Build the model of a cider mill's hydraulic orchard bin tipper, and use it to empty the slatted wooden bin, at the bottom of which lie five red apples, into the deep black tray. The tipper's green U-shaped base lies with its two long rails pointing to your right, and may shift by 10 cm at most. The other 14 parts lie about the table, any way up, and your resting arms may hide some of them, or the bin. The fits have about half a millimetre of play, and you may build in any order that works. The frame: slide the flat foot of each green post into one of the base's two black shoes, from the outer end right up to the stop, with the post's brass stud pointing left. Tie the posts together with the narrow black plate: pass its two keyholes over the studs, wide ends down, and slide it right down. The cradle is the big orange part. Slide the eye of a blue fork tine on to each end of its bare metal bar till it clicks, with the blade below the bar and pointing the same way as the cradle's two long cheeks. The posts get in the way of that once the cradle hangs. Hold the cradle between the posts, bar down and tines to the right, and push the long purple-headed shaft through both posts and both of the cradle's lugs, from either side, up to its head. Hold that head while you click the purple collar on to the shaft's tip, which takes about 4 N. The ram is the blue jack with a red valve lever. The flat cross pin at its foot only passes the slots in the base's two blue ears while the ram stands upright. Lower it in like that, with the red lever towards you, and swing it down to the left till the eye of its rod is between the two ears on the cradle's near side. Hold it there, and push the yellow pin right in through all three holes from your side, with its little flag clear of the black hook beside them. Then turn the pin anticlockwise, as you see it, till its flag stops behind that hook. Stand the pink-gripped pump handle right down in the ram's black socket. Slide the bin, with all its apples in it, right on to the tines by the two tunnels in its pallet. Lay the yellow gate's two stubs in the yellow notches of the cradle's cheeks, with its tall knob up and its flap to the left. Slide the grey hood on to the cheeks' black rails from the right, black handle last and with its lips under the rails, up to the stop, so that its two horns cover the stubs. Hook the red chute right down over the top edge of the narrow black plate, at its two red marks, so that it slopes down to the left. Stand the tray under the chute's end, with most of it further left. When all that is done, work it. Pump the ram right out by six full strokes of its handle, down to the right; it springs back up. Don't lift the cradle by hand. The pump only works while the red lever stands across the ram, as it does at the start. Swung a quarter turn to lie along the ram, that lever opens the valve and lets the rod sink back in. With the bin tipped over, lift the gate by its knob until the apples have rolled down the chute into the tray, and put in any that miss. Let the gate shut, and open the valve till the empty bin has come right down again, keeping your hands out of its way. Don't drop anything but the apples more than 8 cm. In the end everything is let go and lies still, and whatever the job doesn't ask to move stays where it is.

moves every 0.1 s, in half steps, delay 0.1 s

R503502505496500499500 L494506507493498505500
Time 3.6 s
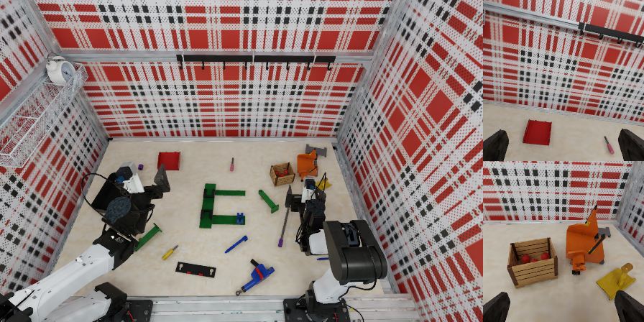C550 R563698384506517598600497495094 L432651369500489599598479498093

R506502510492500498500 L487510514487498512500
R514502521482500496487 L470522524471496522487
R522494529475502495487 L456526533458496532487
R529486529467500493482 L441538528443498539482
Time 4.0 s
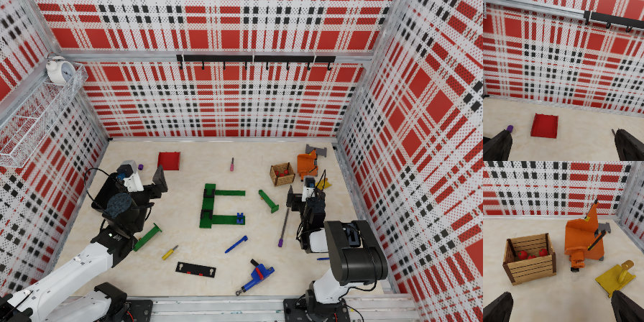C550 R565698387507523597600495494082 L427654372496499600599487504081

R531494519457500493489 L435558519430502542488
R531502500446498494484 L428580495416504539485
R530508484440498495489 L428592472409508534491
R527502459437498497494 L431592438406510521495
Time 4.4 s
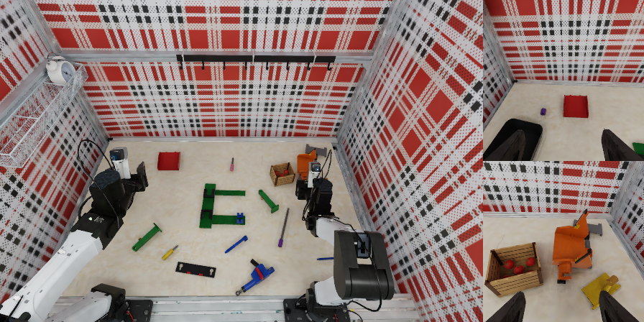C550 R571692391509538592599491493061 L413658375489530595599506510061

R525496442439496499500 L437586415403512512500
R520486418438496503500 L449574385404512500500
R517480403438496505500 L460564363406512490500
R507472381439496507500 L479554350414510481500
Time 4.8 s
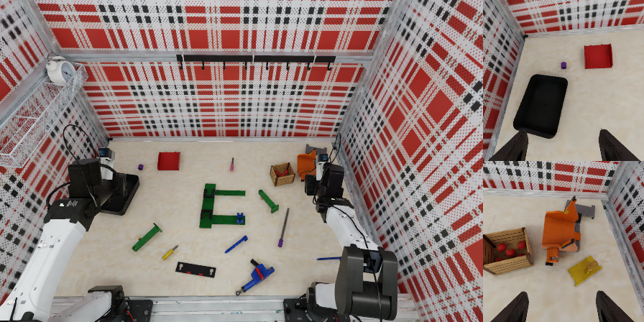C550 R576685385510559580599490495061 L400665363487566574599513506060

R501466363439494507500 L494544345420510474500
R491464341440494512500 L510534375438510476500
R484460327440494514500 L519524404453510480500
R475464323442496514500 L522516435469510483500
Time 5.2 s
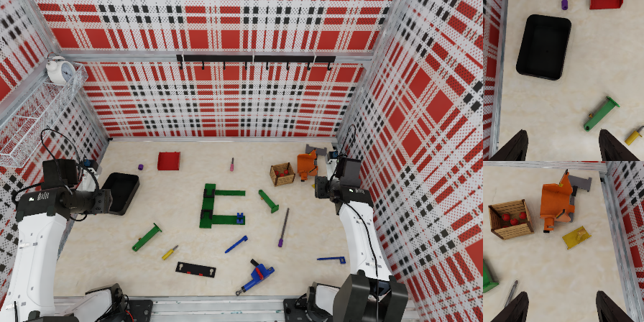C550 R578675368508575565600492497061 L397668345494586550600505503060

R468468323446494515500 L518508457480506488500
R470484356454496515500 L511500476490504492500
R473496386463496512500 L510498484493504494500
R478504422473496511500 L506496491497504495500
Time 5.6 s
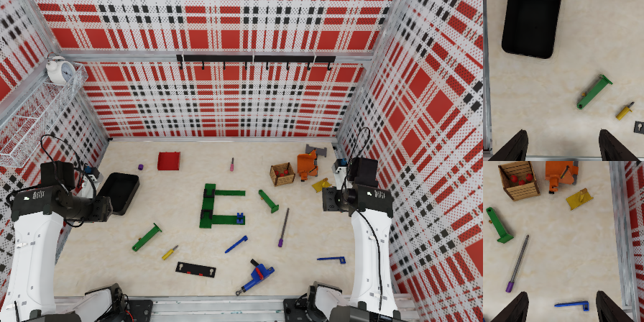C550 R575669347503587549600497499061 L399670340499590543600501501060

R483502445480496508500 L503494495
R488496463489498506500 L503494497
R489492473493498503500 L502494498
R492494480 L502494498
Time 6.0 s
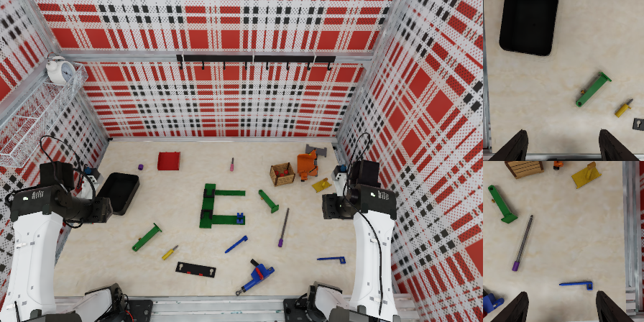C550 R574670343502590544600498500061 L399670339499591542600500500060

R492492482 L502494498
R493492484 L502494498
R495490487 L502494498
R495490487 L502494498
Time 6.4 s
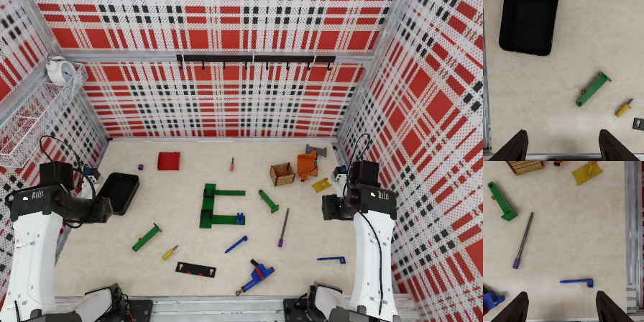C550 R574670343501590543600499500061 L399670339500591542600500500060

R495490487 L504494499
R495492487 L504496499
R495492487
R495492487
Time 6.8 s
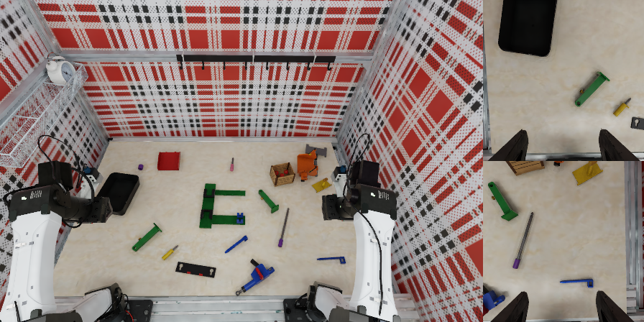C550 R574670343501590543600499500061 L399669339501591542600499500060

R495492487
R495492487
R495492487
R495492487
R494492489
R495494493
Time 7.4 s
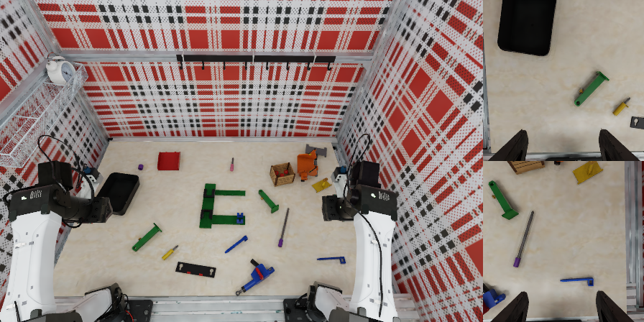C550 R574669342501590543600499500061 L399669339501591542600499500060

R497498497
hold
hold
hold
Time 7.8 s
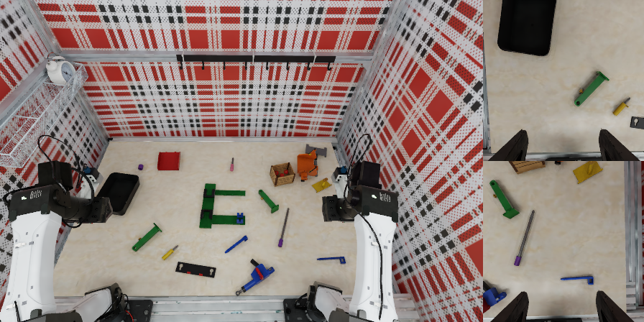C550 R574669341501590543600499500061 L399669339501591542600499500060

R496502511498496502500
R493502523493494503500
R483510550485486501493
R473518570479482502493
R460532590473476500491
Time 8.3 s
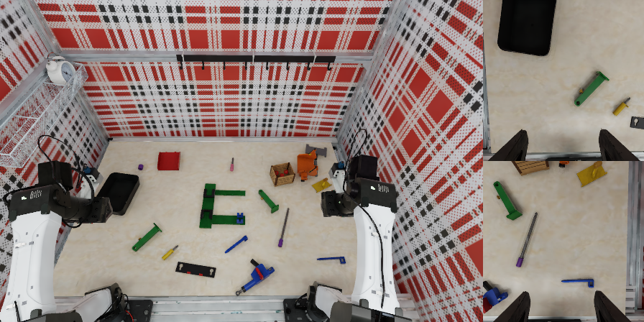C550 R571669348497592539600500507054 L399669339501591542600499500060

R456540599470476496494
R445554603467474493491
R437564601467474491494
R428580589466474489500
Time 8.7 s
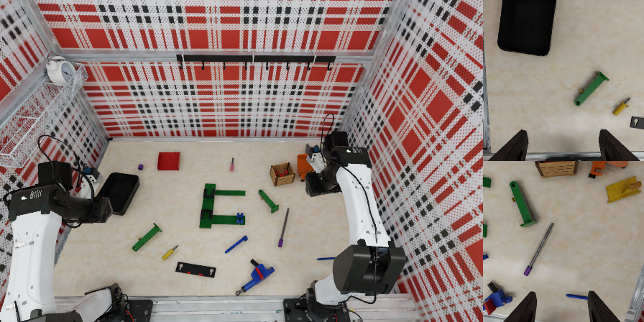C550 R561675366492597523597502524043 L399669339501591542600499500060

R421590581466474485500
R410606568465474482500
R405618559465474480500
R411620542467478481500
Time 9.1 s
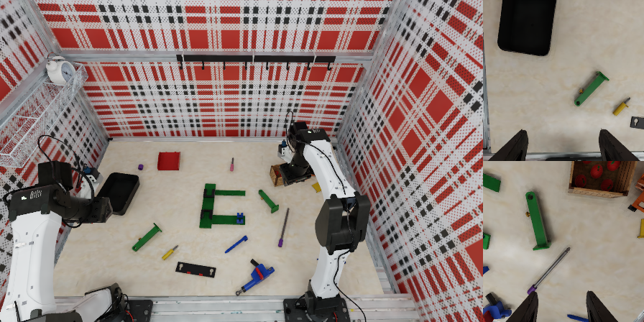C550 R544691381495600507591502541043 L399669339501591542600499500060

R420614528472480480500
R448584511477488483500
R471558500483492484500
R493534492488498487500
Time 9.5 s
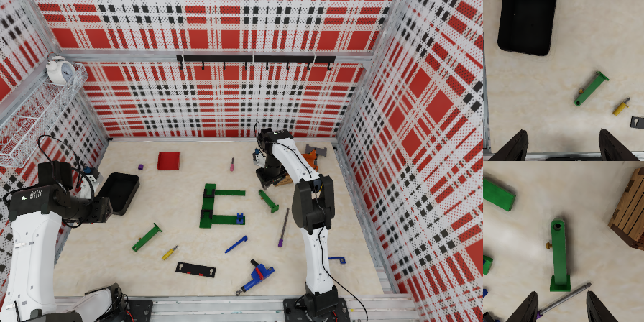C550 R530705387500600497586502551043 L399669339501591542600499500060

R504526491490500490500
R508524490490502490500
R508524490490502490500
R509526488488502489500
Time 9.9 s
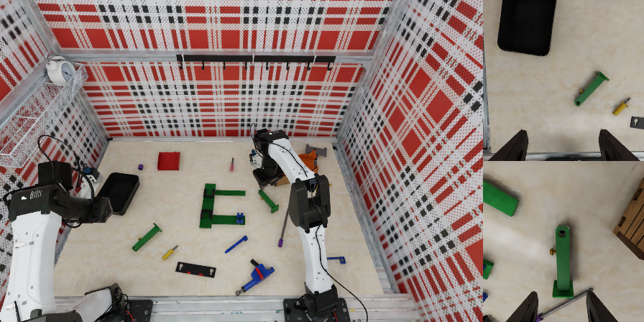C550 R530706387501600497586501552043 L399669339501591542600499500060

R509524486488502491500
R509522486490502492500
R509522486490502492500
R509522486490502492500
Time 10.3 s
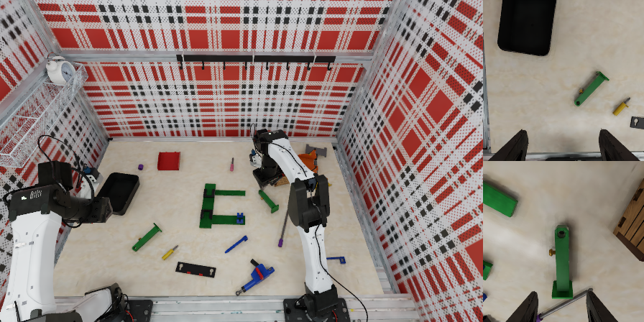C550 R530706387501600496586501552043 L399669339501591542600499500060

R509522486490502492500
R509522486490502492500
R509522486490502492500
R507520487491502492500
R504514491493502494500
R504506493
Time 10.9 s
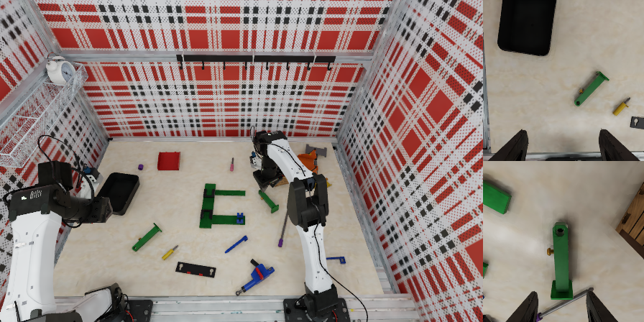C550 R531708386504600493586500551043 L399669339501591542600499500060

R501504494
R501502496
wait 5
R501510496
R501516496
R503532495
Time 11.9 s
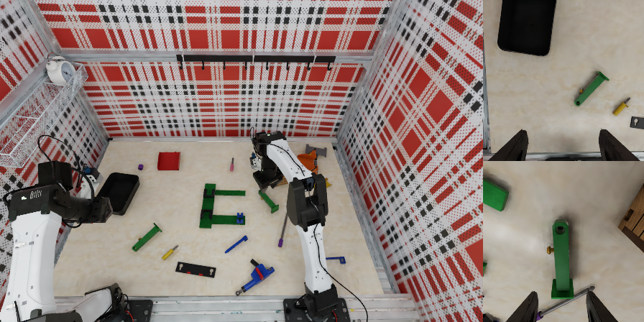C550 R531709385505599491586500551043 L399669339501591542600499500060

R503544495
R500550498
R499548506510498502500
R497536514513498505500
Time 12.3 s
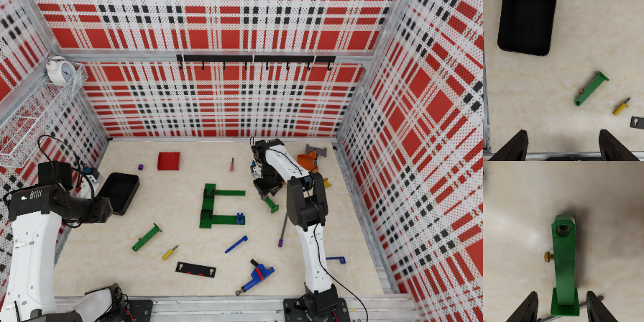C550 R532719381507599486586501551043 L399669339501591542600499500060

R496526518515498505500
R496512520515498505500
R496504518513498505500
R496494518511498504500
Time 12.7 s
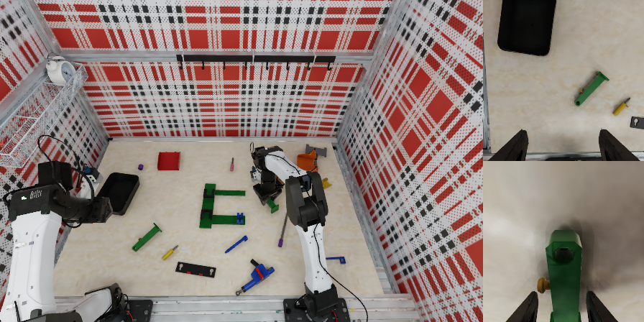C550 R532725382506599487586501551043 L399669339501591542600499500060

R497492514509498504500
R498490510509498504500
R498490508507498504500
R500490508507498504500
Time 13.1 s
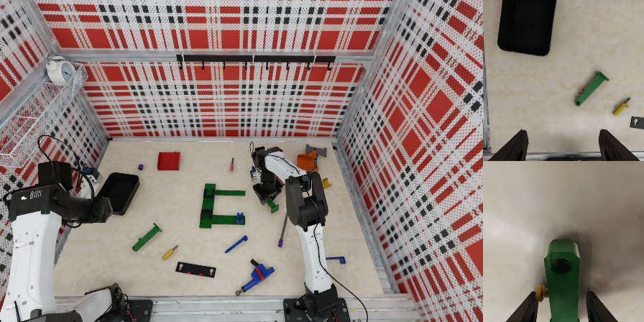C550 R532725382506599489586501551043 L399669339501591542600499500060

R500490508507498504500
R498490508507498504500
R499490506507498504500
R499490506507498504500
R499490506507498504500
R501490506507498504500
R500490508507498504500
R499490506505498503500
R498488508506498501500
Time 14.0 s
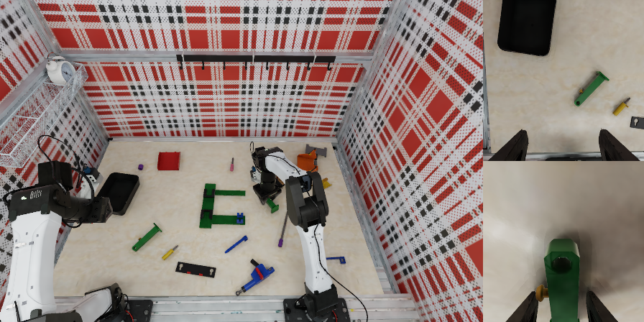C550 R532725382506599489586500551043 L399669339501591542600499500060

R498490508
R500490508
R501490506
R501490506
R499490506
R500490508
R499490506
R498490508
R499490506
R499490506
R501490506
R501490506
R501490506
R499490506
R499490506
R499490506
R499490506
R499490506
R499490506
R499490506
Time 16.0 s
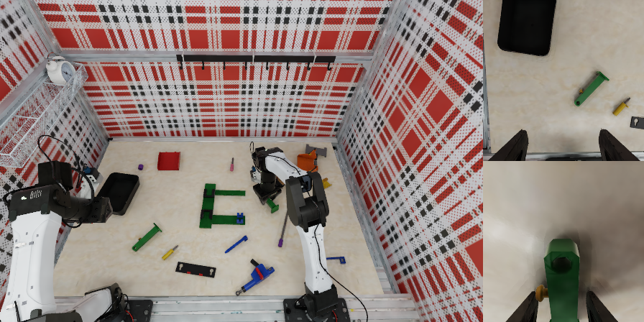C550 R532725383506599491586500551043 L399669339501591542600499500060

R499490504
R500490502
R500492500
R500492500
R500492500
R500492500
R500492500
R500492500
R500492500
R500494500
R500494498
R500494498500500502460
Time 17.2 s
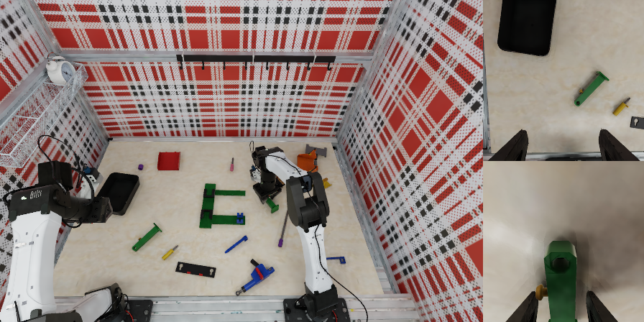C550 R532725383505600492586499552043 L399669339501591542600499500060

R500496498500500502460
R500496498500502502480
R500500498498502502482
R500500498498502502482
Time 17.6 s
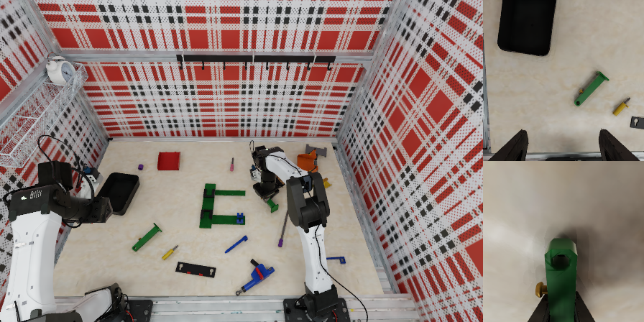C550 R532724383505600493586499552019 L399669339501591542600499500060

R500498498498502502482
R498496498
R500492498
R500476498
R500462498
R498440500
R500426500
R501428496
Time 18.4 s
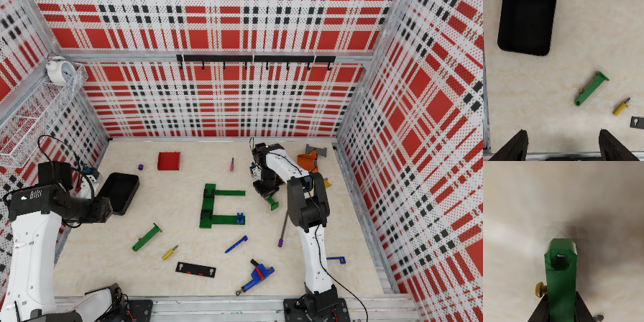C550 R531718385505600494586499552019 L399669339501591542600499500060

R502436490
R504462482494502501490
R504480482492502500490
R504494482494502501490
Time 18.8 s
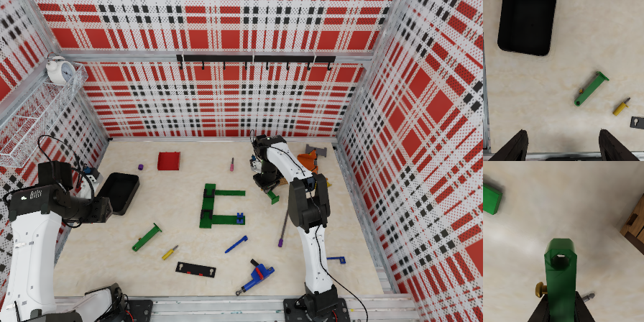C550 R531711385505600494586499552019 L399669339501591542600499500060

R503502486
R503506488
R502508492
R501506496
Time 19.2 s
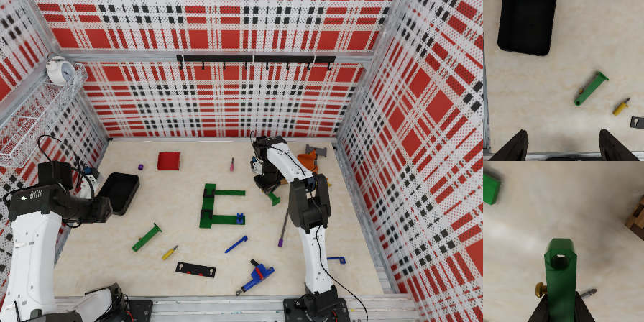C550 R532712383506600492586499552019 L399669339501591542600499500060

R498502500
hold
hold
hold
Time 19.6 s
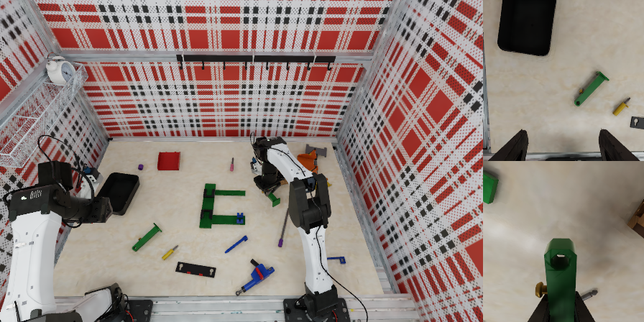C550 R532712383506600492586499552019 L399669339501591542600499500060

hold
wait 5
R490502510506498499490
R479502520513496497490
R453500545528490496490
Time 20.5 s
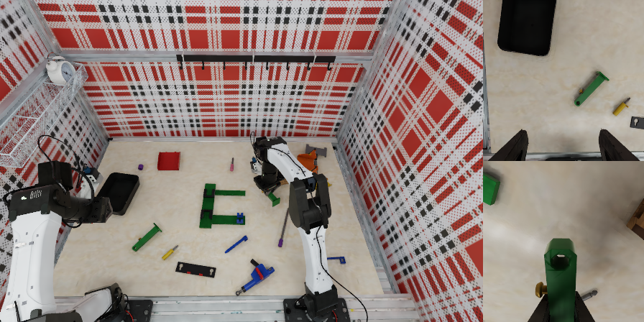C550 R530712385505600495585498553019 L399669339501591542600499500060

R429498564542486493490
R404488586559484492490
R388480601569484492490
R380466603576488498490
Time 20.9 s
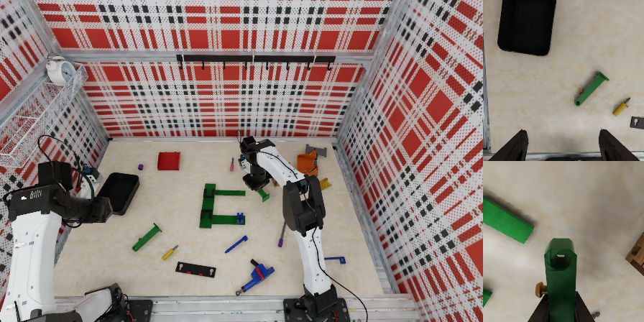C550 R517711392506599516579486559019 L399669339501591542600499500060

R373456604580492501490
R369442595580496507490
R365430585581500511490
R362426571581504515490
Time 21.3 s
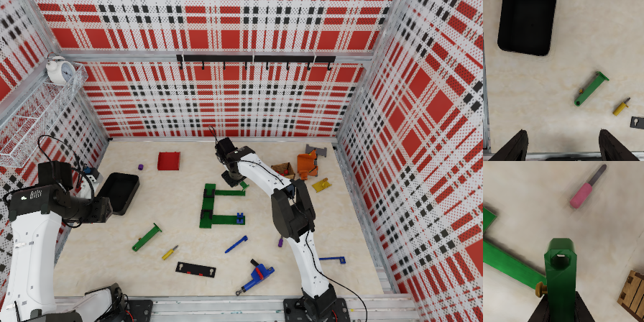C550 R495705401501587548575467558019 L399669339501591542600499500060

R360426560577506521490
R366442545574508526490
R372460536569510529490
R383490522563514532490
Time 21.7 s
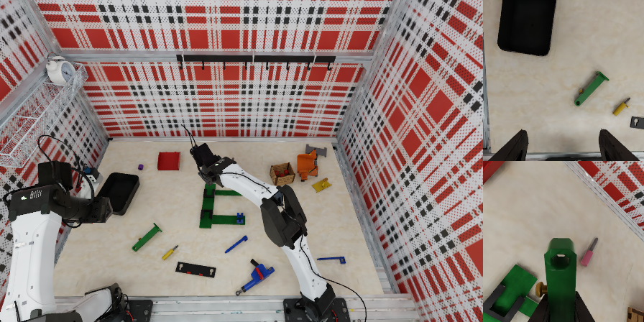C550 R471695404489564576577457547019 L399669339501591542600499500060

R387504512560514535490
R396520498557516539490
R403528483554516542490
R415522469551516546490
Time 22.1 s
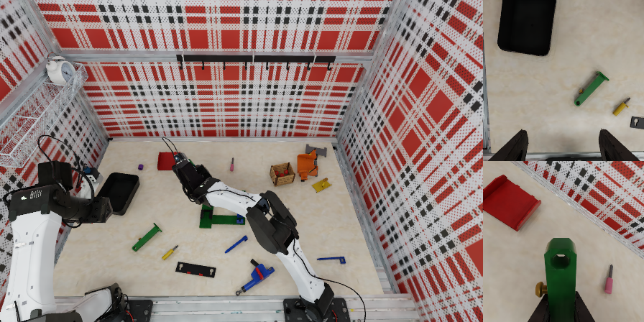C550 R456699400483546587582458538019 L399669339501591542600499500060

R423508459550516552490
R440500446547518557490
R452500437544518561490
R469506426539518564490
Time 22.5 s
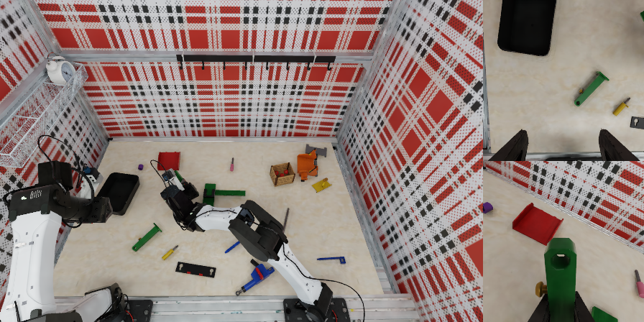C550 R444702389477525594590468530019 L399669339501591542600499500060

R482510420535518565490
R497516428528518559490
R507518438523516556490
R514524462517516545490
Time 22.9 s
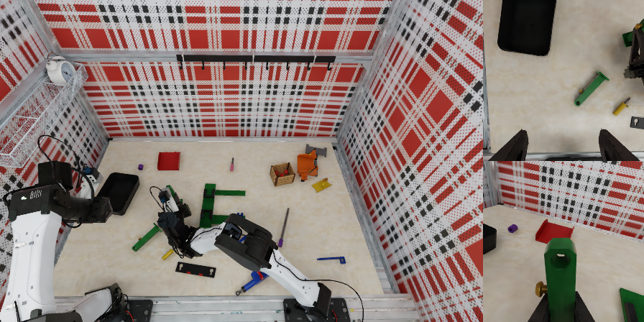C550 R439704375476506597596488524019 L399669339501591542600499500060

R517532479513514535490
R516540493507512524490
R515544497504510517490
R511538496503508513490
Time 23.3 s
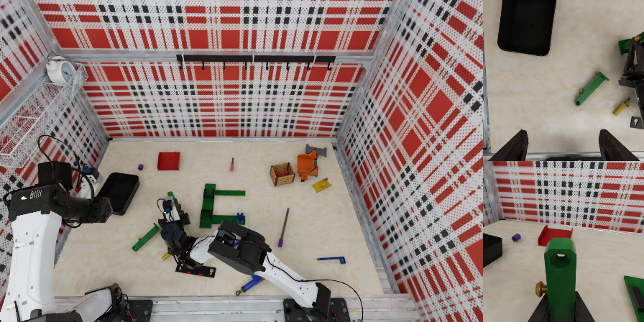C550 R440707374479501598598495521019 L399669339501591542600499500060

R509534498504506511490
R507532497502504509490
R505530497503504507490
R505528497501504506490
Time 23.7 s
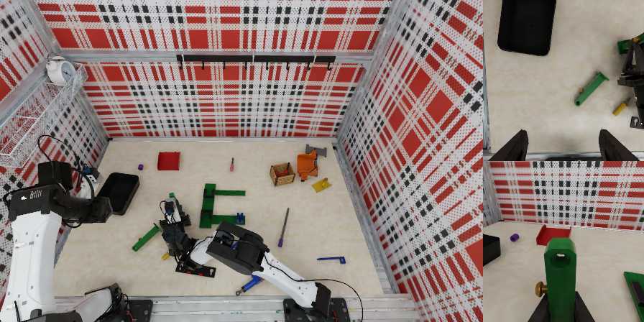C550 R441708374480500598598497520019 L399669339501591542600499500060

R505530497501504506490
R505530497501504504490
R505530497501504504490
R505530497501504504490
R505530497501504504490
R505530497501504504490
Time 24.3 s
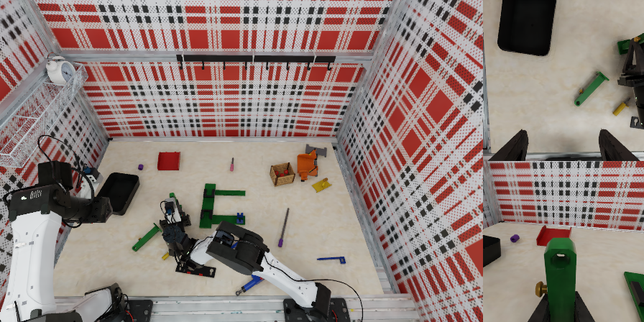C550 R441709373480499598598498520019 L399669339501591542600499500060

R503524497
R500508498
hold
hold
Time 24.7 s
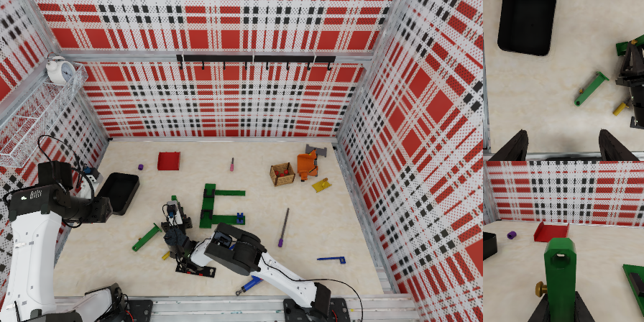C550 R442711373481499598598499519019 L399669339501591542600499500060

R498500500500500502514
R500500500500500502514
R500500500500500502512
hold
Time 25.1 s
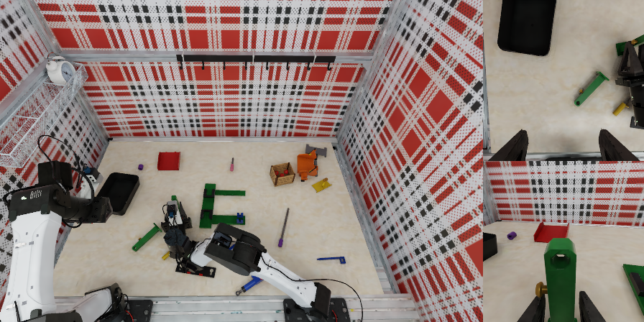C550 R442711373481499598598500519031 L399669339501591542600499500060

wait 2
R501502496
R502502490
R505504477
R507504467
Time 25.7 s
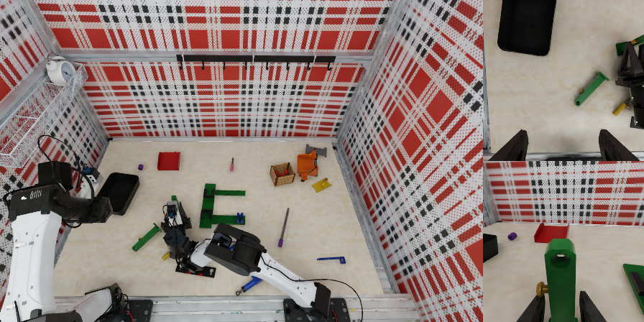C550 R442711372481498598598501519031 L399669339501591542600499500060

R514506456
R515500450
R516490456
R514478462
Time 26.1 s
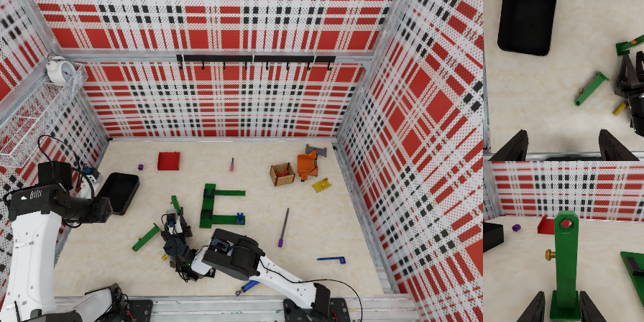C550 R442715364480500598598498520031 L399669339501591542600499500060

R510446484501494494500
R506418501501488486500
R503372515500472469500
R497342522498456454500
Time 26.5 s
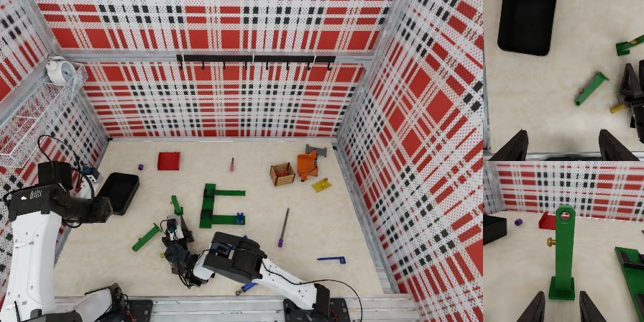C550 R444710361476502597597493524031 L399669339501591542600499500060

R506352528494442441500
R511380525490432430500
R510444512482420422500
R508498502475412417500
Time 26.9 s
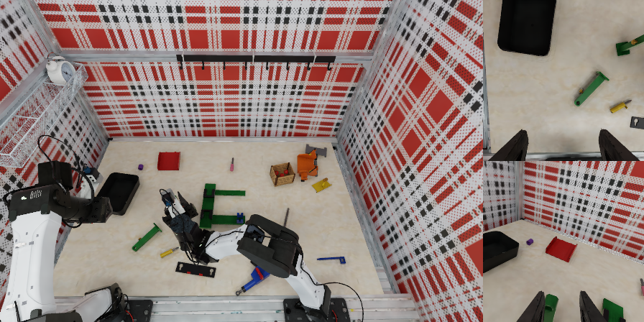C550 R447681369451513586581470551031 L399669339501591542600499500060

R508538493468406421500
R507546487464404431500
R509536479458402448500
R510524472455400462500
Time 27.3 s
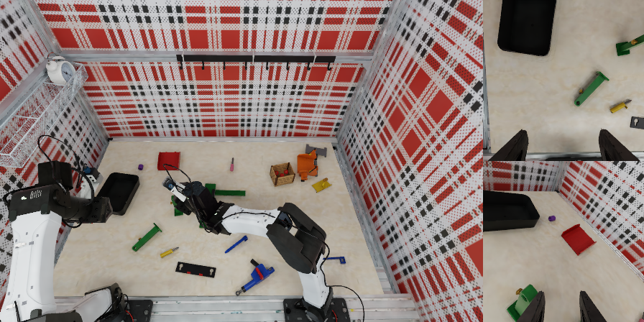C550 R449685375431543558544462581031 L399669339501591542600499500060

R514546464451402479500
R517586461445404488500
R520642455442412496507
R523662452440418501507
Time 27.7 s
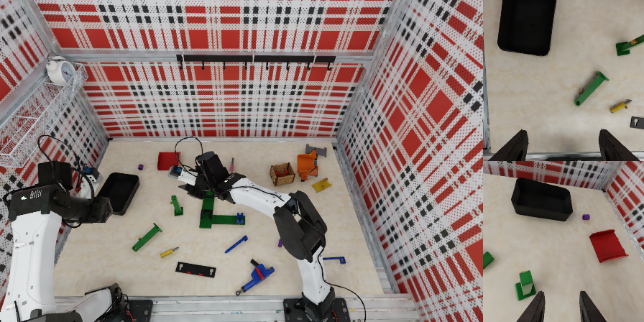C550 R451693379419554523512476596035 L399669339501591542600499500060

R517614448453436508500
R510552453468452516500
R505498460482466519500
R500478471488476518500
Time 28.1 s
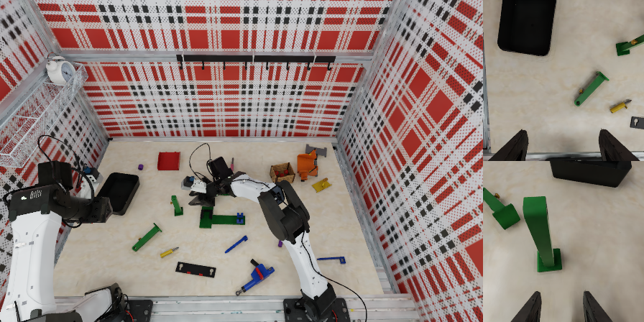C550 R454711375417555494490496599038 L399669339501591542600499500060

R503484478491482512500
R504496480490486506500
R508502483491490504500
R509502486491492502500
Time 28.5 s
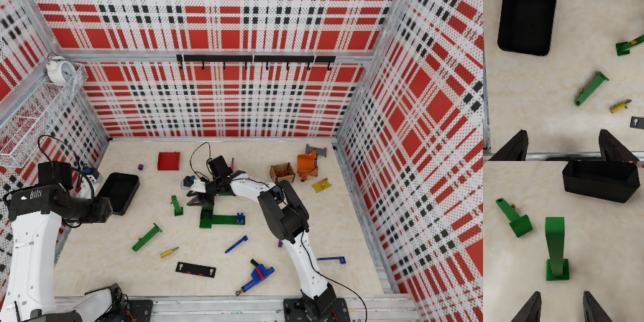C550 R453709374415551489485496599038 L399669339501591542600499500060

R509500486491492502500
R509500486491492502500
R509500486491494502500
R509500488491494502500
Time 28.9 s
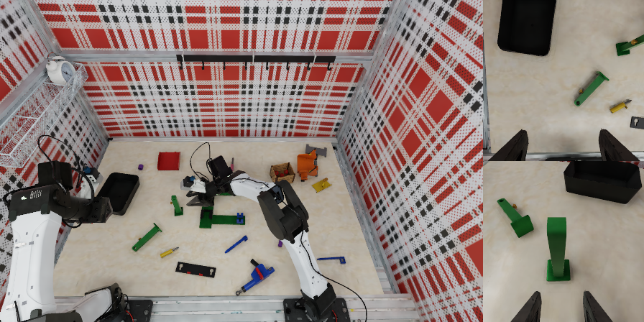C550 R452709374415551489485496599038 L399669339501591542600499500060

R511500488491494502500
R511500488491494502500
R511500488491494502500
R511500488492494500500
R511500488492494500500
R508502490492496500500
R506500489494496501500
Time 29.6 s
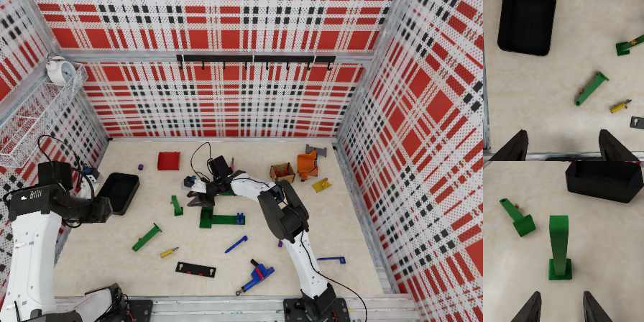C550 R453709373415551488484497599038 L399669339501591542600499500060

R506500491494496501500
R506500491494496501500
R506500491494496501500
R506500491494496501500
R506500491494496501500
R504500493
R503500497
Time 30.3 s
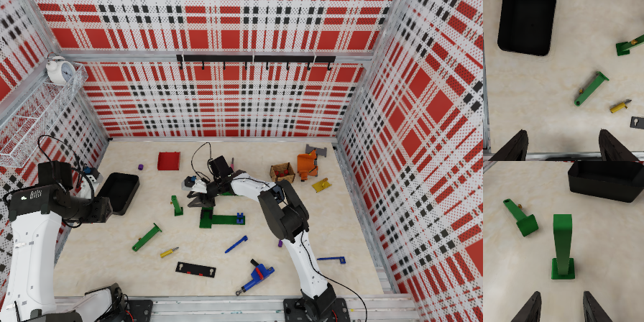C550 R454709372415550485483500598038 L399669339501591542600499500060

hold
hold
hold
R494504499
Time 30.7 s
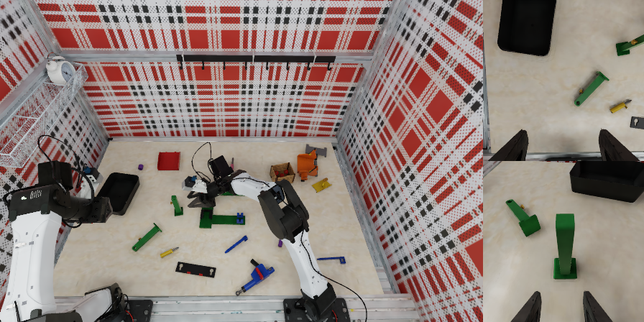C550 R454710372415550485482500598038 L399669339501591542600499500060

R488508499
R476516499
R464520498
R451524498
R442524494
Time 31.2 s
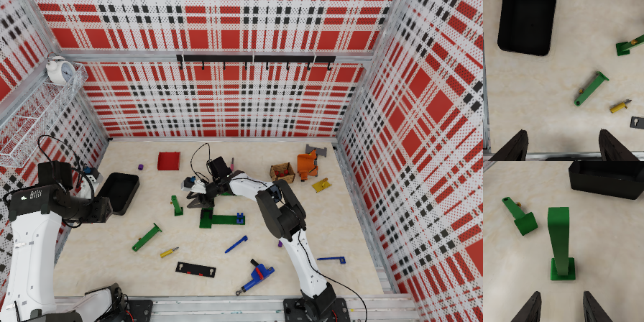C550 R451713373415550483481501598038 L399669339501591542600499500060

R447520497
R455516501504506501500
R468510505504508501500
R474506509506508501500
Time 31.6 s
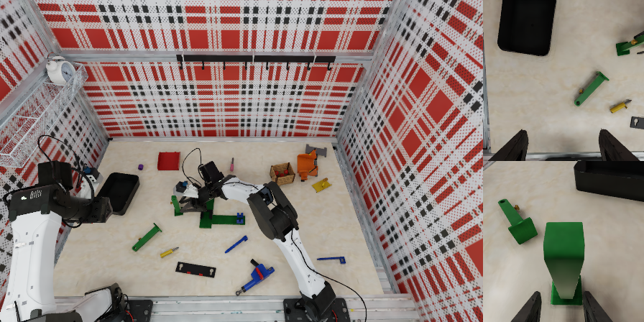C550 R444717371415549482480502598038 L399669339501591542600499500060

R479502510506506501500
R482502508506506499500
R486500507504506499500
R489500506504506499500
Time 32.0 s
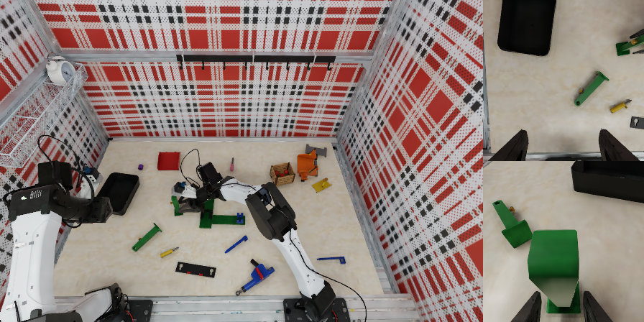C550 R443717371415549483481501598038 L399669339501591542600499500060

R489500504504504499500
R489500504504504499500
R489500504504504499500
R491500504
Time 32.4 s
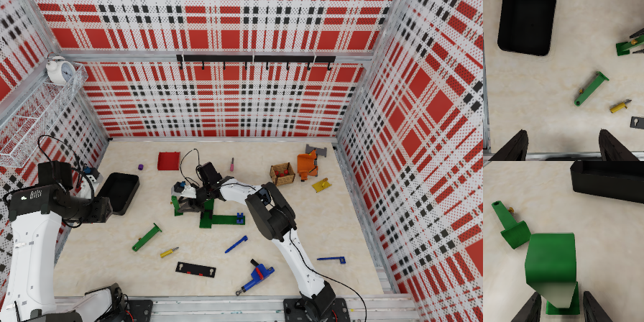C550 R443717371414549483481501598038 L399669339501591542600499500060

R491502504
R491502502
R491502502
R491502502
R491502502
R491502502
R491502502
R495502503
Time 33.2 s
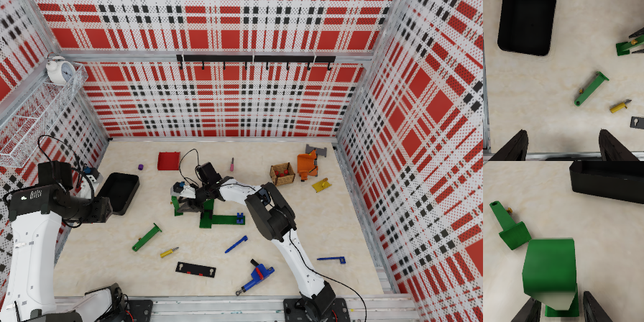C550 R442717371415550484482500598038 L399669339501591542600499500060

R497500503
hold
hold
hold
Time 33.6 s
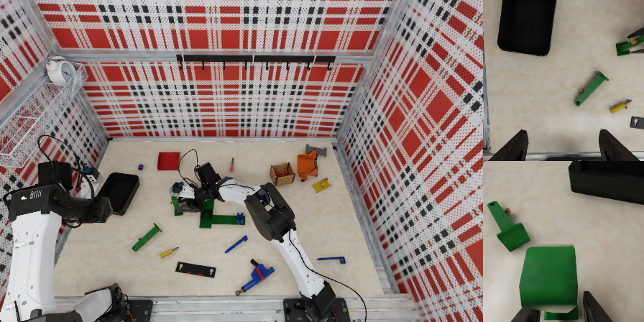C550 R441717371415550485483500598038 L399669339501591542600499500060

R500500502500502500462
R500500502500500500462
R500500502500500500485
R500500500500500500487
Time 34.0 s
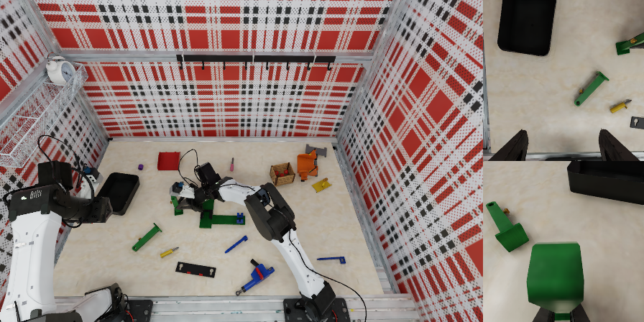C550 R441717372414550486483500599014 L399669339501591542600499500060

R502502500500500500487
R502500500500500500487
R502496500
R502494500
R502478498
R502462500
R502438500
R502412500
R502404498
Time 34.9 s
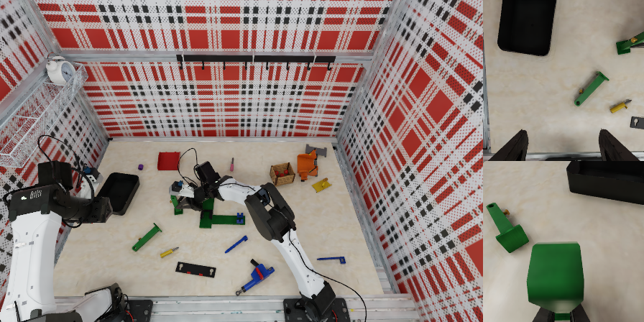C550 R441714372415551485483502599014 L399669339501591542600499500060

R503400497
R505412495
R505424495505500505490
R503444495505500505490
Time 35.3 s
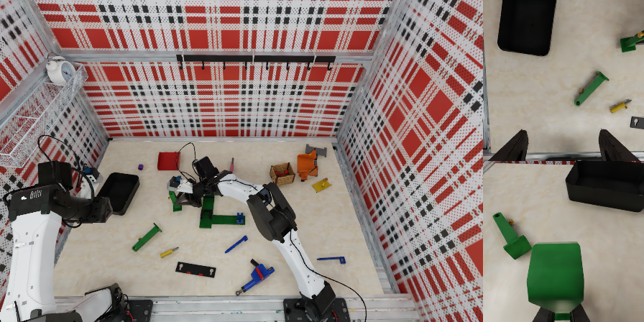C550 R441710372416551485483502599014 L399669339501591542600499500060

R503458495505500505490
R503462495505500505490
R503466495505498505490
R503464495505498505490
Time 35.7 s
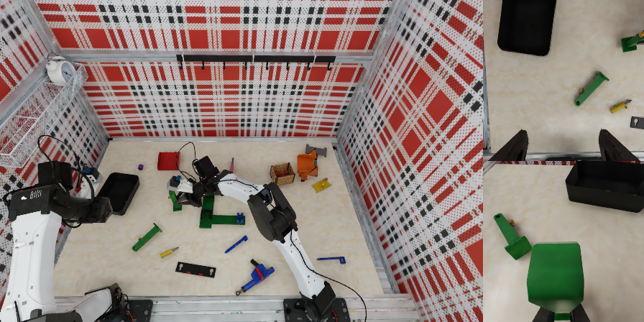C550 R441710372416552485484502599014 L399669339501591542600499500060

R503462497505498507490
R503462497505498507490
R503462497505498507490
R503462495505498505490
R503464495505498505490
R503462497505498505490
R501462496505498505490
R501462496505498505490
R501462496505498505490
R503462497505498505490
R501462496505498505490
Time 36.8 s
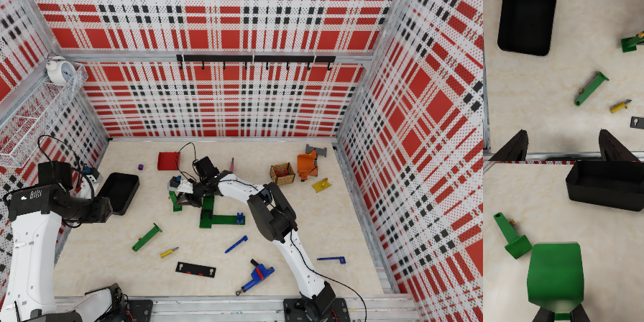C550 R441709372416551485484502599014 L399669339501591542600499500060

R501464496505498505490
R503472497
R503476497
R503476497
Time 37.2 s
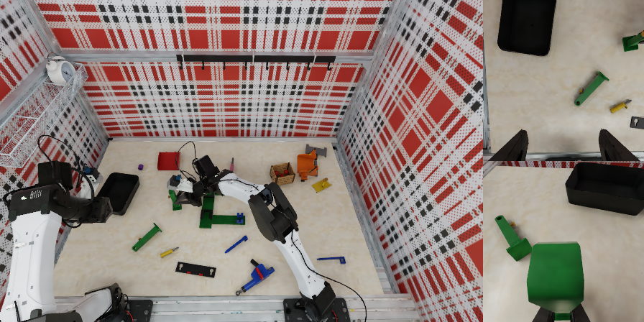C550 R441708372415551485484501599014 L399669339501591542600499500060

R503476497
R503476495
R503476497
R503476497
R501476496
R501476496
R501476496
R503476497
R511476506503500505490 L502506519503510503500
R519480518501502504490 L506512540507518504500
R540486543502508502490 L518528586516542510500
R557488566502510502490 L533544624524564513500
R583492591502516502490 L551556654535586518500
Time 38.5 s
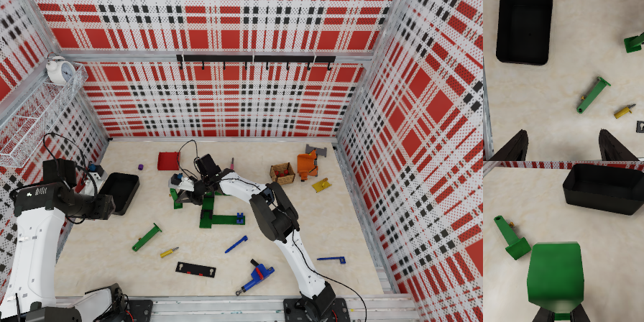C550 R447708378415551490489501599014 L402675350506589545598503480060

R595492600501516504490 L561556673546598522500
R597492599501516504490 L576554672558606527500
R593494590501514504490 L587550666565610528500
R577508568499508504490 L599548646571610530500
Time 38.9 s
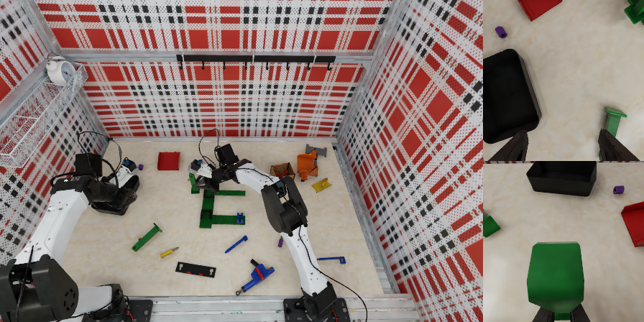C550 R461706394413550501500498600014 L411688370521583552580516442060

R563522550498506502490 L606546633577610531500
R539538527 L616546609582608530500
R522552511494498501490 L621544592585606531500
R506560499492496500490 L625542566590604530500
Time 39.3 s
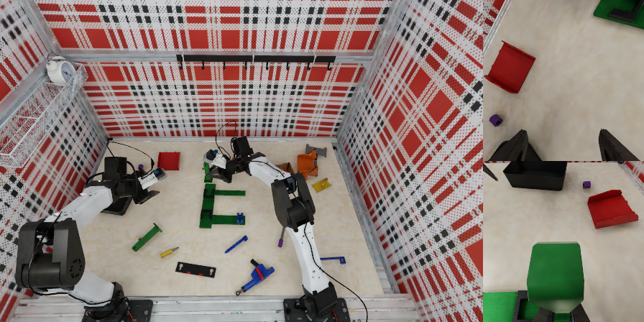C550 R471705402413549507506496600014 L427702386541570558538545419060

R501560496494496501490 L627540548594602530500
R501556496494496501490 L619532526593594526500
R501554494494496501490 L612526512589586523500
R503548497494496501490 L583506504574566516500
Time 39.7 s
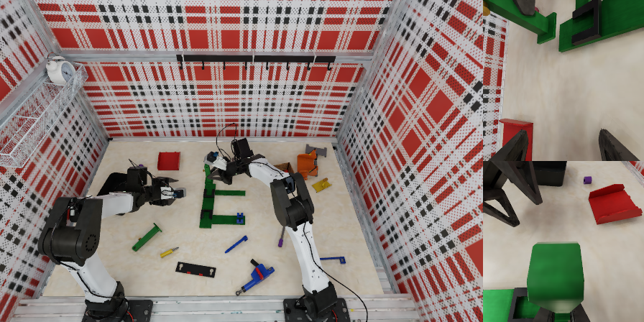C550 R470708402413549506505496600014 L446714389562554556490577437060

R503544495494496501490 L559494500559548511500
R503542495492496500490 L537486500542532505500
R503540495492496500490 L527490498528522502500
R504542493492496500490 L520500492514516501500
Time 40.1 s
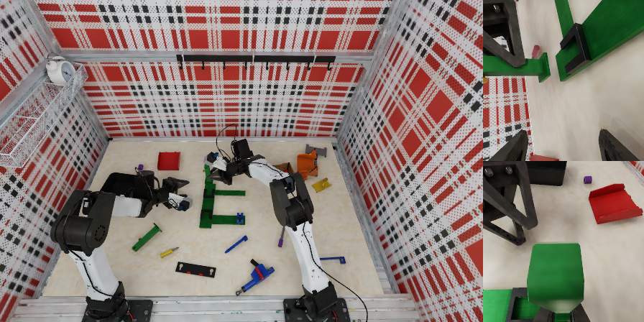C550 R470709402413549506505496600014 L451712391569545557479587456060

R501540494492496498490 L517506489506512499500
R501540494492496498490 L513510488502510498500
R503540495492496498490 L511510488500508498500
R505538495492498500490 L511512488498506498500
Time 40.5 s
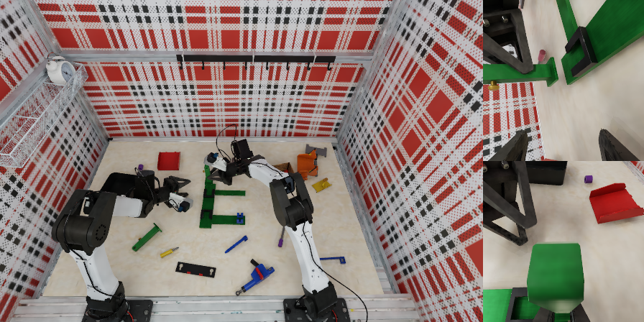C550 R470709402413549506505496600014 L451711391570544557478589459060

R503536495492498500490 L511512488498506498500
R503536495492498500490 L511512488498506498500
R503536495492498500490 L509514488498506500500
R503536495492498500490 L509514488496506499500
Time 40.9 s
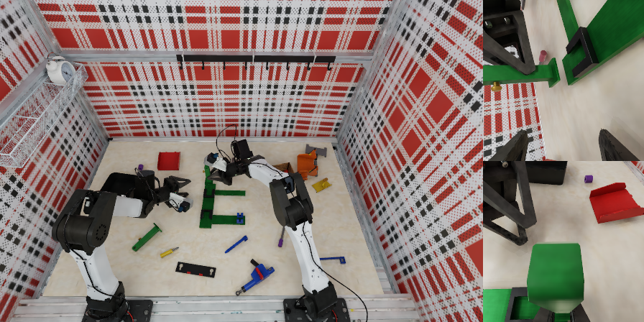C550 R470709402413549506505496600014 L451711391570543557478589460060

R503536495492498500490 L509514488496506499500
R504536493492498498490 L509514488496506499500
R504536493492498498490 L509514488497506497500
R504534493492498498490 L509514488497506497500
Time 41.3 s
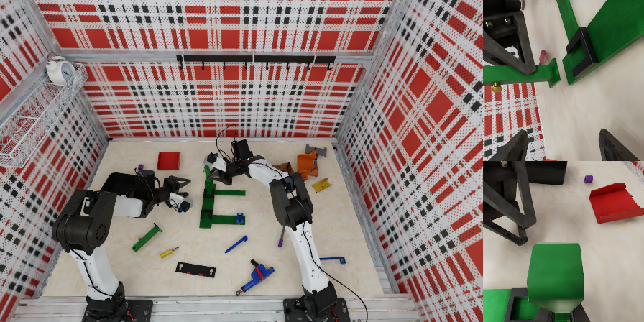C550 R470709402413549506505496600014 L451711391570543557477589460060

R503532495492498498490 L509514488497506497500
R503532495492498500490 L509514488497506497500
R503532495492498500490 L509514488497506497500
R503528495494498501490 L506512489
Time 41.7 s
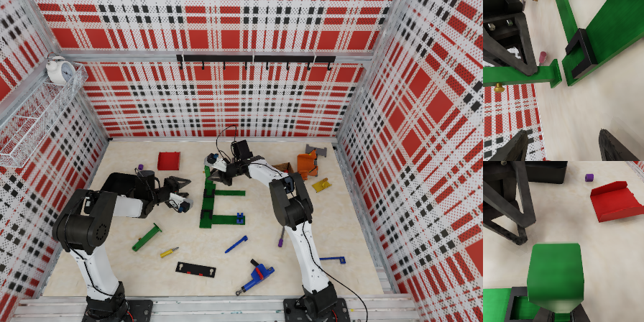C550 R470710402413549505504497600014 L452713390571543556477589460060

R501528494494498499490 L506506493
R501528494494498499490 L505500497
R501526494494498499490
R503526497494498499490
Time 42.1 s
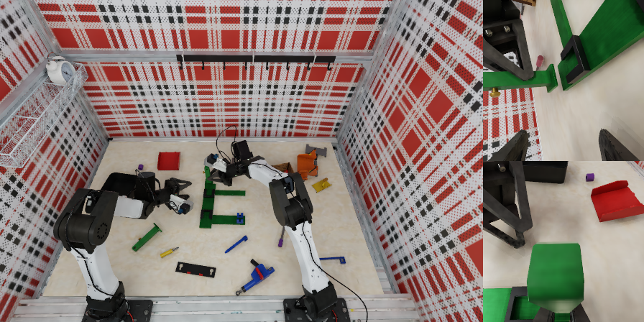C550 R470710402413549505504497600014 L452713390572543555478589460060

R503526497494498499490
R503526497494498499490
R503526497494498499490
R503526497494498499490
R501522496
R501512496
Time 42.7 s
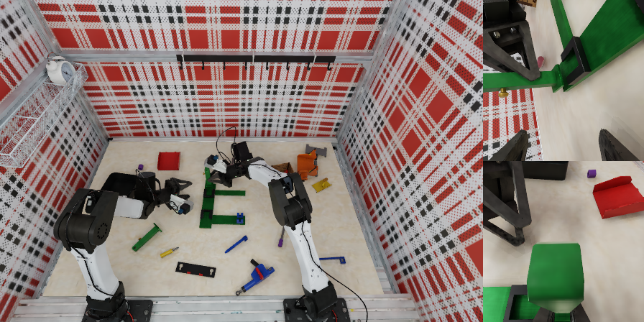C550 R470714402413549504504499600014 L453713389572543555477589460060

hold
R500494500
R500494500
R500494500
R500494500
R500494500
R500494500
R500494500
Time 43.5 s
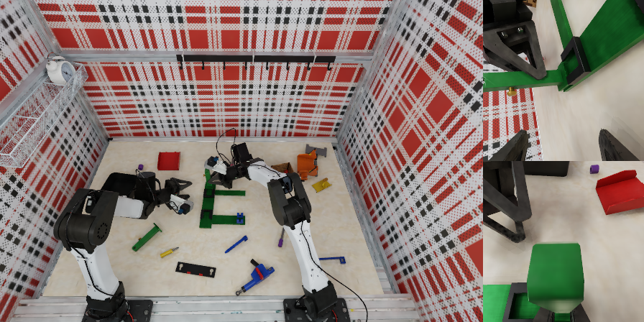C550 R470714401413550503503500600014 L453713389572543555477589460060

R500494500
R500494502
R502496502
R502496502
R503500503
R505502505502500502490
R505504505
R505506505
R505506505
R503506505
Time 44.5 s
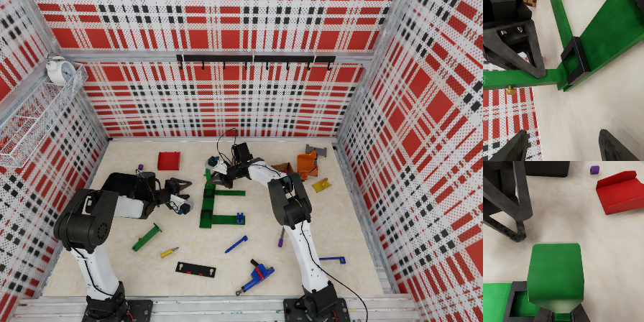C550 R471714401413549503503500600014 L453713389572543555477589460060

R502506502
R501506504
R502506502
R501506504
R502506502
R502506502
R501506504
R502506502
R502506502
R502506502
R502506502
R502506502500500502514
R502506502500500502508
R502506498500500500506
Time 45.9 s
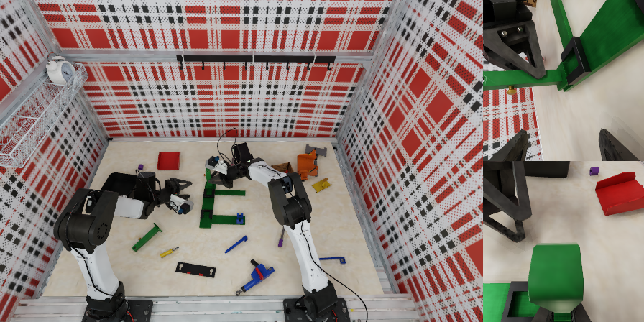C550 R471714402412548503502499600023 L453713389572543554477589460060

R503508495
R503508488
R503508484
R502498482
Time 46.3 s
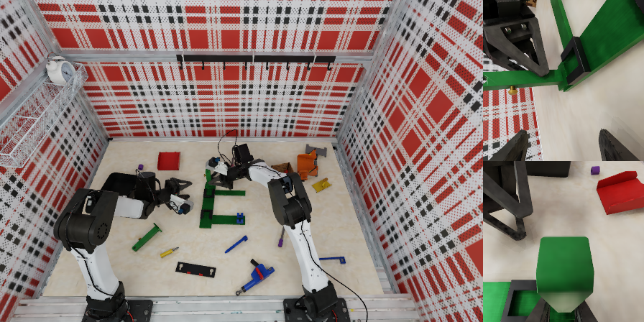C550 R471717400413548502502500600022 L453713389572543555477589460060

R499488484
R499478484
R498466481506504501500
R497464477
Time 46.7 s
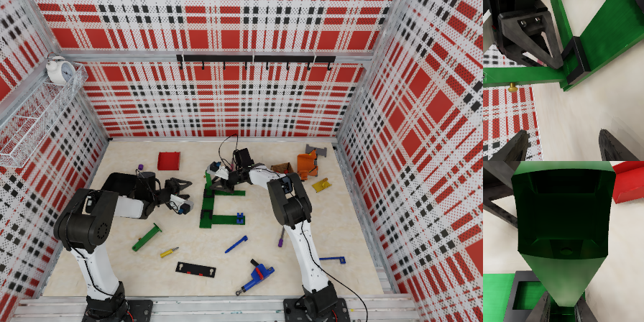C550 R472720398412548501502501600022 L453713390572543555477589460060

R495464474
R492464478
R492464482504504499500
R493464486506504499500
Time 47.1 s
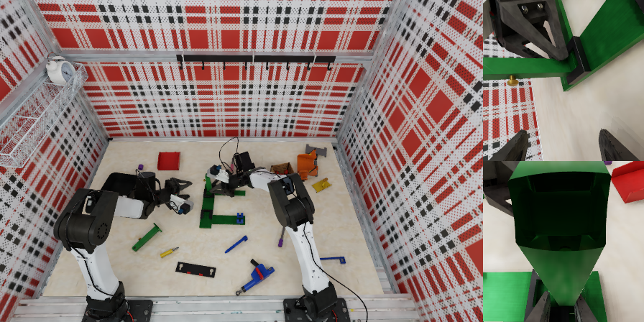C550 R472720393412548501502502600022 L453713390572543555477589460060

R494464490506504499500
R495464493506504499500
R495464495506504499500
R495464497506504499500
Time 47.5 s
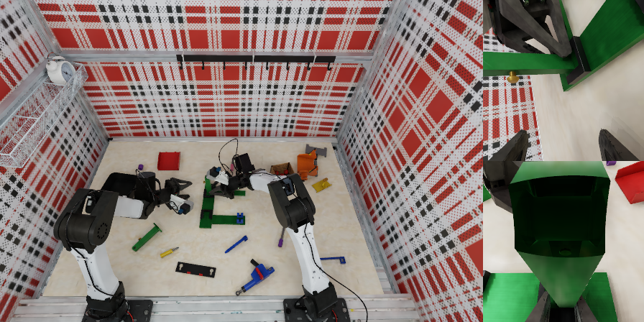C550 R472719392412548500502502600022 L453713390572543555477589460060

R497464497506504499500
R496464499506504499500
R496464499504504499500
R496464501504504499500
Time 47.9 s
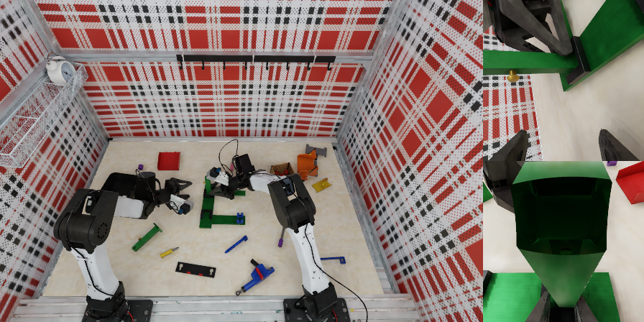C550 R472719391412548500502502600022 L453713390572543555477589460060

R496464501504504499500
R496464501507504497500
R496464501506504499500
R496464501504504499500
R496464501506504499500
R496464501506504499500
R496464501507504497500
R496464501505504497500
R493464503504504499500
R491464504506504499500
R487464505506504499500
R484464507506504499500
R486464509506504499500
R488464508506504499500
R490466508506504499500
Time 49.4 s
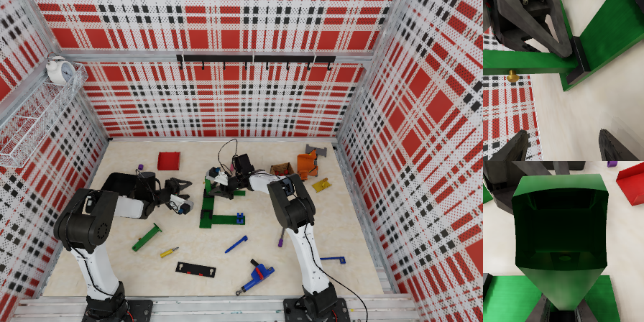C550 R471719391412547500501502600022 L453713389572543555477589460060

R492468509505504497500
R492468509505504497500
R492468509505504497500
R495474505505504497500
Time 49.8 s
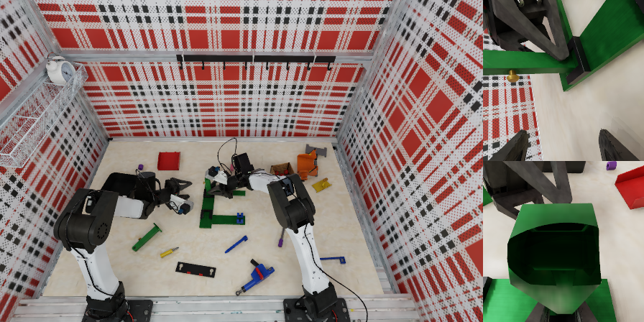C550 R470718392412547501501501600022 L453713389572543555477589460060

R495476503503504497500
R495476503503504497500
R495476503503504497500
R495476503503504497500
R495476503503504497500
R495476505
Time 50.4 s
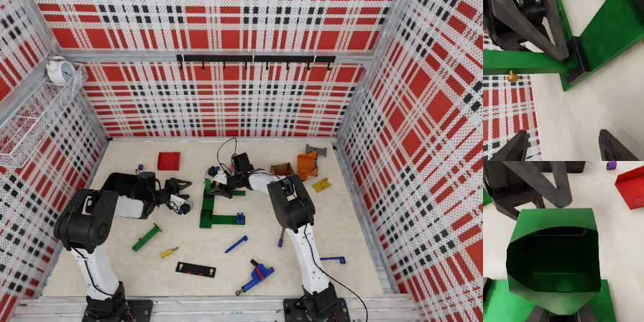C550 R470718391412548501502502600022 L453713389572543555477589460060

R499474506
R500476508
R501480506
R501484504
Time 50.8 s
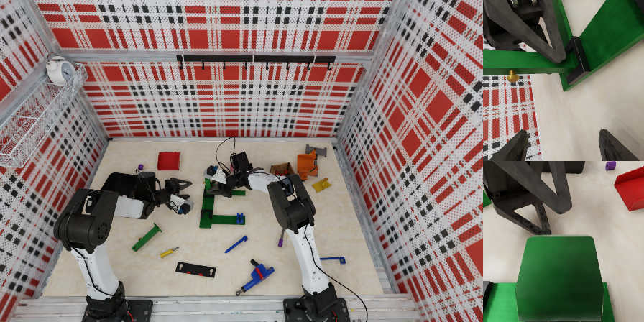C550 R470717392413549502502501600022 L453713389572543555477589460060

R501486504
R501486504
R501484504
R501486504
R501484504
R501484504
R501484504
R501484504
R501484504
R501486504
R501490504
hold
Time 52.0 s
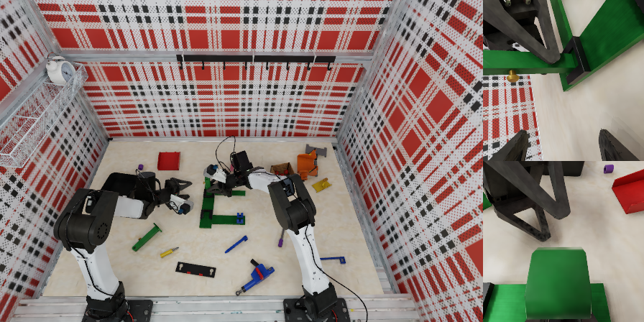C550 R470715392413548502503500600022 L453713389572543555477589460060

hold
hold
R500502502500500500478
R500502502500500500478
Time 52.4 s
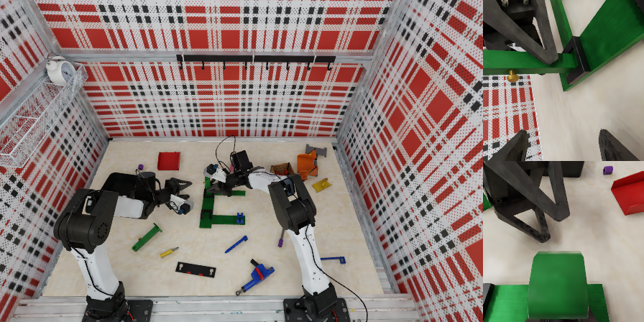C550 R470715392413548503503499600014 L453713389572543555477589460060

R500504500500500500487
R500502500500500500487
R500502500500500502487
R500504498
R501504496
R504504493
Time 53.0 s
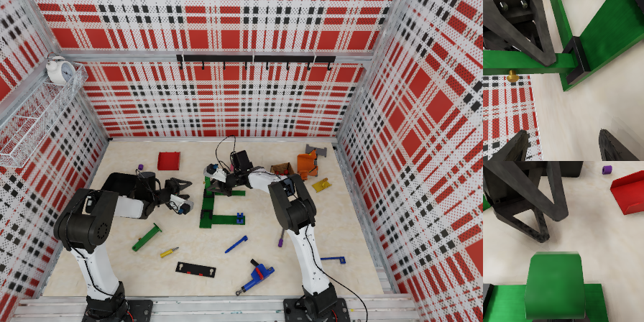C550 R470715392413549503503500600014 L453713389572543555477589460060

R504504489502502500490
R508504483
R508504481
R509504477
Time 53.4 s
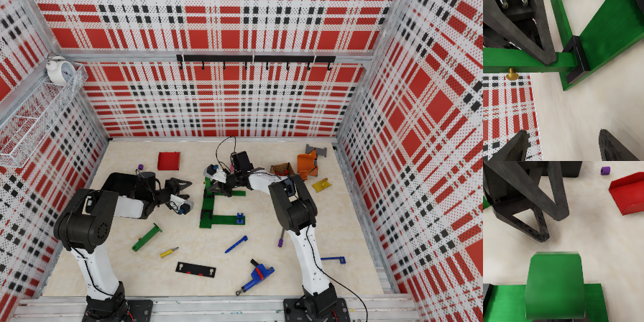C550 R471715392413549506506498600014 L453713389572543555477589460060

R508504473498500502490
R507504469
R507504467
R505504466
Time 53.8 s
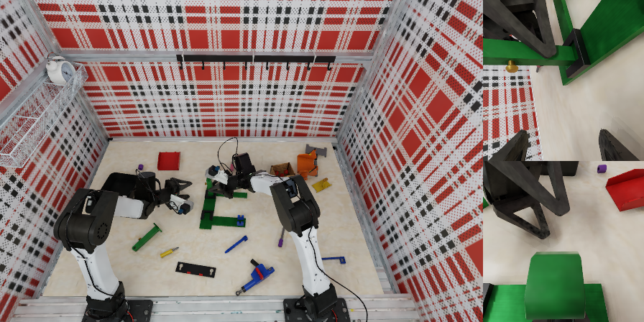C550 R472715391413549508508498600014 L453713389572543555477589460060

R503504466498496502490
R501504465
R501504467498494502490
R498504471498494502490
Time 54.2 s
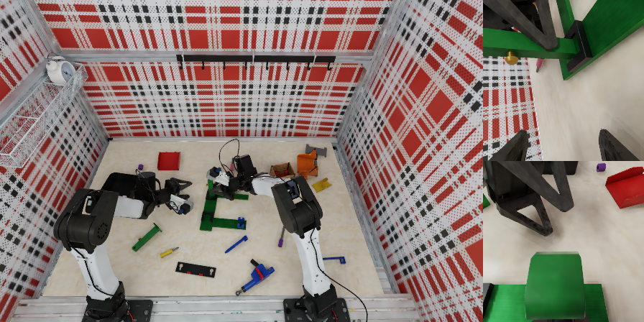C550 R473715389413549510510498599014 L453713389572543555477589460060

R496504472498492502490
R495504474498492502490
R495504474498492502490
R495504474498492502490
R495504474498492502490
R495504474498492502490
R495504474498492502490
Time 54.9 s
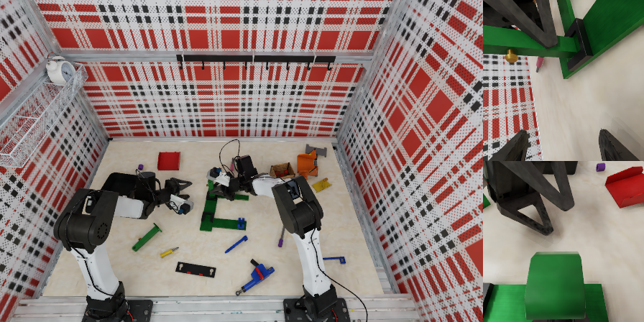C550 R473715389413549510510498599014 L453713389572543555477589460060

R495504476498492502490
R494504478498492502490
R494504480498492502490
R494504482498492502490
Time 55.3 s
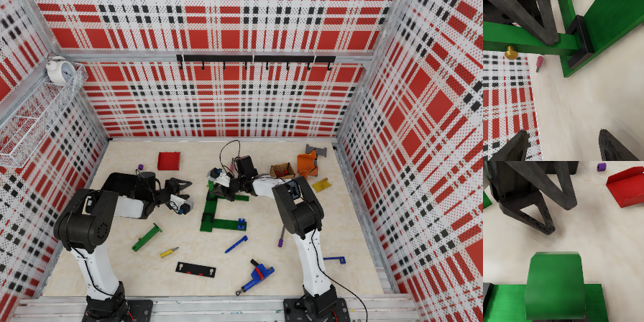C550 R474715388413548509510498600014 L453713389572543555477589460060

R494504482498492502490
R494504482498492502490
R494504482498492502490
R494504482498492502490
R494504482498492502490
R494504482498494502490
R495504485496494501490
R496504489
R498504491
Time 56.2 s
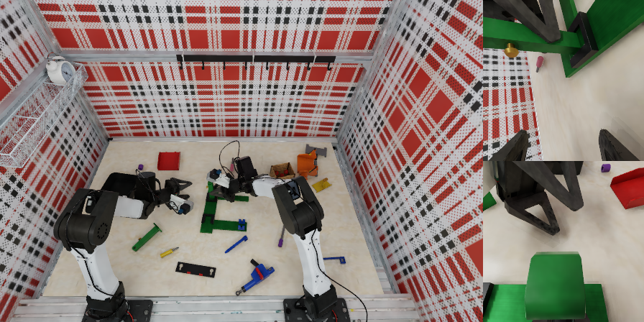C550 R473715387413548508508498600014 L453713389572543555477589460060

R497502493
R497504495
R497504495
R497502495
R497502495
R497502495
R497502495
R497502495
R497502495
R497502497
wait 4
R498502500498500502514
R500500502498500502512
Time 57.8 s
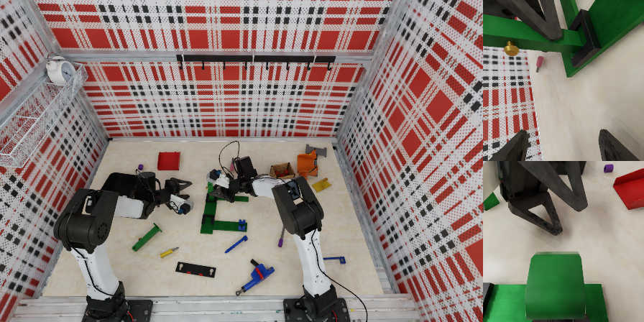C550 R473715386413548507507498600015 L453713389572543555477589460060

R500500502498500500510
R504502511
R504502511
R504502511
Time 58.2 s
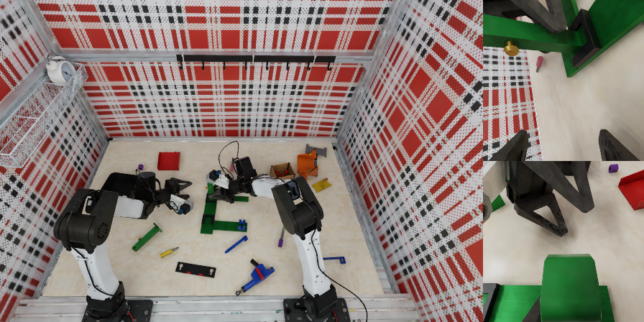C550 R473714385412548504505500600025 L453713389572543555477589460060

R504502511
R504502511
R504502511
R502502511
R502502511
R502502511
R502502511
R502502511
R502502509
R508502510 L480500496492494500500
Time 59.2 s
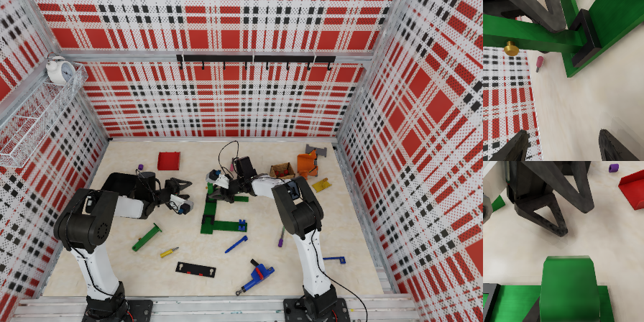C550 R472714385412548504505501600025 L453713389572543555477589460060

R512500509 L463500492486488499500
R523494507 L423496475472474496493
R536488506 L388490461460460494493
R550480505 L358488437445446488491
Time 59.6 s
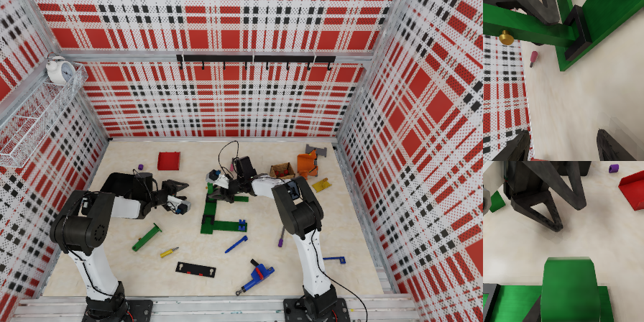C550 R473714385412548504505500600025 L444713387567548556482584449053

R562472499 L350496419435438486494
R568468498 L360510388427434480491
R566468498 L373520368422434475494
R553476499 L398528347419434468500
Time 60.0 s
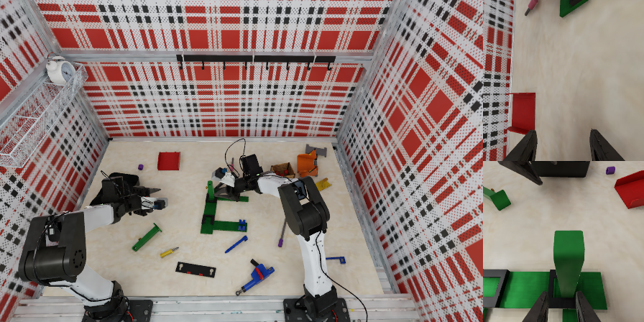C550 R480710385412547504505501600025 L420708375551560562510568427042

R544486497 L417528337419432466500
R531496497 L444528324421432460500
R525500499 L463526320423432459500
R522498503 L486526329427436458500
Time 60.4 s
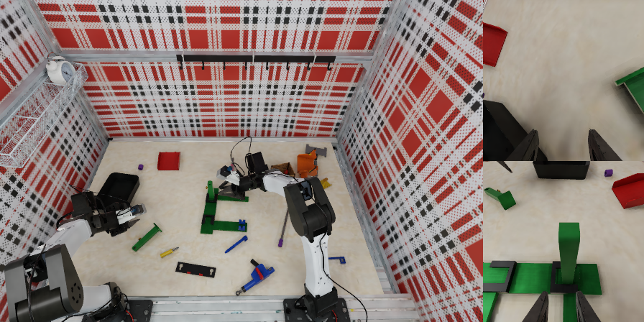C550 R483708384412547503504501600025 L405709350538573556551534421042

R522496505504506499500 L502526339434440457500
R521496507504506499500 L515524374446456464500
R521496507504506499500 L520520406459470471500
R518492510506506499500 L523514440472484480500
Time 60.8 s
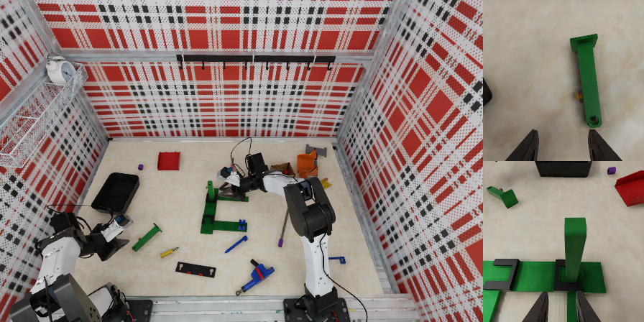C550 R483709383412547502503502600025 L404710334537579548571509430042

R518492510506506499500 L518512457479488485500
R518492510506506499500 L513508470486492491500
R518492510506506499500 L509508475490492492500
R518492510506506499500 L506506481491494494500
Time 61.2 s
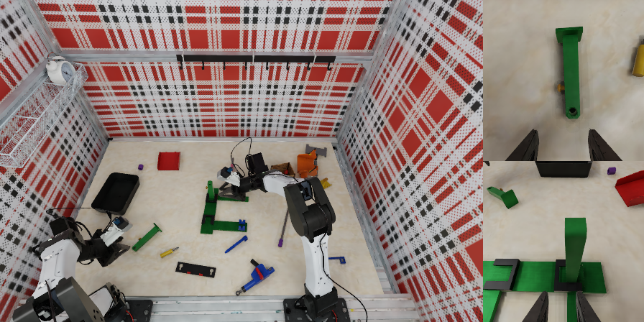C550 R484709383412547502504502600025 L406711331539580546573503432042

R516492512506506499500 L506506483493496494500
R510494510504504499500 L505504487495498497500
R505500507 L505504487495498497500
R501504504 L505504487495498497500
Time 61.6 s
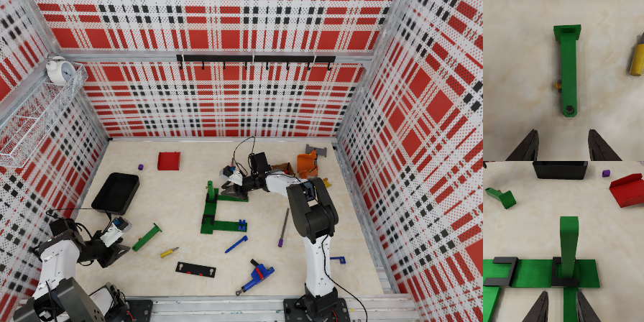C550 R485707384412547504505500600025 L406711331539580545574502432042

R502504502 L504504489
R501504504 L504504489
R501504504 L504504489
R501504504 L504504489
R501504504 L504504489
R501504504 L504504491
R502504502 L504502493
R502504502 L501502494
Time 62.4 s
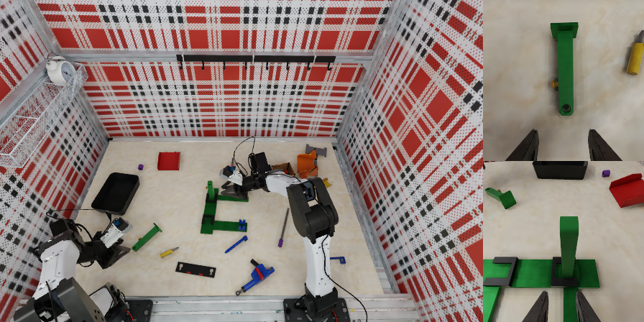C550 R485707384412547504505500600025 L406711330539581544574500433042

R502504502 L501500496
R502504502
R502504502
R502504502
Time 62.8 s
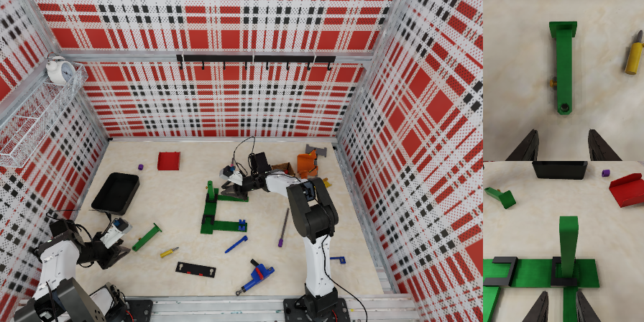C550 R485707384412547505506500600025 L406711329539581544574500433042

R502504502
hold
hold
L503506503
L505512505
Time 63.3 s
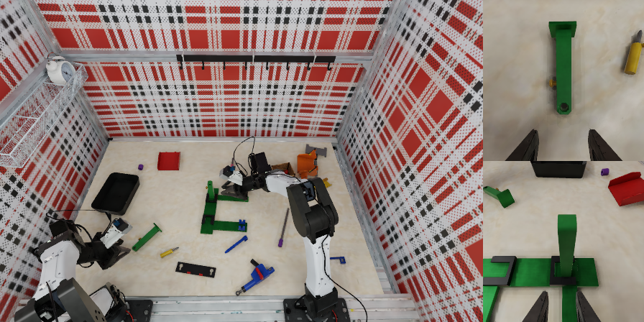C550 R485708384412548505506500600025 L406712329540581544574500433042

L512524513
L514530521
L518538530504498501500
L517542536504496501500
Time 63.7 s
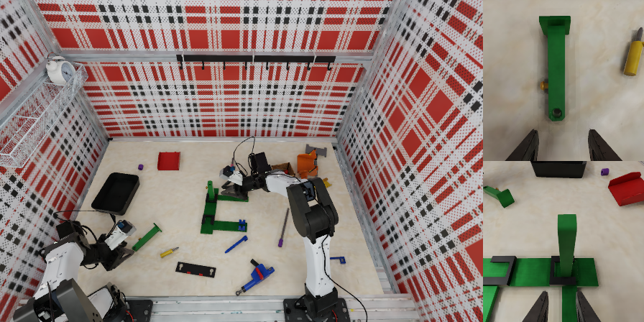C550 R485708384412548505506500600025 L410717329541581541574497433042

L510538539505494503500
L505530542507494504500
L500522539507494504500
L501522525
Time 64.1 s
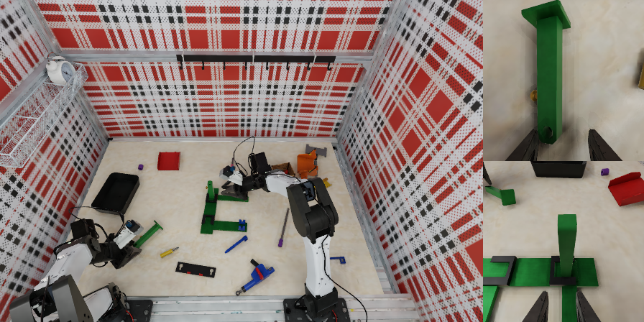C550 R485708384412548505506500600025 L412723333540581543575499433042

L501516516
L501506516
L499502516
L499502512
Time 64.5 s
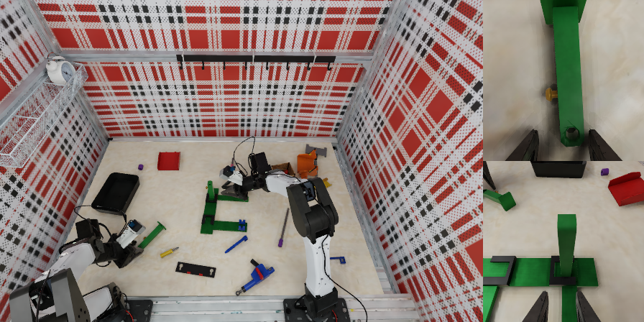C550 R485708384412548505506500600025 L412724334540581543576498435042

L500502510
L500502508
L500500508
L500500508
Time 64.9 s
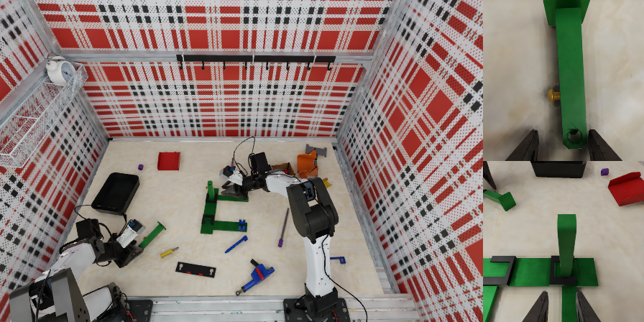C550 R485708384412548505506500600025 L412724334539581544576498435042

L500500508
L500500508
L500500508
L500502508
L501502506
L501500504
hold
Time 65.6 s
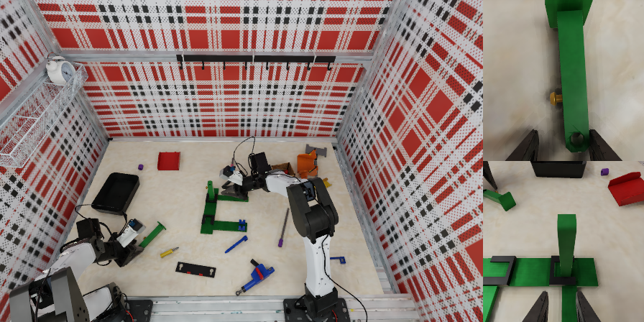C550 R485708384412548505506500600025 L412724335539581544575499434042

hold
L498498500
L497494497
L492482490
L487470485
L480450479
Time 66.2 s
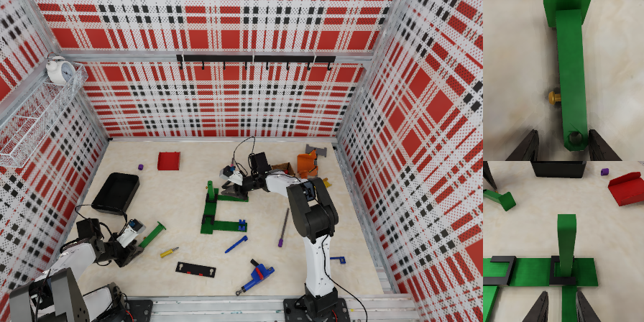C550 R485708384412548505506500600025 L411723333539581543576498436042

L478436477
L493436474502502500500
L512444472501500496500
L527462477501498494500
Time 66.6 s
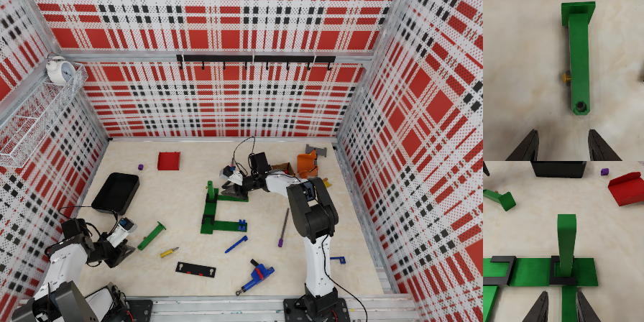C550 R485708384412548505506500600025 L408714331535582546578502437042

L530474486499494494500
L522484494499496494500
L513492497497496493500
L505496497497496495500
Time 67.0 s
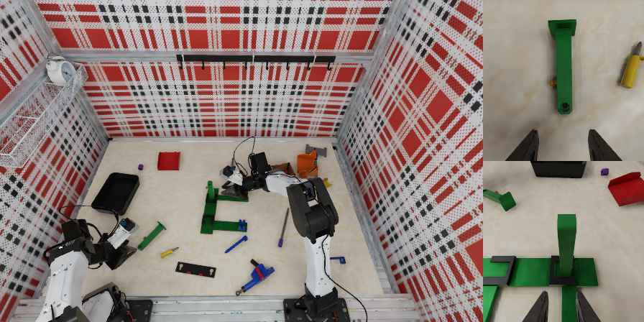C550 R485708384412548505506500600025 L411712330536581547578502438042

L502496498
L502496500
L500496500
L500494500
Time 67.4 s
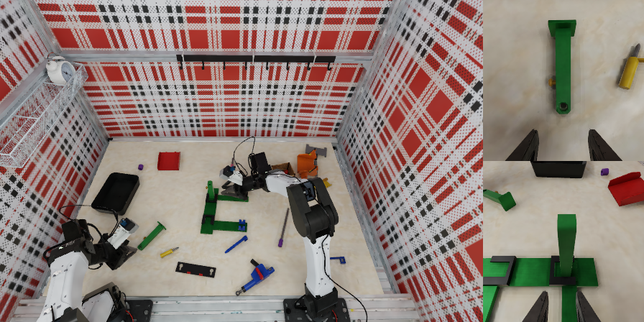C550 R485708384412548505506500600025 L411712329536581547579500439042

L500496500
L502496500
L502494502
L500494502
L500496502
L500494502
L500494502
L500494502
L500494502
L500494502
L500494502
L500494502
L502494502
L503500507
L506506510
L511518517
L513532523
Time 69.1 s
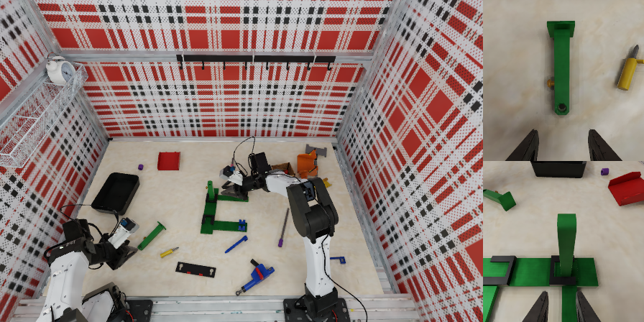C550 R485708384412548505506500600025 L413712330537581547579500438042

L514544528
L513546535504494501500
L508538539507494504500
L503530542509492504500
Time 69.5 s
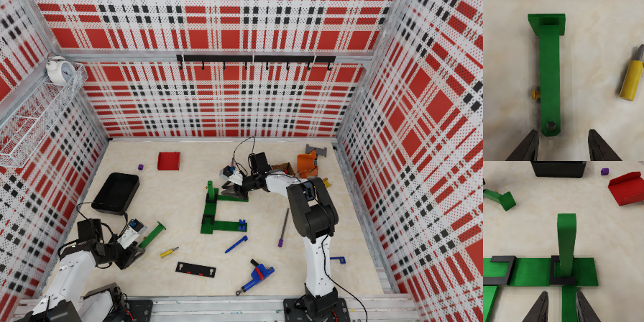C550 R485708384412548505506500600025 L417720331539582543577496437042

L498518538509494504500
L498516528507494504500
L495508523507496504500
L496504520508496502500
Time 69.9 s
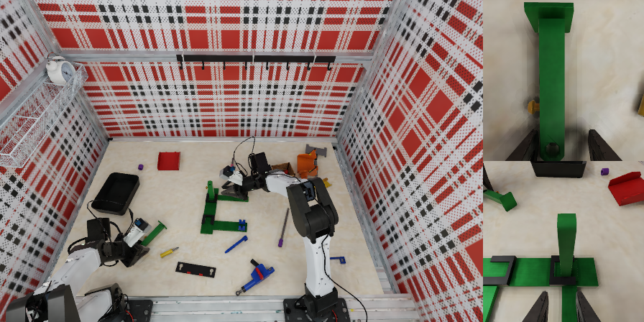C550 R485708384412548505506500600025 L417724335537582544579497438042

L497502514506498501500
L498502508
L499502506
L499502504
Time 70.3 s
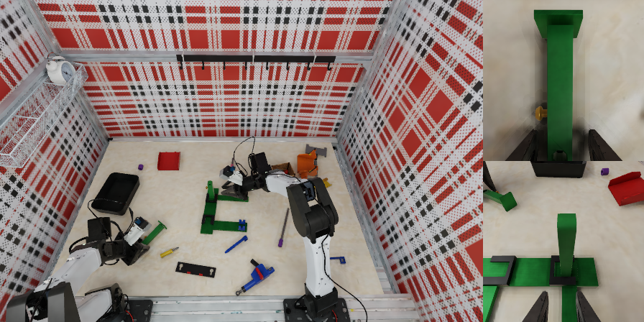C550 R485708384412548505506500600025 L417724336537581546579498439042

hold
hold
hold
hold
hold
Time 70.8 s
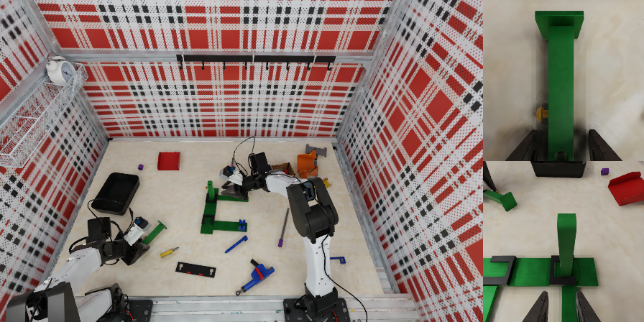C550 R485708384412548505506500600025 L417724336537581546579499439042

hold
hold
hold
hold
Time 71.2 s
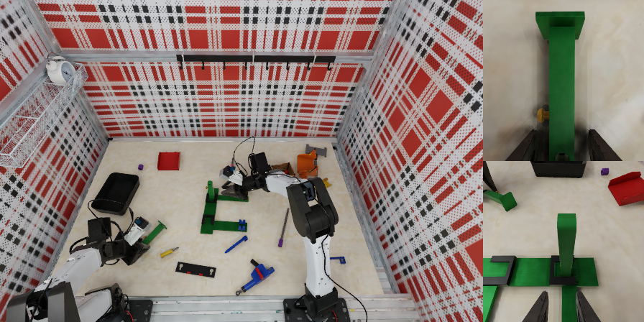C550 R485708384412548505506500600025 L417724337537581547579499439042

L500500498500500500460
L500500498500500500460
L501502496498500500481
L501502496498500500483
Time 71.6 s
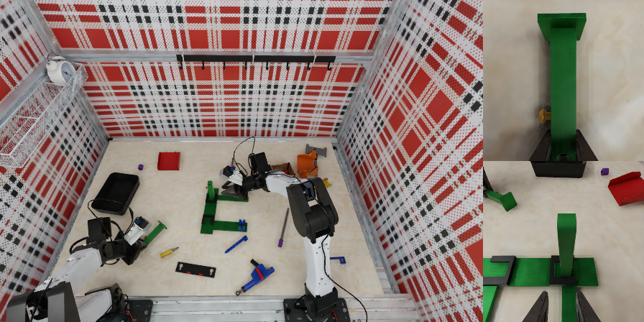C550 R485708384412548505506500600025 L417724337536580547579500439018

L501502496498500500483
L501502496498500500483
L501498496
L501494496
L501480496
L501466496
L500446498
L501430504
L501436504
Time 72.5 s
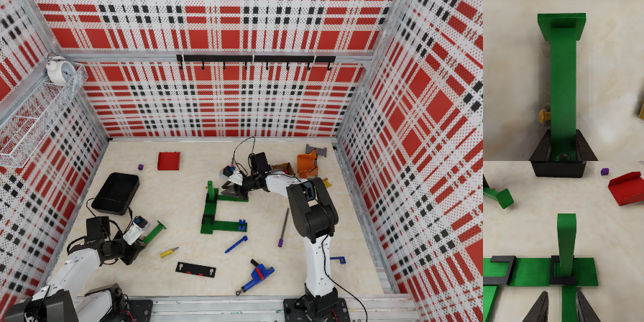C550 R485708384412548505506500600025 L417717337536581547579500439018

L502454500
L503472497
L500478498
L499478504
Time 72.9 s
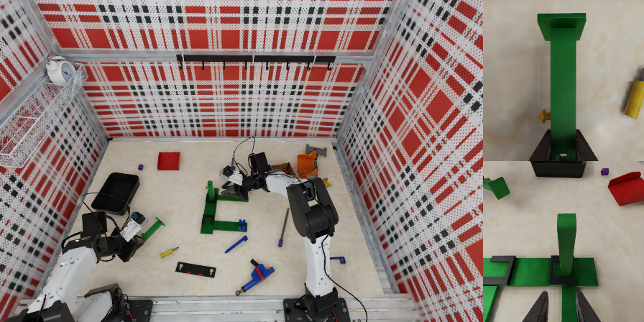C550 R485708385412548505506500600025 L417715335537582544579497439018

L498476508
L497476512506500501490
L497476514508500502490
L497476514508500502490
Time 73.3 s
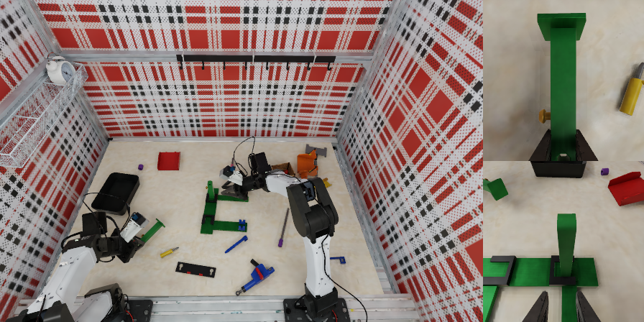C550 R485708385412548505506500600025 L417715335537582544579497439018

L499478514508500502490
L499478514508500502490
L499478514508500500490
L497478514508500500490
L497478514508500500490
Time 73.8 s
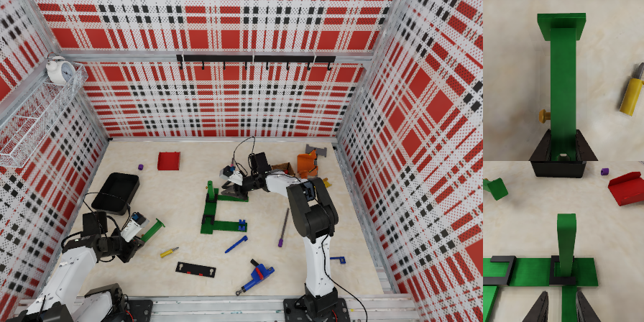C550 R485708385412548505506500600025 L417715335536582544580497439018

L497478514508500500490
L499478514508500500490
L499478514508500500490
L499478514508500500490
L497478514508500500490
L497478514508500500490
L497478512508502500490
L500482510506502499490
L500482510506502499490
L500482510506502499490
L500482510506502499490
L500482510506502499490
L500482508
L500484508
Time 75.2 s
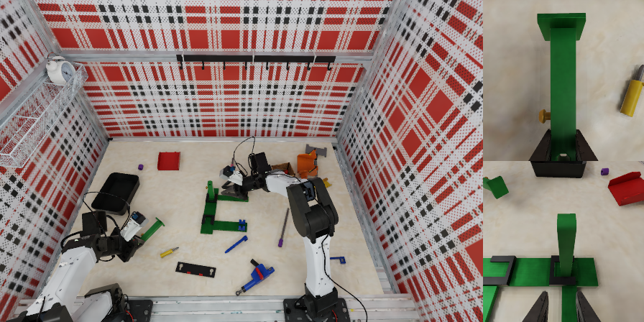C550 R485708385412548505506500600025 L417714335536582545580498439018

L500486508
L503490507
L501490506
L501490506
L503490507
L503490505
L501490504
L501490506
L503490505
L501490504
L501490506
L503488507499496494490
L505486507496490489490
L510482510487476475490
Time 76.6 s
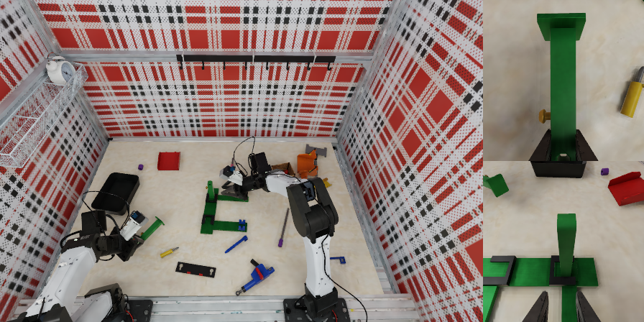C550 R485708385412548505506500600025 L417713336536582545581497442018

L514480511477464462490
L520478512468452448490
L522476513462444441490
L524474513456438437490
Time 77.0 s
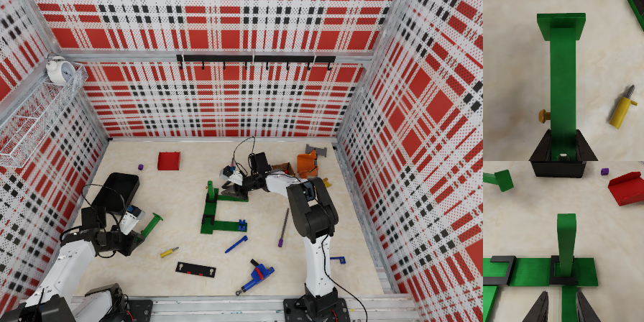C550 R485708385412548505506500600025 L419711338543580541589472464018

L524472513455436435490
L524470513450434436490
L522470513448434436490
L521470515444434435490
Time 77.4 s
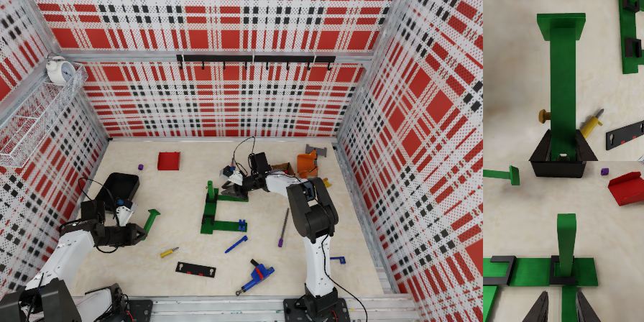C550 R485708385412548505506500600025 L421708340551577538584446498018

L519472514444436437490
L519472514440436436490
L519472514440436438490
L517470516436438437490
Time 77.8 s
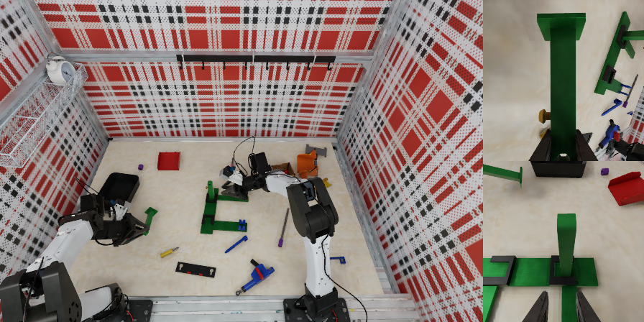C550 R485708385412548505506500600025 L423705343559572535561431539018

L517470518435438439490
L515470517431440438490
L515472517431440440490
L513472517427442439490
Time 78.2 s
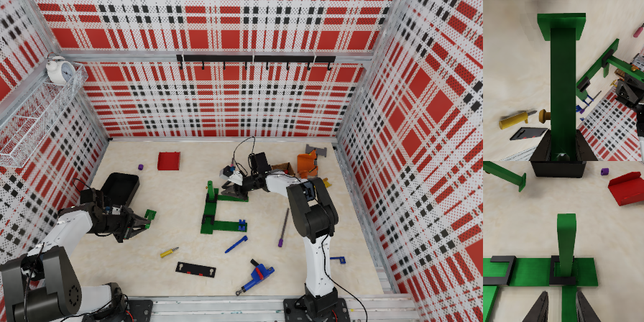C550 R485708385412548505506500600025 L425702347567566533527437573018

L511472517427442439490
L511472517425444439490
L511472517423446440490
L509478516428452444490
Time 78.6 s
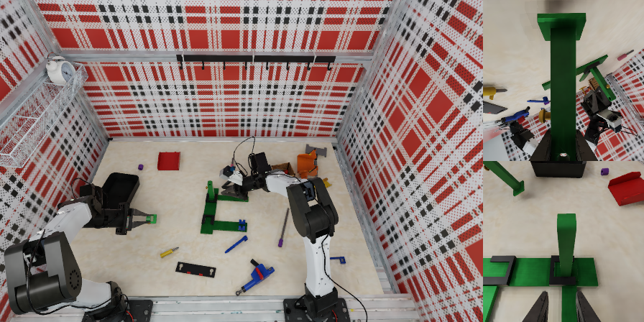C550 R485708385412548505506500600025 L425698352575558531487467594018

L507486514433458449490
L507500506447468460490
L506512501462476469490
L504518499476484478490
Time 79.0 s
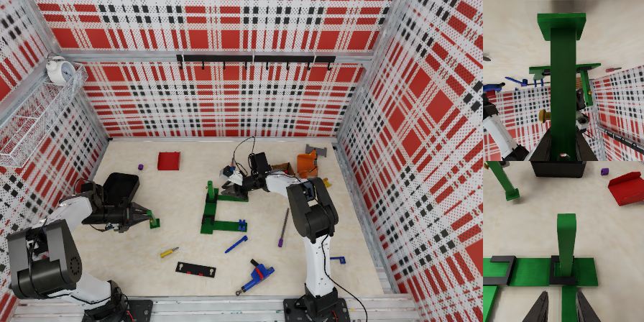C550 R485708385412548505506500600025 L426699354579554530470491595018

L505524497485490484490
L506522493488494487490
L504518493490496488490
L504512493492498488490
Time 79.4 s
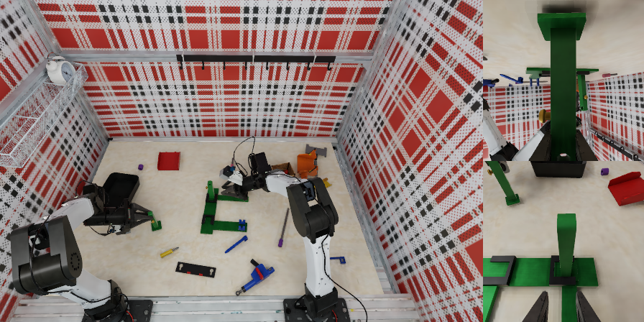C550 R485708385412548505506500600025 L425702354579553531467494594018

L504510491492498490490
L506508489492498490490
L506506489494498490490
L506506489492498490490
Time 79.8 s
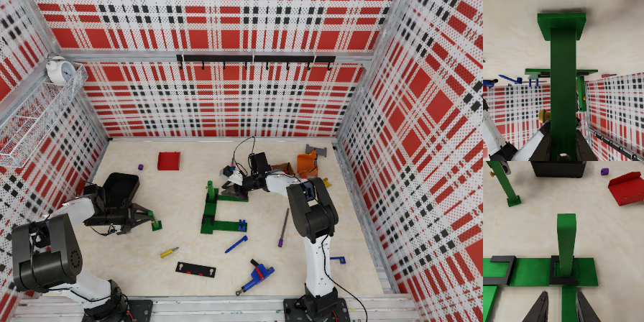C550 R485708385412548505506500600025 L425702355580552531467494594018

L505506487491498492490
L505506487491498492490
L505506487491498492490
L505506487491498492490
L505506487491498492490
L505506487491498492490
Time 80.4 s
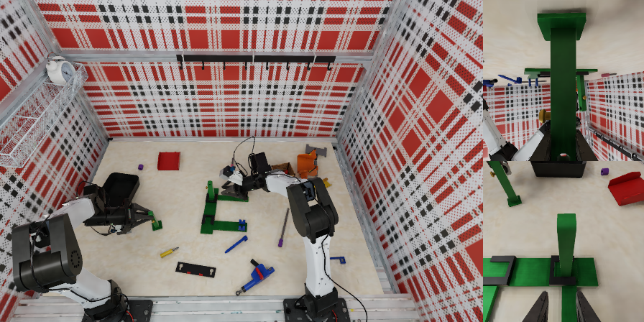C550 R485708385412548505506500600025 L426702354580551531467495594018

L504506489491498492490
L502506490491498494490
L502504492493500496490
L502504492492500498490
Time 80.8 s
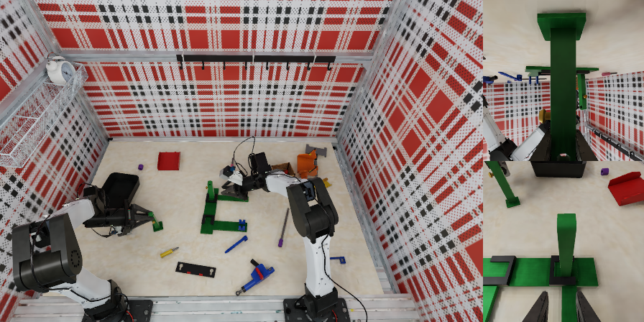C550 R485708385412548505506500600025 L426702354581550531466496594018

L502504492494500499490
L501504494
L501504494
L501504494
L501504494
L501504494
L501504494
L501504494
L501504494
L501504496
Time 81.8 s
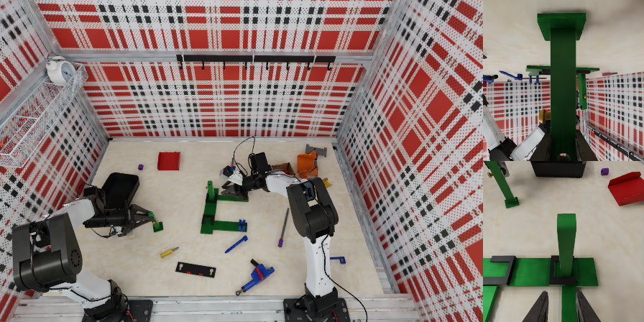C550 R485708385412548505506500600025 L426702353581550530466498594018

L501504496
L500504498
L500504498
L500502498498500500515
L500500500498500500515
L500500500498500500512
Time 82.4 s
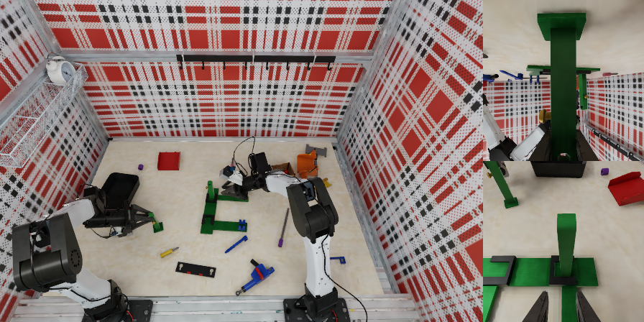C550 R485708385412548505506500600025 L426703353582550530466499594031

hold
hold
hold
L499498504
L499498504
L499498504
L499498504
hold
L499498504
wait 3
L494496501
L490494500
L480486496
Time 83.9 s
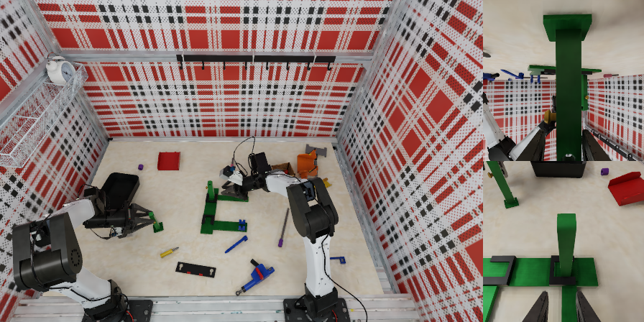C550 R485708385412548505506500600025 L426703353582550530466500594031

L473482490
L465478482
L464478476498502502500
L461476471496504501500
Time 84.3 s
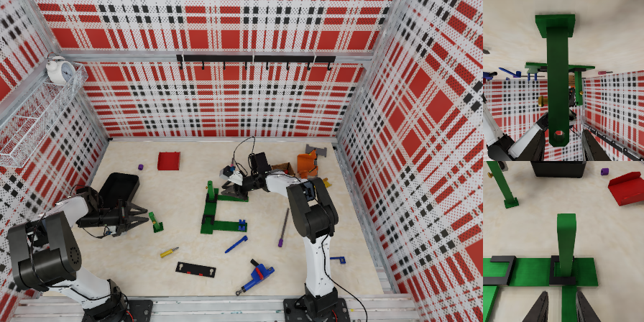C550 R485708385412548505506500600025 L420699353581549533464498593031

L462474467496506501500
L464476466494506499500
L469478463494506499500
L485484466497514505500
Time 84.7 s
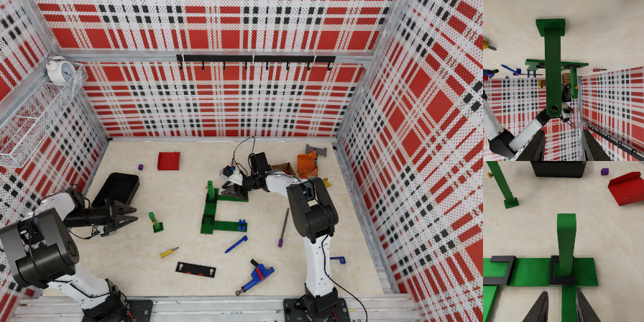C550 R485708385412548505506500600025 L413695351580550533463497593031

L496488471501522513500
L513492476508538530500
L523498480515550544500
L530496486526566561500
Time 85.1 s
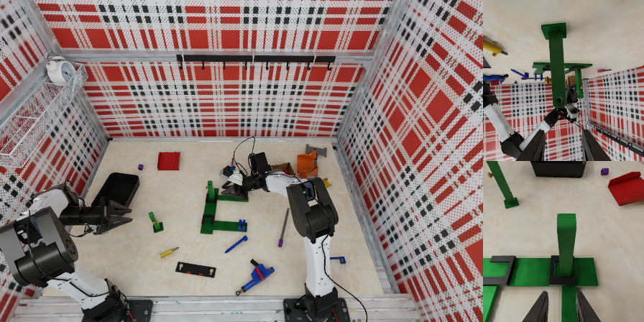C550 R485708385412548505506500600025 L412694350578557525476490597031

L529490490534574571500
L519482498543576577500
L511478504546576580500
L506480510546576580500
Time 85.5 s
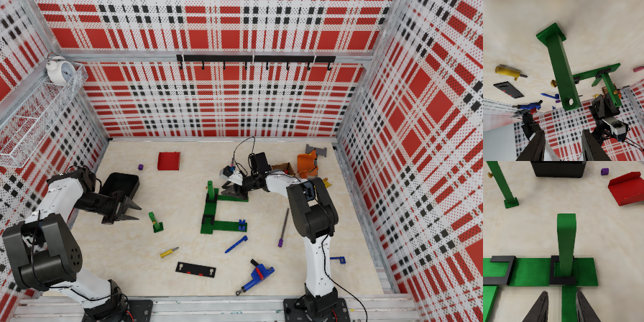C550 R485708385412548505506500600025 L419691350562578511521471593031

L502482517546576580500
L501502516537578577500
L499522516528580578500
L497544514517578575506
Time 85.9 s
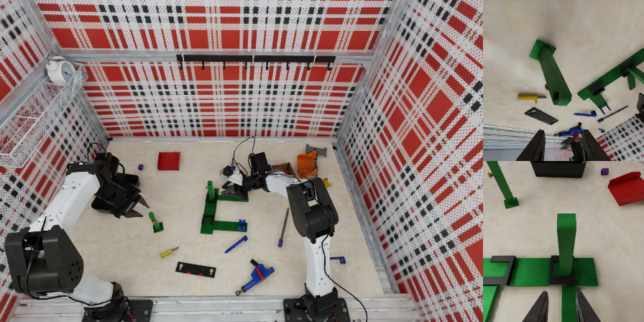C550 R485708385412548505506500600025 L425691351535593506566470569031

L495558513507574573506
L486550515504556558500
L482534517505542544500
L478514516508526530500
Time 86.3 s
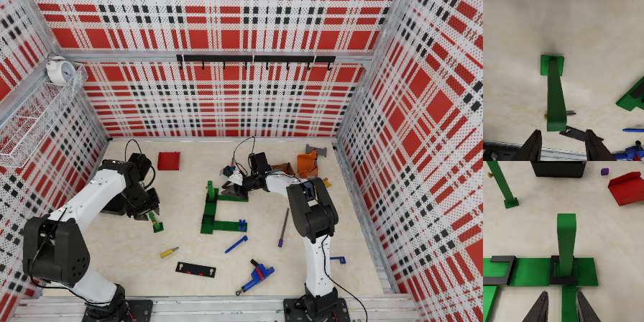C550 R485708385412548505506500600025 L428699351511599499590491543037

L481508512508518522500
L485504511507514516500
L490504508503512513500
L490504506504508511500
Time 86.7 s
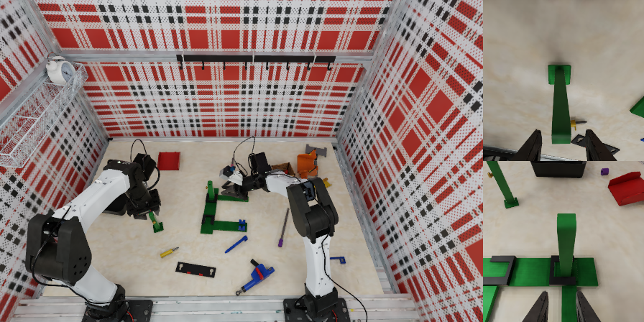C550 R485708385412548505506500600025 L426699352504600500592496538037

L490504506502506509500
L490502506503506507500
L491502504503506507500
L493502505503506507500
L493502505503506507500
L491502504503506507500
L491502504503506507500
L491502504503506507500
L491502504503506507500
L491502504503504507500
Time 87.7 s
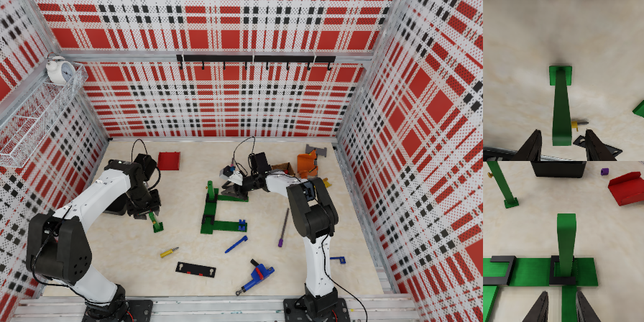C550 R485708385412548505506500600025 L426700352503600500593497537037

L493502505503504507500
L495502503
L498502502
hold
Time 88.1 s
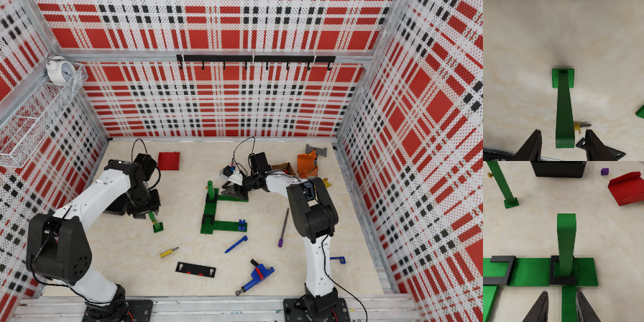C550 R485708385412548505506500600025 L425700353502600501593498536037

hold
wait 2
L500510502
L498516502
L500534502
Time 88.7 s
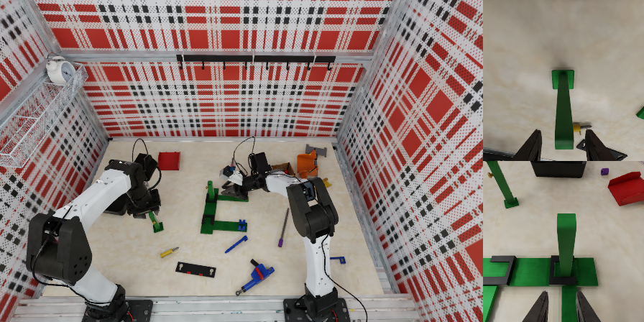C550 R485708385412548505506500600025 L425700353501600502594498535037

L500546502
L501556504
L500558508
L502552511
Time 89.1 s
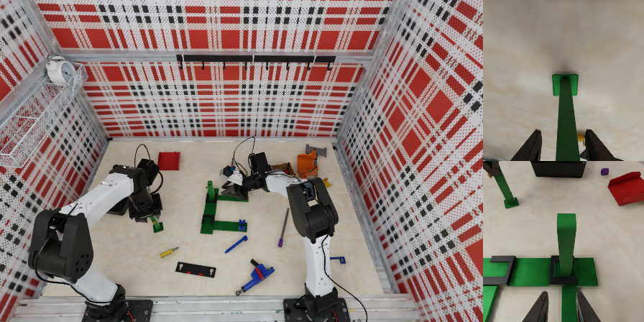C550 R485708385412548505506500600025 L425708352500600500594500535037

L502544511
L502530511
L502522509
L501514506
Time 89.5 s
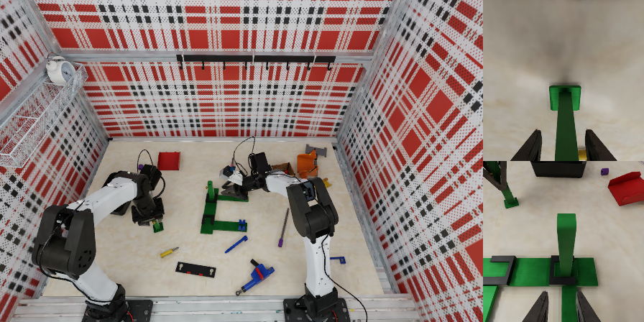C550 R485708385412548505506500600025 L425714353501600501594499535037

L500512502
L500510500
L500508500
L498506498
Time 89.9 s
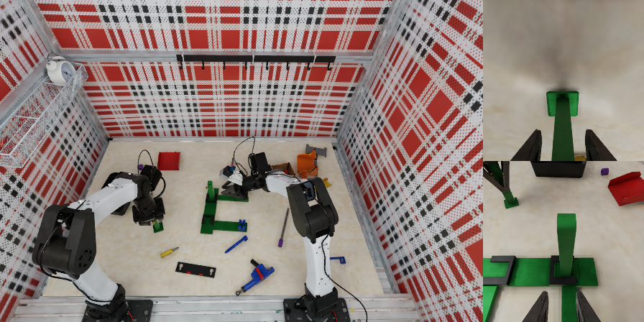C550 R485708385412548505506500600025 L425714354501600502594499535037

L499506496
L499504496
L499504496
L499504496
L499504496
L499504496
L499504496
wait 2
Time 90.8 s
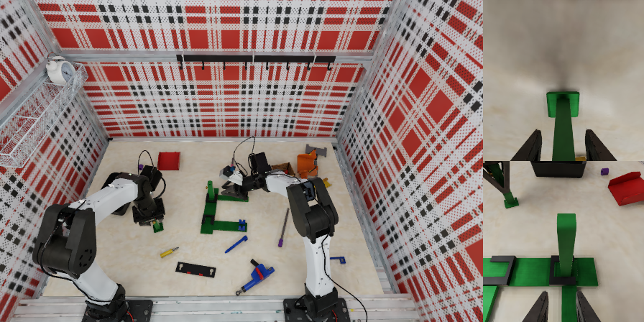C550 R485708385412548505506500600025 L425715353501600502594499535037

hold
hold
L500500500500502500463
L500502500500502500463
L499508496498502502482
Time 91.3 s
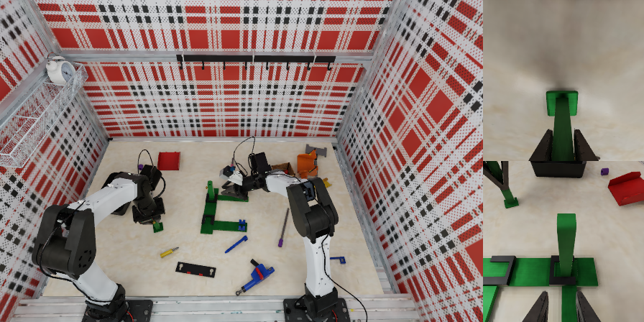C550 R485708385412548505506500600025 L425714354501600504594498535013

L498512491494500501487
L498512491494500501487
L498512491494500501487
L498508491
L498504491
L498490491
L498476491494500501490
L499452494
L500430500
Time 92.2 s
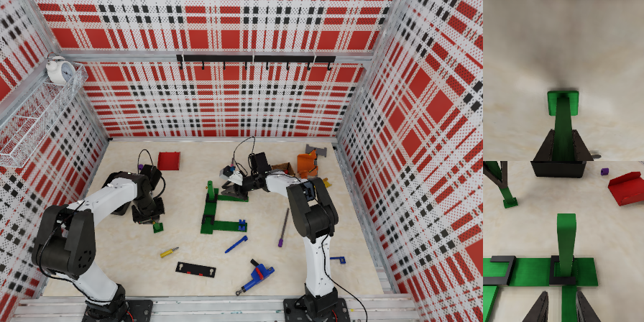C550 R485708385412548505506500600025 L425712353500600501594500534013

L501428504
L498436498
L498456491
L498468491
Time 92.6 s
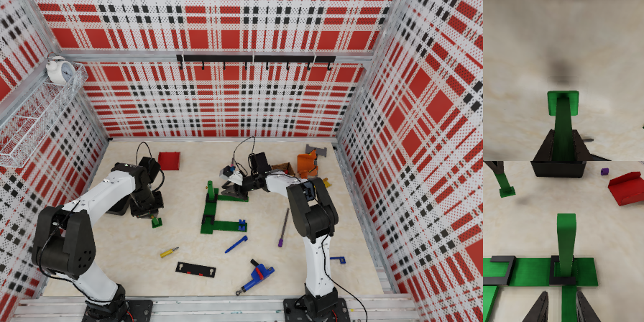C550 R485708385412548505506500600025 L425705354500600500594500534014

L497478493
L499482496
L500484498
L500486498
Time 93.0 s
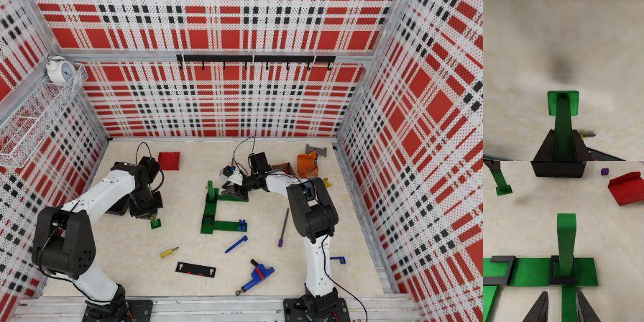C550 R485708385412548505506500600025 L425705353500600499594501534014

L500486498
L500486500507500497490
L500484500507500497490
L500484502507500497490
L502482502507500497490
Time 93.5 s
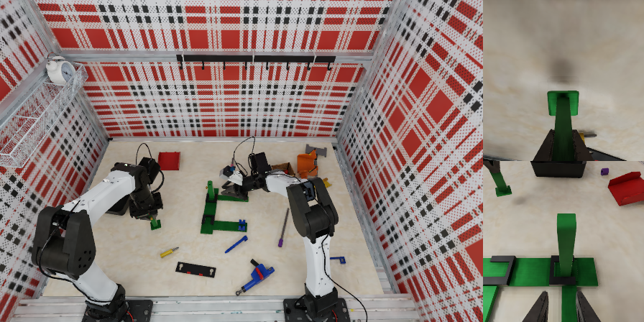C550 R485708385412548505506500600025 L425706353500600498594501534014

L502482502507500497490
L502482502507500497490
L502482502507500497490
L502482502507500497490
L502484502507500497490
L500490502
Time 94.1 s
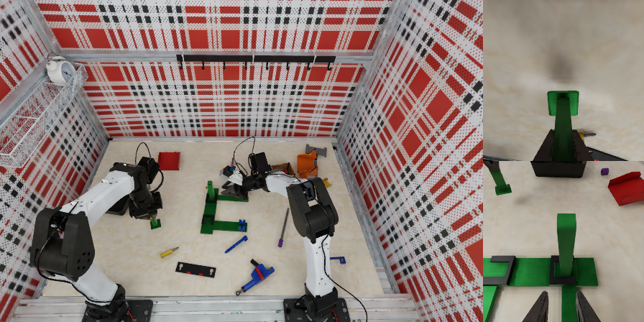C550 R485708385412548505506500600025 L425704353500600501594499534014

L500496500
hold
hold
R495496495495504493500
R492492490491506486500
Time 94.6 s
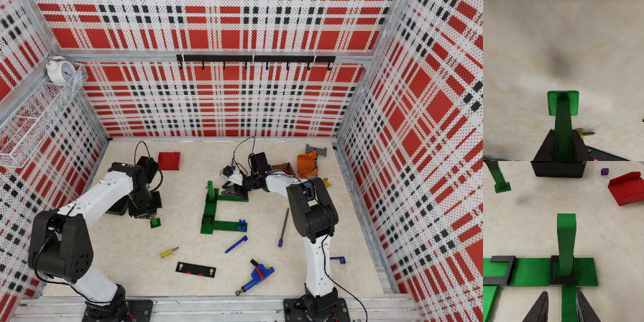C550 R485708385412548505506500600025 L425703353500600501594499534014

R487478477482514471500
R479462465474520460500
R480448440469530442500
R487438426466538429500
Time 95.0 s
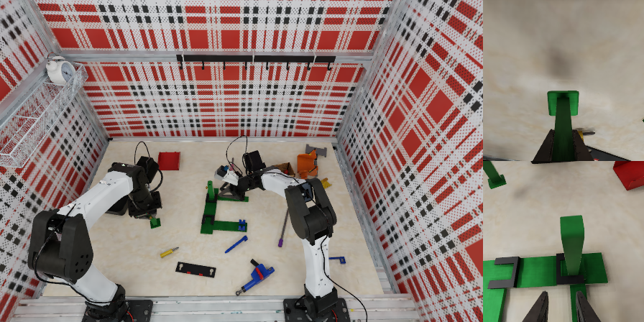C550 R481707381422562504513509599025 L425703353500600502594499534014

R501450412471548418500
R514472405477554409500
R528500398489560401500
R534512399504562396500
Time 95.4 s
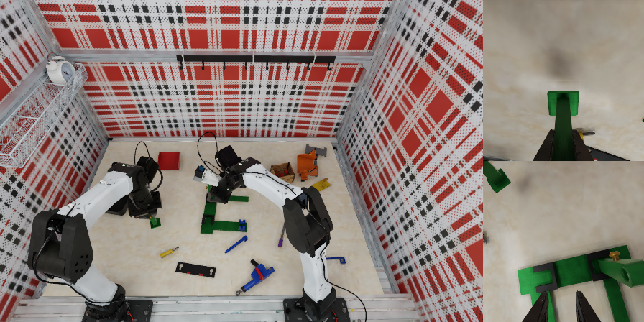C550 R474699364458590510537507593025 L425703353500600502594499534014

R536516408527562402500
R538522418545560405500
R538542428565554416500
R535546440583546426500
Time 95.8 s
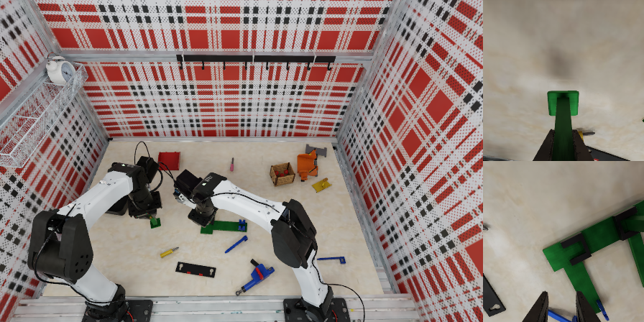C550 R471703346500595532550472582025 L425703353500600502594499534014

R531544453594534445500
R526542463597524458500
R524526485581516475500 L508498502500508500490
R518506502567510486500 L513496505500516500490
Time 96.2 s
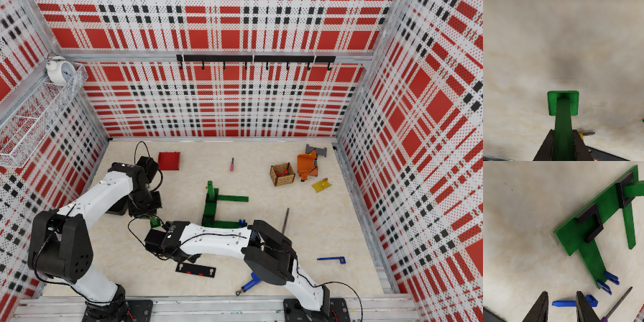C550 R472713334522575562545435562025 L425703353500600502595499533014

R515488514548506494500 L531494509502538500490
R512482519537504498500 L546490514502556500490
R511488515528502496500 L563486520504576501490
R510492510520502494500 L569488521504586501490
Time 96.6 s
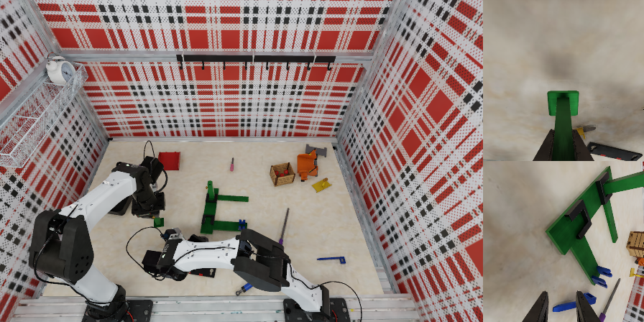C550 R473712336524566571547428551025 L433701355502600505600498505014

R509494506516500493500 L572494516502592502490
R509496504514498493500 L572496509501594504490
R509494504512498492500 L574494508501596504490
R509494504512498492500 L574494506501596504490
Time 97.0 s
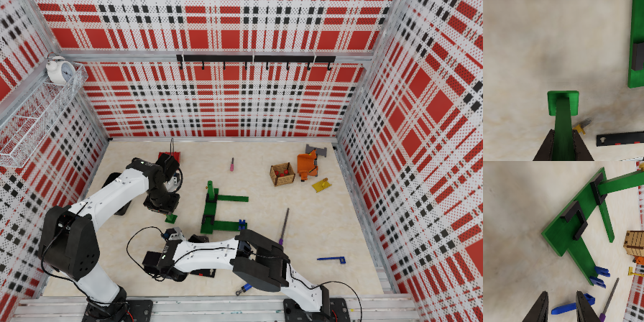C550 R473712336524566572548428550025 L444699356503600506591500459014

R509494504512498492500 L575498502501598504490
R509494504512498492500 L577504496499598504490
R509494504512498492500 L578510490499598506490
R509494504512498492500 L579516486496600507490
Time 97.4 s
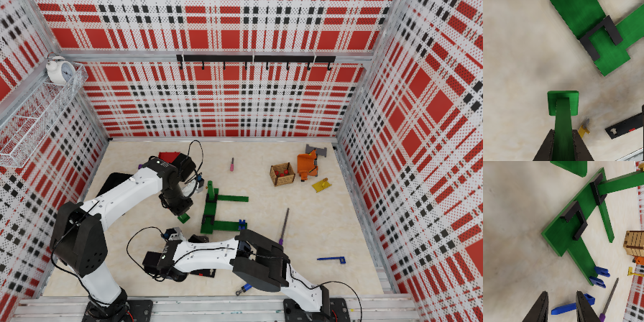C550 R473712336524565572548428550025 L455699355505600506565502424014

R509494504512498492500 L578520482494600507490
R507496504510498494500 L576524480494598507490
R507498504506500493500 L566528477494588507490
R506500501 L560530478495580505490
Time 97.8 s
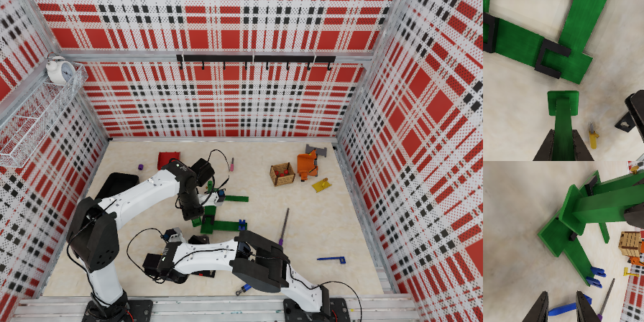C550 R473712337524562575546425547025 L467702350503600503517502401014

R506500501 L542534486495558503490
R504498501 L532536495496540501490
R502494500 L522538503498522500490
R502494500 L516542503496512499490
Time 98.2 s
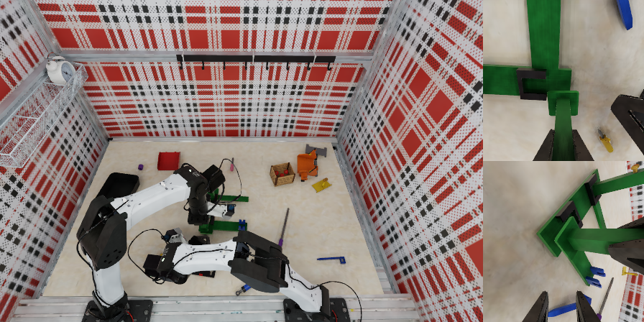C550 R474712337525561575546424547025 L471705349503600502497502400014

R502494500 L511542498496506501490
R502494500 L509538498494504501490
R502496500 L509530498494502501490
R500496500 L511526498
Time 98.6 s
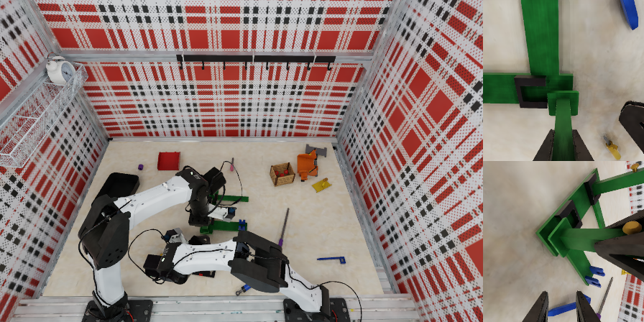C550 R474712337526561575545424547025 L471707350503600502495503400014

R500496500 L509524498
R500496500 L507522495494502501490
R500496500 L507522495494502501490
R500496500 L507520495493502503490
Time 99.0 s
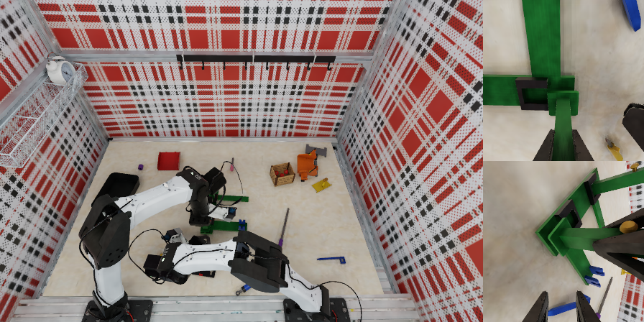C550 R474712337526561575545424547025 L471707350503600503495503400014

R500496500 L507520495493500503490
R500496502 L507520495493500503490
R498496502 L505518495494500501490
R498498502 L505518495
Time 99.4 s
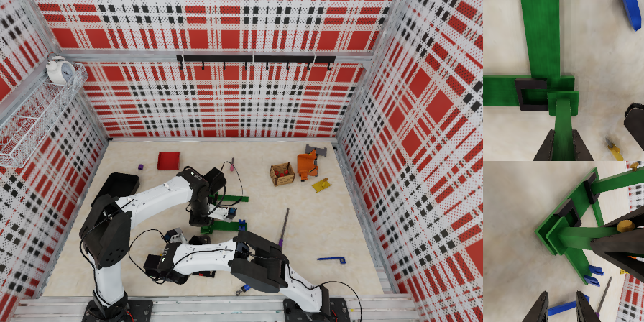C550 R474712337526561575545424547025 L471708350503600502495503400014

L507518495
L505518495494500501490
L505518495494500501490
L505518495494500501490
L505518495494500501490
L505518495494500501490
L505516495
L505512497
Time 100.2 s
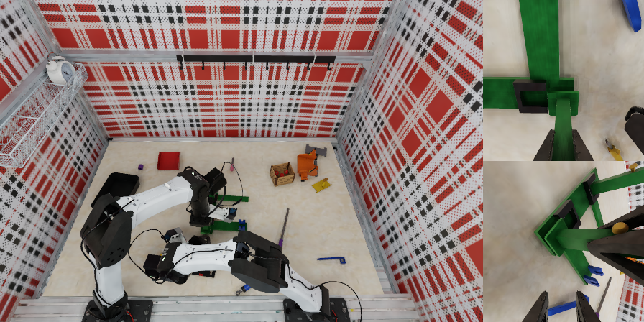C550 R474711337526561575545424547025 L472709350503600501495501400014

L503506497
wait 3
L502502498
L502504498
L502508498500500502490
L502510498
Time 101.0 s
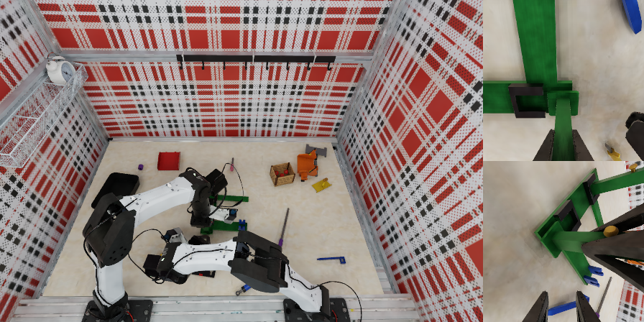C550 R474711337526561575545424547025 L472710349503600500494500400014

L500512498
L500512500
L500508500
L500506502
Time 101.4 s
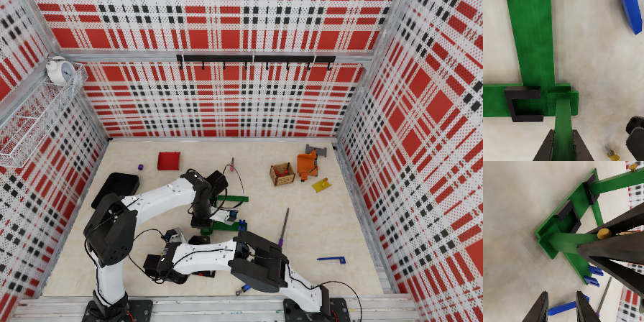C550 R474711337526561575545424547025 L472711349503600500494500400014

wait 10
L498504500
L498504500499500504514
L498504500499500504508
L497502503500500502506
L498496508
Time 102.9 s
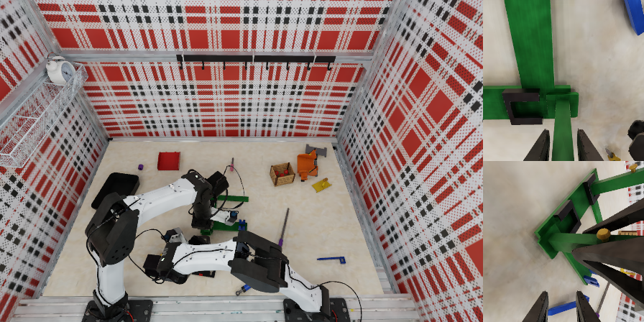C550 R474711337526561575545424547025 L473712349502600499494500400022

L499496512
L501496516
L502494521
L505494524
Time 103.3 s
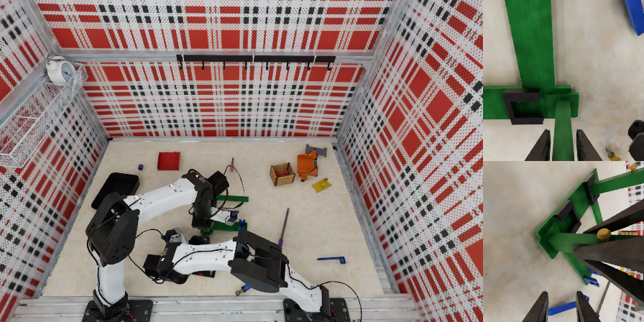C550 R474711337526561575545424547025 L473712349502600499494499400022

L502494529
L501496533
L498496536
L498496538
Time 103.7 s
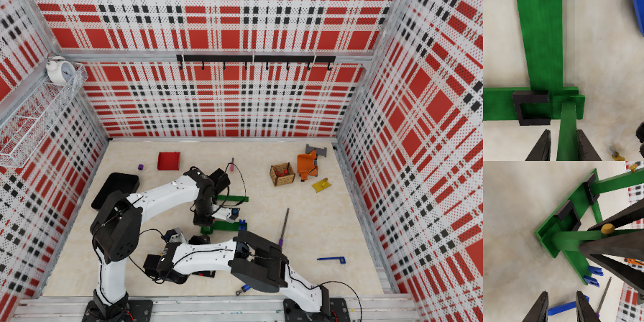C550 R474711337526561575545424547025 L474712352501600498494498400022

L498496538
L496496538
L496496536
L498496536
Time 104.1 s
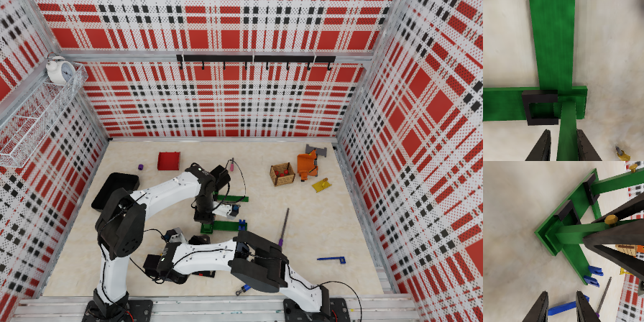C550 R474711337526561575545424547025 L473712354501600497494497400022

L499496535507502497500
L500496531506502499500
L500496531506502499500
L498496528507500497500
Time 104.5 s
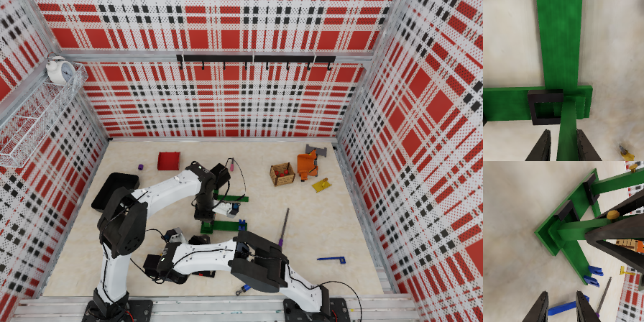C550 R474711337526561575545424547025 L474712355500600496494496400022

L500496529507500497500
L500496529507500497500
L500496529507500497500
L500496529507500497500
L500496529507500497500
L498496528507500497500
L498496528507500497500
L498496528507500497500
L500496529509500498500
L500496529507500497500
L500496527507500497500
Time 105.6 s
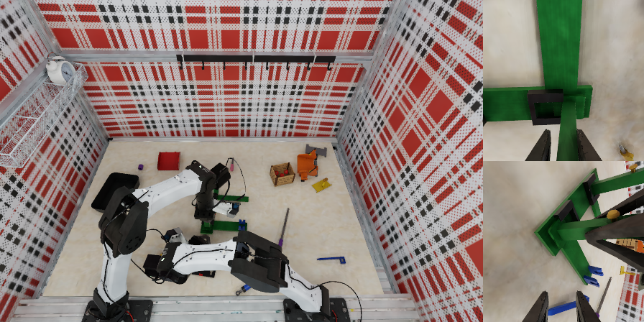C550 R474711337526561575545424547025 L474712355500600496494496400022

L500496527507500495500
L500496527509500496500
L500496527509500496500
L500496527509500496500
L500496527509500496500
L500496527509500496500
L500496527509500498500
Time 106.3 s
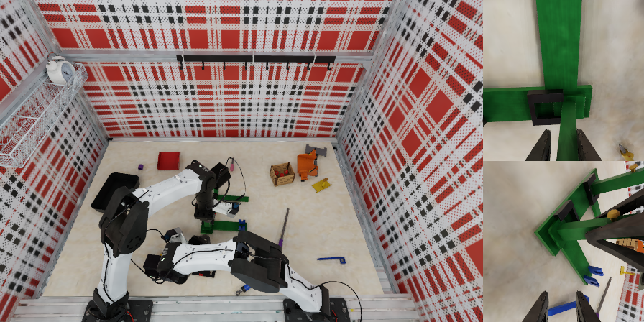C550 R474711337526561575545424547025 L474712356501600495493495400022

L501496525509500498500
L501496525509500498500
L500496527509498498500
L498496528509498498500
L498496530509498498500
L497496534511498498500
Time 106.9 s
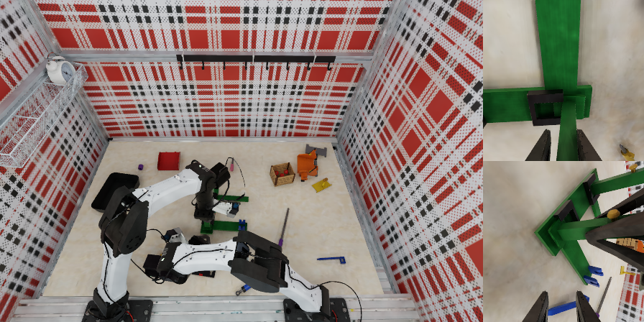C550 R474711337526561575545424547025 L474712356501600495493495400022

L497496534511498498500
L496496536511498498500
L496496536511496498500
L496496536513496499500
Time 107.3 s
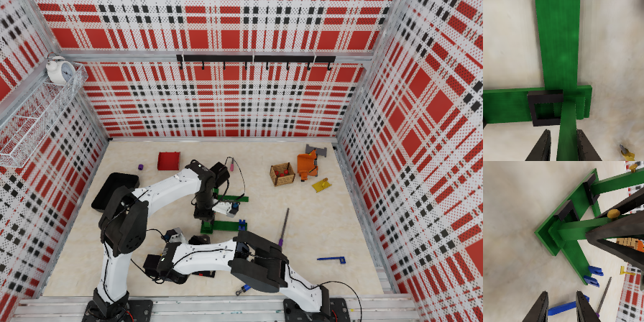C550 R474711337526561575545424547025 L474712356502600494492494400022

L496496536512496501500
L496496536512498501500
L497496534512498501500
L497496534512498501500
L497496534512496501500
L497496534512496501500
L497496534512498501500
L497496534512498501500
L496496536512496501500
L496496536512496501500
L497496534512498501500
L496496528512498501500
L495496522512498501500
L495498513512498501500
L495498503512498501500
L495500497513498499504
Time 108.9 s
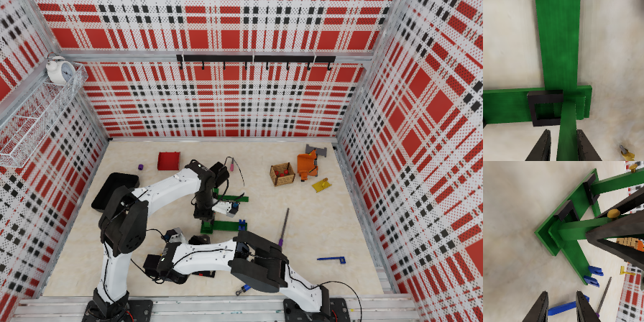C550 R474711337526561575545424547025 L474712356503600496492496400022

L494500489511498496500
L492502488508500481500
L493502486503500466500
L490504488500500453500
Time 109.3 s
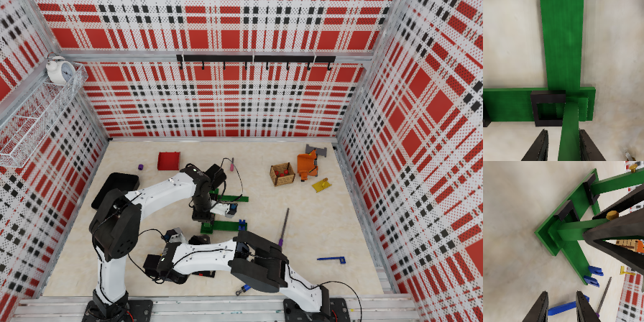C550 R474711337526561575545424547025 L473712355512599502493503400026

L490506492498502444500
L496504489497506440500
L505500485497510436500
L514496481499514440500
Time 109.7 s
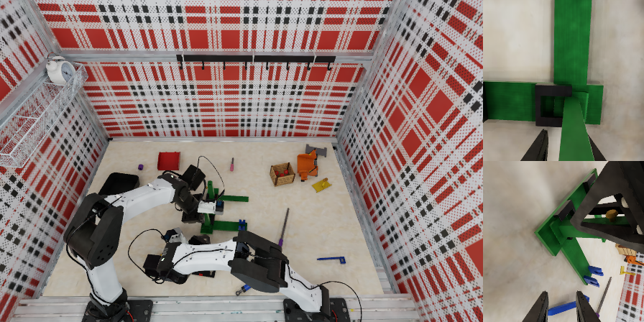C550 R474711337526561575545424547025 L468716357537593503498504400026

L525484481500514441500
L533474489506512454500
L529482488502508470500
L525486489501506484500
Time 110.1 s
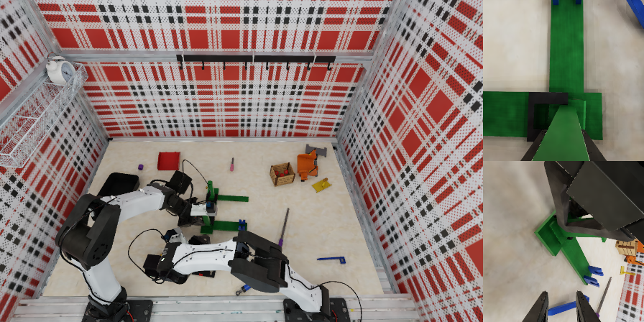C550 R474711337526561575545424547025 L470718356557582503495507400026

L523490489498506491500
L518490492495506493500
L517490496493506494500
L516490501495504495500
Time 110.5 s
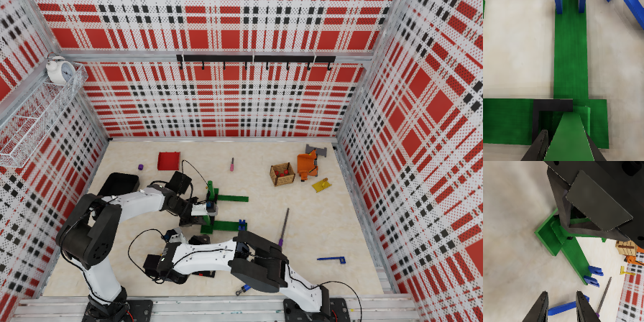C550 R474711337526561575545424547025 L472718358559581503495507400026

L514488503495504497500
L510488502495504497500
L507486504495504497500
L505486503495504497500
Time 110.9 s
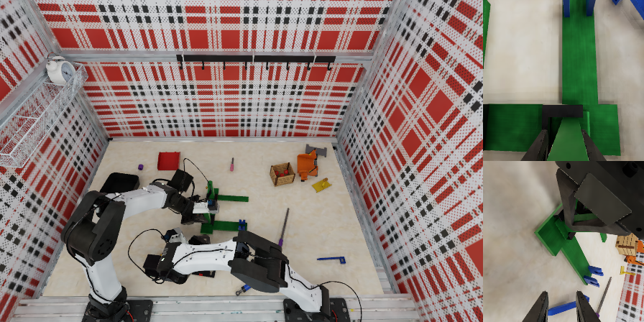C550 R474711337526561575545424547025 L472719360559581503494507400026

L507486504495504497500
L507486506
L506486510
L506486510
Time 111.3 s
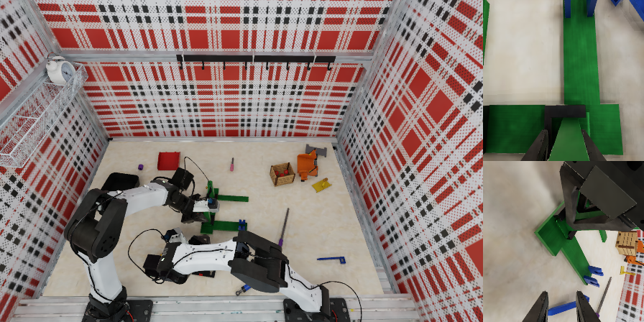C550 R474711337526561575545424547025 L473719360559581499493504400026

L506486510
L505486507
L506486510
L504486509
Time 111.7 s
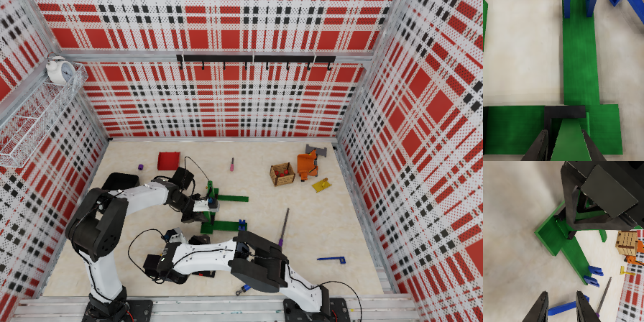C550 R474711337526561575545424547025 L473719360559581499493504400026

L505486507
L505486507
L504486509
L505486507
L507486508
L506486510
L504486509
L504486509
R507482497502500502500 L505486505
R513466497 L505484503
R535428491501500504500 L505484497
R556388487503502507500 L504482493
R572350487503502513500 L499474487502498498500
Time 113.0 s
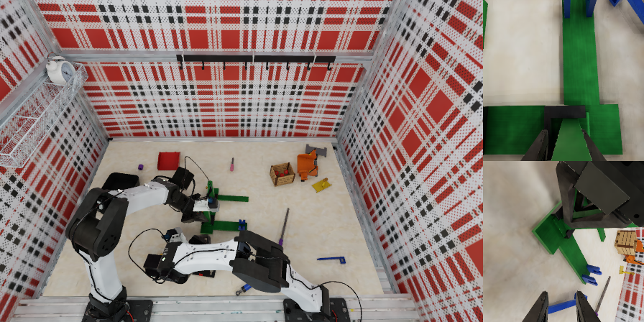C550 R477703336525561575547425546025 L473719360559581499493504400026

R581334487504504519500 L493466484
R566342500506506530500 L485454484
R548354512508510537500 L477442485
R516358532511512552500 L471434483
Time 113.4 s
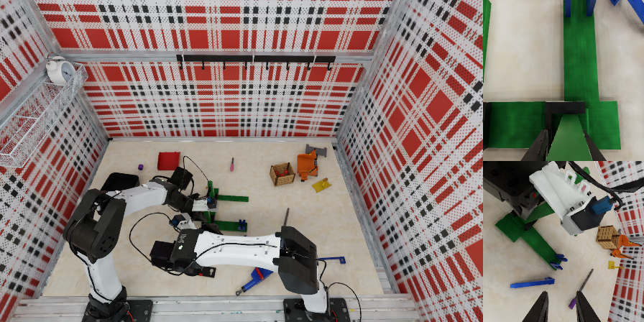C550 R484681336516562577558431544025 L471717360559581501494505400026

R493350550514516567500 L469428483
R488346557519516574500 L471426482
R486348556521514574500 L476424478498506498500
R488390548516512557500 L481430463496504499500
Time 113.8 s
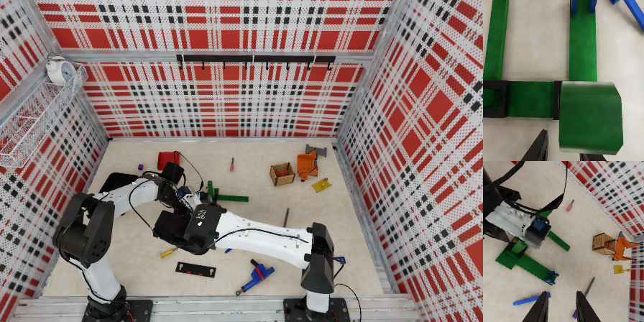C550 R483658345502559581583453532025 L464709362558581503496506400026

R487428542512510539500 L486436450494500499500
R487476530506506518500 L488438414493490503500
R488508520503504505500 L486442384490478506500
R485514511 L480448346486462509500
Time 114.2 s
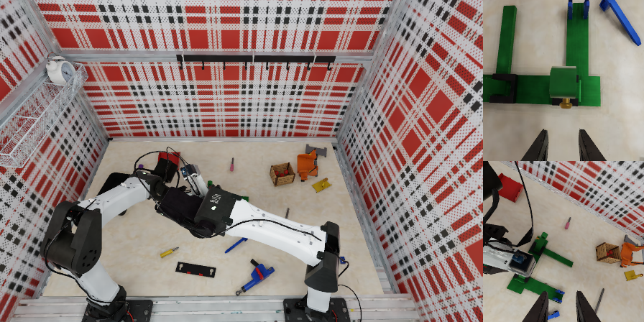C550 R482653349500556583588461527025 L461703355557582507501508400026

R488510508 L482454326481452510500
R493502505 L476460319479442514517
R495498505 L467468321476434515517
R497496505 L456476335476432515526
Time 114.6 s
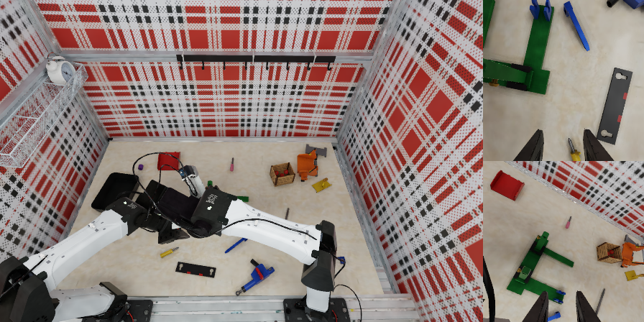C550 R481655350501557582587459527025 L460694329551585515519506402042

R497496505 L444484351474430515517
R497496505 L441496395479440514509
R497496503 L443506432483448513500
R497496503 L450514465487460512500
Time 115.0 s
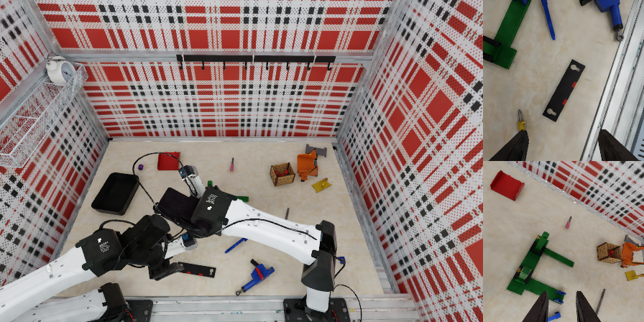C550 R481655350501557582587459527025 L456689309544587521542501409060

R497496503 L460512477490472508500
R497496503 L469510481492482507500
R497496503 L478508481495490505500
R497498503 L481506482495494503500
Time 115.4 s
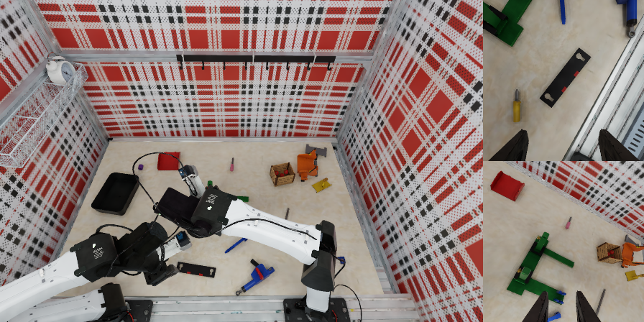C550 R481655350501556583588460527025 L454690309539589523551500414060

L483506482
L483504484
L485504484
L485504484
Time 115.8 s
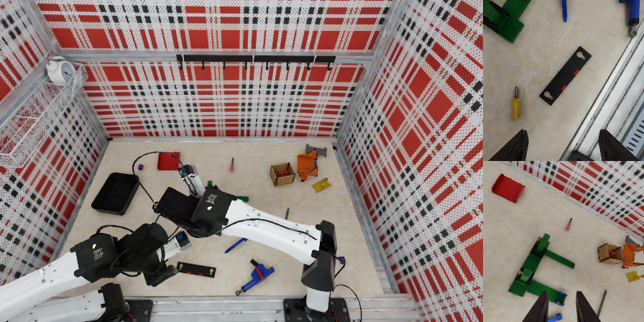C550 R480655350500556583588461526025 L454690308538589523552500415060

L485504484
L485504484
L485504484
L485504484
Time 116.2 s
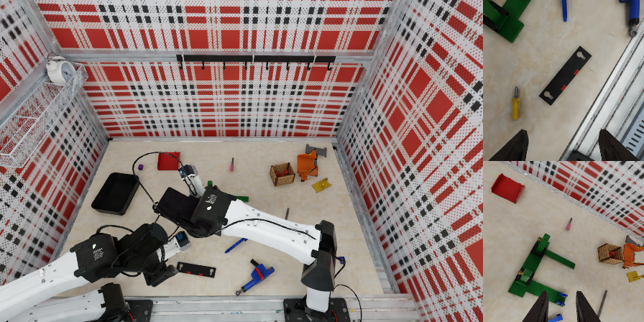C550 R480655350500556583588460526025 L453690308538589523552499415060

L485504484
L488504487
L492504490
L497502495
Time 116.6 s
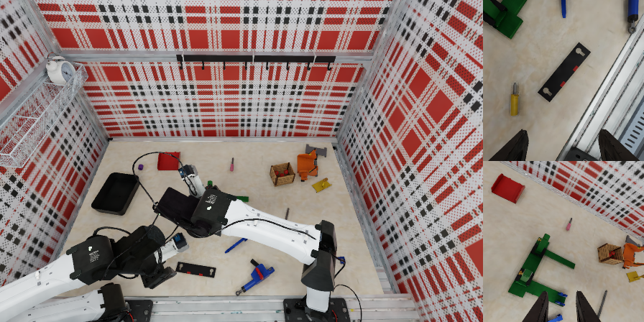C550 R480655350500556583588460526025 L452691307538590522552499415060

hold
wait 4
L495490503505498495500
L490480506508494490500
L475454511518486475500
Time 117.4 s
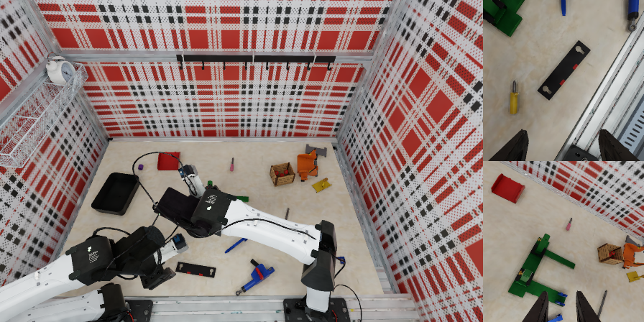C550 R480655350500556583588460526025 L451689307541588525553499415060

L462434514526480463500
R495512495495494497500 L442414514537472451500
R488528491488488491500 L430404513543466444500
R471564475473476482511 L429410507542466448500
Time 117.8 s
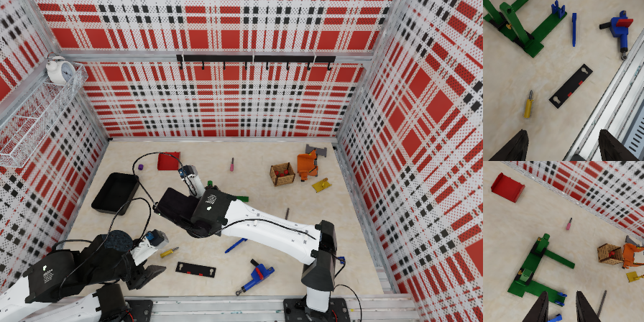C550 R480656350501556583587459528025 L444676308558568545562499421060

R455594462458464475511 L434422504538468455500
R441634442442450465516 L453446502529476469500
R432668428432440457510 L467460501521482480500
R435686410424434453515 L489474496513496488500
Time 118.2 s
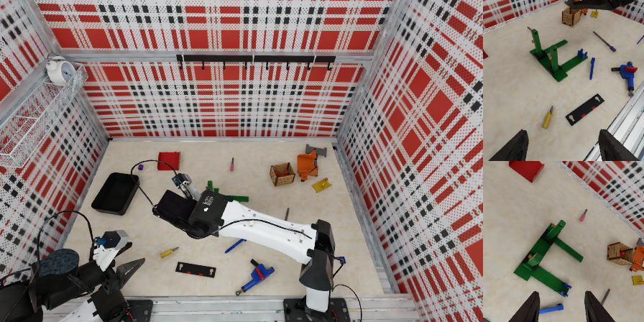C550 R475668345495571570574456550045 L433667309558546568577498436060

R442686398420430454510 L504478491510508492500
R453670384416430461508 L504480493510508494500
R462658373413430465500 L501480496510502494500
R474638374418436472500 L500482498507500495500
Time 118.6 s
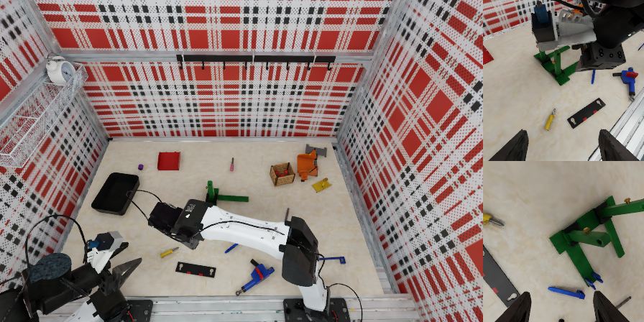C550 R468692334494592540545467583057 L433666308561544566574498433060

R482624375423442475500 L502482498507502495500
R492592396438454483500 L505484497507504495500
R494568415452466488500 L505484497507506495500
R499546436463478490500 L505484497507504495500
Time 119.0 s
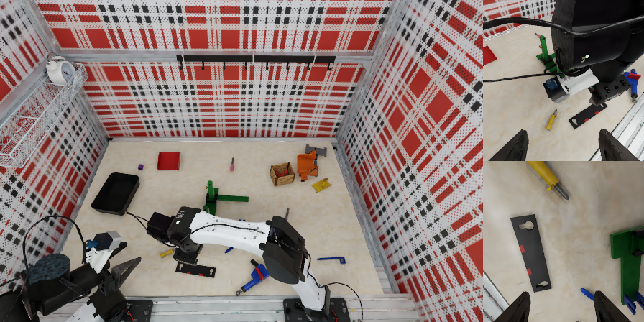C550 R465705321495599512522489597057 L433666308560543567575498434060

R500536451472484490500 L505484497507504495500
R503534458478488489500 L502484500507502497500
R504530464480492489500 L504484499507504497500
R503526466483494492500 L504484499507504497500
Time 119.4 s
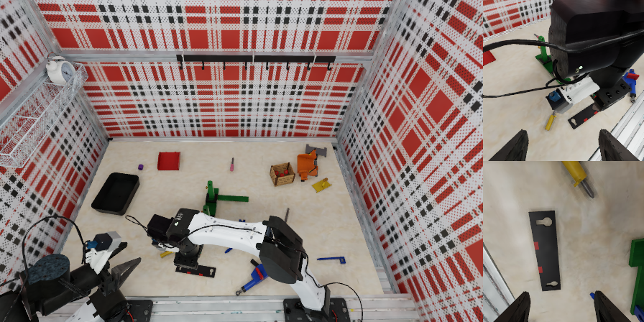C550 R465707320496600508518493598057 L433666308560543567575497434060

R503524468483494492500 L504484499507504497500
R502524470486496491500 L504484499507502497500
R504524470486496491500 L504484499507502497500
R504524470486496491500 L504484499507504497500
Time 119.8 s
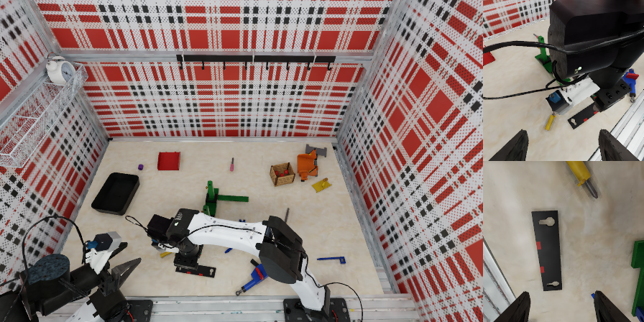C550 R465707319496600507518494598057 L432666308559543568576498435060

R504524472486496491500 L507484497507506497500
R504524472486496491500 L505484497507506497500
R504524472486496491500 L504484501505502495500
R504524472486496491500 L504484501505502495500
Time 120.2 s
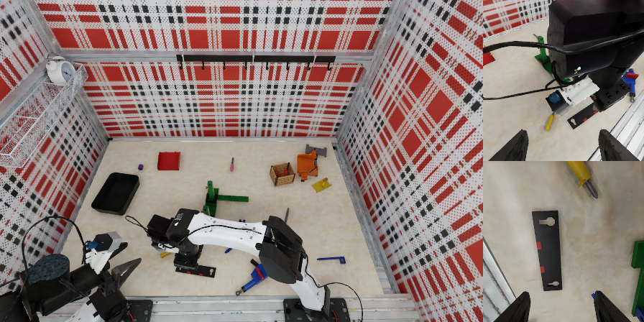C550 R465707319496600507517494598057 L433666308561543567575498433060

R504524472486496491500 L502484500505502495500
R503520476487496493500 L502484502505500497500
R500508482493498496500 L502484502505500497500
R498498491 L500484502505500495500
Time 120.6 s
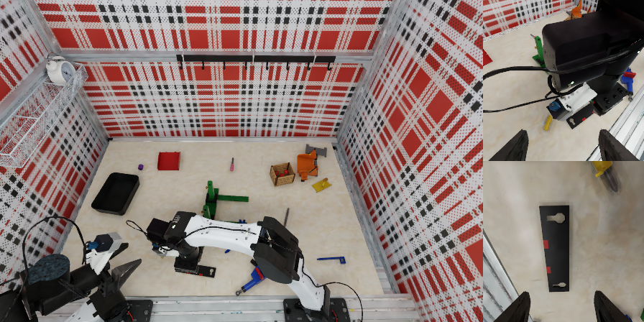C550 R466710316500600501516499599057 L433666307562543566574498432060

R497496495 L502484502505500495500
R498496498 L500484502505498495500
R498496500 L500484502505498497500
R498496500 L502484502505500497500
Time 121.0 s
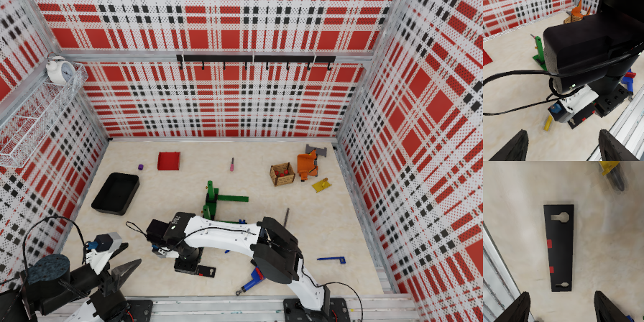C550 R466710316500600501515499599057 L433666308561543567575498434060

R498496500 L502484500505502495500
R498496500 L504484501505502495500
R498496500 L502484500505500495500
R498496500 L502484502505498495500
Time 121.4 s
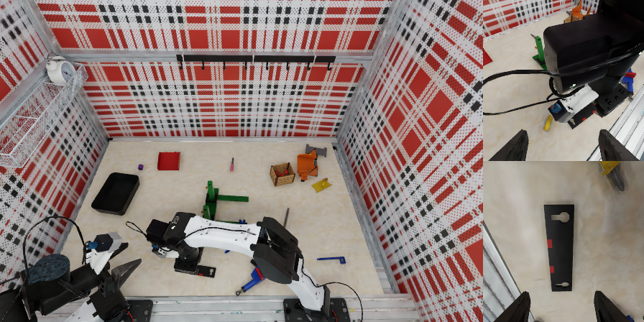C550 R466710316500600501515499599057 L433666308562543566574498432060

L502484500505500495500
L504484499505502495500
L504484499507504495500
L504484499505504497500
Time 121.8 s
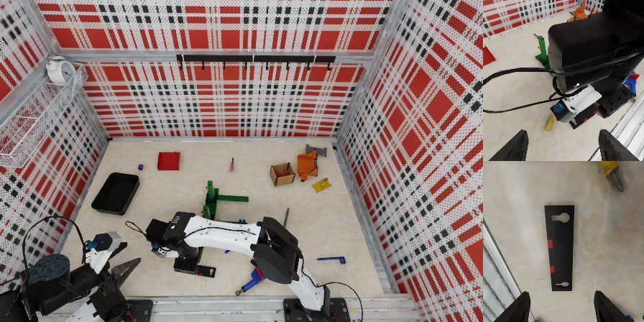C550 R466710316500600501515499599057 L433666308560543567575498434060

R500506500 L504484499505502495500
R500512500 L504484499505502495500
R500530500 L504484501505502495500
R500546498 L504484499507502497500
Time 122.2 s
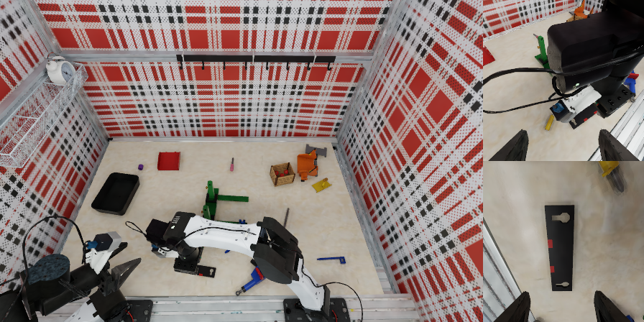C550 R466710316499600501515499599057 L433666308560543567575498434060

R500564498 L504484499507502497500
R496570499 L504484499505502495500
R493566503 L507484497505506495500
R491560502 L507484497507506495500
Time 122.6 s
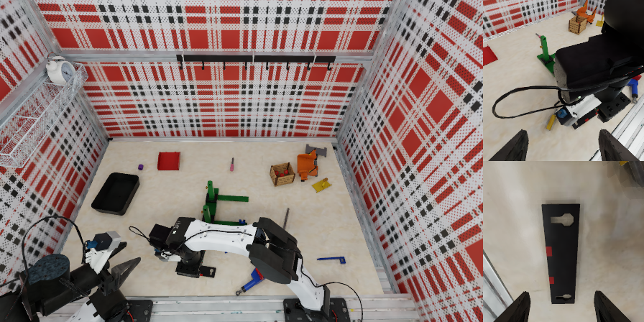C550 R467719315501600500515499599057 L433666308560543567575498434060

R491546502 L504484499507504497500
R493536503 L502484502505500495500
R496528501 L502484500505500495500
R498524502 L502484502505500495500
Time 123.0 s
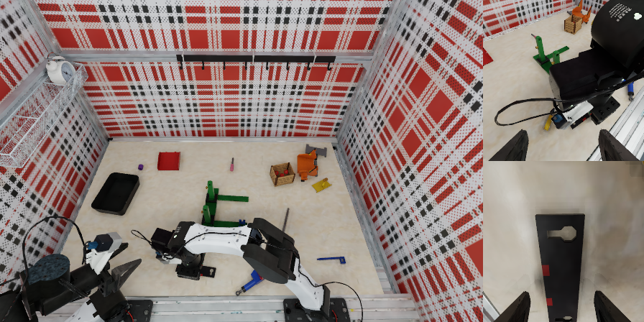C550 R466723315500600501515499599057 L433666308561543566574498433060

R500520500 L502484502505500495500
R502520500 L502484500507500495500
R504518499 L502484502505500495500
R506518499 L502484500505502495500
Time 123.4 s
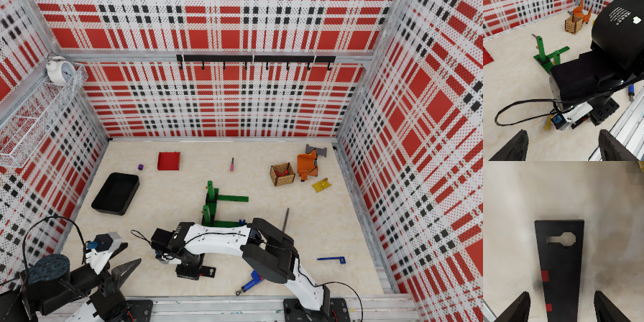C550 R465723315499600501515499599057 L433666308560543567575498434060

R506518499 L504484501507502495500
R506516499 L502484502505500495500
R504516499 L502484502505498495500
R504516499 L502484500505500495500
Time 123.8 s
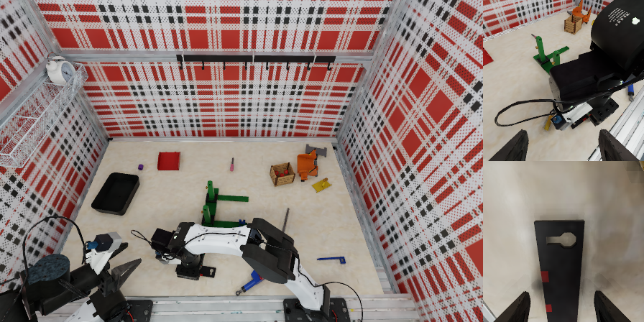C550 R465724315499600501515499599057 L433666308561543567575498433060

R506516499 L502484500505500497500
R504516499 L504484499507502495500
R504516499 L504484499507502495500
R506516499 L504484499507504497500
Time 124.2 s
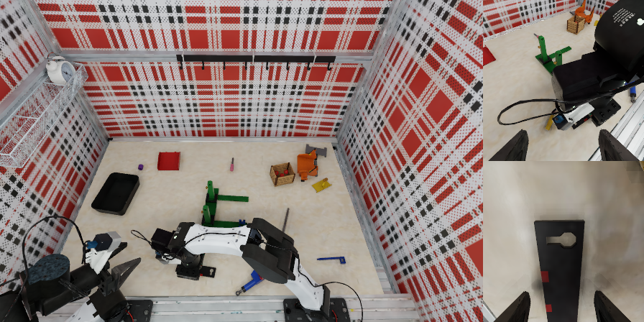C550 R465724315499600501515499599057 L432666308560543568576497435060

R504516499 L507484497507506497500
R504516499 L506484499507506497500
R504516499 L504484499507504497500
R506516499 L504484499507504497500
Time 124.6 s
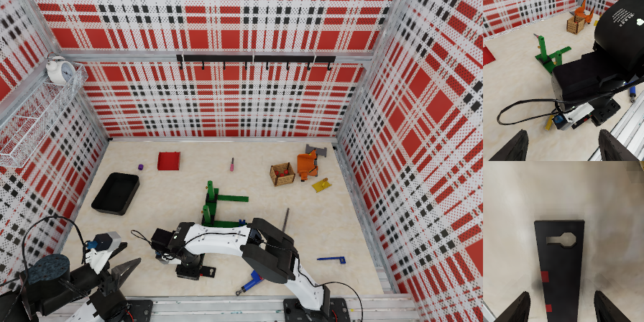C550 R465724315499600501515499599057 L433666308561543566574497433060

R506516499 L502484500505500495500
R504514499 L502484500507500495500
R502512500 L502484502507500497500
R502512500 L504484501507502497500
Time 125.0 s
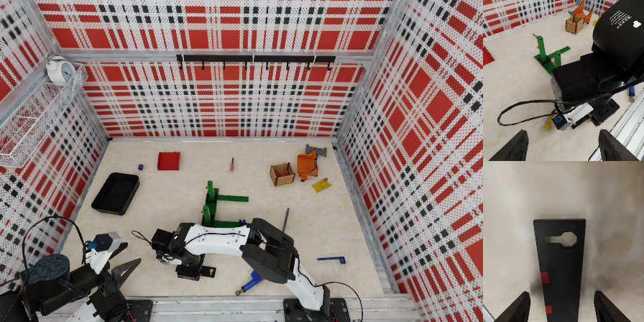C550 R465724315499600501515499599057 L432666308560543567576497434060

R502510500 L504484499507504497500
R502510500 L504484499507504497500
R502508500 L504484499507504497500
R502508500 L504484499507504497500
R502508500 L504484501507502497500
R502508500 L504484501505502497500
R502508500 L504484499505504495500
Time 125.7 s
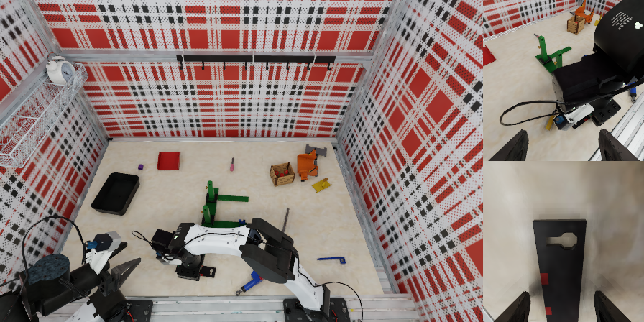C550 R465725315499600501515499599057 L433666308560543567575498434060

R504508499 L504484499505504495500
R504508499 L504484501505502495500
R502506500 L502484502505498495500
L502484502505498495500
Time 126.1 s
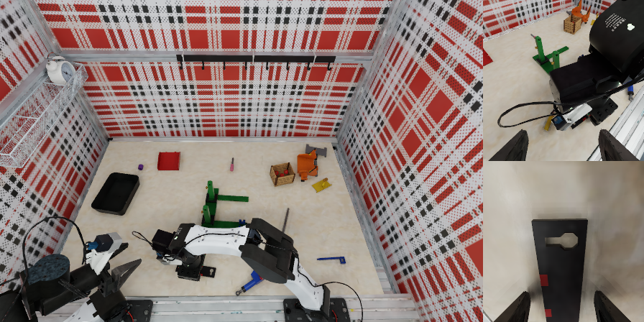C550 R466725315500600501515499599057 L433666308561543567574498433060

L502484502505500495500
L504484499505504495500
L504484501505502495500
L502484502505500495500
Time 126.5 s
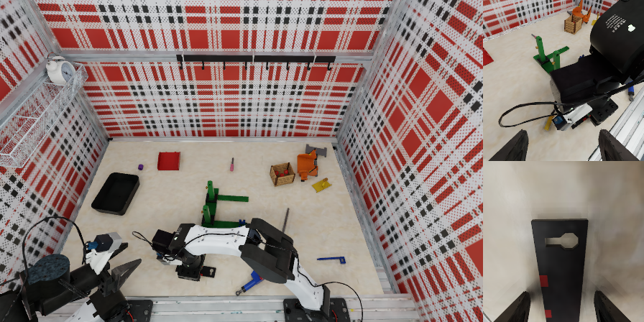C550 R466725315500600501515499599057 L433666307562543566573498432060

L502484502505498495500
R500502500498500500460 L502484502505498495500
R500502500498500500460 L502484502505500495500
R502502500500500500462 L504484501505502495500
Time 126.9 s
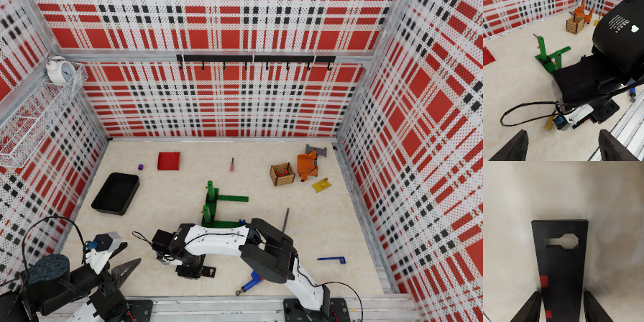C550 R465725315499600500515500599032 L433666308560543567575498434060

R502502502500500500469 L504484501505502495500
R501502504500500500469 L502484502505500495500
R502502502500500500469 L502484502505500495500
R502498502 L502484502505498495500
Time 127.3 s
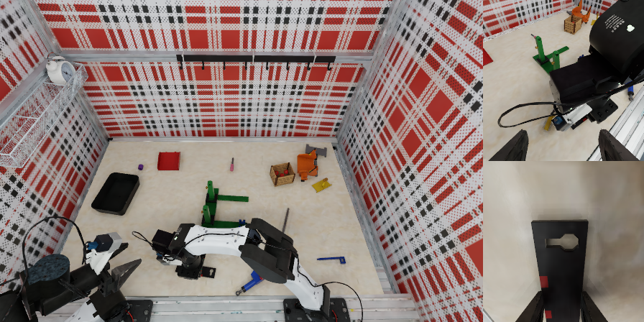C550 R465725315499600500515500599033 L433666307561543566574498433060

R502494502 L502484502505498495500
R501480504 L502484502505500495500
R501464504 L504484499505504495500
R499440504 L504484501505502495500
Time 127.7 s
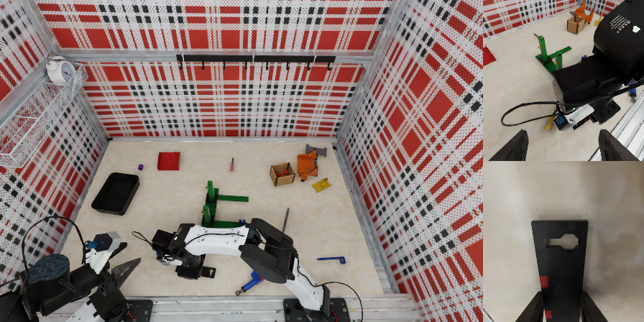C550 R465724315500600500515500599033 L433666307561543566574498433060

R497418505 L502484502505500495500
R501416504 L502484502505498495500
R508424502 L502484502505498495500
R515444499 L502484502505500495500
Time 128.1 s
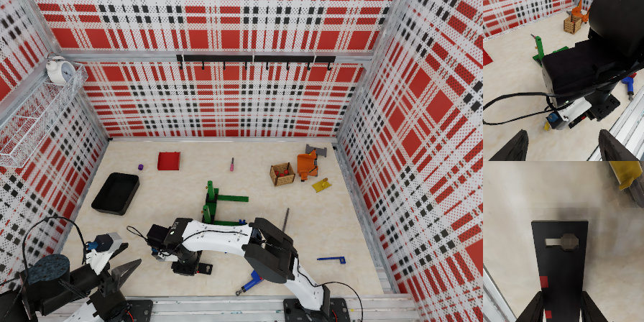C550 R463716315499600500515500599033 L433666308560543567575498434060

R515458499 L504484501505502495500
R512470501 L504484501505502495500
R510478500 L502484502505500495500
R508480502 L502484502505500495500
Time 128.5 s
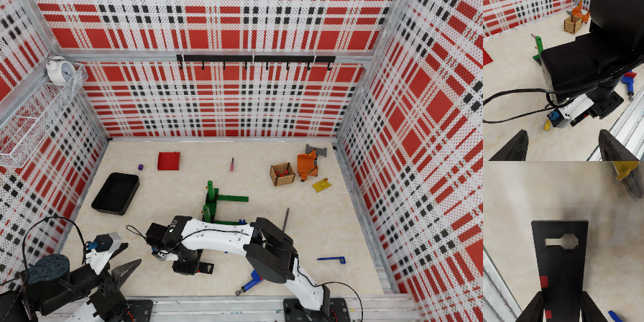C550 R465716315501600499515500599033 L433666307561543566574498433060

R510484500 L502484502505500495500
R505480503 L502484502505498495500
R502476502503500507490 L502484502505498495500
R497470503505500507490 L502484502505500495500
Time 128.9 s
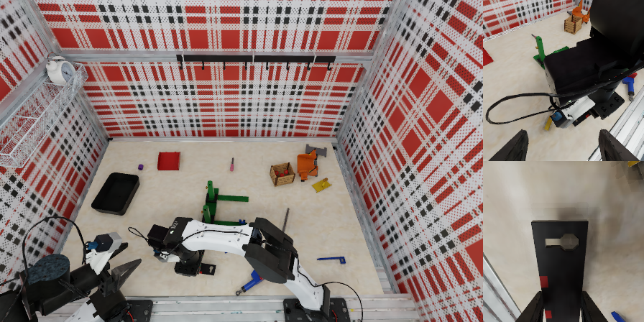C550 R466717315503600499515501599033 L433666308560543567575498434060

R499470504503500507490 L504484499505504495500
R499470504503500507490 L504484499505502495500
R499470504503500507490 L502484502505500495500
R499470504503500507490 L502484502505500495500
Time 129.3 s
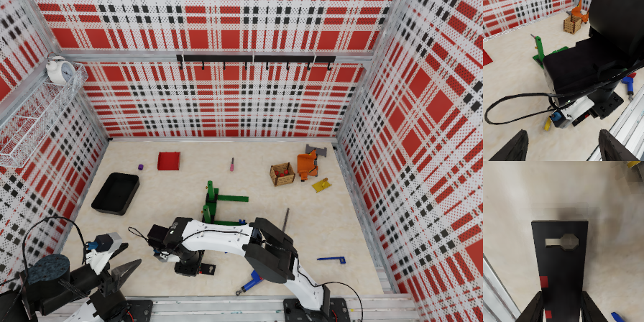C550 R466717315503600499515501599033 L433666308561543566574498433060

R499470504503500507490 L502484500505500495500
R499470504503500507490 L502484502505500495500
R499470504503500507490 L502484502505500495500
R499476504503498505490 L502484502505500495500
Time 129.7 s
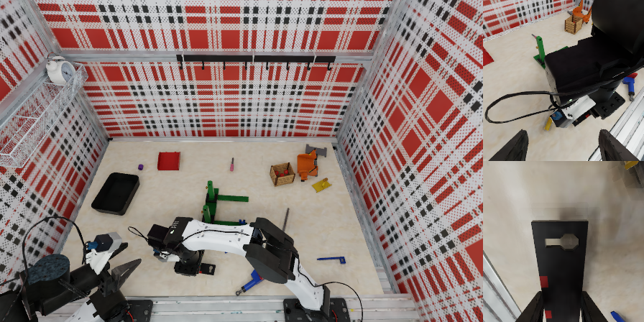C550 R466716315501600499515500599033 L433666308561543566574498433060

R502486502 L502484502505498495500
L502484502505498495500
R504502501 L502484502505500495500
R504502501 L504484499505504495500
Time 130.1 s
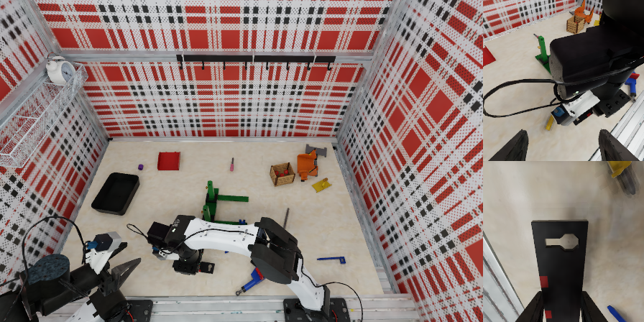C550 R465714315499600500515500599033 L432666308560543567575498434060

R504502501 L504484499505502495500
R503502503 L502484502505500495500
R503502503 L502484502505500495500
R504502501 L502484500505500495500
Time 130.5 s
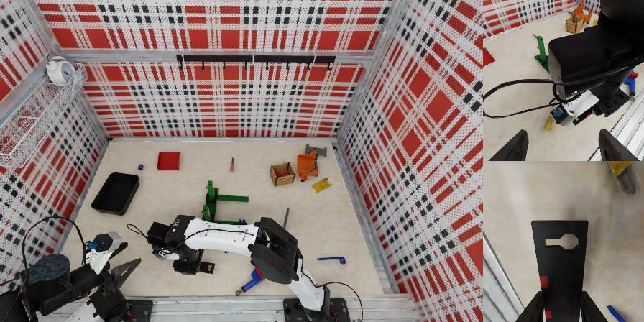C550 R465714315499600500515500599033 L433666308561543566574498433060

L502484502505500495500
L502484502505500495500
L502484502505500495500
L502484502505500495500
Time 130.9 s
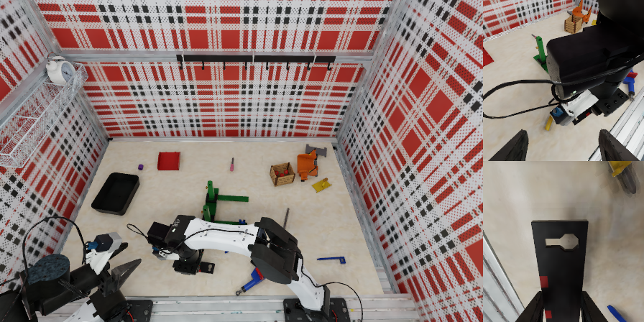C550 R465714315499600500515500599033 L433666308561543566574498433060

L502484502505498495500
L502484502505498495500
L502484500505500495500
L504484499505504495500
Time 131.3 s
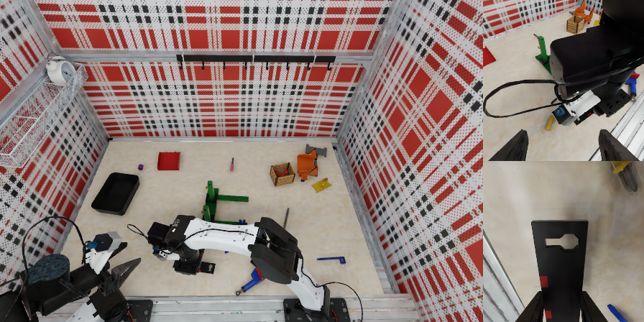C550 R466714315500600500515500599033 L432666308560543567575498434060

L506484499505504495500
L504484499505502495500
L502484502505500495500
L502484502505500495500
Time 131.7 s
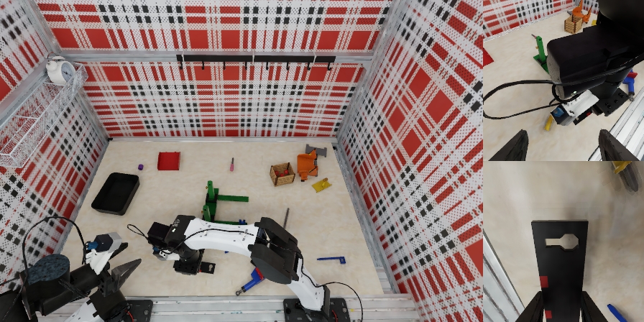C550 R466714315500600500515500599033 L433666308561543566574498433060

L502484500505500495500
L502484502505500495500
L502484500505500495500
L502484500505500495500
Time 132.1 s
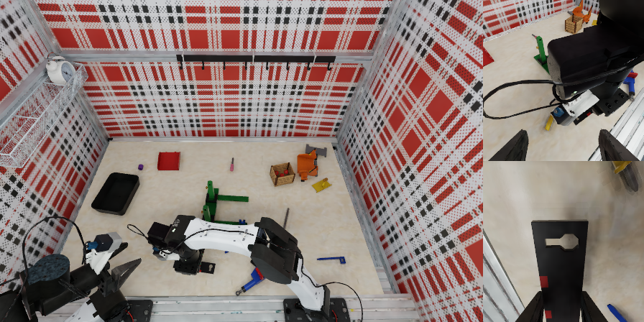C550 R466713315500600500515500599033 L433666308561543566574498433060

L502484500505500495500
L504484501505500495500
L504484501505502495500
L504484501505502495500
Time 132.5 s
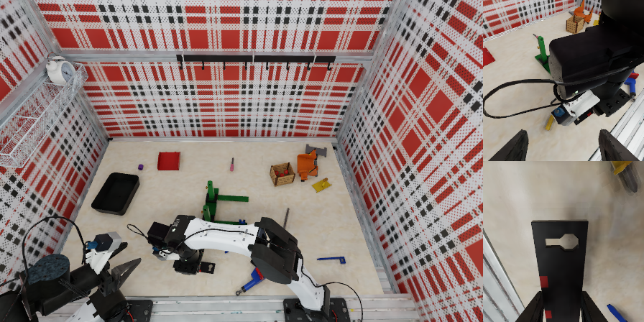C550 R466713315500600500515500599033 L432666308560543567575498434060

L504484499505502495500
L502484500505500495500
L502484500505500495500
L504484501505502495500
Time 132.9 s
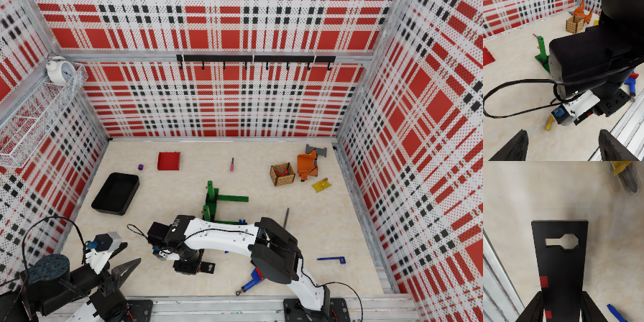C550 R466713315500600500515500599033 L433666308560543567575498434060

L504484501505502495500
R502490492500502502490 L500474498508502493500
R504478482 L499462496510502492500
R510450463499508504490 L492436490516500485500
R516422444498510508490 L485416483520500482500
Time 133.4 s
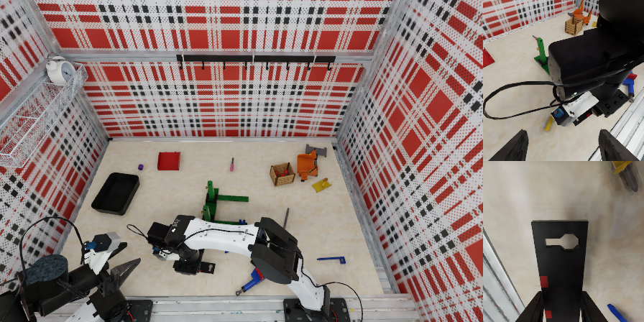C550 R466713314501600500515500599033 L432663307562541567574498433060

R507404446494524519490 L482406478523502478500
R498400461487538530490 L480406477523500480500
R472428506476562544490 L485428483518502483500
R450458540466578552490 L490448488515502489500
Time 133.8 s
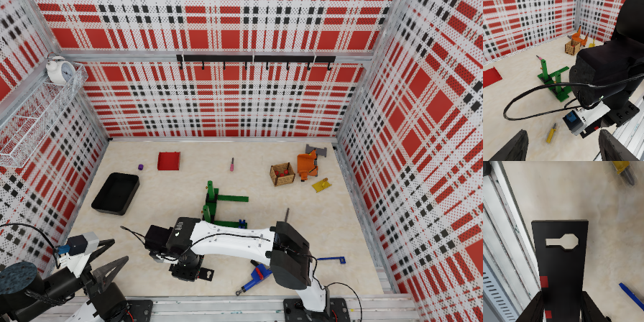C550 R466699307488599497527506596033 L429650304565527571574497433060

R433478582456588562490 L497468493510502494500
R418476605453592574490 L499474496508500493500
R417454617451586584490 L499476496507500495500
R419428622454580592490 L501478496507502495500
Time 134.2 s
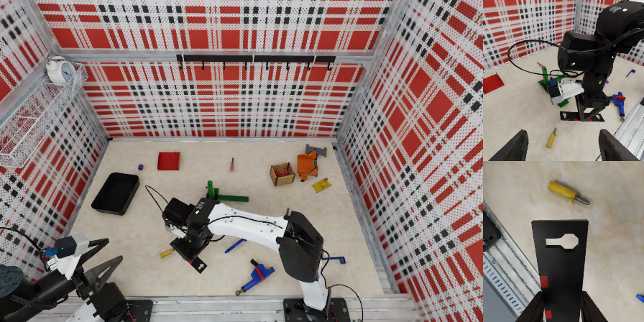C550 R461701324461592490564535569033 L428648303565525572574497433060

R434404627457570595490 L501480496507502495500
R450390626460562598490 L501482496507502495500
R478378622463552596490 L501482496507502495500
R499368616467544595490 L501482496507502495500
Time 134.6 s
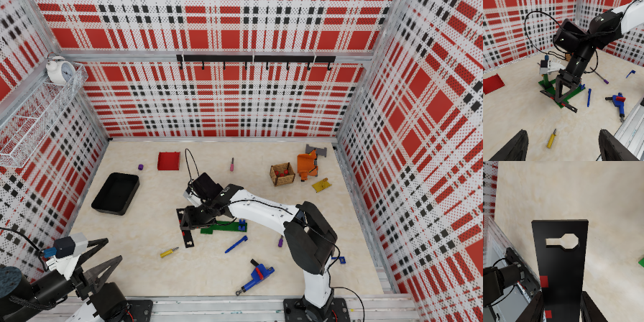C550 R458693348424565497562574526033 L428648303565525572574497433060

R524358605472532592490 L509482508502500498500
R543354593479524590490 L517482518500500502500
R566354574486514585490 L535486544490498508500
R582358555491506578490 L555490569483494515500
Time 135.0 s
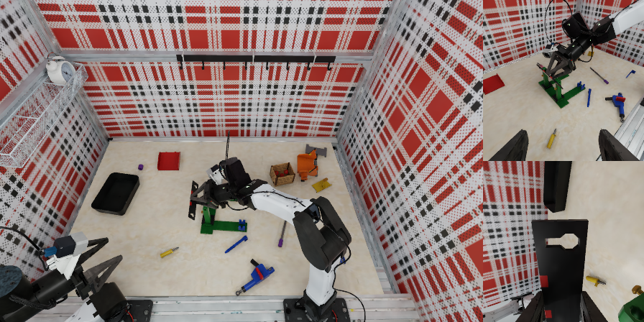C550 R466683365408538507538593503033 L430647305565527571575497433060

R584374537497498569490 L571502597473490521500
R579390521503494562490 L578510613471486522500
R543436509508488549490 L578522621469486520500
R512474503510488537490 L583528616471492518500
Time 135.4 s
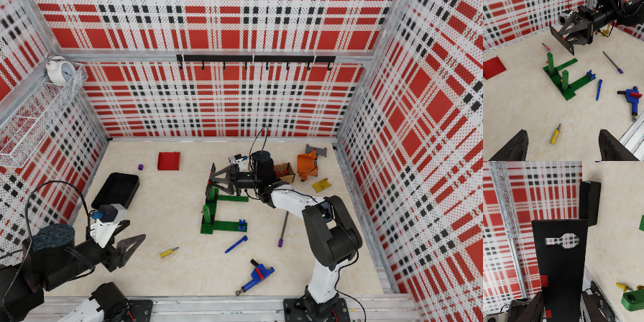C550 R481672374401512512511599494033 L441653321552552567580498439060

R466528505513488525490 L577542617474490517500
R438578503509490514490 L571548618476488515500
R423604498508492510490 L563568618476486515500
R421602495512496511490 L556582619476482515500
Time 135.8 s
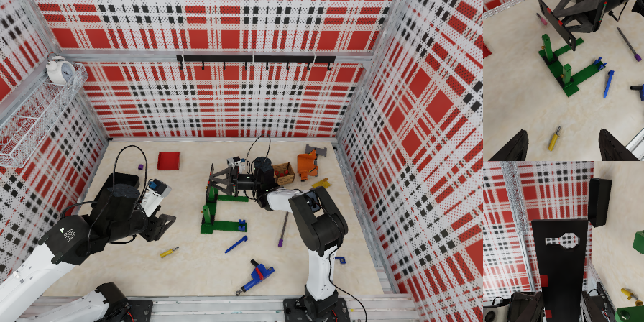C550 R471689374400506504506599491033 L455668341539575553582498443060

R435580498518502512490 L546588608478484516500
R447562501521506515490 L538584598481484514500
R467534499521506515490 L525550575490486508500
R484514501521506515490 L517528555497488503500
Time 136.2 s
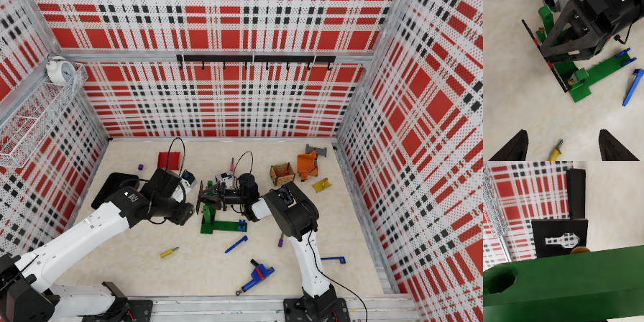C550 R464704373400506504506599491033 L460684352528586543585499447060

R498490502520504512490 L507508534502492500500
R505480503518504512490 L502500527502492498500
R504480501514502509490 L501500523502494498500
R504484499510502508490 L500500520502494498500
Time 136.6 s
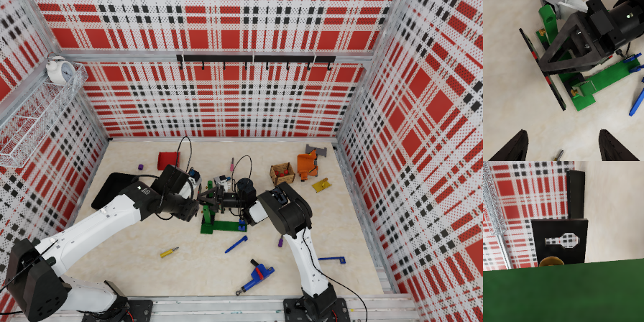C550 R463705373400503505503600495033 L461686355527586543586499449060

R502488498509502506490 L500498518
R502488498509502506490 L499498516
R502490498509502506490 L499500514
R502490498509502506490 L497500514
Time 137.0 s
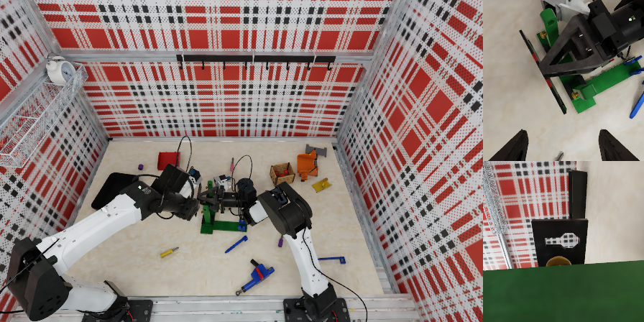C550 R463704373400503505503600496033 L462686356527586544586499449060

R502490498509502506490 L497500514
R502490498509502506490 L497500512
R504490499509502506490 L497500512
R504492499507502506490 L497500512
R502496498505502503490 L497500512
R503500497 L497500512
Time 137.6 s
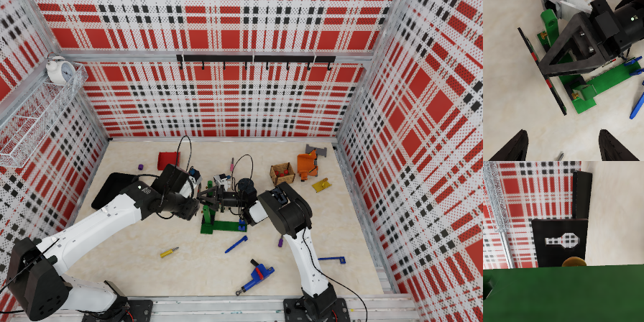C550 R463703374400501505501600499033 L461686356527586544586499449060

R503502497 L499500512
R503502497 L500498508
R503502497 L501496506
R503502497 L499496504
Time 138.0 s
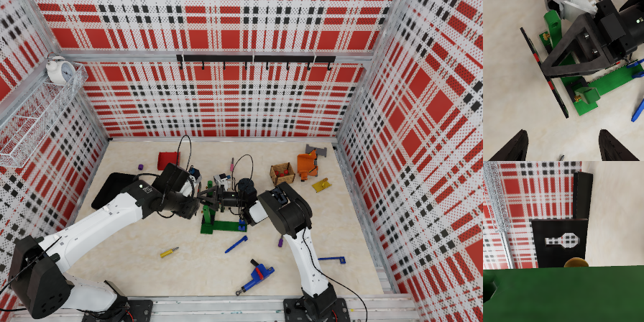C550 R463703374400501506501600499033 L461686357526586544587499450060

L500496502
hold
hold
hold
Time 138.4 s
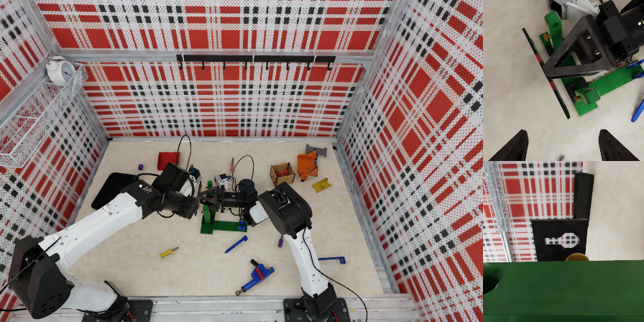C550 R464703373400500506500600500033 L461686357526586544587499450060

hold
R502504500
R504504499
R508502500499500496490
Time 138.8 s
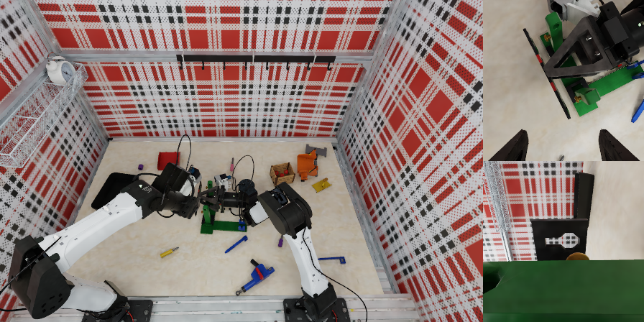C550 R464703373400500506500600500033 L461686357526586545587499451060

R515502499500500492490
R518498500500500490490
R520492500500500490490
R518476500502500490490
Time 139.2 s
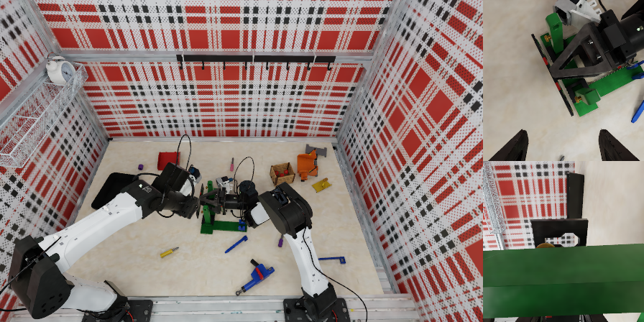C550 R466708373400506508506600497033 L461686357526586545587499451060

R511466498505498495490
R504464499506498499490
R502470498
R502474498
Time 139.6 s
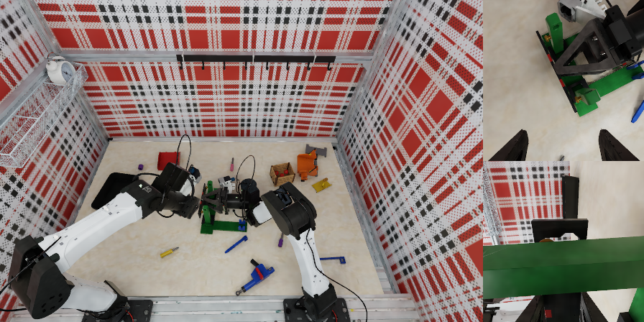C550 R467707373401508508507600498033 L461686357526586545587499451060

R500474498
R500472498
R502472498
R500472498
R500472498
R502472498
R502472498
R500472498
R500472498
R500472498
R500472498
R500472498
R500474500
R502478500
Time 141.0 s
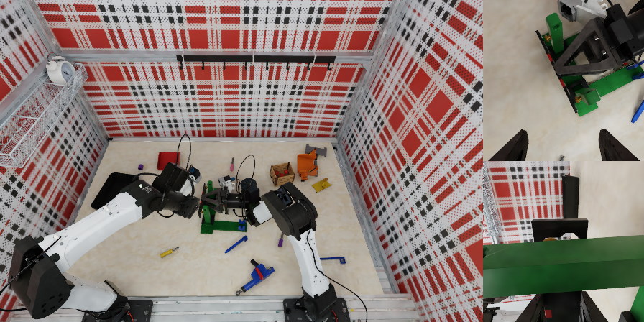C550 R467704373401507508507600499033 L461686357526585545587499451060

R502488500
hold
hold
hold
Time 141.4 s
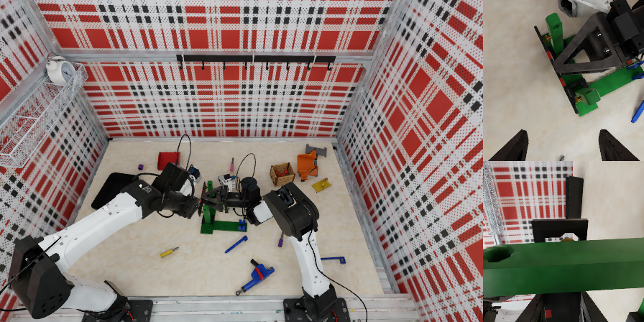C550 R467704373401507508507600499033 L461686357526585545587499451060

R500496498
R500496498
R498496500
hold
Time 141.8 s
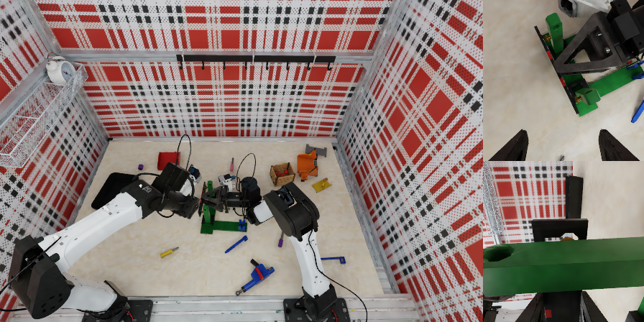C550 R467704373401507507507600499033 L461686357526586545587499451060

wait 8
R500496500
R502496500
R504496501
R506496501
R506498501
R503502503
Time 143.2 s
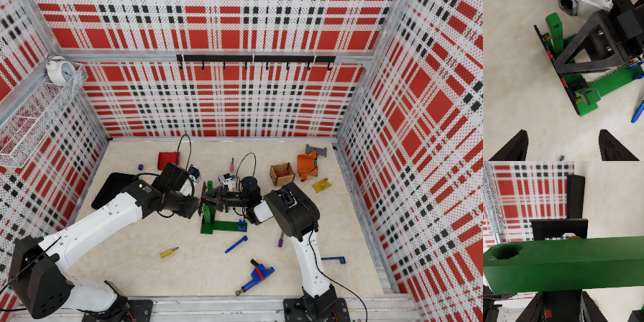C550 R468703373400507507507600500033 L461686357526586545587499451060

R504504501
R502504500
R502504500
R504504501
R504504501
R502504500
R502504500
R504504501
R504504501
R503504503
R503504503
R504506501
R503504503
R502504500
R502504500
R502504500
R503504503
R503504503
R502504500
R502504500
R502504500
R502504500
R502504500
R502504500
R502504500
R502504500
R502504500
R502504500
R502504500
hold
R502504500
R496504501
R489504502
R484506501
R481506502
R489506504
R495506503
R500506502
R503506503
R502508500
R500508498
R498508500
R498506500
R498506500
R498506500
R498506500
R498506500
R498506500
R498506500
R498506500
R498506500
R500506500
R500506500
R500506500
R500506500
R500506500
R500506500
R500506500
R500504500
hold
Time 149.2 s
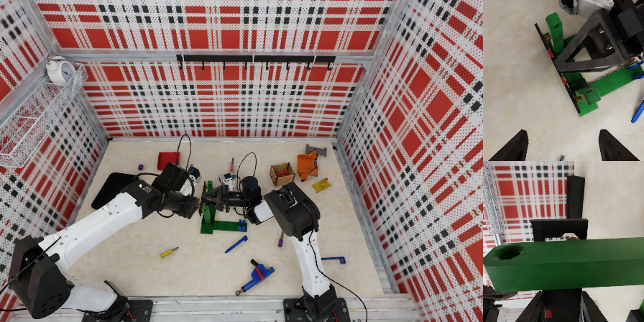C550 R468703373401507507507600499033 L461686357526586545587499451060

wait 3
R502500500
R504500499
R506500499
R508502500
R512502501
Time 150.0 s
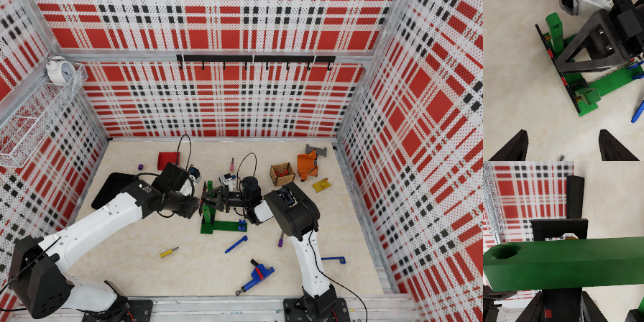C550 R468703373401507507507600500033 L461686357526586545587499451060

R515502499
R515500499
R515500499
R516500499
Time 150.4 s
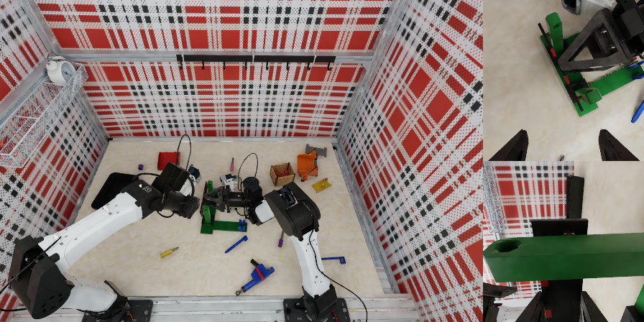C550 R469703373400506507507600500033 L461686357526586545587499451060

R514500501
R514502501
R512500501
R507500497
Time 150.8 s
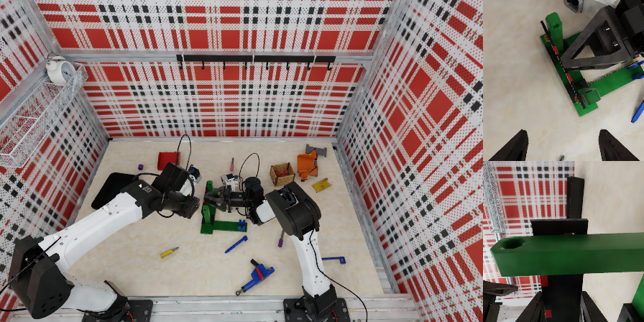C550 R470704374400506508506600500033 L461686357526586545587499451060

R505500497
R505500497
R505500497
R505500497
R505500497
R505500497
R505500497
R504500499
R504500499
R504500499
R504502499
R504506499
R504510499
R502514498496500499490
R502520498
R502524498
R502526498
R502528500
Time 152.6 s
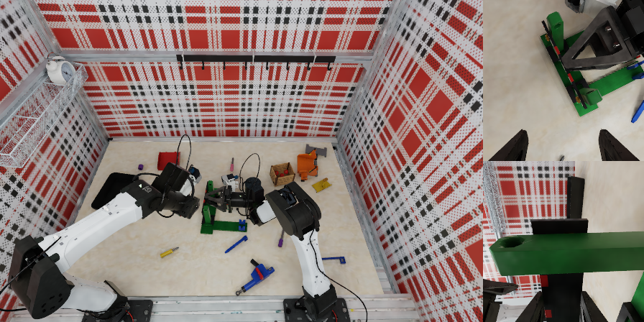C550 R471704373400506507506600501033 L461686357526586545587499451060

R502528500
R502528500494500499490
R502526502494500499490
R502526502494500499490
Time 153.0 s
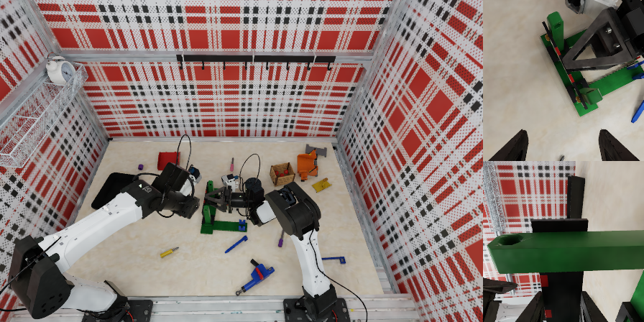C550 R471704373400506507506600502033 L461686357526586545587499451060

R502526502492500498490
R502526502492500498490
R502526502492500498490
R502526502492500498490
R502526502492500498490
R502526502492500498490
R502526502495500497490
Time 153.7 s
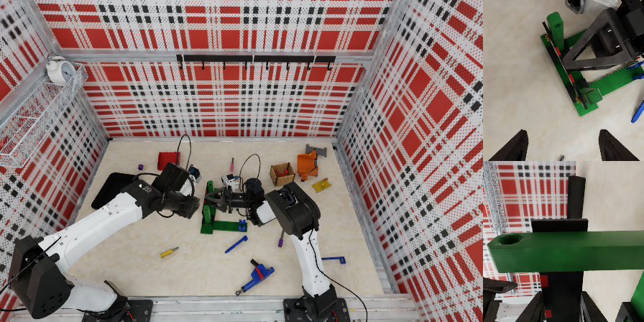C550 R470704373400504507505600501033 L461686357526586545587499451060

R502524502495500497490
R502522502495500495490
R502520502495500495490
R502520502495500495490
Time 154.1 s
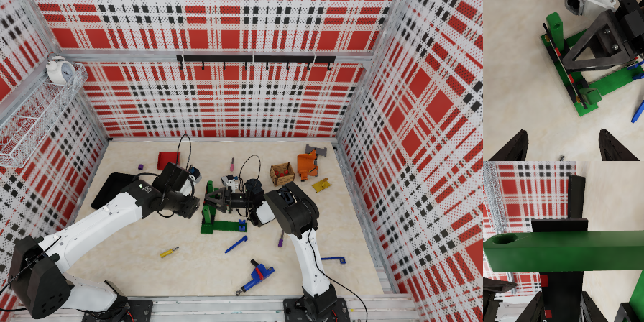C550 R470704373400504507504600501033 L461686357526586545587499451060

R502520502495500495490
R502520502495500495490
R502520502495500495490
R502520502495500495490
R502518502495500495490
R502518500
R502516500
R504514501
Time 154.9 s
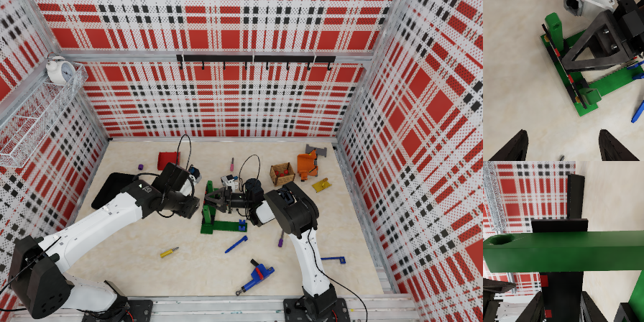C550 R470705373400505506505600500033 L461686357526586545587499451060

R504516501
R502516500
R504514501
R504516501
R502516500
R502514500
R504516501
R504512501
R504510501
R504506501498502498490
R504502501
R504504501
R504506501
R504510501497502497490
R504516501495502497490
R504520501495502495490
R504524501493502494490
R504526501493502494490
R504530499493502494490
R504528501493504494490
R504528501493504494490
R504528499493504494490
R504528499493504494490
R504528499493504494490
R504528499493502494490
R504528499493504494490
R504526499493502494490
R504526499493502494490
R504526499493502494490
R504526499493502494490
R504526501493502494490
R504526499493504494490
R504526499493504494490
R504526499493502494490
R504524499493502494490
R504524499493502494490
R504522499493502494490
R504518499495502497490
R504514501495502497490
R504510501497502497490
R502506500
R502502500498502500490
R504504501
R504506501
R504512501495502497490
R504518501493502496490
R504522499491502496490
R504526499491502496490
R504528499489502496490
R504532499489502494490
R504534499489502494490
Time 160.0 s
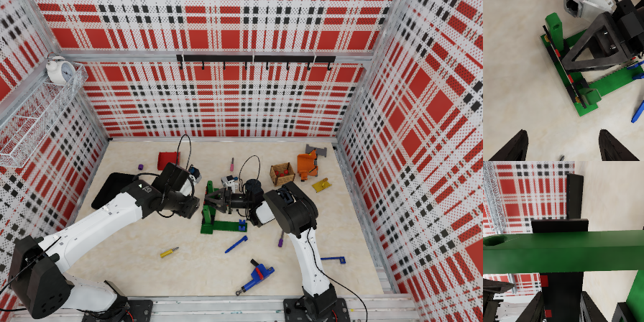C550 R470706373400504506504600499033 L461686357526586545587499451060

R505536497489502494490
R505536497489502494490
R504534499489504494490
R504534499490502492490
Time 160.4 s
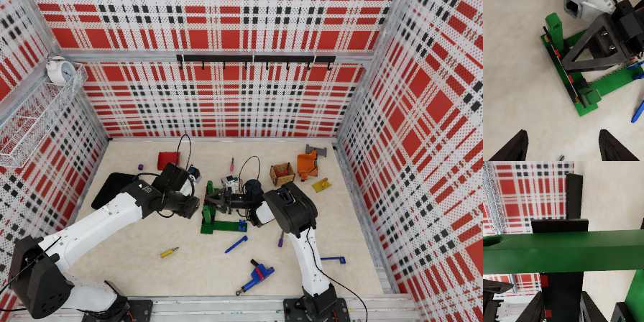C550 R470706373400504506504600499033 L461686357526586545587499451060

R504532499490502492490
R505532497490502492490
R504532499490502492490
R504532499490502492490
R504532499490502492490
R504532499490502492490
R504532499490502492490
R504532499490504492490
R504532499490502492490
R505532497490502492490
R502516498490502492490
R500500502490502492490
R500500502490502492526
R500502500491502494526
R500500500491502496522
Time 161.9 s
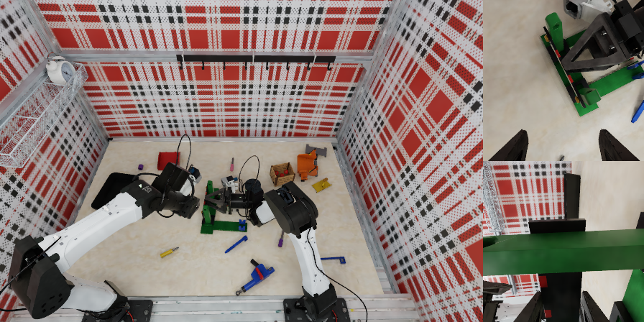C550 R471709373401509506509599493057 L461686357526586545587499451060

R494480501
R494478501
R494478501
R494478501
R492478500
R494478501
R494478501
R494478501
R494478501
R494478501
R494480501
R494480501
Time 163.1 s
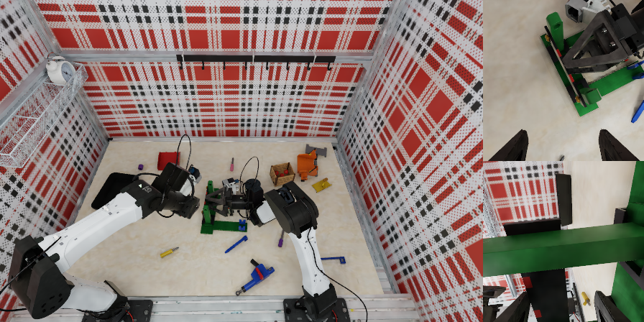C550 R471709373401509505509599492058 L461686357526586545587499451060

R494480501
R496480501
R495480503
R495480503505502503500
R495480503505502503500
R495480503505502503500
R495480503505502503500
R495480503505502503500
R497480503505502503500
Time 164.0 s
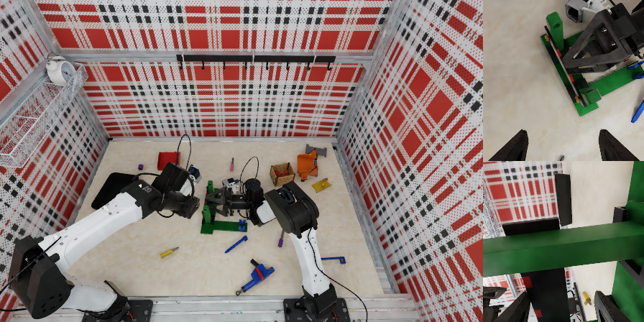C550 R471709373401510506509599491058 L461686357526586545587499451060

R497482503505502503500
R498482502505502503500
R498482502505502503500
R498482502507500504500
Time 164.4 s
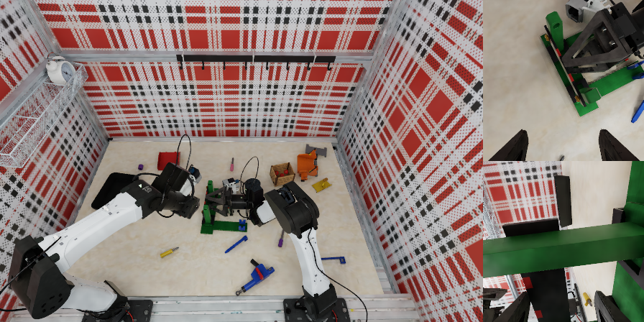C550 R471709373401510507509599490058 L461686357526586545587499451060

R498482502507500504500
R498482502507500504500
R498482502507500504500
R498482502507500504500
R498482502507500504500
R496482501507500504500
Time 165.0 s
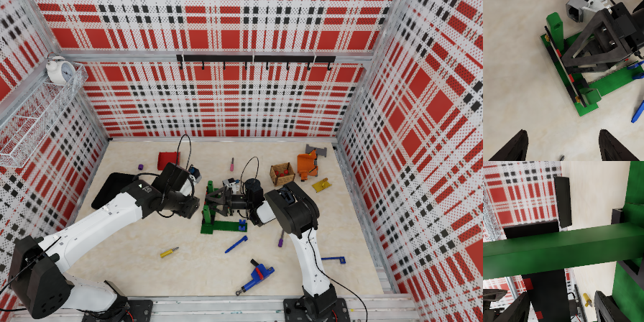C550 R471709374401510508510599490058 L461686357526586545587499451060

R496482499507498504500
R497484497507498504500
R497486497505496503500
R497486497505496503500
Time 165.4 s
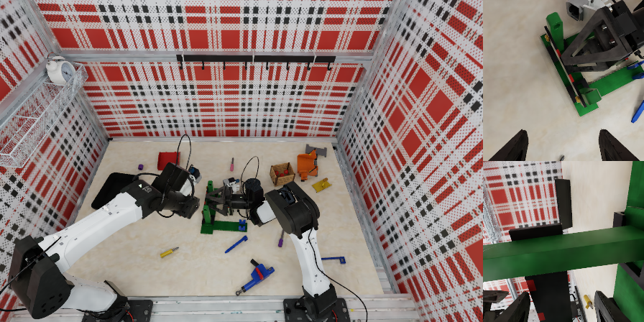C550 R471709374401510508509599491058 L461686357526586545587499451060

R497486495505496503500
R497486495505496503500
R497486495505496503500
R497486495505496503500
R497488495505496503500
R497488495505496503500
R497490497505498503500
R497490497505498503500
R502490498505498503500
R507488497505498503500
R519486496505496503500
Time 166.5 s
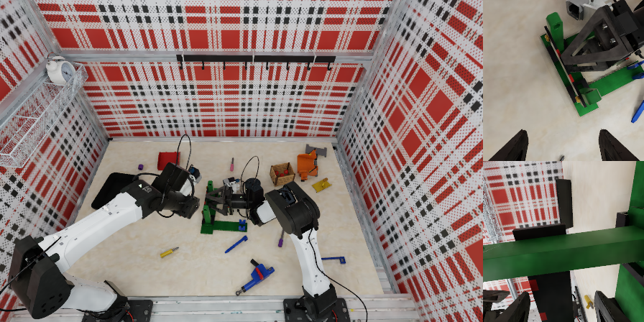C550 R472708373401510508509599491058 L461686357526586545587499451060

R529484496505496503500
R542482495507496504500
R550484494508496502500
R553484493508494502500
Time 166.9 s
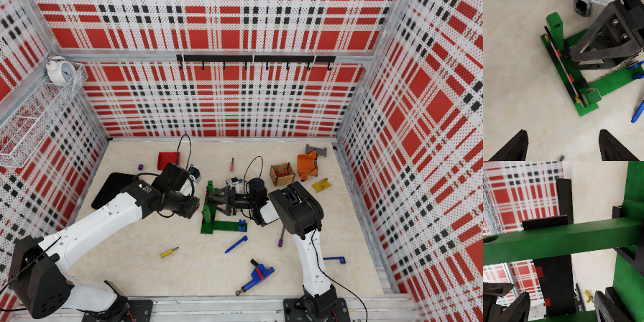C550 R478707373401510509509599490058 L461686357526586545587499451060

R551486491510492502500
R544490495508494502500
R539496498506496499500
R535496528510506494500
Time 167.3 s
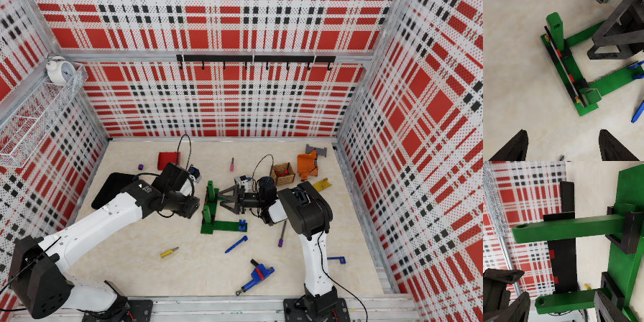C550 R485705374401510510509599493058 L461686357526586545587499451060

R534496559513514488500
R547492604519528478500
R559488644523540468500
R581486657525548458500
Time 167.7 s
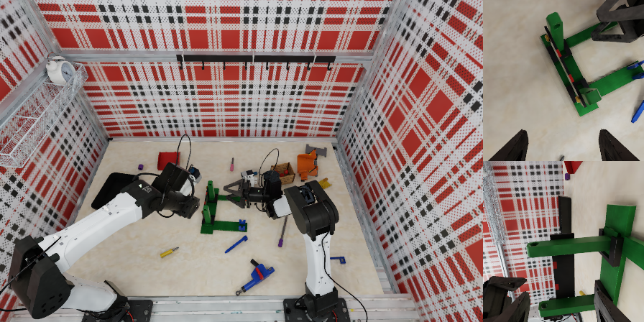C550 R492702390405517525517598500058 L461686357526586545587499451060

R596492654523550450500
R615500633517548440500
R626502617512544433500
R642498592507540428500
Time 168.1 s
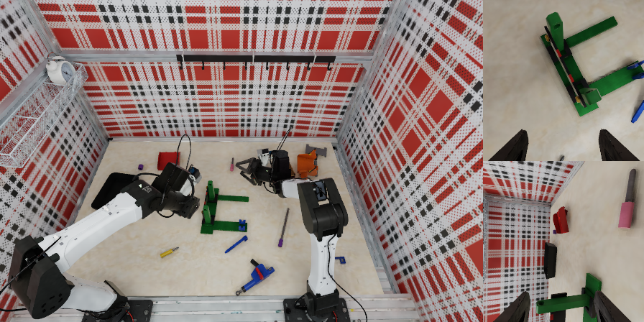C550 R506698410419532549539592504058 L461686357526586545587499451060

R652492574504534423500
R661488543497528420500
R665484521491524416500
R670480488484516415500
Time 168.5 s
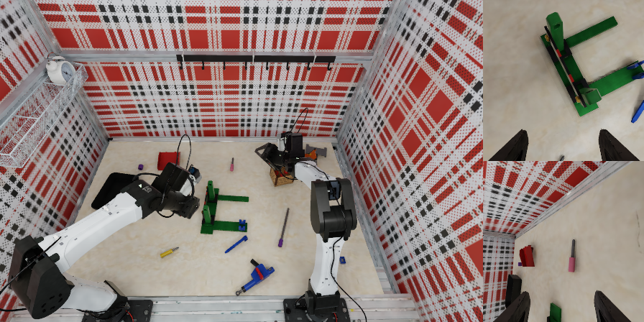C550 R530692422445555563569572497058 L461686357526586545587499451060

R673474466480512414500
R674466435471504414500
R672460414465500415500
R657456397460496422500
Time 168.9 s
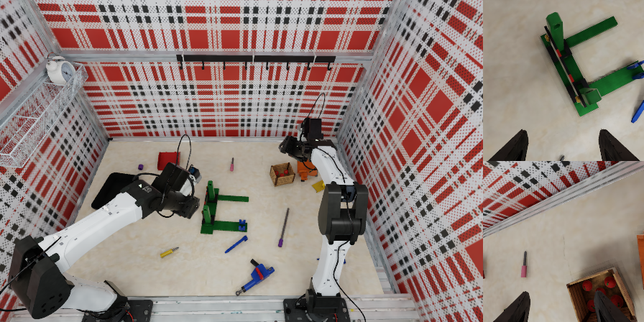C550 R559682417480577561593534487058 L461686357526586545587499451060

R644458384456492427500
R604474398461492444500
R571488417466492460500
R541500441474492476500
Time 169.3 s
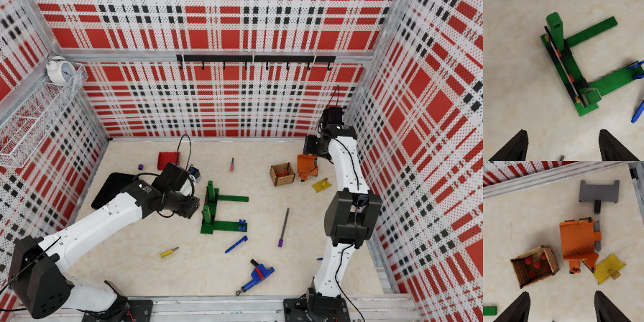C550 R574676406500587550599508485058 L461686357526586545587499451060

R529502461481494484500
R519500478488496489500
R515494487493498492500
R511494494
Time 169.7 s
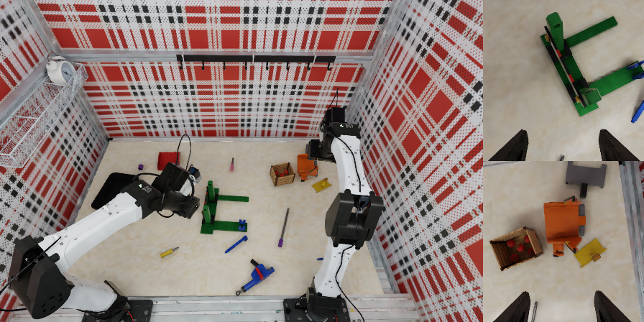C550 R576676401504590543599501488058 L461686357526586545587499451060

R511496496
R509494498
R508494500
R508494500
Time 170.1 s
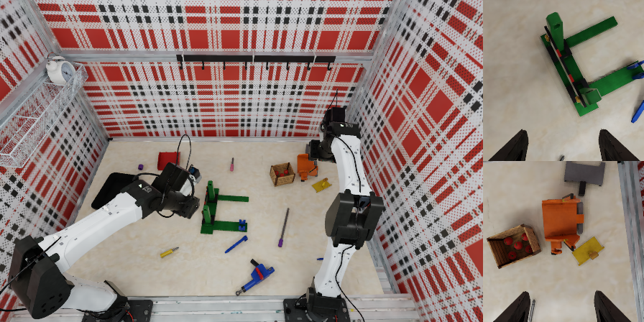C550 R577677401505590542599500488058 L461686357526586545587499451060

R508494502
R508494502
R508494502
R508494500
R508494500
R508498502
R506500501
R506500501
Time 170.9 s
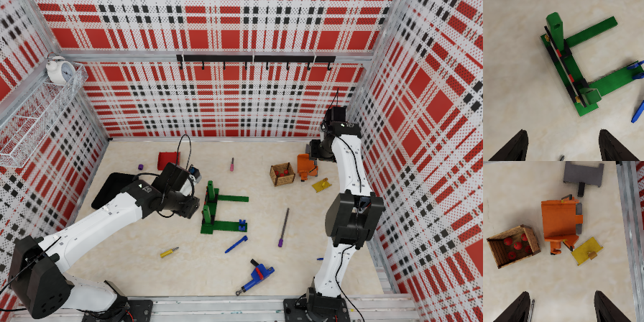C550 R577676401505590543599500488058 L461686357526586545587499451060

R506500501
R506500501
R506500501
R506500501
R506500501
R506500501
R506502501
R502504500
R502506500
R500506500
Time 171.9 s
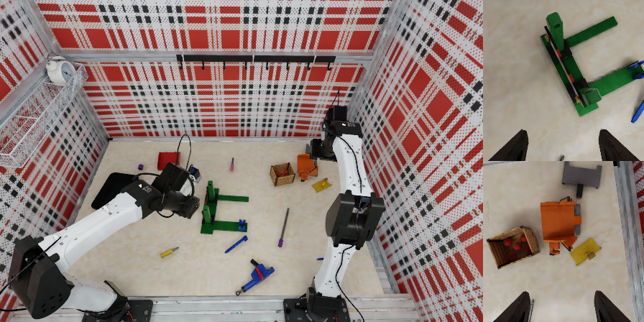C550 R578675401505590543599500487058 L461686357526586545587499451060

R502510502499510506500
R501516506498518510500
R502528511495542522492
R505538515494562529492
R506556522492584539487
R505572524488598547491
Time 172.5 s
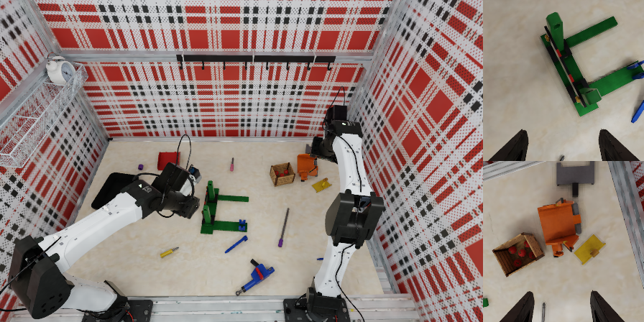C550 R578676403505590543594510466046 L461686357526586545587499451060

R506580522487608550487
R506578520487614550491
R504576517488618548495
R504574517488620547500
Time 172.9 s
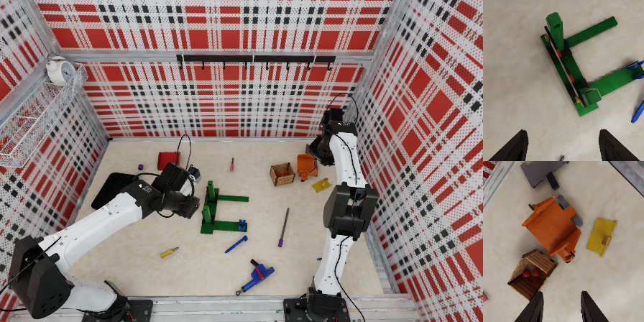C550 R579685406504593536560526425034 L461686357526586545587499451060

R503574515489614543500
R502572511487606540500
R503560507487584532500
R501550504491566525500
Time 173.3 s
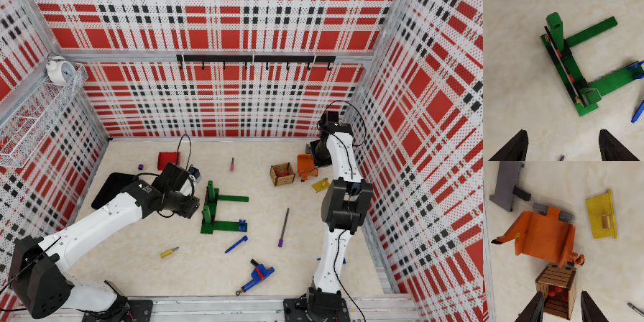C550 R579692408504595530512530405034 L461686357526586545587499451060

R500540500490544516500
R497534497492526510500
R497534497490514508500
R497534497490508506500
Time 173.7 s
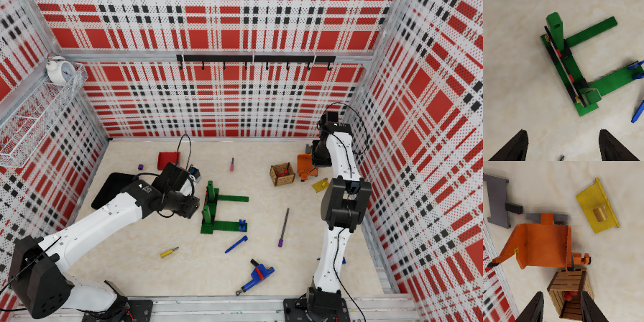C550 R580693409504595530494530405034 L461686357526586545587499451060

R497534497491506504500
R497536495491504504500
R497536495489504504500
R497536495489502504500
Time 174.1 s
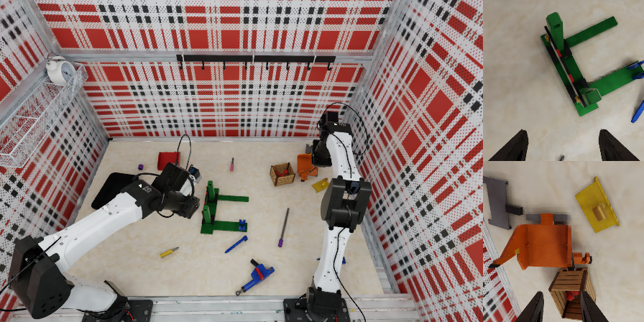C550 R580693409503595530493530405034 L461686357526586545587499451060

R497536495489502504500
R497534495491502504500
R497534497491502504500
R497534495491502504500
R497534495491502504500
R497534495491502504500
R497534495491502504500
R497534495491502504500
R497534495491502504500
R497530495491502502500
R499518496494502501500
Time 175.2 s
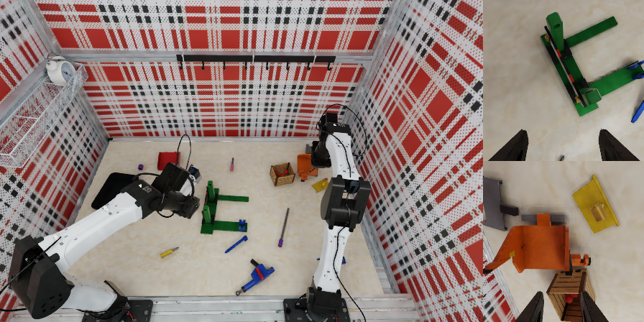C550 R579696409502596528492528404034 L461686357526586545587499451060

R499508496
R499506496
R498506498
R498506498
R499506496
R499506496
R499506496
R499506496
R499506496
R499506496
R498506498
R498512498
R498518500
R499534504
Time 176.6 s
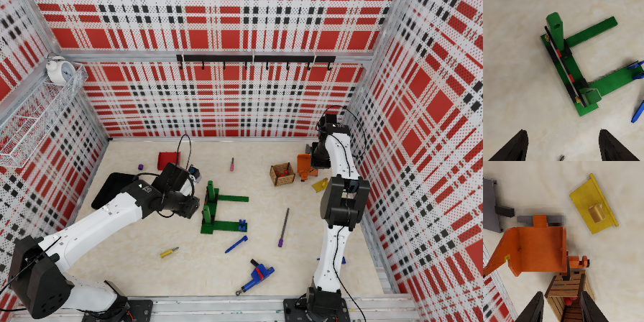C550 R579697409502596526491526404034 L461686357526586545587499451060

R499544512
R500554518
R499560522
R499554522
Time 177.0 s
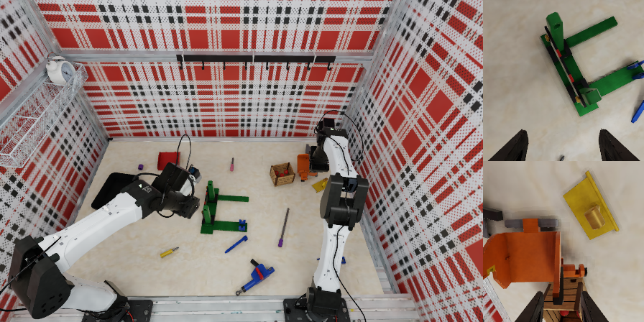C550 R579705409502597524491524403034 L461686357526586545587499451060

R499544524
R500530520
R500522518
R499516512
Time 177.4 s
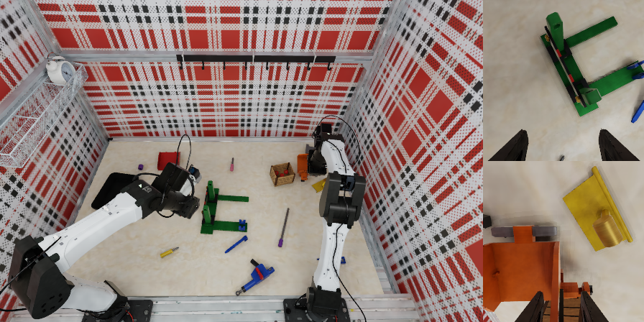C550 R580711412502597525491525404034 L461686357526586545587499451060

R500514510
R499512506
R499510504
R498508502
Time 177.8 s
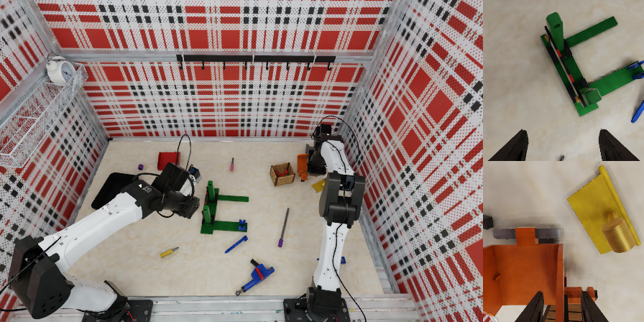C550 R580711412502597526491526404034 L461686357526586545587499451060

R498508502
R498506502
R498506502
R498506502
R498506502
R498506502
R498506502
R500506502
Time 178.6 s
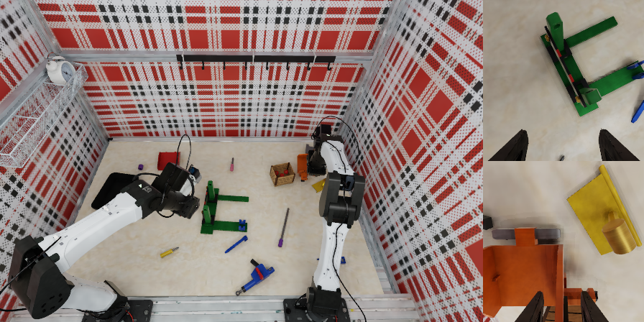C550 R580712412502597526491526404034 L461686357526586545587499451060

R502504502
hold
hold
hold
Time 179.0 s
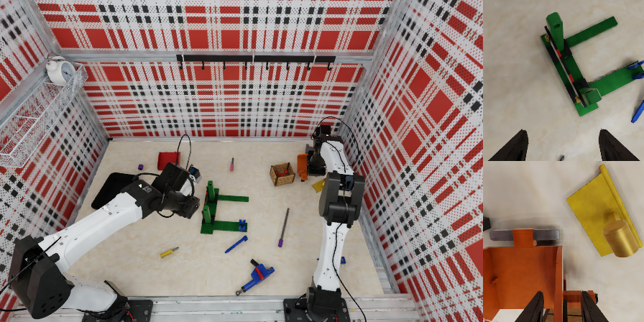C550 R580712412502597526491526404034 L461686357526586545587499451060

hold
R502498500500500500467
R502498500500500500467
R502498500500500500488
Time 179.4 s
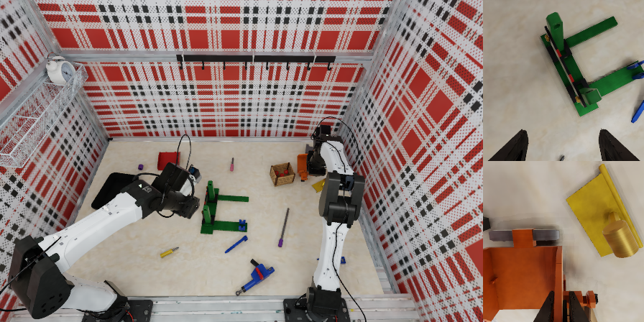C550 R580713412502597526491526404008 L461686357526586545587499451060

R500498500500500500493
R500498500500500500493
R500498500500500500493
R500494500
R500490500
R500476500
R500462502
R500442502
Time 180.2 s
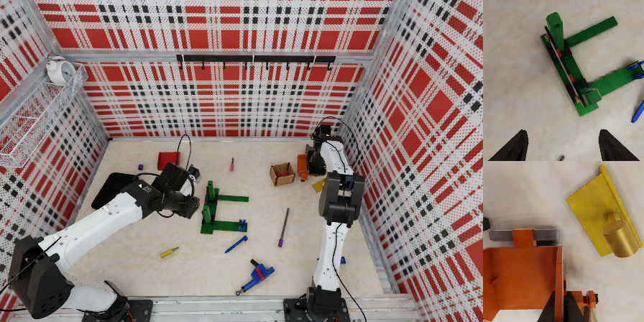C550 R580712412502597524490524403008 L461686357526586545587499451060

R501424504
R501430504
R500444500
R499468494
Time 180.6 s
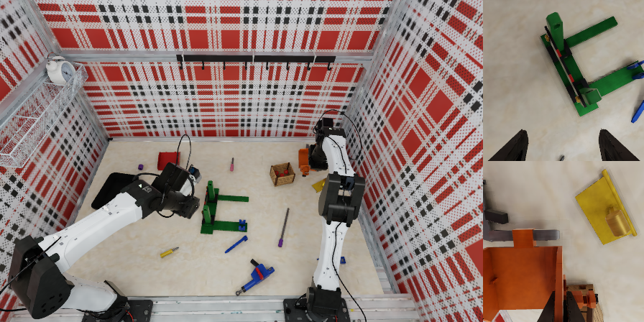C550 R580703413502597526491526404009 L461686357526586545587499451060

R499478494
R500482498
R502478502
R501476506
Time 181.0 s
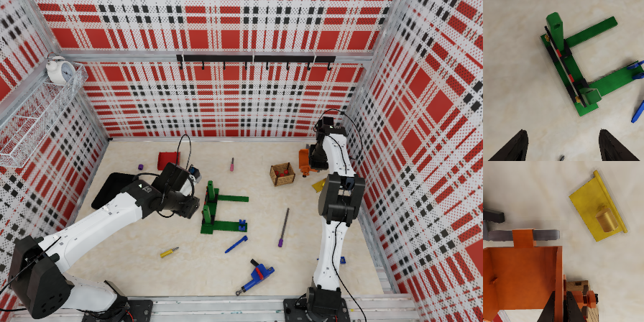C550 R580703411502597523490523403009 L461686357526586545587499451060

R500476508506500499493
R502476509506500499493
R502476509506500499493
R500478508506500499493
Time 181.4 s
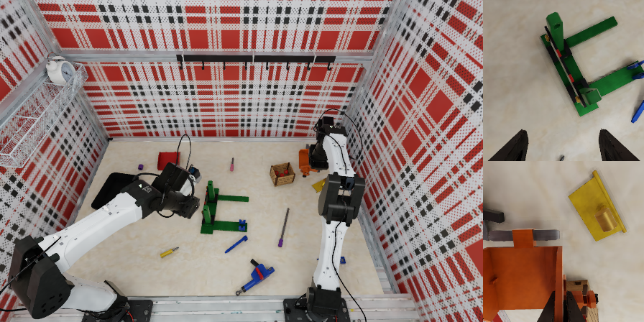C550 R580703412502597523490523403009 L461686357526586545587499451060

R500478508506500499493
R501478506506500499493
R503478507506500499493
R500478508506500499493
R500478508506500499493
R500478508506500499493
R500478508506500499493
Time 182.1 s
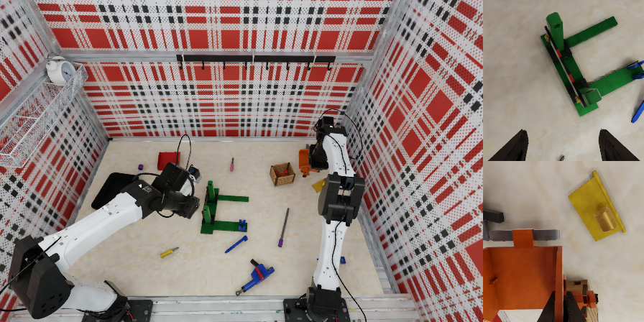C550 R580703411502597522490522403009 L461686357526586545587499451060

R503478507506500499493
R501480506506500499493
R501484504
R501484504
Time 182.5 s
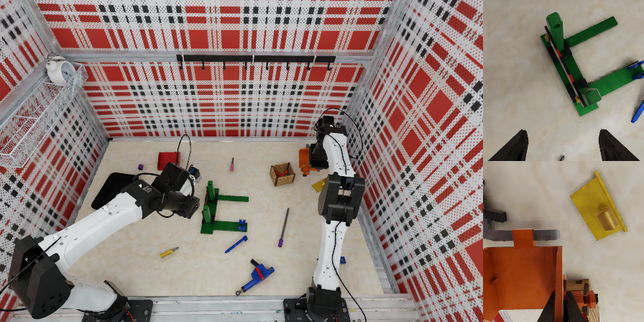C550 R580702412502597523490523403009 L461686357526586545587499451060

R501484504
R501484504
R499484504
R499484504
R499484504
R501484504
R501484504
R501486504
R492478507508498502493 L505490507503496497500
R486474507510496502493 L508478512507494495500
R467458509515494507493 L517450524517488485481
R448444511520492511493 L526420538527482479481
R428424511525488516493 L541394556538472467477
R416402511531486519493 L555378567544464456486
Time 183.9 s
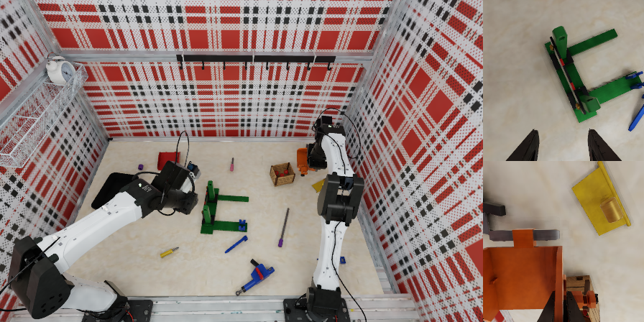C550 R575702412498597524492524403009 L464680361527581553590497457035

R412388510536484522493 L571388579546452447493
R415386506536484522493 L580404587544442440500
R414392502536484524493 L583432588538438437500
R414396502534484524493 L581454587532438437500
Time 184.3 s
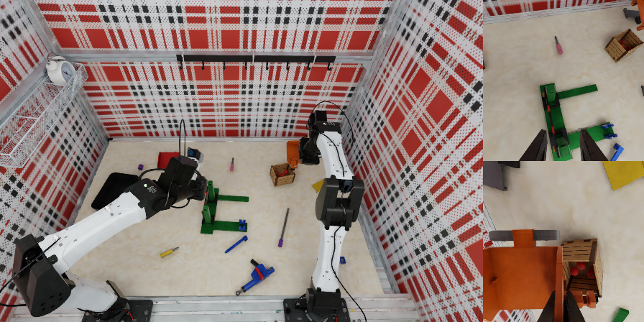C550 R563690412488593536496535407009 L476668371530561573595482475028

R413398496533482526493 L557462568526450446500
R413396494533482526493 L538458551522460456500
R413394487533480526493 L521454535519472467500
R413390485533480526493 L515458524516480475500
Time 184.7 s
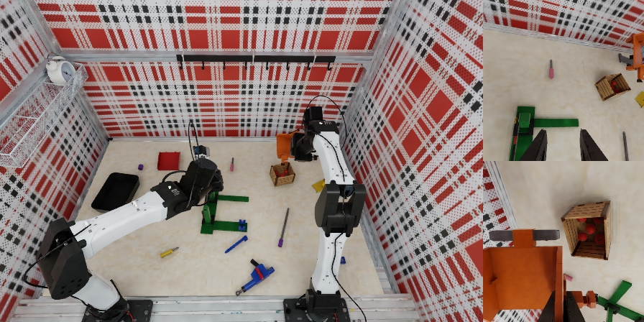C550 R551681410476587542499543410009 L483667378525550583593465492028

R412392481533478528493 L513472517512488484500
R412396479533478528493 L512482513506492489500
R410416472527476528493 L510488510506494493500
R406432470522474529493 L510490508505496495500
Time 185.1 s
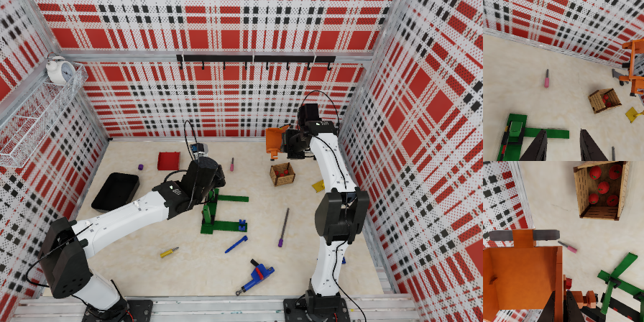C550 R539671406464581547502551414009 L484665380524546585592460495028

R403456467514472532493 L509490506505496497500
R401472464509472533493 L511490506
R403482459507470532493 L509492506
R401482454507470532493 L509492506
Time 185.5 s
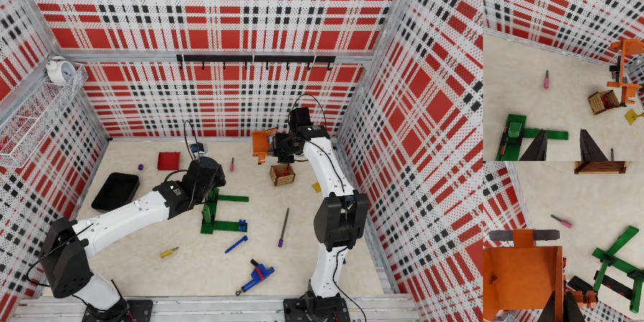C550 R525675399449577537507547412009 L484665380524546586591460496028

R405476449507470534493 L509492506
R407470447507470534493 L509492506
R410468444507472536493 L509492506
R413470440505472536493 L509492506
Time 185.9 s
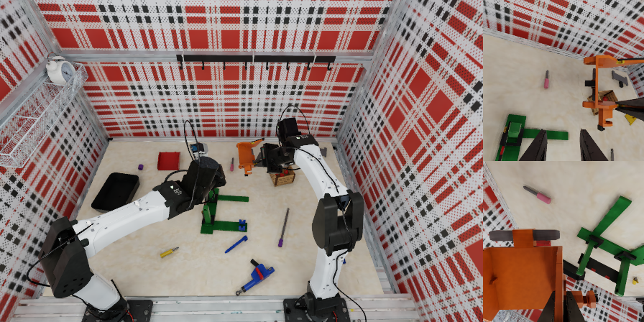C550 R513680391437573526512542410009 L484665380524545586591460496028

R419470440505472536493 L509492506
R425466441505474534493 L507492504
R442460457508478530493 L505494503
R456454468509482524493 L502496502
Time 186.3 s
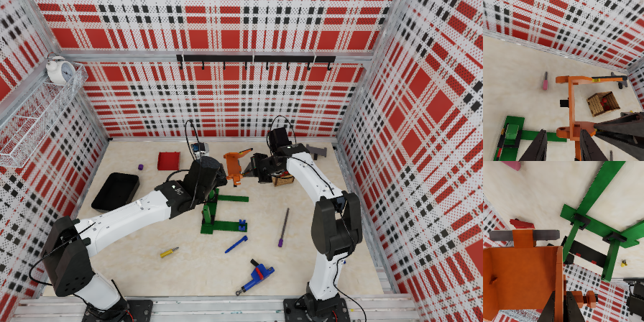C550 R504683383429568516516539409009 L485664380524544586591459496028

R469450481512488521493 L502496502
R477452485512490519493
R481456486513490517493
R483456486513490517493
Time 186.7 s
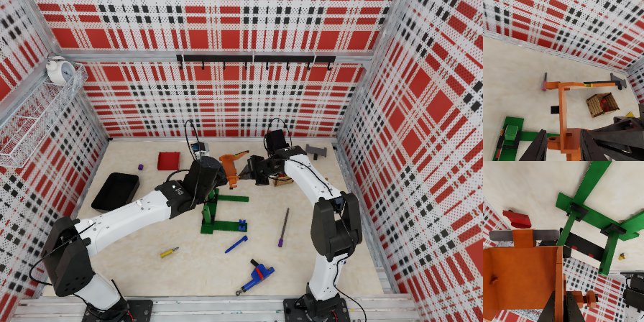C550 R502682382427566515517539409009 L485664380523544587591459496028

R483454486513490515493
R484454488513492515493
R484454488513492515493
R484454488513492515493
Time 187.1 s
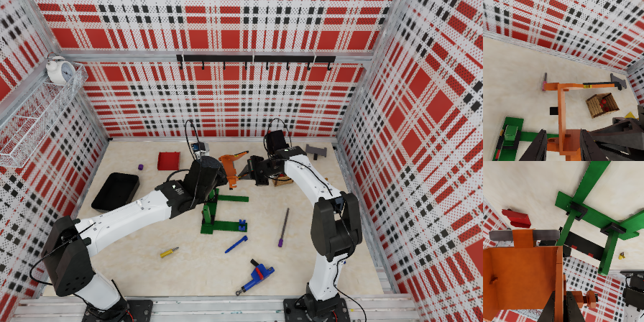C550 R502682382426566515517539409009 L485664380523544587591459496028

R485454486511492515493
R485456486511492515493
R485456486511492515493
R485456486512492513493
R485456486512492513493
R485456486512492513493
R486456489512492513493
R486456489512492513493
R488460489512492513493
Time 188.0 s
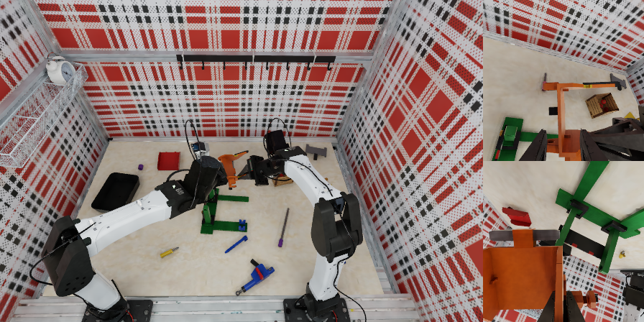C550 R502681381425565515517540410009 L485664380523544587591459496028

R490468492510492510493
R489472494510494510493
R489472494510494510493
R489472494508494510493
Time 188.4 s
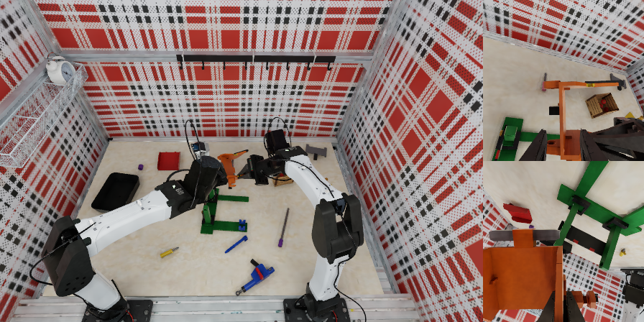C550 R501680381425564515517541410009 L485664380523544587591459496028

R489472494508494510493
R491472494508494510493
R491472494508494510493
R491472494509494508493
R491472494509494508493
R491472494509494508493
R491474494509494508493
R491472494509494508493 L501506504498502498500
R491474494509494508493 L504512509
R493478496509494508493 L508524520495504495500
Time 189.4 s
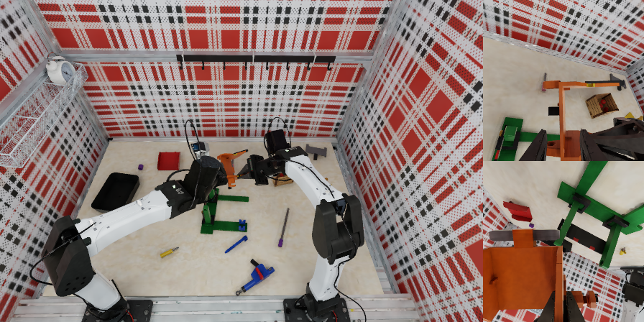C550 R501679381424563515517541410009 L485664381524543587591459496028

R493478496509496508493 L514536528493506494500
R493480496509496506493 L517540536491508492500
R493480496507496506493 L515534544493506492500
R495482497507496506493 L514522542496506491500
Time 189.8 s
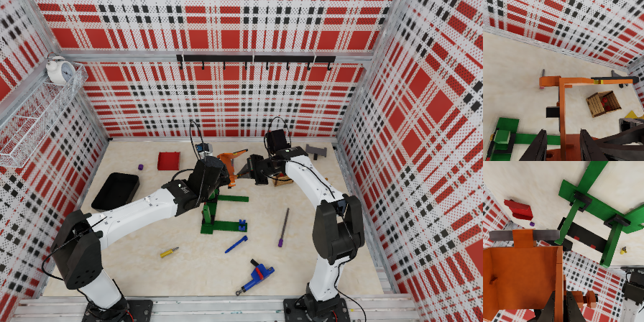C550 R501679381423562515517542411009 L487671385525547585591458496028

R495484497505496505493 L514514538500506492500
R495484497505496505493 L512508529499504494500
R495484497505496505493 L509506524
R495484497505496505493 L506502520
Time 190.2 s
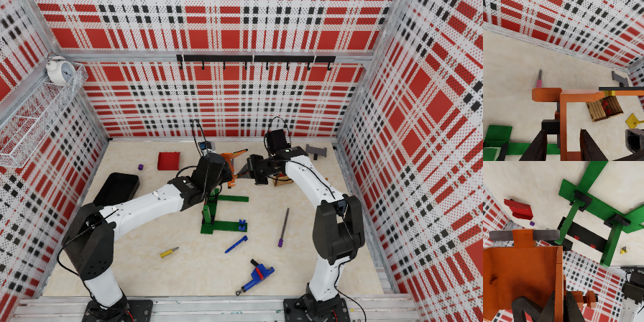C550 R501679381423562515517542411009 L490673390527547584589455496028

R495484497505496505493 L501502515
R495484497505496505493 L498502510
R496486499505496503493 L496502507
R498490500505498503493 L497504505
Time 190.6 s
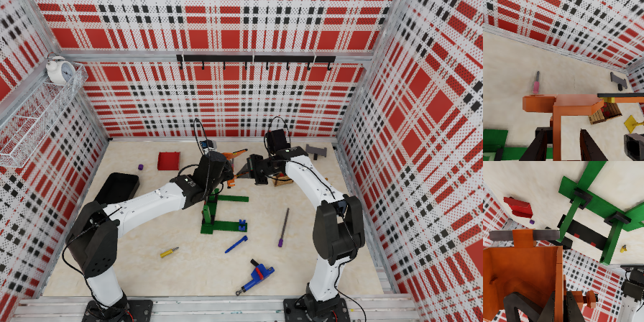C550 R501678380422561515517543411009 L491673391528546584589455495028

R498490502505498503493 L495504505
R498492502 L495506505
R498492502 L495506505
R498492500 L495506505
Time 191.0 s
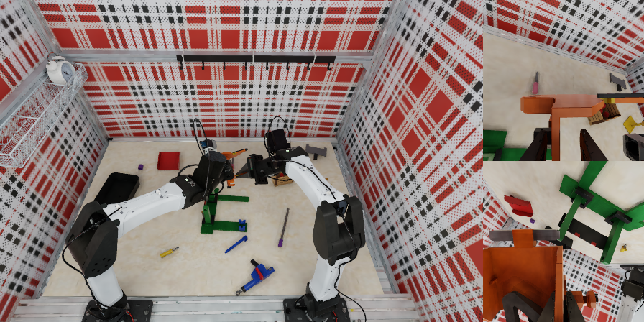C550 R500677380422561515517543412009 L491672391528545585589454495028

R498492500 L495506505
R498492500 L495506505
R498494500 L495508505
R498494500 L495508505
R498494500 L495508503
R498496500 L493508503
R498496500 L493508503
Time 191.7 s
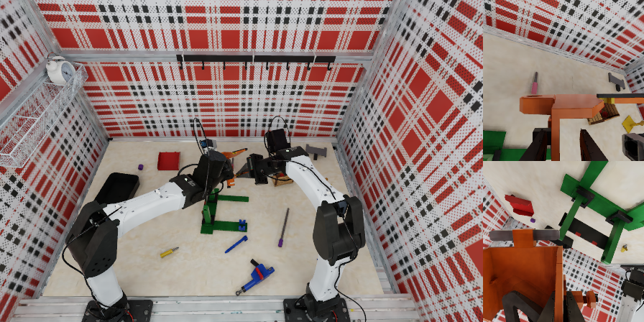C550 R500677380422561515517544412009 L491672391529545584589454495028

R498496500 L493508503
R498496500 L493508503
R498496500 L493508503
R498496500 L493508503
R500496498 L496508501
R500496498 L496508501
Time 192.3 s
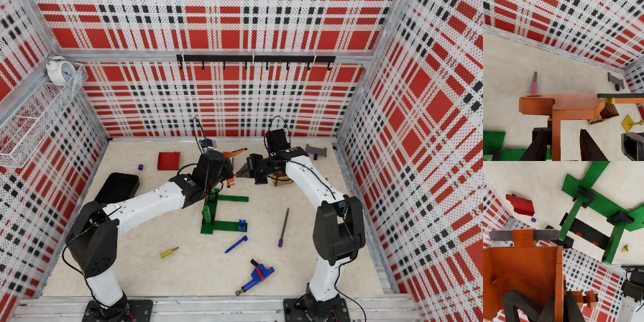C550 R500677381422561516517544412009 L491672392530546584588453494028

R500496498 L496508501
R500496498 L496508501
R500496498 L494508501
R500496498 L496508501
R500496498 L496508501
R500496498 L496508501
R500496498 L496508501
R500496498 L496508501
R500496498 L496508501
R500496498 L496508501
R500496498 L496508501
L496508501
L496508499
L494508499
L496508499
L496508499
L494508499
L494508499
L494508499
L494508499
L494510499
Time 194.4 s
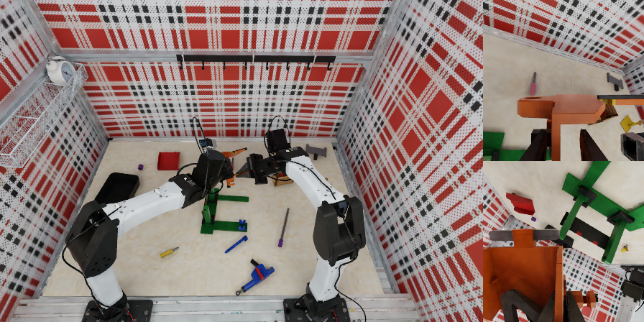C550 R500677381422560515517545412009 L491672392530545584588453494028

L494510499
L494508499
L492506498499498504500
L490502498501498506500
L488498497501496506500
L486494497503496507500
L484492497503494507500
L482488496504494509500
L478486495504492509500
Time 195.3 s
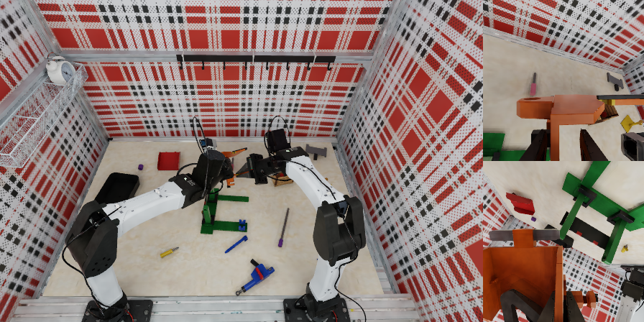C550 R500677381422560515517545412009 L491672392530545584588454493028

L478484495504492509500
L477482495505490507500
L477482495505490507500
L477482495505492507500
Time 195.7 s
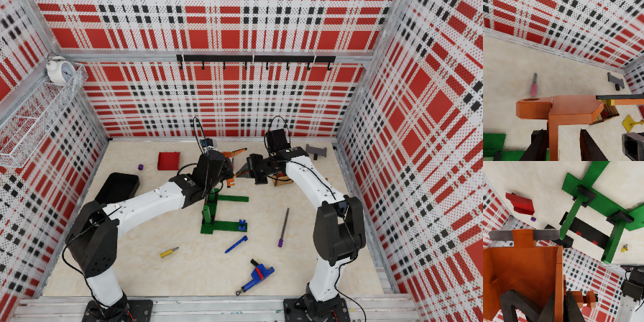C550 R500677380422560515517545412009 L491672392529545584589455493028

L478482495505492507500
L478484495503492507500
L478484495503492505500
L478484495503492505500
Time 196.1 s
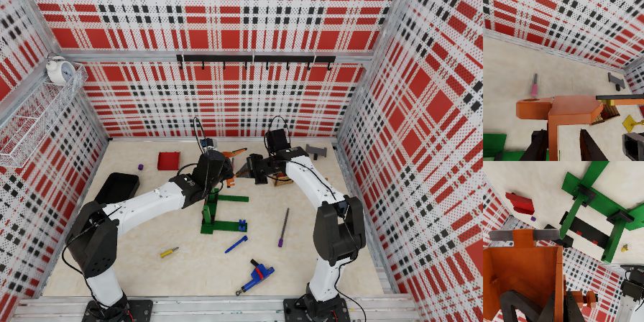C550 R500677380422560515517545412009 L491672392529545585589455493028

L478484495503492505500
L478484495503492505500
L478484495503492505500
L480486496503492505500
R502504502 L484490497501494504500
R503508505 L493496496
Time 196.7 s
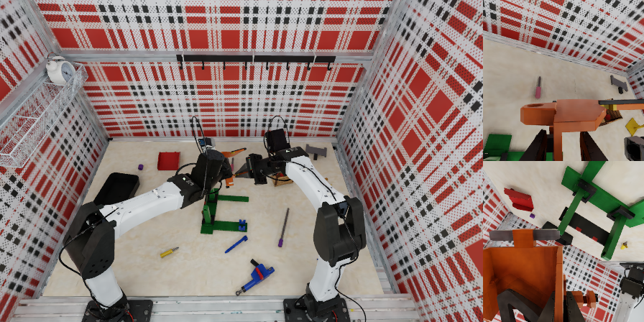C550 R499675379420559514518545413009 L487670392523544586591459497028

R502510509 L505496495
R504512511 L518492492501508494500
R504512511 L520490492502508492500
R504512511 L521492490502508492500
R502512511 L520492492502508492500
R502512511 L521492490502508492500
R502512511 L523492491502508492500
R504512511 L522492492502508492500
R504512511 L520492492502508492500
R502512511 L523492491502508492500
R502512511 L522492492502508492500
R502512511 L522492492502508492500
R504512511 L522492492502508492500
R502512511 L522492492502508492500
R502512511 L523492491502508492500
R502512511 L520492492502508492500
R502510511 L518492492502508492500
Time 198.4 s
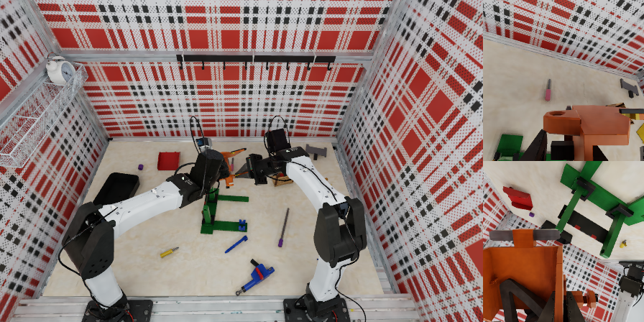C550 R499675379420559514518545413008 L485671392521545587592460499028

R502512511 L518492494499508494500
R502510511 L520492492499508494500
R502510511 L520492492499508494500
R502510511 L520492492499508494500
R502510511 L520492492499508494500
R502510511 L520492492499508494500
R502510511 L520492492499508494500
R502510509 L518492494499506494500
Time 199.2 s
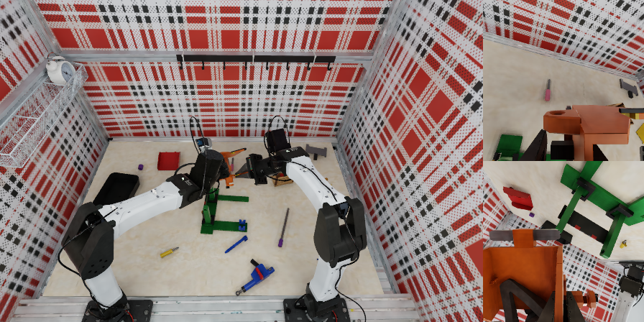C550 R499675379421559514518545413008 L485671392521545587592460498028

R502510509 L513492497499506494500
R501510506 L511490498501504494500
R501508506 L511490498501504494500
R501508504 L509490498
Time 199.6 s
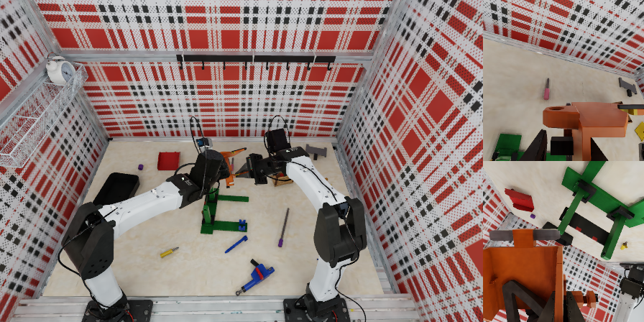C550 R500675379421560515518546413008 L486671392522545586592460498028

R501508504 L509490498
R499508504 L509488498
R499508504 L509488496
R499508504 L508486491
R499508504 L508482490
R499508504 L509482486501502496500
R502510502 L512480484
R500510500 L509482486
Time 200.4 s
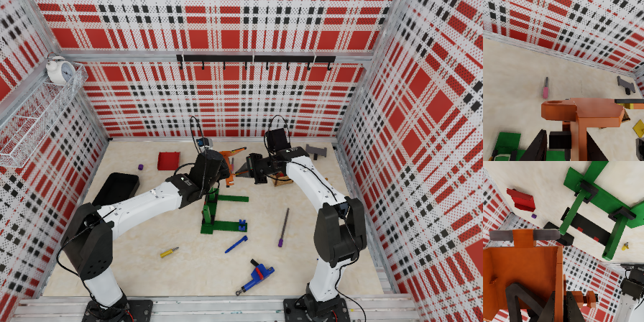C550 R500675380421559516518546413008 L486670391523546586592460497028

R500510500 L508482490
R500510500 L508482491
R500510500 L507482495
R500510500 L507482495
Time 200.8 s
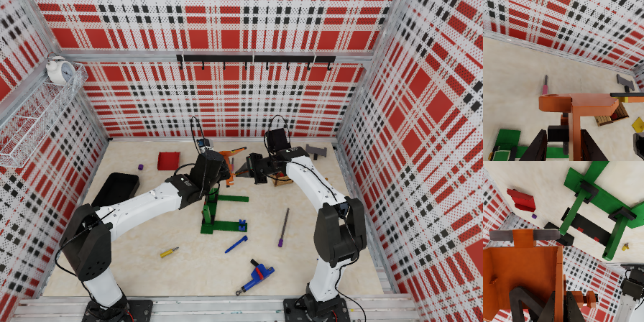C550 R500675380421559516517546413008 L487670390523546586592460497028

R500508500 L507482495
R500508498 L507480497505498495500
R500504498 L506480499505498495500
L504478501505498495500
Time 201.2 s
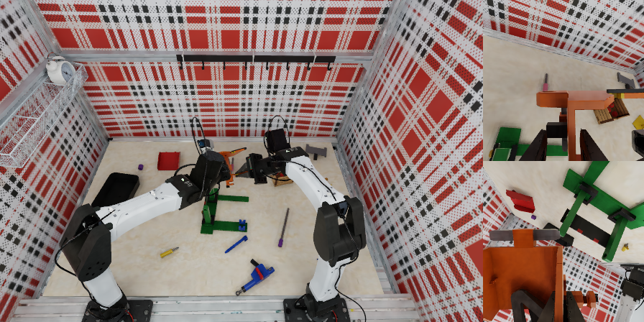C550 R499676380421560515518546413008 L487671389523547585592461497028

R500504498 L504478501505498495500
L504478501505498495500
L504478501505498495500
L504478501505498495500
L504478501505498495500
L504480501505498495500
L502480502505498495500
L501484504503498495500
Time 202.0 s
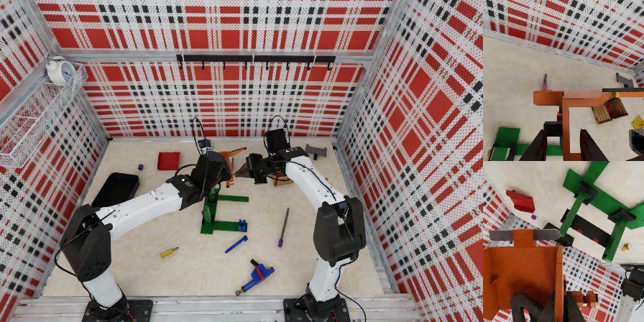C550 R499676380421560515518546413008 L487670389523546586592460496028

L501488504
L501488504
L499492504
L499492504
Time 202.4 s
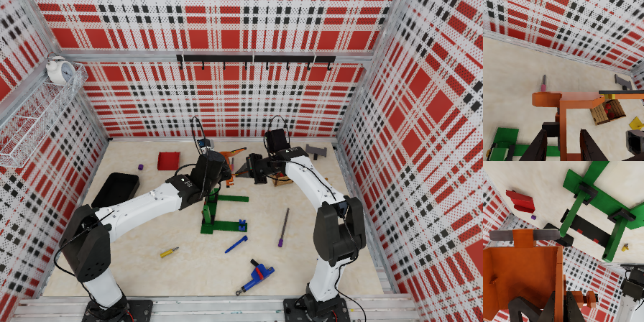C550 R499676380421560515518546413008 L487669389523546586591459497028

L499492504
L499492504
L499492504
L499492504
L499492504
L502492502
L502494502
L500496502
hold
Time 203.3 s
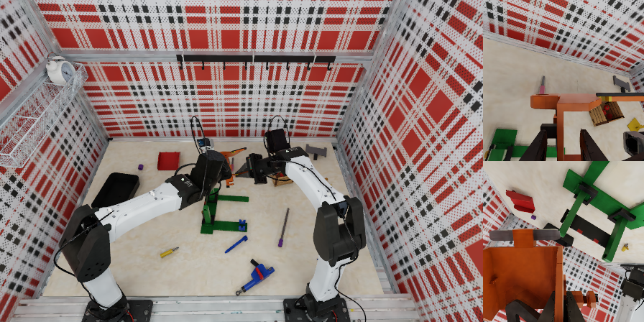C550 R500676380421560515518545413008 L488668389524545586591458496028

hold
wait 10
L500502500500500500472
L500502498500500500472
L500502498500500500491
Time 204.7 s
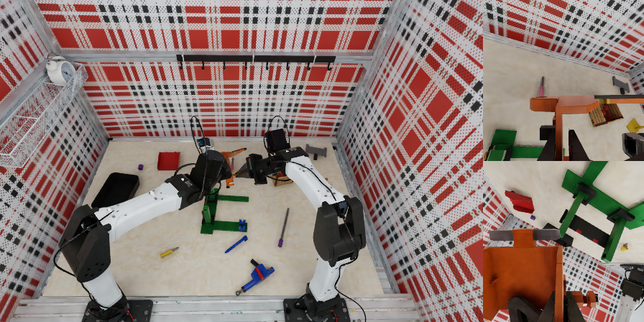C550 R500676380421560515518545412008 L487668389523545586591459497004

hold
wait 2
R502500500500500500514
R502500500500500500513
R506496499500500500511
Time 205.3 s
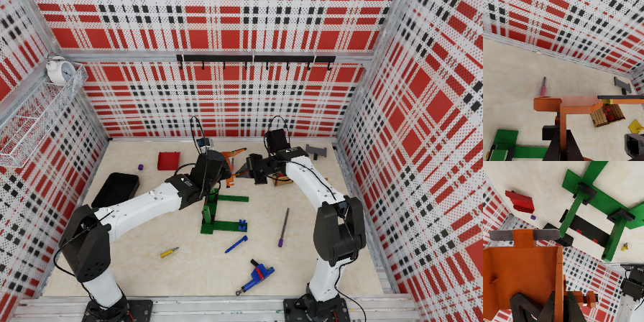C550 R500676380421560515518545412020 L487668389523545586591459497004

R511492498
R526482495
R537470492
R544458487 L502496502
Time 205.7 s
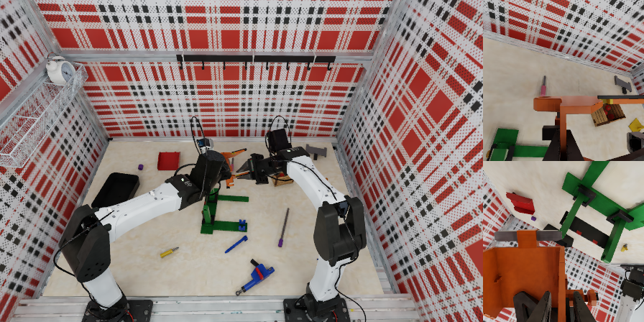C550 R503677381422560515517544412020 L487669389523545586591459497004

R543448483 L502496502
R531452478 L502496502
R523456476 L502496500
R513460476 L502496500
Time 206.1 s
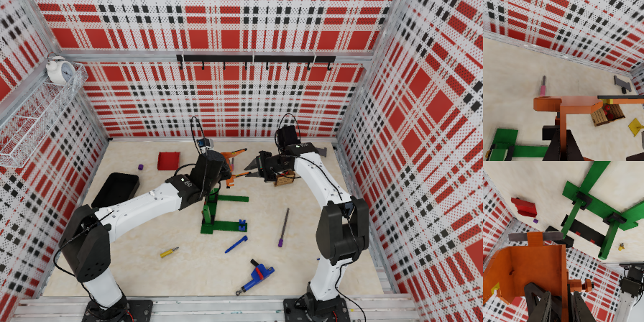C550 R508674380422561515517543411020 L487669389523545586591459497004

R508462481504496501500 L500496502
R505464485506496501500 L500496502
R503464486505498503500 L500496502
R505468487 L502496500
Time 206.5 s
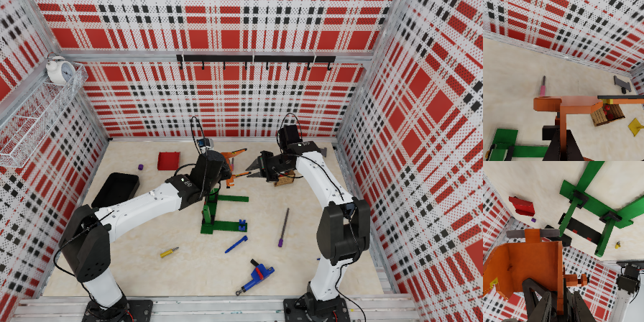C550 R509673380422561514518543411020 L487669389523545586591459497004

R504468489
R503468488
R503470488
R503470488
R503470488
R503470488
R503470488
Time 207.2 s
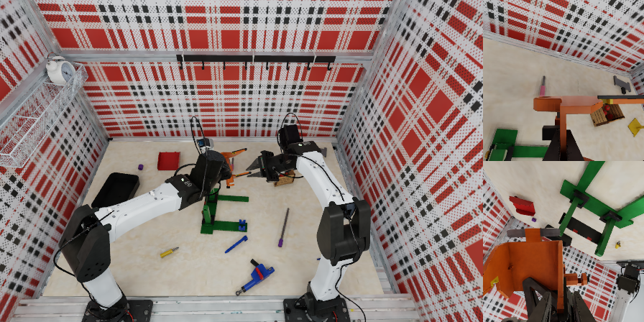C550 R509672379422561514517543412020 L487669389523545586591459497004

R503472488
R502480492
R500492498
hold
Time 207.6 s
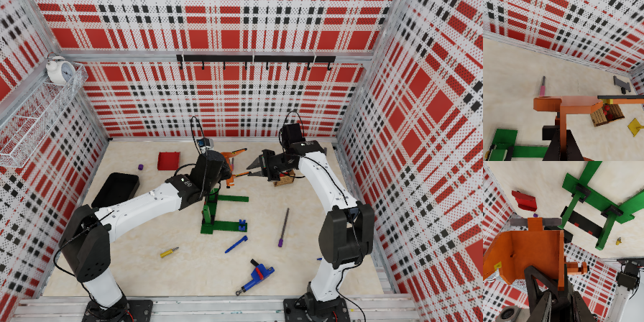C550 R509669378421560515517545412020 L487669389523545586591459497004

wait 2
L500500510502498500497
L500502518500494500497
L496506538500488500497
L492514556500482502497
L474528562497478503497
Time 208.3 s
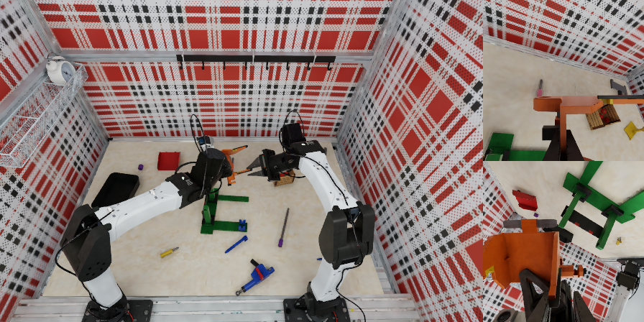C550 R511668380421559518516548413021 L490666392524543587590457497004

R495506493 L450534571497472505497
R490508488494496499500 L413530569497468505497
R493506492 L394522563497468505497
R498504500 L396516545497476505497
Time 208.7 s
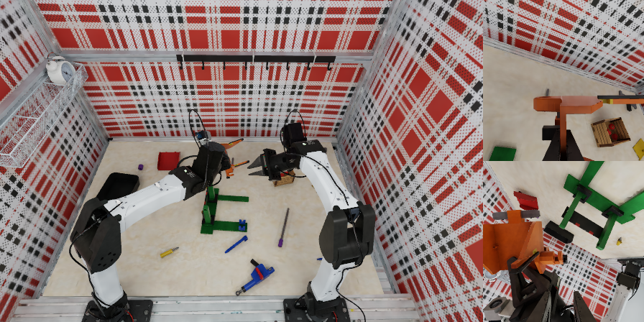C550 R510669378421560516517545412021 L481667401513543589590457507004

R499504504 L401514530497480505497
R497502503 L400512519495484503497
R497502505 L399506513497484503497
R499502506 L408498511500488502497
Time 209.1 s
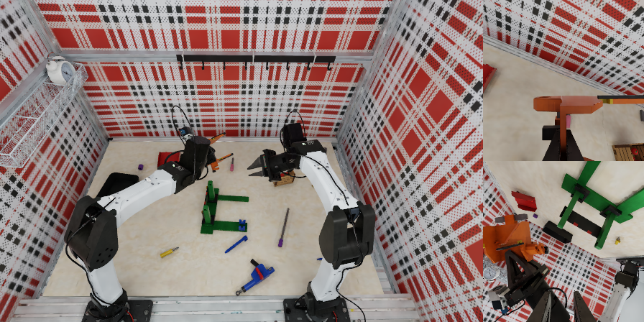C550 R510669378422560515517545412021 L463668406502544590589458519004

R499502506 L419496507500490502497
R499502506 L444502502497494503497
R499502506 L463506500
R499502506 L478510497
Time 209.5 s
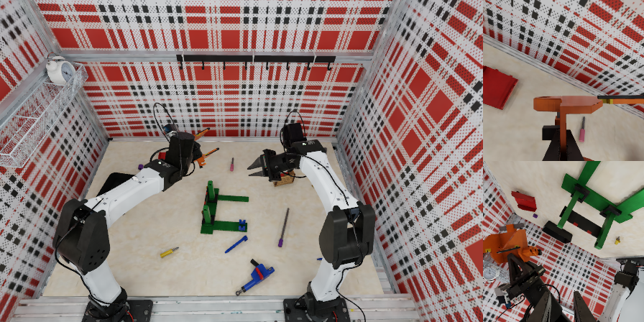C550 R510669378422560515517545412021 L455667408498543590587457523004

R497504505 L482514496
R499504506 L485514495
R499504506 L485512495
R492510500505494495500 L487510495
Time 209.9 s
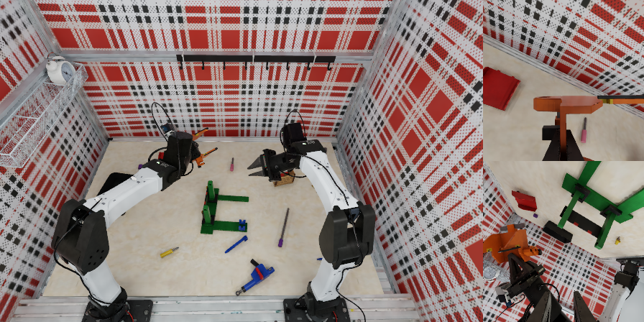C550 R510668378422560515517545412021 L455667408498543590588457523004

R487518495512486490500 L489510496
R475534484525470477500 L487510495
R471550475537456463500 L486510497
R466566466547442453500 L488510497
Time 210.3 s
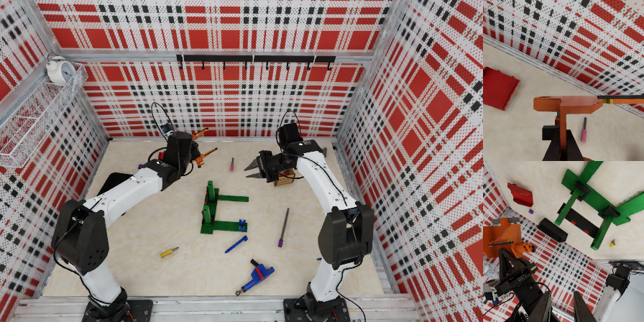C550 R506670375423563511531552421021 L455667408498543590588457522004

R469574463555432444500 L486512497
R478578460560422441500 L489512496
R484578460560416439500 L489510496
R492574459560410441500 L489510496
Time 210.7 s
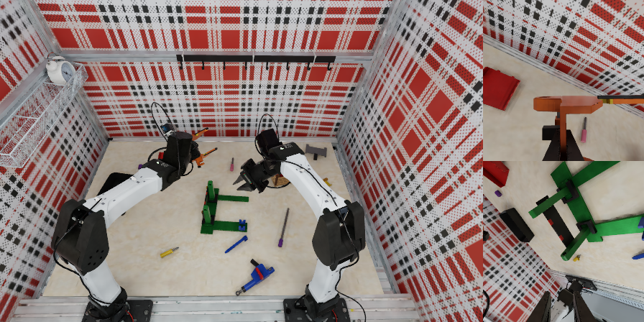C550 R498678366437578504569558457021 L455667408498543590588457522004

R496570460558406441500 L489510496
R503564460556400440500 L489510496
R506560460554396440500 L489510496
R510554461551392442500 L489510496
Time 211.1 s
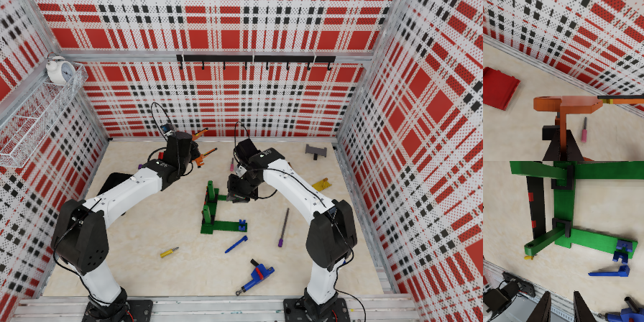C550 R493686357457590501590542513021 L454667408498544590588458522004

R514548462548390441500 L492508498
R520546465544388440500 L496506499
R523544468540386439500 L498506498
R527548471532386437500 L498506498
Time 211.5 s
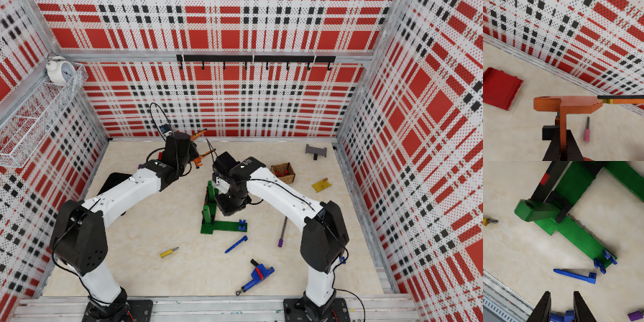C550 R491692348481598505567509574021 L453668408498544590588459523004

R531552470525388434500 L498506498
R537560471517390432509 L498504500
R539560472511392431509
R545558473507394428509
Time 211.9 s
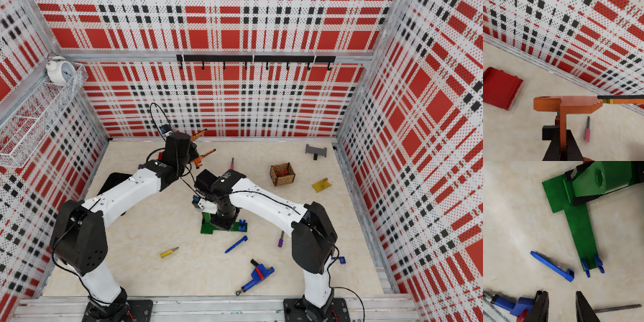C550 R492699342504599511517489598030 L453668407498544590588459523004

R548558469504394425505
R551552472500398424500
R550542476500404426500
R548530488499424438500
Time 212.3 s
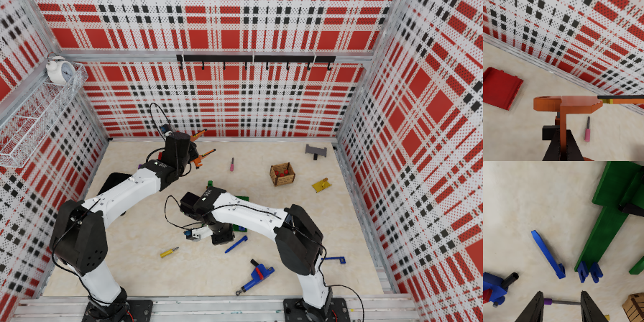C550 R493706336524595520464490593033 L453668408498544590588459523004

R546522494499442449500
R543514501500466461500
R540510503500480469500
R537510500499490475500
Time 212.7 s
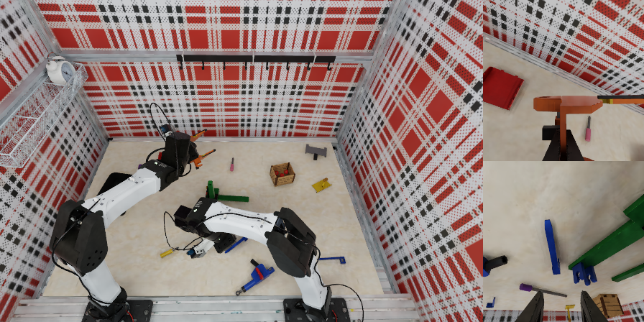C550 R495707336530592525447494584033 L453668407498545589588459523004

R535510497501494478500
R533512497500496480500
R533512497500498480500
R531512497500498482500
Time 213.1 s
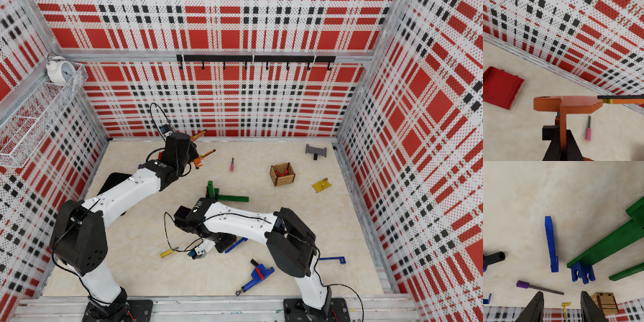C550 R495707336530592526445495584033 L453668407498545589588459523004

R531512497500498482500
R531512497500498482500
R531512497500498482500
R531510497500500482500
R531512497500500482500
R531512497500500482500
R531510497500500482500
R531510497500500482500
R531510497500500482500
R531512497500500482500
R531510497500500482500
R527510498499500484500
R523508497501500486500
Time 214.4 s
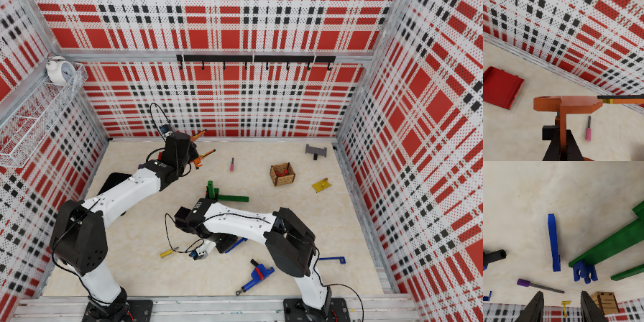C550 R496707336533591525445496583033 L453668407498545589588459523004

R523508499501500488500
R523508499501500488500
R521508498501500488500
R521506498501500488500
R521506498501500488500
R521506498501500488500
R521506498501500488500
R521506498501500488500
R517506498500500490500
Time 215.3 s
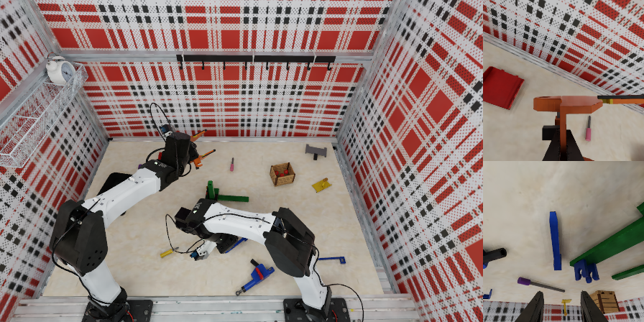C550 R497708336535590526444498583033 L453668407498545589588459523004

R513506499499500494500
R506502499
hold
hold
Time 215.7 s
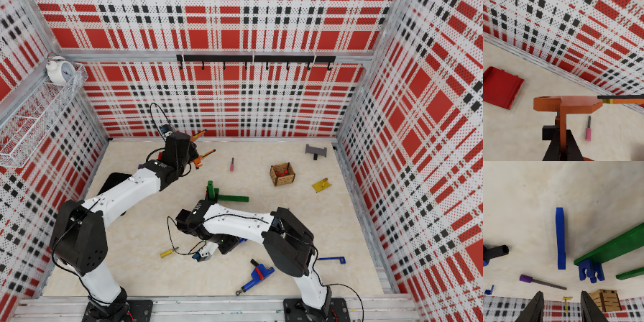C550 R499708336537589525444499583033 L453668407498545589588459523004

hold
R506506501
R507512504
R512526509
R509536514
R510546521503500505500
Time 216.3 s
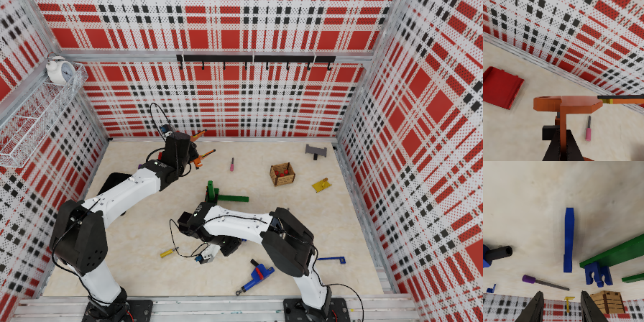C550 R502712335541588524444503583033 L453668407498545589588459523004

R507548526505500507500
R502542527504500509500
R498538526504498509500
R493528521504498509500
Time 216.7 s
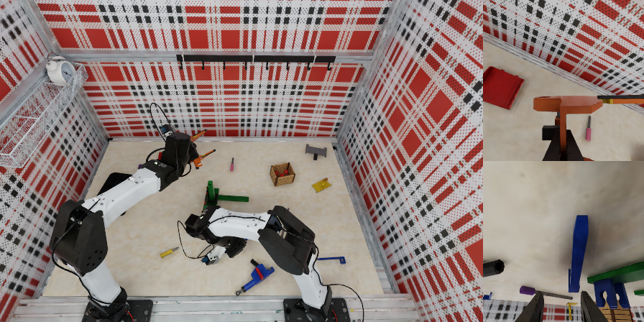C550 R506719337541588524445503583033 L453668407498545589588459523004

R492522519504498509500
R490516516505498507500
R491512514503498507500
R491508512503500505500
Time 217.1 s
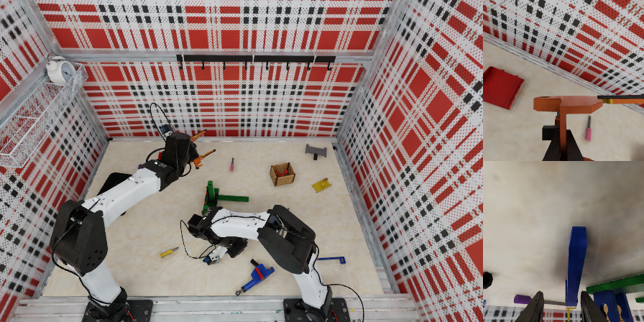C550 R506721338539589525444502583033 L453668407498545589588459523004

R494506511
R494504509
R494504509
R494504511
R494504509
R494504509
R494504509
R494504509
R494504509
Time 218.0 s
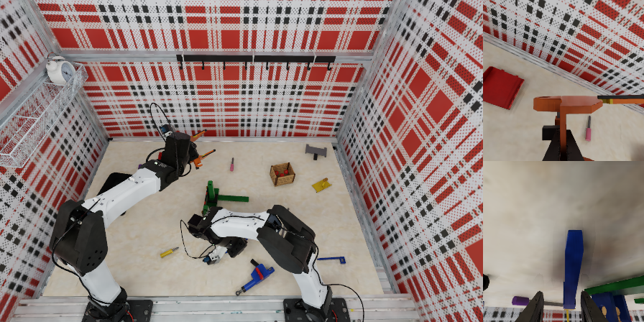C550 R505722338539589525444501583033 L453668407498545589588459523004

R494502509
R497502505
R497500503
hold
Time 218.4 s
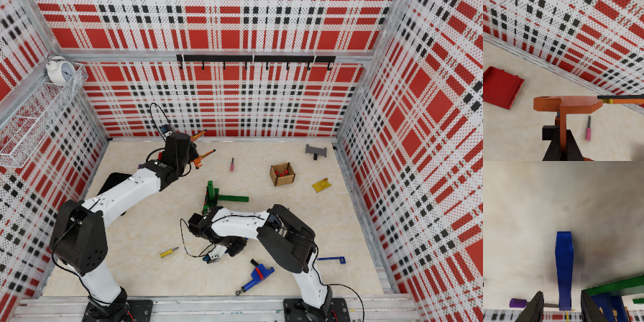C550 R505722339538589525445500583033 L453668407498545589588459523004

hold
hold
R498500502500498502467
R498500502500498502467
R498500502500500502487
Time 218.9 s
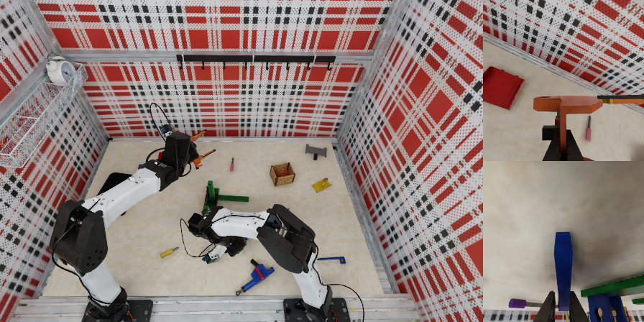C550 R505722339538589526444500583008 L453668407498545589588459523004

R500500500500500502493
R498500500500500502493
R498500500500500502493
R498496500
R498492500
R498478500
R498464502
R498440502
R496420501
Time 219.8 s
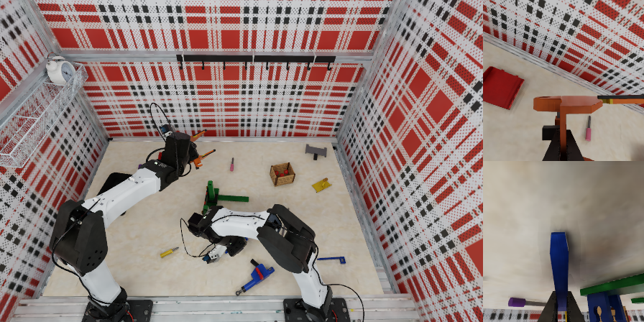C550 R504721340538589526444500583008 L453668407498545589588459523004

R498418500
R503420497
R508438493
R510452494
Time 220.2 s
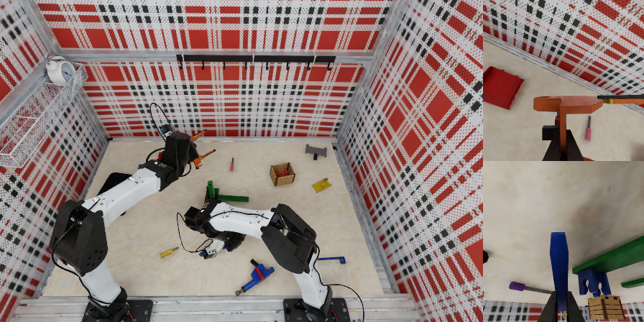C550 R503713340539589525444501583008 L453668407498545589588459523004

R510468492
R508474493
R505478495
R507480495
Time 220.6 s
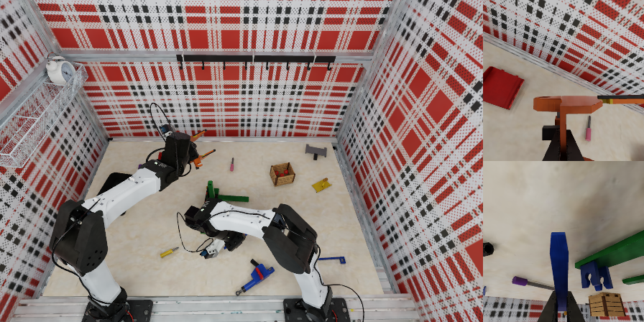C550 R504713340539588525444502583008 L453668407498545589588459523004

R505480495
R503478497503500505493
R500476498503500507493
R500476498503500507493
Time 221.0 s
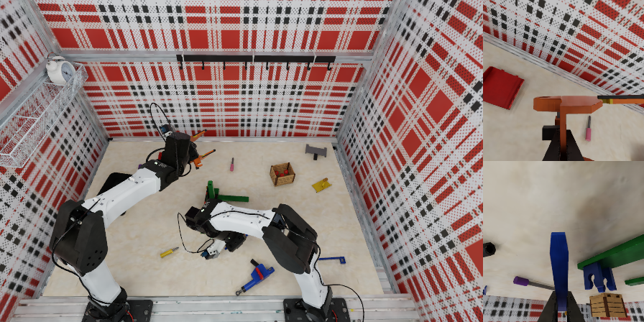C550 R505713340540588525444502583008 L453668407498545589588459523004

R500476498503500507493
R500476498503500507493
R500476498503500507493
R500480498
R501488496
R503498497
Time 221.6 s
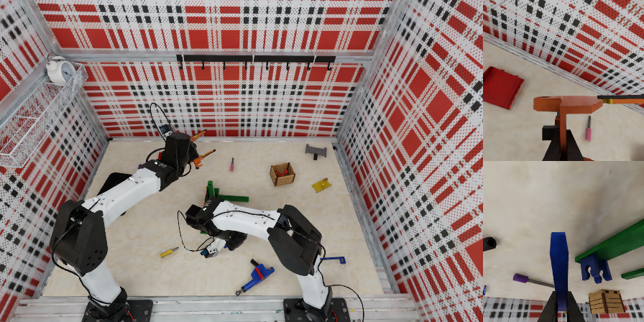C550 R504710340537589527444499583008 L453668407498545589588459523004

R503502497
R503502497
R503502497
R503502497
R503502497
R503502497
R503502497
R503502497
R503502497
R501494494497506505493 L505498497501500494497
R500486490497512514493 L509496496503504488497
R498466483493526533493 L519490490504508472497
R493446476491536551493 L528482484507514459497
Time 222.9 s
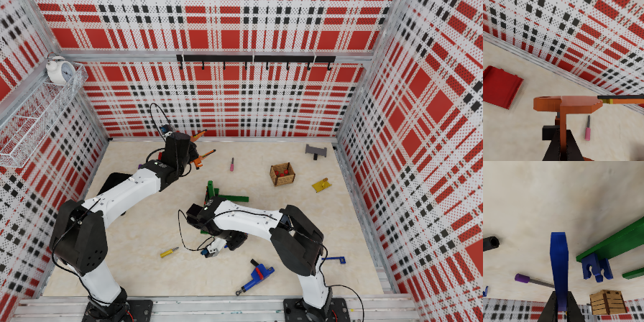C550 R505709339534591524447498585008 L454669407500545589587457522004

R486426468487546569493 L536466475507518446497
R478418460485550581493 L545452473510522437497
R469414454480550586493 L550446468510526433497
R463412453477548587493 L553446464508528432497
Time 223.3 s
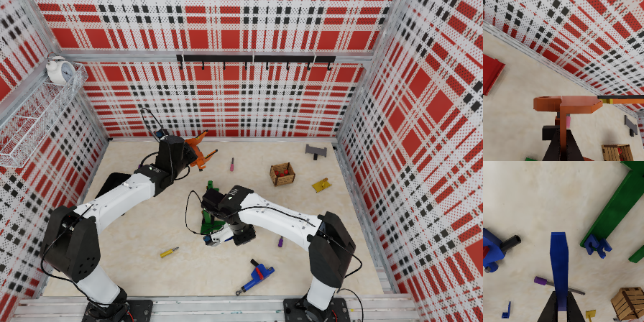C550 R507694334505599515470487595008 L457666403518542589575436515004

R460406450475542589493 L554450460504532433497
R460400448475538589493 L554446456504534435497
R457392452472532590493 L552444450502536435497
R454386457474528593493 L551442443501536437497
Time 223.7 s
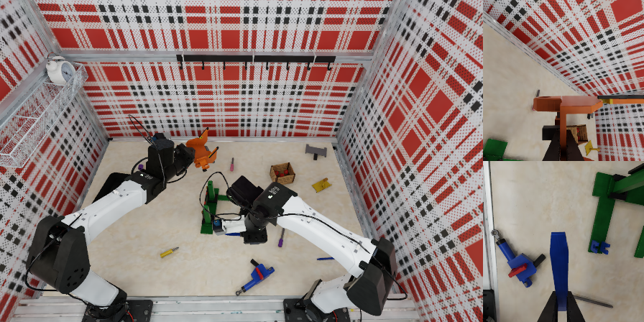C550 R507677325463592509498490599008 L463662396542533585552415507004

R439382487474520593493 L548442437501538439497
R426380513475514595493 L547440432499540440497
R412372555481504596493 L544442428498542444497
R407364582489498600493 L541442425497544446497
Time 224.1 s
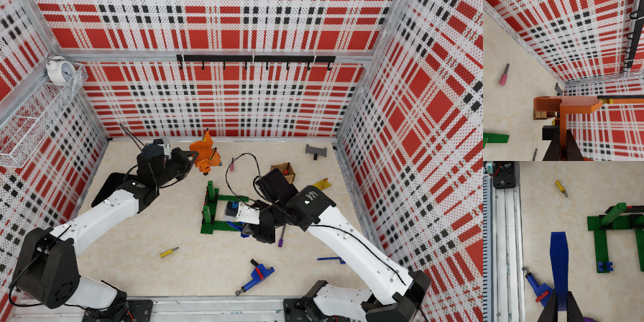C550 R503665326434575506512502599008 L467657388559523577532405504004

R419360591498490596493 L538444418494546450497
R432356590505484591493 L535448413494548454497
R449372565511482574493 L531452413493548458497
R462390543514482558493 L527456412494546462497
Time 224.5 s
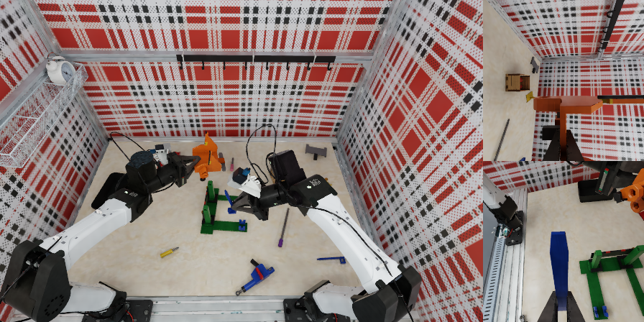C550 R496652340412547505512512599008 L471652377576511564511401504004

R471414522514484542493 L523464431496538471497
R478432518512486531493 L518470447496530479497
R482446517511490523493 L514478464499520485497
R484454515510492519493 L510486473500514490497
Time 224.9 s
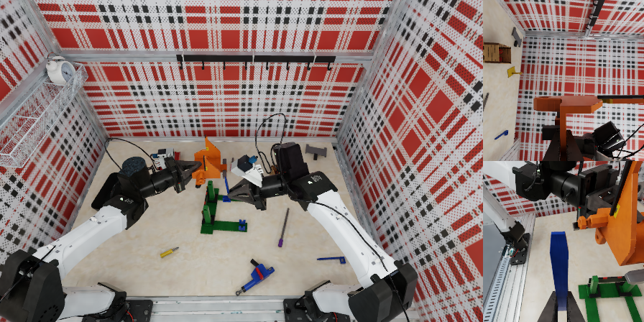C550 R494646341407536502507511599008 L473648369585503553500400506004

R485460513511492517493 L506490481499510494497
R487462514509494514493 L505492485501508496497
R487464514510494512493 L505492487501508496497
R487466514510494512493 L504492489501506496497
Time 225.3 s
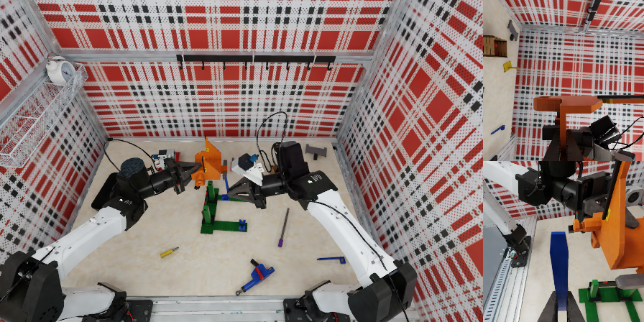C550 R494645341406534502506511599008 L473648368586502552499400507004

R487468514510494512493 L504492489501506496497
R487470512508494512493 L504492491501506496497
R487470514508494512493 L504492491501506496497
R487470514508494512493 L504494491501506496497
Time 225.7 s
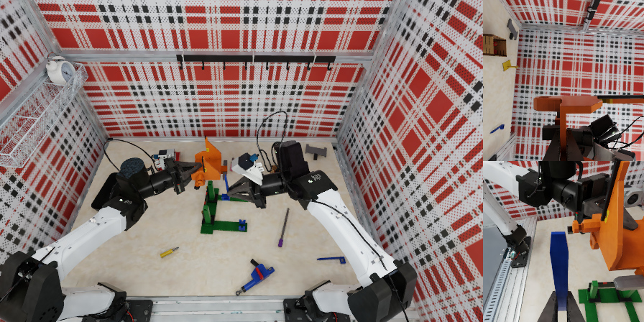C550 R494645341406534501505511599009 L473647368586502551498400507004

R487470514508496512493 L504494491502506498497
R487468512510496512492 L504494491
R489468512510496512492 L504494493
R489470512510494512493 L504494493
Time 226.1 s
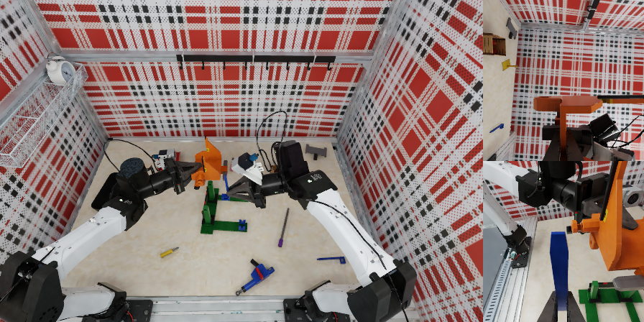C550 R494645342406534501505511599009 L473647368586502551498400507004

R489470512510494510493 L504494493
R489470512510494510493 L504494493
R487470512510494510492 L504494493
R488472510508494510492 L504494493
R487472512508496510492 L501494494
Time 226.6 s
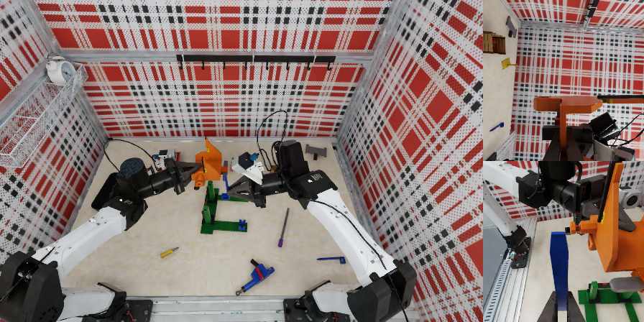C550 R494645342406533502505511599009 L474647367587502550498400507004

R488472510508496510492 L500494498
R487472512508494510492 L500496498
R489472512508494510492 L500496498
R489472512508494510492 L500496498
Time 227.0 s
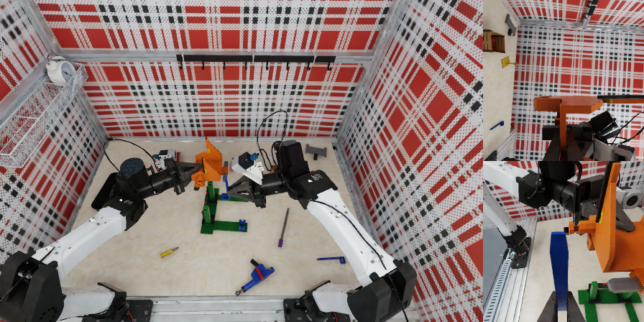C550 R494644342406533502505510599009 L474647367587502549498400507004

R488474510508494510492
R488474510508494510493
R488474510508494510493
R488474510508494510493
R490474510508494510492
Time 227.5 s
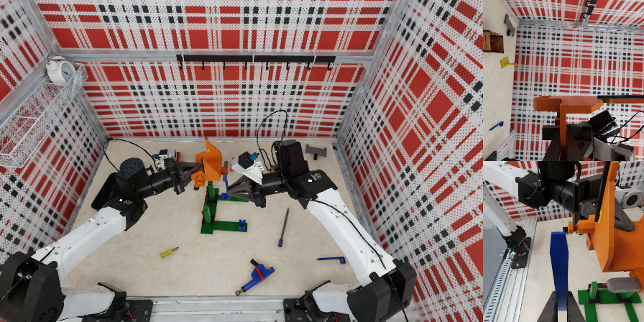C550 R494644342406533502505511599009 L474646367587501549498400506004

R490474510508494510492
R490476508508496510492
R490476508508496510493
R492476509508496510493
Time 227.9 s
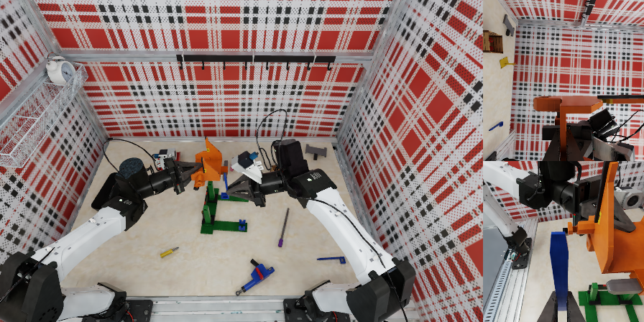C550 R494644342405533501505510599009 L474646367587501549498400506004

R492478507509496508492
R492480507507496508493
R492480507507498508492
R492480507507498508492
R492480509509498508492
R492480509507498508492
R492480507507498508493
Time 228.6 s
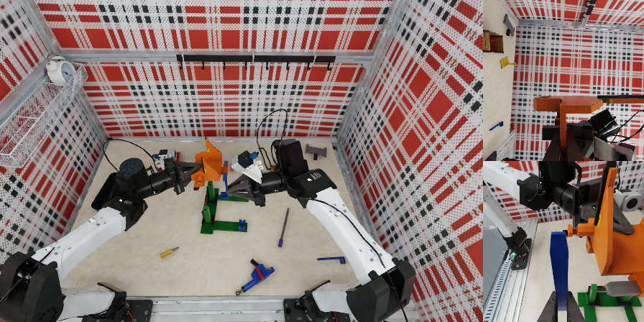C550 R493644342405532501504510599009 L474647367587501549498400506004

R492480507507498508492
R492480507507498508493
R492480507507498508493
R492480507507498508492
R493484513507498508492
R494488517507498508492
R497494524505500507493
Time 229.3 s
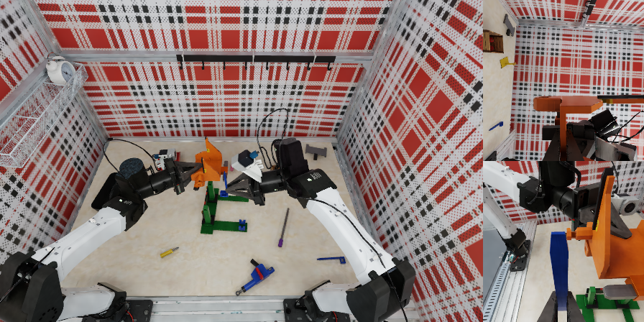C550 R493642343405530501504508600009 L474647367587501549498400506004

R498500530503500507493
R499500533
R497502534
R498498530
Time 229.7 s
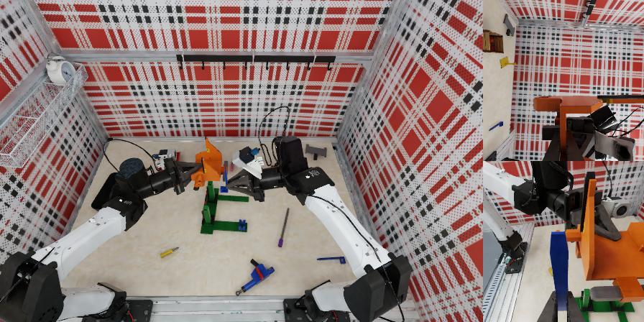C550 R493644348404529502505509599009 L474647367587501549498400506004

R498492526
R499488516505498503492
R498488508505498503493
R497492503
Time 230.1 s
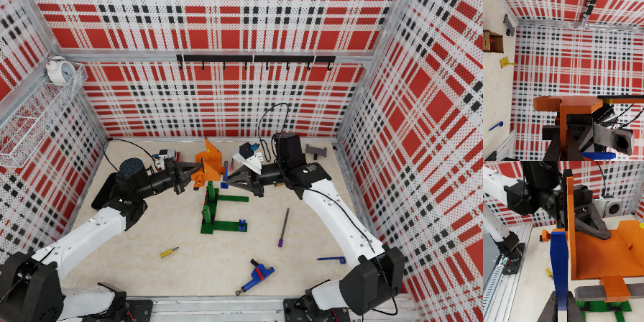C550 R493643350404529502505509599009 L474647367587501549498400506004

R497494503
R497492503
R497494503
R499494504
R497494503
R497494503
R497494503
R497494503
R497494503
R499494504
R499496504
hold
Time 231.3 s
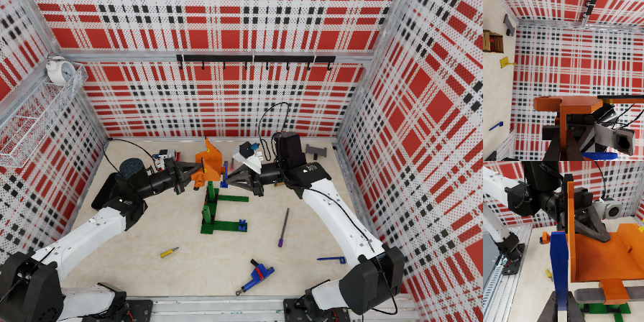C550 R493643350404528502504508600009 L474647367587501549498400506004

hold
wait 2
R501498504
R501498504
R501498504
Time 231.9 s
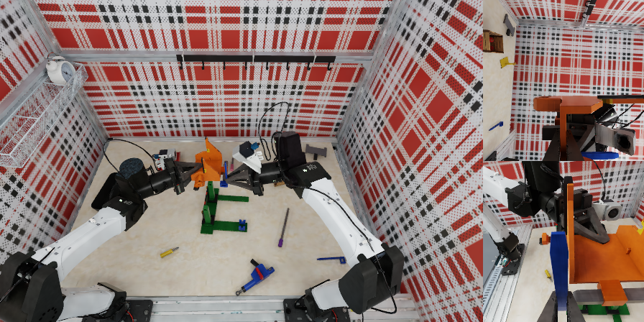C550 R493642351404527502504507600009 L474647367587501549498400506004

hold
hold
hold
hold
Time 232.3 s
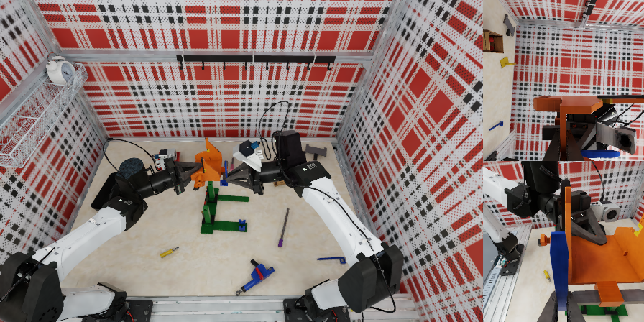C550 R493642352404527502504507600009 L474647367587501549498400506004

R502502500
R502502502
R501502504
R501502504
R501502506
R500502508
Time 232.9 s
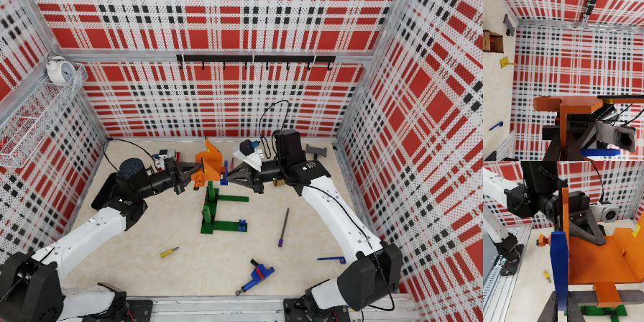C550 R493642352404527501503507600009 L474647367587501549498400506004

R502502511
R501502513
R503502515
R501500513
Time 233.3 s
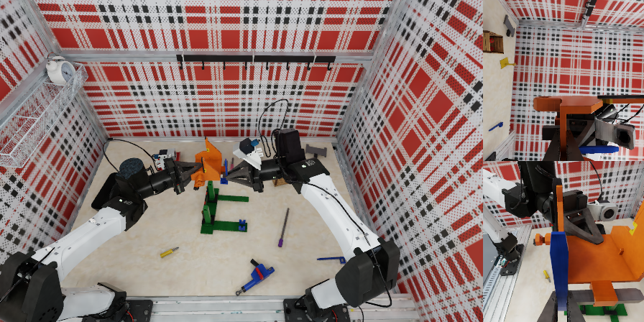C550 R493643354404527501504508600009 L474646367587501550497400506004

R499500512
R500500510
R500500508
R501500506
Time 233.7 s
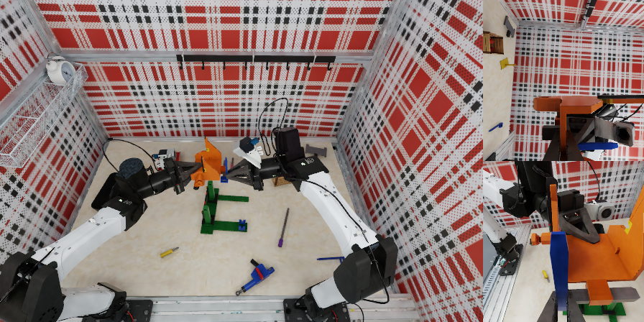C550 R493643355404527501503508600009 L473646367587501550497400506004

R501500504
R501500504
R501500504
R501500504
R501500504
R501500504
R501500504
R501500504
R501500504
R501500504
R499500504
R500500508
R499500512
R500500520504504499492
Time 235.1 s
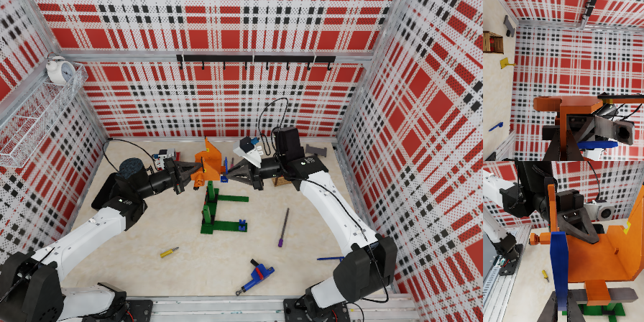C550 R493643355404527501503508600009 L473646367587501550497400506004

R501500525504506499492
R502500531506508499492
R503502535506510499492
R503502542507512497492
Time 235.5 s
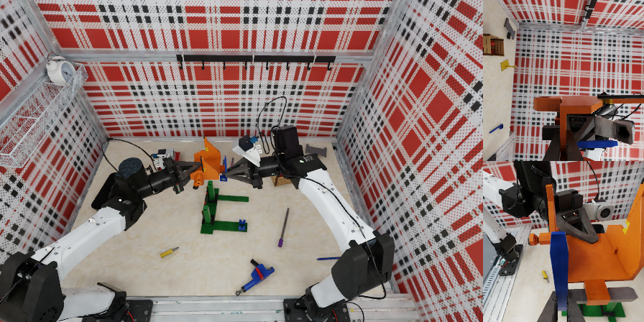C550 R492643356404527500503509600009 L473647368586501551498400506004

R504500546509514498492 L503500497
R504500548509514498492 L505500495
R506500546509516498492 L508500491
R507500544511516498492 L508500490498506498497
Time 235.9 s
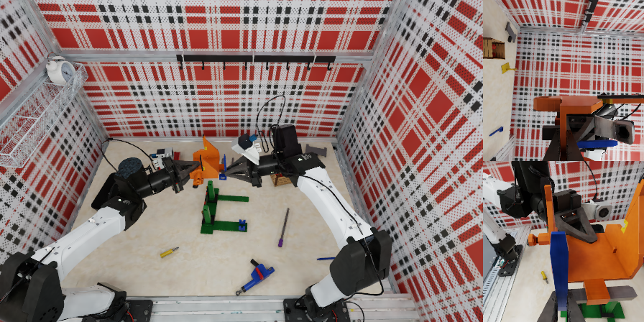C550 R492643358404527500502509600009 L472647369585501553498400506004

R507500542511516498492 L509498488498508498497
R507500542511516498492 L509498488498508498497
R508500541511516498492 L509498488498508498497
R508500541511516498492 L511500488498508498497
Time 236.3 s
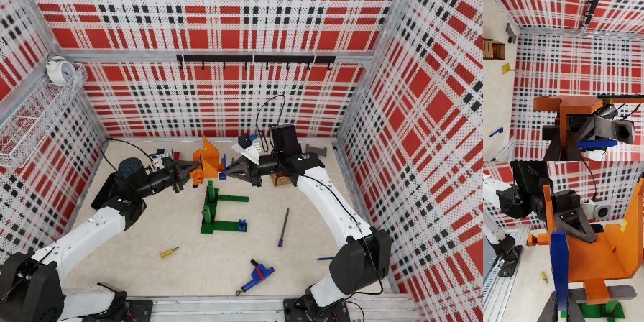C550 R492643358404527500503510599009 L472647369585501553498400506004

R508500541511516498492 L511500488498508498497
R508500541511516498492 L511498488498508498497
R508500541513514499492 L511498488498508498497
R508500541513514499492 L511500488498508498497
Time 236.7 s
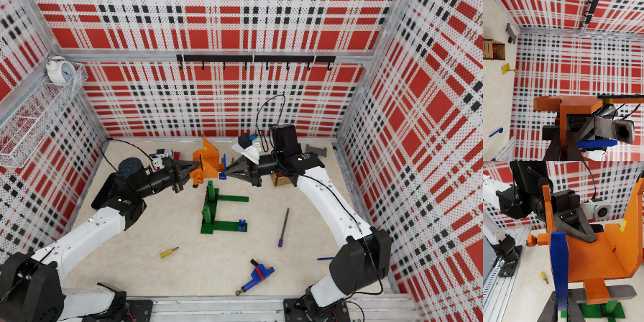C550 R492643358404527500503510599009 L472647369585501553497400506004

R508500541513514499493 L511500488498508498497
R508500541513514499493 L511498488498508498497
R508500541513514499493 L511500488498508498497
R508500541513514499493 L511500488498508498497
R507500536511514498493 L511500486498508498497
R507498534511514498493 L512500484498510498497
R508500530509514498493 L514500483498512498497
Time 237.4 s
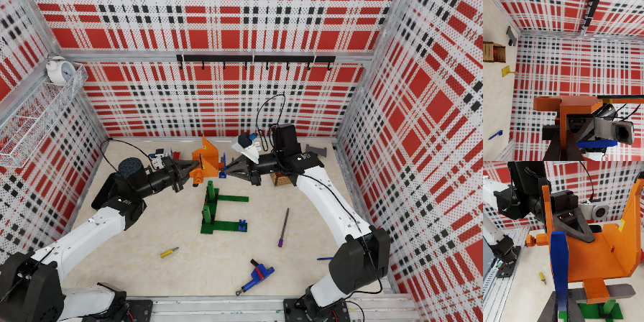C550 R491643359404526501503509600009 L471647370583501555497400506004

R508500528509512496493 L514500481498512500497
R508500528509512496493 L514500481498512500497
R508500528509512496493 L514500481498512500497
R508500528509512496493 L514500481498512500497
R508500528509512496493 L514500481498514498497
R508500528509512496493 L514500481498514498497
R509500526509512498493 L514500481498512498497
R509500526509512498493 L514500481498512498497
R509500526509512496493 L514500481498512498497
R509500526509512496493 L514500481498514500497
R509500526509512496493 L514500481498514500497
R509498523509512498493 L514500481498514498497
R508498518509512498493 L514500481498514498497
R510498510507514497493 L514500481498514500497
R510498502507514497493 L514500481498514500497
R511496496507514497493 L514500481498514498497
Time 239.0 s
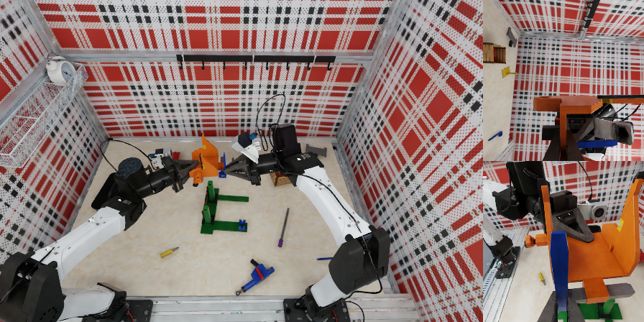C550 R491643359403526502504509599008 L471647370583501555498400506004

R511494488507514497493 L514498481500514498497
R511494486505512497493 L512496482500512498497
R510494484503512497493 L512496484500510498497
R508494493501510496493 L509498488500508498497
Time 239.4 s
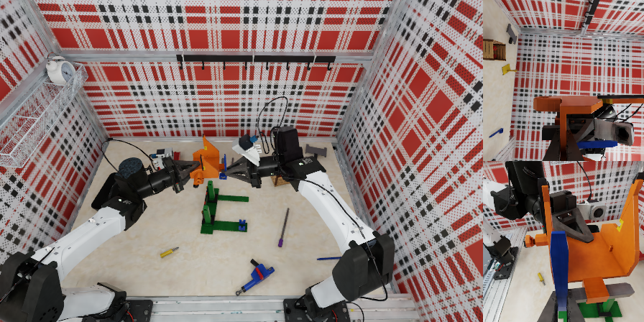C550 R492643358404526505507508599008 L472647369585501553498400506004

R505496503497510497493 L506498489498508498497
R506496510497510497493 L506498489498508498497
R505496515495512497493 L506498489498508498497
R505496515501508496493 L506498489498508498497
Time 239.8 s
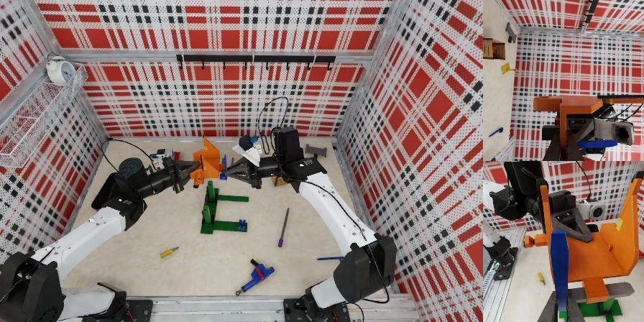C550 R492643358404526505508510599008 L472647369585501553498400506004

R505496515507504497493 L506498489498508498497
R505498515513500497493 L506498489500508498497
R505498513519496498493 L506498489500508498497
R507498514515496497493 L509498488500508498497
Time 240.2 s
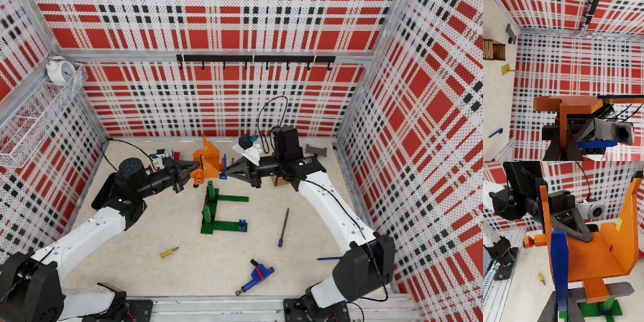C550 R492643358404527504507508599008 L472647369584501554498400506004

R507498514509496498493 L509498486498510498497
R507498514502498498493 L509500486498510498497
R507498514497498497493 L512500484498512498497
R508498512500506498493 L512500482498512500497
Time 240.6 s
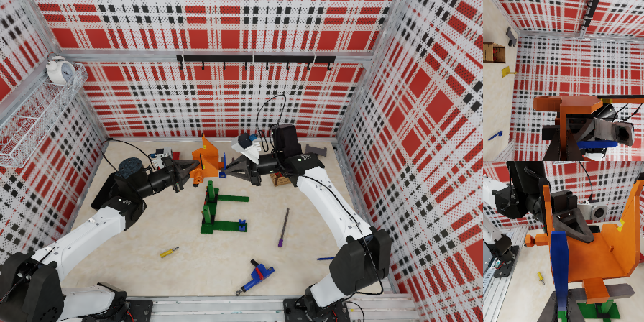C550 R492643359404526501503508600008 L471647370583501555497400506004

R510498510503512497493 L512500482498512500497
R510500508509518498493 L514500481498514500497
R510498508513524497493 L514500481500514500497
R509498514513524497493 L514498481500514498497
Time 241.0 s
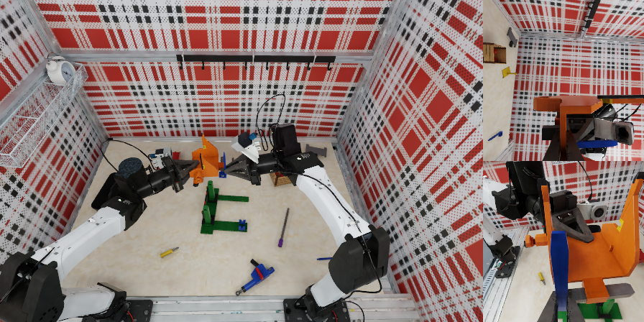C550 R492643359404526504506508600008 L471647370584502555498400506004

R510496521513520497493 L512496482500512498497
R508496530509514496493 L512496482500512498497
R508498537509510496493 L512498482500512498497
R507498542509508496493 L512498484500512498497
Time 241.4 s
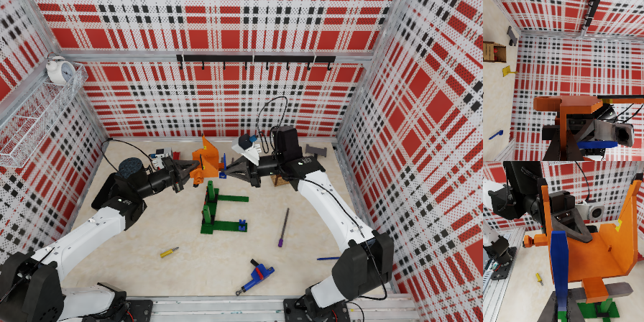C550 R491643360404526504506508600008 L471647370583501556498400506004

R506500548507506495493 L512498482498512498497
R510500547507506495493 L517498477498514498497
R513500544507506495493 L520498474498518498497
R514500538510510494493 L523498470500520498497
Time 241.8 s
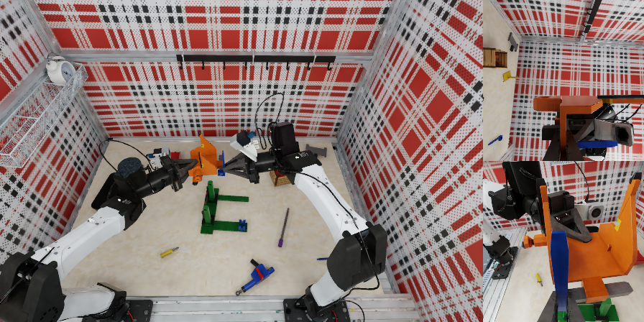C550 R490643362403526501503508600008 L470647372581501559497400506004

R515500534510512494493 L525498469500522498497
R516502532509512496493 L528498467500522498497
R518502532509512496493 L528498467500522498497
R516502532509512496493 L528498467500522498497
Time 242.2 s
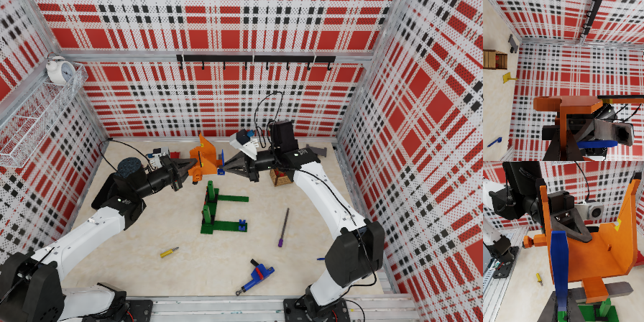C550 R490643362403526500502508600008 L469647372581501559497400506004

R516502532509512496493 L526498467500522498497
R516502532509512496493 L526498467500522498497
R516502532509512496493 L526498467500522498497
R516502532509512496493 L528498467500522498497
R516502532509512496493 L526498467500522498497
R516502532509512496493 L528498467500522498497
R516502532509512496493 L526498467500522498497
R516502532509514496493 L526498467500522498497
R516500528509514496493 L526498467500522498497
R518500522509514496493 L528498467500522498497
R517500516509514496493 L528498467500522498497
R519500508507514495493 L526498467500522498497
R518498502507514497493 L526498467500522498497
R517498496507514497493 L526498467498522498497
R516496491507514497493 L523498468498522498497
R515496489505512497493 L520498472498520498497
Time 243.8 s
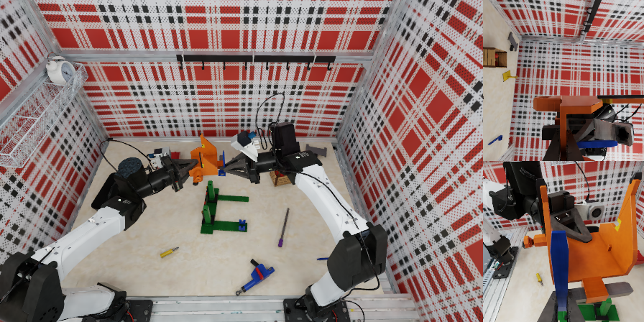C550 R491643360403526502504508600008 L471647370582501557498400506004

R513496486505512497493 L518498475498518498497
R512494484505512497493 L515498479498516498497
R510494484505512497493 L512498480498514498497
R510494484502510498493 L512498482498512498497
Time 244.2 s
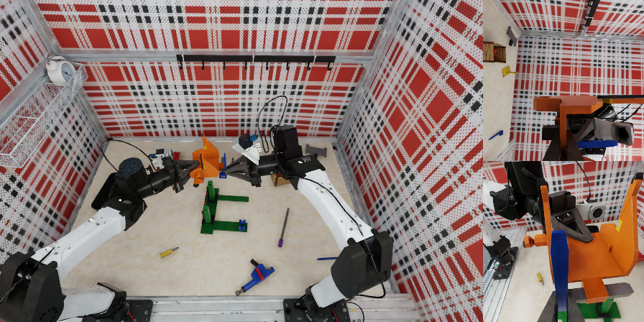C550 R492643359404526504506508599008 L472647369584501554498400506004

R508494493500510498493 L509498486498510498497
R507496504498510498493 L507498487498508498497
R505496513498510498493 L506498489498508498497
R504498519497510497493 L506498489498508498497
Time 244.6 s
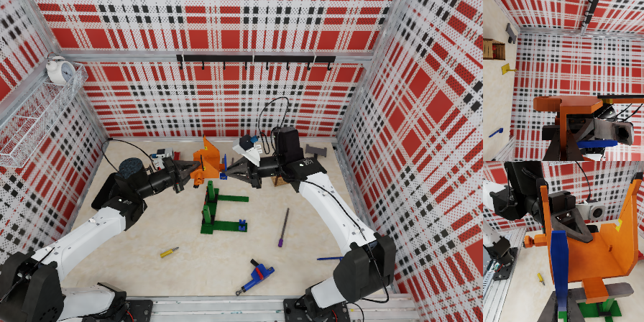C550 R492643358404526505508509599008 L472647369585501553498400506004

R504498519501508496493 L506498489498508498497
R506498522505504497493 L506498489498508498497
R506498520513502497493 L507498487498508498497
R506498518517498498493 L509498486500510498497
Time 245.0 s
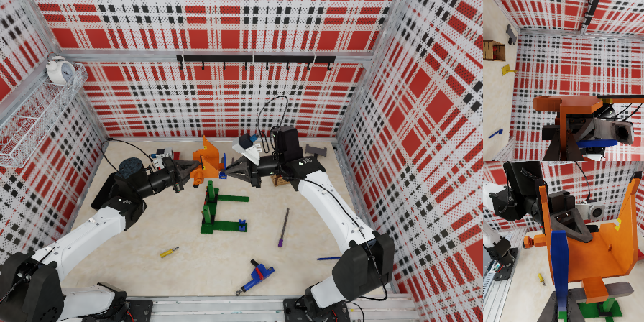C550 R492643359404526504506509599008 L471647369584501555497400506004

R507498516517498498493 L512498484498510498497
R507498516515496499493 L512498484498512498497
R509498516507496497493 L512498482498512498497
R509498516498498498493 L512500480498512498497
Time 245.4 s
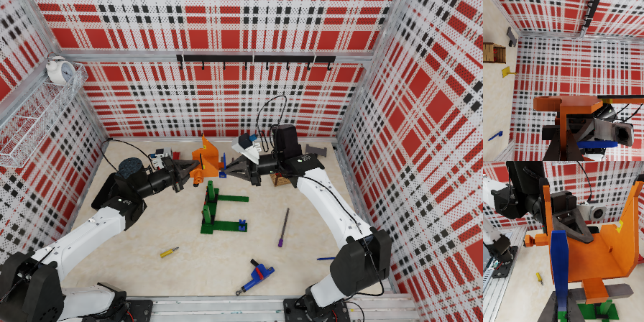C550 R491643360403526501502507600008 L471647370583501556497400506004

R509498516498504498493 L514500481498514498497
R510500512500510498493 L515500479498514500497
R510500512507516497493 L515500477498516500497
R510500512511522496493 L515500477498516500497
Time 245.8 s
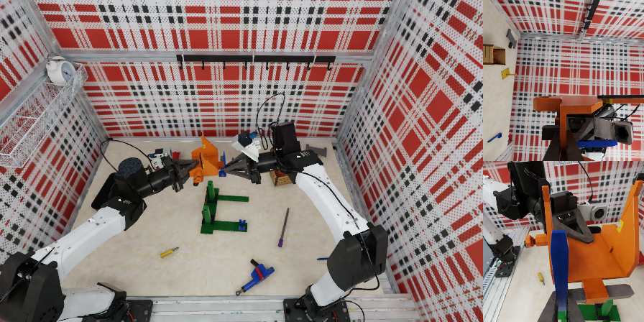C550 R491643360403525500502509600008 L471647370583501556497400506004

R511498515513524497493 L515498477500516500497
R511496517515524495493 L515496477500516498497
R509496526513520495493 L515496479500514498497
R509496535511516494493 L515496479500514498497
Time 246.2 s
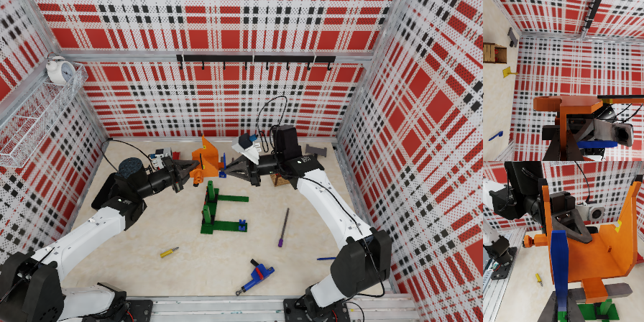C550 R492644360403525504506507600008 L471647370583502556498400506004

R508498541511512494493 L514496481500514498497
R506498546510510494493 L514496481500514498497
R507500553510508494493 L515496479500514498497
R509502553510506494493 L520498476500516498497
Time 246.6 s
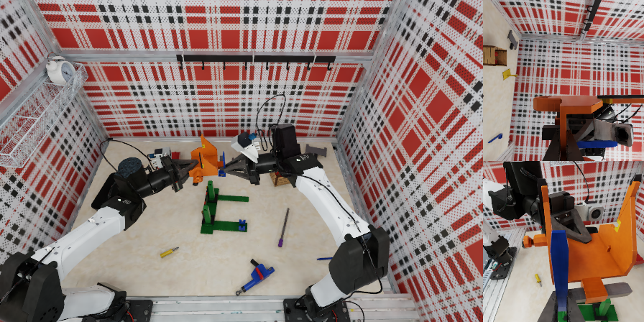C550 R490643362403525502504507600008 L470647371582501558497400506004

R512502550510508494493 L523498470500520498497
R514502548510510494493 L528498467500522498497
R515504542510512494493 L530498464500524498497
R518504541510512494493 L531498462500526498497
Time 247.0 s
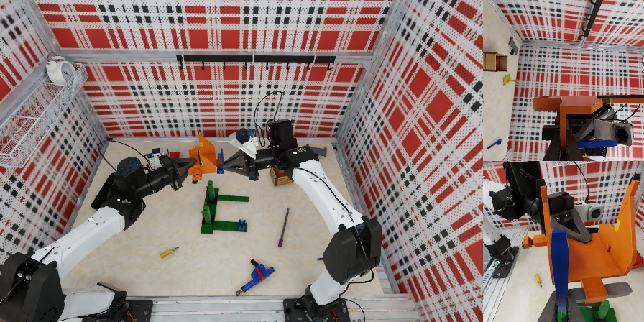C550 R490643364403525498500508600008 L469647373580501561497400506004

R518504539511514494493 L531498460500526498497
R518504539511514494493 L531498460500528500497
R518504539511514494493 L531498460500528498497
R518504539511514494493 L533498460500528498497
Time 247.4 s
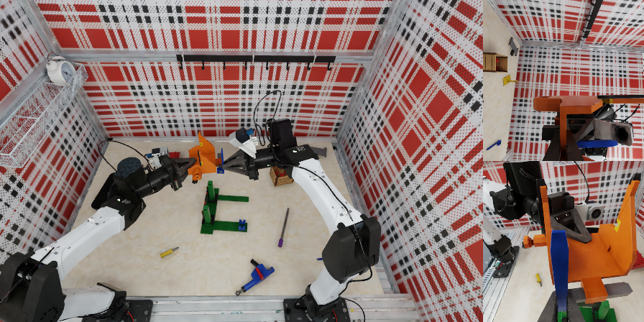C550 R490643364403525498500508600008 L469647373580501561497400506004

R518504539511516494493 L531498460500528498497
R518504539511516494493 L531498460500528498497
R518504539511516494493 L531498460500528498497
R518504539511516494493 L531498460500528498497
R518504539511516494493 L531498460500528498497
R518504539511516494493 L531498460500528498497
R518504539511516494493 L533498460500528498497
R500500500500500500493 L531498460500528498497
L531498460500528498497
L531498460500528498497
L531498460500528498497
L531498460500528498497
L531498460500528498497
L531498460500528498497
L531498460500528500497
L533498460500528498497
L525498471500520500497
L508500490500508500497
L500500500500500500497
hold
hold
hold
hold
hold
hold
R500500500
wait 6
R502500500502498500493
R502498500
R501498506
R499498514500498500493
R500500520498498500493
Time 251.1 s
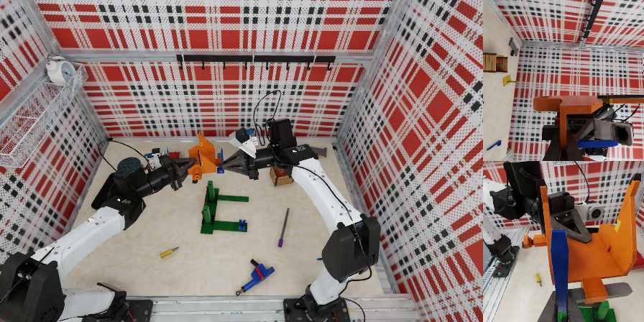C550 R490643364403525497499508600008 L468647373579501561497400506004

R499500522496500499493 L503500497
R502500521 L508500493
R502500521500500498493 L510500490500508500497
R504500519506498499493 L511500488500508500497
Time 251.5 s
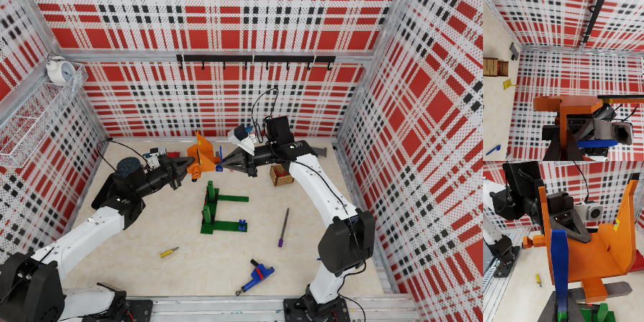C550 R488643366403525495497509600008 L467647374577501564497400506004

R505502515512496501493 L513500486500510500497
R508502512516494501493 L516500485500512500497
R508500512518492502493 L516500483500512500497
R507500514510492500493 L516500483498512500497
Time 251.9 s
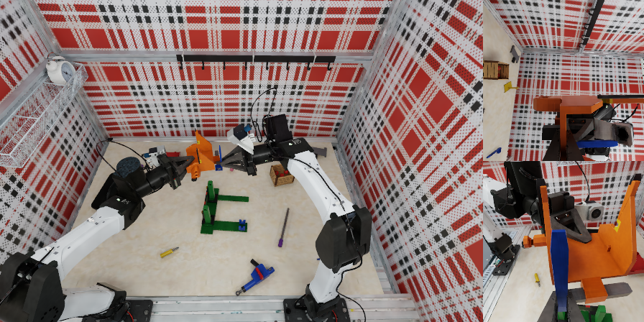C550 R488644367403525492494505600008 L467647375576501565498400505004

R507500514502494500493 L516500483498512498497
R508500512496496499493 L518500481498514498497
R508500512494500499493 L519500479498516500497
R508500510498506500493 L519500479498516500497
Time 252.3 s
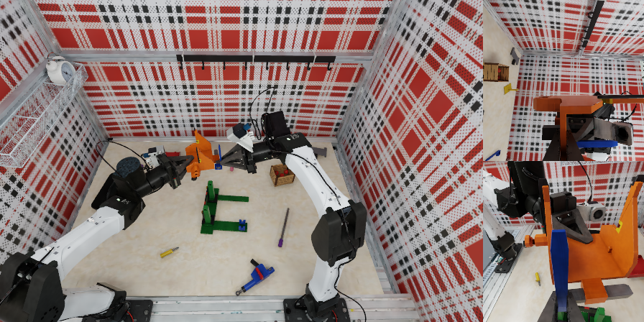C550 R488643368404525489490507599008 L466647375575501566497400505004

R510502510504512499493 L521500478498516500497
R510502510508516500493 L521500478498516500497
R510498510514520501493 L521498478500516498497
R509494514515520499493 L519494479500516498497
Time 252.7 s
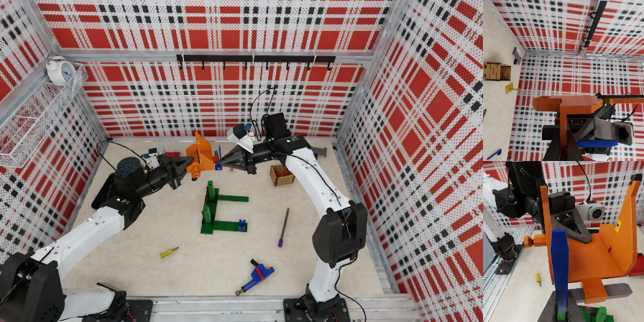C550 R488644367403524492494507600008 L467648375576503565498400506004

R506494522513516497493 L519492479501514496497
R502494531511510496493 L516492483501514496497
R500496537511508496493 L516494483501514496497
R499498543511504496493 L516494481501514496497
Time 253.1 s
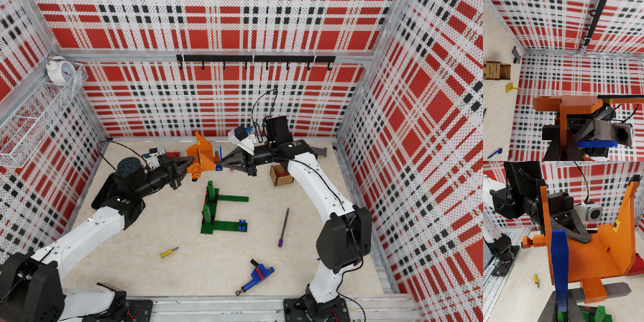C550 R488644367403524493495506600008 L466647375576502565498400505004

R500502547510502494493 L519498479498514498497
R502504547510502494493 L523500476498516498497
R504506546510502494493 L526500473498520498497
R507508544509504496493 L531500468498524500497
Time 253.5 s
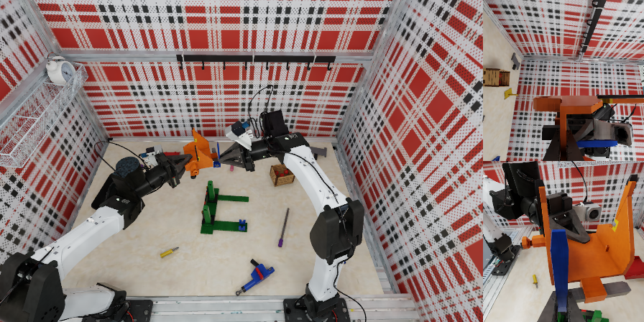C550 R486643371404524489490506599008 L464647377572501569497400505004

R509510543509504496493 L534500466498526500497
R510510539509506496493 L537502463498528500497
R512510537509508496493 L539500461498528500497
R513508534511508496493 L539500459498530500497
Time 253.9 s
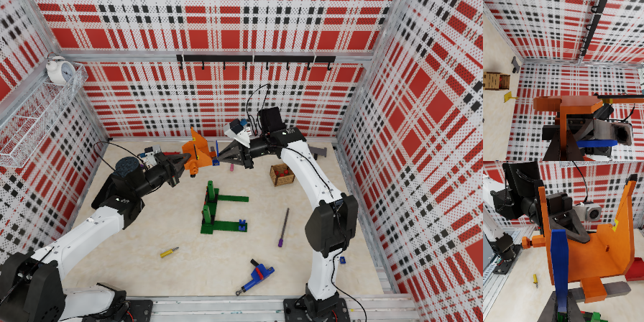C550 R486644372404524487488507599008 L464647378571501570497400505004

R513508534511508496493 L539500459498530500497
R513508534511508496493 L539500459498530500497
R513508534511510496493 L539500459498530500497
R513508534511510496493 L539500459498530500497
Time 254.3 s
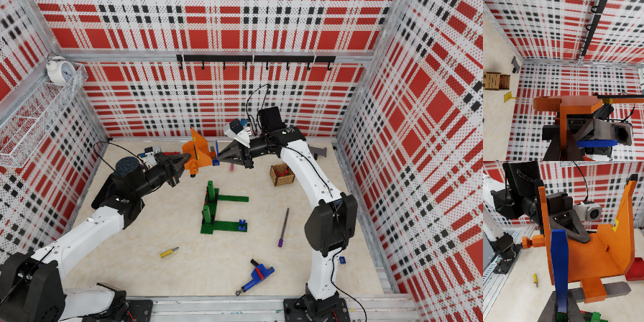C550 R486644372404524487488507599008 L464647378571501570497400505004

R513508534511510496493 L541500460498530500497
R513508534511510496493 L539500459498530500497
R513508534511510496493 L539500459498530500497
R513508534511510496493 L539500459498530500497
R513508534511510496493 L539500459498530500497
R513508534511510496493 L539500459498530500497
R512508531509508498493 L539500461498528500497
R511508527509508498493 L536500465498526500497
R508506520507506497493 L531500468498524500497
R507504516504504499493 L529500471498520500497
R504504509502502498493 L524500474500518500497
R501502504502500500493 L521500480500516500497
R502500502500498500493 L518500483500512500497
R502500500500494500493 L513500486500510500497
R502500500500490502493 L510500492500508500497
R504500499500486502493 L505500495500504500497
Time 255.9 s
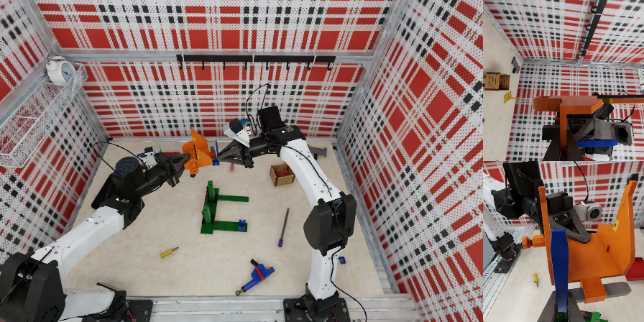C550 R485643372404525486487507599008 L463647378570501571497400504004

R505500497499484504493 L505502495
R508500493497484505493 L505502495500504500497
R508500490497484505493 L508502493500506500497
R511500488494486507493 L510502492500506500497
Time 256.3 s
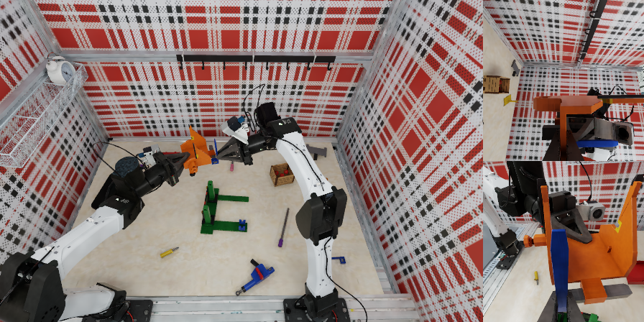C550 R485643373405526480481505598008 L463647378569501572497400504004

R511500486492490507493 L510502492500508500497
R512500484489494506493 L510502492500508500497
R509498477485494505493
R505498478485494505493 L495500503
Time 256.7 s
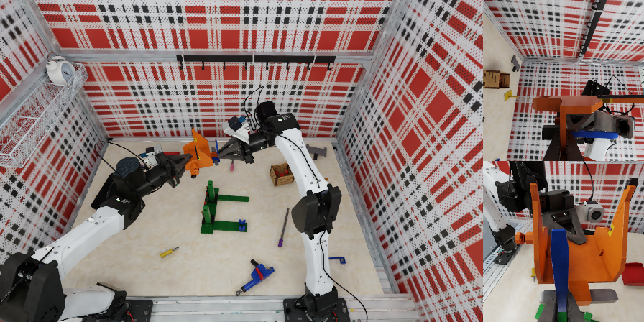C550 R486644374406527480479501598008 L465647377572501569497400505004

R505496478485494505493 L495500503
R504496480485494505493 L495500503
R504496480485494505493 L495500505
R504498480485496505493 L495500505
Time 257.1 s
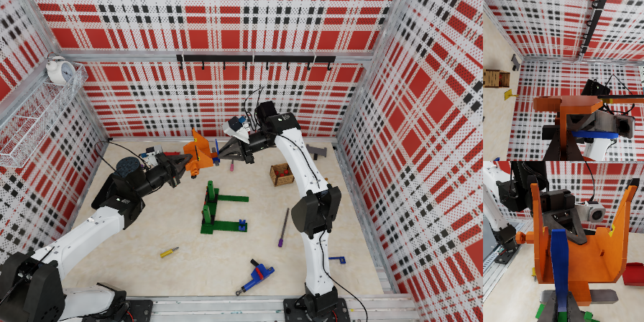C550 R486644374406527479479501598008 L465647377572501569497400504004

R504498480485496505493 L495500505
R504498480485496505493 L495500505
R504492480487496505493 L495496503
R504492480487496505493 L495494503
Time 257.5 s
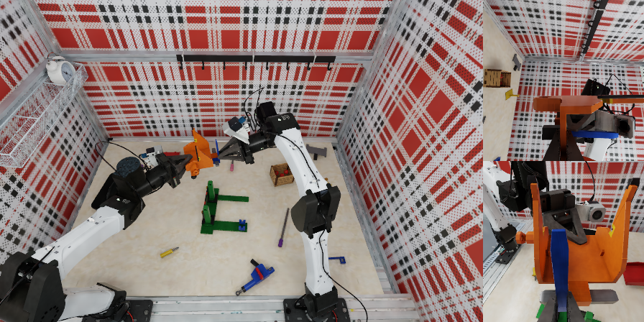C550 R486644374406527479479502598008 L465647377572502569498400505004

R504492480487496505493 L495496503
R502496490487496505493 L495496503
R500500500487496505493 L495496503
R500500500487496505526 L498496502
R500502498489496506526
R502504492489496504519
R492500478485492505500 L492498507498494500497
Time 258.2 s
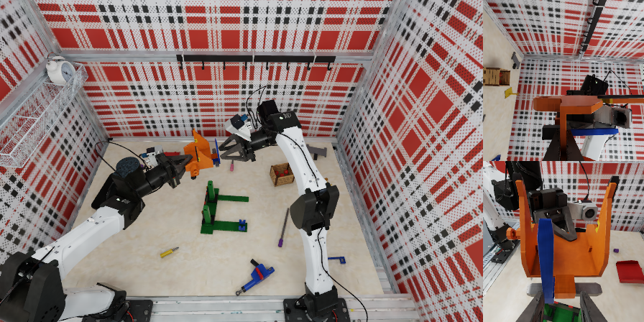C550 R489645379405527483482499598033 L466647375575501566498400505004

R479498463480488506500 L486496515500488500497
R477496456478486506500 L484496517500486500497
R475496454476486507500 L484494517500486498497
R476496452476486507500 L484492517500486498497
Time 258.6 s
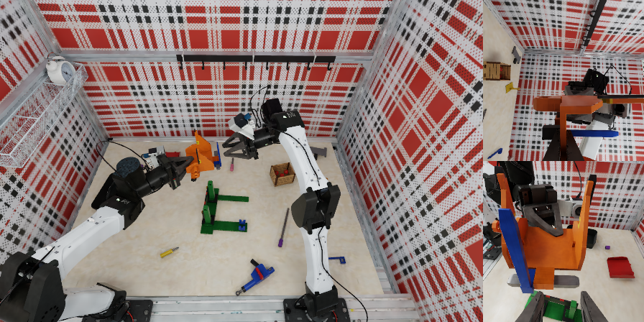C550 R489645381405528485483496599033 L466648375576502565498400505004

R476496452474486507500 L484494517500484498497
R478494450474486507500 L484494517500484498497
R478492450474486507500 L484492519500484498497
R478492450474486507500 L484494519500484498497
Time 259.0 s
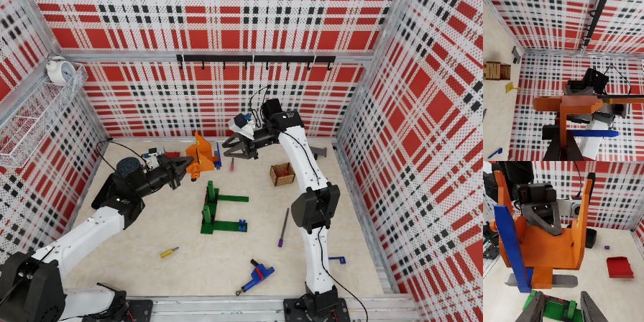C550 R489645381405528485483496599033 L466648375576502565498400505004

R476492450474486507500 L484492517500484498497
R476494450474486507500 L484492519500484498497
R476494450472486506500 L484492519500484498497
R478494450472488506500 L484492519500484498497
R478494450472488506500 L484492519500484498497
R476494448472486506500 L484492519500484498497
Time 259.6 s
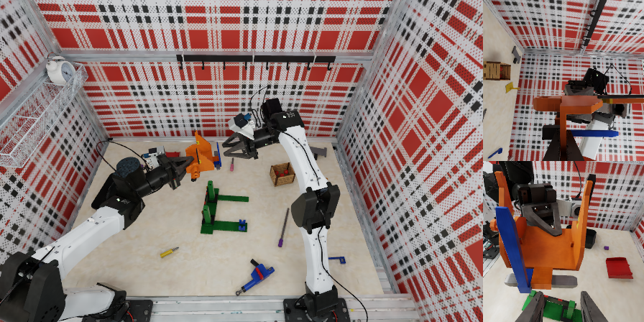C550 R489647382405528485483497599033 L466648375576502565498400505004

R479484446476486507500 L484492517500486498497
R479482446476486507500 L487494514500488498497
R479484446474486507500 L490494510502492498497
R477488446474486507500 L492492509502492498497
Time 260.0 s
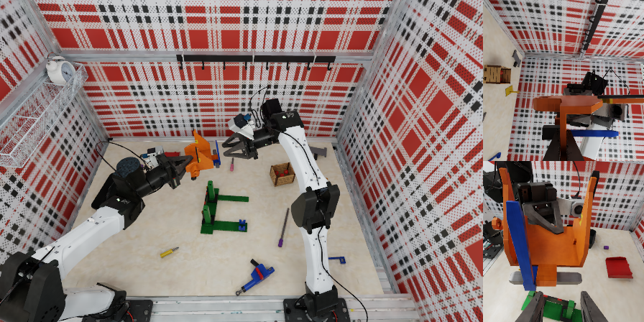C550 R489645382405528485483495598033 L465648376574502567497400506004

R476494448472486506500 L492494507502494500497
R478496448472486506500 L492494507502494500497
R478496448470486506500 L492494507
R478496448470486506500 L492492507
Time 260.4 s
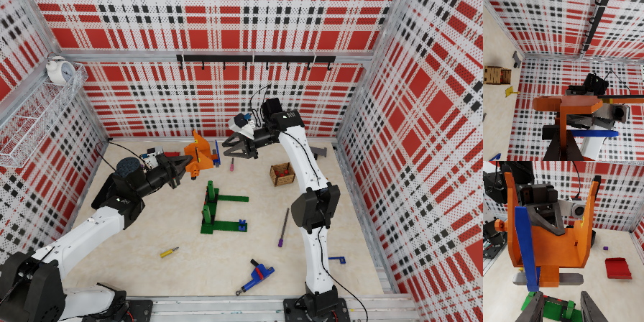C550 R489645382405528485483495598033 L465648376574502568498400506004

R476496448472486506500 L492492507
R476494450472486506500 L492492507
R476496450472488506500 L492492507
R476496450472488506500 L492492507
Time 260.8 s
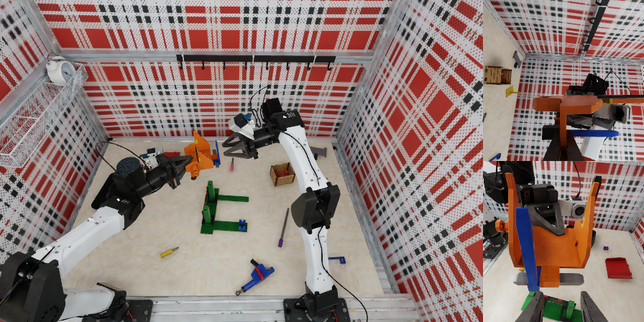C550 R489645381405528485483495598033 L465648376574502568498400506004

R478494448472486506500 L494492507
R479476444476486507500 L495492505
R480472442478486508500 L495492503
R477486444474486507500 L495492503
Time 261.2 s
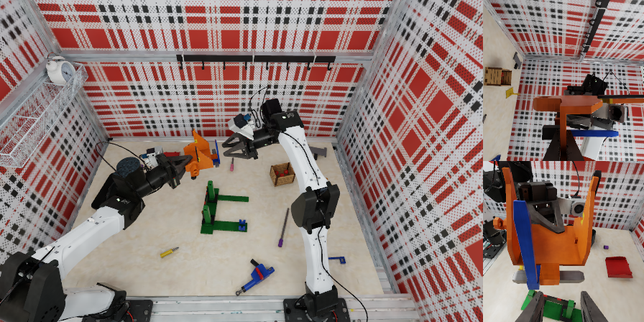C550 R489645382405528486483494598033 L465648377573502568498400506004

R477496446470486506500 L497492503
R476496448470486506500 L497492503
R479494446470486506500 L498492502
R477494446472486506500 L497492503
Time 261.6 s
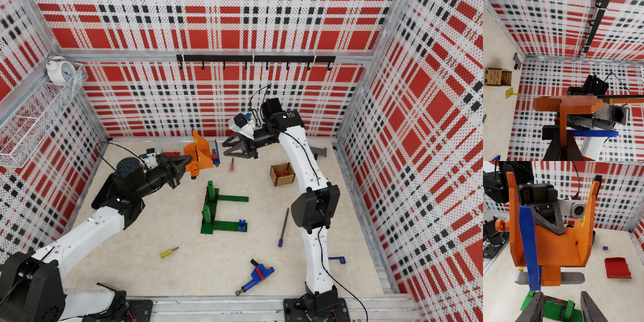C550 R489645382405528485483495598033 L465648377573502569498400506004

R476494448472486506500 L497492503
R476494448472486506500 L498492502
R479494446472486506500 L497492503
R479494446472486506500 L498492502
R477494446472486506500 L498490502
R476494448472486506500 L498492502
R500500500500500500500 L498492502
L498492502
R494498490 L498492502
R484494470487492503500 L498492502
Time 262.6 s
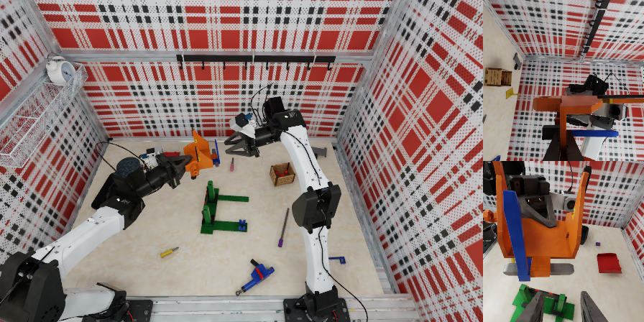C550 R492647387405531492488488599033 L465648377573502569498400506004

R474492458482488506500 L498492502
R473492453480486506500 L498492502
R474492451478486508500 L498492502
R474492449478486508500 L500492500
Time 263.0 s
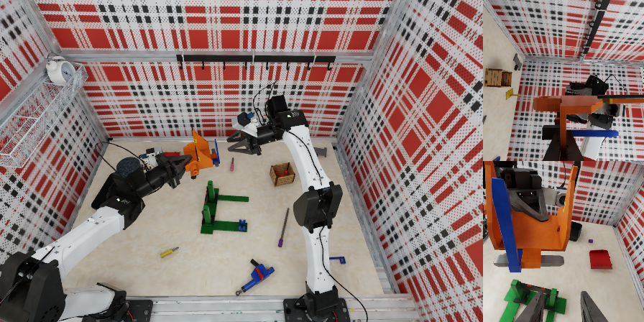C550 R493646388405532495489485598033 L464648377572502569498400506004

R474496447476486507500 L500492500
R474496447476486507500 L500492500
R473492445476484507500 L500492500
R473486443476486507500 L500492500
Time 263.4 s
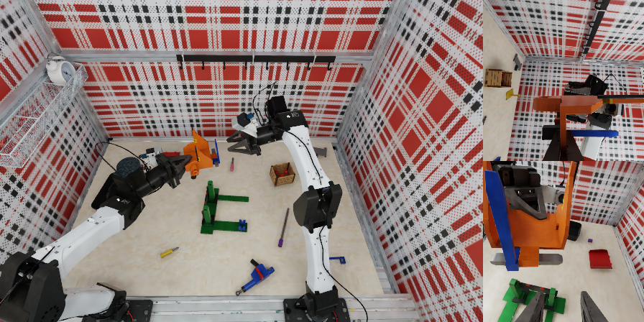C550 R493647389405532495489485598033 L464648377572502569498400506004

R475486444476486507500 L500492498
R475490445476486507500 L500492500
R475490444476486507500 L500492500
R475490444476486507500 L500492500
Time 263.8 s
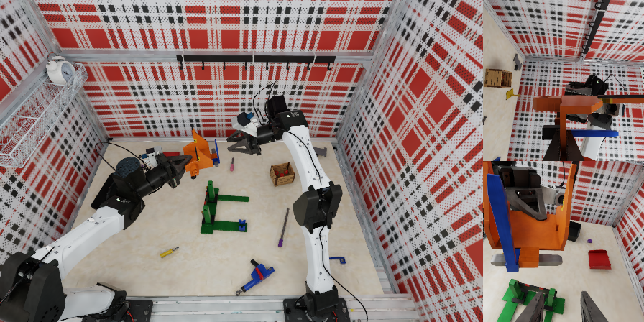C550 R493647389405532495489485598033 L464648377572502569498400506004

R475490444476484507500 L500492498
R475484444476486507500 L502492498
R476484442476486507500 L500492500
R473490443474486507500 L500492500
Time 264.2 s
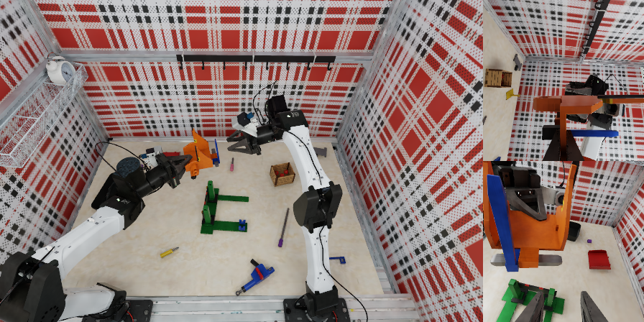C550 R493647389405532495489485598033 L464648377572502569498400506004

R473490443474484507500 L500492500
R475490444474486507500 L500492498
R475490444476486507500 L500492500
R475496445474486507500 L500492500
R475490444476486507500 L500492500
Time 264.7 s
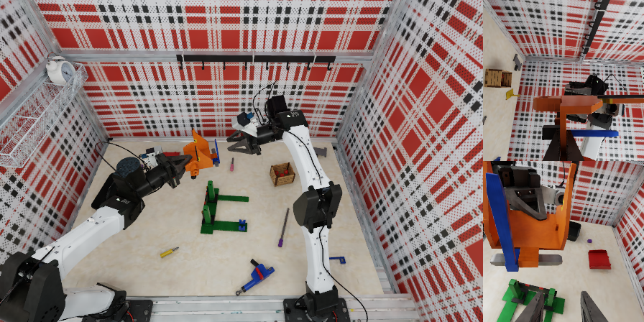C550 R492648389405532494489486598033 L464648377572502569498400506004

R475484444478486508500 L500492500
R476484442476484507500 L500494500
R476484442476484507500 L500494498
R474484441476486507500
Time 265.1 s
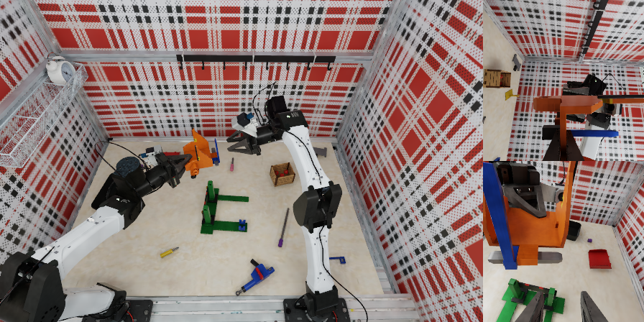C550 R493646389405532495489484598033 L464647377572502569498400505004

R473496443472486506500
R475500445472486506500
R475486444476486507500
R475484444476486507500
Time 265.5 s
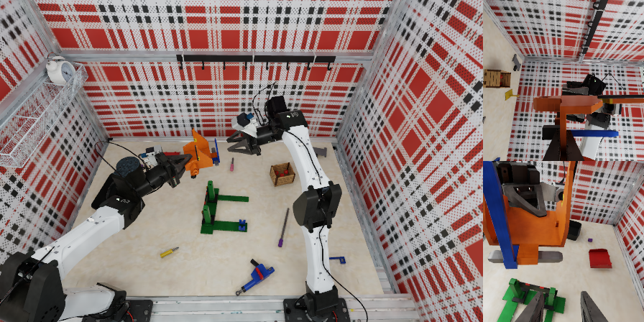C550 R493648389406532494489486598033 L464647377572502569498400505004

R474484441476486507500
R476484442476486507500
R476484442476486507500
R476484442476486507500
R476484442476486507500
R476484442476486507500
R477484446478486508500
R483484453480488508500
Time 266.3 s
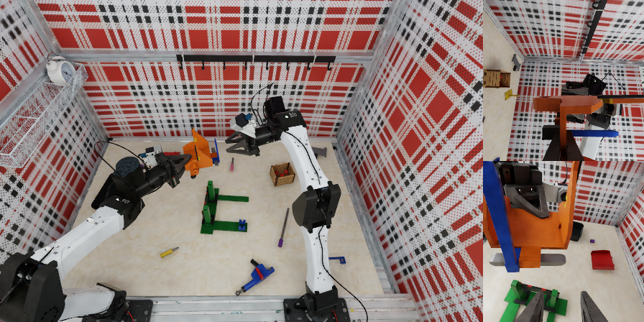C550 R490648386406532491486488598033 L464647377572502569498400505004

R495484466484492507500
R501486476487496505500
R501486478489496506500
R500486480490496506500
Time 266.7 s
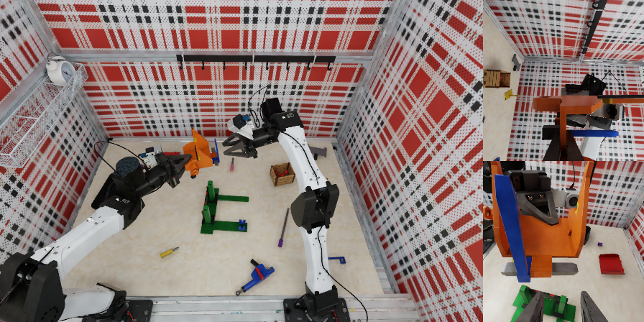C550 R489648384406531488485491598033 L464647377572502569498400505004

R500486480491496504500
R500484480491496504500
R500482480493496505500
R500484482493496505500
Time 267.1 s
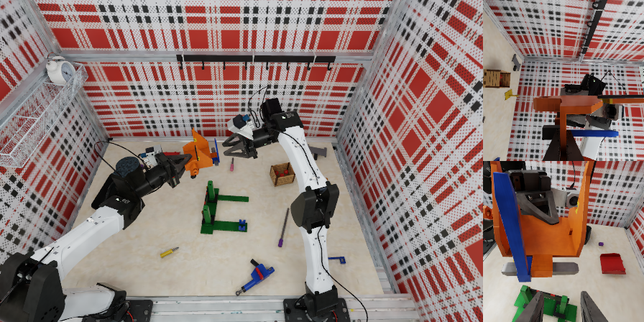C550 R489647384406531488485492598033 L464647377572502569498400505004

R500486482493496505500
R500486482493496505500
R500486482493496505500
R500486482493496505500
R500486482493496505500
R499486484493496505500
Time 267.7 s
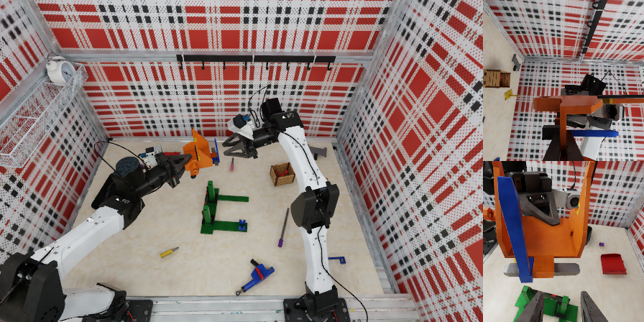C550 R489647383406530487485493599033 L464647377572502569498400505004

R501488488497498503500
R500492492
R499498496
R499496496
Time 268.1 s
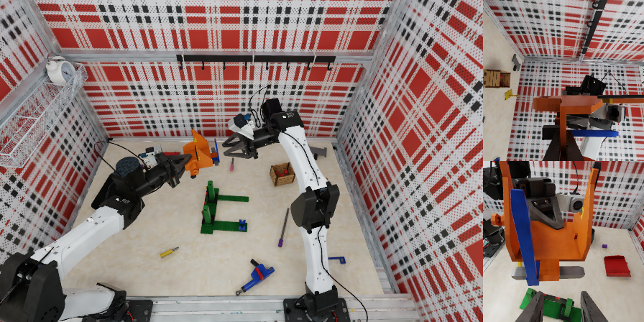C550 R489647383405529486484495599033 L464647377572502569498400505004

R499494494
R499494494
R499494494
R499494496
R499494496
R499494496
R499494496
R499494496
R501496496
R500500500
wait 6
R499500496498500500500
R498498491496498499500
R496492481491496502500
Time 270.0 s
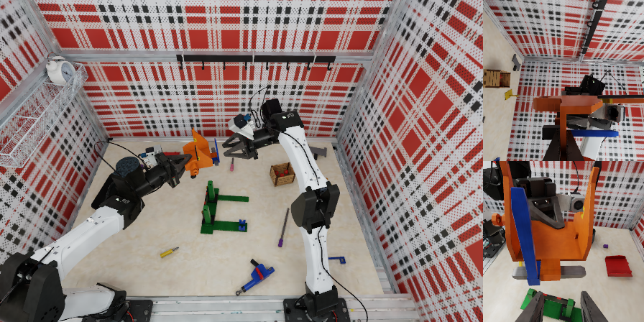C550 R489646382405528485484496599033 L464647377572502569498400505004

R492486470487492503500
R493488464483490504500
R494486462481490504500
R504506474482494500500
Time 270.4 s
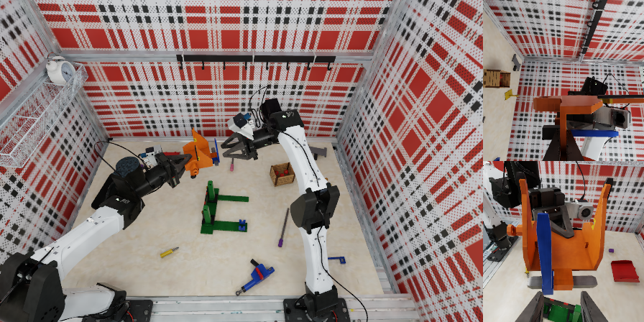C550 R489642377405525481480498598033 L464647377572502569498400505004

R511522488483498494500
R531546500494504480500
R551562509502512470500
R581588511510518453500
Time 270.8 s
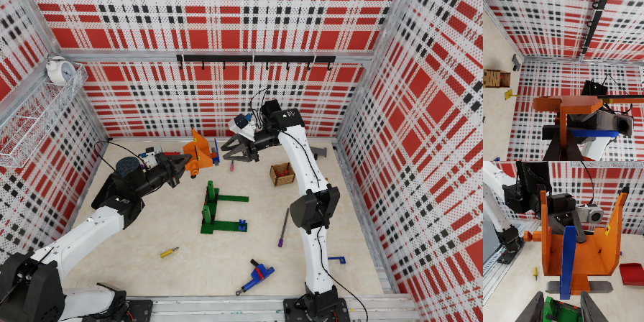C550 R492646375407530481481504598033 L464647377572502569498400505004

R609596509521524439500
R627592501533522433496
R636596495538518428500
R644604488535516424500
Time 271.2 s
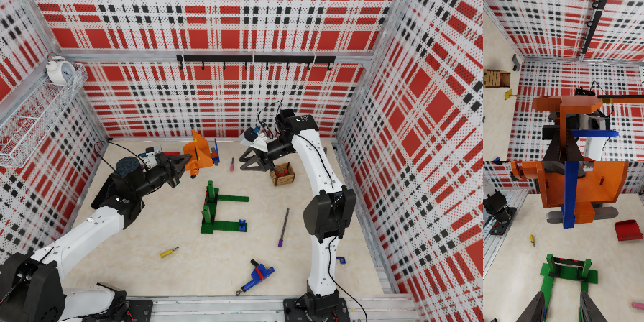C550 R511659372418557495493499600030 L464647377572502569498400505004

R651614483531514421500
R657620473526512420500
R661616463522510419500
R664612449518506416500
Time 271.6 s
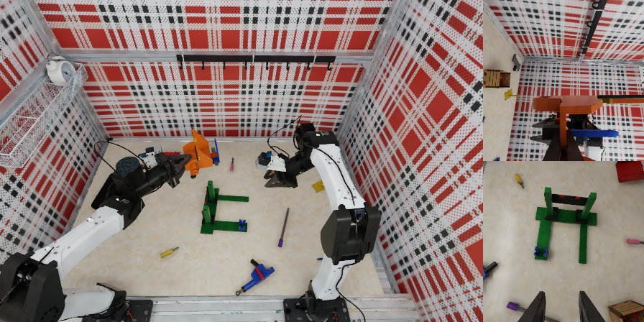C550 R530674365439579506499492600030 L464647377572502569498400505004

R666610440514504415500
R667608426508504416500
R669604418504502415500
R665598407500500414500
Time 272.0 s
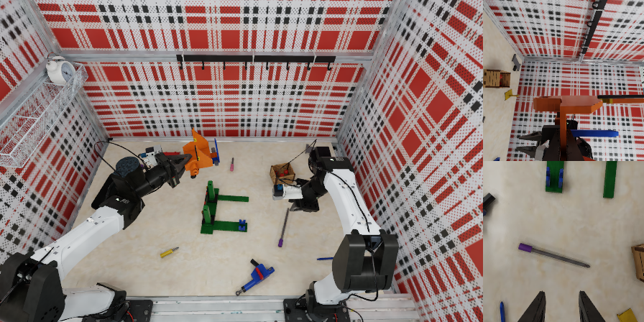C550 R552690351471595510499489599030 L464647377572502569498400505004

R663594398496500415500
R649584397491498418500
R638574401488498424500
R607548429489498438500
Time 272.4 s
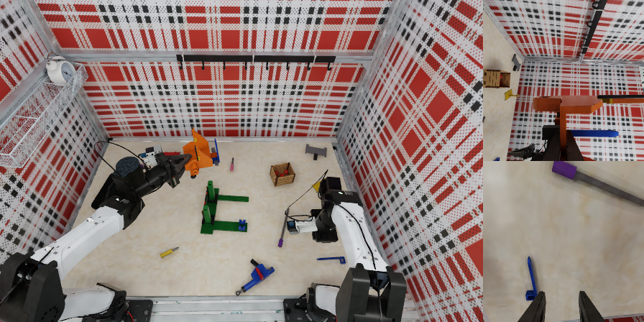C550 R573707330509599506497494600030 L464647377572502569498400505004

R583528455490498453500
R558510478493498466500
R544506485493498474500
R534504487492498480500
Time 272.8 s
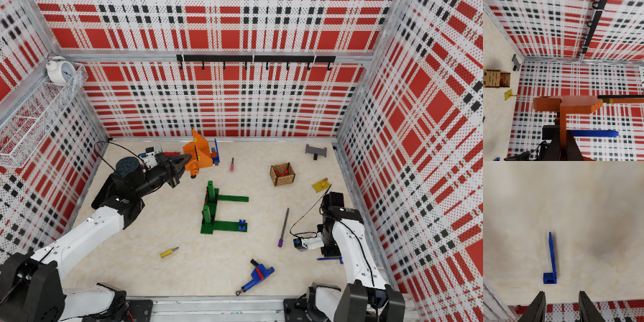C550 R579709326521598506496495600030 L464647377572502569498400505004

R527502487491498484500
R525502489492500488500
R521502488492500488500
R521502488492500490500
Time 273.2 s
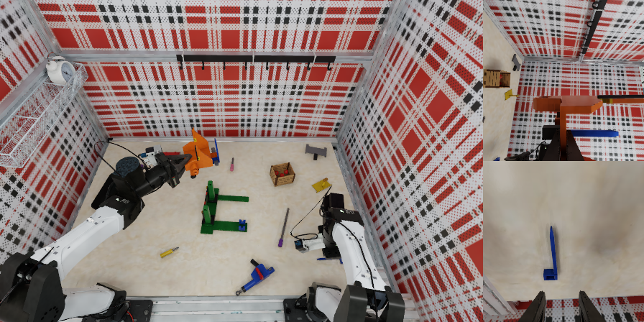C550 R580709326522597506496495600030 L464647377572502569498400505004

R519502490492500490500
R519502490492500490500
R517502489492500490500
R517502489492500490500
R517502489492500490500
R517502489492500490500
R517502489492500490500
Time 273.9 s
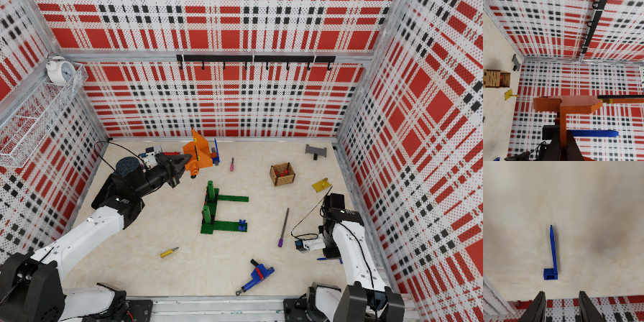C550 R581709326524597506496495600030 L464647377572502569498400505004

R514502491491500492500
R510502492493500494500
R508502493495500497500
R506502493
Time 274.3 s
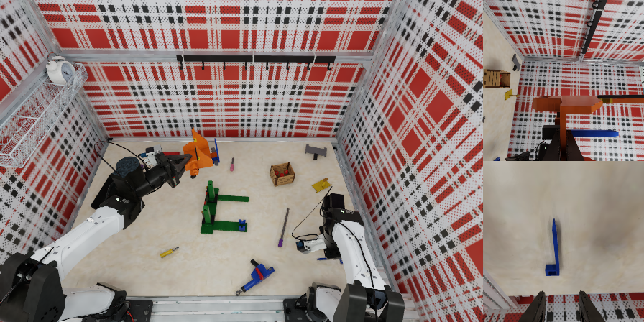C550 R582709326526596504495497600030 L464647377572502569498400505004

R503502495
R501502494
R501502496
R501502494
R501502494
R501502496
R501500496
R501500496
R501500496
R501502496
R501500496
R503508495
R505514495
R510528494
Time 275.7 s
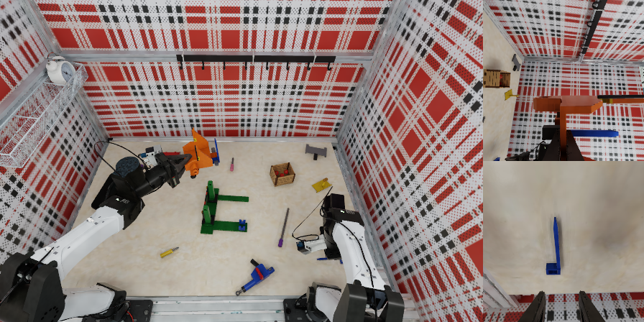C550 R583710325527596503495498600030 L464647377572502569498400505004

R513540497
R516550501
R519554506500498498500
R518548512
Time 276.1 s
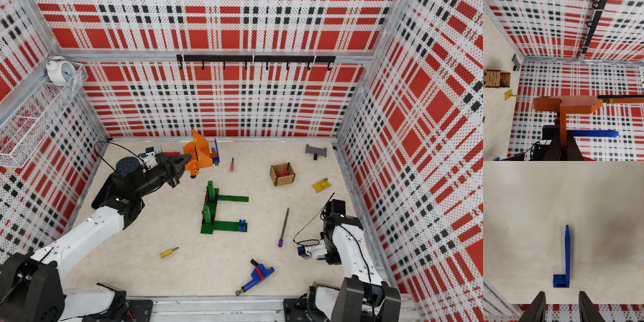C550 R585718322526596500496501600030 L464647377572502569498400505004

R517540516
R515528517
R511520515
R508514512
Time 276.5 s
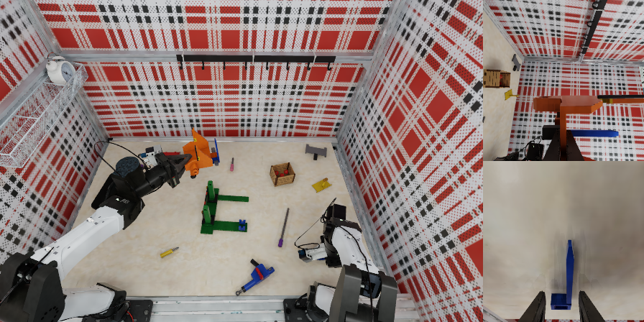C550 R586723323527596501496500600030 L464647377572502569498400505004

R506510510
R505506505
R503504503
R502504500
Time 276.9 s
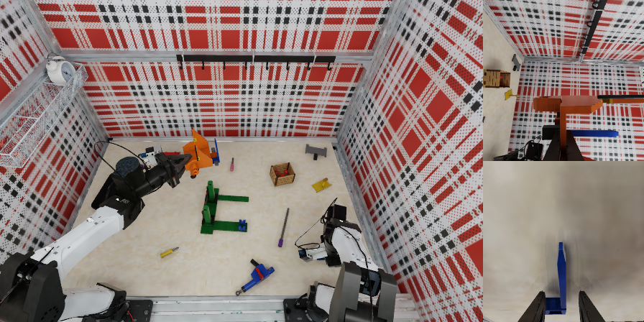C550 R587724324527596503495499600030 L464647377572502569498400505004

R502504500
hold
hold
hold
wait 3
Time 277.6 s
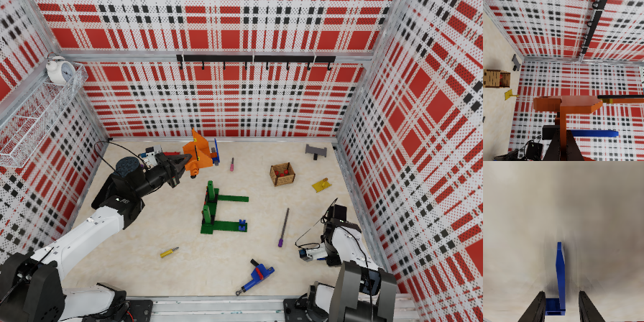C550 R587724324527596502495499600030 L464647377572502569498400505004

hold
hold
R498500500500500500470
R498500500500500500470
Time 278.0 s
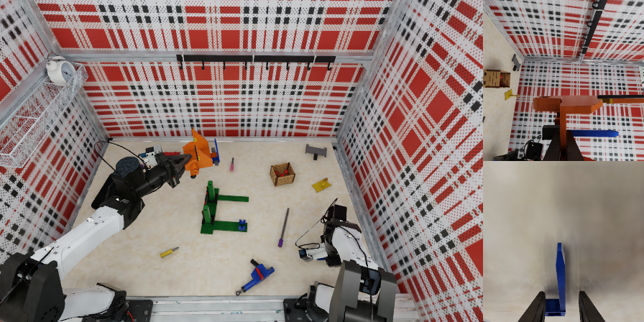C550 R587724324527596502495499600008 L464647377572502569498400505004

R498500500500500500490
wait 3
R500496500
R500492498
R500478500
R500464500
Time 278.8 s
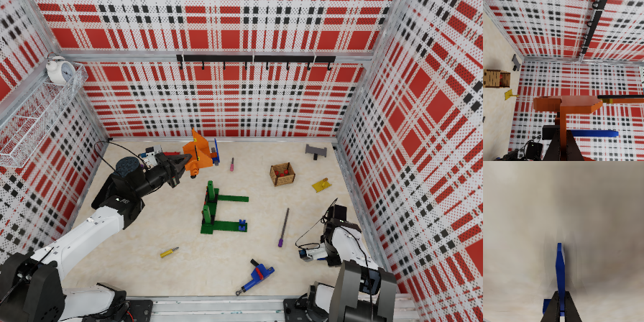C550 R587724324527596501495500600005 L464647377572502569498400505004

R500444500
R501428504
R500438502
R499454496
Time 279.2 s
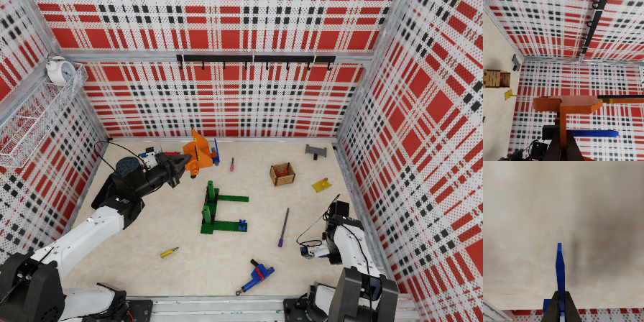C550 R588717325528596504495498600005 L464647377572502569498400505004

R498470491
R499476494
R500478500
R501480504
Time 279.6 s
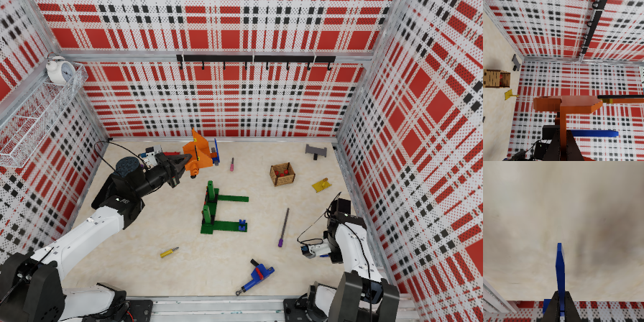C550 R587715324527596501495501600005 L464647377572502569498400505004

R501480506
R501480506
R502480509
R503482507
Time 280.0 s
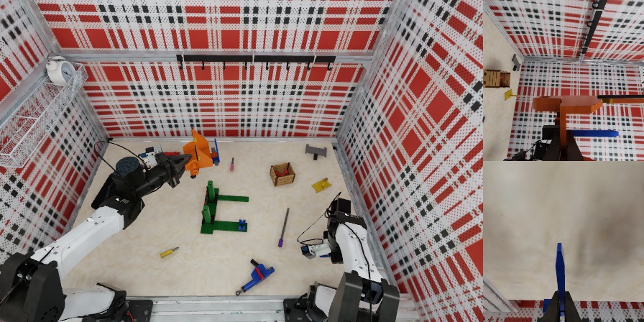C550 R587715323527596500495501600005 L464647377572502569498400505004

R502482509
R500482508
R502482509
R503482507
R503482507
R500482508
R500482508
R502482509
R503482507
R503482507
R502482509
R502482509
R502482509
R502482509
R502482509
R501486506
R500492502
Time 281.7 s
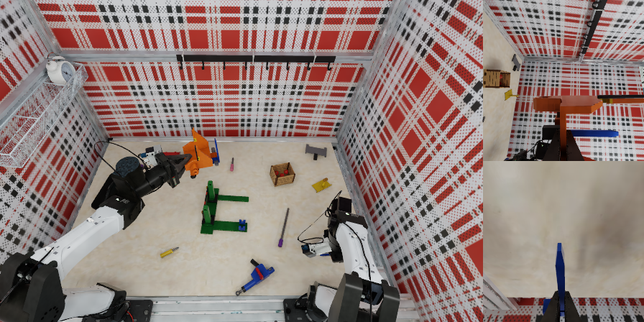C550 R587713324528596502495499600005 L464647377572502569498400505004

hold
hold
hold
hold
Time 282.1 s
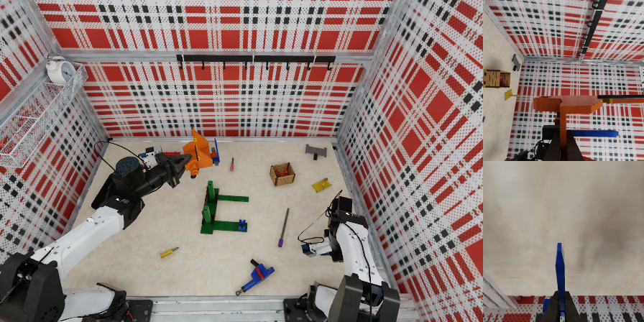C550 R587713324527596502495499600005 L464647377572502569498400505004

hold
R503500515505506497496
R504502529511512494496
R506504565525524489496
R508506596538534486496
R505506628555544483496
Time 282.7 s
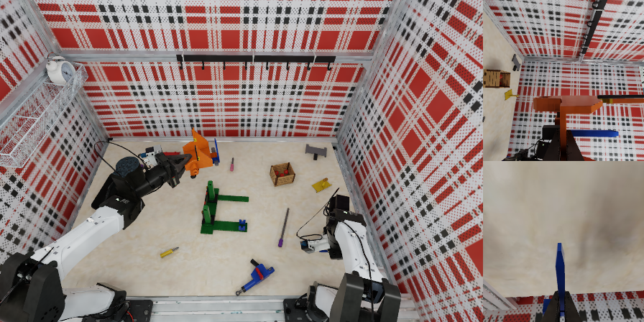C550 R587713330530595506502493600005 L464647377572502569498400505004

R503502648567552484496
R495496656578558488496
R488492661585562494496
R474486658592562501496
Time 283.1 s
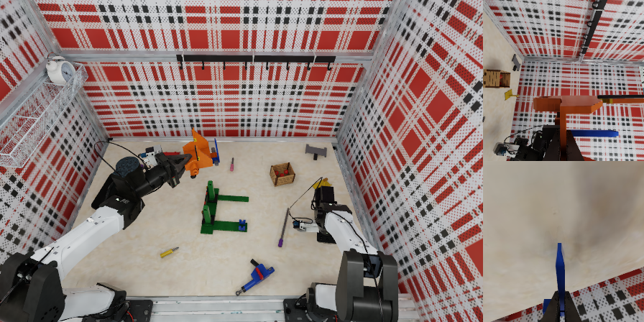C550 R584715348539589523522466591005 L464647377572502569498400505004

R464482658594562508496
R453478652599562517496
R444474647601560524496
R434470637603558533496
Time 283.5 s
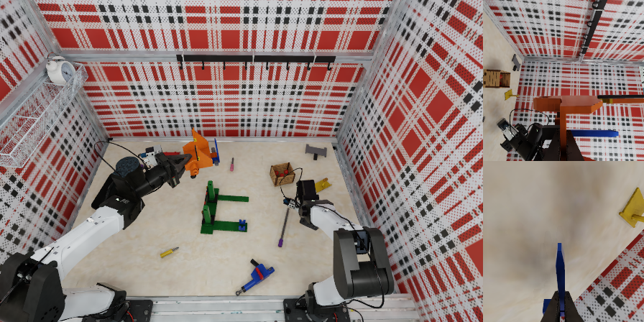C550 R576716368544578544545438564005 L464647377572502569498400505004

R425466629604556541496
R417462619606554549496
R411460610606552558496
R406458596607550566496
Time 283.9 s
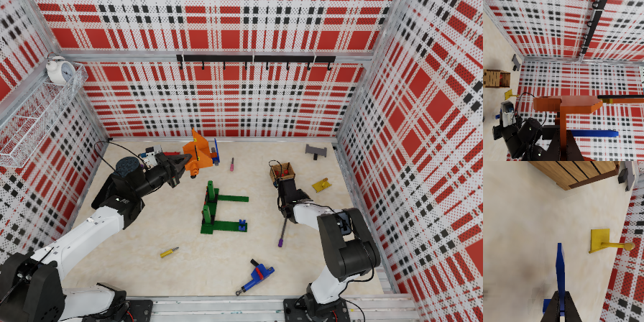C550 R562716382543564564567430525005 L464647377572502569498400505004

R402456585605548572496
R399456570603546582496
R395454559602542587496
R406460545592538585496
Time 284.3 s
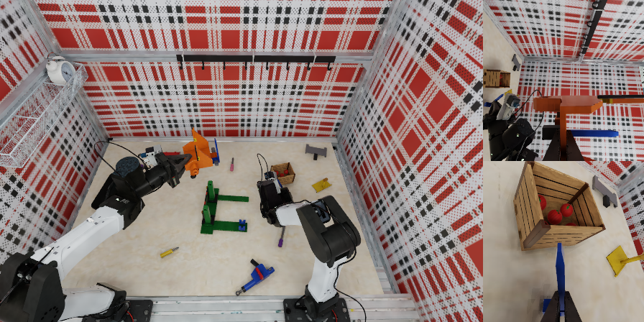C550 R542715392537546580589458483005 L464647377572502569498400505004

R417466535585532582496
R445480527568526566496
R467492520553522550496
R486496515539516535496
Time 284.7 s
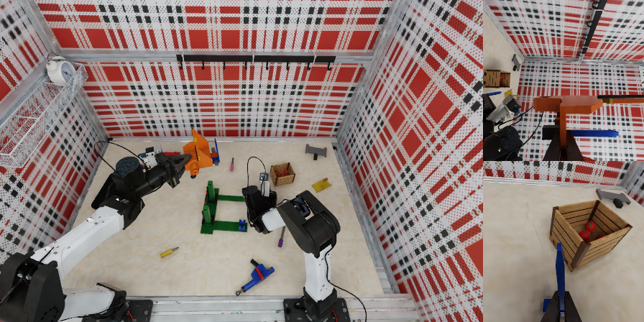C550 R533716394535536587594486468005 L464647377572502569498400505004

R496502511527512524496
R496504507519508514496
R497508503514506509496
R498508502511504506496
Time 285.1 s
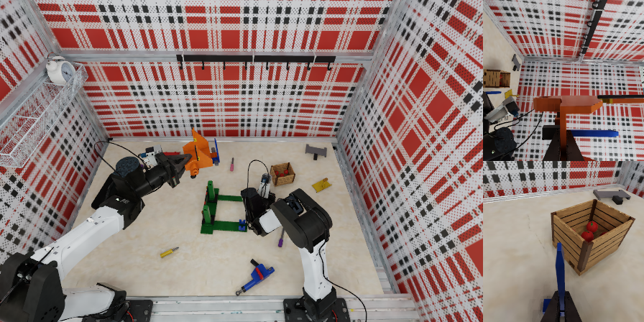C550 R533717396536531588593496463005 L464647377572502569498400505004

R498510502509502506496
R498510500507502506496
R498510500507500506496
R498510500505500503496
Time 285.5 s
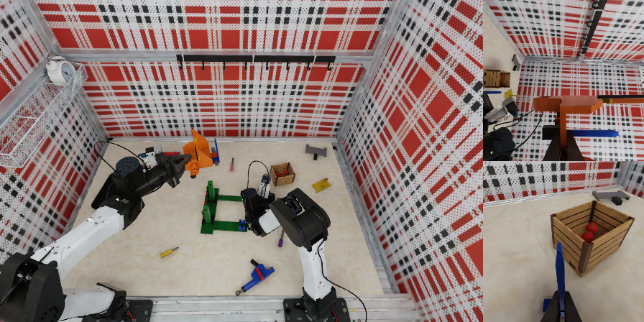C550 R533717396536530588593498463005 L464647377572502569498400505004

R498510498505500503496
R498510498
R498510498
R498510498
R498510498
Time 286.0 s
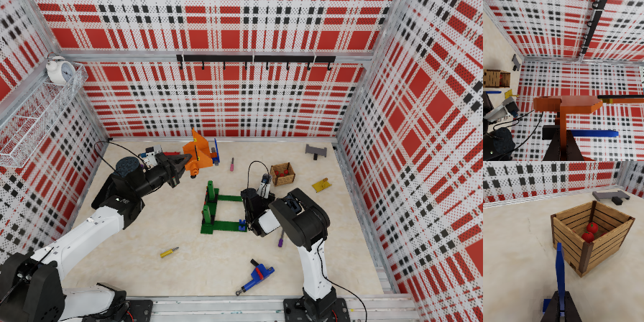C550 R532717396536529589593499463005 L464647377572502569498400505004

R500510498
R501508496
R501508494
R501508494
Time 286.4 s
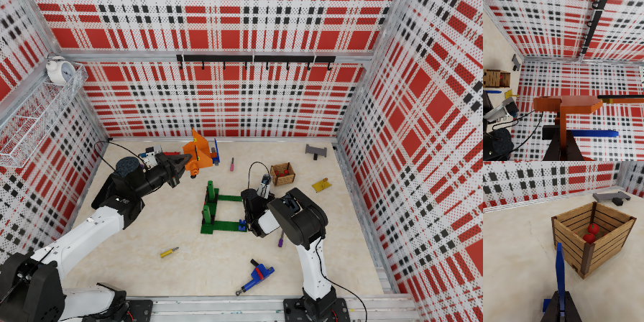C550 R532717397536527589593501462005 L464647377572502569498400505004

R501508494
R501508494
R501508494
R501508494
R501510494
R501508496
R501508496
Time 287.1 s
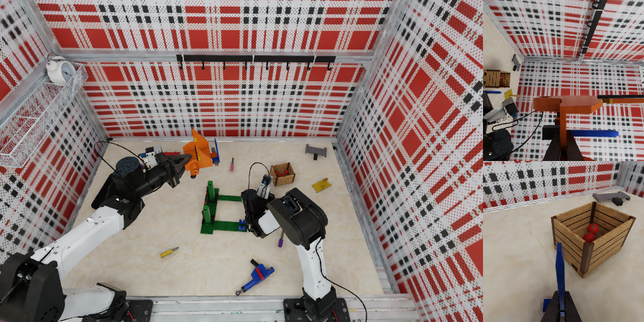C550 R532717396536527589593501463005 L464647377572502569498400505004

R501508496
R501508496
R501508496
R501508496
R501508496
R500504498
R500500500
R500500500496500499515
R500500500496500499515
R500500500496500499512
R499490504
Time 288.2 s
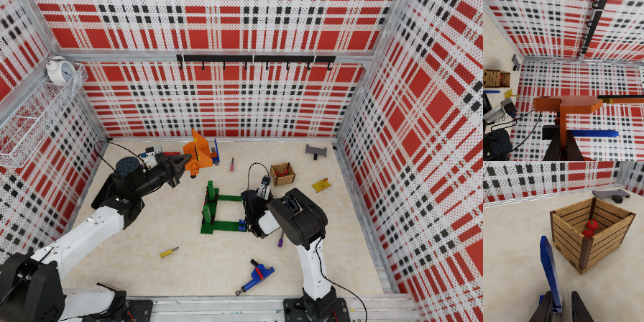C550 R533719395536530588593498463018 L464647377572502569498400505004

R499486506
R496484507505500503500
R496482507507500504500
R496482507507500506500
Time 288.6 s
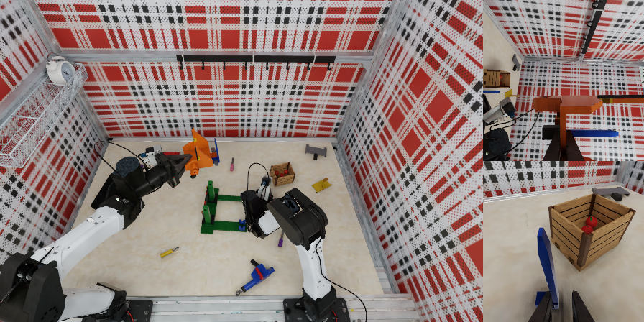C550 R533719395536530588593498463018 L464647377572502569498400505004

R496482507507500506500
R496480509507500506500
R496480509507500506500
R496480509507500506500
R496480509507500506500
R496480509507500506500
R496480509507500506500
R496480509507500504500
R496482509507500504500
R498482508505500503500
R498484508505500503500
R498484508
R498484508
R498484508
R498484508
R498484508
R499484506
R499484506
R497486505
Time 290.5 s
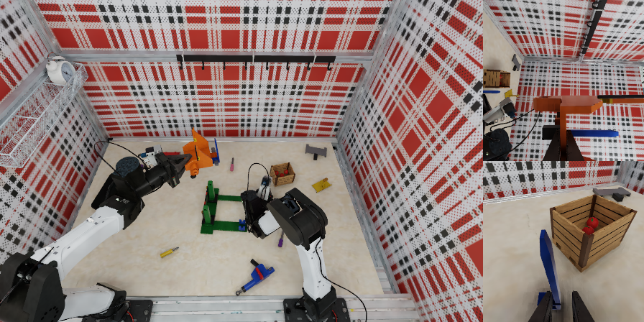C550 R532719395536530589593498463018 L464647377572502569498400505004

R499486506
R499486506
R499486506
R497488505
R497488505
R499488504
R499490504
R499490504
R499490504
R499490504
R497490503
R497490503
R499490504
R500490502
R500490502
R500490502
R498490498
R495488493
R492484482502502500506
R488482469502502500506
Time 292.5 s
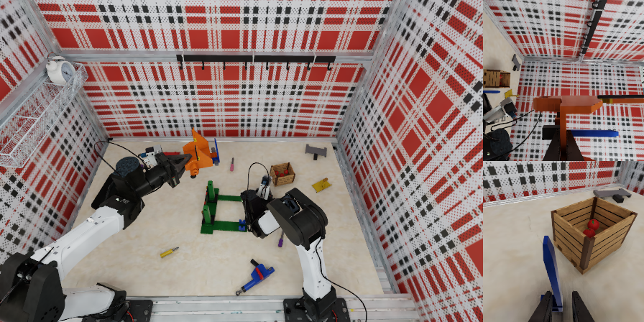C550 R531716395534528590593501464022 L464647377572502569498400505004

R487484454500502500507
R493490445498504498505
R497492440497506495500
R497492436497508495500
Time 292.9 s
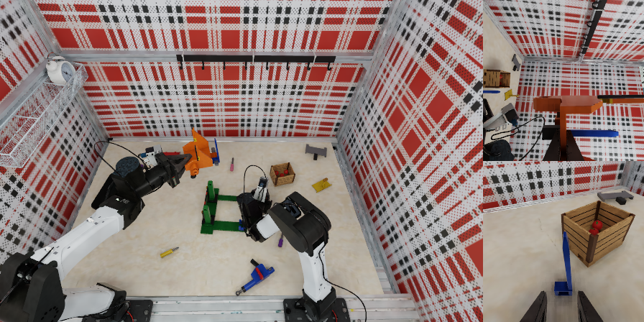C550 R527714390532528591594503466028 L464647377572502569498400505004

R499492440495508495500
R502494443495508495500
R514500464486502487500
R521508478478494481500
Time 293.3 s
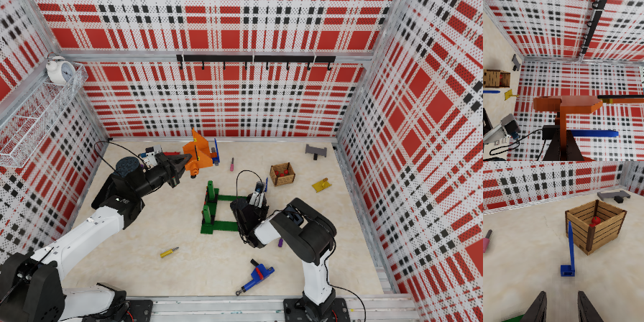C550 R523710383531529591594502467028 L464647377572502569498400505004

R529514498459476471500
R530520511441458463500
R534524511427440458500
R526526504419424458500
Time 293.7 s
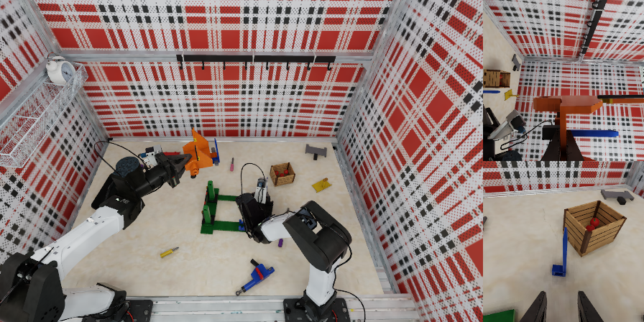C550 R529709386524542587597487479028 L464647377572502569498400505004

R514532493420408464500
R508540483420400473500
R503546478428394484500
R497544475435390496500
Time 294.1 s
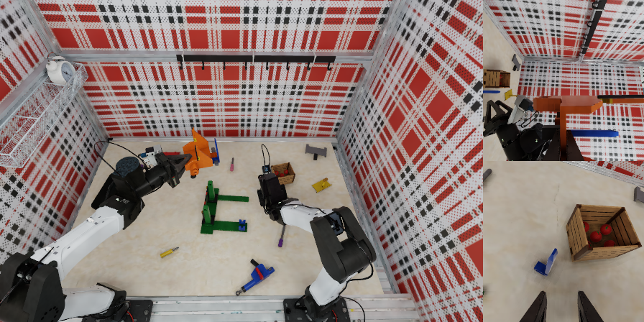C550 R537709390496570572593476528028 L464647377572502569498400505004

R493532474450390512500
R490526471462390525500
R486528468478394536500
R483524466489396549500
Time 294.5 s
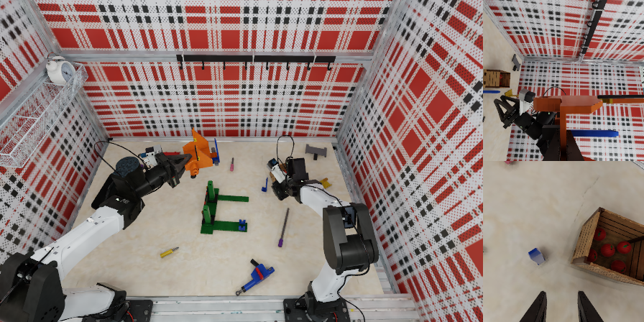C550 R542709393467577555576487564028 L464647377572502569498400505004

R482514470504408556505
R483500476516418561505
R481490475517436555500
R480484477517452547500
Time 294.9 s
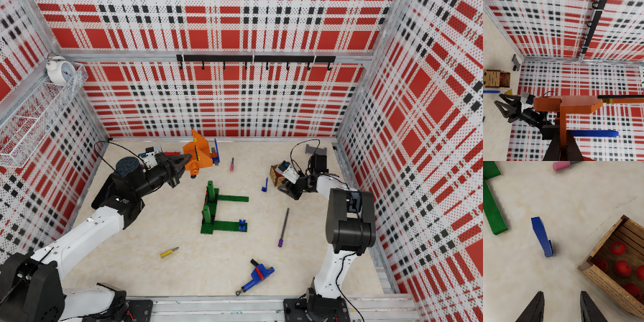C550 R545711393433563541550497586033 L464647377572502569498400505004

R477486475509468533500
R477494475503478523500
R480502477496486518500
R484508480491490514500
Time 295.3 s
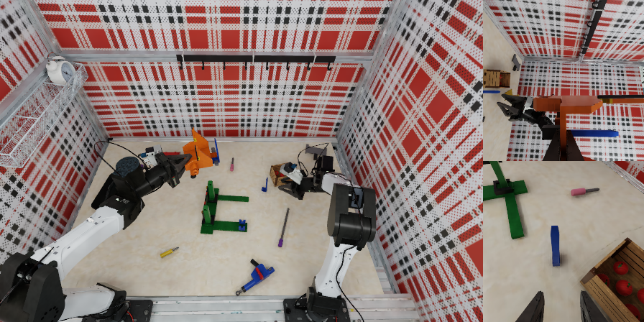C550 R544708392423553537540494591033 L464647377572502569498400505004

R488510481489492512500
R489512483488494510500
R489514483488496510500
R491514484488496510500
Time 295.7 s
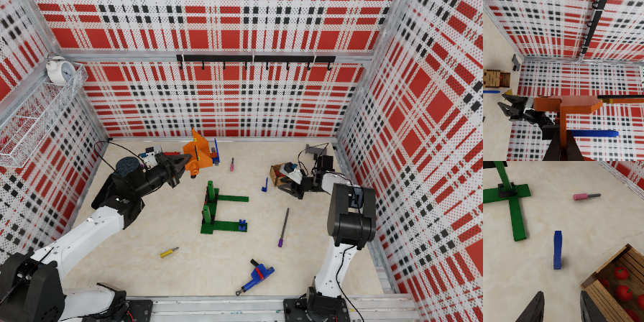C550 R543707392423552537539493592033 L464647377572502569498400505004

R491516484488496510500
R490516481486496509500
R490516481486496509500
R490516481488496510500
R489516483488496510500
R490516481488496510500
R490516481486496509500
R490516481486496509500
R490516481486496509500
R492516482488496510500
R492516482488496510500
R491512484488496508500
R493510486490498508500
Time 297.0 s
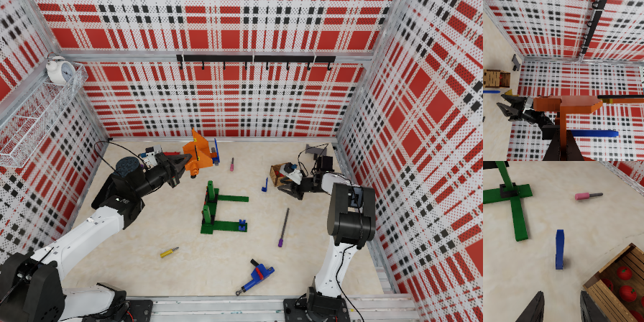C550 R543708392422551535538495592033 L464647377572502569498400505004

R494508489492498509500
R494508489492498507500
R494510489492498507500
R494510489490498506500
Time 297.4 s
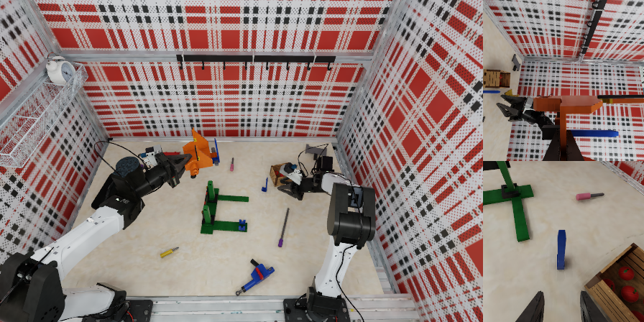C550 R543708391421551535538496592033 L464647377572502569498400505004

R494510489490498506500
R494510489490498506500
R494510489492498507500
R494510490492498507500
R496508491492498507500
R496508491493498505500
R496506491493498505500
R497504493495498505500
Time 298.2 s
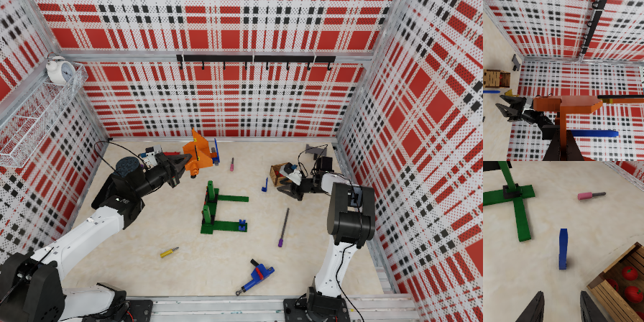C550 R542709391421551534538497592033 L464647377572502569498400505004

R497504493495498503500
R497504493495498503500
R497506493
R497504493
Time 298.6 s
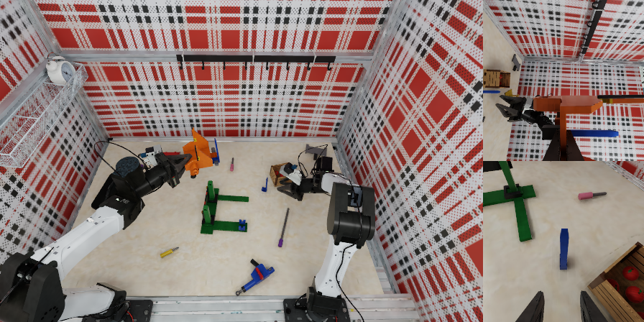C550 R542708391421551534538497593033 L464647377572502569498400505004

R497506495
R497506495
R497506495
R497506493
R497506493
R497504495
R497502495
R497502495
R492506498
R487508501
R477516509497496503500
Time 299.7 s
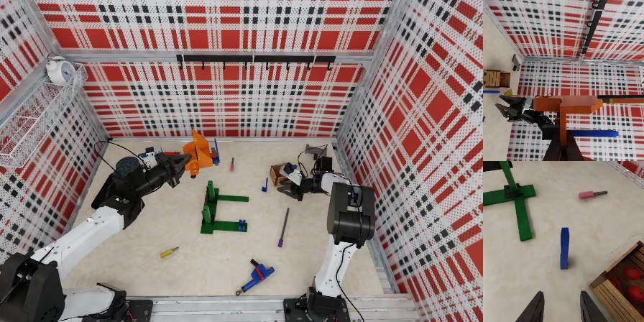C550 R542709391421551533538499593033 L464647377572502569498400505004

R470522516
R456528523
R452528524500498502500
R458524526
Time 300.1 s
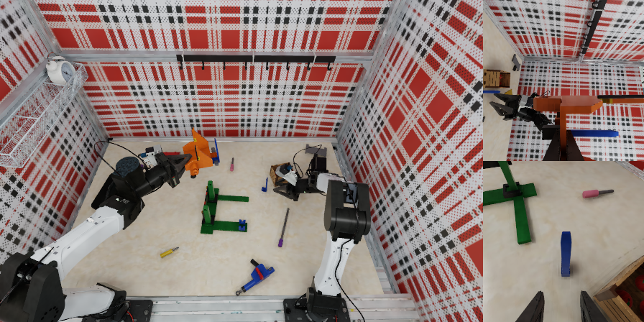C550 R535714393419550530535500594033 L464647377572502569498400505004

R464522523
R477518522
R484516517
R491514512
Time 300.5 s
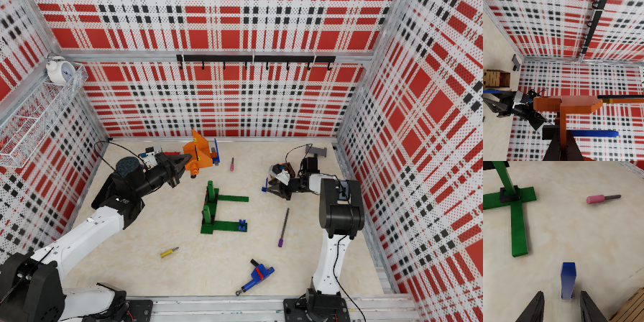C550 R531715395418549530534500594033 L464647377572502569498400505004

R494514509
R496514507
R499514504
R500514502
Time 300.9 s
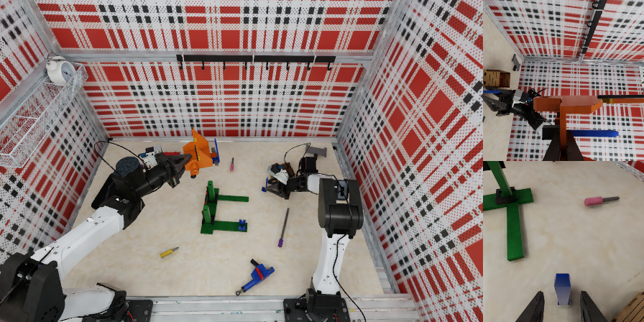C550 R531715396418549531535499594033 L464647377572502569498400505004

R500512502
R500512502
R500512502
R500512502
R500512502
R500510502
R498508500
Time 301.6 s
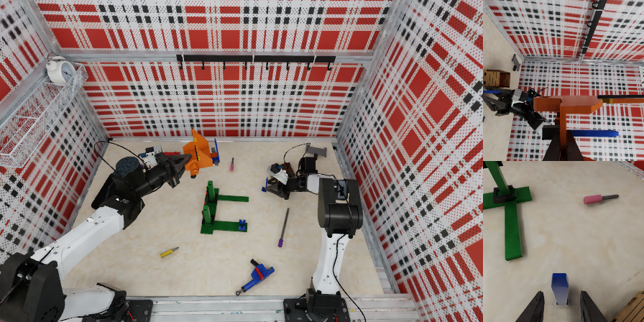C550 R531716396419550531536500593033 L464647377572502569498400505004

R500506500
hold
hold
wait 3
R500502498500498500467
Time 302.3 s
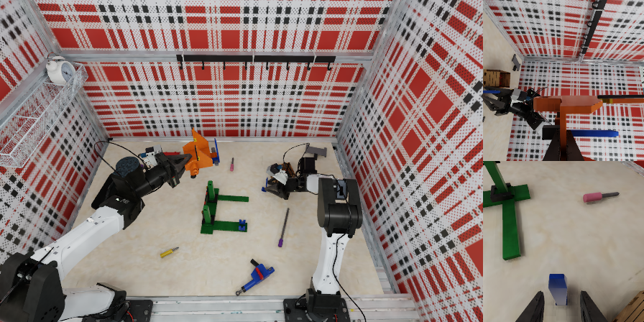C550 R531717397419550531536500593023 L464647377572502569498400505004

R500502498500498502467
R500500498500500500488
R500500498500500500493
R500500498500498500493
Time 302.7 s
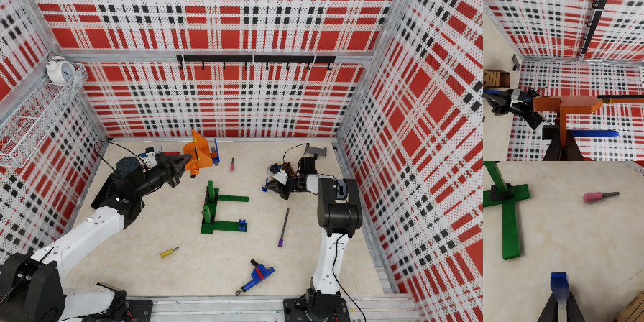C550 R531717397419550531536500593008 L464647377572502569498400505004

R500500498500500500493
R498498498
R498494498
R499484496
R499476494
R498458491
R496440489
R496422489
R495408493
R497412497506498501493
R497426495506498501493
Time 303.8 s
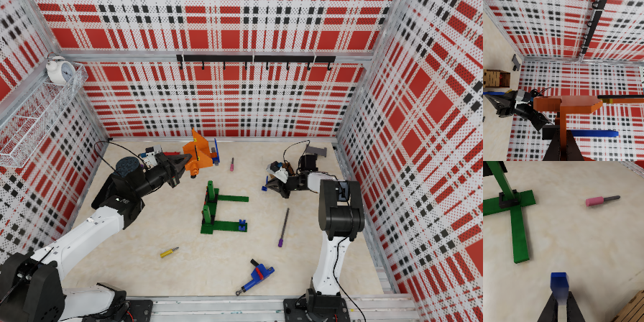C550 R530709395420551530536502593008 L464647377572502569498400505004

R497446493
R497458493
R497460495506498501493
R496458499508498502493
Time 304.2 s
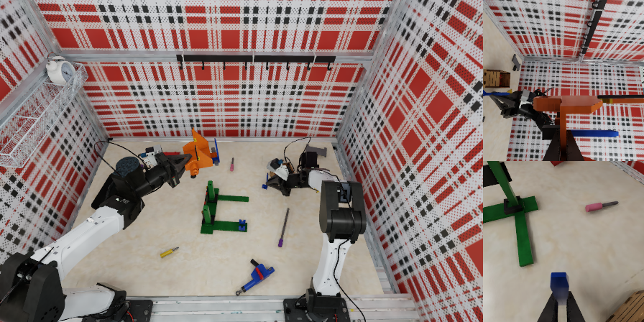C550 R530709394420552529536504593008 L464647377572502569498400505004

R498458500510498502493
R498458502510498502493
R498458502510498502493
R498458502510498502493
R498458502510498502493
R498458502510498502493
R498460502508498502493
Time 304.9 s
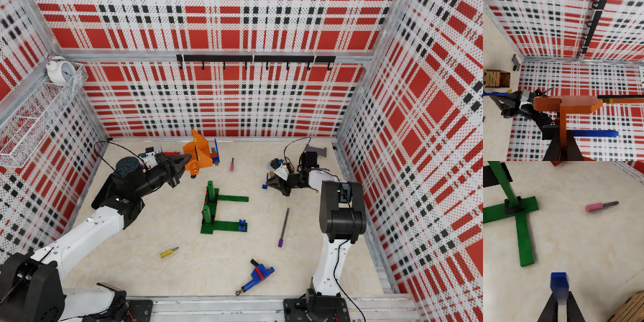C550 R530707394420552530536503593008 L464647377572502569498400505004

R498470502506498501493
R498486500
R497498495
R497500495
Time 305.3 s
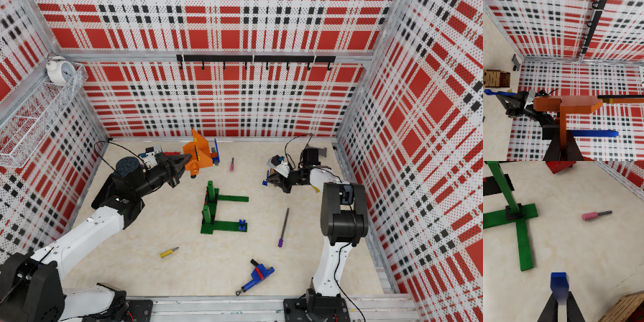C550 R530703395420551531536500593008 L464647377572502569498400505004

R497498495
R497500495
R497500495
R497498495
R497498495
R497498495
R497498495
R497498495
R490486498502496502493 L507500495502502502497
R482470498503494503493 L513500488503506505497
R464434498507490506493 L526500475506512510497
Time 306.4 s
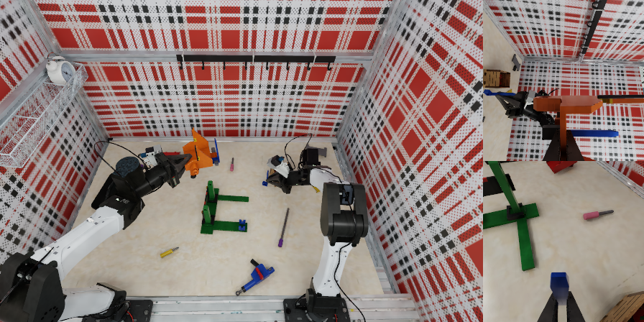C550 R529702395419551530535501594008 L465647377573502569498400504004

R447402497510486508493 L539500461511520517497
R435370490512482511493 L553500444514528521497
R427358480510480512493 L560496431517534524497
R428356464503480513493 L556492428520534523497
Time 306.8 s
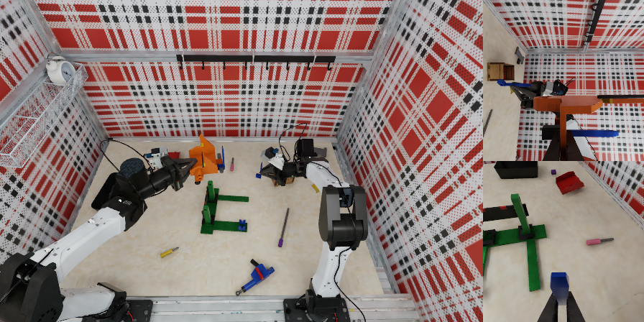C550 R520685395415546527527492596008 L471649371579505561506400500004

R430362452499480512493 L551488433520534521497
R435368439497480512493 L535488450517526516497
R437370431497478512493 L524488462514518511497
R444380427496480511493 L514488474509512508497
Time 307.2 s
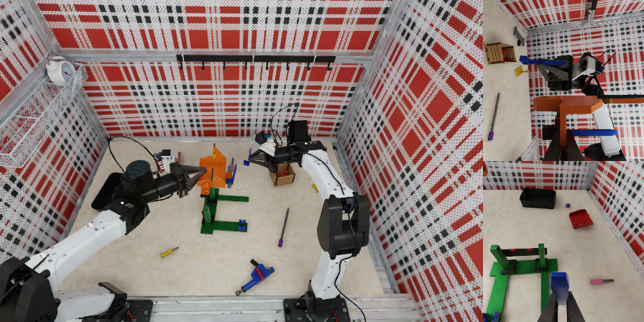C550 R507658386410539518514487598008 L478649363586508551514401492004

R450388426496480511493 L509488479507510504497
R468422440492486509493 L508486483505508503497
R483452457491492504493 L505486485506506501497
R493480476489496502493 L505486487504506501497
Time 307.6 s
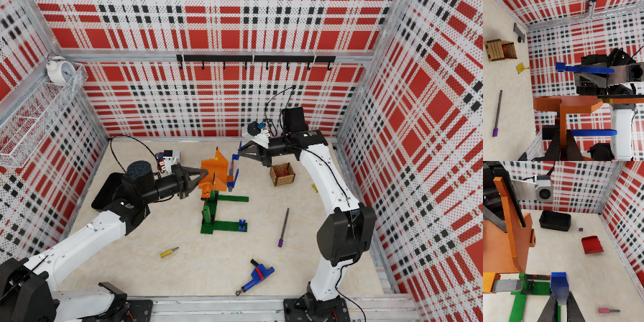C550 R501644378407535512507485599009 L478649362586509549516402491004

R496494489492498500493 L504484489504506501497
R497498495494500501493 L504486489504506501497
R496498499 L504484489504506501497
R496498499 L504484489504506501497
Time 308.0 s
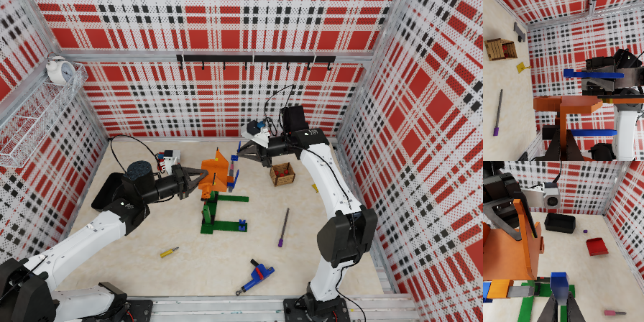C550 R501643376407536510506488599009 L478649362587509549516402490004

L504484491504506499497
L504484491504504499497
L504484491504504499497
L504484491
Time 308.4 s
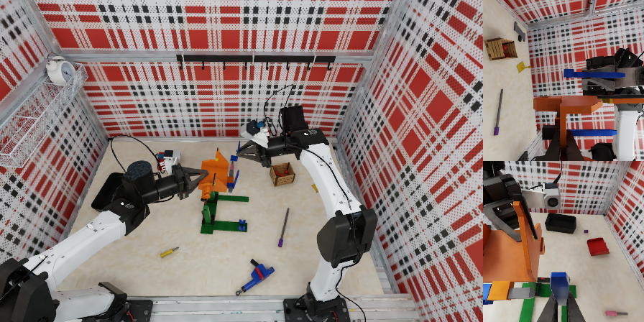C550 R500643376407536510506489599009 L478649362587509549516402490004

L504484491
L504484491
L504484491
L504484493
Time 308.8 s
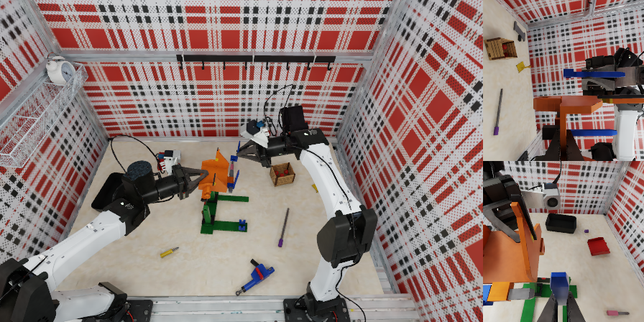C550 R500643376407536510506490599009 L479648361587509548516402490004

L501486494
L501492496
L501498496
hold
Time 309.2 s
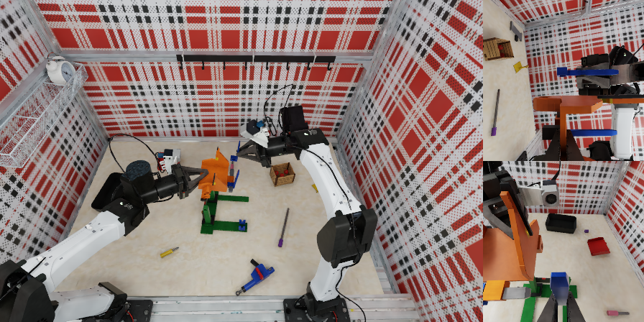C550 R500643376407535510506489599009 L479647361587508548515402488004

hold
hold
hold
R499504496499498504493
R497508493501496506493
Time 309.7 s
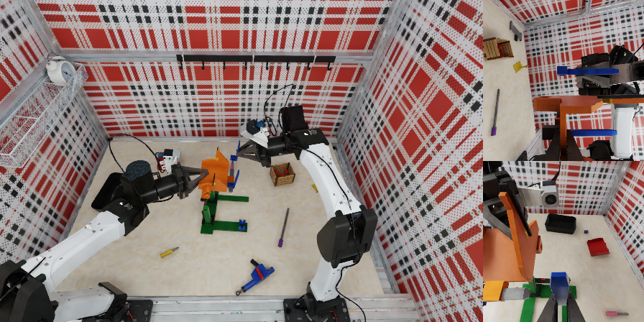C550 R500643376407535510506489599009 L479647361587508548515402488004

R499512485498496508493
R498514479498496508493
R499512475
R500506473
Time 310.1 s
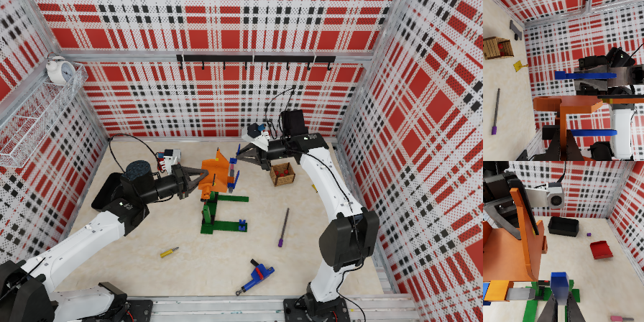C550 R500644373405532508505489599009 L479647360588508548515402488004

R499504477
R498506481
R498510489
R498512498
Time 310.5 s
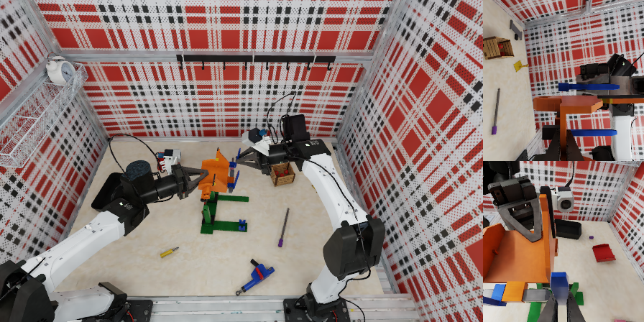C550 R500643369405530508504488599009 L479647360588508548515402488004

R500512502
R502512502
R502512502
R502514502
R502512502
R502512502
R502512502
R502514502
R502512502
R502512502
R502512502
R502512502
R502512502
R502512502
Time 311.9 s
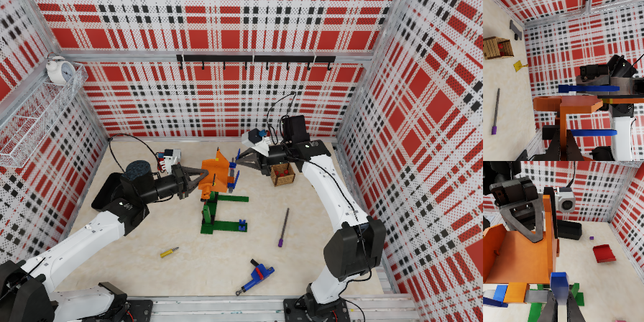C550 R500644369405530508504488599009 L479647360588508548515402488004

R502510502
R502508502
R502506502
R502506502
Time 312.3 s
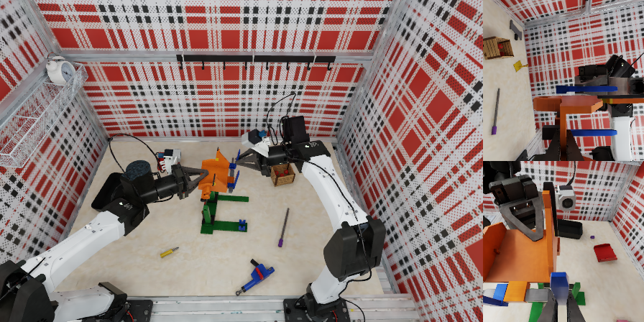C550 R500645369405530507504489599009 L479647360588508548515402488004

R502504502
R502504502
R502504502
R502504502
R502506500
R502506498
R501506496498502500493
R501502496
R503496497
R502490498
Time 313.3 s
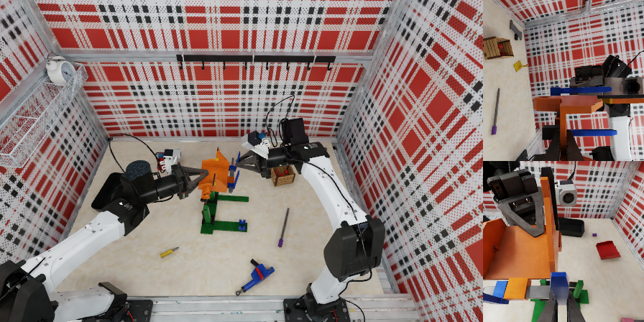C550 R500646368405531507504491600009 L479647360588508548515402488004

R502490498
R502492498
R500492498
R500492498
R502492500
R502492500
R502492500
R500492500
R502492500
R502492500
R502492500
R500492500
R502492500
R502494500
R500492500
R500492500
R502492500
R502492500
R500492500
R500492500
R502492500
R502494500
R500494500
R500492500
R502492500
R502494500
R500494500
R500494500
R502494500
R502494500
R502494500
R500492498
R501492496
R501492496
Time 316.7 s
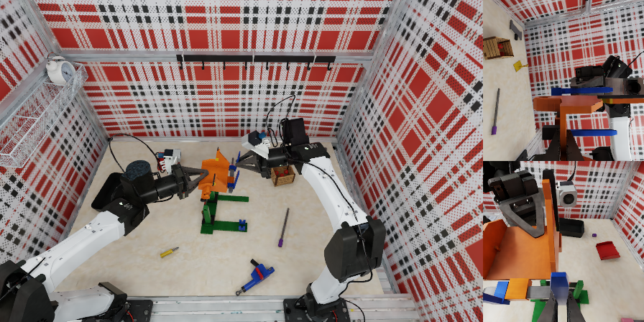C550 R500646368405530507504491599009 L479647360588508548515402488004

R500494498
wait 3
R500498498
R501498496
R499500494
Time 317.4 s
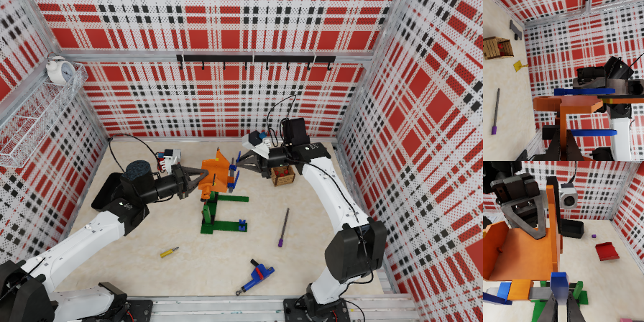C550 R500645368405530507505490599009 L479647360588508548515402488004

R500502492
R498504491
R498504489
R499502487500502500493
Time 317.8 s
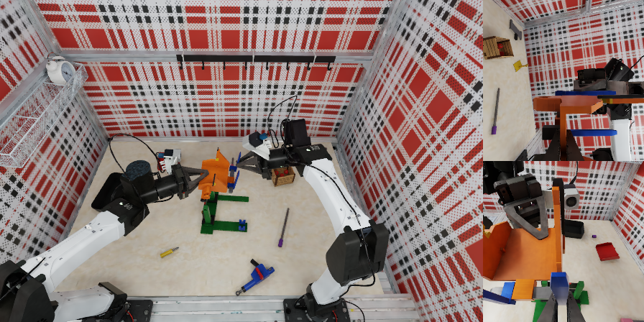C550 R500645366405530508505490599009 L479647360588508547515402488004

R499502487
R501502488
R498502489498502500493 L497500503
R497502493 L497500503
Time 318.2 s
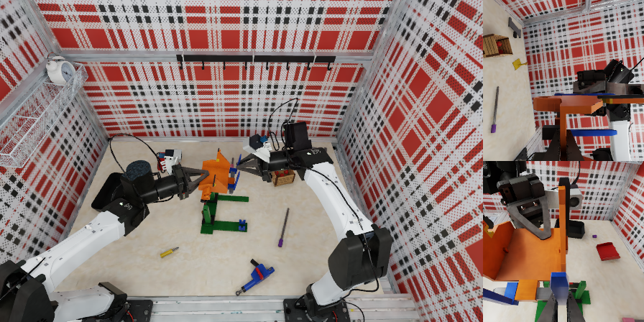C550 R500645365405530509506490599009 L479647360588508546515402488004

R497502495
R497502495
R497502495
R497502495
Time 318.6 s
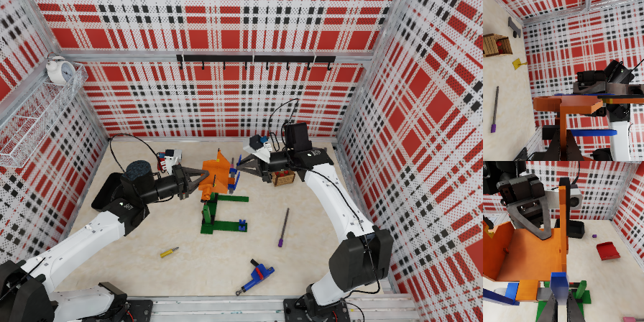C550 R500645365405530509506490599009 L479647360588508546515402488004

R497502495
R497502495
R497502497
hold
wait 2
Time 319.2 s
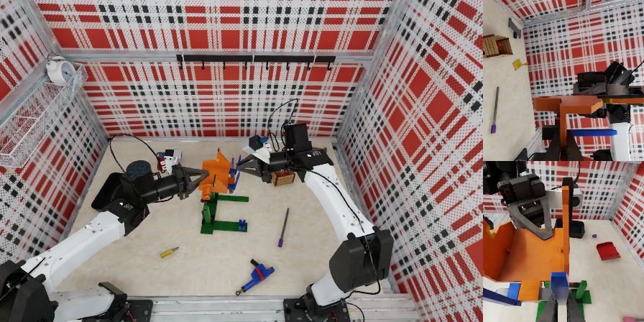C550 R500645364405530509506490599009 L479647360588508547515402488004

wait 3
R501502494
R500502490
R502504482
R501504478496502499493
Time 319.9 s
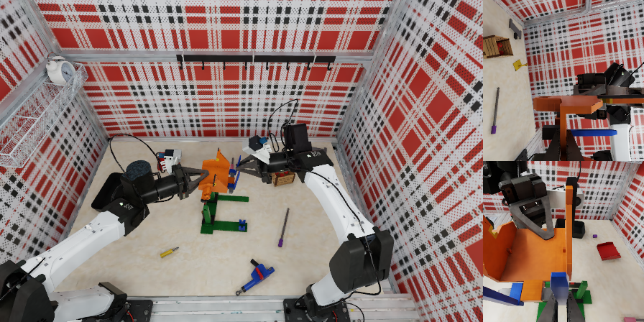C550 R500645363405530509506490599009 L479647360588508547515402488004

R502504474
R500504473
R502504474
R501504476496500501493
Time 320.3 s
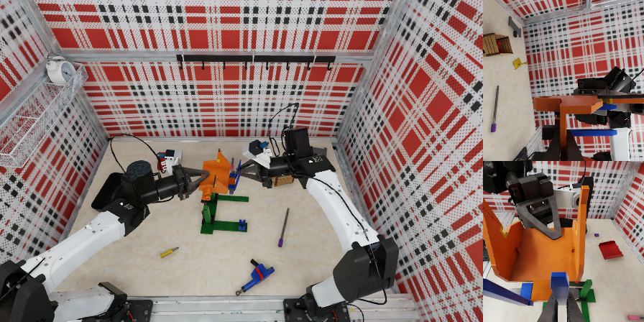C550 R500646359405530510507490599009 L480647359588508546515402488004

R503504478
R500504480494502501493 L497498503
R499504484492500500493 L497498505
R499504485492498500493 L496498507
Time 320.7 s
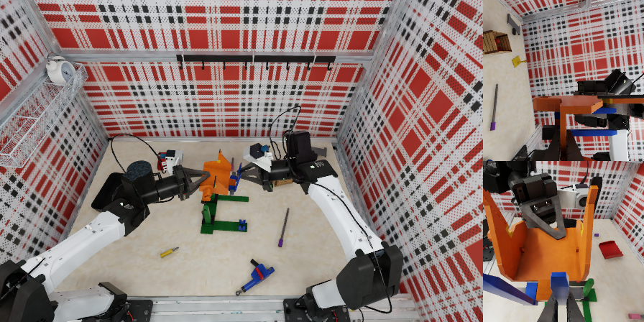C550 R501646358405530512509490599009 L480647359589508544515402488004

R499504487492498500493 L494498509
R499504487494498501493 L494498509
R499504487494496501493 L494498509
R499504487494496501493 L494498509
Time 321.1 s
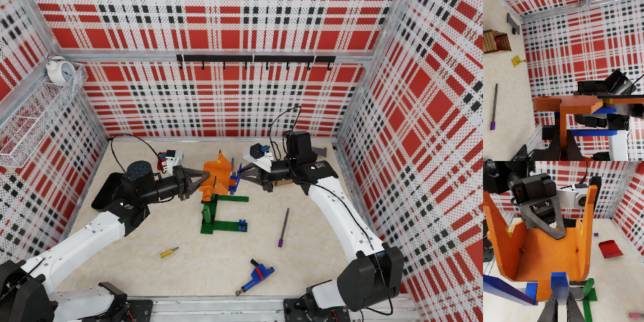C550 R501646358405530512509490599008 L480647359589508544515402488004

R499504487494496501493 L494498509
R499504487494496501493 L496498509
R499504487494496501493 L496498509
R499504487494496501493 L494498507
R499504487494496501493 L496498509
R499504487494496501493 L496498507
R499504487494496501493 L494498509
R499502494494496501493 L496498507
R500498500494496501493 L496498507
R500498500496496501526 L494498509
R500498500496498501526 L494498509
R499498504498498502519 L494496509
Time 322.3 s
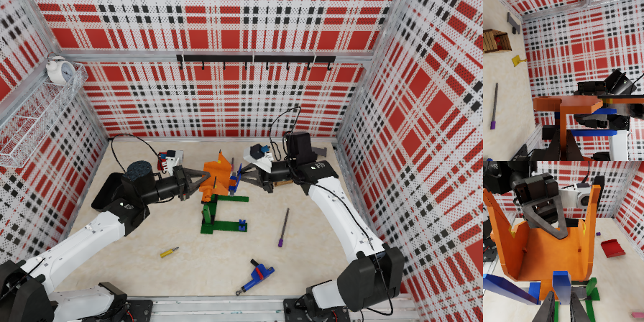C550 R501646356405530509507494600032 L480647359589508546515402489004

R501496515 L497498503
R501496515 L497496503
R501496515 L497498503
R501496515 L497496503
R501496515 L497498503
R501496515 L497498503
R501496515 L497496503
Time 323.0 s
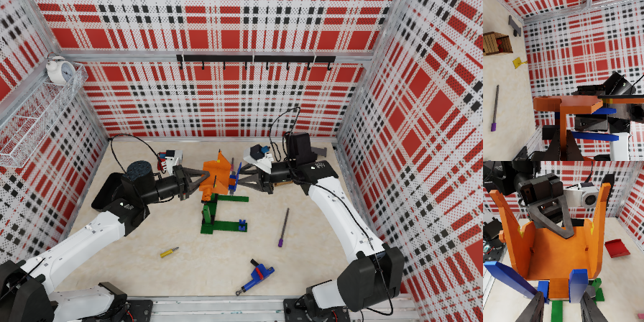C550 R501646356405530508507494600033 L480647359588509546515402489004

R501498515 L497496503
R501498513
R500500508
R501500506
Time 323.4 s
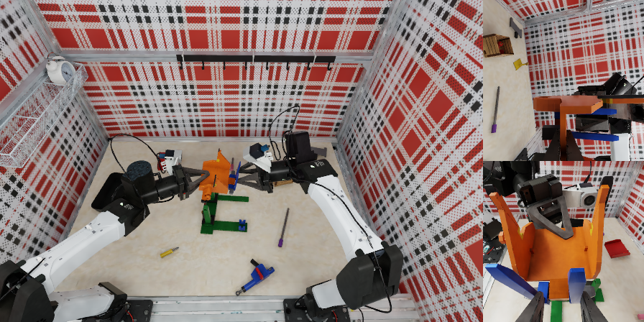C550 R500646356405530508507494600033 L480647360588509547516402489004

R501500506
R503500507
R503500507
R503500507
R501500506
R501500506
R501500506
R501500506
R505498507
R511498506
R522494505
R532492505
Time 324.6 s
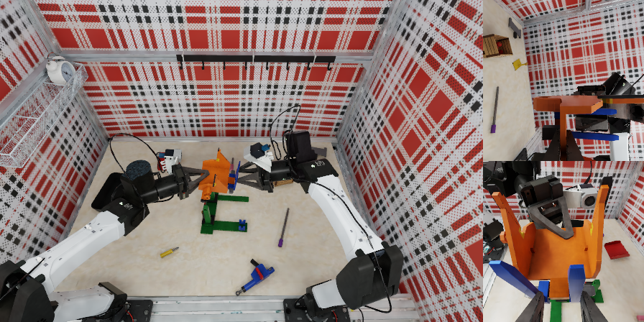C550 R501645356405529508507494600033 L479647360588508547515402488004

R540490503 L502504498
R547490502 L506504493
R549494500501500494500 L508504493
R549496498 L508504491
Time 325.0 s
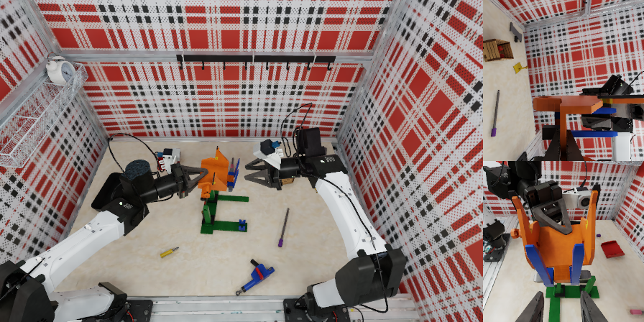C550 R509640357405529510508492599033 L479646361587508549515402488004

R544504495497500493500 L508506491
R537510490495500493500 L508506491
R522534484481506486500 L508504491498506502497
R512552484468512477500 L508506491498506502497
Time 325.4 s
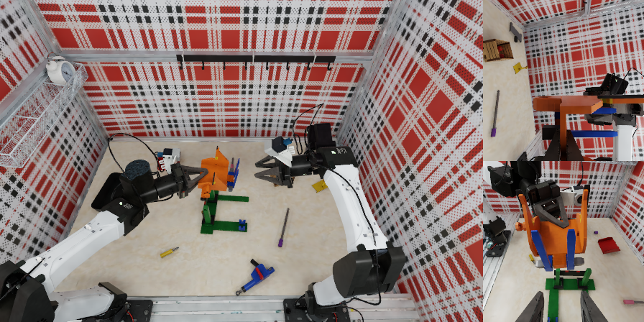C550 R514640356405530509508494600033 L479646361587508549515402488004

R509584479445526460500 L508506491
R509614475428540444500 L508508491
R520634465417552431500 L508510491
R533638460414564422500 L508510491498506502497
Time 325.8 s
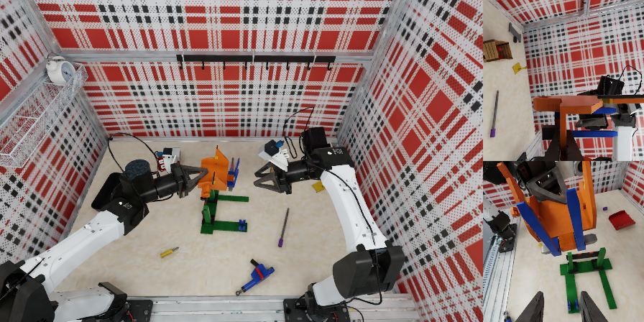C550 R513652352413550507519520596033 L479646361587507549515402487004

R554630458424574416500 L508510491
R568626457431580413500 L508510491
R579624458444588410500 L508510491
R585624457456592409500 L508510491
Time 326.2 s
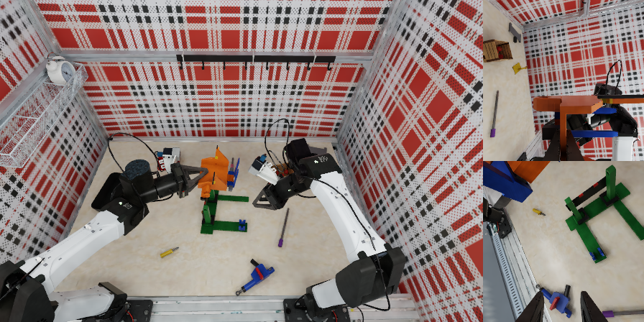C550 R517669344440580504557540572033 L479646361587507549515402487004

R581632456475596409500 L508508491
R578636460493600410500 L506508491
R576634469519604420500 L506508493
R570624487546606428500 L506508493
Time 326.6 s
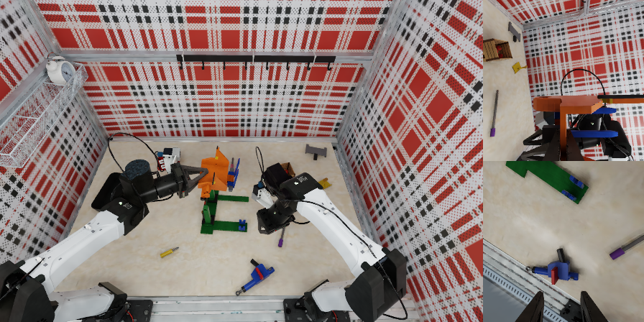C550 R525694328486599504593512536033 L479646361587507548515402487004

R569604505575606449505 L505508495
R565584520595604465505 L505508495
R560558535607594488500 L505508495
R552536544614584504500 L505508495
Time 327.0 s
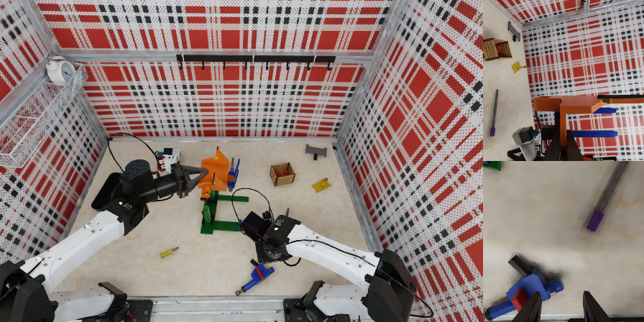C550 R533712321515593533599485498037 L479646361588507548515402487004

R538510549599564513500 L505508495
R526490549583548516500 L505508495
R516476548562534515500 L503508497
R516476540549524511500 L502508498
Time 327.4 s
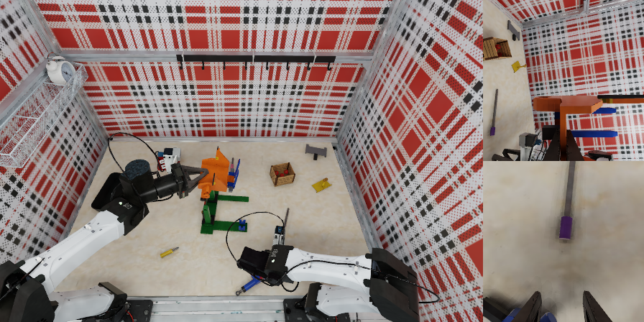C550 R536715323520582553597493475037 L479646360588507547515402487004

R516480532538516504500 L502508500
R517484526531510500500 L502508500
R517484524527506498500 L500508500
R518484522524504495500 L500508500
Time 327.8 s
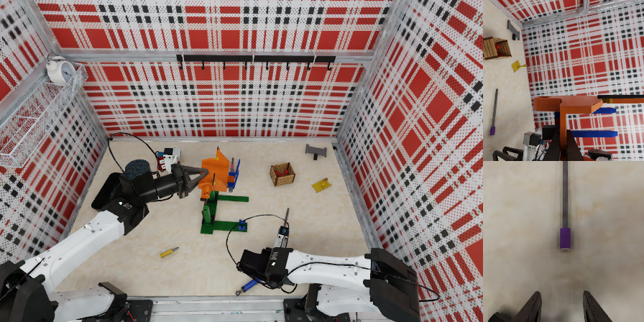C550 R536715325520579558595499469037 L479646360588507547515402487004

R516484522522504494500 L500508500
R516484520522502494500 L502508500
R516484520522502494500 L502508500
R516484520522502492500 L502508500
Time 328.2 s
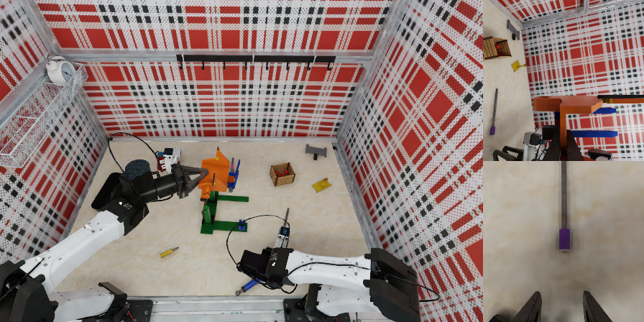C550 R535715325519579558595500469037 L479646360588507547515402487004

R516484520522502492500 L502508500
R516486520520502492500 L500508500
R518486520520502492500 L500508500
R518486520520502492500 L500508500
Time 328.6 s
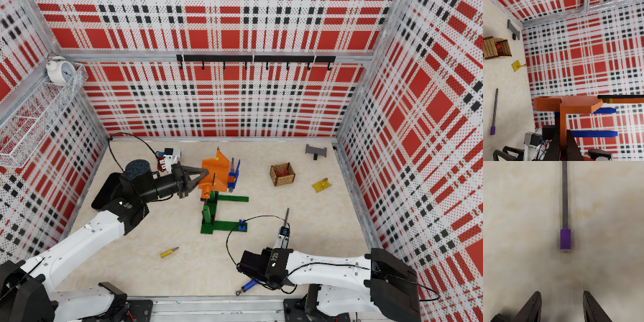C550 R535715325519578559595500469037 L479646360588507547515402487004

R518486520520502492500 L500506500
R518486520520502492500 L500506500
R518486520520502492500 L500506500
R518486520520502492500 L500508500
R514486519518502494500 L500506500
R511486517515502495500 L500506500
R505486513513500497500 L500508500
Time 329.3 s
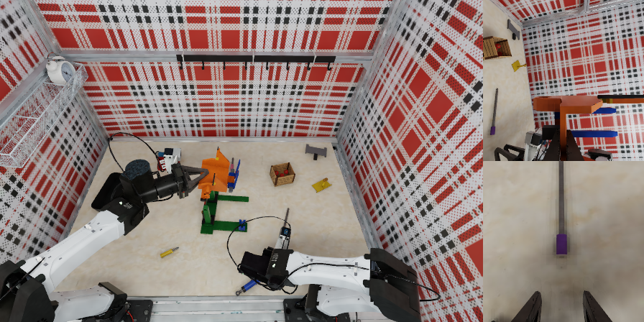C550 R537714326521576562595499468037 L479646360588507547515402487004

R506488511511500498500 L500508500
R504490509509500498500 L500506500
R504492509509500498500 L502506500
R504492509509500496500 L502508498
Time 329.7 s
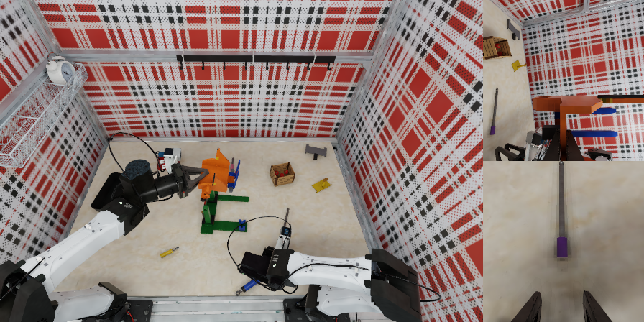C550 R537714326521575563595500468037 L479646360588507547515402487004

R504492509509500496500 L500506500
R504492509507500495500 L500506500
R505494507507500495500 L500506500
R505494507507500497500 L500506500
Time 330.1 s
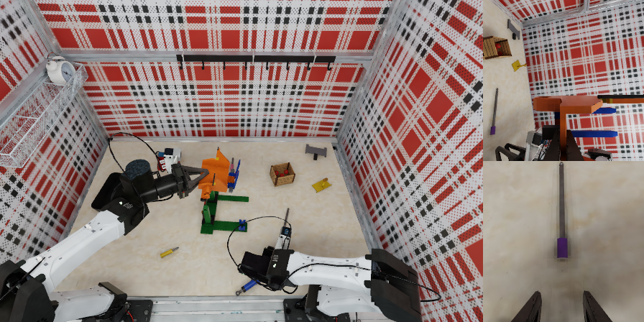C550 R537714326521575563595500468037 L479646360588507547515402487004

R505494507507500497500 L500506502
R505494507507500495500 L500506502
R505492507507500495500 L500506500
R505492507507500497500 L500506500
R505498513507500495500 L500506500
R506502518507500495500 L500506500
R511514527507500495500 L500506500
R513522535507498495500 L498506502
R513530544505496495500 L498506502
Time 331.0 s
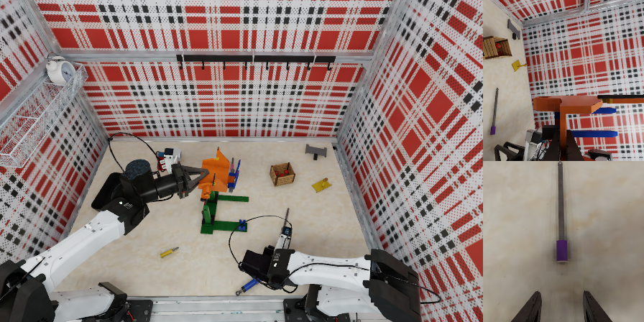C550 R539717329522574563594500466037 L479646360588507547515402487004

R508532549507494495500 L498506500
R500528547507494497500 L500506500
R495526542504492499500 L500506500
R490518535504492501500 L500506500
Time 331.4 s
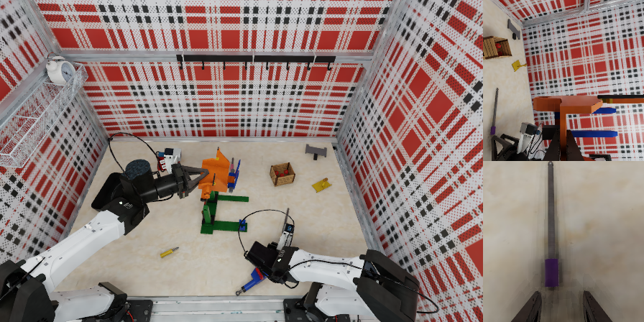C550 R542722335524573564594499466037 L479646360588507547515402487004

R490514527504492501500 L500506500
R490510518502492500500 L500506500
R491506512 L500506500
R494504509 L500506500
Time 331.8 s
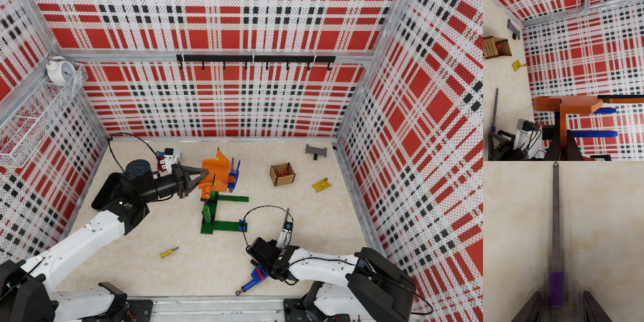C550 R541724337522573565595500468037 L479646360588507547515402487004

R496504507 L498506502
R499504504 L498504502
R502504502 L498504500
R502504502 L500504500
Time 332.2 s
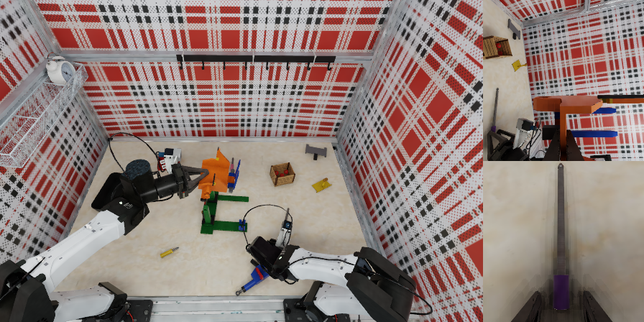C550 R541724337521573565595500468037 L479646360588508547515402488004

R502504502
R502502502
hold
hold
R502502502
R502502502
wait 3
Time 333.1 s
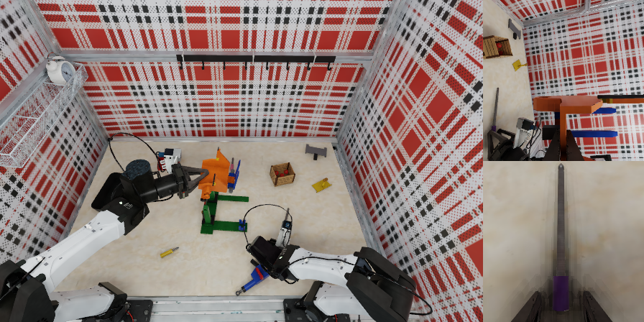C550 R541724338522573565595500469038 L479647360588508547515402488004

hold
R500502500500500500462
R500502500500502500462
R500500500500502500485
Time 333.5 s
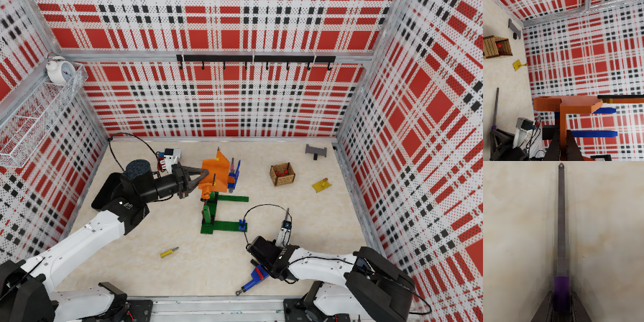C550 R541724338522573565595500469013 L479647360588508547515402488004

R500500500500502500488
R500500498500500500488
R500500498500500500488
R500496498
R500492500
R500478498
R500464500
R498444502
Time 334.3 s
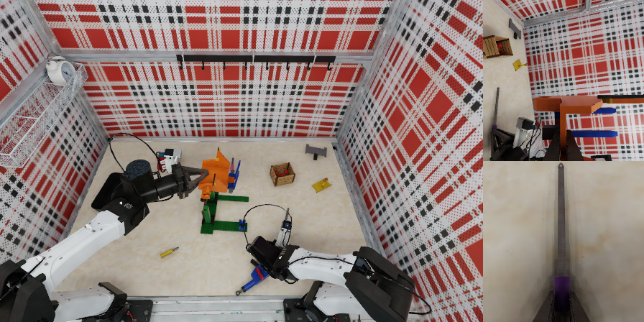C550 R542723337522573565595498469013 L479647360588508547515402488004

R495428505
R497436503
R502452500
R505470497
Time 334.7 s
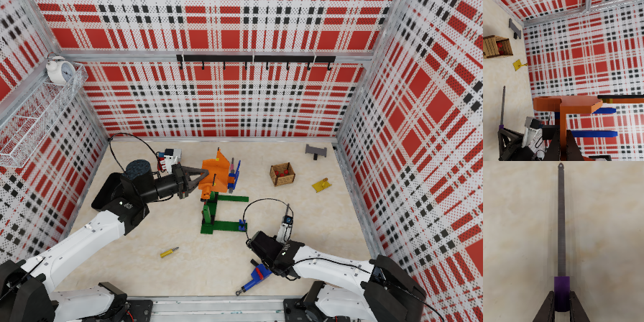C550 R540715338520573566595501469014 L479647360588508547515402488004

R504476499
R500476502
R495476505
R492476507505502503490
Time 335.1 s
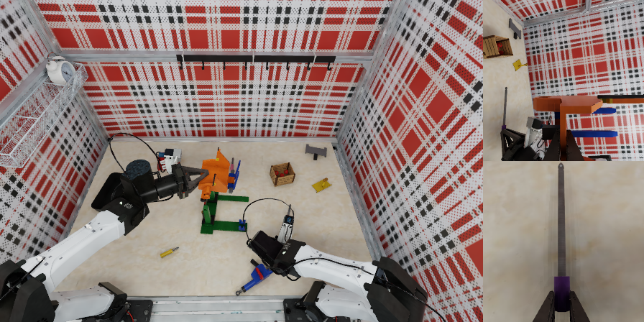C550 R542715337523574564595497469014 L479647360588508547515402488004

R492478507505502503490
R492478507505502503490
R494478507505502505490
R494478507505502505490
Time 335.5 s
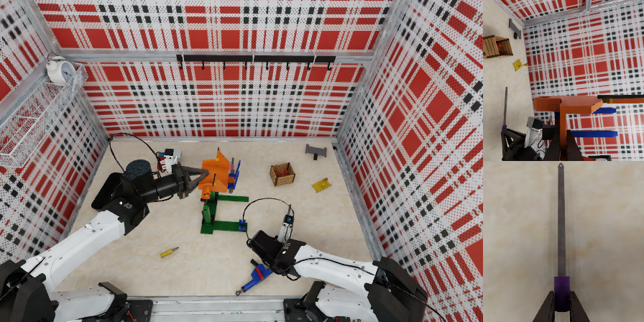C550 R542715337523574564595497469014 L479647360588508547515402488004

R492480507507502506490
R492478507507502506490
R492478509507502504490
R494478509507502506490
R494480509507502506490
R494480507507502504490
R492480507505502503490
R494480507505502503490
R494480507505502503490
R494480507507502504490
R492480509507502504490
R494480509507502504490
R494480507505502503490
R494480507505502503490
R482472506510502508490 L503504505497498503497
R468466507515500514490 L508508512497496505497
R436446503527496526490 L515518526495492513497
R414430500535496536490 L523518538496488520497
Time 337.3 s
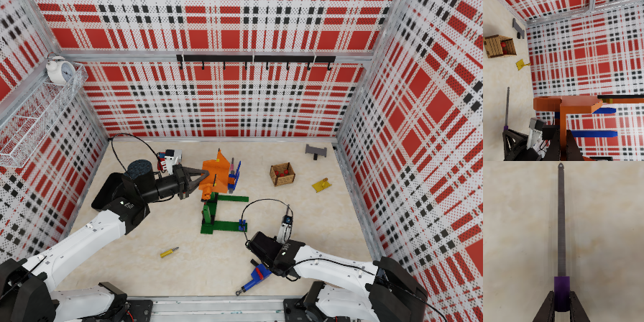C550 R536713335516573567597503474014 L480652363586514548520402493004

R391410491544496550490 L529518547496486528497
R383396485548498562490 L530518551497484532497
R380388470546500573490 L528528549496484538497
R382382460540500580490 L527540547495486542497
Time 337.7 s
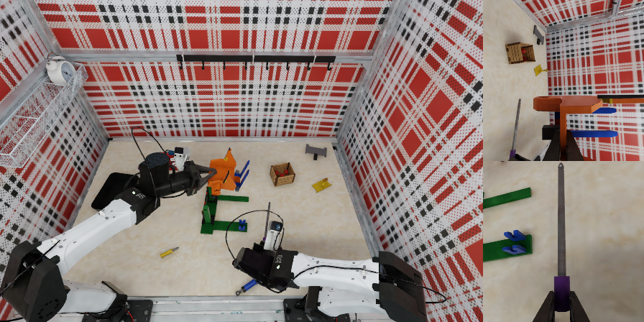C550 R519705330494564577596526485014 L485656369581528552534406497004

R391378444532500587490 L522550540496488548497
R400376433525500591490 L519552535495488550497
R413378422516498596490 L514552528497490553497
R422378416508498596490 L513552523497492553497
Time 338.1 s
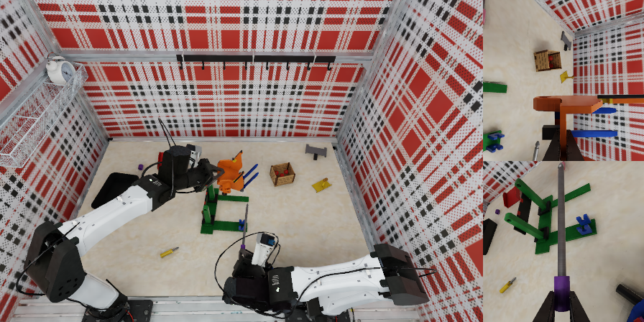C550 R501692317465549580580560498014 L490666375569548555556417503004

R429396423501500588490 L508552518498496555497
R431414432495502581490 L505554513498496557497
R431454461492506564490 L501554506499500561497
R429484479491506551490 L498554502499502563497
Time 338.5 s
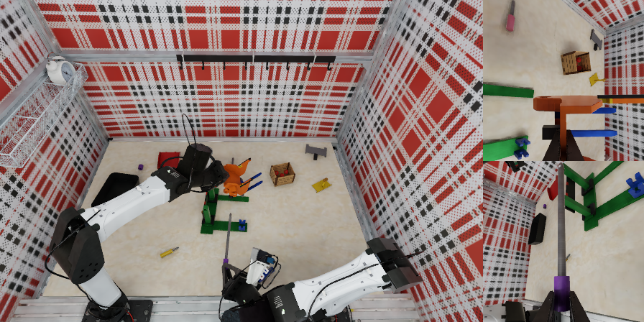C550 R488684304446535576554584500014 L494676378551568554578438504004

R429504499491506541490 L492552498499504563497
R430518510492504535490 L487552495498506565497
R433522514495500532490 L479550491498508567497
R432522512495496532490 L478546487499510571497
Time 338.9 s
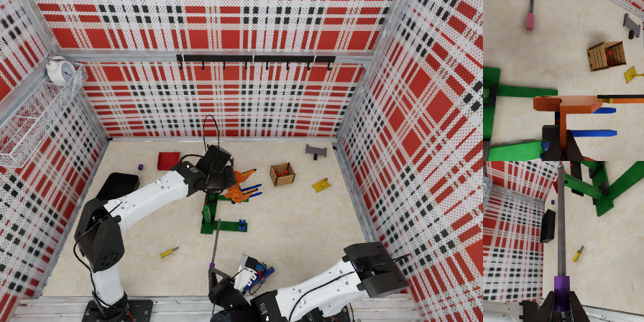C550 R480690305445531577545589496014 L496684378534578552591460501004

R436514513497494532490 L475540484500510567497
R439508516497492534490 L471536482498510565497
R449500518499492535490 L466528485498508555497
R455494517501492533490 L466518489499506545497
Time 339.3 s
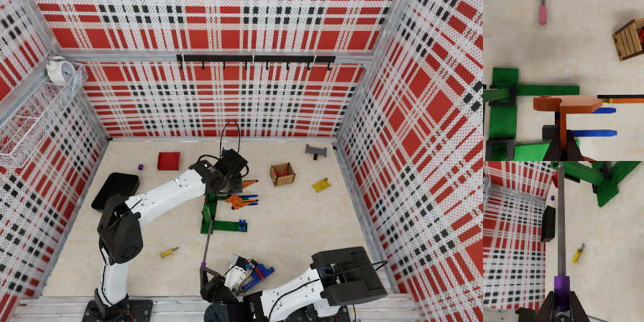C550 R473699310441527576537593496014 L496690377514585550599487494004

R465484511502492529490 L465508490499502533497
R470478506502492527490 L471500492499500524497
R478472499502494521490 L477498493500500518497
R484474499501496516490 L481498494499500514497
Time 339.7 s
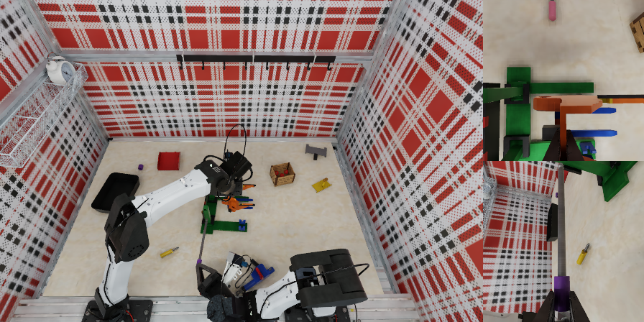C550 R470700311438522575530595497014 L494691376509586550600494493004

R488478497499496512490 L483500492499500514497
R490484498500498508490 L483500492499500512497
R493486496501498506490 L483500492499500512497
R493488496501498506490 L483500494499500512497
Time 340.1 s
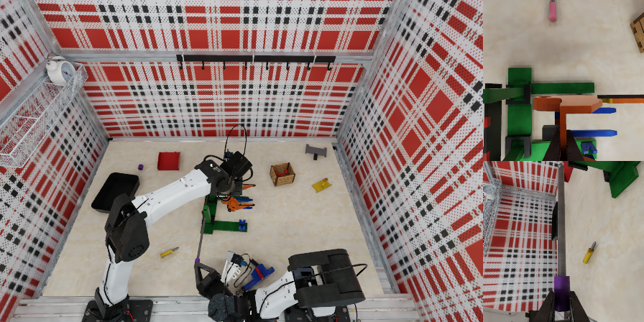C550 R470698311437520575528596497014 L494691376509586550600494493004

R493488496501498506490 L483500494499498512497
R495488497 L483500494499498512497
R495490497 L483500494497498512497
R495490497 L483500492497498512497
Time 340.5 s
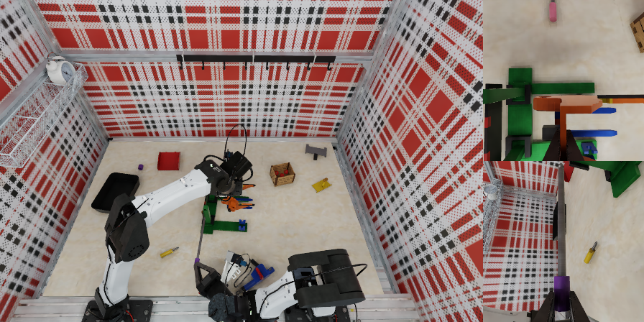C550 R470698311437520575527596497014 L494691376509586551600494492004

R495490497 L483500492497498512497
R495490497 L483502492497498512497
R495490497 L485500495499498512497
R495490497 L485500495500498510497
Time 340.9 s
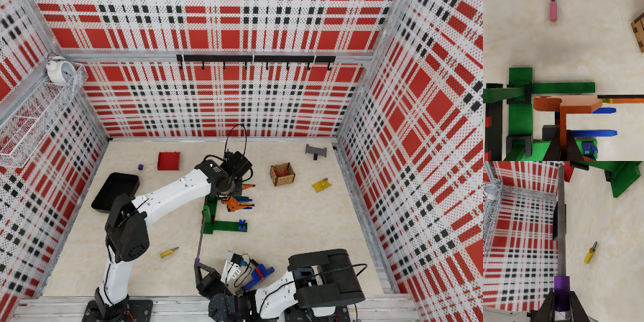C550 R470698311436520575527596497014 L494691376508586550600495493004

R495492497 L485500495500498510497
R495494497 L485500495498498510497
R497496497 L485500495498498510497
L485500493500498510497
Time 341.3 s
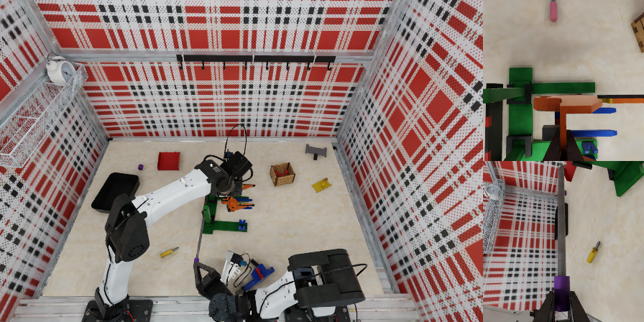C550 R469697311436518575525597498014 L494691376508586550600495493004

L485500495500498510497
L485500495500498510497
R498498502 L481504494498498510497
R497498503 L479506493498498510497
R498498508 L473514492500498510497
R499498512 L467524493499498512497
R500500518500498500490 L459524491500498510497
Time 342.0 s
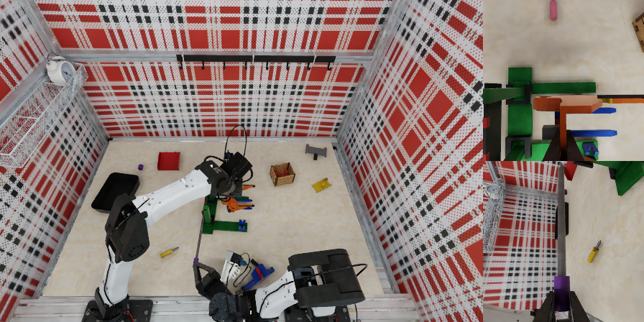C550 R469697312436518574525597498014 L493694376507587549600496492004

R502500521 L458510495502498509497
R502500519 L460490497505500505497
R501498515 L458474503506498501497
R500496510 L460464506506498499497
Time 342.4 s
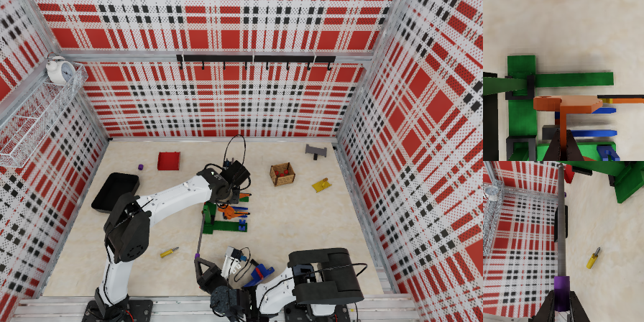C550 R470697315436519574526597498014 L490701374505588548600499492004

R500494508 L462464504506498501497
R499494504 L467470499
R500494502 L473474494
R500494500 L475476495
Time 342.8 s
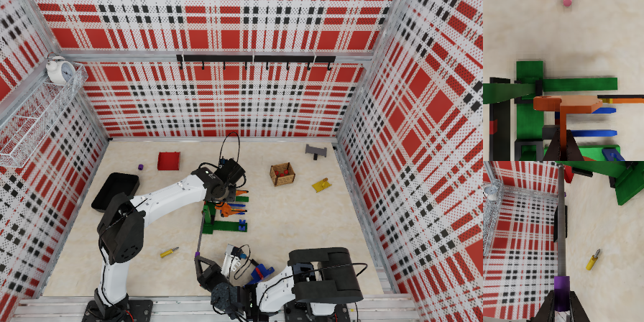C550 R469698316435519574526596498014 L488699376506587549600498492004

R500494502 L475476495
R502494502 L477474495
R502494502 L477474495
R502494502 L477474495
R502494502 L477474493
R502494502 L477474495
R502494502 L477474493
R502494502 L477474495
R502494500 L477474495
R500494500 L477474495
R500494500 L477474495
R500494500 L477474495
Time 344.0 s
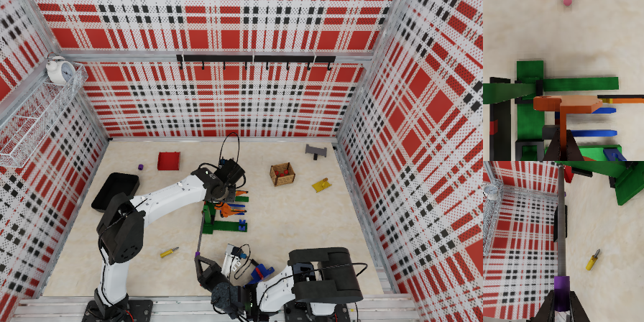C550 R470698316435519574526596498014 L488699376506587550600498492004

R500494500 L477478493
R500494500 L481488492
R500494500 L487500493
R500494500 L491510496497498505497
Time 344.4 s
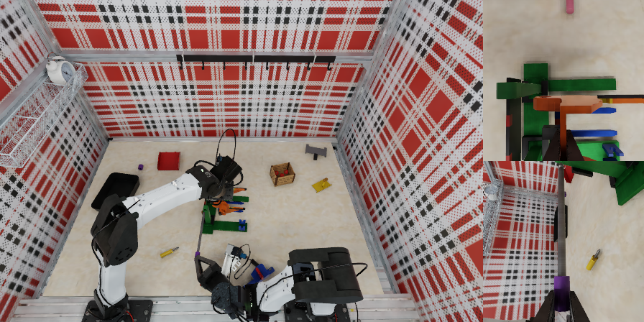C550 R470698316435519574526597498014 L486695375506586551600497492004

R500494500 L491510496
R500494500 L493510496
R500494500 L492510498
R500494500 L492508498
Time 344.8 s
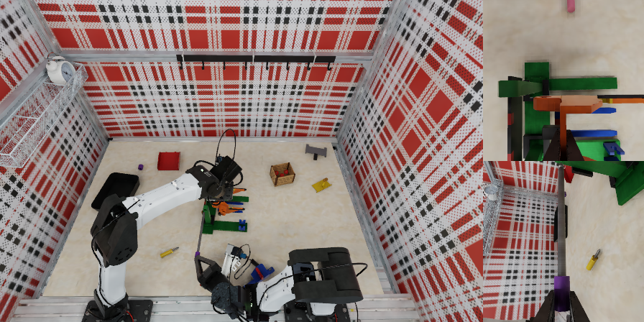C550 R470697316435519574526597498014 L486695375506586550600498492004

R500496500 L492508498
L494510499
L494508499
L494508499
L494508499
L494508499
L494508499
L494508499
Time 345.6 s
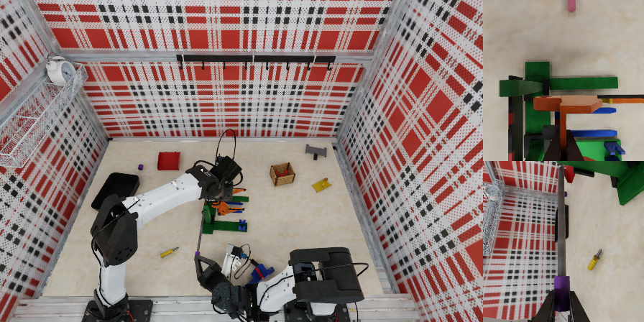C550 R470697316435519574525597498014 L485695375506586550600498492004

L496508499
L496506501
L498506502
L498506502
L498506502
L498506502
L498506502
L498506502
L498506502
L498506502
L500506500
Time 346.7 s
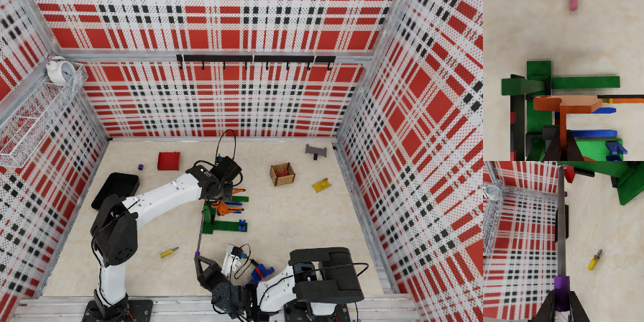C550 R470697316435519574525597498014 L485695375505586550600499492004

L500506500
L500506500
L500506500
L498506500
L496506501
L491504502
L489504504
L493504503
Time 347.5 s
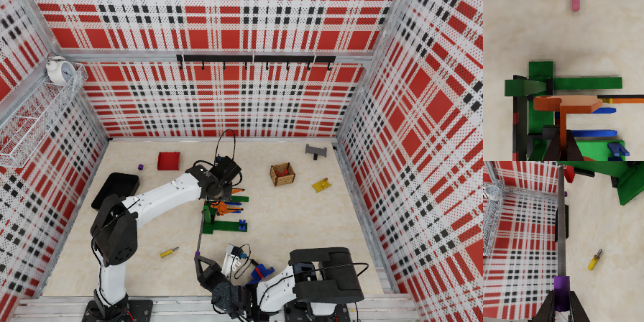C550 R470697316435519574525597498014 L483696376503587550600500494004

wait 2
L503498497
L502498498
L502498498
L504498499
L504498499
L504498499
L504498499
L504498499
L504498499
L502498498
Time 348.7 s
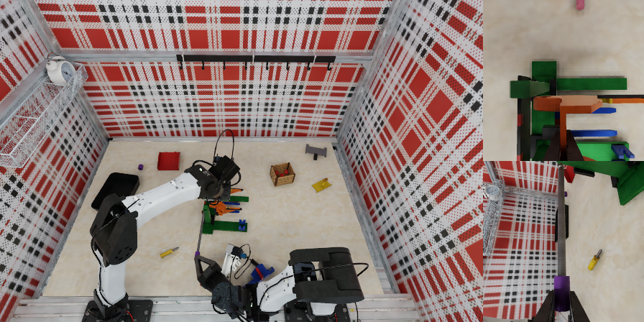C550 R470697316435519574525597498014 L483696376503587550600500494004

hold
L500498498
L498496500
L496494501
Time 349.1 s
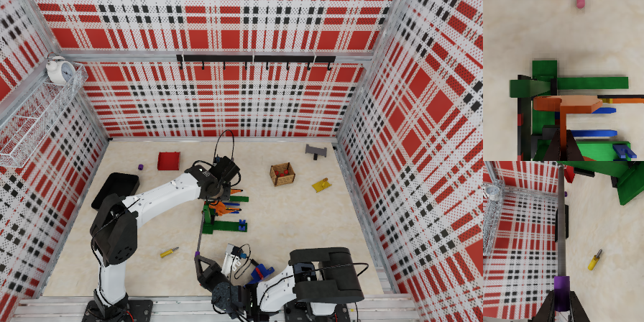C550 R470697316435519574525597498014 L482697375503587549600501493004

L496492501
L493488503
L491486502
L489482504
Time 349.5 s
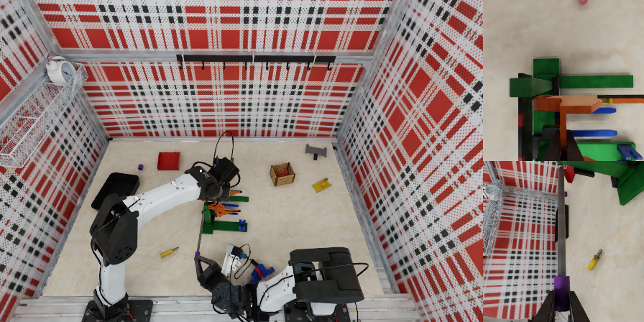C550 R470697316435519574525597498014 L481698375502587548600502493004

L489480504503500495497
L491480502503500495497
L491480502503500495497
L492482500503502495497
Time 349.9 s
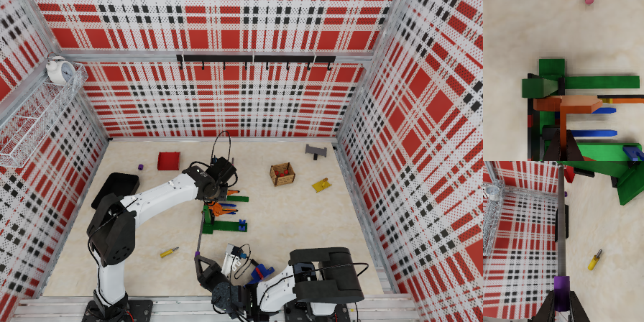C550 R470697316435519574525597498014 L479698376501587549600502493004

L493482503503502495497
L493482503503500495497
L500482502503500495497
L502484500503500495497
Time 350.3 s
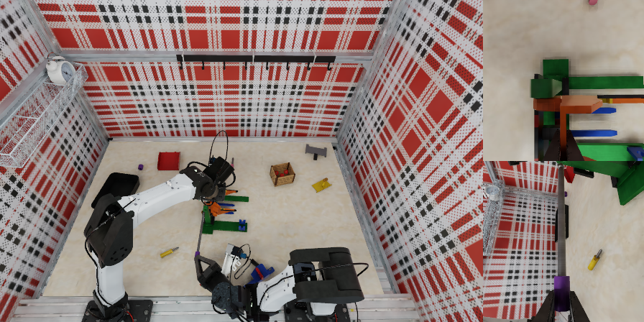C550 R470697316435519574525597498014 L478698376501587549600502493004

L502484500503500495497
L502484500501500494497
L502482500501500494497
L502482500503500495497
L502482500503500495497
L502482500501500494497
L502482500501500494497
L502482500503500495497
L502482500503500495497
L500482500501500494497
L502482500501500494497
L506482499503500495497
L510482500503500495497
L516482499503500495497
L523480499503500495497
L527480500503500495497
L530480502503500495497
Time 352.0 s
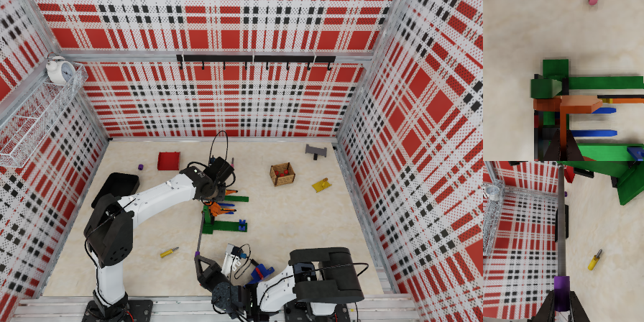C550 R470697316435519574525597498014 L478697376502587550600502493004

L535486501503500495497
L535494499
L533500501
L533504501
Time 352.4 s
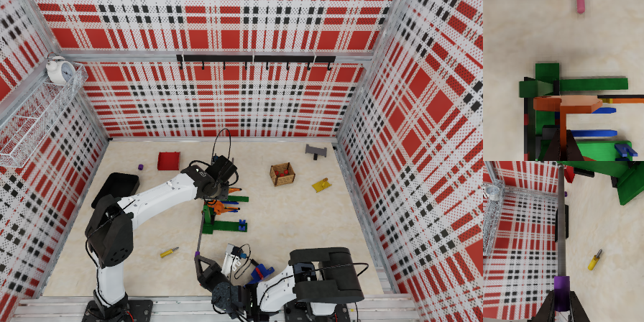C550 R470697316435519574525597498014 L483695376504586551600500492004

L522504501
L514504501
L502504502
L497502503
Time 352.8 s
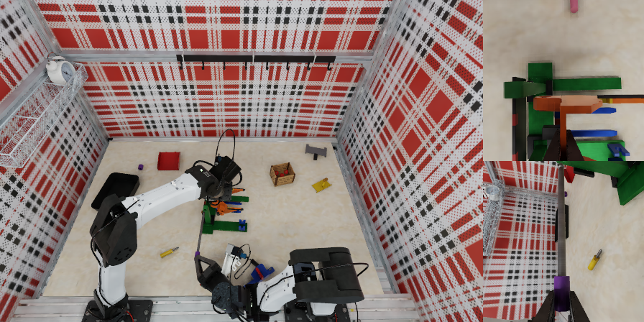C550 R470697316435519574525597498014 L484695375504586550600500492004

L495502505
L495502503
L498504502
L498504502
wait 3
L496502501
L496502501
L493500503
L493496505
L491496504
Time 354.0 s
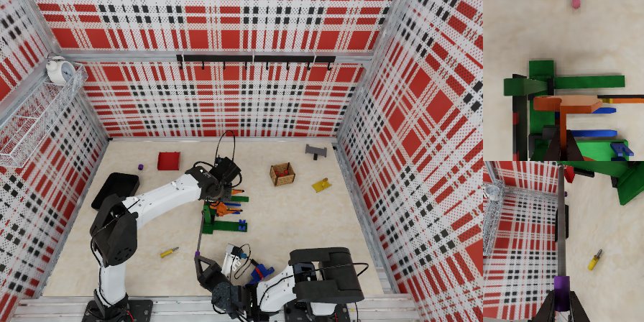C550 R470697316435519574525597498014 L483697375504587550600501492004

L491494504
L489492504
L491486504
L489482504
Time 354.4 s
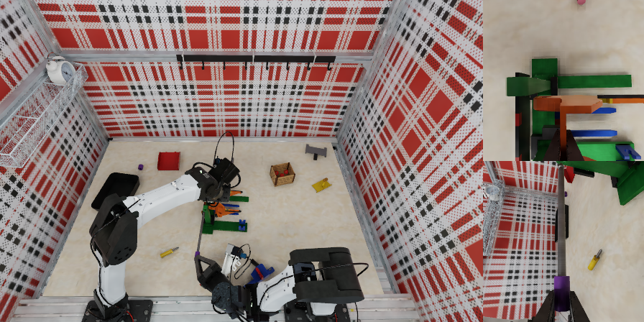C550 R470697316435519574525597498014 L482699375502587549600501493004

L489480504505500497497
L487478503
L487476503505500497497
L487476503505502497497
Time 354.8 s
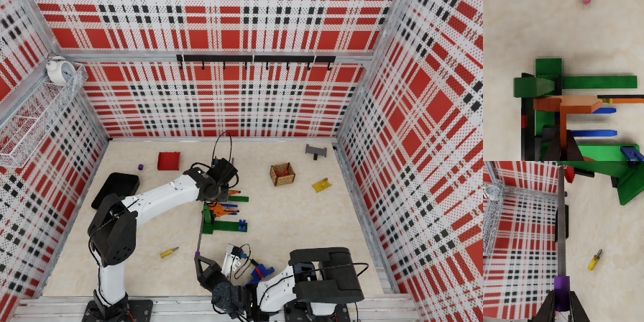C550 R470697316435519574525597498014 L480699375502587549600501494004

L487478503505502497497
L489478502505502497497
L491478502503502495497
L496478501503502495497
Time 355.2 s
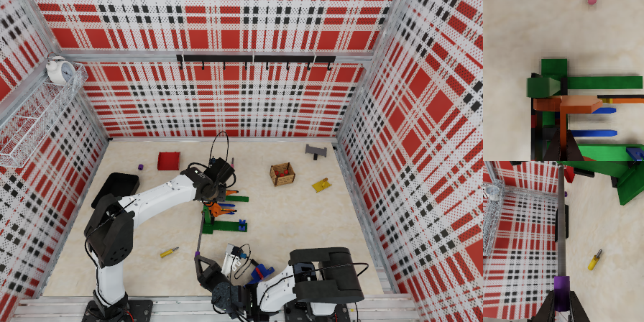C550 R470697316435519574525597498014 L478698376501587550600502494004

L500478502503502495497
L502480500503502495497
L502480500503502495497
L502480500503502495497
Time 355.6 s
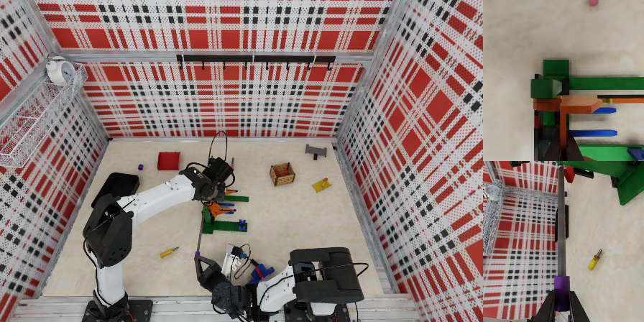C550 R470697316435519574525597498014 L478698376502587550600502494004

L502480500
L502480500
L502482500
L502486500
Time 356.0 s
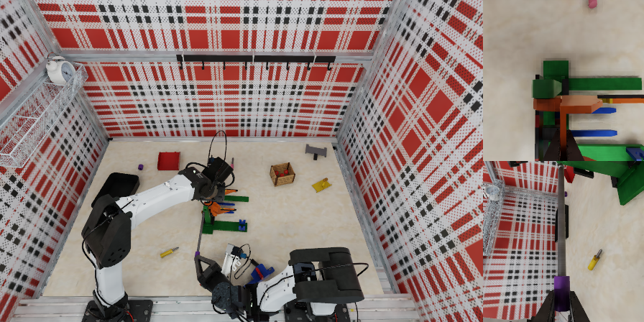C550 R470697316435519574525597498014 L478697376502586551600501494004

L502488500
L502490500
L502492498
L502496500
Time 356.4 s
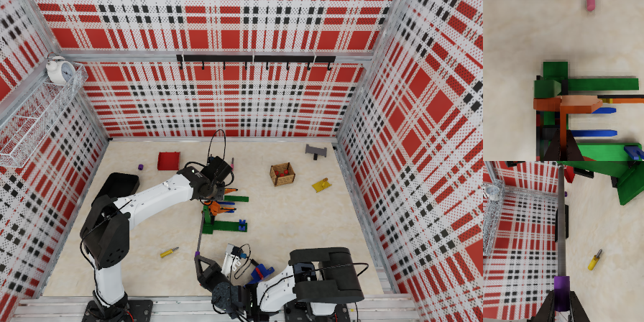C550 R470697316435519574525597498014 L478696376503586551600500493004

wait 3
R497500503
R497500505
R494502509
R492502509
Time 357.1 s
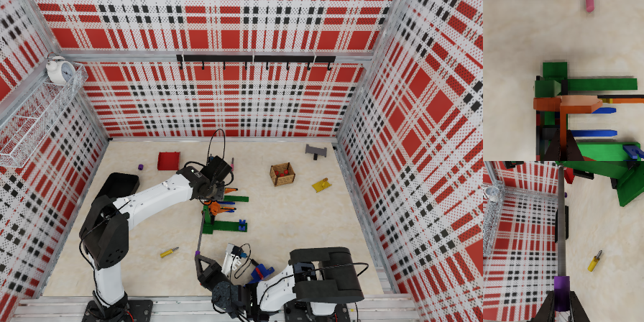C550 R470697317435519574525597498014 L478696376504586551600500493004

R493502505
R492502500
R492500498
R492500498
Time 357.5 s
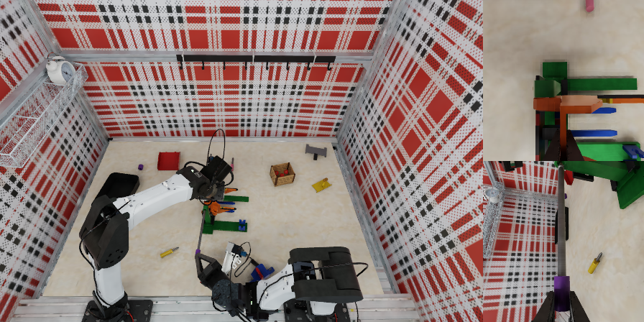C550 R470697318435519574525597498014 L478696376504586551600500493004

R492502498
R492502498
R492502498
R492500498
R492500498
R494500499
R494498499
R494498499
R494498499
R494498499
R494498499
R494498499
R494498499
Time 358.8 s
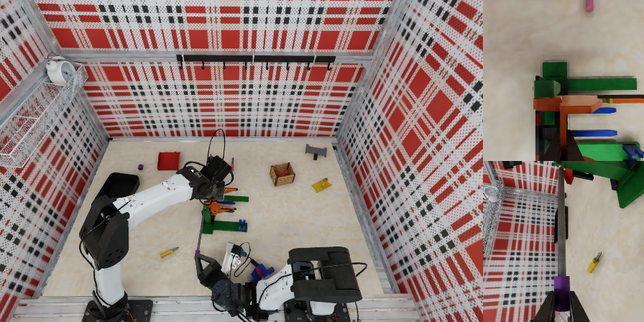C550 R469697318435519574525597498014 L478696376504586551600499493004

R496498499
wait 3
R500500502
R499500504
R501500506
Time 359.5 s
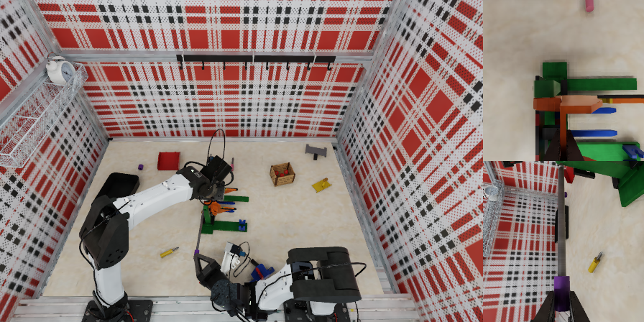C550 R469697318435519573525597498014 L478696376504586551600499493004

R500500508
R502500509
R502500509
R502500511
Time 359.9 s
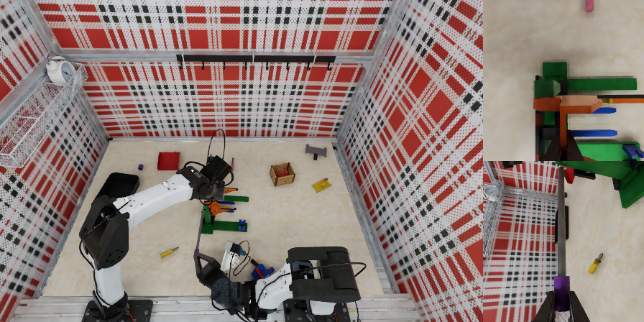C550 R469697319434519573525597498014 L478696376504586551600499493004

R503500513
R505500515498504500490
R507500516
R508500512
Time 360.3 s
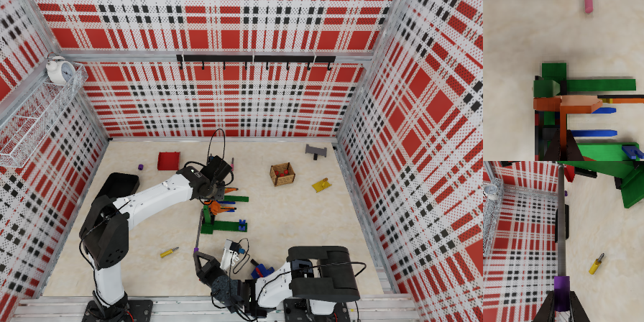C550 R468697320434519573525597498014 L478696376504586551600499493004

R508502510
R509502508
R509502508
R509502508
R509502508
R509502508
R509502508
R509502508
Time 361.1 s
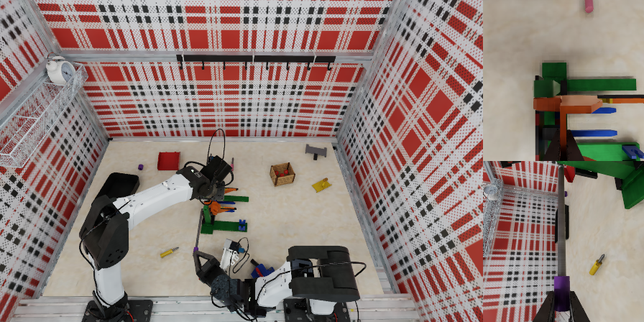C550 R468697320434519573526597498014 L478696376504586551600499493004

R509500508
R507500506
R509500506
R507500506
R507500506
R507500506
R507500506
R507500506
R507500506
R507500506
R508500500
R507500495
R507500487
R506500481502502500490
R507498477
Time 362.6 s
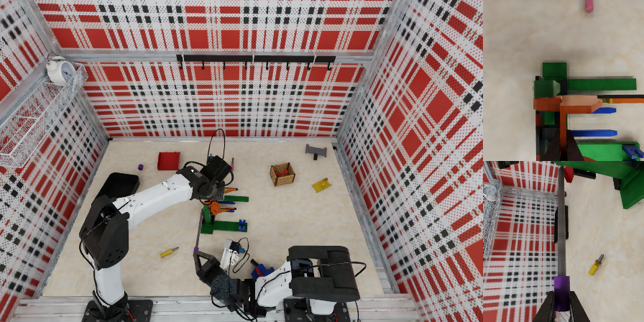C550 R468697319434519573525597497014 L478696376504586551600499493004

R505496475
R505498478
R501498478
R497498487
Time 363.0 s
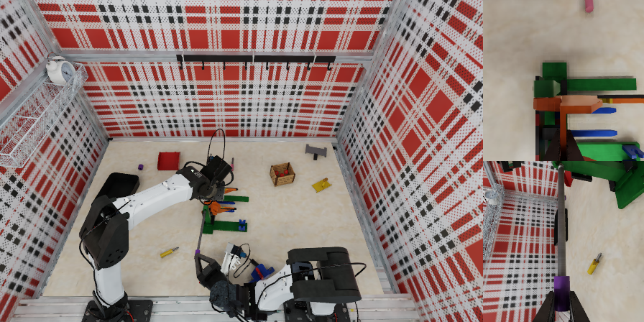C550 R470697318438519576525597497014 L478696376504586551600499493004

R495498493500494502490
R495498497500492502490
R493498496500492502490
R491498494500490502490
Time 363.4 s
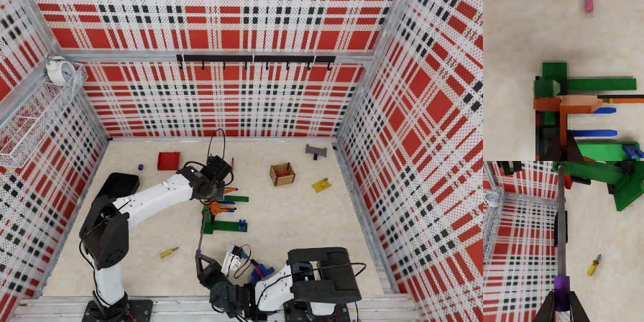C550 R470697319438519577525597496014 L478696376504586551600499493004

R490496488500490502490
R490496488500490502490
R490496488500490502490
R490498488500490502490
R490496488500490502490
R490496488500490502490
R490496488500490502490
R490496488500490502490
R490496488500490502490
R492496488500490502490
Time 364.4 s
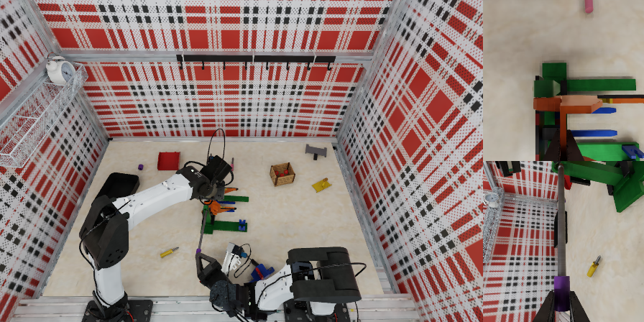C550 R470698318438519576525597496014 L478696376504586551600499493004

R494496490500492502490
R495496493
R497498495
R497498495
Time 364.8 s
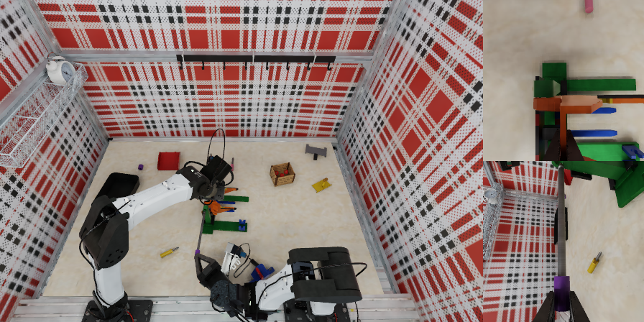C550 R469697318436519574525597496014 L478696376504586551600499493004

R499498496
R499498496
R499498496
R499498496
R499498496
R499498496
R498498498
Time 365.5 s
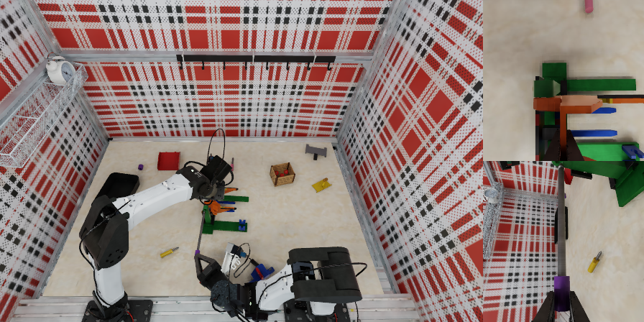C550 R469697317435519574524597497014 L478696376504586551600499493004

hold
hold
hold
hold
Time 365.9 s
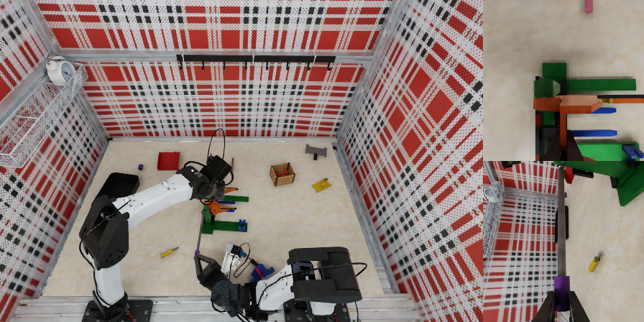C550 R469697317435519573524597497014 L478696376504586551600499493004

hold
R498500502
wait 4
R499500504
R499498504
R500500508
R500500508
R500498510
R500500508502500502490
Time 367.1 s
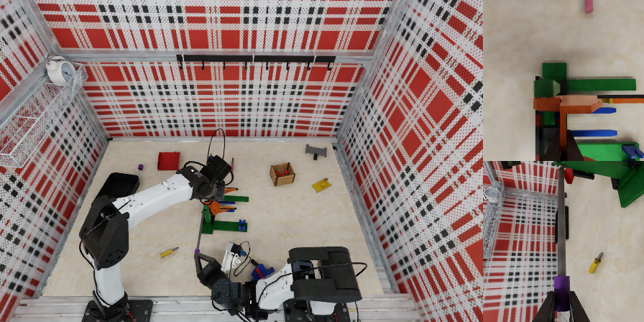C550 R469697319435519574524597497014 L478696376504586551600499493004

R500500508
R501500513
R503504513
R505506515
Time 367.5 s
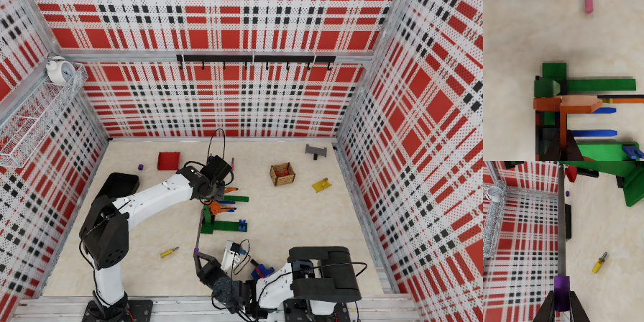C550 R468696319433517573522597498014 L478696376504586551600499493004

R507508514
R506510510501506496490
R507510508501506496490
R509510508501506496490
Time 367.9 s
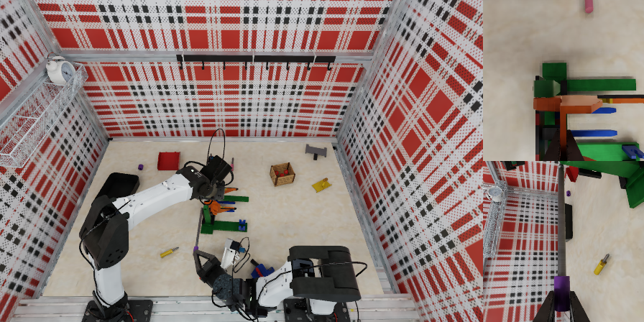C550 R468696320433517572522598498014 L478696376504586551600499493004

R509510508501506496490
R507510508501506496490
R509510508501506496490
R507510508501506496490
R507510508501506496490
R509510508501506496490
R507510508501506496490
R507510508501506496490
R509510508501506496490
R508510502501506496490
R507510497501506496490
R506510489501506496490
R507510485499506496490
R508512481499506496490
R506512481499506496490
R507510485498506498490
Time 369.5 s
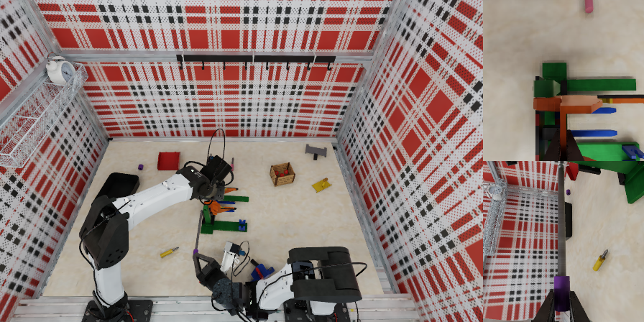C550 R468696317433517572523597498014 L478696376504586551600499493004

R506508489498506498490
R508508502498506498490
R508508510498506498490
R507508514498506498490
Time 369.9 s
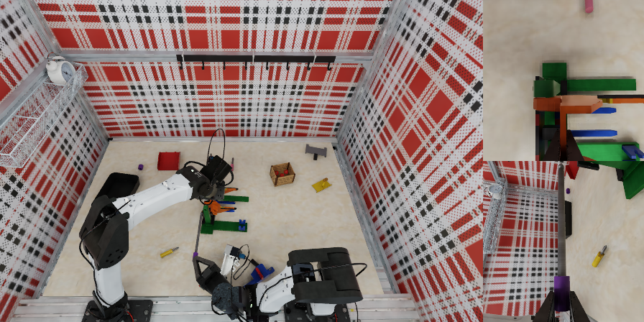C550 R468696315433517573522597498014 L478696376504586551600499493004

R505508513
R506508511
R503508507
R502508502
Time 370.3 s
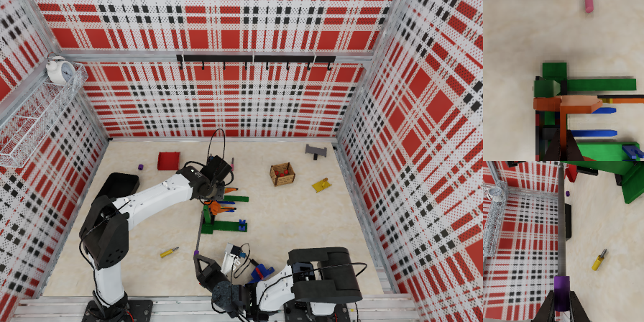C550 R469696317434517574522597498014 L478696376504586551600499493004

R502508502
R502508502
R502508502
R502508502
R502508500
R502506500
R500506500
R500504500
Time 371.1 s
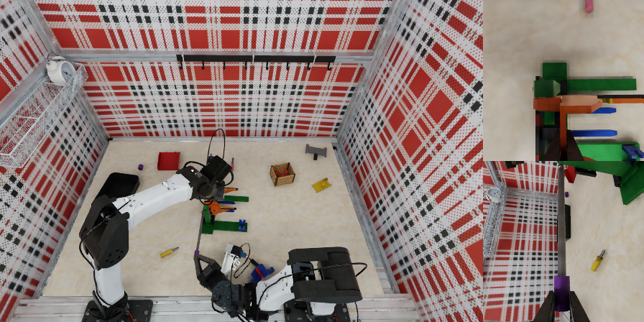C550 R469696317435517574523597497014 L478696376504586551600499493004

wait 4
R500504502
hold
R499502504
R499502504
hold
hold
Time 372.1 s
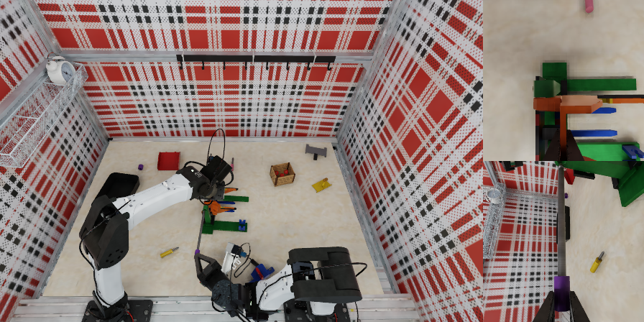C550 R469697318435518574523597497014 L478696376504586551600499493004

R496502499
hold
hold
hold
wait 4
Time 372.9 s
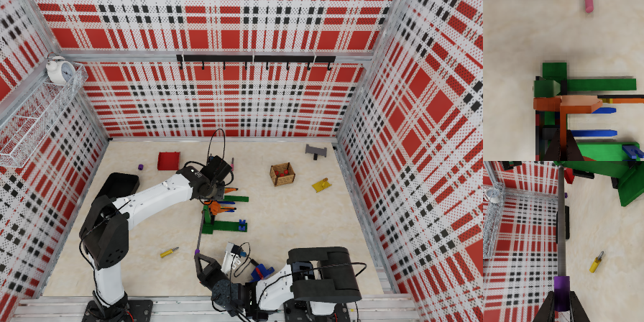C550 R469697318435518574524597497014 L478696376504586551600499493004

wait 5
R500498502
hold
hold
hold
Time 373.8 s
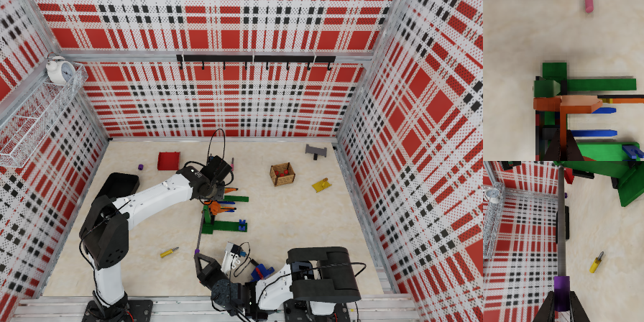C550 R469697318435518574523597497014 L478696376504586551600499493004

hold
R499498494
R499498487
R499498485
R499500484
R503500495
R505502505
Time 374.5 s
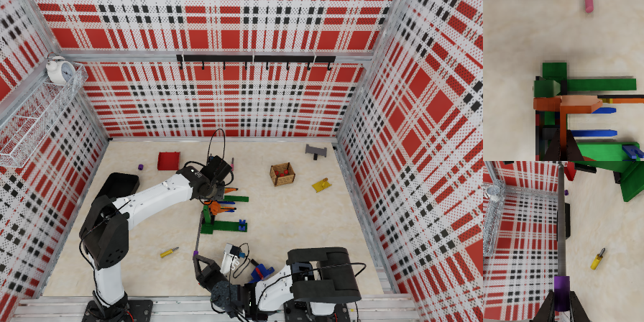C550 R468697316434518573523597497014 L478696376504586551600499493004

R508502512502506500490
R506502511
R506502511
R505498507
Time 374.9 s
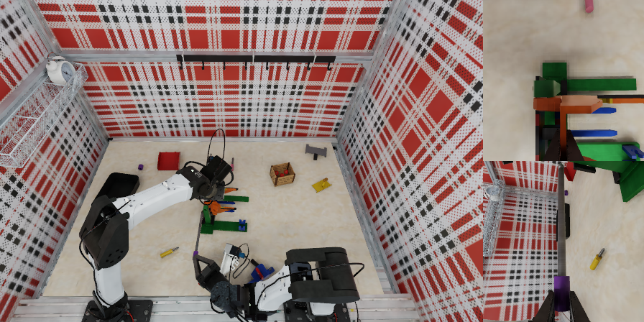C550 R468697317435518574523597497014 L478696376504586551600499493004

R505498503
R504498501
R504500501
R504500501
R504500501
R504500501
R504500501
R506500501
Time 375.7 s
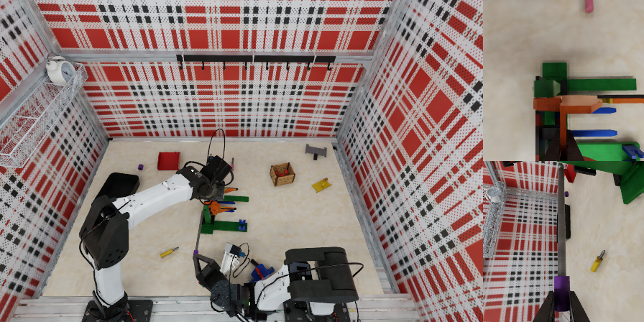C550 R468697317435517574523597497014 L478696376504586551600499493004

R506500501
R505500503
R506500501
R506500501
R506502501
R505502503
R506500501
R506502501
R506502501
R506502501
R506502501
R506502501
R505502503
R504502501
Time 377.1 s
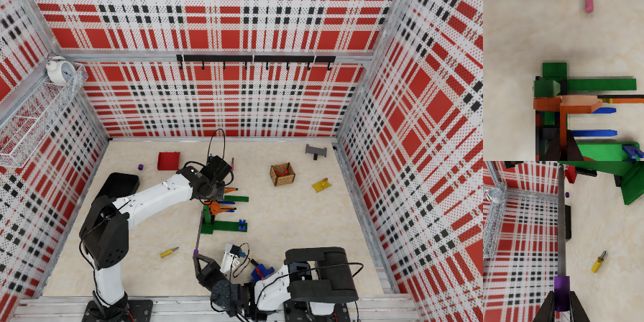C550 R468697318435517574522597498014 L478696376504586551600499493004

R504502501
hold
R504502501
hold
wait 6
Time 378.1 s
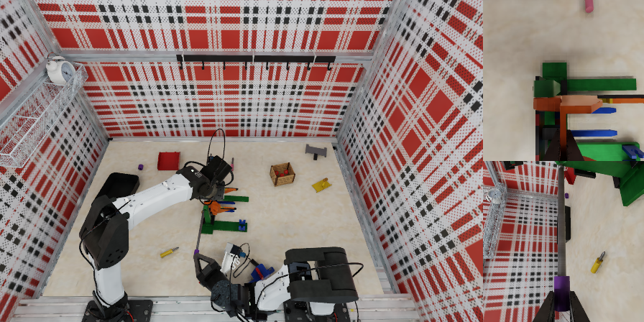C550 R469697318435517574523597498014 L478696376504586551600499493004

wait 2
R500498502
hold
R499498504
R498498508
R500498510
R498498510
R498498508
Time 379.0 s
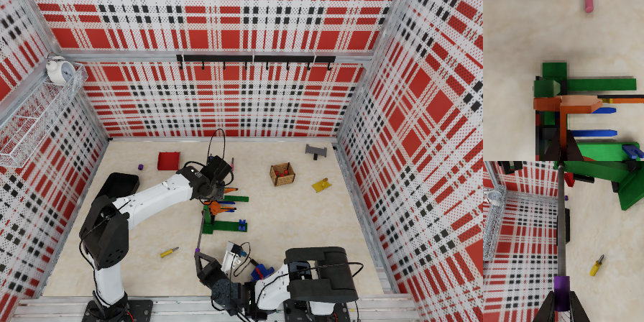C550 R469697319437517575523597497014 L478696376504586551600499493004

R496498507
R495498505498496500490
R495496505
R496496501
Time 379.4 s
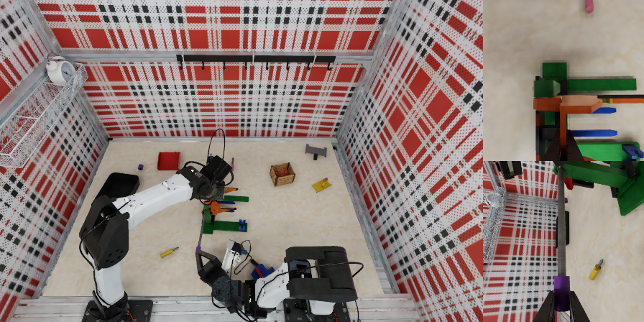C550 R470697321437517576524597498014 L478696376504586551600499493004

R496496501
R494496499
R494498499
R494498499
R494498499
R494498499
R495498497
R495498497
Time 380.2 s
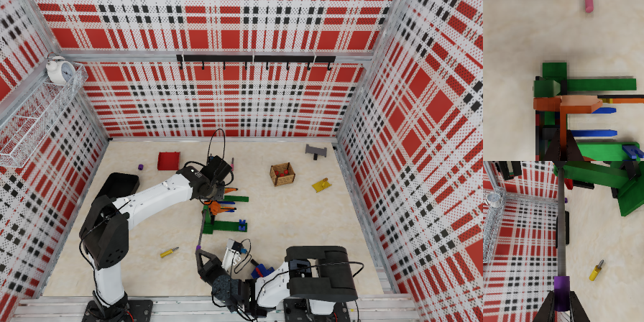C550 R470697321437518575524597497014 L478696376504586551600499493004

R495498497
R495498497
R497498497
R497498497
R497498497
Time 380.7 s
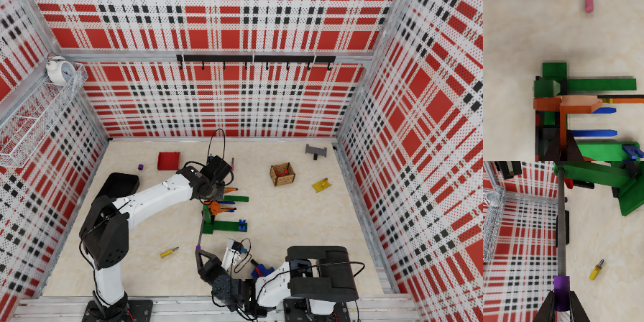C550 R470697321436518575524597497014 L478696376504586551600499493004

R497498497
R497498497
R495498493
R496498491
R495498485
R496500481
R495500474
R495500474
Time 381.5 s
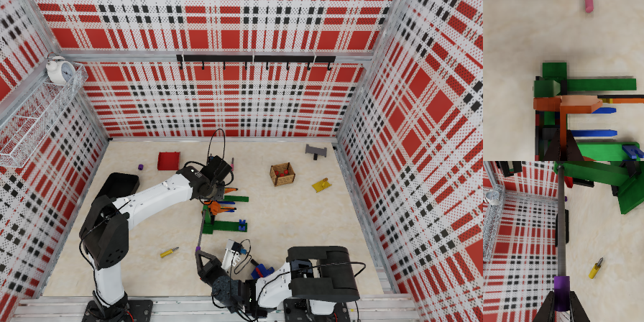C550 R469697319436518575525597498014 L478696376504586551600499493004

R495498476
R498498479
R500494490500506502490
R500492498499506504490
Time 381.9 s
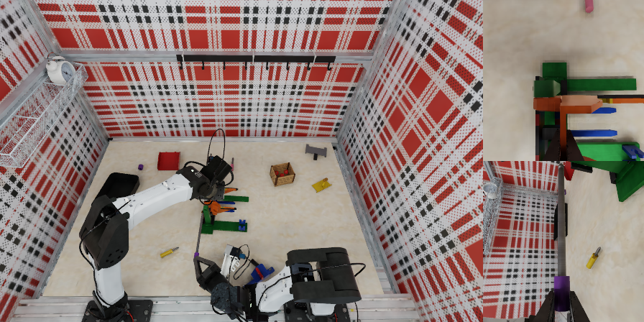C550 R469698315434520573526597498014 L478696376504586551600499493004

R500492508501506504490
R501490515501506504490
R501490515501506504490
R501490515501506504490
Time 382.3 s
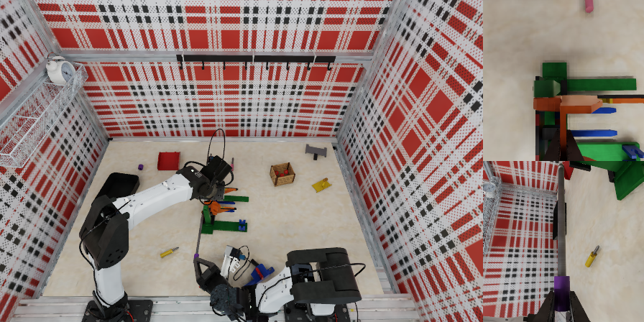C550 R469698316435520573526596497014 L478696376504586551600499493004

R498490510501504504490
R497490505
R497490503
R497490503
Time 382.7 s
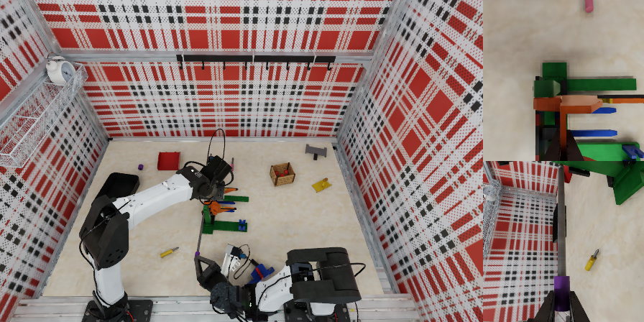C550 R469698317435520574526597497014 L478696376504586551600499493004

R497490503
R497490503
R495490503
R496490501
R496490501
R496490501
R496490501
R496490501
R498490502
R500494502
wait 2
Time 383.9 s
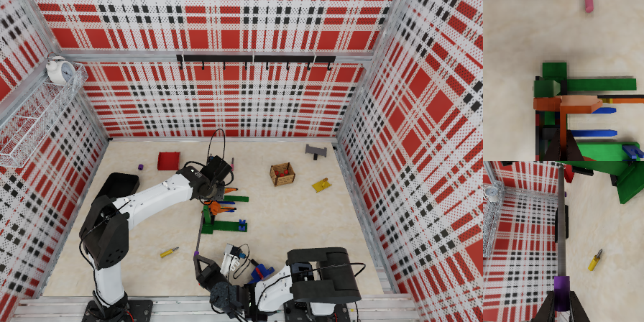C550 R469697317435519574524597497014 L478696376504586551600499493004

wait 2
R501500504
R501500504
R503502507
R502502509
R501502506
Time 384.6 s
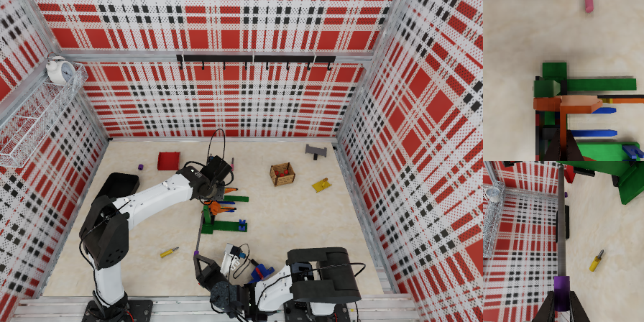C550 R469697317436518574524597497014 L478696376504586551600499493004

R502502502
R500504500
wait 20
R500500502
R502500502
R501500504
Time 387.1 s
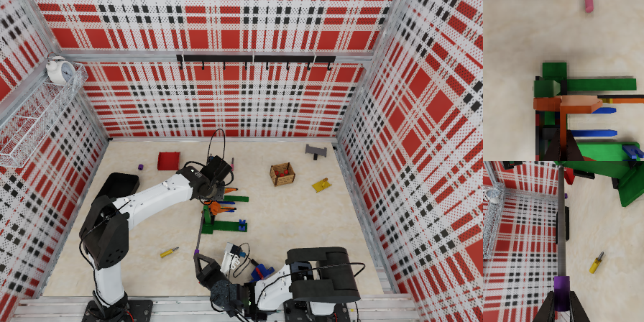C550 R469697318436518574524597497014 L478696376504586551600499493004

R501500506
R500500508
R500500508
R502500509
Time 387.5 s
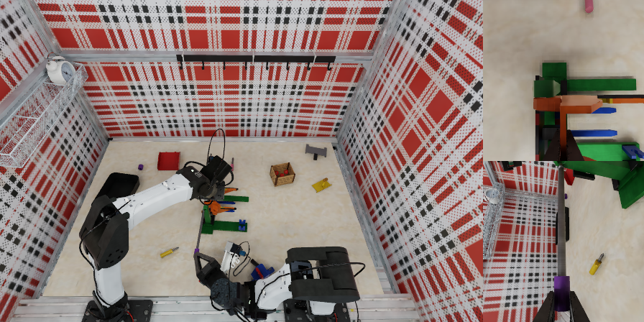C550 R468697319435518574524597497014 L478696376504586551600499493004

R503500513
R505500513
R507500516
R507500514
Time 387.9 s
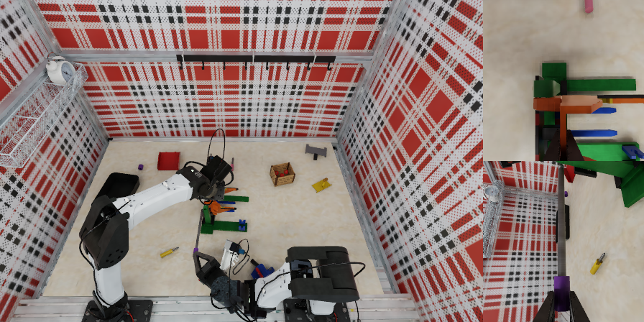C550 R468697320434518573524597497014 L478696376504586551600499493004

R508502510502506500490
R509502508502506500490
R509500506500506500490
R509498506500506500490
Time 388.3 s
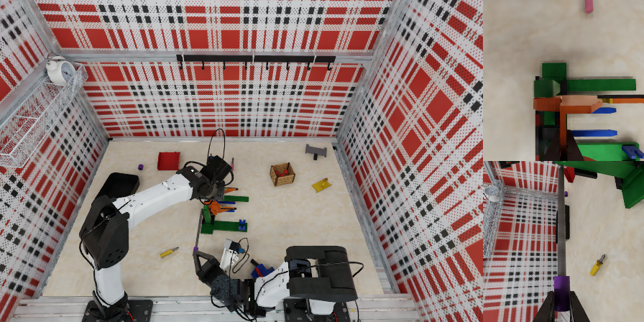C550 R468697320434518573524597497014 L478696376504586551600499493004

R509498506500506500490
R509498506500506500490
R509498506500506500490
R509498506500506500490
R509498506
R509498506
R507498506
R507498506
R508498500
R507498495
R507498487
R508498483500506500490
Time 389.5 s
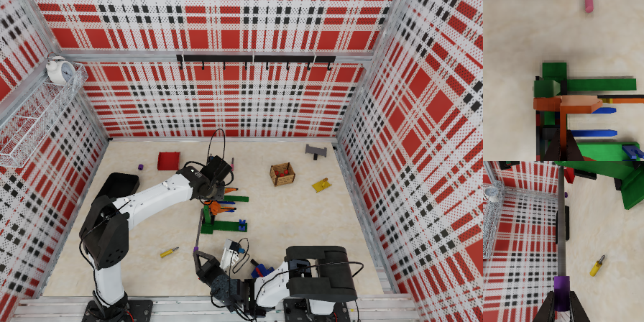C550 R468697320434518573524597498014 L478696376504586551600499493004

R509498479500506500490
R507496479
R504494482
R501494484
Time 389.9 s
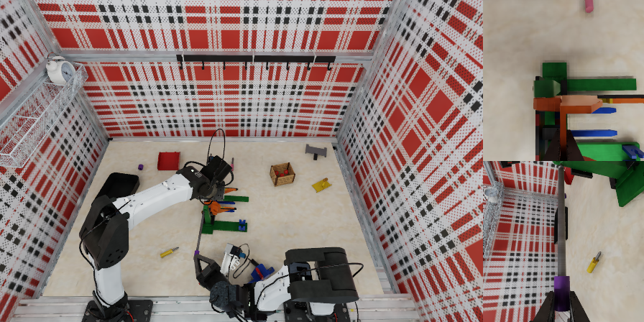C550 R469698317436519575526597498014 L478696376504586551600499493004

R501492496
R500490502
R499490506
R499490506
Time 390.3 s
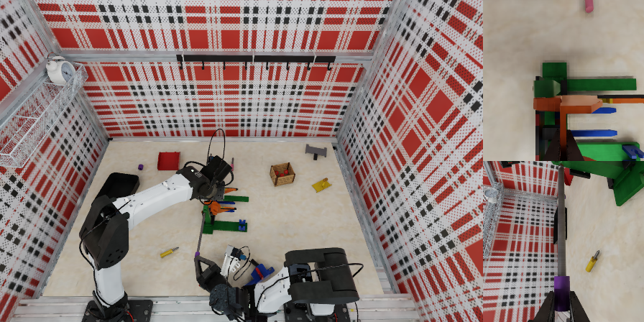C550 R469698317437519575526597497014 L478696376504586551600499493004

R497490505
R496490499
R495490495
R493490494499494504490
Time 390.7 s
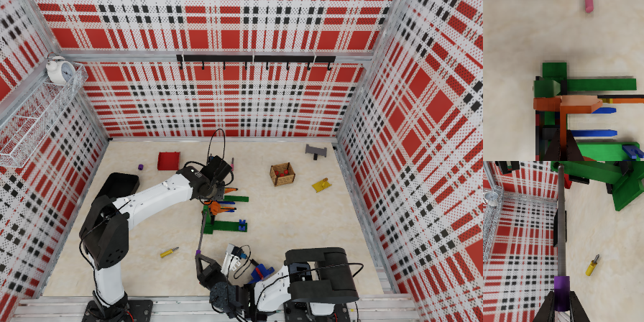C550 R470698318438519576526597497014 L478696376504586551600499493004

R493490494499494504490
R493490494499494504490
R493490492499494504490
R493490494499494504490
R495490495
R495490495
R495490495
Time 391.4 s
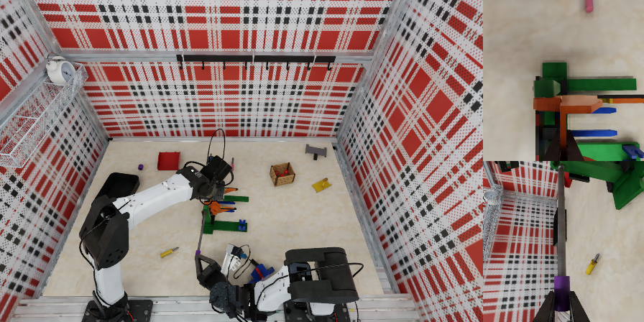C550 R470698318437519576526597497014 L478696376504586551600499493004

R495490495
R497490495
R498490498
R498490498
R502490500
R506490501500494502490
R506490501500494502490
R504490501500494502490
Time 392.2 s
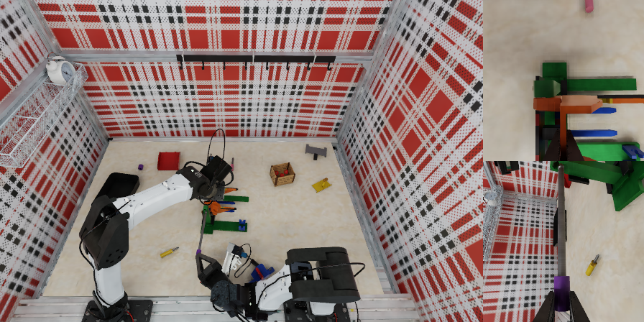C550 R471698318437519575525597497014 L478696376504586551600499493004

R500492498500494502490
R500494498
R500496498
R500496498
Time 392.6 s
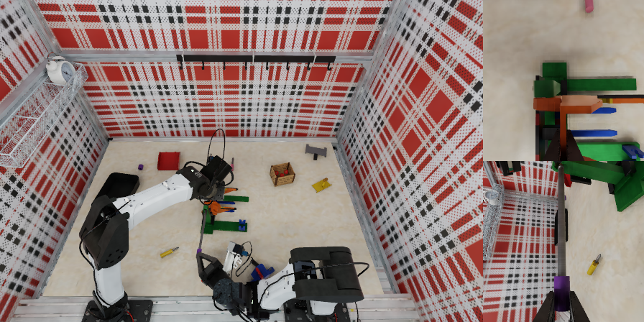C550 R471697319436519574525597497014 L478696376504586551600499493004

R500496498
R500496498
R500496498
R500496498
R500494498
R500494498
R498494498
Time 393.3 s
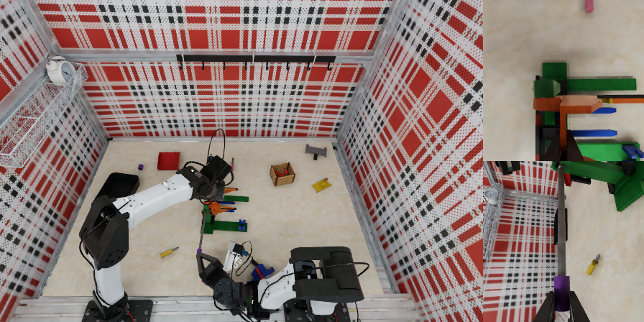C550 R471697319436519574525597497014 L478696376504586551600499493004

R498496498
R498496498
R498496498
R498496498
R498496498
R498496498
R498496498
R498496498
R500496498
hold
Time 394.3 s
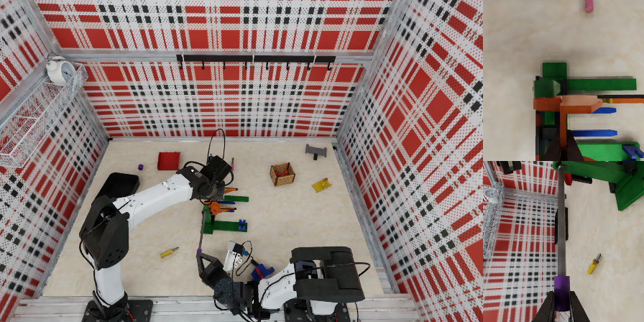C550 R471697318435519574525597497014 L478696376504586551600499493004

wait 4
R498500500
R498500502
R497498503
R497498505
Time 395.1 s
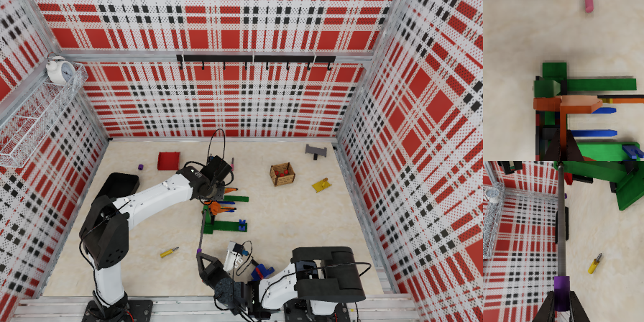C550 R471697318435519573524597497014 L478696376504586551600499493004

R496498509
R496498509
R496498511
R496498511
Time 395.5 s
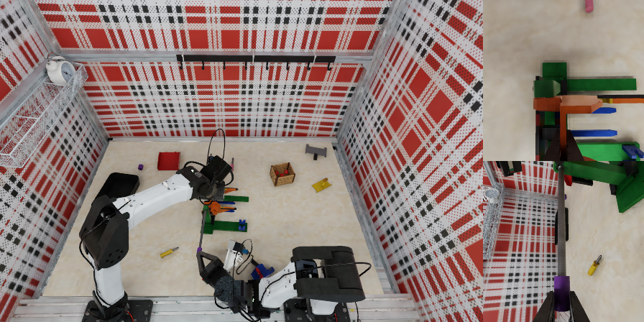C550 R471697320435519574525597497014 L478696376504586551600499493004

R496498511
R496498509
R495498505
R495498503
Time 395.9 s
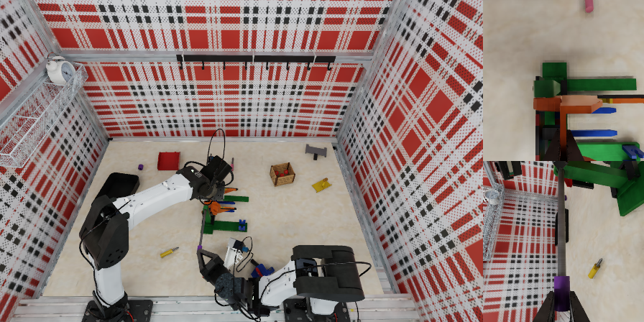C550 R471697321435519574525597497014 L478696376504586551600499493004

R496498501
R496498501
R496498501
R496498501
R496498501
R496498501
R496498501
R496498501
R496498501
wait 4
R498500502500502500490
R497502505500504500490
R498502508
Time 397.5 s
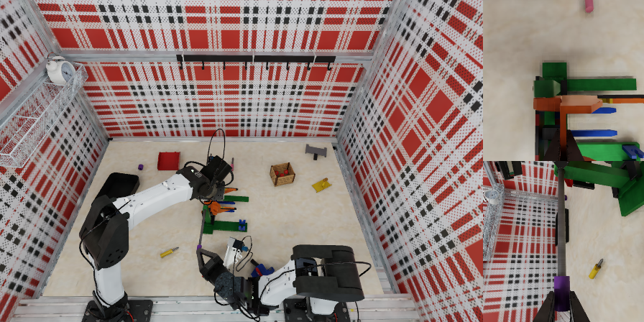C550 R470697322435519574525597497014 L478696376504586551600499493004

R500502510500504500490
R502502511
R502502511
R501502513
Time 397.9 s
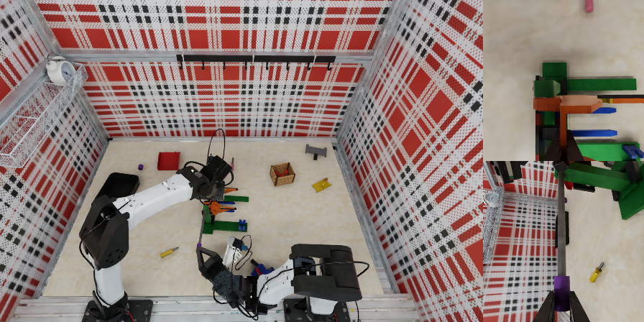C550 R470697323436519575524597496014 L478696376504586551600499493004

R501502515
R502502517
R501502523
R502502527
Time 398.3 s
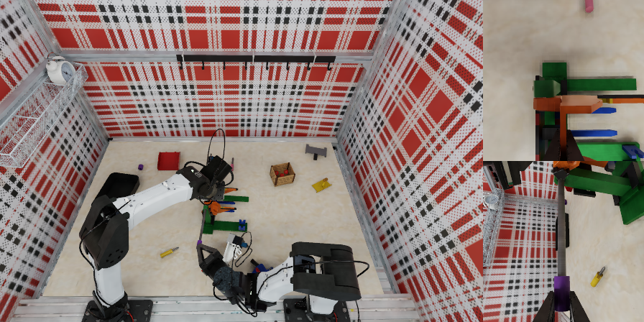C550 R470696326436519575524597496014 L478696376504586551600499493004

R502502529
R502502529
R502502529
R502502529
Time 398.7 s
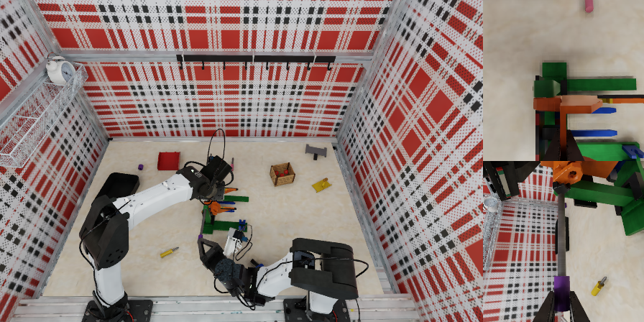C550 R471697331437519575524597496014 L478696376504586551600499493004

R502502529
R502502529
R502502529
R502502527
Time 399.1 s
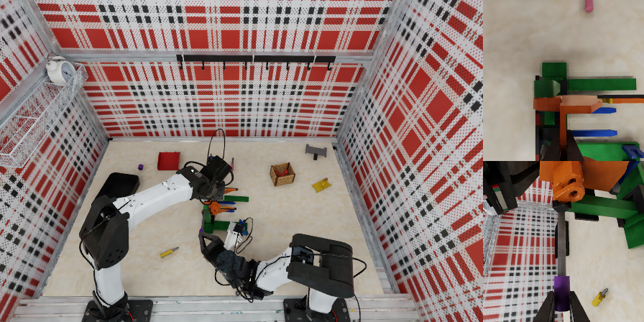C550 R471697337437519575524597496014 L478696376504586551600499493004

R502502527
R502502527
R501502523
R500502518
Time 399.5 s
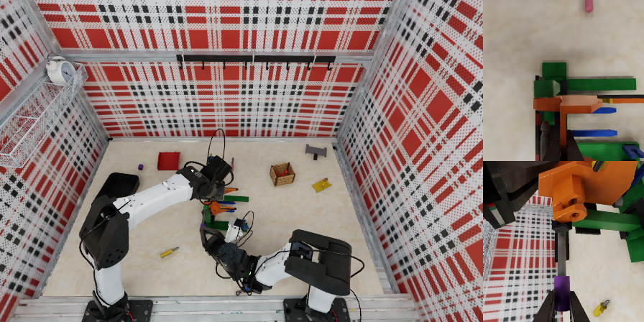C550 R471697341437519575524597496014 L478696376504586551600499493004

R500502510
hold
hold
hold
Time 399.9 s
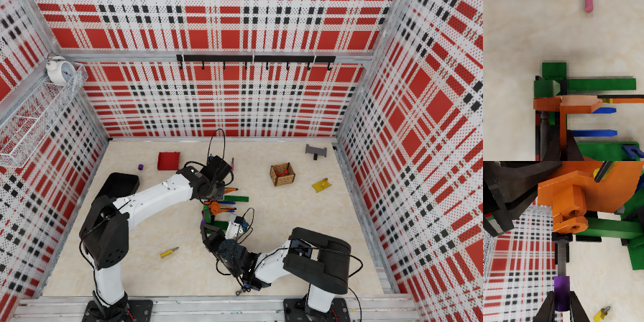C550 R471697342437519575525597496014 L478696376504586551600499493004

hold
hold
hold
hold
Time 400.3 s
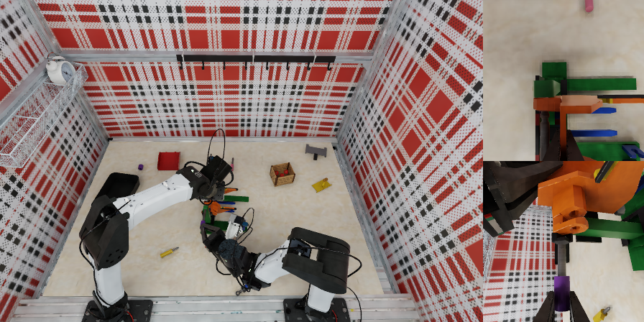C550 R471697342437519575525597496014 L478696376504586551600499493004

hold
hold
hold
L500500500498500500497
hold
L500500502497500497497
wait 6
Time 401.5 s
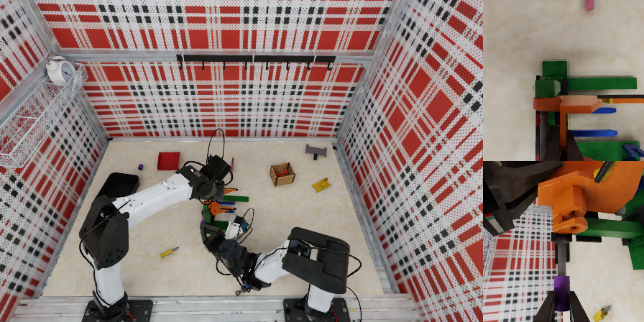C550 R471697342436519575524597496014 L478696376505587550600498493004

hold
hold
hold
hold
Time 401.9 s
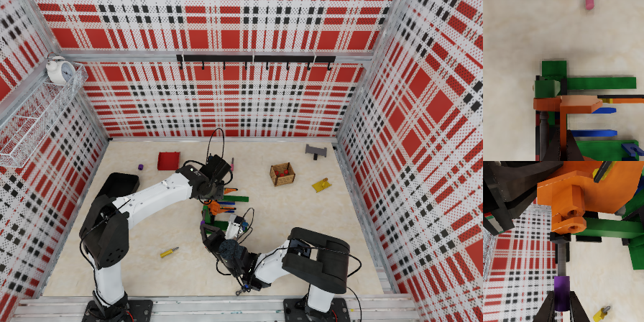C550 R471697342436519575524597496014 L478696376505587549600498493004

R502500502
R503500505
R502500509
R503500513502502500490
R503500515
R502498517
R502498517
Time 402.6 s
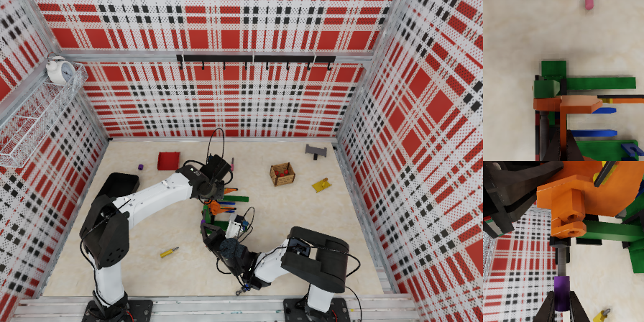C550 R471697344436518575524597497014 L478696376505587549600498493004

R504498519
R504498519
R504498521
R504498521
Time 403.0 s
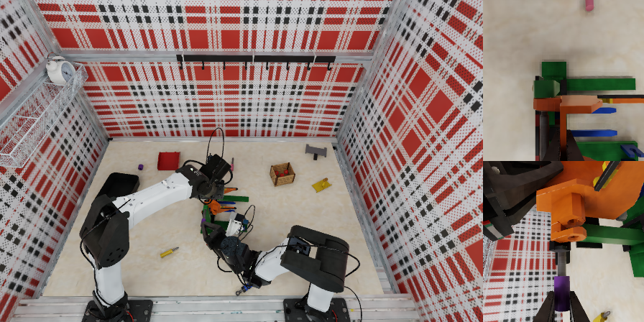C550 R472697344436518574524597497014 L478696376505587549600498494004

R503498523
R504498521
R502498519
R502498517
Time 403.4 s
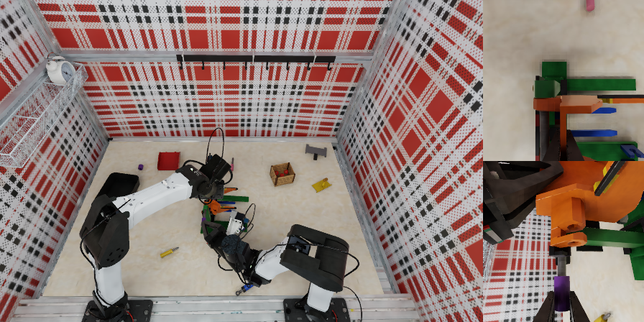C550 R472697345435518574524597497014 L478696376505587549600498494004

R502498517
R502498517
R502498517
R503498515
R503498515
R502498509
R502498509
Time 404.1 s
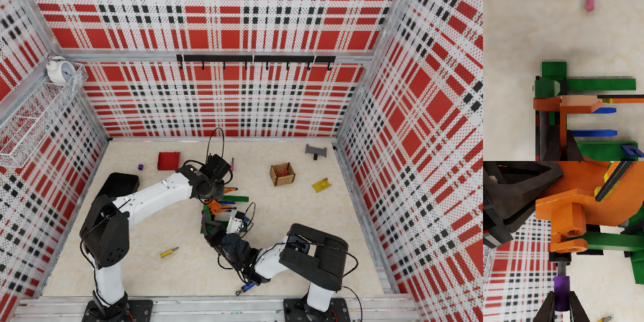C550 R472697347435518574524597497014 L478696376505587549600498494004

R502498509
R502498509
R502498509
R503498507
R503498507
R503498507
R503498507
R503498507
R503498507
R503498505
R503498505
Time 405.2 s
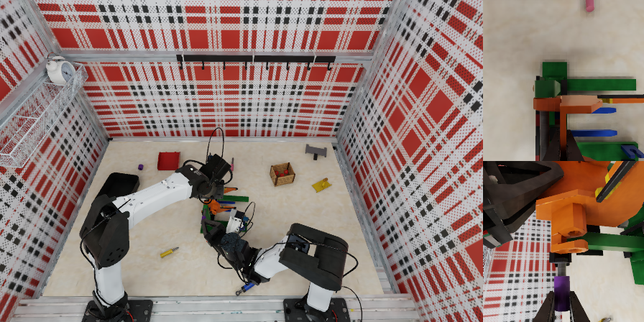C550 R472697347436518574525597497014 L478696377505587550600498493004

R503498503
R503498503
R503498503
R503498503
R503498503 L500500498500500500514
R503498503 L500500500500500500511
R503498503 L500500500500500500508
R503498503
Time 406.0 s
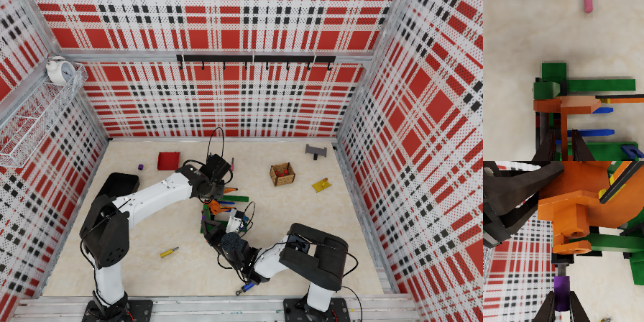C550 R472697347436519575525597497014 L478695377505586550600498492014

R503496503 L497502497
R503498503 L497504497
R502496502 L497504495
R502498502 L497504495
R502498502 L497504495
R503498503 L497504497
R503498503 L497504497
R502496502 L497504497
R502496502 L497504495
R503498503 L497506495
R503498503 L495506495
R503498505 L495504495
R504498509 L495506495
R505498515 L495506495
R504498519 L495506495
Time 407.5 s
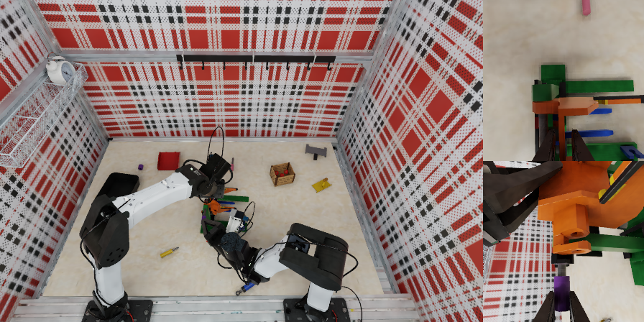C550 R472697347436519575525597497014 L478695377506586551600498492014

R505498524 L495506495
R505498526 L495504495
R503498523 L495504495
R504498521 L495506495
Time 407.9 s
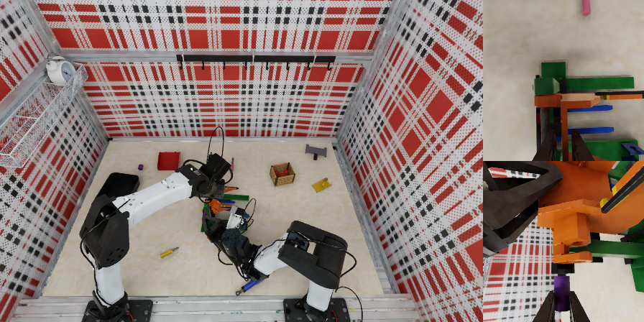C550 R472697351436519575525597497014 L478695377506586551600498492014

R504498519 L497506495
R504498521 L497504495
R504498517 L497504495
R505498515500502502490 L495506495
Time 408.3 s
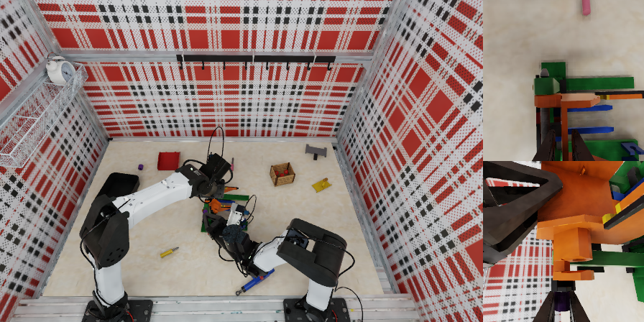C550 R472697354436519575525597497014 L478695377506586551600498492014

R504498511 L495504495
R502498509 L495504495
R503498507 L495504495
R503498505 L495504495
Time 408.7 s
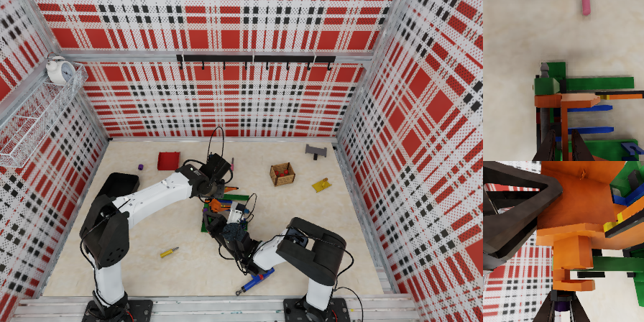C550 R472697354436519575525597497014 L478695377506586551600498492014

R503498505 L495506495
R503498505 L495504495
R503498505 L497504495
R503498505 L497504495
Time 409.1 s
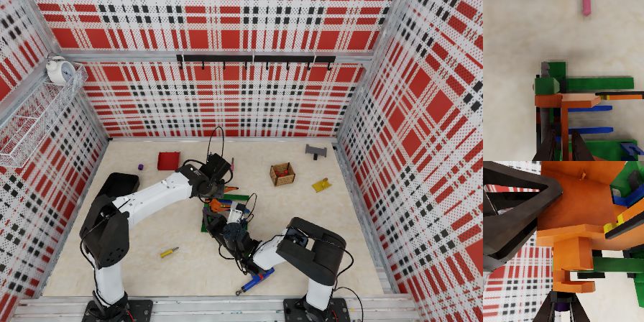C550 R473697354436519575525597497014 L478695377506586551600498492014

R503498505 L497504497
R503498503 L495504497
R503498503 L497504497
R503498503 L497504495
R503498503 L497504495
R503498503 L497504497
R502500502500502500514 L497504497
R500500500500502500509 L497504497
R500500500502508500507 L497504495
R489506483502508498500 L497504497
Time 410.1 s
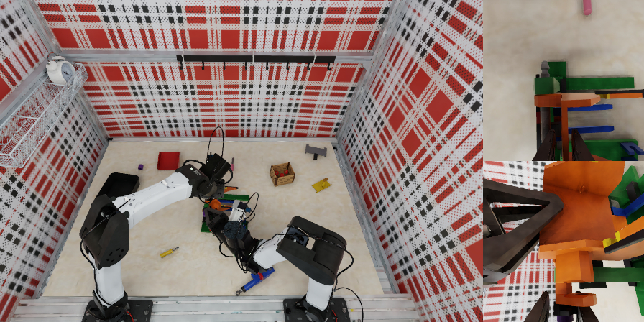C550 R474696357439518577524597496023 L478695377506586550600498493014

R489506483507520497500 L497504497
R489506483509530496500 L497504497
R489506483511536494500 L499504496
R491506484510538494500 L499504496
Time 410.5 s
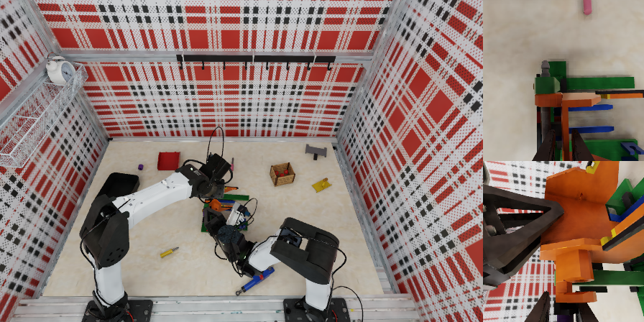C550 R474696357453515587524597497023 L478695377506586550600498493014

R492506482510530494500 L497504497
R492506480507522495500 L497504497
R491508477503510495500 L497504497
R489508477501500494500 L499504496
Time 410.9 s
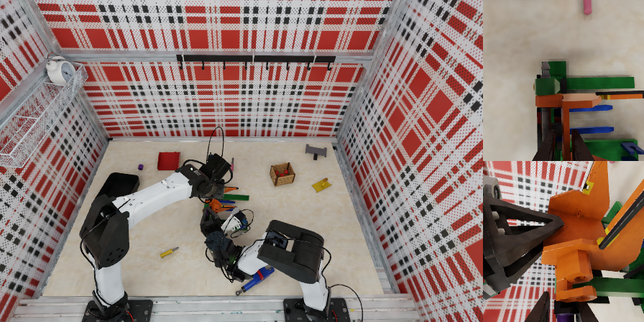C550 R475696358470511595523597496023 L478695377506586550600498493014

R487508477501494494500 L497504495
R485508476499492494500 L497504497
R485510476499492494500 L497504497
R485510476499492494500 L497504497
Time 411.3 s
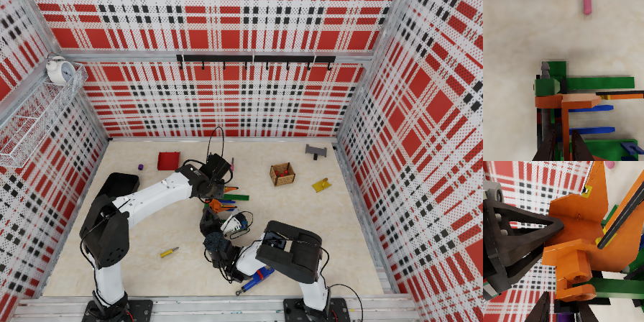C550 R475696358471510595523597496023 L478695377506586550600498493014

R485510476499492494500 L499504496
R485510476499492494500 L499504496
R485510476499492494500 L497504495
R484510478499492494500 L497504497
R485510483499492494500 L497504497
R488508487499492494500 L497504497
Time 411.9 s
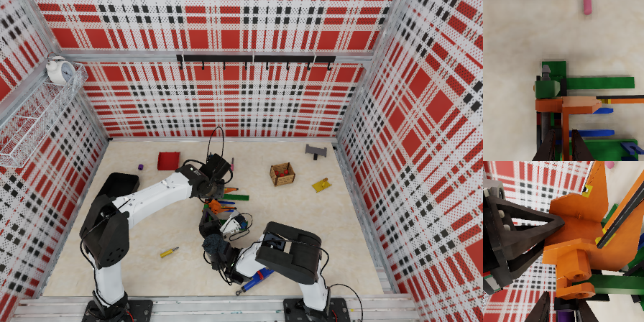C550 R475696357472510595523597497023 L478695377505586550600498493014

R488508489499492494500 L497504497
R486508489499490494500 L498504498
R488508489499490494500 L499504496
R486510489499490496500 L499504496
R486510489499490496500 L498504498
R486508489499490496500 L498504498
R488508489499490496500 L498504498
R486508489499490496500 L498504498
R486510489499490496500 L498504498
R486510489499490496500 L498504498
R488508489499490496500 L498504498
R486510489499490496500 L498504500
R486508489499490496500
R486510489499490496500
R486508489499490496500
R486508489499490496500
R486508489499490496500
R486510489499490496500
R486508489499490496500
R488508489499490496500
R488508489499490496500
R488508489499490496500
R488508489499490496500
R488508489499490496500
R488508491499492496500
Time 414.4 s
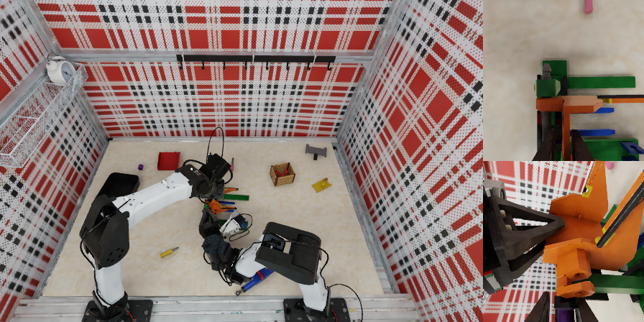C550 R474696356471510595524597497023 L478695377505586550600498493014

R491508492498494498500
R495508495
R498508498
R500508500
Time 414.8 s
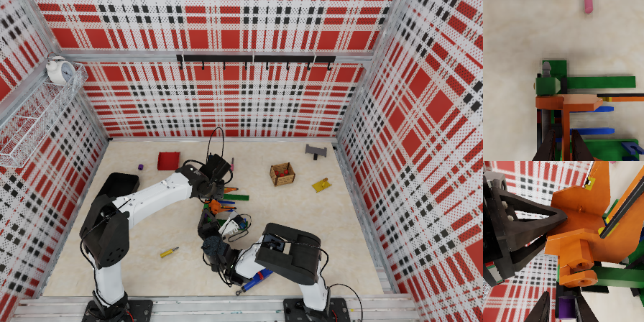C550 R473696355469510594524597498023 L478696377505586550600498493014

R500508500
R500508500
R500508500
R500508500
R500508500
R502508500
R502508500
R502508500
R502508500
R502508500
R502506500
R502506500
R500506500
R500508498500500498500
R499508496
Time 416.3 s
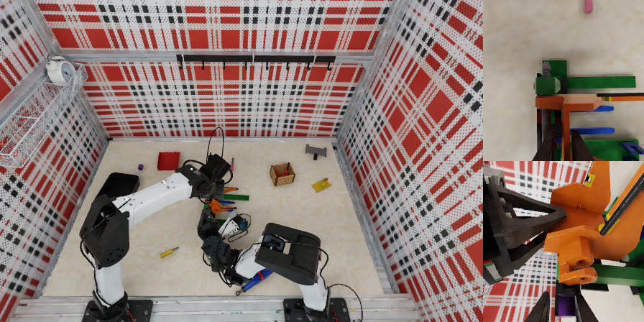C550 R473697355468511594525597498023 L478696377505586550600498493014

R497506495
R497502495
hold
hold
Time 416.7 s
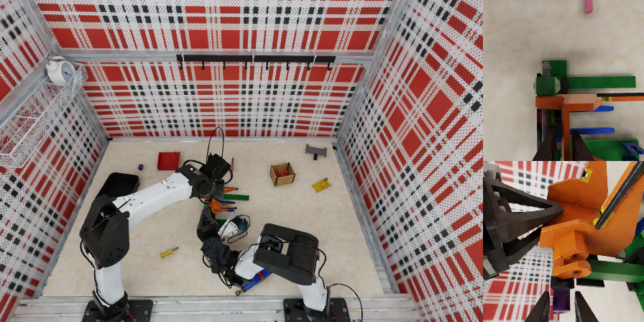C550 R472698354467511594525597498023 L478696377505586550600498493014

hold
hold
hold
hold
R503498503
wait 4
R502498502500500500477
R502498502500500500477
R502500500500500500487
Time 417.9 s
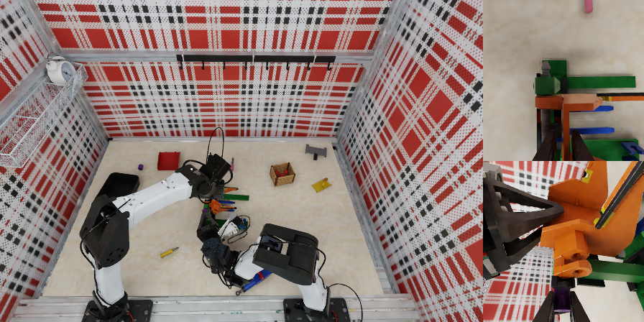C550 R472698354467510594525597498014 L478696377505586550600498493014

R502500500500500500487
R502500500500500500487
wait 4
R501500504
R503500507
R502500509
R502500509500502500490
R502500509
R502500509
R502500509
R502500509
R503500507
R503500507
R501500504
R501500504
R501500504
R501500504
R501500504
R501500504
R501500504
hold
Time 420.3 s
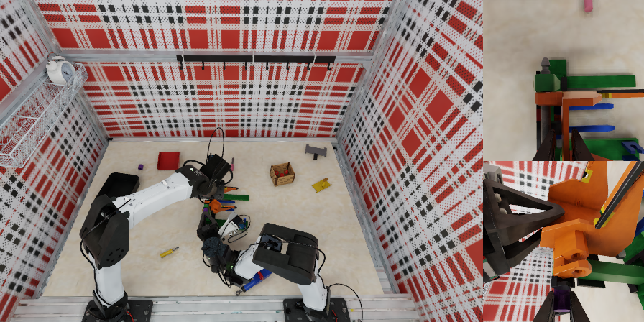C550 R472697355468510594525597498014 L478696376505587550600498493014

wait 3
R502500502499500494490
R502500502499502487490
R503500503498502479490
R506500501498502471490
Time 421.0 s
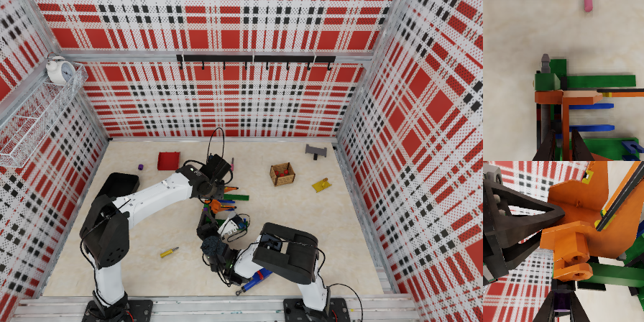C550 R472697356469511594527596498014 L478696376505587550600498493014

R506500499499500475490
R506500501498500481490
R506500501500500498490
R506500501500500508490
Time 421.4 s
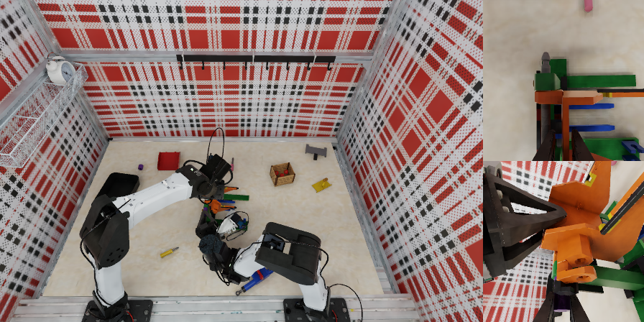C550 R472697356470513594533594497014 L478696376505587550600498493014

R506500501502500519490
R506500501502500527490
R506498501503500525490
R506498501502500519490
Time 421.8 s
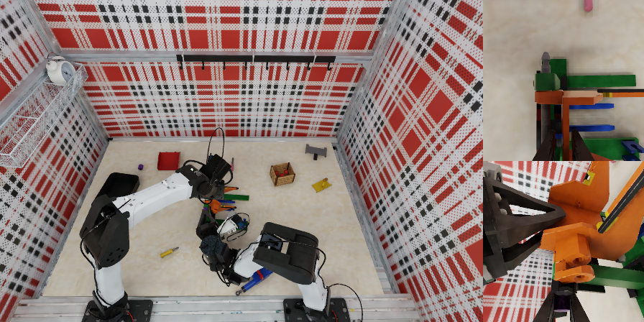C550 R472697356469510594526597498014 L478696376505587550600498493014

R506500501500500508490
R506500501500500500490
R506500501
R506500501
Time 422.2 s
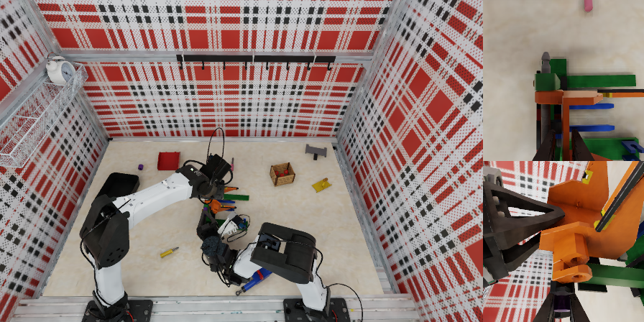C550 R472697356469509595524597498014 L478696376505587550600498493014

R506500501
R506500501
R506500501
R506500501
R504500499
R504500499
R504500499
R504500499
R504500499
R504500499
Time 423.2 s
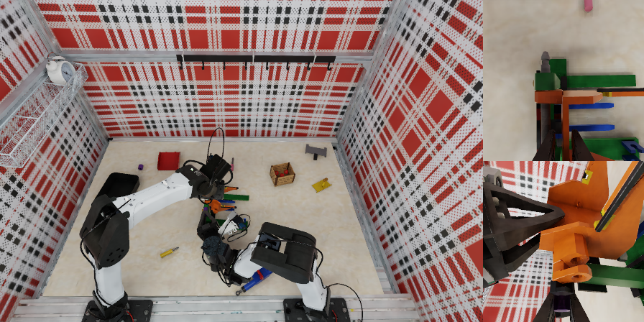C550 R472697356468509594523597498014 L478696376505587550600498493014

hold
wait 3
L500494498
L501490494
R502500500 L498480489
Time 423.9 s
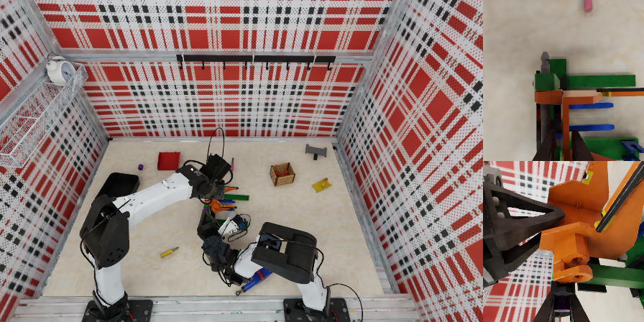C550 R472697356468509594524597498014 L478696376505587550600498493014

L498470483
R500500500 L496456479
L496444471
L497432467
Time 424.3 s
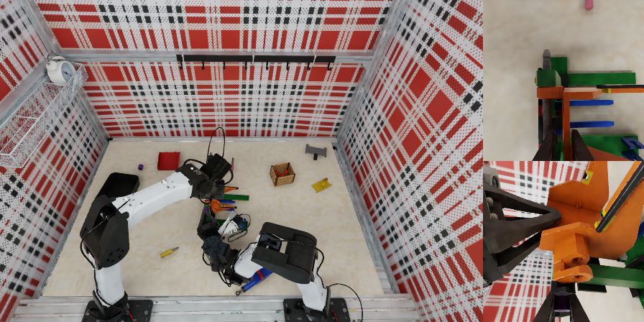C550 R472697356468510594524597498014 L478694375504587549600500493014

L492424463
L489424465
L486432468
L475454491
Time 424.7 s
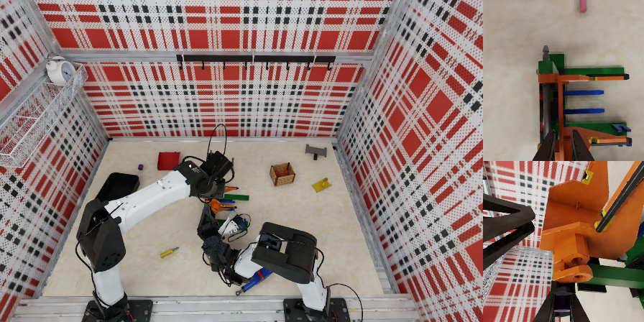C550 R472697356468510594524597498014 L478685371505587549600499492014

L467472511500496498500
L445492547498496500513
L425504580498494500513
L406520603498496500517
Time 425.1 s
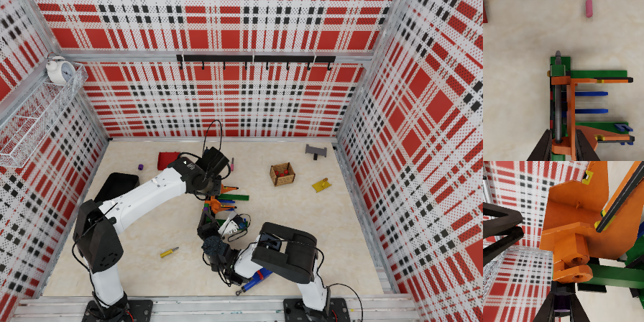C550 R472697356468510594524597498014 L471684377502587549600499497026

L403540610496498499511
L399548607496504499512
L397542607499506496507
L388536601503506495500
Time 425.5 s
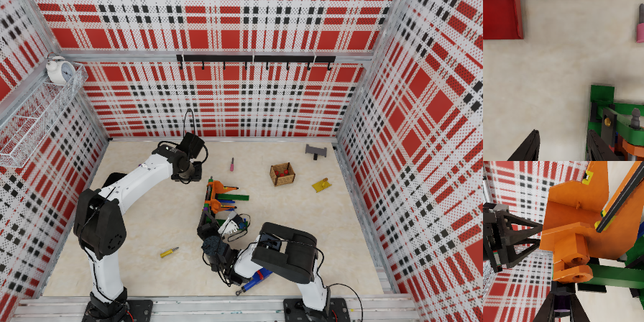C550 R472697356468510594524597498014 L451693394497589545600501504043

L383530598505508495500
L372532589507508495500
L367534586507508495500
L357536576509508498500
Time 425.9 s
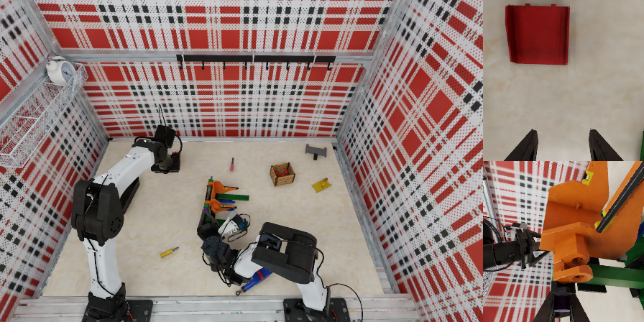C550 R472697356468510594524597498014 L427700408496589545600501508043

L350536568509508498500
L357532555511510498500
L365528547513510499500
L408516536513512499500
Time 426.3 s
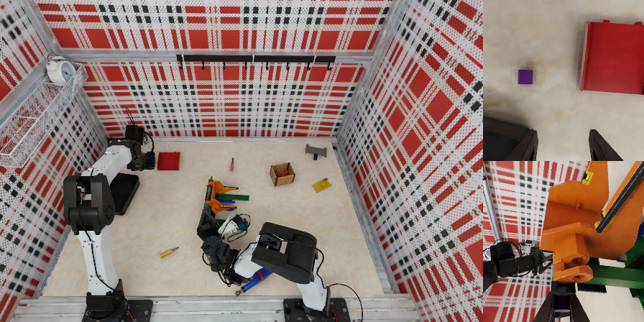C550 R472697356468510594525597498014 L397709416493589546599502512043

L447504529511512498500
L480494524511512496500
L499490522509512496500
L503492515507510495500
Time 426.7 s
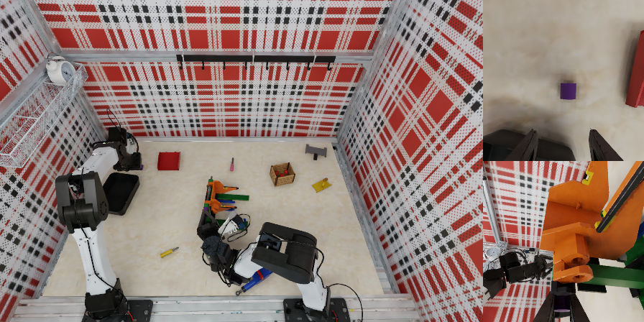C550 R472697356468510594525597498014 L391710418494588548599502510043

L505494513507508495500
L504496511505506495500
L504498509505506495500
L502498509505506497500
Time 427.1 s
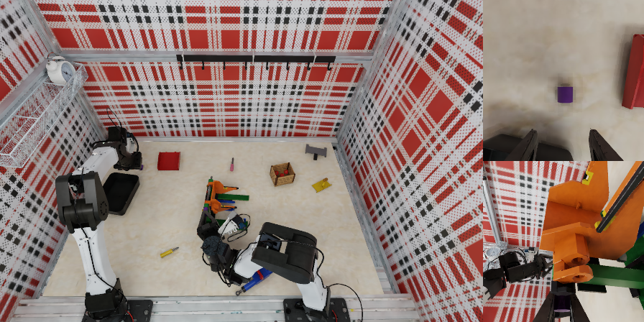C550 R472697356468510594525597498014 L391710418494587549600502508043

L502498509505506497500
L503498507505504497500
L503498507503504495500
L503498507503504495500
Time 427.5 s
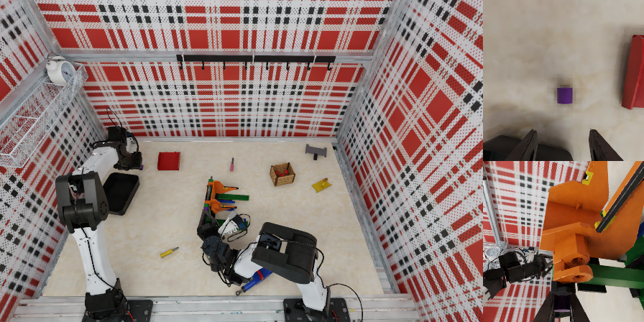C550 R472697356468510594524597498014 L391709419495587549600502507043

L503498507503504495500
L503498507503504497500
L503498507503504497500
L503498505503504497500
L503498505503504497500
L503498505503504497500
L501498504503504497500
L503498505503504497500
L501498504503502497500
L501498504
L501498504
L501498504
L501496506504494493500
L501494506504484489500
L500486508504462480500
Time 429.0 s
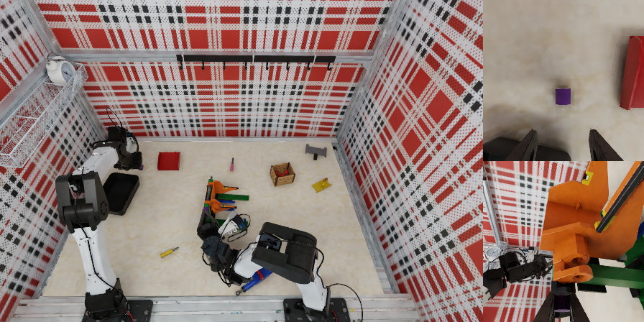C550 R472697356468510594524597498014 L391709419496587550599499511043

L502480509505442475500
L504474511507420467492
L505476505508406461492
L508484500507396459493
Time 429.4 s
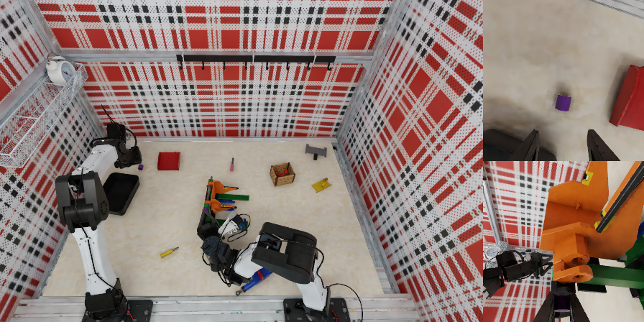C550 R472697356468510594524597498014 L391704422491585552588482544036

L509492496507390457500
L508504491505386456500
L503516486505384458500
L502528482504392462500
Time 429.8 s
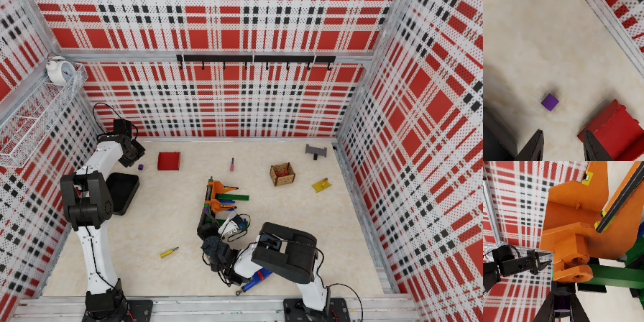C550 R472697356468510594524597498014 L393703423483585550555466576034

L501534478503400468500
L499530477501420476500
L498520481499436484500
L497510485500458492500
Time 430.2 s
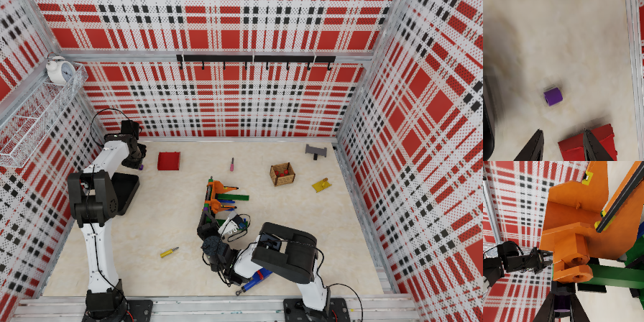C550 R472697356468510594524597498014 L393708422477587543515460590034

L497504487498474498500
L499504485496486501500
L501504486495492503500
L501504488495494503500
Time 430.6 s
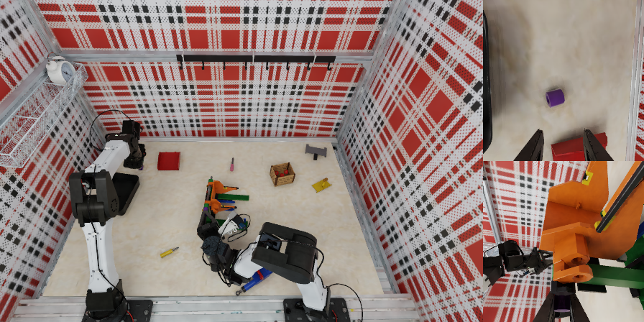C550 R472697356469510594524597498014 L393708422476588542505458591034

L501504488495496505500
L501504488495496505500
L501504488495496505500
L503504488495496505500
L503504488495496505500
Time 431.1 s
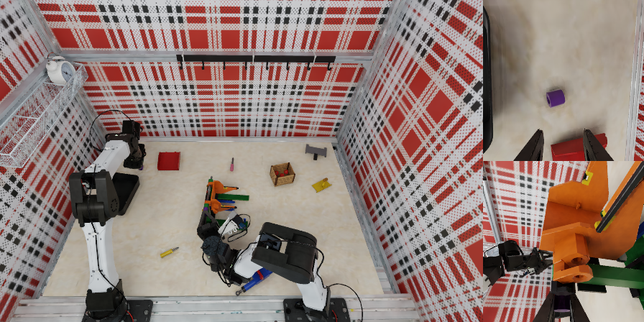C550 R472697356469510594524597498014 L392708422476587542505458591034

L503504488495498505500
L503504488495498505500
L501504488495498505500
L501506488492508509500
L501506488489518512500
L501506488485544521500
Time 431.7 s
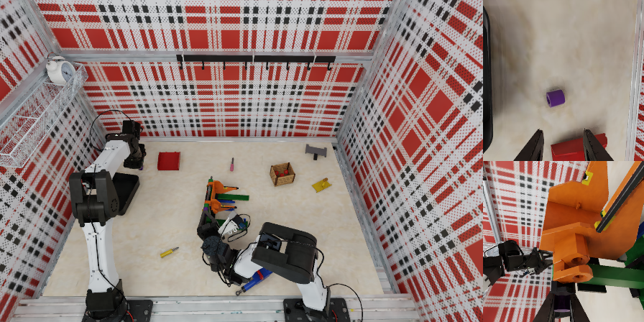C550 R472697356469510594524597498014 L393708422475587542510459591034

L499508487482568529500
L501510486480590537500
L503502488481606541500
L498486491486614546500
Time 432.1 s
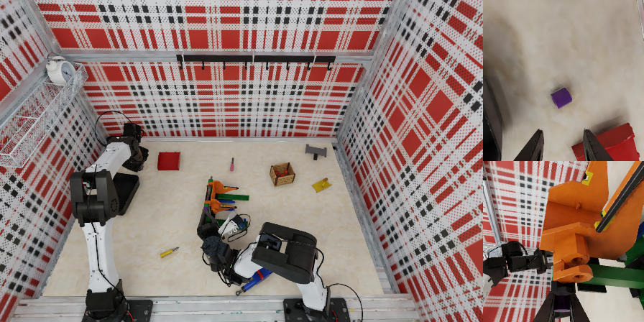C550 R472697356469510594524597498014 L394713420480589540545472585034

L495468497492620547500
L498456500498616547500
L500454502501612545500
L502460500502590537500
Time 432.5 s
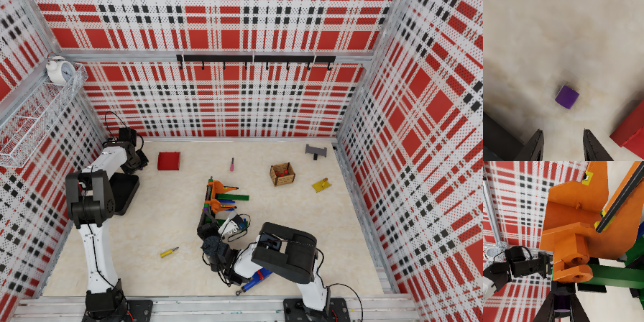C550 R472697356469510594524597498014 L393714419487589544587489548034

L502464500504570529500
L502466498504544519500
L502464498506526511500
L502462498507514508500
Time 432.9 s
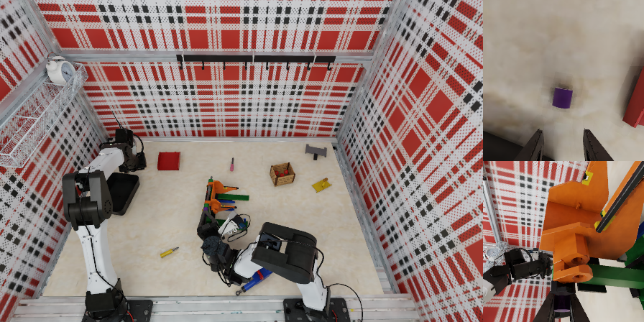C550 R472697356469510594524597498014 L393714419490588546598499522034

L500462498507508504500
L500462498507504504500
L501464496508504502500
L501464496508502502500
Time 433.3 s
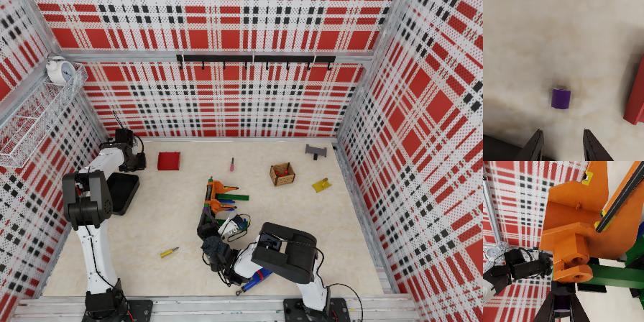C550 R472697356469510594524597498014 L393714420490588547598500520034

L501464496508502502500
L500462498508502502500
L499464496506502501500
L501464496506502501500
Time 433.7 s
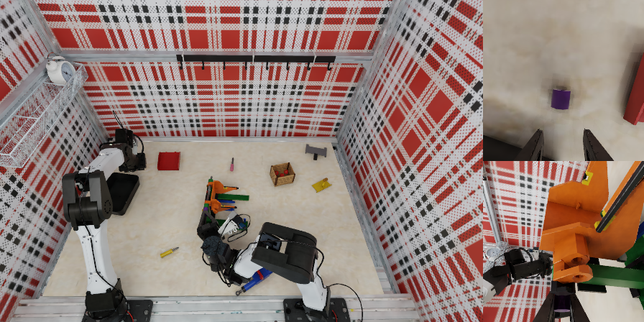C550 R472697356469510594524597498014 L393714420490588547598500520034

L499464496506500501500
L501464496506500501500
L501464496507490495500
L501462496508480491500
L500462498508454481500
L502462498510432472500
L504462501512408464500
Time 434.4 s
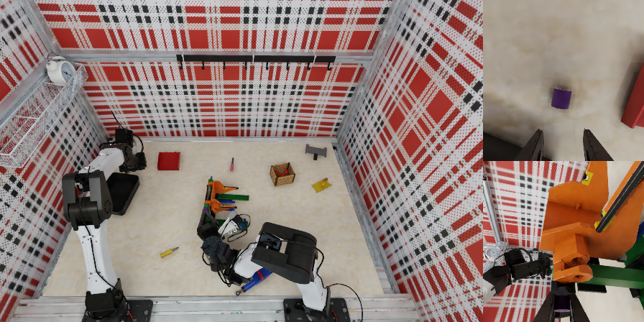C550 R472697356469510594524597498013 L392713420490588547594493534034

L500468500513394460500
L503478497513384458500
L506492491512380455500
L505506487509384457500
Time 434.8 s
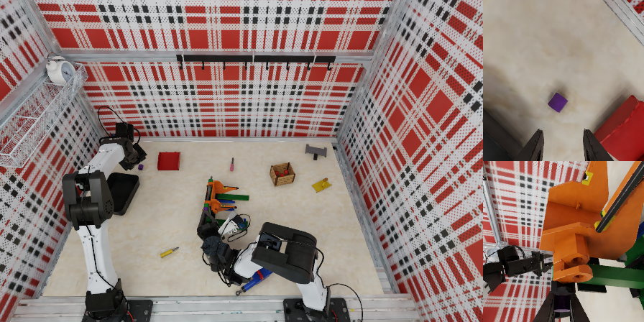C550 R472697356469510594524597498013 L392707422483586548561471574034

L502512482508390461500
L498510481506410471500
L498506483505428478500
L497504485503454488500
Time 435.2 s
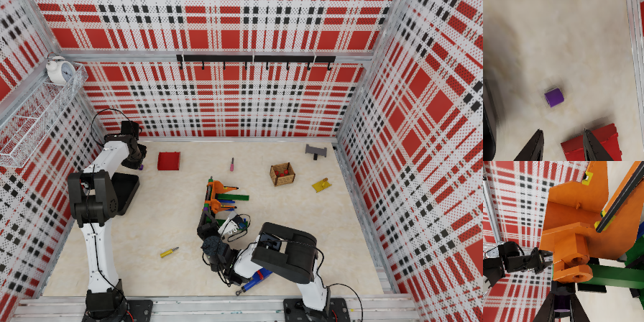C550 R472697356469510594524597498013 L393707422478587543517460590034

L499506485499472496500
L499506485496484501500
L501506486495490503500
L501506486495494503500
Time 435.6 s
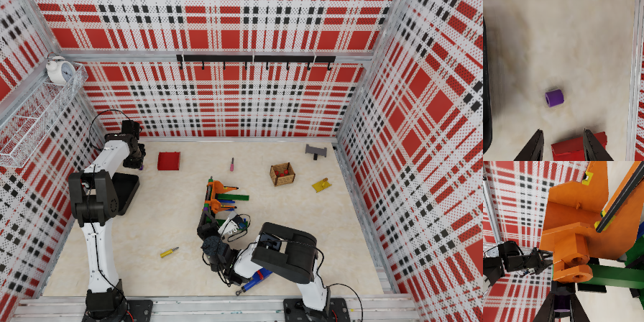C550 R472697356469510594524597498013 L392707422476587542506458590034

L503506486495496505500
L503506486493496505500
L503506486493496505500
L503506486493496505500
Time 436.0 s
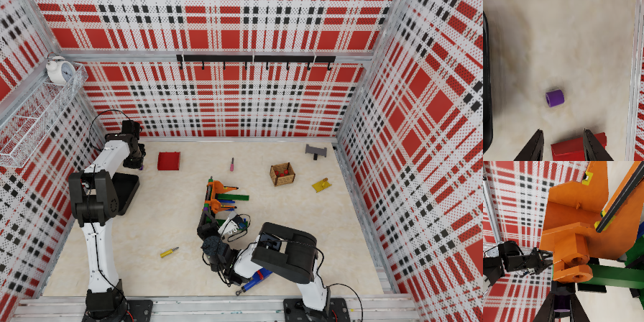C550 R472697356469510594524597498013 L392707422476587542506458591034

L503506488495498505500
L502506490495498505500
L502506490495498505500
L502506490495498505500
L502506490495498505500
L502506490495498505500
L502506490495498505500
L502506490495498505500
L502506490495498503500
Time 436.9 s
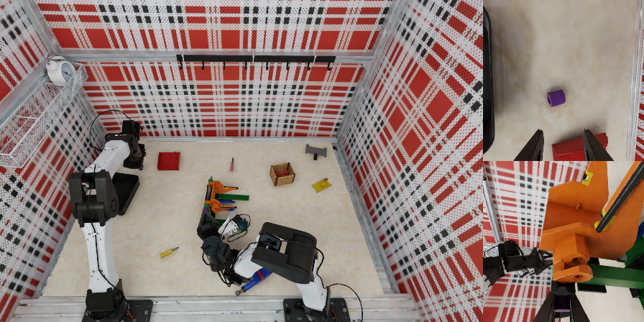C550 R472697356469510594524597498013 L393707421475587542506458591034

L500506490
L498506491
L497504493
L497504493
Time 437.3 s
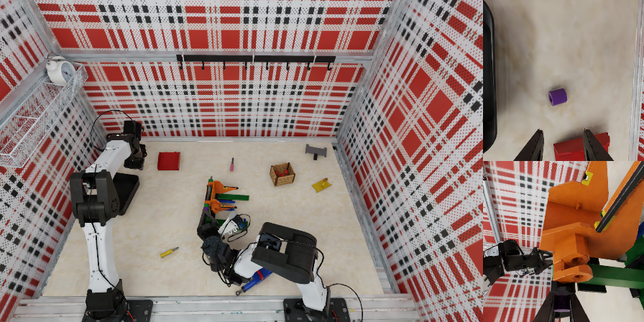C550 R472697356469510594524597498013 L393708421474588540506460591034

L497504493
L497504493
L499504496
L497504495
L497504495
L497504495
L497504495
L499504496
L499504496
L499504496
L498504498
L498504498497510503500
L497504495494520507500
L497506495490546516500
L498506498487568524500
L502500500485592532500
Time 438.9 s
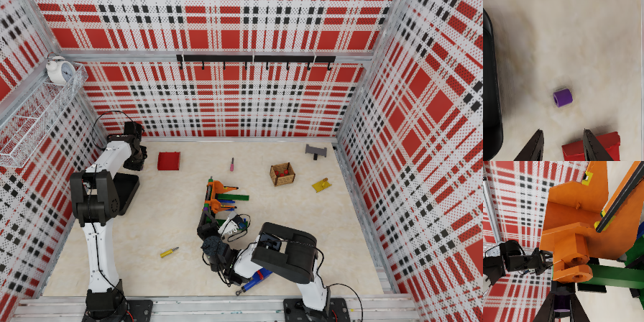C550 R472697356469510594524597498013 L393711419475589539522466591034

L499486506488606536500
L495478505492616539500
L494466507495620542500
L497452512501618541500
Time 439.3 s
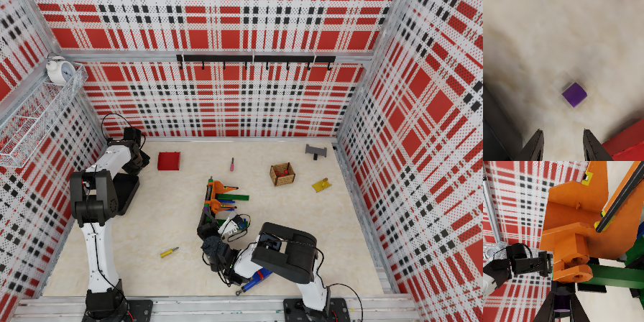C550 R472697356469510594524597498013 L393716417481590538569484571034

L501444516506614540500
L503446515509592533500
L503452515509574524500
L501454515511548515500
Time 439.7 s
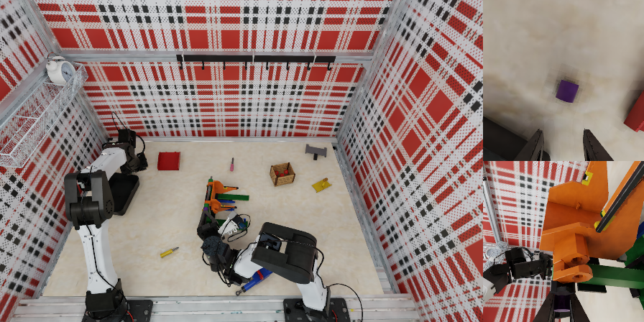C550 R472697356469510594524597498013 L393715418487589543596500529034

L499454514513530507500
L499454512514516501500
L500454510515510499500
L500454510515508499500
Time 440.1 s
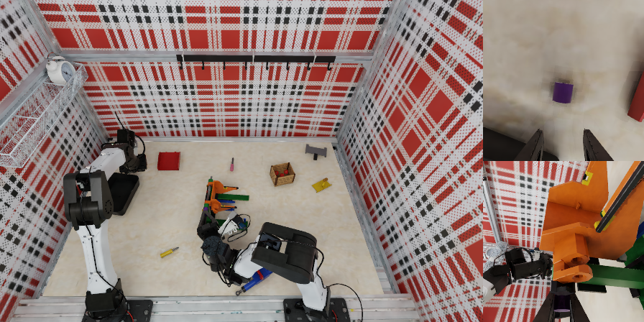C550 R472697356469510594524597498013 L393715418488589544598502522034

L500454510515506497500
L500452510515506497500
L500452510515504497500
L498452510515504497500
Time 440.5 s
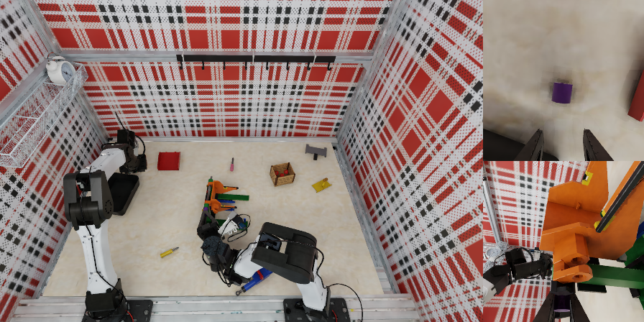C550 R472697356469510594524597498013 L393716418488589544598503521034

L498452510515504497500
L498452510513504497500
L498452510513504497500
L498452510513504497500
L500500500500500500500
hold
hold
hold
L501496504
L501496504
L503496505
L503496505
L503496505
L502498502
L500500502500500500500
L500500500
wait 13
L502492502502500498500
L501484504504502499500
L501476506509502498500
L500470508511504498500
L502464511511504496500
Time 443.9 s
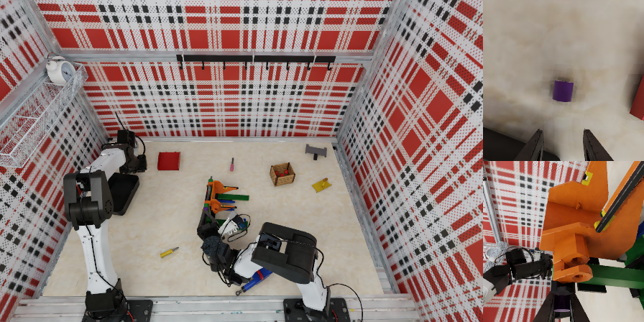C550 R472697356469510594524597498014 L393716418488589544598503521034

L500458508513504497500
L500456508513504497500
L498452510515504497500
L498454508513504497500
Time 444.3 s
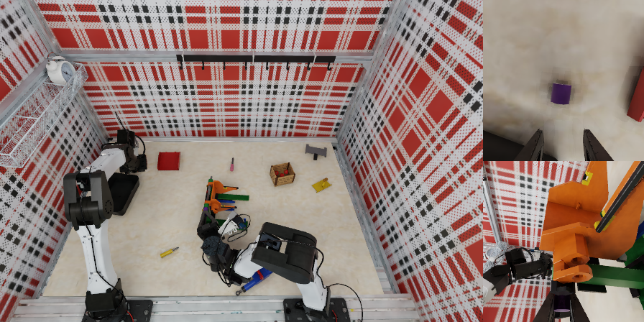C550 R472697356469510594524597498014 L393715418489589545598502521034

L497454505513502499500
L497456503511502498500
L497456503511502498500
L497456503511502498500
L497456503511502498500
L497456503511502498500
L497456503511502498500
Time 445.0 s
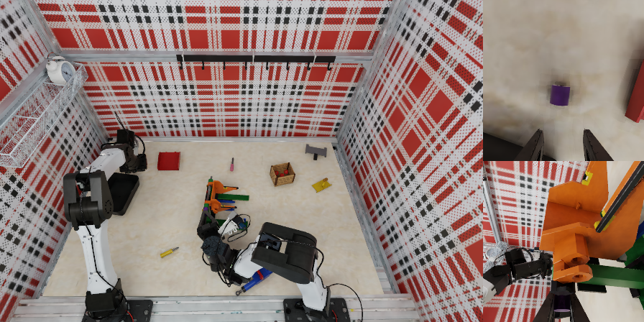C550 R472697356469510594524597498014 L393713419490588546598501520034

L497460503510502500500
L498476502506502499500
hold
L500512498
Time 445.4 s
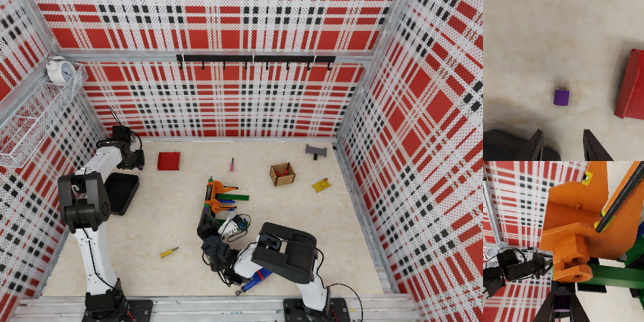C550 R472697356469510594524597498014 L393708420490586550598500520034

L500514498
L500514498
L500514498
L500514498
L500514498
L500512498
L500510498
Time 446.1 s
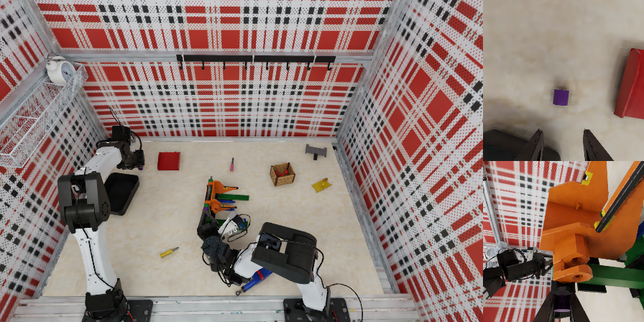C550 R472697356469510594524597498014 L393708419490586550598500519034

L500508500
L500508500
L500508500
L499512504
L497518505498502500500
L495532515498504500500
L491546523498506500500
L489562530498508502500
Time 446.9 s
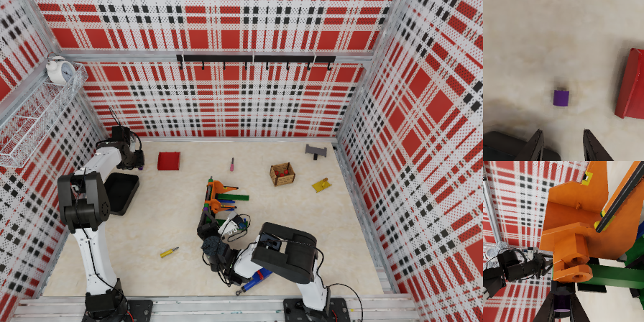C550 R472697356469510594524597498014 L392710420491586551598499518034

L490570537498508502500
L494560538500506500500
L496546536
L498532530
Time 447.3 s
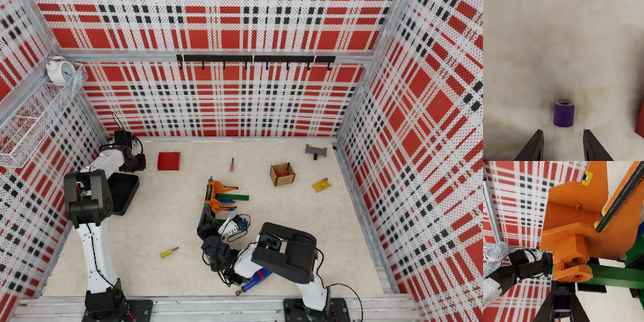C550 R472697356469510594524597498014 L391719424493587549599500515034

L496526526
L498522520
L497522516
L497520514
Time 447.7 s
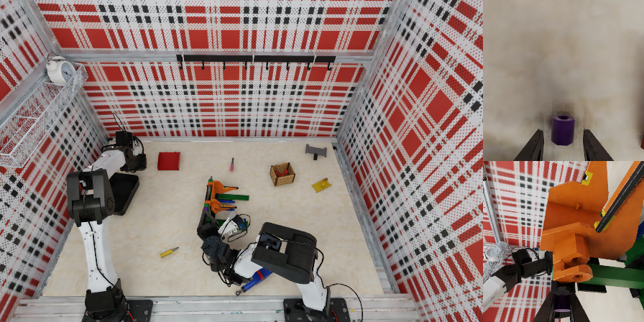C550 R472697356469510594524597498014 L391720426493586551599500515034

L497518512
L498518510
L498518508
L500518508
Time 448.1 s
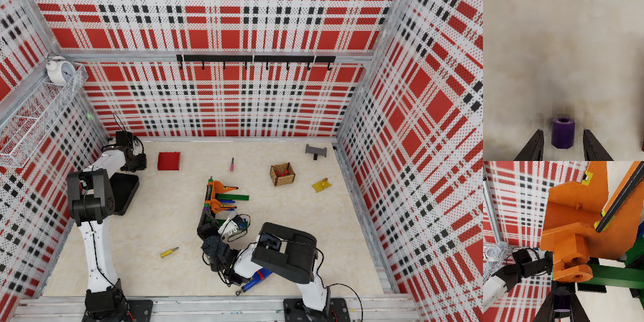C550 R472697356469510594524597498014 L391720426493586551599500515034

L500520508
L500520508
L500520508
L498520508
L498520508
L499518506
L499512506
L499510506
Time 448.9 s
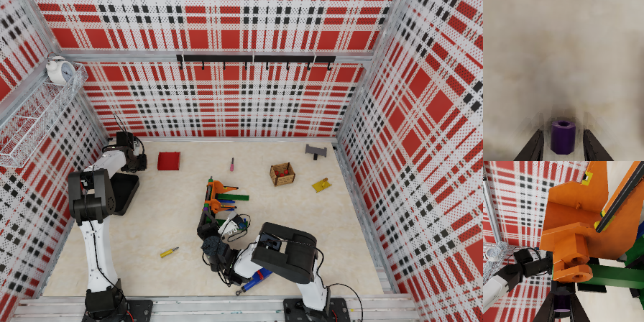C550 R472697356469510594524597498014 L391721426493586551599500515034

L499510506
L499510504
L499510504
L499510504
L499512504
L499512504
L500510502
L500508502
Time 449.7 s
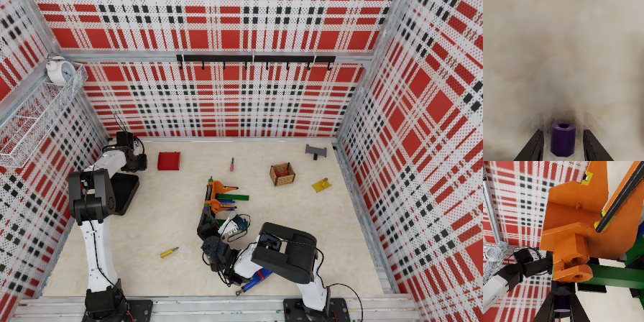C550 R472697356469510594524597498014 L391722427493586551599500515034

L500508502
L500508502
L500508502
L499506504
L500506502
L500506502
L500506502
L500506502
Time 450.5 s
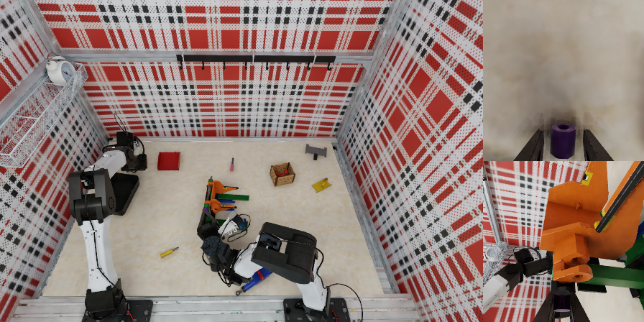C550 R472697356469510594524597498014 L391722427493586551599500515034

L500506502
L500506502
L500506502
L500504500
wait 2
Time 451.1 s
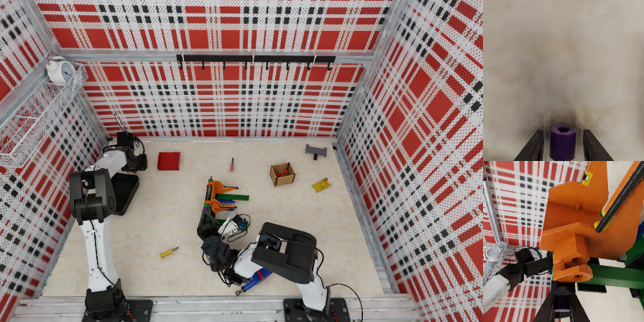C550 R472697356469510594524597498014 L391723427493586550599500515034

hold
L500500500500500500466
L500500500500500500466
L500500500500500500481
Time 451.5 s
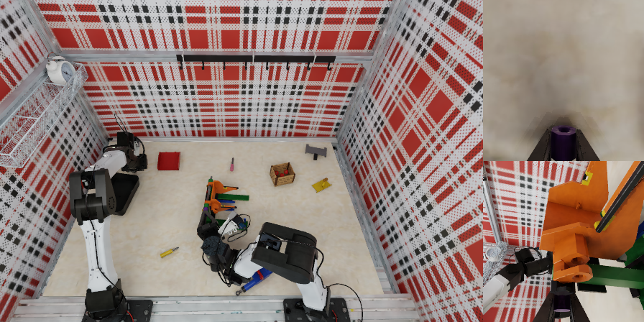C550 R472697356469510594524597498014 L391723427493586550599500515019

L500500500500500500481
L500500500500500500481
L500496500
L500494498
L500478498
L500462498
L500438498
L501420496
L502420492
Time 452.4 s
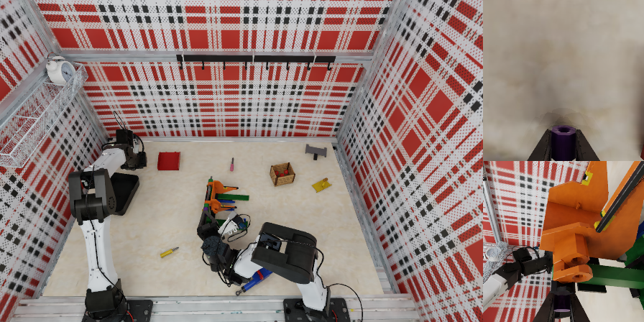C550 R472697356469510594524597498014 L390718428493586551599500515019

L503424488
L501442484
L501456484
L501468486
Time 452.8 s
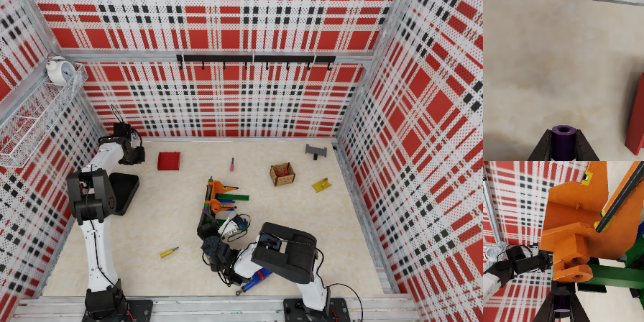C550 R472697356469510594524597498014 L390713428493587549599500515019

L502474490
L502478492
L502482492
L502480492
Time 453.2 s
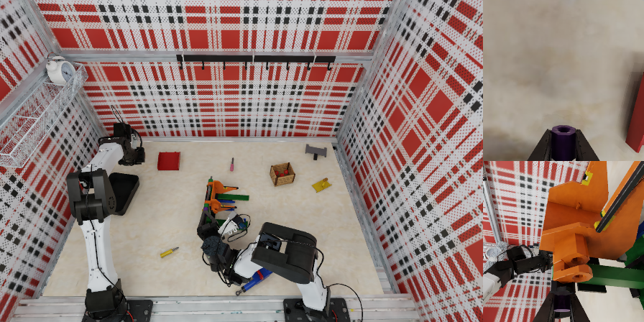C550 R472697356469510594524597498014 L390714427493587548599500515019

L501474496
L501470496
L501468496
L501470496
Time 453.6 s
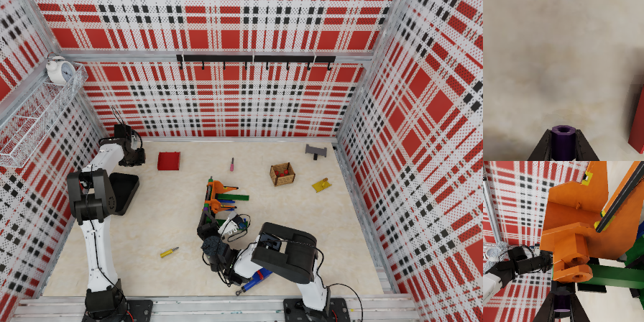C550 R472697356469510594524597498014 L390715427493587548599500515019

L501468496
L501468496
L501470496
L501470496
L501468496
L501468496
L501468496
L501468496
L501468496
L501470496
L500474498
L500484500
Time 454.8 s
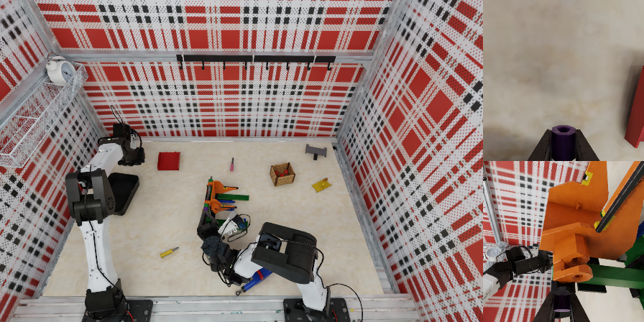C550 R472697356469510594524597498014 L391711427493586550599500515019

hold
hold
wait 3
L515500497500502500490
L531498498500504500490
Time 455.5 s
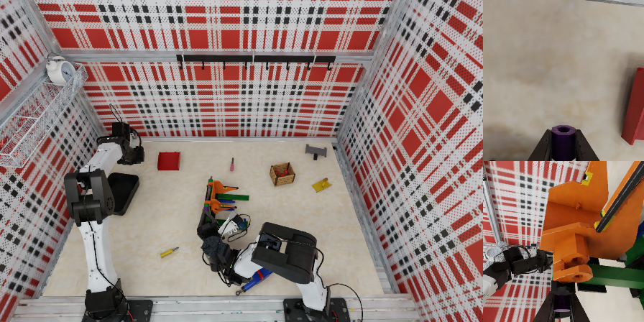C550 R472697356469510594524597498014 L391711427493586550599500515019

L566490500502508500490
L596482502506512501490
L633476498508516500490
L652472496510518500490
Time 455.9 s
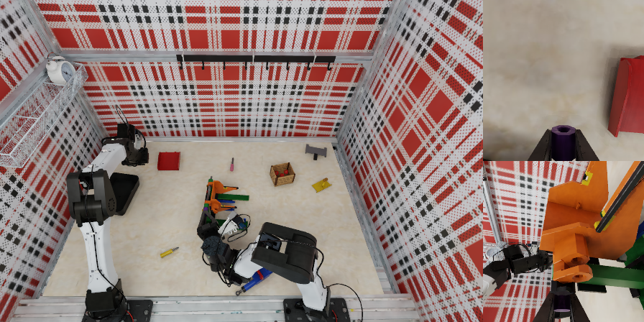C550 R472697356469510594524597498014 L402711425497586550600499508019

L648482487510516500490
L637494480508512502490
L623516471502510500490
L615530468500508502490
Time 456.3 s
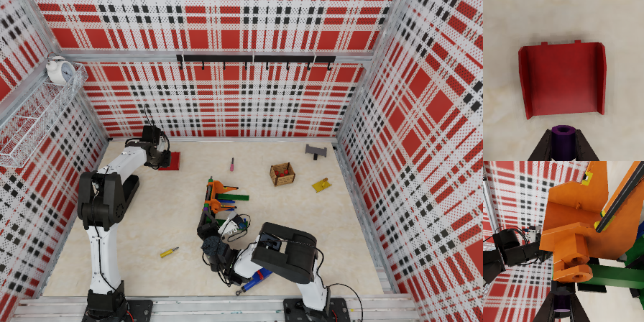C550 R472697356469510594524597498014 L429711420505586551600498494019

L593540467498506502490
L574540471500504502490
L544534485
L525528497
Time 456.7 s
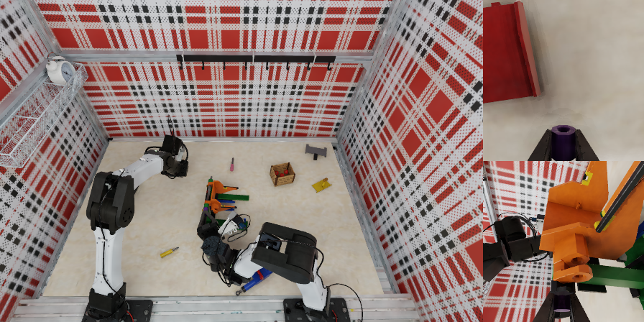C550 R472697356469510594524597498014 L442719414508587548599498487019

L509520508506494501490
L504520511506494501490
L502520509503496503490
L501526504
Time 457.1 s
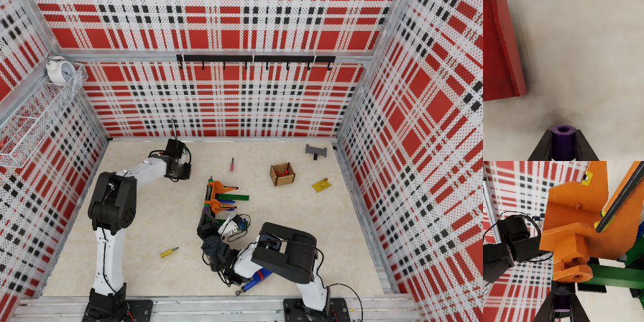C550 R472697356469510594524597498014 L442720415508586551599498488019

L502526502
L500528500
L500528498497496503490
L500530498495496503490
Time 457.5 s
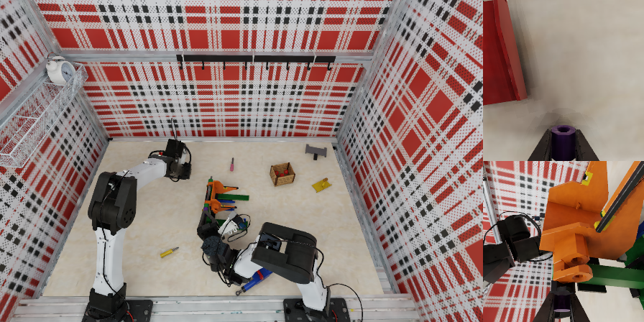C550 R472697356469510594524597498014 L442720415508585552599498488019

L500528498495496503490
L500526498497496503490
L502526498497496503490
L502526498497496503490
L500526498495496503490
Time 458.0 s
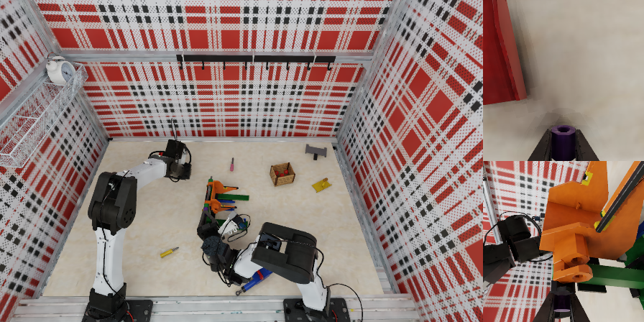C550 R472697356469510594524597498014 L442720415508585552599498488019

L500526498495496503490
L500526498495496503490
L501526496495496503490
L501526496495496503490
L500526498495496503490
L500526498495498503490
L498526498495498503490
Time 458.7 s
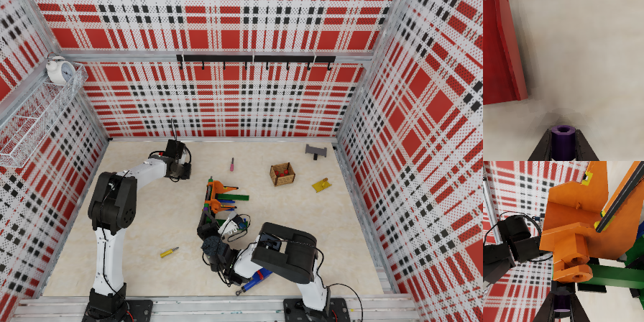C550 R472697356469510594524597498014 L442720415507585552599498489019

L498526498495498503490
L500526498495498503490
L501526496495498503490
L501526496495498503490
L500526498495498503490
L500526498495498503490
L500526498495498503490
L500526498495498503490
L500526498495498503490
L498524498
L498516500
L500496502
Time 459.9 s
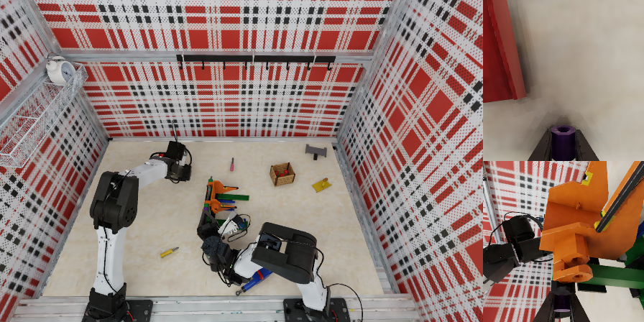C550 R472697356469510594524597498014 L442722415506586550599499490019

L502488502
L502488502500500502516
L502488502500500502516
L502492500500500502514
L502494498
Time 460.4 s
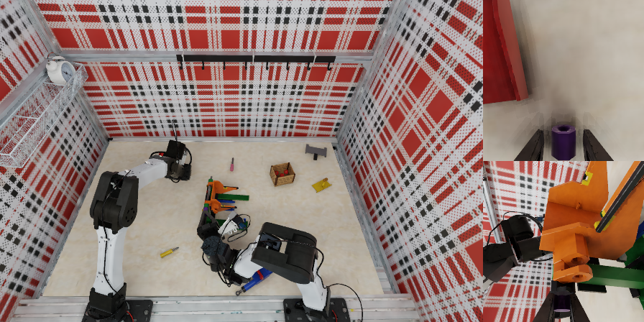C550 R472697356469510594524597498014 L441722415505586550600499490034

L502496498
L502494500
L504494501
L504494501
L504494501
L504494501
L504494501
L504494501
L504494501
L504496501
hold
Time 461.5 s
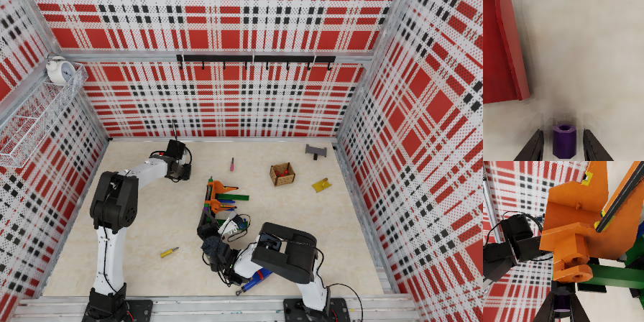C550 R472697356469510594524597498014 L441721415505586550600500490034

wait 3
L498496498
L499492496
L499480487
L498470483
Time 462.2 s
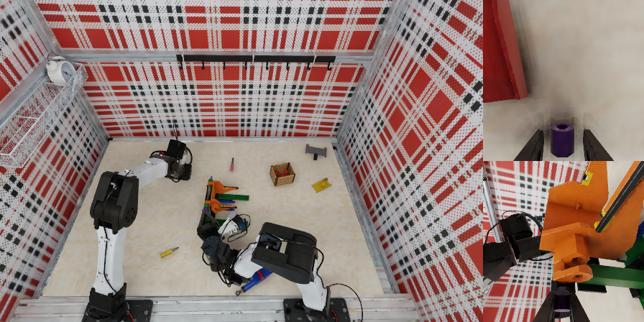C550 R472697356469510594524597498014 L442721415505587549600500490034

L497454475
L496438471
L495424464
L495418464505498497500
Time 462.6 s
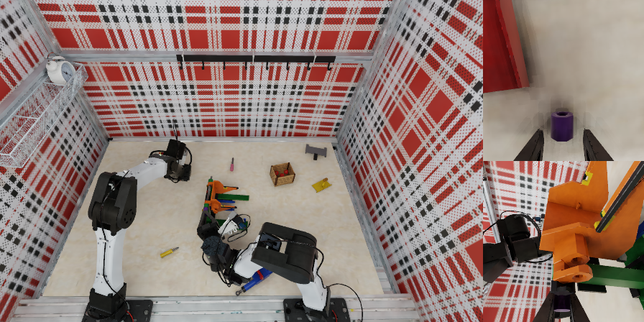C550 R472697356469510594524597498014 L442717412505587549599500490034

L494428462
L494438462
L496458471496500499500
L496468481492500500500
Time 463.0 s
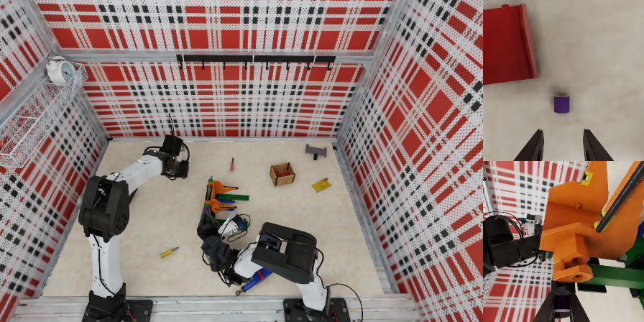C550 R472697356469510594524597498014 L441709409505587550600500490034

L498480500483500502505
L502486517477500501505
L501510516467500501508
L495538497456500503505
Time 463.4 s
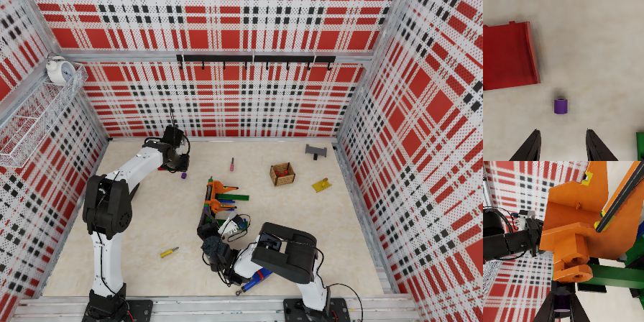C550 R472697356469510594524597498014 L443704415504590544600500490042

L493542476456502503500
L488534469461500502500
L487520466471500500500
L486512472482500500500
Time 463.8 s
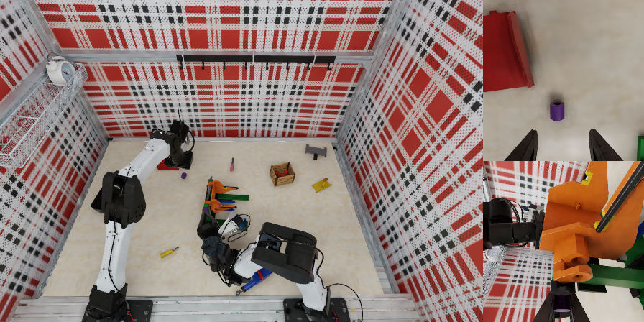C550 R472697356469510594524597498014 L444707414502595531599501490043

L487510477486500499500
L489508485490500498500
L490506490493500496500
L491508494
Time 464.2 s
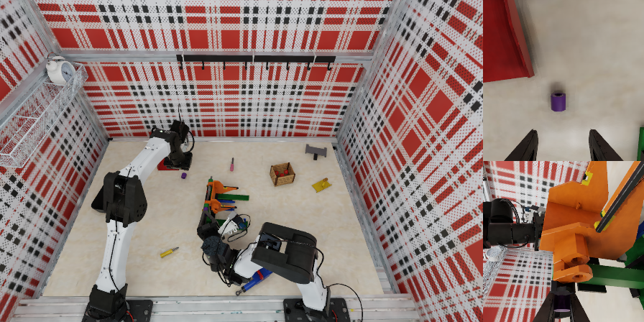C550 R472697356469510594524597498014 L443707412502596528599501490043

L491508494
L491508494
L491508494
L491508494
L491508494
L491508496
L493508494
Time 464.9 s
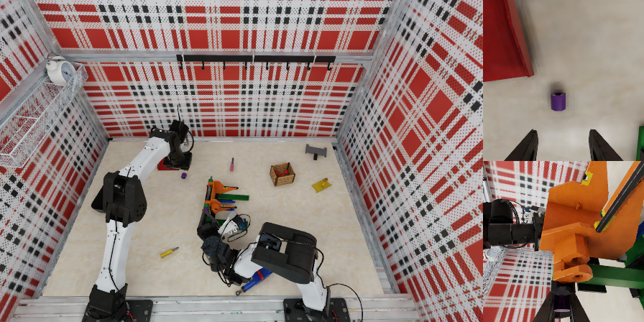C550 R472697356469510594524597498014 L442708412503596528600500490043

L495508495
L499506494
L501506494
L501506494
L499506496
L501506496
L501506496
L501506496
L501506496
L501506496
L501506496
L500512498
L500520500
L499534506
L497550512
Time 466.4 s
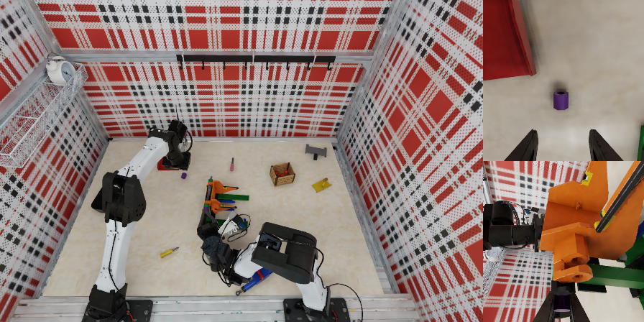C550 R472697356469510594524597498014 L442709412503596527600500490043

L497564516
L496572518498504500500
L499564516
L501552516
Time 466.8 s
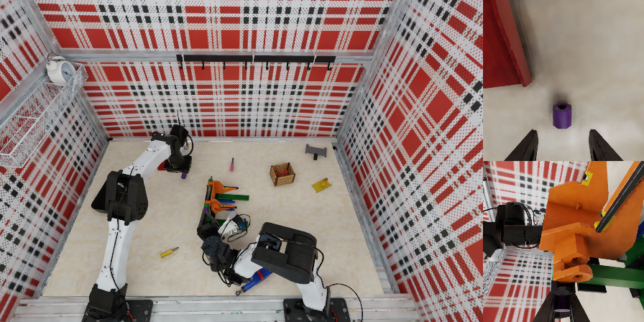C550 R472697356469510594524597498014 L441719414503597525599500490043

L503538515
L503528513
L500522508
L499518504
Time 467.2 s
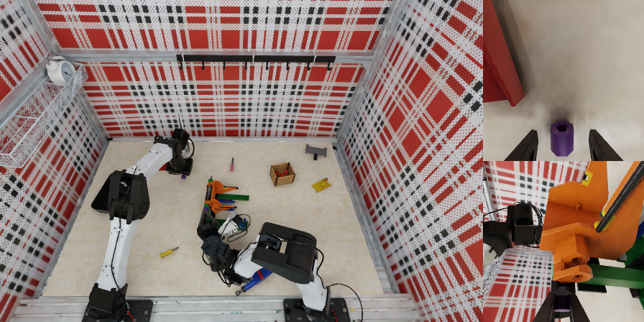C550 R472697356469510594524597498014 L442721416503596526599500490043

L500516502
L498516500
L498516500
L498516498
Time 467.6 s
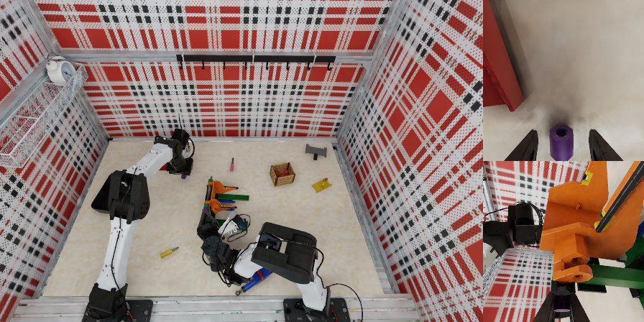C550 R472697356469510594524597498014 L442722416503596527599500489043

L498514498
L498514498
L498514498
L498514498
L498514498
L498514498
L498514498
L498514498
L498512498
L498510498
L498504500
hold
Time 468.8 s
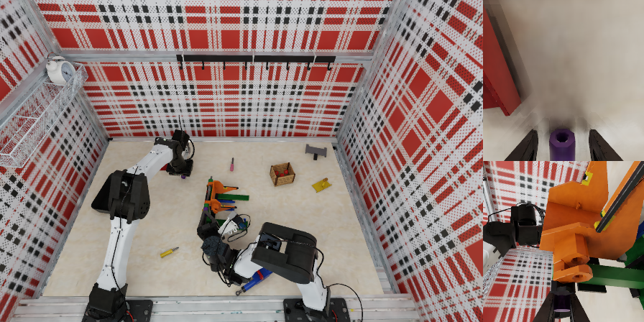C550 R472697356469510594524597498014 L442724416503596526599499489043

hold
hold
L500500500500500500460
L500500500500500500460
L500500500500500500479
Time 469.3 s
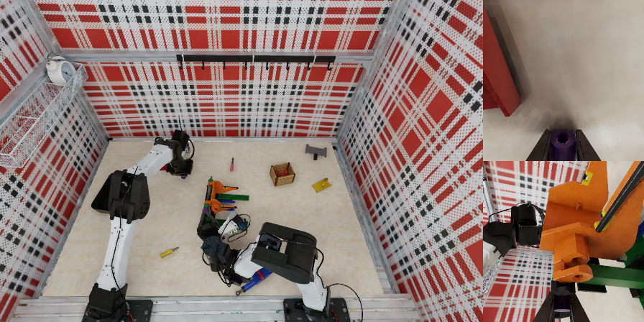C550 R472697356469510594524597498014 L442724416504596526599499489019

L500500500500500500482
L500500500500500500482
L500500500500500500482
L500496500
L500492500
L500478500
L500464498
L500444500
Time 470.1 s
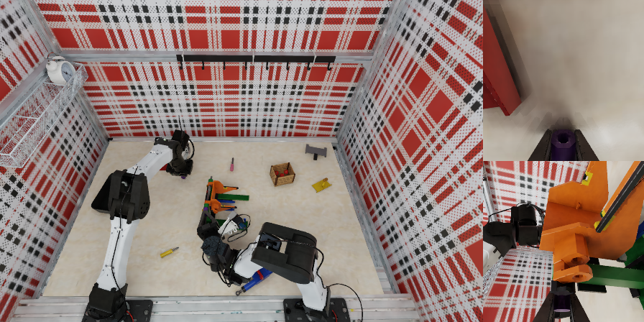C550 R472697356469510594524597498014 L442722416503597526599499489019

L500428500
L500436498
L499454494
L497478487
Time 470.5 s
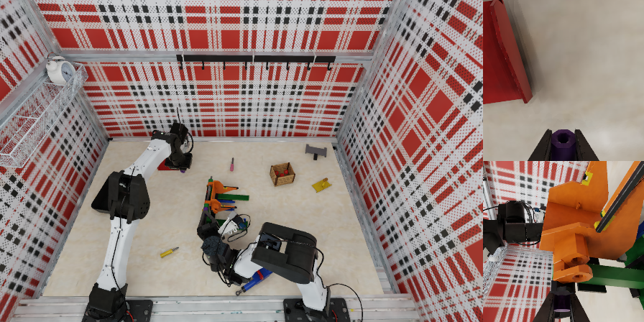C550 R472697356469510594524597498014 L442714417504596528599499489019

L499486487
L498490491
L499488496
L500488498
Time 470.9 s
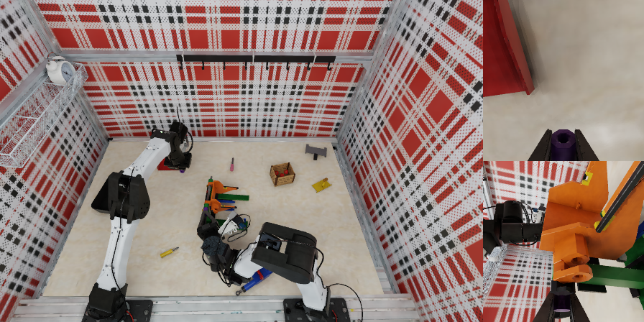C550 R472697356469510594524597498014 L442713416504597526599499489019

L500488500
L500488500
L500488500
L500488500
L502488502
L502490502
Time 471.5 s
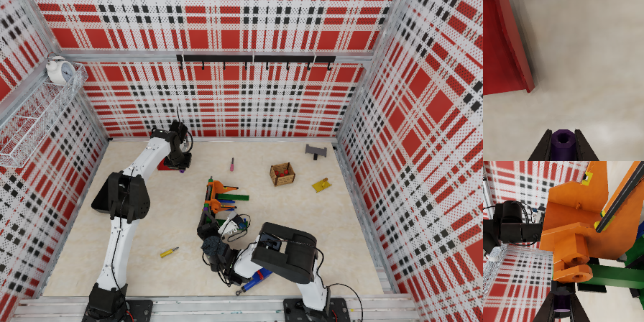C550 R472697356469510594524597498014 L442712416504597526599499489019

L500494500
L500498500
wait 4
L514498501502498492490
L526498504504496482490
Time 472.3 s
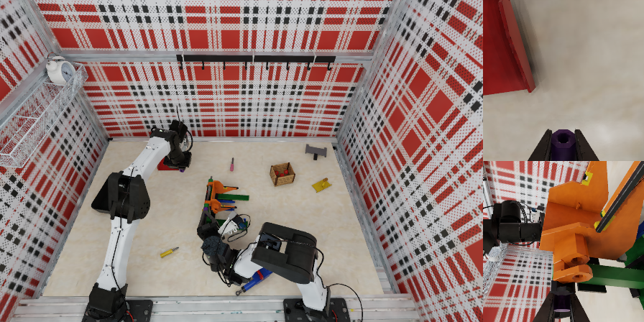C550 R472697356469510594524597498014 L442712416504596526599499489019

L556494504506492460490
L583488506508490442490
L607460505511488422490
L627420511518486408490
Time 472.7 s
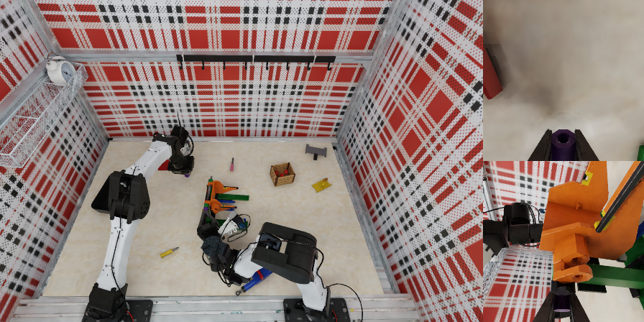C550 R472697356469510594524597498014 L451720413526594522597475495019

L635390502518490399490
L635376492514496397490
L625374478509504400490
L614376463507510403490
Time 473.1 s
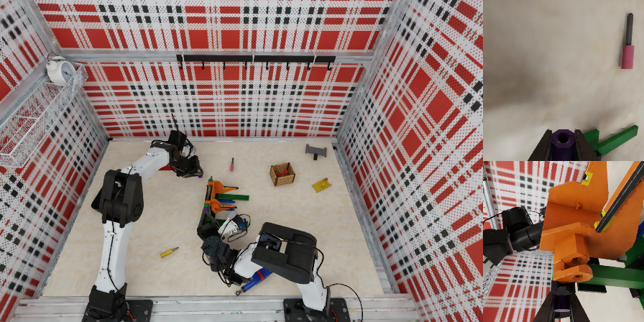C550 R472697356469510594524597498014 L465713410558577524580440501019

L593386457505512419490
L575390457506512434490
L553400473512510453490
L539412480513510468490
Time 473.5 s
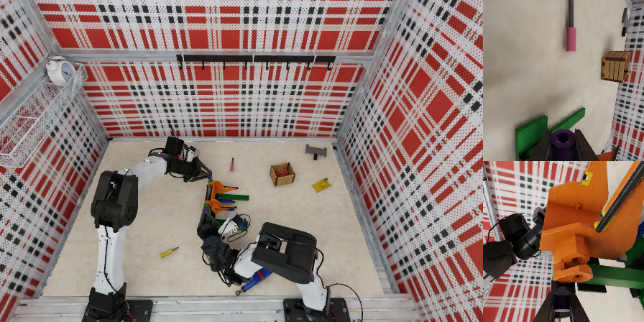C550 R472697356469510594524597498014 L474707404580557521557418503019

L529426488515508479490
L523438489511506486490
L519448488510506490490
L517450487510504490490
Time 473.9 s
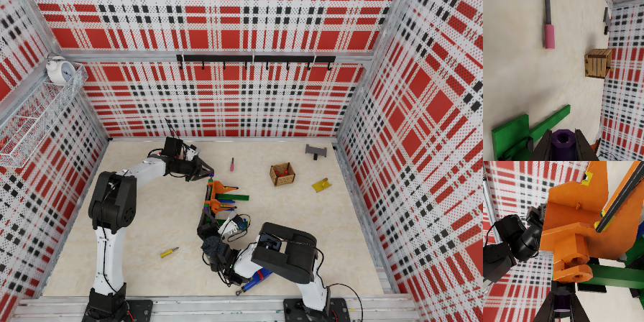C550 R472697356469510594524597498014 L475704404583552521553415501019

L517450487510504492490
L517450489510504492490
L517448489510506492490
L519448490510506492490
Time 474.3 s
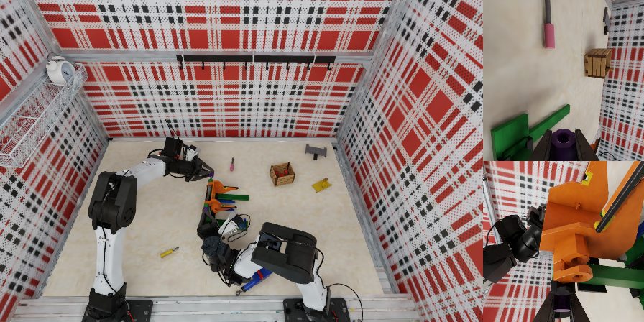C550 R472697356469510594524597498014 L475704404583552521553415502019

L517448489510506492490
L516448491512504492490
L516450491512504492490
L516450491512504492490
L516450491510504494490
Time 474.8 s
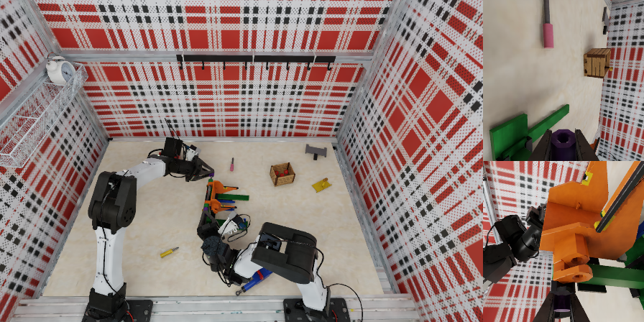C550 R472697356469510594524597498014 L475704404583551521552415501019

L517450489510504494490
L517452489510504494490
L517452489510504494490
L517452489510504494490
L517452489510504494490
L515452489510504494490
L512456490510504494490
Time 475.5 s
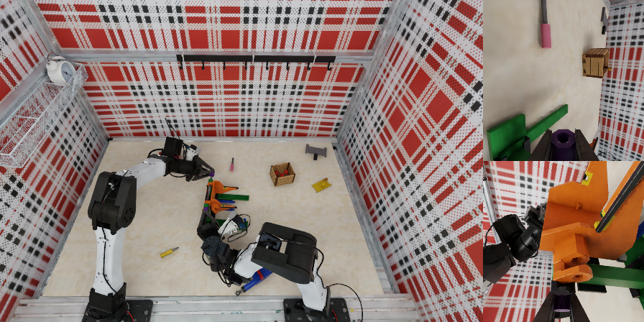C550 R472697356469510594524597498014 L476701403584550521552414500019

L510470494507504495490
L505488497
L503496497
L503494497
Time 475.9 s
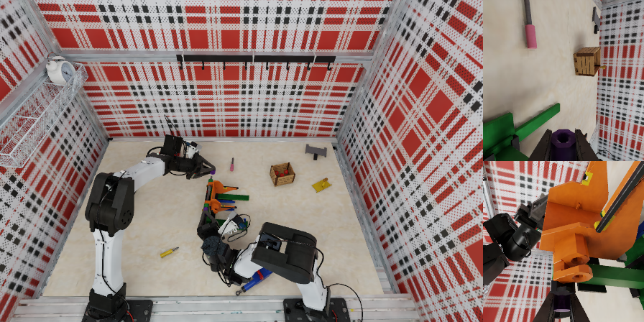C550 R472697356469510594524597498014 L477698403585549522551414497019

L503496497
L503496497
L503496497
L503496497
L503496497
L503496497
L502496498
L502496498
L502496500
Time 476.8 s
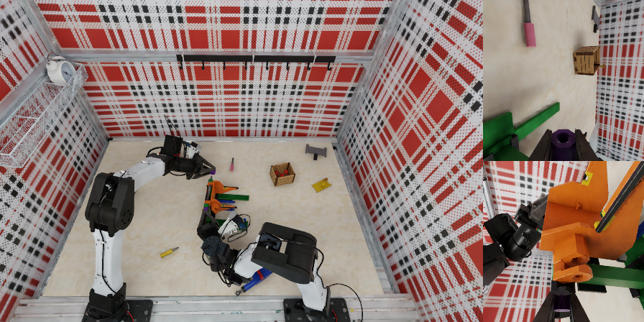C550 R472697356469510594524597498014 L477698403585548521550413497019

L502496500
L501496496
L501494494
L501494488
L499490484
L501488484504498499490
L501488488
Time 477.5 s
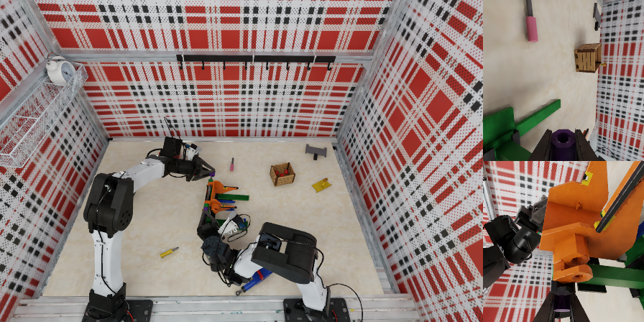C550 R472697356469510594524597498014 L477699400585549521550414498019

L501488496
L502492502
L501494504
L499494504
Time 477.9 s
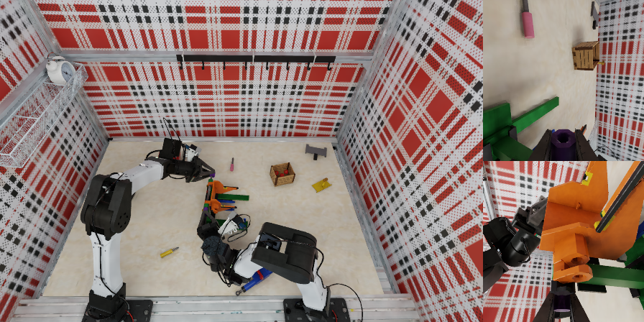C550 R472697356469510594524597498014 L477698399585548521550413497019

L500496502
L500496502
L500496502
L500496502
L500496502
L500496502
L500496502
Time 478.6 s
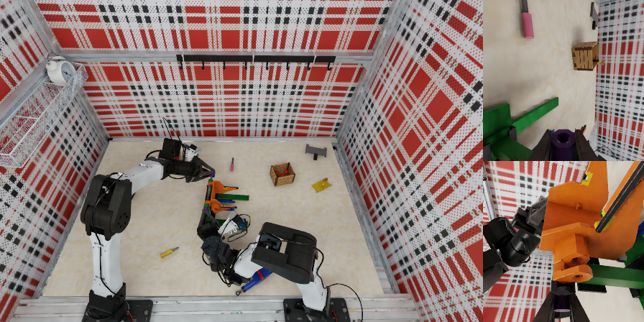C550 R472697356469510594524597498014 L477697399585548522549413497019

hold
hold
L500504502
L500504502
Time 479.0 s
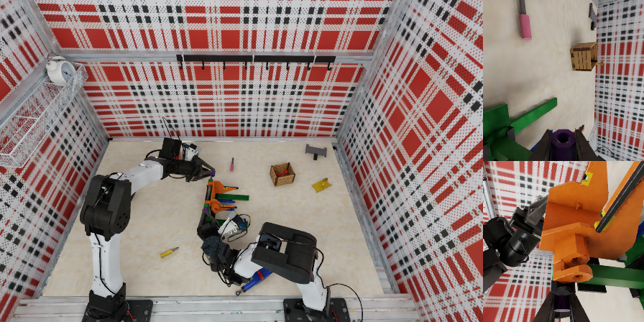C550 R472697356469510594524597498014 L477697399585548522549413496019

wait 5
L500502500
L500502498
L499502494
L500502492
L500500492
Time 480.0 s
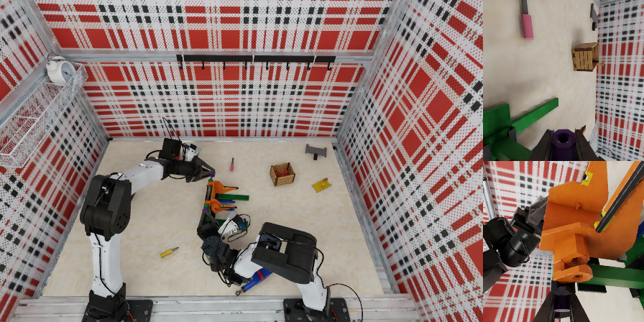C550 R472697356469510594524597498014 L477698399585548522550413497019

L500496492
L500498490
L501498488
L503500488498502500490
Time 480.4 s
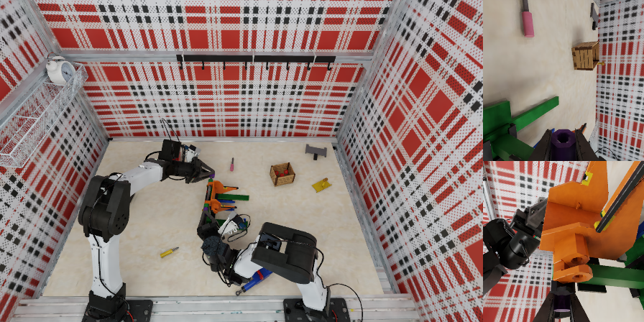C550 R472697356469510594524597498014 L477697398585548523550413496019

L503502488
L502502490
L502502490
L504502491
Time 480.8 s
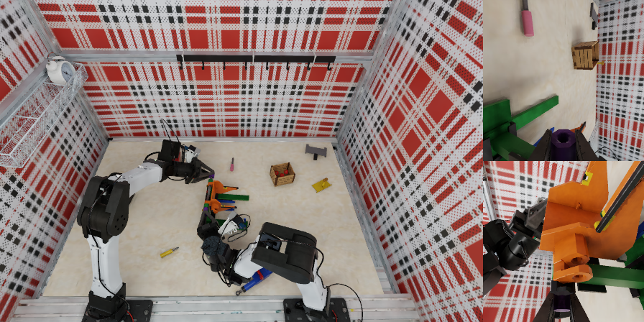C550 R472697356469510594524597498014 L477697397585548523550413496019

L504502491
L504502491
L504502491
L504502491
L504502493
L504502493
L504502493
L504502493
L504502493
L503502495
L503502495
L503502495
L503502495
L503502495
L503502495
L503502495
R502500500 L504502493
L504504489496504499490
R503500503500502500490 L505504485496504499490
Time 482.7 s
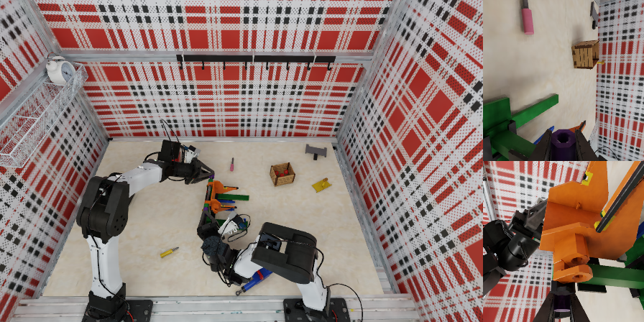C550 R472697356469510594524597498014 L477697397585548523550413497019

R505500505 L506504481494506499490
R507498506500504500490 L507504477495506497490
R509498508 L507506477495508497490
R510498508500506500490 L507506475495508497490
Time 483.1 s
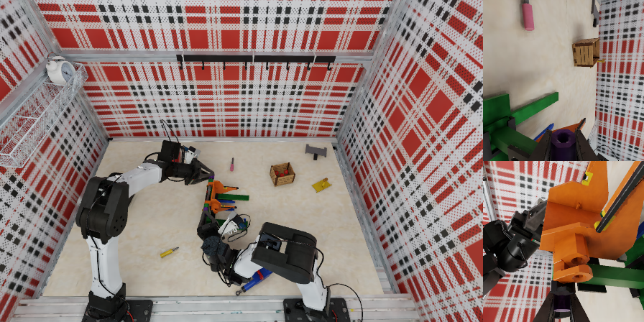C550 R472697356469510594524597498014 L477697396585548522550413497019

R512498511500506500490 L510508472493508496490
R514498511500508500490 L511508468491510496490
R515496514502508500490 L512508464489510496490
R517496514502510500490 L511510459486512497490
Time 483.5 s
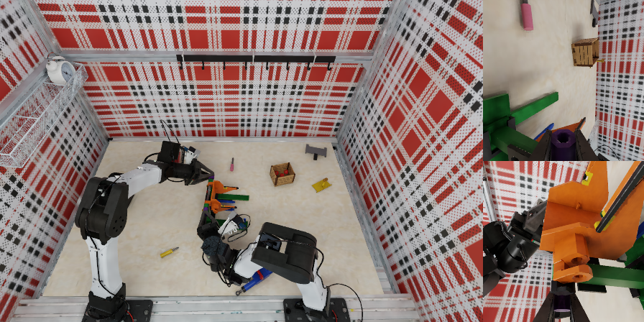C550 R472697356469510594524597498014 L477697396585548522550413497019

R517496516502510500490 L512510455484512497490
R517496516502510500490 L513508458486512497490
R517496516502510500490 L513508458485512495490
R515496514502508500490 L511508468489510496490
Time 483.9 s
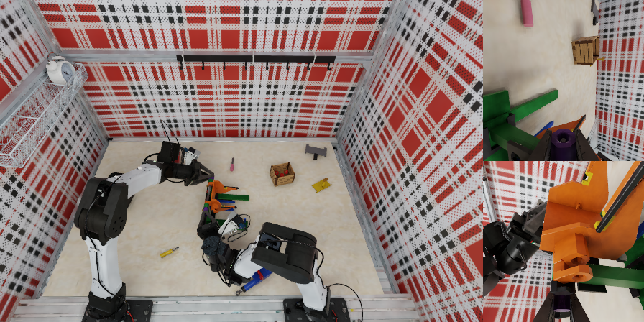C550 R472697356469510595524597498014 L476697394585549521550413498019

R512498511500506500490 L509506477495508497490
R509498508 L507504485497506497490
R503498505500502500490 L504502493500502498490
R502500502 L503500497502502498490
R500500500500500500490 L500500502504500499490
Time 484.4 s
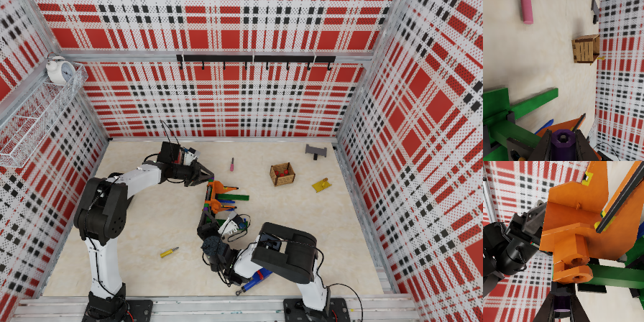C550 R472697356469510595524597498014 L476697394585548521550413497019

hold
hold
hold
hold
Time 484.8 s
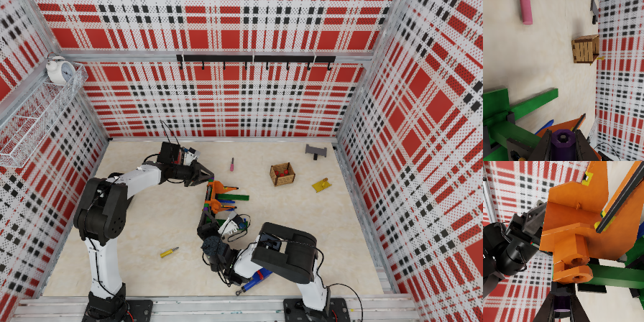C550 R472697356469510595524597498014 L476697394585548521550413497019

L500500500502500500514
L500500500502500500512
L500500500502500500510
L497496505
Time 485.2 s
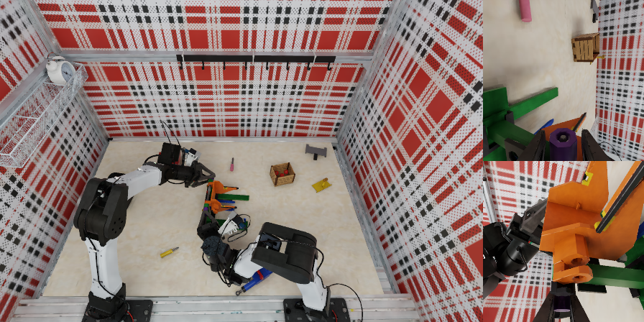C550 R472697356469510595524597498014 L477698393585548521550413496030

L494496507
L494496507
L494496507
L494496507
L494496507
L494496507
L494496507
L495496505
L497498505
L499498504
hold
L499498504
L499498504
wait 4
L496496501
L490494500
L480488496
L469482493
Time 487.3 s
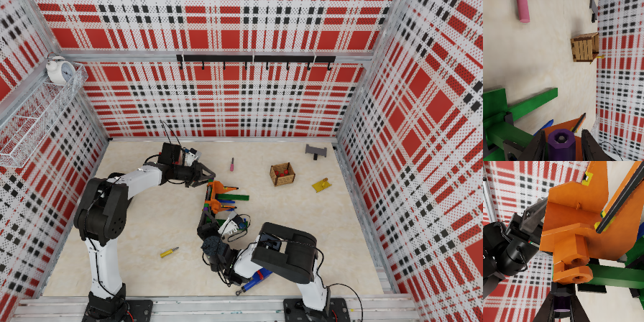C550 R472697356469510595524597498014 L477697393585548521550413494030

L455478488
L448478483
L450484477492502500500
L453488473490504500500
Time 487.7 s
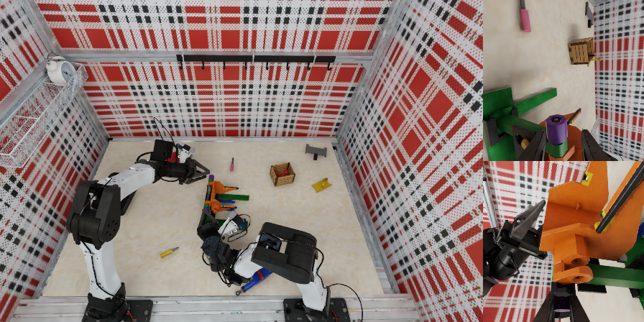C550 R472697356469510595524597498014 L469691393585547524550414493030

L463494474490504500500
L472496478492504498500
L485496483492504498500
L493498486494504499500
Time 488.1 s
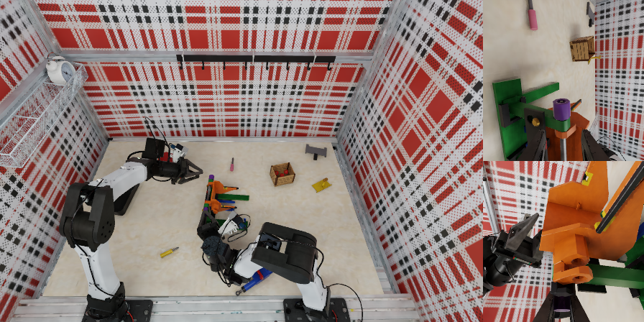C550 R472697356469510595524597498014 L465690392585548523551414493030

L496502489492502498500
L496500491495502497500
L495498493
L495498493
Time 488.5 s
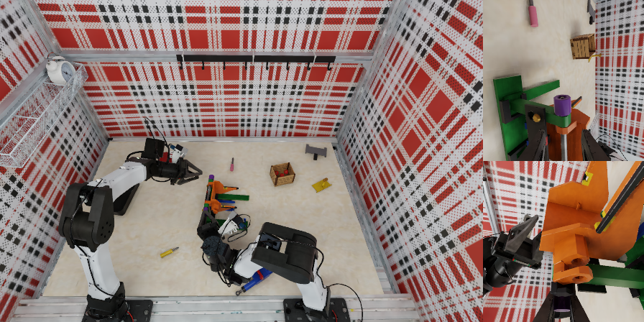C550 R472697356469510595524597498014 L465690391585548522551414494030

L495498493
L495500495
L495498495
L495500495
L495500495
L495500495
L495500495
L495500495
L495500495
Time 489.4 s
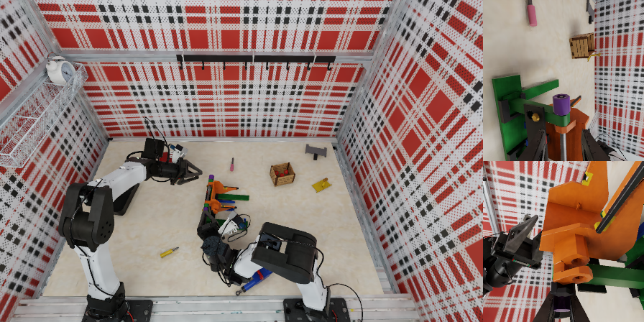C550 R472697356469510595524597498014 L465690391585548521550413494030

L497500495
hold
hold
hold
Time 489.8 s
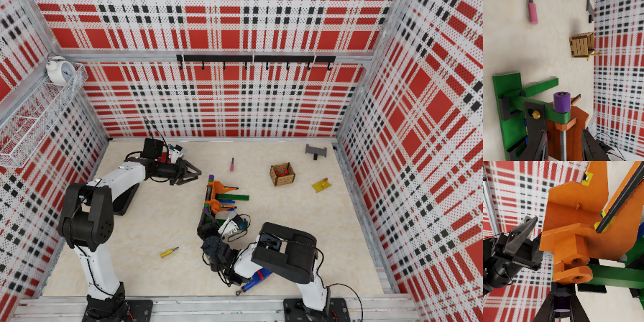C550 R472697356469510595524597498014 L465690390585548521549413495030

hold
R500500500500500500514
R500500500500500500510
R500500500500500500507
R486500489500492500500
R481500484500490500500
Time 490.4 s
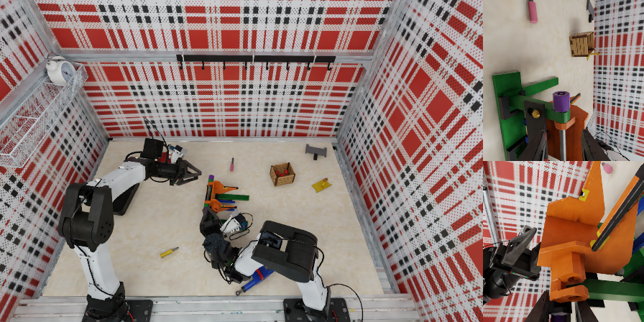C550 R475697358473509596525597497023 L465690390586548521549413495030

R483500486500492500500
R483500486500492502500
R483500486500492502500
R483500486500492502500
R485500486500492502500
R483500486500492502500
R484500488500492502500
R486500489500492502500
R486500491500492502500
R486500491500492502500
R486500489500492502500
R486500489500492502500
R486500489500492502500
R486500491500492502500
R486500491500492502500
R488500491500492502500
R488500491500494502500
R488500491500494502500
R488500491500494502500
R487500493500494502500
R489500494500494502500
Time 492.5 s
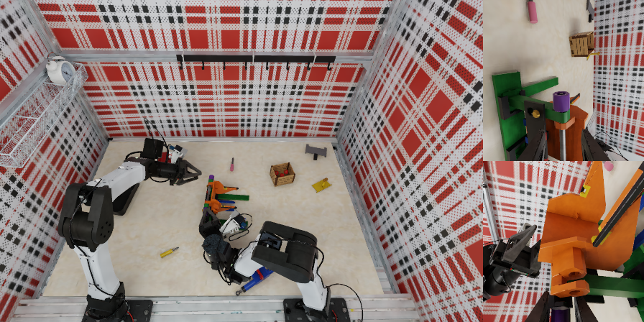C550 R474697357472510595525597498022 L465690390586548521549413495030

R489500494500494502500
R491500494
R491500494
R492500490
R493498484500494502500
R498498473
R504494464
R510488455
R515486450500498502500
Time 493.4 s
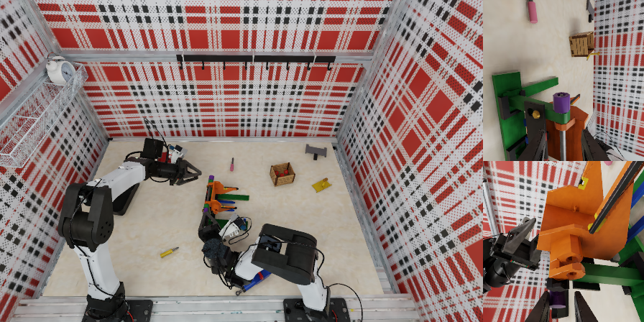C550 R474698353469510595526597498022 L465690390586548521549413495030

R518486447
R522484447
R522486456498504502500
R520490463
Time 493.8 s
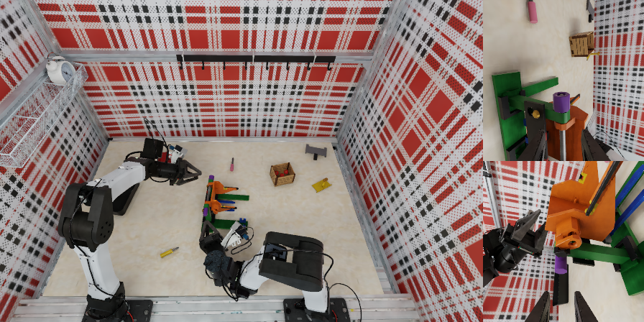C550 R476697343467510594526597499022 L465690390586548521549413495030

R508498481497500487500
R499510494496494471500
R486522507491484445500
R470530514488474424500
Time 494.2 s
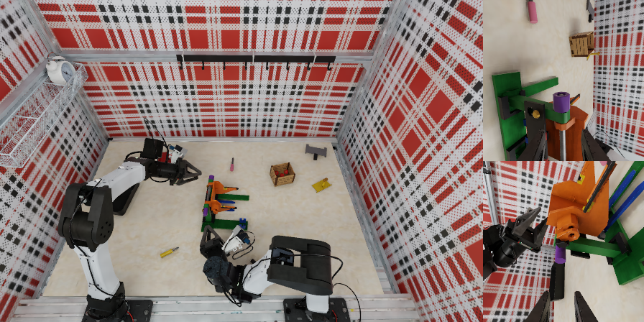C550 R476698341468515593536593498022 L465690390586548521549413495030

R470534514481464408500
R481546510475458396500
R507556495468452391500
R526560485463450388500
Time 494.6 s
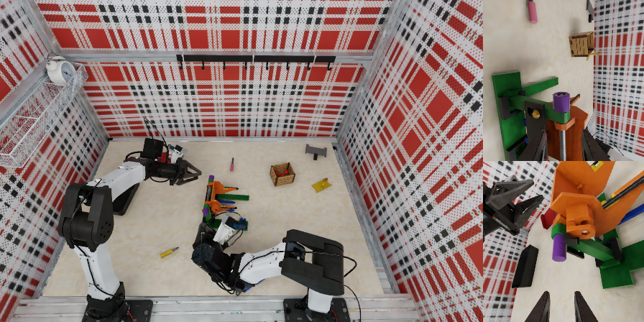C550 R472700345465537586571570499022 L465690390586548521549413495030

R553554471456448390500
R572544460451448395500
R598530443441450401500
R615518431436450406500
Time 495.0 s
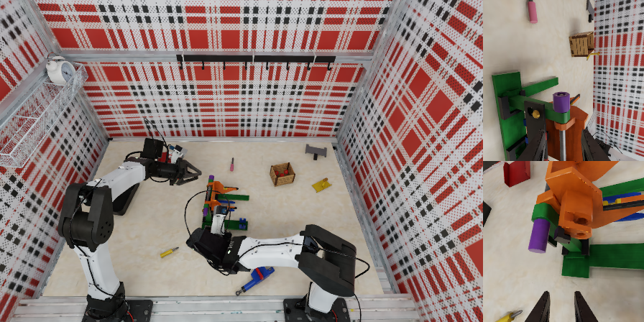C550 R478705343474568569595529508022 L465690390586548521549413495030

R630518418427450411511
R643522408419450413511
R645532398405452420528
R642536390395454426522
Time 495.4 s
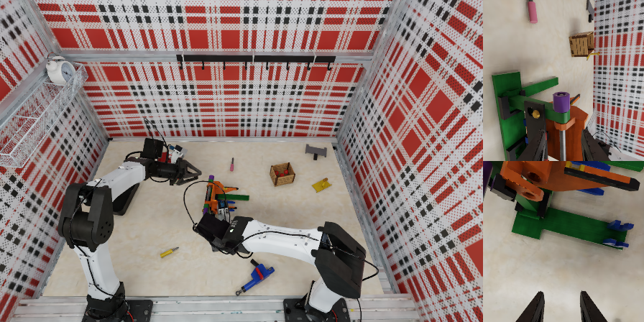C550 R495706335494592538597496526043 L465690390586548521549413495030

R627532386391458438532
R613524383387464447522
R583504399408474464511
R558488418429482477500
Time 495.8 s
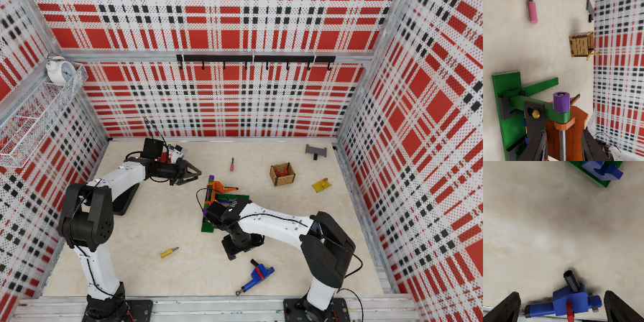C550 R512712323519598489588489547075 L465690390586548521549413495030

R538480439452488486500
R527480453465494490500
R520484463475498493500
R518488471479500491500
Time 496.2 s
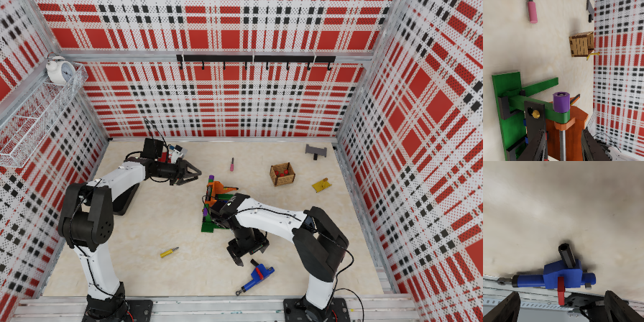C550 R514711319521595479585492553075 L465690390586548521549413495030

R517490477483502492500
R517490479486502491500
R514490481488504491500
R514490481488504491500
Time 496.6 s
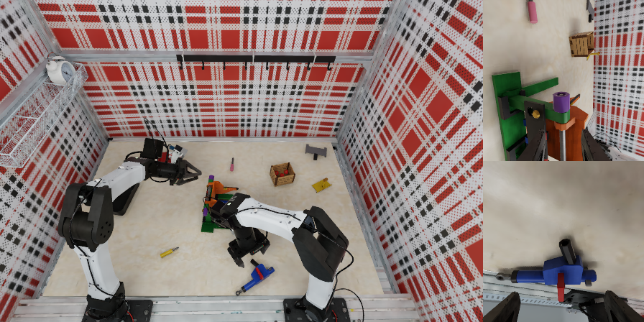C550 R514711318522595478584493553075 L465690390586548521549413495030

R514490481487504493500
R514490481487504493500
R514490481487504493500
R514490481488504491500
R514490483488504491500
R512492484489502494500
R511492486491502494500
R511492488491502494500
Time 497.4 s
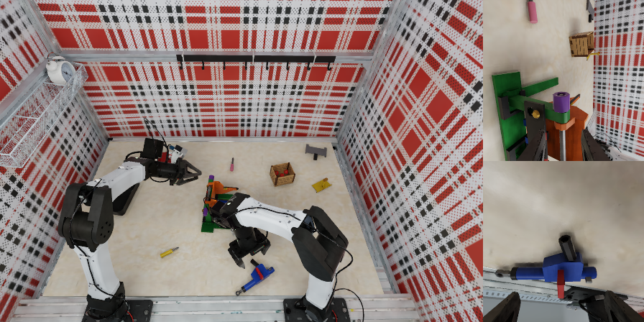C550 R515710318523594476584493553075 L465690390586548521549413495030

R511492488491502494500
R511492488493502494500
R509494488493502494500
R509494488493502494500
R509494488493502494500
R509494488493502494500
R509494488493502494500
R508494490493502494500
R506496491495502497500
R503496495
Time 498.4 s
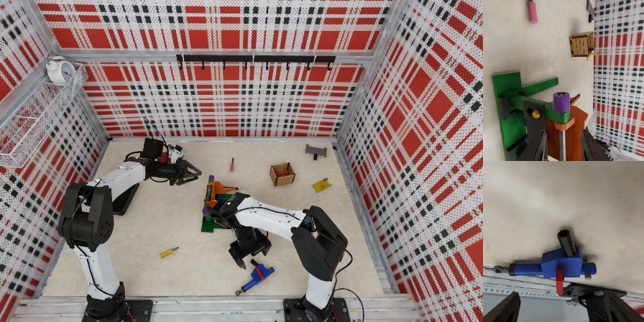C550 R516710317524593474584493553075 L465690390586548521549413495030

R503498497
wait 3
R503504497
R505512495
R508528491
R511542486
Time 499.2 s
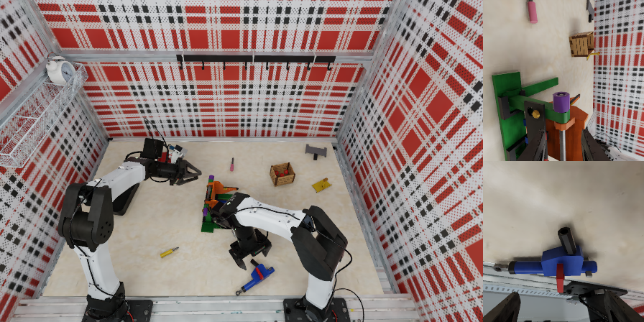C550 R517711315526592472584493553075 L465690390586548521549413495030

R509554486
R504560489503498503500
R501554494505500505500
R497550495505500505500
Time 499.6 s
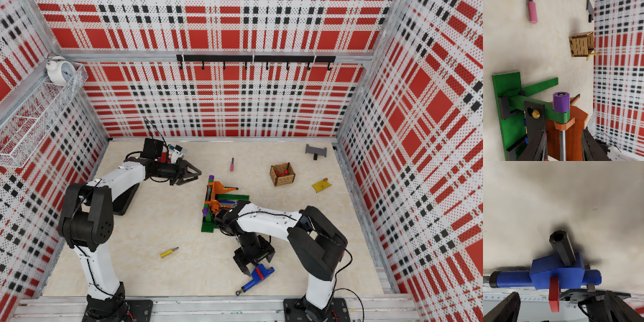C550 R520718313527592471584492553075 L465690390586548521549413495030

R495540497505500505500
R494532499505500505500
R494524499
R494518499
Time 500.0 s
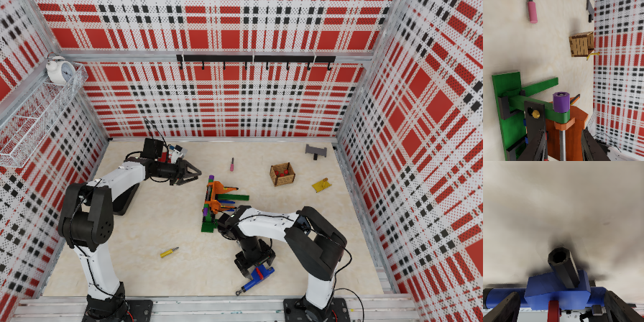C550 R520722312526593472584493553075 L465690390586548521549413495030

R496514499
R497512497
R498512498
R498510498
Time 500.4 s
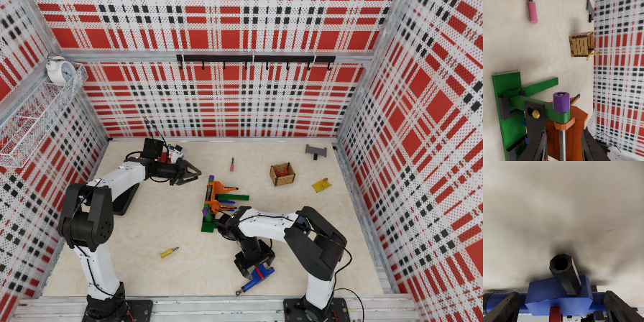C550 R520722313525593472584493553075 L465690390586548521549413495030

R498510498
R498510498
R498510498
R498510498
R498508498
R498504498
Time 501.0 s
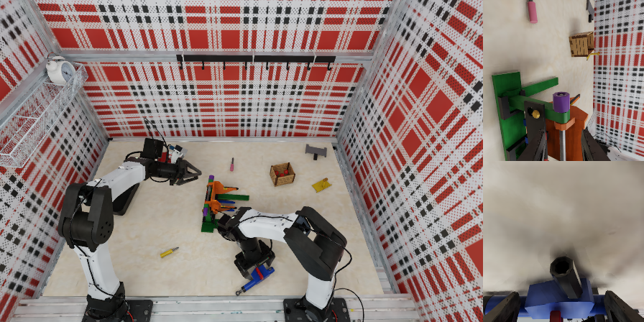C550 R520723312525593473584493553075 L465690390586548521549413495030

hold
hold
hold
hold
R500500500498500500460
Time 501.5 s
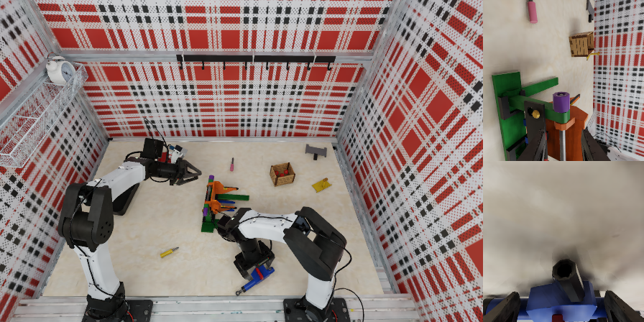C550 R519724312525593473584493553075 L465690390586548521549413495030

R500500500498500500460
R500500500500500500460
R502500500500500500460
R502500500500500500460
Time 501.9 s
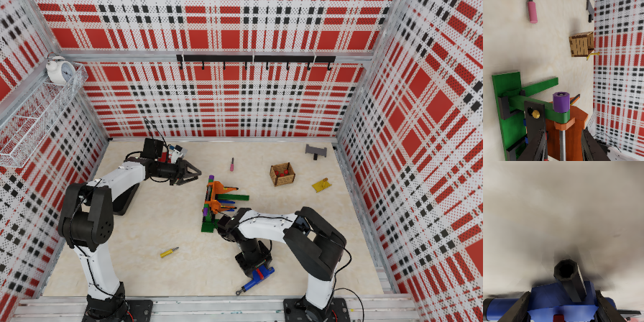C550 R519724312524593473585493553053 L465690390586548521549413495030

R502500500500500500460
R502496500
R500492500
R500478500
R502464500
R502444500
R500424500
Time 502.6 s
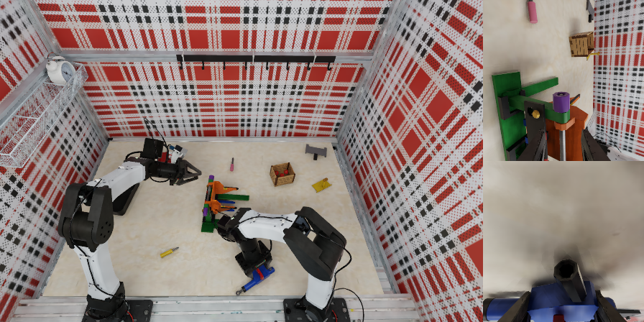C550 R519722312525593472585493553053 L465690390586548521549413495030

R502426500
R505436497
R512454492
R510464492
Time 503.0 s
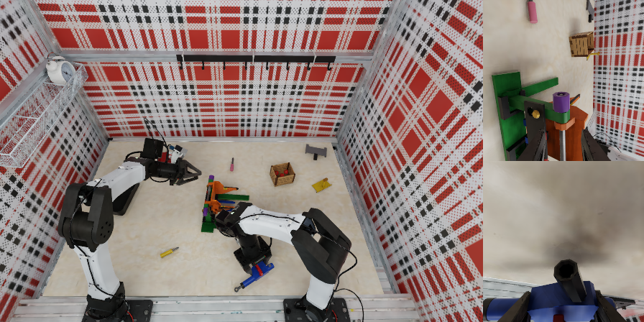C550 R519716313524593473585493553053 L465690390586548521549413495030

R507468495
R502468498
R500470500
R500470500
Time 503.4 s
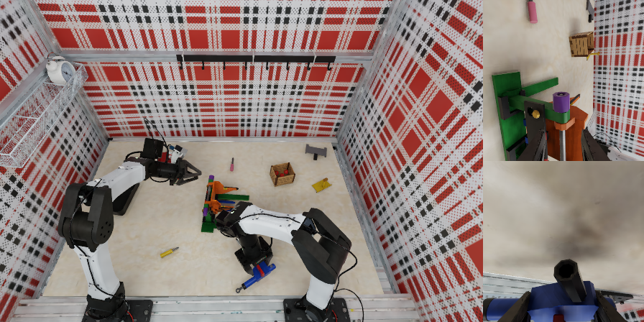C550 R519715312525593472585493553053 L465690390586548521549413495030

R502472498
R502472498
R502474498
R502474498
R502474498
R502474498
R502474498
R500476500
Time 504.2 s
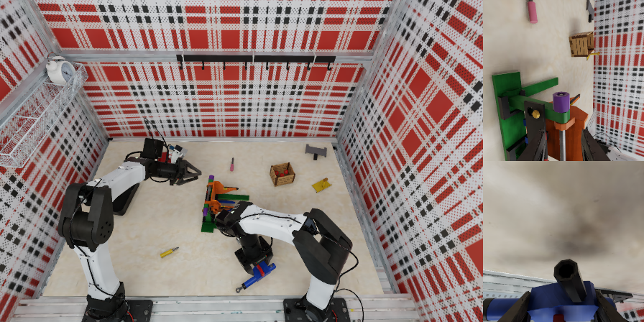C550 R519713312525593473585493553053 L465690390586548521549413495030

R500484500
R500494498
hold
hold
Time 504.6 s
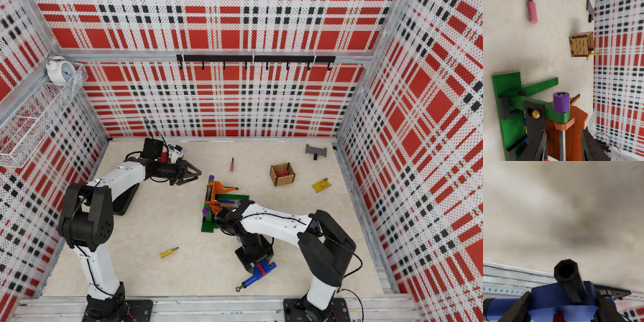C550 R519712312524593473585493553053 L465690390586548521549413495030

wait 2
R499500512506502501490
R497500524514504503490
R494496554533510509490
R490494584550516515490
R488486614569524521490
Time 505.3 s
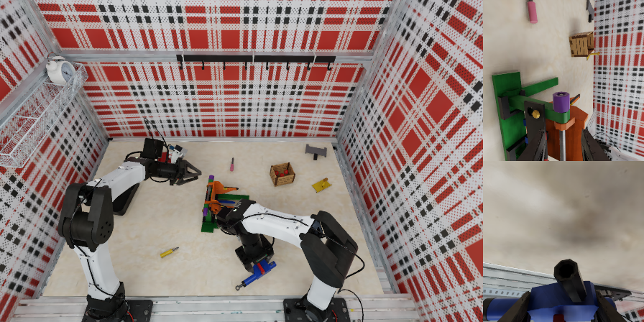C550 R519710317519597484587491548053 L465690390586548521549413495030

R490482633579530521490
R496472642585538522490
R497460649589542523490
R502442650593548526490
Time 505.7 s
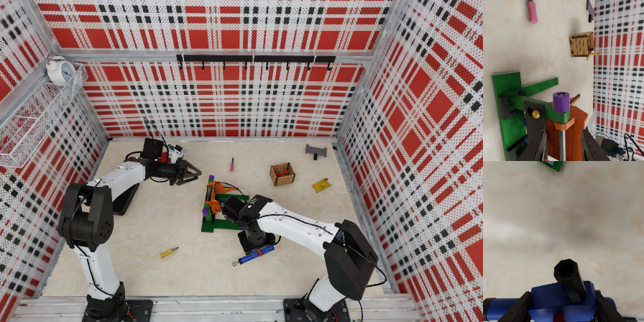C550 R519705332509599513594487531053 L465690390586548521549413495030

R507426649594550528490
R520424643592556528490
R532426638591560526490
R553460626585564514490
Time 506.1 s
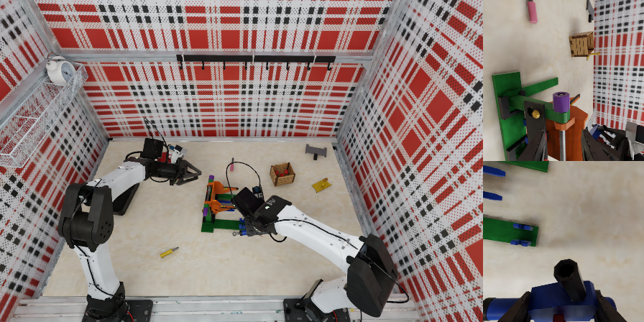C550 R524696350507586550600492500053 L465690390586548521549413495030

R569488615580570507490
R594524594575574496490
R609540581572578489490
R620546559571576483490
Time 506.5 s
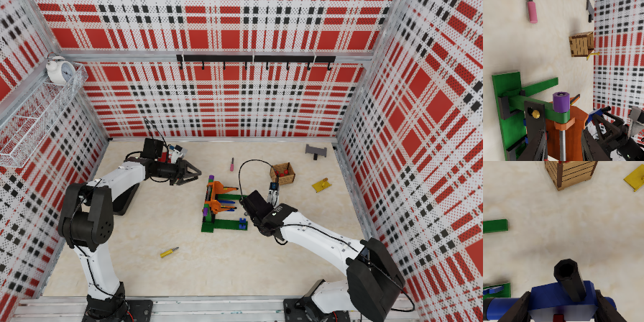C550 R537703357527573563595490470053 L465690390586548521549413495030

R628542542574576481490
R615526525573566483490
R601514516571558485490
R568506517562542489490
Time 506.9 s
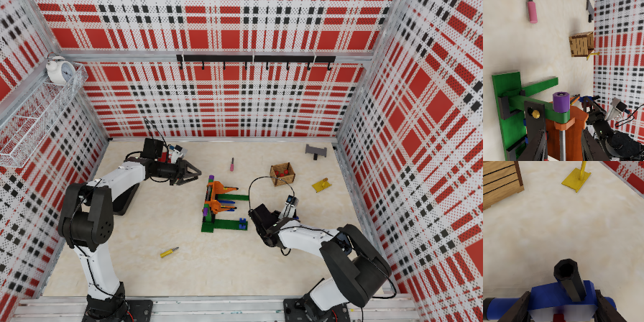C550 R555715357555555563580487441053 L465690390586547521549413495030

R547504518551530493490
R526502520542520497490
R517500518533514497490
R514502513525512497490
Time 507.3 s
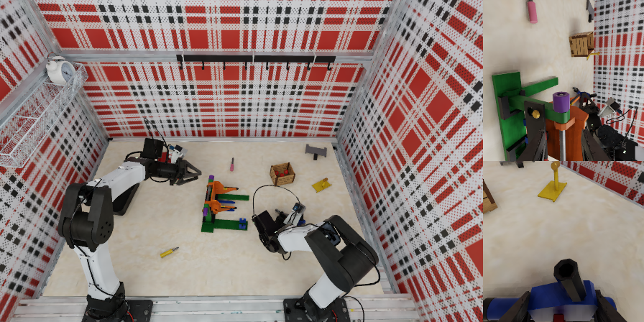C550 R559718359562544565574495433053 L465690390586547521549413495030

R514502509519510496490
R513502505515508495490
R514502503513508495490
R514502501511506496490
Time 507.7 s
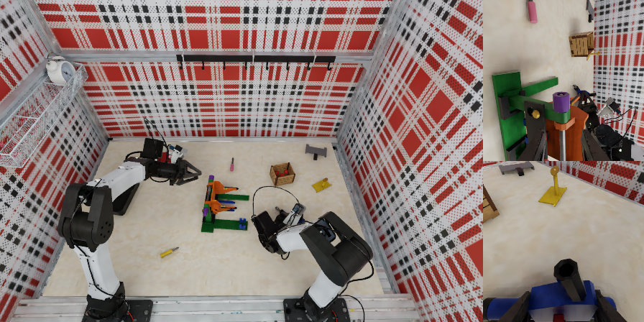C550 R559719360563542566573497432053 L465690390586547521549413495030

R515502499511506496490
R515502499509506496490
R515502499507506495490
R515502499507506495490
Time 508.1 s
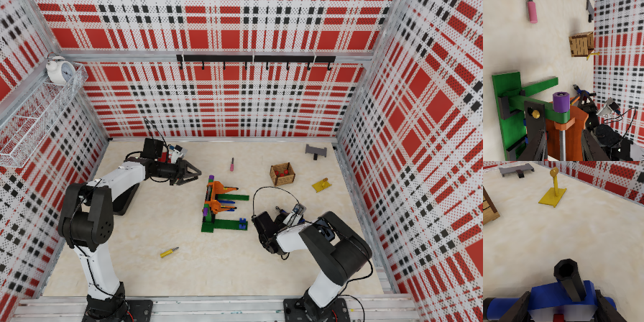C550 R559719360563542566573499432053 L465690390586547521549413495030

R515502499507506495490
R515502499507506495490
R515502499507506495490
R515502499507506495490
R513502499507506495490
R508502500505504497490
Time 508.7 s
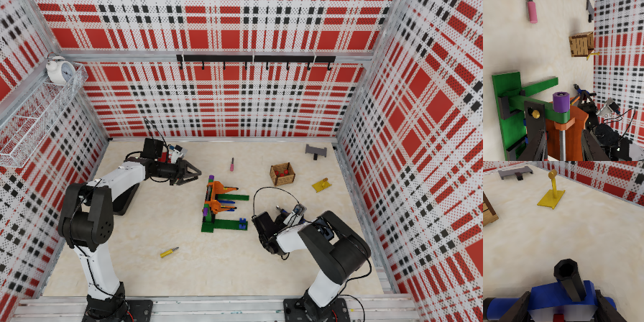C550 R560719360565539566572499430053 L465690390586547521549413495030

R504502499
hold
hold
hold
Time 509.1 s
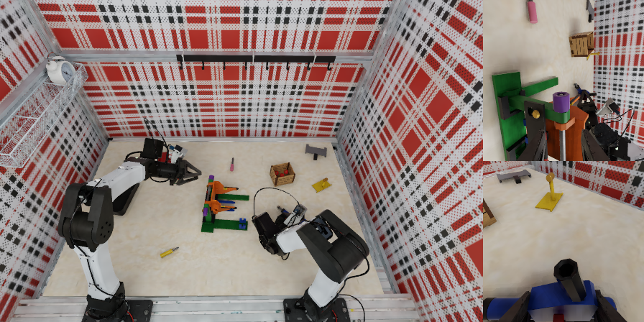C550 R561719360565538566571499430053 L465690390586547521549413495030

hold
hold
hold
R500500500500500500514
R498500500498500500514
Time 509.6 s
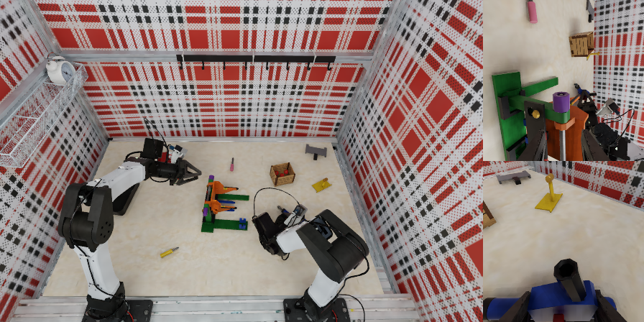C550 R561719360565538566571499430059 L465690390586547521549413495030

R498500500500500500513
hold
R496498501
R496496501
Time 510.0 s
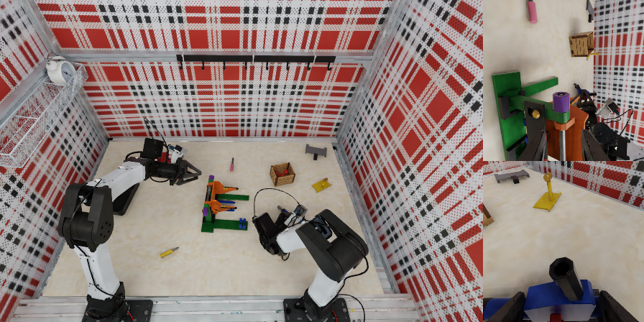C550 R561719360566538565571499429066 L465690390586547521549413495030

R496496501
R496496501
R496496501
R496496501
R496496501
R498496502
R497496503
R497496503
R497496503
R494494499 L497502487505502507500
R491492496 L494504472509504514500
R482486488 L483510437522512531500
R475482482 L473514406533520546500
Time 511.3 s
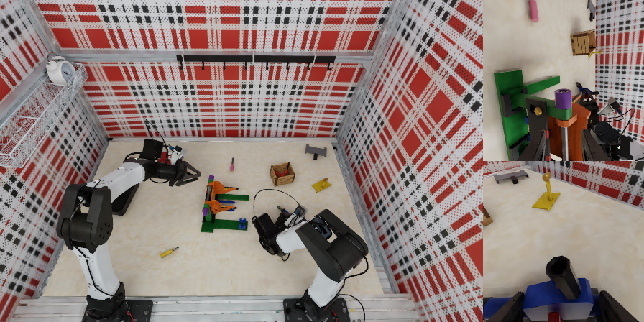C550 R561719359566538565570499429066 L463691387584550521553416492030

R467476474 L457524376542532560505
R468468469 L449536358546542571505
R467464462 L437556347544552579500
R472462457 L424570340541558585500
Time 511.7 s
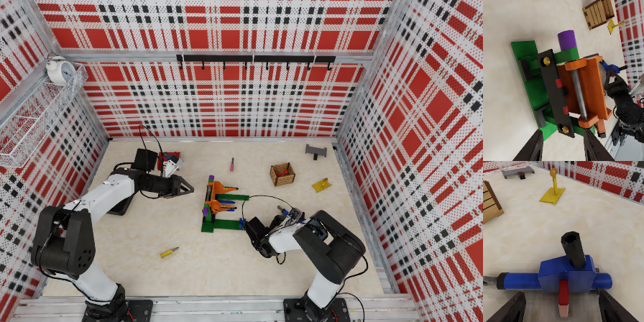C550 R554717355563540566572500431066 L457692366571567522570438464035

R479464457501504496500 L410580337537566586500
R486470458497504493500 L399582335532572587500
R498476473484504488500 L396580345525576583500
R503480486470504485500 L396576355520576580500
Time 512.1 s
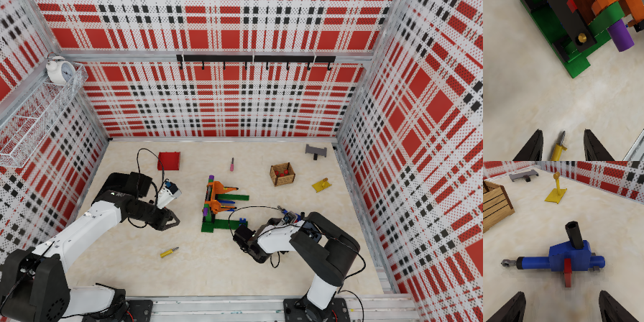C550 R548712350564540566572500430066 L443702338545588518567480429035

R507484504443500481490 L417562392511562564500
R513488515417496478490 L435548423504546550500
R518486522390484478487 L455530453499530535500
R516482522375472481492 L468522467497520524500
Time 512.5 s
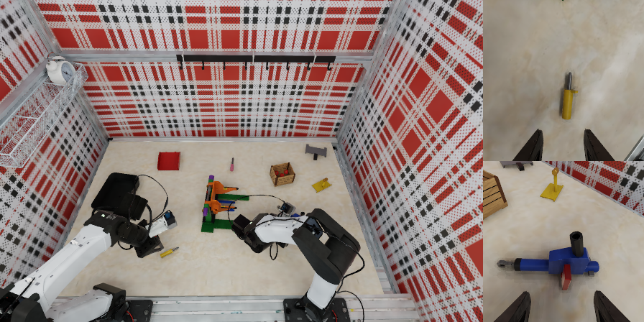C550 R550709354568551553570478431053 L435708328530594515553497415035

R515478517369454490489 L479518473496514518500
R516474512367442500493 L484514478495510513500
R517468508373428511500 L488512481494506511500
R513460505381420521500 L489512483494504509500
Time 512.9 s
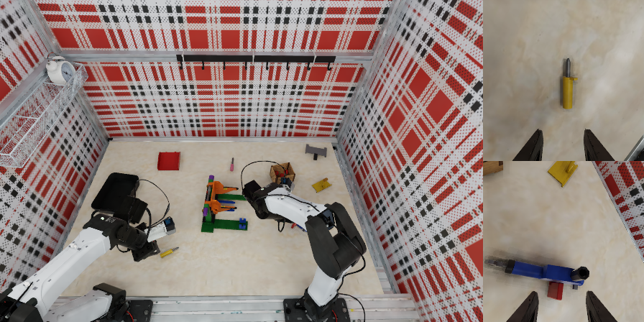C550 R554703362561574529579449465043 L433708327526595515549500413035

R511462498391410532500 L491512484494502507500
R508468491397404539500 L491510484494502507500
R509494479400402546500 L493510486494502507500
R504512472403402553500 L493510486494502507500
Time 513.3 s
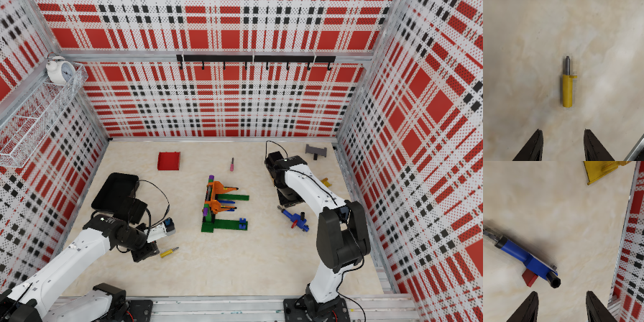C550 R561696366538592506589462525043 L433709327526595515549501413035

R500532463410408556500 L493510486492502507500
R494536460418416560500 L493510486492502507500
R486526462437432554500 L493510486492502507500
R482514470455446550500 L493510486492502507500
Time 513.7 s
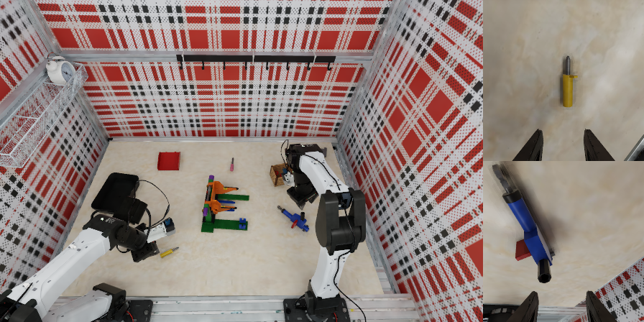C550 R565702363522596482580493560043 L433709327526595515549501413035

R477500475472464537500 L493510486492502507500
R478492481482478525500 L493510486492502507500
R479490485490488518500 L494508489495502505500
R482492488491492514500 L496508491495502505500
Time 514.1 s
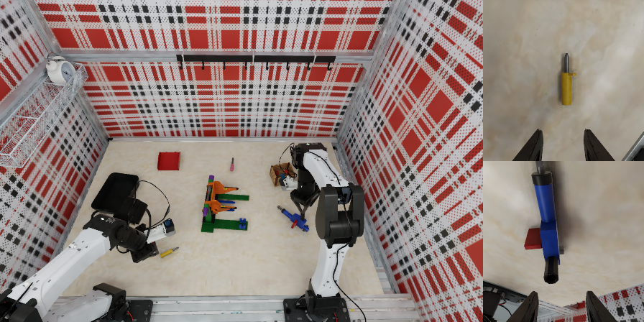C550 R564703361515596476571507570043 L432709326524596513548500412035

R484492490493494513500 L497504493
R484492490494496511500 L499504496
R486492491494498511500 L498502498
R486492491494498511500
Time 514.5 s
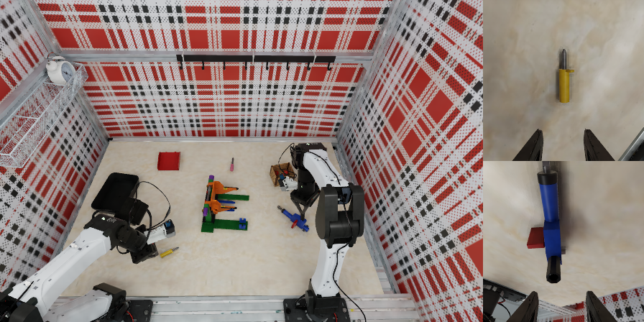C550 R564703361514596475570508571043 L432710325523596512548500412035

R486492491494498511500
R485492493494498511500
R485492493494498511500
R485492493494498511500
R486494491494498511500
R486494491494498511500
R488496491494498509500
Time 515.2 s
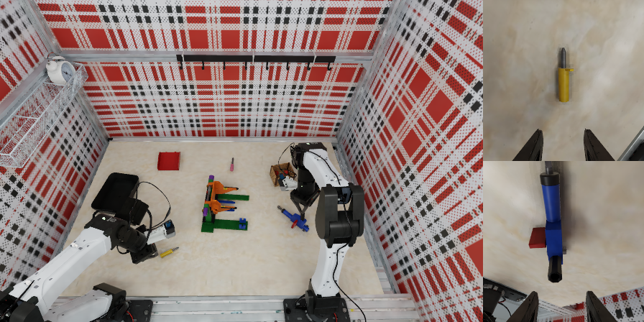C550 R563703361513596475570509571043 L432710325523597512548499412035

R489496494494500507500
R491496494496500507500
R491496494496500507500
R491496494496500507500
R491496494497500505500
R491496494497498505500
R491496494497498505500
R491496494497500505500
R491496494497500505500
R491496494497500505500
R491496494497498505500
R491502492497498505500
R494510490497498505500
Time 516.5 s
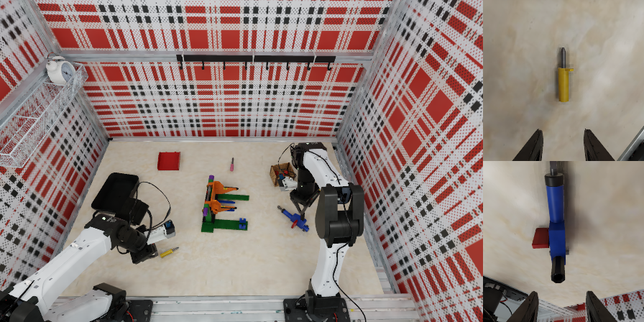C550 R563703361512596474570510571043 L432710325523597512548499412035

R497526487497498505500
R497542485
R499552487
R500554492505500505500
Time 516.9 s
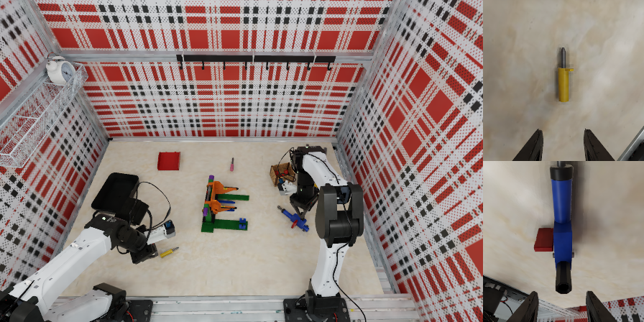C550 R563710357512595470569514571043 L432710325523597512548499412035

R500548498507500504500
R500538502509500504500
R498524508509500504500
R498518508509498504500
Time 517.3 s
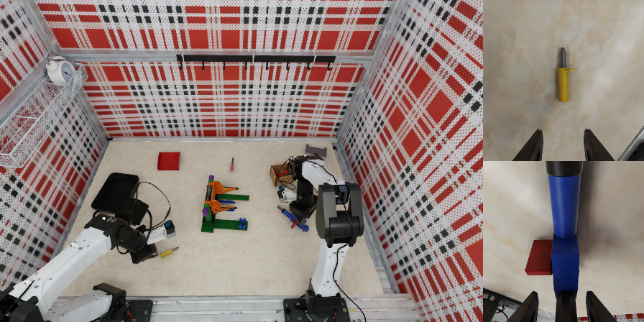C550 R564716355512595470570514570043 L432710325523597512548499412035

R497510505507498504500
R498506502505498505500
R498502502505500505500
hold
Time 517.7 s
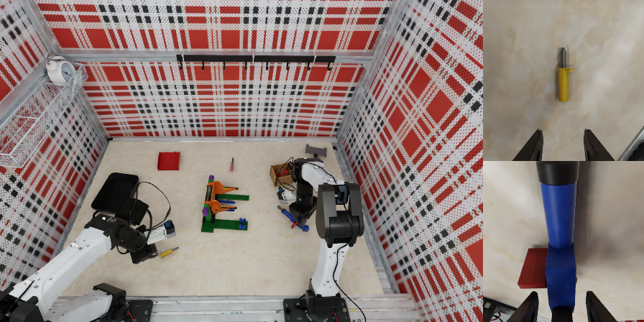C550 R564718356512595471570513571043 L432710325523597512548499412035

R496498501
R496496501
R496496501
R494496501
R494496501
R496496501
R496496501
R494496501
R494496501
R496496501
R496496501
R496496501
R494496501
R496496501
R496496499
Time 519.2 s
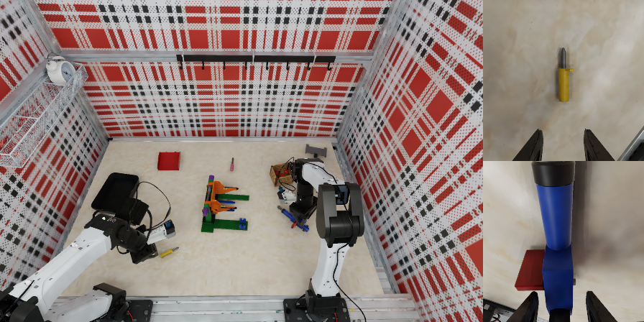C550 R564718356511595472570513571043 L432710325523597512548499412035

R496496499
R496496499
R496494499
R496494499
R496494499
R496494499
R496494499
R498494500
R498494502
R500496502
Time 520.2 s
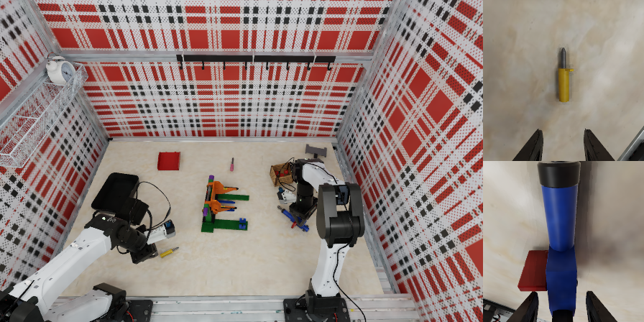C550 R563718356510596472569513571043 L432710325523597512548499412035

hold
hold
hold
hold
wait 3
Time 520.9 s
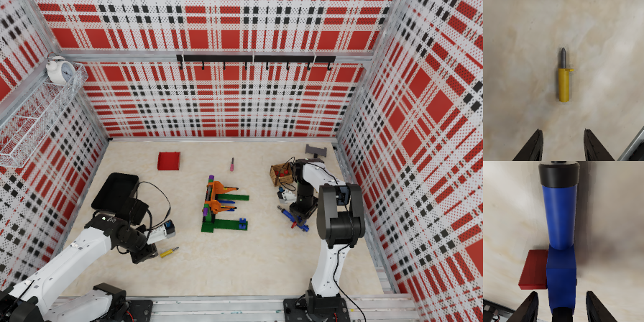C550 R563717356510596473569513571043 L432710325523597512548499412035

hold
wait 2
R500500500500500500460
R500500500500500500460
R500500500500500500480
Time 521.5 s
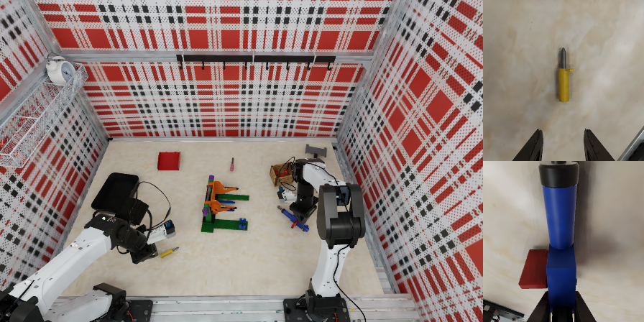C550 R563717356510596473569513571018 L432710325523597512548499412035

R500500500500500500483
R500500500500500500483
R500500500500500500483
R500496500
R500492500
R500478500
R500464500
R500444500
R500426500
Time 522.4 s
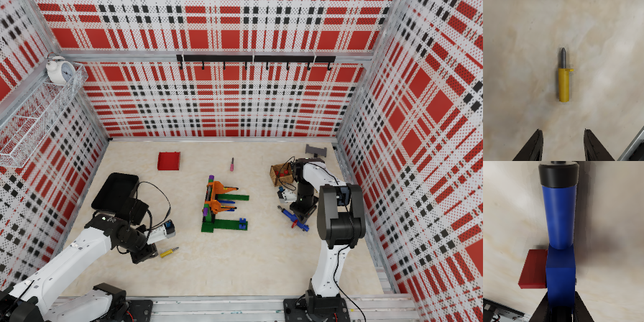C550 R563714357510596474569512571018 L432710325523597512548499412035

R499434496
R500448490
R499466484492500498490
R499476487492500498490
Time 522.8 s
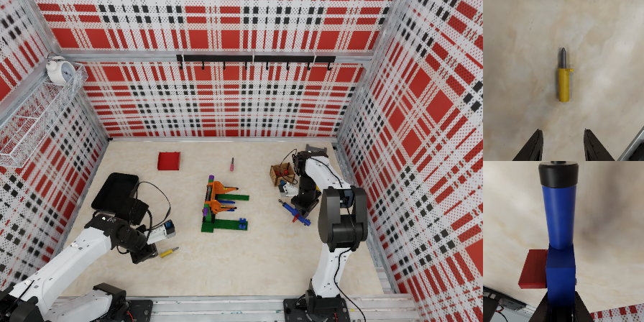C550 R563708357510596474569512571018 L432710325523597512548499412035

R500480492
R499482496
R499484496
R498486498
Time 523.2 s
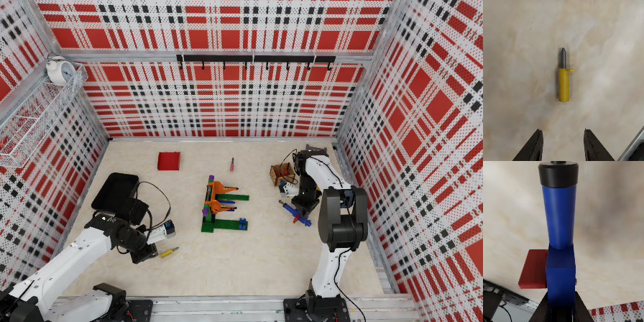C550 R563707356510596473569513571018 L432710325523597512548499412035

R498486498
R500486498
R500486500
R498486500
R498486500
R498488498
R500488498
R500488498
R498488498
R498488498
R498488498
R498488498
R500488498
R500490498
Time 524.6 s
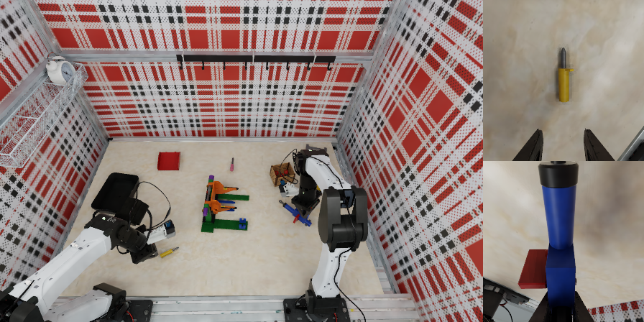C550 R563706356510596473569513571018 L432710325523597512548499412035

R500494498
R500496498
R500496498
hold
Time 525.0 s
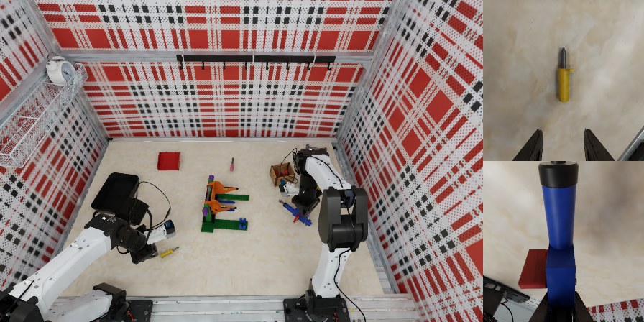C550 R563706356510596473569513571018 L432710325523597512548499412035

hold
hold
hold
hold
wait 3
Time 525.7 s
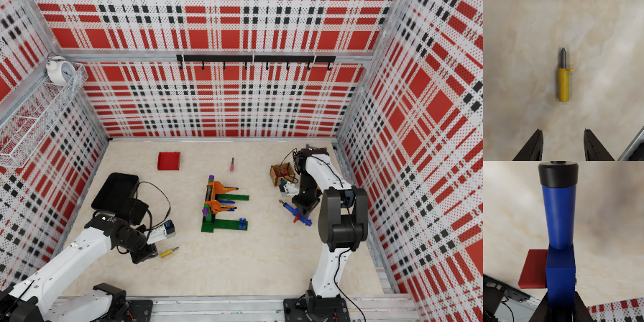C550 R563705356510596473569513571018 L432710325523597512548499412035

hold
L502508500
L504516501
L508532502
L510548502500498500500
L510562502
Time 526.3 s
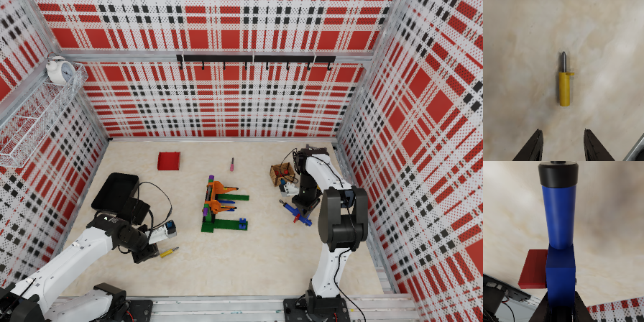C550 R563705356510596473570513571018 L433712325523597511547499411035

L510564508
L512554513502496498500
L511546515504496499500
L507532514506496499500
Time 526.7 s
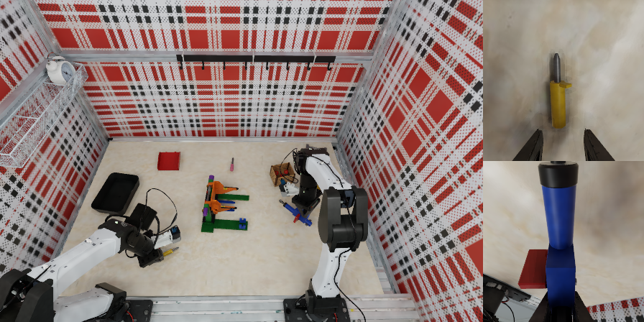C550 R563705356510596473570513571018 L435721325523597510547498412035

L504526509504496499500
L501520504
L500518500
L498514498
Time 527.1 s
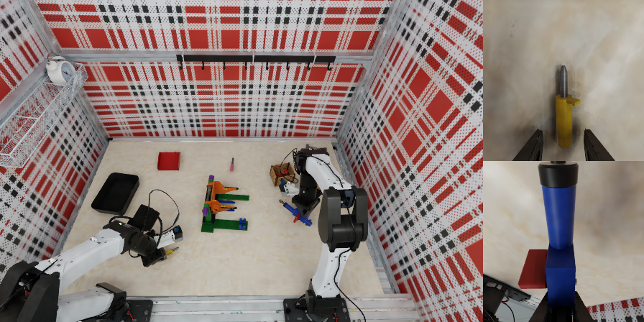C550 R563705356510596473570513571018 L436723327524596512548500412035

L497514495
L495512493
L496512491
L496512491
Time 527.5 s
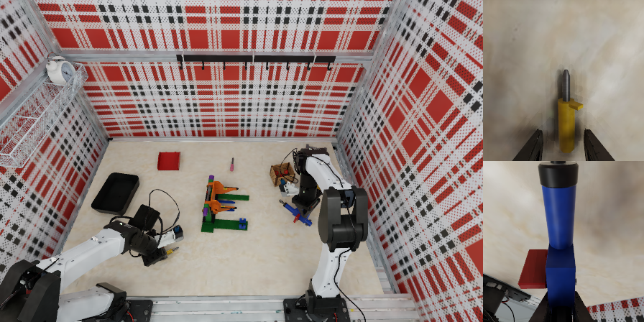C550 R563705356510596473570513571018 L436723328524596513548500412035

L496512491
L494512490
L494512490
L494512490
L494512490
L494512490
L495510493
L498504498
hold
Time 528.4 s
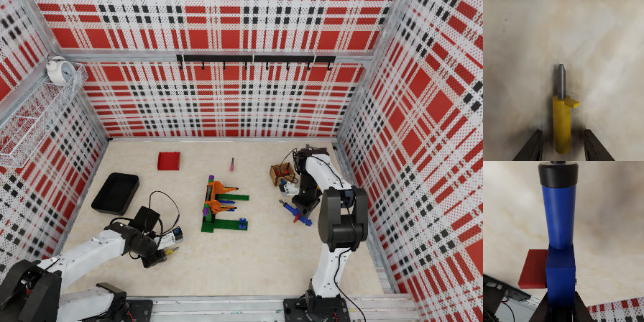C550 R563705356510596473570513571018 L435724326523597512548499412035

hold
L500502502502500500465
L500502502502500500465
L500502500500500500487
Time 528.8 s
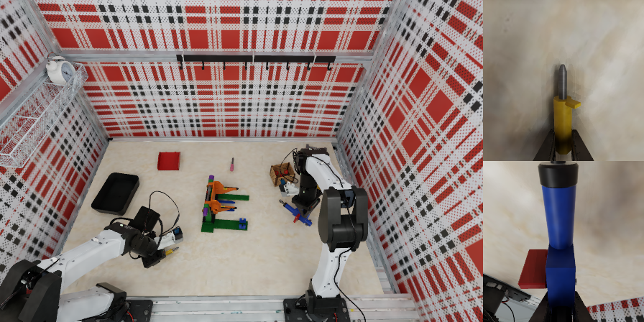C550 R563705356510596473570513571018 L435725326523596512548499412011

L500502500500500500489
L500502500500500500489
L500502500500500500489
L500498500
L498494500
L498480500
L498466498
L500444500
L501428504
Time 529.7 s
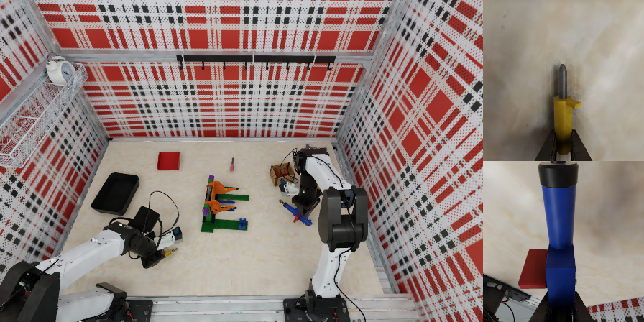C550 R563705356510596473570513571018 L435722326523597512548499412012

L502438502
L497456495
L496474489
L496478491
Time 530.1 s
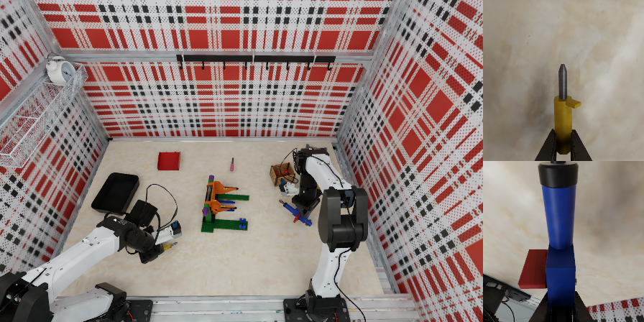C550 R563705356510596473570513571018 L435715326523597512548499412012

L498480498
L502480502
L501482504
L503482507
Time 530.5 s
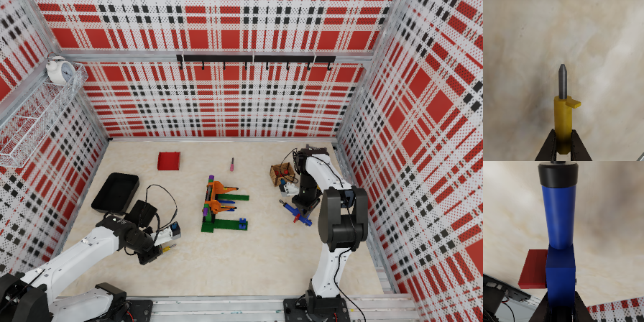C550 R563705356510596473570513571018 L435715325523597511548498412012

L503482507
L503482507
L503482507
L503482507
L503482507
L503484507
L502492502
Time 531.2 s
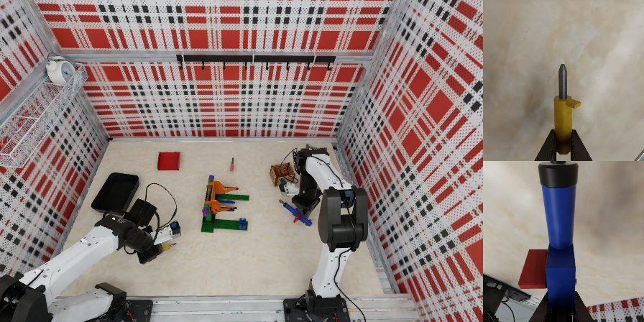C550 R563705356510596473570513571018 L435713326523596512548499412012

hold
hold
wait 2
R489502504505500507490 L507498504501494496490
R476504505509500516490 L517496508500486490490
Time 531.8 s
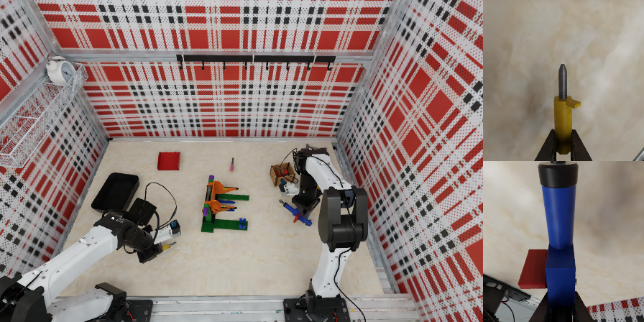C550 R563705356510596473570513571018 L435713326523596512549499413012

R446502513519500535490 L539492517500472480490
R420502518529498553490 L559486523501460467490
R395492522540494572490 L584480528496446454490
R379482529548490582490 L596476531492436443490
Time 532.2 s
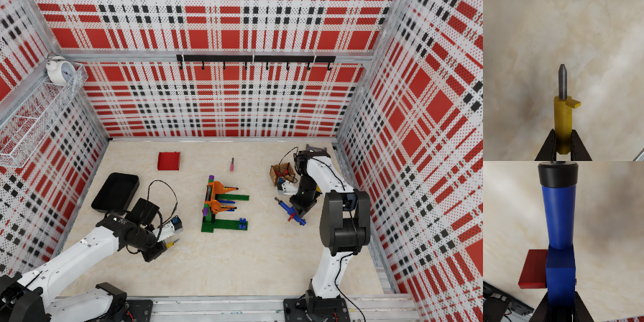C550 R556706357492598482567519572018 L442711329530594517562494421012

R371474538555486588490 L605470527483432437490
R368468543558482590490 L608468521478432432490
R371474548558476590490 L609464517470436430490
R373478550561474589490 L607464515464438429490
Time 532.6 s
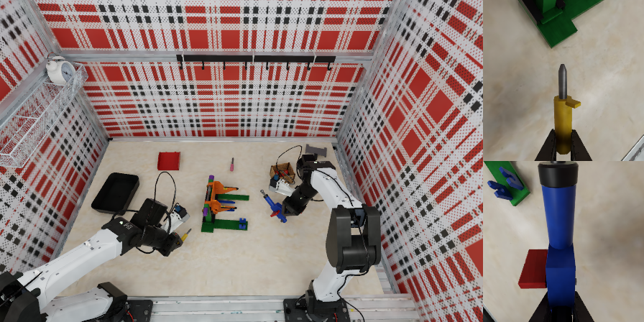C550 R540704359456590502555525580018 L457707331549584523578469445012

R378486545560470584490 L607462517458444430490
R383488538562468583490 L606464519454450431490
R393476524566464582490 L596468519455458435490
R399468511568462582490 L588470517458466440490
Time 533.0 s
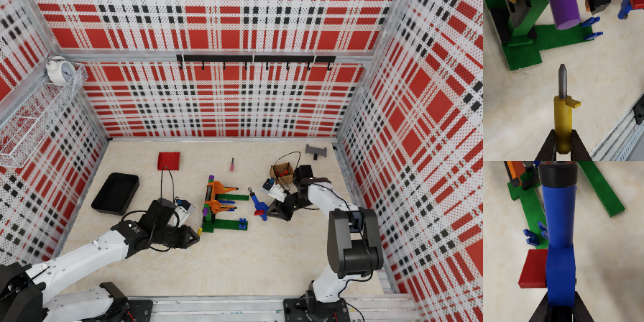C550 R525708360428569511537525590018 L471702333567571522575438477012

R413458494565460577490 L567474512467476452490
R424450482564458575490 L549478509477484464490
R444450484554464561490 L532484505487492475490
R458456485543472548490 L522492503492496482490
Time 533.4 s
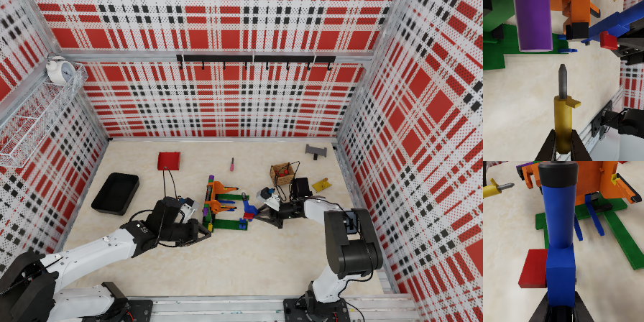C550 R515706357409540511517510598018 L479698335576561522563422495012

R472464490532478533490 L515500499494500489490
R478474487523482525490 L511504498497500493490
R484480488516486520490 L509506498
R486488487511488517490 L507506497
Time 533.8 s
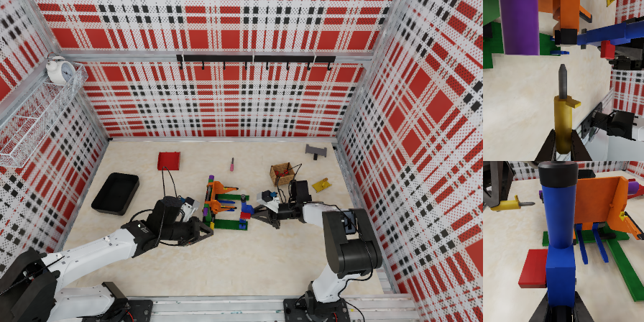C550 R513703357406532511512502599018 L480697335578559522561421498012

R488490487509490514490 L506508499
R490492488507490514490 L504508499
R490494488505490513490 L504508501
R490494488505490513490 L504508501
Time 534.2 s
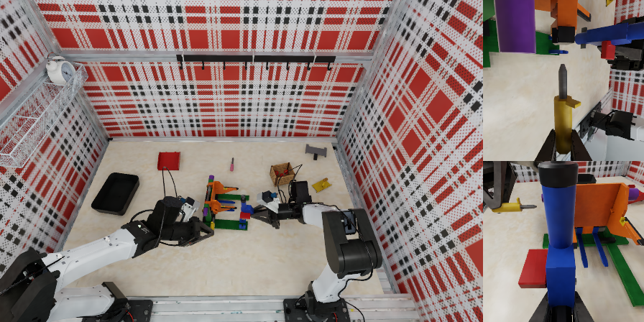C550 R513703357405531510511501599018 L480697335578559522561421498012

R490494488506490511490 L504508501
R492494488504492511490 L504510501
R492494488504492511490 L504508501
R492494488504492511490 L504508501
R492494488504492511490 L504510499
R492494488504492511490 L504508499
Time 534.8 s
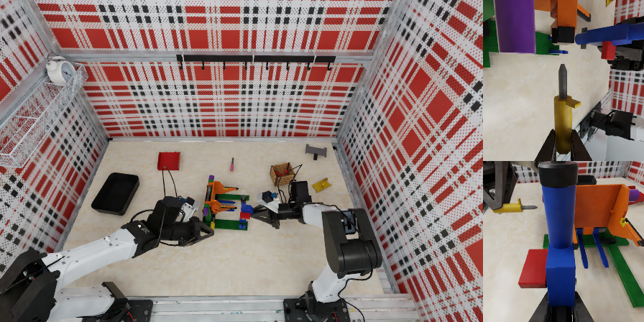C550 R513703357405530510510500599018 L480697335578559522561421498012

R492496490504492509490 L504508501
R493496494503494507490 L504510501
R497498497503496505490 L504510501
L504508501
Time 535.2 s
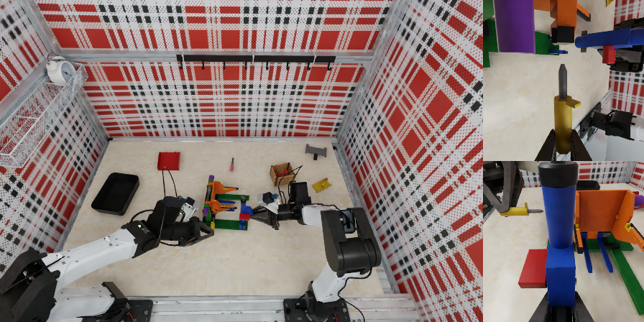C550 R512702356404527508508500600018 L481697335578559522561421498012

L502508500
L502510498
L502508500
L502508500
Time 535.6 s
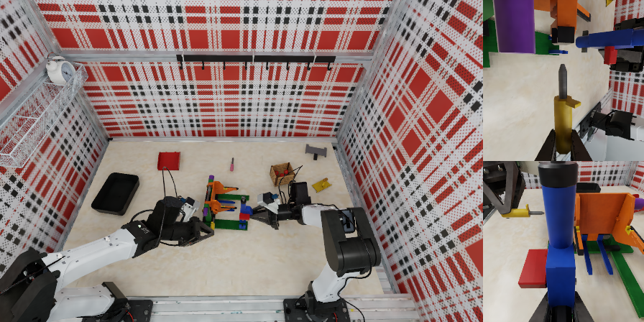C550 R512702355404526507507499600018 L480697335578559522561421498012

L504508501
L504508501
L504508501
R500504500 L504508501
R498508500 L504508501
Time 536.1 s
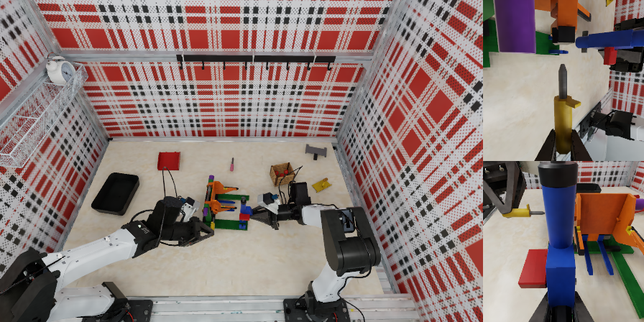C550 R512702355404525507507499600018 L481698335578559522561420498012

R498514500 L502508498
R498518500 L502504498
R498518500
R496518499
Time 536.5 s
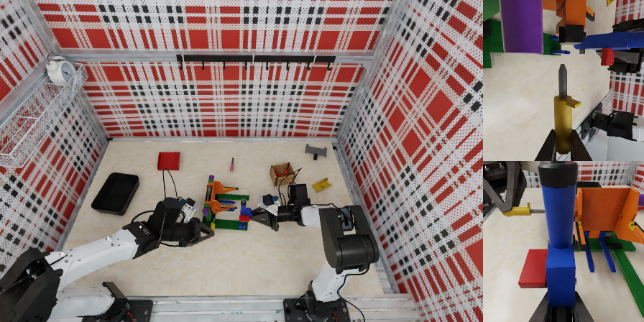C550 R512705355404525507507499600018 L481698335578558522560420498012

R498516502
R498514502
R498506502
hold
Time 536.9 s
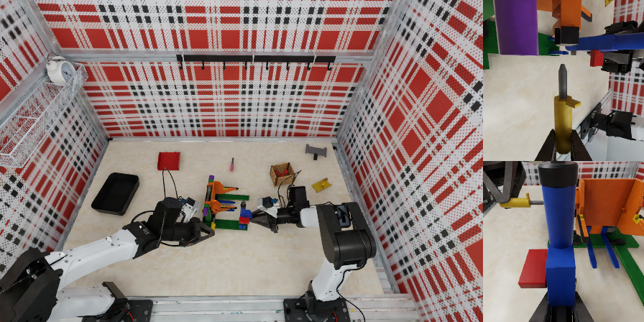C550 R511707355404525507507498600018 L481698335579558522560420498012

hold
hold
hold
hold
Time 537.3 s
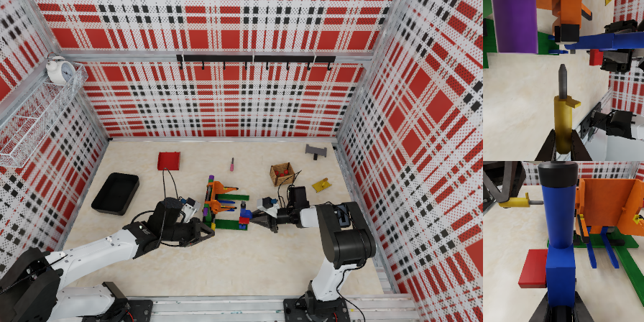C550 R511707355403525507507498600018 L481698335579558521560420497012

hold
hold
hold
R500502502
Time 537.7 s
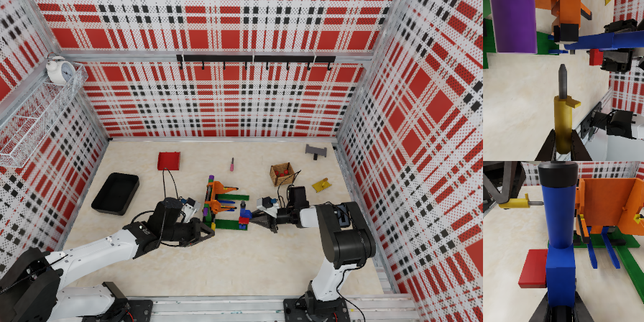C550 R511707355403525507507499600018 L481698335579558521560420497012

R500504502
R500506502
R502510502498500500490
R502512500
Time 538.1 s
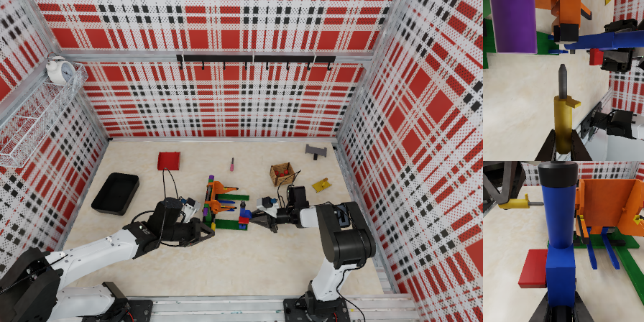C550 R511708355403525507507499600018 L481698335579558521560420497012

R502514500
R502514502
R502514502
R502516502
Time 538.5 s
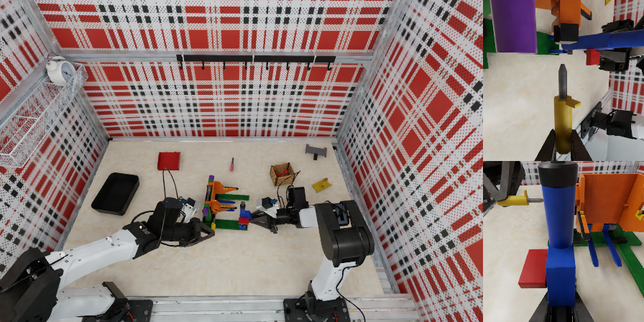C550 R511709355403525506507500600018 L481698335579558521560420497012

R502518500
R502518500
R502518500
R502520498
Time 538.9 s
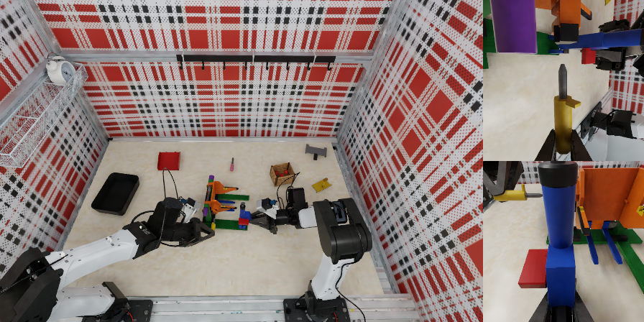C550 R511711355403525507507500600018 L481698335579558521560420497012

R502520498
R502522498
R500526498
R500528498497502495490
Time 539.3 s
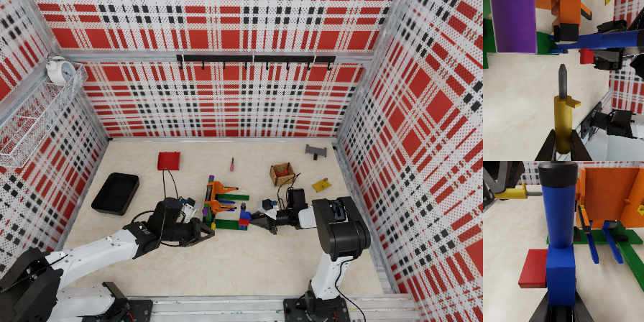C550 R511711355403523506506498600018 L481698335579558521560420497012

R500530500497504493490
R500530500495504493490
R500530500493504492490
R500528500493504492490
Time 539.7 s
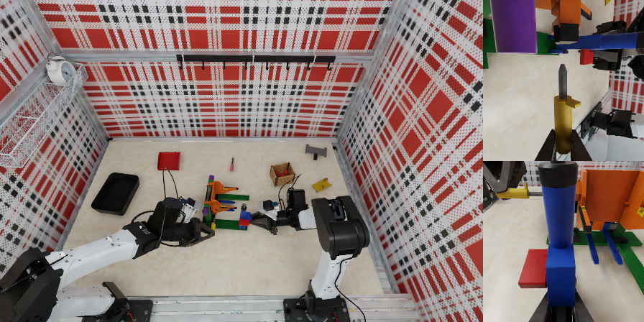C550 R511711355402521506506497600018 L481698335579558521560420497012

R500528500492504490490
R500528500492504490490
R500528500492504490490
R500528500492504490490
R500528500492504490490
R500528500492504490490
R500528500494504490490
R500526500494504490490
R500524500494504490490
R500524500494504490490
R500524500494504490490
R500524500494504490490
R500524500494504490490
R500526500494504490490
R500524500494504490490
R500524500494504490490
R500526500494504490490
R500522500492504490490
R500520500492504490490
R500516500492504490490
R500512500492504490490
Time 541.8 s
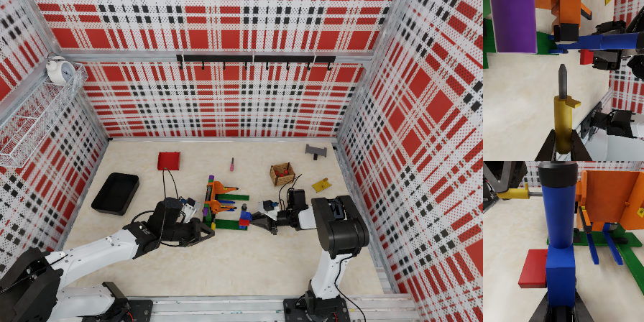C550 R511711355402521506505497600018 L481698335579558521560420497012

R502512500492504490490
R502512498492504490490
R504512499494504490490
R506512499494504490490
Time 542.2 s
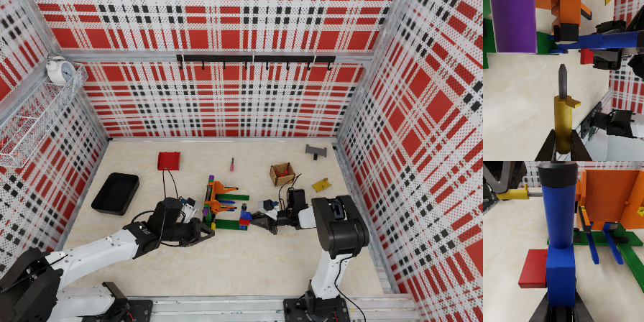C550 R511711355402521506505498600018 L481698335579558521560420497012

R504512499494504490490
R504508501496504491490
R502508500495504493490
hold
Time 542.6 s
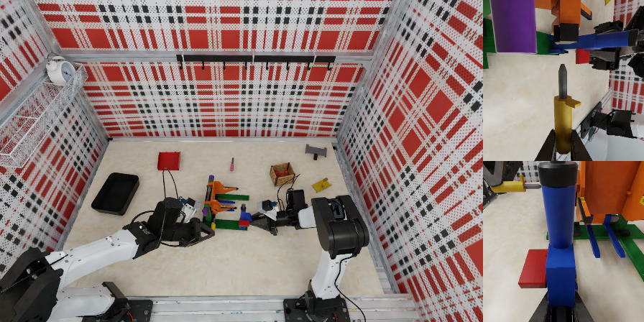C550 R511714355404526507507500600018 L481698335579558521560420497012

R500496500
R500494500
R498492500
R498490500
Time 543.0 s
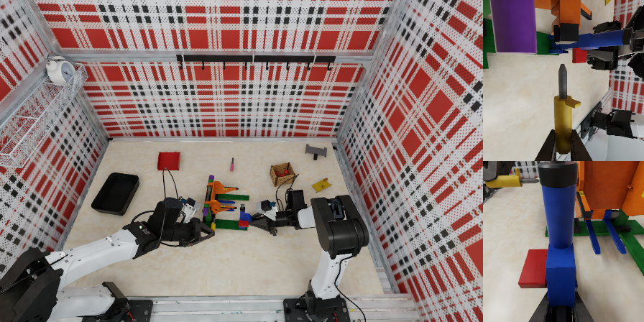C550 R511715355404528507508501600018 L481698335579558521560420497012

R498490500
R496490499
R498490500
R498490500
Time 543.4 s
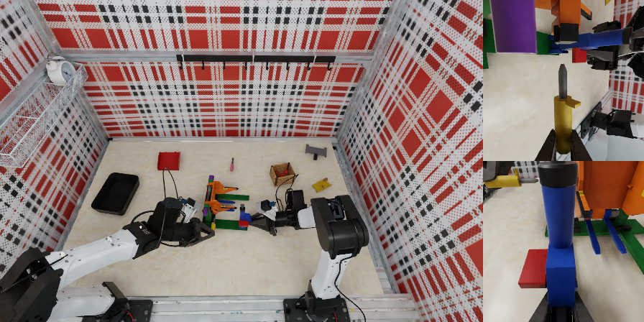C550 R511715355404527507508502600018 L481698335579558521560420497012

R500492500
R500492500
R500496498
R500498498
R500502498
R500504498
R500506498
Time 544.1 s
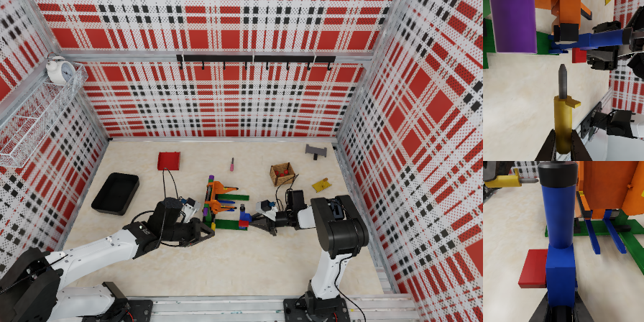C550 R511715355404527507508501600018 L481698335579558521560420497012

R500508498
R500508498
R500508498
R500508498
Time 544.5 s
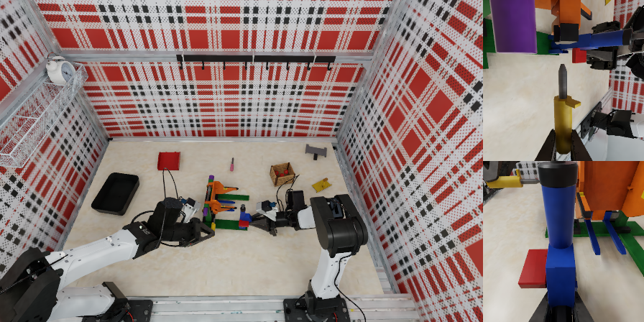C550 R511715355404525507507501600018 L481698335579558521560420497012

R500508498
R500508498
R500508498
R500508498
R500508498
R500508498
R500508498
R500508498
R500508498
R500508498
R500506500499502494490 L500500502
R498504498498502489490 L499500504
R496500499498502479490 L500500508
R494496501500502469490 L499498512
R492496500498502461490 L501494515
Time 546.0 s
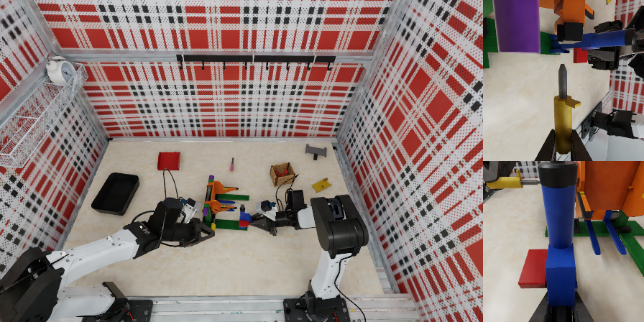C550 R511714355405530507507500600018 L481700335578559521561420498012

R492496498497500458490 L504488517
R494496499497500456490 L504484519
R494496499497500456490 L504482519505502497490
R494496499499500457490 L503480515505502495490
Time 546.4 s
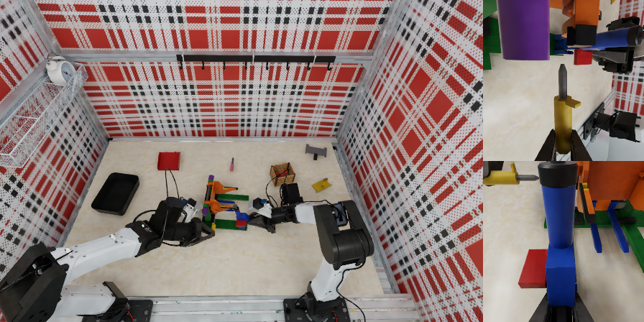C550 R510713355413548506507501600018 L481700336578560520561421498012

R494498499499500457490 L503482513505502495490
R494498499499500457490 L504482511505502497490
R494498499499500457490 L504482511505502497490
R494500499499502459490 L504482511
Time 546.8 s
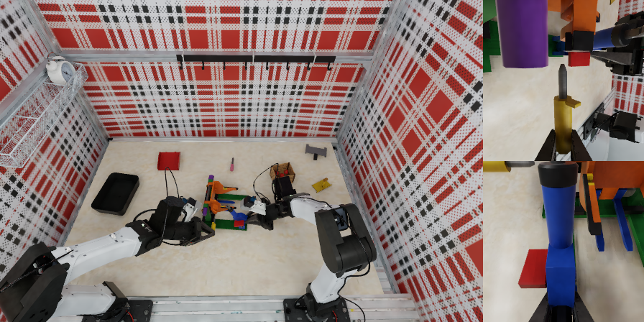C550 R508713356425566505507501600018 L481700336578560520561421498012

R494500499498502461490 L504482511
R496500499499502467490 L504482511
R498500500500502473490 L504482511
R500502498499502484490 L502486509
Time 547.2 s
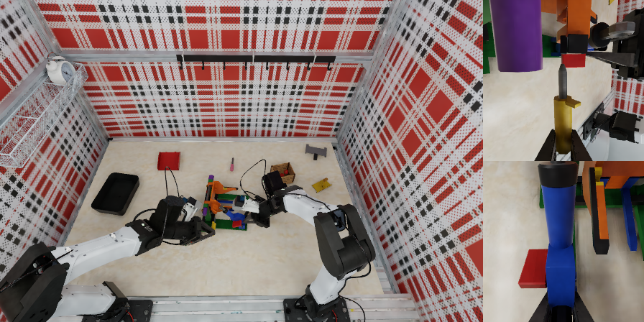C550 R507712356437578505507500600018 L481699337578559521560420497012

R502502498500500492490 L501494504
hold
hold
hold
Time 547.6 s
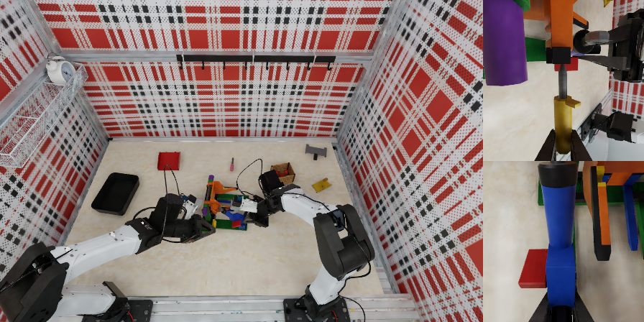C550 R507712356439579505508500600018 L482698338579558521560420496012

hold
R500500500501500494490
R498500500500500492490
R498500500499500487490
R496500499499500484490
R494500499498502481490
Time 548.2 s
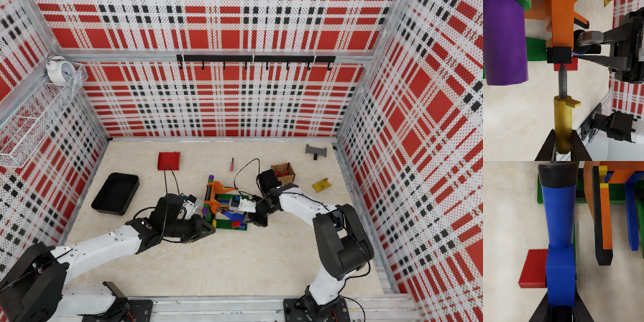C550 R507712356444583505507499600018 L481698338579558521560420496012

R494502499496502479490
R496502499496502481490
R497502497498500483490
R498502498498500489490
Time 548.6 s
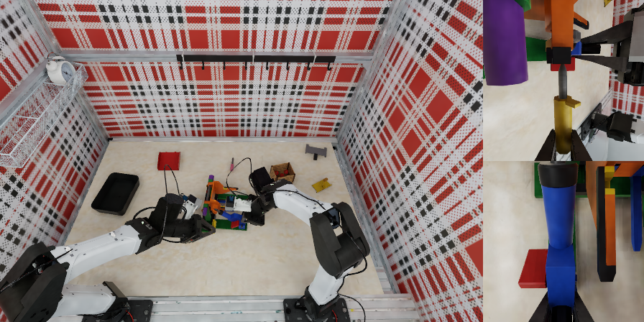C550 R506712356454589505508499600018 L481698338579558521560420496012

hold
hold
hold
hold
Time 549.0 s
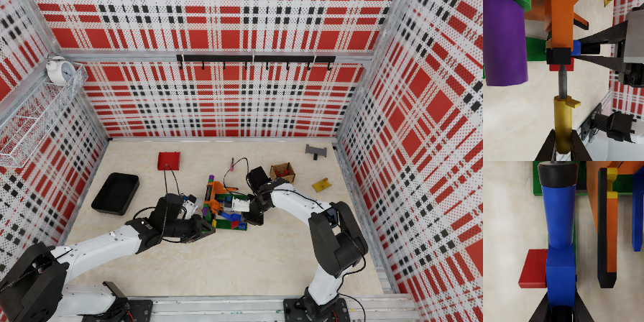C550 R506712356456590505508499600018 L481698338579558521560420496012

L497500503
L497500505
R498500498 L494500509
L494500509500502500490
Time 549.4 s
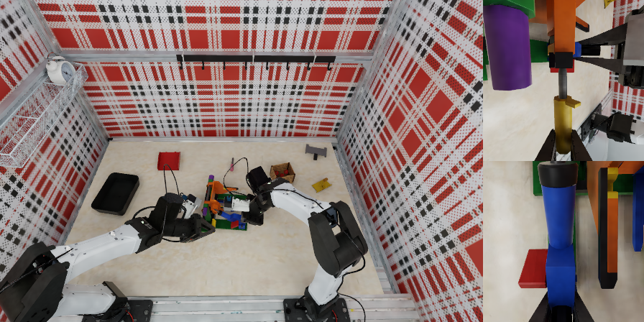C550 R506712356456590505508499600018 L481698339579558521560420496012

L497500505
hold
L501502496
hold
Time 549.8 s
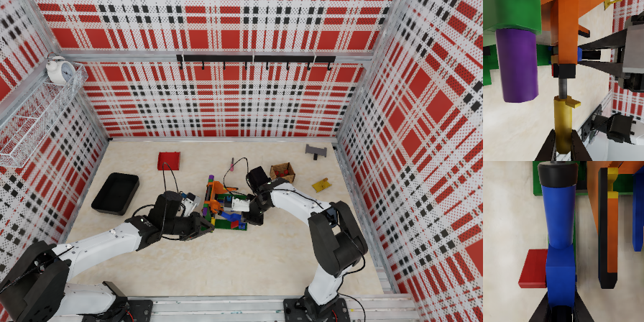C550 R506712356456590505508499600018 L480698340579558521560420496012

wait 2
L500502500
hold
L501500504
L501498506
L502498509
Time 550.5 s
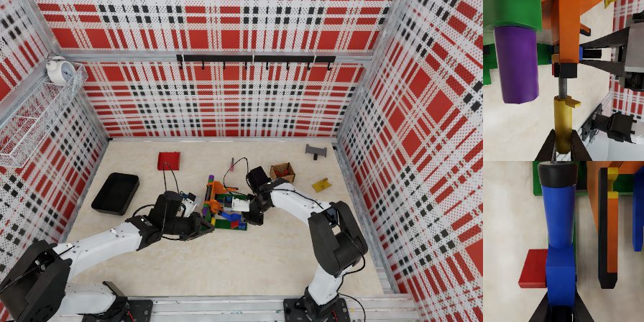C550 R506712356456590505508499600018 L481698340579558520560420496012

L502498509
L502498511
L499498512
L499496514
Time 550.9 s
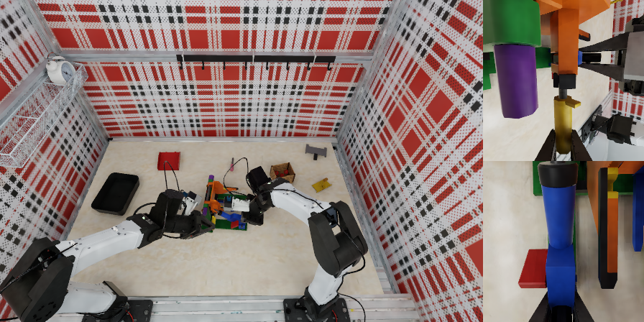C550 R506712356456590505508499600018 L481698342579558520560420496012

L499496514
L501496515502500498490
L501496515
L501496516
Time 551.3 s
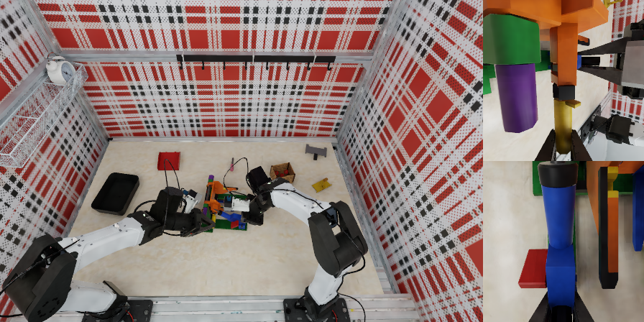C550 R506712356456590505509499600018 L481698343579558519559420496012

L500496518506496501490
L501496516506496501490
L501498516506496501490
L501498516506496501490
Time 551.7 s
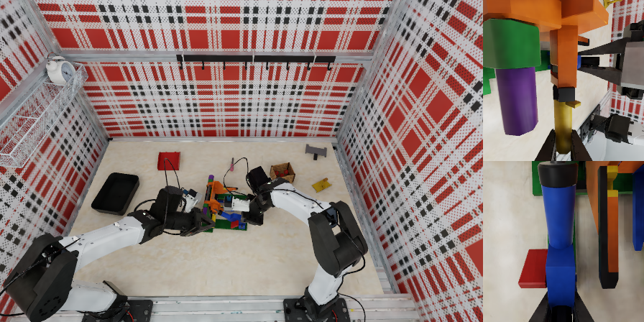C550 R506712356456590505509499600018 L481698343579558518559420496012

L501498516506496501490
L501498516506496501490
L501498516506496501490
L501498516506496499490
L501498516506494499490
L501498516506494499490
L501498516506494499490
L501498516506494499490
L501498516506494499490
L501496516506496499490
L501496513
L499496504
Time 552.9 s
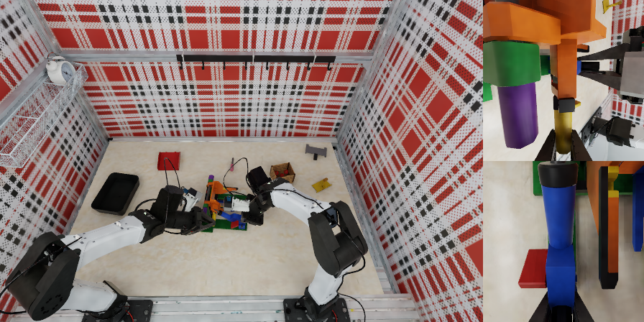C550 R506712356456590505508499600018 L481698345579558520560420495012

L500496502
L500496502
L500496500
L500496500
L498496500
L498496500
L498496500
L498496500
L498496500
R498500498500500502525 L500496500
R498500498500500502525 L500496500
R498500500500502502520 L500496500
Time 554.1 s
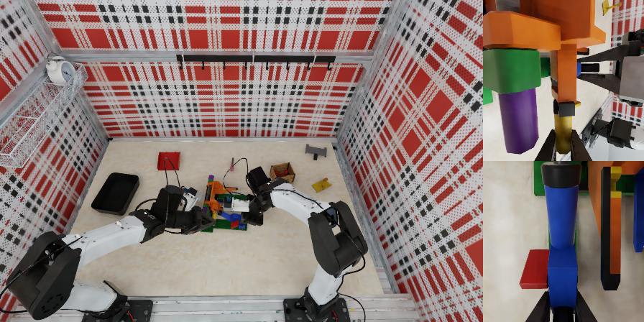C550 R505713353456590502505500600041 L481698345579558521560420495012

R505492515502506500500 L500496500
R508490520502508500500 L500496500
R508490518502508500500 L500496498
R506490520502508500500 L500496498
R506490520502508500500 L500496498
R506490520502508500500 L500496498
R506490520502508500500 L500496498
R506490520502508500500 L500496498
R506490520502508500500 L500496500
R504490517504506501500 L500496500
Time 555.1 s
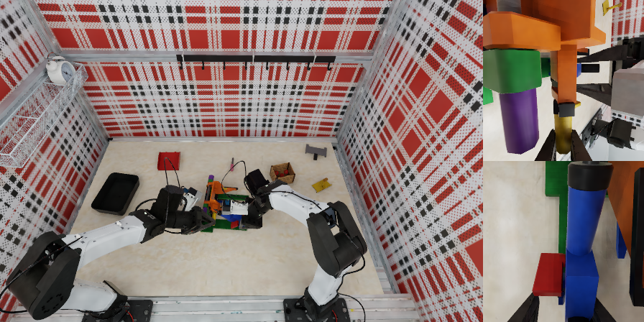C550 R504713353456590502505500600042 L481698345579558521560420495012

R505490515504506501500 L500496498
R504494511 L500496498
R502494509
R502494509 L500496500
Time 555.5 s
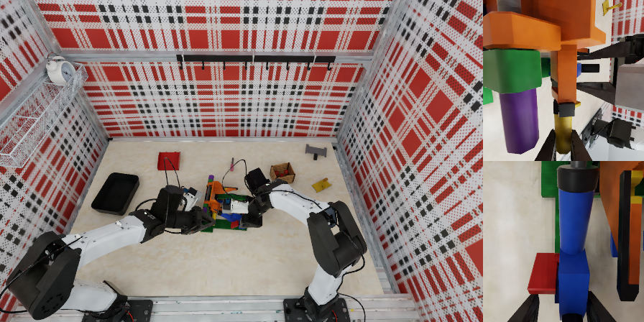C550 R504713354456590502506500600042 L481698345579558521560420495012

R502494509 L500496500
R502494509 L500496500
R502494509 L500496500
R502494509 L500496500
R503494507 L500496500
R503496507
R501496504
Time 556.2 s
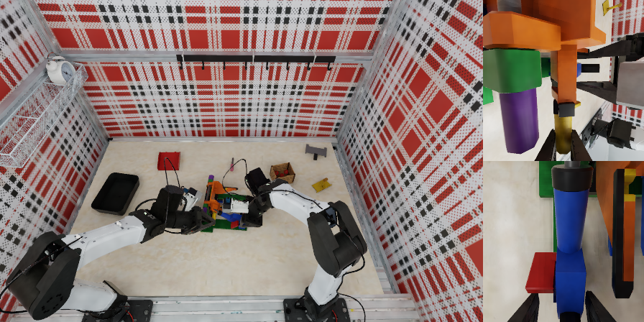C550 R505713354455589503507500600042 L481698345579558521560420495012

R502496502
R502498502
hold
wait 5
R506488501 L500496502
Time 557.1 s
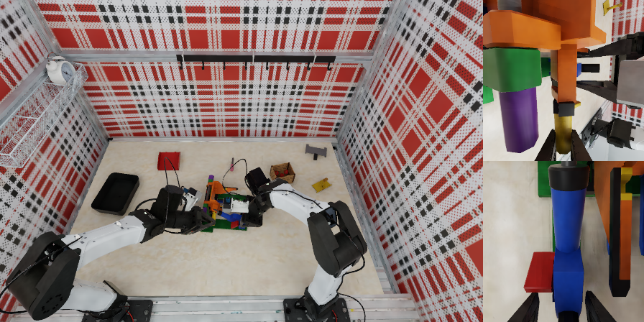C550 R505713354456590503507500600042 L481698345579558521560420495012

R510478500 L501496506
R516462499 L500496510502498498490
R521450496 L501494515
R524442493 L500494518
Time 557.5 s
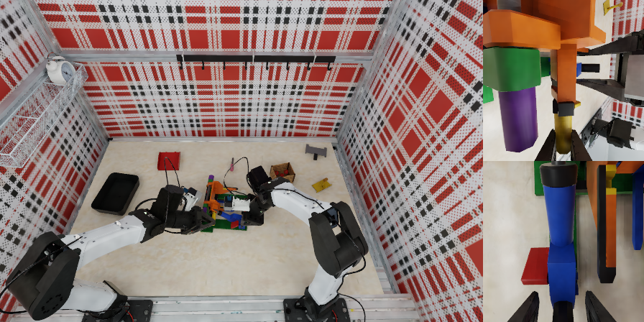C550 R507708356456589505509499600042 L481698345579558521560420496012

R525442489 L502494521
R528444486 L502496521
R528444484496494499500 L502496521
R527448481496494499500 L502498519504496499490
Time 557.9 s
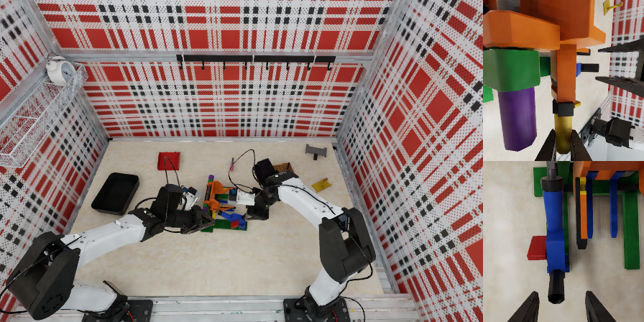C550 R511701357456590507510497599042 L481698345579558520560420496012

R523452480496494501500 L502498519506496499490
R515468479496494501500 L502498519506496499490
R507482479496494501500 L502498519506496499490
R500490482495494503500 L502498519506496499490
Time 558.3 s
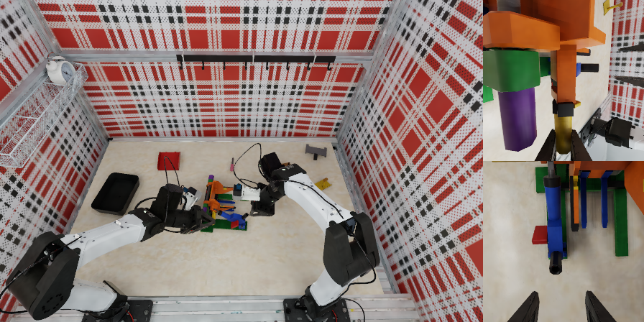C550 R514696356457590506510498599042 L481698345579558520560420496012

R497492485497494503500 L502498519506496499490
R494490489499494504500 L502498519505498497490
R494490490499494504500 L502498517
R494490490499494504500 L501496513
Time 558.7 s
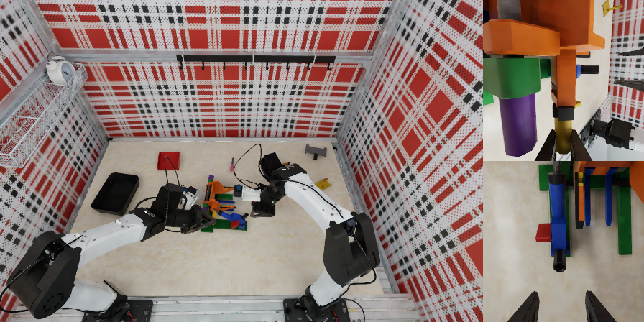C550 R514696355457590505510499600042 L481698346579558521559420496012

R494490490499494504500 L502496511
R494492490499494504500 L502496509
R494492490499494504500 L502496509
R496492491499496504500 L502496511
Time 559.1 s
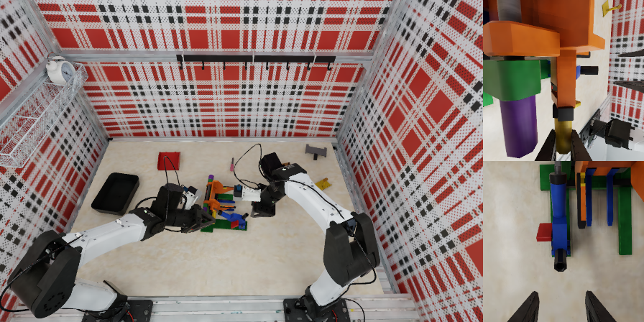C550 R514696355457590505509499600042 L481698346579558521559420496012

R495492493 L502496511
R495492493 L502498509
R493492492 L502496509
R493492492 L502496511
R495492493 L502496511
R495492493 L502496509
R493492492 L502498511
R493492492 L502498511
R493492492 L502496511
R495492493 L502496509
R495492493 L501498504
R495492495 L500500500
R495494495 L500500500504498499526
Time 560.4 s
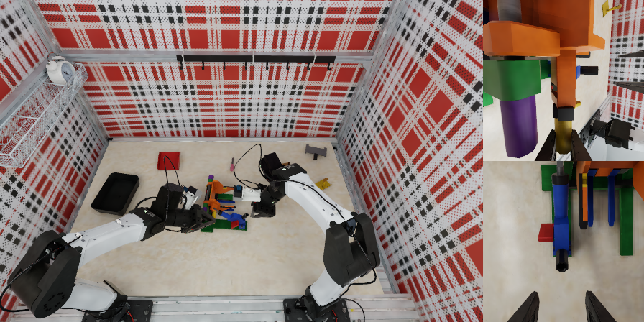C550 R514695355457590505509499600042 L481698346579557521559420496014

R497494495 L500500500504498499526
R497494495 L500502500502498498520
R497494495 L497514487
R497494495 L495518485493502503500
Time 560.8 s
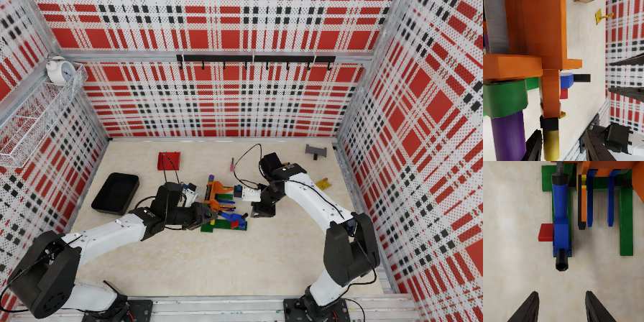C550 R514695355457590504508499600042 L481696349580555525558419493036

R497494495 L496518483493502505500
R497494495 L496518483493502505500
R497496497 L496518483493502505500
L496518483493502505500
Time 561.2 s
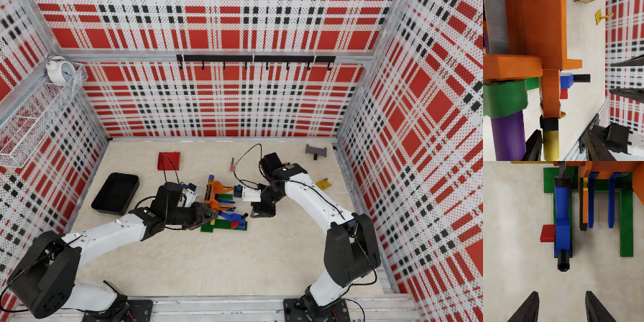C550 R514695354456590504508499600042 L481696349580555525558419493036

L496518483493502505500
L495518485493502505500
L495518485493502503500
L495518485493502503500
L495518485493502503500
L495518485493502503500
L495518485493502503500
L495518485493502503500
L495516485493502503500
L497512487495502503500
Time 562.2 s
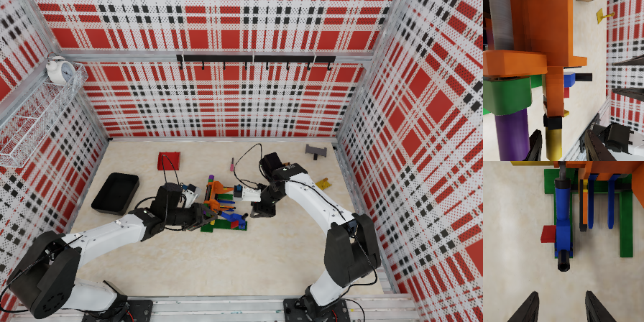C550 R514695354456590504508499600042 L481697348579556524559419494036

L498508491
L500506492
L500508492
L500508492
L500508492
L500508492
L500508492
L499506494
L499506496
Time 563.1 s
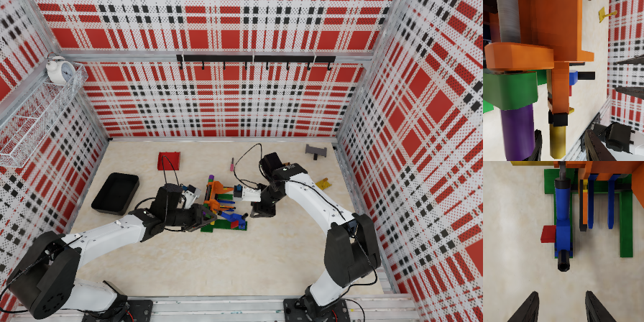C550 R514695354456590504508499600042 L481697348579556524559419495036

L499504496
L498504498
L498504498
L500502498
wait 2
L497498497
L491496494
L482488490
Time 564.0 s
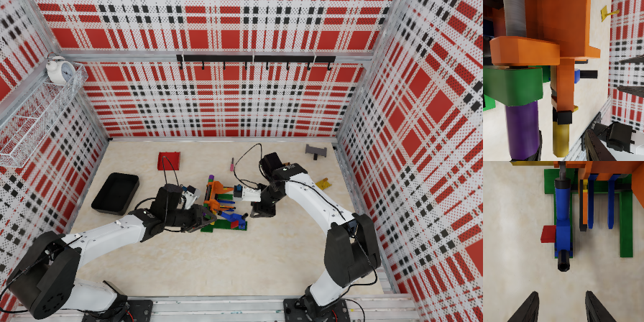C550 R514695354456590504508499600042 L480697347579557524560420495036

L474482486
L464476486
L459476483496502501500
L458478479494504501500
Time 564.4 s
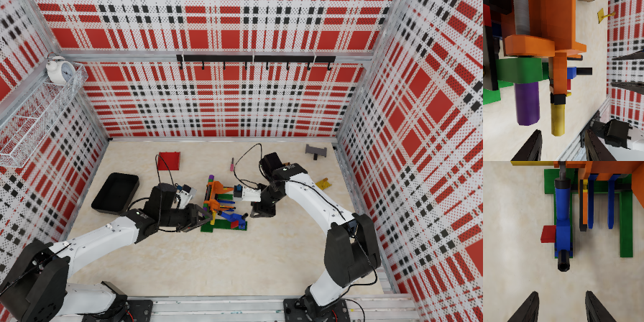C550 R514695354456590504508499600042 L475693346579556526559420495036

L460478477494504501500
L471482482497504503500
L481486486501504506500
L500496492509498516500
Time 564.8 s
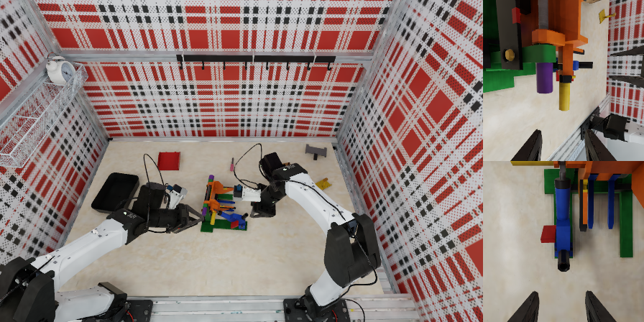C550 R514695354456590504508499600042 L469691343577559525562421496036

L510500500519492525500
L521500509536482534494
L521498515546474543494
L513484523557462541493
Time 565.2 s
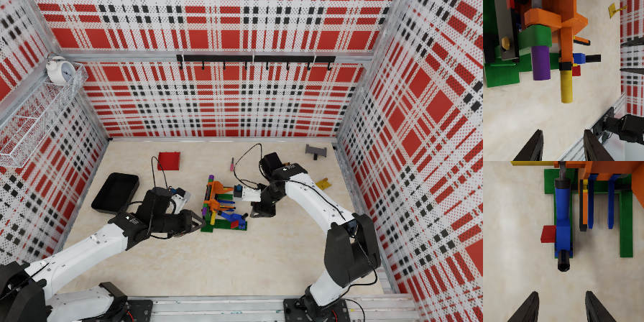C550 R514695354456590504508499600042 L474693339568566532572432486031

L504472529563454538500
L498458530569448531500
L492452529570444525500
L490470528573442524500
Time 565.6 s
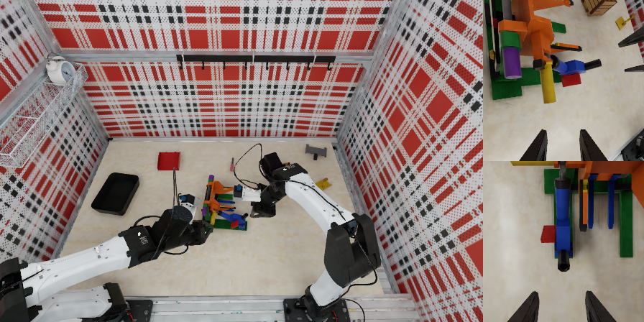C550 R514695354456590504508499600042 L479690337551563559585453477028

L490490528576440527500
L491522525573440530500
L491534521571442530500
L486514517560452517500
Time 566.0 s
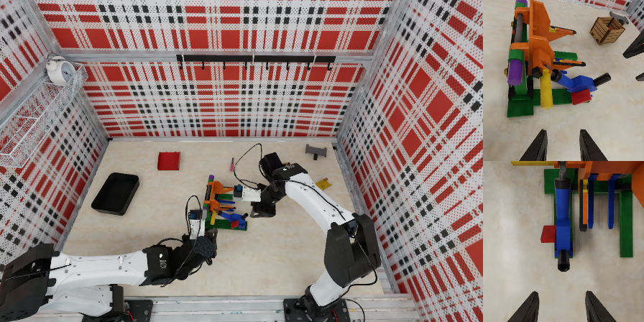C550 R514695354456590504508499600042 L481697337525544587596481482028

L484494515548462506500
L483476513535472497500
L488480510525480497500
L489490506516486501500
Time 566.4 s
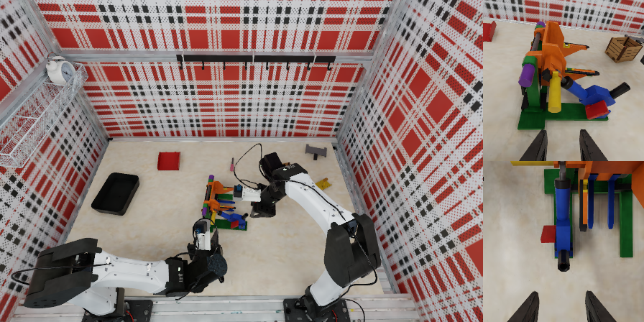C550 R514695354456590504508499600042 L480696338515529594598483490028

L489498504511490504500
L491502502509492504500
L492504500507494506500
L492506500505494505500
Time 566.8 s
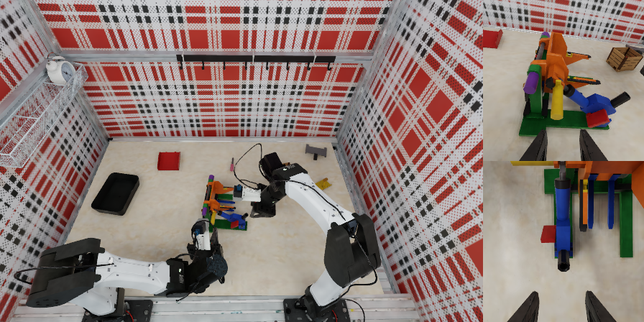C550 R514695354456590504508499600042 L480695338514527595598483491028

L494506501505494505500
L494506501503494505500
L494508501503496505500
L494506499503496505500
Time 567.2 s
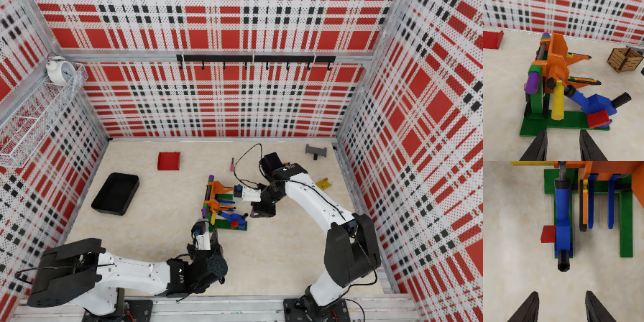C550 R514695354456590504508499600042 L480695338513526596598483491028

L494506499503496505500
L494506499503496505500
L494506501503496505500
L494506501503496505500
L494508501503496505500
L494508501503496505500
L496508501503496505500
L496506501503496505500
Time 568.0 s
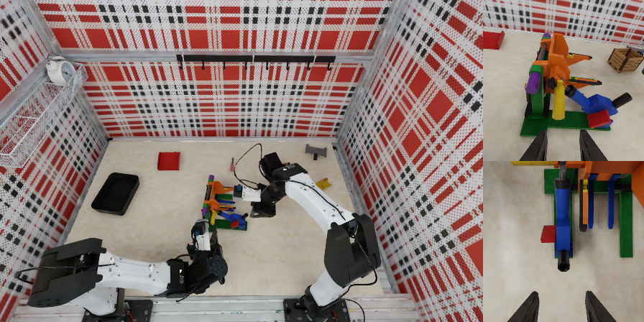C550 R514695354456590504508499600042 L480695338513526596598483491028

L496506499
L496504499
L496504499
L496504501
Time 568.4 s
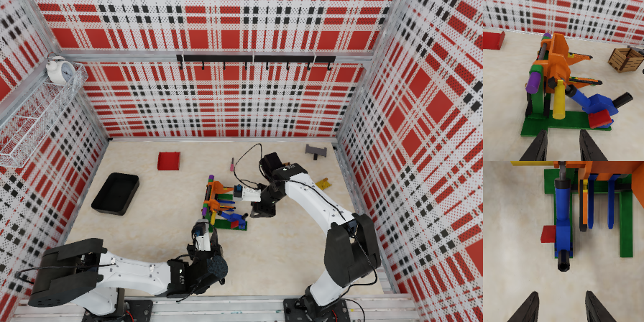C550 R514695354456590504508499600042 L480695338512526596598484492028

L496504501
L496504501
L496504501
L496504501
L498504500
L498504500
L498504500
L498504500
hold
L499504506
L498506510
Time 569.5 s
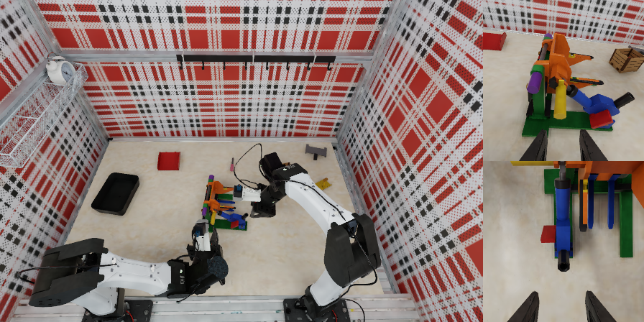C550 R514695354456590504508499600042 L479695338512525596598485492028

L500508520502502502500
L500510527
L503512533502504502500
L509510535500506500500
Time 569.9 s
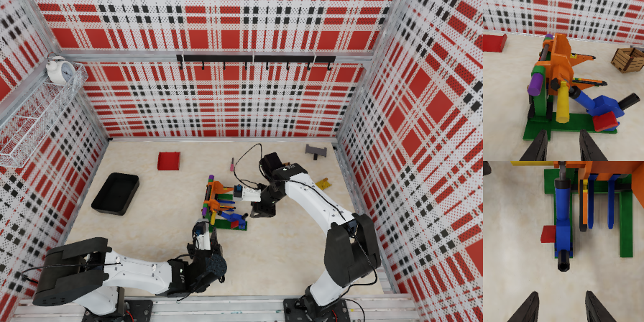C550 R514695354456590504508499600042 L479697341511524596599487492028

L512508531500508498500
L512506529500508498500
L513506525498506498500
L513504523498506498500
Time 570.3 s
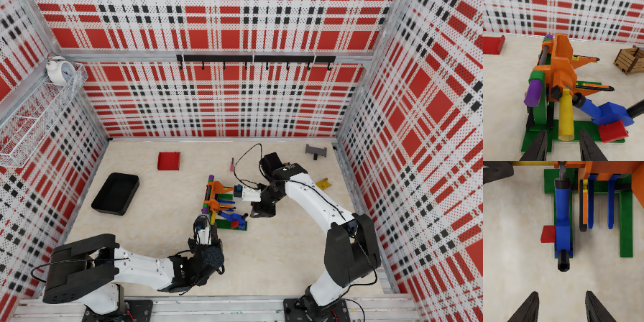C550 R514695354456590504508499600042 L479698345512524596599487491028

L513502517
L513500515
L512500511
L510500508
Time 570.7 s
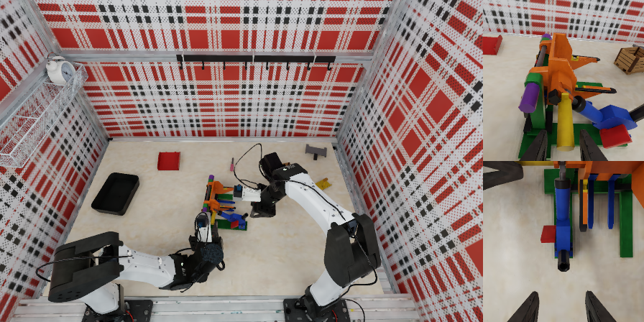C550 R514695354456590504508499600042 L480699347513524596599488490028

L509498508
L509498508
L509498508
L507498508
L507498508
L507498508
L507498508
L507498508
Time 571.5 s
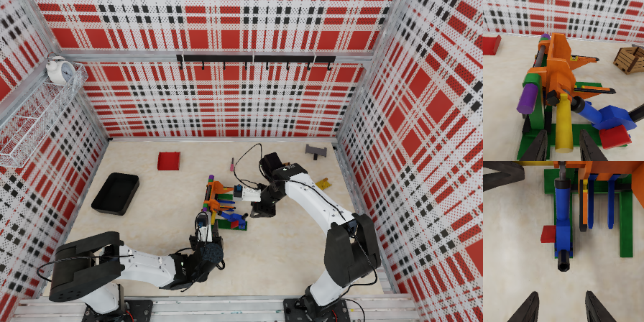C550 R514695354456590504508499600042 L480699347513524596599487490028

L507498506
L507498504
L506498501
L506498501
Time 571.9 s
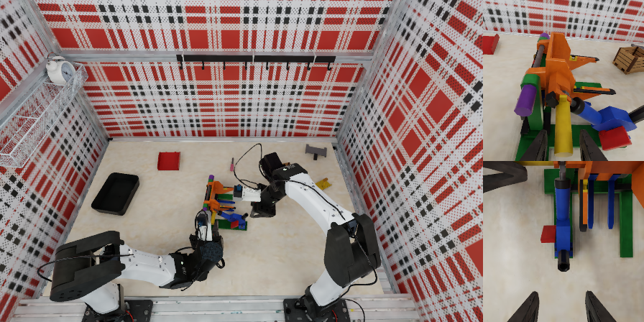C550 R514695354456590504508499600042 L480699348514525596599487489028

L504496501
L504496501
L504496501
L504496501
L504496501
L504496501
L504496501
L504496501
L504496501
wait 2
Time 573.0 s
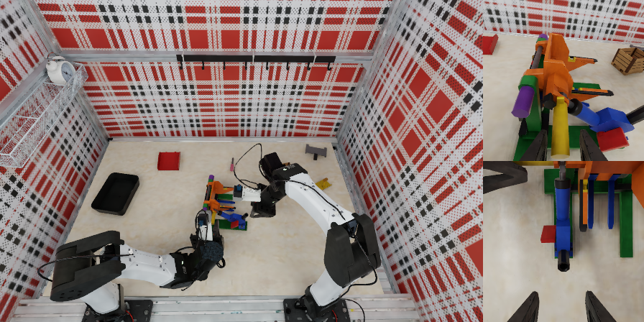C550 R514695354456590504508499600042 L481698348514524596598486489028

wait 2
L500502500500500500495
L500502500500500500495
L500502500500500500495
L500500500500500500495
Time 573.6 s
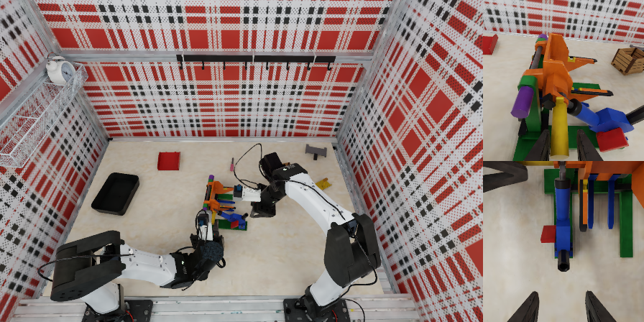C550 R514695354456590504508499600042 L481699348514525596598486489022

L500500500500500500495
L500500500500500500495
L500500500500500500495
L500500500500500500495
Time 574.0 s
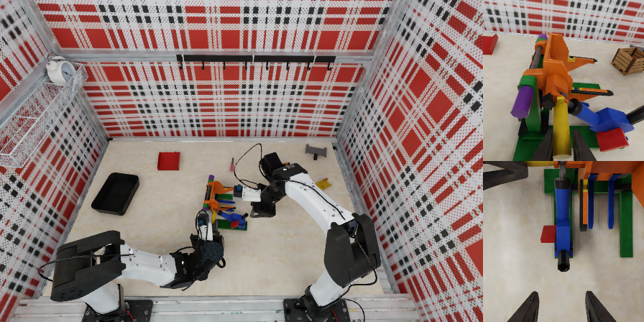C550 R514695354456590504508499600042 L481699348514525596598486489014

L500500500500500500495
L500500500500500500495
L500500500500500500495
L500500500500500500508
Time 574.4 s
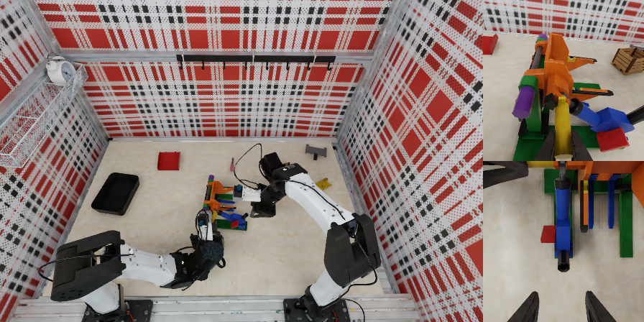C550 R514695354456590504508499600042 L481699348514525596598486489012

hold
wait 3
L500500500499500487500
L500500502497500477500
L499498504495498458500
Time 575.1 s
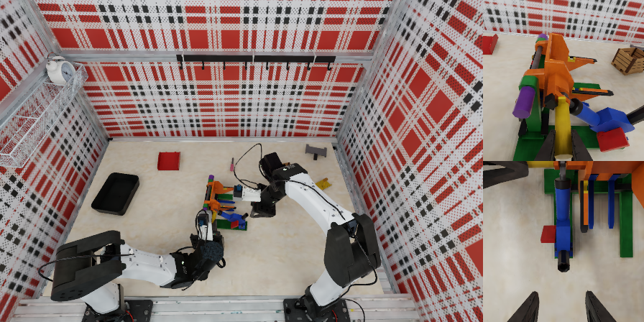C550 R514695354456590504508499600042 L481699348515525596598482490013

L499498504494500443500
L500498502494500433500
L500498502493502429500
L500496502493502427500
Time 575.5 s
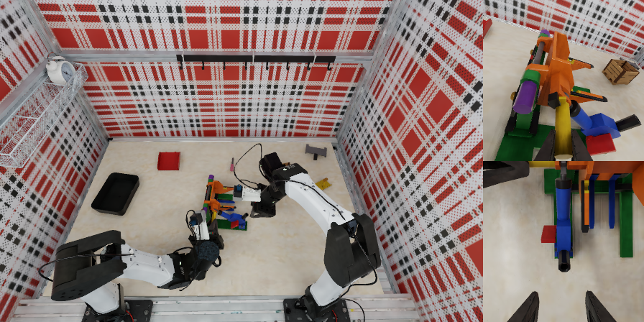C550 R514695354456590504508499600042 L481699348521522595589455491013

L502498502494502425500
L502498502494502425500
L502498502494502425500
L500496502494502433500
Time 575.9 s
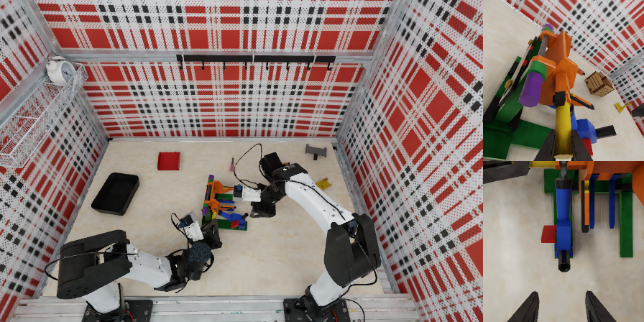C550 R514695354456590504508499600042 L481698348527517595571430492013

L500496502496502442500
L498498502496502460500
L496500501497502475500
L493504503497502485500
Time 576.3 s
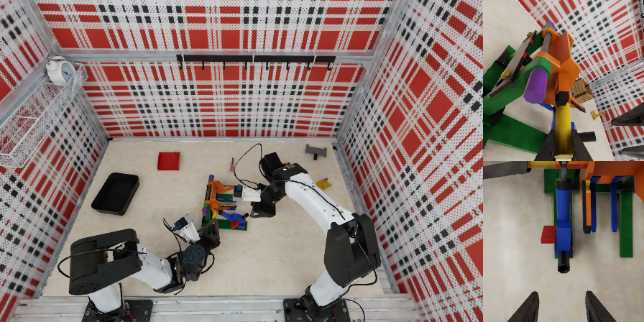C550 R514695354456590504508499600042 L482697348530512595555417493013

L493504503496502489500
L493506503496502491500
L493506503497502493500
L493506503497502493500
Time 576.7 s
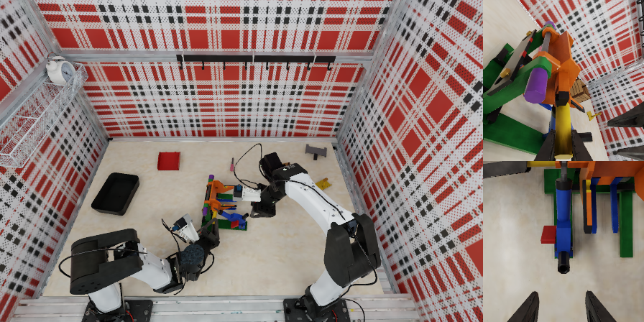C550 R514695354456590504508499600042 L482697348530511595554416493013

L493506503497502495500
L495506503
L496506501
L496506501
L495506503
L495506503
L498504502
L502502500
L502502500497500495524
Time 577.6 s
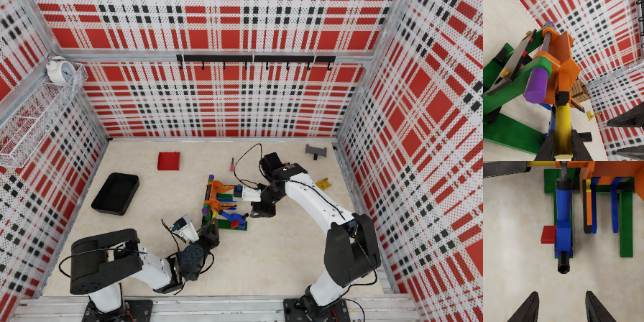C550 R514695354456590504508499600042 L482697348531511595553415493018

L500502500497500495524
L500502500497500497513
hold
hold
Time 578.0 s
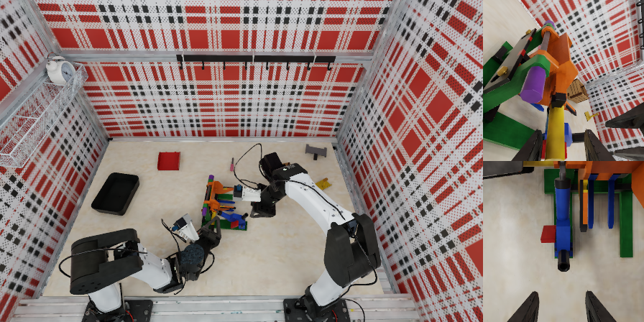C550 R514695354456590504508499600042 L482697348531511595552415494036

hold
hold
hold
hold
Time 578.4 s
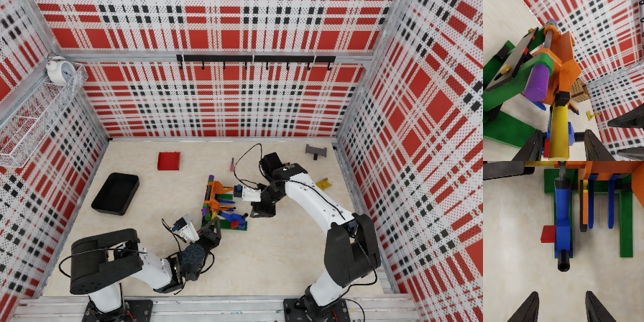C550 R514695354456590504508499600042 L482698348531513594552415494036

L498496500
L498494502
L498496502
hold
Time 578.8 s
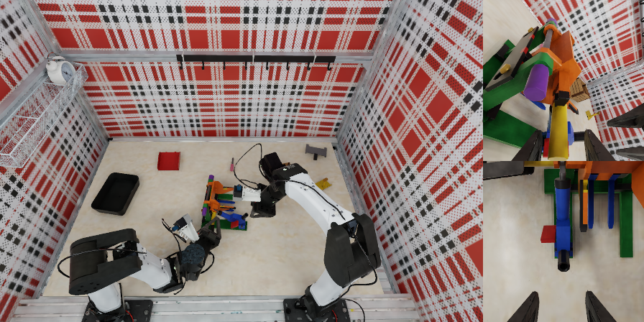C550 R514695354456590504508499600042 L482698348531513594552415494036

hold
L497498495
L496498491
L492496480
L490498469
L482500459
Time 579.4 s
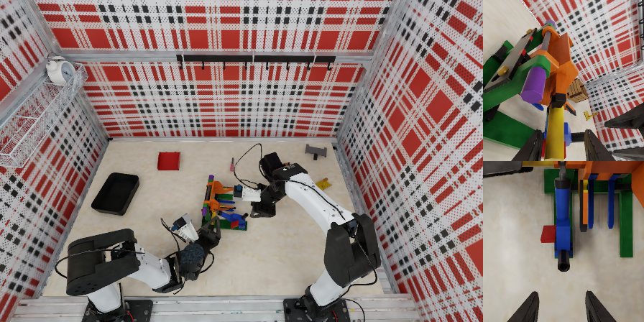C550 R514695354456590504508499600042 L481696346532512594550414494036

L480502453
L474504451
L472504449499496504500
L469506452499494504500
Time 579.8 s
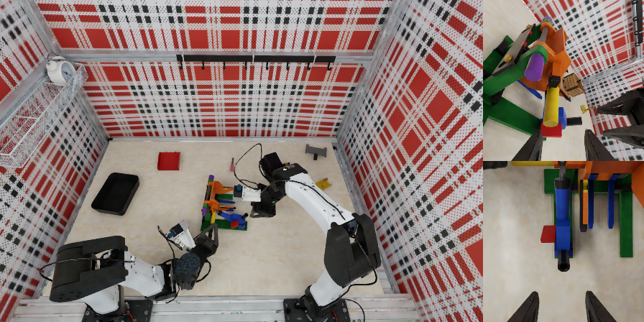C550 R514695354456590504508499600042 L480695339534512593550414493036

L470504457499494504500
L472508467501492504500
L474510476501492506500
L478512487501492506500
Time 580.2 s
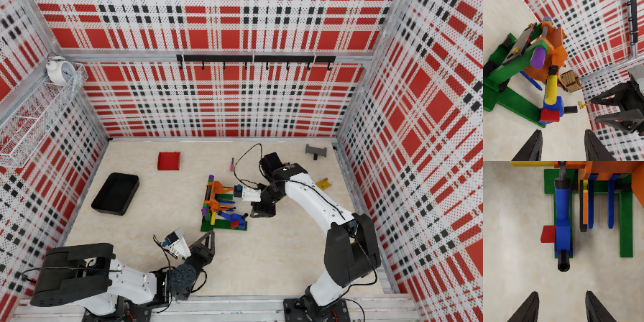C550 R514695354456590504508499600042 L478694333533511594549413493036

L483510494501494506500
L484508497501494506500
L487510495501496506500
L489508496
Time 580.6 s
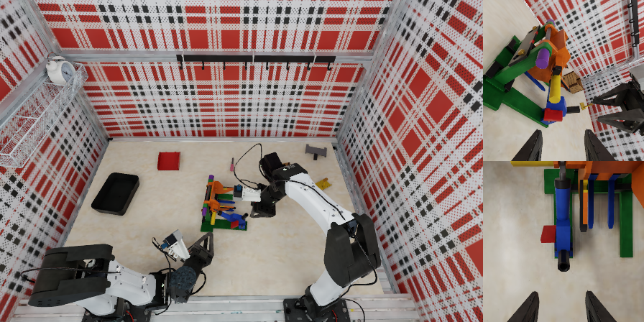C550 R514695354456590504508499600042 L477694333532511594550414494036

L489508496
L491508496
L491508496
L491508496
L491508496
L491508496
L491508496
L491506496
L495506497
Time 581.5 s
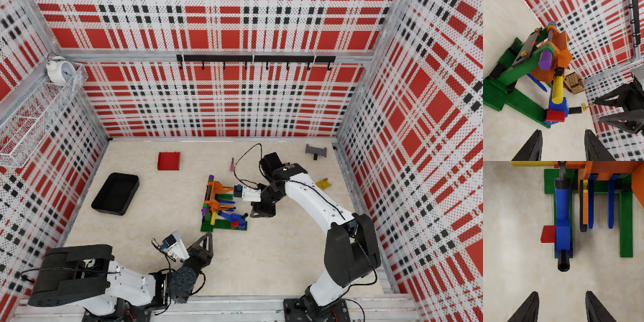C550 R514695354456590504508499600042 L476695333531512594551414494036

L497504497
hold
hold
hold
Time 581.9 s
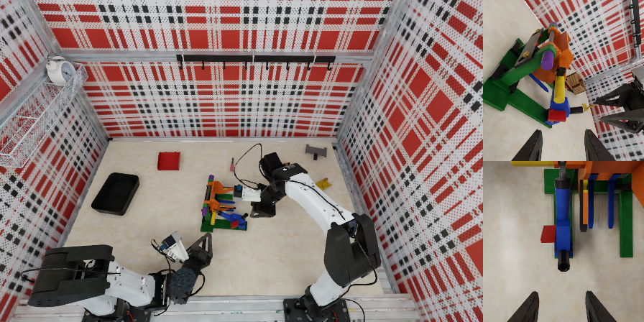C550 R514695354456590504508499600042 L476695333531512594551414494036

hold
R506498518498508500500
R513496534497516497500
R529494574493536492494
R547494604492556490494
R570498632489574485491
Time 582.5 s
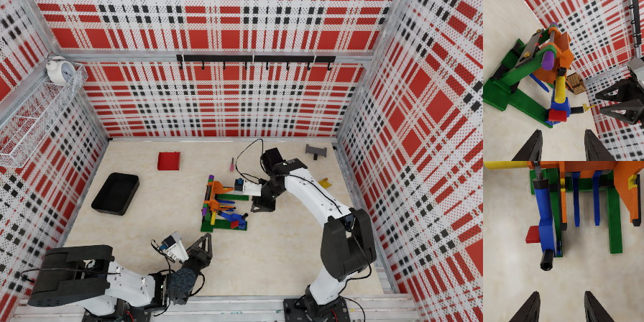C550 R518693368459591510525500597035 L476695333531512594551414494036

R587504639485584484494
R603510639485590484493
R613514631485592484500
R626520617485594484500
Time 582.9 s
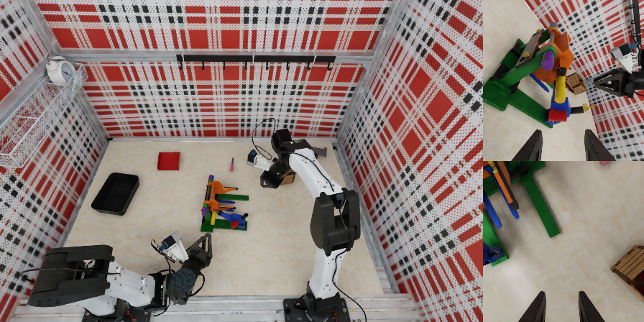C550 R531694389469593520560502580028 L476695333531512594551414494036

R634524611485596484500
R633530594486592487500
R632532582488586489500
R600526548490566492500
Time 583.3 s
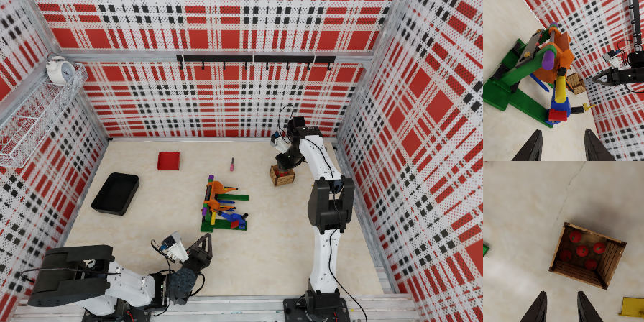C550 R553699410486596526591501542028 L476695333531512594552415494036

R570518527493548492500
R539510508493530494500
R522504505497520495500
R515506505497512495500
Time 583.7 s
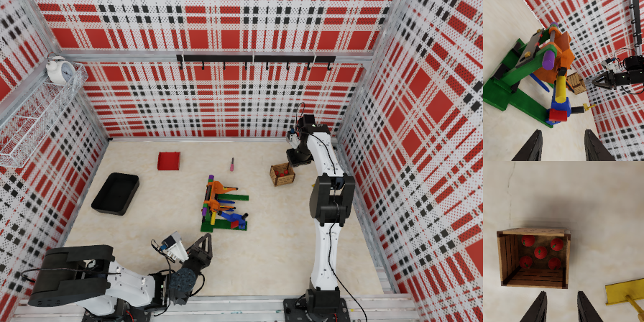C550 R559700412491596526596501528028 L476695333531512594552415494036

R512508501497510497500
R510508500497506497500
R508506500498506498500
R506504501
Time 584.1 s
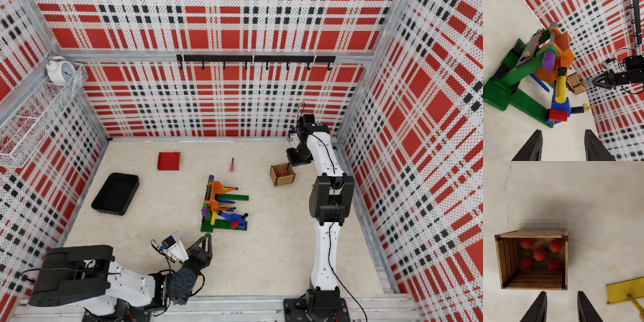C550 R560700412492596525597502526028 L476695333531512594552415494036

R508504502
R508504502
R508504502
R508504502
R508504502
R506504501
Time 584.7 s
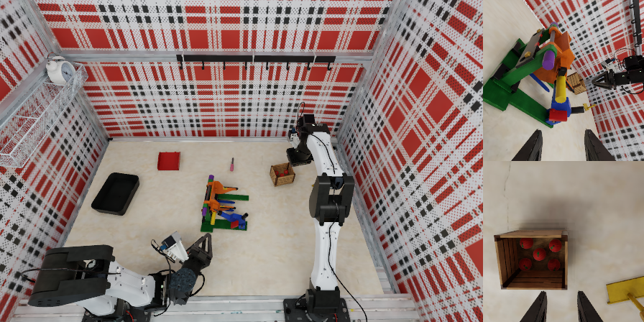C550 R560700412492597525597501524028 L476695333531512594552415494036

R504504501
R504504501
R502504500
R502504500
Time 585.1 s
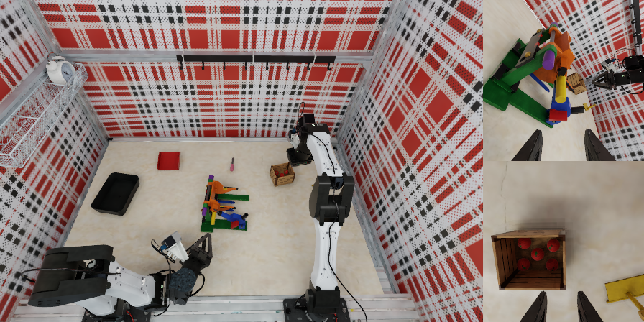C550 R560701412493597525597501524028 L476695333531512594552415494036

R502504502
R502504502
R502504502
R502504500
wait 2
R501508504
R501516504
R500530508
R499546512
R497558514
R496564518
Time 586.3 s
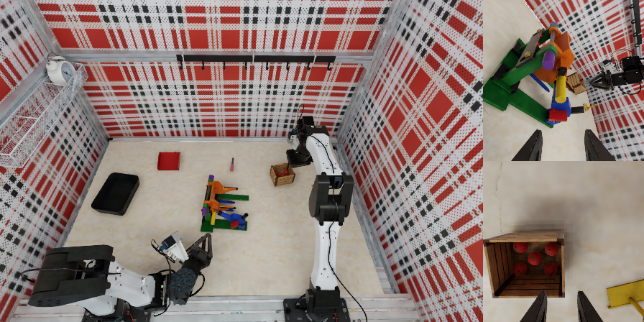C550 R560706413493597525597501524028 L476695333531512594552415494036

R496556518
R496546520
R494534517
R495526513
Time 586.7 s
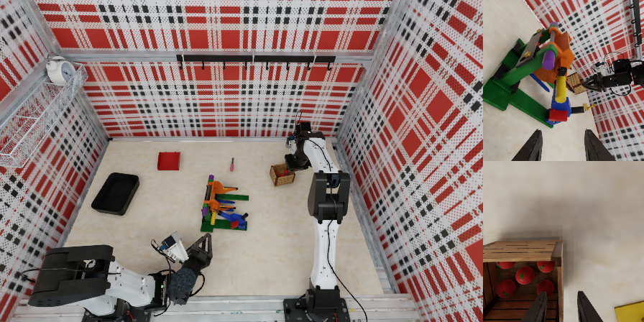C550 R560713415494597524597501523028 L476695333531512594552415494036

R496518507
R497516505
R496512501
R496510499
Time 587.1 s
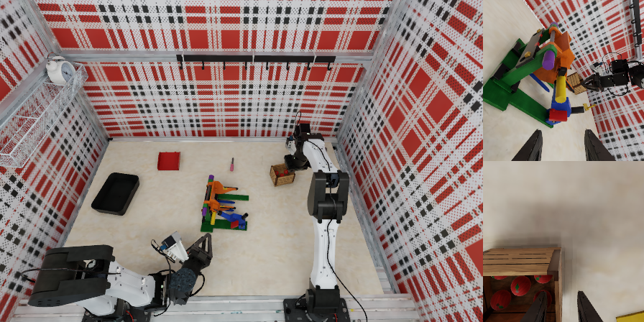C550 R560715416494596526597500523028 L476695333531512594552415494036

R496510499
R497510497
R497510497
R497510497
R497510497
R497508497
R498506498
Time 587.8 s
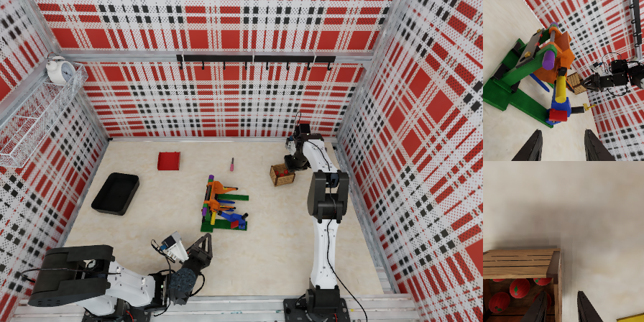C550 R560716416494597525597500523028 L476695333531512594552415494036

R498504500
R498504500
R498504500
hold
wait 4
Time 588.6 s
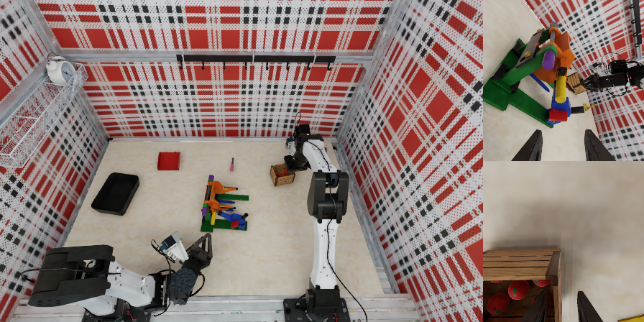C550 R560716416494597525597500523028 L476695333531512594552415494036

R498500500500500498473
R500500500500500498473
R498498500500500500491
hold
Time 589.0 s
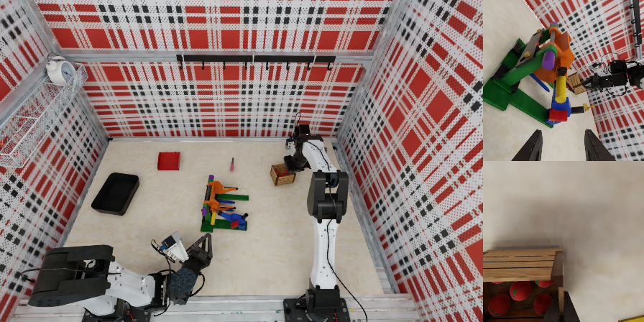C550 R560716416494597525597500523003 L476695333531512594552415494036

hold
hold
R500494500
R500492500
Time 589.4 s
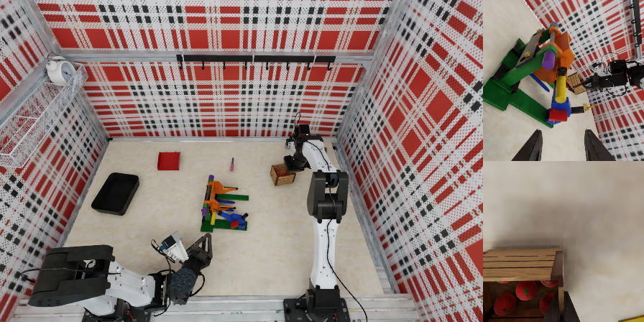C550 R560716416494597525597500523003 L476695333531512594552415494036

R500478500
R500462500
R500442500
R500426502
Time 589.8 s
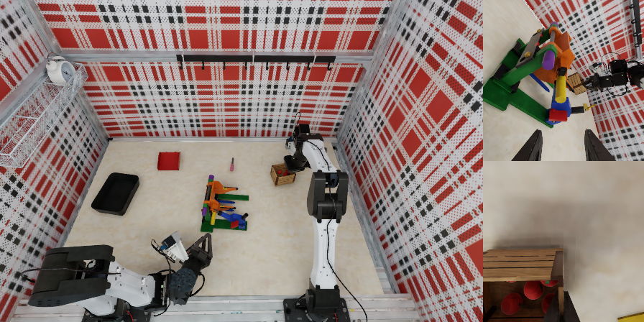C550 R560714416494597524597500523003 L476695333531512594552415494036

R498434498
R499450494
R499472487
R498480489
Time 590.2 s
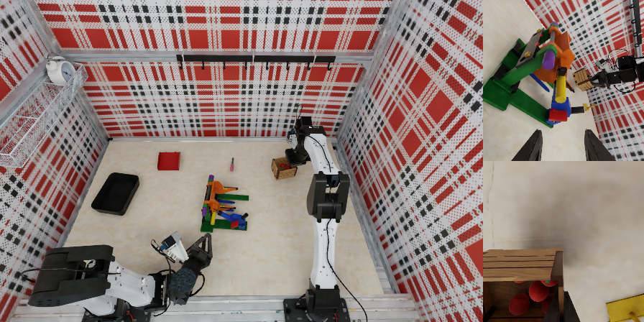C550 R561706417494596526597500523003 L476695333531512594552415494036

R499484494
R498482498
R500480502
R500480502
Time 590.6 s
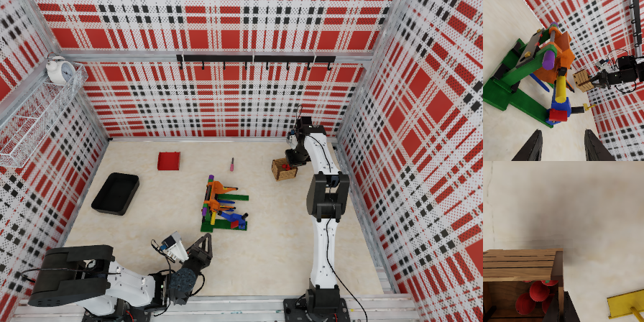C550 R561707416494597524597500523003 L476695333531512594552415494036

R499480504
R500482502
R500482502
R499482504
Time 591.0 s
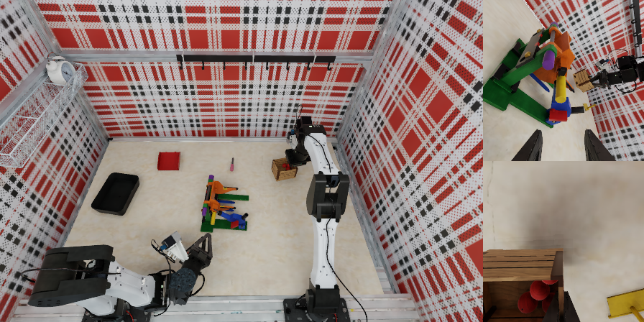C550 R561706416494597524597500523003 L476695333531512594552415494036

R499482504
R499482504
R500482502
R499482504
R500482502
R500484502
R500486502
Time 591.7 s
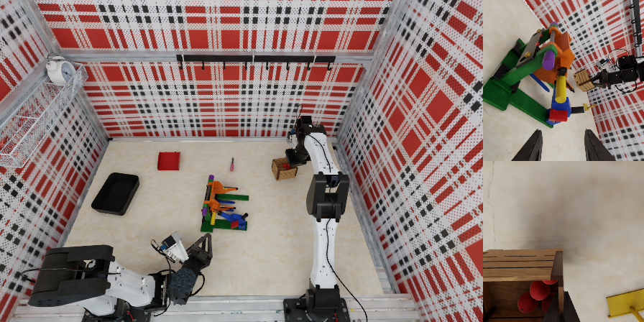C550 R561706416494597524597500523003 L476695333531512594552415494036

R500486502
R500486502
R500486502
R500486502
R500486502
R500486502
R500486502
R500488502
R500490502
R500490500
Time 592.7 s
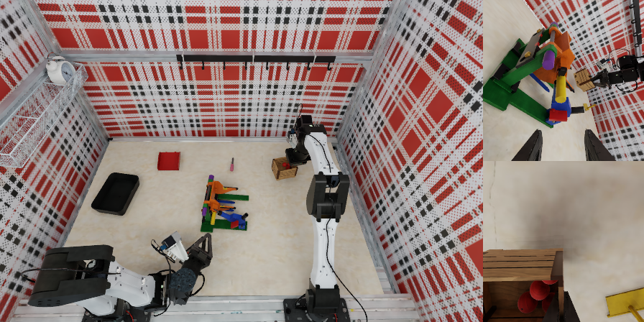C550 R561705416494597524597500523003 L476695333531512594552415494036

R500490500
R500490500
R500490500
R500490500
R500490502
R500492502
R500492502
R500496500
R500496500
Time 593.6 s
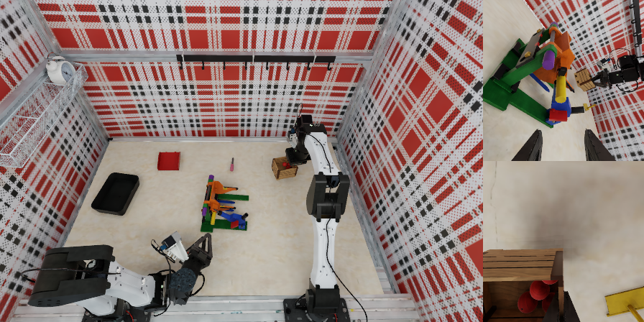C550 R561705416494597524597500523003 L476695333531512594552415494036

R500496500
R500496500
R500496500
R500496500
R500496500
R500496500
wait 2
R493494494 L505502503502500509500
R484494490500502500498 L511506506506502520500
R466488476500506500498 L526516512515502546500
R449476469502508500498 L541518517521504566500
R436462457506512501498 L557522522529506584500
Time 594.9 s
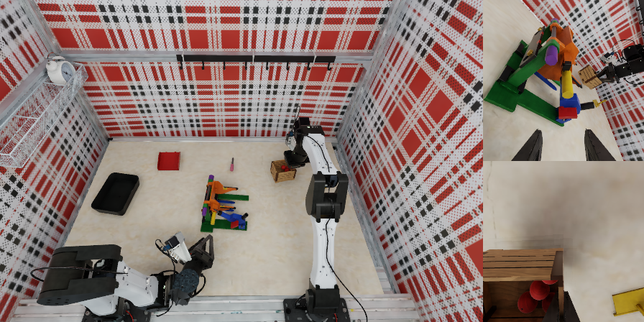C550 R555708411495598519598501521003 L480701333530514594573432487036

R430452454510516500498 L556524526533506595500
R433454449510520500498 L549530529534504597500
R438460448510522500498 L541528527533504595500
R445470443510524500498 L527516524526502571500
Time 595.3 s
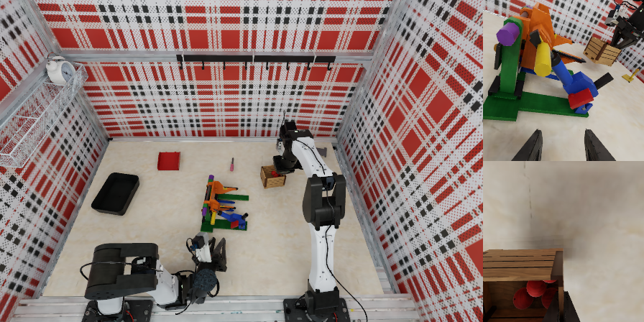C550 R545704402496598519599501516003 L488709336528515595593474476036

R450478438510524500498 L516504520520498549500
R457480435510524502498 L507492516515496526500
R459480436512524503498 L503490513509496514500
R463484435512524503498 L499490512507496506500
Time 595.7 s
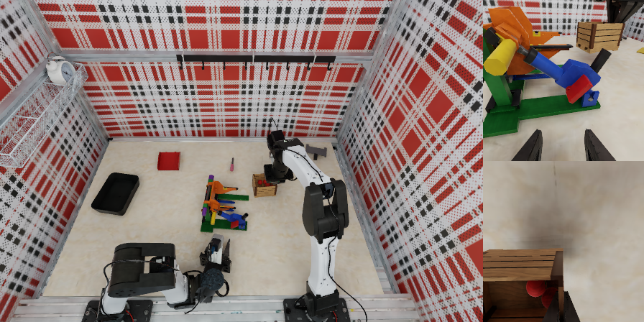C550 R536704389498598519600501507003 L490711337527514595596498473036

R466488431512524501498 L499488512504496499500
R472494432512522501498 L499488512505494497500
R475498433512522501498 L500490510503494495500
R480506449512520503498 L500490510504494493500
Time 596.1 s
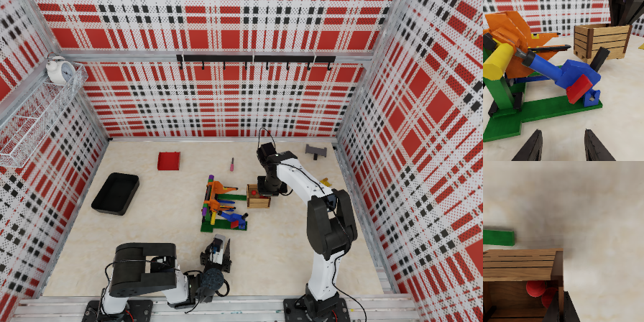C550 R530705375500598519600500499003 L490711337527514595596502473036

R483512464512518503498 L500490510502494492500
R480518488512514503498 L500490510502496492500
R479520502510510500498 L500488510502496492500
R477512511510508500498 L500490510502496492500
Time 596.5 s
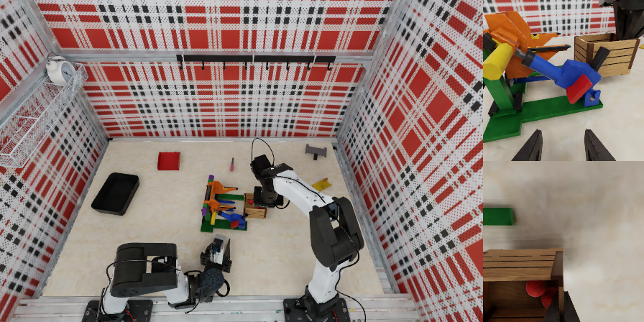C550 R526709369500598521600501493003 L490711337527514595596502473036

R479512512508506500498 L500488508502496492500
R484512509506504499498 L500490508502496492500
R488514508 L500490508502496492500
R495514505 L500490508502496492500
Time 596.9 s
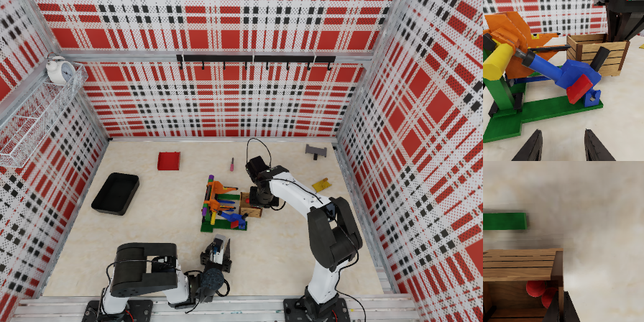C550 R523709370499597524600503492003 L490711337527514595596502473036

R499514504 L500490508502496492500
R501512504 L500490508502494492500
R501512504 L500490508502496492500
R502512502 L499492506501496494500
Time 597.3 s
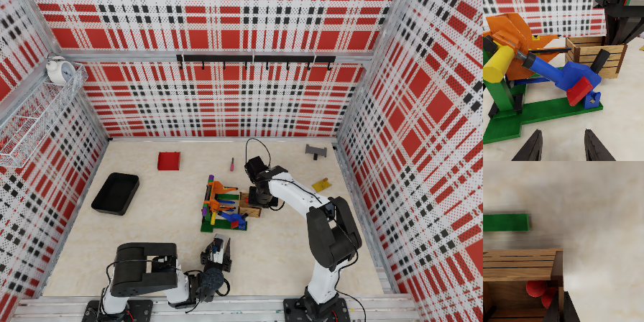C550 R523709370499597524600503491003 L490710338526513596596500474036

R502512502 L497496505
R502512502 L497498503
R502512502 L497498503
R502512502 L497498503
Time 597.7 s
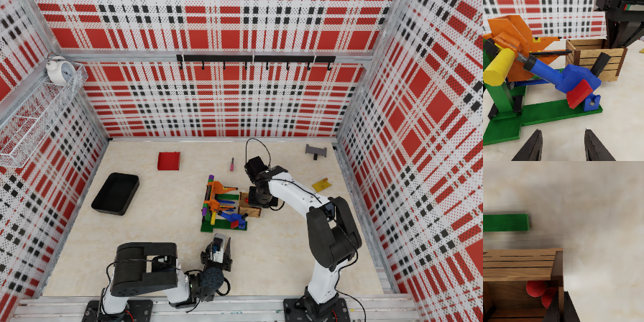C550 R523709370499597525600503491003 L490710338526512596597500474036

R502510502 L499498504
R504508501 L499498504
R504504501 L499498504
hold
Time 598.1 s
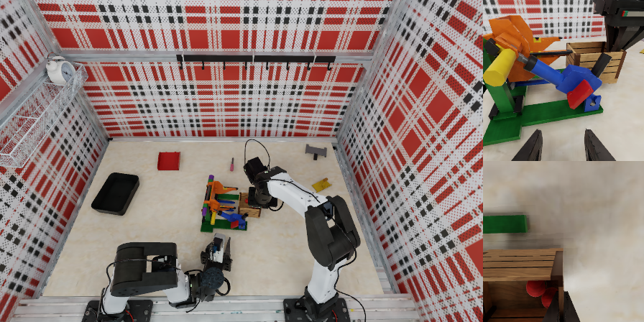C550 R523710370500597525600502491003 L490710338526512596597500474036

hold
hold
hold
hold
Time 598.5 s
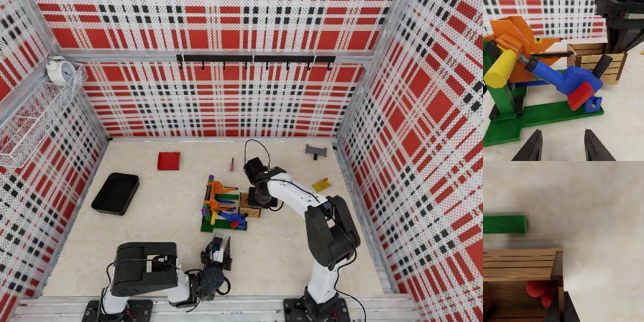C550 R523711370501597524600501491003 L490710338525512596597499475036

hold
R496500501
R491500502
R485500503
R478498506
R478494508
R477488511503500503498
R485486511505500503498
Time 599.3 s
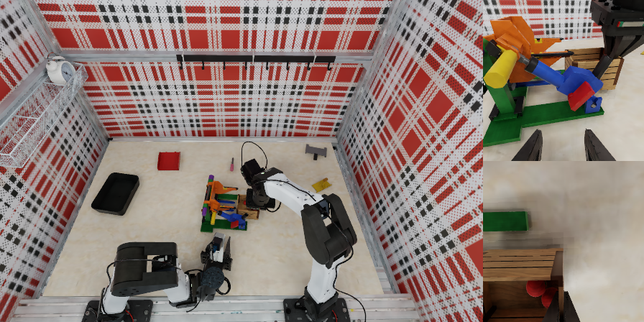C550 R521712370501597524600501492003 L490710338525512596597499475036

R488486510
R492486510
R492486509
R492486509
R492486509
R492486509
R492486509
R492488509
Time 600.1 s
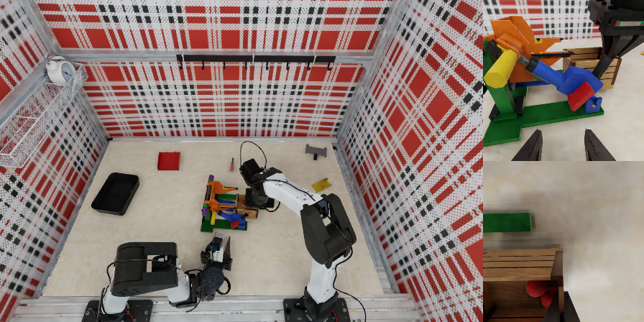C550 R521712370501597524600501491003 L490710338525512596597499475036

R492490507
R497494503
R498496502
R500496502
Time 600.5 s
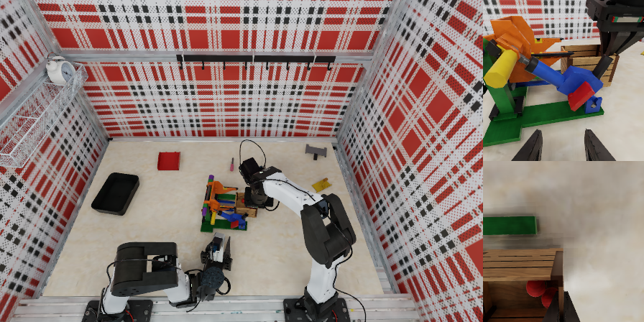C550 R520711371500597526600502492003 L490710338525512596597499475036

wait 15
R498498500
hold
R496498499
R494500499
R490500498
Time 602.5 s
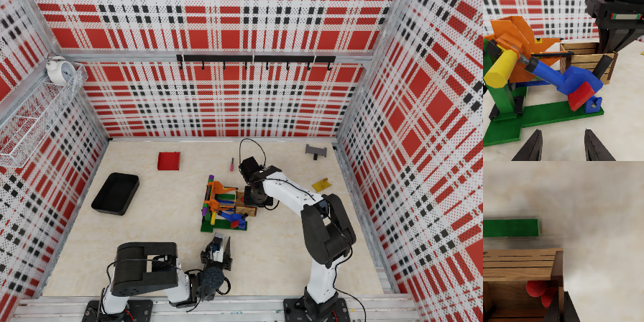C550 R519710372500596526600502491003 L490710338525512596597499475036

R488502497
R489506496
R486508497
R486510497
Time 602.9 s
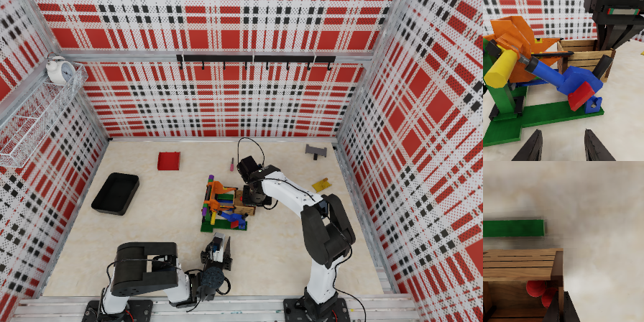C550 R518709372500596527600502492003 L490710338525512596597499475036

R486510499
R486510499498500502498
R486508499
R484508499
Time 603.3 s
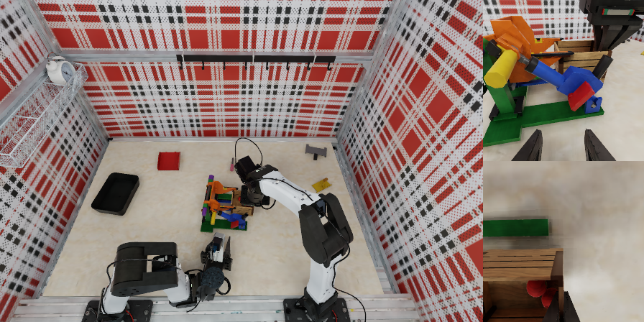C550 R516709372500596527600503492003 L490710338525512596597499475036

R482508500
R482510498
R486510499
R490510498
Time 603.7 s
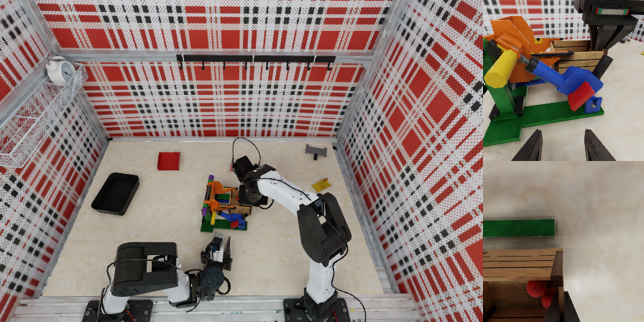C550 R514709372499596527600503492003 L490710338525512596597499475036

R494508499
R495508497
R495508497
R494508499
R494508499
R494508499
R494508499
R496510499
R497508497
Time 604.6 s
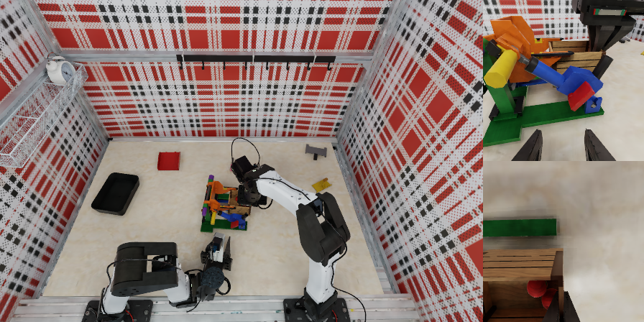C550 R514709372500596527600503491003 L490710338525512596597499475036

R497506497
R497506497
R497506497
R498506498
R498506500
R498506500
R498506500
R498504500
hold
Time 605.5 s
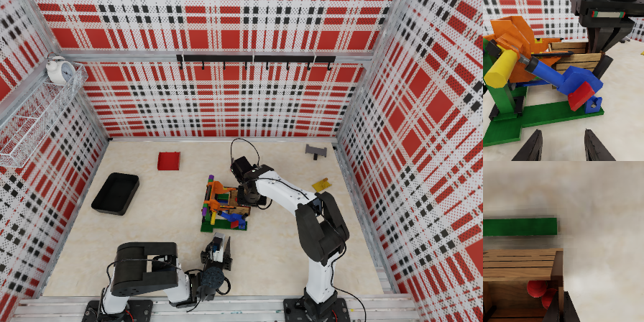C550 R513710372500597526600502491003 L490710338525512596597499475036

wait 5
R492500500
R487500501
R477500501
R473500500
R471498500
R474498498
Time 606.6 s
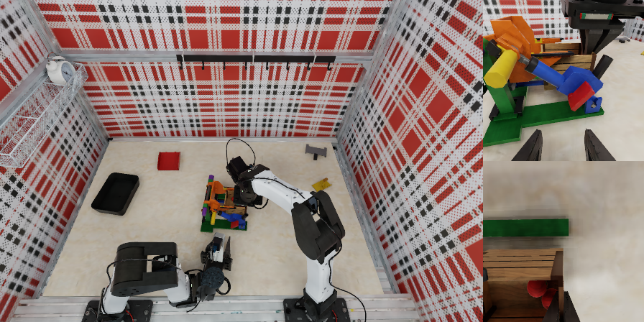C550 R508710373498596527600504493003 L490710338525512596597499475036

R476498499
R476498499
R476498499
R478496499
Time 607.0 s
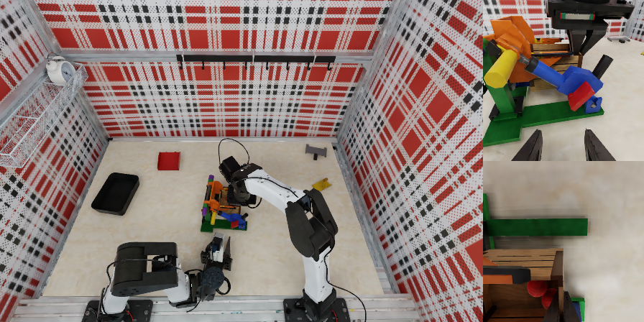C550 R503710373498597526600504493003 L490710338525512596597499475036

R480496500500502498498
R480496500
R484496501
R485496501
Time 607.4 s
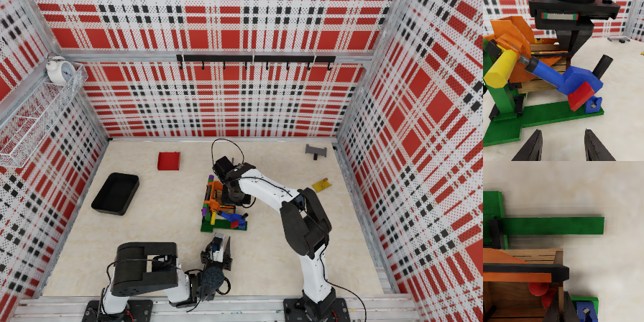C550 R499710373498597526600504492003 L490710338525512596597499475036

R487498501
R489498502
R489500502
R489500502
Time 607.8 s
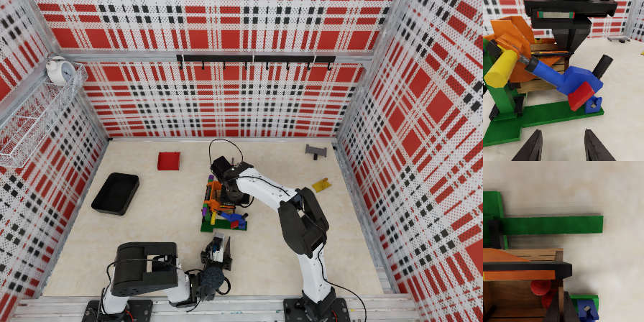C550 R499710373500597525600502491003 L490710338525512596597499475036

R489500502
R489500502
R489500504
R489500504
R489500502
R489500502
R489500502
R489500504
R489500502
R489500502
R489500502
R489500502
R489500502
R489500502
R489500502
R491500502
R491500504
R493500505
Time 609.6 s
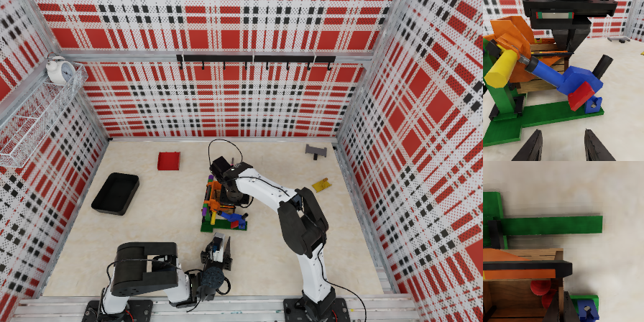C550 R499710373501597526600501491003 L490710338525512596597499475036

R493500505
R496500501
R498500500
R498500500501498504514
R498500500501498504512
R500500500502498502509
R507500495
R507500497
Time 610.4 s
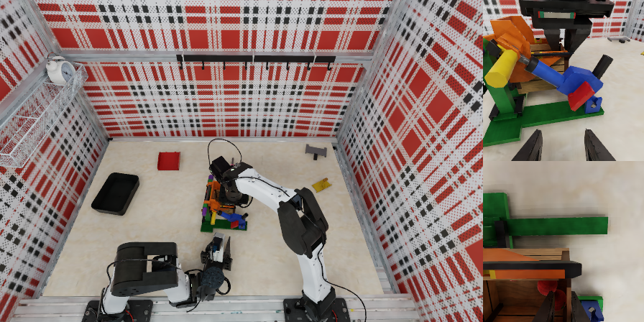C550 R498709373499596526600503492014 L490710338525512596597499475036

R507502495
R507500495
R507500495
R507500495
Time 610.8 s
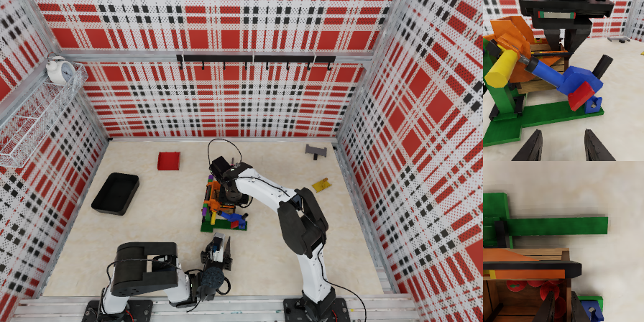C550 R498709373499596526600503492014 L490710338525512596597499475036

R507502495
R507500495
R507500495
R507498497
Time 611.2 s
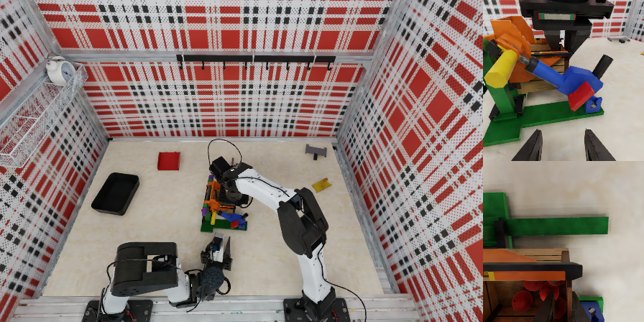C550 R498710373499596526600503492014 L490710338525512596597499475036

R507498495
R507498495
R507498495
R507498497
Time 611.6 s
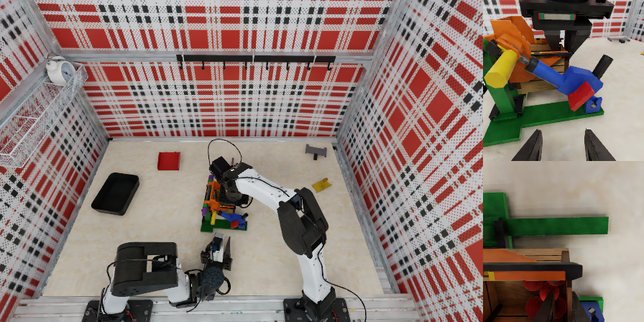C550 R498710373499596526600503492014 L490710338525512596597499475036

R507498497
R507498497
R507498497
R507492495
R508486493
R508474491
R509462488
R508446483
R509430479498500500500
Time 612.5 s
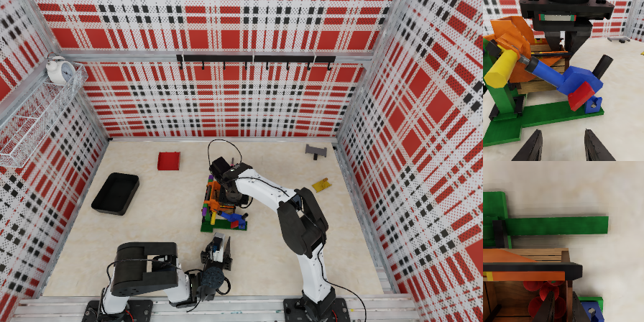C550 R498709373500597526600502492014 L490710338525512596597499475036

R511416476
R510408473
R510410473
R513418476
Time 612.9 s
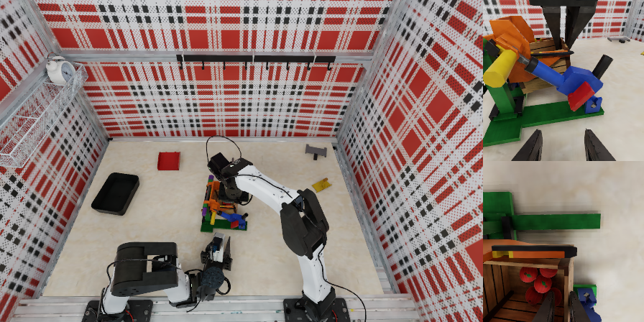C550 R497701372500596526600502492014 L490710338525512596597499475036

R534442495502510498500
R556462514505518495500
R605488545511534488511
R643500570516548483511
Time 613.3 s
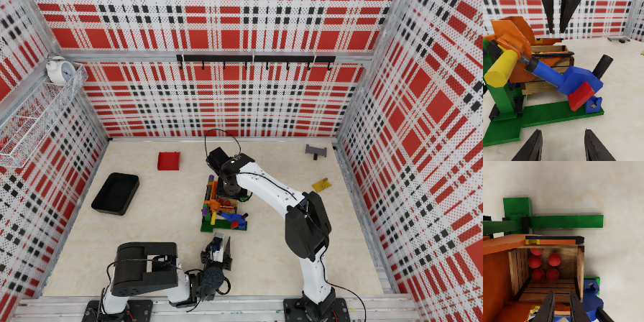C550 R498696374497596529599506490019 L490710338525512596597499475036

R676508585521558478514
R685506589526562475509
R690500578528560475508
R694498570530562474500
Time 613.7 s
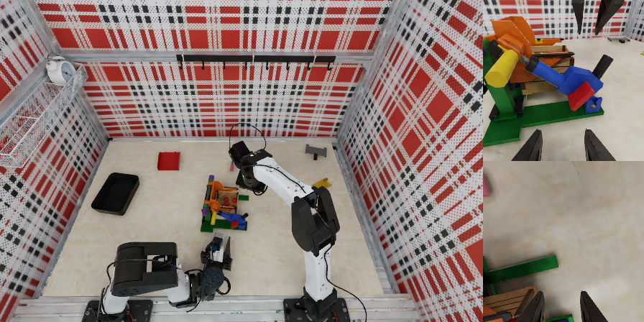C550 R522701388513592536592502462035 L490710338525512596597499475036

R701496554529562471500
R703490544529564471500
R707486528527564469500
R708484514527564469500
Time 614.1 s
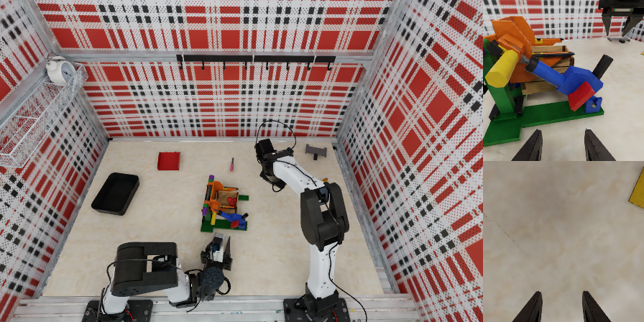C550 R553705398536584540574500433036 L490710338525512596597499475036

R699482498525560469500
R687480485523558468500
R643472482518544473500
R604468482513534476500
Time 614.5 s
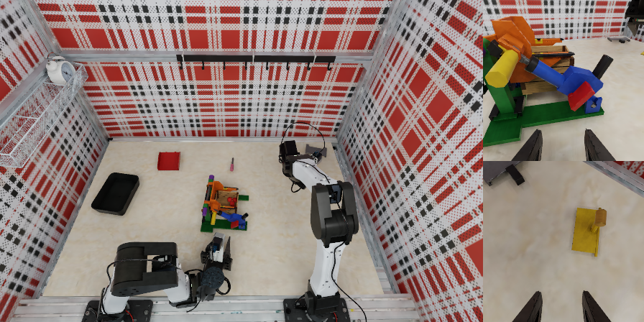C550 R577707399553576536555501417036 L490710338525512596597499475036

R570468480508522481500
R550474478503516484500
R542478474501514488500
R539478472499514487500
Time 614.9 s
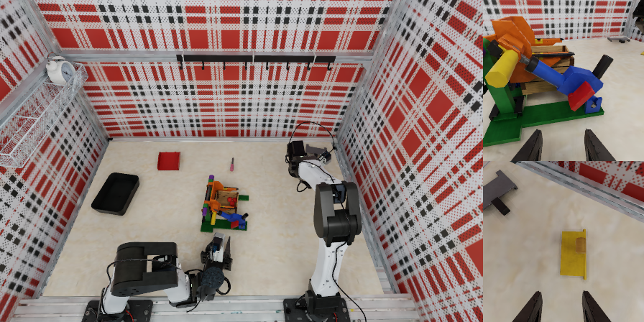C550 R580706400557574537552503415036 L490710338525512596597499475036

R539480472496512489500
R537480469496512489500
R537482471496512489500
R535482471496510489500
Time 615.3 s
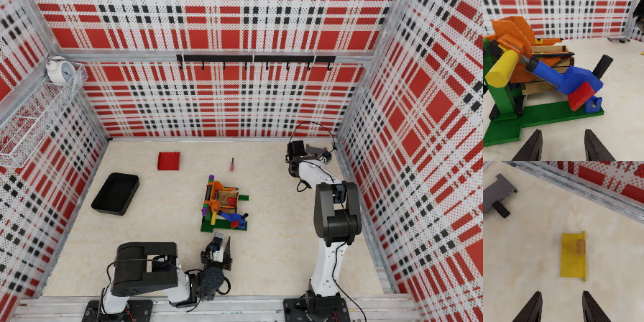C550 R581706401557573537552503414036 L490710338525512596597499475036

R535482471496510489500
R535482469494510489500
R535480471494510489500
R535480471494510489500
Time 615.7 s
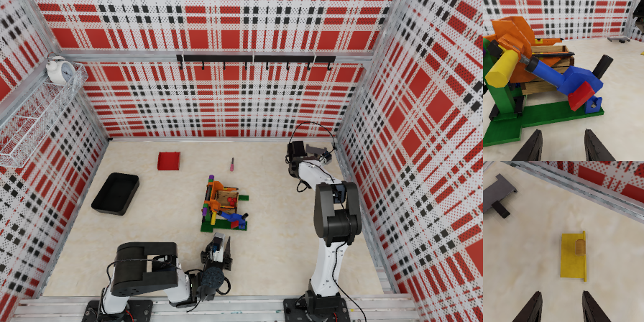C550 R581706400557573537551503414036 L490710338525512596597499475036

R535480471494510490500
R535480471494510490500
R535480471494510490500
R535480471494510490500
R533480470494510490500
R528480473496508491500
R519486479497506493500
R512492484497504495500
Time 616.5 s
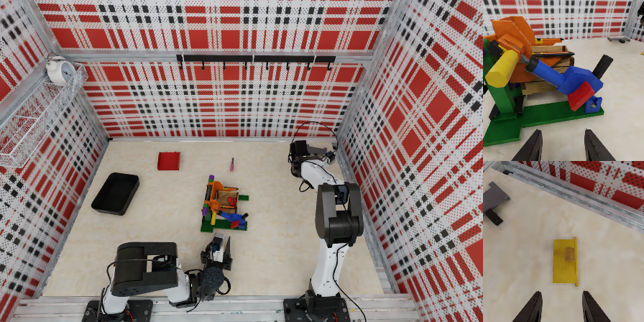C550 R584704399560572536549502413036 L490710338525512596597499475036

R510498484495504495500
R510500484495504495500
R510500484495504495500
R508500483495502497500
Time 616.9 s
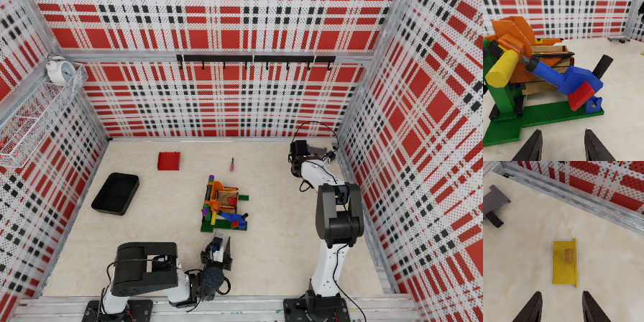C550 R584704399561571535549502413036 L490710338525512596597499475036

R507500485495502497500
R507500485495502497500
R507500485495502497500
R507500485495502497500
R507500485495502497500
R507500485495502497500
R506498489
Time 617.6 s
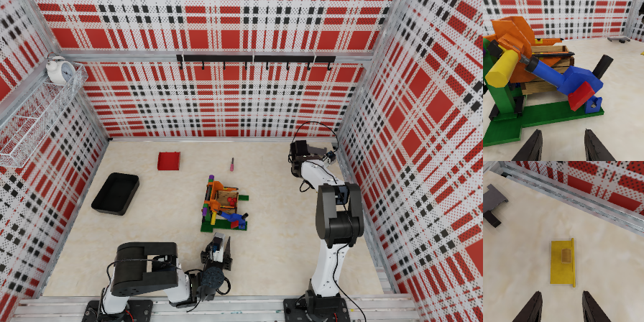C550 R584704398561571534549500413036 L490710338525512596597499475036

R506498493
R505498497
R503498497
R502498498
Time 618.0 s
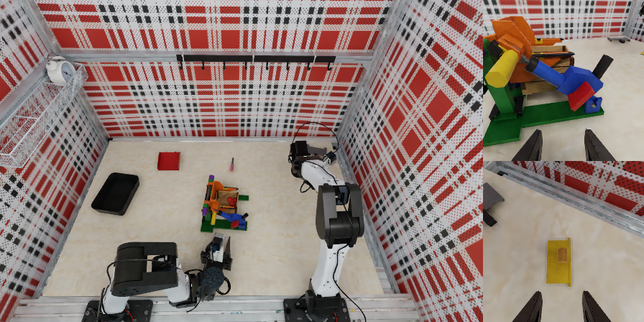C550 R585704397562571533548499412036 L490710338525512596597499475036

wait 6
R506502501
R509508504
R521518509
R527530516
R532540523
R533552530
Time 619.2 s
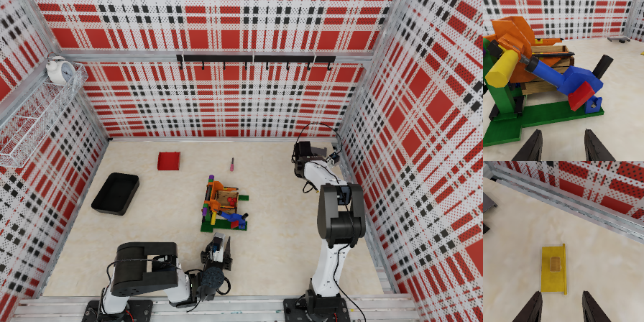C550 R590704397563570532546500411036 L490710338525512596597499475036

R524560530
R518568529495494503500
R509562524495492503500
R503554523497492503500
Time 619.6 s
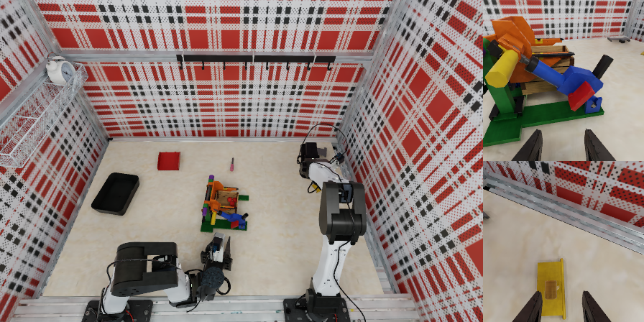C550 R595709400565569532545500411036 L490710338525512596597499475036

R498546520497492505500
R496544518497492505500
R493542515495494505500
R491540512495494505500
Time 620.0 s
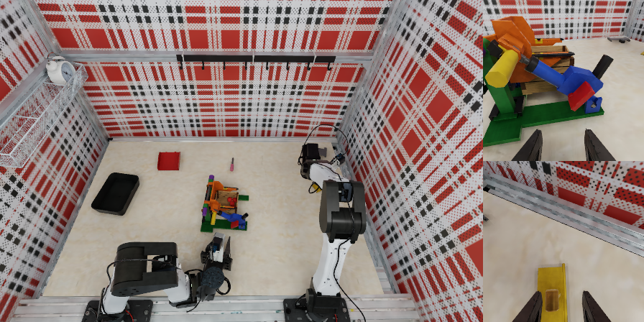C550 R596709401565568533545501411036 L490710338525512596597499475036

R492542510495494505500
R491538512495494505500
R492538510495494505500
R490538510495494505500
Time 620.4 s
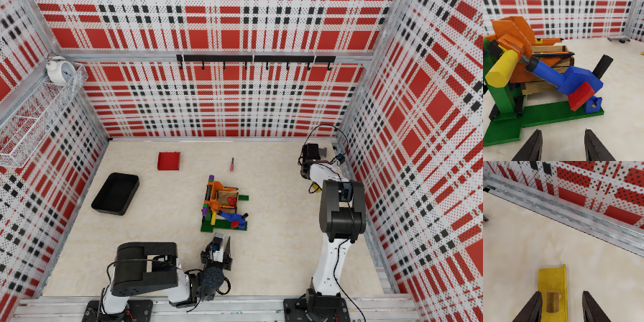C550 R596710401565568533545501411036 L490710338525512596597499475036

R490538510495494505500
R490538510495494505500
R492538510495494505500
R492538510495494505500
R490534508495494505500
R492526507495494505500
R492524507495496505500
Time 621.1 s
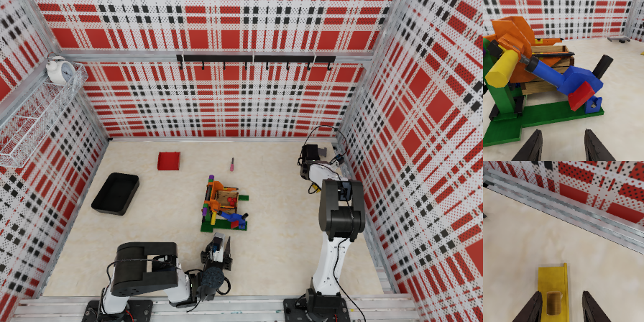C550 R596711401564569533546500411036 L490710338525512596597499475036

R492524507497496503500
R494524507497496503500
R494524507497496503500
R493524505495496503500
R493524505495496503500
R493524505495496503500
R493524505495496503500
R495524505495496503500
R495520505497496503500
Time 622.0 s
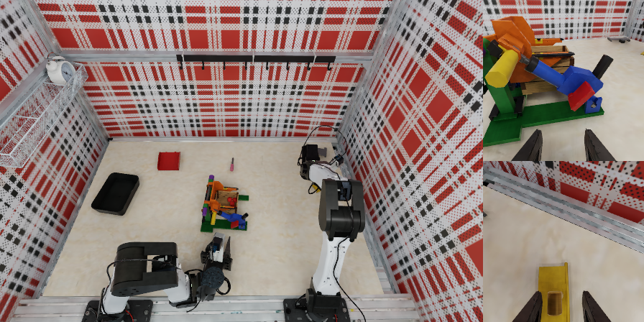C550 R596713401564570533547499412036 L490710338525512596597499475036

R495512505
R497504505
R497504503
R497506503
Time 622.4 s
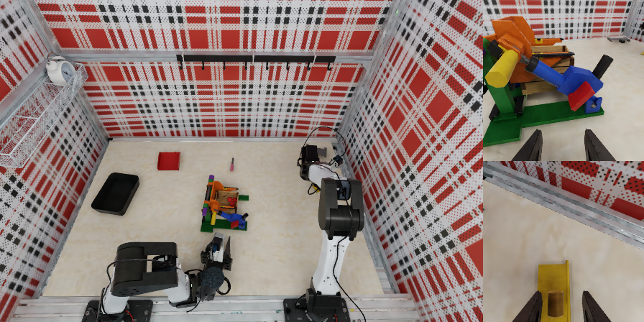C550 R595714402563570533547500412036 L490710338525512596597499475036

R497506503
R497506503
R498506502
R498506502
R498506502
R498506502
R498506500
R498506500
R498504500
R498504500
R498506502
R498506500
R498504500
R498506500
R498504500
R498504502
R498506500
R498504502
R498504502
R498504500
R498504500
R498506500
R498506500
R498504500
R498504500
R498504500
R498504500
R498506500
R498504500498500502464
R500504502500500502464
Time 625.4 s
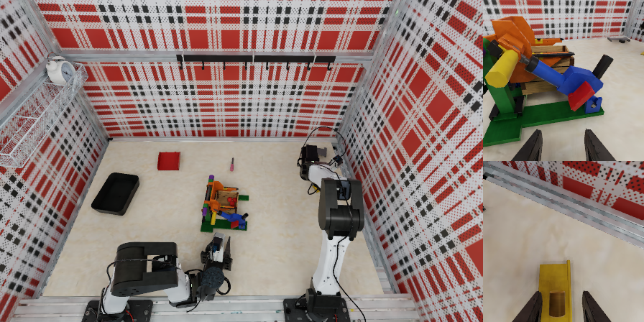C550 R595714402562571534548500412015 L490710338525512596597499475036

R500502502500500500486
R500502502500500500489
R500502502500500500489
R500504502498500500489
R500500502
R500496502
R500480502
R500464502
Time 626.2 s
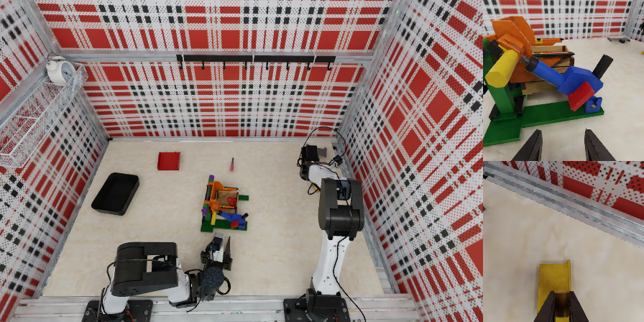C550 R595714402562571533548499412012 L490710338525512596597499475036

R501440504
R501418506
R501414504
R500416502
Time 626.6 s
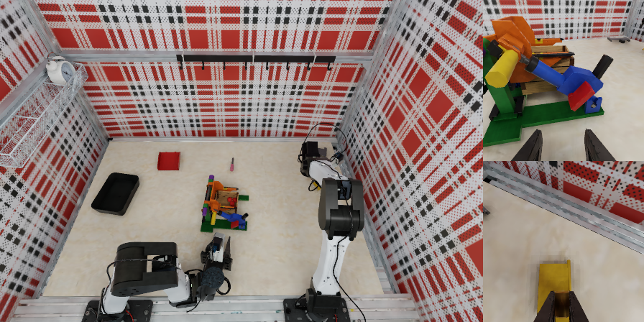C550 R595708403562572532548498412012 L490710338525512596597499475036

R499432496
R499444496
R499456494506500499490
R501464496508500500490
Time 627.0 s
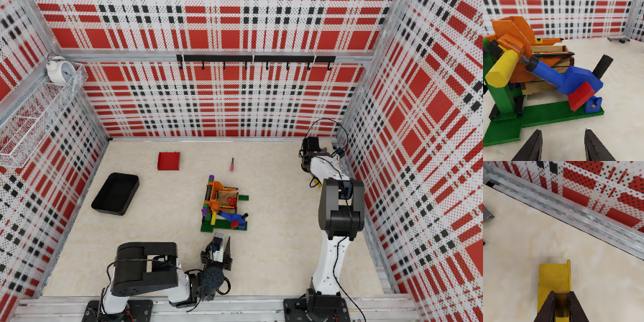C550 R595706403562572530548496412012 L490710338525512596597499475036

R501468496510500500490
R501472496510500500490
R500468500510500500490
R499462504510500500490
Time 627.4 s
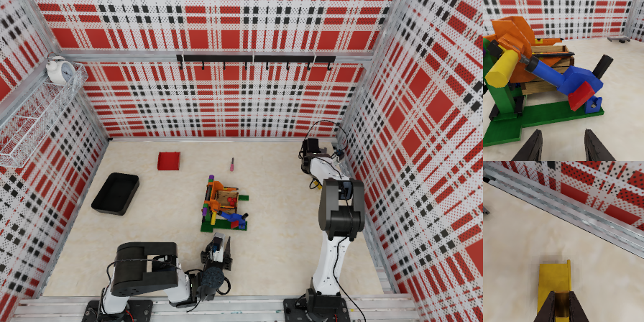C550 R595708401562573530548495412012 L490710338525512596597499475036

R501458504513500499490
R501458504513500499490
R501458504511500498490
R501458504511500498490
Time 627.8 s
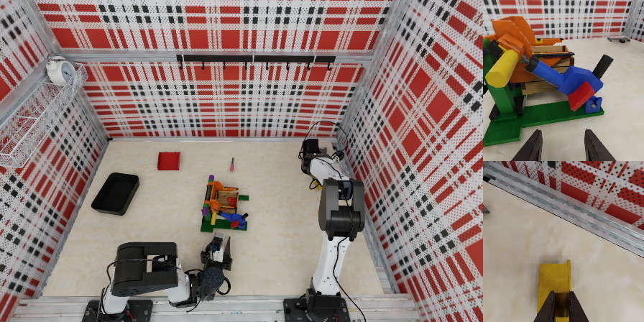C550 R595708402562573530548495412012 L490710338525512596597499475036

R501458504511500498490
R501458504511500498490
R501458504511500498490
R501458504510500500490
R502462502510502500490
R502474502506502499490
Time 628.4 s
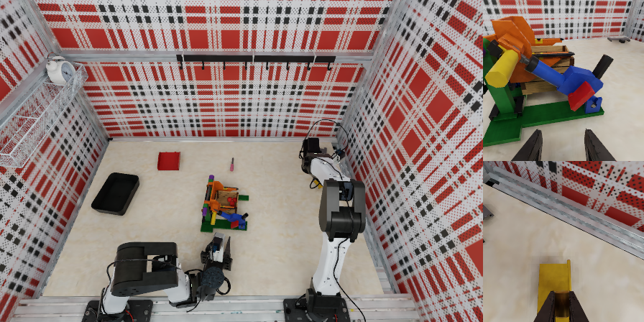C550 R595704402562572532548498412012 L490710338525512596597499475036

R502486502
R502488502
R502488502
R502488502
R502488502
R502488502
R502488502
R502490502
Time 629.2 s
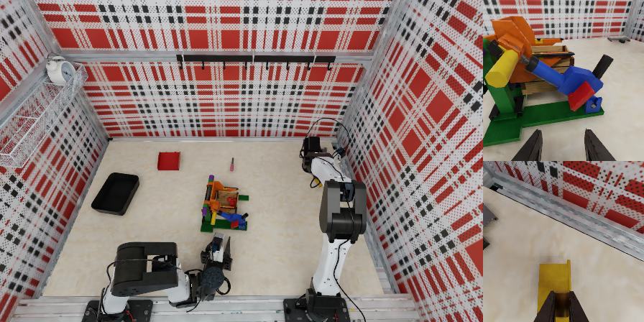C550 R595703402562571533548498412012 L490710338525512596597499475036

R500494500
R500496498
R500496498
R502496498
R502496498
R502496498
R500496498
R500496498
R500496498
R502496498
R485492501502498500490
R471488504502494500490 L500500500
R434476504504488501490 L498500500498500502500
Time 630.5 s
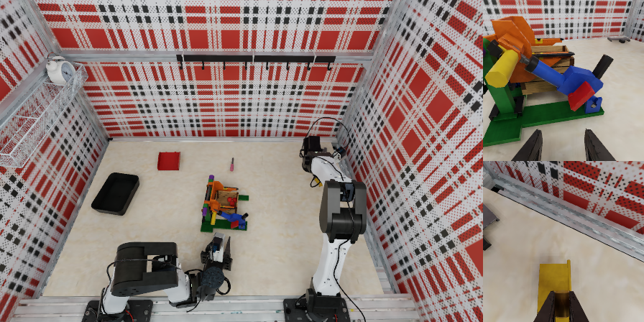C550 R593703402561572533549498413012 L490710338525512596597499475036

R400466507506480501490 L498502500
R368456504506474501490 L500500500
R357454500505472503490 L500496500
R355456489503474503490 L500494500
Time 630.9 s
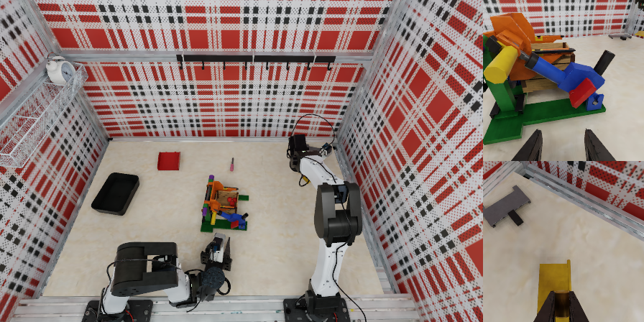C550 R574698404555571544561501421012 L490711338525513596597501475036

R361456482503474503490 L502492500
R363456471503474503490 L502492500
R367454463503474503490 L502492500
R371454454503474503490 L502492500
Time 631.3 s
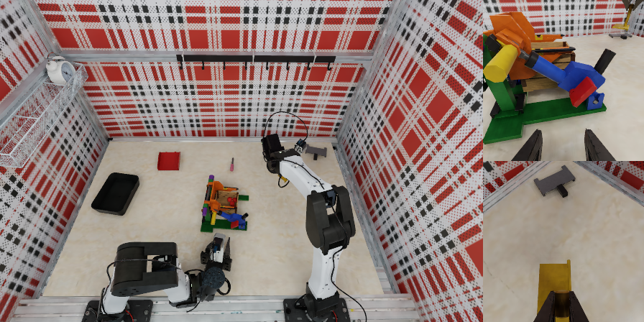C550 R549691401544572554574504433012 L490711338525513596597501475036

R374454448503474503490 L502492500
R381462437500474500490 L502492500
R382466432500474500490 L502492500
R386478422497474497490 L502492500
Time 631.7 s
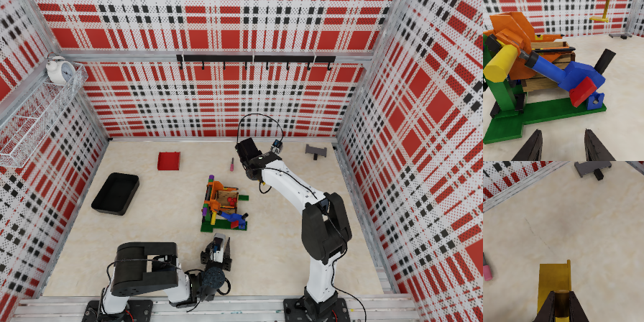C550 R523685391530572562586507450012 L490711338525513596597501475036

R389486415495472495490 L502492500
R404496414495474493490 L502492500
R417504419495478493490 L502492500
R443512441497486493490 L502496500
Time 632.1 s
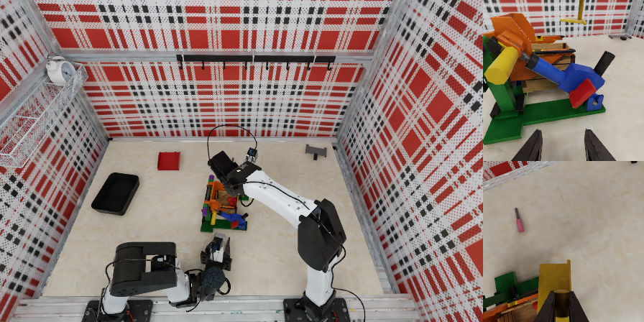C550 R504684377519574564594505466012 L490710338525513596597500475036

R464522459497492493490
R480524479499498494490
R490530492500502492490
R494530499500504492490
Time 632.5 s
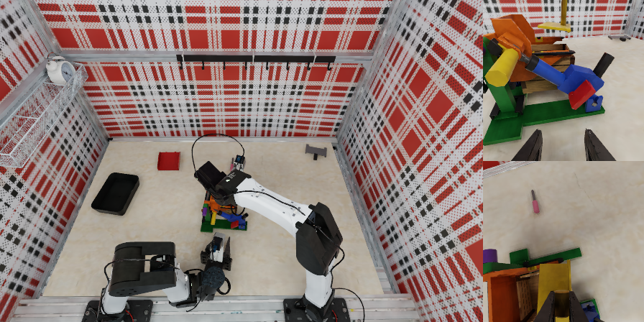C550 R499684373517574565595506469012 L490710338525513596597500475036

R494530501498504491490
R496530501498502491490
R498526502498502491490
R498522502500502492490
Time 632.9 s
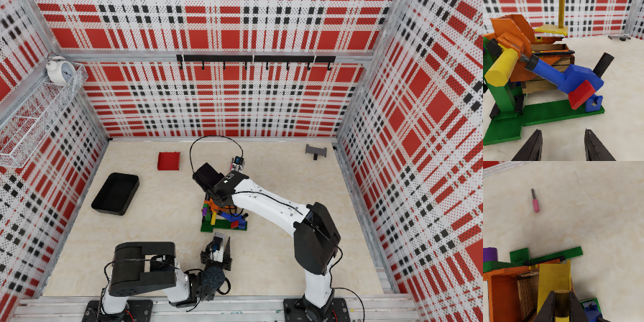C550 R499685373517574565595506469012 L490710338525513596597500475036

R498522502500502492490
R500522502498502491490
R500522502498502491490
R500522502498502491490
R500524502498502491490
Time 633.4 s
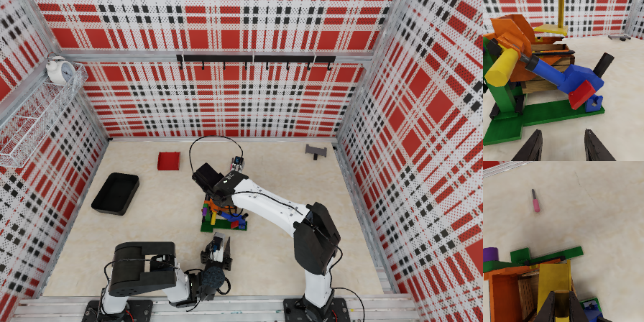C550 R499685373517574565595506468012 L490710338525513596597500475036

R500524502498502491490
R500524502498502491490
R500524502498502491490
R500524502498502491490
R500524502498500491490
R500520500498500491490
R502510500
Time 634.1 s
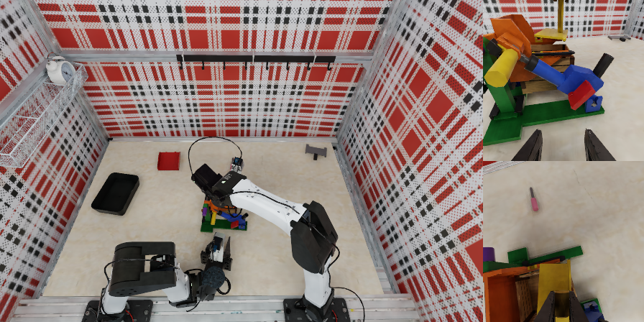C550 R498687373519574564595504468012 L490710338525513596597500475036

R502506498
R502504500
R502504500
R502506500
R502506500
R502504500
R502506500
R502506500
R502506500
R502506500
R504506499501498496490
R509508498503496497490
R507510497503494497490
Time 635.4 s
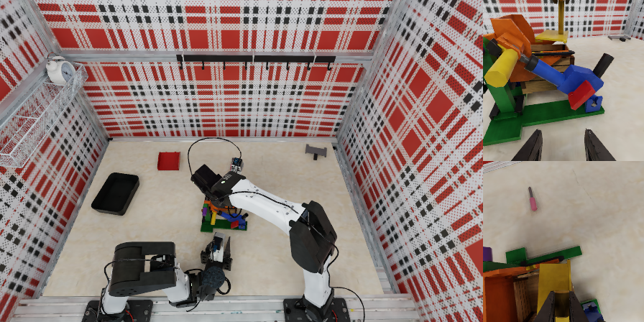C550 R499689373520574564595502468012 L490710338525513596597500475036

R505508495503492497490
R496494499506494501490
R492488500505496503490
R490488500503496503490
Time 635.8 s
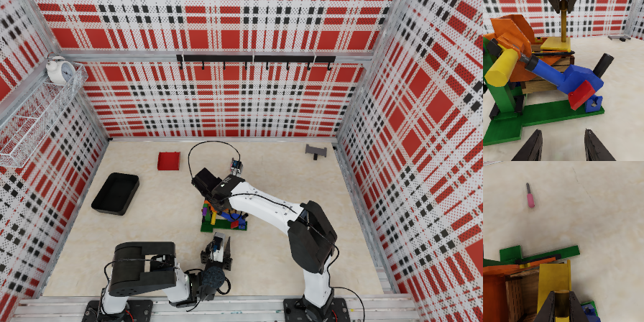C550 R499690373520573565595500470012 L490710338525513596597500475036

R490490500
R492490500
R493490503
R493490503
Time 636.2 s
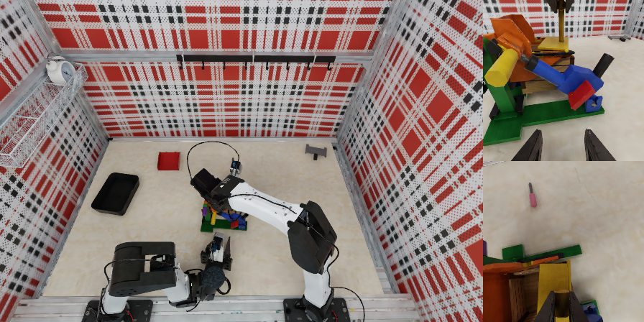C550 R498689373520573565596501470012 L490710338525513596597500475036

R495490503
R495490503
R495492503
R495492503
R495492503
R495492503
R495492503
R496492501
R496492501
R496492501
R498492502
R498492502
R498494502
R498494502
R498494502
R498494502
R498494502
R498494502
R498494502
R498494502
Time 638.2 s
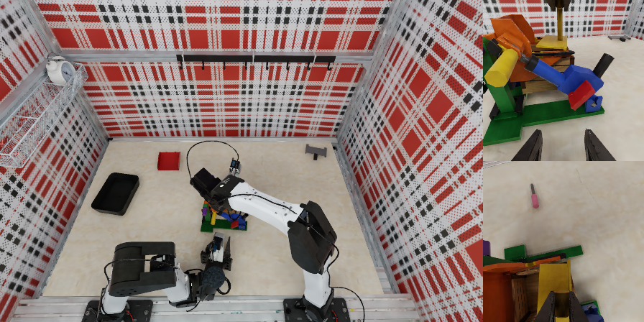C550 R498689373519573566596501471012 L490710338525513596597500475036

R498494500
R500494500
R498494502
R498492502
R498492502
R498494502
hold
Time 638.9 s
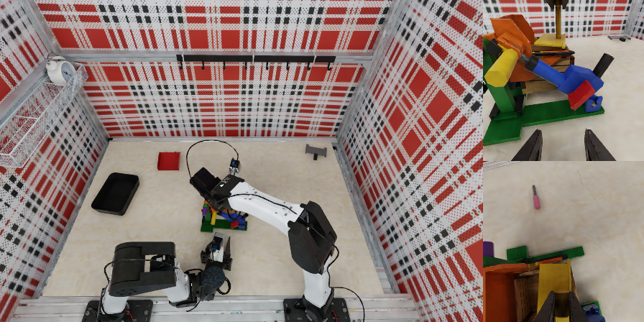C550 R497688373519573566596502471012 L490710338525513596597500475036

hold
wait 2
R498500500
R494500499500502500490
R490502500
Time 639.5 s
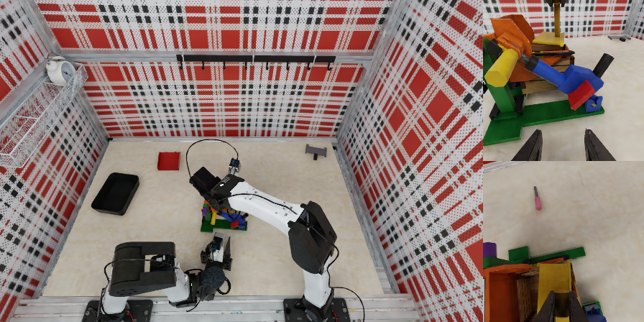C550 R496687373517572567596503472012 L490710338525513596597500475036

R486504499
R488512497
R491516496
R497516493497502497490
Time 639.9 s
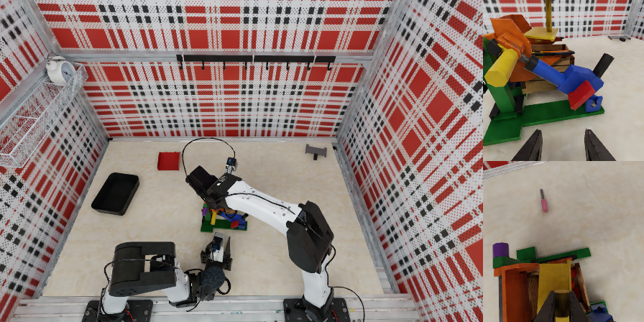C550 R493686374517572568596503472012 L490710338525513596597500475036

R500514492
R502512492498498498490
R504512493498496498490
R501512494498488498490
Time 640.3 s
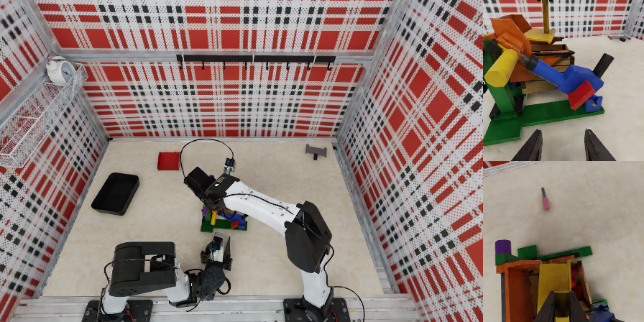C550 R493687373517572568596503473012 L490710338525513596597500475036

R501510496498484498490
R497504497498482500490
R492496498499482504490
R490494498499482506490
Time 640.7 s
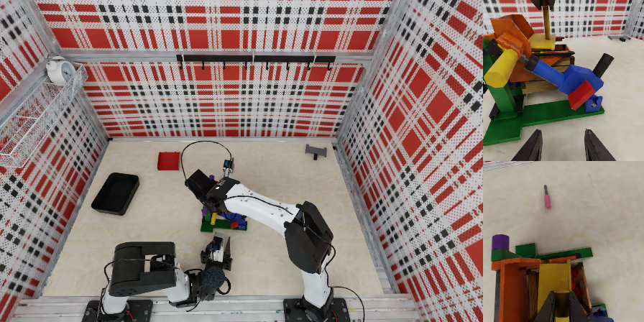C550 R492688373514570570598500480012 L490710338525513596597500475036

R490496498497484505490
R488496499496484507490
R486498499496484507490
R486498499496484507490
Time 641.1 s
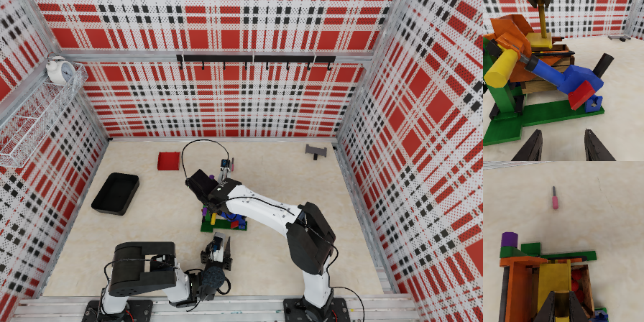C550 R491688374510570571599499486012 L490710338525513596597500475036

R486498499496484507490
R488498499496486509490
R490498500496488509490
R494496499496490507490
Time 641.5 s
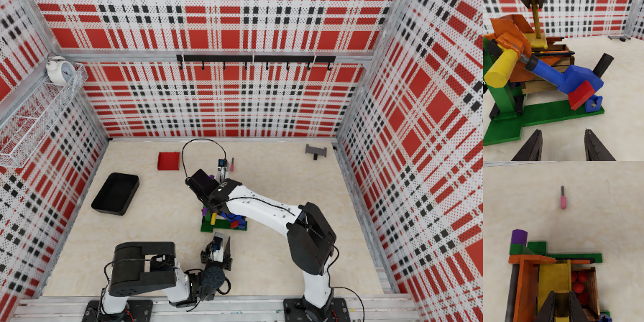C550 R488688375506570571600499493012 L490710338525513596597500475036

R497496497496492507490
R498496498496496507490
R501496496496496507490
R501496496496498507490
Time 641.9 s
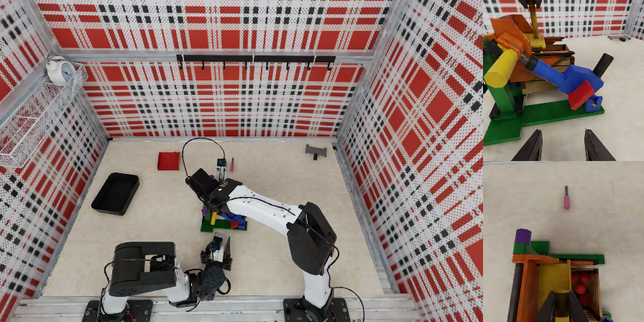C550 R488688375505570571600499494012 L490710338525513596597500475036

R501496496496498509490
R501496496496498509490
R501496496496498509490
R501496496498498508490
R501496496498498508490
R501496496498498508490
R501498496497498505490
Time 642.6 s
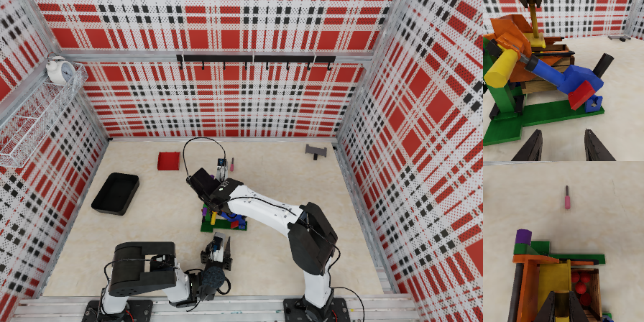C550 R488688375504571571600500494012 L490710338525513596597500475036

R501500496497498505490
R501500496497498505490
R501498496
R498498498
R496498499
R492500498
R490502500499500504490
R489504502
R489506502
R491508504
R491510504
R491508504
R491508504
R491510504
R491510504
R491510504
R491510504
R491510504
R491510504
R491510504
R491510504
R491508502
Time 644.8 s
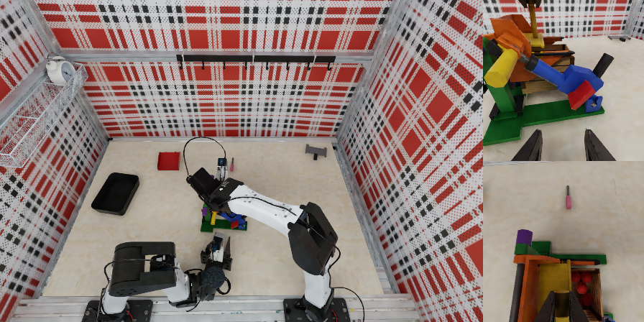C550 R488689375503571570600501494012 L490710338525513596597500475036

R493504503
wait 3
R496500501
R496500501
R494502499
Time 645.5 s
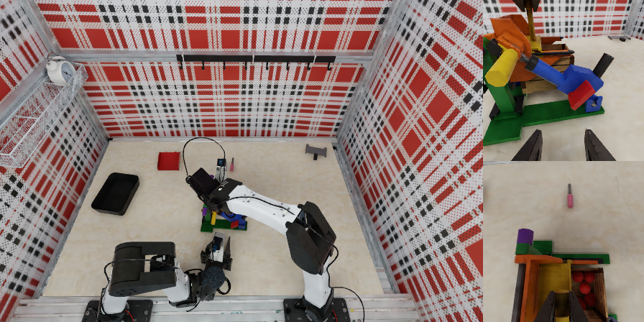C550 R487689375503571570600502494012 L490710338525513596597500475036

R494502499498498500490
R494502499
R496502499
hold
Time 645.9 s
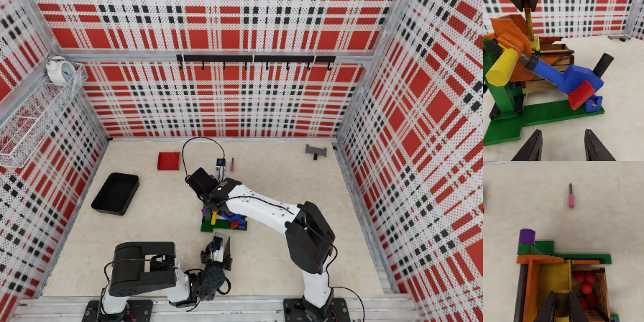C550 R486689375503571570600502494012 L490710338525513596597500475036

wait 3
R498504498
R498506498
R498510498
R498514498
R497516497
R497518497
R497518497
R497518497
R497518497
R498518498
R498516498
R498516498
R498516498
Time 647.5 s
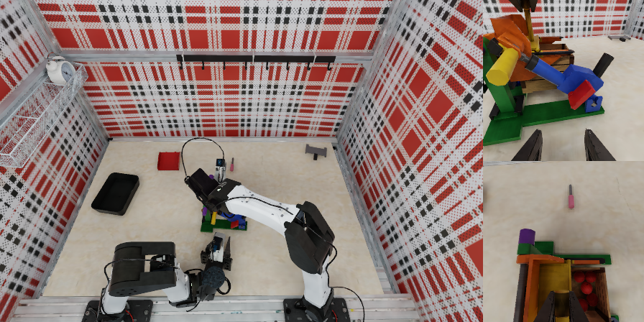C550 R486689375503571571600502494012 L490710338525513596597500475036

R498516498
R498516498
R498514498
R498514498
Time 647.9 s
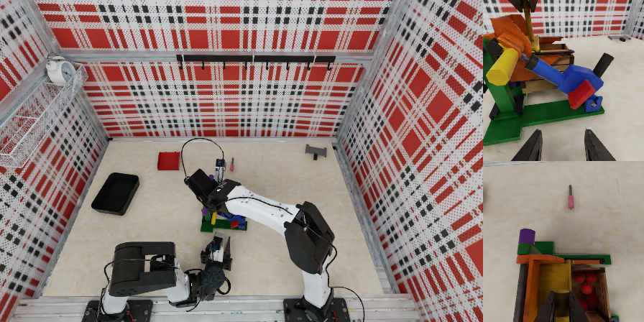C550 R486689375503570571600501494012 L490710338525513596597500475036

R500514498
R500514498
R500514498
R500514498
R498514498
R500514498
R500514498
R500514498
R498512498
R498510498
R500506500
R500504500
R500500500
R498498500
R498496500
R498494500
R498494500
R498494500
R498494500
R498494500
R498494500
R498496500
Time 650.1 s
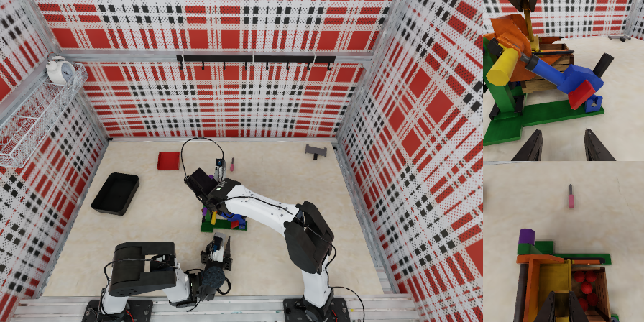C550 R486689375503572570600502494012 L490710338525513596597500475036

hold
R500494500
R498494500
R498494500
R498494500
R498494500
R500492500
R498494498
R498496498
R498500498
R498502498
R498506498
R498508498500498500490
R498510498
R498512498
R498512498
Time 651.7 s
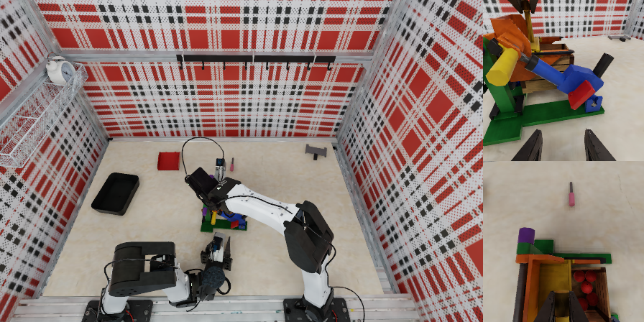C550 R486690375503572569600501495012 L490710338525513596597500475036

R498512498
R498512498
R498512498
R498510498
R500508498
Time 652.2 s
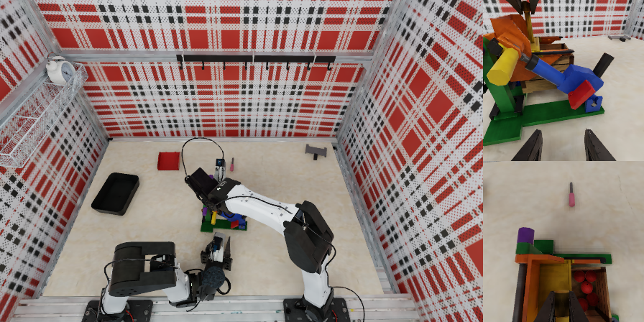C550 R486690375503572570600501495012 L490710338525513596597500475036

R500508498
R500508498
R500508498
R500508498
R500508498
R500508498
R500508498
R500508498
R500508498
R500506498
R500504498
R500500498
R500498498
R500494498
R500492498
R500490498
R500488500
R500488500
R500488500
R500488500
R498488498
R498488498
R498490500
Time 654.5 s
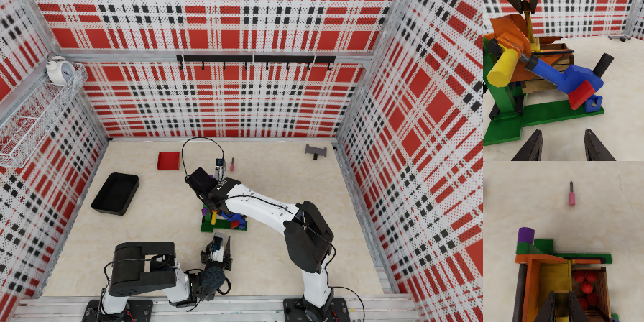C550 R486690375503572569600501495012 L490710338525513596597500475036

R498490500
R498490500
R498490500
R498490500
R498490498
R498492500
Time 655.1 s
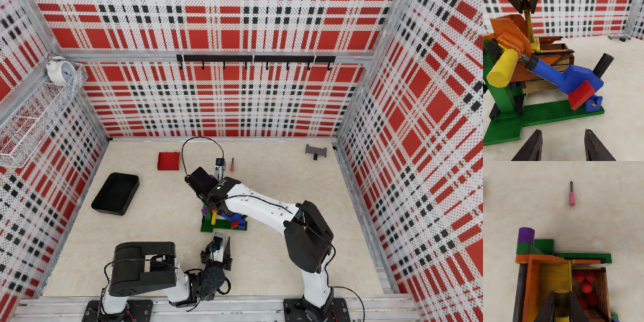C550 R486690375503573569600501495012 L490710338525513596597500475036

R498494498
R498494498
R498494500
R498494498
R498494498
R498494500
R498494500
R498494500
R498494500
R498494500
R498496498
hold
R498500498
R498504498502502502490
R498508498
R498510498
R498512498
R499514496
R499514496
R499514496
R499514496
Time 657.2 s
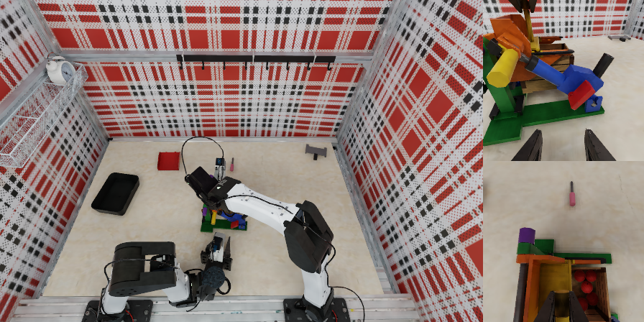C550 R486690375503572569600501495012 L490710338525513596597500475036

R499512496
R501512496
R500510498
R500508498
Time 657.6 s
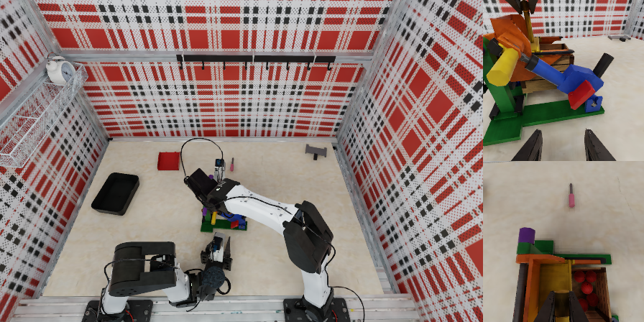C550 R486690375504571570600500494012 L490710338525513596597500475036

R500508498
R502508498
R500508498
R500508498
R500508498
R502508498
R502508498
R500508498
R500508498
R500506498
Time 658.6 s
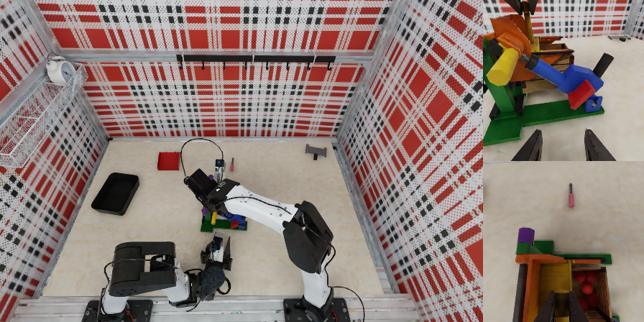C550 R486690375504571570600501494012 L490710338525513596597500475036

R500504498
R498500500
R498500500498500502526
R498500500498500502526
R500500500498502500519
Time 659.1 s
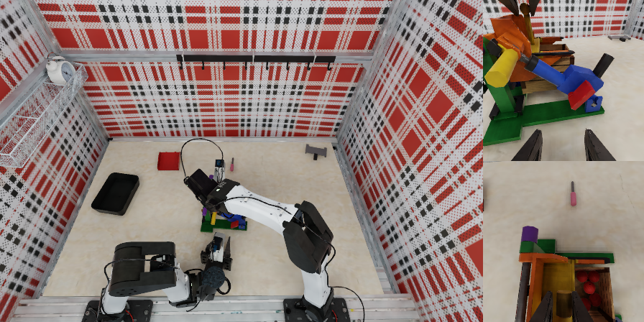C550 R484691375500572569600504496036 L490710338525513596597500475036

R510500502
R512500503
R512498503
R512500503499502496500
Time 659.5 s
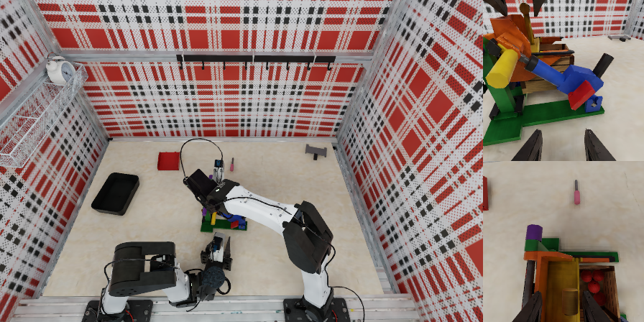C550 R484691375500572569600504495036 L490710338525513596597500475036

R512498503499502496500
R510500502499502494500
R512500503499502494500
R512498503
R512500503499502494500
R510498502499502494500
R512498503499502496500
R512498503499502496500
R510500502499502494500
R510500502499502494500
R512500503499502494500
R512500503499502494500
R510496500499502494500
R511492496499502494500
R511482488499504494500
R511472480499504494500
R513460470499504494500
R520454465500504492500
R528448463500506492500
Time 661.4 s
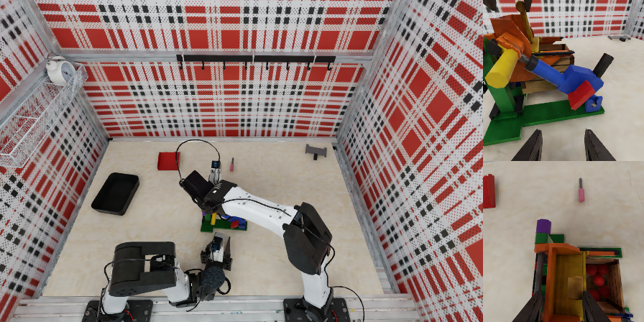C550 R481688370499573568600505497036 L490710338525513596597500475036

R533438462502508492500
R535432469504508493500
R540432476506508493500
R545420489509508498493
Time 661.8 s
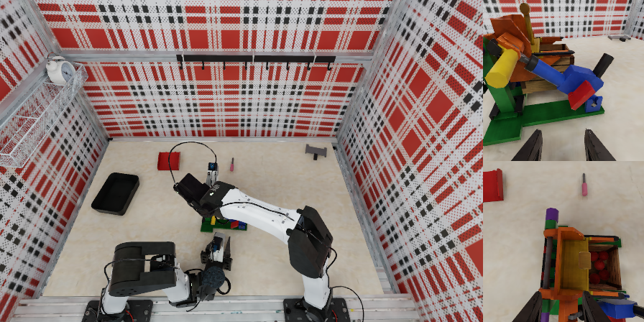C550 R480683365497574567600506498035 L490710338525513596597500475036

R548408496512506503493
R551368503517504514484
R554340506522502521487
R559318500525498528484
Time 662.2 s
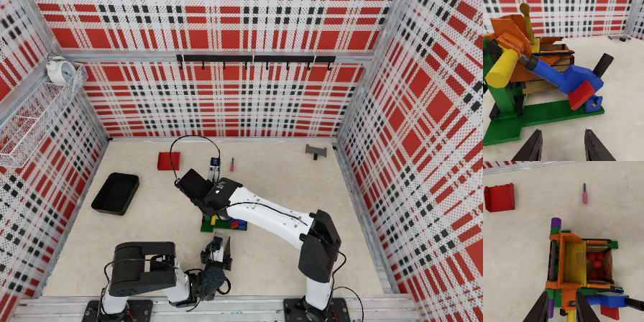C550 R481669364490569571599516499018 L490710338525513596597500475036

R566314498525496528490
R567354502519484514488
R561392509514474501493
R551474527503450476500
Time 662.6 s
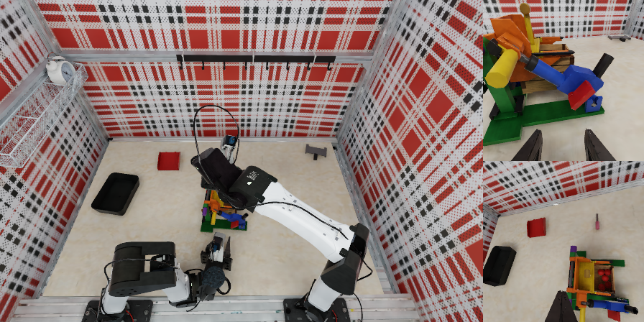C550 R488644364474558577594532508000 L490710338525513596597500475036

R536528543498428461500
R526572549498406453500
R521598543500388451500
R521596535510378461500
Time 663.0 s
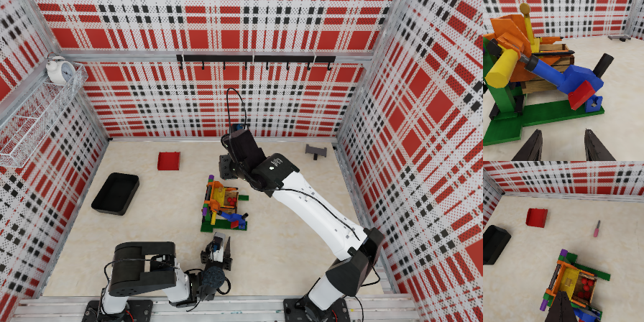C550 R496653375457567561588515545000 L490710338525513596597500475036

R520590531518372471500
R524590522521378486500
R524588513521388498500
R519612498507410504500
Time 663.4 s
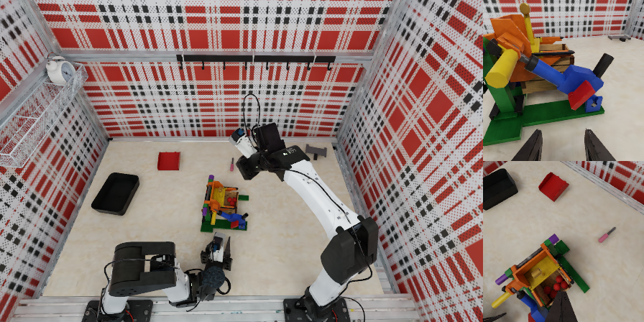C550 R502666381439568540559505581000 L490710338525513596597500475036

R513630486495430505500
R510654473477450503500
R511666466465466501500
R518662457459476499500
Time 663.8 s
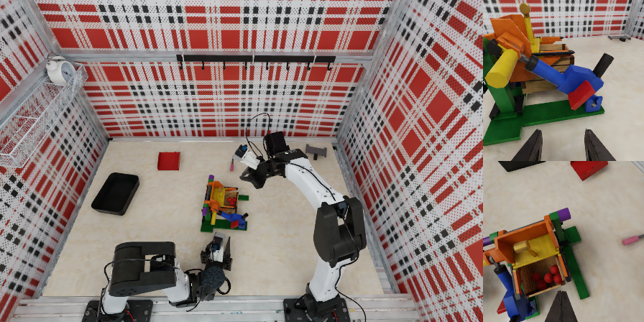C550 R503690380430570515534514593000 L490710338525513596597500475036

R522652454457484499500
R515614458465490501500
R504584462471492502500
R494544472481496502500
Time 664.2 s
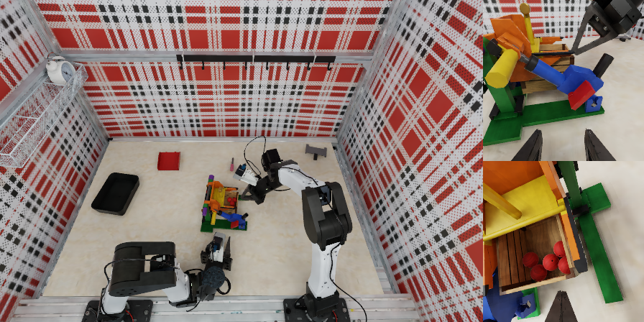C550 R505712375430572498529530591000 L490710338525513596597500475036

R488522481487498501500
R487510483487498501500
R489510483488500499500
R495512485486500499500
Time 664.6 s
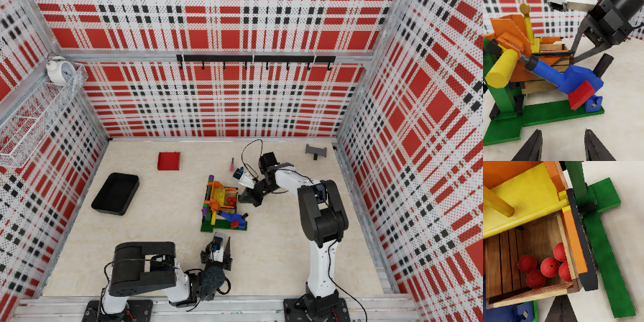C550 R502713375430571497527530591000 L490710338525513596597500475036

R495510487486502499500
R495510487486502499500
R494506489488502499500
R494506489488500497500
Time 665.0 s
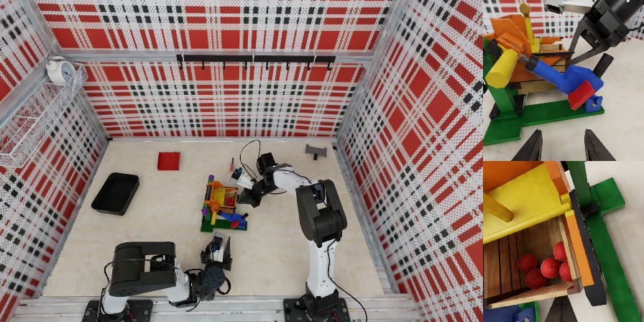C550 R501713375430571497528531591000 L490710338525513596597500475036

R494506489490500498500
R494506489490498498500
R494506489490498498500
R494506489492498498500
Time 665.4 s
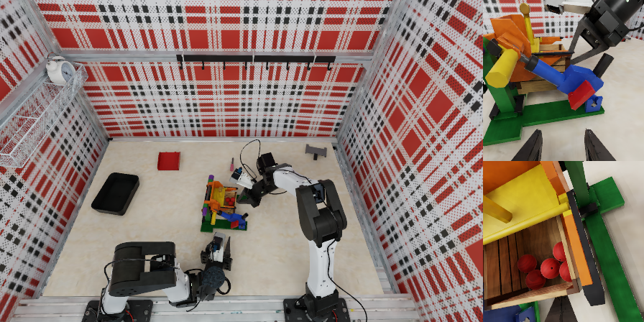C550 R501713375430571497528532590000 L490710338525513596597500475036

R494506489492498498500
R494506489492498498500
R494506489492498498500
R494506489492498498500
R494506489492498498500
R496506489492498498500
R496504489492498498500
R496504489494498501500
R496504489
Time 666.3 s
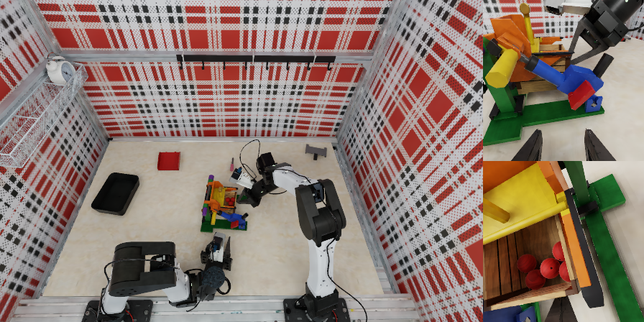C550 R501713375430571496529533590000 L490710338525513596597500475036

R496504489
R496504489
R496504489
R496504491
R496502491
R496500491
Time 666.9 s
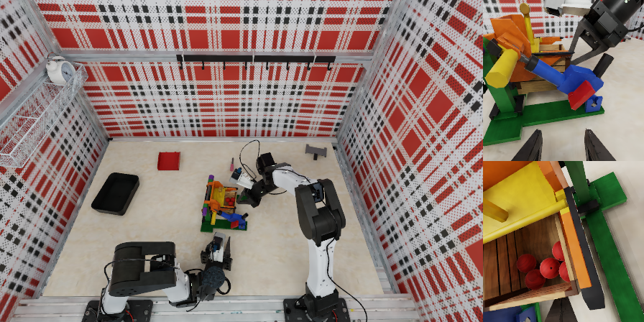C550 R501714374430572495529534589000 L490710338525513596597500475036

R495498493
R495498493
R495498493
R495498493
R495498493
R497498493
R499498494
R504498493
R512496492
R520496492
R534490495500498500514
R546486498500500500512
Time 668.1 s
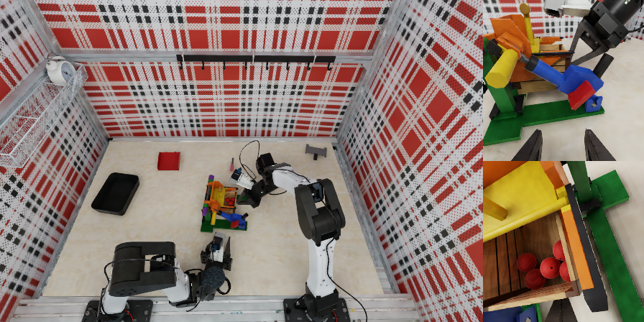C550 R501714374430571494528534590003 L490710338525513596597500475036

R567486521501512494521
R583488544504522489512
R606496586509540479512
R618504616512552472507
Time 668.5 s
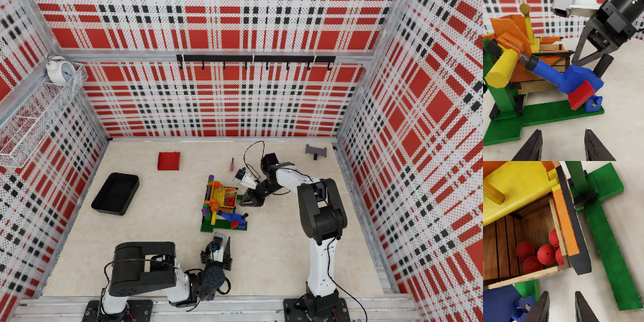C550 R507714377430572497532535588026 L490710338525513596597500475036

R632514637513566466510
R643528643512574464507
R657530644512580464507
R666522648516584465500
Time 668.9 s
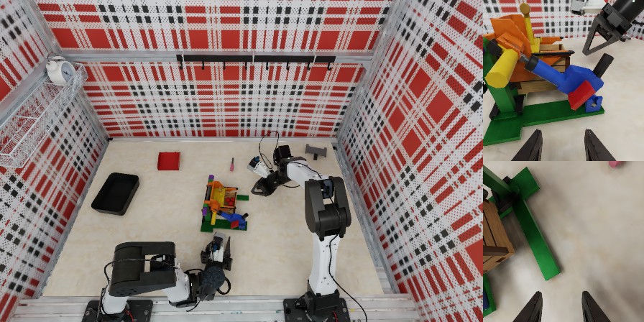C550 R522717395442580518560527575037 L490710338525513596597500475036

R679508645519588467500
R688498643523592468500
R698490633524594473500
R706484626526596475500
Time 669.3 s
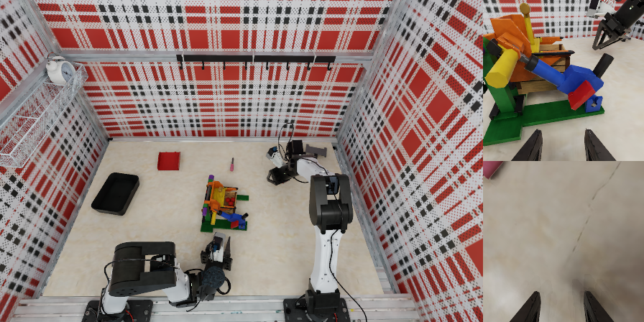C550 R546720415466583544589513544039 L490710338525513596597500475036

R717474614527598477500
R723468605531600478500
R718460590533596480500
R709456576532592482500
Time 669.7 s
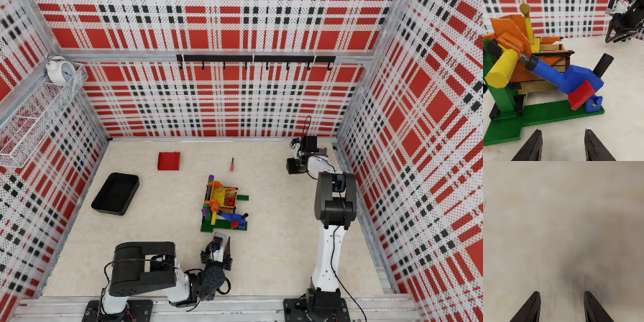C550 R570719429493579560600505505039 L490710338525513596597500475036

R673458554528574484500
R639460538523558487500
R606464523519542488500
R590466517515532487500
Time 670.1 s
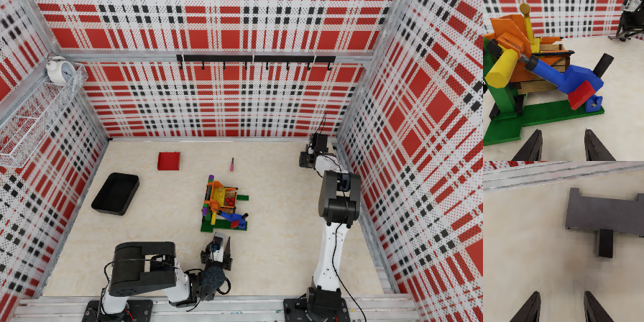C550 R582717434507576565599504486039 L490710338525513596597500475036

R579468513513526488500
R576472510511524488500
R572472509511522488500
R572474507511522488500
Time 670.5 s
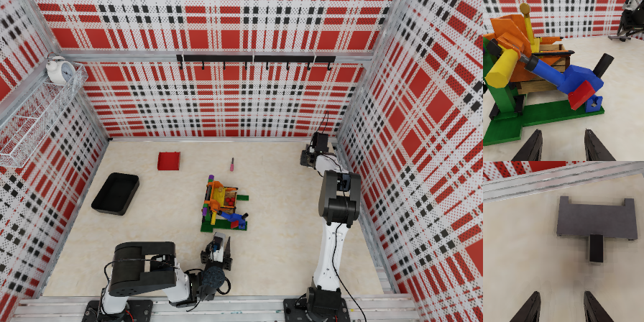C550 R583717435509575566598504483039 L490710338525513596597500475036

R570474507511520488500
R570474507509520488500
R569476505509518488500
R569476505508518490500
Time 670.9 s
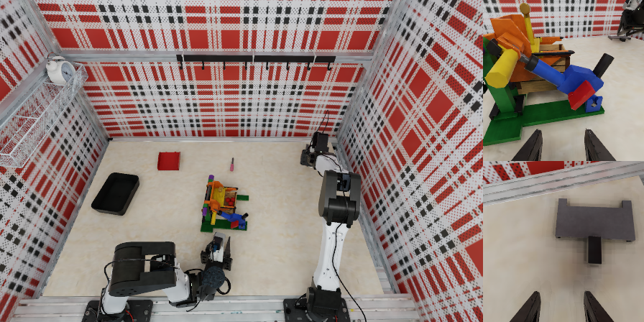C550 R583716435510574567598504482039 L490710338525513596597500475036

R569478505508518490500
R567478504508518490500
R567478504508518490500
R567478504508518490500
R567478504508518490500
R567476504508518490500
R560478505506516489500
R540482505506512491500
R523484505506508493500
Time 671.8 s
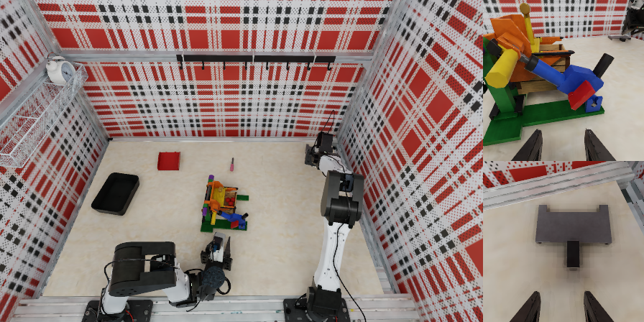C550 R590715435515573567597502476039 L490710338525513596597500475036

R518486504503506495500
R516488503503506495500
R516490501503506495500
R516490501503506495500
R516490501503506497500
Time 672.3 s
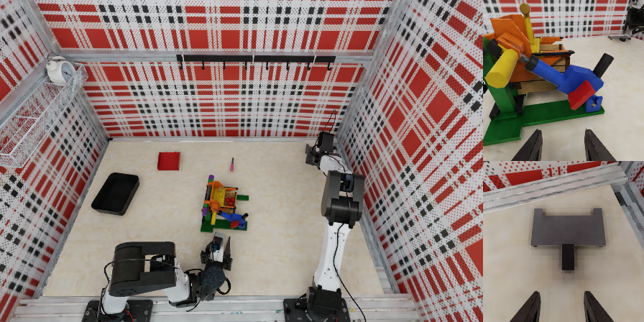C550 R590715435516572568597501476039 L490710338525513596597500475036

R514490501503504497500
R514490501501504496500
R514490501501504496500
R512490501503504497500
R512492501501504496500
R512492501501504496500
R514492501501504496500
R514492501501504496500
R514492501501504496500
R512492501501504496500
R512492501501504496500
R511494498
R511494498
R511494498
R511494498
R510494500
R510494500
R508494500
R506496499
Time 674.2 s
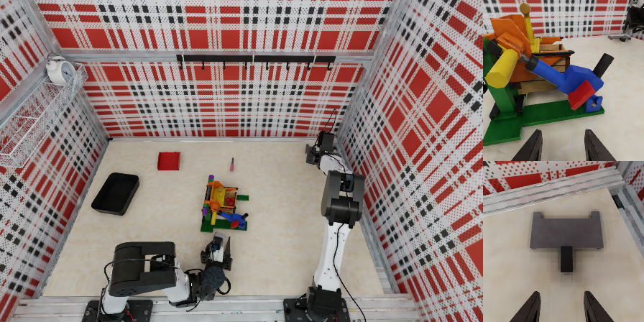C550 R591714436517571568597501475039 L490710338525513596597500475036

R506496499
R506496499
R506496499
R506496499
R504496499
R504496501
R502496500
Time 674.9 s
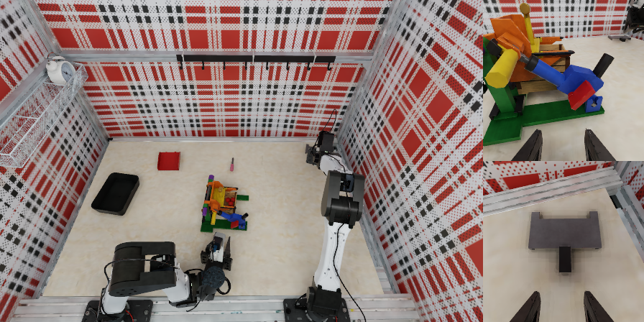C550 R591714436518571568597500474039 L490710338525513596597500475036

R502496500
R503502505
R504508509
R508520520
R511534527
R513544534
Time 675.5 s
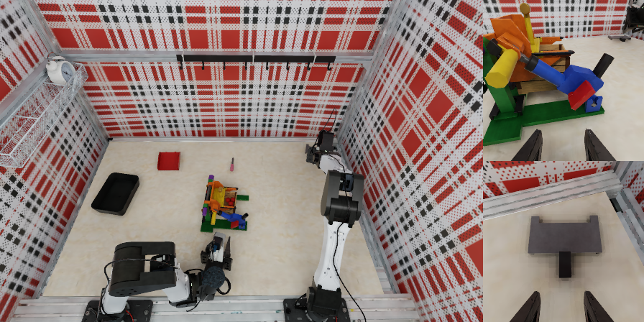C550 R592716438518571568597500474039 L490710338525513596597500475036

R513548534
R514538532
R513530525
R512520519
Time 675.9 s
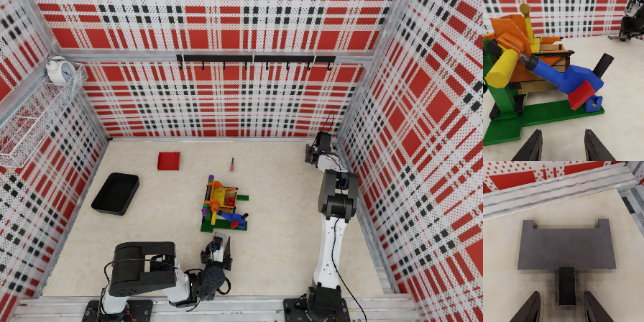C550 R593722444518571568597500474039 L490710338525513596597500475036

R510516510
R507514504
R506514501
R504512499
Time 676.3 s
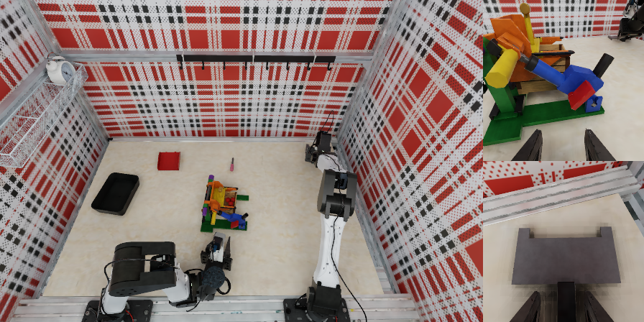C550 R594723446518570569597500474039 L490710338525513596597500475036

R505510497
R503512495
R503512495
R503512495
R503512495
R503512495
R503512495
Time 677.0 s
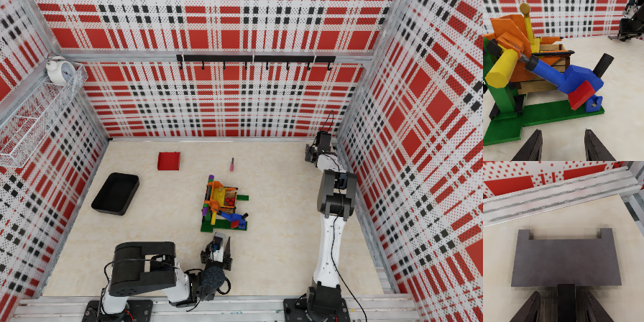C550 R594724446519570569596500474039 L490710338525513596597500475036

R503508497
R500504498
hold
hold
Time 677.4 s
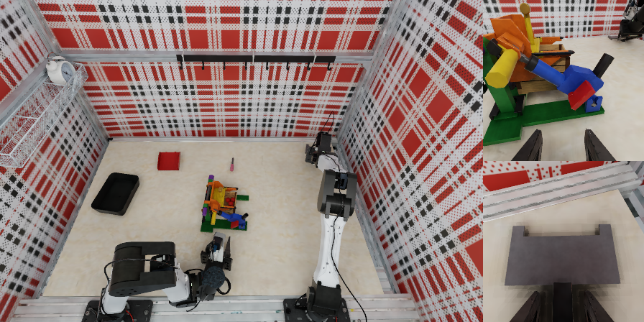C550 R595725446519571568596500473039 L490710338525513596597500475036

R498500500500500500461
R498500500500500500461
R498502500500500500484
R498502500500500500486
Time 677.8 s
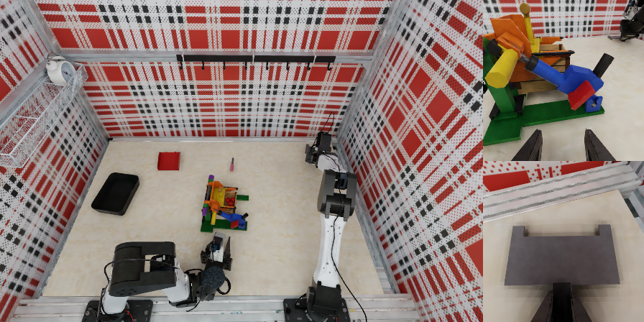C550 R595725446519571568596500473015 L490710338525513596597500475036

R498502500500500500486
R498502500500500500486
R498498500
R498496500
R498484500
R498472500
R498450500
R500430502
R499412506
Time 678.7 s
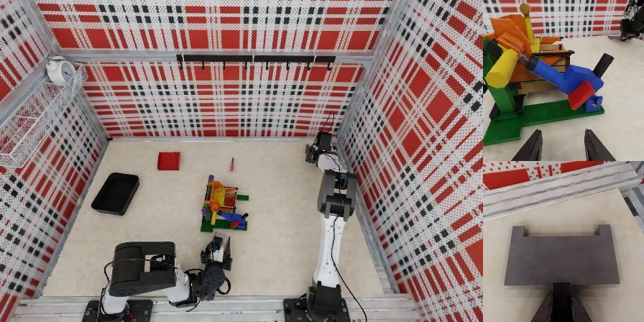C550 R594723445518573566596500473016 L490710338525513596597500475036

R501400506
R499408504
R498420500
R499438496
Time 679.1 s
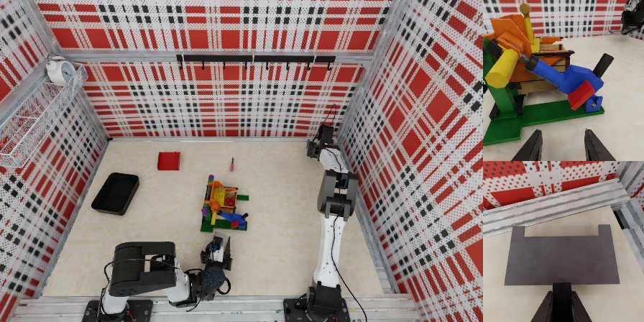C550 R595716447518573566596500473016 L490710338525513596597500475036

R499448496
R498456500507500497490
R498462500509500498490
R498466500509500498490
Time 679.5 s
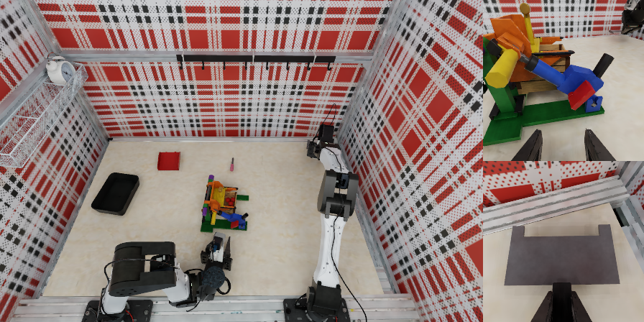C550 R595718446518574564596500473016 L490710338525513596597500475036

R498470498509500498490
R499458504511500498490
R500448508513500497490
R500442510515500497490
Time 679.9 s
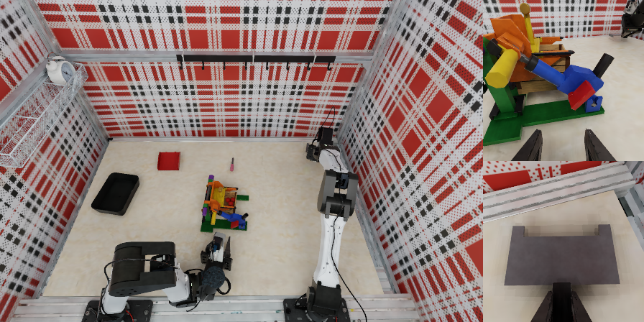C550 R594720444518576563596499473016 L490710338525513596597500475036

R500442510515500497490
R500444508513500497490
R500444508513500497490
R500442508513500497490
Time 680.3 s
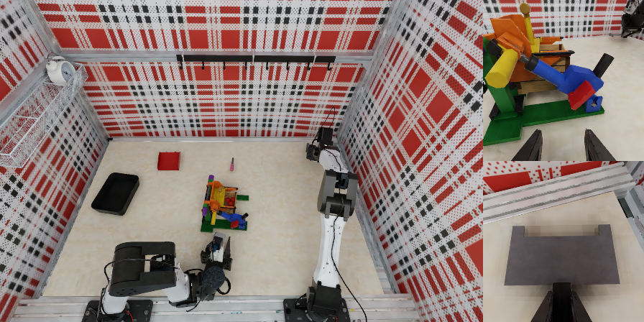C550 R594720445518575564596500473016 L490710338525513596597500475036

R500442508513500497490
R500442508513500497490
R500442508513500497490
R500442508513500497490
R500446508513500499490
R501454506511500498490
R499474504506500499490
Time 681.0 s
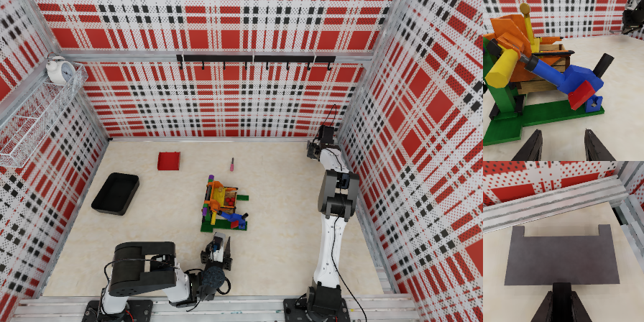C550 R595713446519571568596500473016 L490710338525513596597500475036

R498496500
R498506498
R498506498
R498506498
R498504498
R498506498
R498506498
R498506498
R498506498
R498506498
R486506491496492499490 L498500498
R475506484492484498490 L498500498500498502500
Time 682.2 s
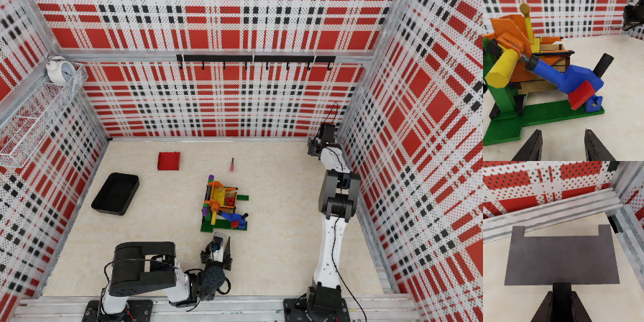C550 R595713446519571568596500474016 L490710338525513596597500475036

R446504468484464497490
R422494455483448494490
R390492431477428495490
R368492418474414496490
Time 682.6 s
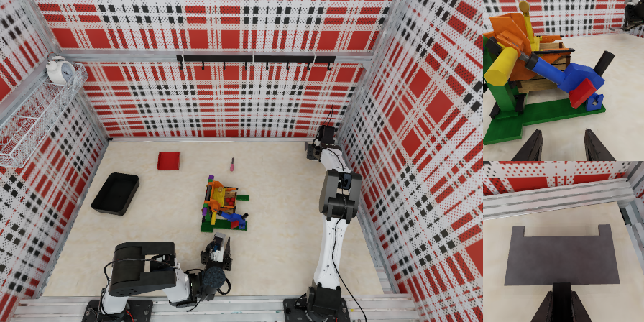C550 R588713439510576564599494491016 L490711338524514596597501475036

R359496406476406499490 L500496500
R359500394475404501490 L500494500
R363504378477402503490 L502494500
R366500373480402506490 L502494500
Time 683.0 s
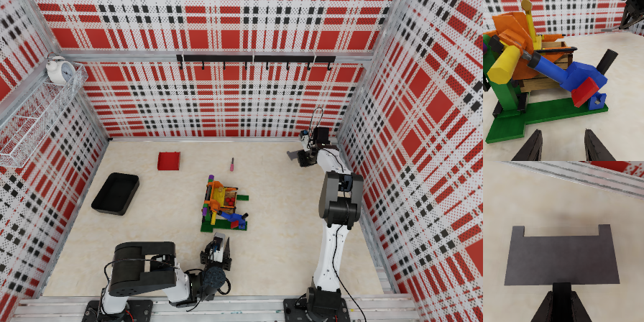C550 R567710424483582554591493540016 L489711339523514596597502476036

R370494364483404511490 L502494500
R373488360486404515490 L502494500
R376482353491406521490 L502494500
R379480347493408525490 L502494500
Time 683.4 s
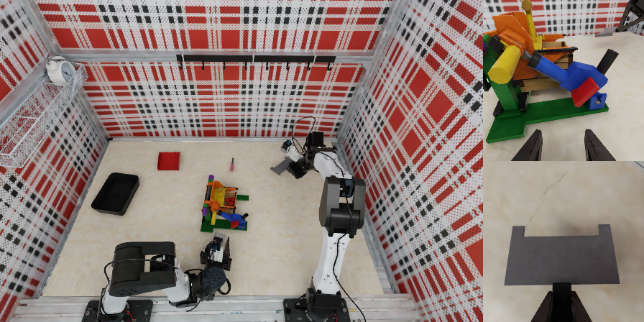C550 R552708408462583540569496572016 L489711339523514596597502476036

R385476340496412530490 L502494500
R389470339497414532490 L502494500
R398470345499422535490 L502494498
R406470355500428537490 L502494498
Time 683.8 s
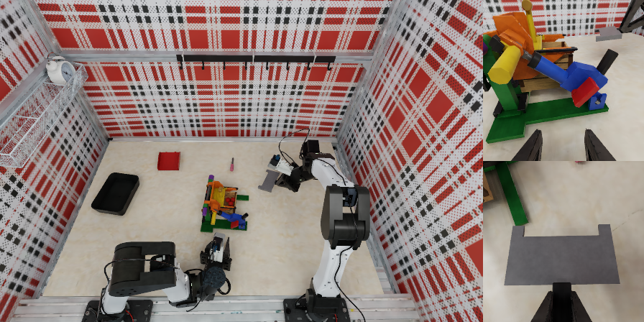C550 R538703387442578523535498594016 L489711339523514596597501476036

R417482380497444534490 L502496500
R429492403494456529490
R439504434491472523490
R446510456490484518490
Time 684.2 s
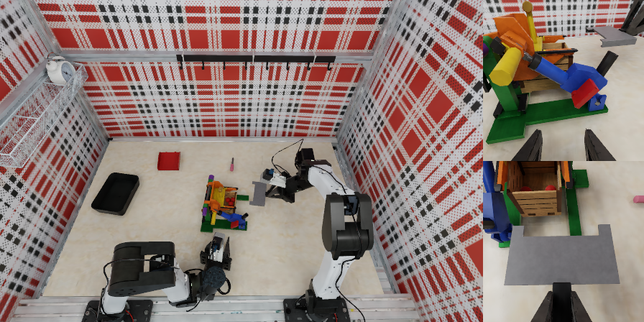C550 R528702374432572511511496599016 L489710339523514596597501476036

R453508469488492516490
R459502481489496514490
R466496485489498512490
R471496483487500512490
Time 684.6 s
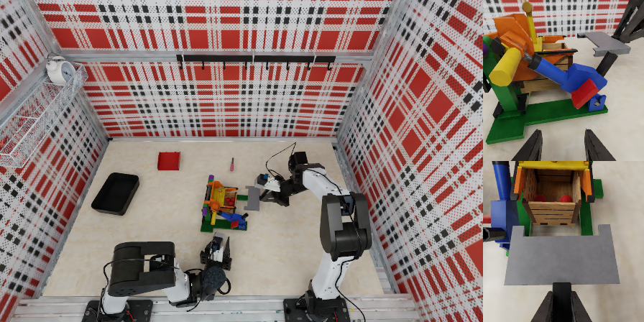C550 R523703374430571510508494600016 L489710339523514596597501476036

R478498479485500511490
R482498478483500511490
R485498476483500511490
R485498476483500511490
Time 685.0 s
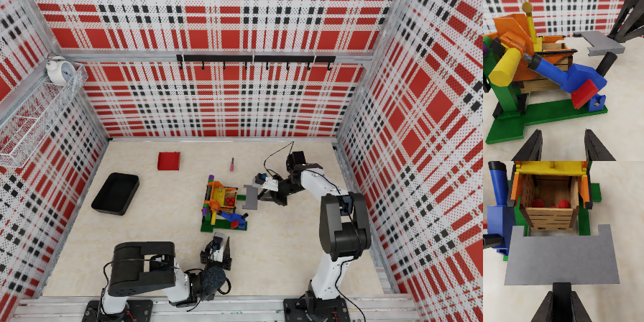C550 R523703374430570510508494599016 L489710339523514596597501476036

R487498477483498511490
R487498475484498509490
R485498476484498509490
R485498476484498509490
R487498477484498509490
R487498477486498509490
R487498477484498509490
R487498477484498509490
R487498477486498509490
R487498477484498509490
R487498477484498509490
R487498477486498509490
R487498477484498509490
R487498477484498509490
R487498477484498509490
R487498477484498509490
R487498477484498509490
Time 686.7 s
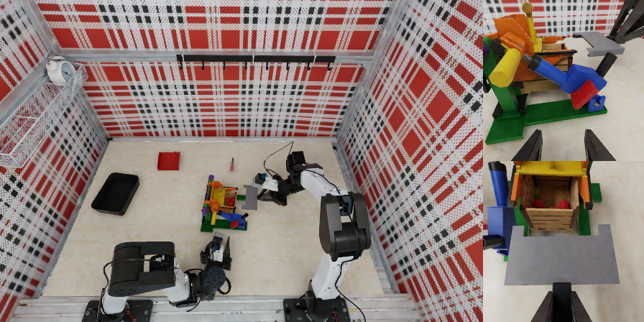C550 R522703373429570510508494600016 L489710339523513596597501476036

R488498479486500509490
R491500484488500508490
R496502491493500505490
R497504493493500503490
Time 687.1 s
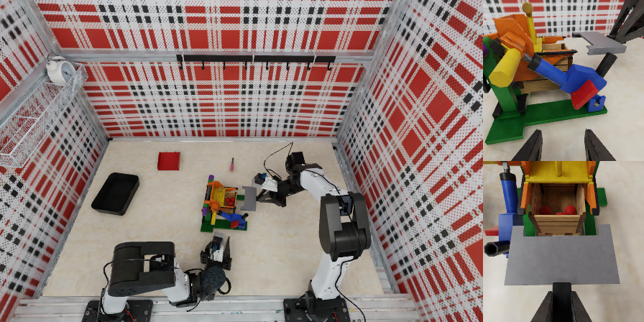C550 R521702372427568507508498600016 L489710339523513596597500476036

R497504493493500503490
R499504494
R499506496
R499506496
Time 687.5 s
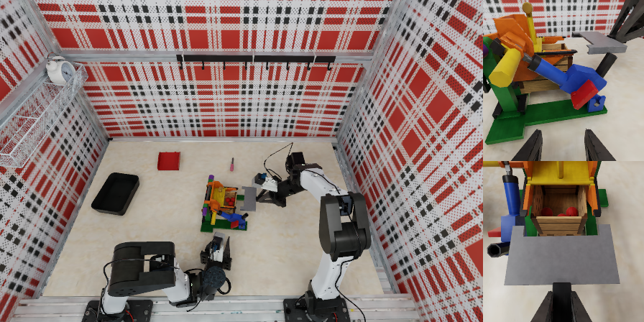C550 R521702371427568506508499600016 L489710339523513596597500476036

R499506496
R501506496
R497506497
R495506497
R488506497496502499490
R486506499
R486506499
R491506502
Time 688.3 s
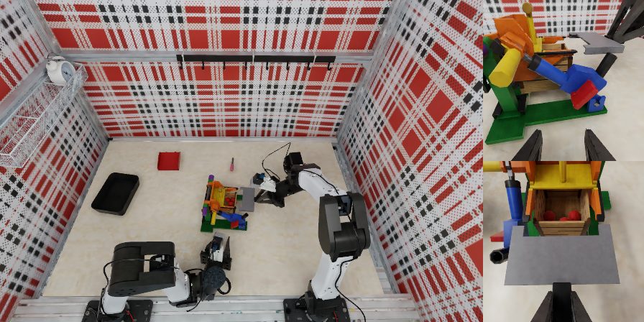C550 R518702371427568505507501600016 L489710339523513596597500476036

R498506502
R500506502
R502506502
R502506500
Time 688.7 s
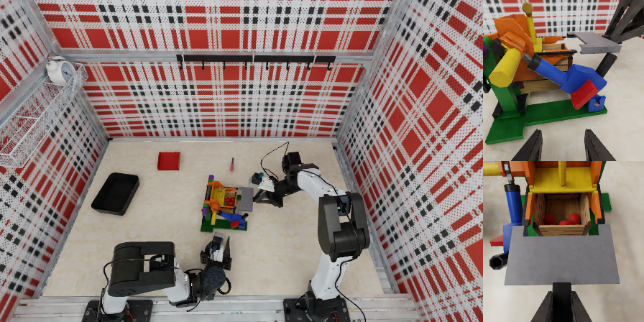C550 R518702371426568505508501600016 L489710339523513596597500476036

R502506500
R502506500
R502506500
R502506500
R502506500
R502506500
R502504500
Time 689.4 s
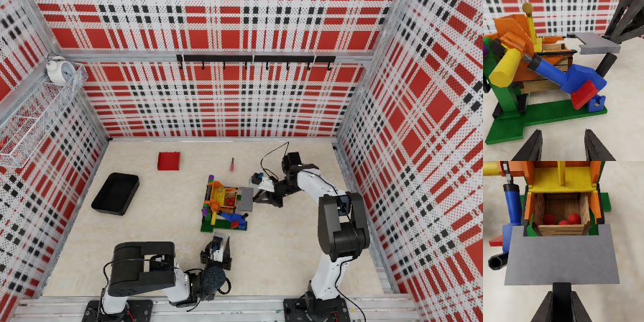C550 R518702371426568505508501600016 L489710339523513596597500476036

R502504500
R502504500
R502504500
R502504500
R502504500
R502504500
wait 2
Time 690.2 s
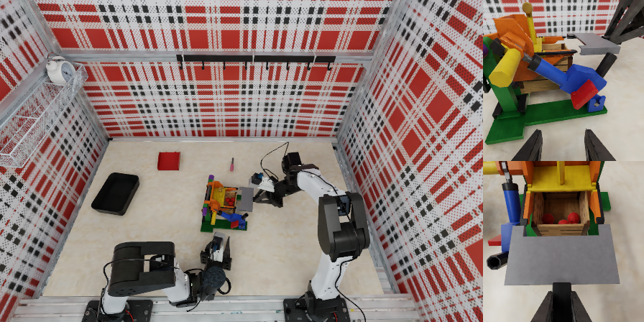C550 R518702371427568506508501600016 L489710339523513596597500476036

hold
hold
R498502500
R498504500
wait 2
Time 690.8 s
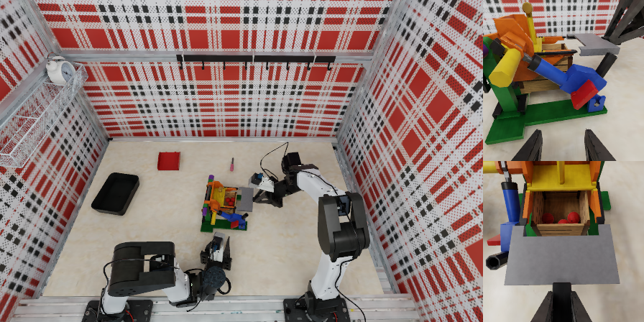C550 R518703371427568506508501600016 L489710339523513596597500476036

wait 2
R498502500
R498502502
R494500501
R494500501
R491500502
R491500502
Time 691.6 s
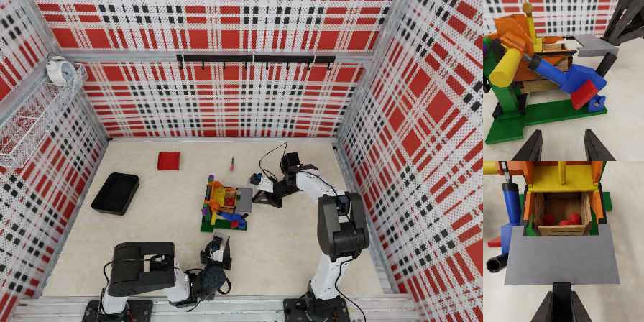C550 R517703371427568505508501600016 L489710339523513596597500476036

R491500504
R489500504
R489500504
R489500502
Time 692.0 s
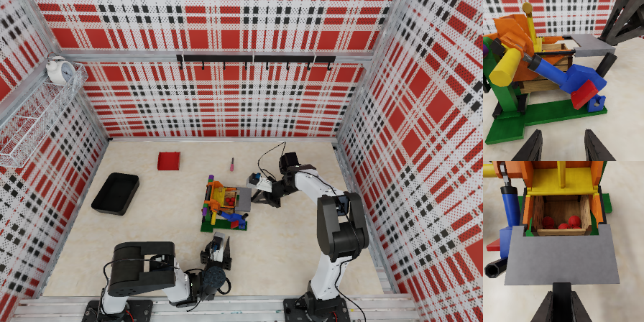C550 R516703371427568506509501600016 L489710339523513596597500476036

R489500502
R489500502
R490500500
R490500500
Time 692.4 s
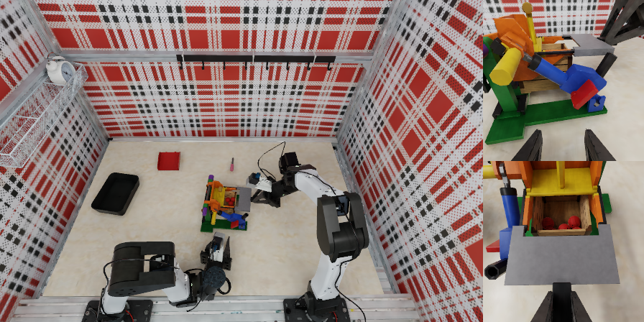C550 R516703371427568506509502600015 L489710339523513596597500476036

R492500500
R492500500
R492500500
R492500500
R492500500
R492500500
R492500500
R492500500
R494502501
R494502501
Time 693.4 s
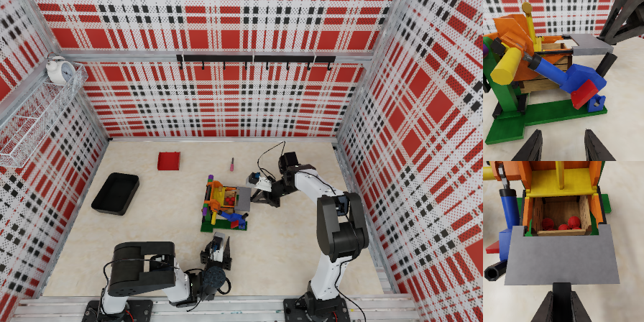C550 R516702371427568506510502600015 L489710339523513596597500476036

R494502499
R494502501
R494502501
R494502501
R494502499
R494500501
R488500499
R484500501
R475500501502496500490
R469500503
R463500502
R465498503
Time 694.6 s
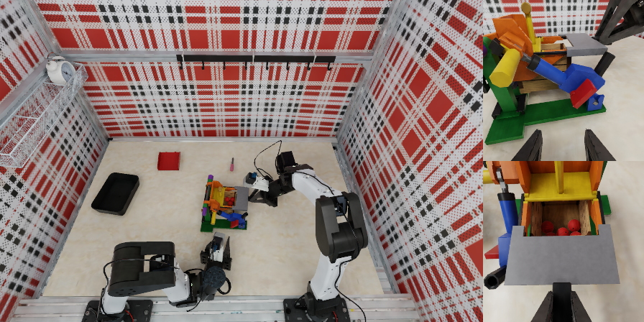C550 R510702372428569507508499600016 L489710339523513596597500476036

R478500506
R478498506
R476498505499498504490
R476496505
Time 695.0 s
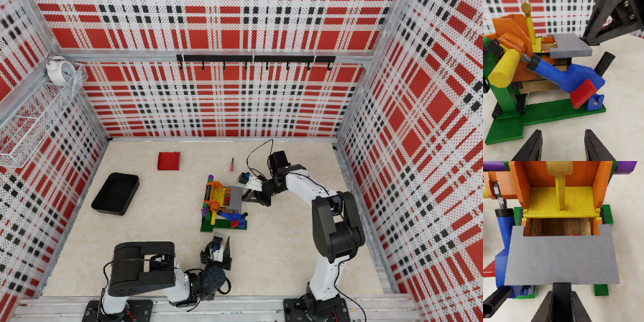C550 R506702372428569507508499600016 L489710339523513596597500476036

R476496505
R474496505
R479498504
R481498504
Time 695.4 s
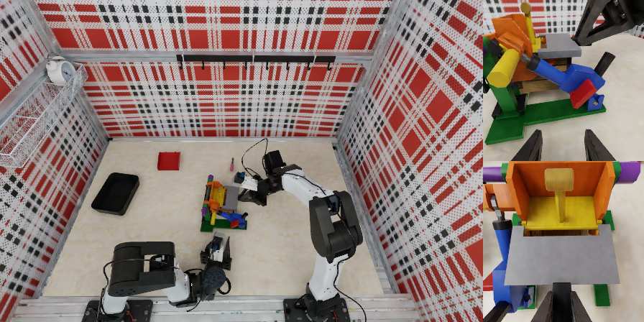C550 R503702372428569507508499600016 L489710339523513596597500476036

R489498504
R493498505
R495498503
R495498503
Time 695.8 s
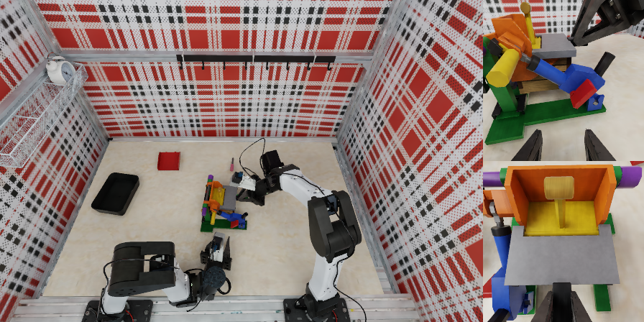C550 R502702372428570506508499600016 L489710339523513596597500476036

R495498503
R495498503
R495498503
R495498503
R496498501
R496498501
R496498501
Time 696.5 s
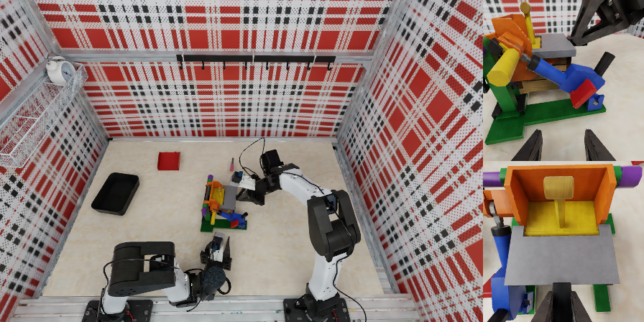C550 R502702373428569506508500600016 L489710339523513596597500476036

R496498501
R496498501
R496498501
R496498501
R496498501
R496498499
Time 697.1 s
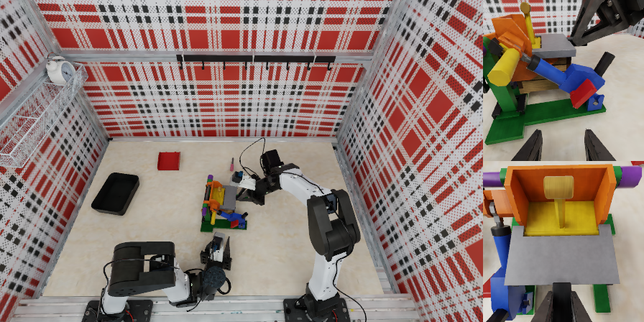C550 R502702373428569505507500600018 L489710339523513596597500476036

R496498499
R496498499
R496498499500498502525
R498500500500498502525
R498500500500498500520
R508504500
R510506502
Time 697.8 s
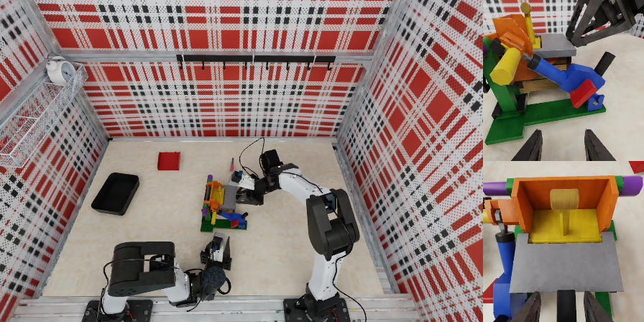C550 R501701372426567504506500600039 L489710339523513596597500476036

R510506502501502494500
R510506502501502494500
R510506502501502494500
R510506502501502494500
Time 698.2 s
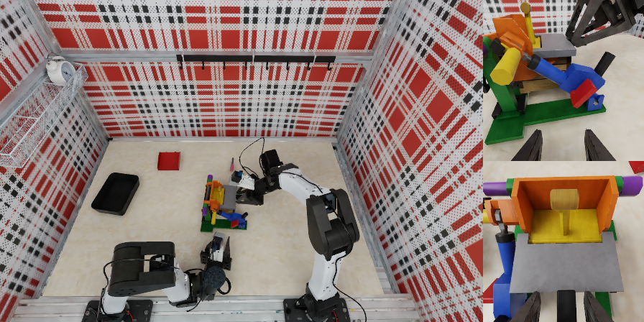C550 R501701372426567504506500600039 L489710339523513596597500476036

R510506502501502494500
R508506500
R508506500
R508506502
R508506500
R508506500
R512502501
R514500501
R522492501
R531484500
R541474501
R547466498
R554458495
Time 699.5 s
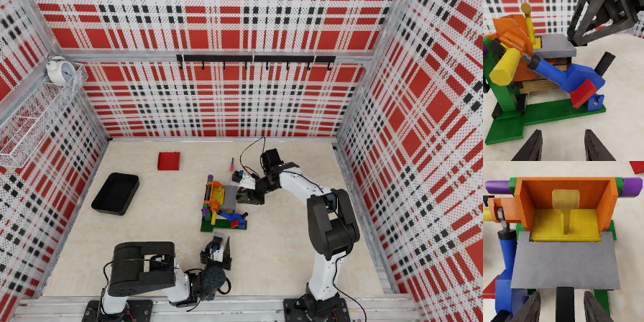C550 R504700373426567504505500600039 L489710339523513596597500476036

R555452491
R552448487
R548446486
R540452486
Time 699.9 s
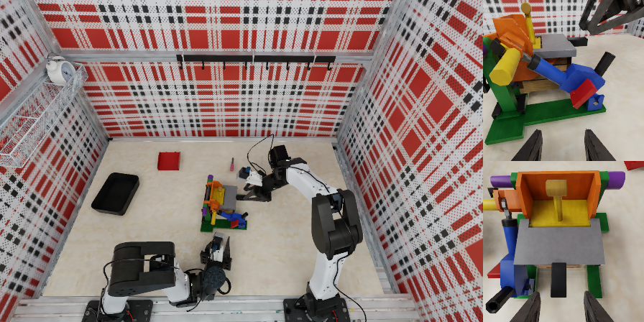C550 R509696374426568504505500600039 L489710339523513596597500476036

R534460485
R526468485
R521472486
R519472490
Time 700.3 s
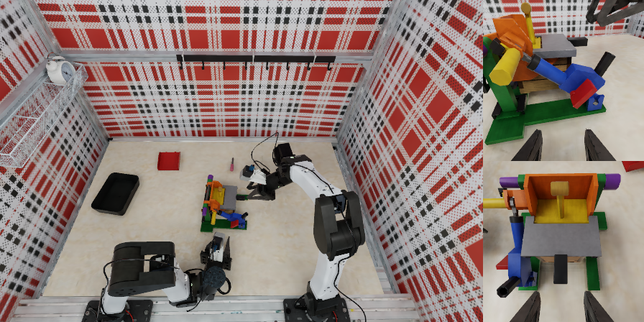C550 R510695373427568503504501600039 L489710339523513596597500476036

R518472492
R518472492
R515476495
R511486496
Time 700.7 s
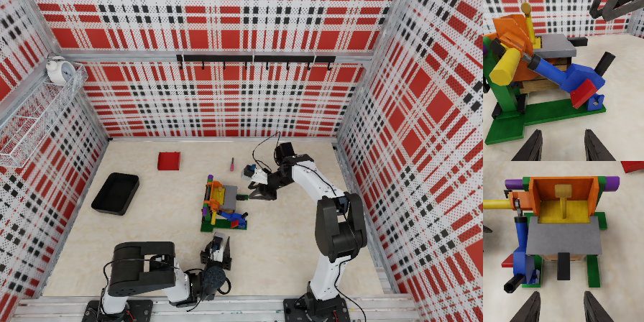C550 R512691372426568504505499600039 L489710339523513596597500476036

R509498498
R509500498
R509500498
R506500499
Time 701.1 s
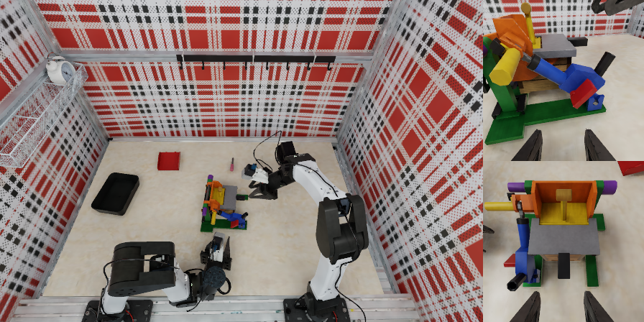C550 R512691372426568504505499600039 L489710339523513596597500476036

R506500499
R506500499
R508500500
R506500499
R506500499
R508500500
R506500499
R506500499
R506500499
R506500499
R506500499 L507488508500500502500
R506500499 L515478516
R506500499 L529446535497498503500
R506500499 L538418553495496503500
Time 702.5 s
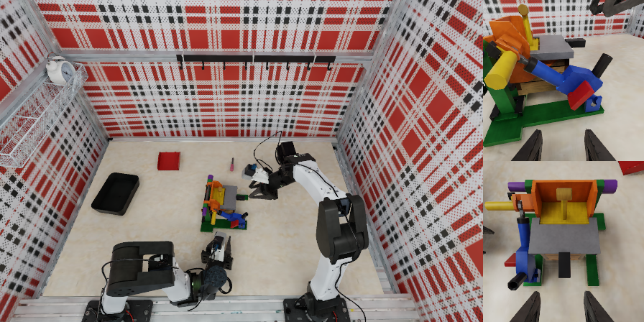C550 R512691372426568504505500600039 L493705341523513596597499477036

R504500501 L532386570494496507495
L525378575491498514495
L501374570489498522495
L486372565486500526495
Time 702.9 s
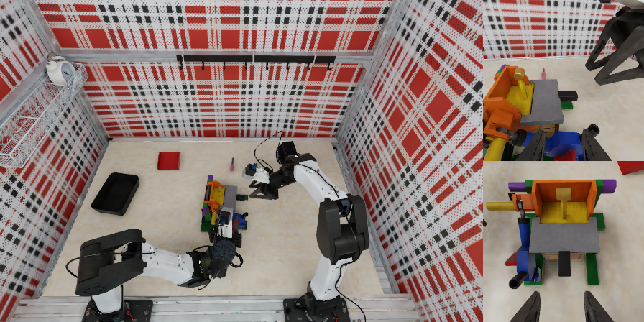C550 R512691372427568504506500600039 L497680354519513597598494482030

L463378559484500527500
L446384560482500527500
L436418578480498528500
L433448594478498528500
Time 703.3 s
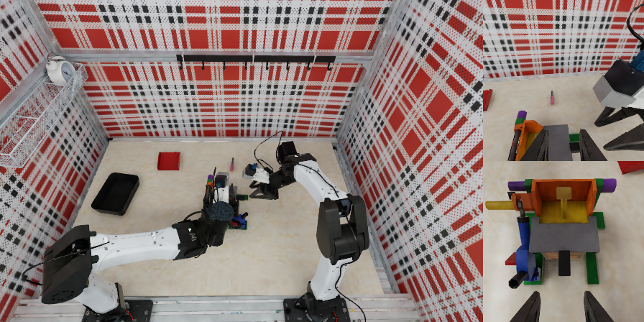C550 R513691372427568505506499600039 L490658365515517597599496485027

L432490618474496527500
L433516631471498522500
L427532640470498518500
L421540640470500514500
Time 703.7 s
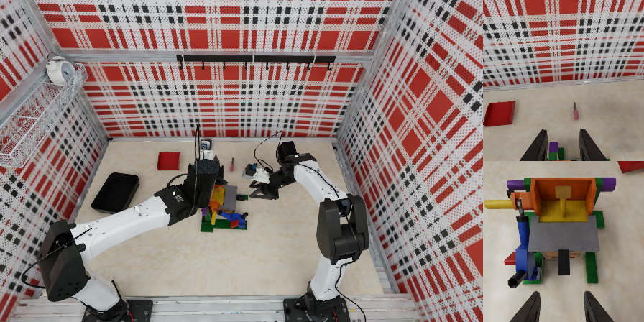C550 R513691372427568505506499600039 L476653387505528596600502494027

L417550627471500510500
L419554620474502505500
L431588602479504502500
L441614592482504500500
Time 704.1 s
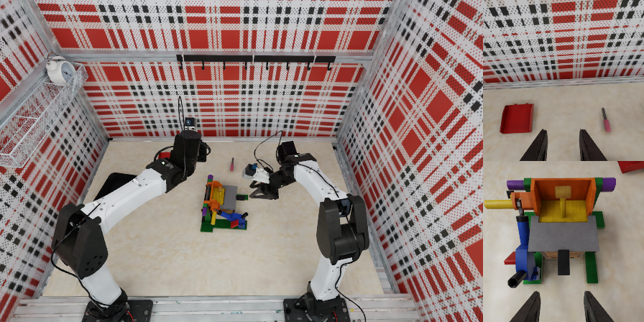C550 R513691372427568505506499600039 L459661408498540592600504500027

L449642577486504499500
L452654571491504496500
L444658560495504495500
L437648554499502494500
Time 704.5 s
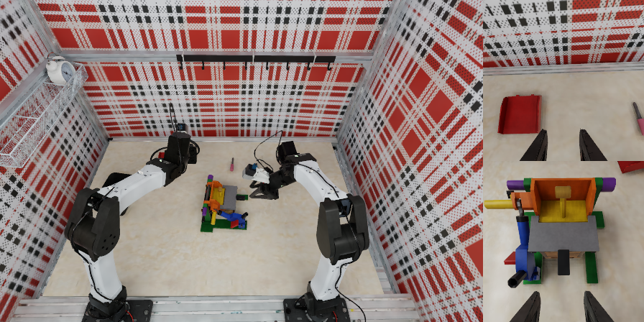C550 R513691372427568505506499600039 L446690419497551586600504502027

L435628543504502493500
L439612538506502493500
L459574528508502493500
L477546522510504494500
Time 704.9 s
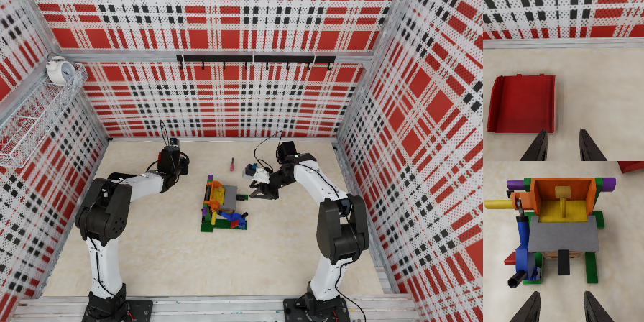C550 R513691372427568505506499600039 L435709422495553585600501505027

L493518515509504496500
L497510512509504498500
L496512509
L493520505
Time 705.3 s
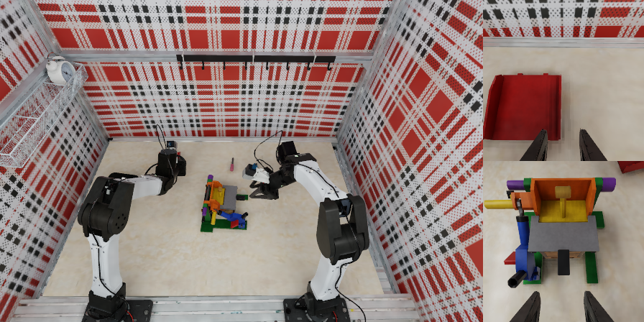C550 R513691372427568505506499600039 L435708424497550587600499503027

L491522502
L492522500
L493520503
L494520501
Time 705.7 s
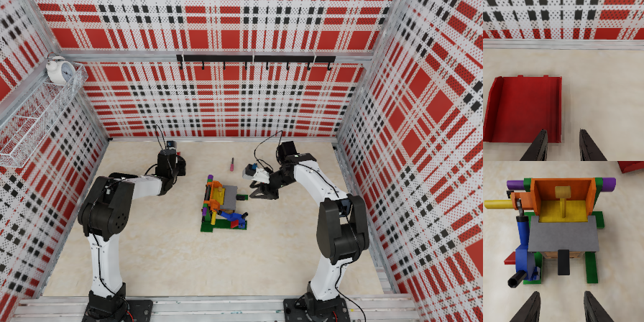C550 R513691372427568505506499600039 L435708424497549587600499503027

L494520501
L494520501
L494520501
L494520501
L494518501
L498512502
hold
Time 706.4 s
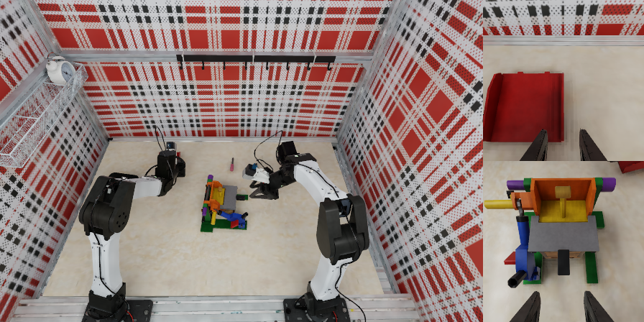C550 R513691372427568505506499600039 L434711424497550586600500503027

hold
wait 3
L501502506
L499506512
L500514527
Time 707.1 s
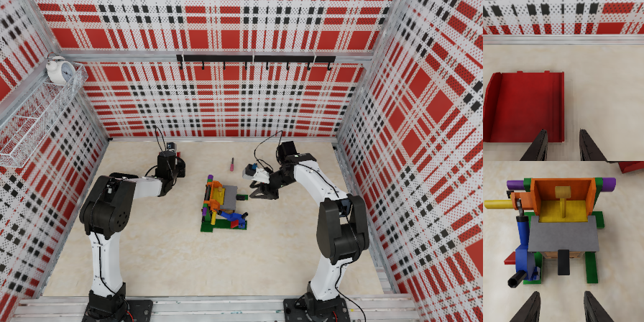C550 R513691372427568505506499600039 L434712424497551586600500503027

L499516541
L499512553
L498512557
L499508551
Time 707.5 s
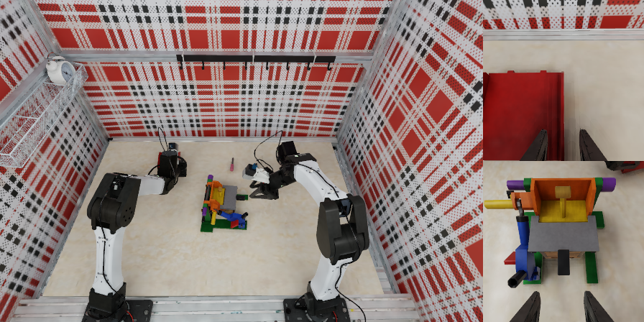C550 R513691372427568505506499600039 L434718431497551586600500503027

L499506543
L500502529
L499500522
L501498515
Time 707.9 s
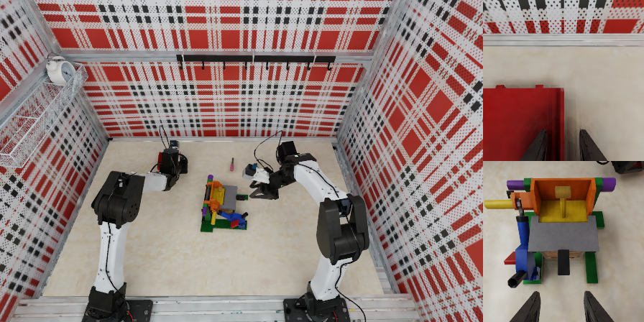C550 R513691372427568505506499600039 L434719436498550587600500503027

L499498512
L500498508
L499496506
L499498504
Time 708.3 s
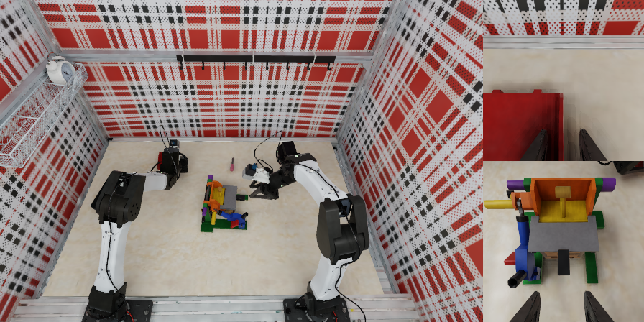C550 R513691372427568505506499600039 L434720437498549587600500503027

L499496504
L499496504
L499496504
L499496504
L499496504
L499496504
hold
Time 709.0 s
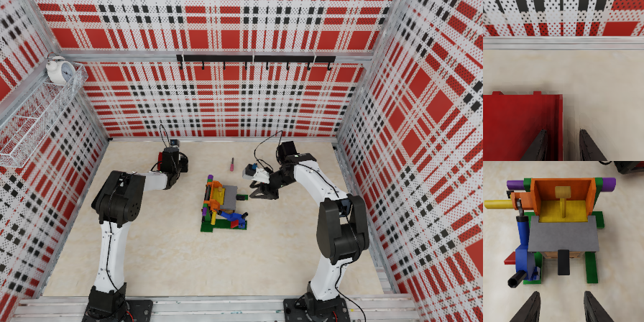C550 R513691372427568505506499600039 L434719437498550587600500503027

hold
hold
hold
hold
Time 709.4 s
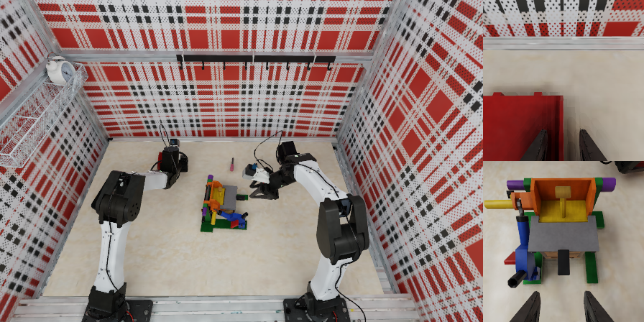C550 R513691372427568505506499600039 L434719437498550587600500503027

L500500500500502500473
L500500500500502500473
L500502500500502500491
hold
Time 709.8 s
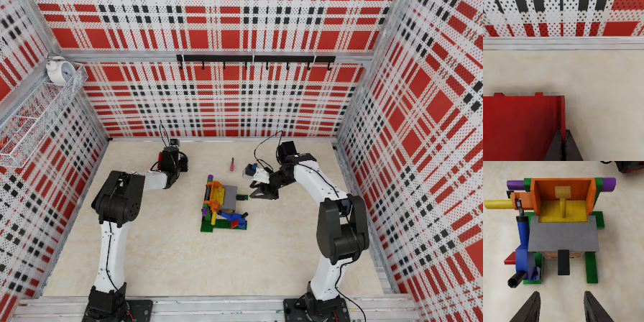C550 R513691372427568505506499600039 L434719437498550587600500502003

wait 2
L500498500
L500494500
L500478500
L500462500
L500436500
L500410500
L500398500
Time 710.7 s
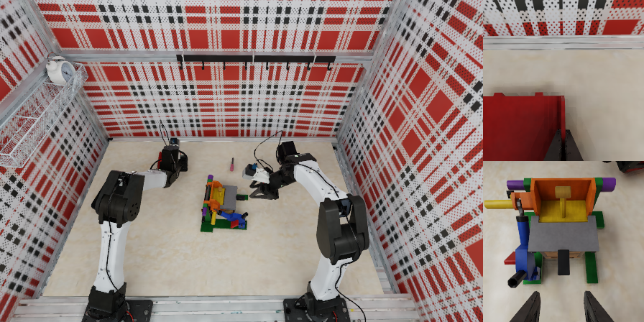C550 R513691372427568505506499600039 L434719437498553585600500502003

L500386502507498497498
L499400504511498498498
L500420502511498498498
L498448500509498498498
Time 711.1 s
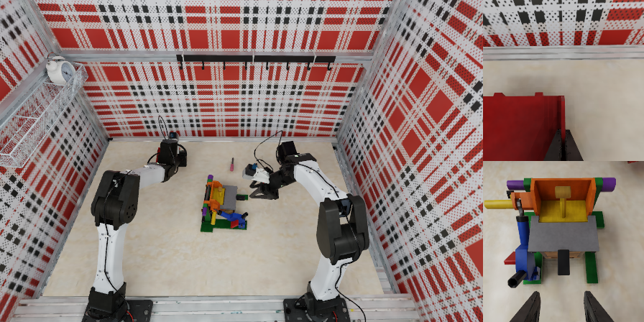C550 R513691372427568505506499600039 L434711437498553585600500502003

L498462498509498498498
L500466500509500498498
L500470498509500498498
L500470498509500498498
L498470500509498498498
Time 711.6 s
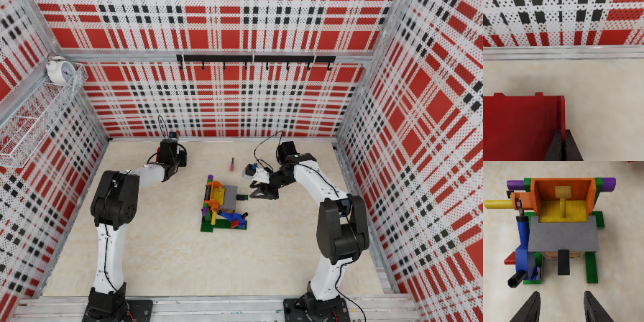C550 R513691372427568505506499600039 L434712437499554584600500501003

L498468500511498498498
L498466500511498498498
L498466500511498498498
L500466500509498498498
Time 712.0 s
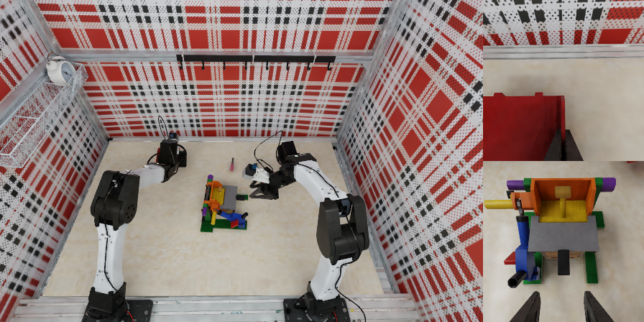C550 R513691372427568505506499600039 L434712437499554584600500501003

L500464502509498498498
L500464502509498498498
L500464502509500498498
L500464502509500498498
L500464500509498498498
L500464502509498498498
L500464500509498498498
L500464500509498498498
L500464500509498498498
L500464500509498498498
L502464500509500498498
L502464500509500498498
L502466500509500498498
R483502502499498506500 L503470495505506503498
R468502507499496512500 L505474487501514506498
R438502511501492523500 L511482466488534516498
R411502516501490533500 L517484448480550524498
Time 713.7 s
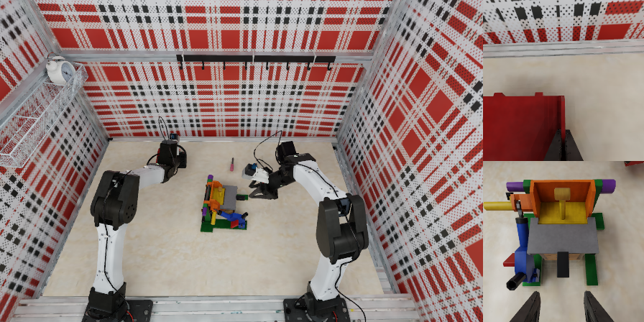C550 R510691373425566504505499600039 L434714435502557582600503496003

R415498512501490533500 L522484425473568529498
R433498508500492529500 L530488408469582530498
R460498504498496520500 L536494391467592528498
R473502500497498514500 L539498375469596522498
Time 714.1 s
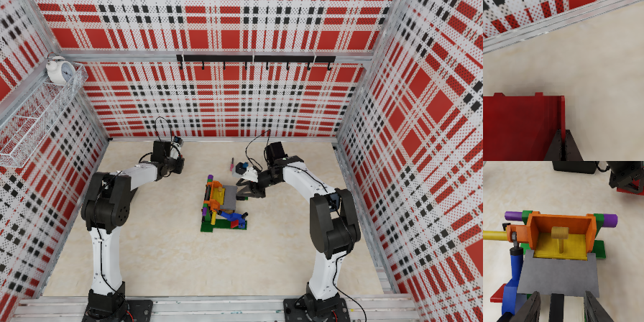C550 R499691375417556502500497600039 L436713425519569570591513462003

R482506496496498509500 L542494362470598514498
R485510493494498507500 L544486354474600507498
R490512492495498505500 L547470348480598496498
R491514492493498503500 L546460342484596488498
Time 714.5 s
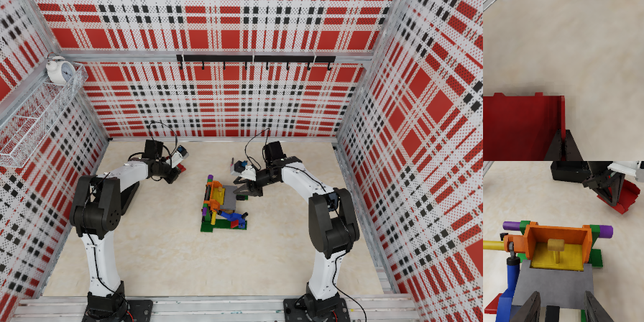C550 R497690376415553502500496600039 L440713408541579545564510424003

R494514490493498503500 L548448334489594477498
R494514490493498503500 L546438332491592467498
R494512490493498503500 L547428328493586456498
R496512491 L548420324495580446498
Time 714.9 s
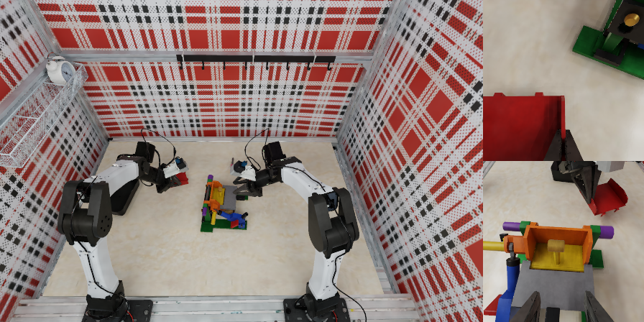C550 R497690376415553501500497600039 L444706388563575520528502404003

R496512491 L549422341498568444498
R496512491 L551426360500556445498
R496510491 L551446396499538455498
R496512491 L547466422497524465498
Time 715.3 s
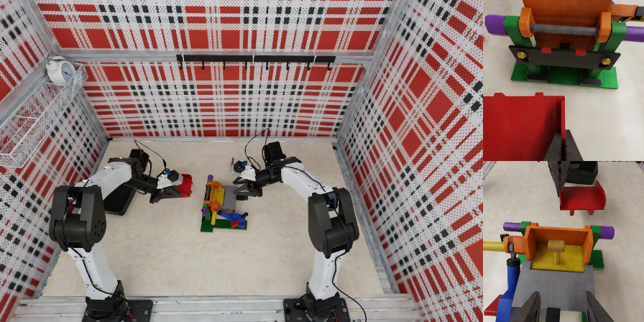C550 R497690375415552501499497600039 L449700370580560500500500400003

R495512493 L548478449495514474498
R495510493 L546484465496508481498
R497510493 L549480474498506483498
R497510493 L544478477497504487498
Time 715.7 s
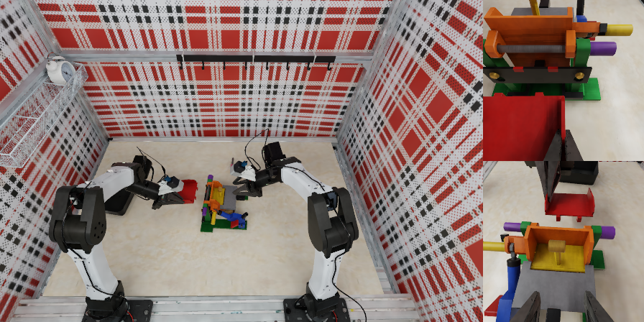C550 R497690375415552501499497600039 L453701366583555496494501400003

R497510493 L535474481497500487498
R497508493 L529472482496500489498
R497508493 L523472480494500489498
R497508493 L519474479492500490498
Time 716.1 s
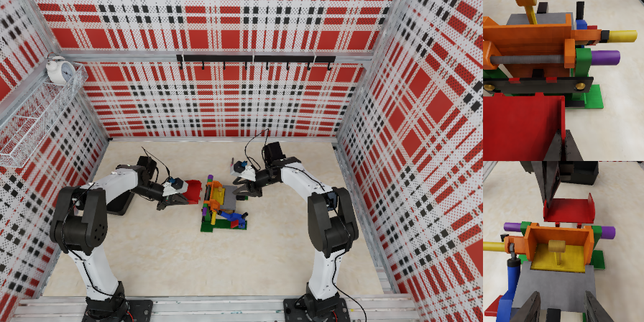C550 R497690375415552501499497600039 L456701367584555497495502400003

R497508493 L515476477492502490498
R497508493 L516476475492502490498
R497508493 L516476475492502490498
R497508495 L516476475492502490498
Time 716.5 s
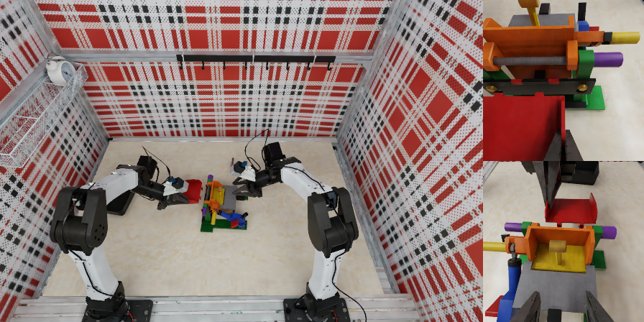C550 R497691375415552500499499600039 L456701367584555497495502400003

R498504498 L516476475492502490498
L516476475492502490498
L514476474492502490498
L514476474492504490498
L516476473492504490498
L514476472492504490498
L514476474492502490498
L514476472492502490498
L514476472492502490498
L514476474492504490498
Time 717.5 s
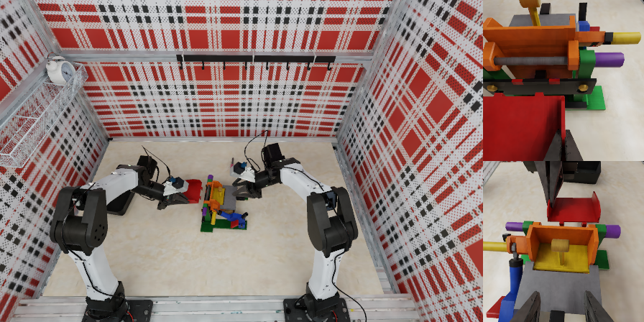C550 R497691374415552499499499600039 L456701367584555497495502400003

L516474475492504490498
L516474475492504490498
L515474477492502490498
L516474475492502490498
L515474477492504490498
L516474475492504490498
L515474477492504490498
L515474477492502490498
L515474477492502490498
L515474477494504490498
L515474477494504490498
L515474477494504490498
L515474477492502490498
L515474477492502490498
L515474477494504490498
L515474477494504490498
L515474477494504490498
L515474477494504490498
L515474477494504490498
L515474477494502490498
L515474477492502490498
L515474477492504490498
L515474477494504490498
L515474477492504490498
L515474477492504490498
L515476477492504490498
L515474477494502490498
L515474477494504490498
L515474477494504490498
L515474477494504490498
L515476477494502490498
L515474477494504490498
L515474477494504490498
L515474477492504490498
L515474477492502490498
L515476477492504490498
L515476477492504490498
L515476477492504490498
L515474477492504490498
L515474477492504490498
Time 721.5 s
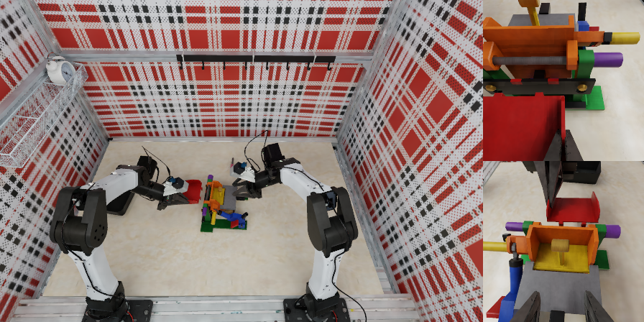C550 R497691374415552499499499600039 L456701366584554496495501400003

L512476480494502490498
L510478484496502491498
L510478484497502493498
L510480484497502493498
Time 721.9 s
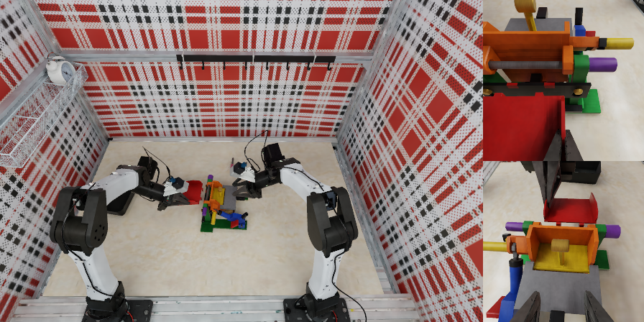C550 R497691374415552499499499600039 L457700366585553496495500400003

L509480486497502493498
L509482486497502493498
L509482486497502493498
L509482486497502493498
L509482486497502493498
L509482486497502493498
L507484485497502495498
L505490487
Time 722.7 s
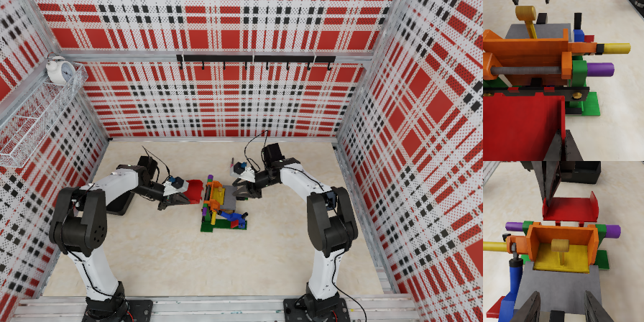C550 R497691374415552499499499600039 L458698365586551495494501400003

L502498490
L500502492
L499504494
L499504494
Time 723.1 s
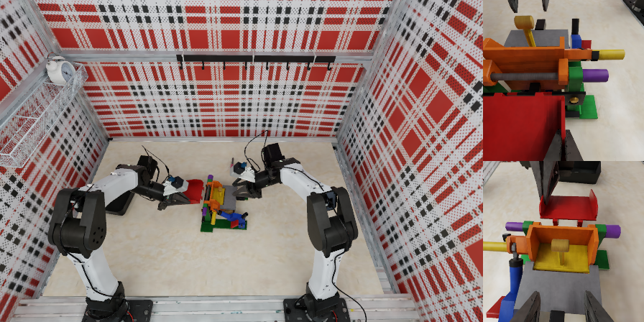C550 R497691374415552499499499600039 L458697364586551495494500400003

L502504492
L504504493498500498498
L506506491
L508504493501500496498
L506502499
hold
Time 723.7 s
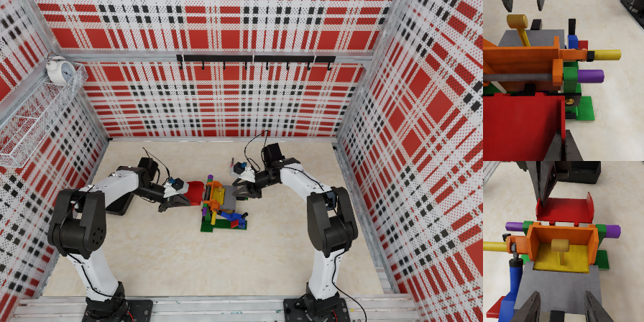C550 R497691374415552499499499600039 L459698363587549494493500400003

hold
hold
hold
hold
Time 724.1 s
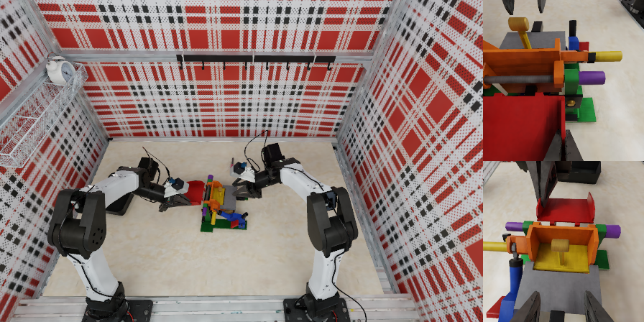C550 R497691374415552499499499600039 L459698364587549495494501400003

hold
hold
hold
hold
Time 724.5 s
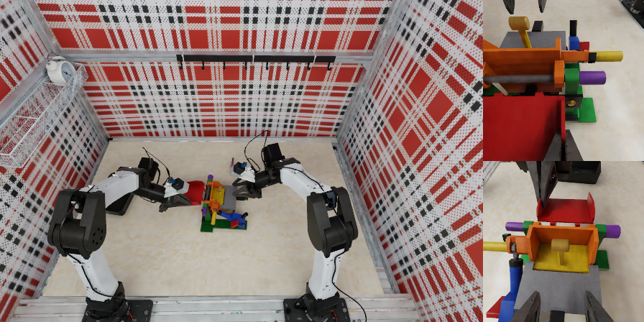C550 R497691374415552499499499600039 L459698363587549495494500400003

L502500498
L505500497
L509500498
L510498500
L512498503
L512500503
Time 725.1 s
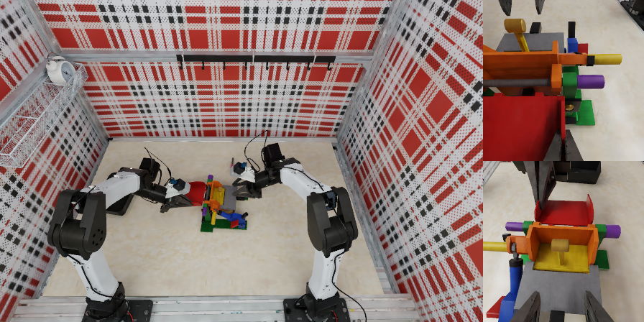C550 R497691374415552499499499600039 L461698363587549494493500400003

L508502502
L506504501
L506506501
L504510499
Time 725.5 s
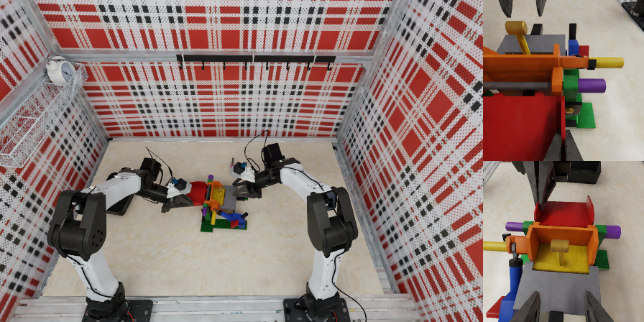C550 R497691374415552499499499600039 L461698363587549495494500400003

L504512501
L504516499
L504518499
L504520499
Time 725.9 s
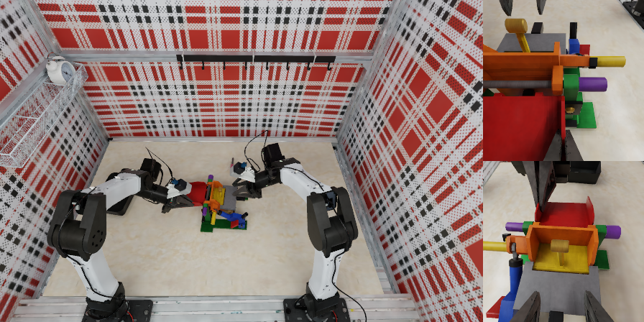C550 R497691374415552499499499600039 L461699363587549495495500400003

L502520498
L502522498
L502520498
L502518498
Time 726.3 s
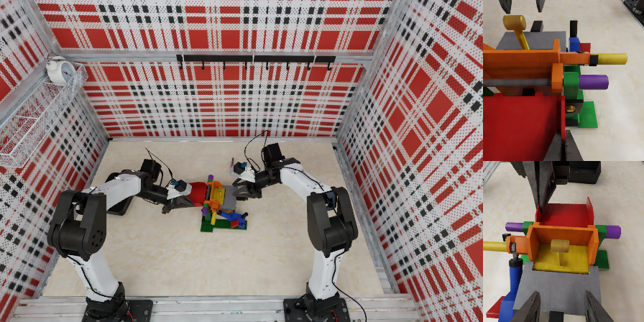C550 R497691374415552499499499600039 L461700363587549496495501400003

L502518498
L502518498
L502518498
L502518498
L502518498
L502518498
L502518498
L502516498
L502514498
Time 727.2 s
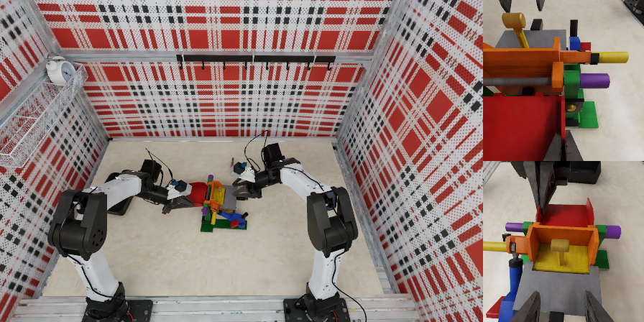C550 R497691374415552499499499600039 L461701363587548495494500400003

L502504498
L501506496
L501506496
L501506496
L500506498
L501506496
L501506496
L501504496
L500506498
L500506498
L500504498497500503525
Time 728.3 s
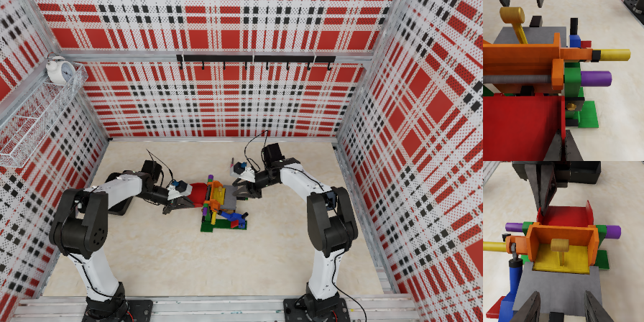C550 R497691374415552499499499600039 L462701363588548495494500400006

L500502500497500503525
L500502502499500504517
L492498507
L490498508
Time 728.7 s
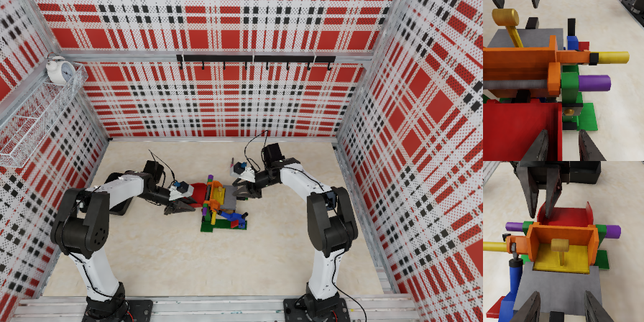C550 R497691374415552499499499600039 L463702363587548494493500400026

L490498508
L490498508
L490498508
L490498508
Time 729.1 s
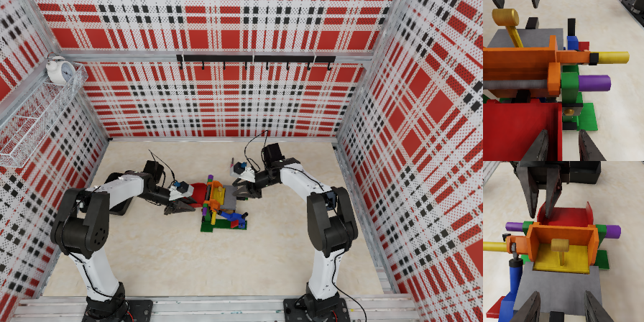C550 R497691374415552499499499600039 L463702363587548494493500400026

L492498509
L492500507
L495500505
L495500505
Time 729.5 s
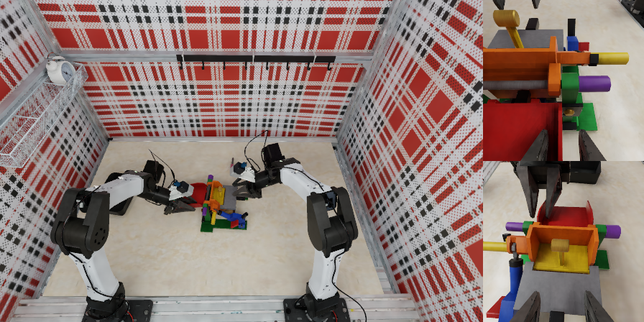C550 R497691374415552499499499600039 L463701363587548494493500400026

L495500505
L495500505
L495500505
L497500503
L497500503
L497500503
hold
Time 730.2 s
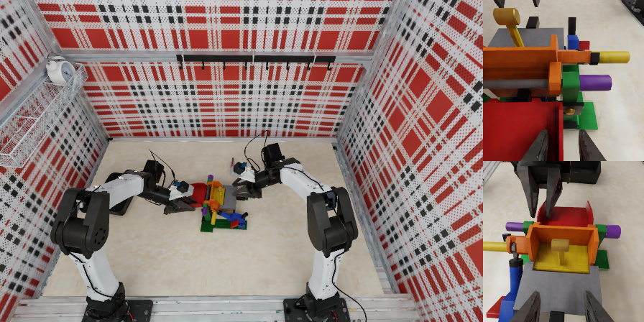C550 R497691374415552499499499600039 L463701363587549494493500400026

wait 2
R497502512497508493500 L493498503
R495506523494516489500 L489494504
R491508553491536477500 L477488503
R485506579488552469500 L469482503
R484500613488576463500 L461476502
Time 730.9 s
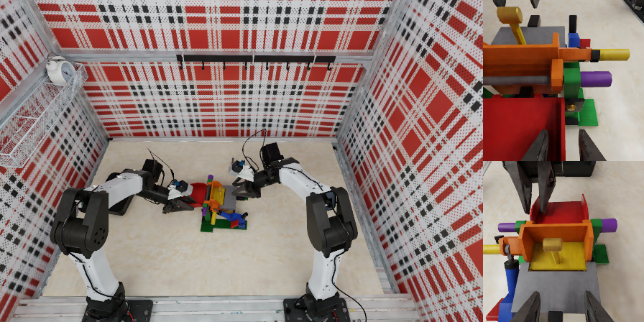C550 R495691380420560508514505599039 L459700364586550495494501400026

R485502634484594460500 L457474499498498500500
R494512640483610464500 L454472494
R505518638484620470500 L451470491
R516540626485626476500 L455472490
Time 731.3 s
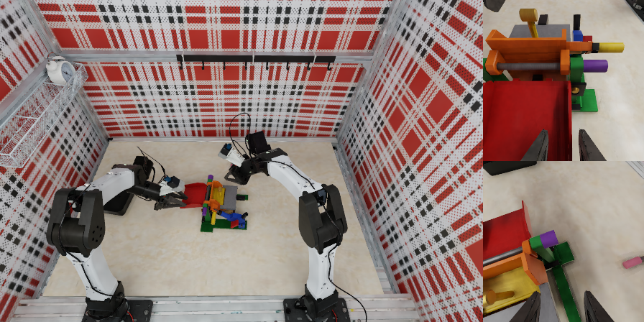C550 R491691395438572531551507586039 L453696365586551497495501400026

R521554619490628479500 L459476489
R526574606496626483500 L464496488490496506500
R529584594501624486500 L463510492486488515500
R530576580510614490500 L446534503481470531500
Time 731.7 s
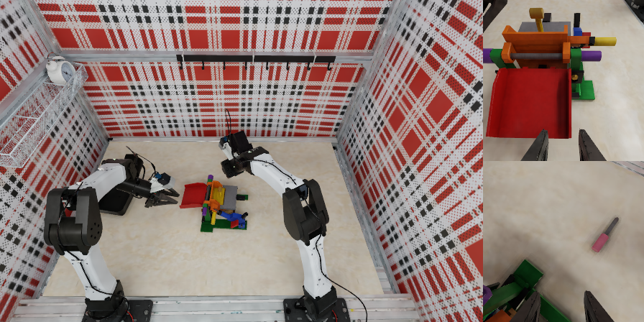C550 R491703407470582549589506545039 L446695366584554497497500400026

R531560572518606492500 L430548513477454542500
R528530559522582494500 L407556525476432552500
R522506550523562497500 L392550538481418557500
R521494537519544498500 L377540549488402557500
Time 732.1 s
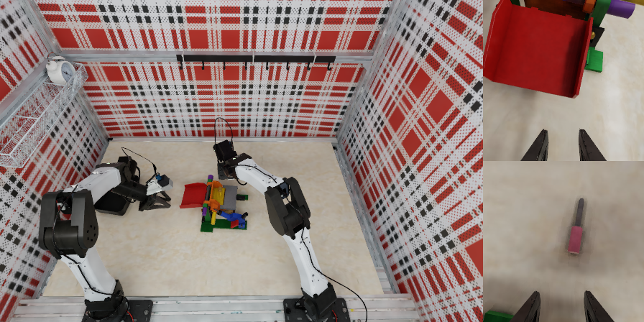C550 R493713414496581559600502505039 L433706368565575511529489405026

R516492530517530498500 L367532559494392556500
R512496521513522495500 L356518561502380549500
R509502516510516494500 L350504562511374543500
R507504516510512494500 L351486556521374535500
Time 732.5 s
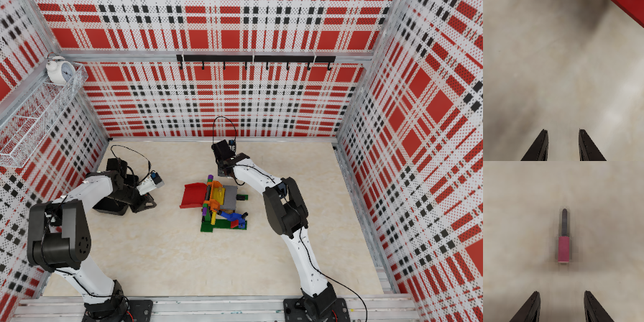C550 R494712415500579561600503496039 L413712373530590532575499433026

R505502515508508493500 L356472553528378531500
R505500513508508493500 L386466543528404520500
R505500513508506493500 L415466535528428514500
R505502513508506493500 L444468525523452509500
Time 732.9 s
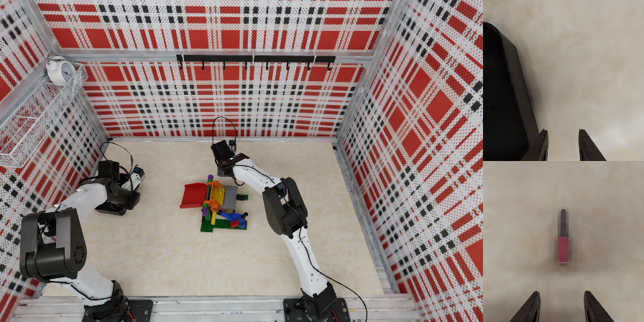C550 R494712415501579561600503496039 L398711377502589545595513471026

R505502513508506493500 L461472518519466506500
R505502513508506493500 L474472515518478504500
R505502513508506491500 L481474512516484501500
R505502513508506493500 L486474509516488501500
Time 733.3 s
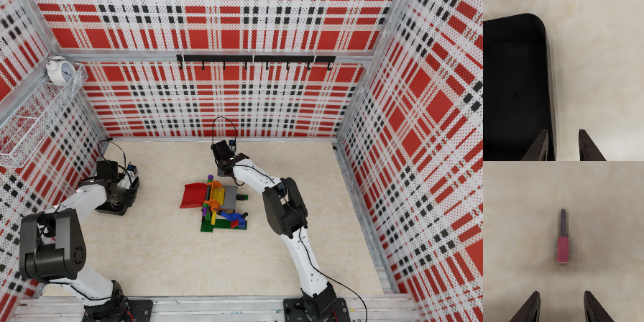C550 R494712415501579561600503496039 L396711378496588547597515480026

R505502513508506493500 L488476510514492501500
R505502513508506493500 L490476508514492501500
R505502513508506493500 L490476510514494501500
R505502513508506493500 L492476510514494501500
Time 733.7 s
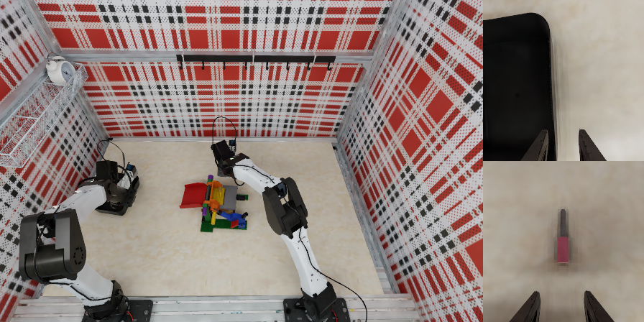C550 R495712416502579561600502495039 L395710378496588547597515481026

R503500513508506493500 L492476509514494501500
R499498512507504497500 L492476509514494501500
R498494510506502499500 L492476509512494501500
R498490508 L492476509512494501500
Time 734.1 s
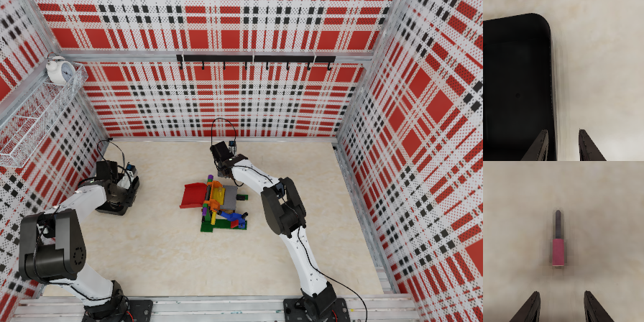C550 R495713416505578562600499493039 L395710378496588547597515481026

R498492508 L492476509512494501500
R497492505 L492476509512494503500
R497492505 L492476509512494503500
R497494505 L492476509512494501500
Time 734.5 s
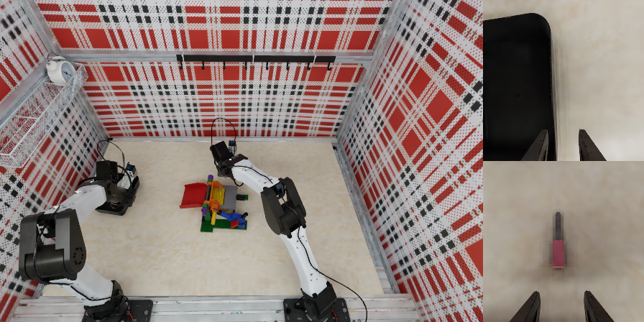C550 R495713417505578563600499493039 L395710378495588547597515481026

R497494505 L494476509512496501500
R497494505 L494476509512496501500
R497492505 L492476509514496501500
R497494505 L492476509514496501500
R497494503 L492476509512496501500
R497494503 L492476510512496503500
R497494503 L492476510512496501500
R497494503 L492476510512496501500
R499494504 L492476510512496501500
R499496504 L494476511512496503500
R499494504 L494476511512496503500
R497494503 L494476509512496501500
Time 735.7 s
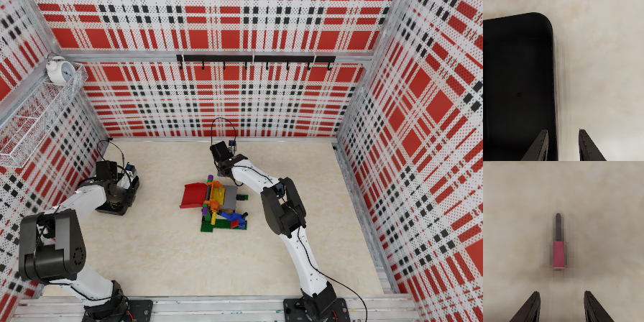C550 R495713417505577563600499493039 L395710378495588548597516482026

R497494503 L494478509512496501500
R499494504 L494480509512496501500
R499494504 L494482509510496502500
R497494503 L494484507510496502500
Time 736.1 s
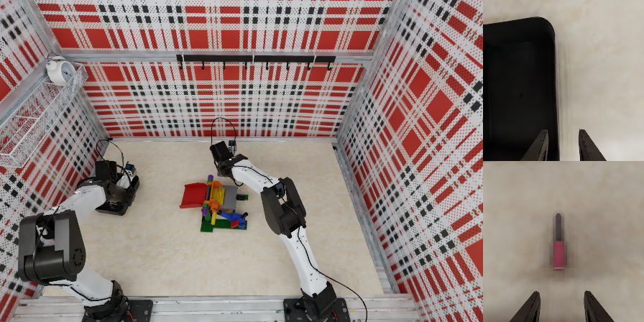C550 R495713417505577563600499493039 L395709379495587549597516482026

R497494503 L495484505508496502500
R499494504 L495484505508496500500
R500496502 L497484505510496500500
R500496502 L497484505508496500500
R500496502 L495486505508496500500
R500496502 L495486505508496502500
R500496502 L495486505508496502500
R500496502 L495486505508496502500
R500496502 L497486505508496500500
R500496502 L494490509508496500500
L493496513508496500500
L489510520508496502500
R500496502 L484524527508496502500
L483542533506496501500
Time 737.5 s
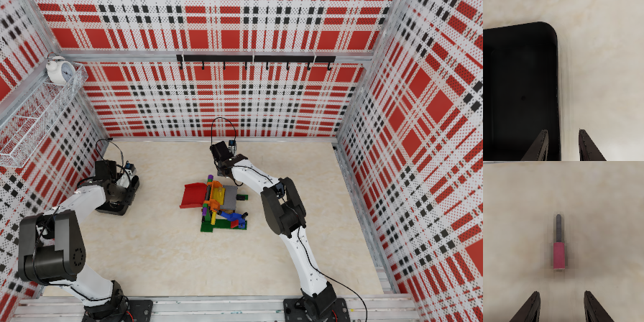C550 R495713417505577564600499493039 L394710380494586550597517483026

L482550535506496501500
L486544536506496501500
L489534534508498502500
L490522528508498502500
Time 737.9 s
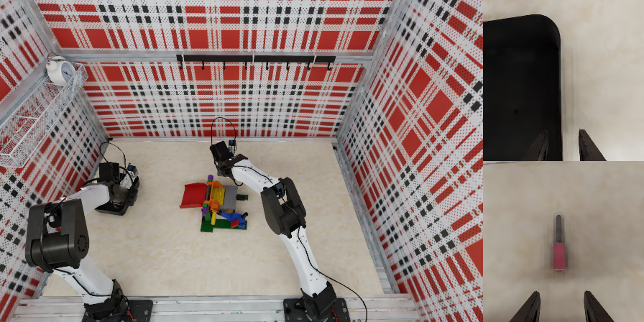C550 R495713417505577564600500493039 L393719384494587549597516483026

L490514527508498502500
L491506523508498502500
L491502521508498502500
L492498517508498502500
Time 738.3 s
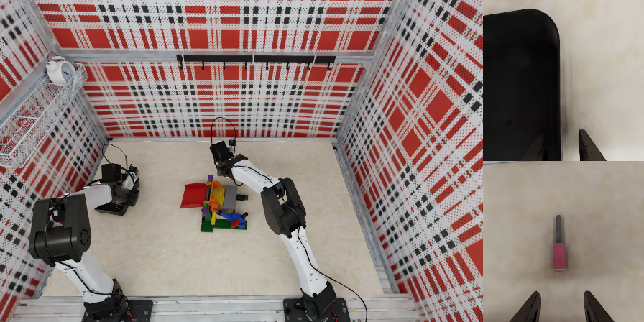C550 R495713417505577564600500493039 L393721385494587549597516483026

L492496517508498502500
L493496515508498502500
L493498513506498501500
L494498511506498501500
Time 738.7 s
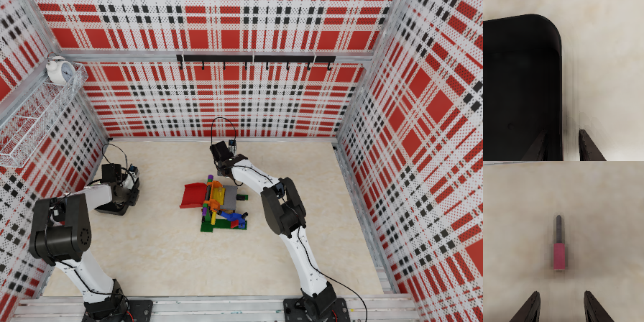C550 R495712417505577564600500493039 L393721386494586550597517483026

L494498511
L494498511
L494500509
L494498509
L494500509
L494500509
L494500509
L494500509
L494500509
L494500507
L495502503
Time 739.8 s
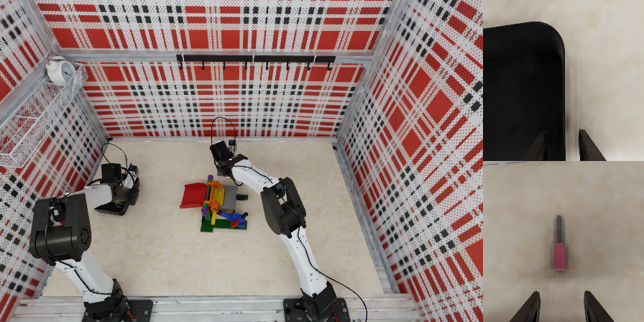C550 R495712417505577564600500493039 L392720387494585552597517484026

hold
hold
hold
hold
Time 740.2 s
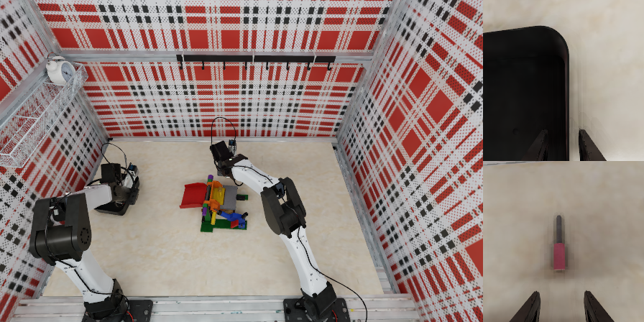C550 R495712417505577564600500493039 L392720388493585552597517484026

hold
L500504498
L500504498
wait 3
L500500498498500500473
L500500498498500500473
L500500498498500500491
hold
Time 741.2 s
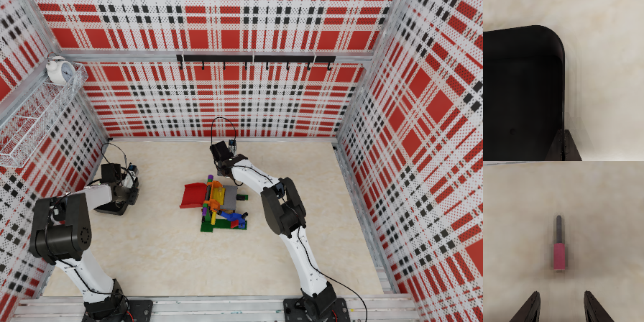C550 R495712417505577564600500493039 L392720388493585552597518485001

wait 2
L502498498
L502494498
L502478498
L502466498
L502446498
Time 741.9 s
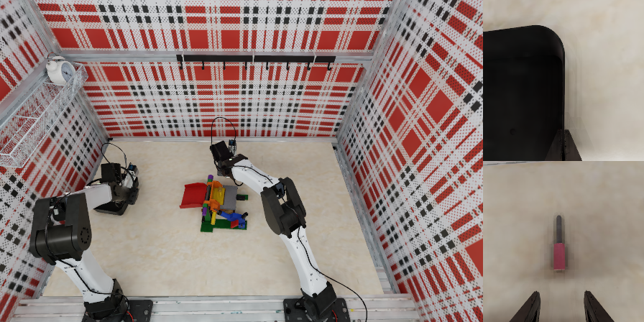C550 R495712417505577564600500493039 L392720387493586550597517484001

L502428498
L502426500
L501426506510500500499
L500442508510500500499
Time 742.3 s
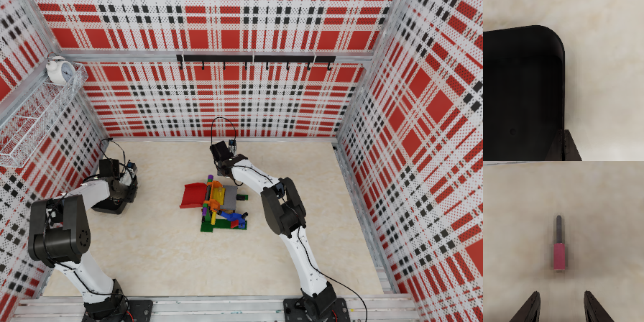C550 R495712417505577564600500493039 L392714386494587548597516484001

L500454508510500500499
L500458510510500502499
L499456514512500503499
L499454516512500503499
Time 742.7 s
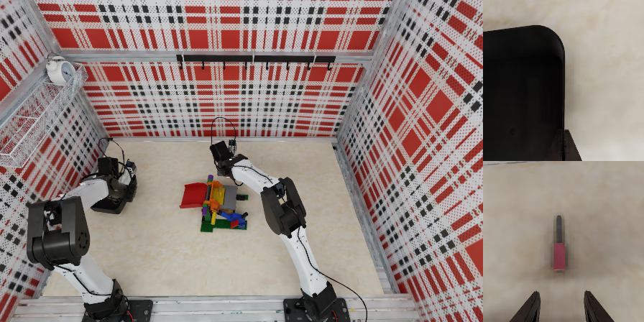C550 R495712417505577564600500493039 L392715385494588547598515484001

L498454518514500503499
L498454518514502503499
L498456518514502503499
L498456518514502503499
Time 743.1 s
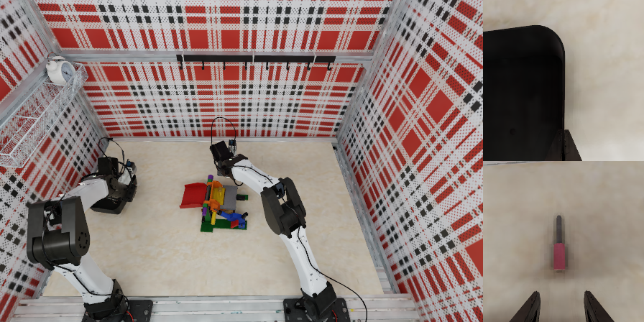C550 R495712417505577564600500493039 L392714385494588547598515484001

L498456518514502503499
L498456518514502503499
L498456518514502503499
L499460516514502503499
L499472512510500502499
L500490508
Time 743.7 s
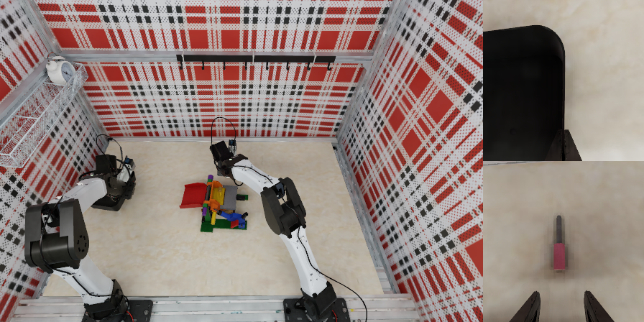C550 R495712417505577564600500493039 L392709387493586551597517485001

L501498506
L501500506
L501500506
L501500506
L501500506
L501500506
L501500506
L501500504
hold
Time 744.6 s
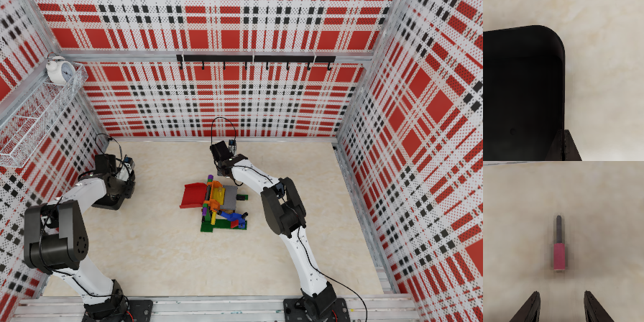C550 R495712417505577564600500493039 L392709387493585552597517485001

hold
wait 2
L503504497498506500499
L507506495496510501499
L517510487493524503499
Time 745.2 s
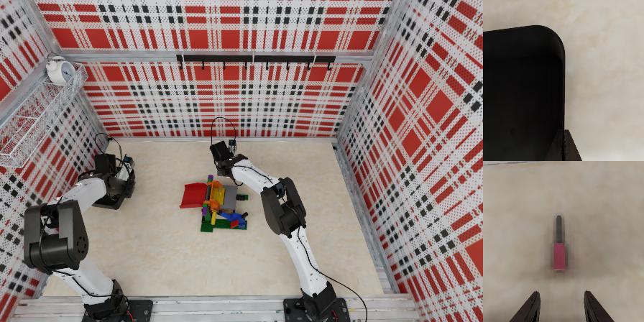C550 R495712417505577564600500493039 L392708387493585552597518485001

L527512481489536504499
L536516473485548503499
L544518465483554502499
L549518462483560502499
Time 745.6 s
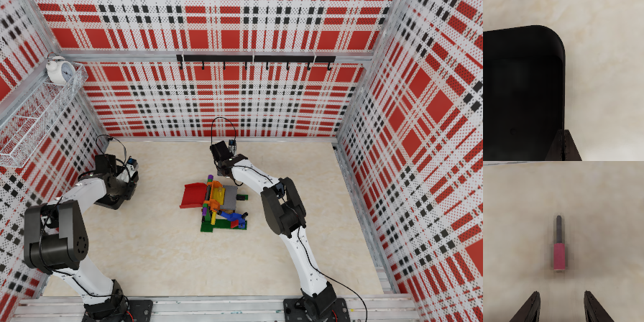C550 R495712417505577564600500493039 L395710385499587549593519468001

L552516460484562501499
L552512456486564499499
L552510456486564499499
L553506454488564497499
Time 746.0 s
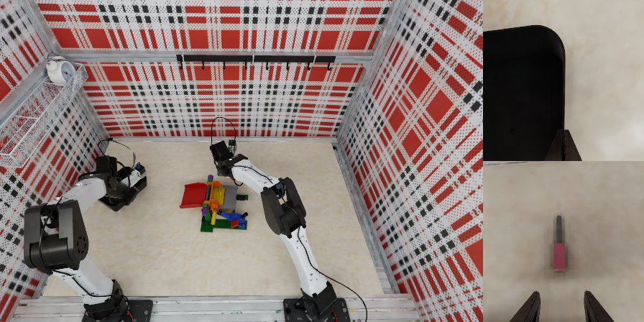C550 R495712417505577564600500493039 L400712381510590543580518443001

L555502455491564496499
L555500453493564492499
L557498453494566490499
L559496453496566489499
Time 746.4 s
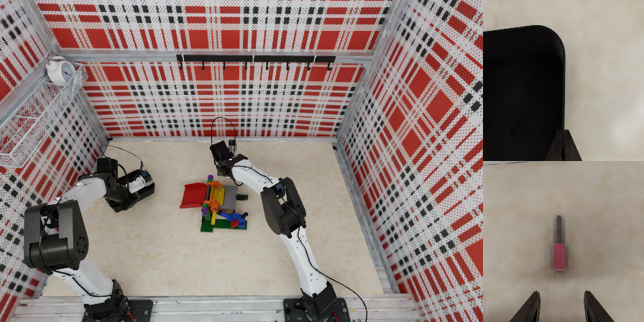C550 R495712417505577564600500493040 L405713376521591535561516423001

L560496451496566489499
L562498450499564487499
L564500448499564485499
L565500446502564482499
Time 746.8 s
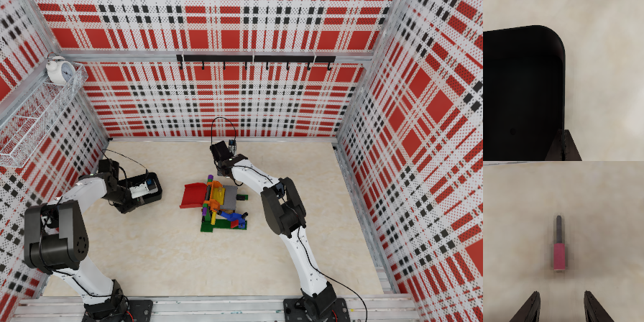C550 R495712417505577564600500493040 L411712372533590528534516407001

L566502443502564480499
L564508440500562480499
L564512438498558479499
L558522441496548479499
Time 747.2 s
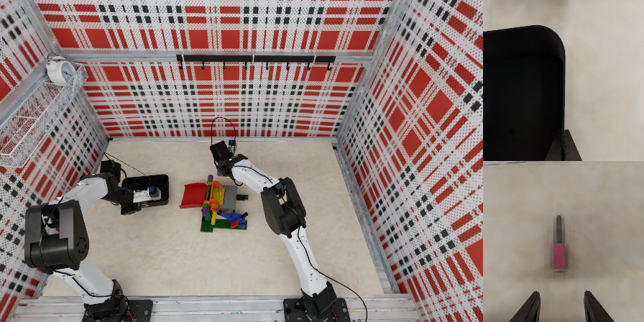C550 R495712417505577564600500493040 L416712369542588524511521403001

L553532446494538480499
L547540451491526484499
L543544460489518485499
L540538468489510485499
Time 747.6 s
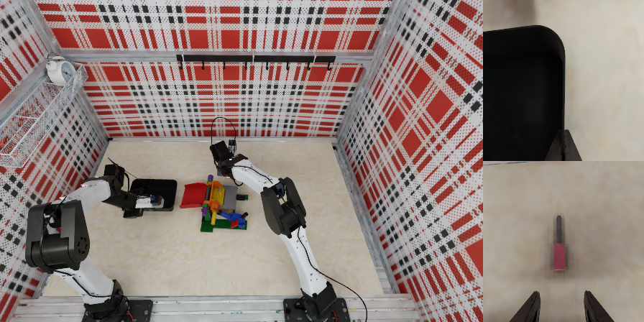C550 R495712417505577564600500493040 L421715365547586519498523403001

L535530473489506485499
L533522472488504487499
L531518472486504487499
L527518469485504486499
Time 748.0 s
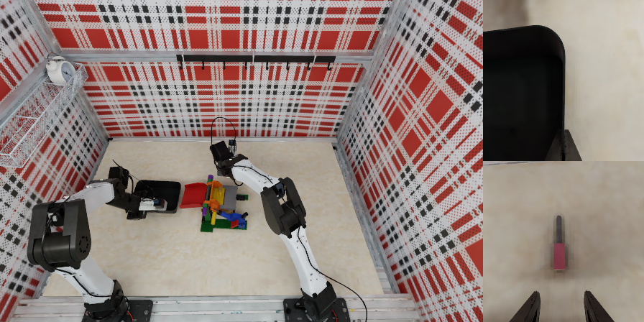C550 R495712417505577564600500493040 L423717366548586520496524403001

L524518466485502486499
L522518466485502486499
L522518466483502486499
L522516466483502486499
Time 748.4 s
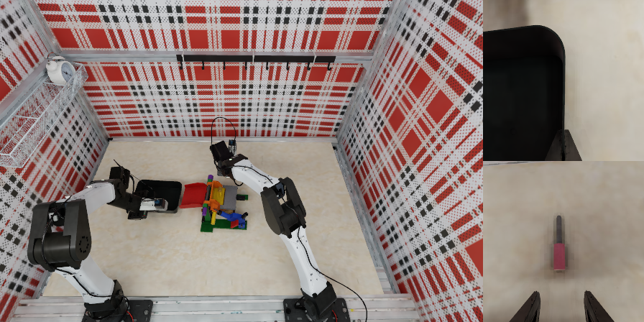C550 R495712417505577564600500493040 L423717366548585520496525403001

L522516466483502486499
L521516468482502488499
L519516467482502488499
L519516467484502488499
L519516467484502488499
L519516467484502488499
L519516467484502488499
L519516467484502488499
L520516465482502488499
L519516467482502488499
L519516467484502488499
L519516467484502488499
L519516467484502488499
L519516467484502488499
L500500500500500500499
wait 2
L504502491
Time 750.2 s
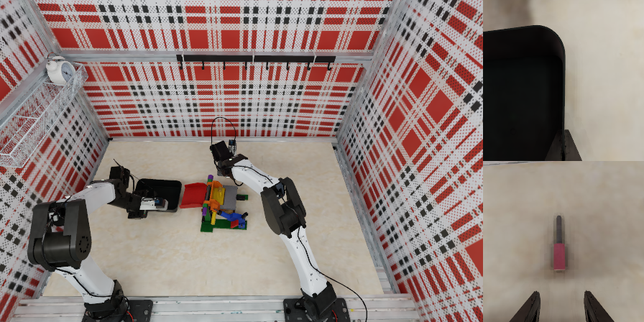C550 R495712417505577564600500493040 L423717368547586522496527404001

L507502487495500497499
L507502487493500496499
L507502487493500496499
L507502487493500496499
L507502487493500496499
L505502485493500496499
L504502491497500497499
L502500498500500500499
L500498502
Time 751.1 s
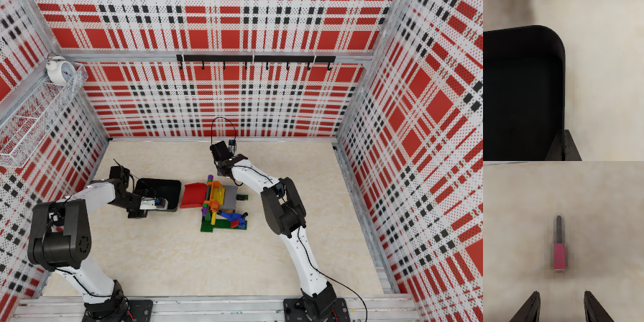C550 R495712417505577564600500493040 L423717368547586522496527404001

hold
hold
hold
L501502496
L501502496
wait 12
L504504491497500497499
L509506486493502494499
L511508478491502492499
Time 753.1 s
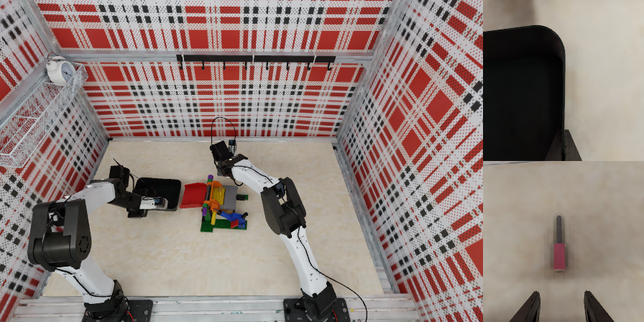C550 R495712417505577564600500493040 L422716368547586522496527404001

L514510474490502492499
L515510477490502492499
L516512473488502489499
L518512471488502489499
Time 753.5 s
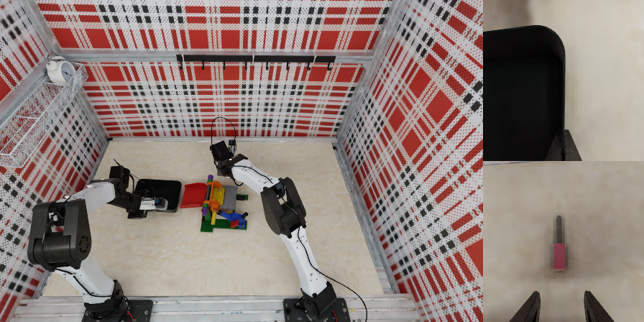C550 R495712417505577564600500493040 L423716366548586520496525403001

L518514473488502489499
L517514471488502489499
L516514473488502489499
L516514475488502489499
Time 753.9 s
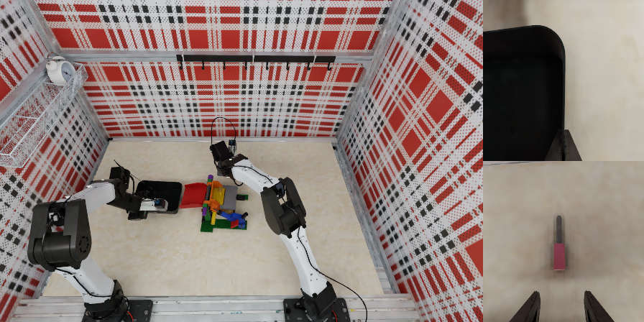C550 R495712417505577564600500493040 L424717365550585518496523403001

L513514478490502492499
L512512480491502492499
L512512482493502494499
L512512484493502494499
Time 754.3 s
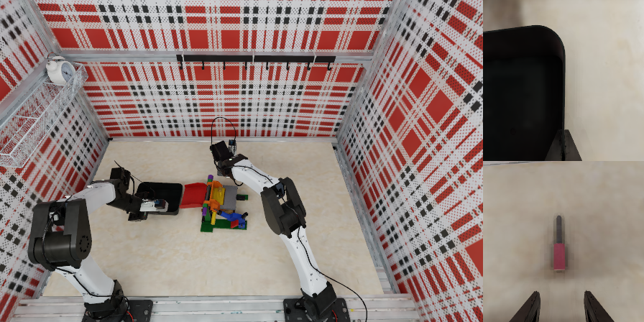C550 R495712417505577564600500493040 L424717364551585516497521402001

L510512484493502494499
L510512484493502494499
L510512484493502494499
L510512484493502494499
L510512484493502494499
L509510486493502494499
L506506489495500495499
L505502495
L503500497
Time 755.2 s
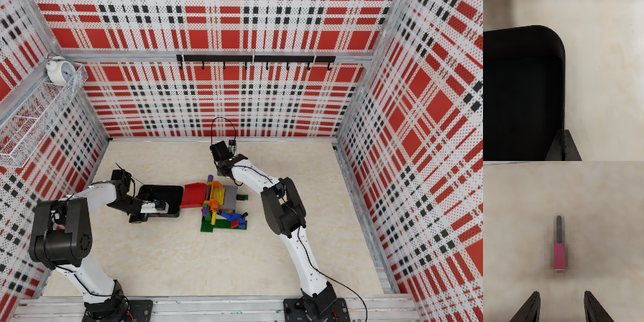C550 R495712417505577564600500493040 L425718362552584514497518402001

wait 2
L506500499
L511500498
L521500498
L529498500
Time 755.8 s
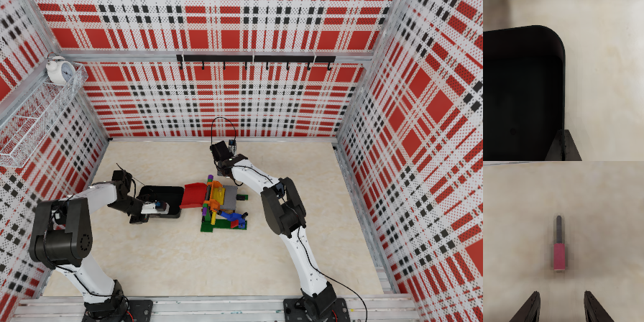C550 R495712417505577564600500493040 L427719361553584512496517401001

L534496503
L535494508
L529496506
L523496505
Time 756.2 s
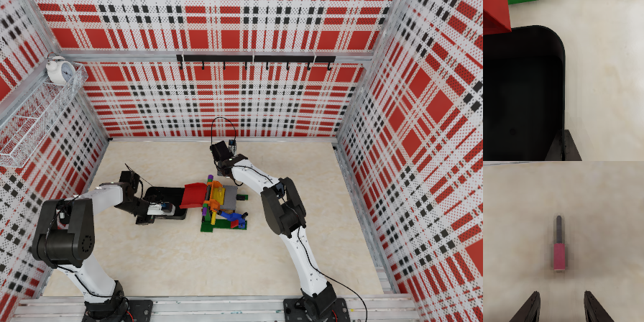C550 R495712417505577564600500493040 L433720361554584512495517402001

L514500503
L508502502
L502502500
L502504500
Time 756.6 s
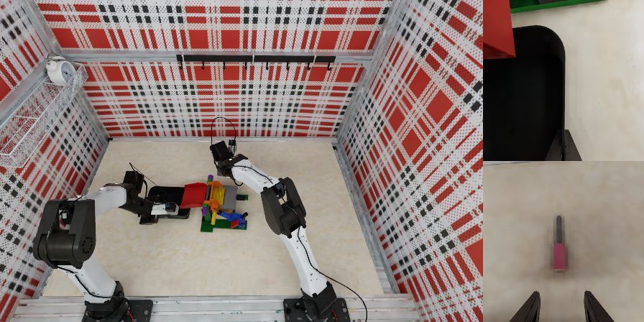C550 R495712417505577564600500493040 L434720362554583513496518402001

L500504498
L500504498
L500504498
L500504498
L500504498
L500504498
L500504498
L501504496
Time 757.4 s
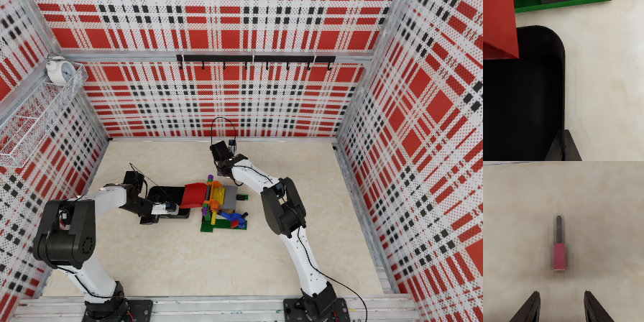C550 R495712417505577564600500493040 L435720362554583514497518402001

L500504498
L498502498
L498502498
L499502496
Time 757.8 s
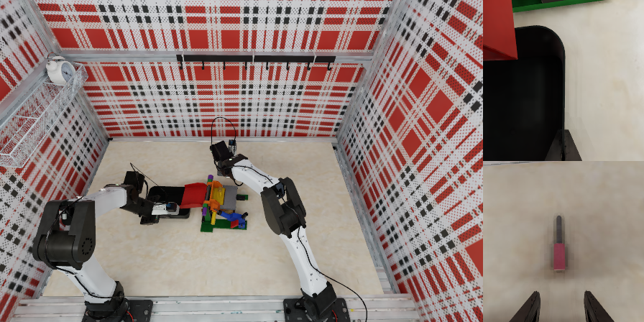C550 R495712417505577564600500493040 L435720362553583515497519402001

L499502496
L499502496
L499502496
L499502496
L499502496
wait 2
L500502498498500500519
L500500500498500500519
L500498502500500500513
L498494510
L497494512
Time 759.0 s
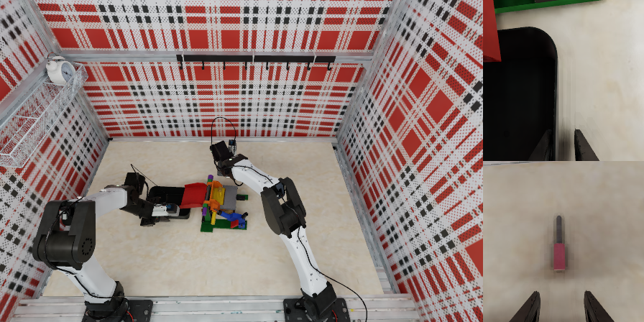C550 R495712417505577564600500493040 L435721361553584513497517402019

L497494512
L497494512
L497494512
L497494512
L498494510
L498494510
L498494510
L498494510
L498494510
L500494510
L500496508
L501498506
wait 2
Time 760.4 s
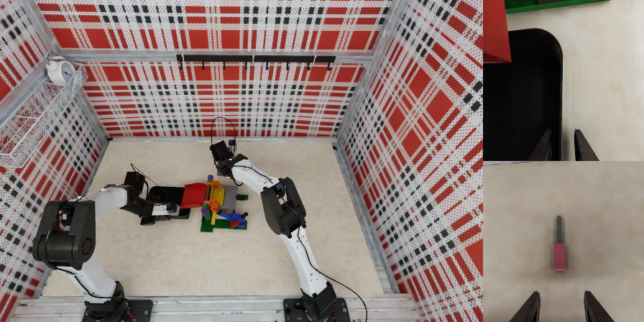C550 R495712417505577564600500493040 L435720362553584514497518402019

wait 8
R499506506 L498496500
R499510512 L494492499
R498522526 L491482496
R498538538 L485474493
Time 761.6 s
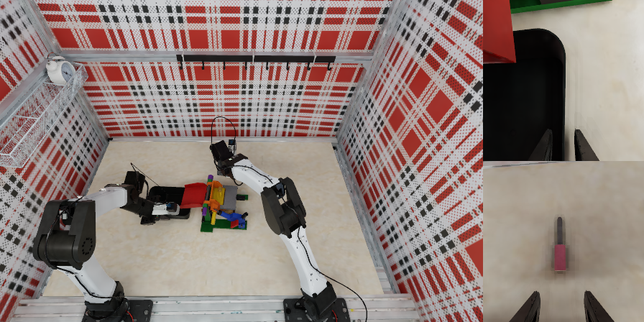C550 R494710419503575566600501493040 L435720362553584514496518402019

R499562545 L478464489
R504582546493498494500 L474454488
R506580538493496496500 L472442486
R504568529493496496500 L473438482
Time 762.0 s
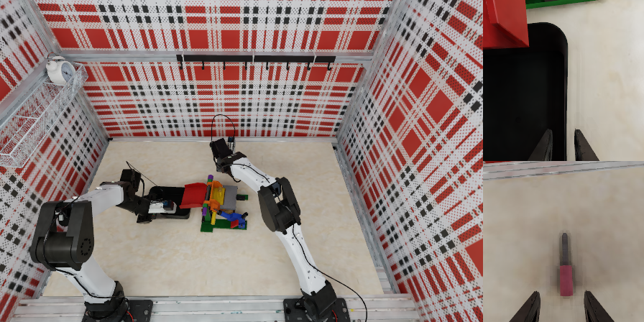C550 R494718426505575566600500492040 L431715362552584514497519402019

R502552519494496499500 L474442478
R499540516 L476448477
R498538508494496499500 L485458476
R498536508496496499500 L490466479
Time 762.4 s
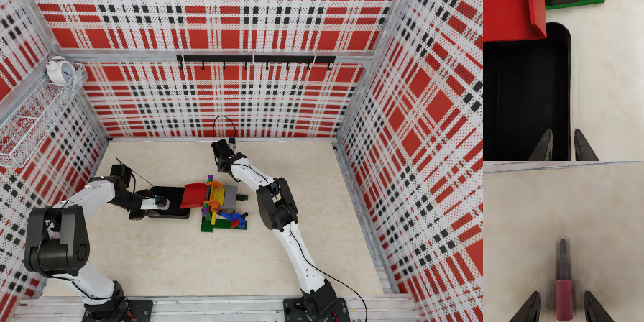C550 R494720429504575566600500493040 L427709361552584514497519402019

R501536504494496499500 L496474481
R502536500494498499500 L499480485
R502536500494498499500 L500482490
R502536500494498499500 L500482492
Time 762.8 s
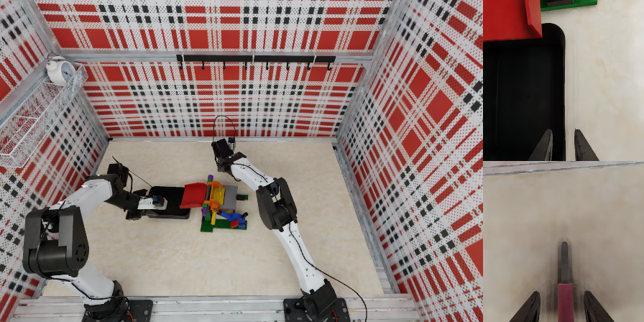C550 R494720429504575566600500493040 L426708360552584513496517402019

R502536500494498499500 L500482492
R502536500494498499500 L499482494
R502536500494498499500 L499482494
R502532500 L499482494
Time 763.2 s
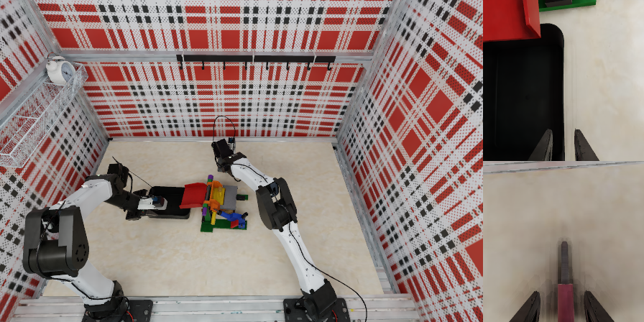C550 R494723429505576565600499494040 L426708360552584512496517402019

R500518502 L499482494
L499482494
R498498502 L501482494
L501484494
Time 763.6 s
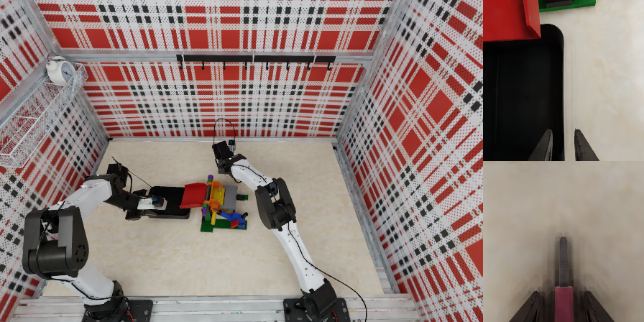C550 R494724429504577564600499494040 L426707360553584513496518402019

L501490496
L501496496
L500496498
L500496498
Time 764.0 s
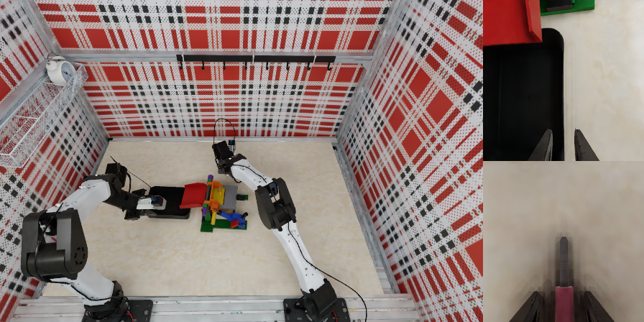C550 R494724429504577564600500494040 L426706359553584513496518402019

L500496498
L500496498
L500496498
hold
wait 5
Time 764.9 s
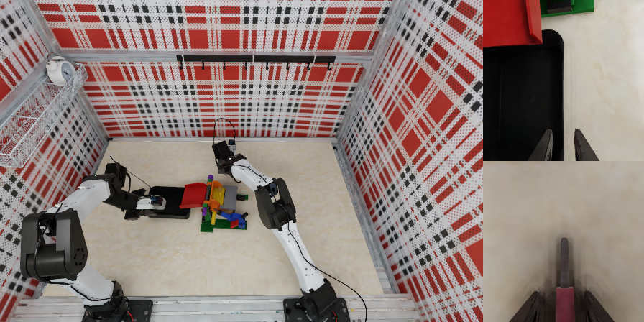C550 R494724429504577564600500494040 L427706359553583514496519402019

R500500498500500500460
R500500498500500500460
R500500498500500500484
R500500498500500500487
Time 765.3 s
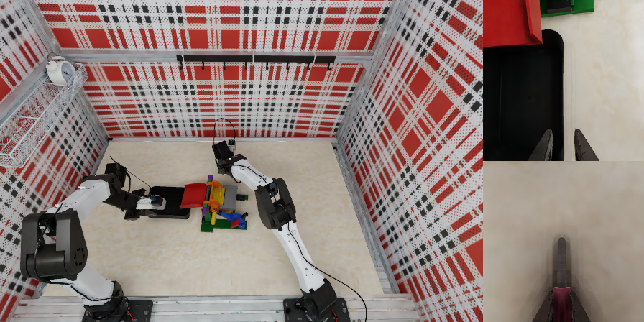C550 R494724429504576564600500494014 L426706359553583514496519402019

R500500498498500500487
R500500498498500500487
R502496498
R500492498
R503478497
R501464496
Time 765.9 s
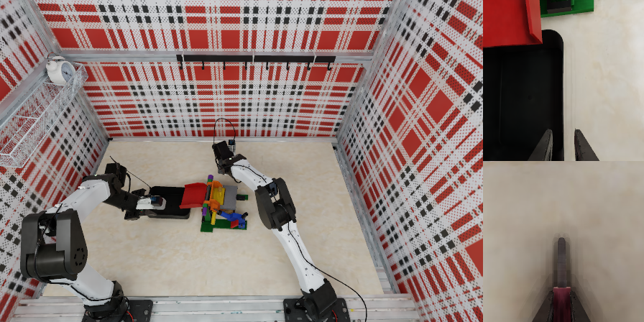C550 R494724429504577564600500494014 L426706359553583514496519402019

R500444498
R500424500
R500432498
R503450495
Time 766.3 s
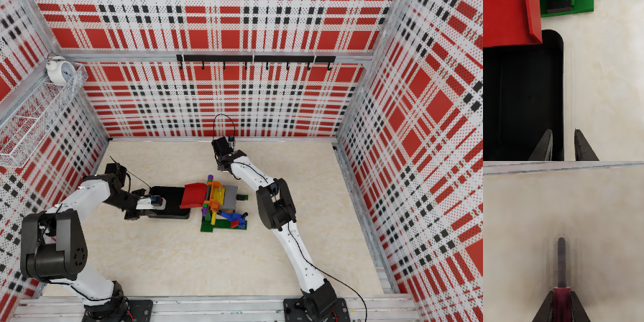C550 R493717430503576565600501494014 L426706359553583514496519402019

R506470491
R504470493
R503474495
R503476497
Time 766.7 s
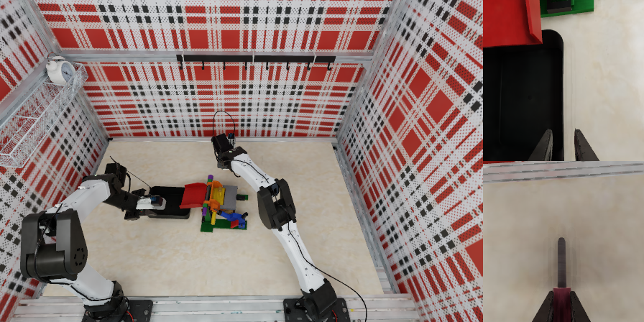C550 R494715429504577564600499494014 L426706359553583514496519402019

R500478498
R500476498
R500476500
R500476500
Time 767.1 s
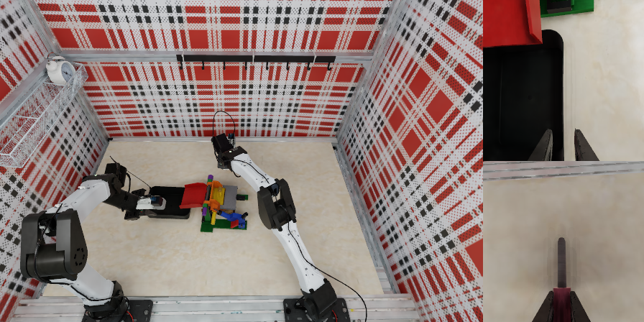C550 R494715429504577563600499494014 L426706359553583514496519402019

R500476500
R500476500
R500476500
R500476500
R500476500
R500476500
R500476500
R500476500
R500476500
R500476500
R498478502
R500482500
R500484500
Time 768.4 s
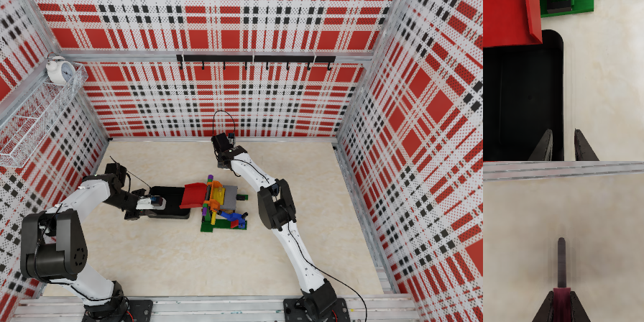C550 R494714429504577563600499494014 L426706359553583514496519402019

R500488500
R500488500
R500488500
R500486500
R500486500
R500486500
R500486500
R500486502
R500486502
R500486502
R503476495501494496490 L513494505495494497500
R505466485500488490490 L525486507489486494500
R515442466497474477490 L558470515477468485500
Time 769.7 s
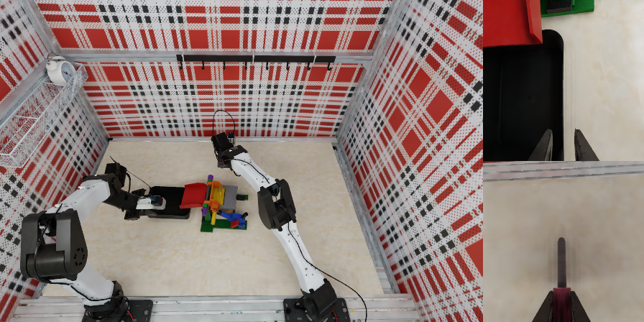C550 R494714429505578563600497496014 L427706359553583514499517401019

R524416448495462466490 L587452523466454476500
R531388431494446454490 L622434522450438467500
R536376420493436447490 L637424521439426460500
R543384407490430441490 L645418509425420457500
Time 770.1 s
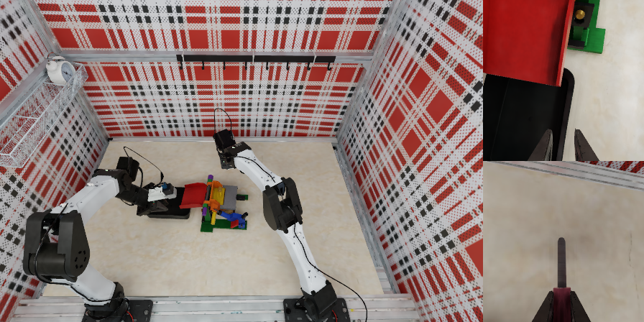C550 R499701421506579561596479518014 L443698362560579511521498402019

R547400398487428436490 L649418499417418458500
R550418390484426433490 L650428487408420460500
R553428387484424433490 L649440481404424461500
R562436382482424433490 L636464476407432468500
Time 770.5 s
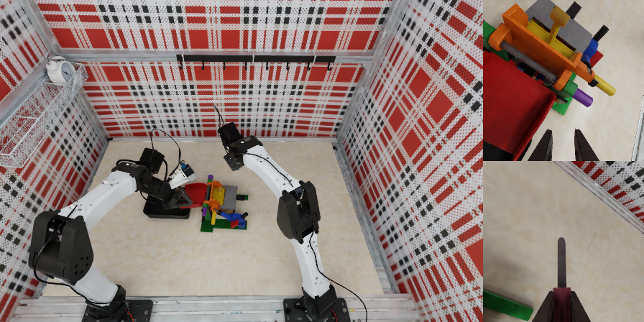C550 R506685406506581559575457551014 L466687358571570503548455425019

R567438379482422433490 L626482476412440471500
R569444378484422433490 L592494489433454479500
R572452376482422433490 L566504498450466485500
R568468375479420434490 L540510505467478491500
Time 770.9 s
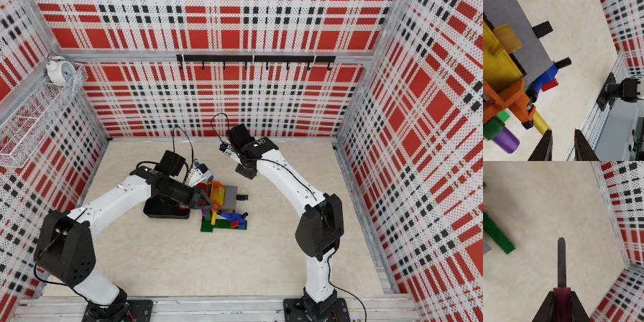C550 R516674388509583556536445575014 L482683352578562496555428458019

R565478379479420434490 L529512508479484493500
R545506385477420436490 L521514509488490497500
R526526391477422436490 L519514506492494498500
R498552405479424438490 L517514506
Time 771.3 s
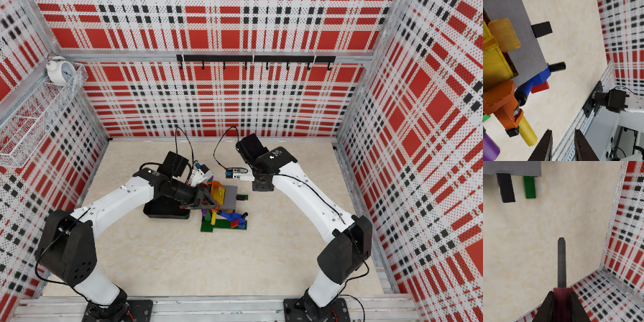C550 R523672368511585552483450585014 L483683353580560497557423469019

R482570414480428440490 L515514505
R479572434484440450490 L513516505
R480562449488452459490 L513516505
R489542473496470472490 L513516505
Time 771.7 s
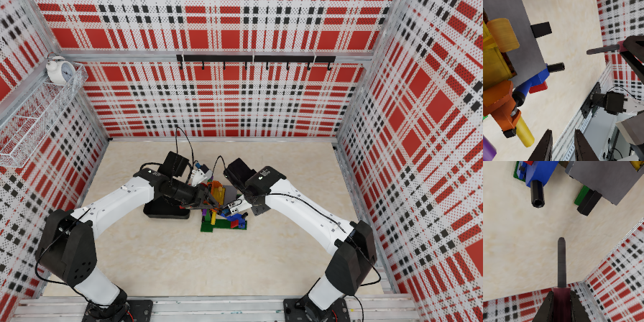C550 R518682357515587548448466578014 L483683353580560497557423470019

R493530486500482482490 L513514505
R499524496503490488490 L513514505
R501522496502494490490 L509514506
R503518497500496492490 L507512506
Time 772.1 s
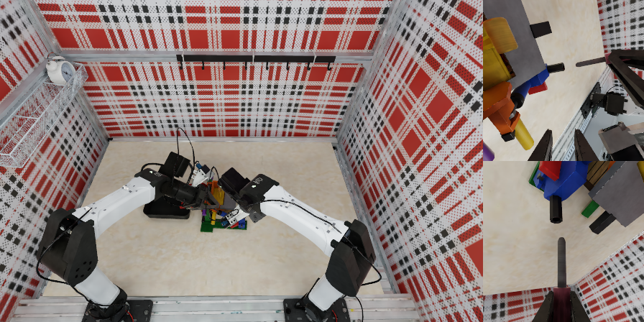C550 R517685356515586549443467575014 L484684353580560496556423470019

R505512497499498494490 L507510506
R505512495499498494490 L507510506
R507512495500498492490 L507510506
R508512493498498491490 L507510506
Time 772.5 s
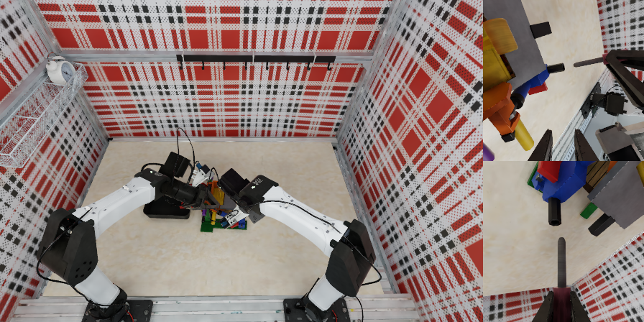C550 R516685357515585550442467575014 L484684353580560496556423470019

R508512493498500491490 L507510506
R508512493498500491490 L505508503
R508512493498500491490 L503504503
R508512493498498491490
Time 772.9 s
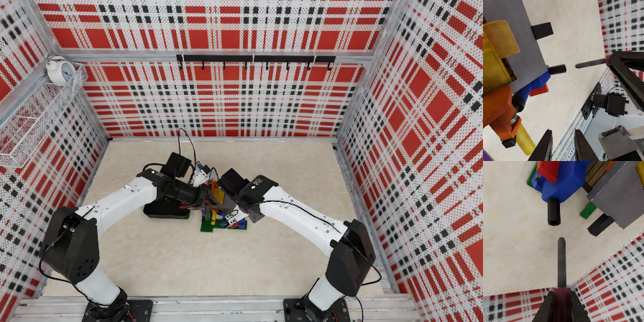C550 R516685357515585550442467574014 L485685353580560496556423470019

R508512493498498491490
R508512493497500493490
R508512493497500493490
R508512493497500493490
R508512493497498493490
R506512493497498493490
R506512493497498493490
R508512493497500493490
R508512493497500493490
R508512493497500493490
R506516493497500493490
R504518493497500493490
R501524494497500493490
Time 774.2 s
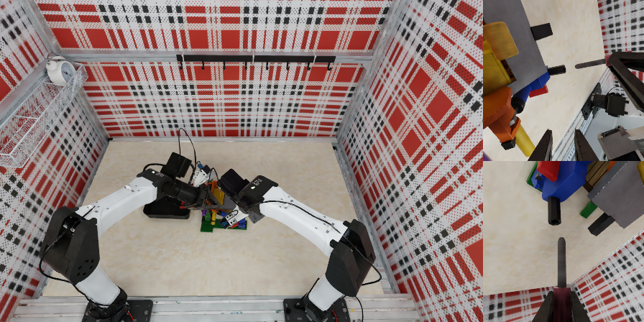C550 R517685356516585550442467574014 L485685353580560496556423470019

R498526498
R498528498
R496524499
R498518500
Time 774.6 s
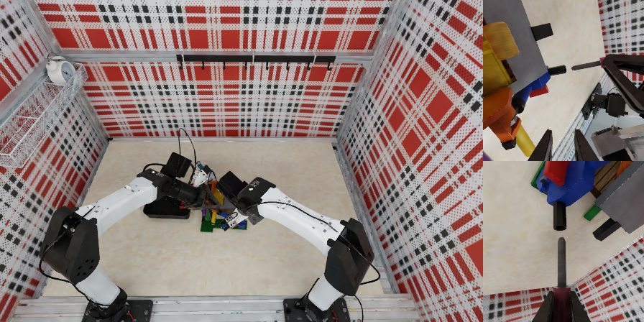C550 R516687356517585549441469574014 L485685353580560496556423470019

R500514500
R500514498
R502514498
R502514498
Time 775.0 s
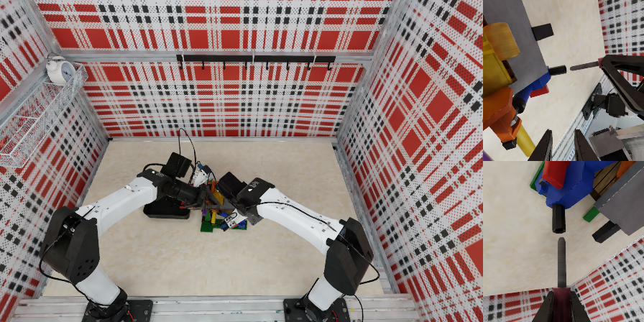C550 R516688356516585550441468574014 L485685353580560497557423470019

R502512498
R502512498
R503514497
R502512498
R503512497
R503512497
R502512498
R502512498
R502512498
R502512498
R502512498
R503512497
R500508498
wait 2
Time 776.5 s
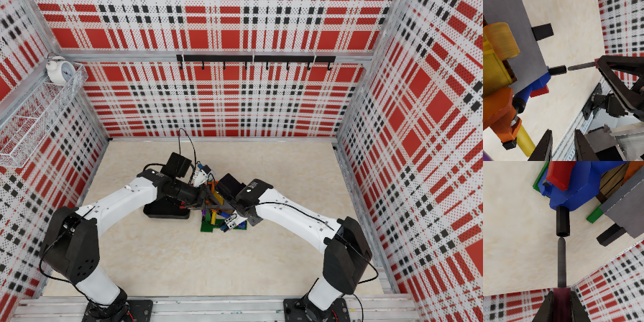C550 R516689356518585549441470575014 L485685353580560497557423470019

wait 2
R500500500
R498502500
R498504500
R498506500
R498508500
R498510502
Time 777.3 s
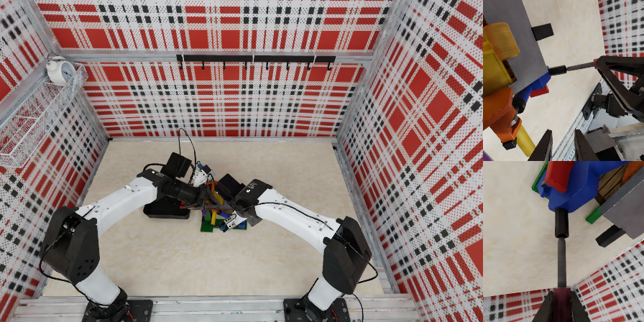C550 R516690356518585549441469575014 L485685353580560497557423470019

R496510501
R496510501
R496510499
R496510499
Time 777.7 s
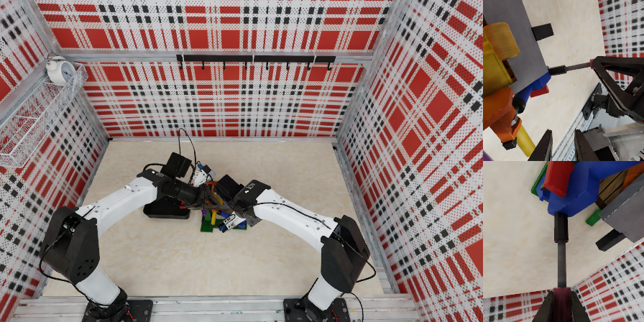C550 R515691356518585549441469575014 L485685353580560497557423470019

R498510500
R498510500
R498506500
R498504500
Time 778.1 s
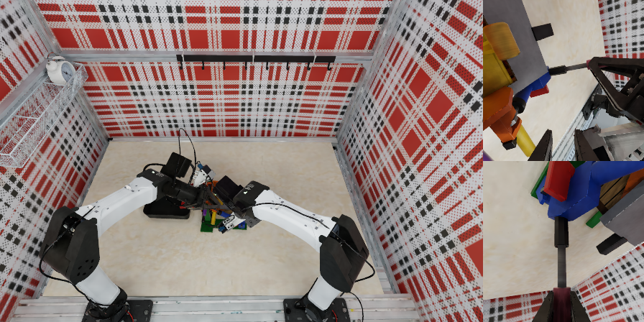C550 R514692356518585549441469575014 L485685353580560497557423470019

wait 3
R498506500
R496508499
R494514499500500502490
R492516498
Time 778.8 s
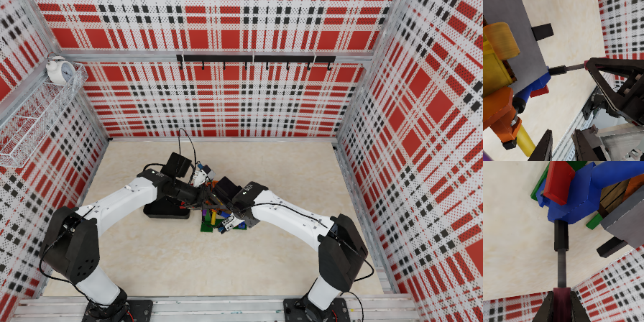C550 R514694356518585549441469575014 L485685353580560497557423470019

R492516498
R492514500
R494510499
R496506499
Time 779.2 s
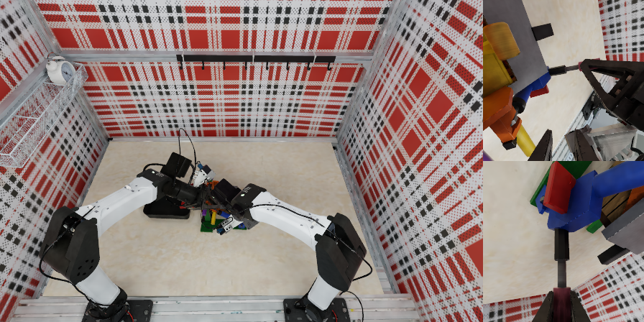C550 R513695356518585549441469575014 L485685353580560497557423470019

R496504499
R496504499
R496506499
R496504499
R496504499
R496504499
R496504499
R496504499
R496504499
R496504499
R496504499
R498504500 L491480512511498494500
R498502500 L485458523523496487500
R504506499501498515490 L466414542546492477491
R512510501500498527490 L450366559566488467491
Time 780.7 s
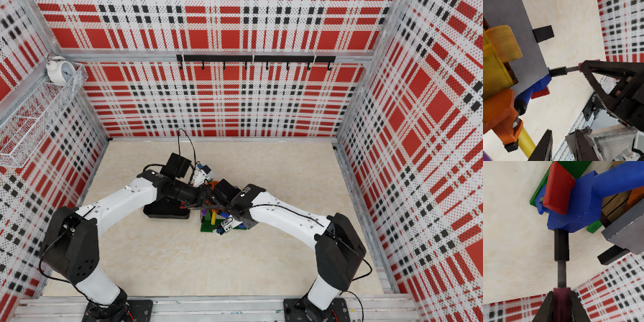C550 R513695356518585550441468575014 L484684355581559500556423468015

R520520500503496552490 L437328562584486461492
R524526501502494568490 L435314554592490461500
R522532501502494576490 L436350539584492469492
R516534501502492576490 L438386534574492477495
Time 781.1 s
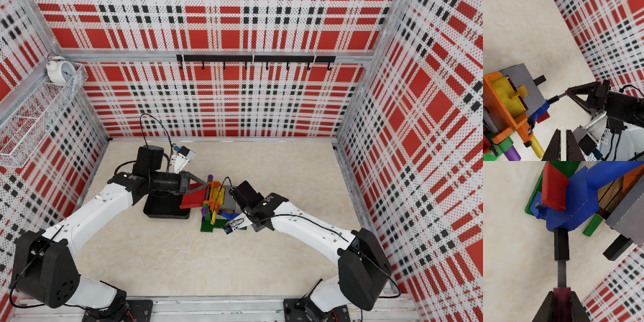C550 R518699356486584553458446574014 L471660365588536530547433443000

R512534501502490574490 L441476534548492488500
R508536502504490575490 L444544539526494495500
R504538499504490575490 L445594535511494498500
R500538498506492575490 L446616531502494500500
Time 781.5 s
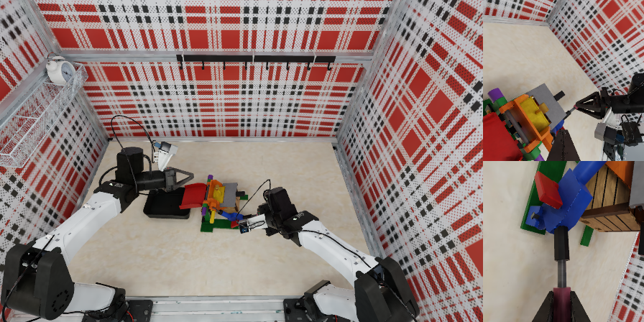C550 R522704356458573554479434572014 L463668370587531538549436441000

R496530499505492560490 L447620517500492500500
R492520498504494546490 L447610509502494498500
R490500500502494521490 L458574505509496498500
R490492500500498502490 L468540505513498499500
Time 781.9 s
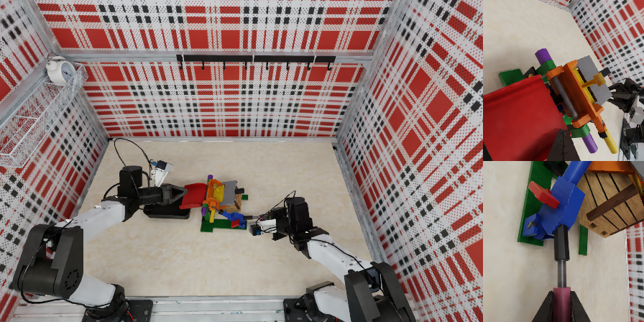C550 R523708356440558556495428569014 L453694370584537540553430453000

R487478501498500473490 L482506506517502498500
R485470501494500450490 L489492506517502498500
R486464499493502427490 L492492507513502499500
R487460495494502415490 L493494505510502500500
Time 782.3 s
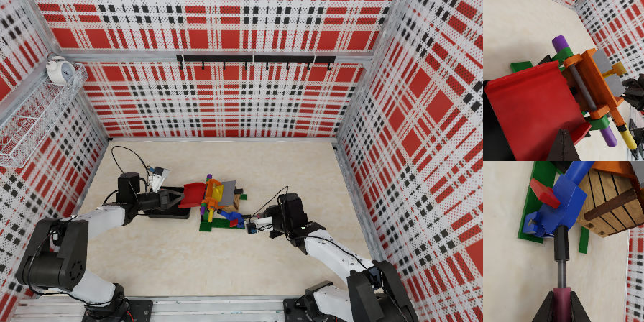C550 R520705357453570554481432571014 L452695370584536541553431451000

R485460495493502408490 L495492503510502500500
R484462497494502405490 L495492503508502500500
R485470495494502413490 L495492503508502500500
R485476495495502419490 L495490503508502500500
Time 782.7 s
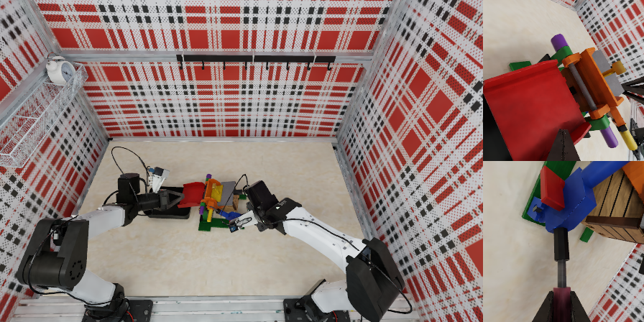C550 R515698357493585552451452572014 L452695370584536541553432450000

R495488493495504446490 L495490503508502500500
R503494495497504465490 L495490505508502500500
R516504493497504495490 L495490503508502500500
R522510494497504514490 L495490503508502500500
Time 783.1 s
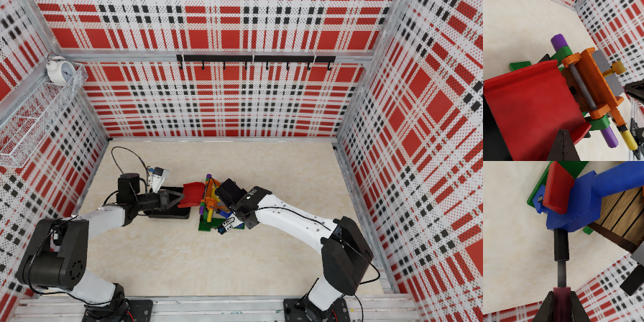C550 R513696357511585552442463572014 L452695370584536541553432450000

R530520492498502538490 L495490503508502500500
R534524493498500557490 L495490505508502500500
R532530495500496567490 L495492503507502497500
R530532494500494567490 L495492503506502499500
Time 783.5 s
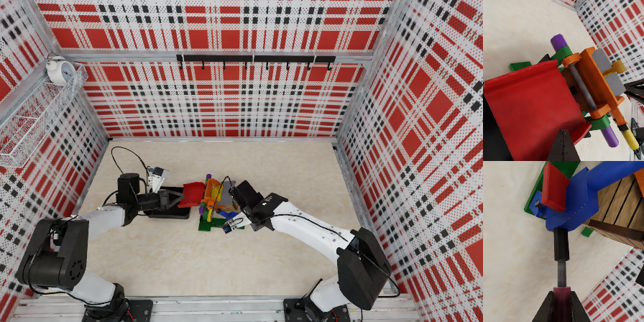C550 R516698357489584553456448573014 L452695370584535541553432449000

R524534495502494568490 L497492503
R520534494502492568490 L498494502
R515534495502492568490 L498494502
R513536495503492570490 L498494502
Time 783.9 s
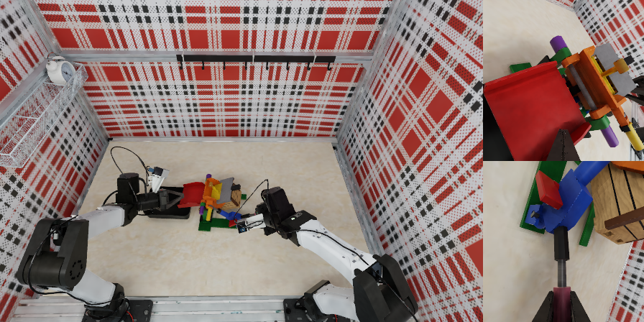C550 R520704357457572554479433571014 L452695370584535542553433449000

R509530496503494560490 L498494502
R506524493503496552490 L498494502
R503512495500498527490 L498494502
R501500494498498508490 L498494502
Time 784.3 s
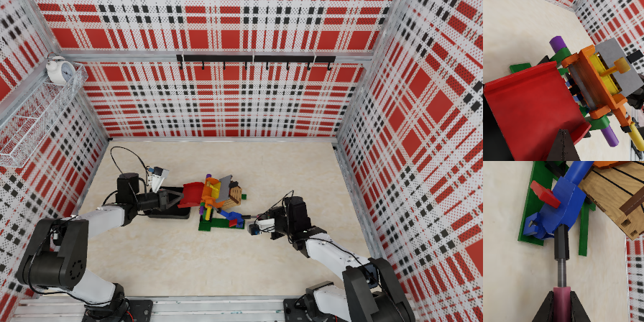C550 R521708357438556555496427569014 L451695370584534541553433448000

R499488494493502474490 L500496502
R497474493493502449490 L500496502
R495462495492504425490 L500496502
R495458495493504410490 L500496502
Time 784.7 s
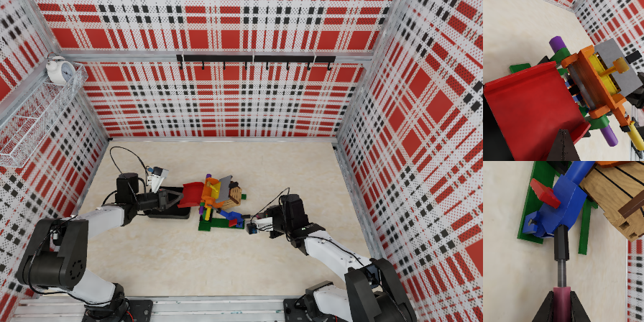C550 R520705357451568554483431571014 L451695370584534541553433448000

R491460494494502405490 L500496502
R487462495494502405490 L500496502
R487470495495502411490 L500496502
R487476493495502419490 L500496502
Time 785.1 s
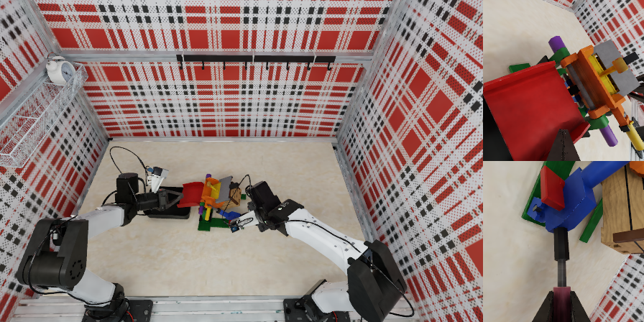C550 R516698357490585552452450572014 L451695370584534541553433448000

R497486493496504444490 L500496502
R506494493495506464490 L502496502
R512500492496506483490 L502496502
R514502493496504489490 L502496502
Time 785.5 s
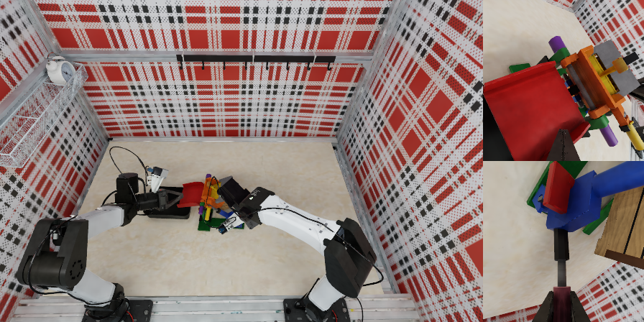C550 R513696357510585552442462573014 L451695370584534541553433448000

R514504493495502493490 L502496502
R513504495497502493490 L502496502
R513504495497502493490 L502496502
R513504495495502493490 L502496502
R513504497495502493490 L502496502
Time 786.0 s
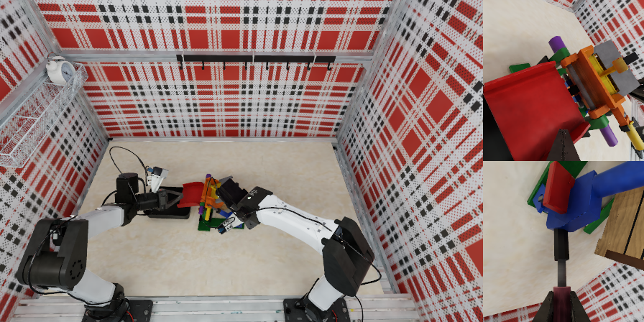C550 R513696357510585552443462573014 L451695371584534541553433448000

R511504496495500495490
R511504496495500495490
R513504497495500495490
R511504496495500495490
R511502494497500495490
R511504494497500495490
R513504497497500495490
R513504497495500495490
R513504495495500493490
R511504494495500493490
R511504494495500495490
R513504497495500495490
R511504496497500495490
R511502496497500495490
R515508495497500505490
R522512494497500516490
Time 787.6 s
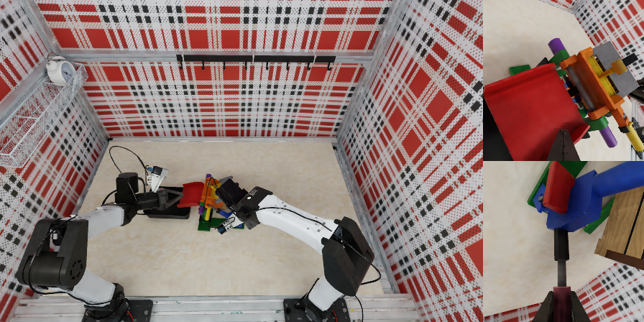C550 R513696357509585552444461573014 L451694371584534542553433447000

R528520492498498536490
R532524495498498555490
R530528494499494563490
R528530494498494565490
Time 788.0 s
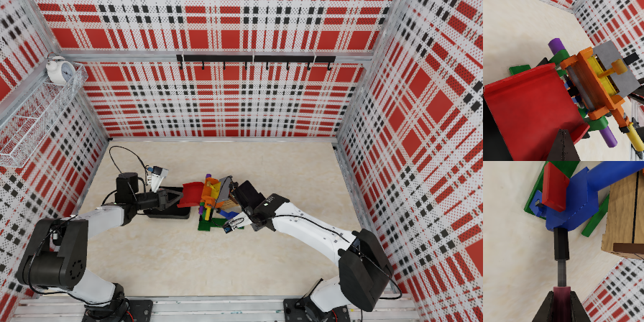C550 R516699357487584553457447573014 L451694371584534542553433448000

R524532495501492564490
R522532494503494564490
R517534496505494564490
R515534495504494566490
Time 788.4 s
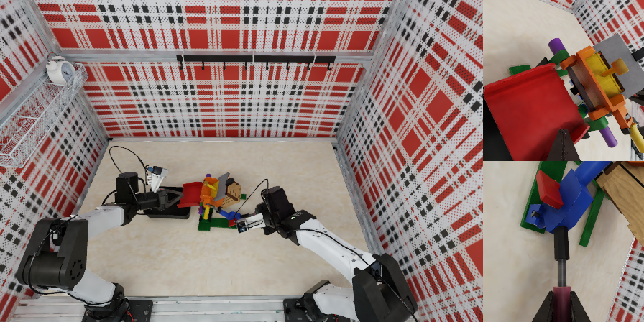C550 R520704357457572554478433571014 L451694371584534542553433448000

R511530494503494560490
R508526493501496551490
R505512495500498529490
R503502495497500512490
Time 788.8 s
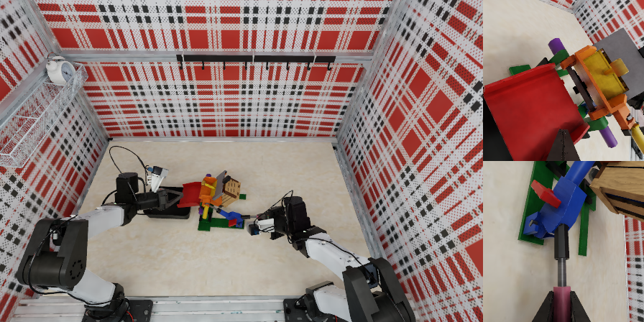C550 R521708357438556555495427568014 L451694371584534542553433448000

R501490494494502480490
R500478492491504457490
R497466493490504430490
R497458493492504412490
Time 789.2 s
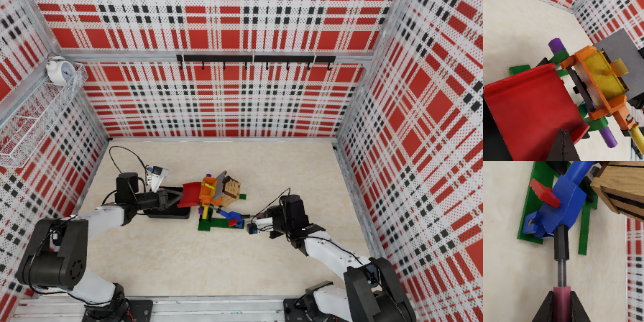C550 R520706357449567554485431571014 L451694371584534542553433448000

R491458494494502405490
R489462496494502405490
R487468495495502411490
R487474495495502417490
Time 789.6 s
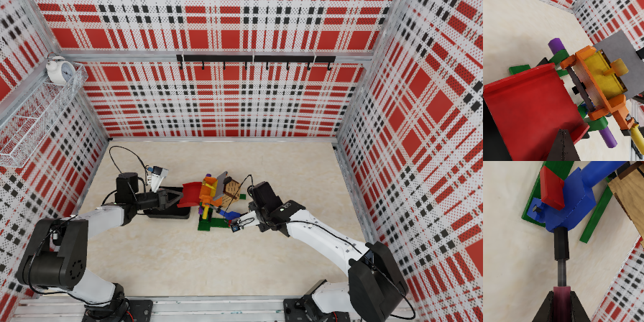C550 R516698357488584552453449572014 L451694371584534542553433448000

R495486493497504440490
R504492493497504458490
R516504493496506489490
R524510495496504509490
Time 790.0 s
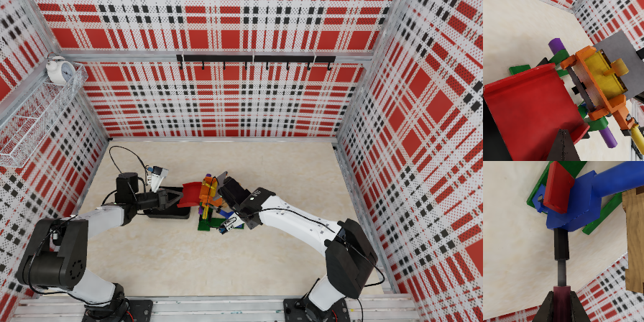C550 R513696357508585552442461572014 L451694371584534542553433448000

R532520493498502536490
R537526492500500559490
R532530495500496567490
R528532496498494565490
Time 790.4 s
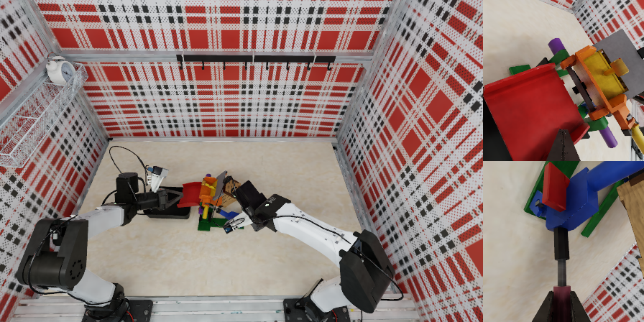C550 R516699357485583554457446572014 L451694371584534542553433448000

R524532495501494564490
R522532494501494562490
R517534496503494564490
R513534495503494564490
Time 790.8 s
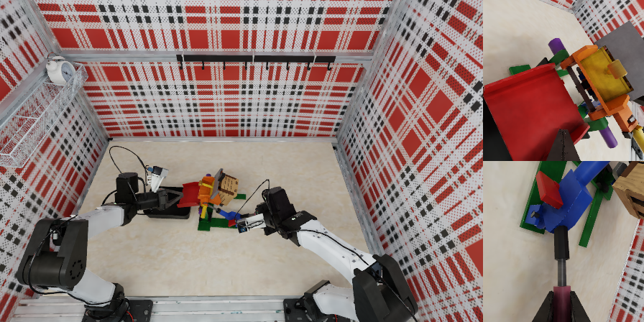C550 R520705357452569554481432571014 L451694371584534542553433448000

R510528494504496556490
R508522493502498546490
R505510495499500522490
R505500495497500503490
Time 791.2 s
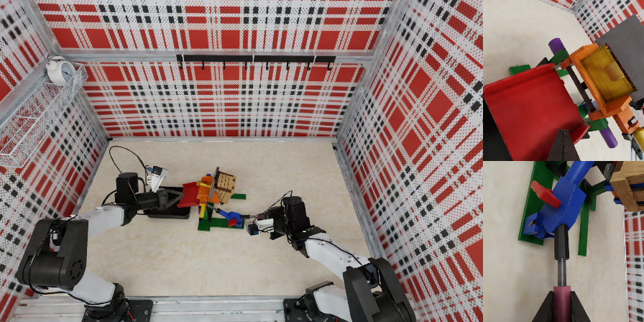C550 R520708357439557556494427568014 L451694371584534542553433448000

R504488493491502474490
R499474494491502449490
R497464493490504424490
R495458493493504410490
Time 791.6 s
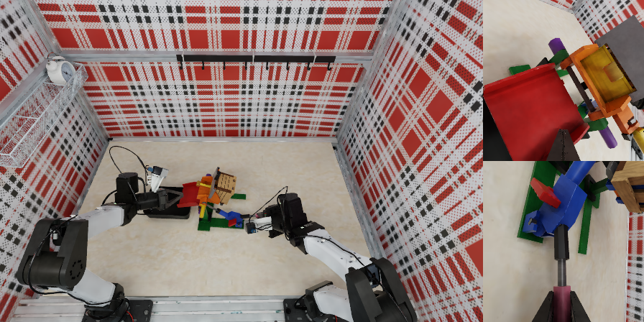C550 R519704357457572554478434571014 L451694371584534542553433448000

R491460494494502407490
R487464495494502405490
R487472495494502413490
R489478494495504419490
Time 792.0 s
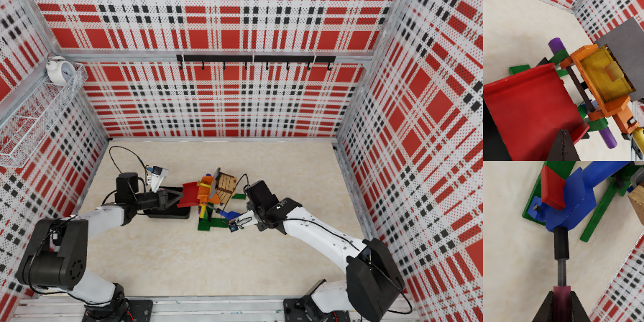C550 R514697358496586552448454572014 L451694371584534542553433448000

R497488493496504444490
R506496493497504465490
R514502493498506483490
R516504493496504491490
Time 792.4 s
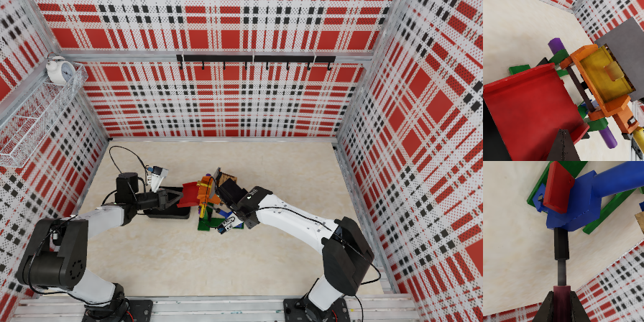C550 R512695357510585552442463572014 L451694371584534542553433448000

R513504495495502493490
R513504495495502493490
R513504495495502493490
R513504495495502493490
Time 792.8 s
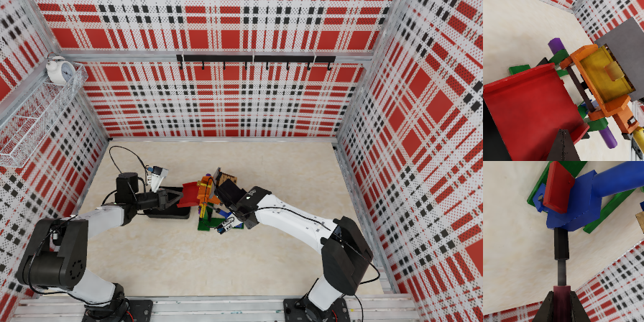C550 R512695357511585552442463573014 L451694371584534542553433448000

R513504495495502493490
R513504497495500493490
R513504497495500493490
R513504497495500493490
R513504497495500493490
R513504497495500493490
R513504497495500493490
R511504494495500493490
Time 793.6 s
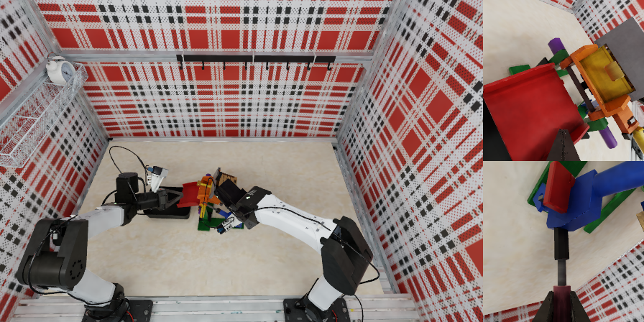C550 R512695357511585552443463573014 L451694371584534542553433448000

R510504494495500495490
R510504494497500495490
R510504494
R510504494497500495490
R510504494
R510504494
R510504494
R510504494
R509504496
R515508495498500508490
R520512494499498522490
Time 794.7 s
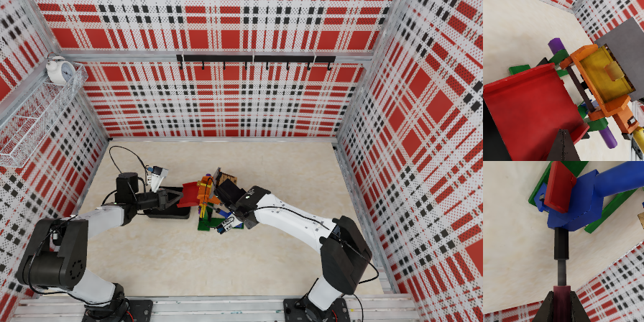C550 R513696357510585552443462573014 L451694371584534542553433448000

R528520494501498545490
R530526494500496559490
R529530496500496567490
R528534496502494568490
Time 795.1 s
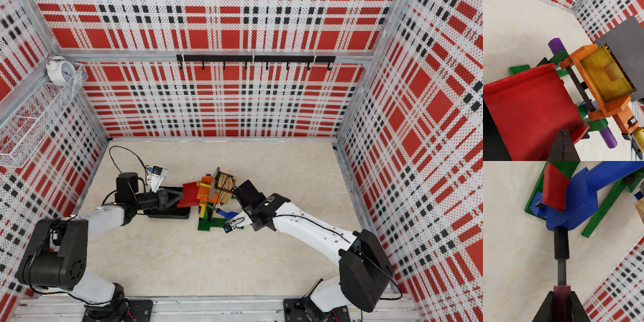C550 R517699357482583553460445573014 L451694371584534542553433448000

R524536495503494572490
R522538494504494575490
R515536495505494571490
R511534494506496567490
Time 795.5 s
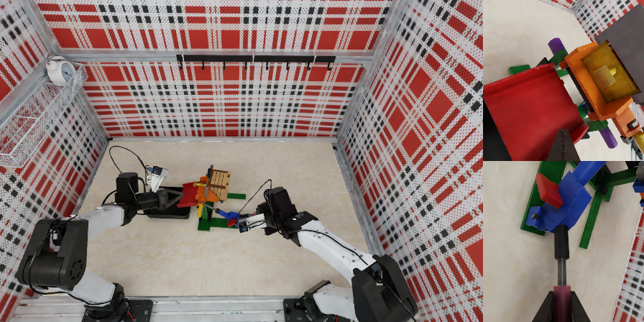C550 R520704357453570554481432571014 L451694371584534542553433448000

R507522495504498546490
R505512495502500529490
R501496496498500500490
R501488494496502481490
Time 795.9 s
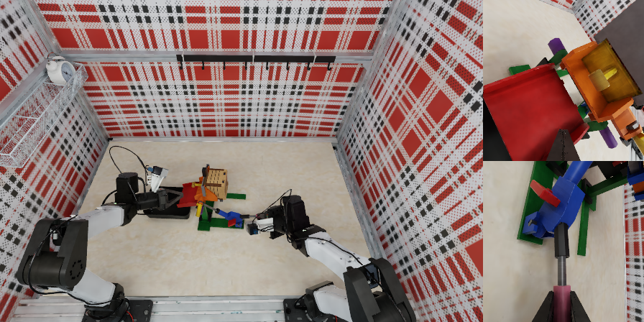C550 R520707357442560554491429569014 L451694371584534542553433448000

R497476495494504452490
R495464495495504429490
R495458497496504413490
R490460498497502407490
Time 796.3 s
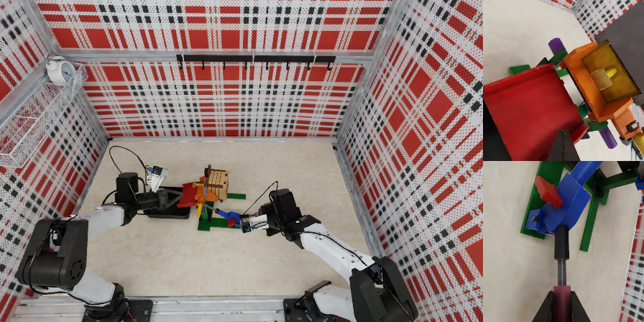C550 R518703357463577552472437573014 L451694371584534542553433448000

R486464497497502407490
R484468499499502410490
R488478497500504426490
R493486496499506440490
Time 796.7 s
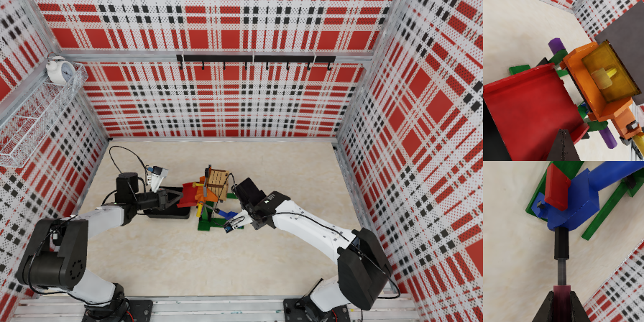C550 R513696357505586551443461572014 L451694371584534542553433448000

R505496495499506467490
R511502496499506485490
R522510494501506516490
R526518493500504539490
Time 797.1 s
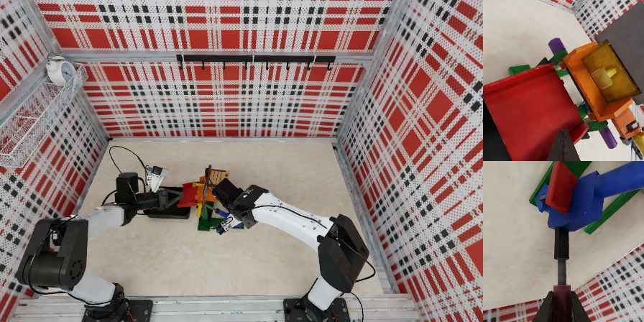C550 R512696357509585551443462573014 L451694371584534542553433448000

R532528493501502562490
R532532495500498574490
R528536496502494576490
R525540497504494577490
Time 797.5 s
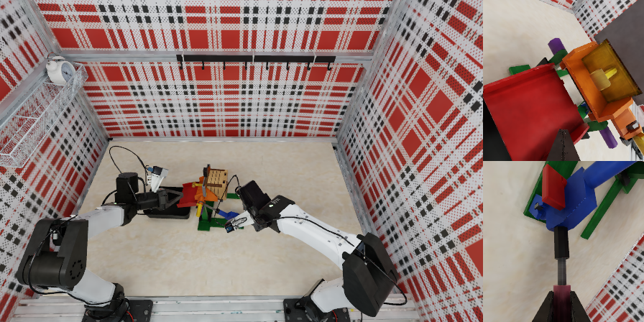C550 R517700357475581553464442573014 L451694371584534542553433448000

R519540496504494575490
R515538495505494573490
R509530496504494556490
R505520497504496540490
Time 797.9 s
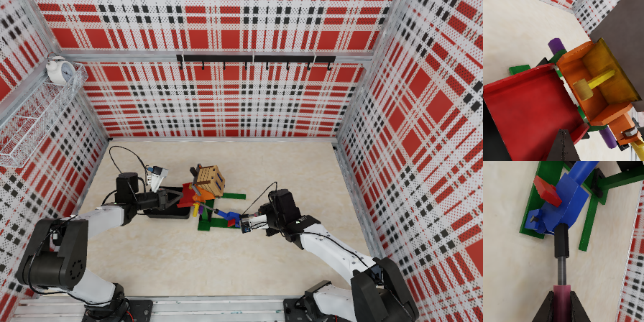C550 R519705357449567554484431570014 L451694371584534542553433448000

R503506495501500515490
R501498494498500498490
R499486494494504470490
R495472495493504445490
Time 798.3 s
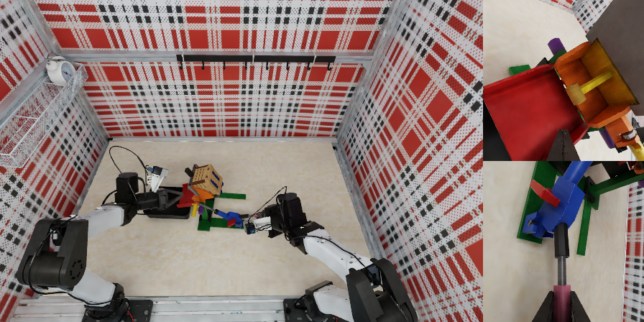C550 R519705357450568553482432571014 L451694371584534542553433448000

R491464496494504423490
R492462498496504413490
R488466497497502409490
R484470497499502410490
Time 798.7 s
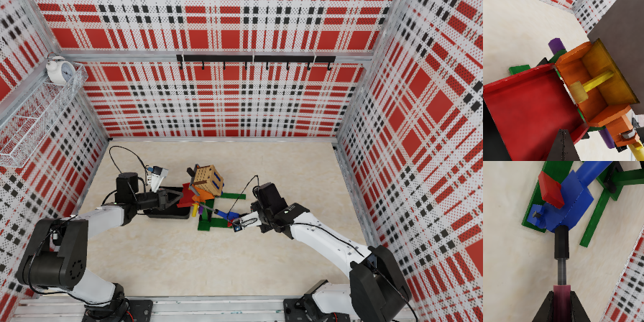C550 R515698357486585551454449573014 L451694371584534542553433448000

R484476497499504418490
R487482495498506426490
R497492495499506449490
R505498495499506467490
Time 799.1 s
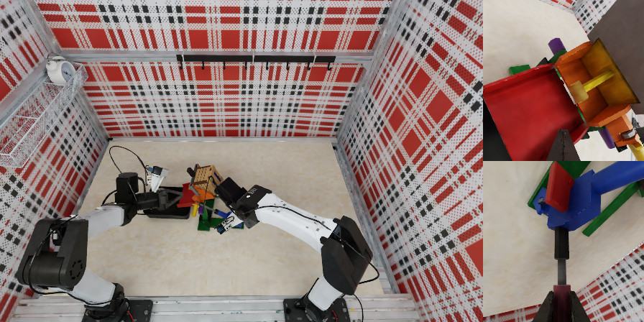C550 R510695357517585551438469572014 L451694371584534542553433448000

R513504495499506485490
R511504496497504493490
R510506494
R509506496
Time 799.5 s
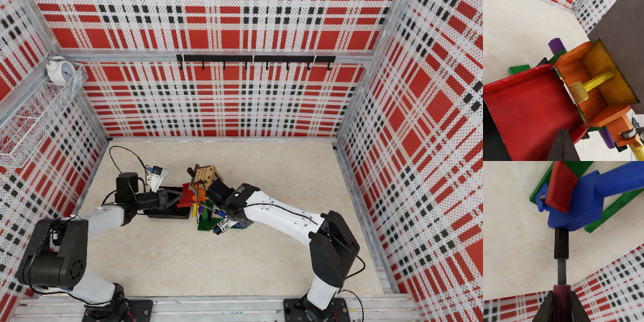C550 R510694357519584551438470573014 L451694371584534542553433448000

R509506496
R509504496
R509506496
R509504496
R509506496
R509506496
R509506496
R509506496
R509504496
R509506496
R509504496
R509506496
R509504496
R509504496
R509506496
R509506496
R509504496
R504502499
R500500500
R500500500499502496526
R500500500498502498526
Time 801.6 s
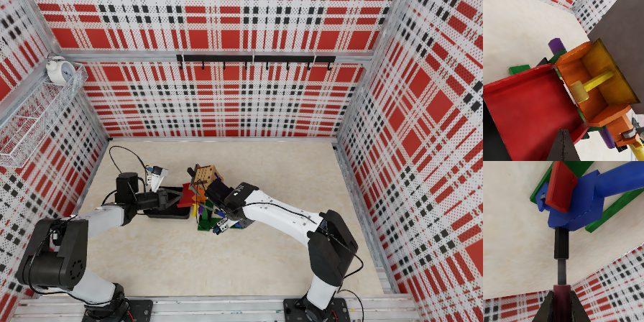C550 R510695357521584550438472574019 L451694371584534542553433448000

R500498500500500500520
R495486505505500505500
R490480508508500510500
R490480510508500510500
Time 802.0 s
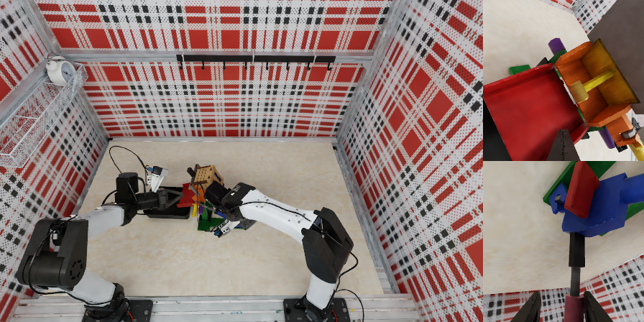C550 R512697356525585546437478575038 L451694371584534542553433448000

R488480510510500510500
R488480510510500510500
R488480510510500510500
R490480510510502510500
R490480510510500510500
R490480510510502510500
R490480510510500510500
R489480512510500510500
R489480512510502510500
R487478512510500510500
R487478512510500510500
R487478512510500510500
R487478512510500510500
R487478512510500510500
R490480510508500510500
R492480509508500510500
R494482507507500508500
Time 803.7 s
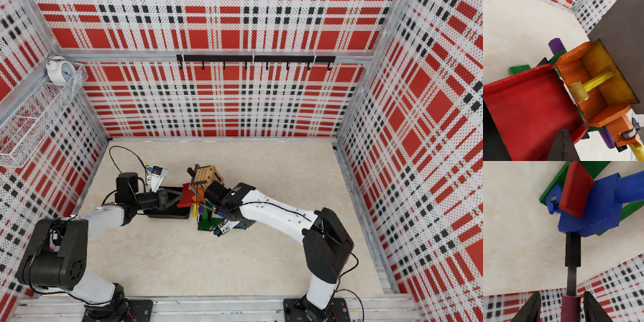C550 R511696357523585548438474574038 L451694371584534542553433448000

R495488503505500505500
R497490503
R498492502
R498492502
R498492502 L501502504
R500492502 L502502509
R498486498 L513506517500500498500
R499480496502502502500 L521510525
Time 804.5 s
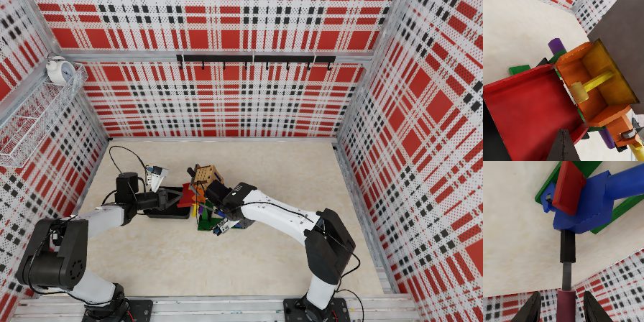C550 R511696357522584549438474574038 L452694372584533542553434447000

R496470489 L534518530
R494456482 L540524531
R489448475 L538518531
R490446471 L531514529
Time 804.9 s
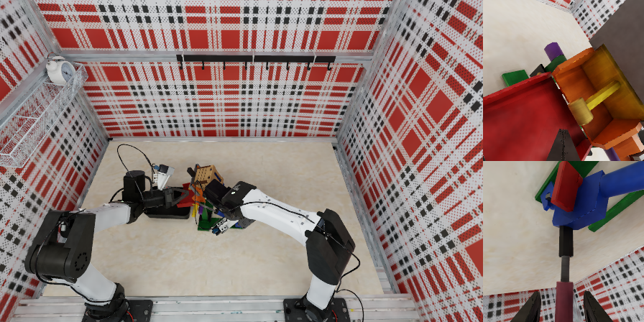C550 R509691355522584549438473574038 L458696375585533540552433446000

R495444468 L515502524
R497440467 L504494517
R498444469 L495488513
R500450469 L492482509
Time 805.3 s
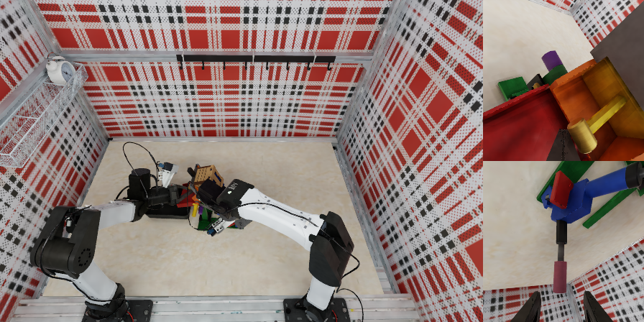C550 R506684352521584550438472574038 L459695377585533542552434446000

R500472480505510507495 L490476506
R497492487509516514495 L491466502
R484512497523534536485 L493458503
R473528502533546554487 L496454501
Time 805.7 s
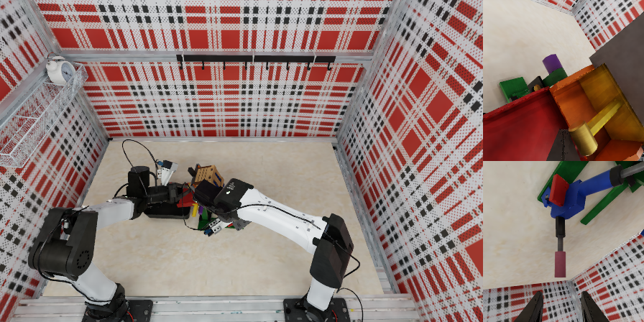C550 R506683349520584551445467576029 L458692377584534542553432449000

R459536508541558574481 L502456500
R450532516545564587487 L504458499
R447526517546568600485 L509462498
R447520517544570608491 L511468496
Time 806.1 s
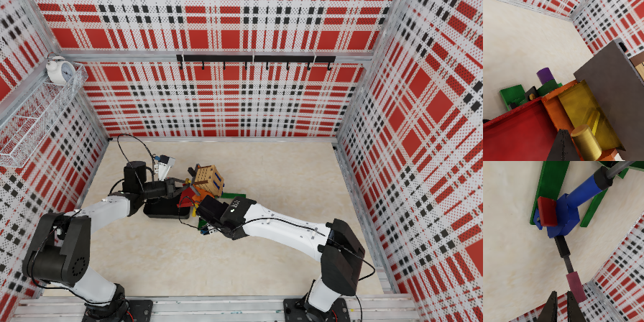C550 R504692348511579561480442579000 L458686378584533543553434447000

R452512514541570613500 L515472495
R454506513540568619500 L518474494
R461502508535566622500 L515480495
R467502503532564626500 L513484497
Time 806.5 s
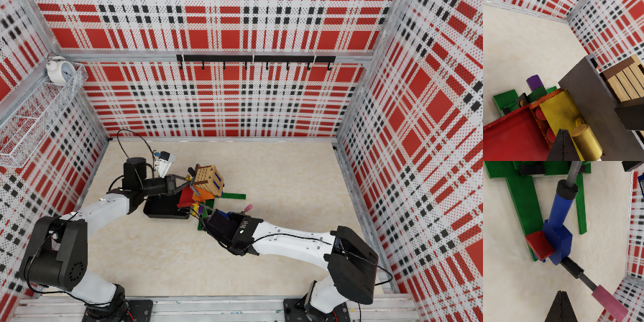C550 R502700346498570572533433566000 L460681377585533542552434446000

R473506502528560627500 L509490498
R480514500526558628500 L506494499
R493518496520554625500 L504496501
R499518494518550625500 L502496500
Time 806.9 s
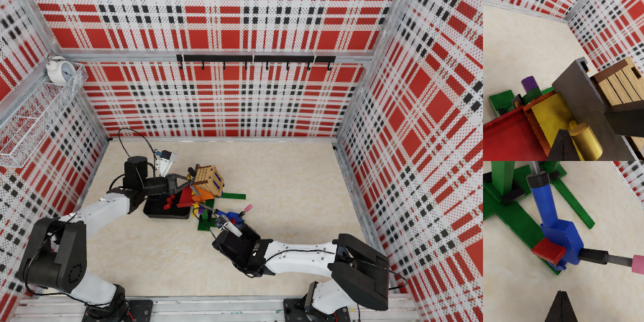C550 R505711343487558581581459542000 L461681377584533542553433447000

R494496499516538606500 L502494500
R487478503516530587500 L504494501
R477464509514520567500 L504494501
R482468508512514550500 L504494501
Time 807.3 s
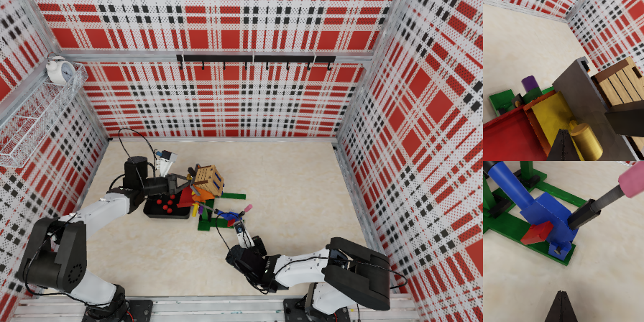C550 R506713342480549585594486530000 L461681377584533542553433447000

R489476506507510534500 L504494501
R491482504505506524500 L504494501
R491484504504504517500 L502494500
R493486503505504513500
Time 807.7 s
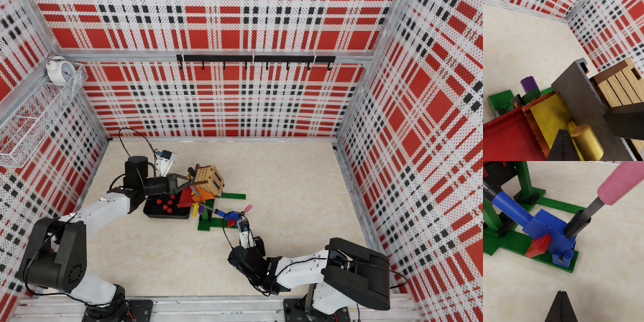C550 R505712342478545586596495527000 L461680377584533542553433447000

R493488503506502511500
R493488503504502511500
R494490501504502509500
R494490501504502509500
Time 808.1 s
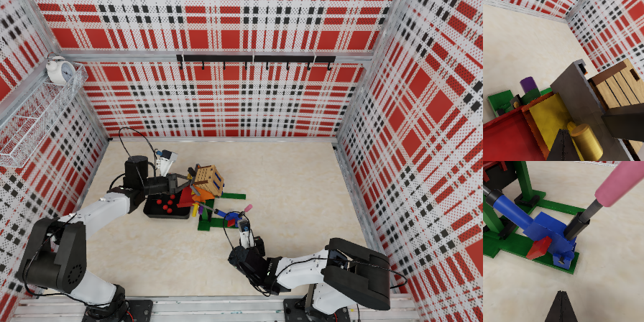C550 R505712342478545587596496526000 L461680377584534542553433448000

R494490501504502509500
R493490503504502509500
R493490503504502509500
R494490501504502509500
R496492501503502507500
R496492501503502507500
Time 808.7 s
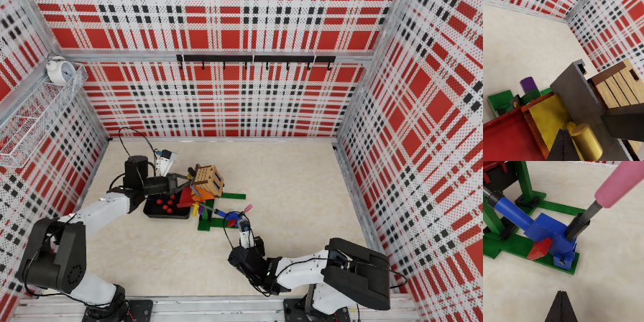C550 R505711342478544587597497526000 L461680377584533542553433448000

R496492501503502507500
R496492501503502507500
R496492501503502507500
R496492501503502507500
R496492501503500507500
R496492501503500507500
R496492501503500505500
R496492501503500505500
R496492501503500505500
R495492503503500507500
R496492501503500505500
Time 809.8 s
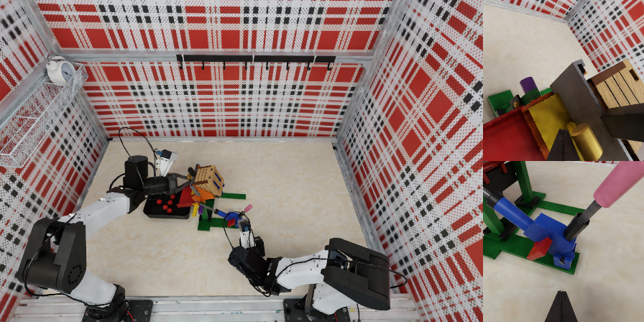C550 R505711342478544587597498526000 L461680377584533542553433448000

R496494501
R498494502
R498494502
R498494502
R498494502
R498496502
R498496502
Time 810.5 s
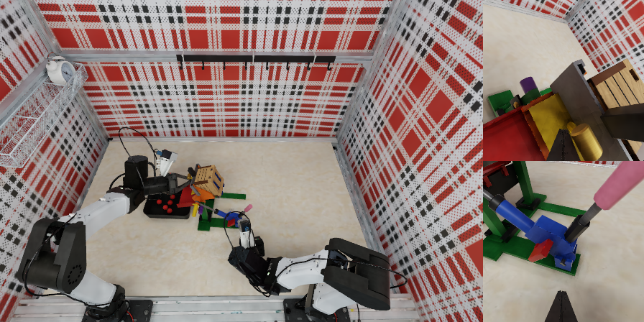C550 R505711342477544587597499526000 L461680377584533542553433448000

hold
hold
hold
L500504500
L498508500
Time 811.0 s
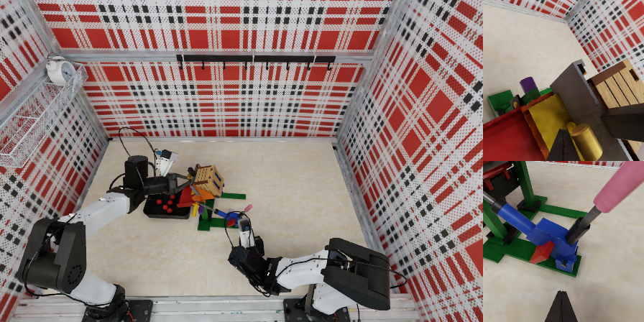C550 R504710343477543587597500525000 L461680377584533542553433448000

L496516499
L494524501
L490536500
L488550497
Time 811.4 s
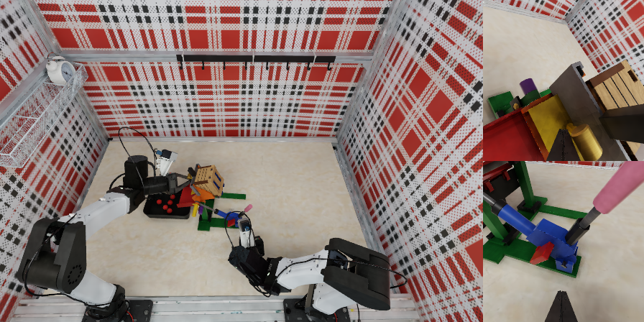C550 R504710343477543588597500525000 L461680377584532543553434447000

L489560496
L488566497
L493564496
L497562497
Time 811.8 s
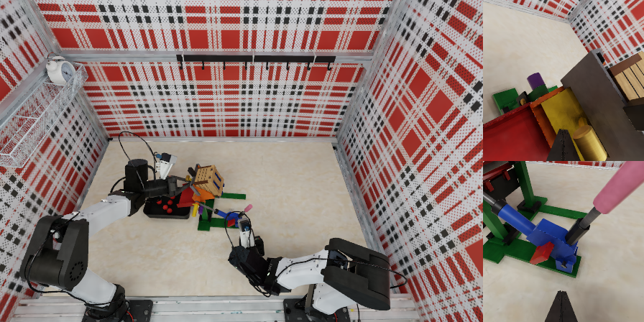C550 R505710343477543588597500525000 L460686378584533543553433448000

L501558496
L505558495
L508556491
L508554491
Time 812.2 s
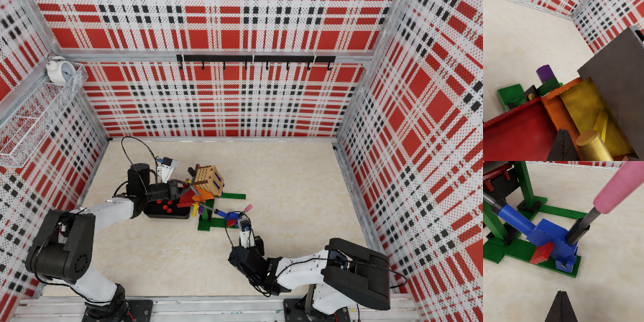C550 R505710343477543588597500525000 L460692378584533543553434448000

L497546487
L487538483
L471526475
L458514468
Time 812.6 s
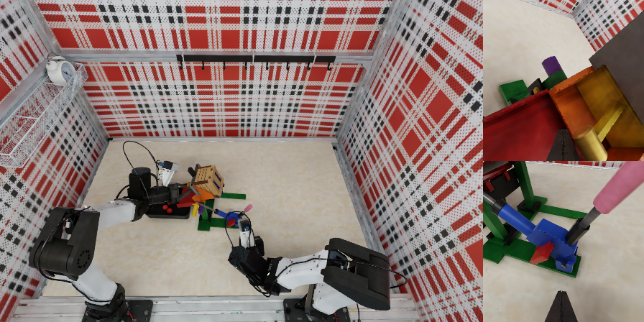C550 R505710343477543588597500525000 L459695377584533543553433448000

L435498470495508505500
L425490468490514508500
L414486471483520513500
L408486470478526518500
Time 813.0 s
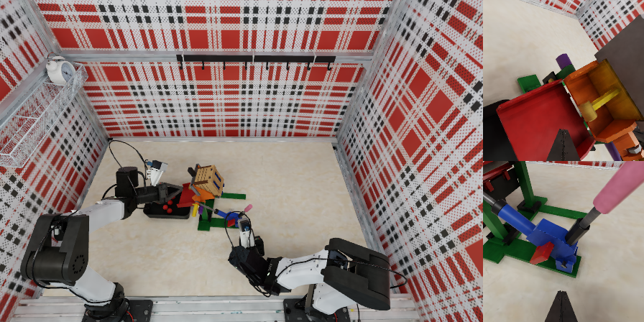C550 R505710343477543588597500525000 L444688378582538543557437447000

L404488451469520528500
L406500431461512537500
L408508396453492549500
L402504377454474564500
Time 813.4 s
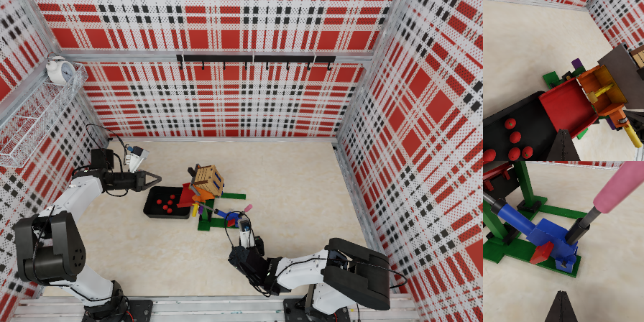C550 R505710343477543588597499525000 L427681375572557540569446452000

L390486354459456575500
L378464347466446583500
L376468346468440581500
L375480348466434574500
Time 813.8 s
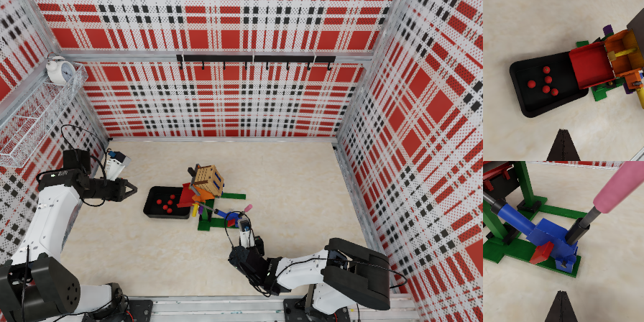C550 R505710343477543588597499525000 L412669354532580551594478475000

L402504377466446554500
L424516406468456536500
L450524440473470521500
L466524460477480513500
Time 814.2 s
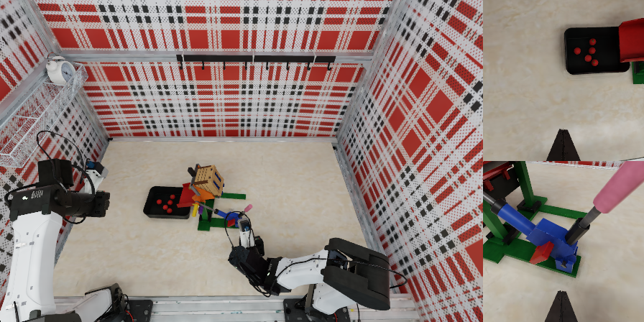C550 R505710343477543588597499525000 L402667343507587549600496494000

L477518473484486509500
L484514478487490505500
L489512483489492502500
L492512488492494500500
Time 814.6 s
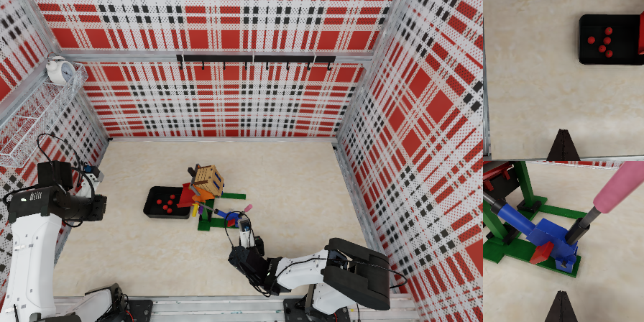C550 R505710343477543588597499525000 L400668340501589546600500498000

L494512490492496498500
L494512490492496498500
L496512491492496498500
L496512491492496498500
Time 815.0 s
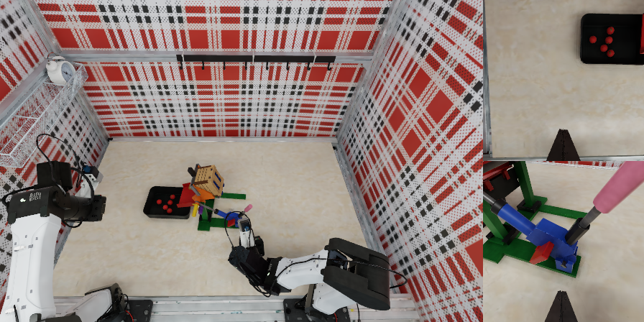C550 R505710343477543588597499525000 L399668340501589546600500499000

L496512491492496498500
L498512491492496498500
L496514491492496498500
L496512491492498498500
L498514491492498498500
L498514491492498498500
L498514491492498498500
L498514491492498498500
L497514493490498498500
L497514493490498498500
L497514493490498498500
L497514493490498498500
L497516493490498498500
L497514493492498498500
L497512495494498499500
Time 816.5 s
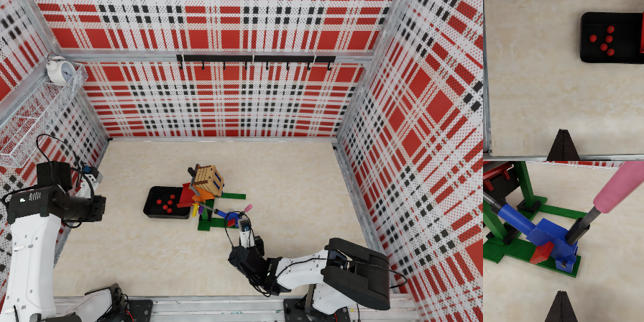C550 R505710343477543588597499525000 L399668340501589545600500499000

L497512495494498499500
L497512495494498499500
L497512495494498499500
L497512495494498499500
L497512495494498499500
L497512495494498499500
L499510496
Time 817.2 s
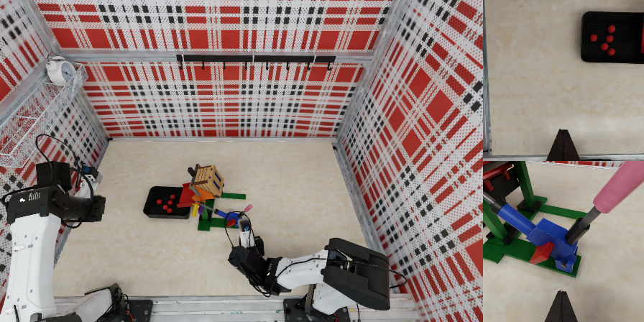C550 R505710343477543588597499525000 L399668339500590545600500500000

L499510496
L500510498
L500510498
L500510498
L500508498
L500508498
L500508498
L500508498
L500508498
L500508498
L500506498
L500506498
L500504498
L500504498
L500504498
L500504498
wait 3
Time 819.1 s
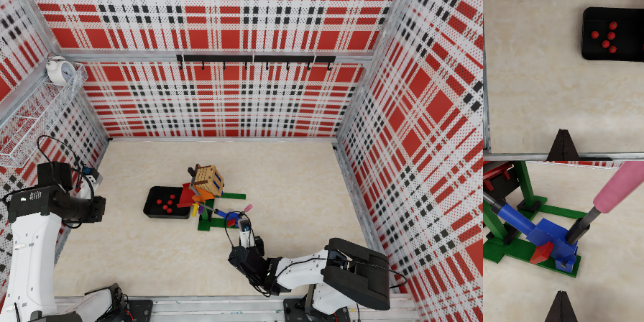C550 R505710343477543588597499525000 L399669339501590543600499500000

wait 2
R499504506
R495506513
R492512527
R486512538
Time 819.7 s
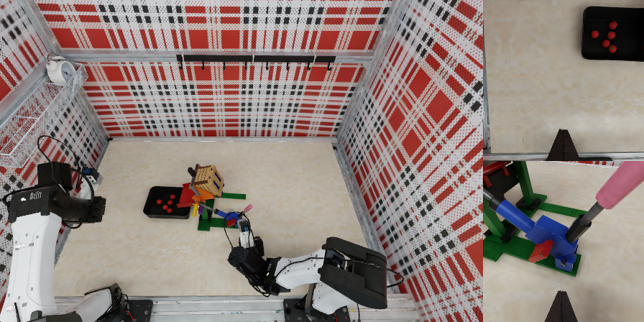C550 R505712344479544587597497525000 L399669339501590543600499500000

R478510546501498506500
R469504547502496511500
R461490541503494513500
R458480534505494513500
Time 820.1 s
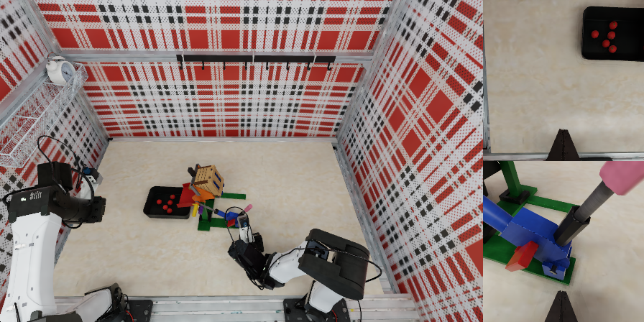C550 R504717350481545587597496523000 L399669339501590543600499500000

R460472524505494513500
R464468517504494511500
R469468512502496509500
R472468508501496506500
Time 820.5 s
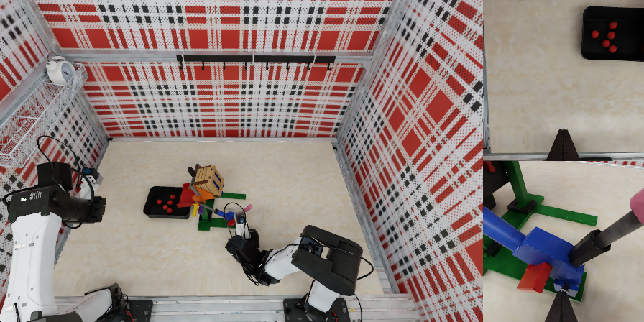C550 R501715352479543588597498524000 L399669339501590543600499500000

R472470506
R474470507
R470468506
R464466505501498506500
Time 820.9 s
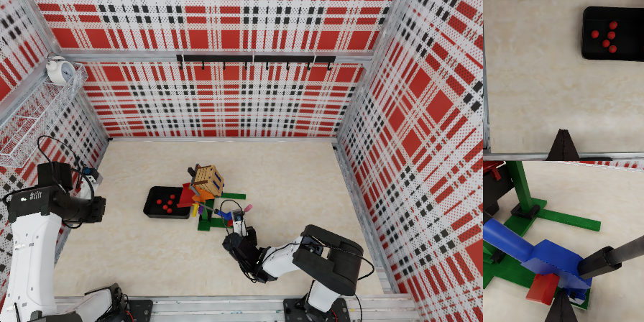C550 R499713353479544588597497524000 L399669339501590543600499500000

R463468502502496509500
R467472501502496511500
R471476502500496510500
R469474502499496512500
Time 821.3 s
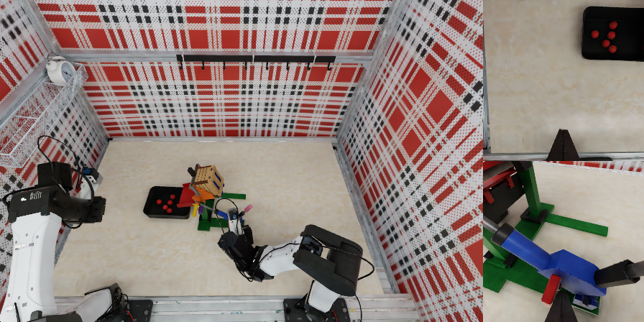C550 R496712353478544587597497526000 L399669339501590543600499500000

R463474500501494515500
R457472499501492516500
R453470498500490518500
R449468499500488518500
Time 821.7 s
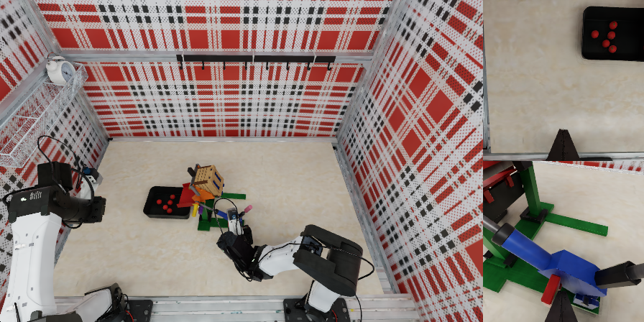C550 R495711352478544587597497526000 L399669339501590543600499500000

R453470500500490518500
R457472499500490518500
R461474500501490516500
R461474500501490516500
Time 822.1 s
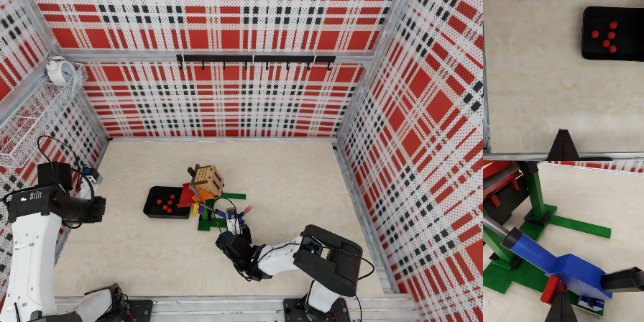C550 R494711353478544587597498526000 L399669339501590543600499500000

R461476502501492515500
R463478502501494515500
R462480504501496513500
R462484506502498511500
R464486507500498510500
R462486504500496510500
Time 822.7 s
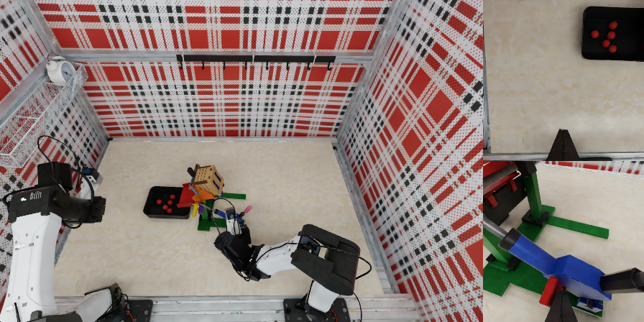C550 R495711353481543588597495523000 L399669339501590543600499500000

R463484502499494512500
R463484500499492514500
R463484500499492516500
R463484500499492516500
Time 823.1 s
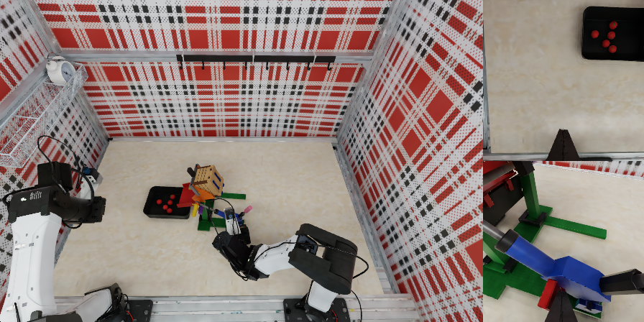C550 R495711354483543589597494522000 L399669339501590543600499500000

R463484500499492516500
R463484500499492516500
R461484500499490514500
R463484500499490514500
R463484500499490514500
R463484500499490514500
R463484500499490514500
R463484500499490514500
R463484500499492514500
R470486498499492512500
R491502494497496503500
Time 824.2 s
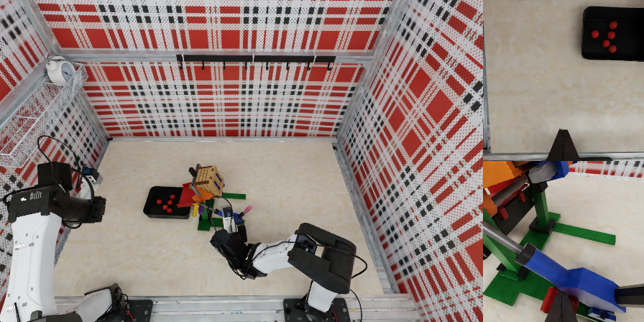C550 R487707354473540588596503528000 L399669339501590543600499500000

R510516494495498495500
R526518502498506491500
R532516505500510490500
R534514505500512490500
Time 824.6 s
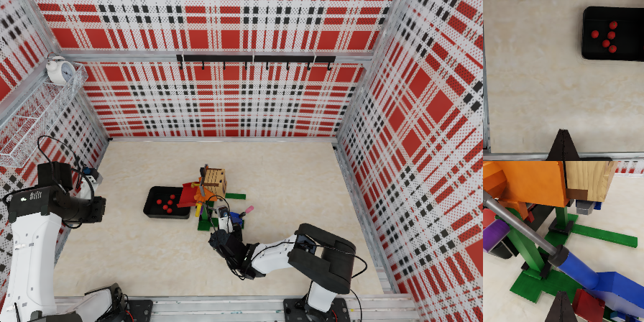C550 R485707353469541586595506532000 L399669339501590543600499500000

R536514506501512488500
R536514506501512488500
R536512504501510488500
R535508499501510488500
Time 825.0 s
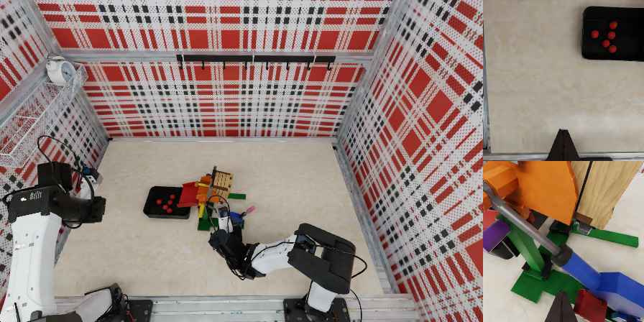C550 R485707353469541586595506532000 L399669339501590543600499500000

R531500490500508490500
R530494482502508492500
R532484474501506494500
R536480473501508496500
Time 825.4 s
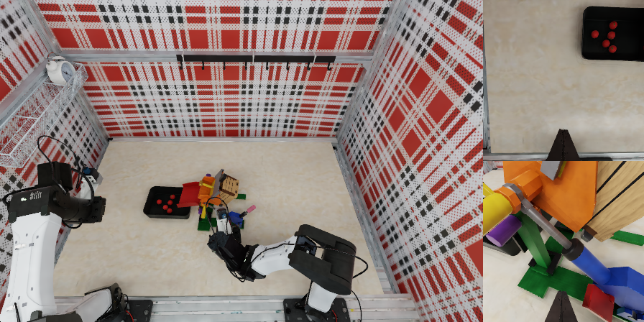C550 R482705349464540584593509535000 L399669339501590543600499500000

R552488476502510492500
R566504479501512488500
R583524485500516482500
R593532487501520478500
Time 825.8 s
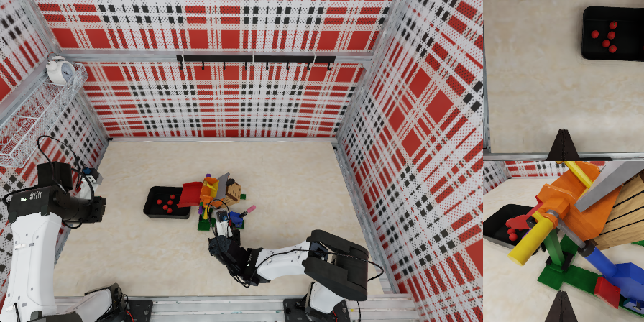C550 R483702345461539583592513537000 L399669339501590543600499500000

R598536490503522478500
R600534491505522478500
R602532493505522478500
R601526495505522478500
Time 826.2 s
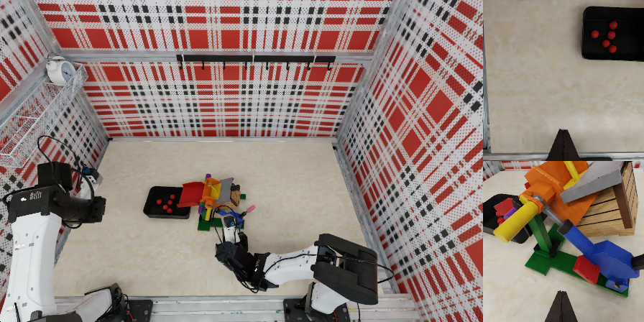C550 R491706341464542584593510535000 L399669339501590543600499500000

R597524496507522479500
R595526496507522479500
R584526498505520478500
R578522500504520480500
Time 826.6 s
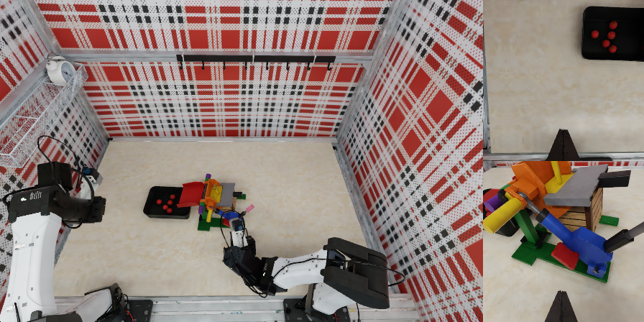C550 R497707340467542584594508533000 L399669339501590543600499500000

R567516504506518483500
R563516503506518481500
R560516505506516481500
R558514506506516483500
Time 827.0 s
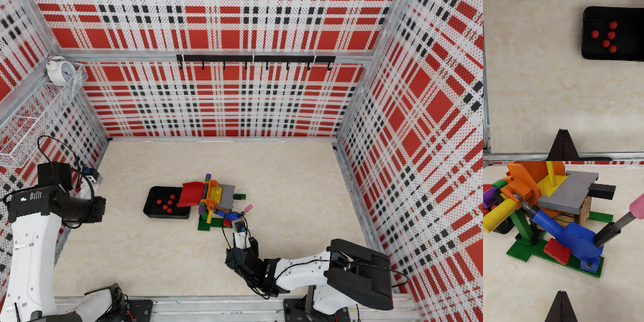C550 R498708339468542585594508532000 L399669339501590543600499500000

R558514506506516483500
R558514506506516483500
R558514508506516483500
R558514508506516483500
R556514508506516483500
R556514508506516483500
R556514508506516483500
R556514508506516483500
R556514508506516483500
R550510507505516485500
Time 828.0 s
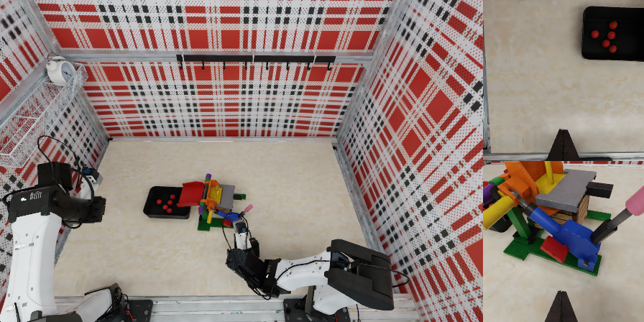C550 R501709339471543585595504530000 L399669339501590543600499500000

R536504506504512489500
R523500505504508493500
R517500506503506495500
R515500505503506497500
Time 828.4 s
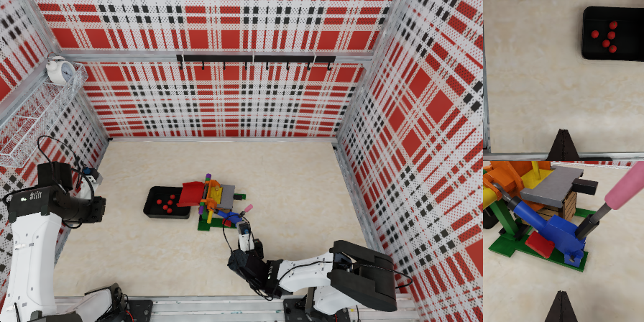C550 R503709339474543586596502528000 L399669339501590543600499500000

R513500505503506497500
R513502505503506497500
R513502505503506497500
R511502504503506497500
R511502504501504496500
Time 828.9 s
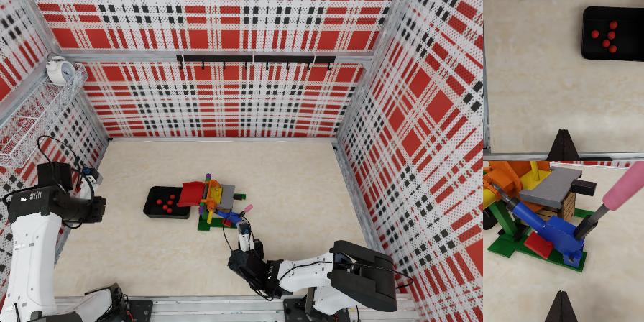C550 R503709339474543587596501528000 L399669339501590543600499500000

R512502503
R512502503
R511502504
R509500504
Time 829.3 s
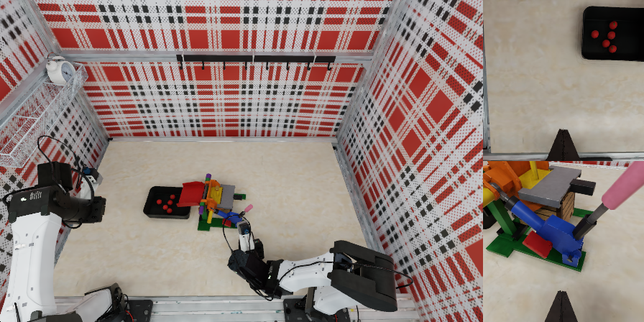C550 R504709340475543587596501528000 L399669339501590543600499500000

R509500504
R509500504
R509500504
R509500504
R508500502
R506500501
R506502501
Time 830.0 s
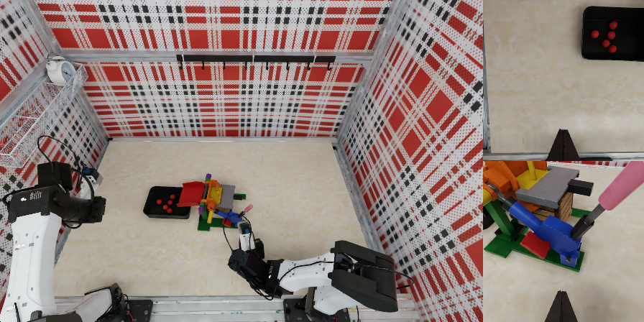C550 R504709340475543587596500527000 L399669339501590543600499500000

R504500501
R504500501
R504500501
R504500501
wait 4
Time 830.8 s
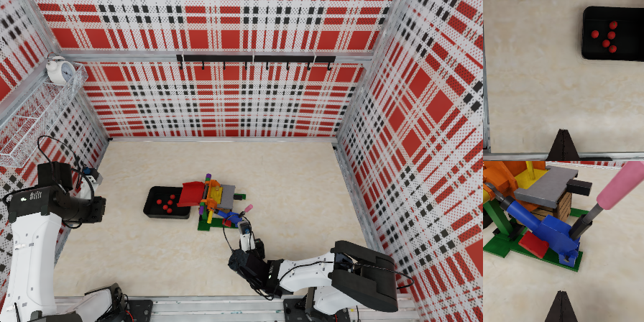C550 R505709340476543587596500527000 L399669339501590543600499500000

hold
hold
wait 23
R500492498500500500514 L500500500500500500514
R501484494500500500508 L500500500500500500507
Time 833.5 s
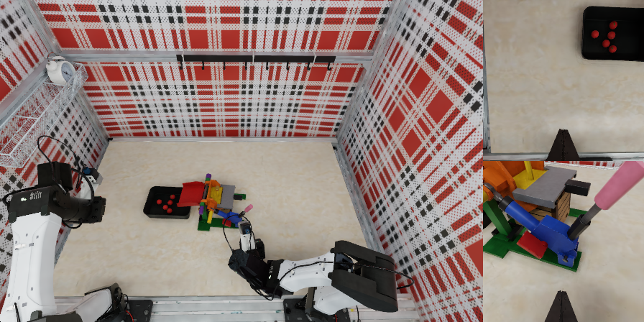C550 R505709340477543587596499526003 L399669339501590543600499500003

R503462488502500500522 L500500500500500500520
R504446482502502500515 L500500500500500500514
R501428478502502500530 L500500500500500500529
R503420476500502498521 L500500500500500500520
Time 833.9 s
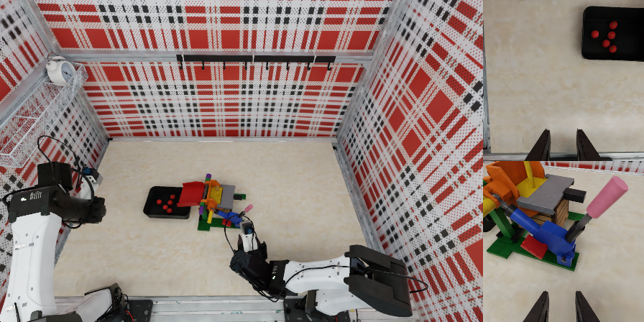C550 R505700337475541587596502527039 L399669339501590543600499500037

R511428476499502494526 L500500500500500500528
R515438477498504491516 L500500500500500500518
R516460481498504489508 L500500500500500500509
R513474488498504489500
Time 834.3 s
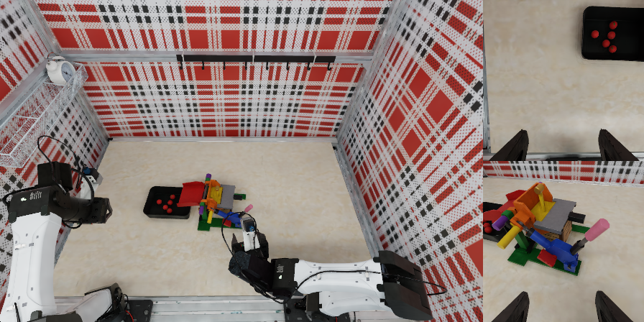C550 R505690334474541587596503527060 L399669339501590543600499500059

R511486494500502492500
R507486497
R500484498
R496482499
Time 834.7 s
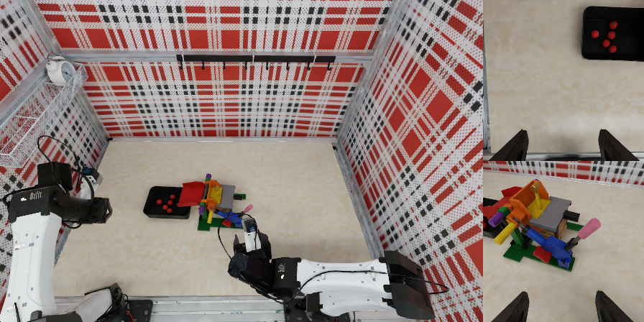C550 R508691333477544587597499526060 L399669339501590543600499500060

R494482499
R494482501
R492480500
R492480500
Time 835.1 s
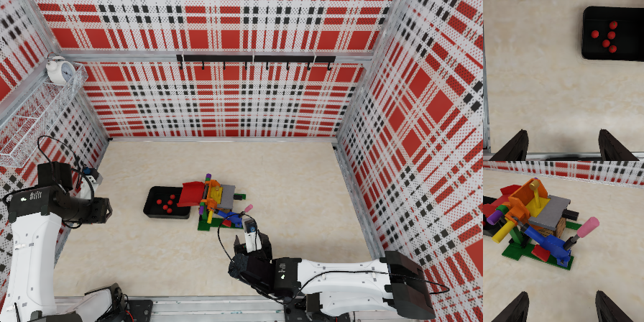C550 R508691332477544587597498526060 L399669339501590543600499500060

R492480500
R492482500
R492482500
R491482502
R491482502
R491482502
R492480500
R491482502
R494484501
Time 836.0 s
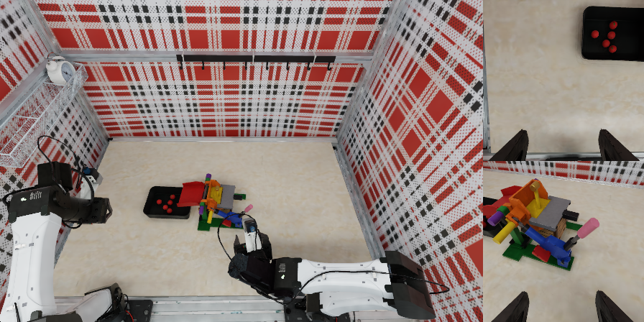C550 R508690333477543587597499526060 L399669339501590543600499500060

R496488501
R496488501
R496488501
R496488501
R496488501
R496490501
R496492499
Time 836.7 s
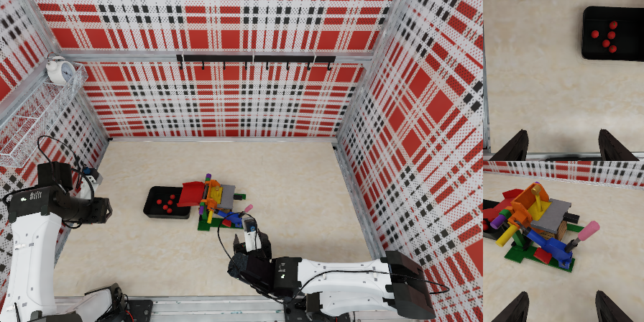C550 R507689333477543587597500526060 L399669339501590543600499500060

hold
hold
hold
hold
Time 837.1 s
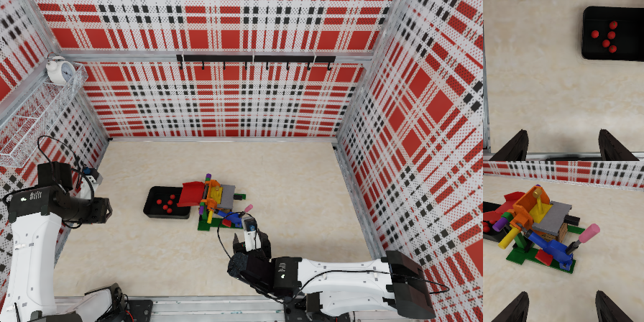C550 R507688333477542588597500526060 L399669339501590543600499500060

hold
hold
hold
hold
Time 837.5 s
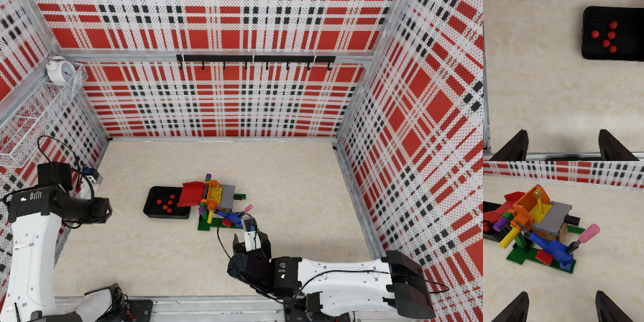C550 R507688333477542588597500526060 L399669339501590543600499500060

hold
hold
hold
hold
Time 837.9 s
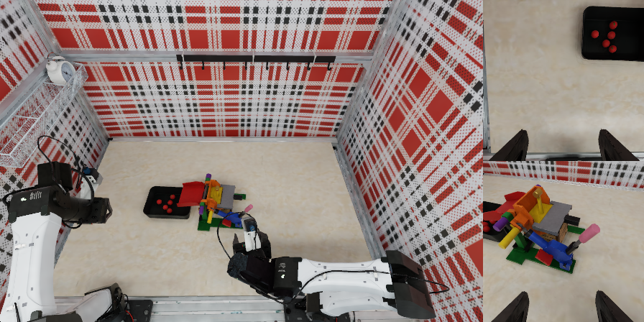C550 R507688333477542588597500526060 L399669339501590543600499500060

hold
hold
hold
hold
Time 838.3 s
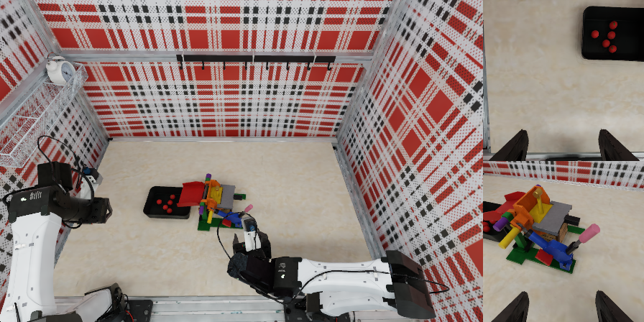C550 R507688333477542588597500526060 L399669339501590543600499500060

done
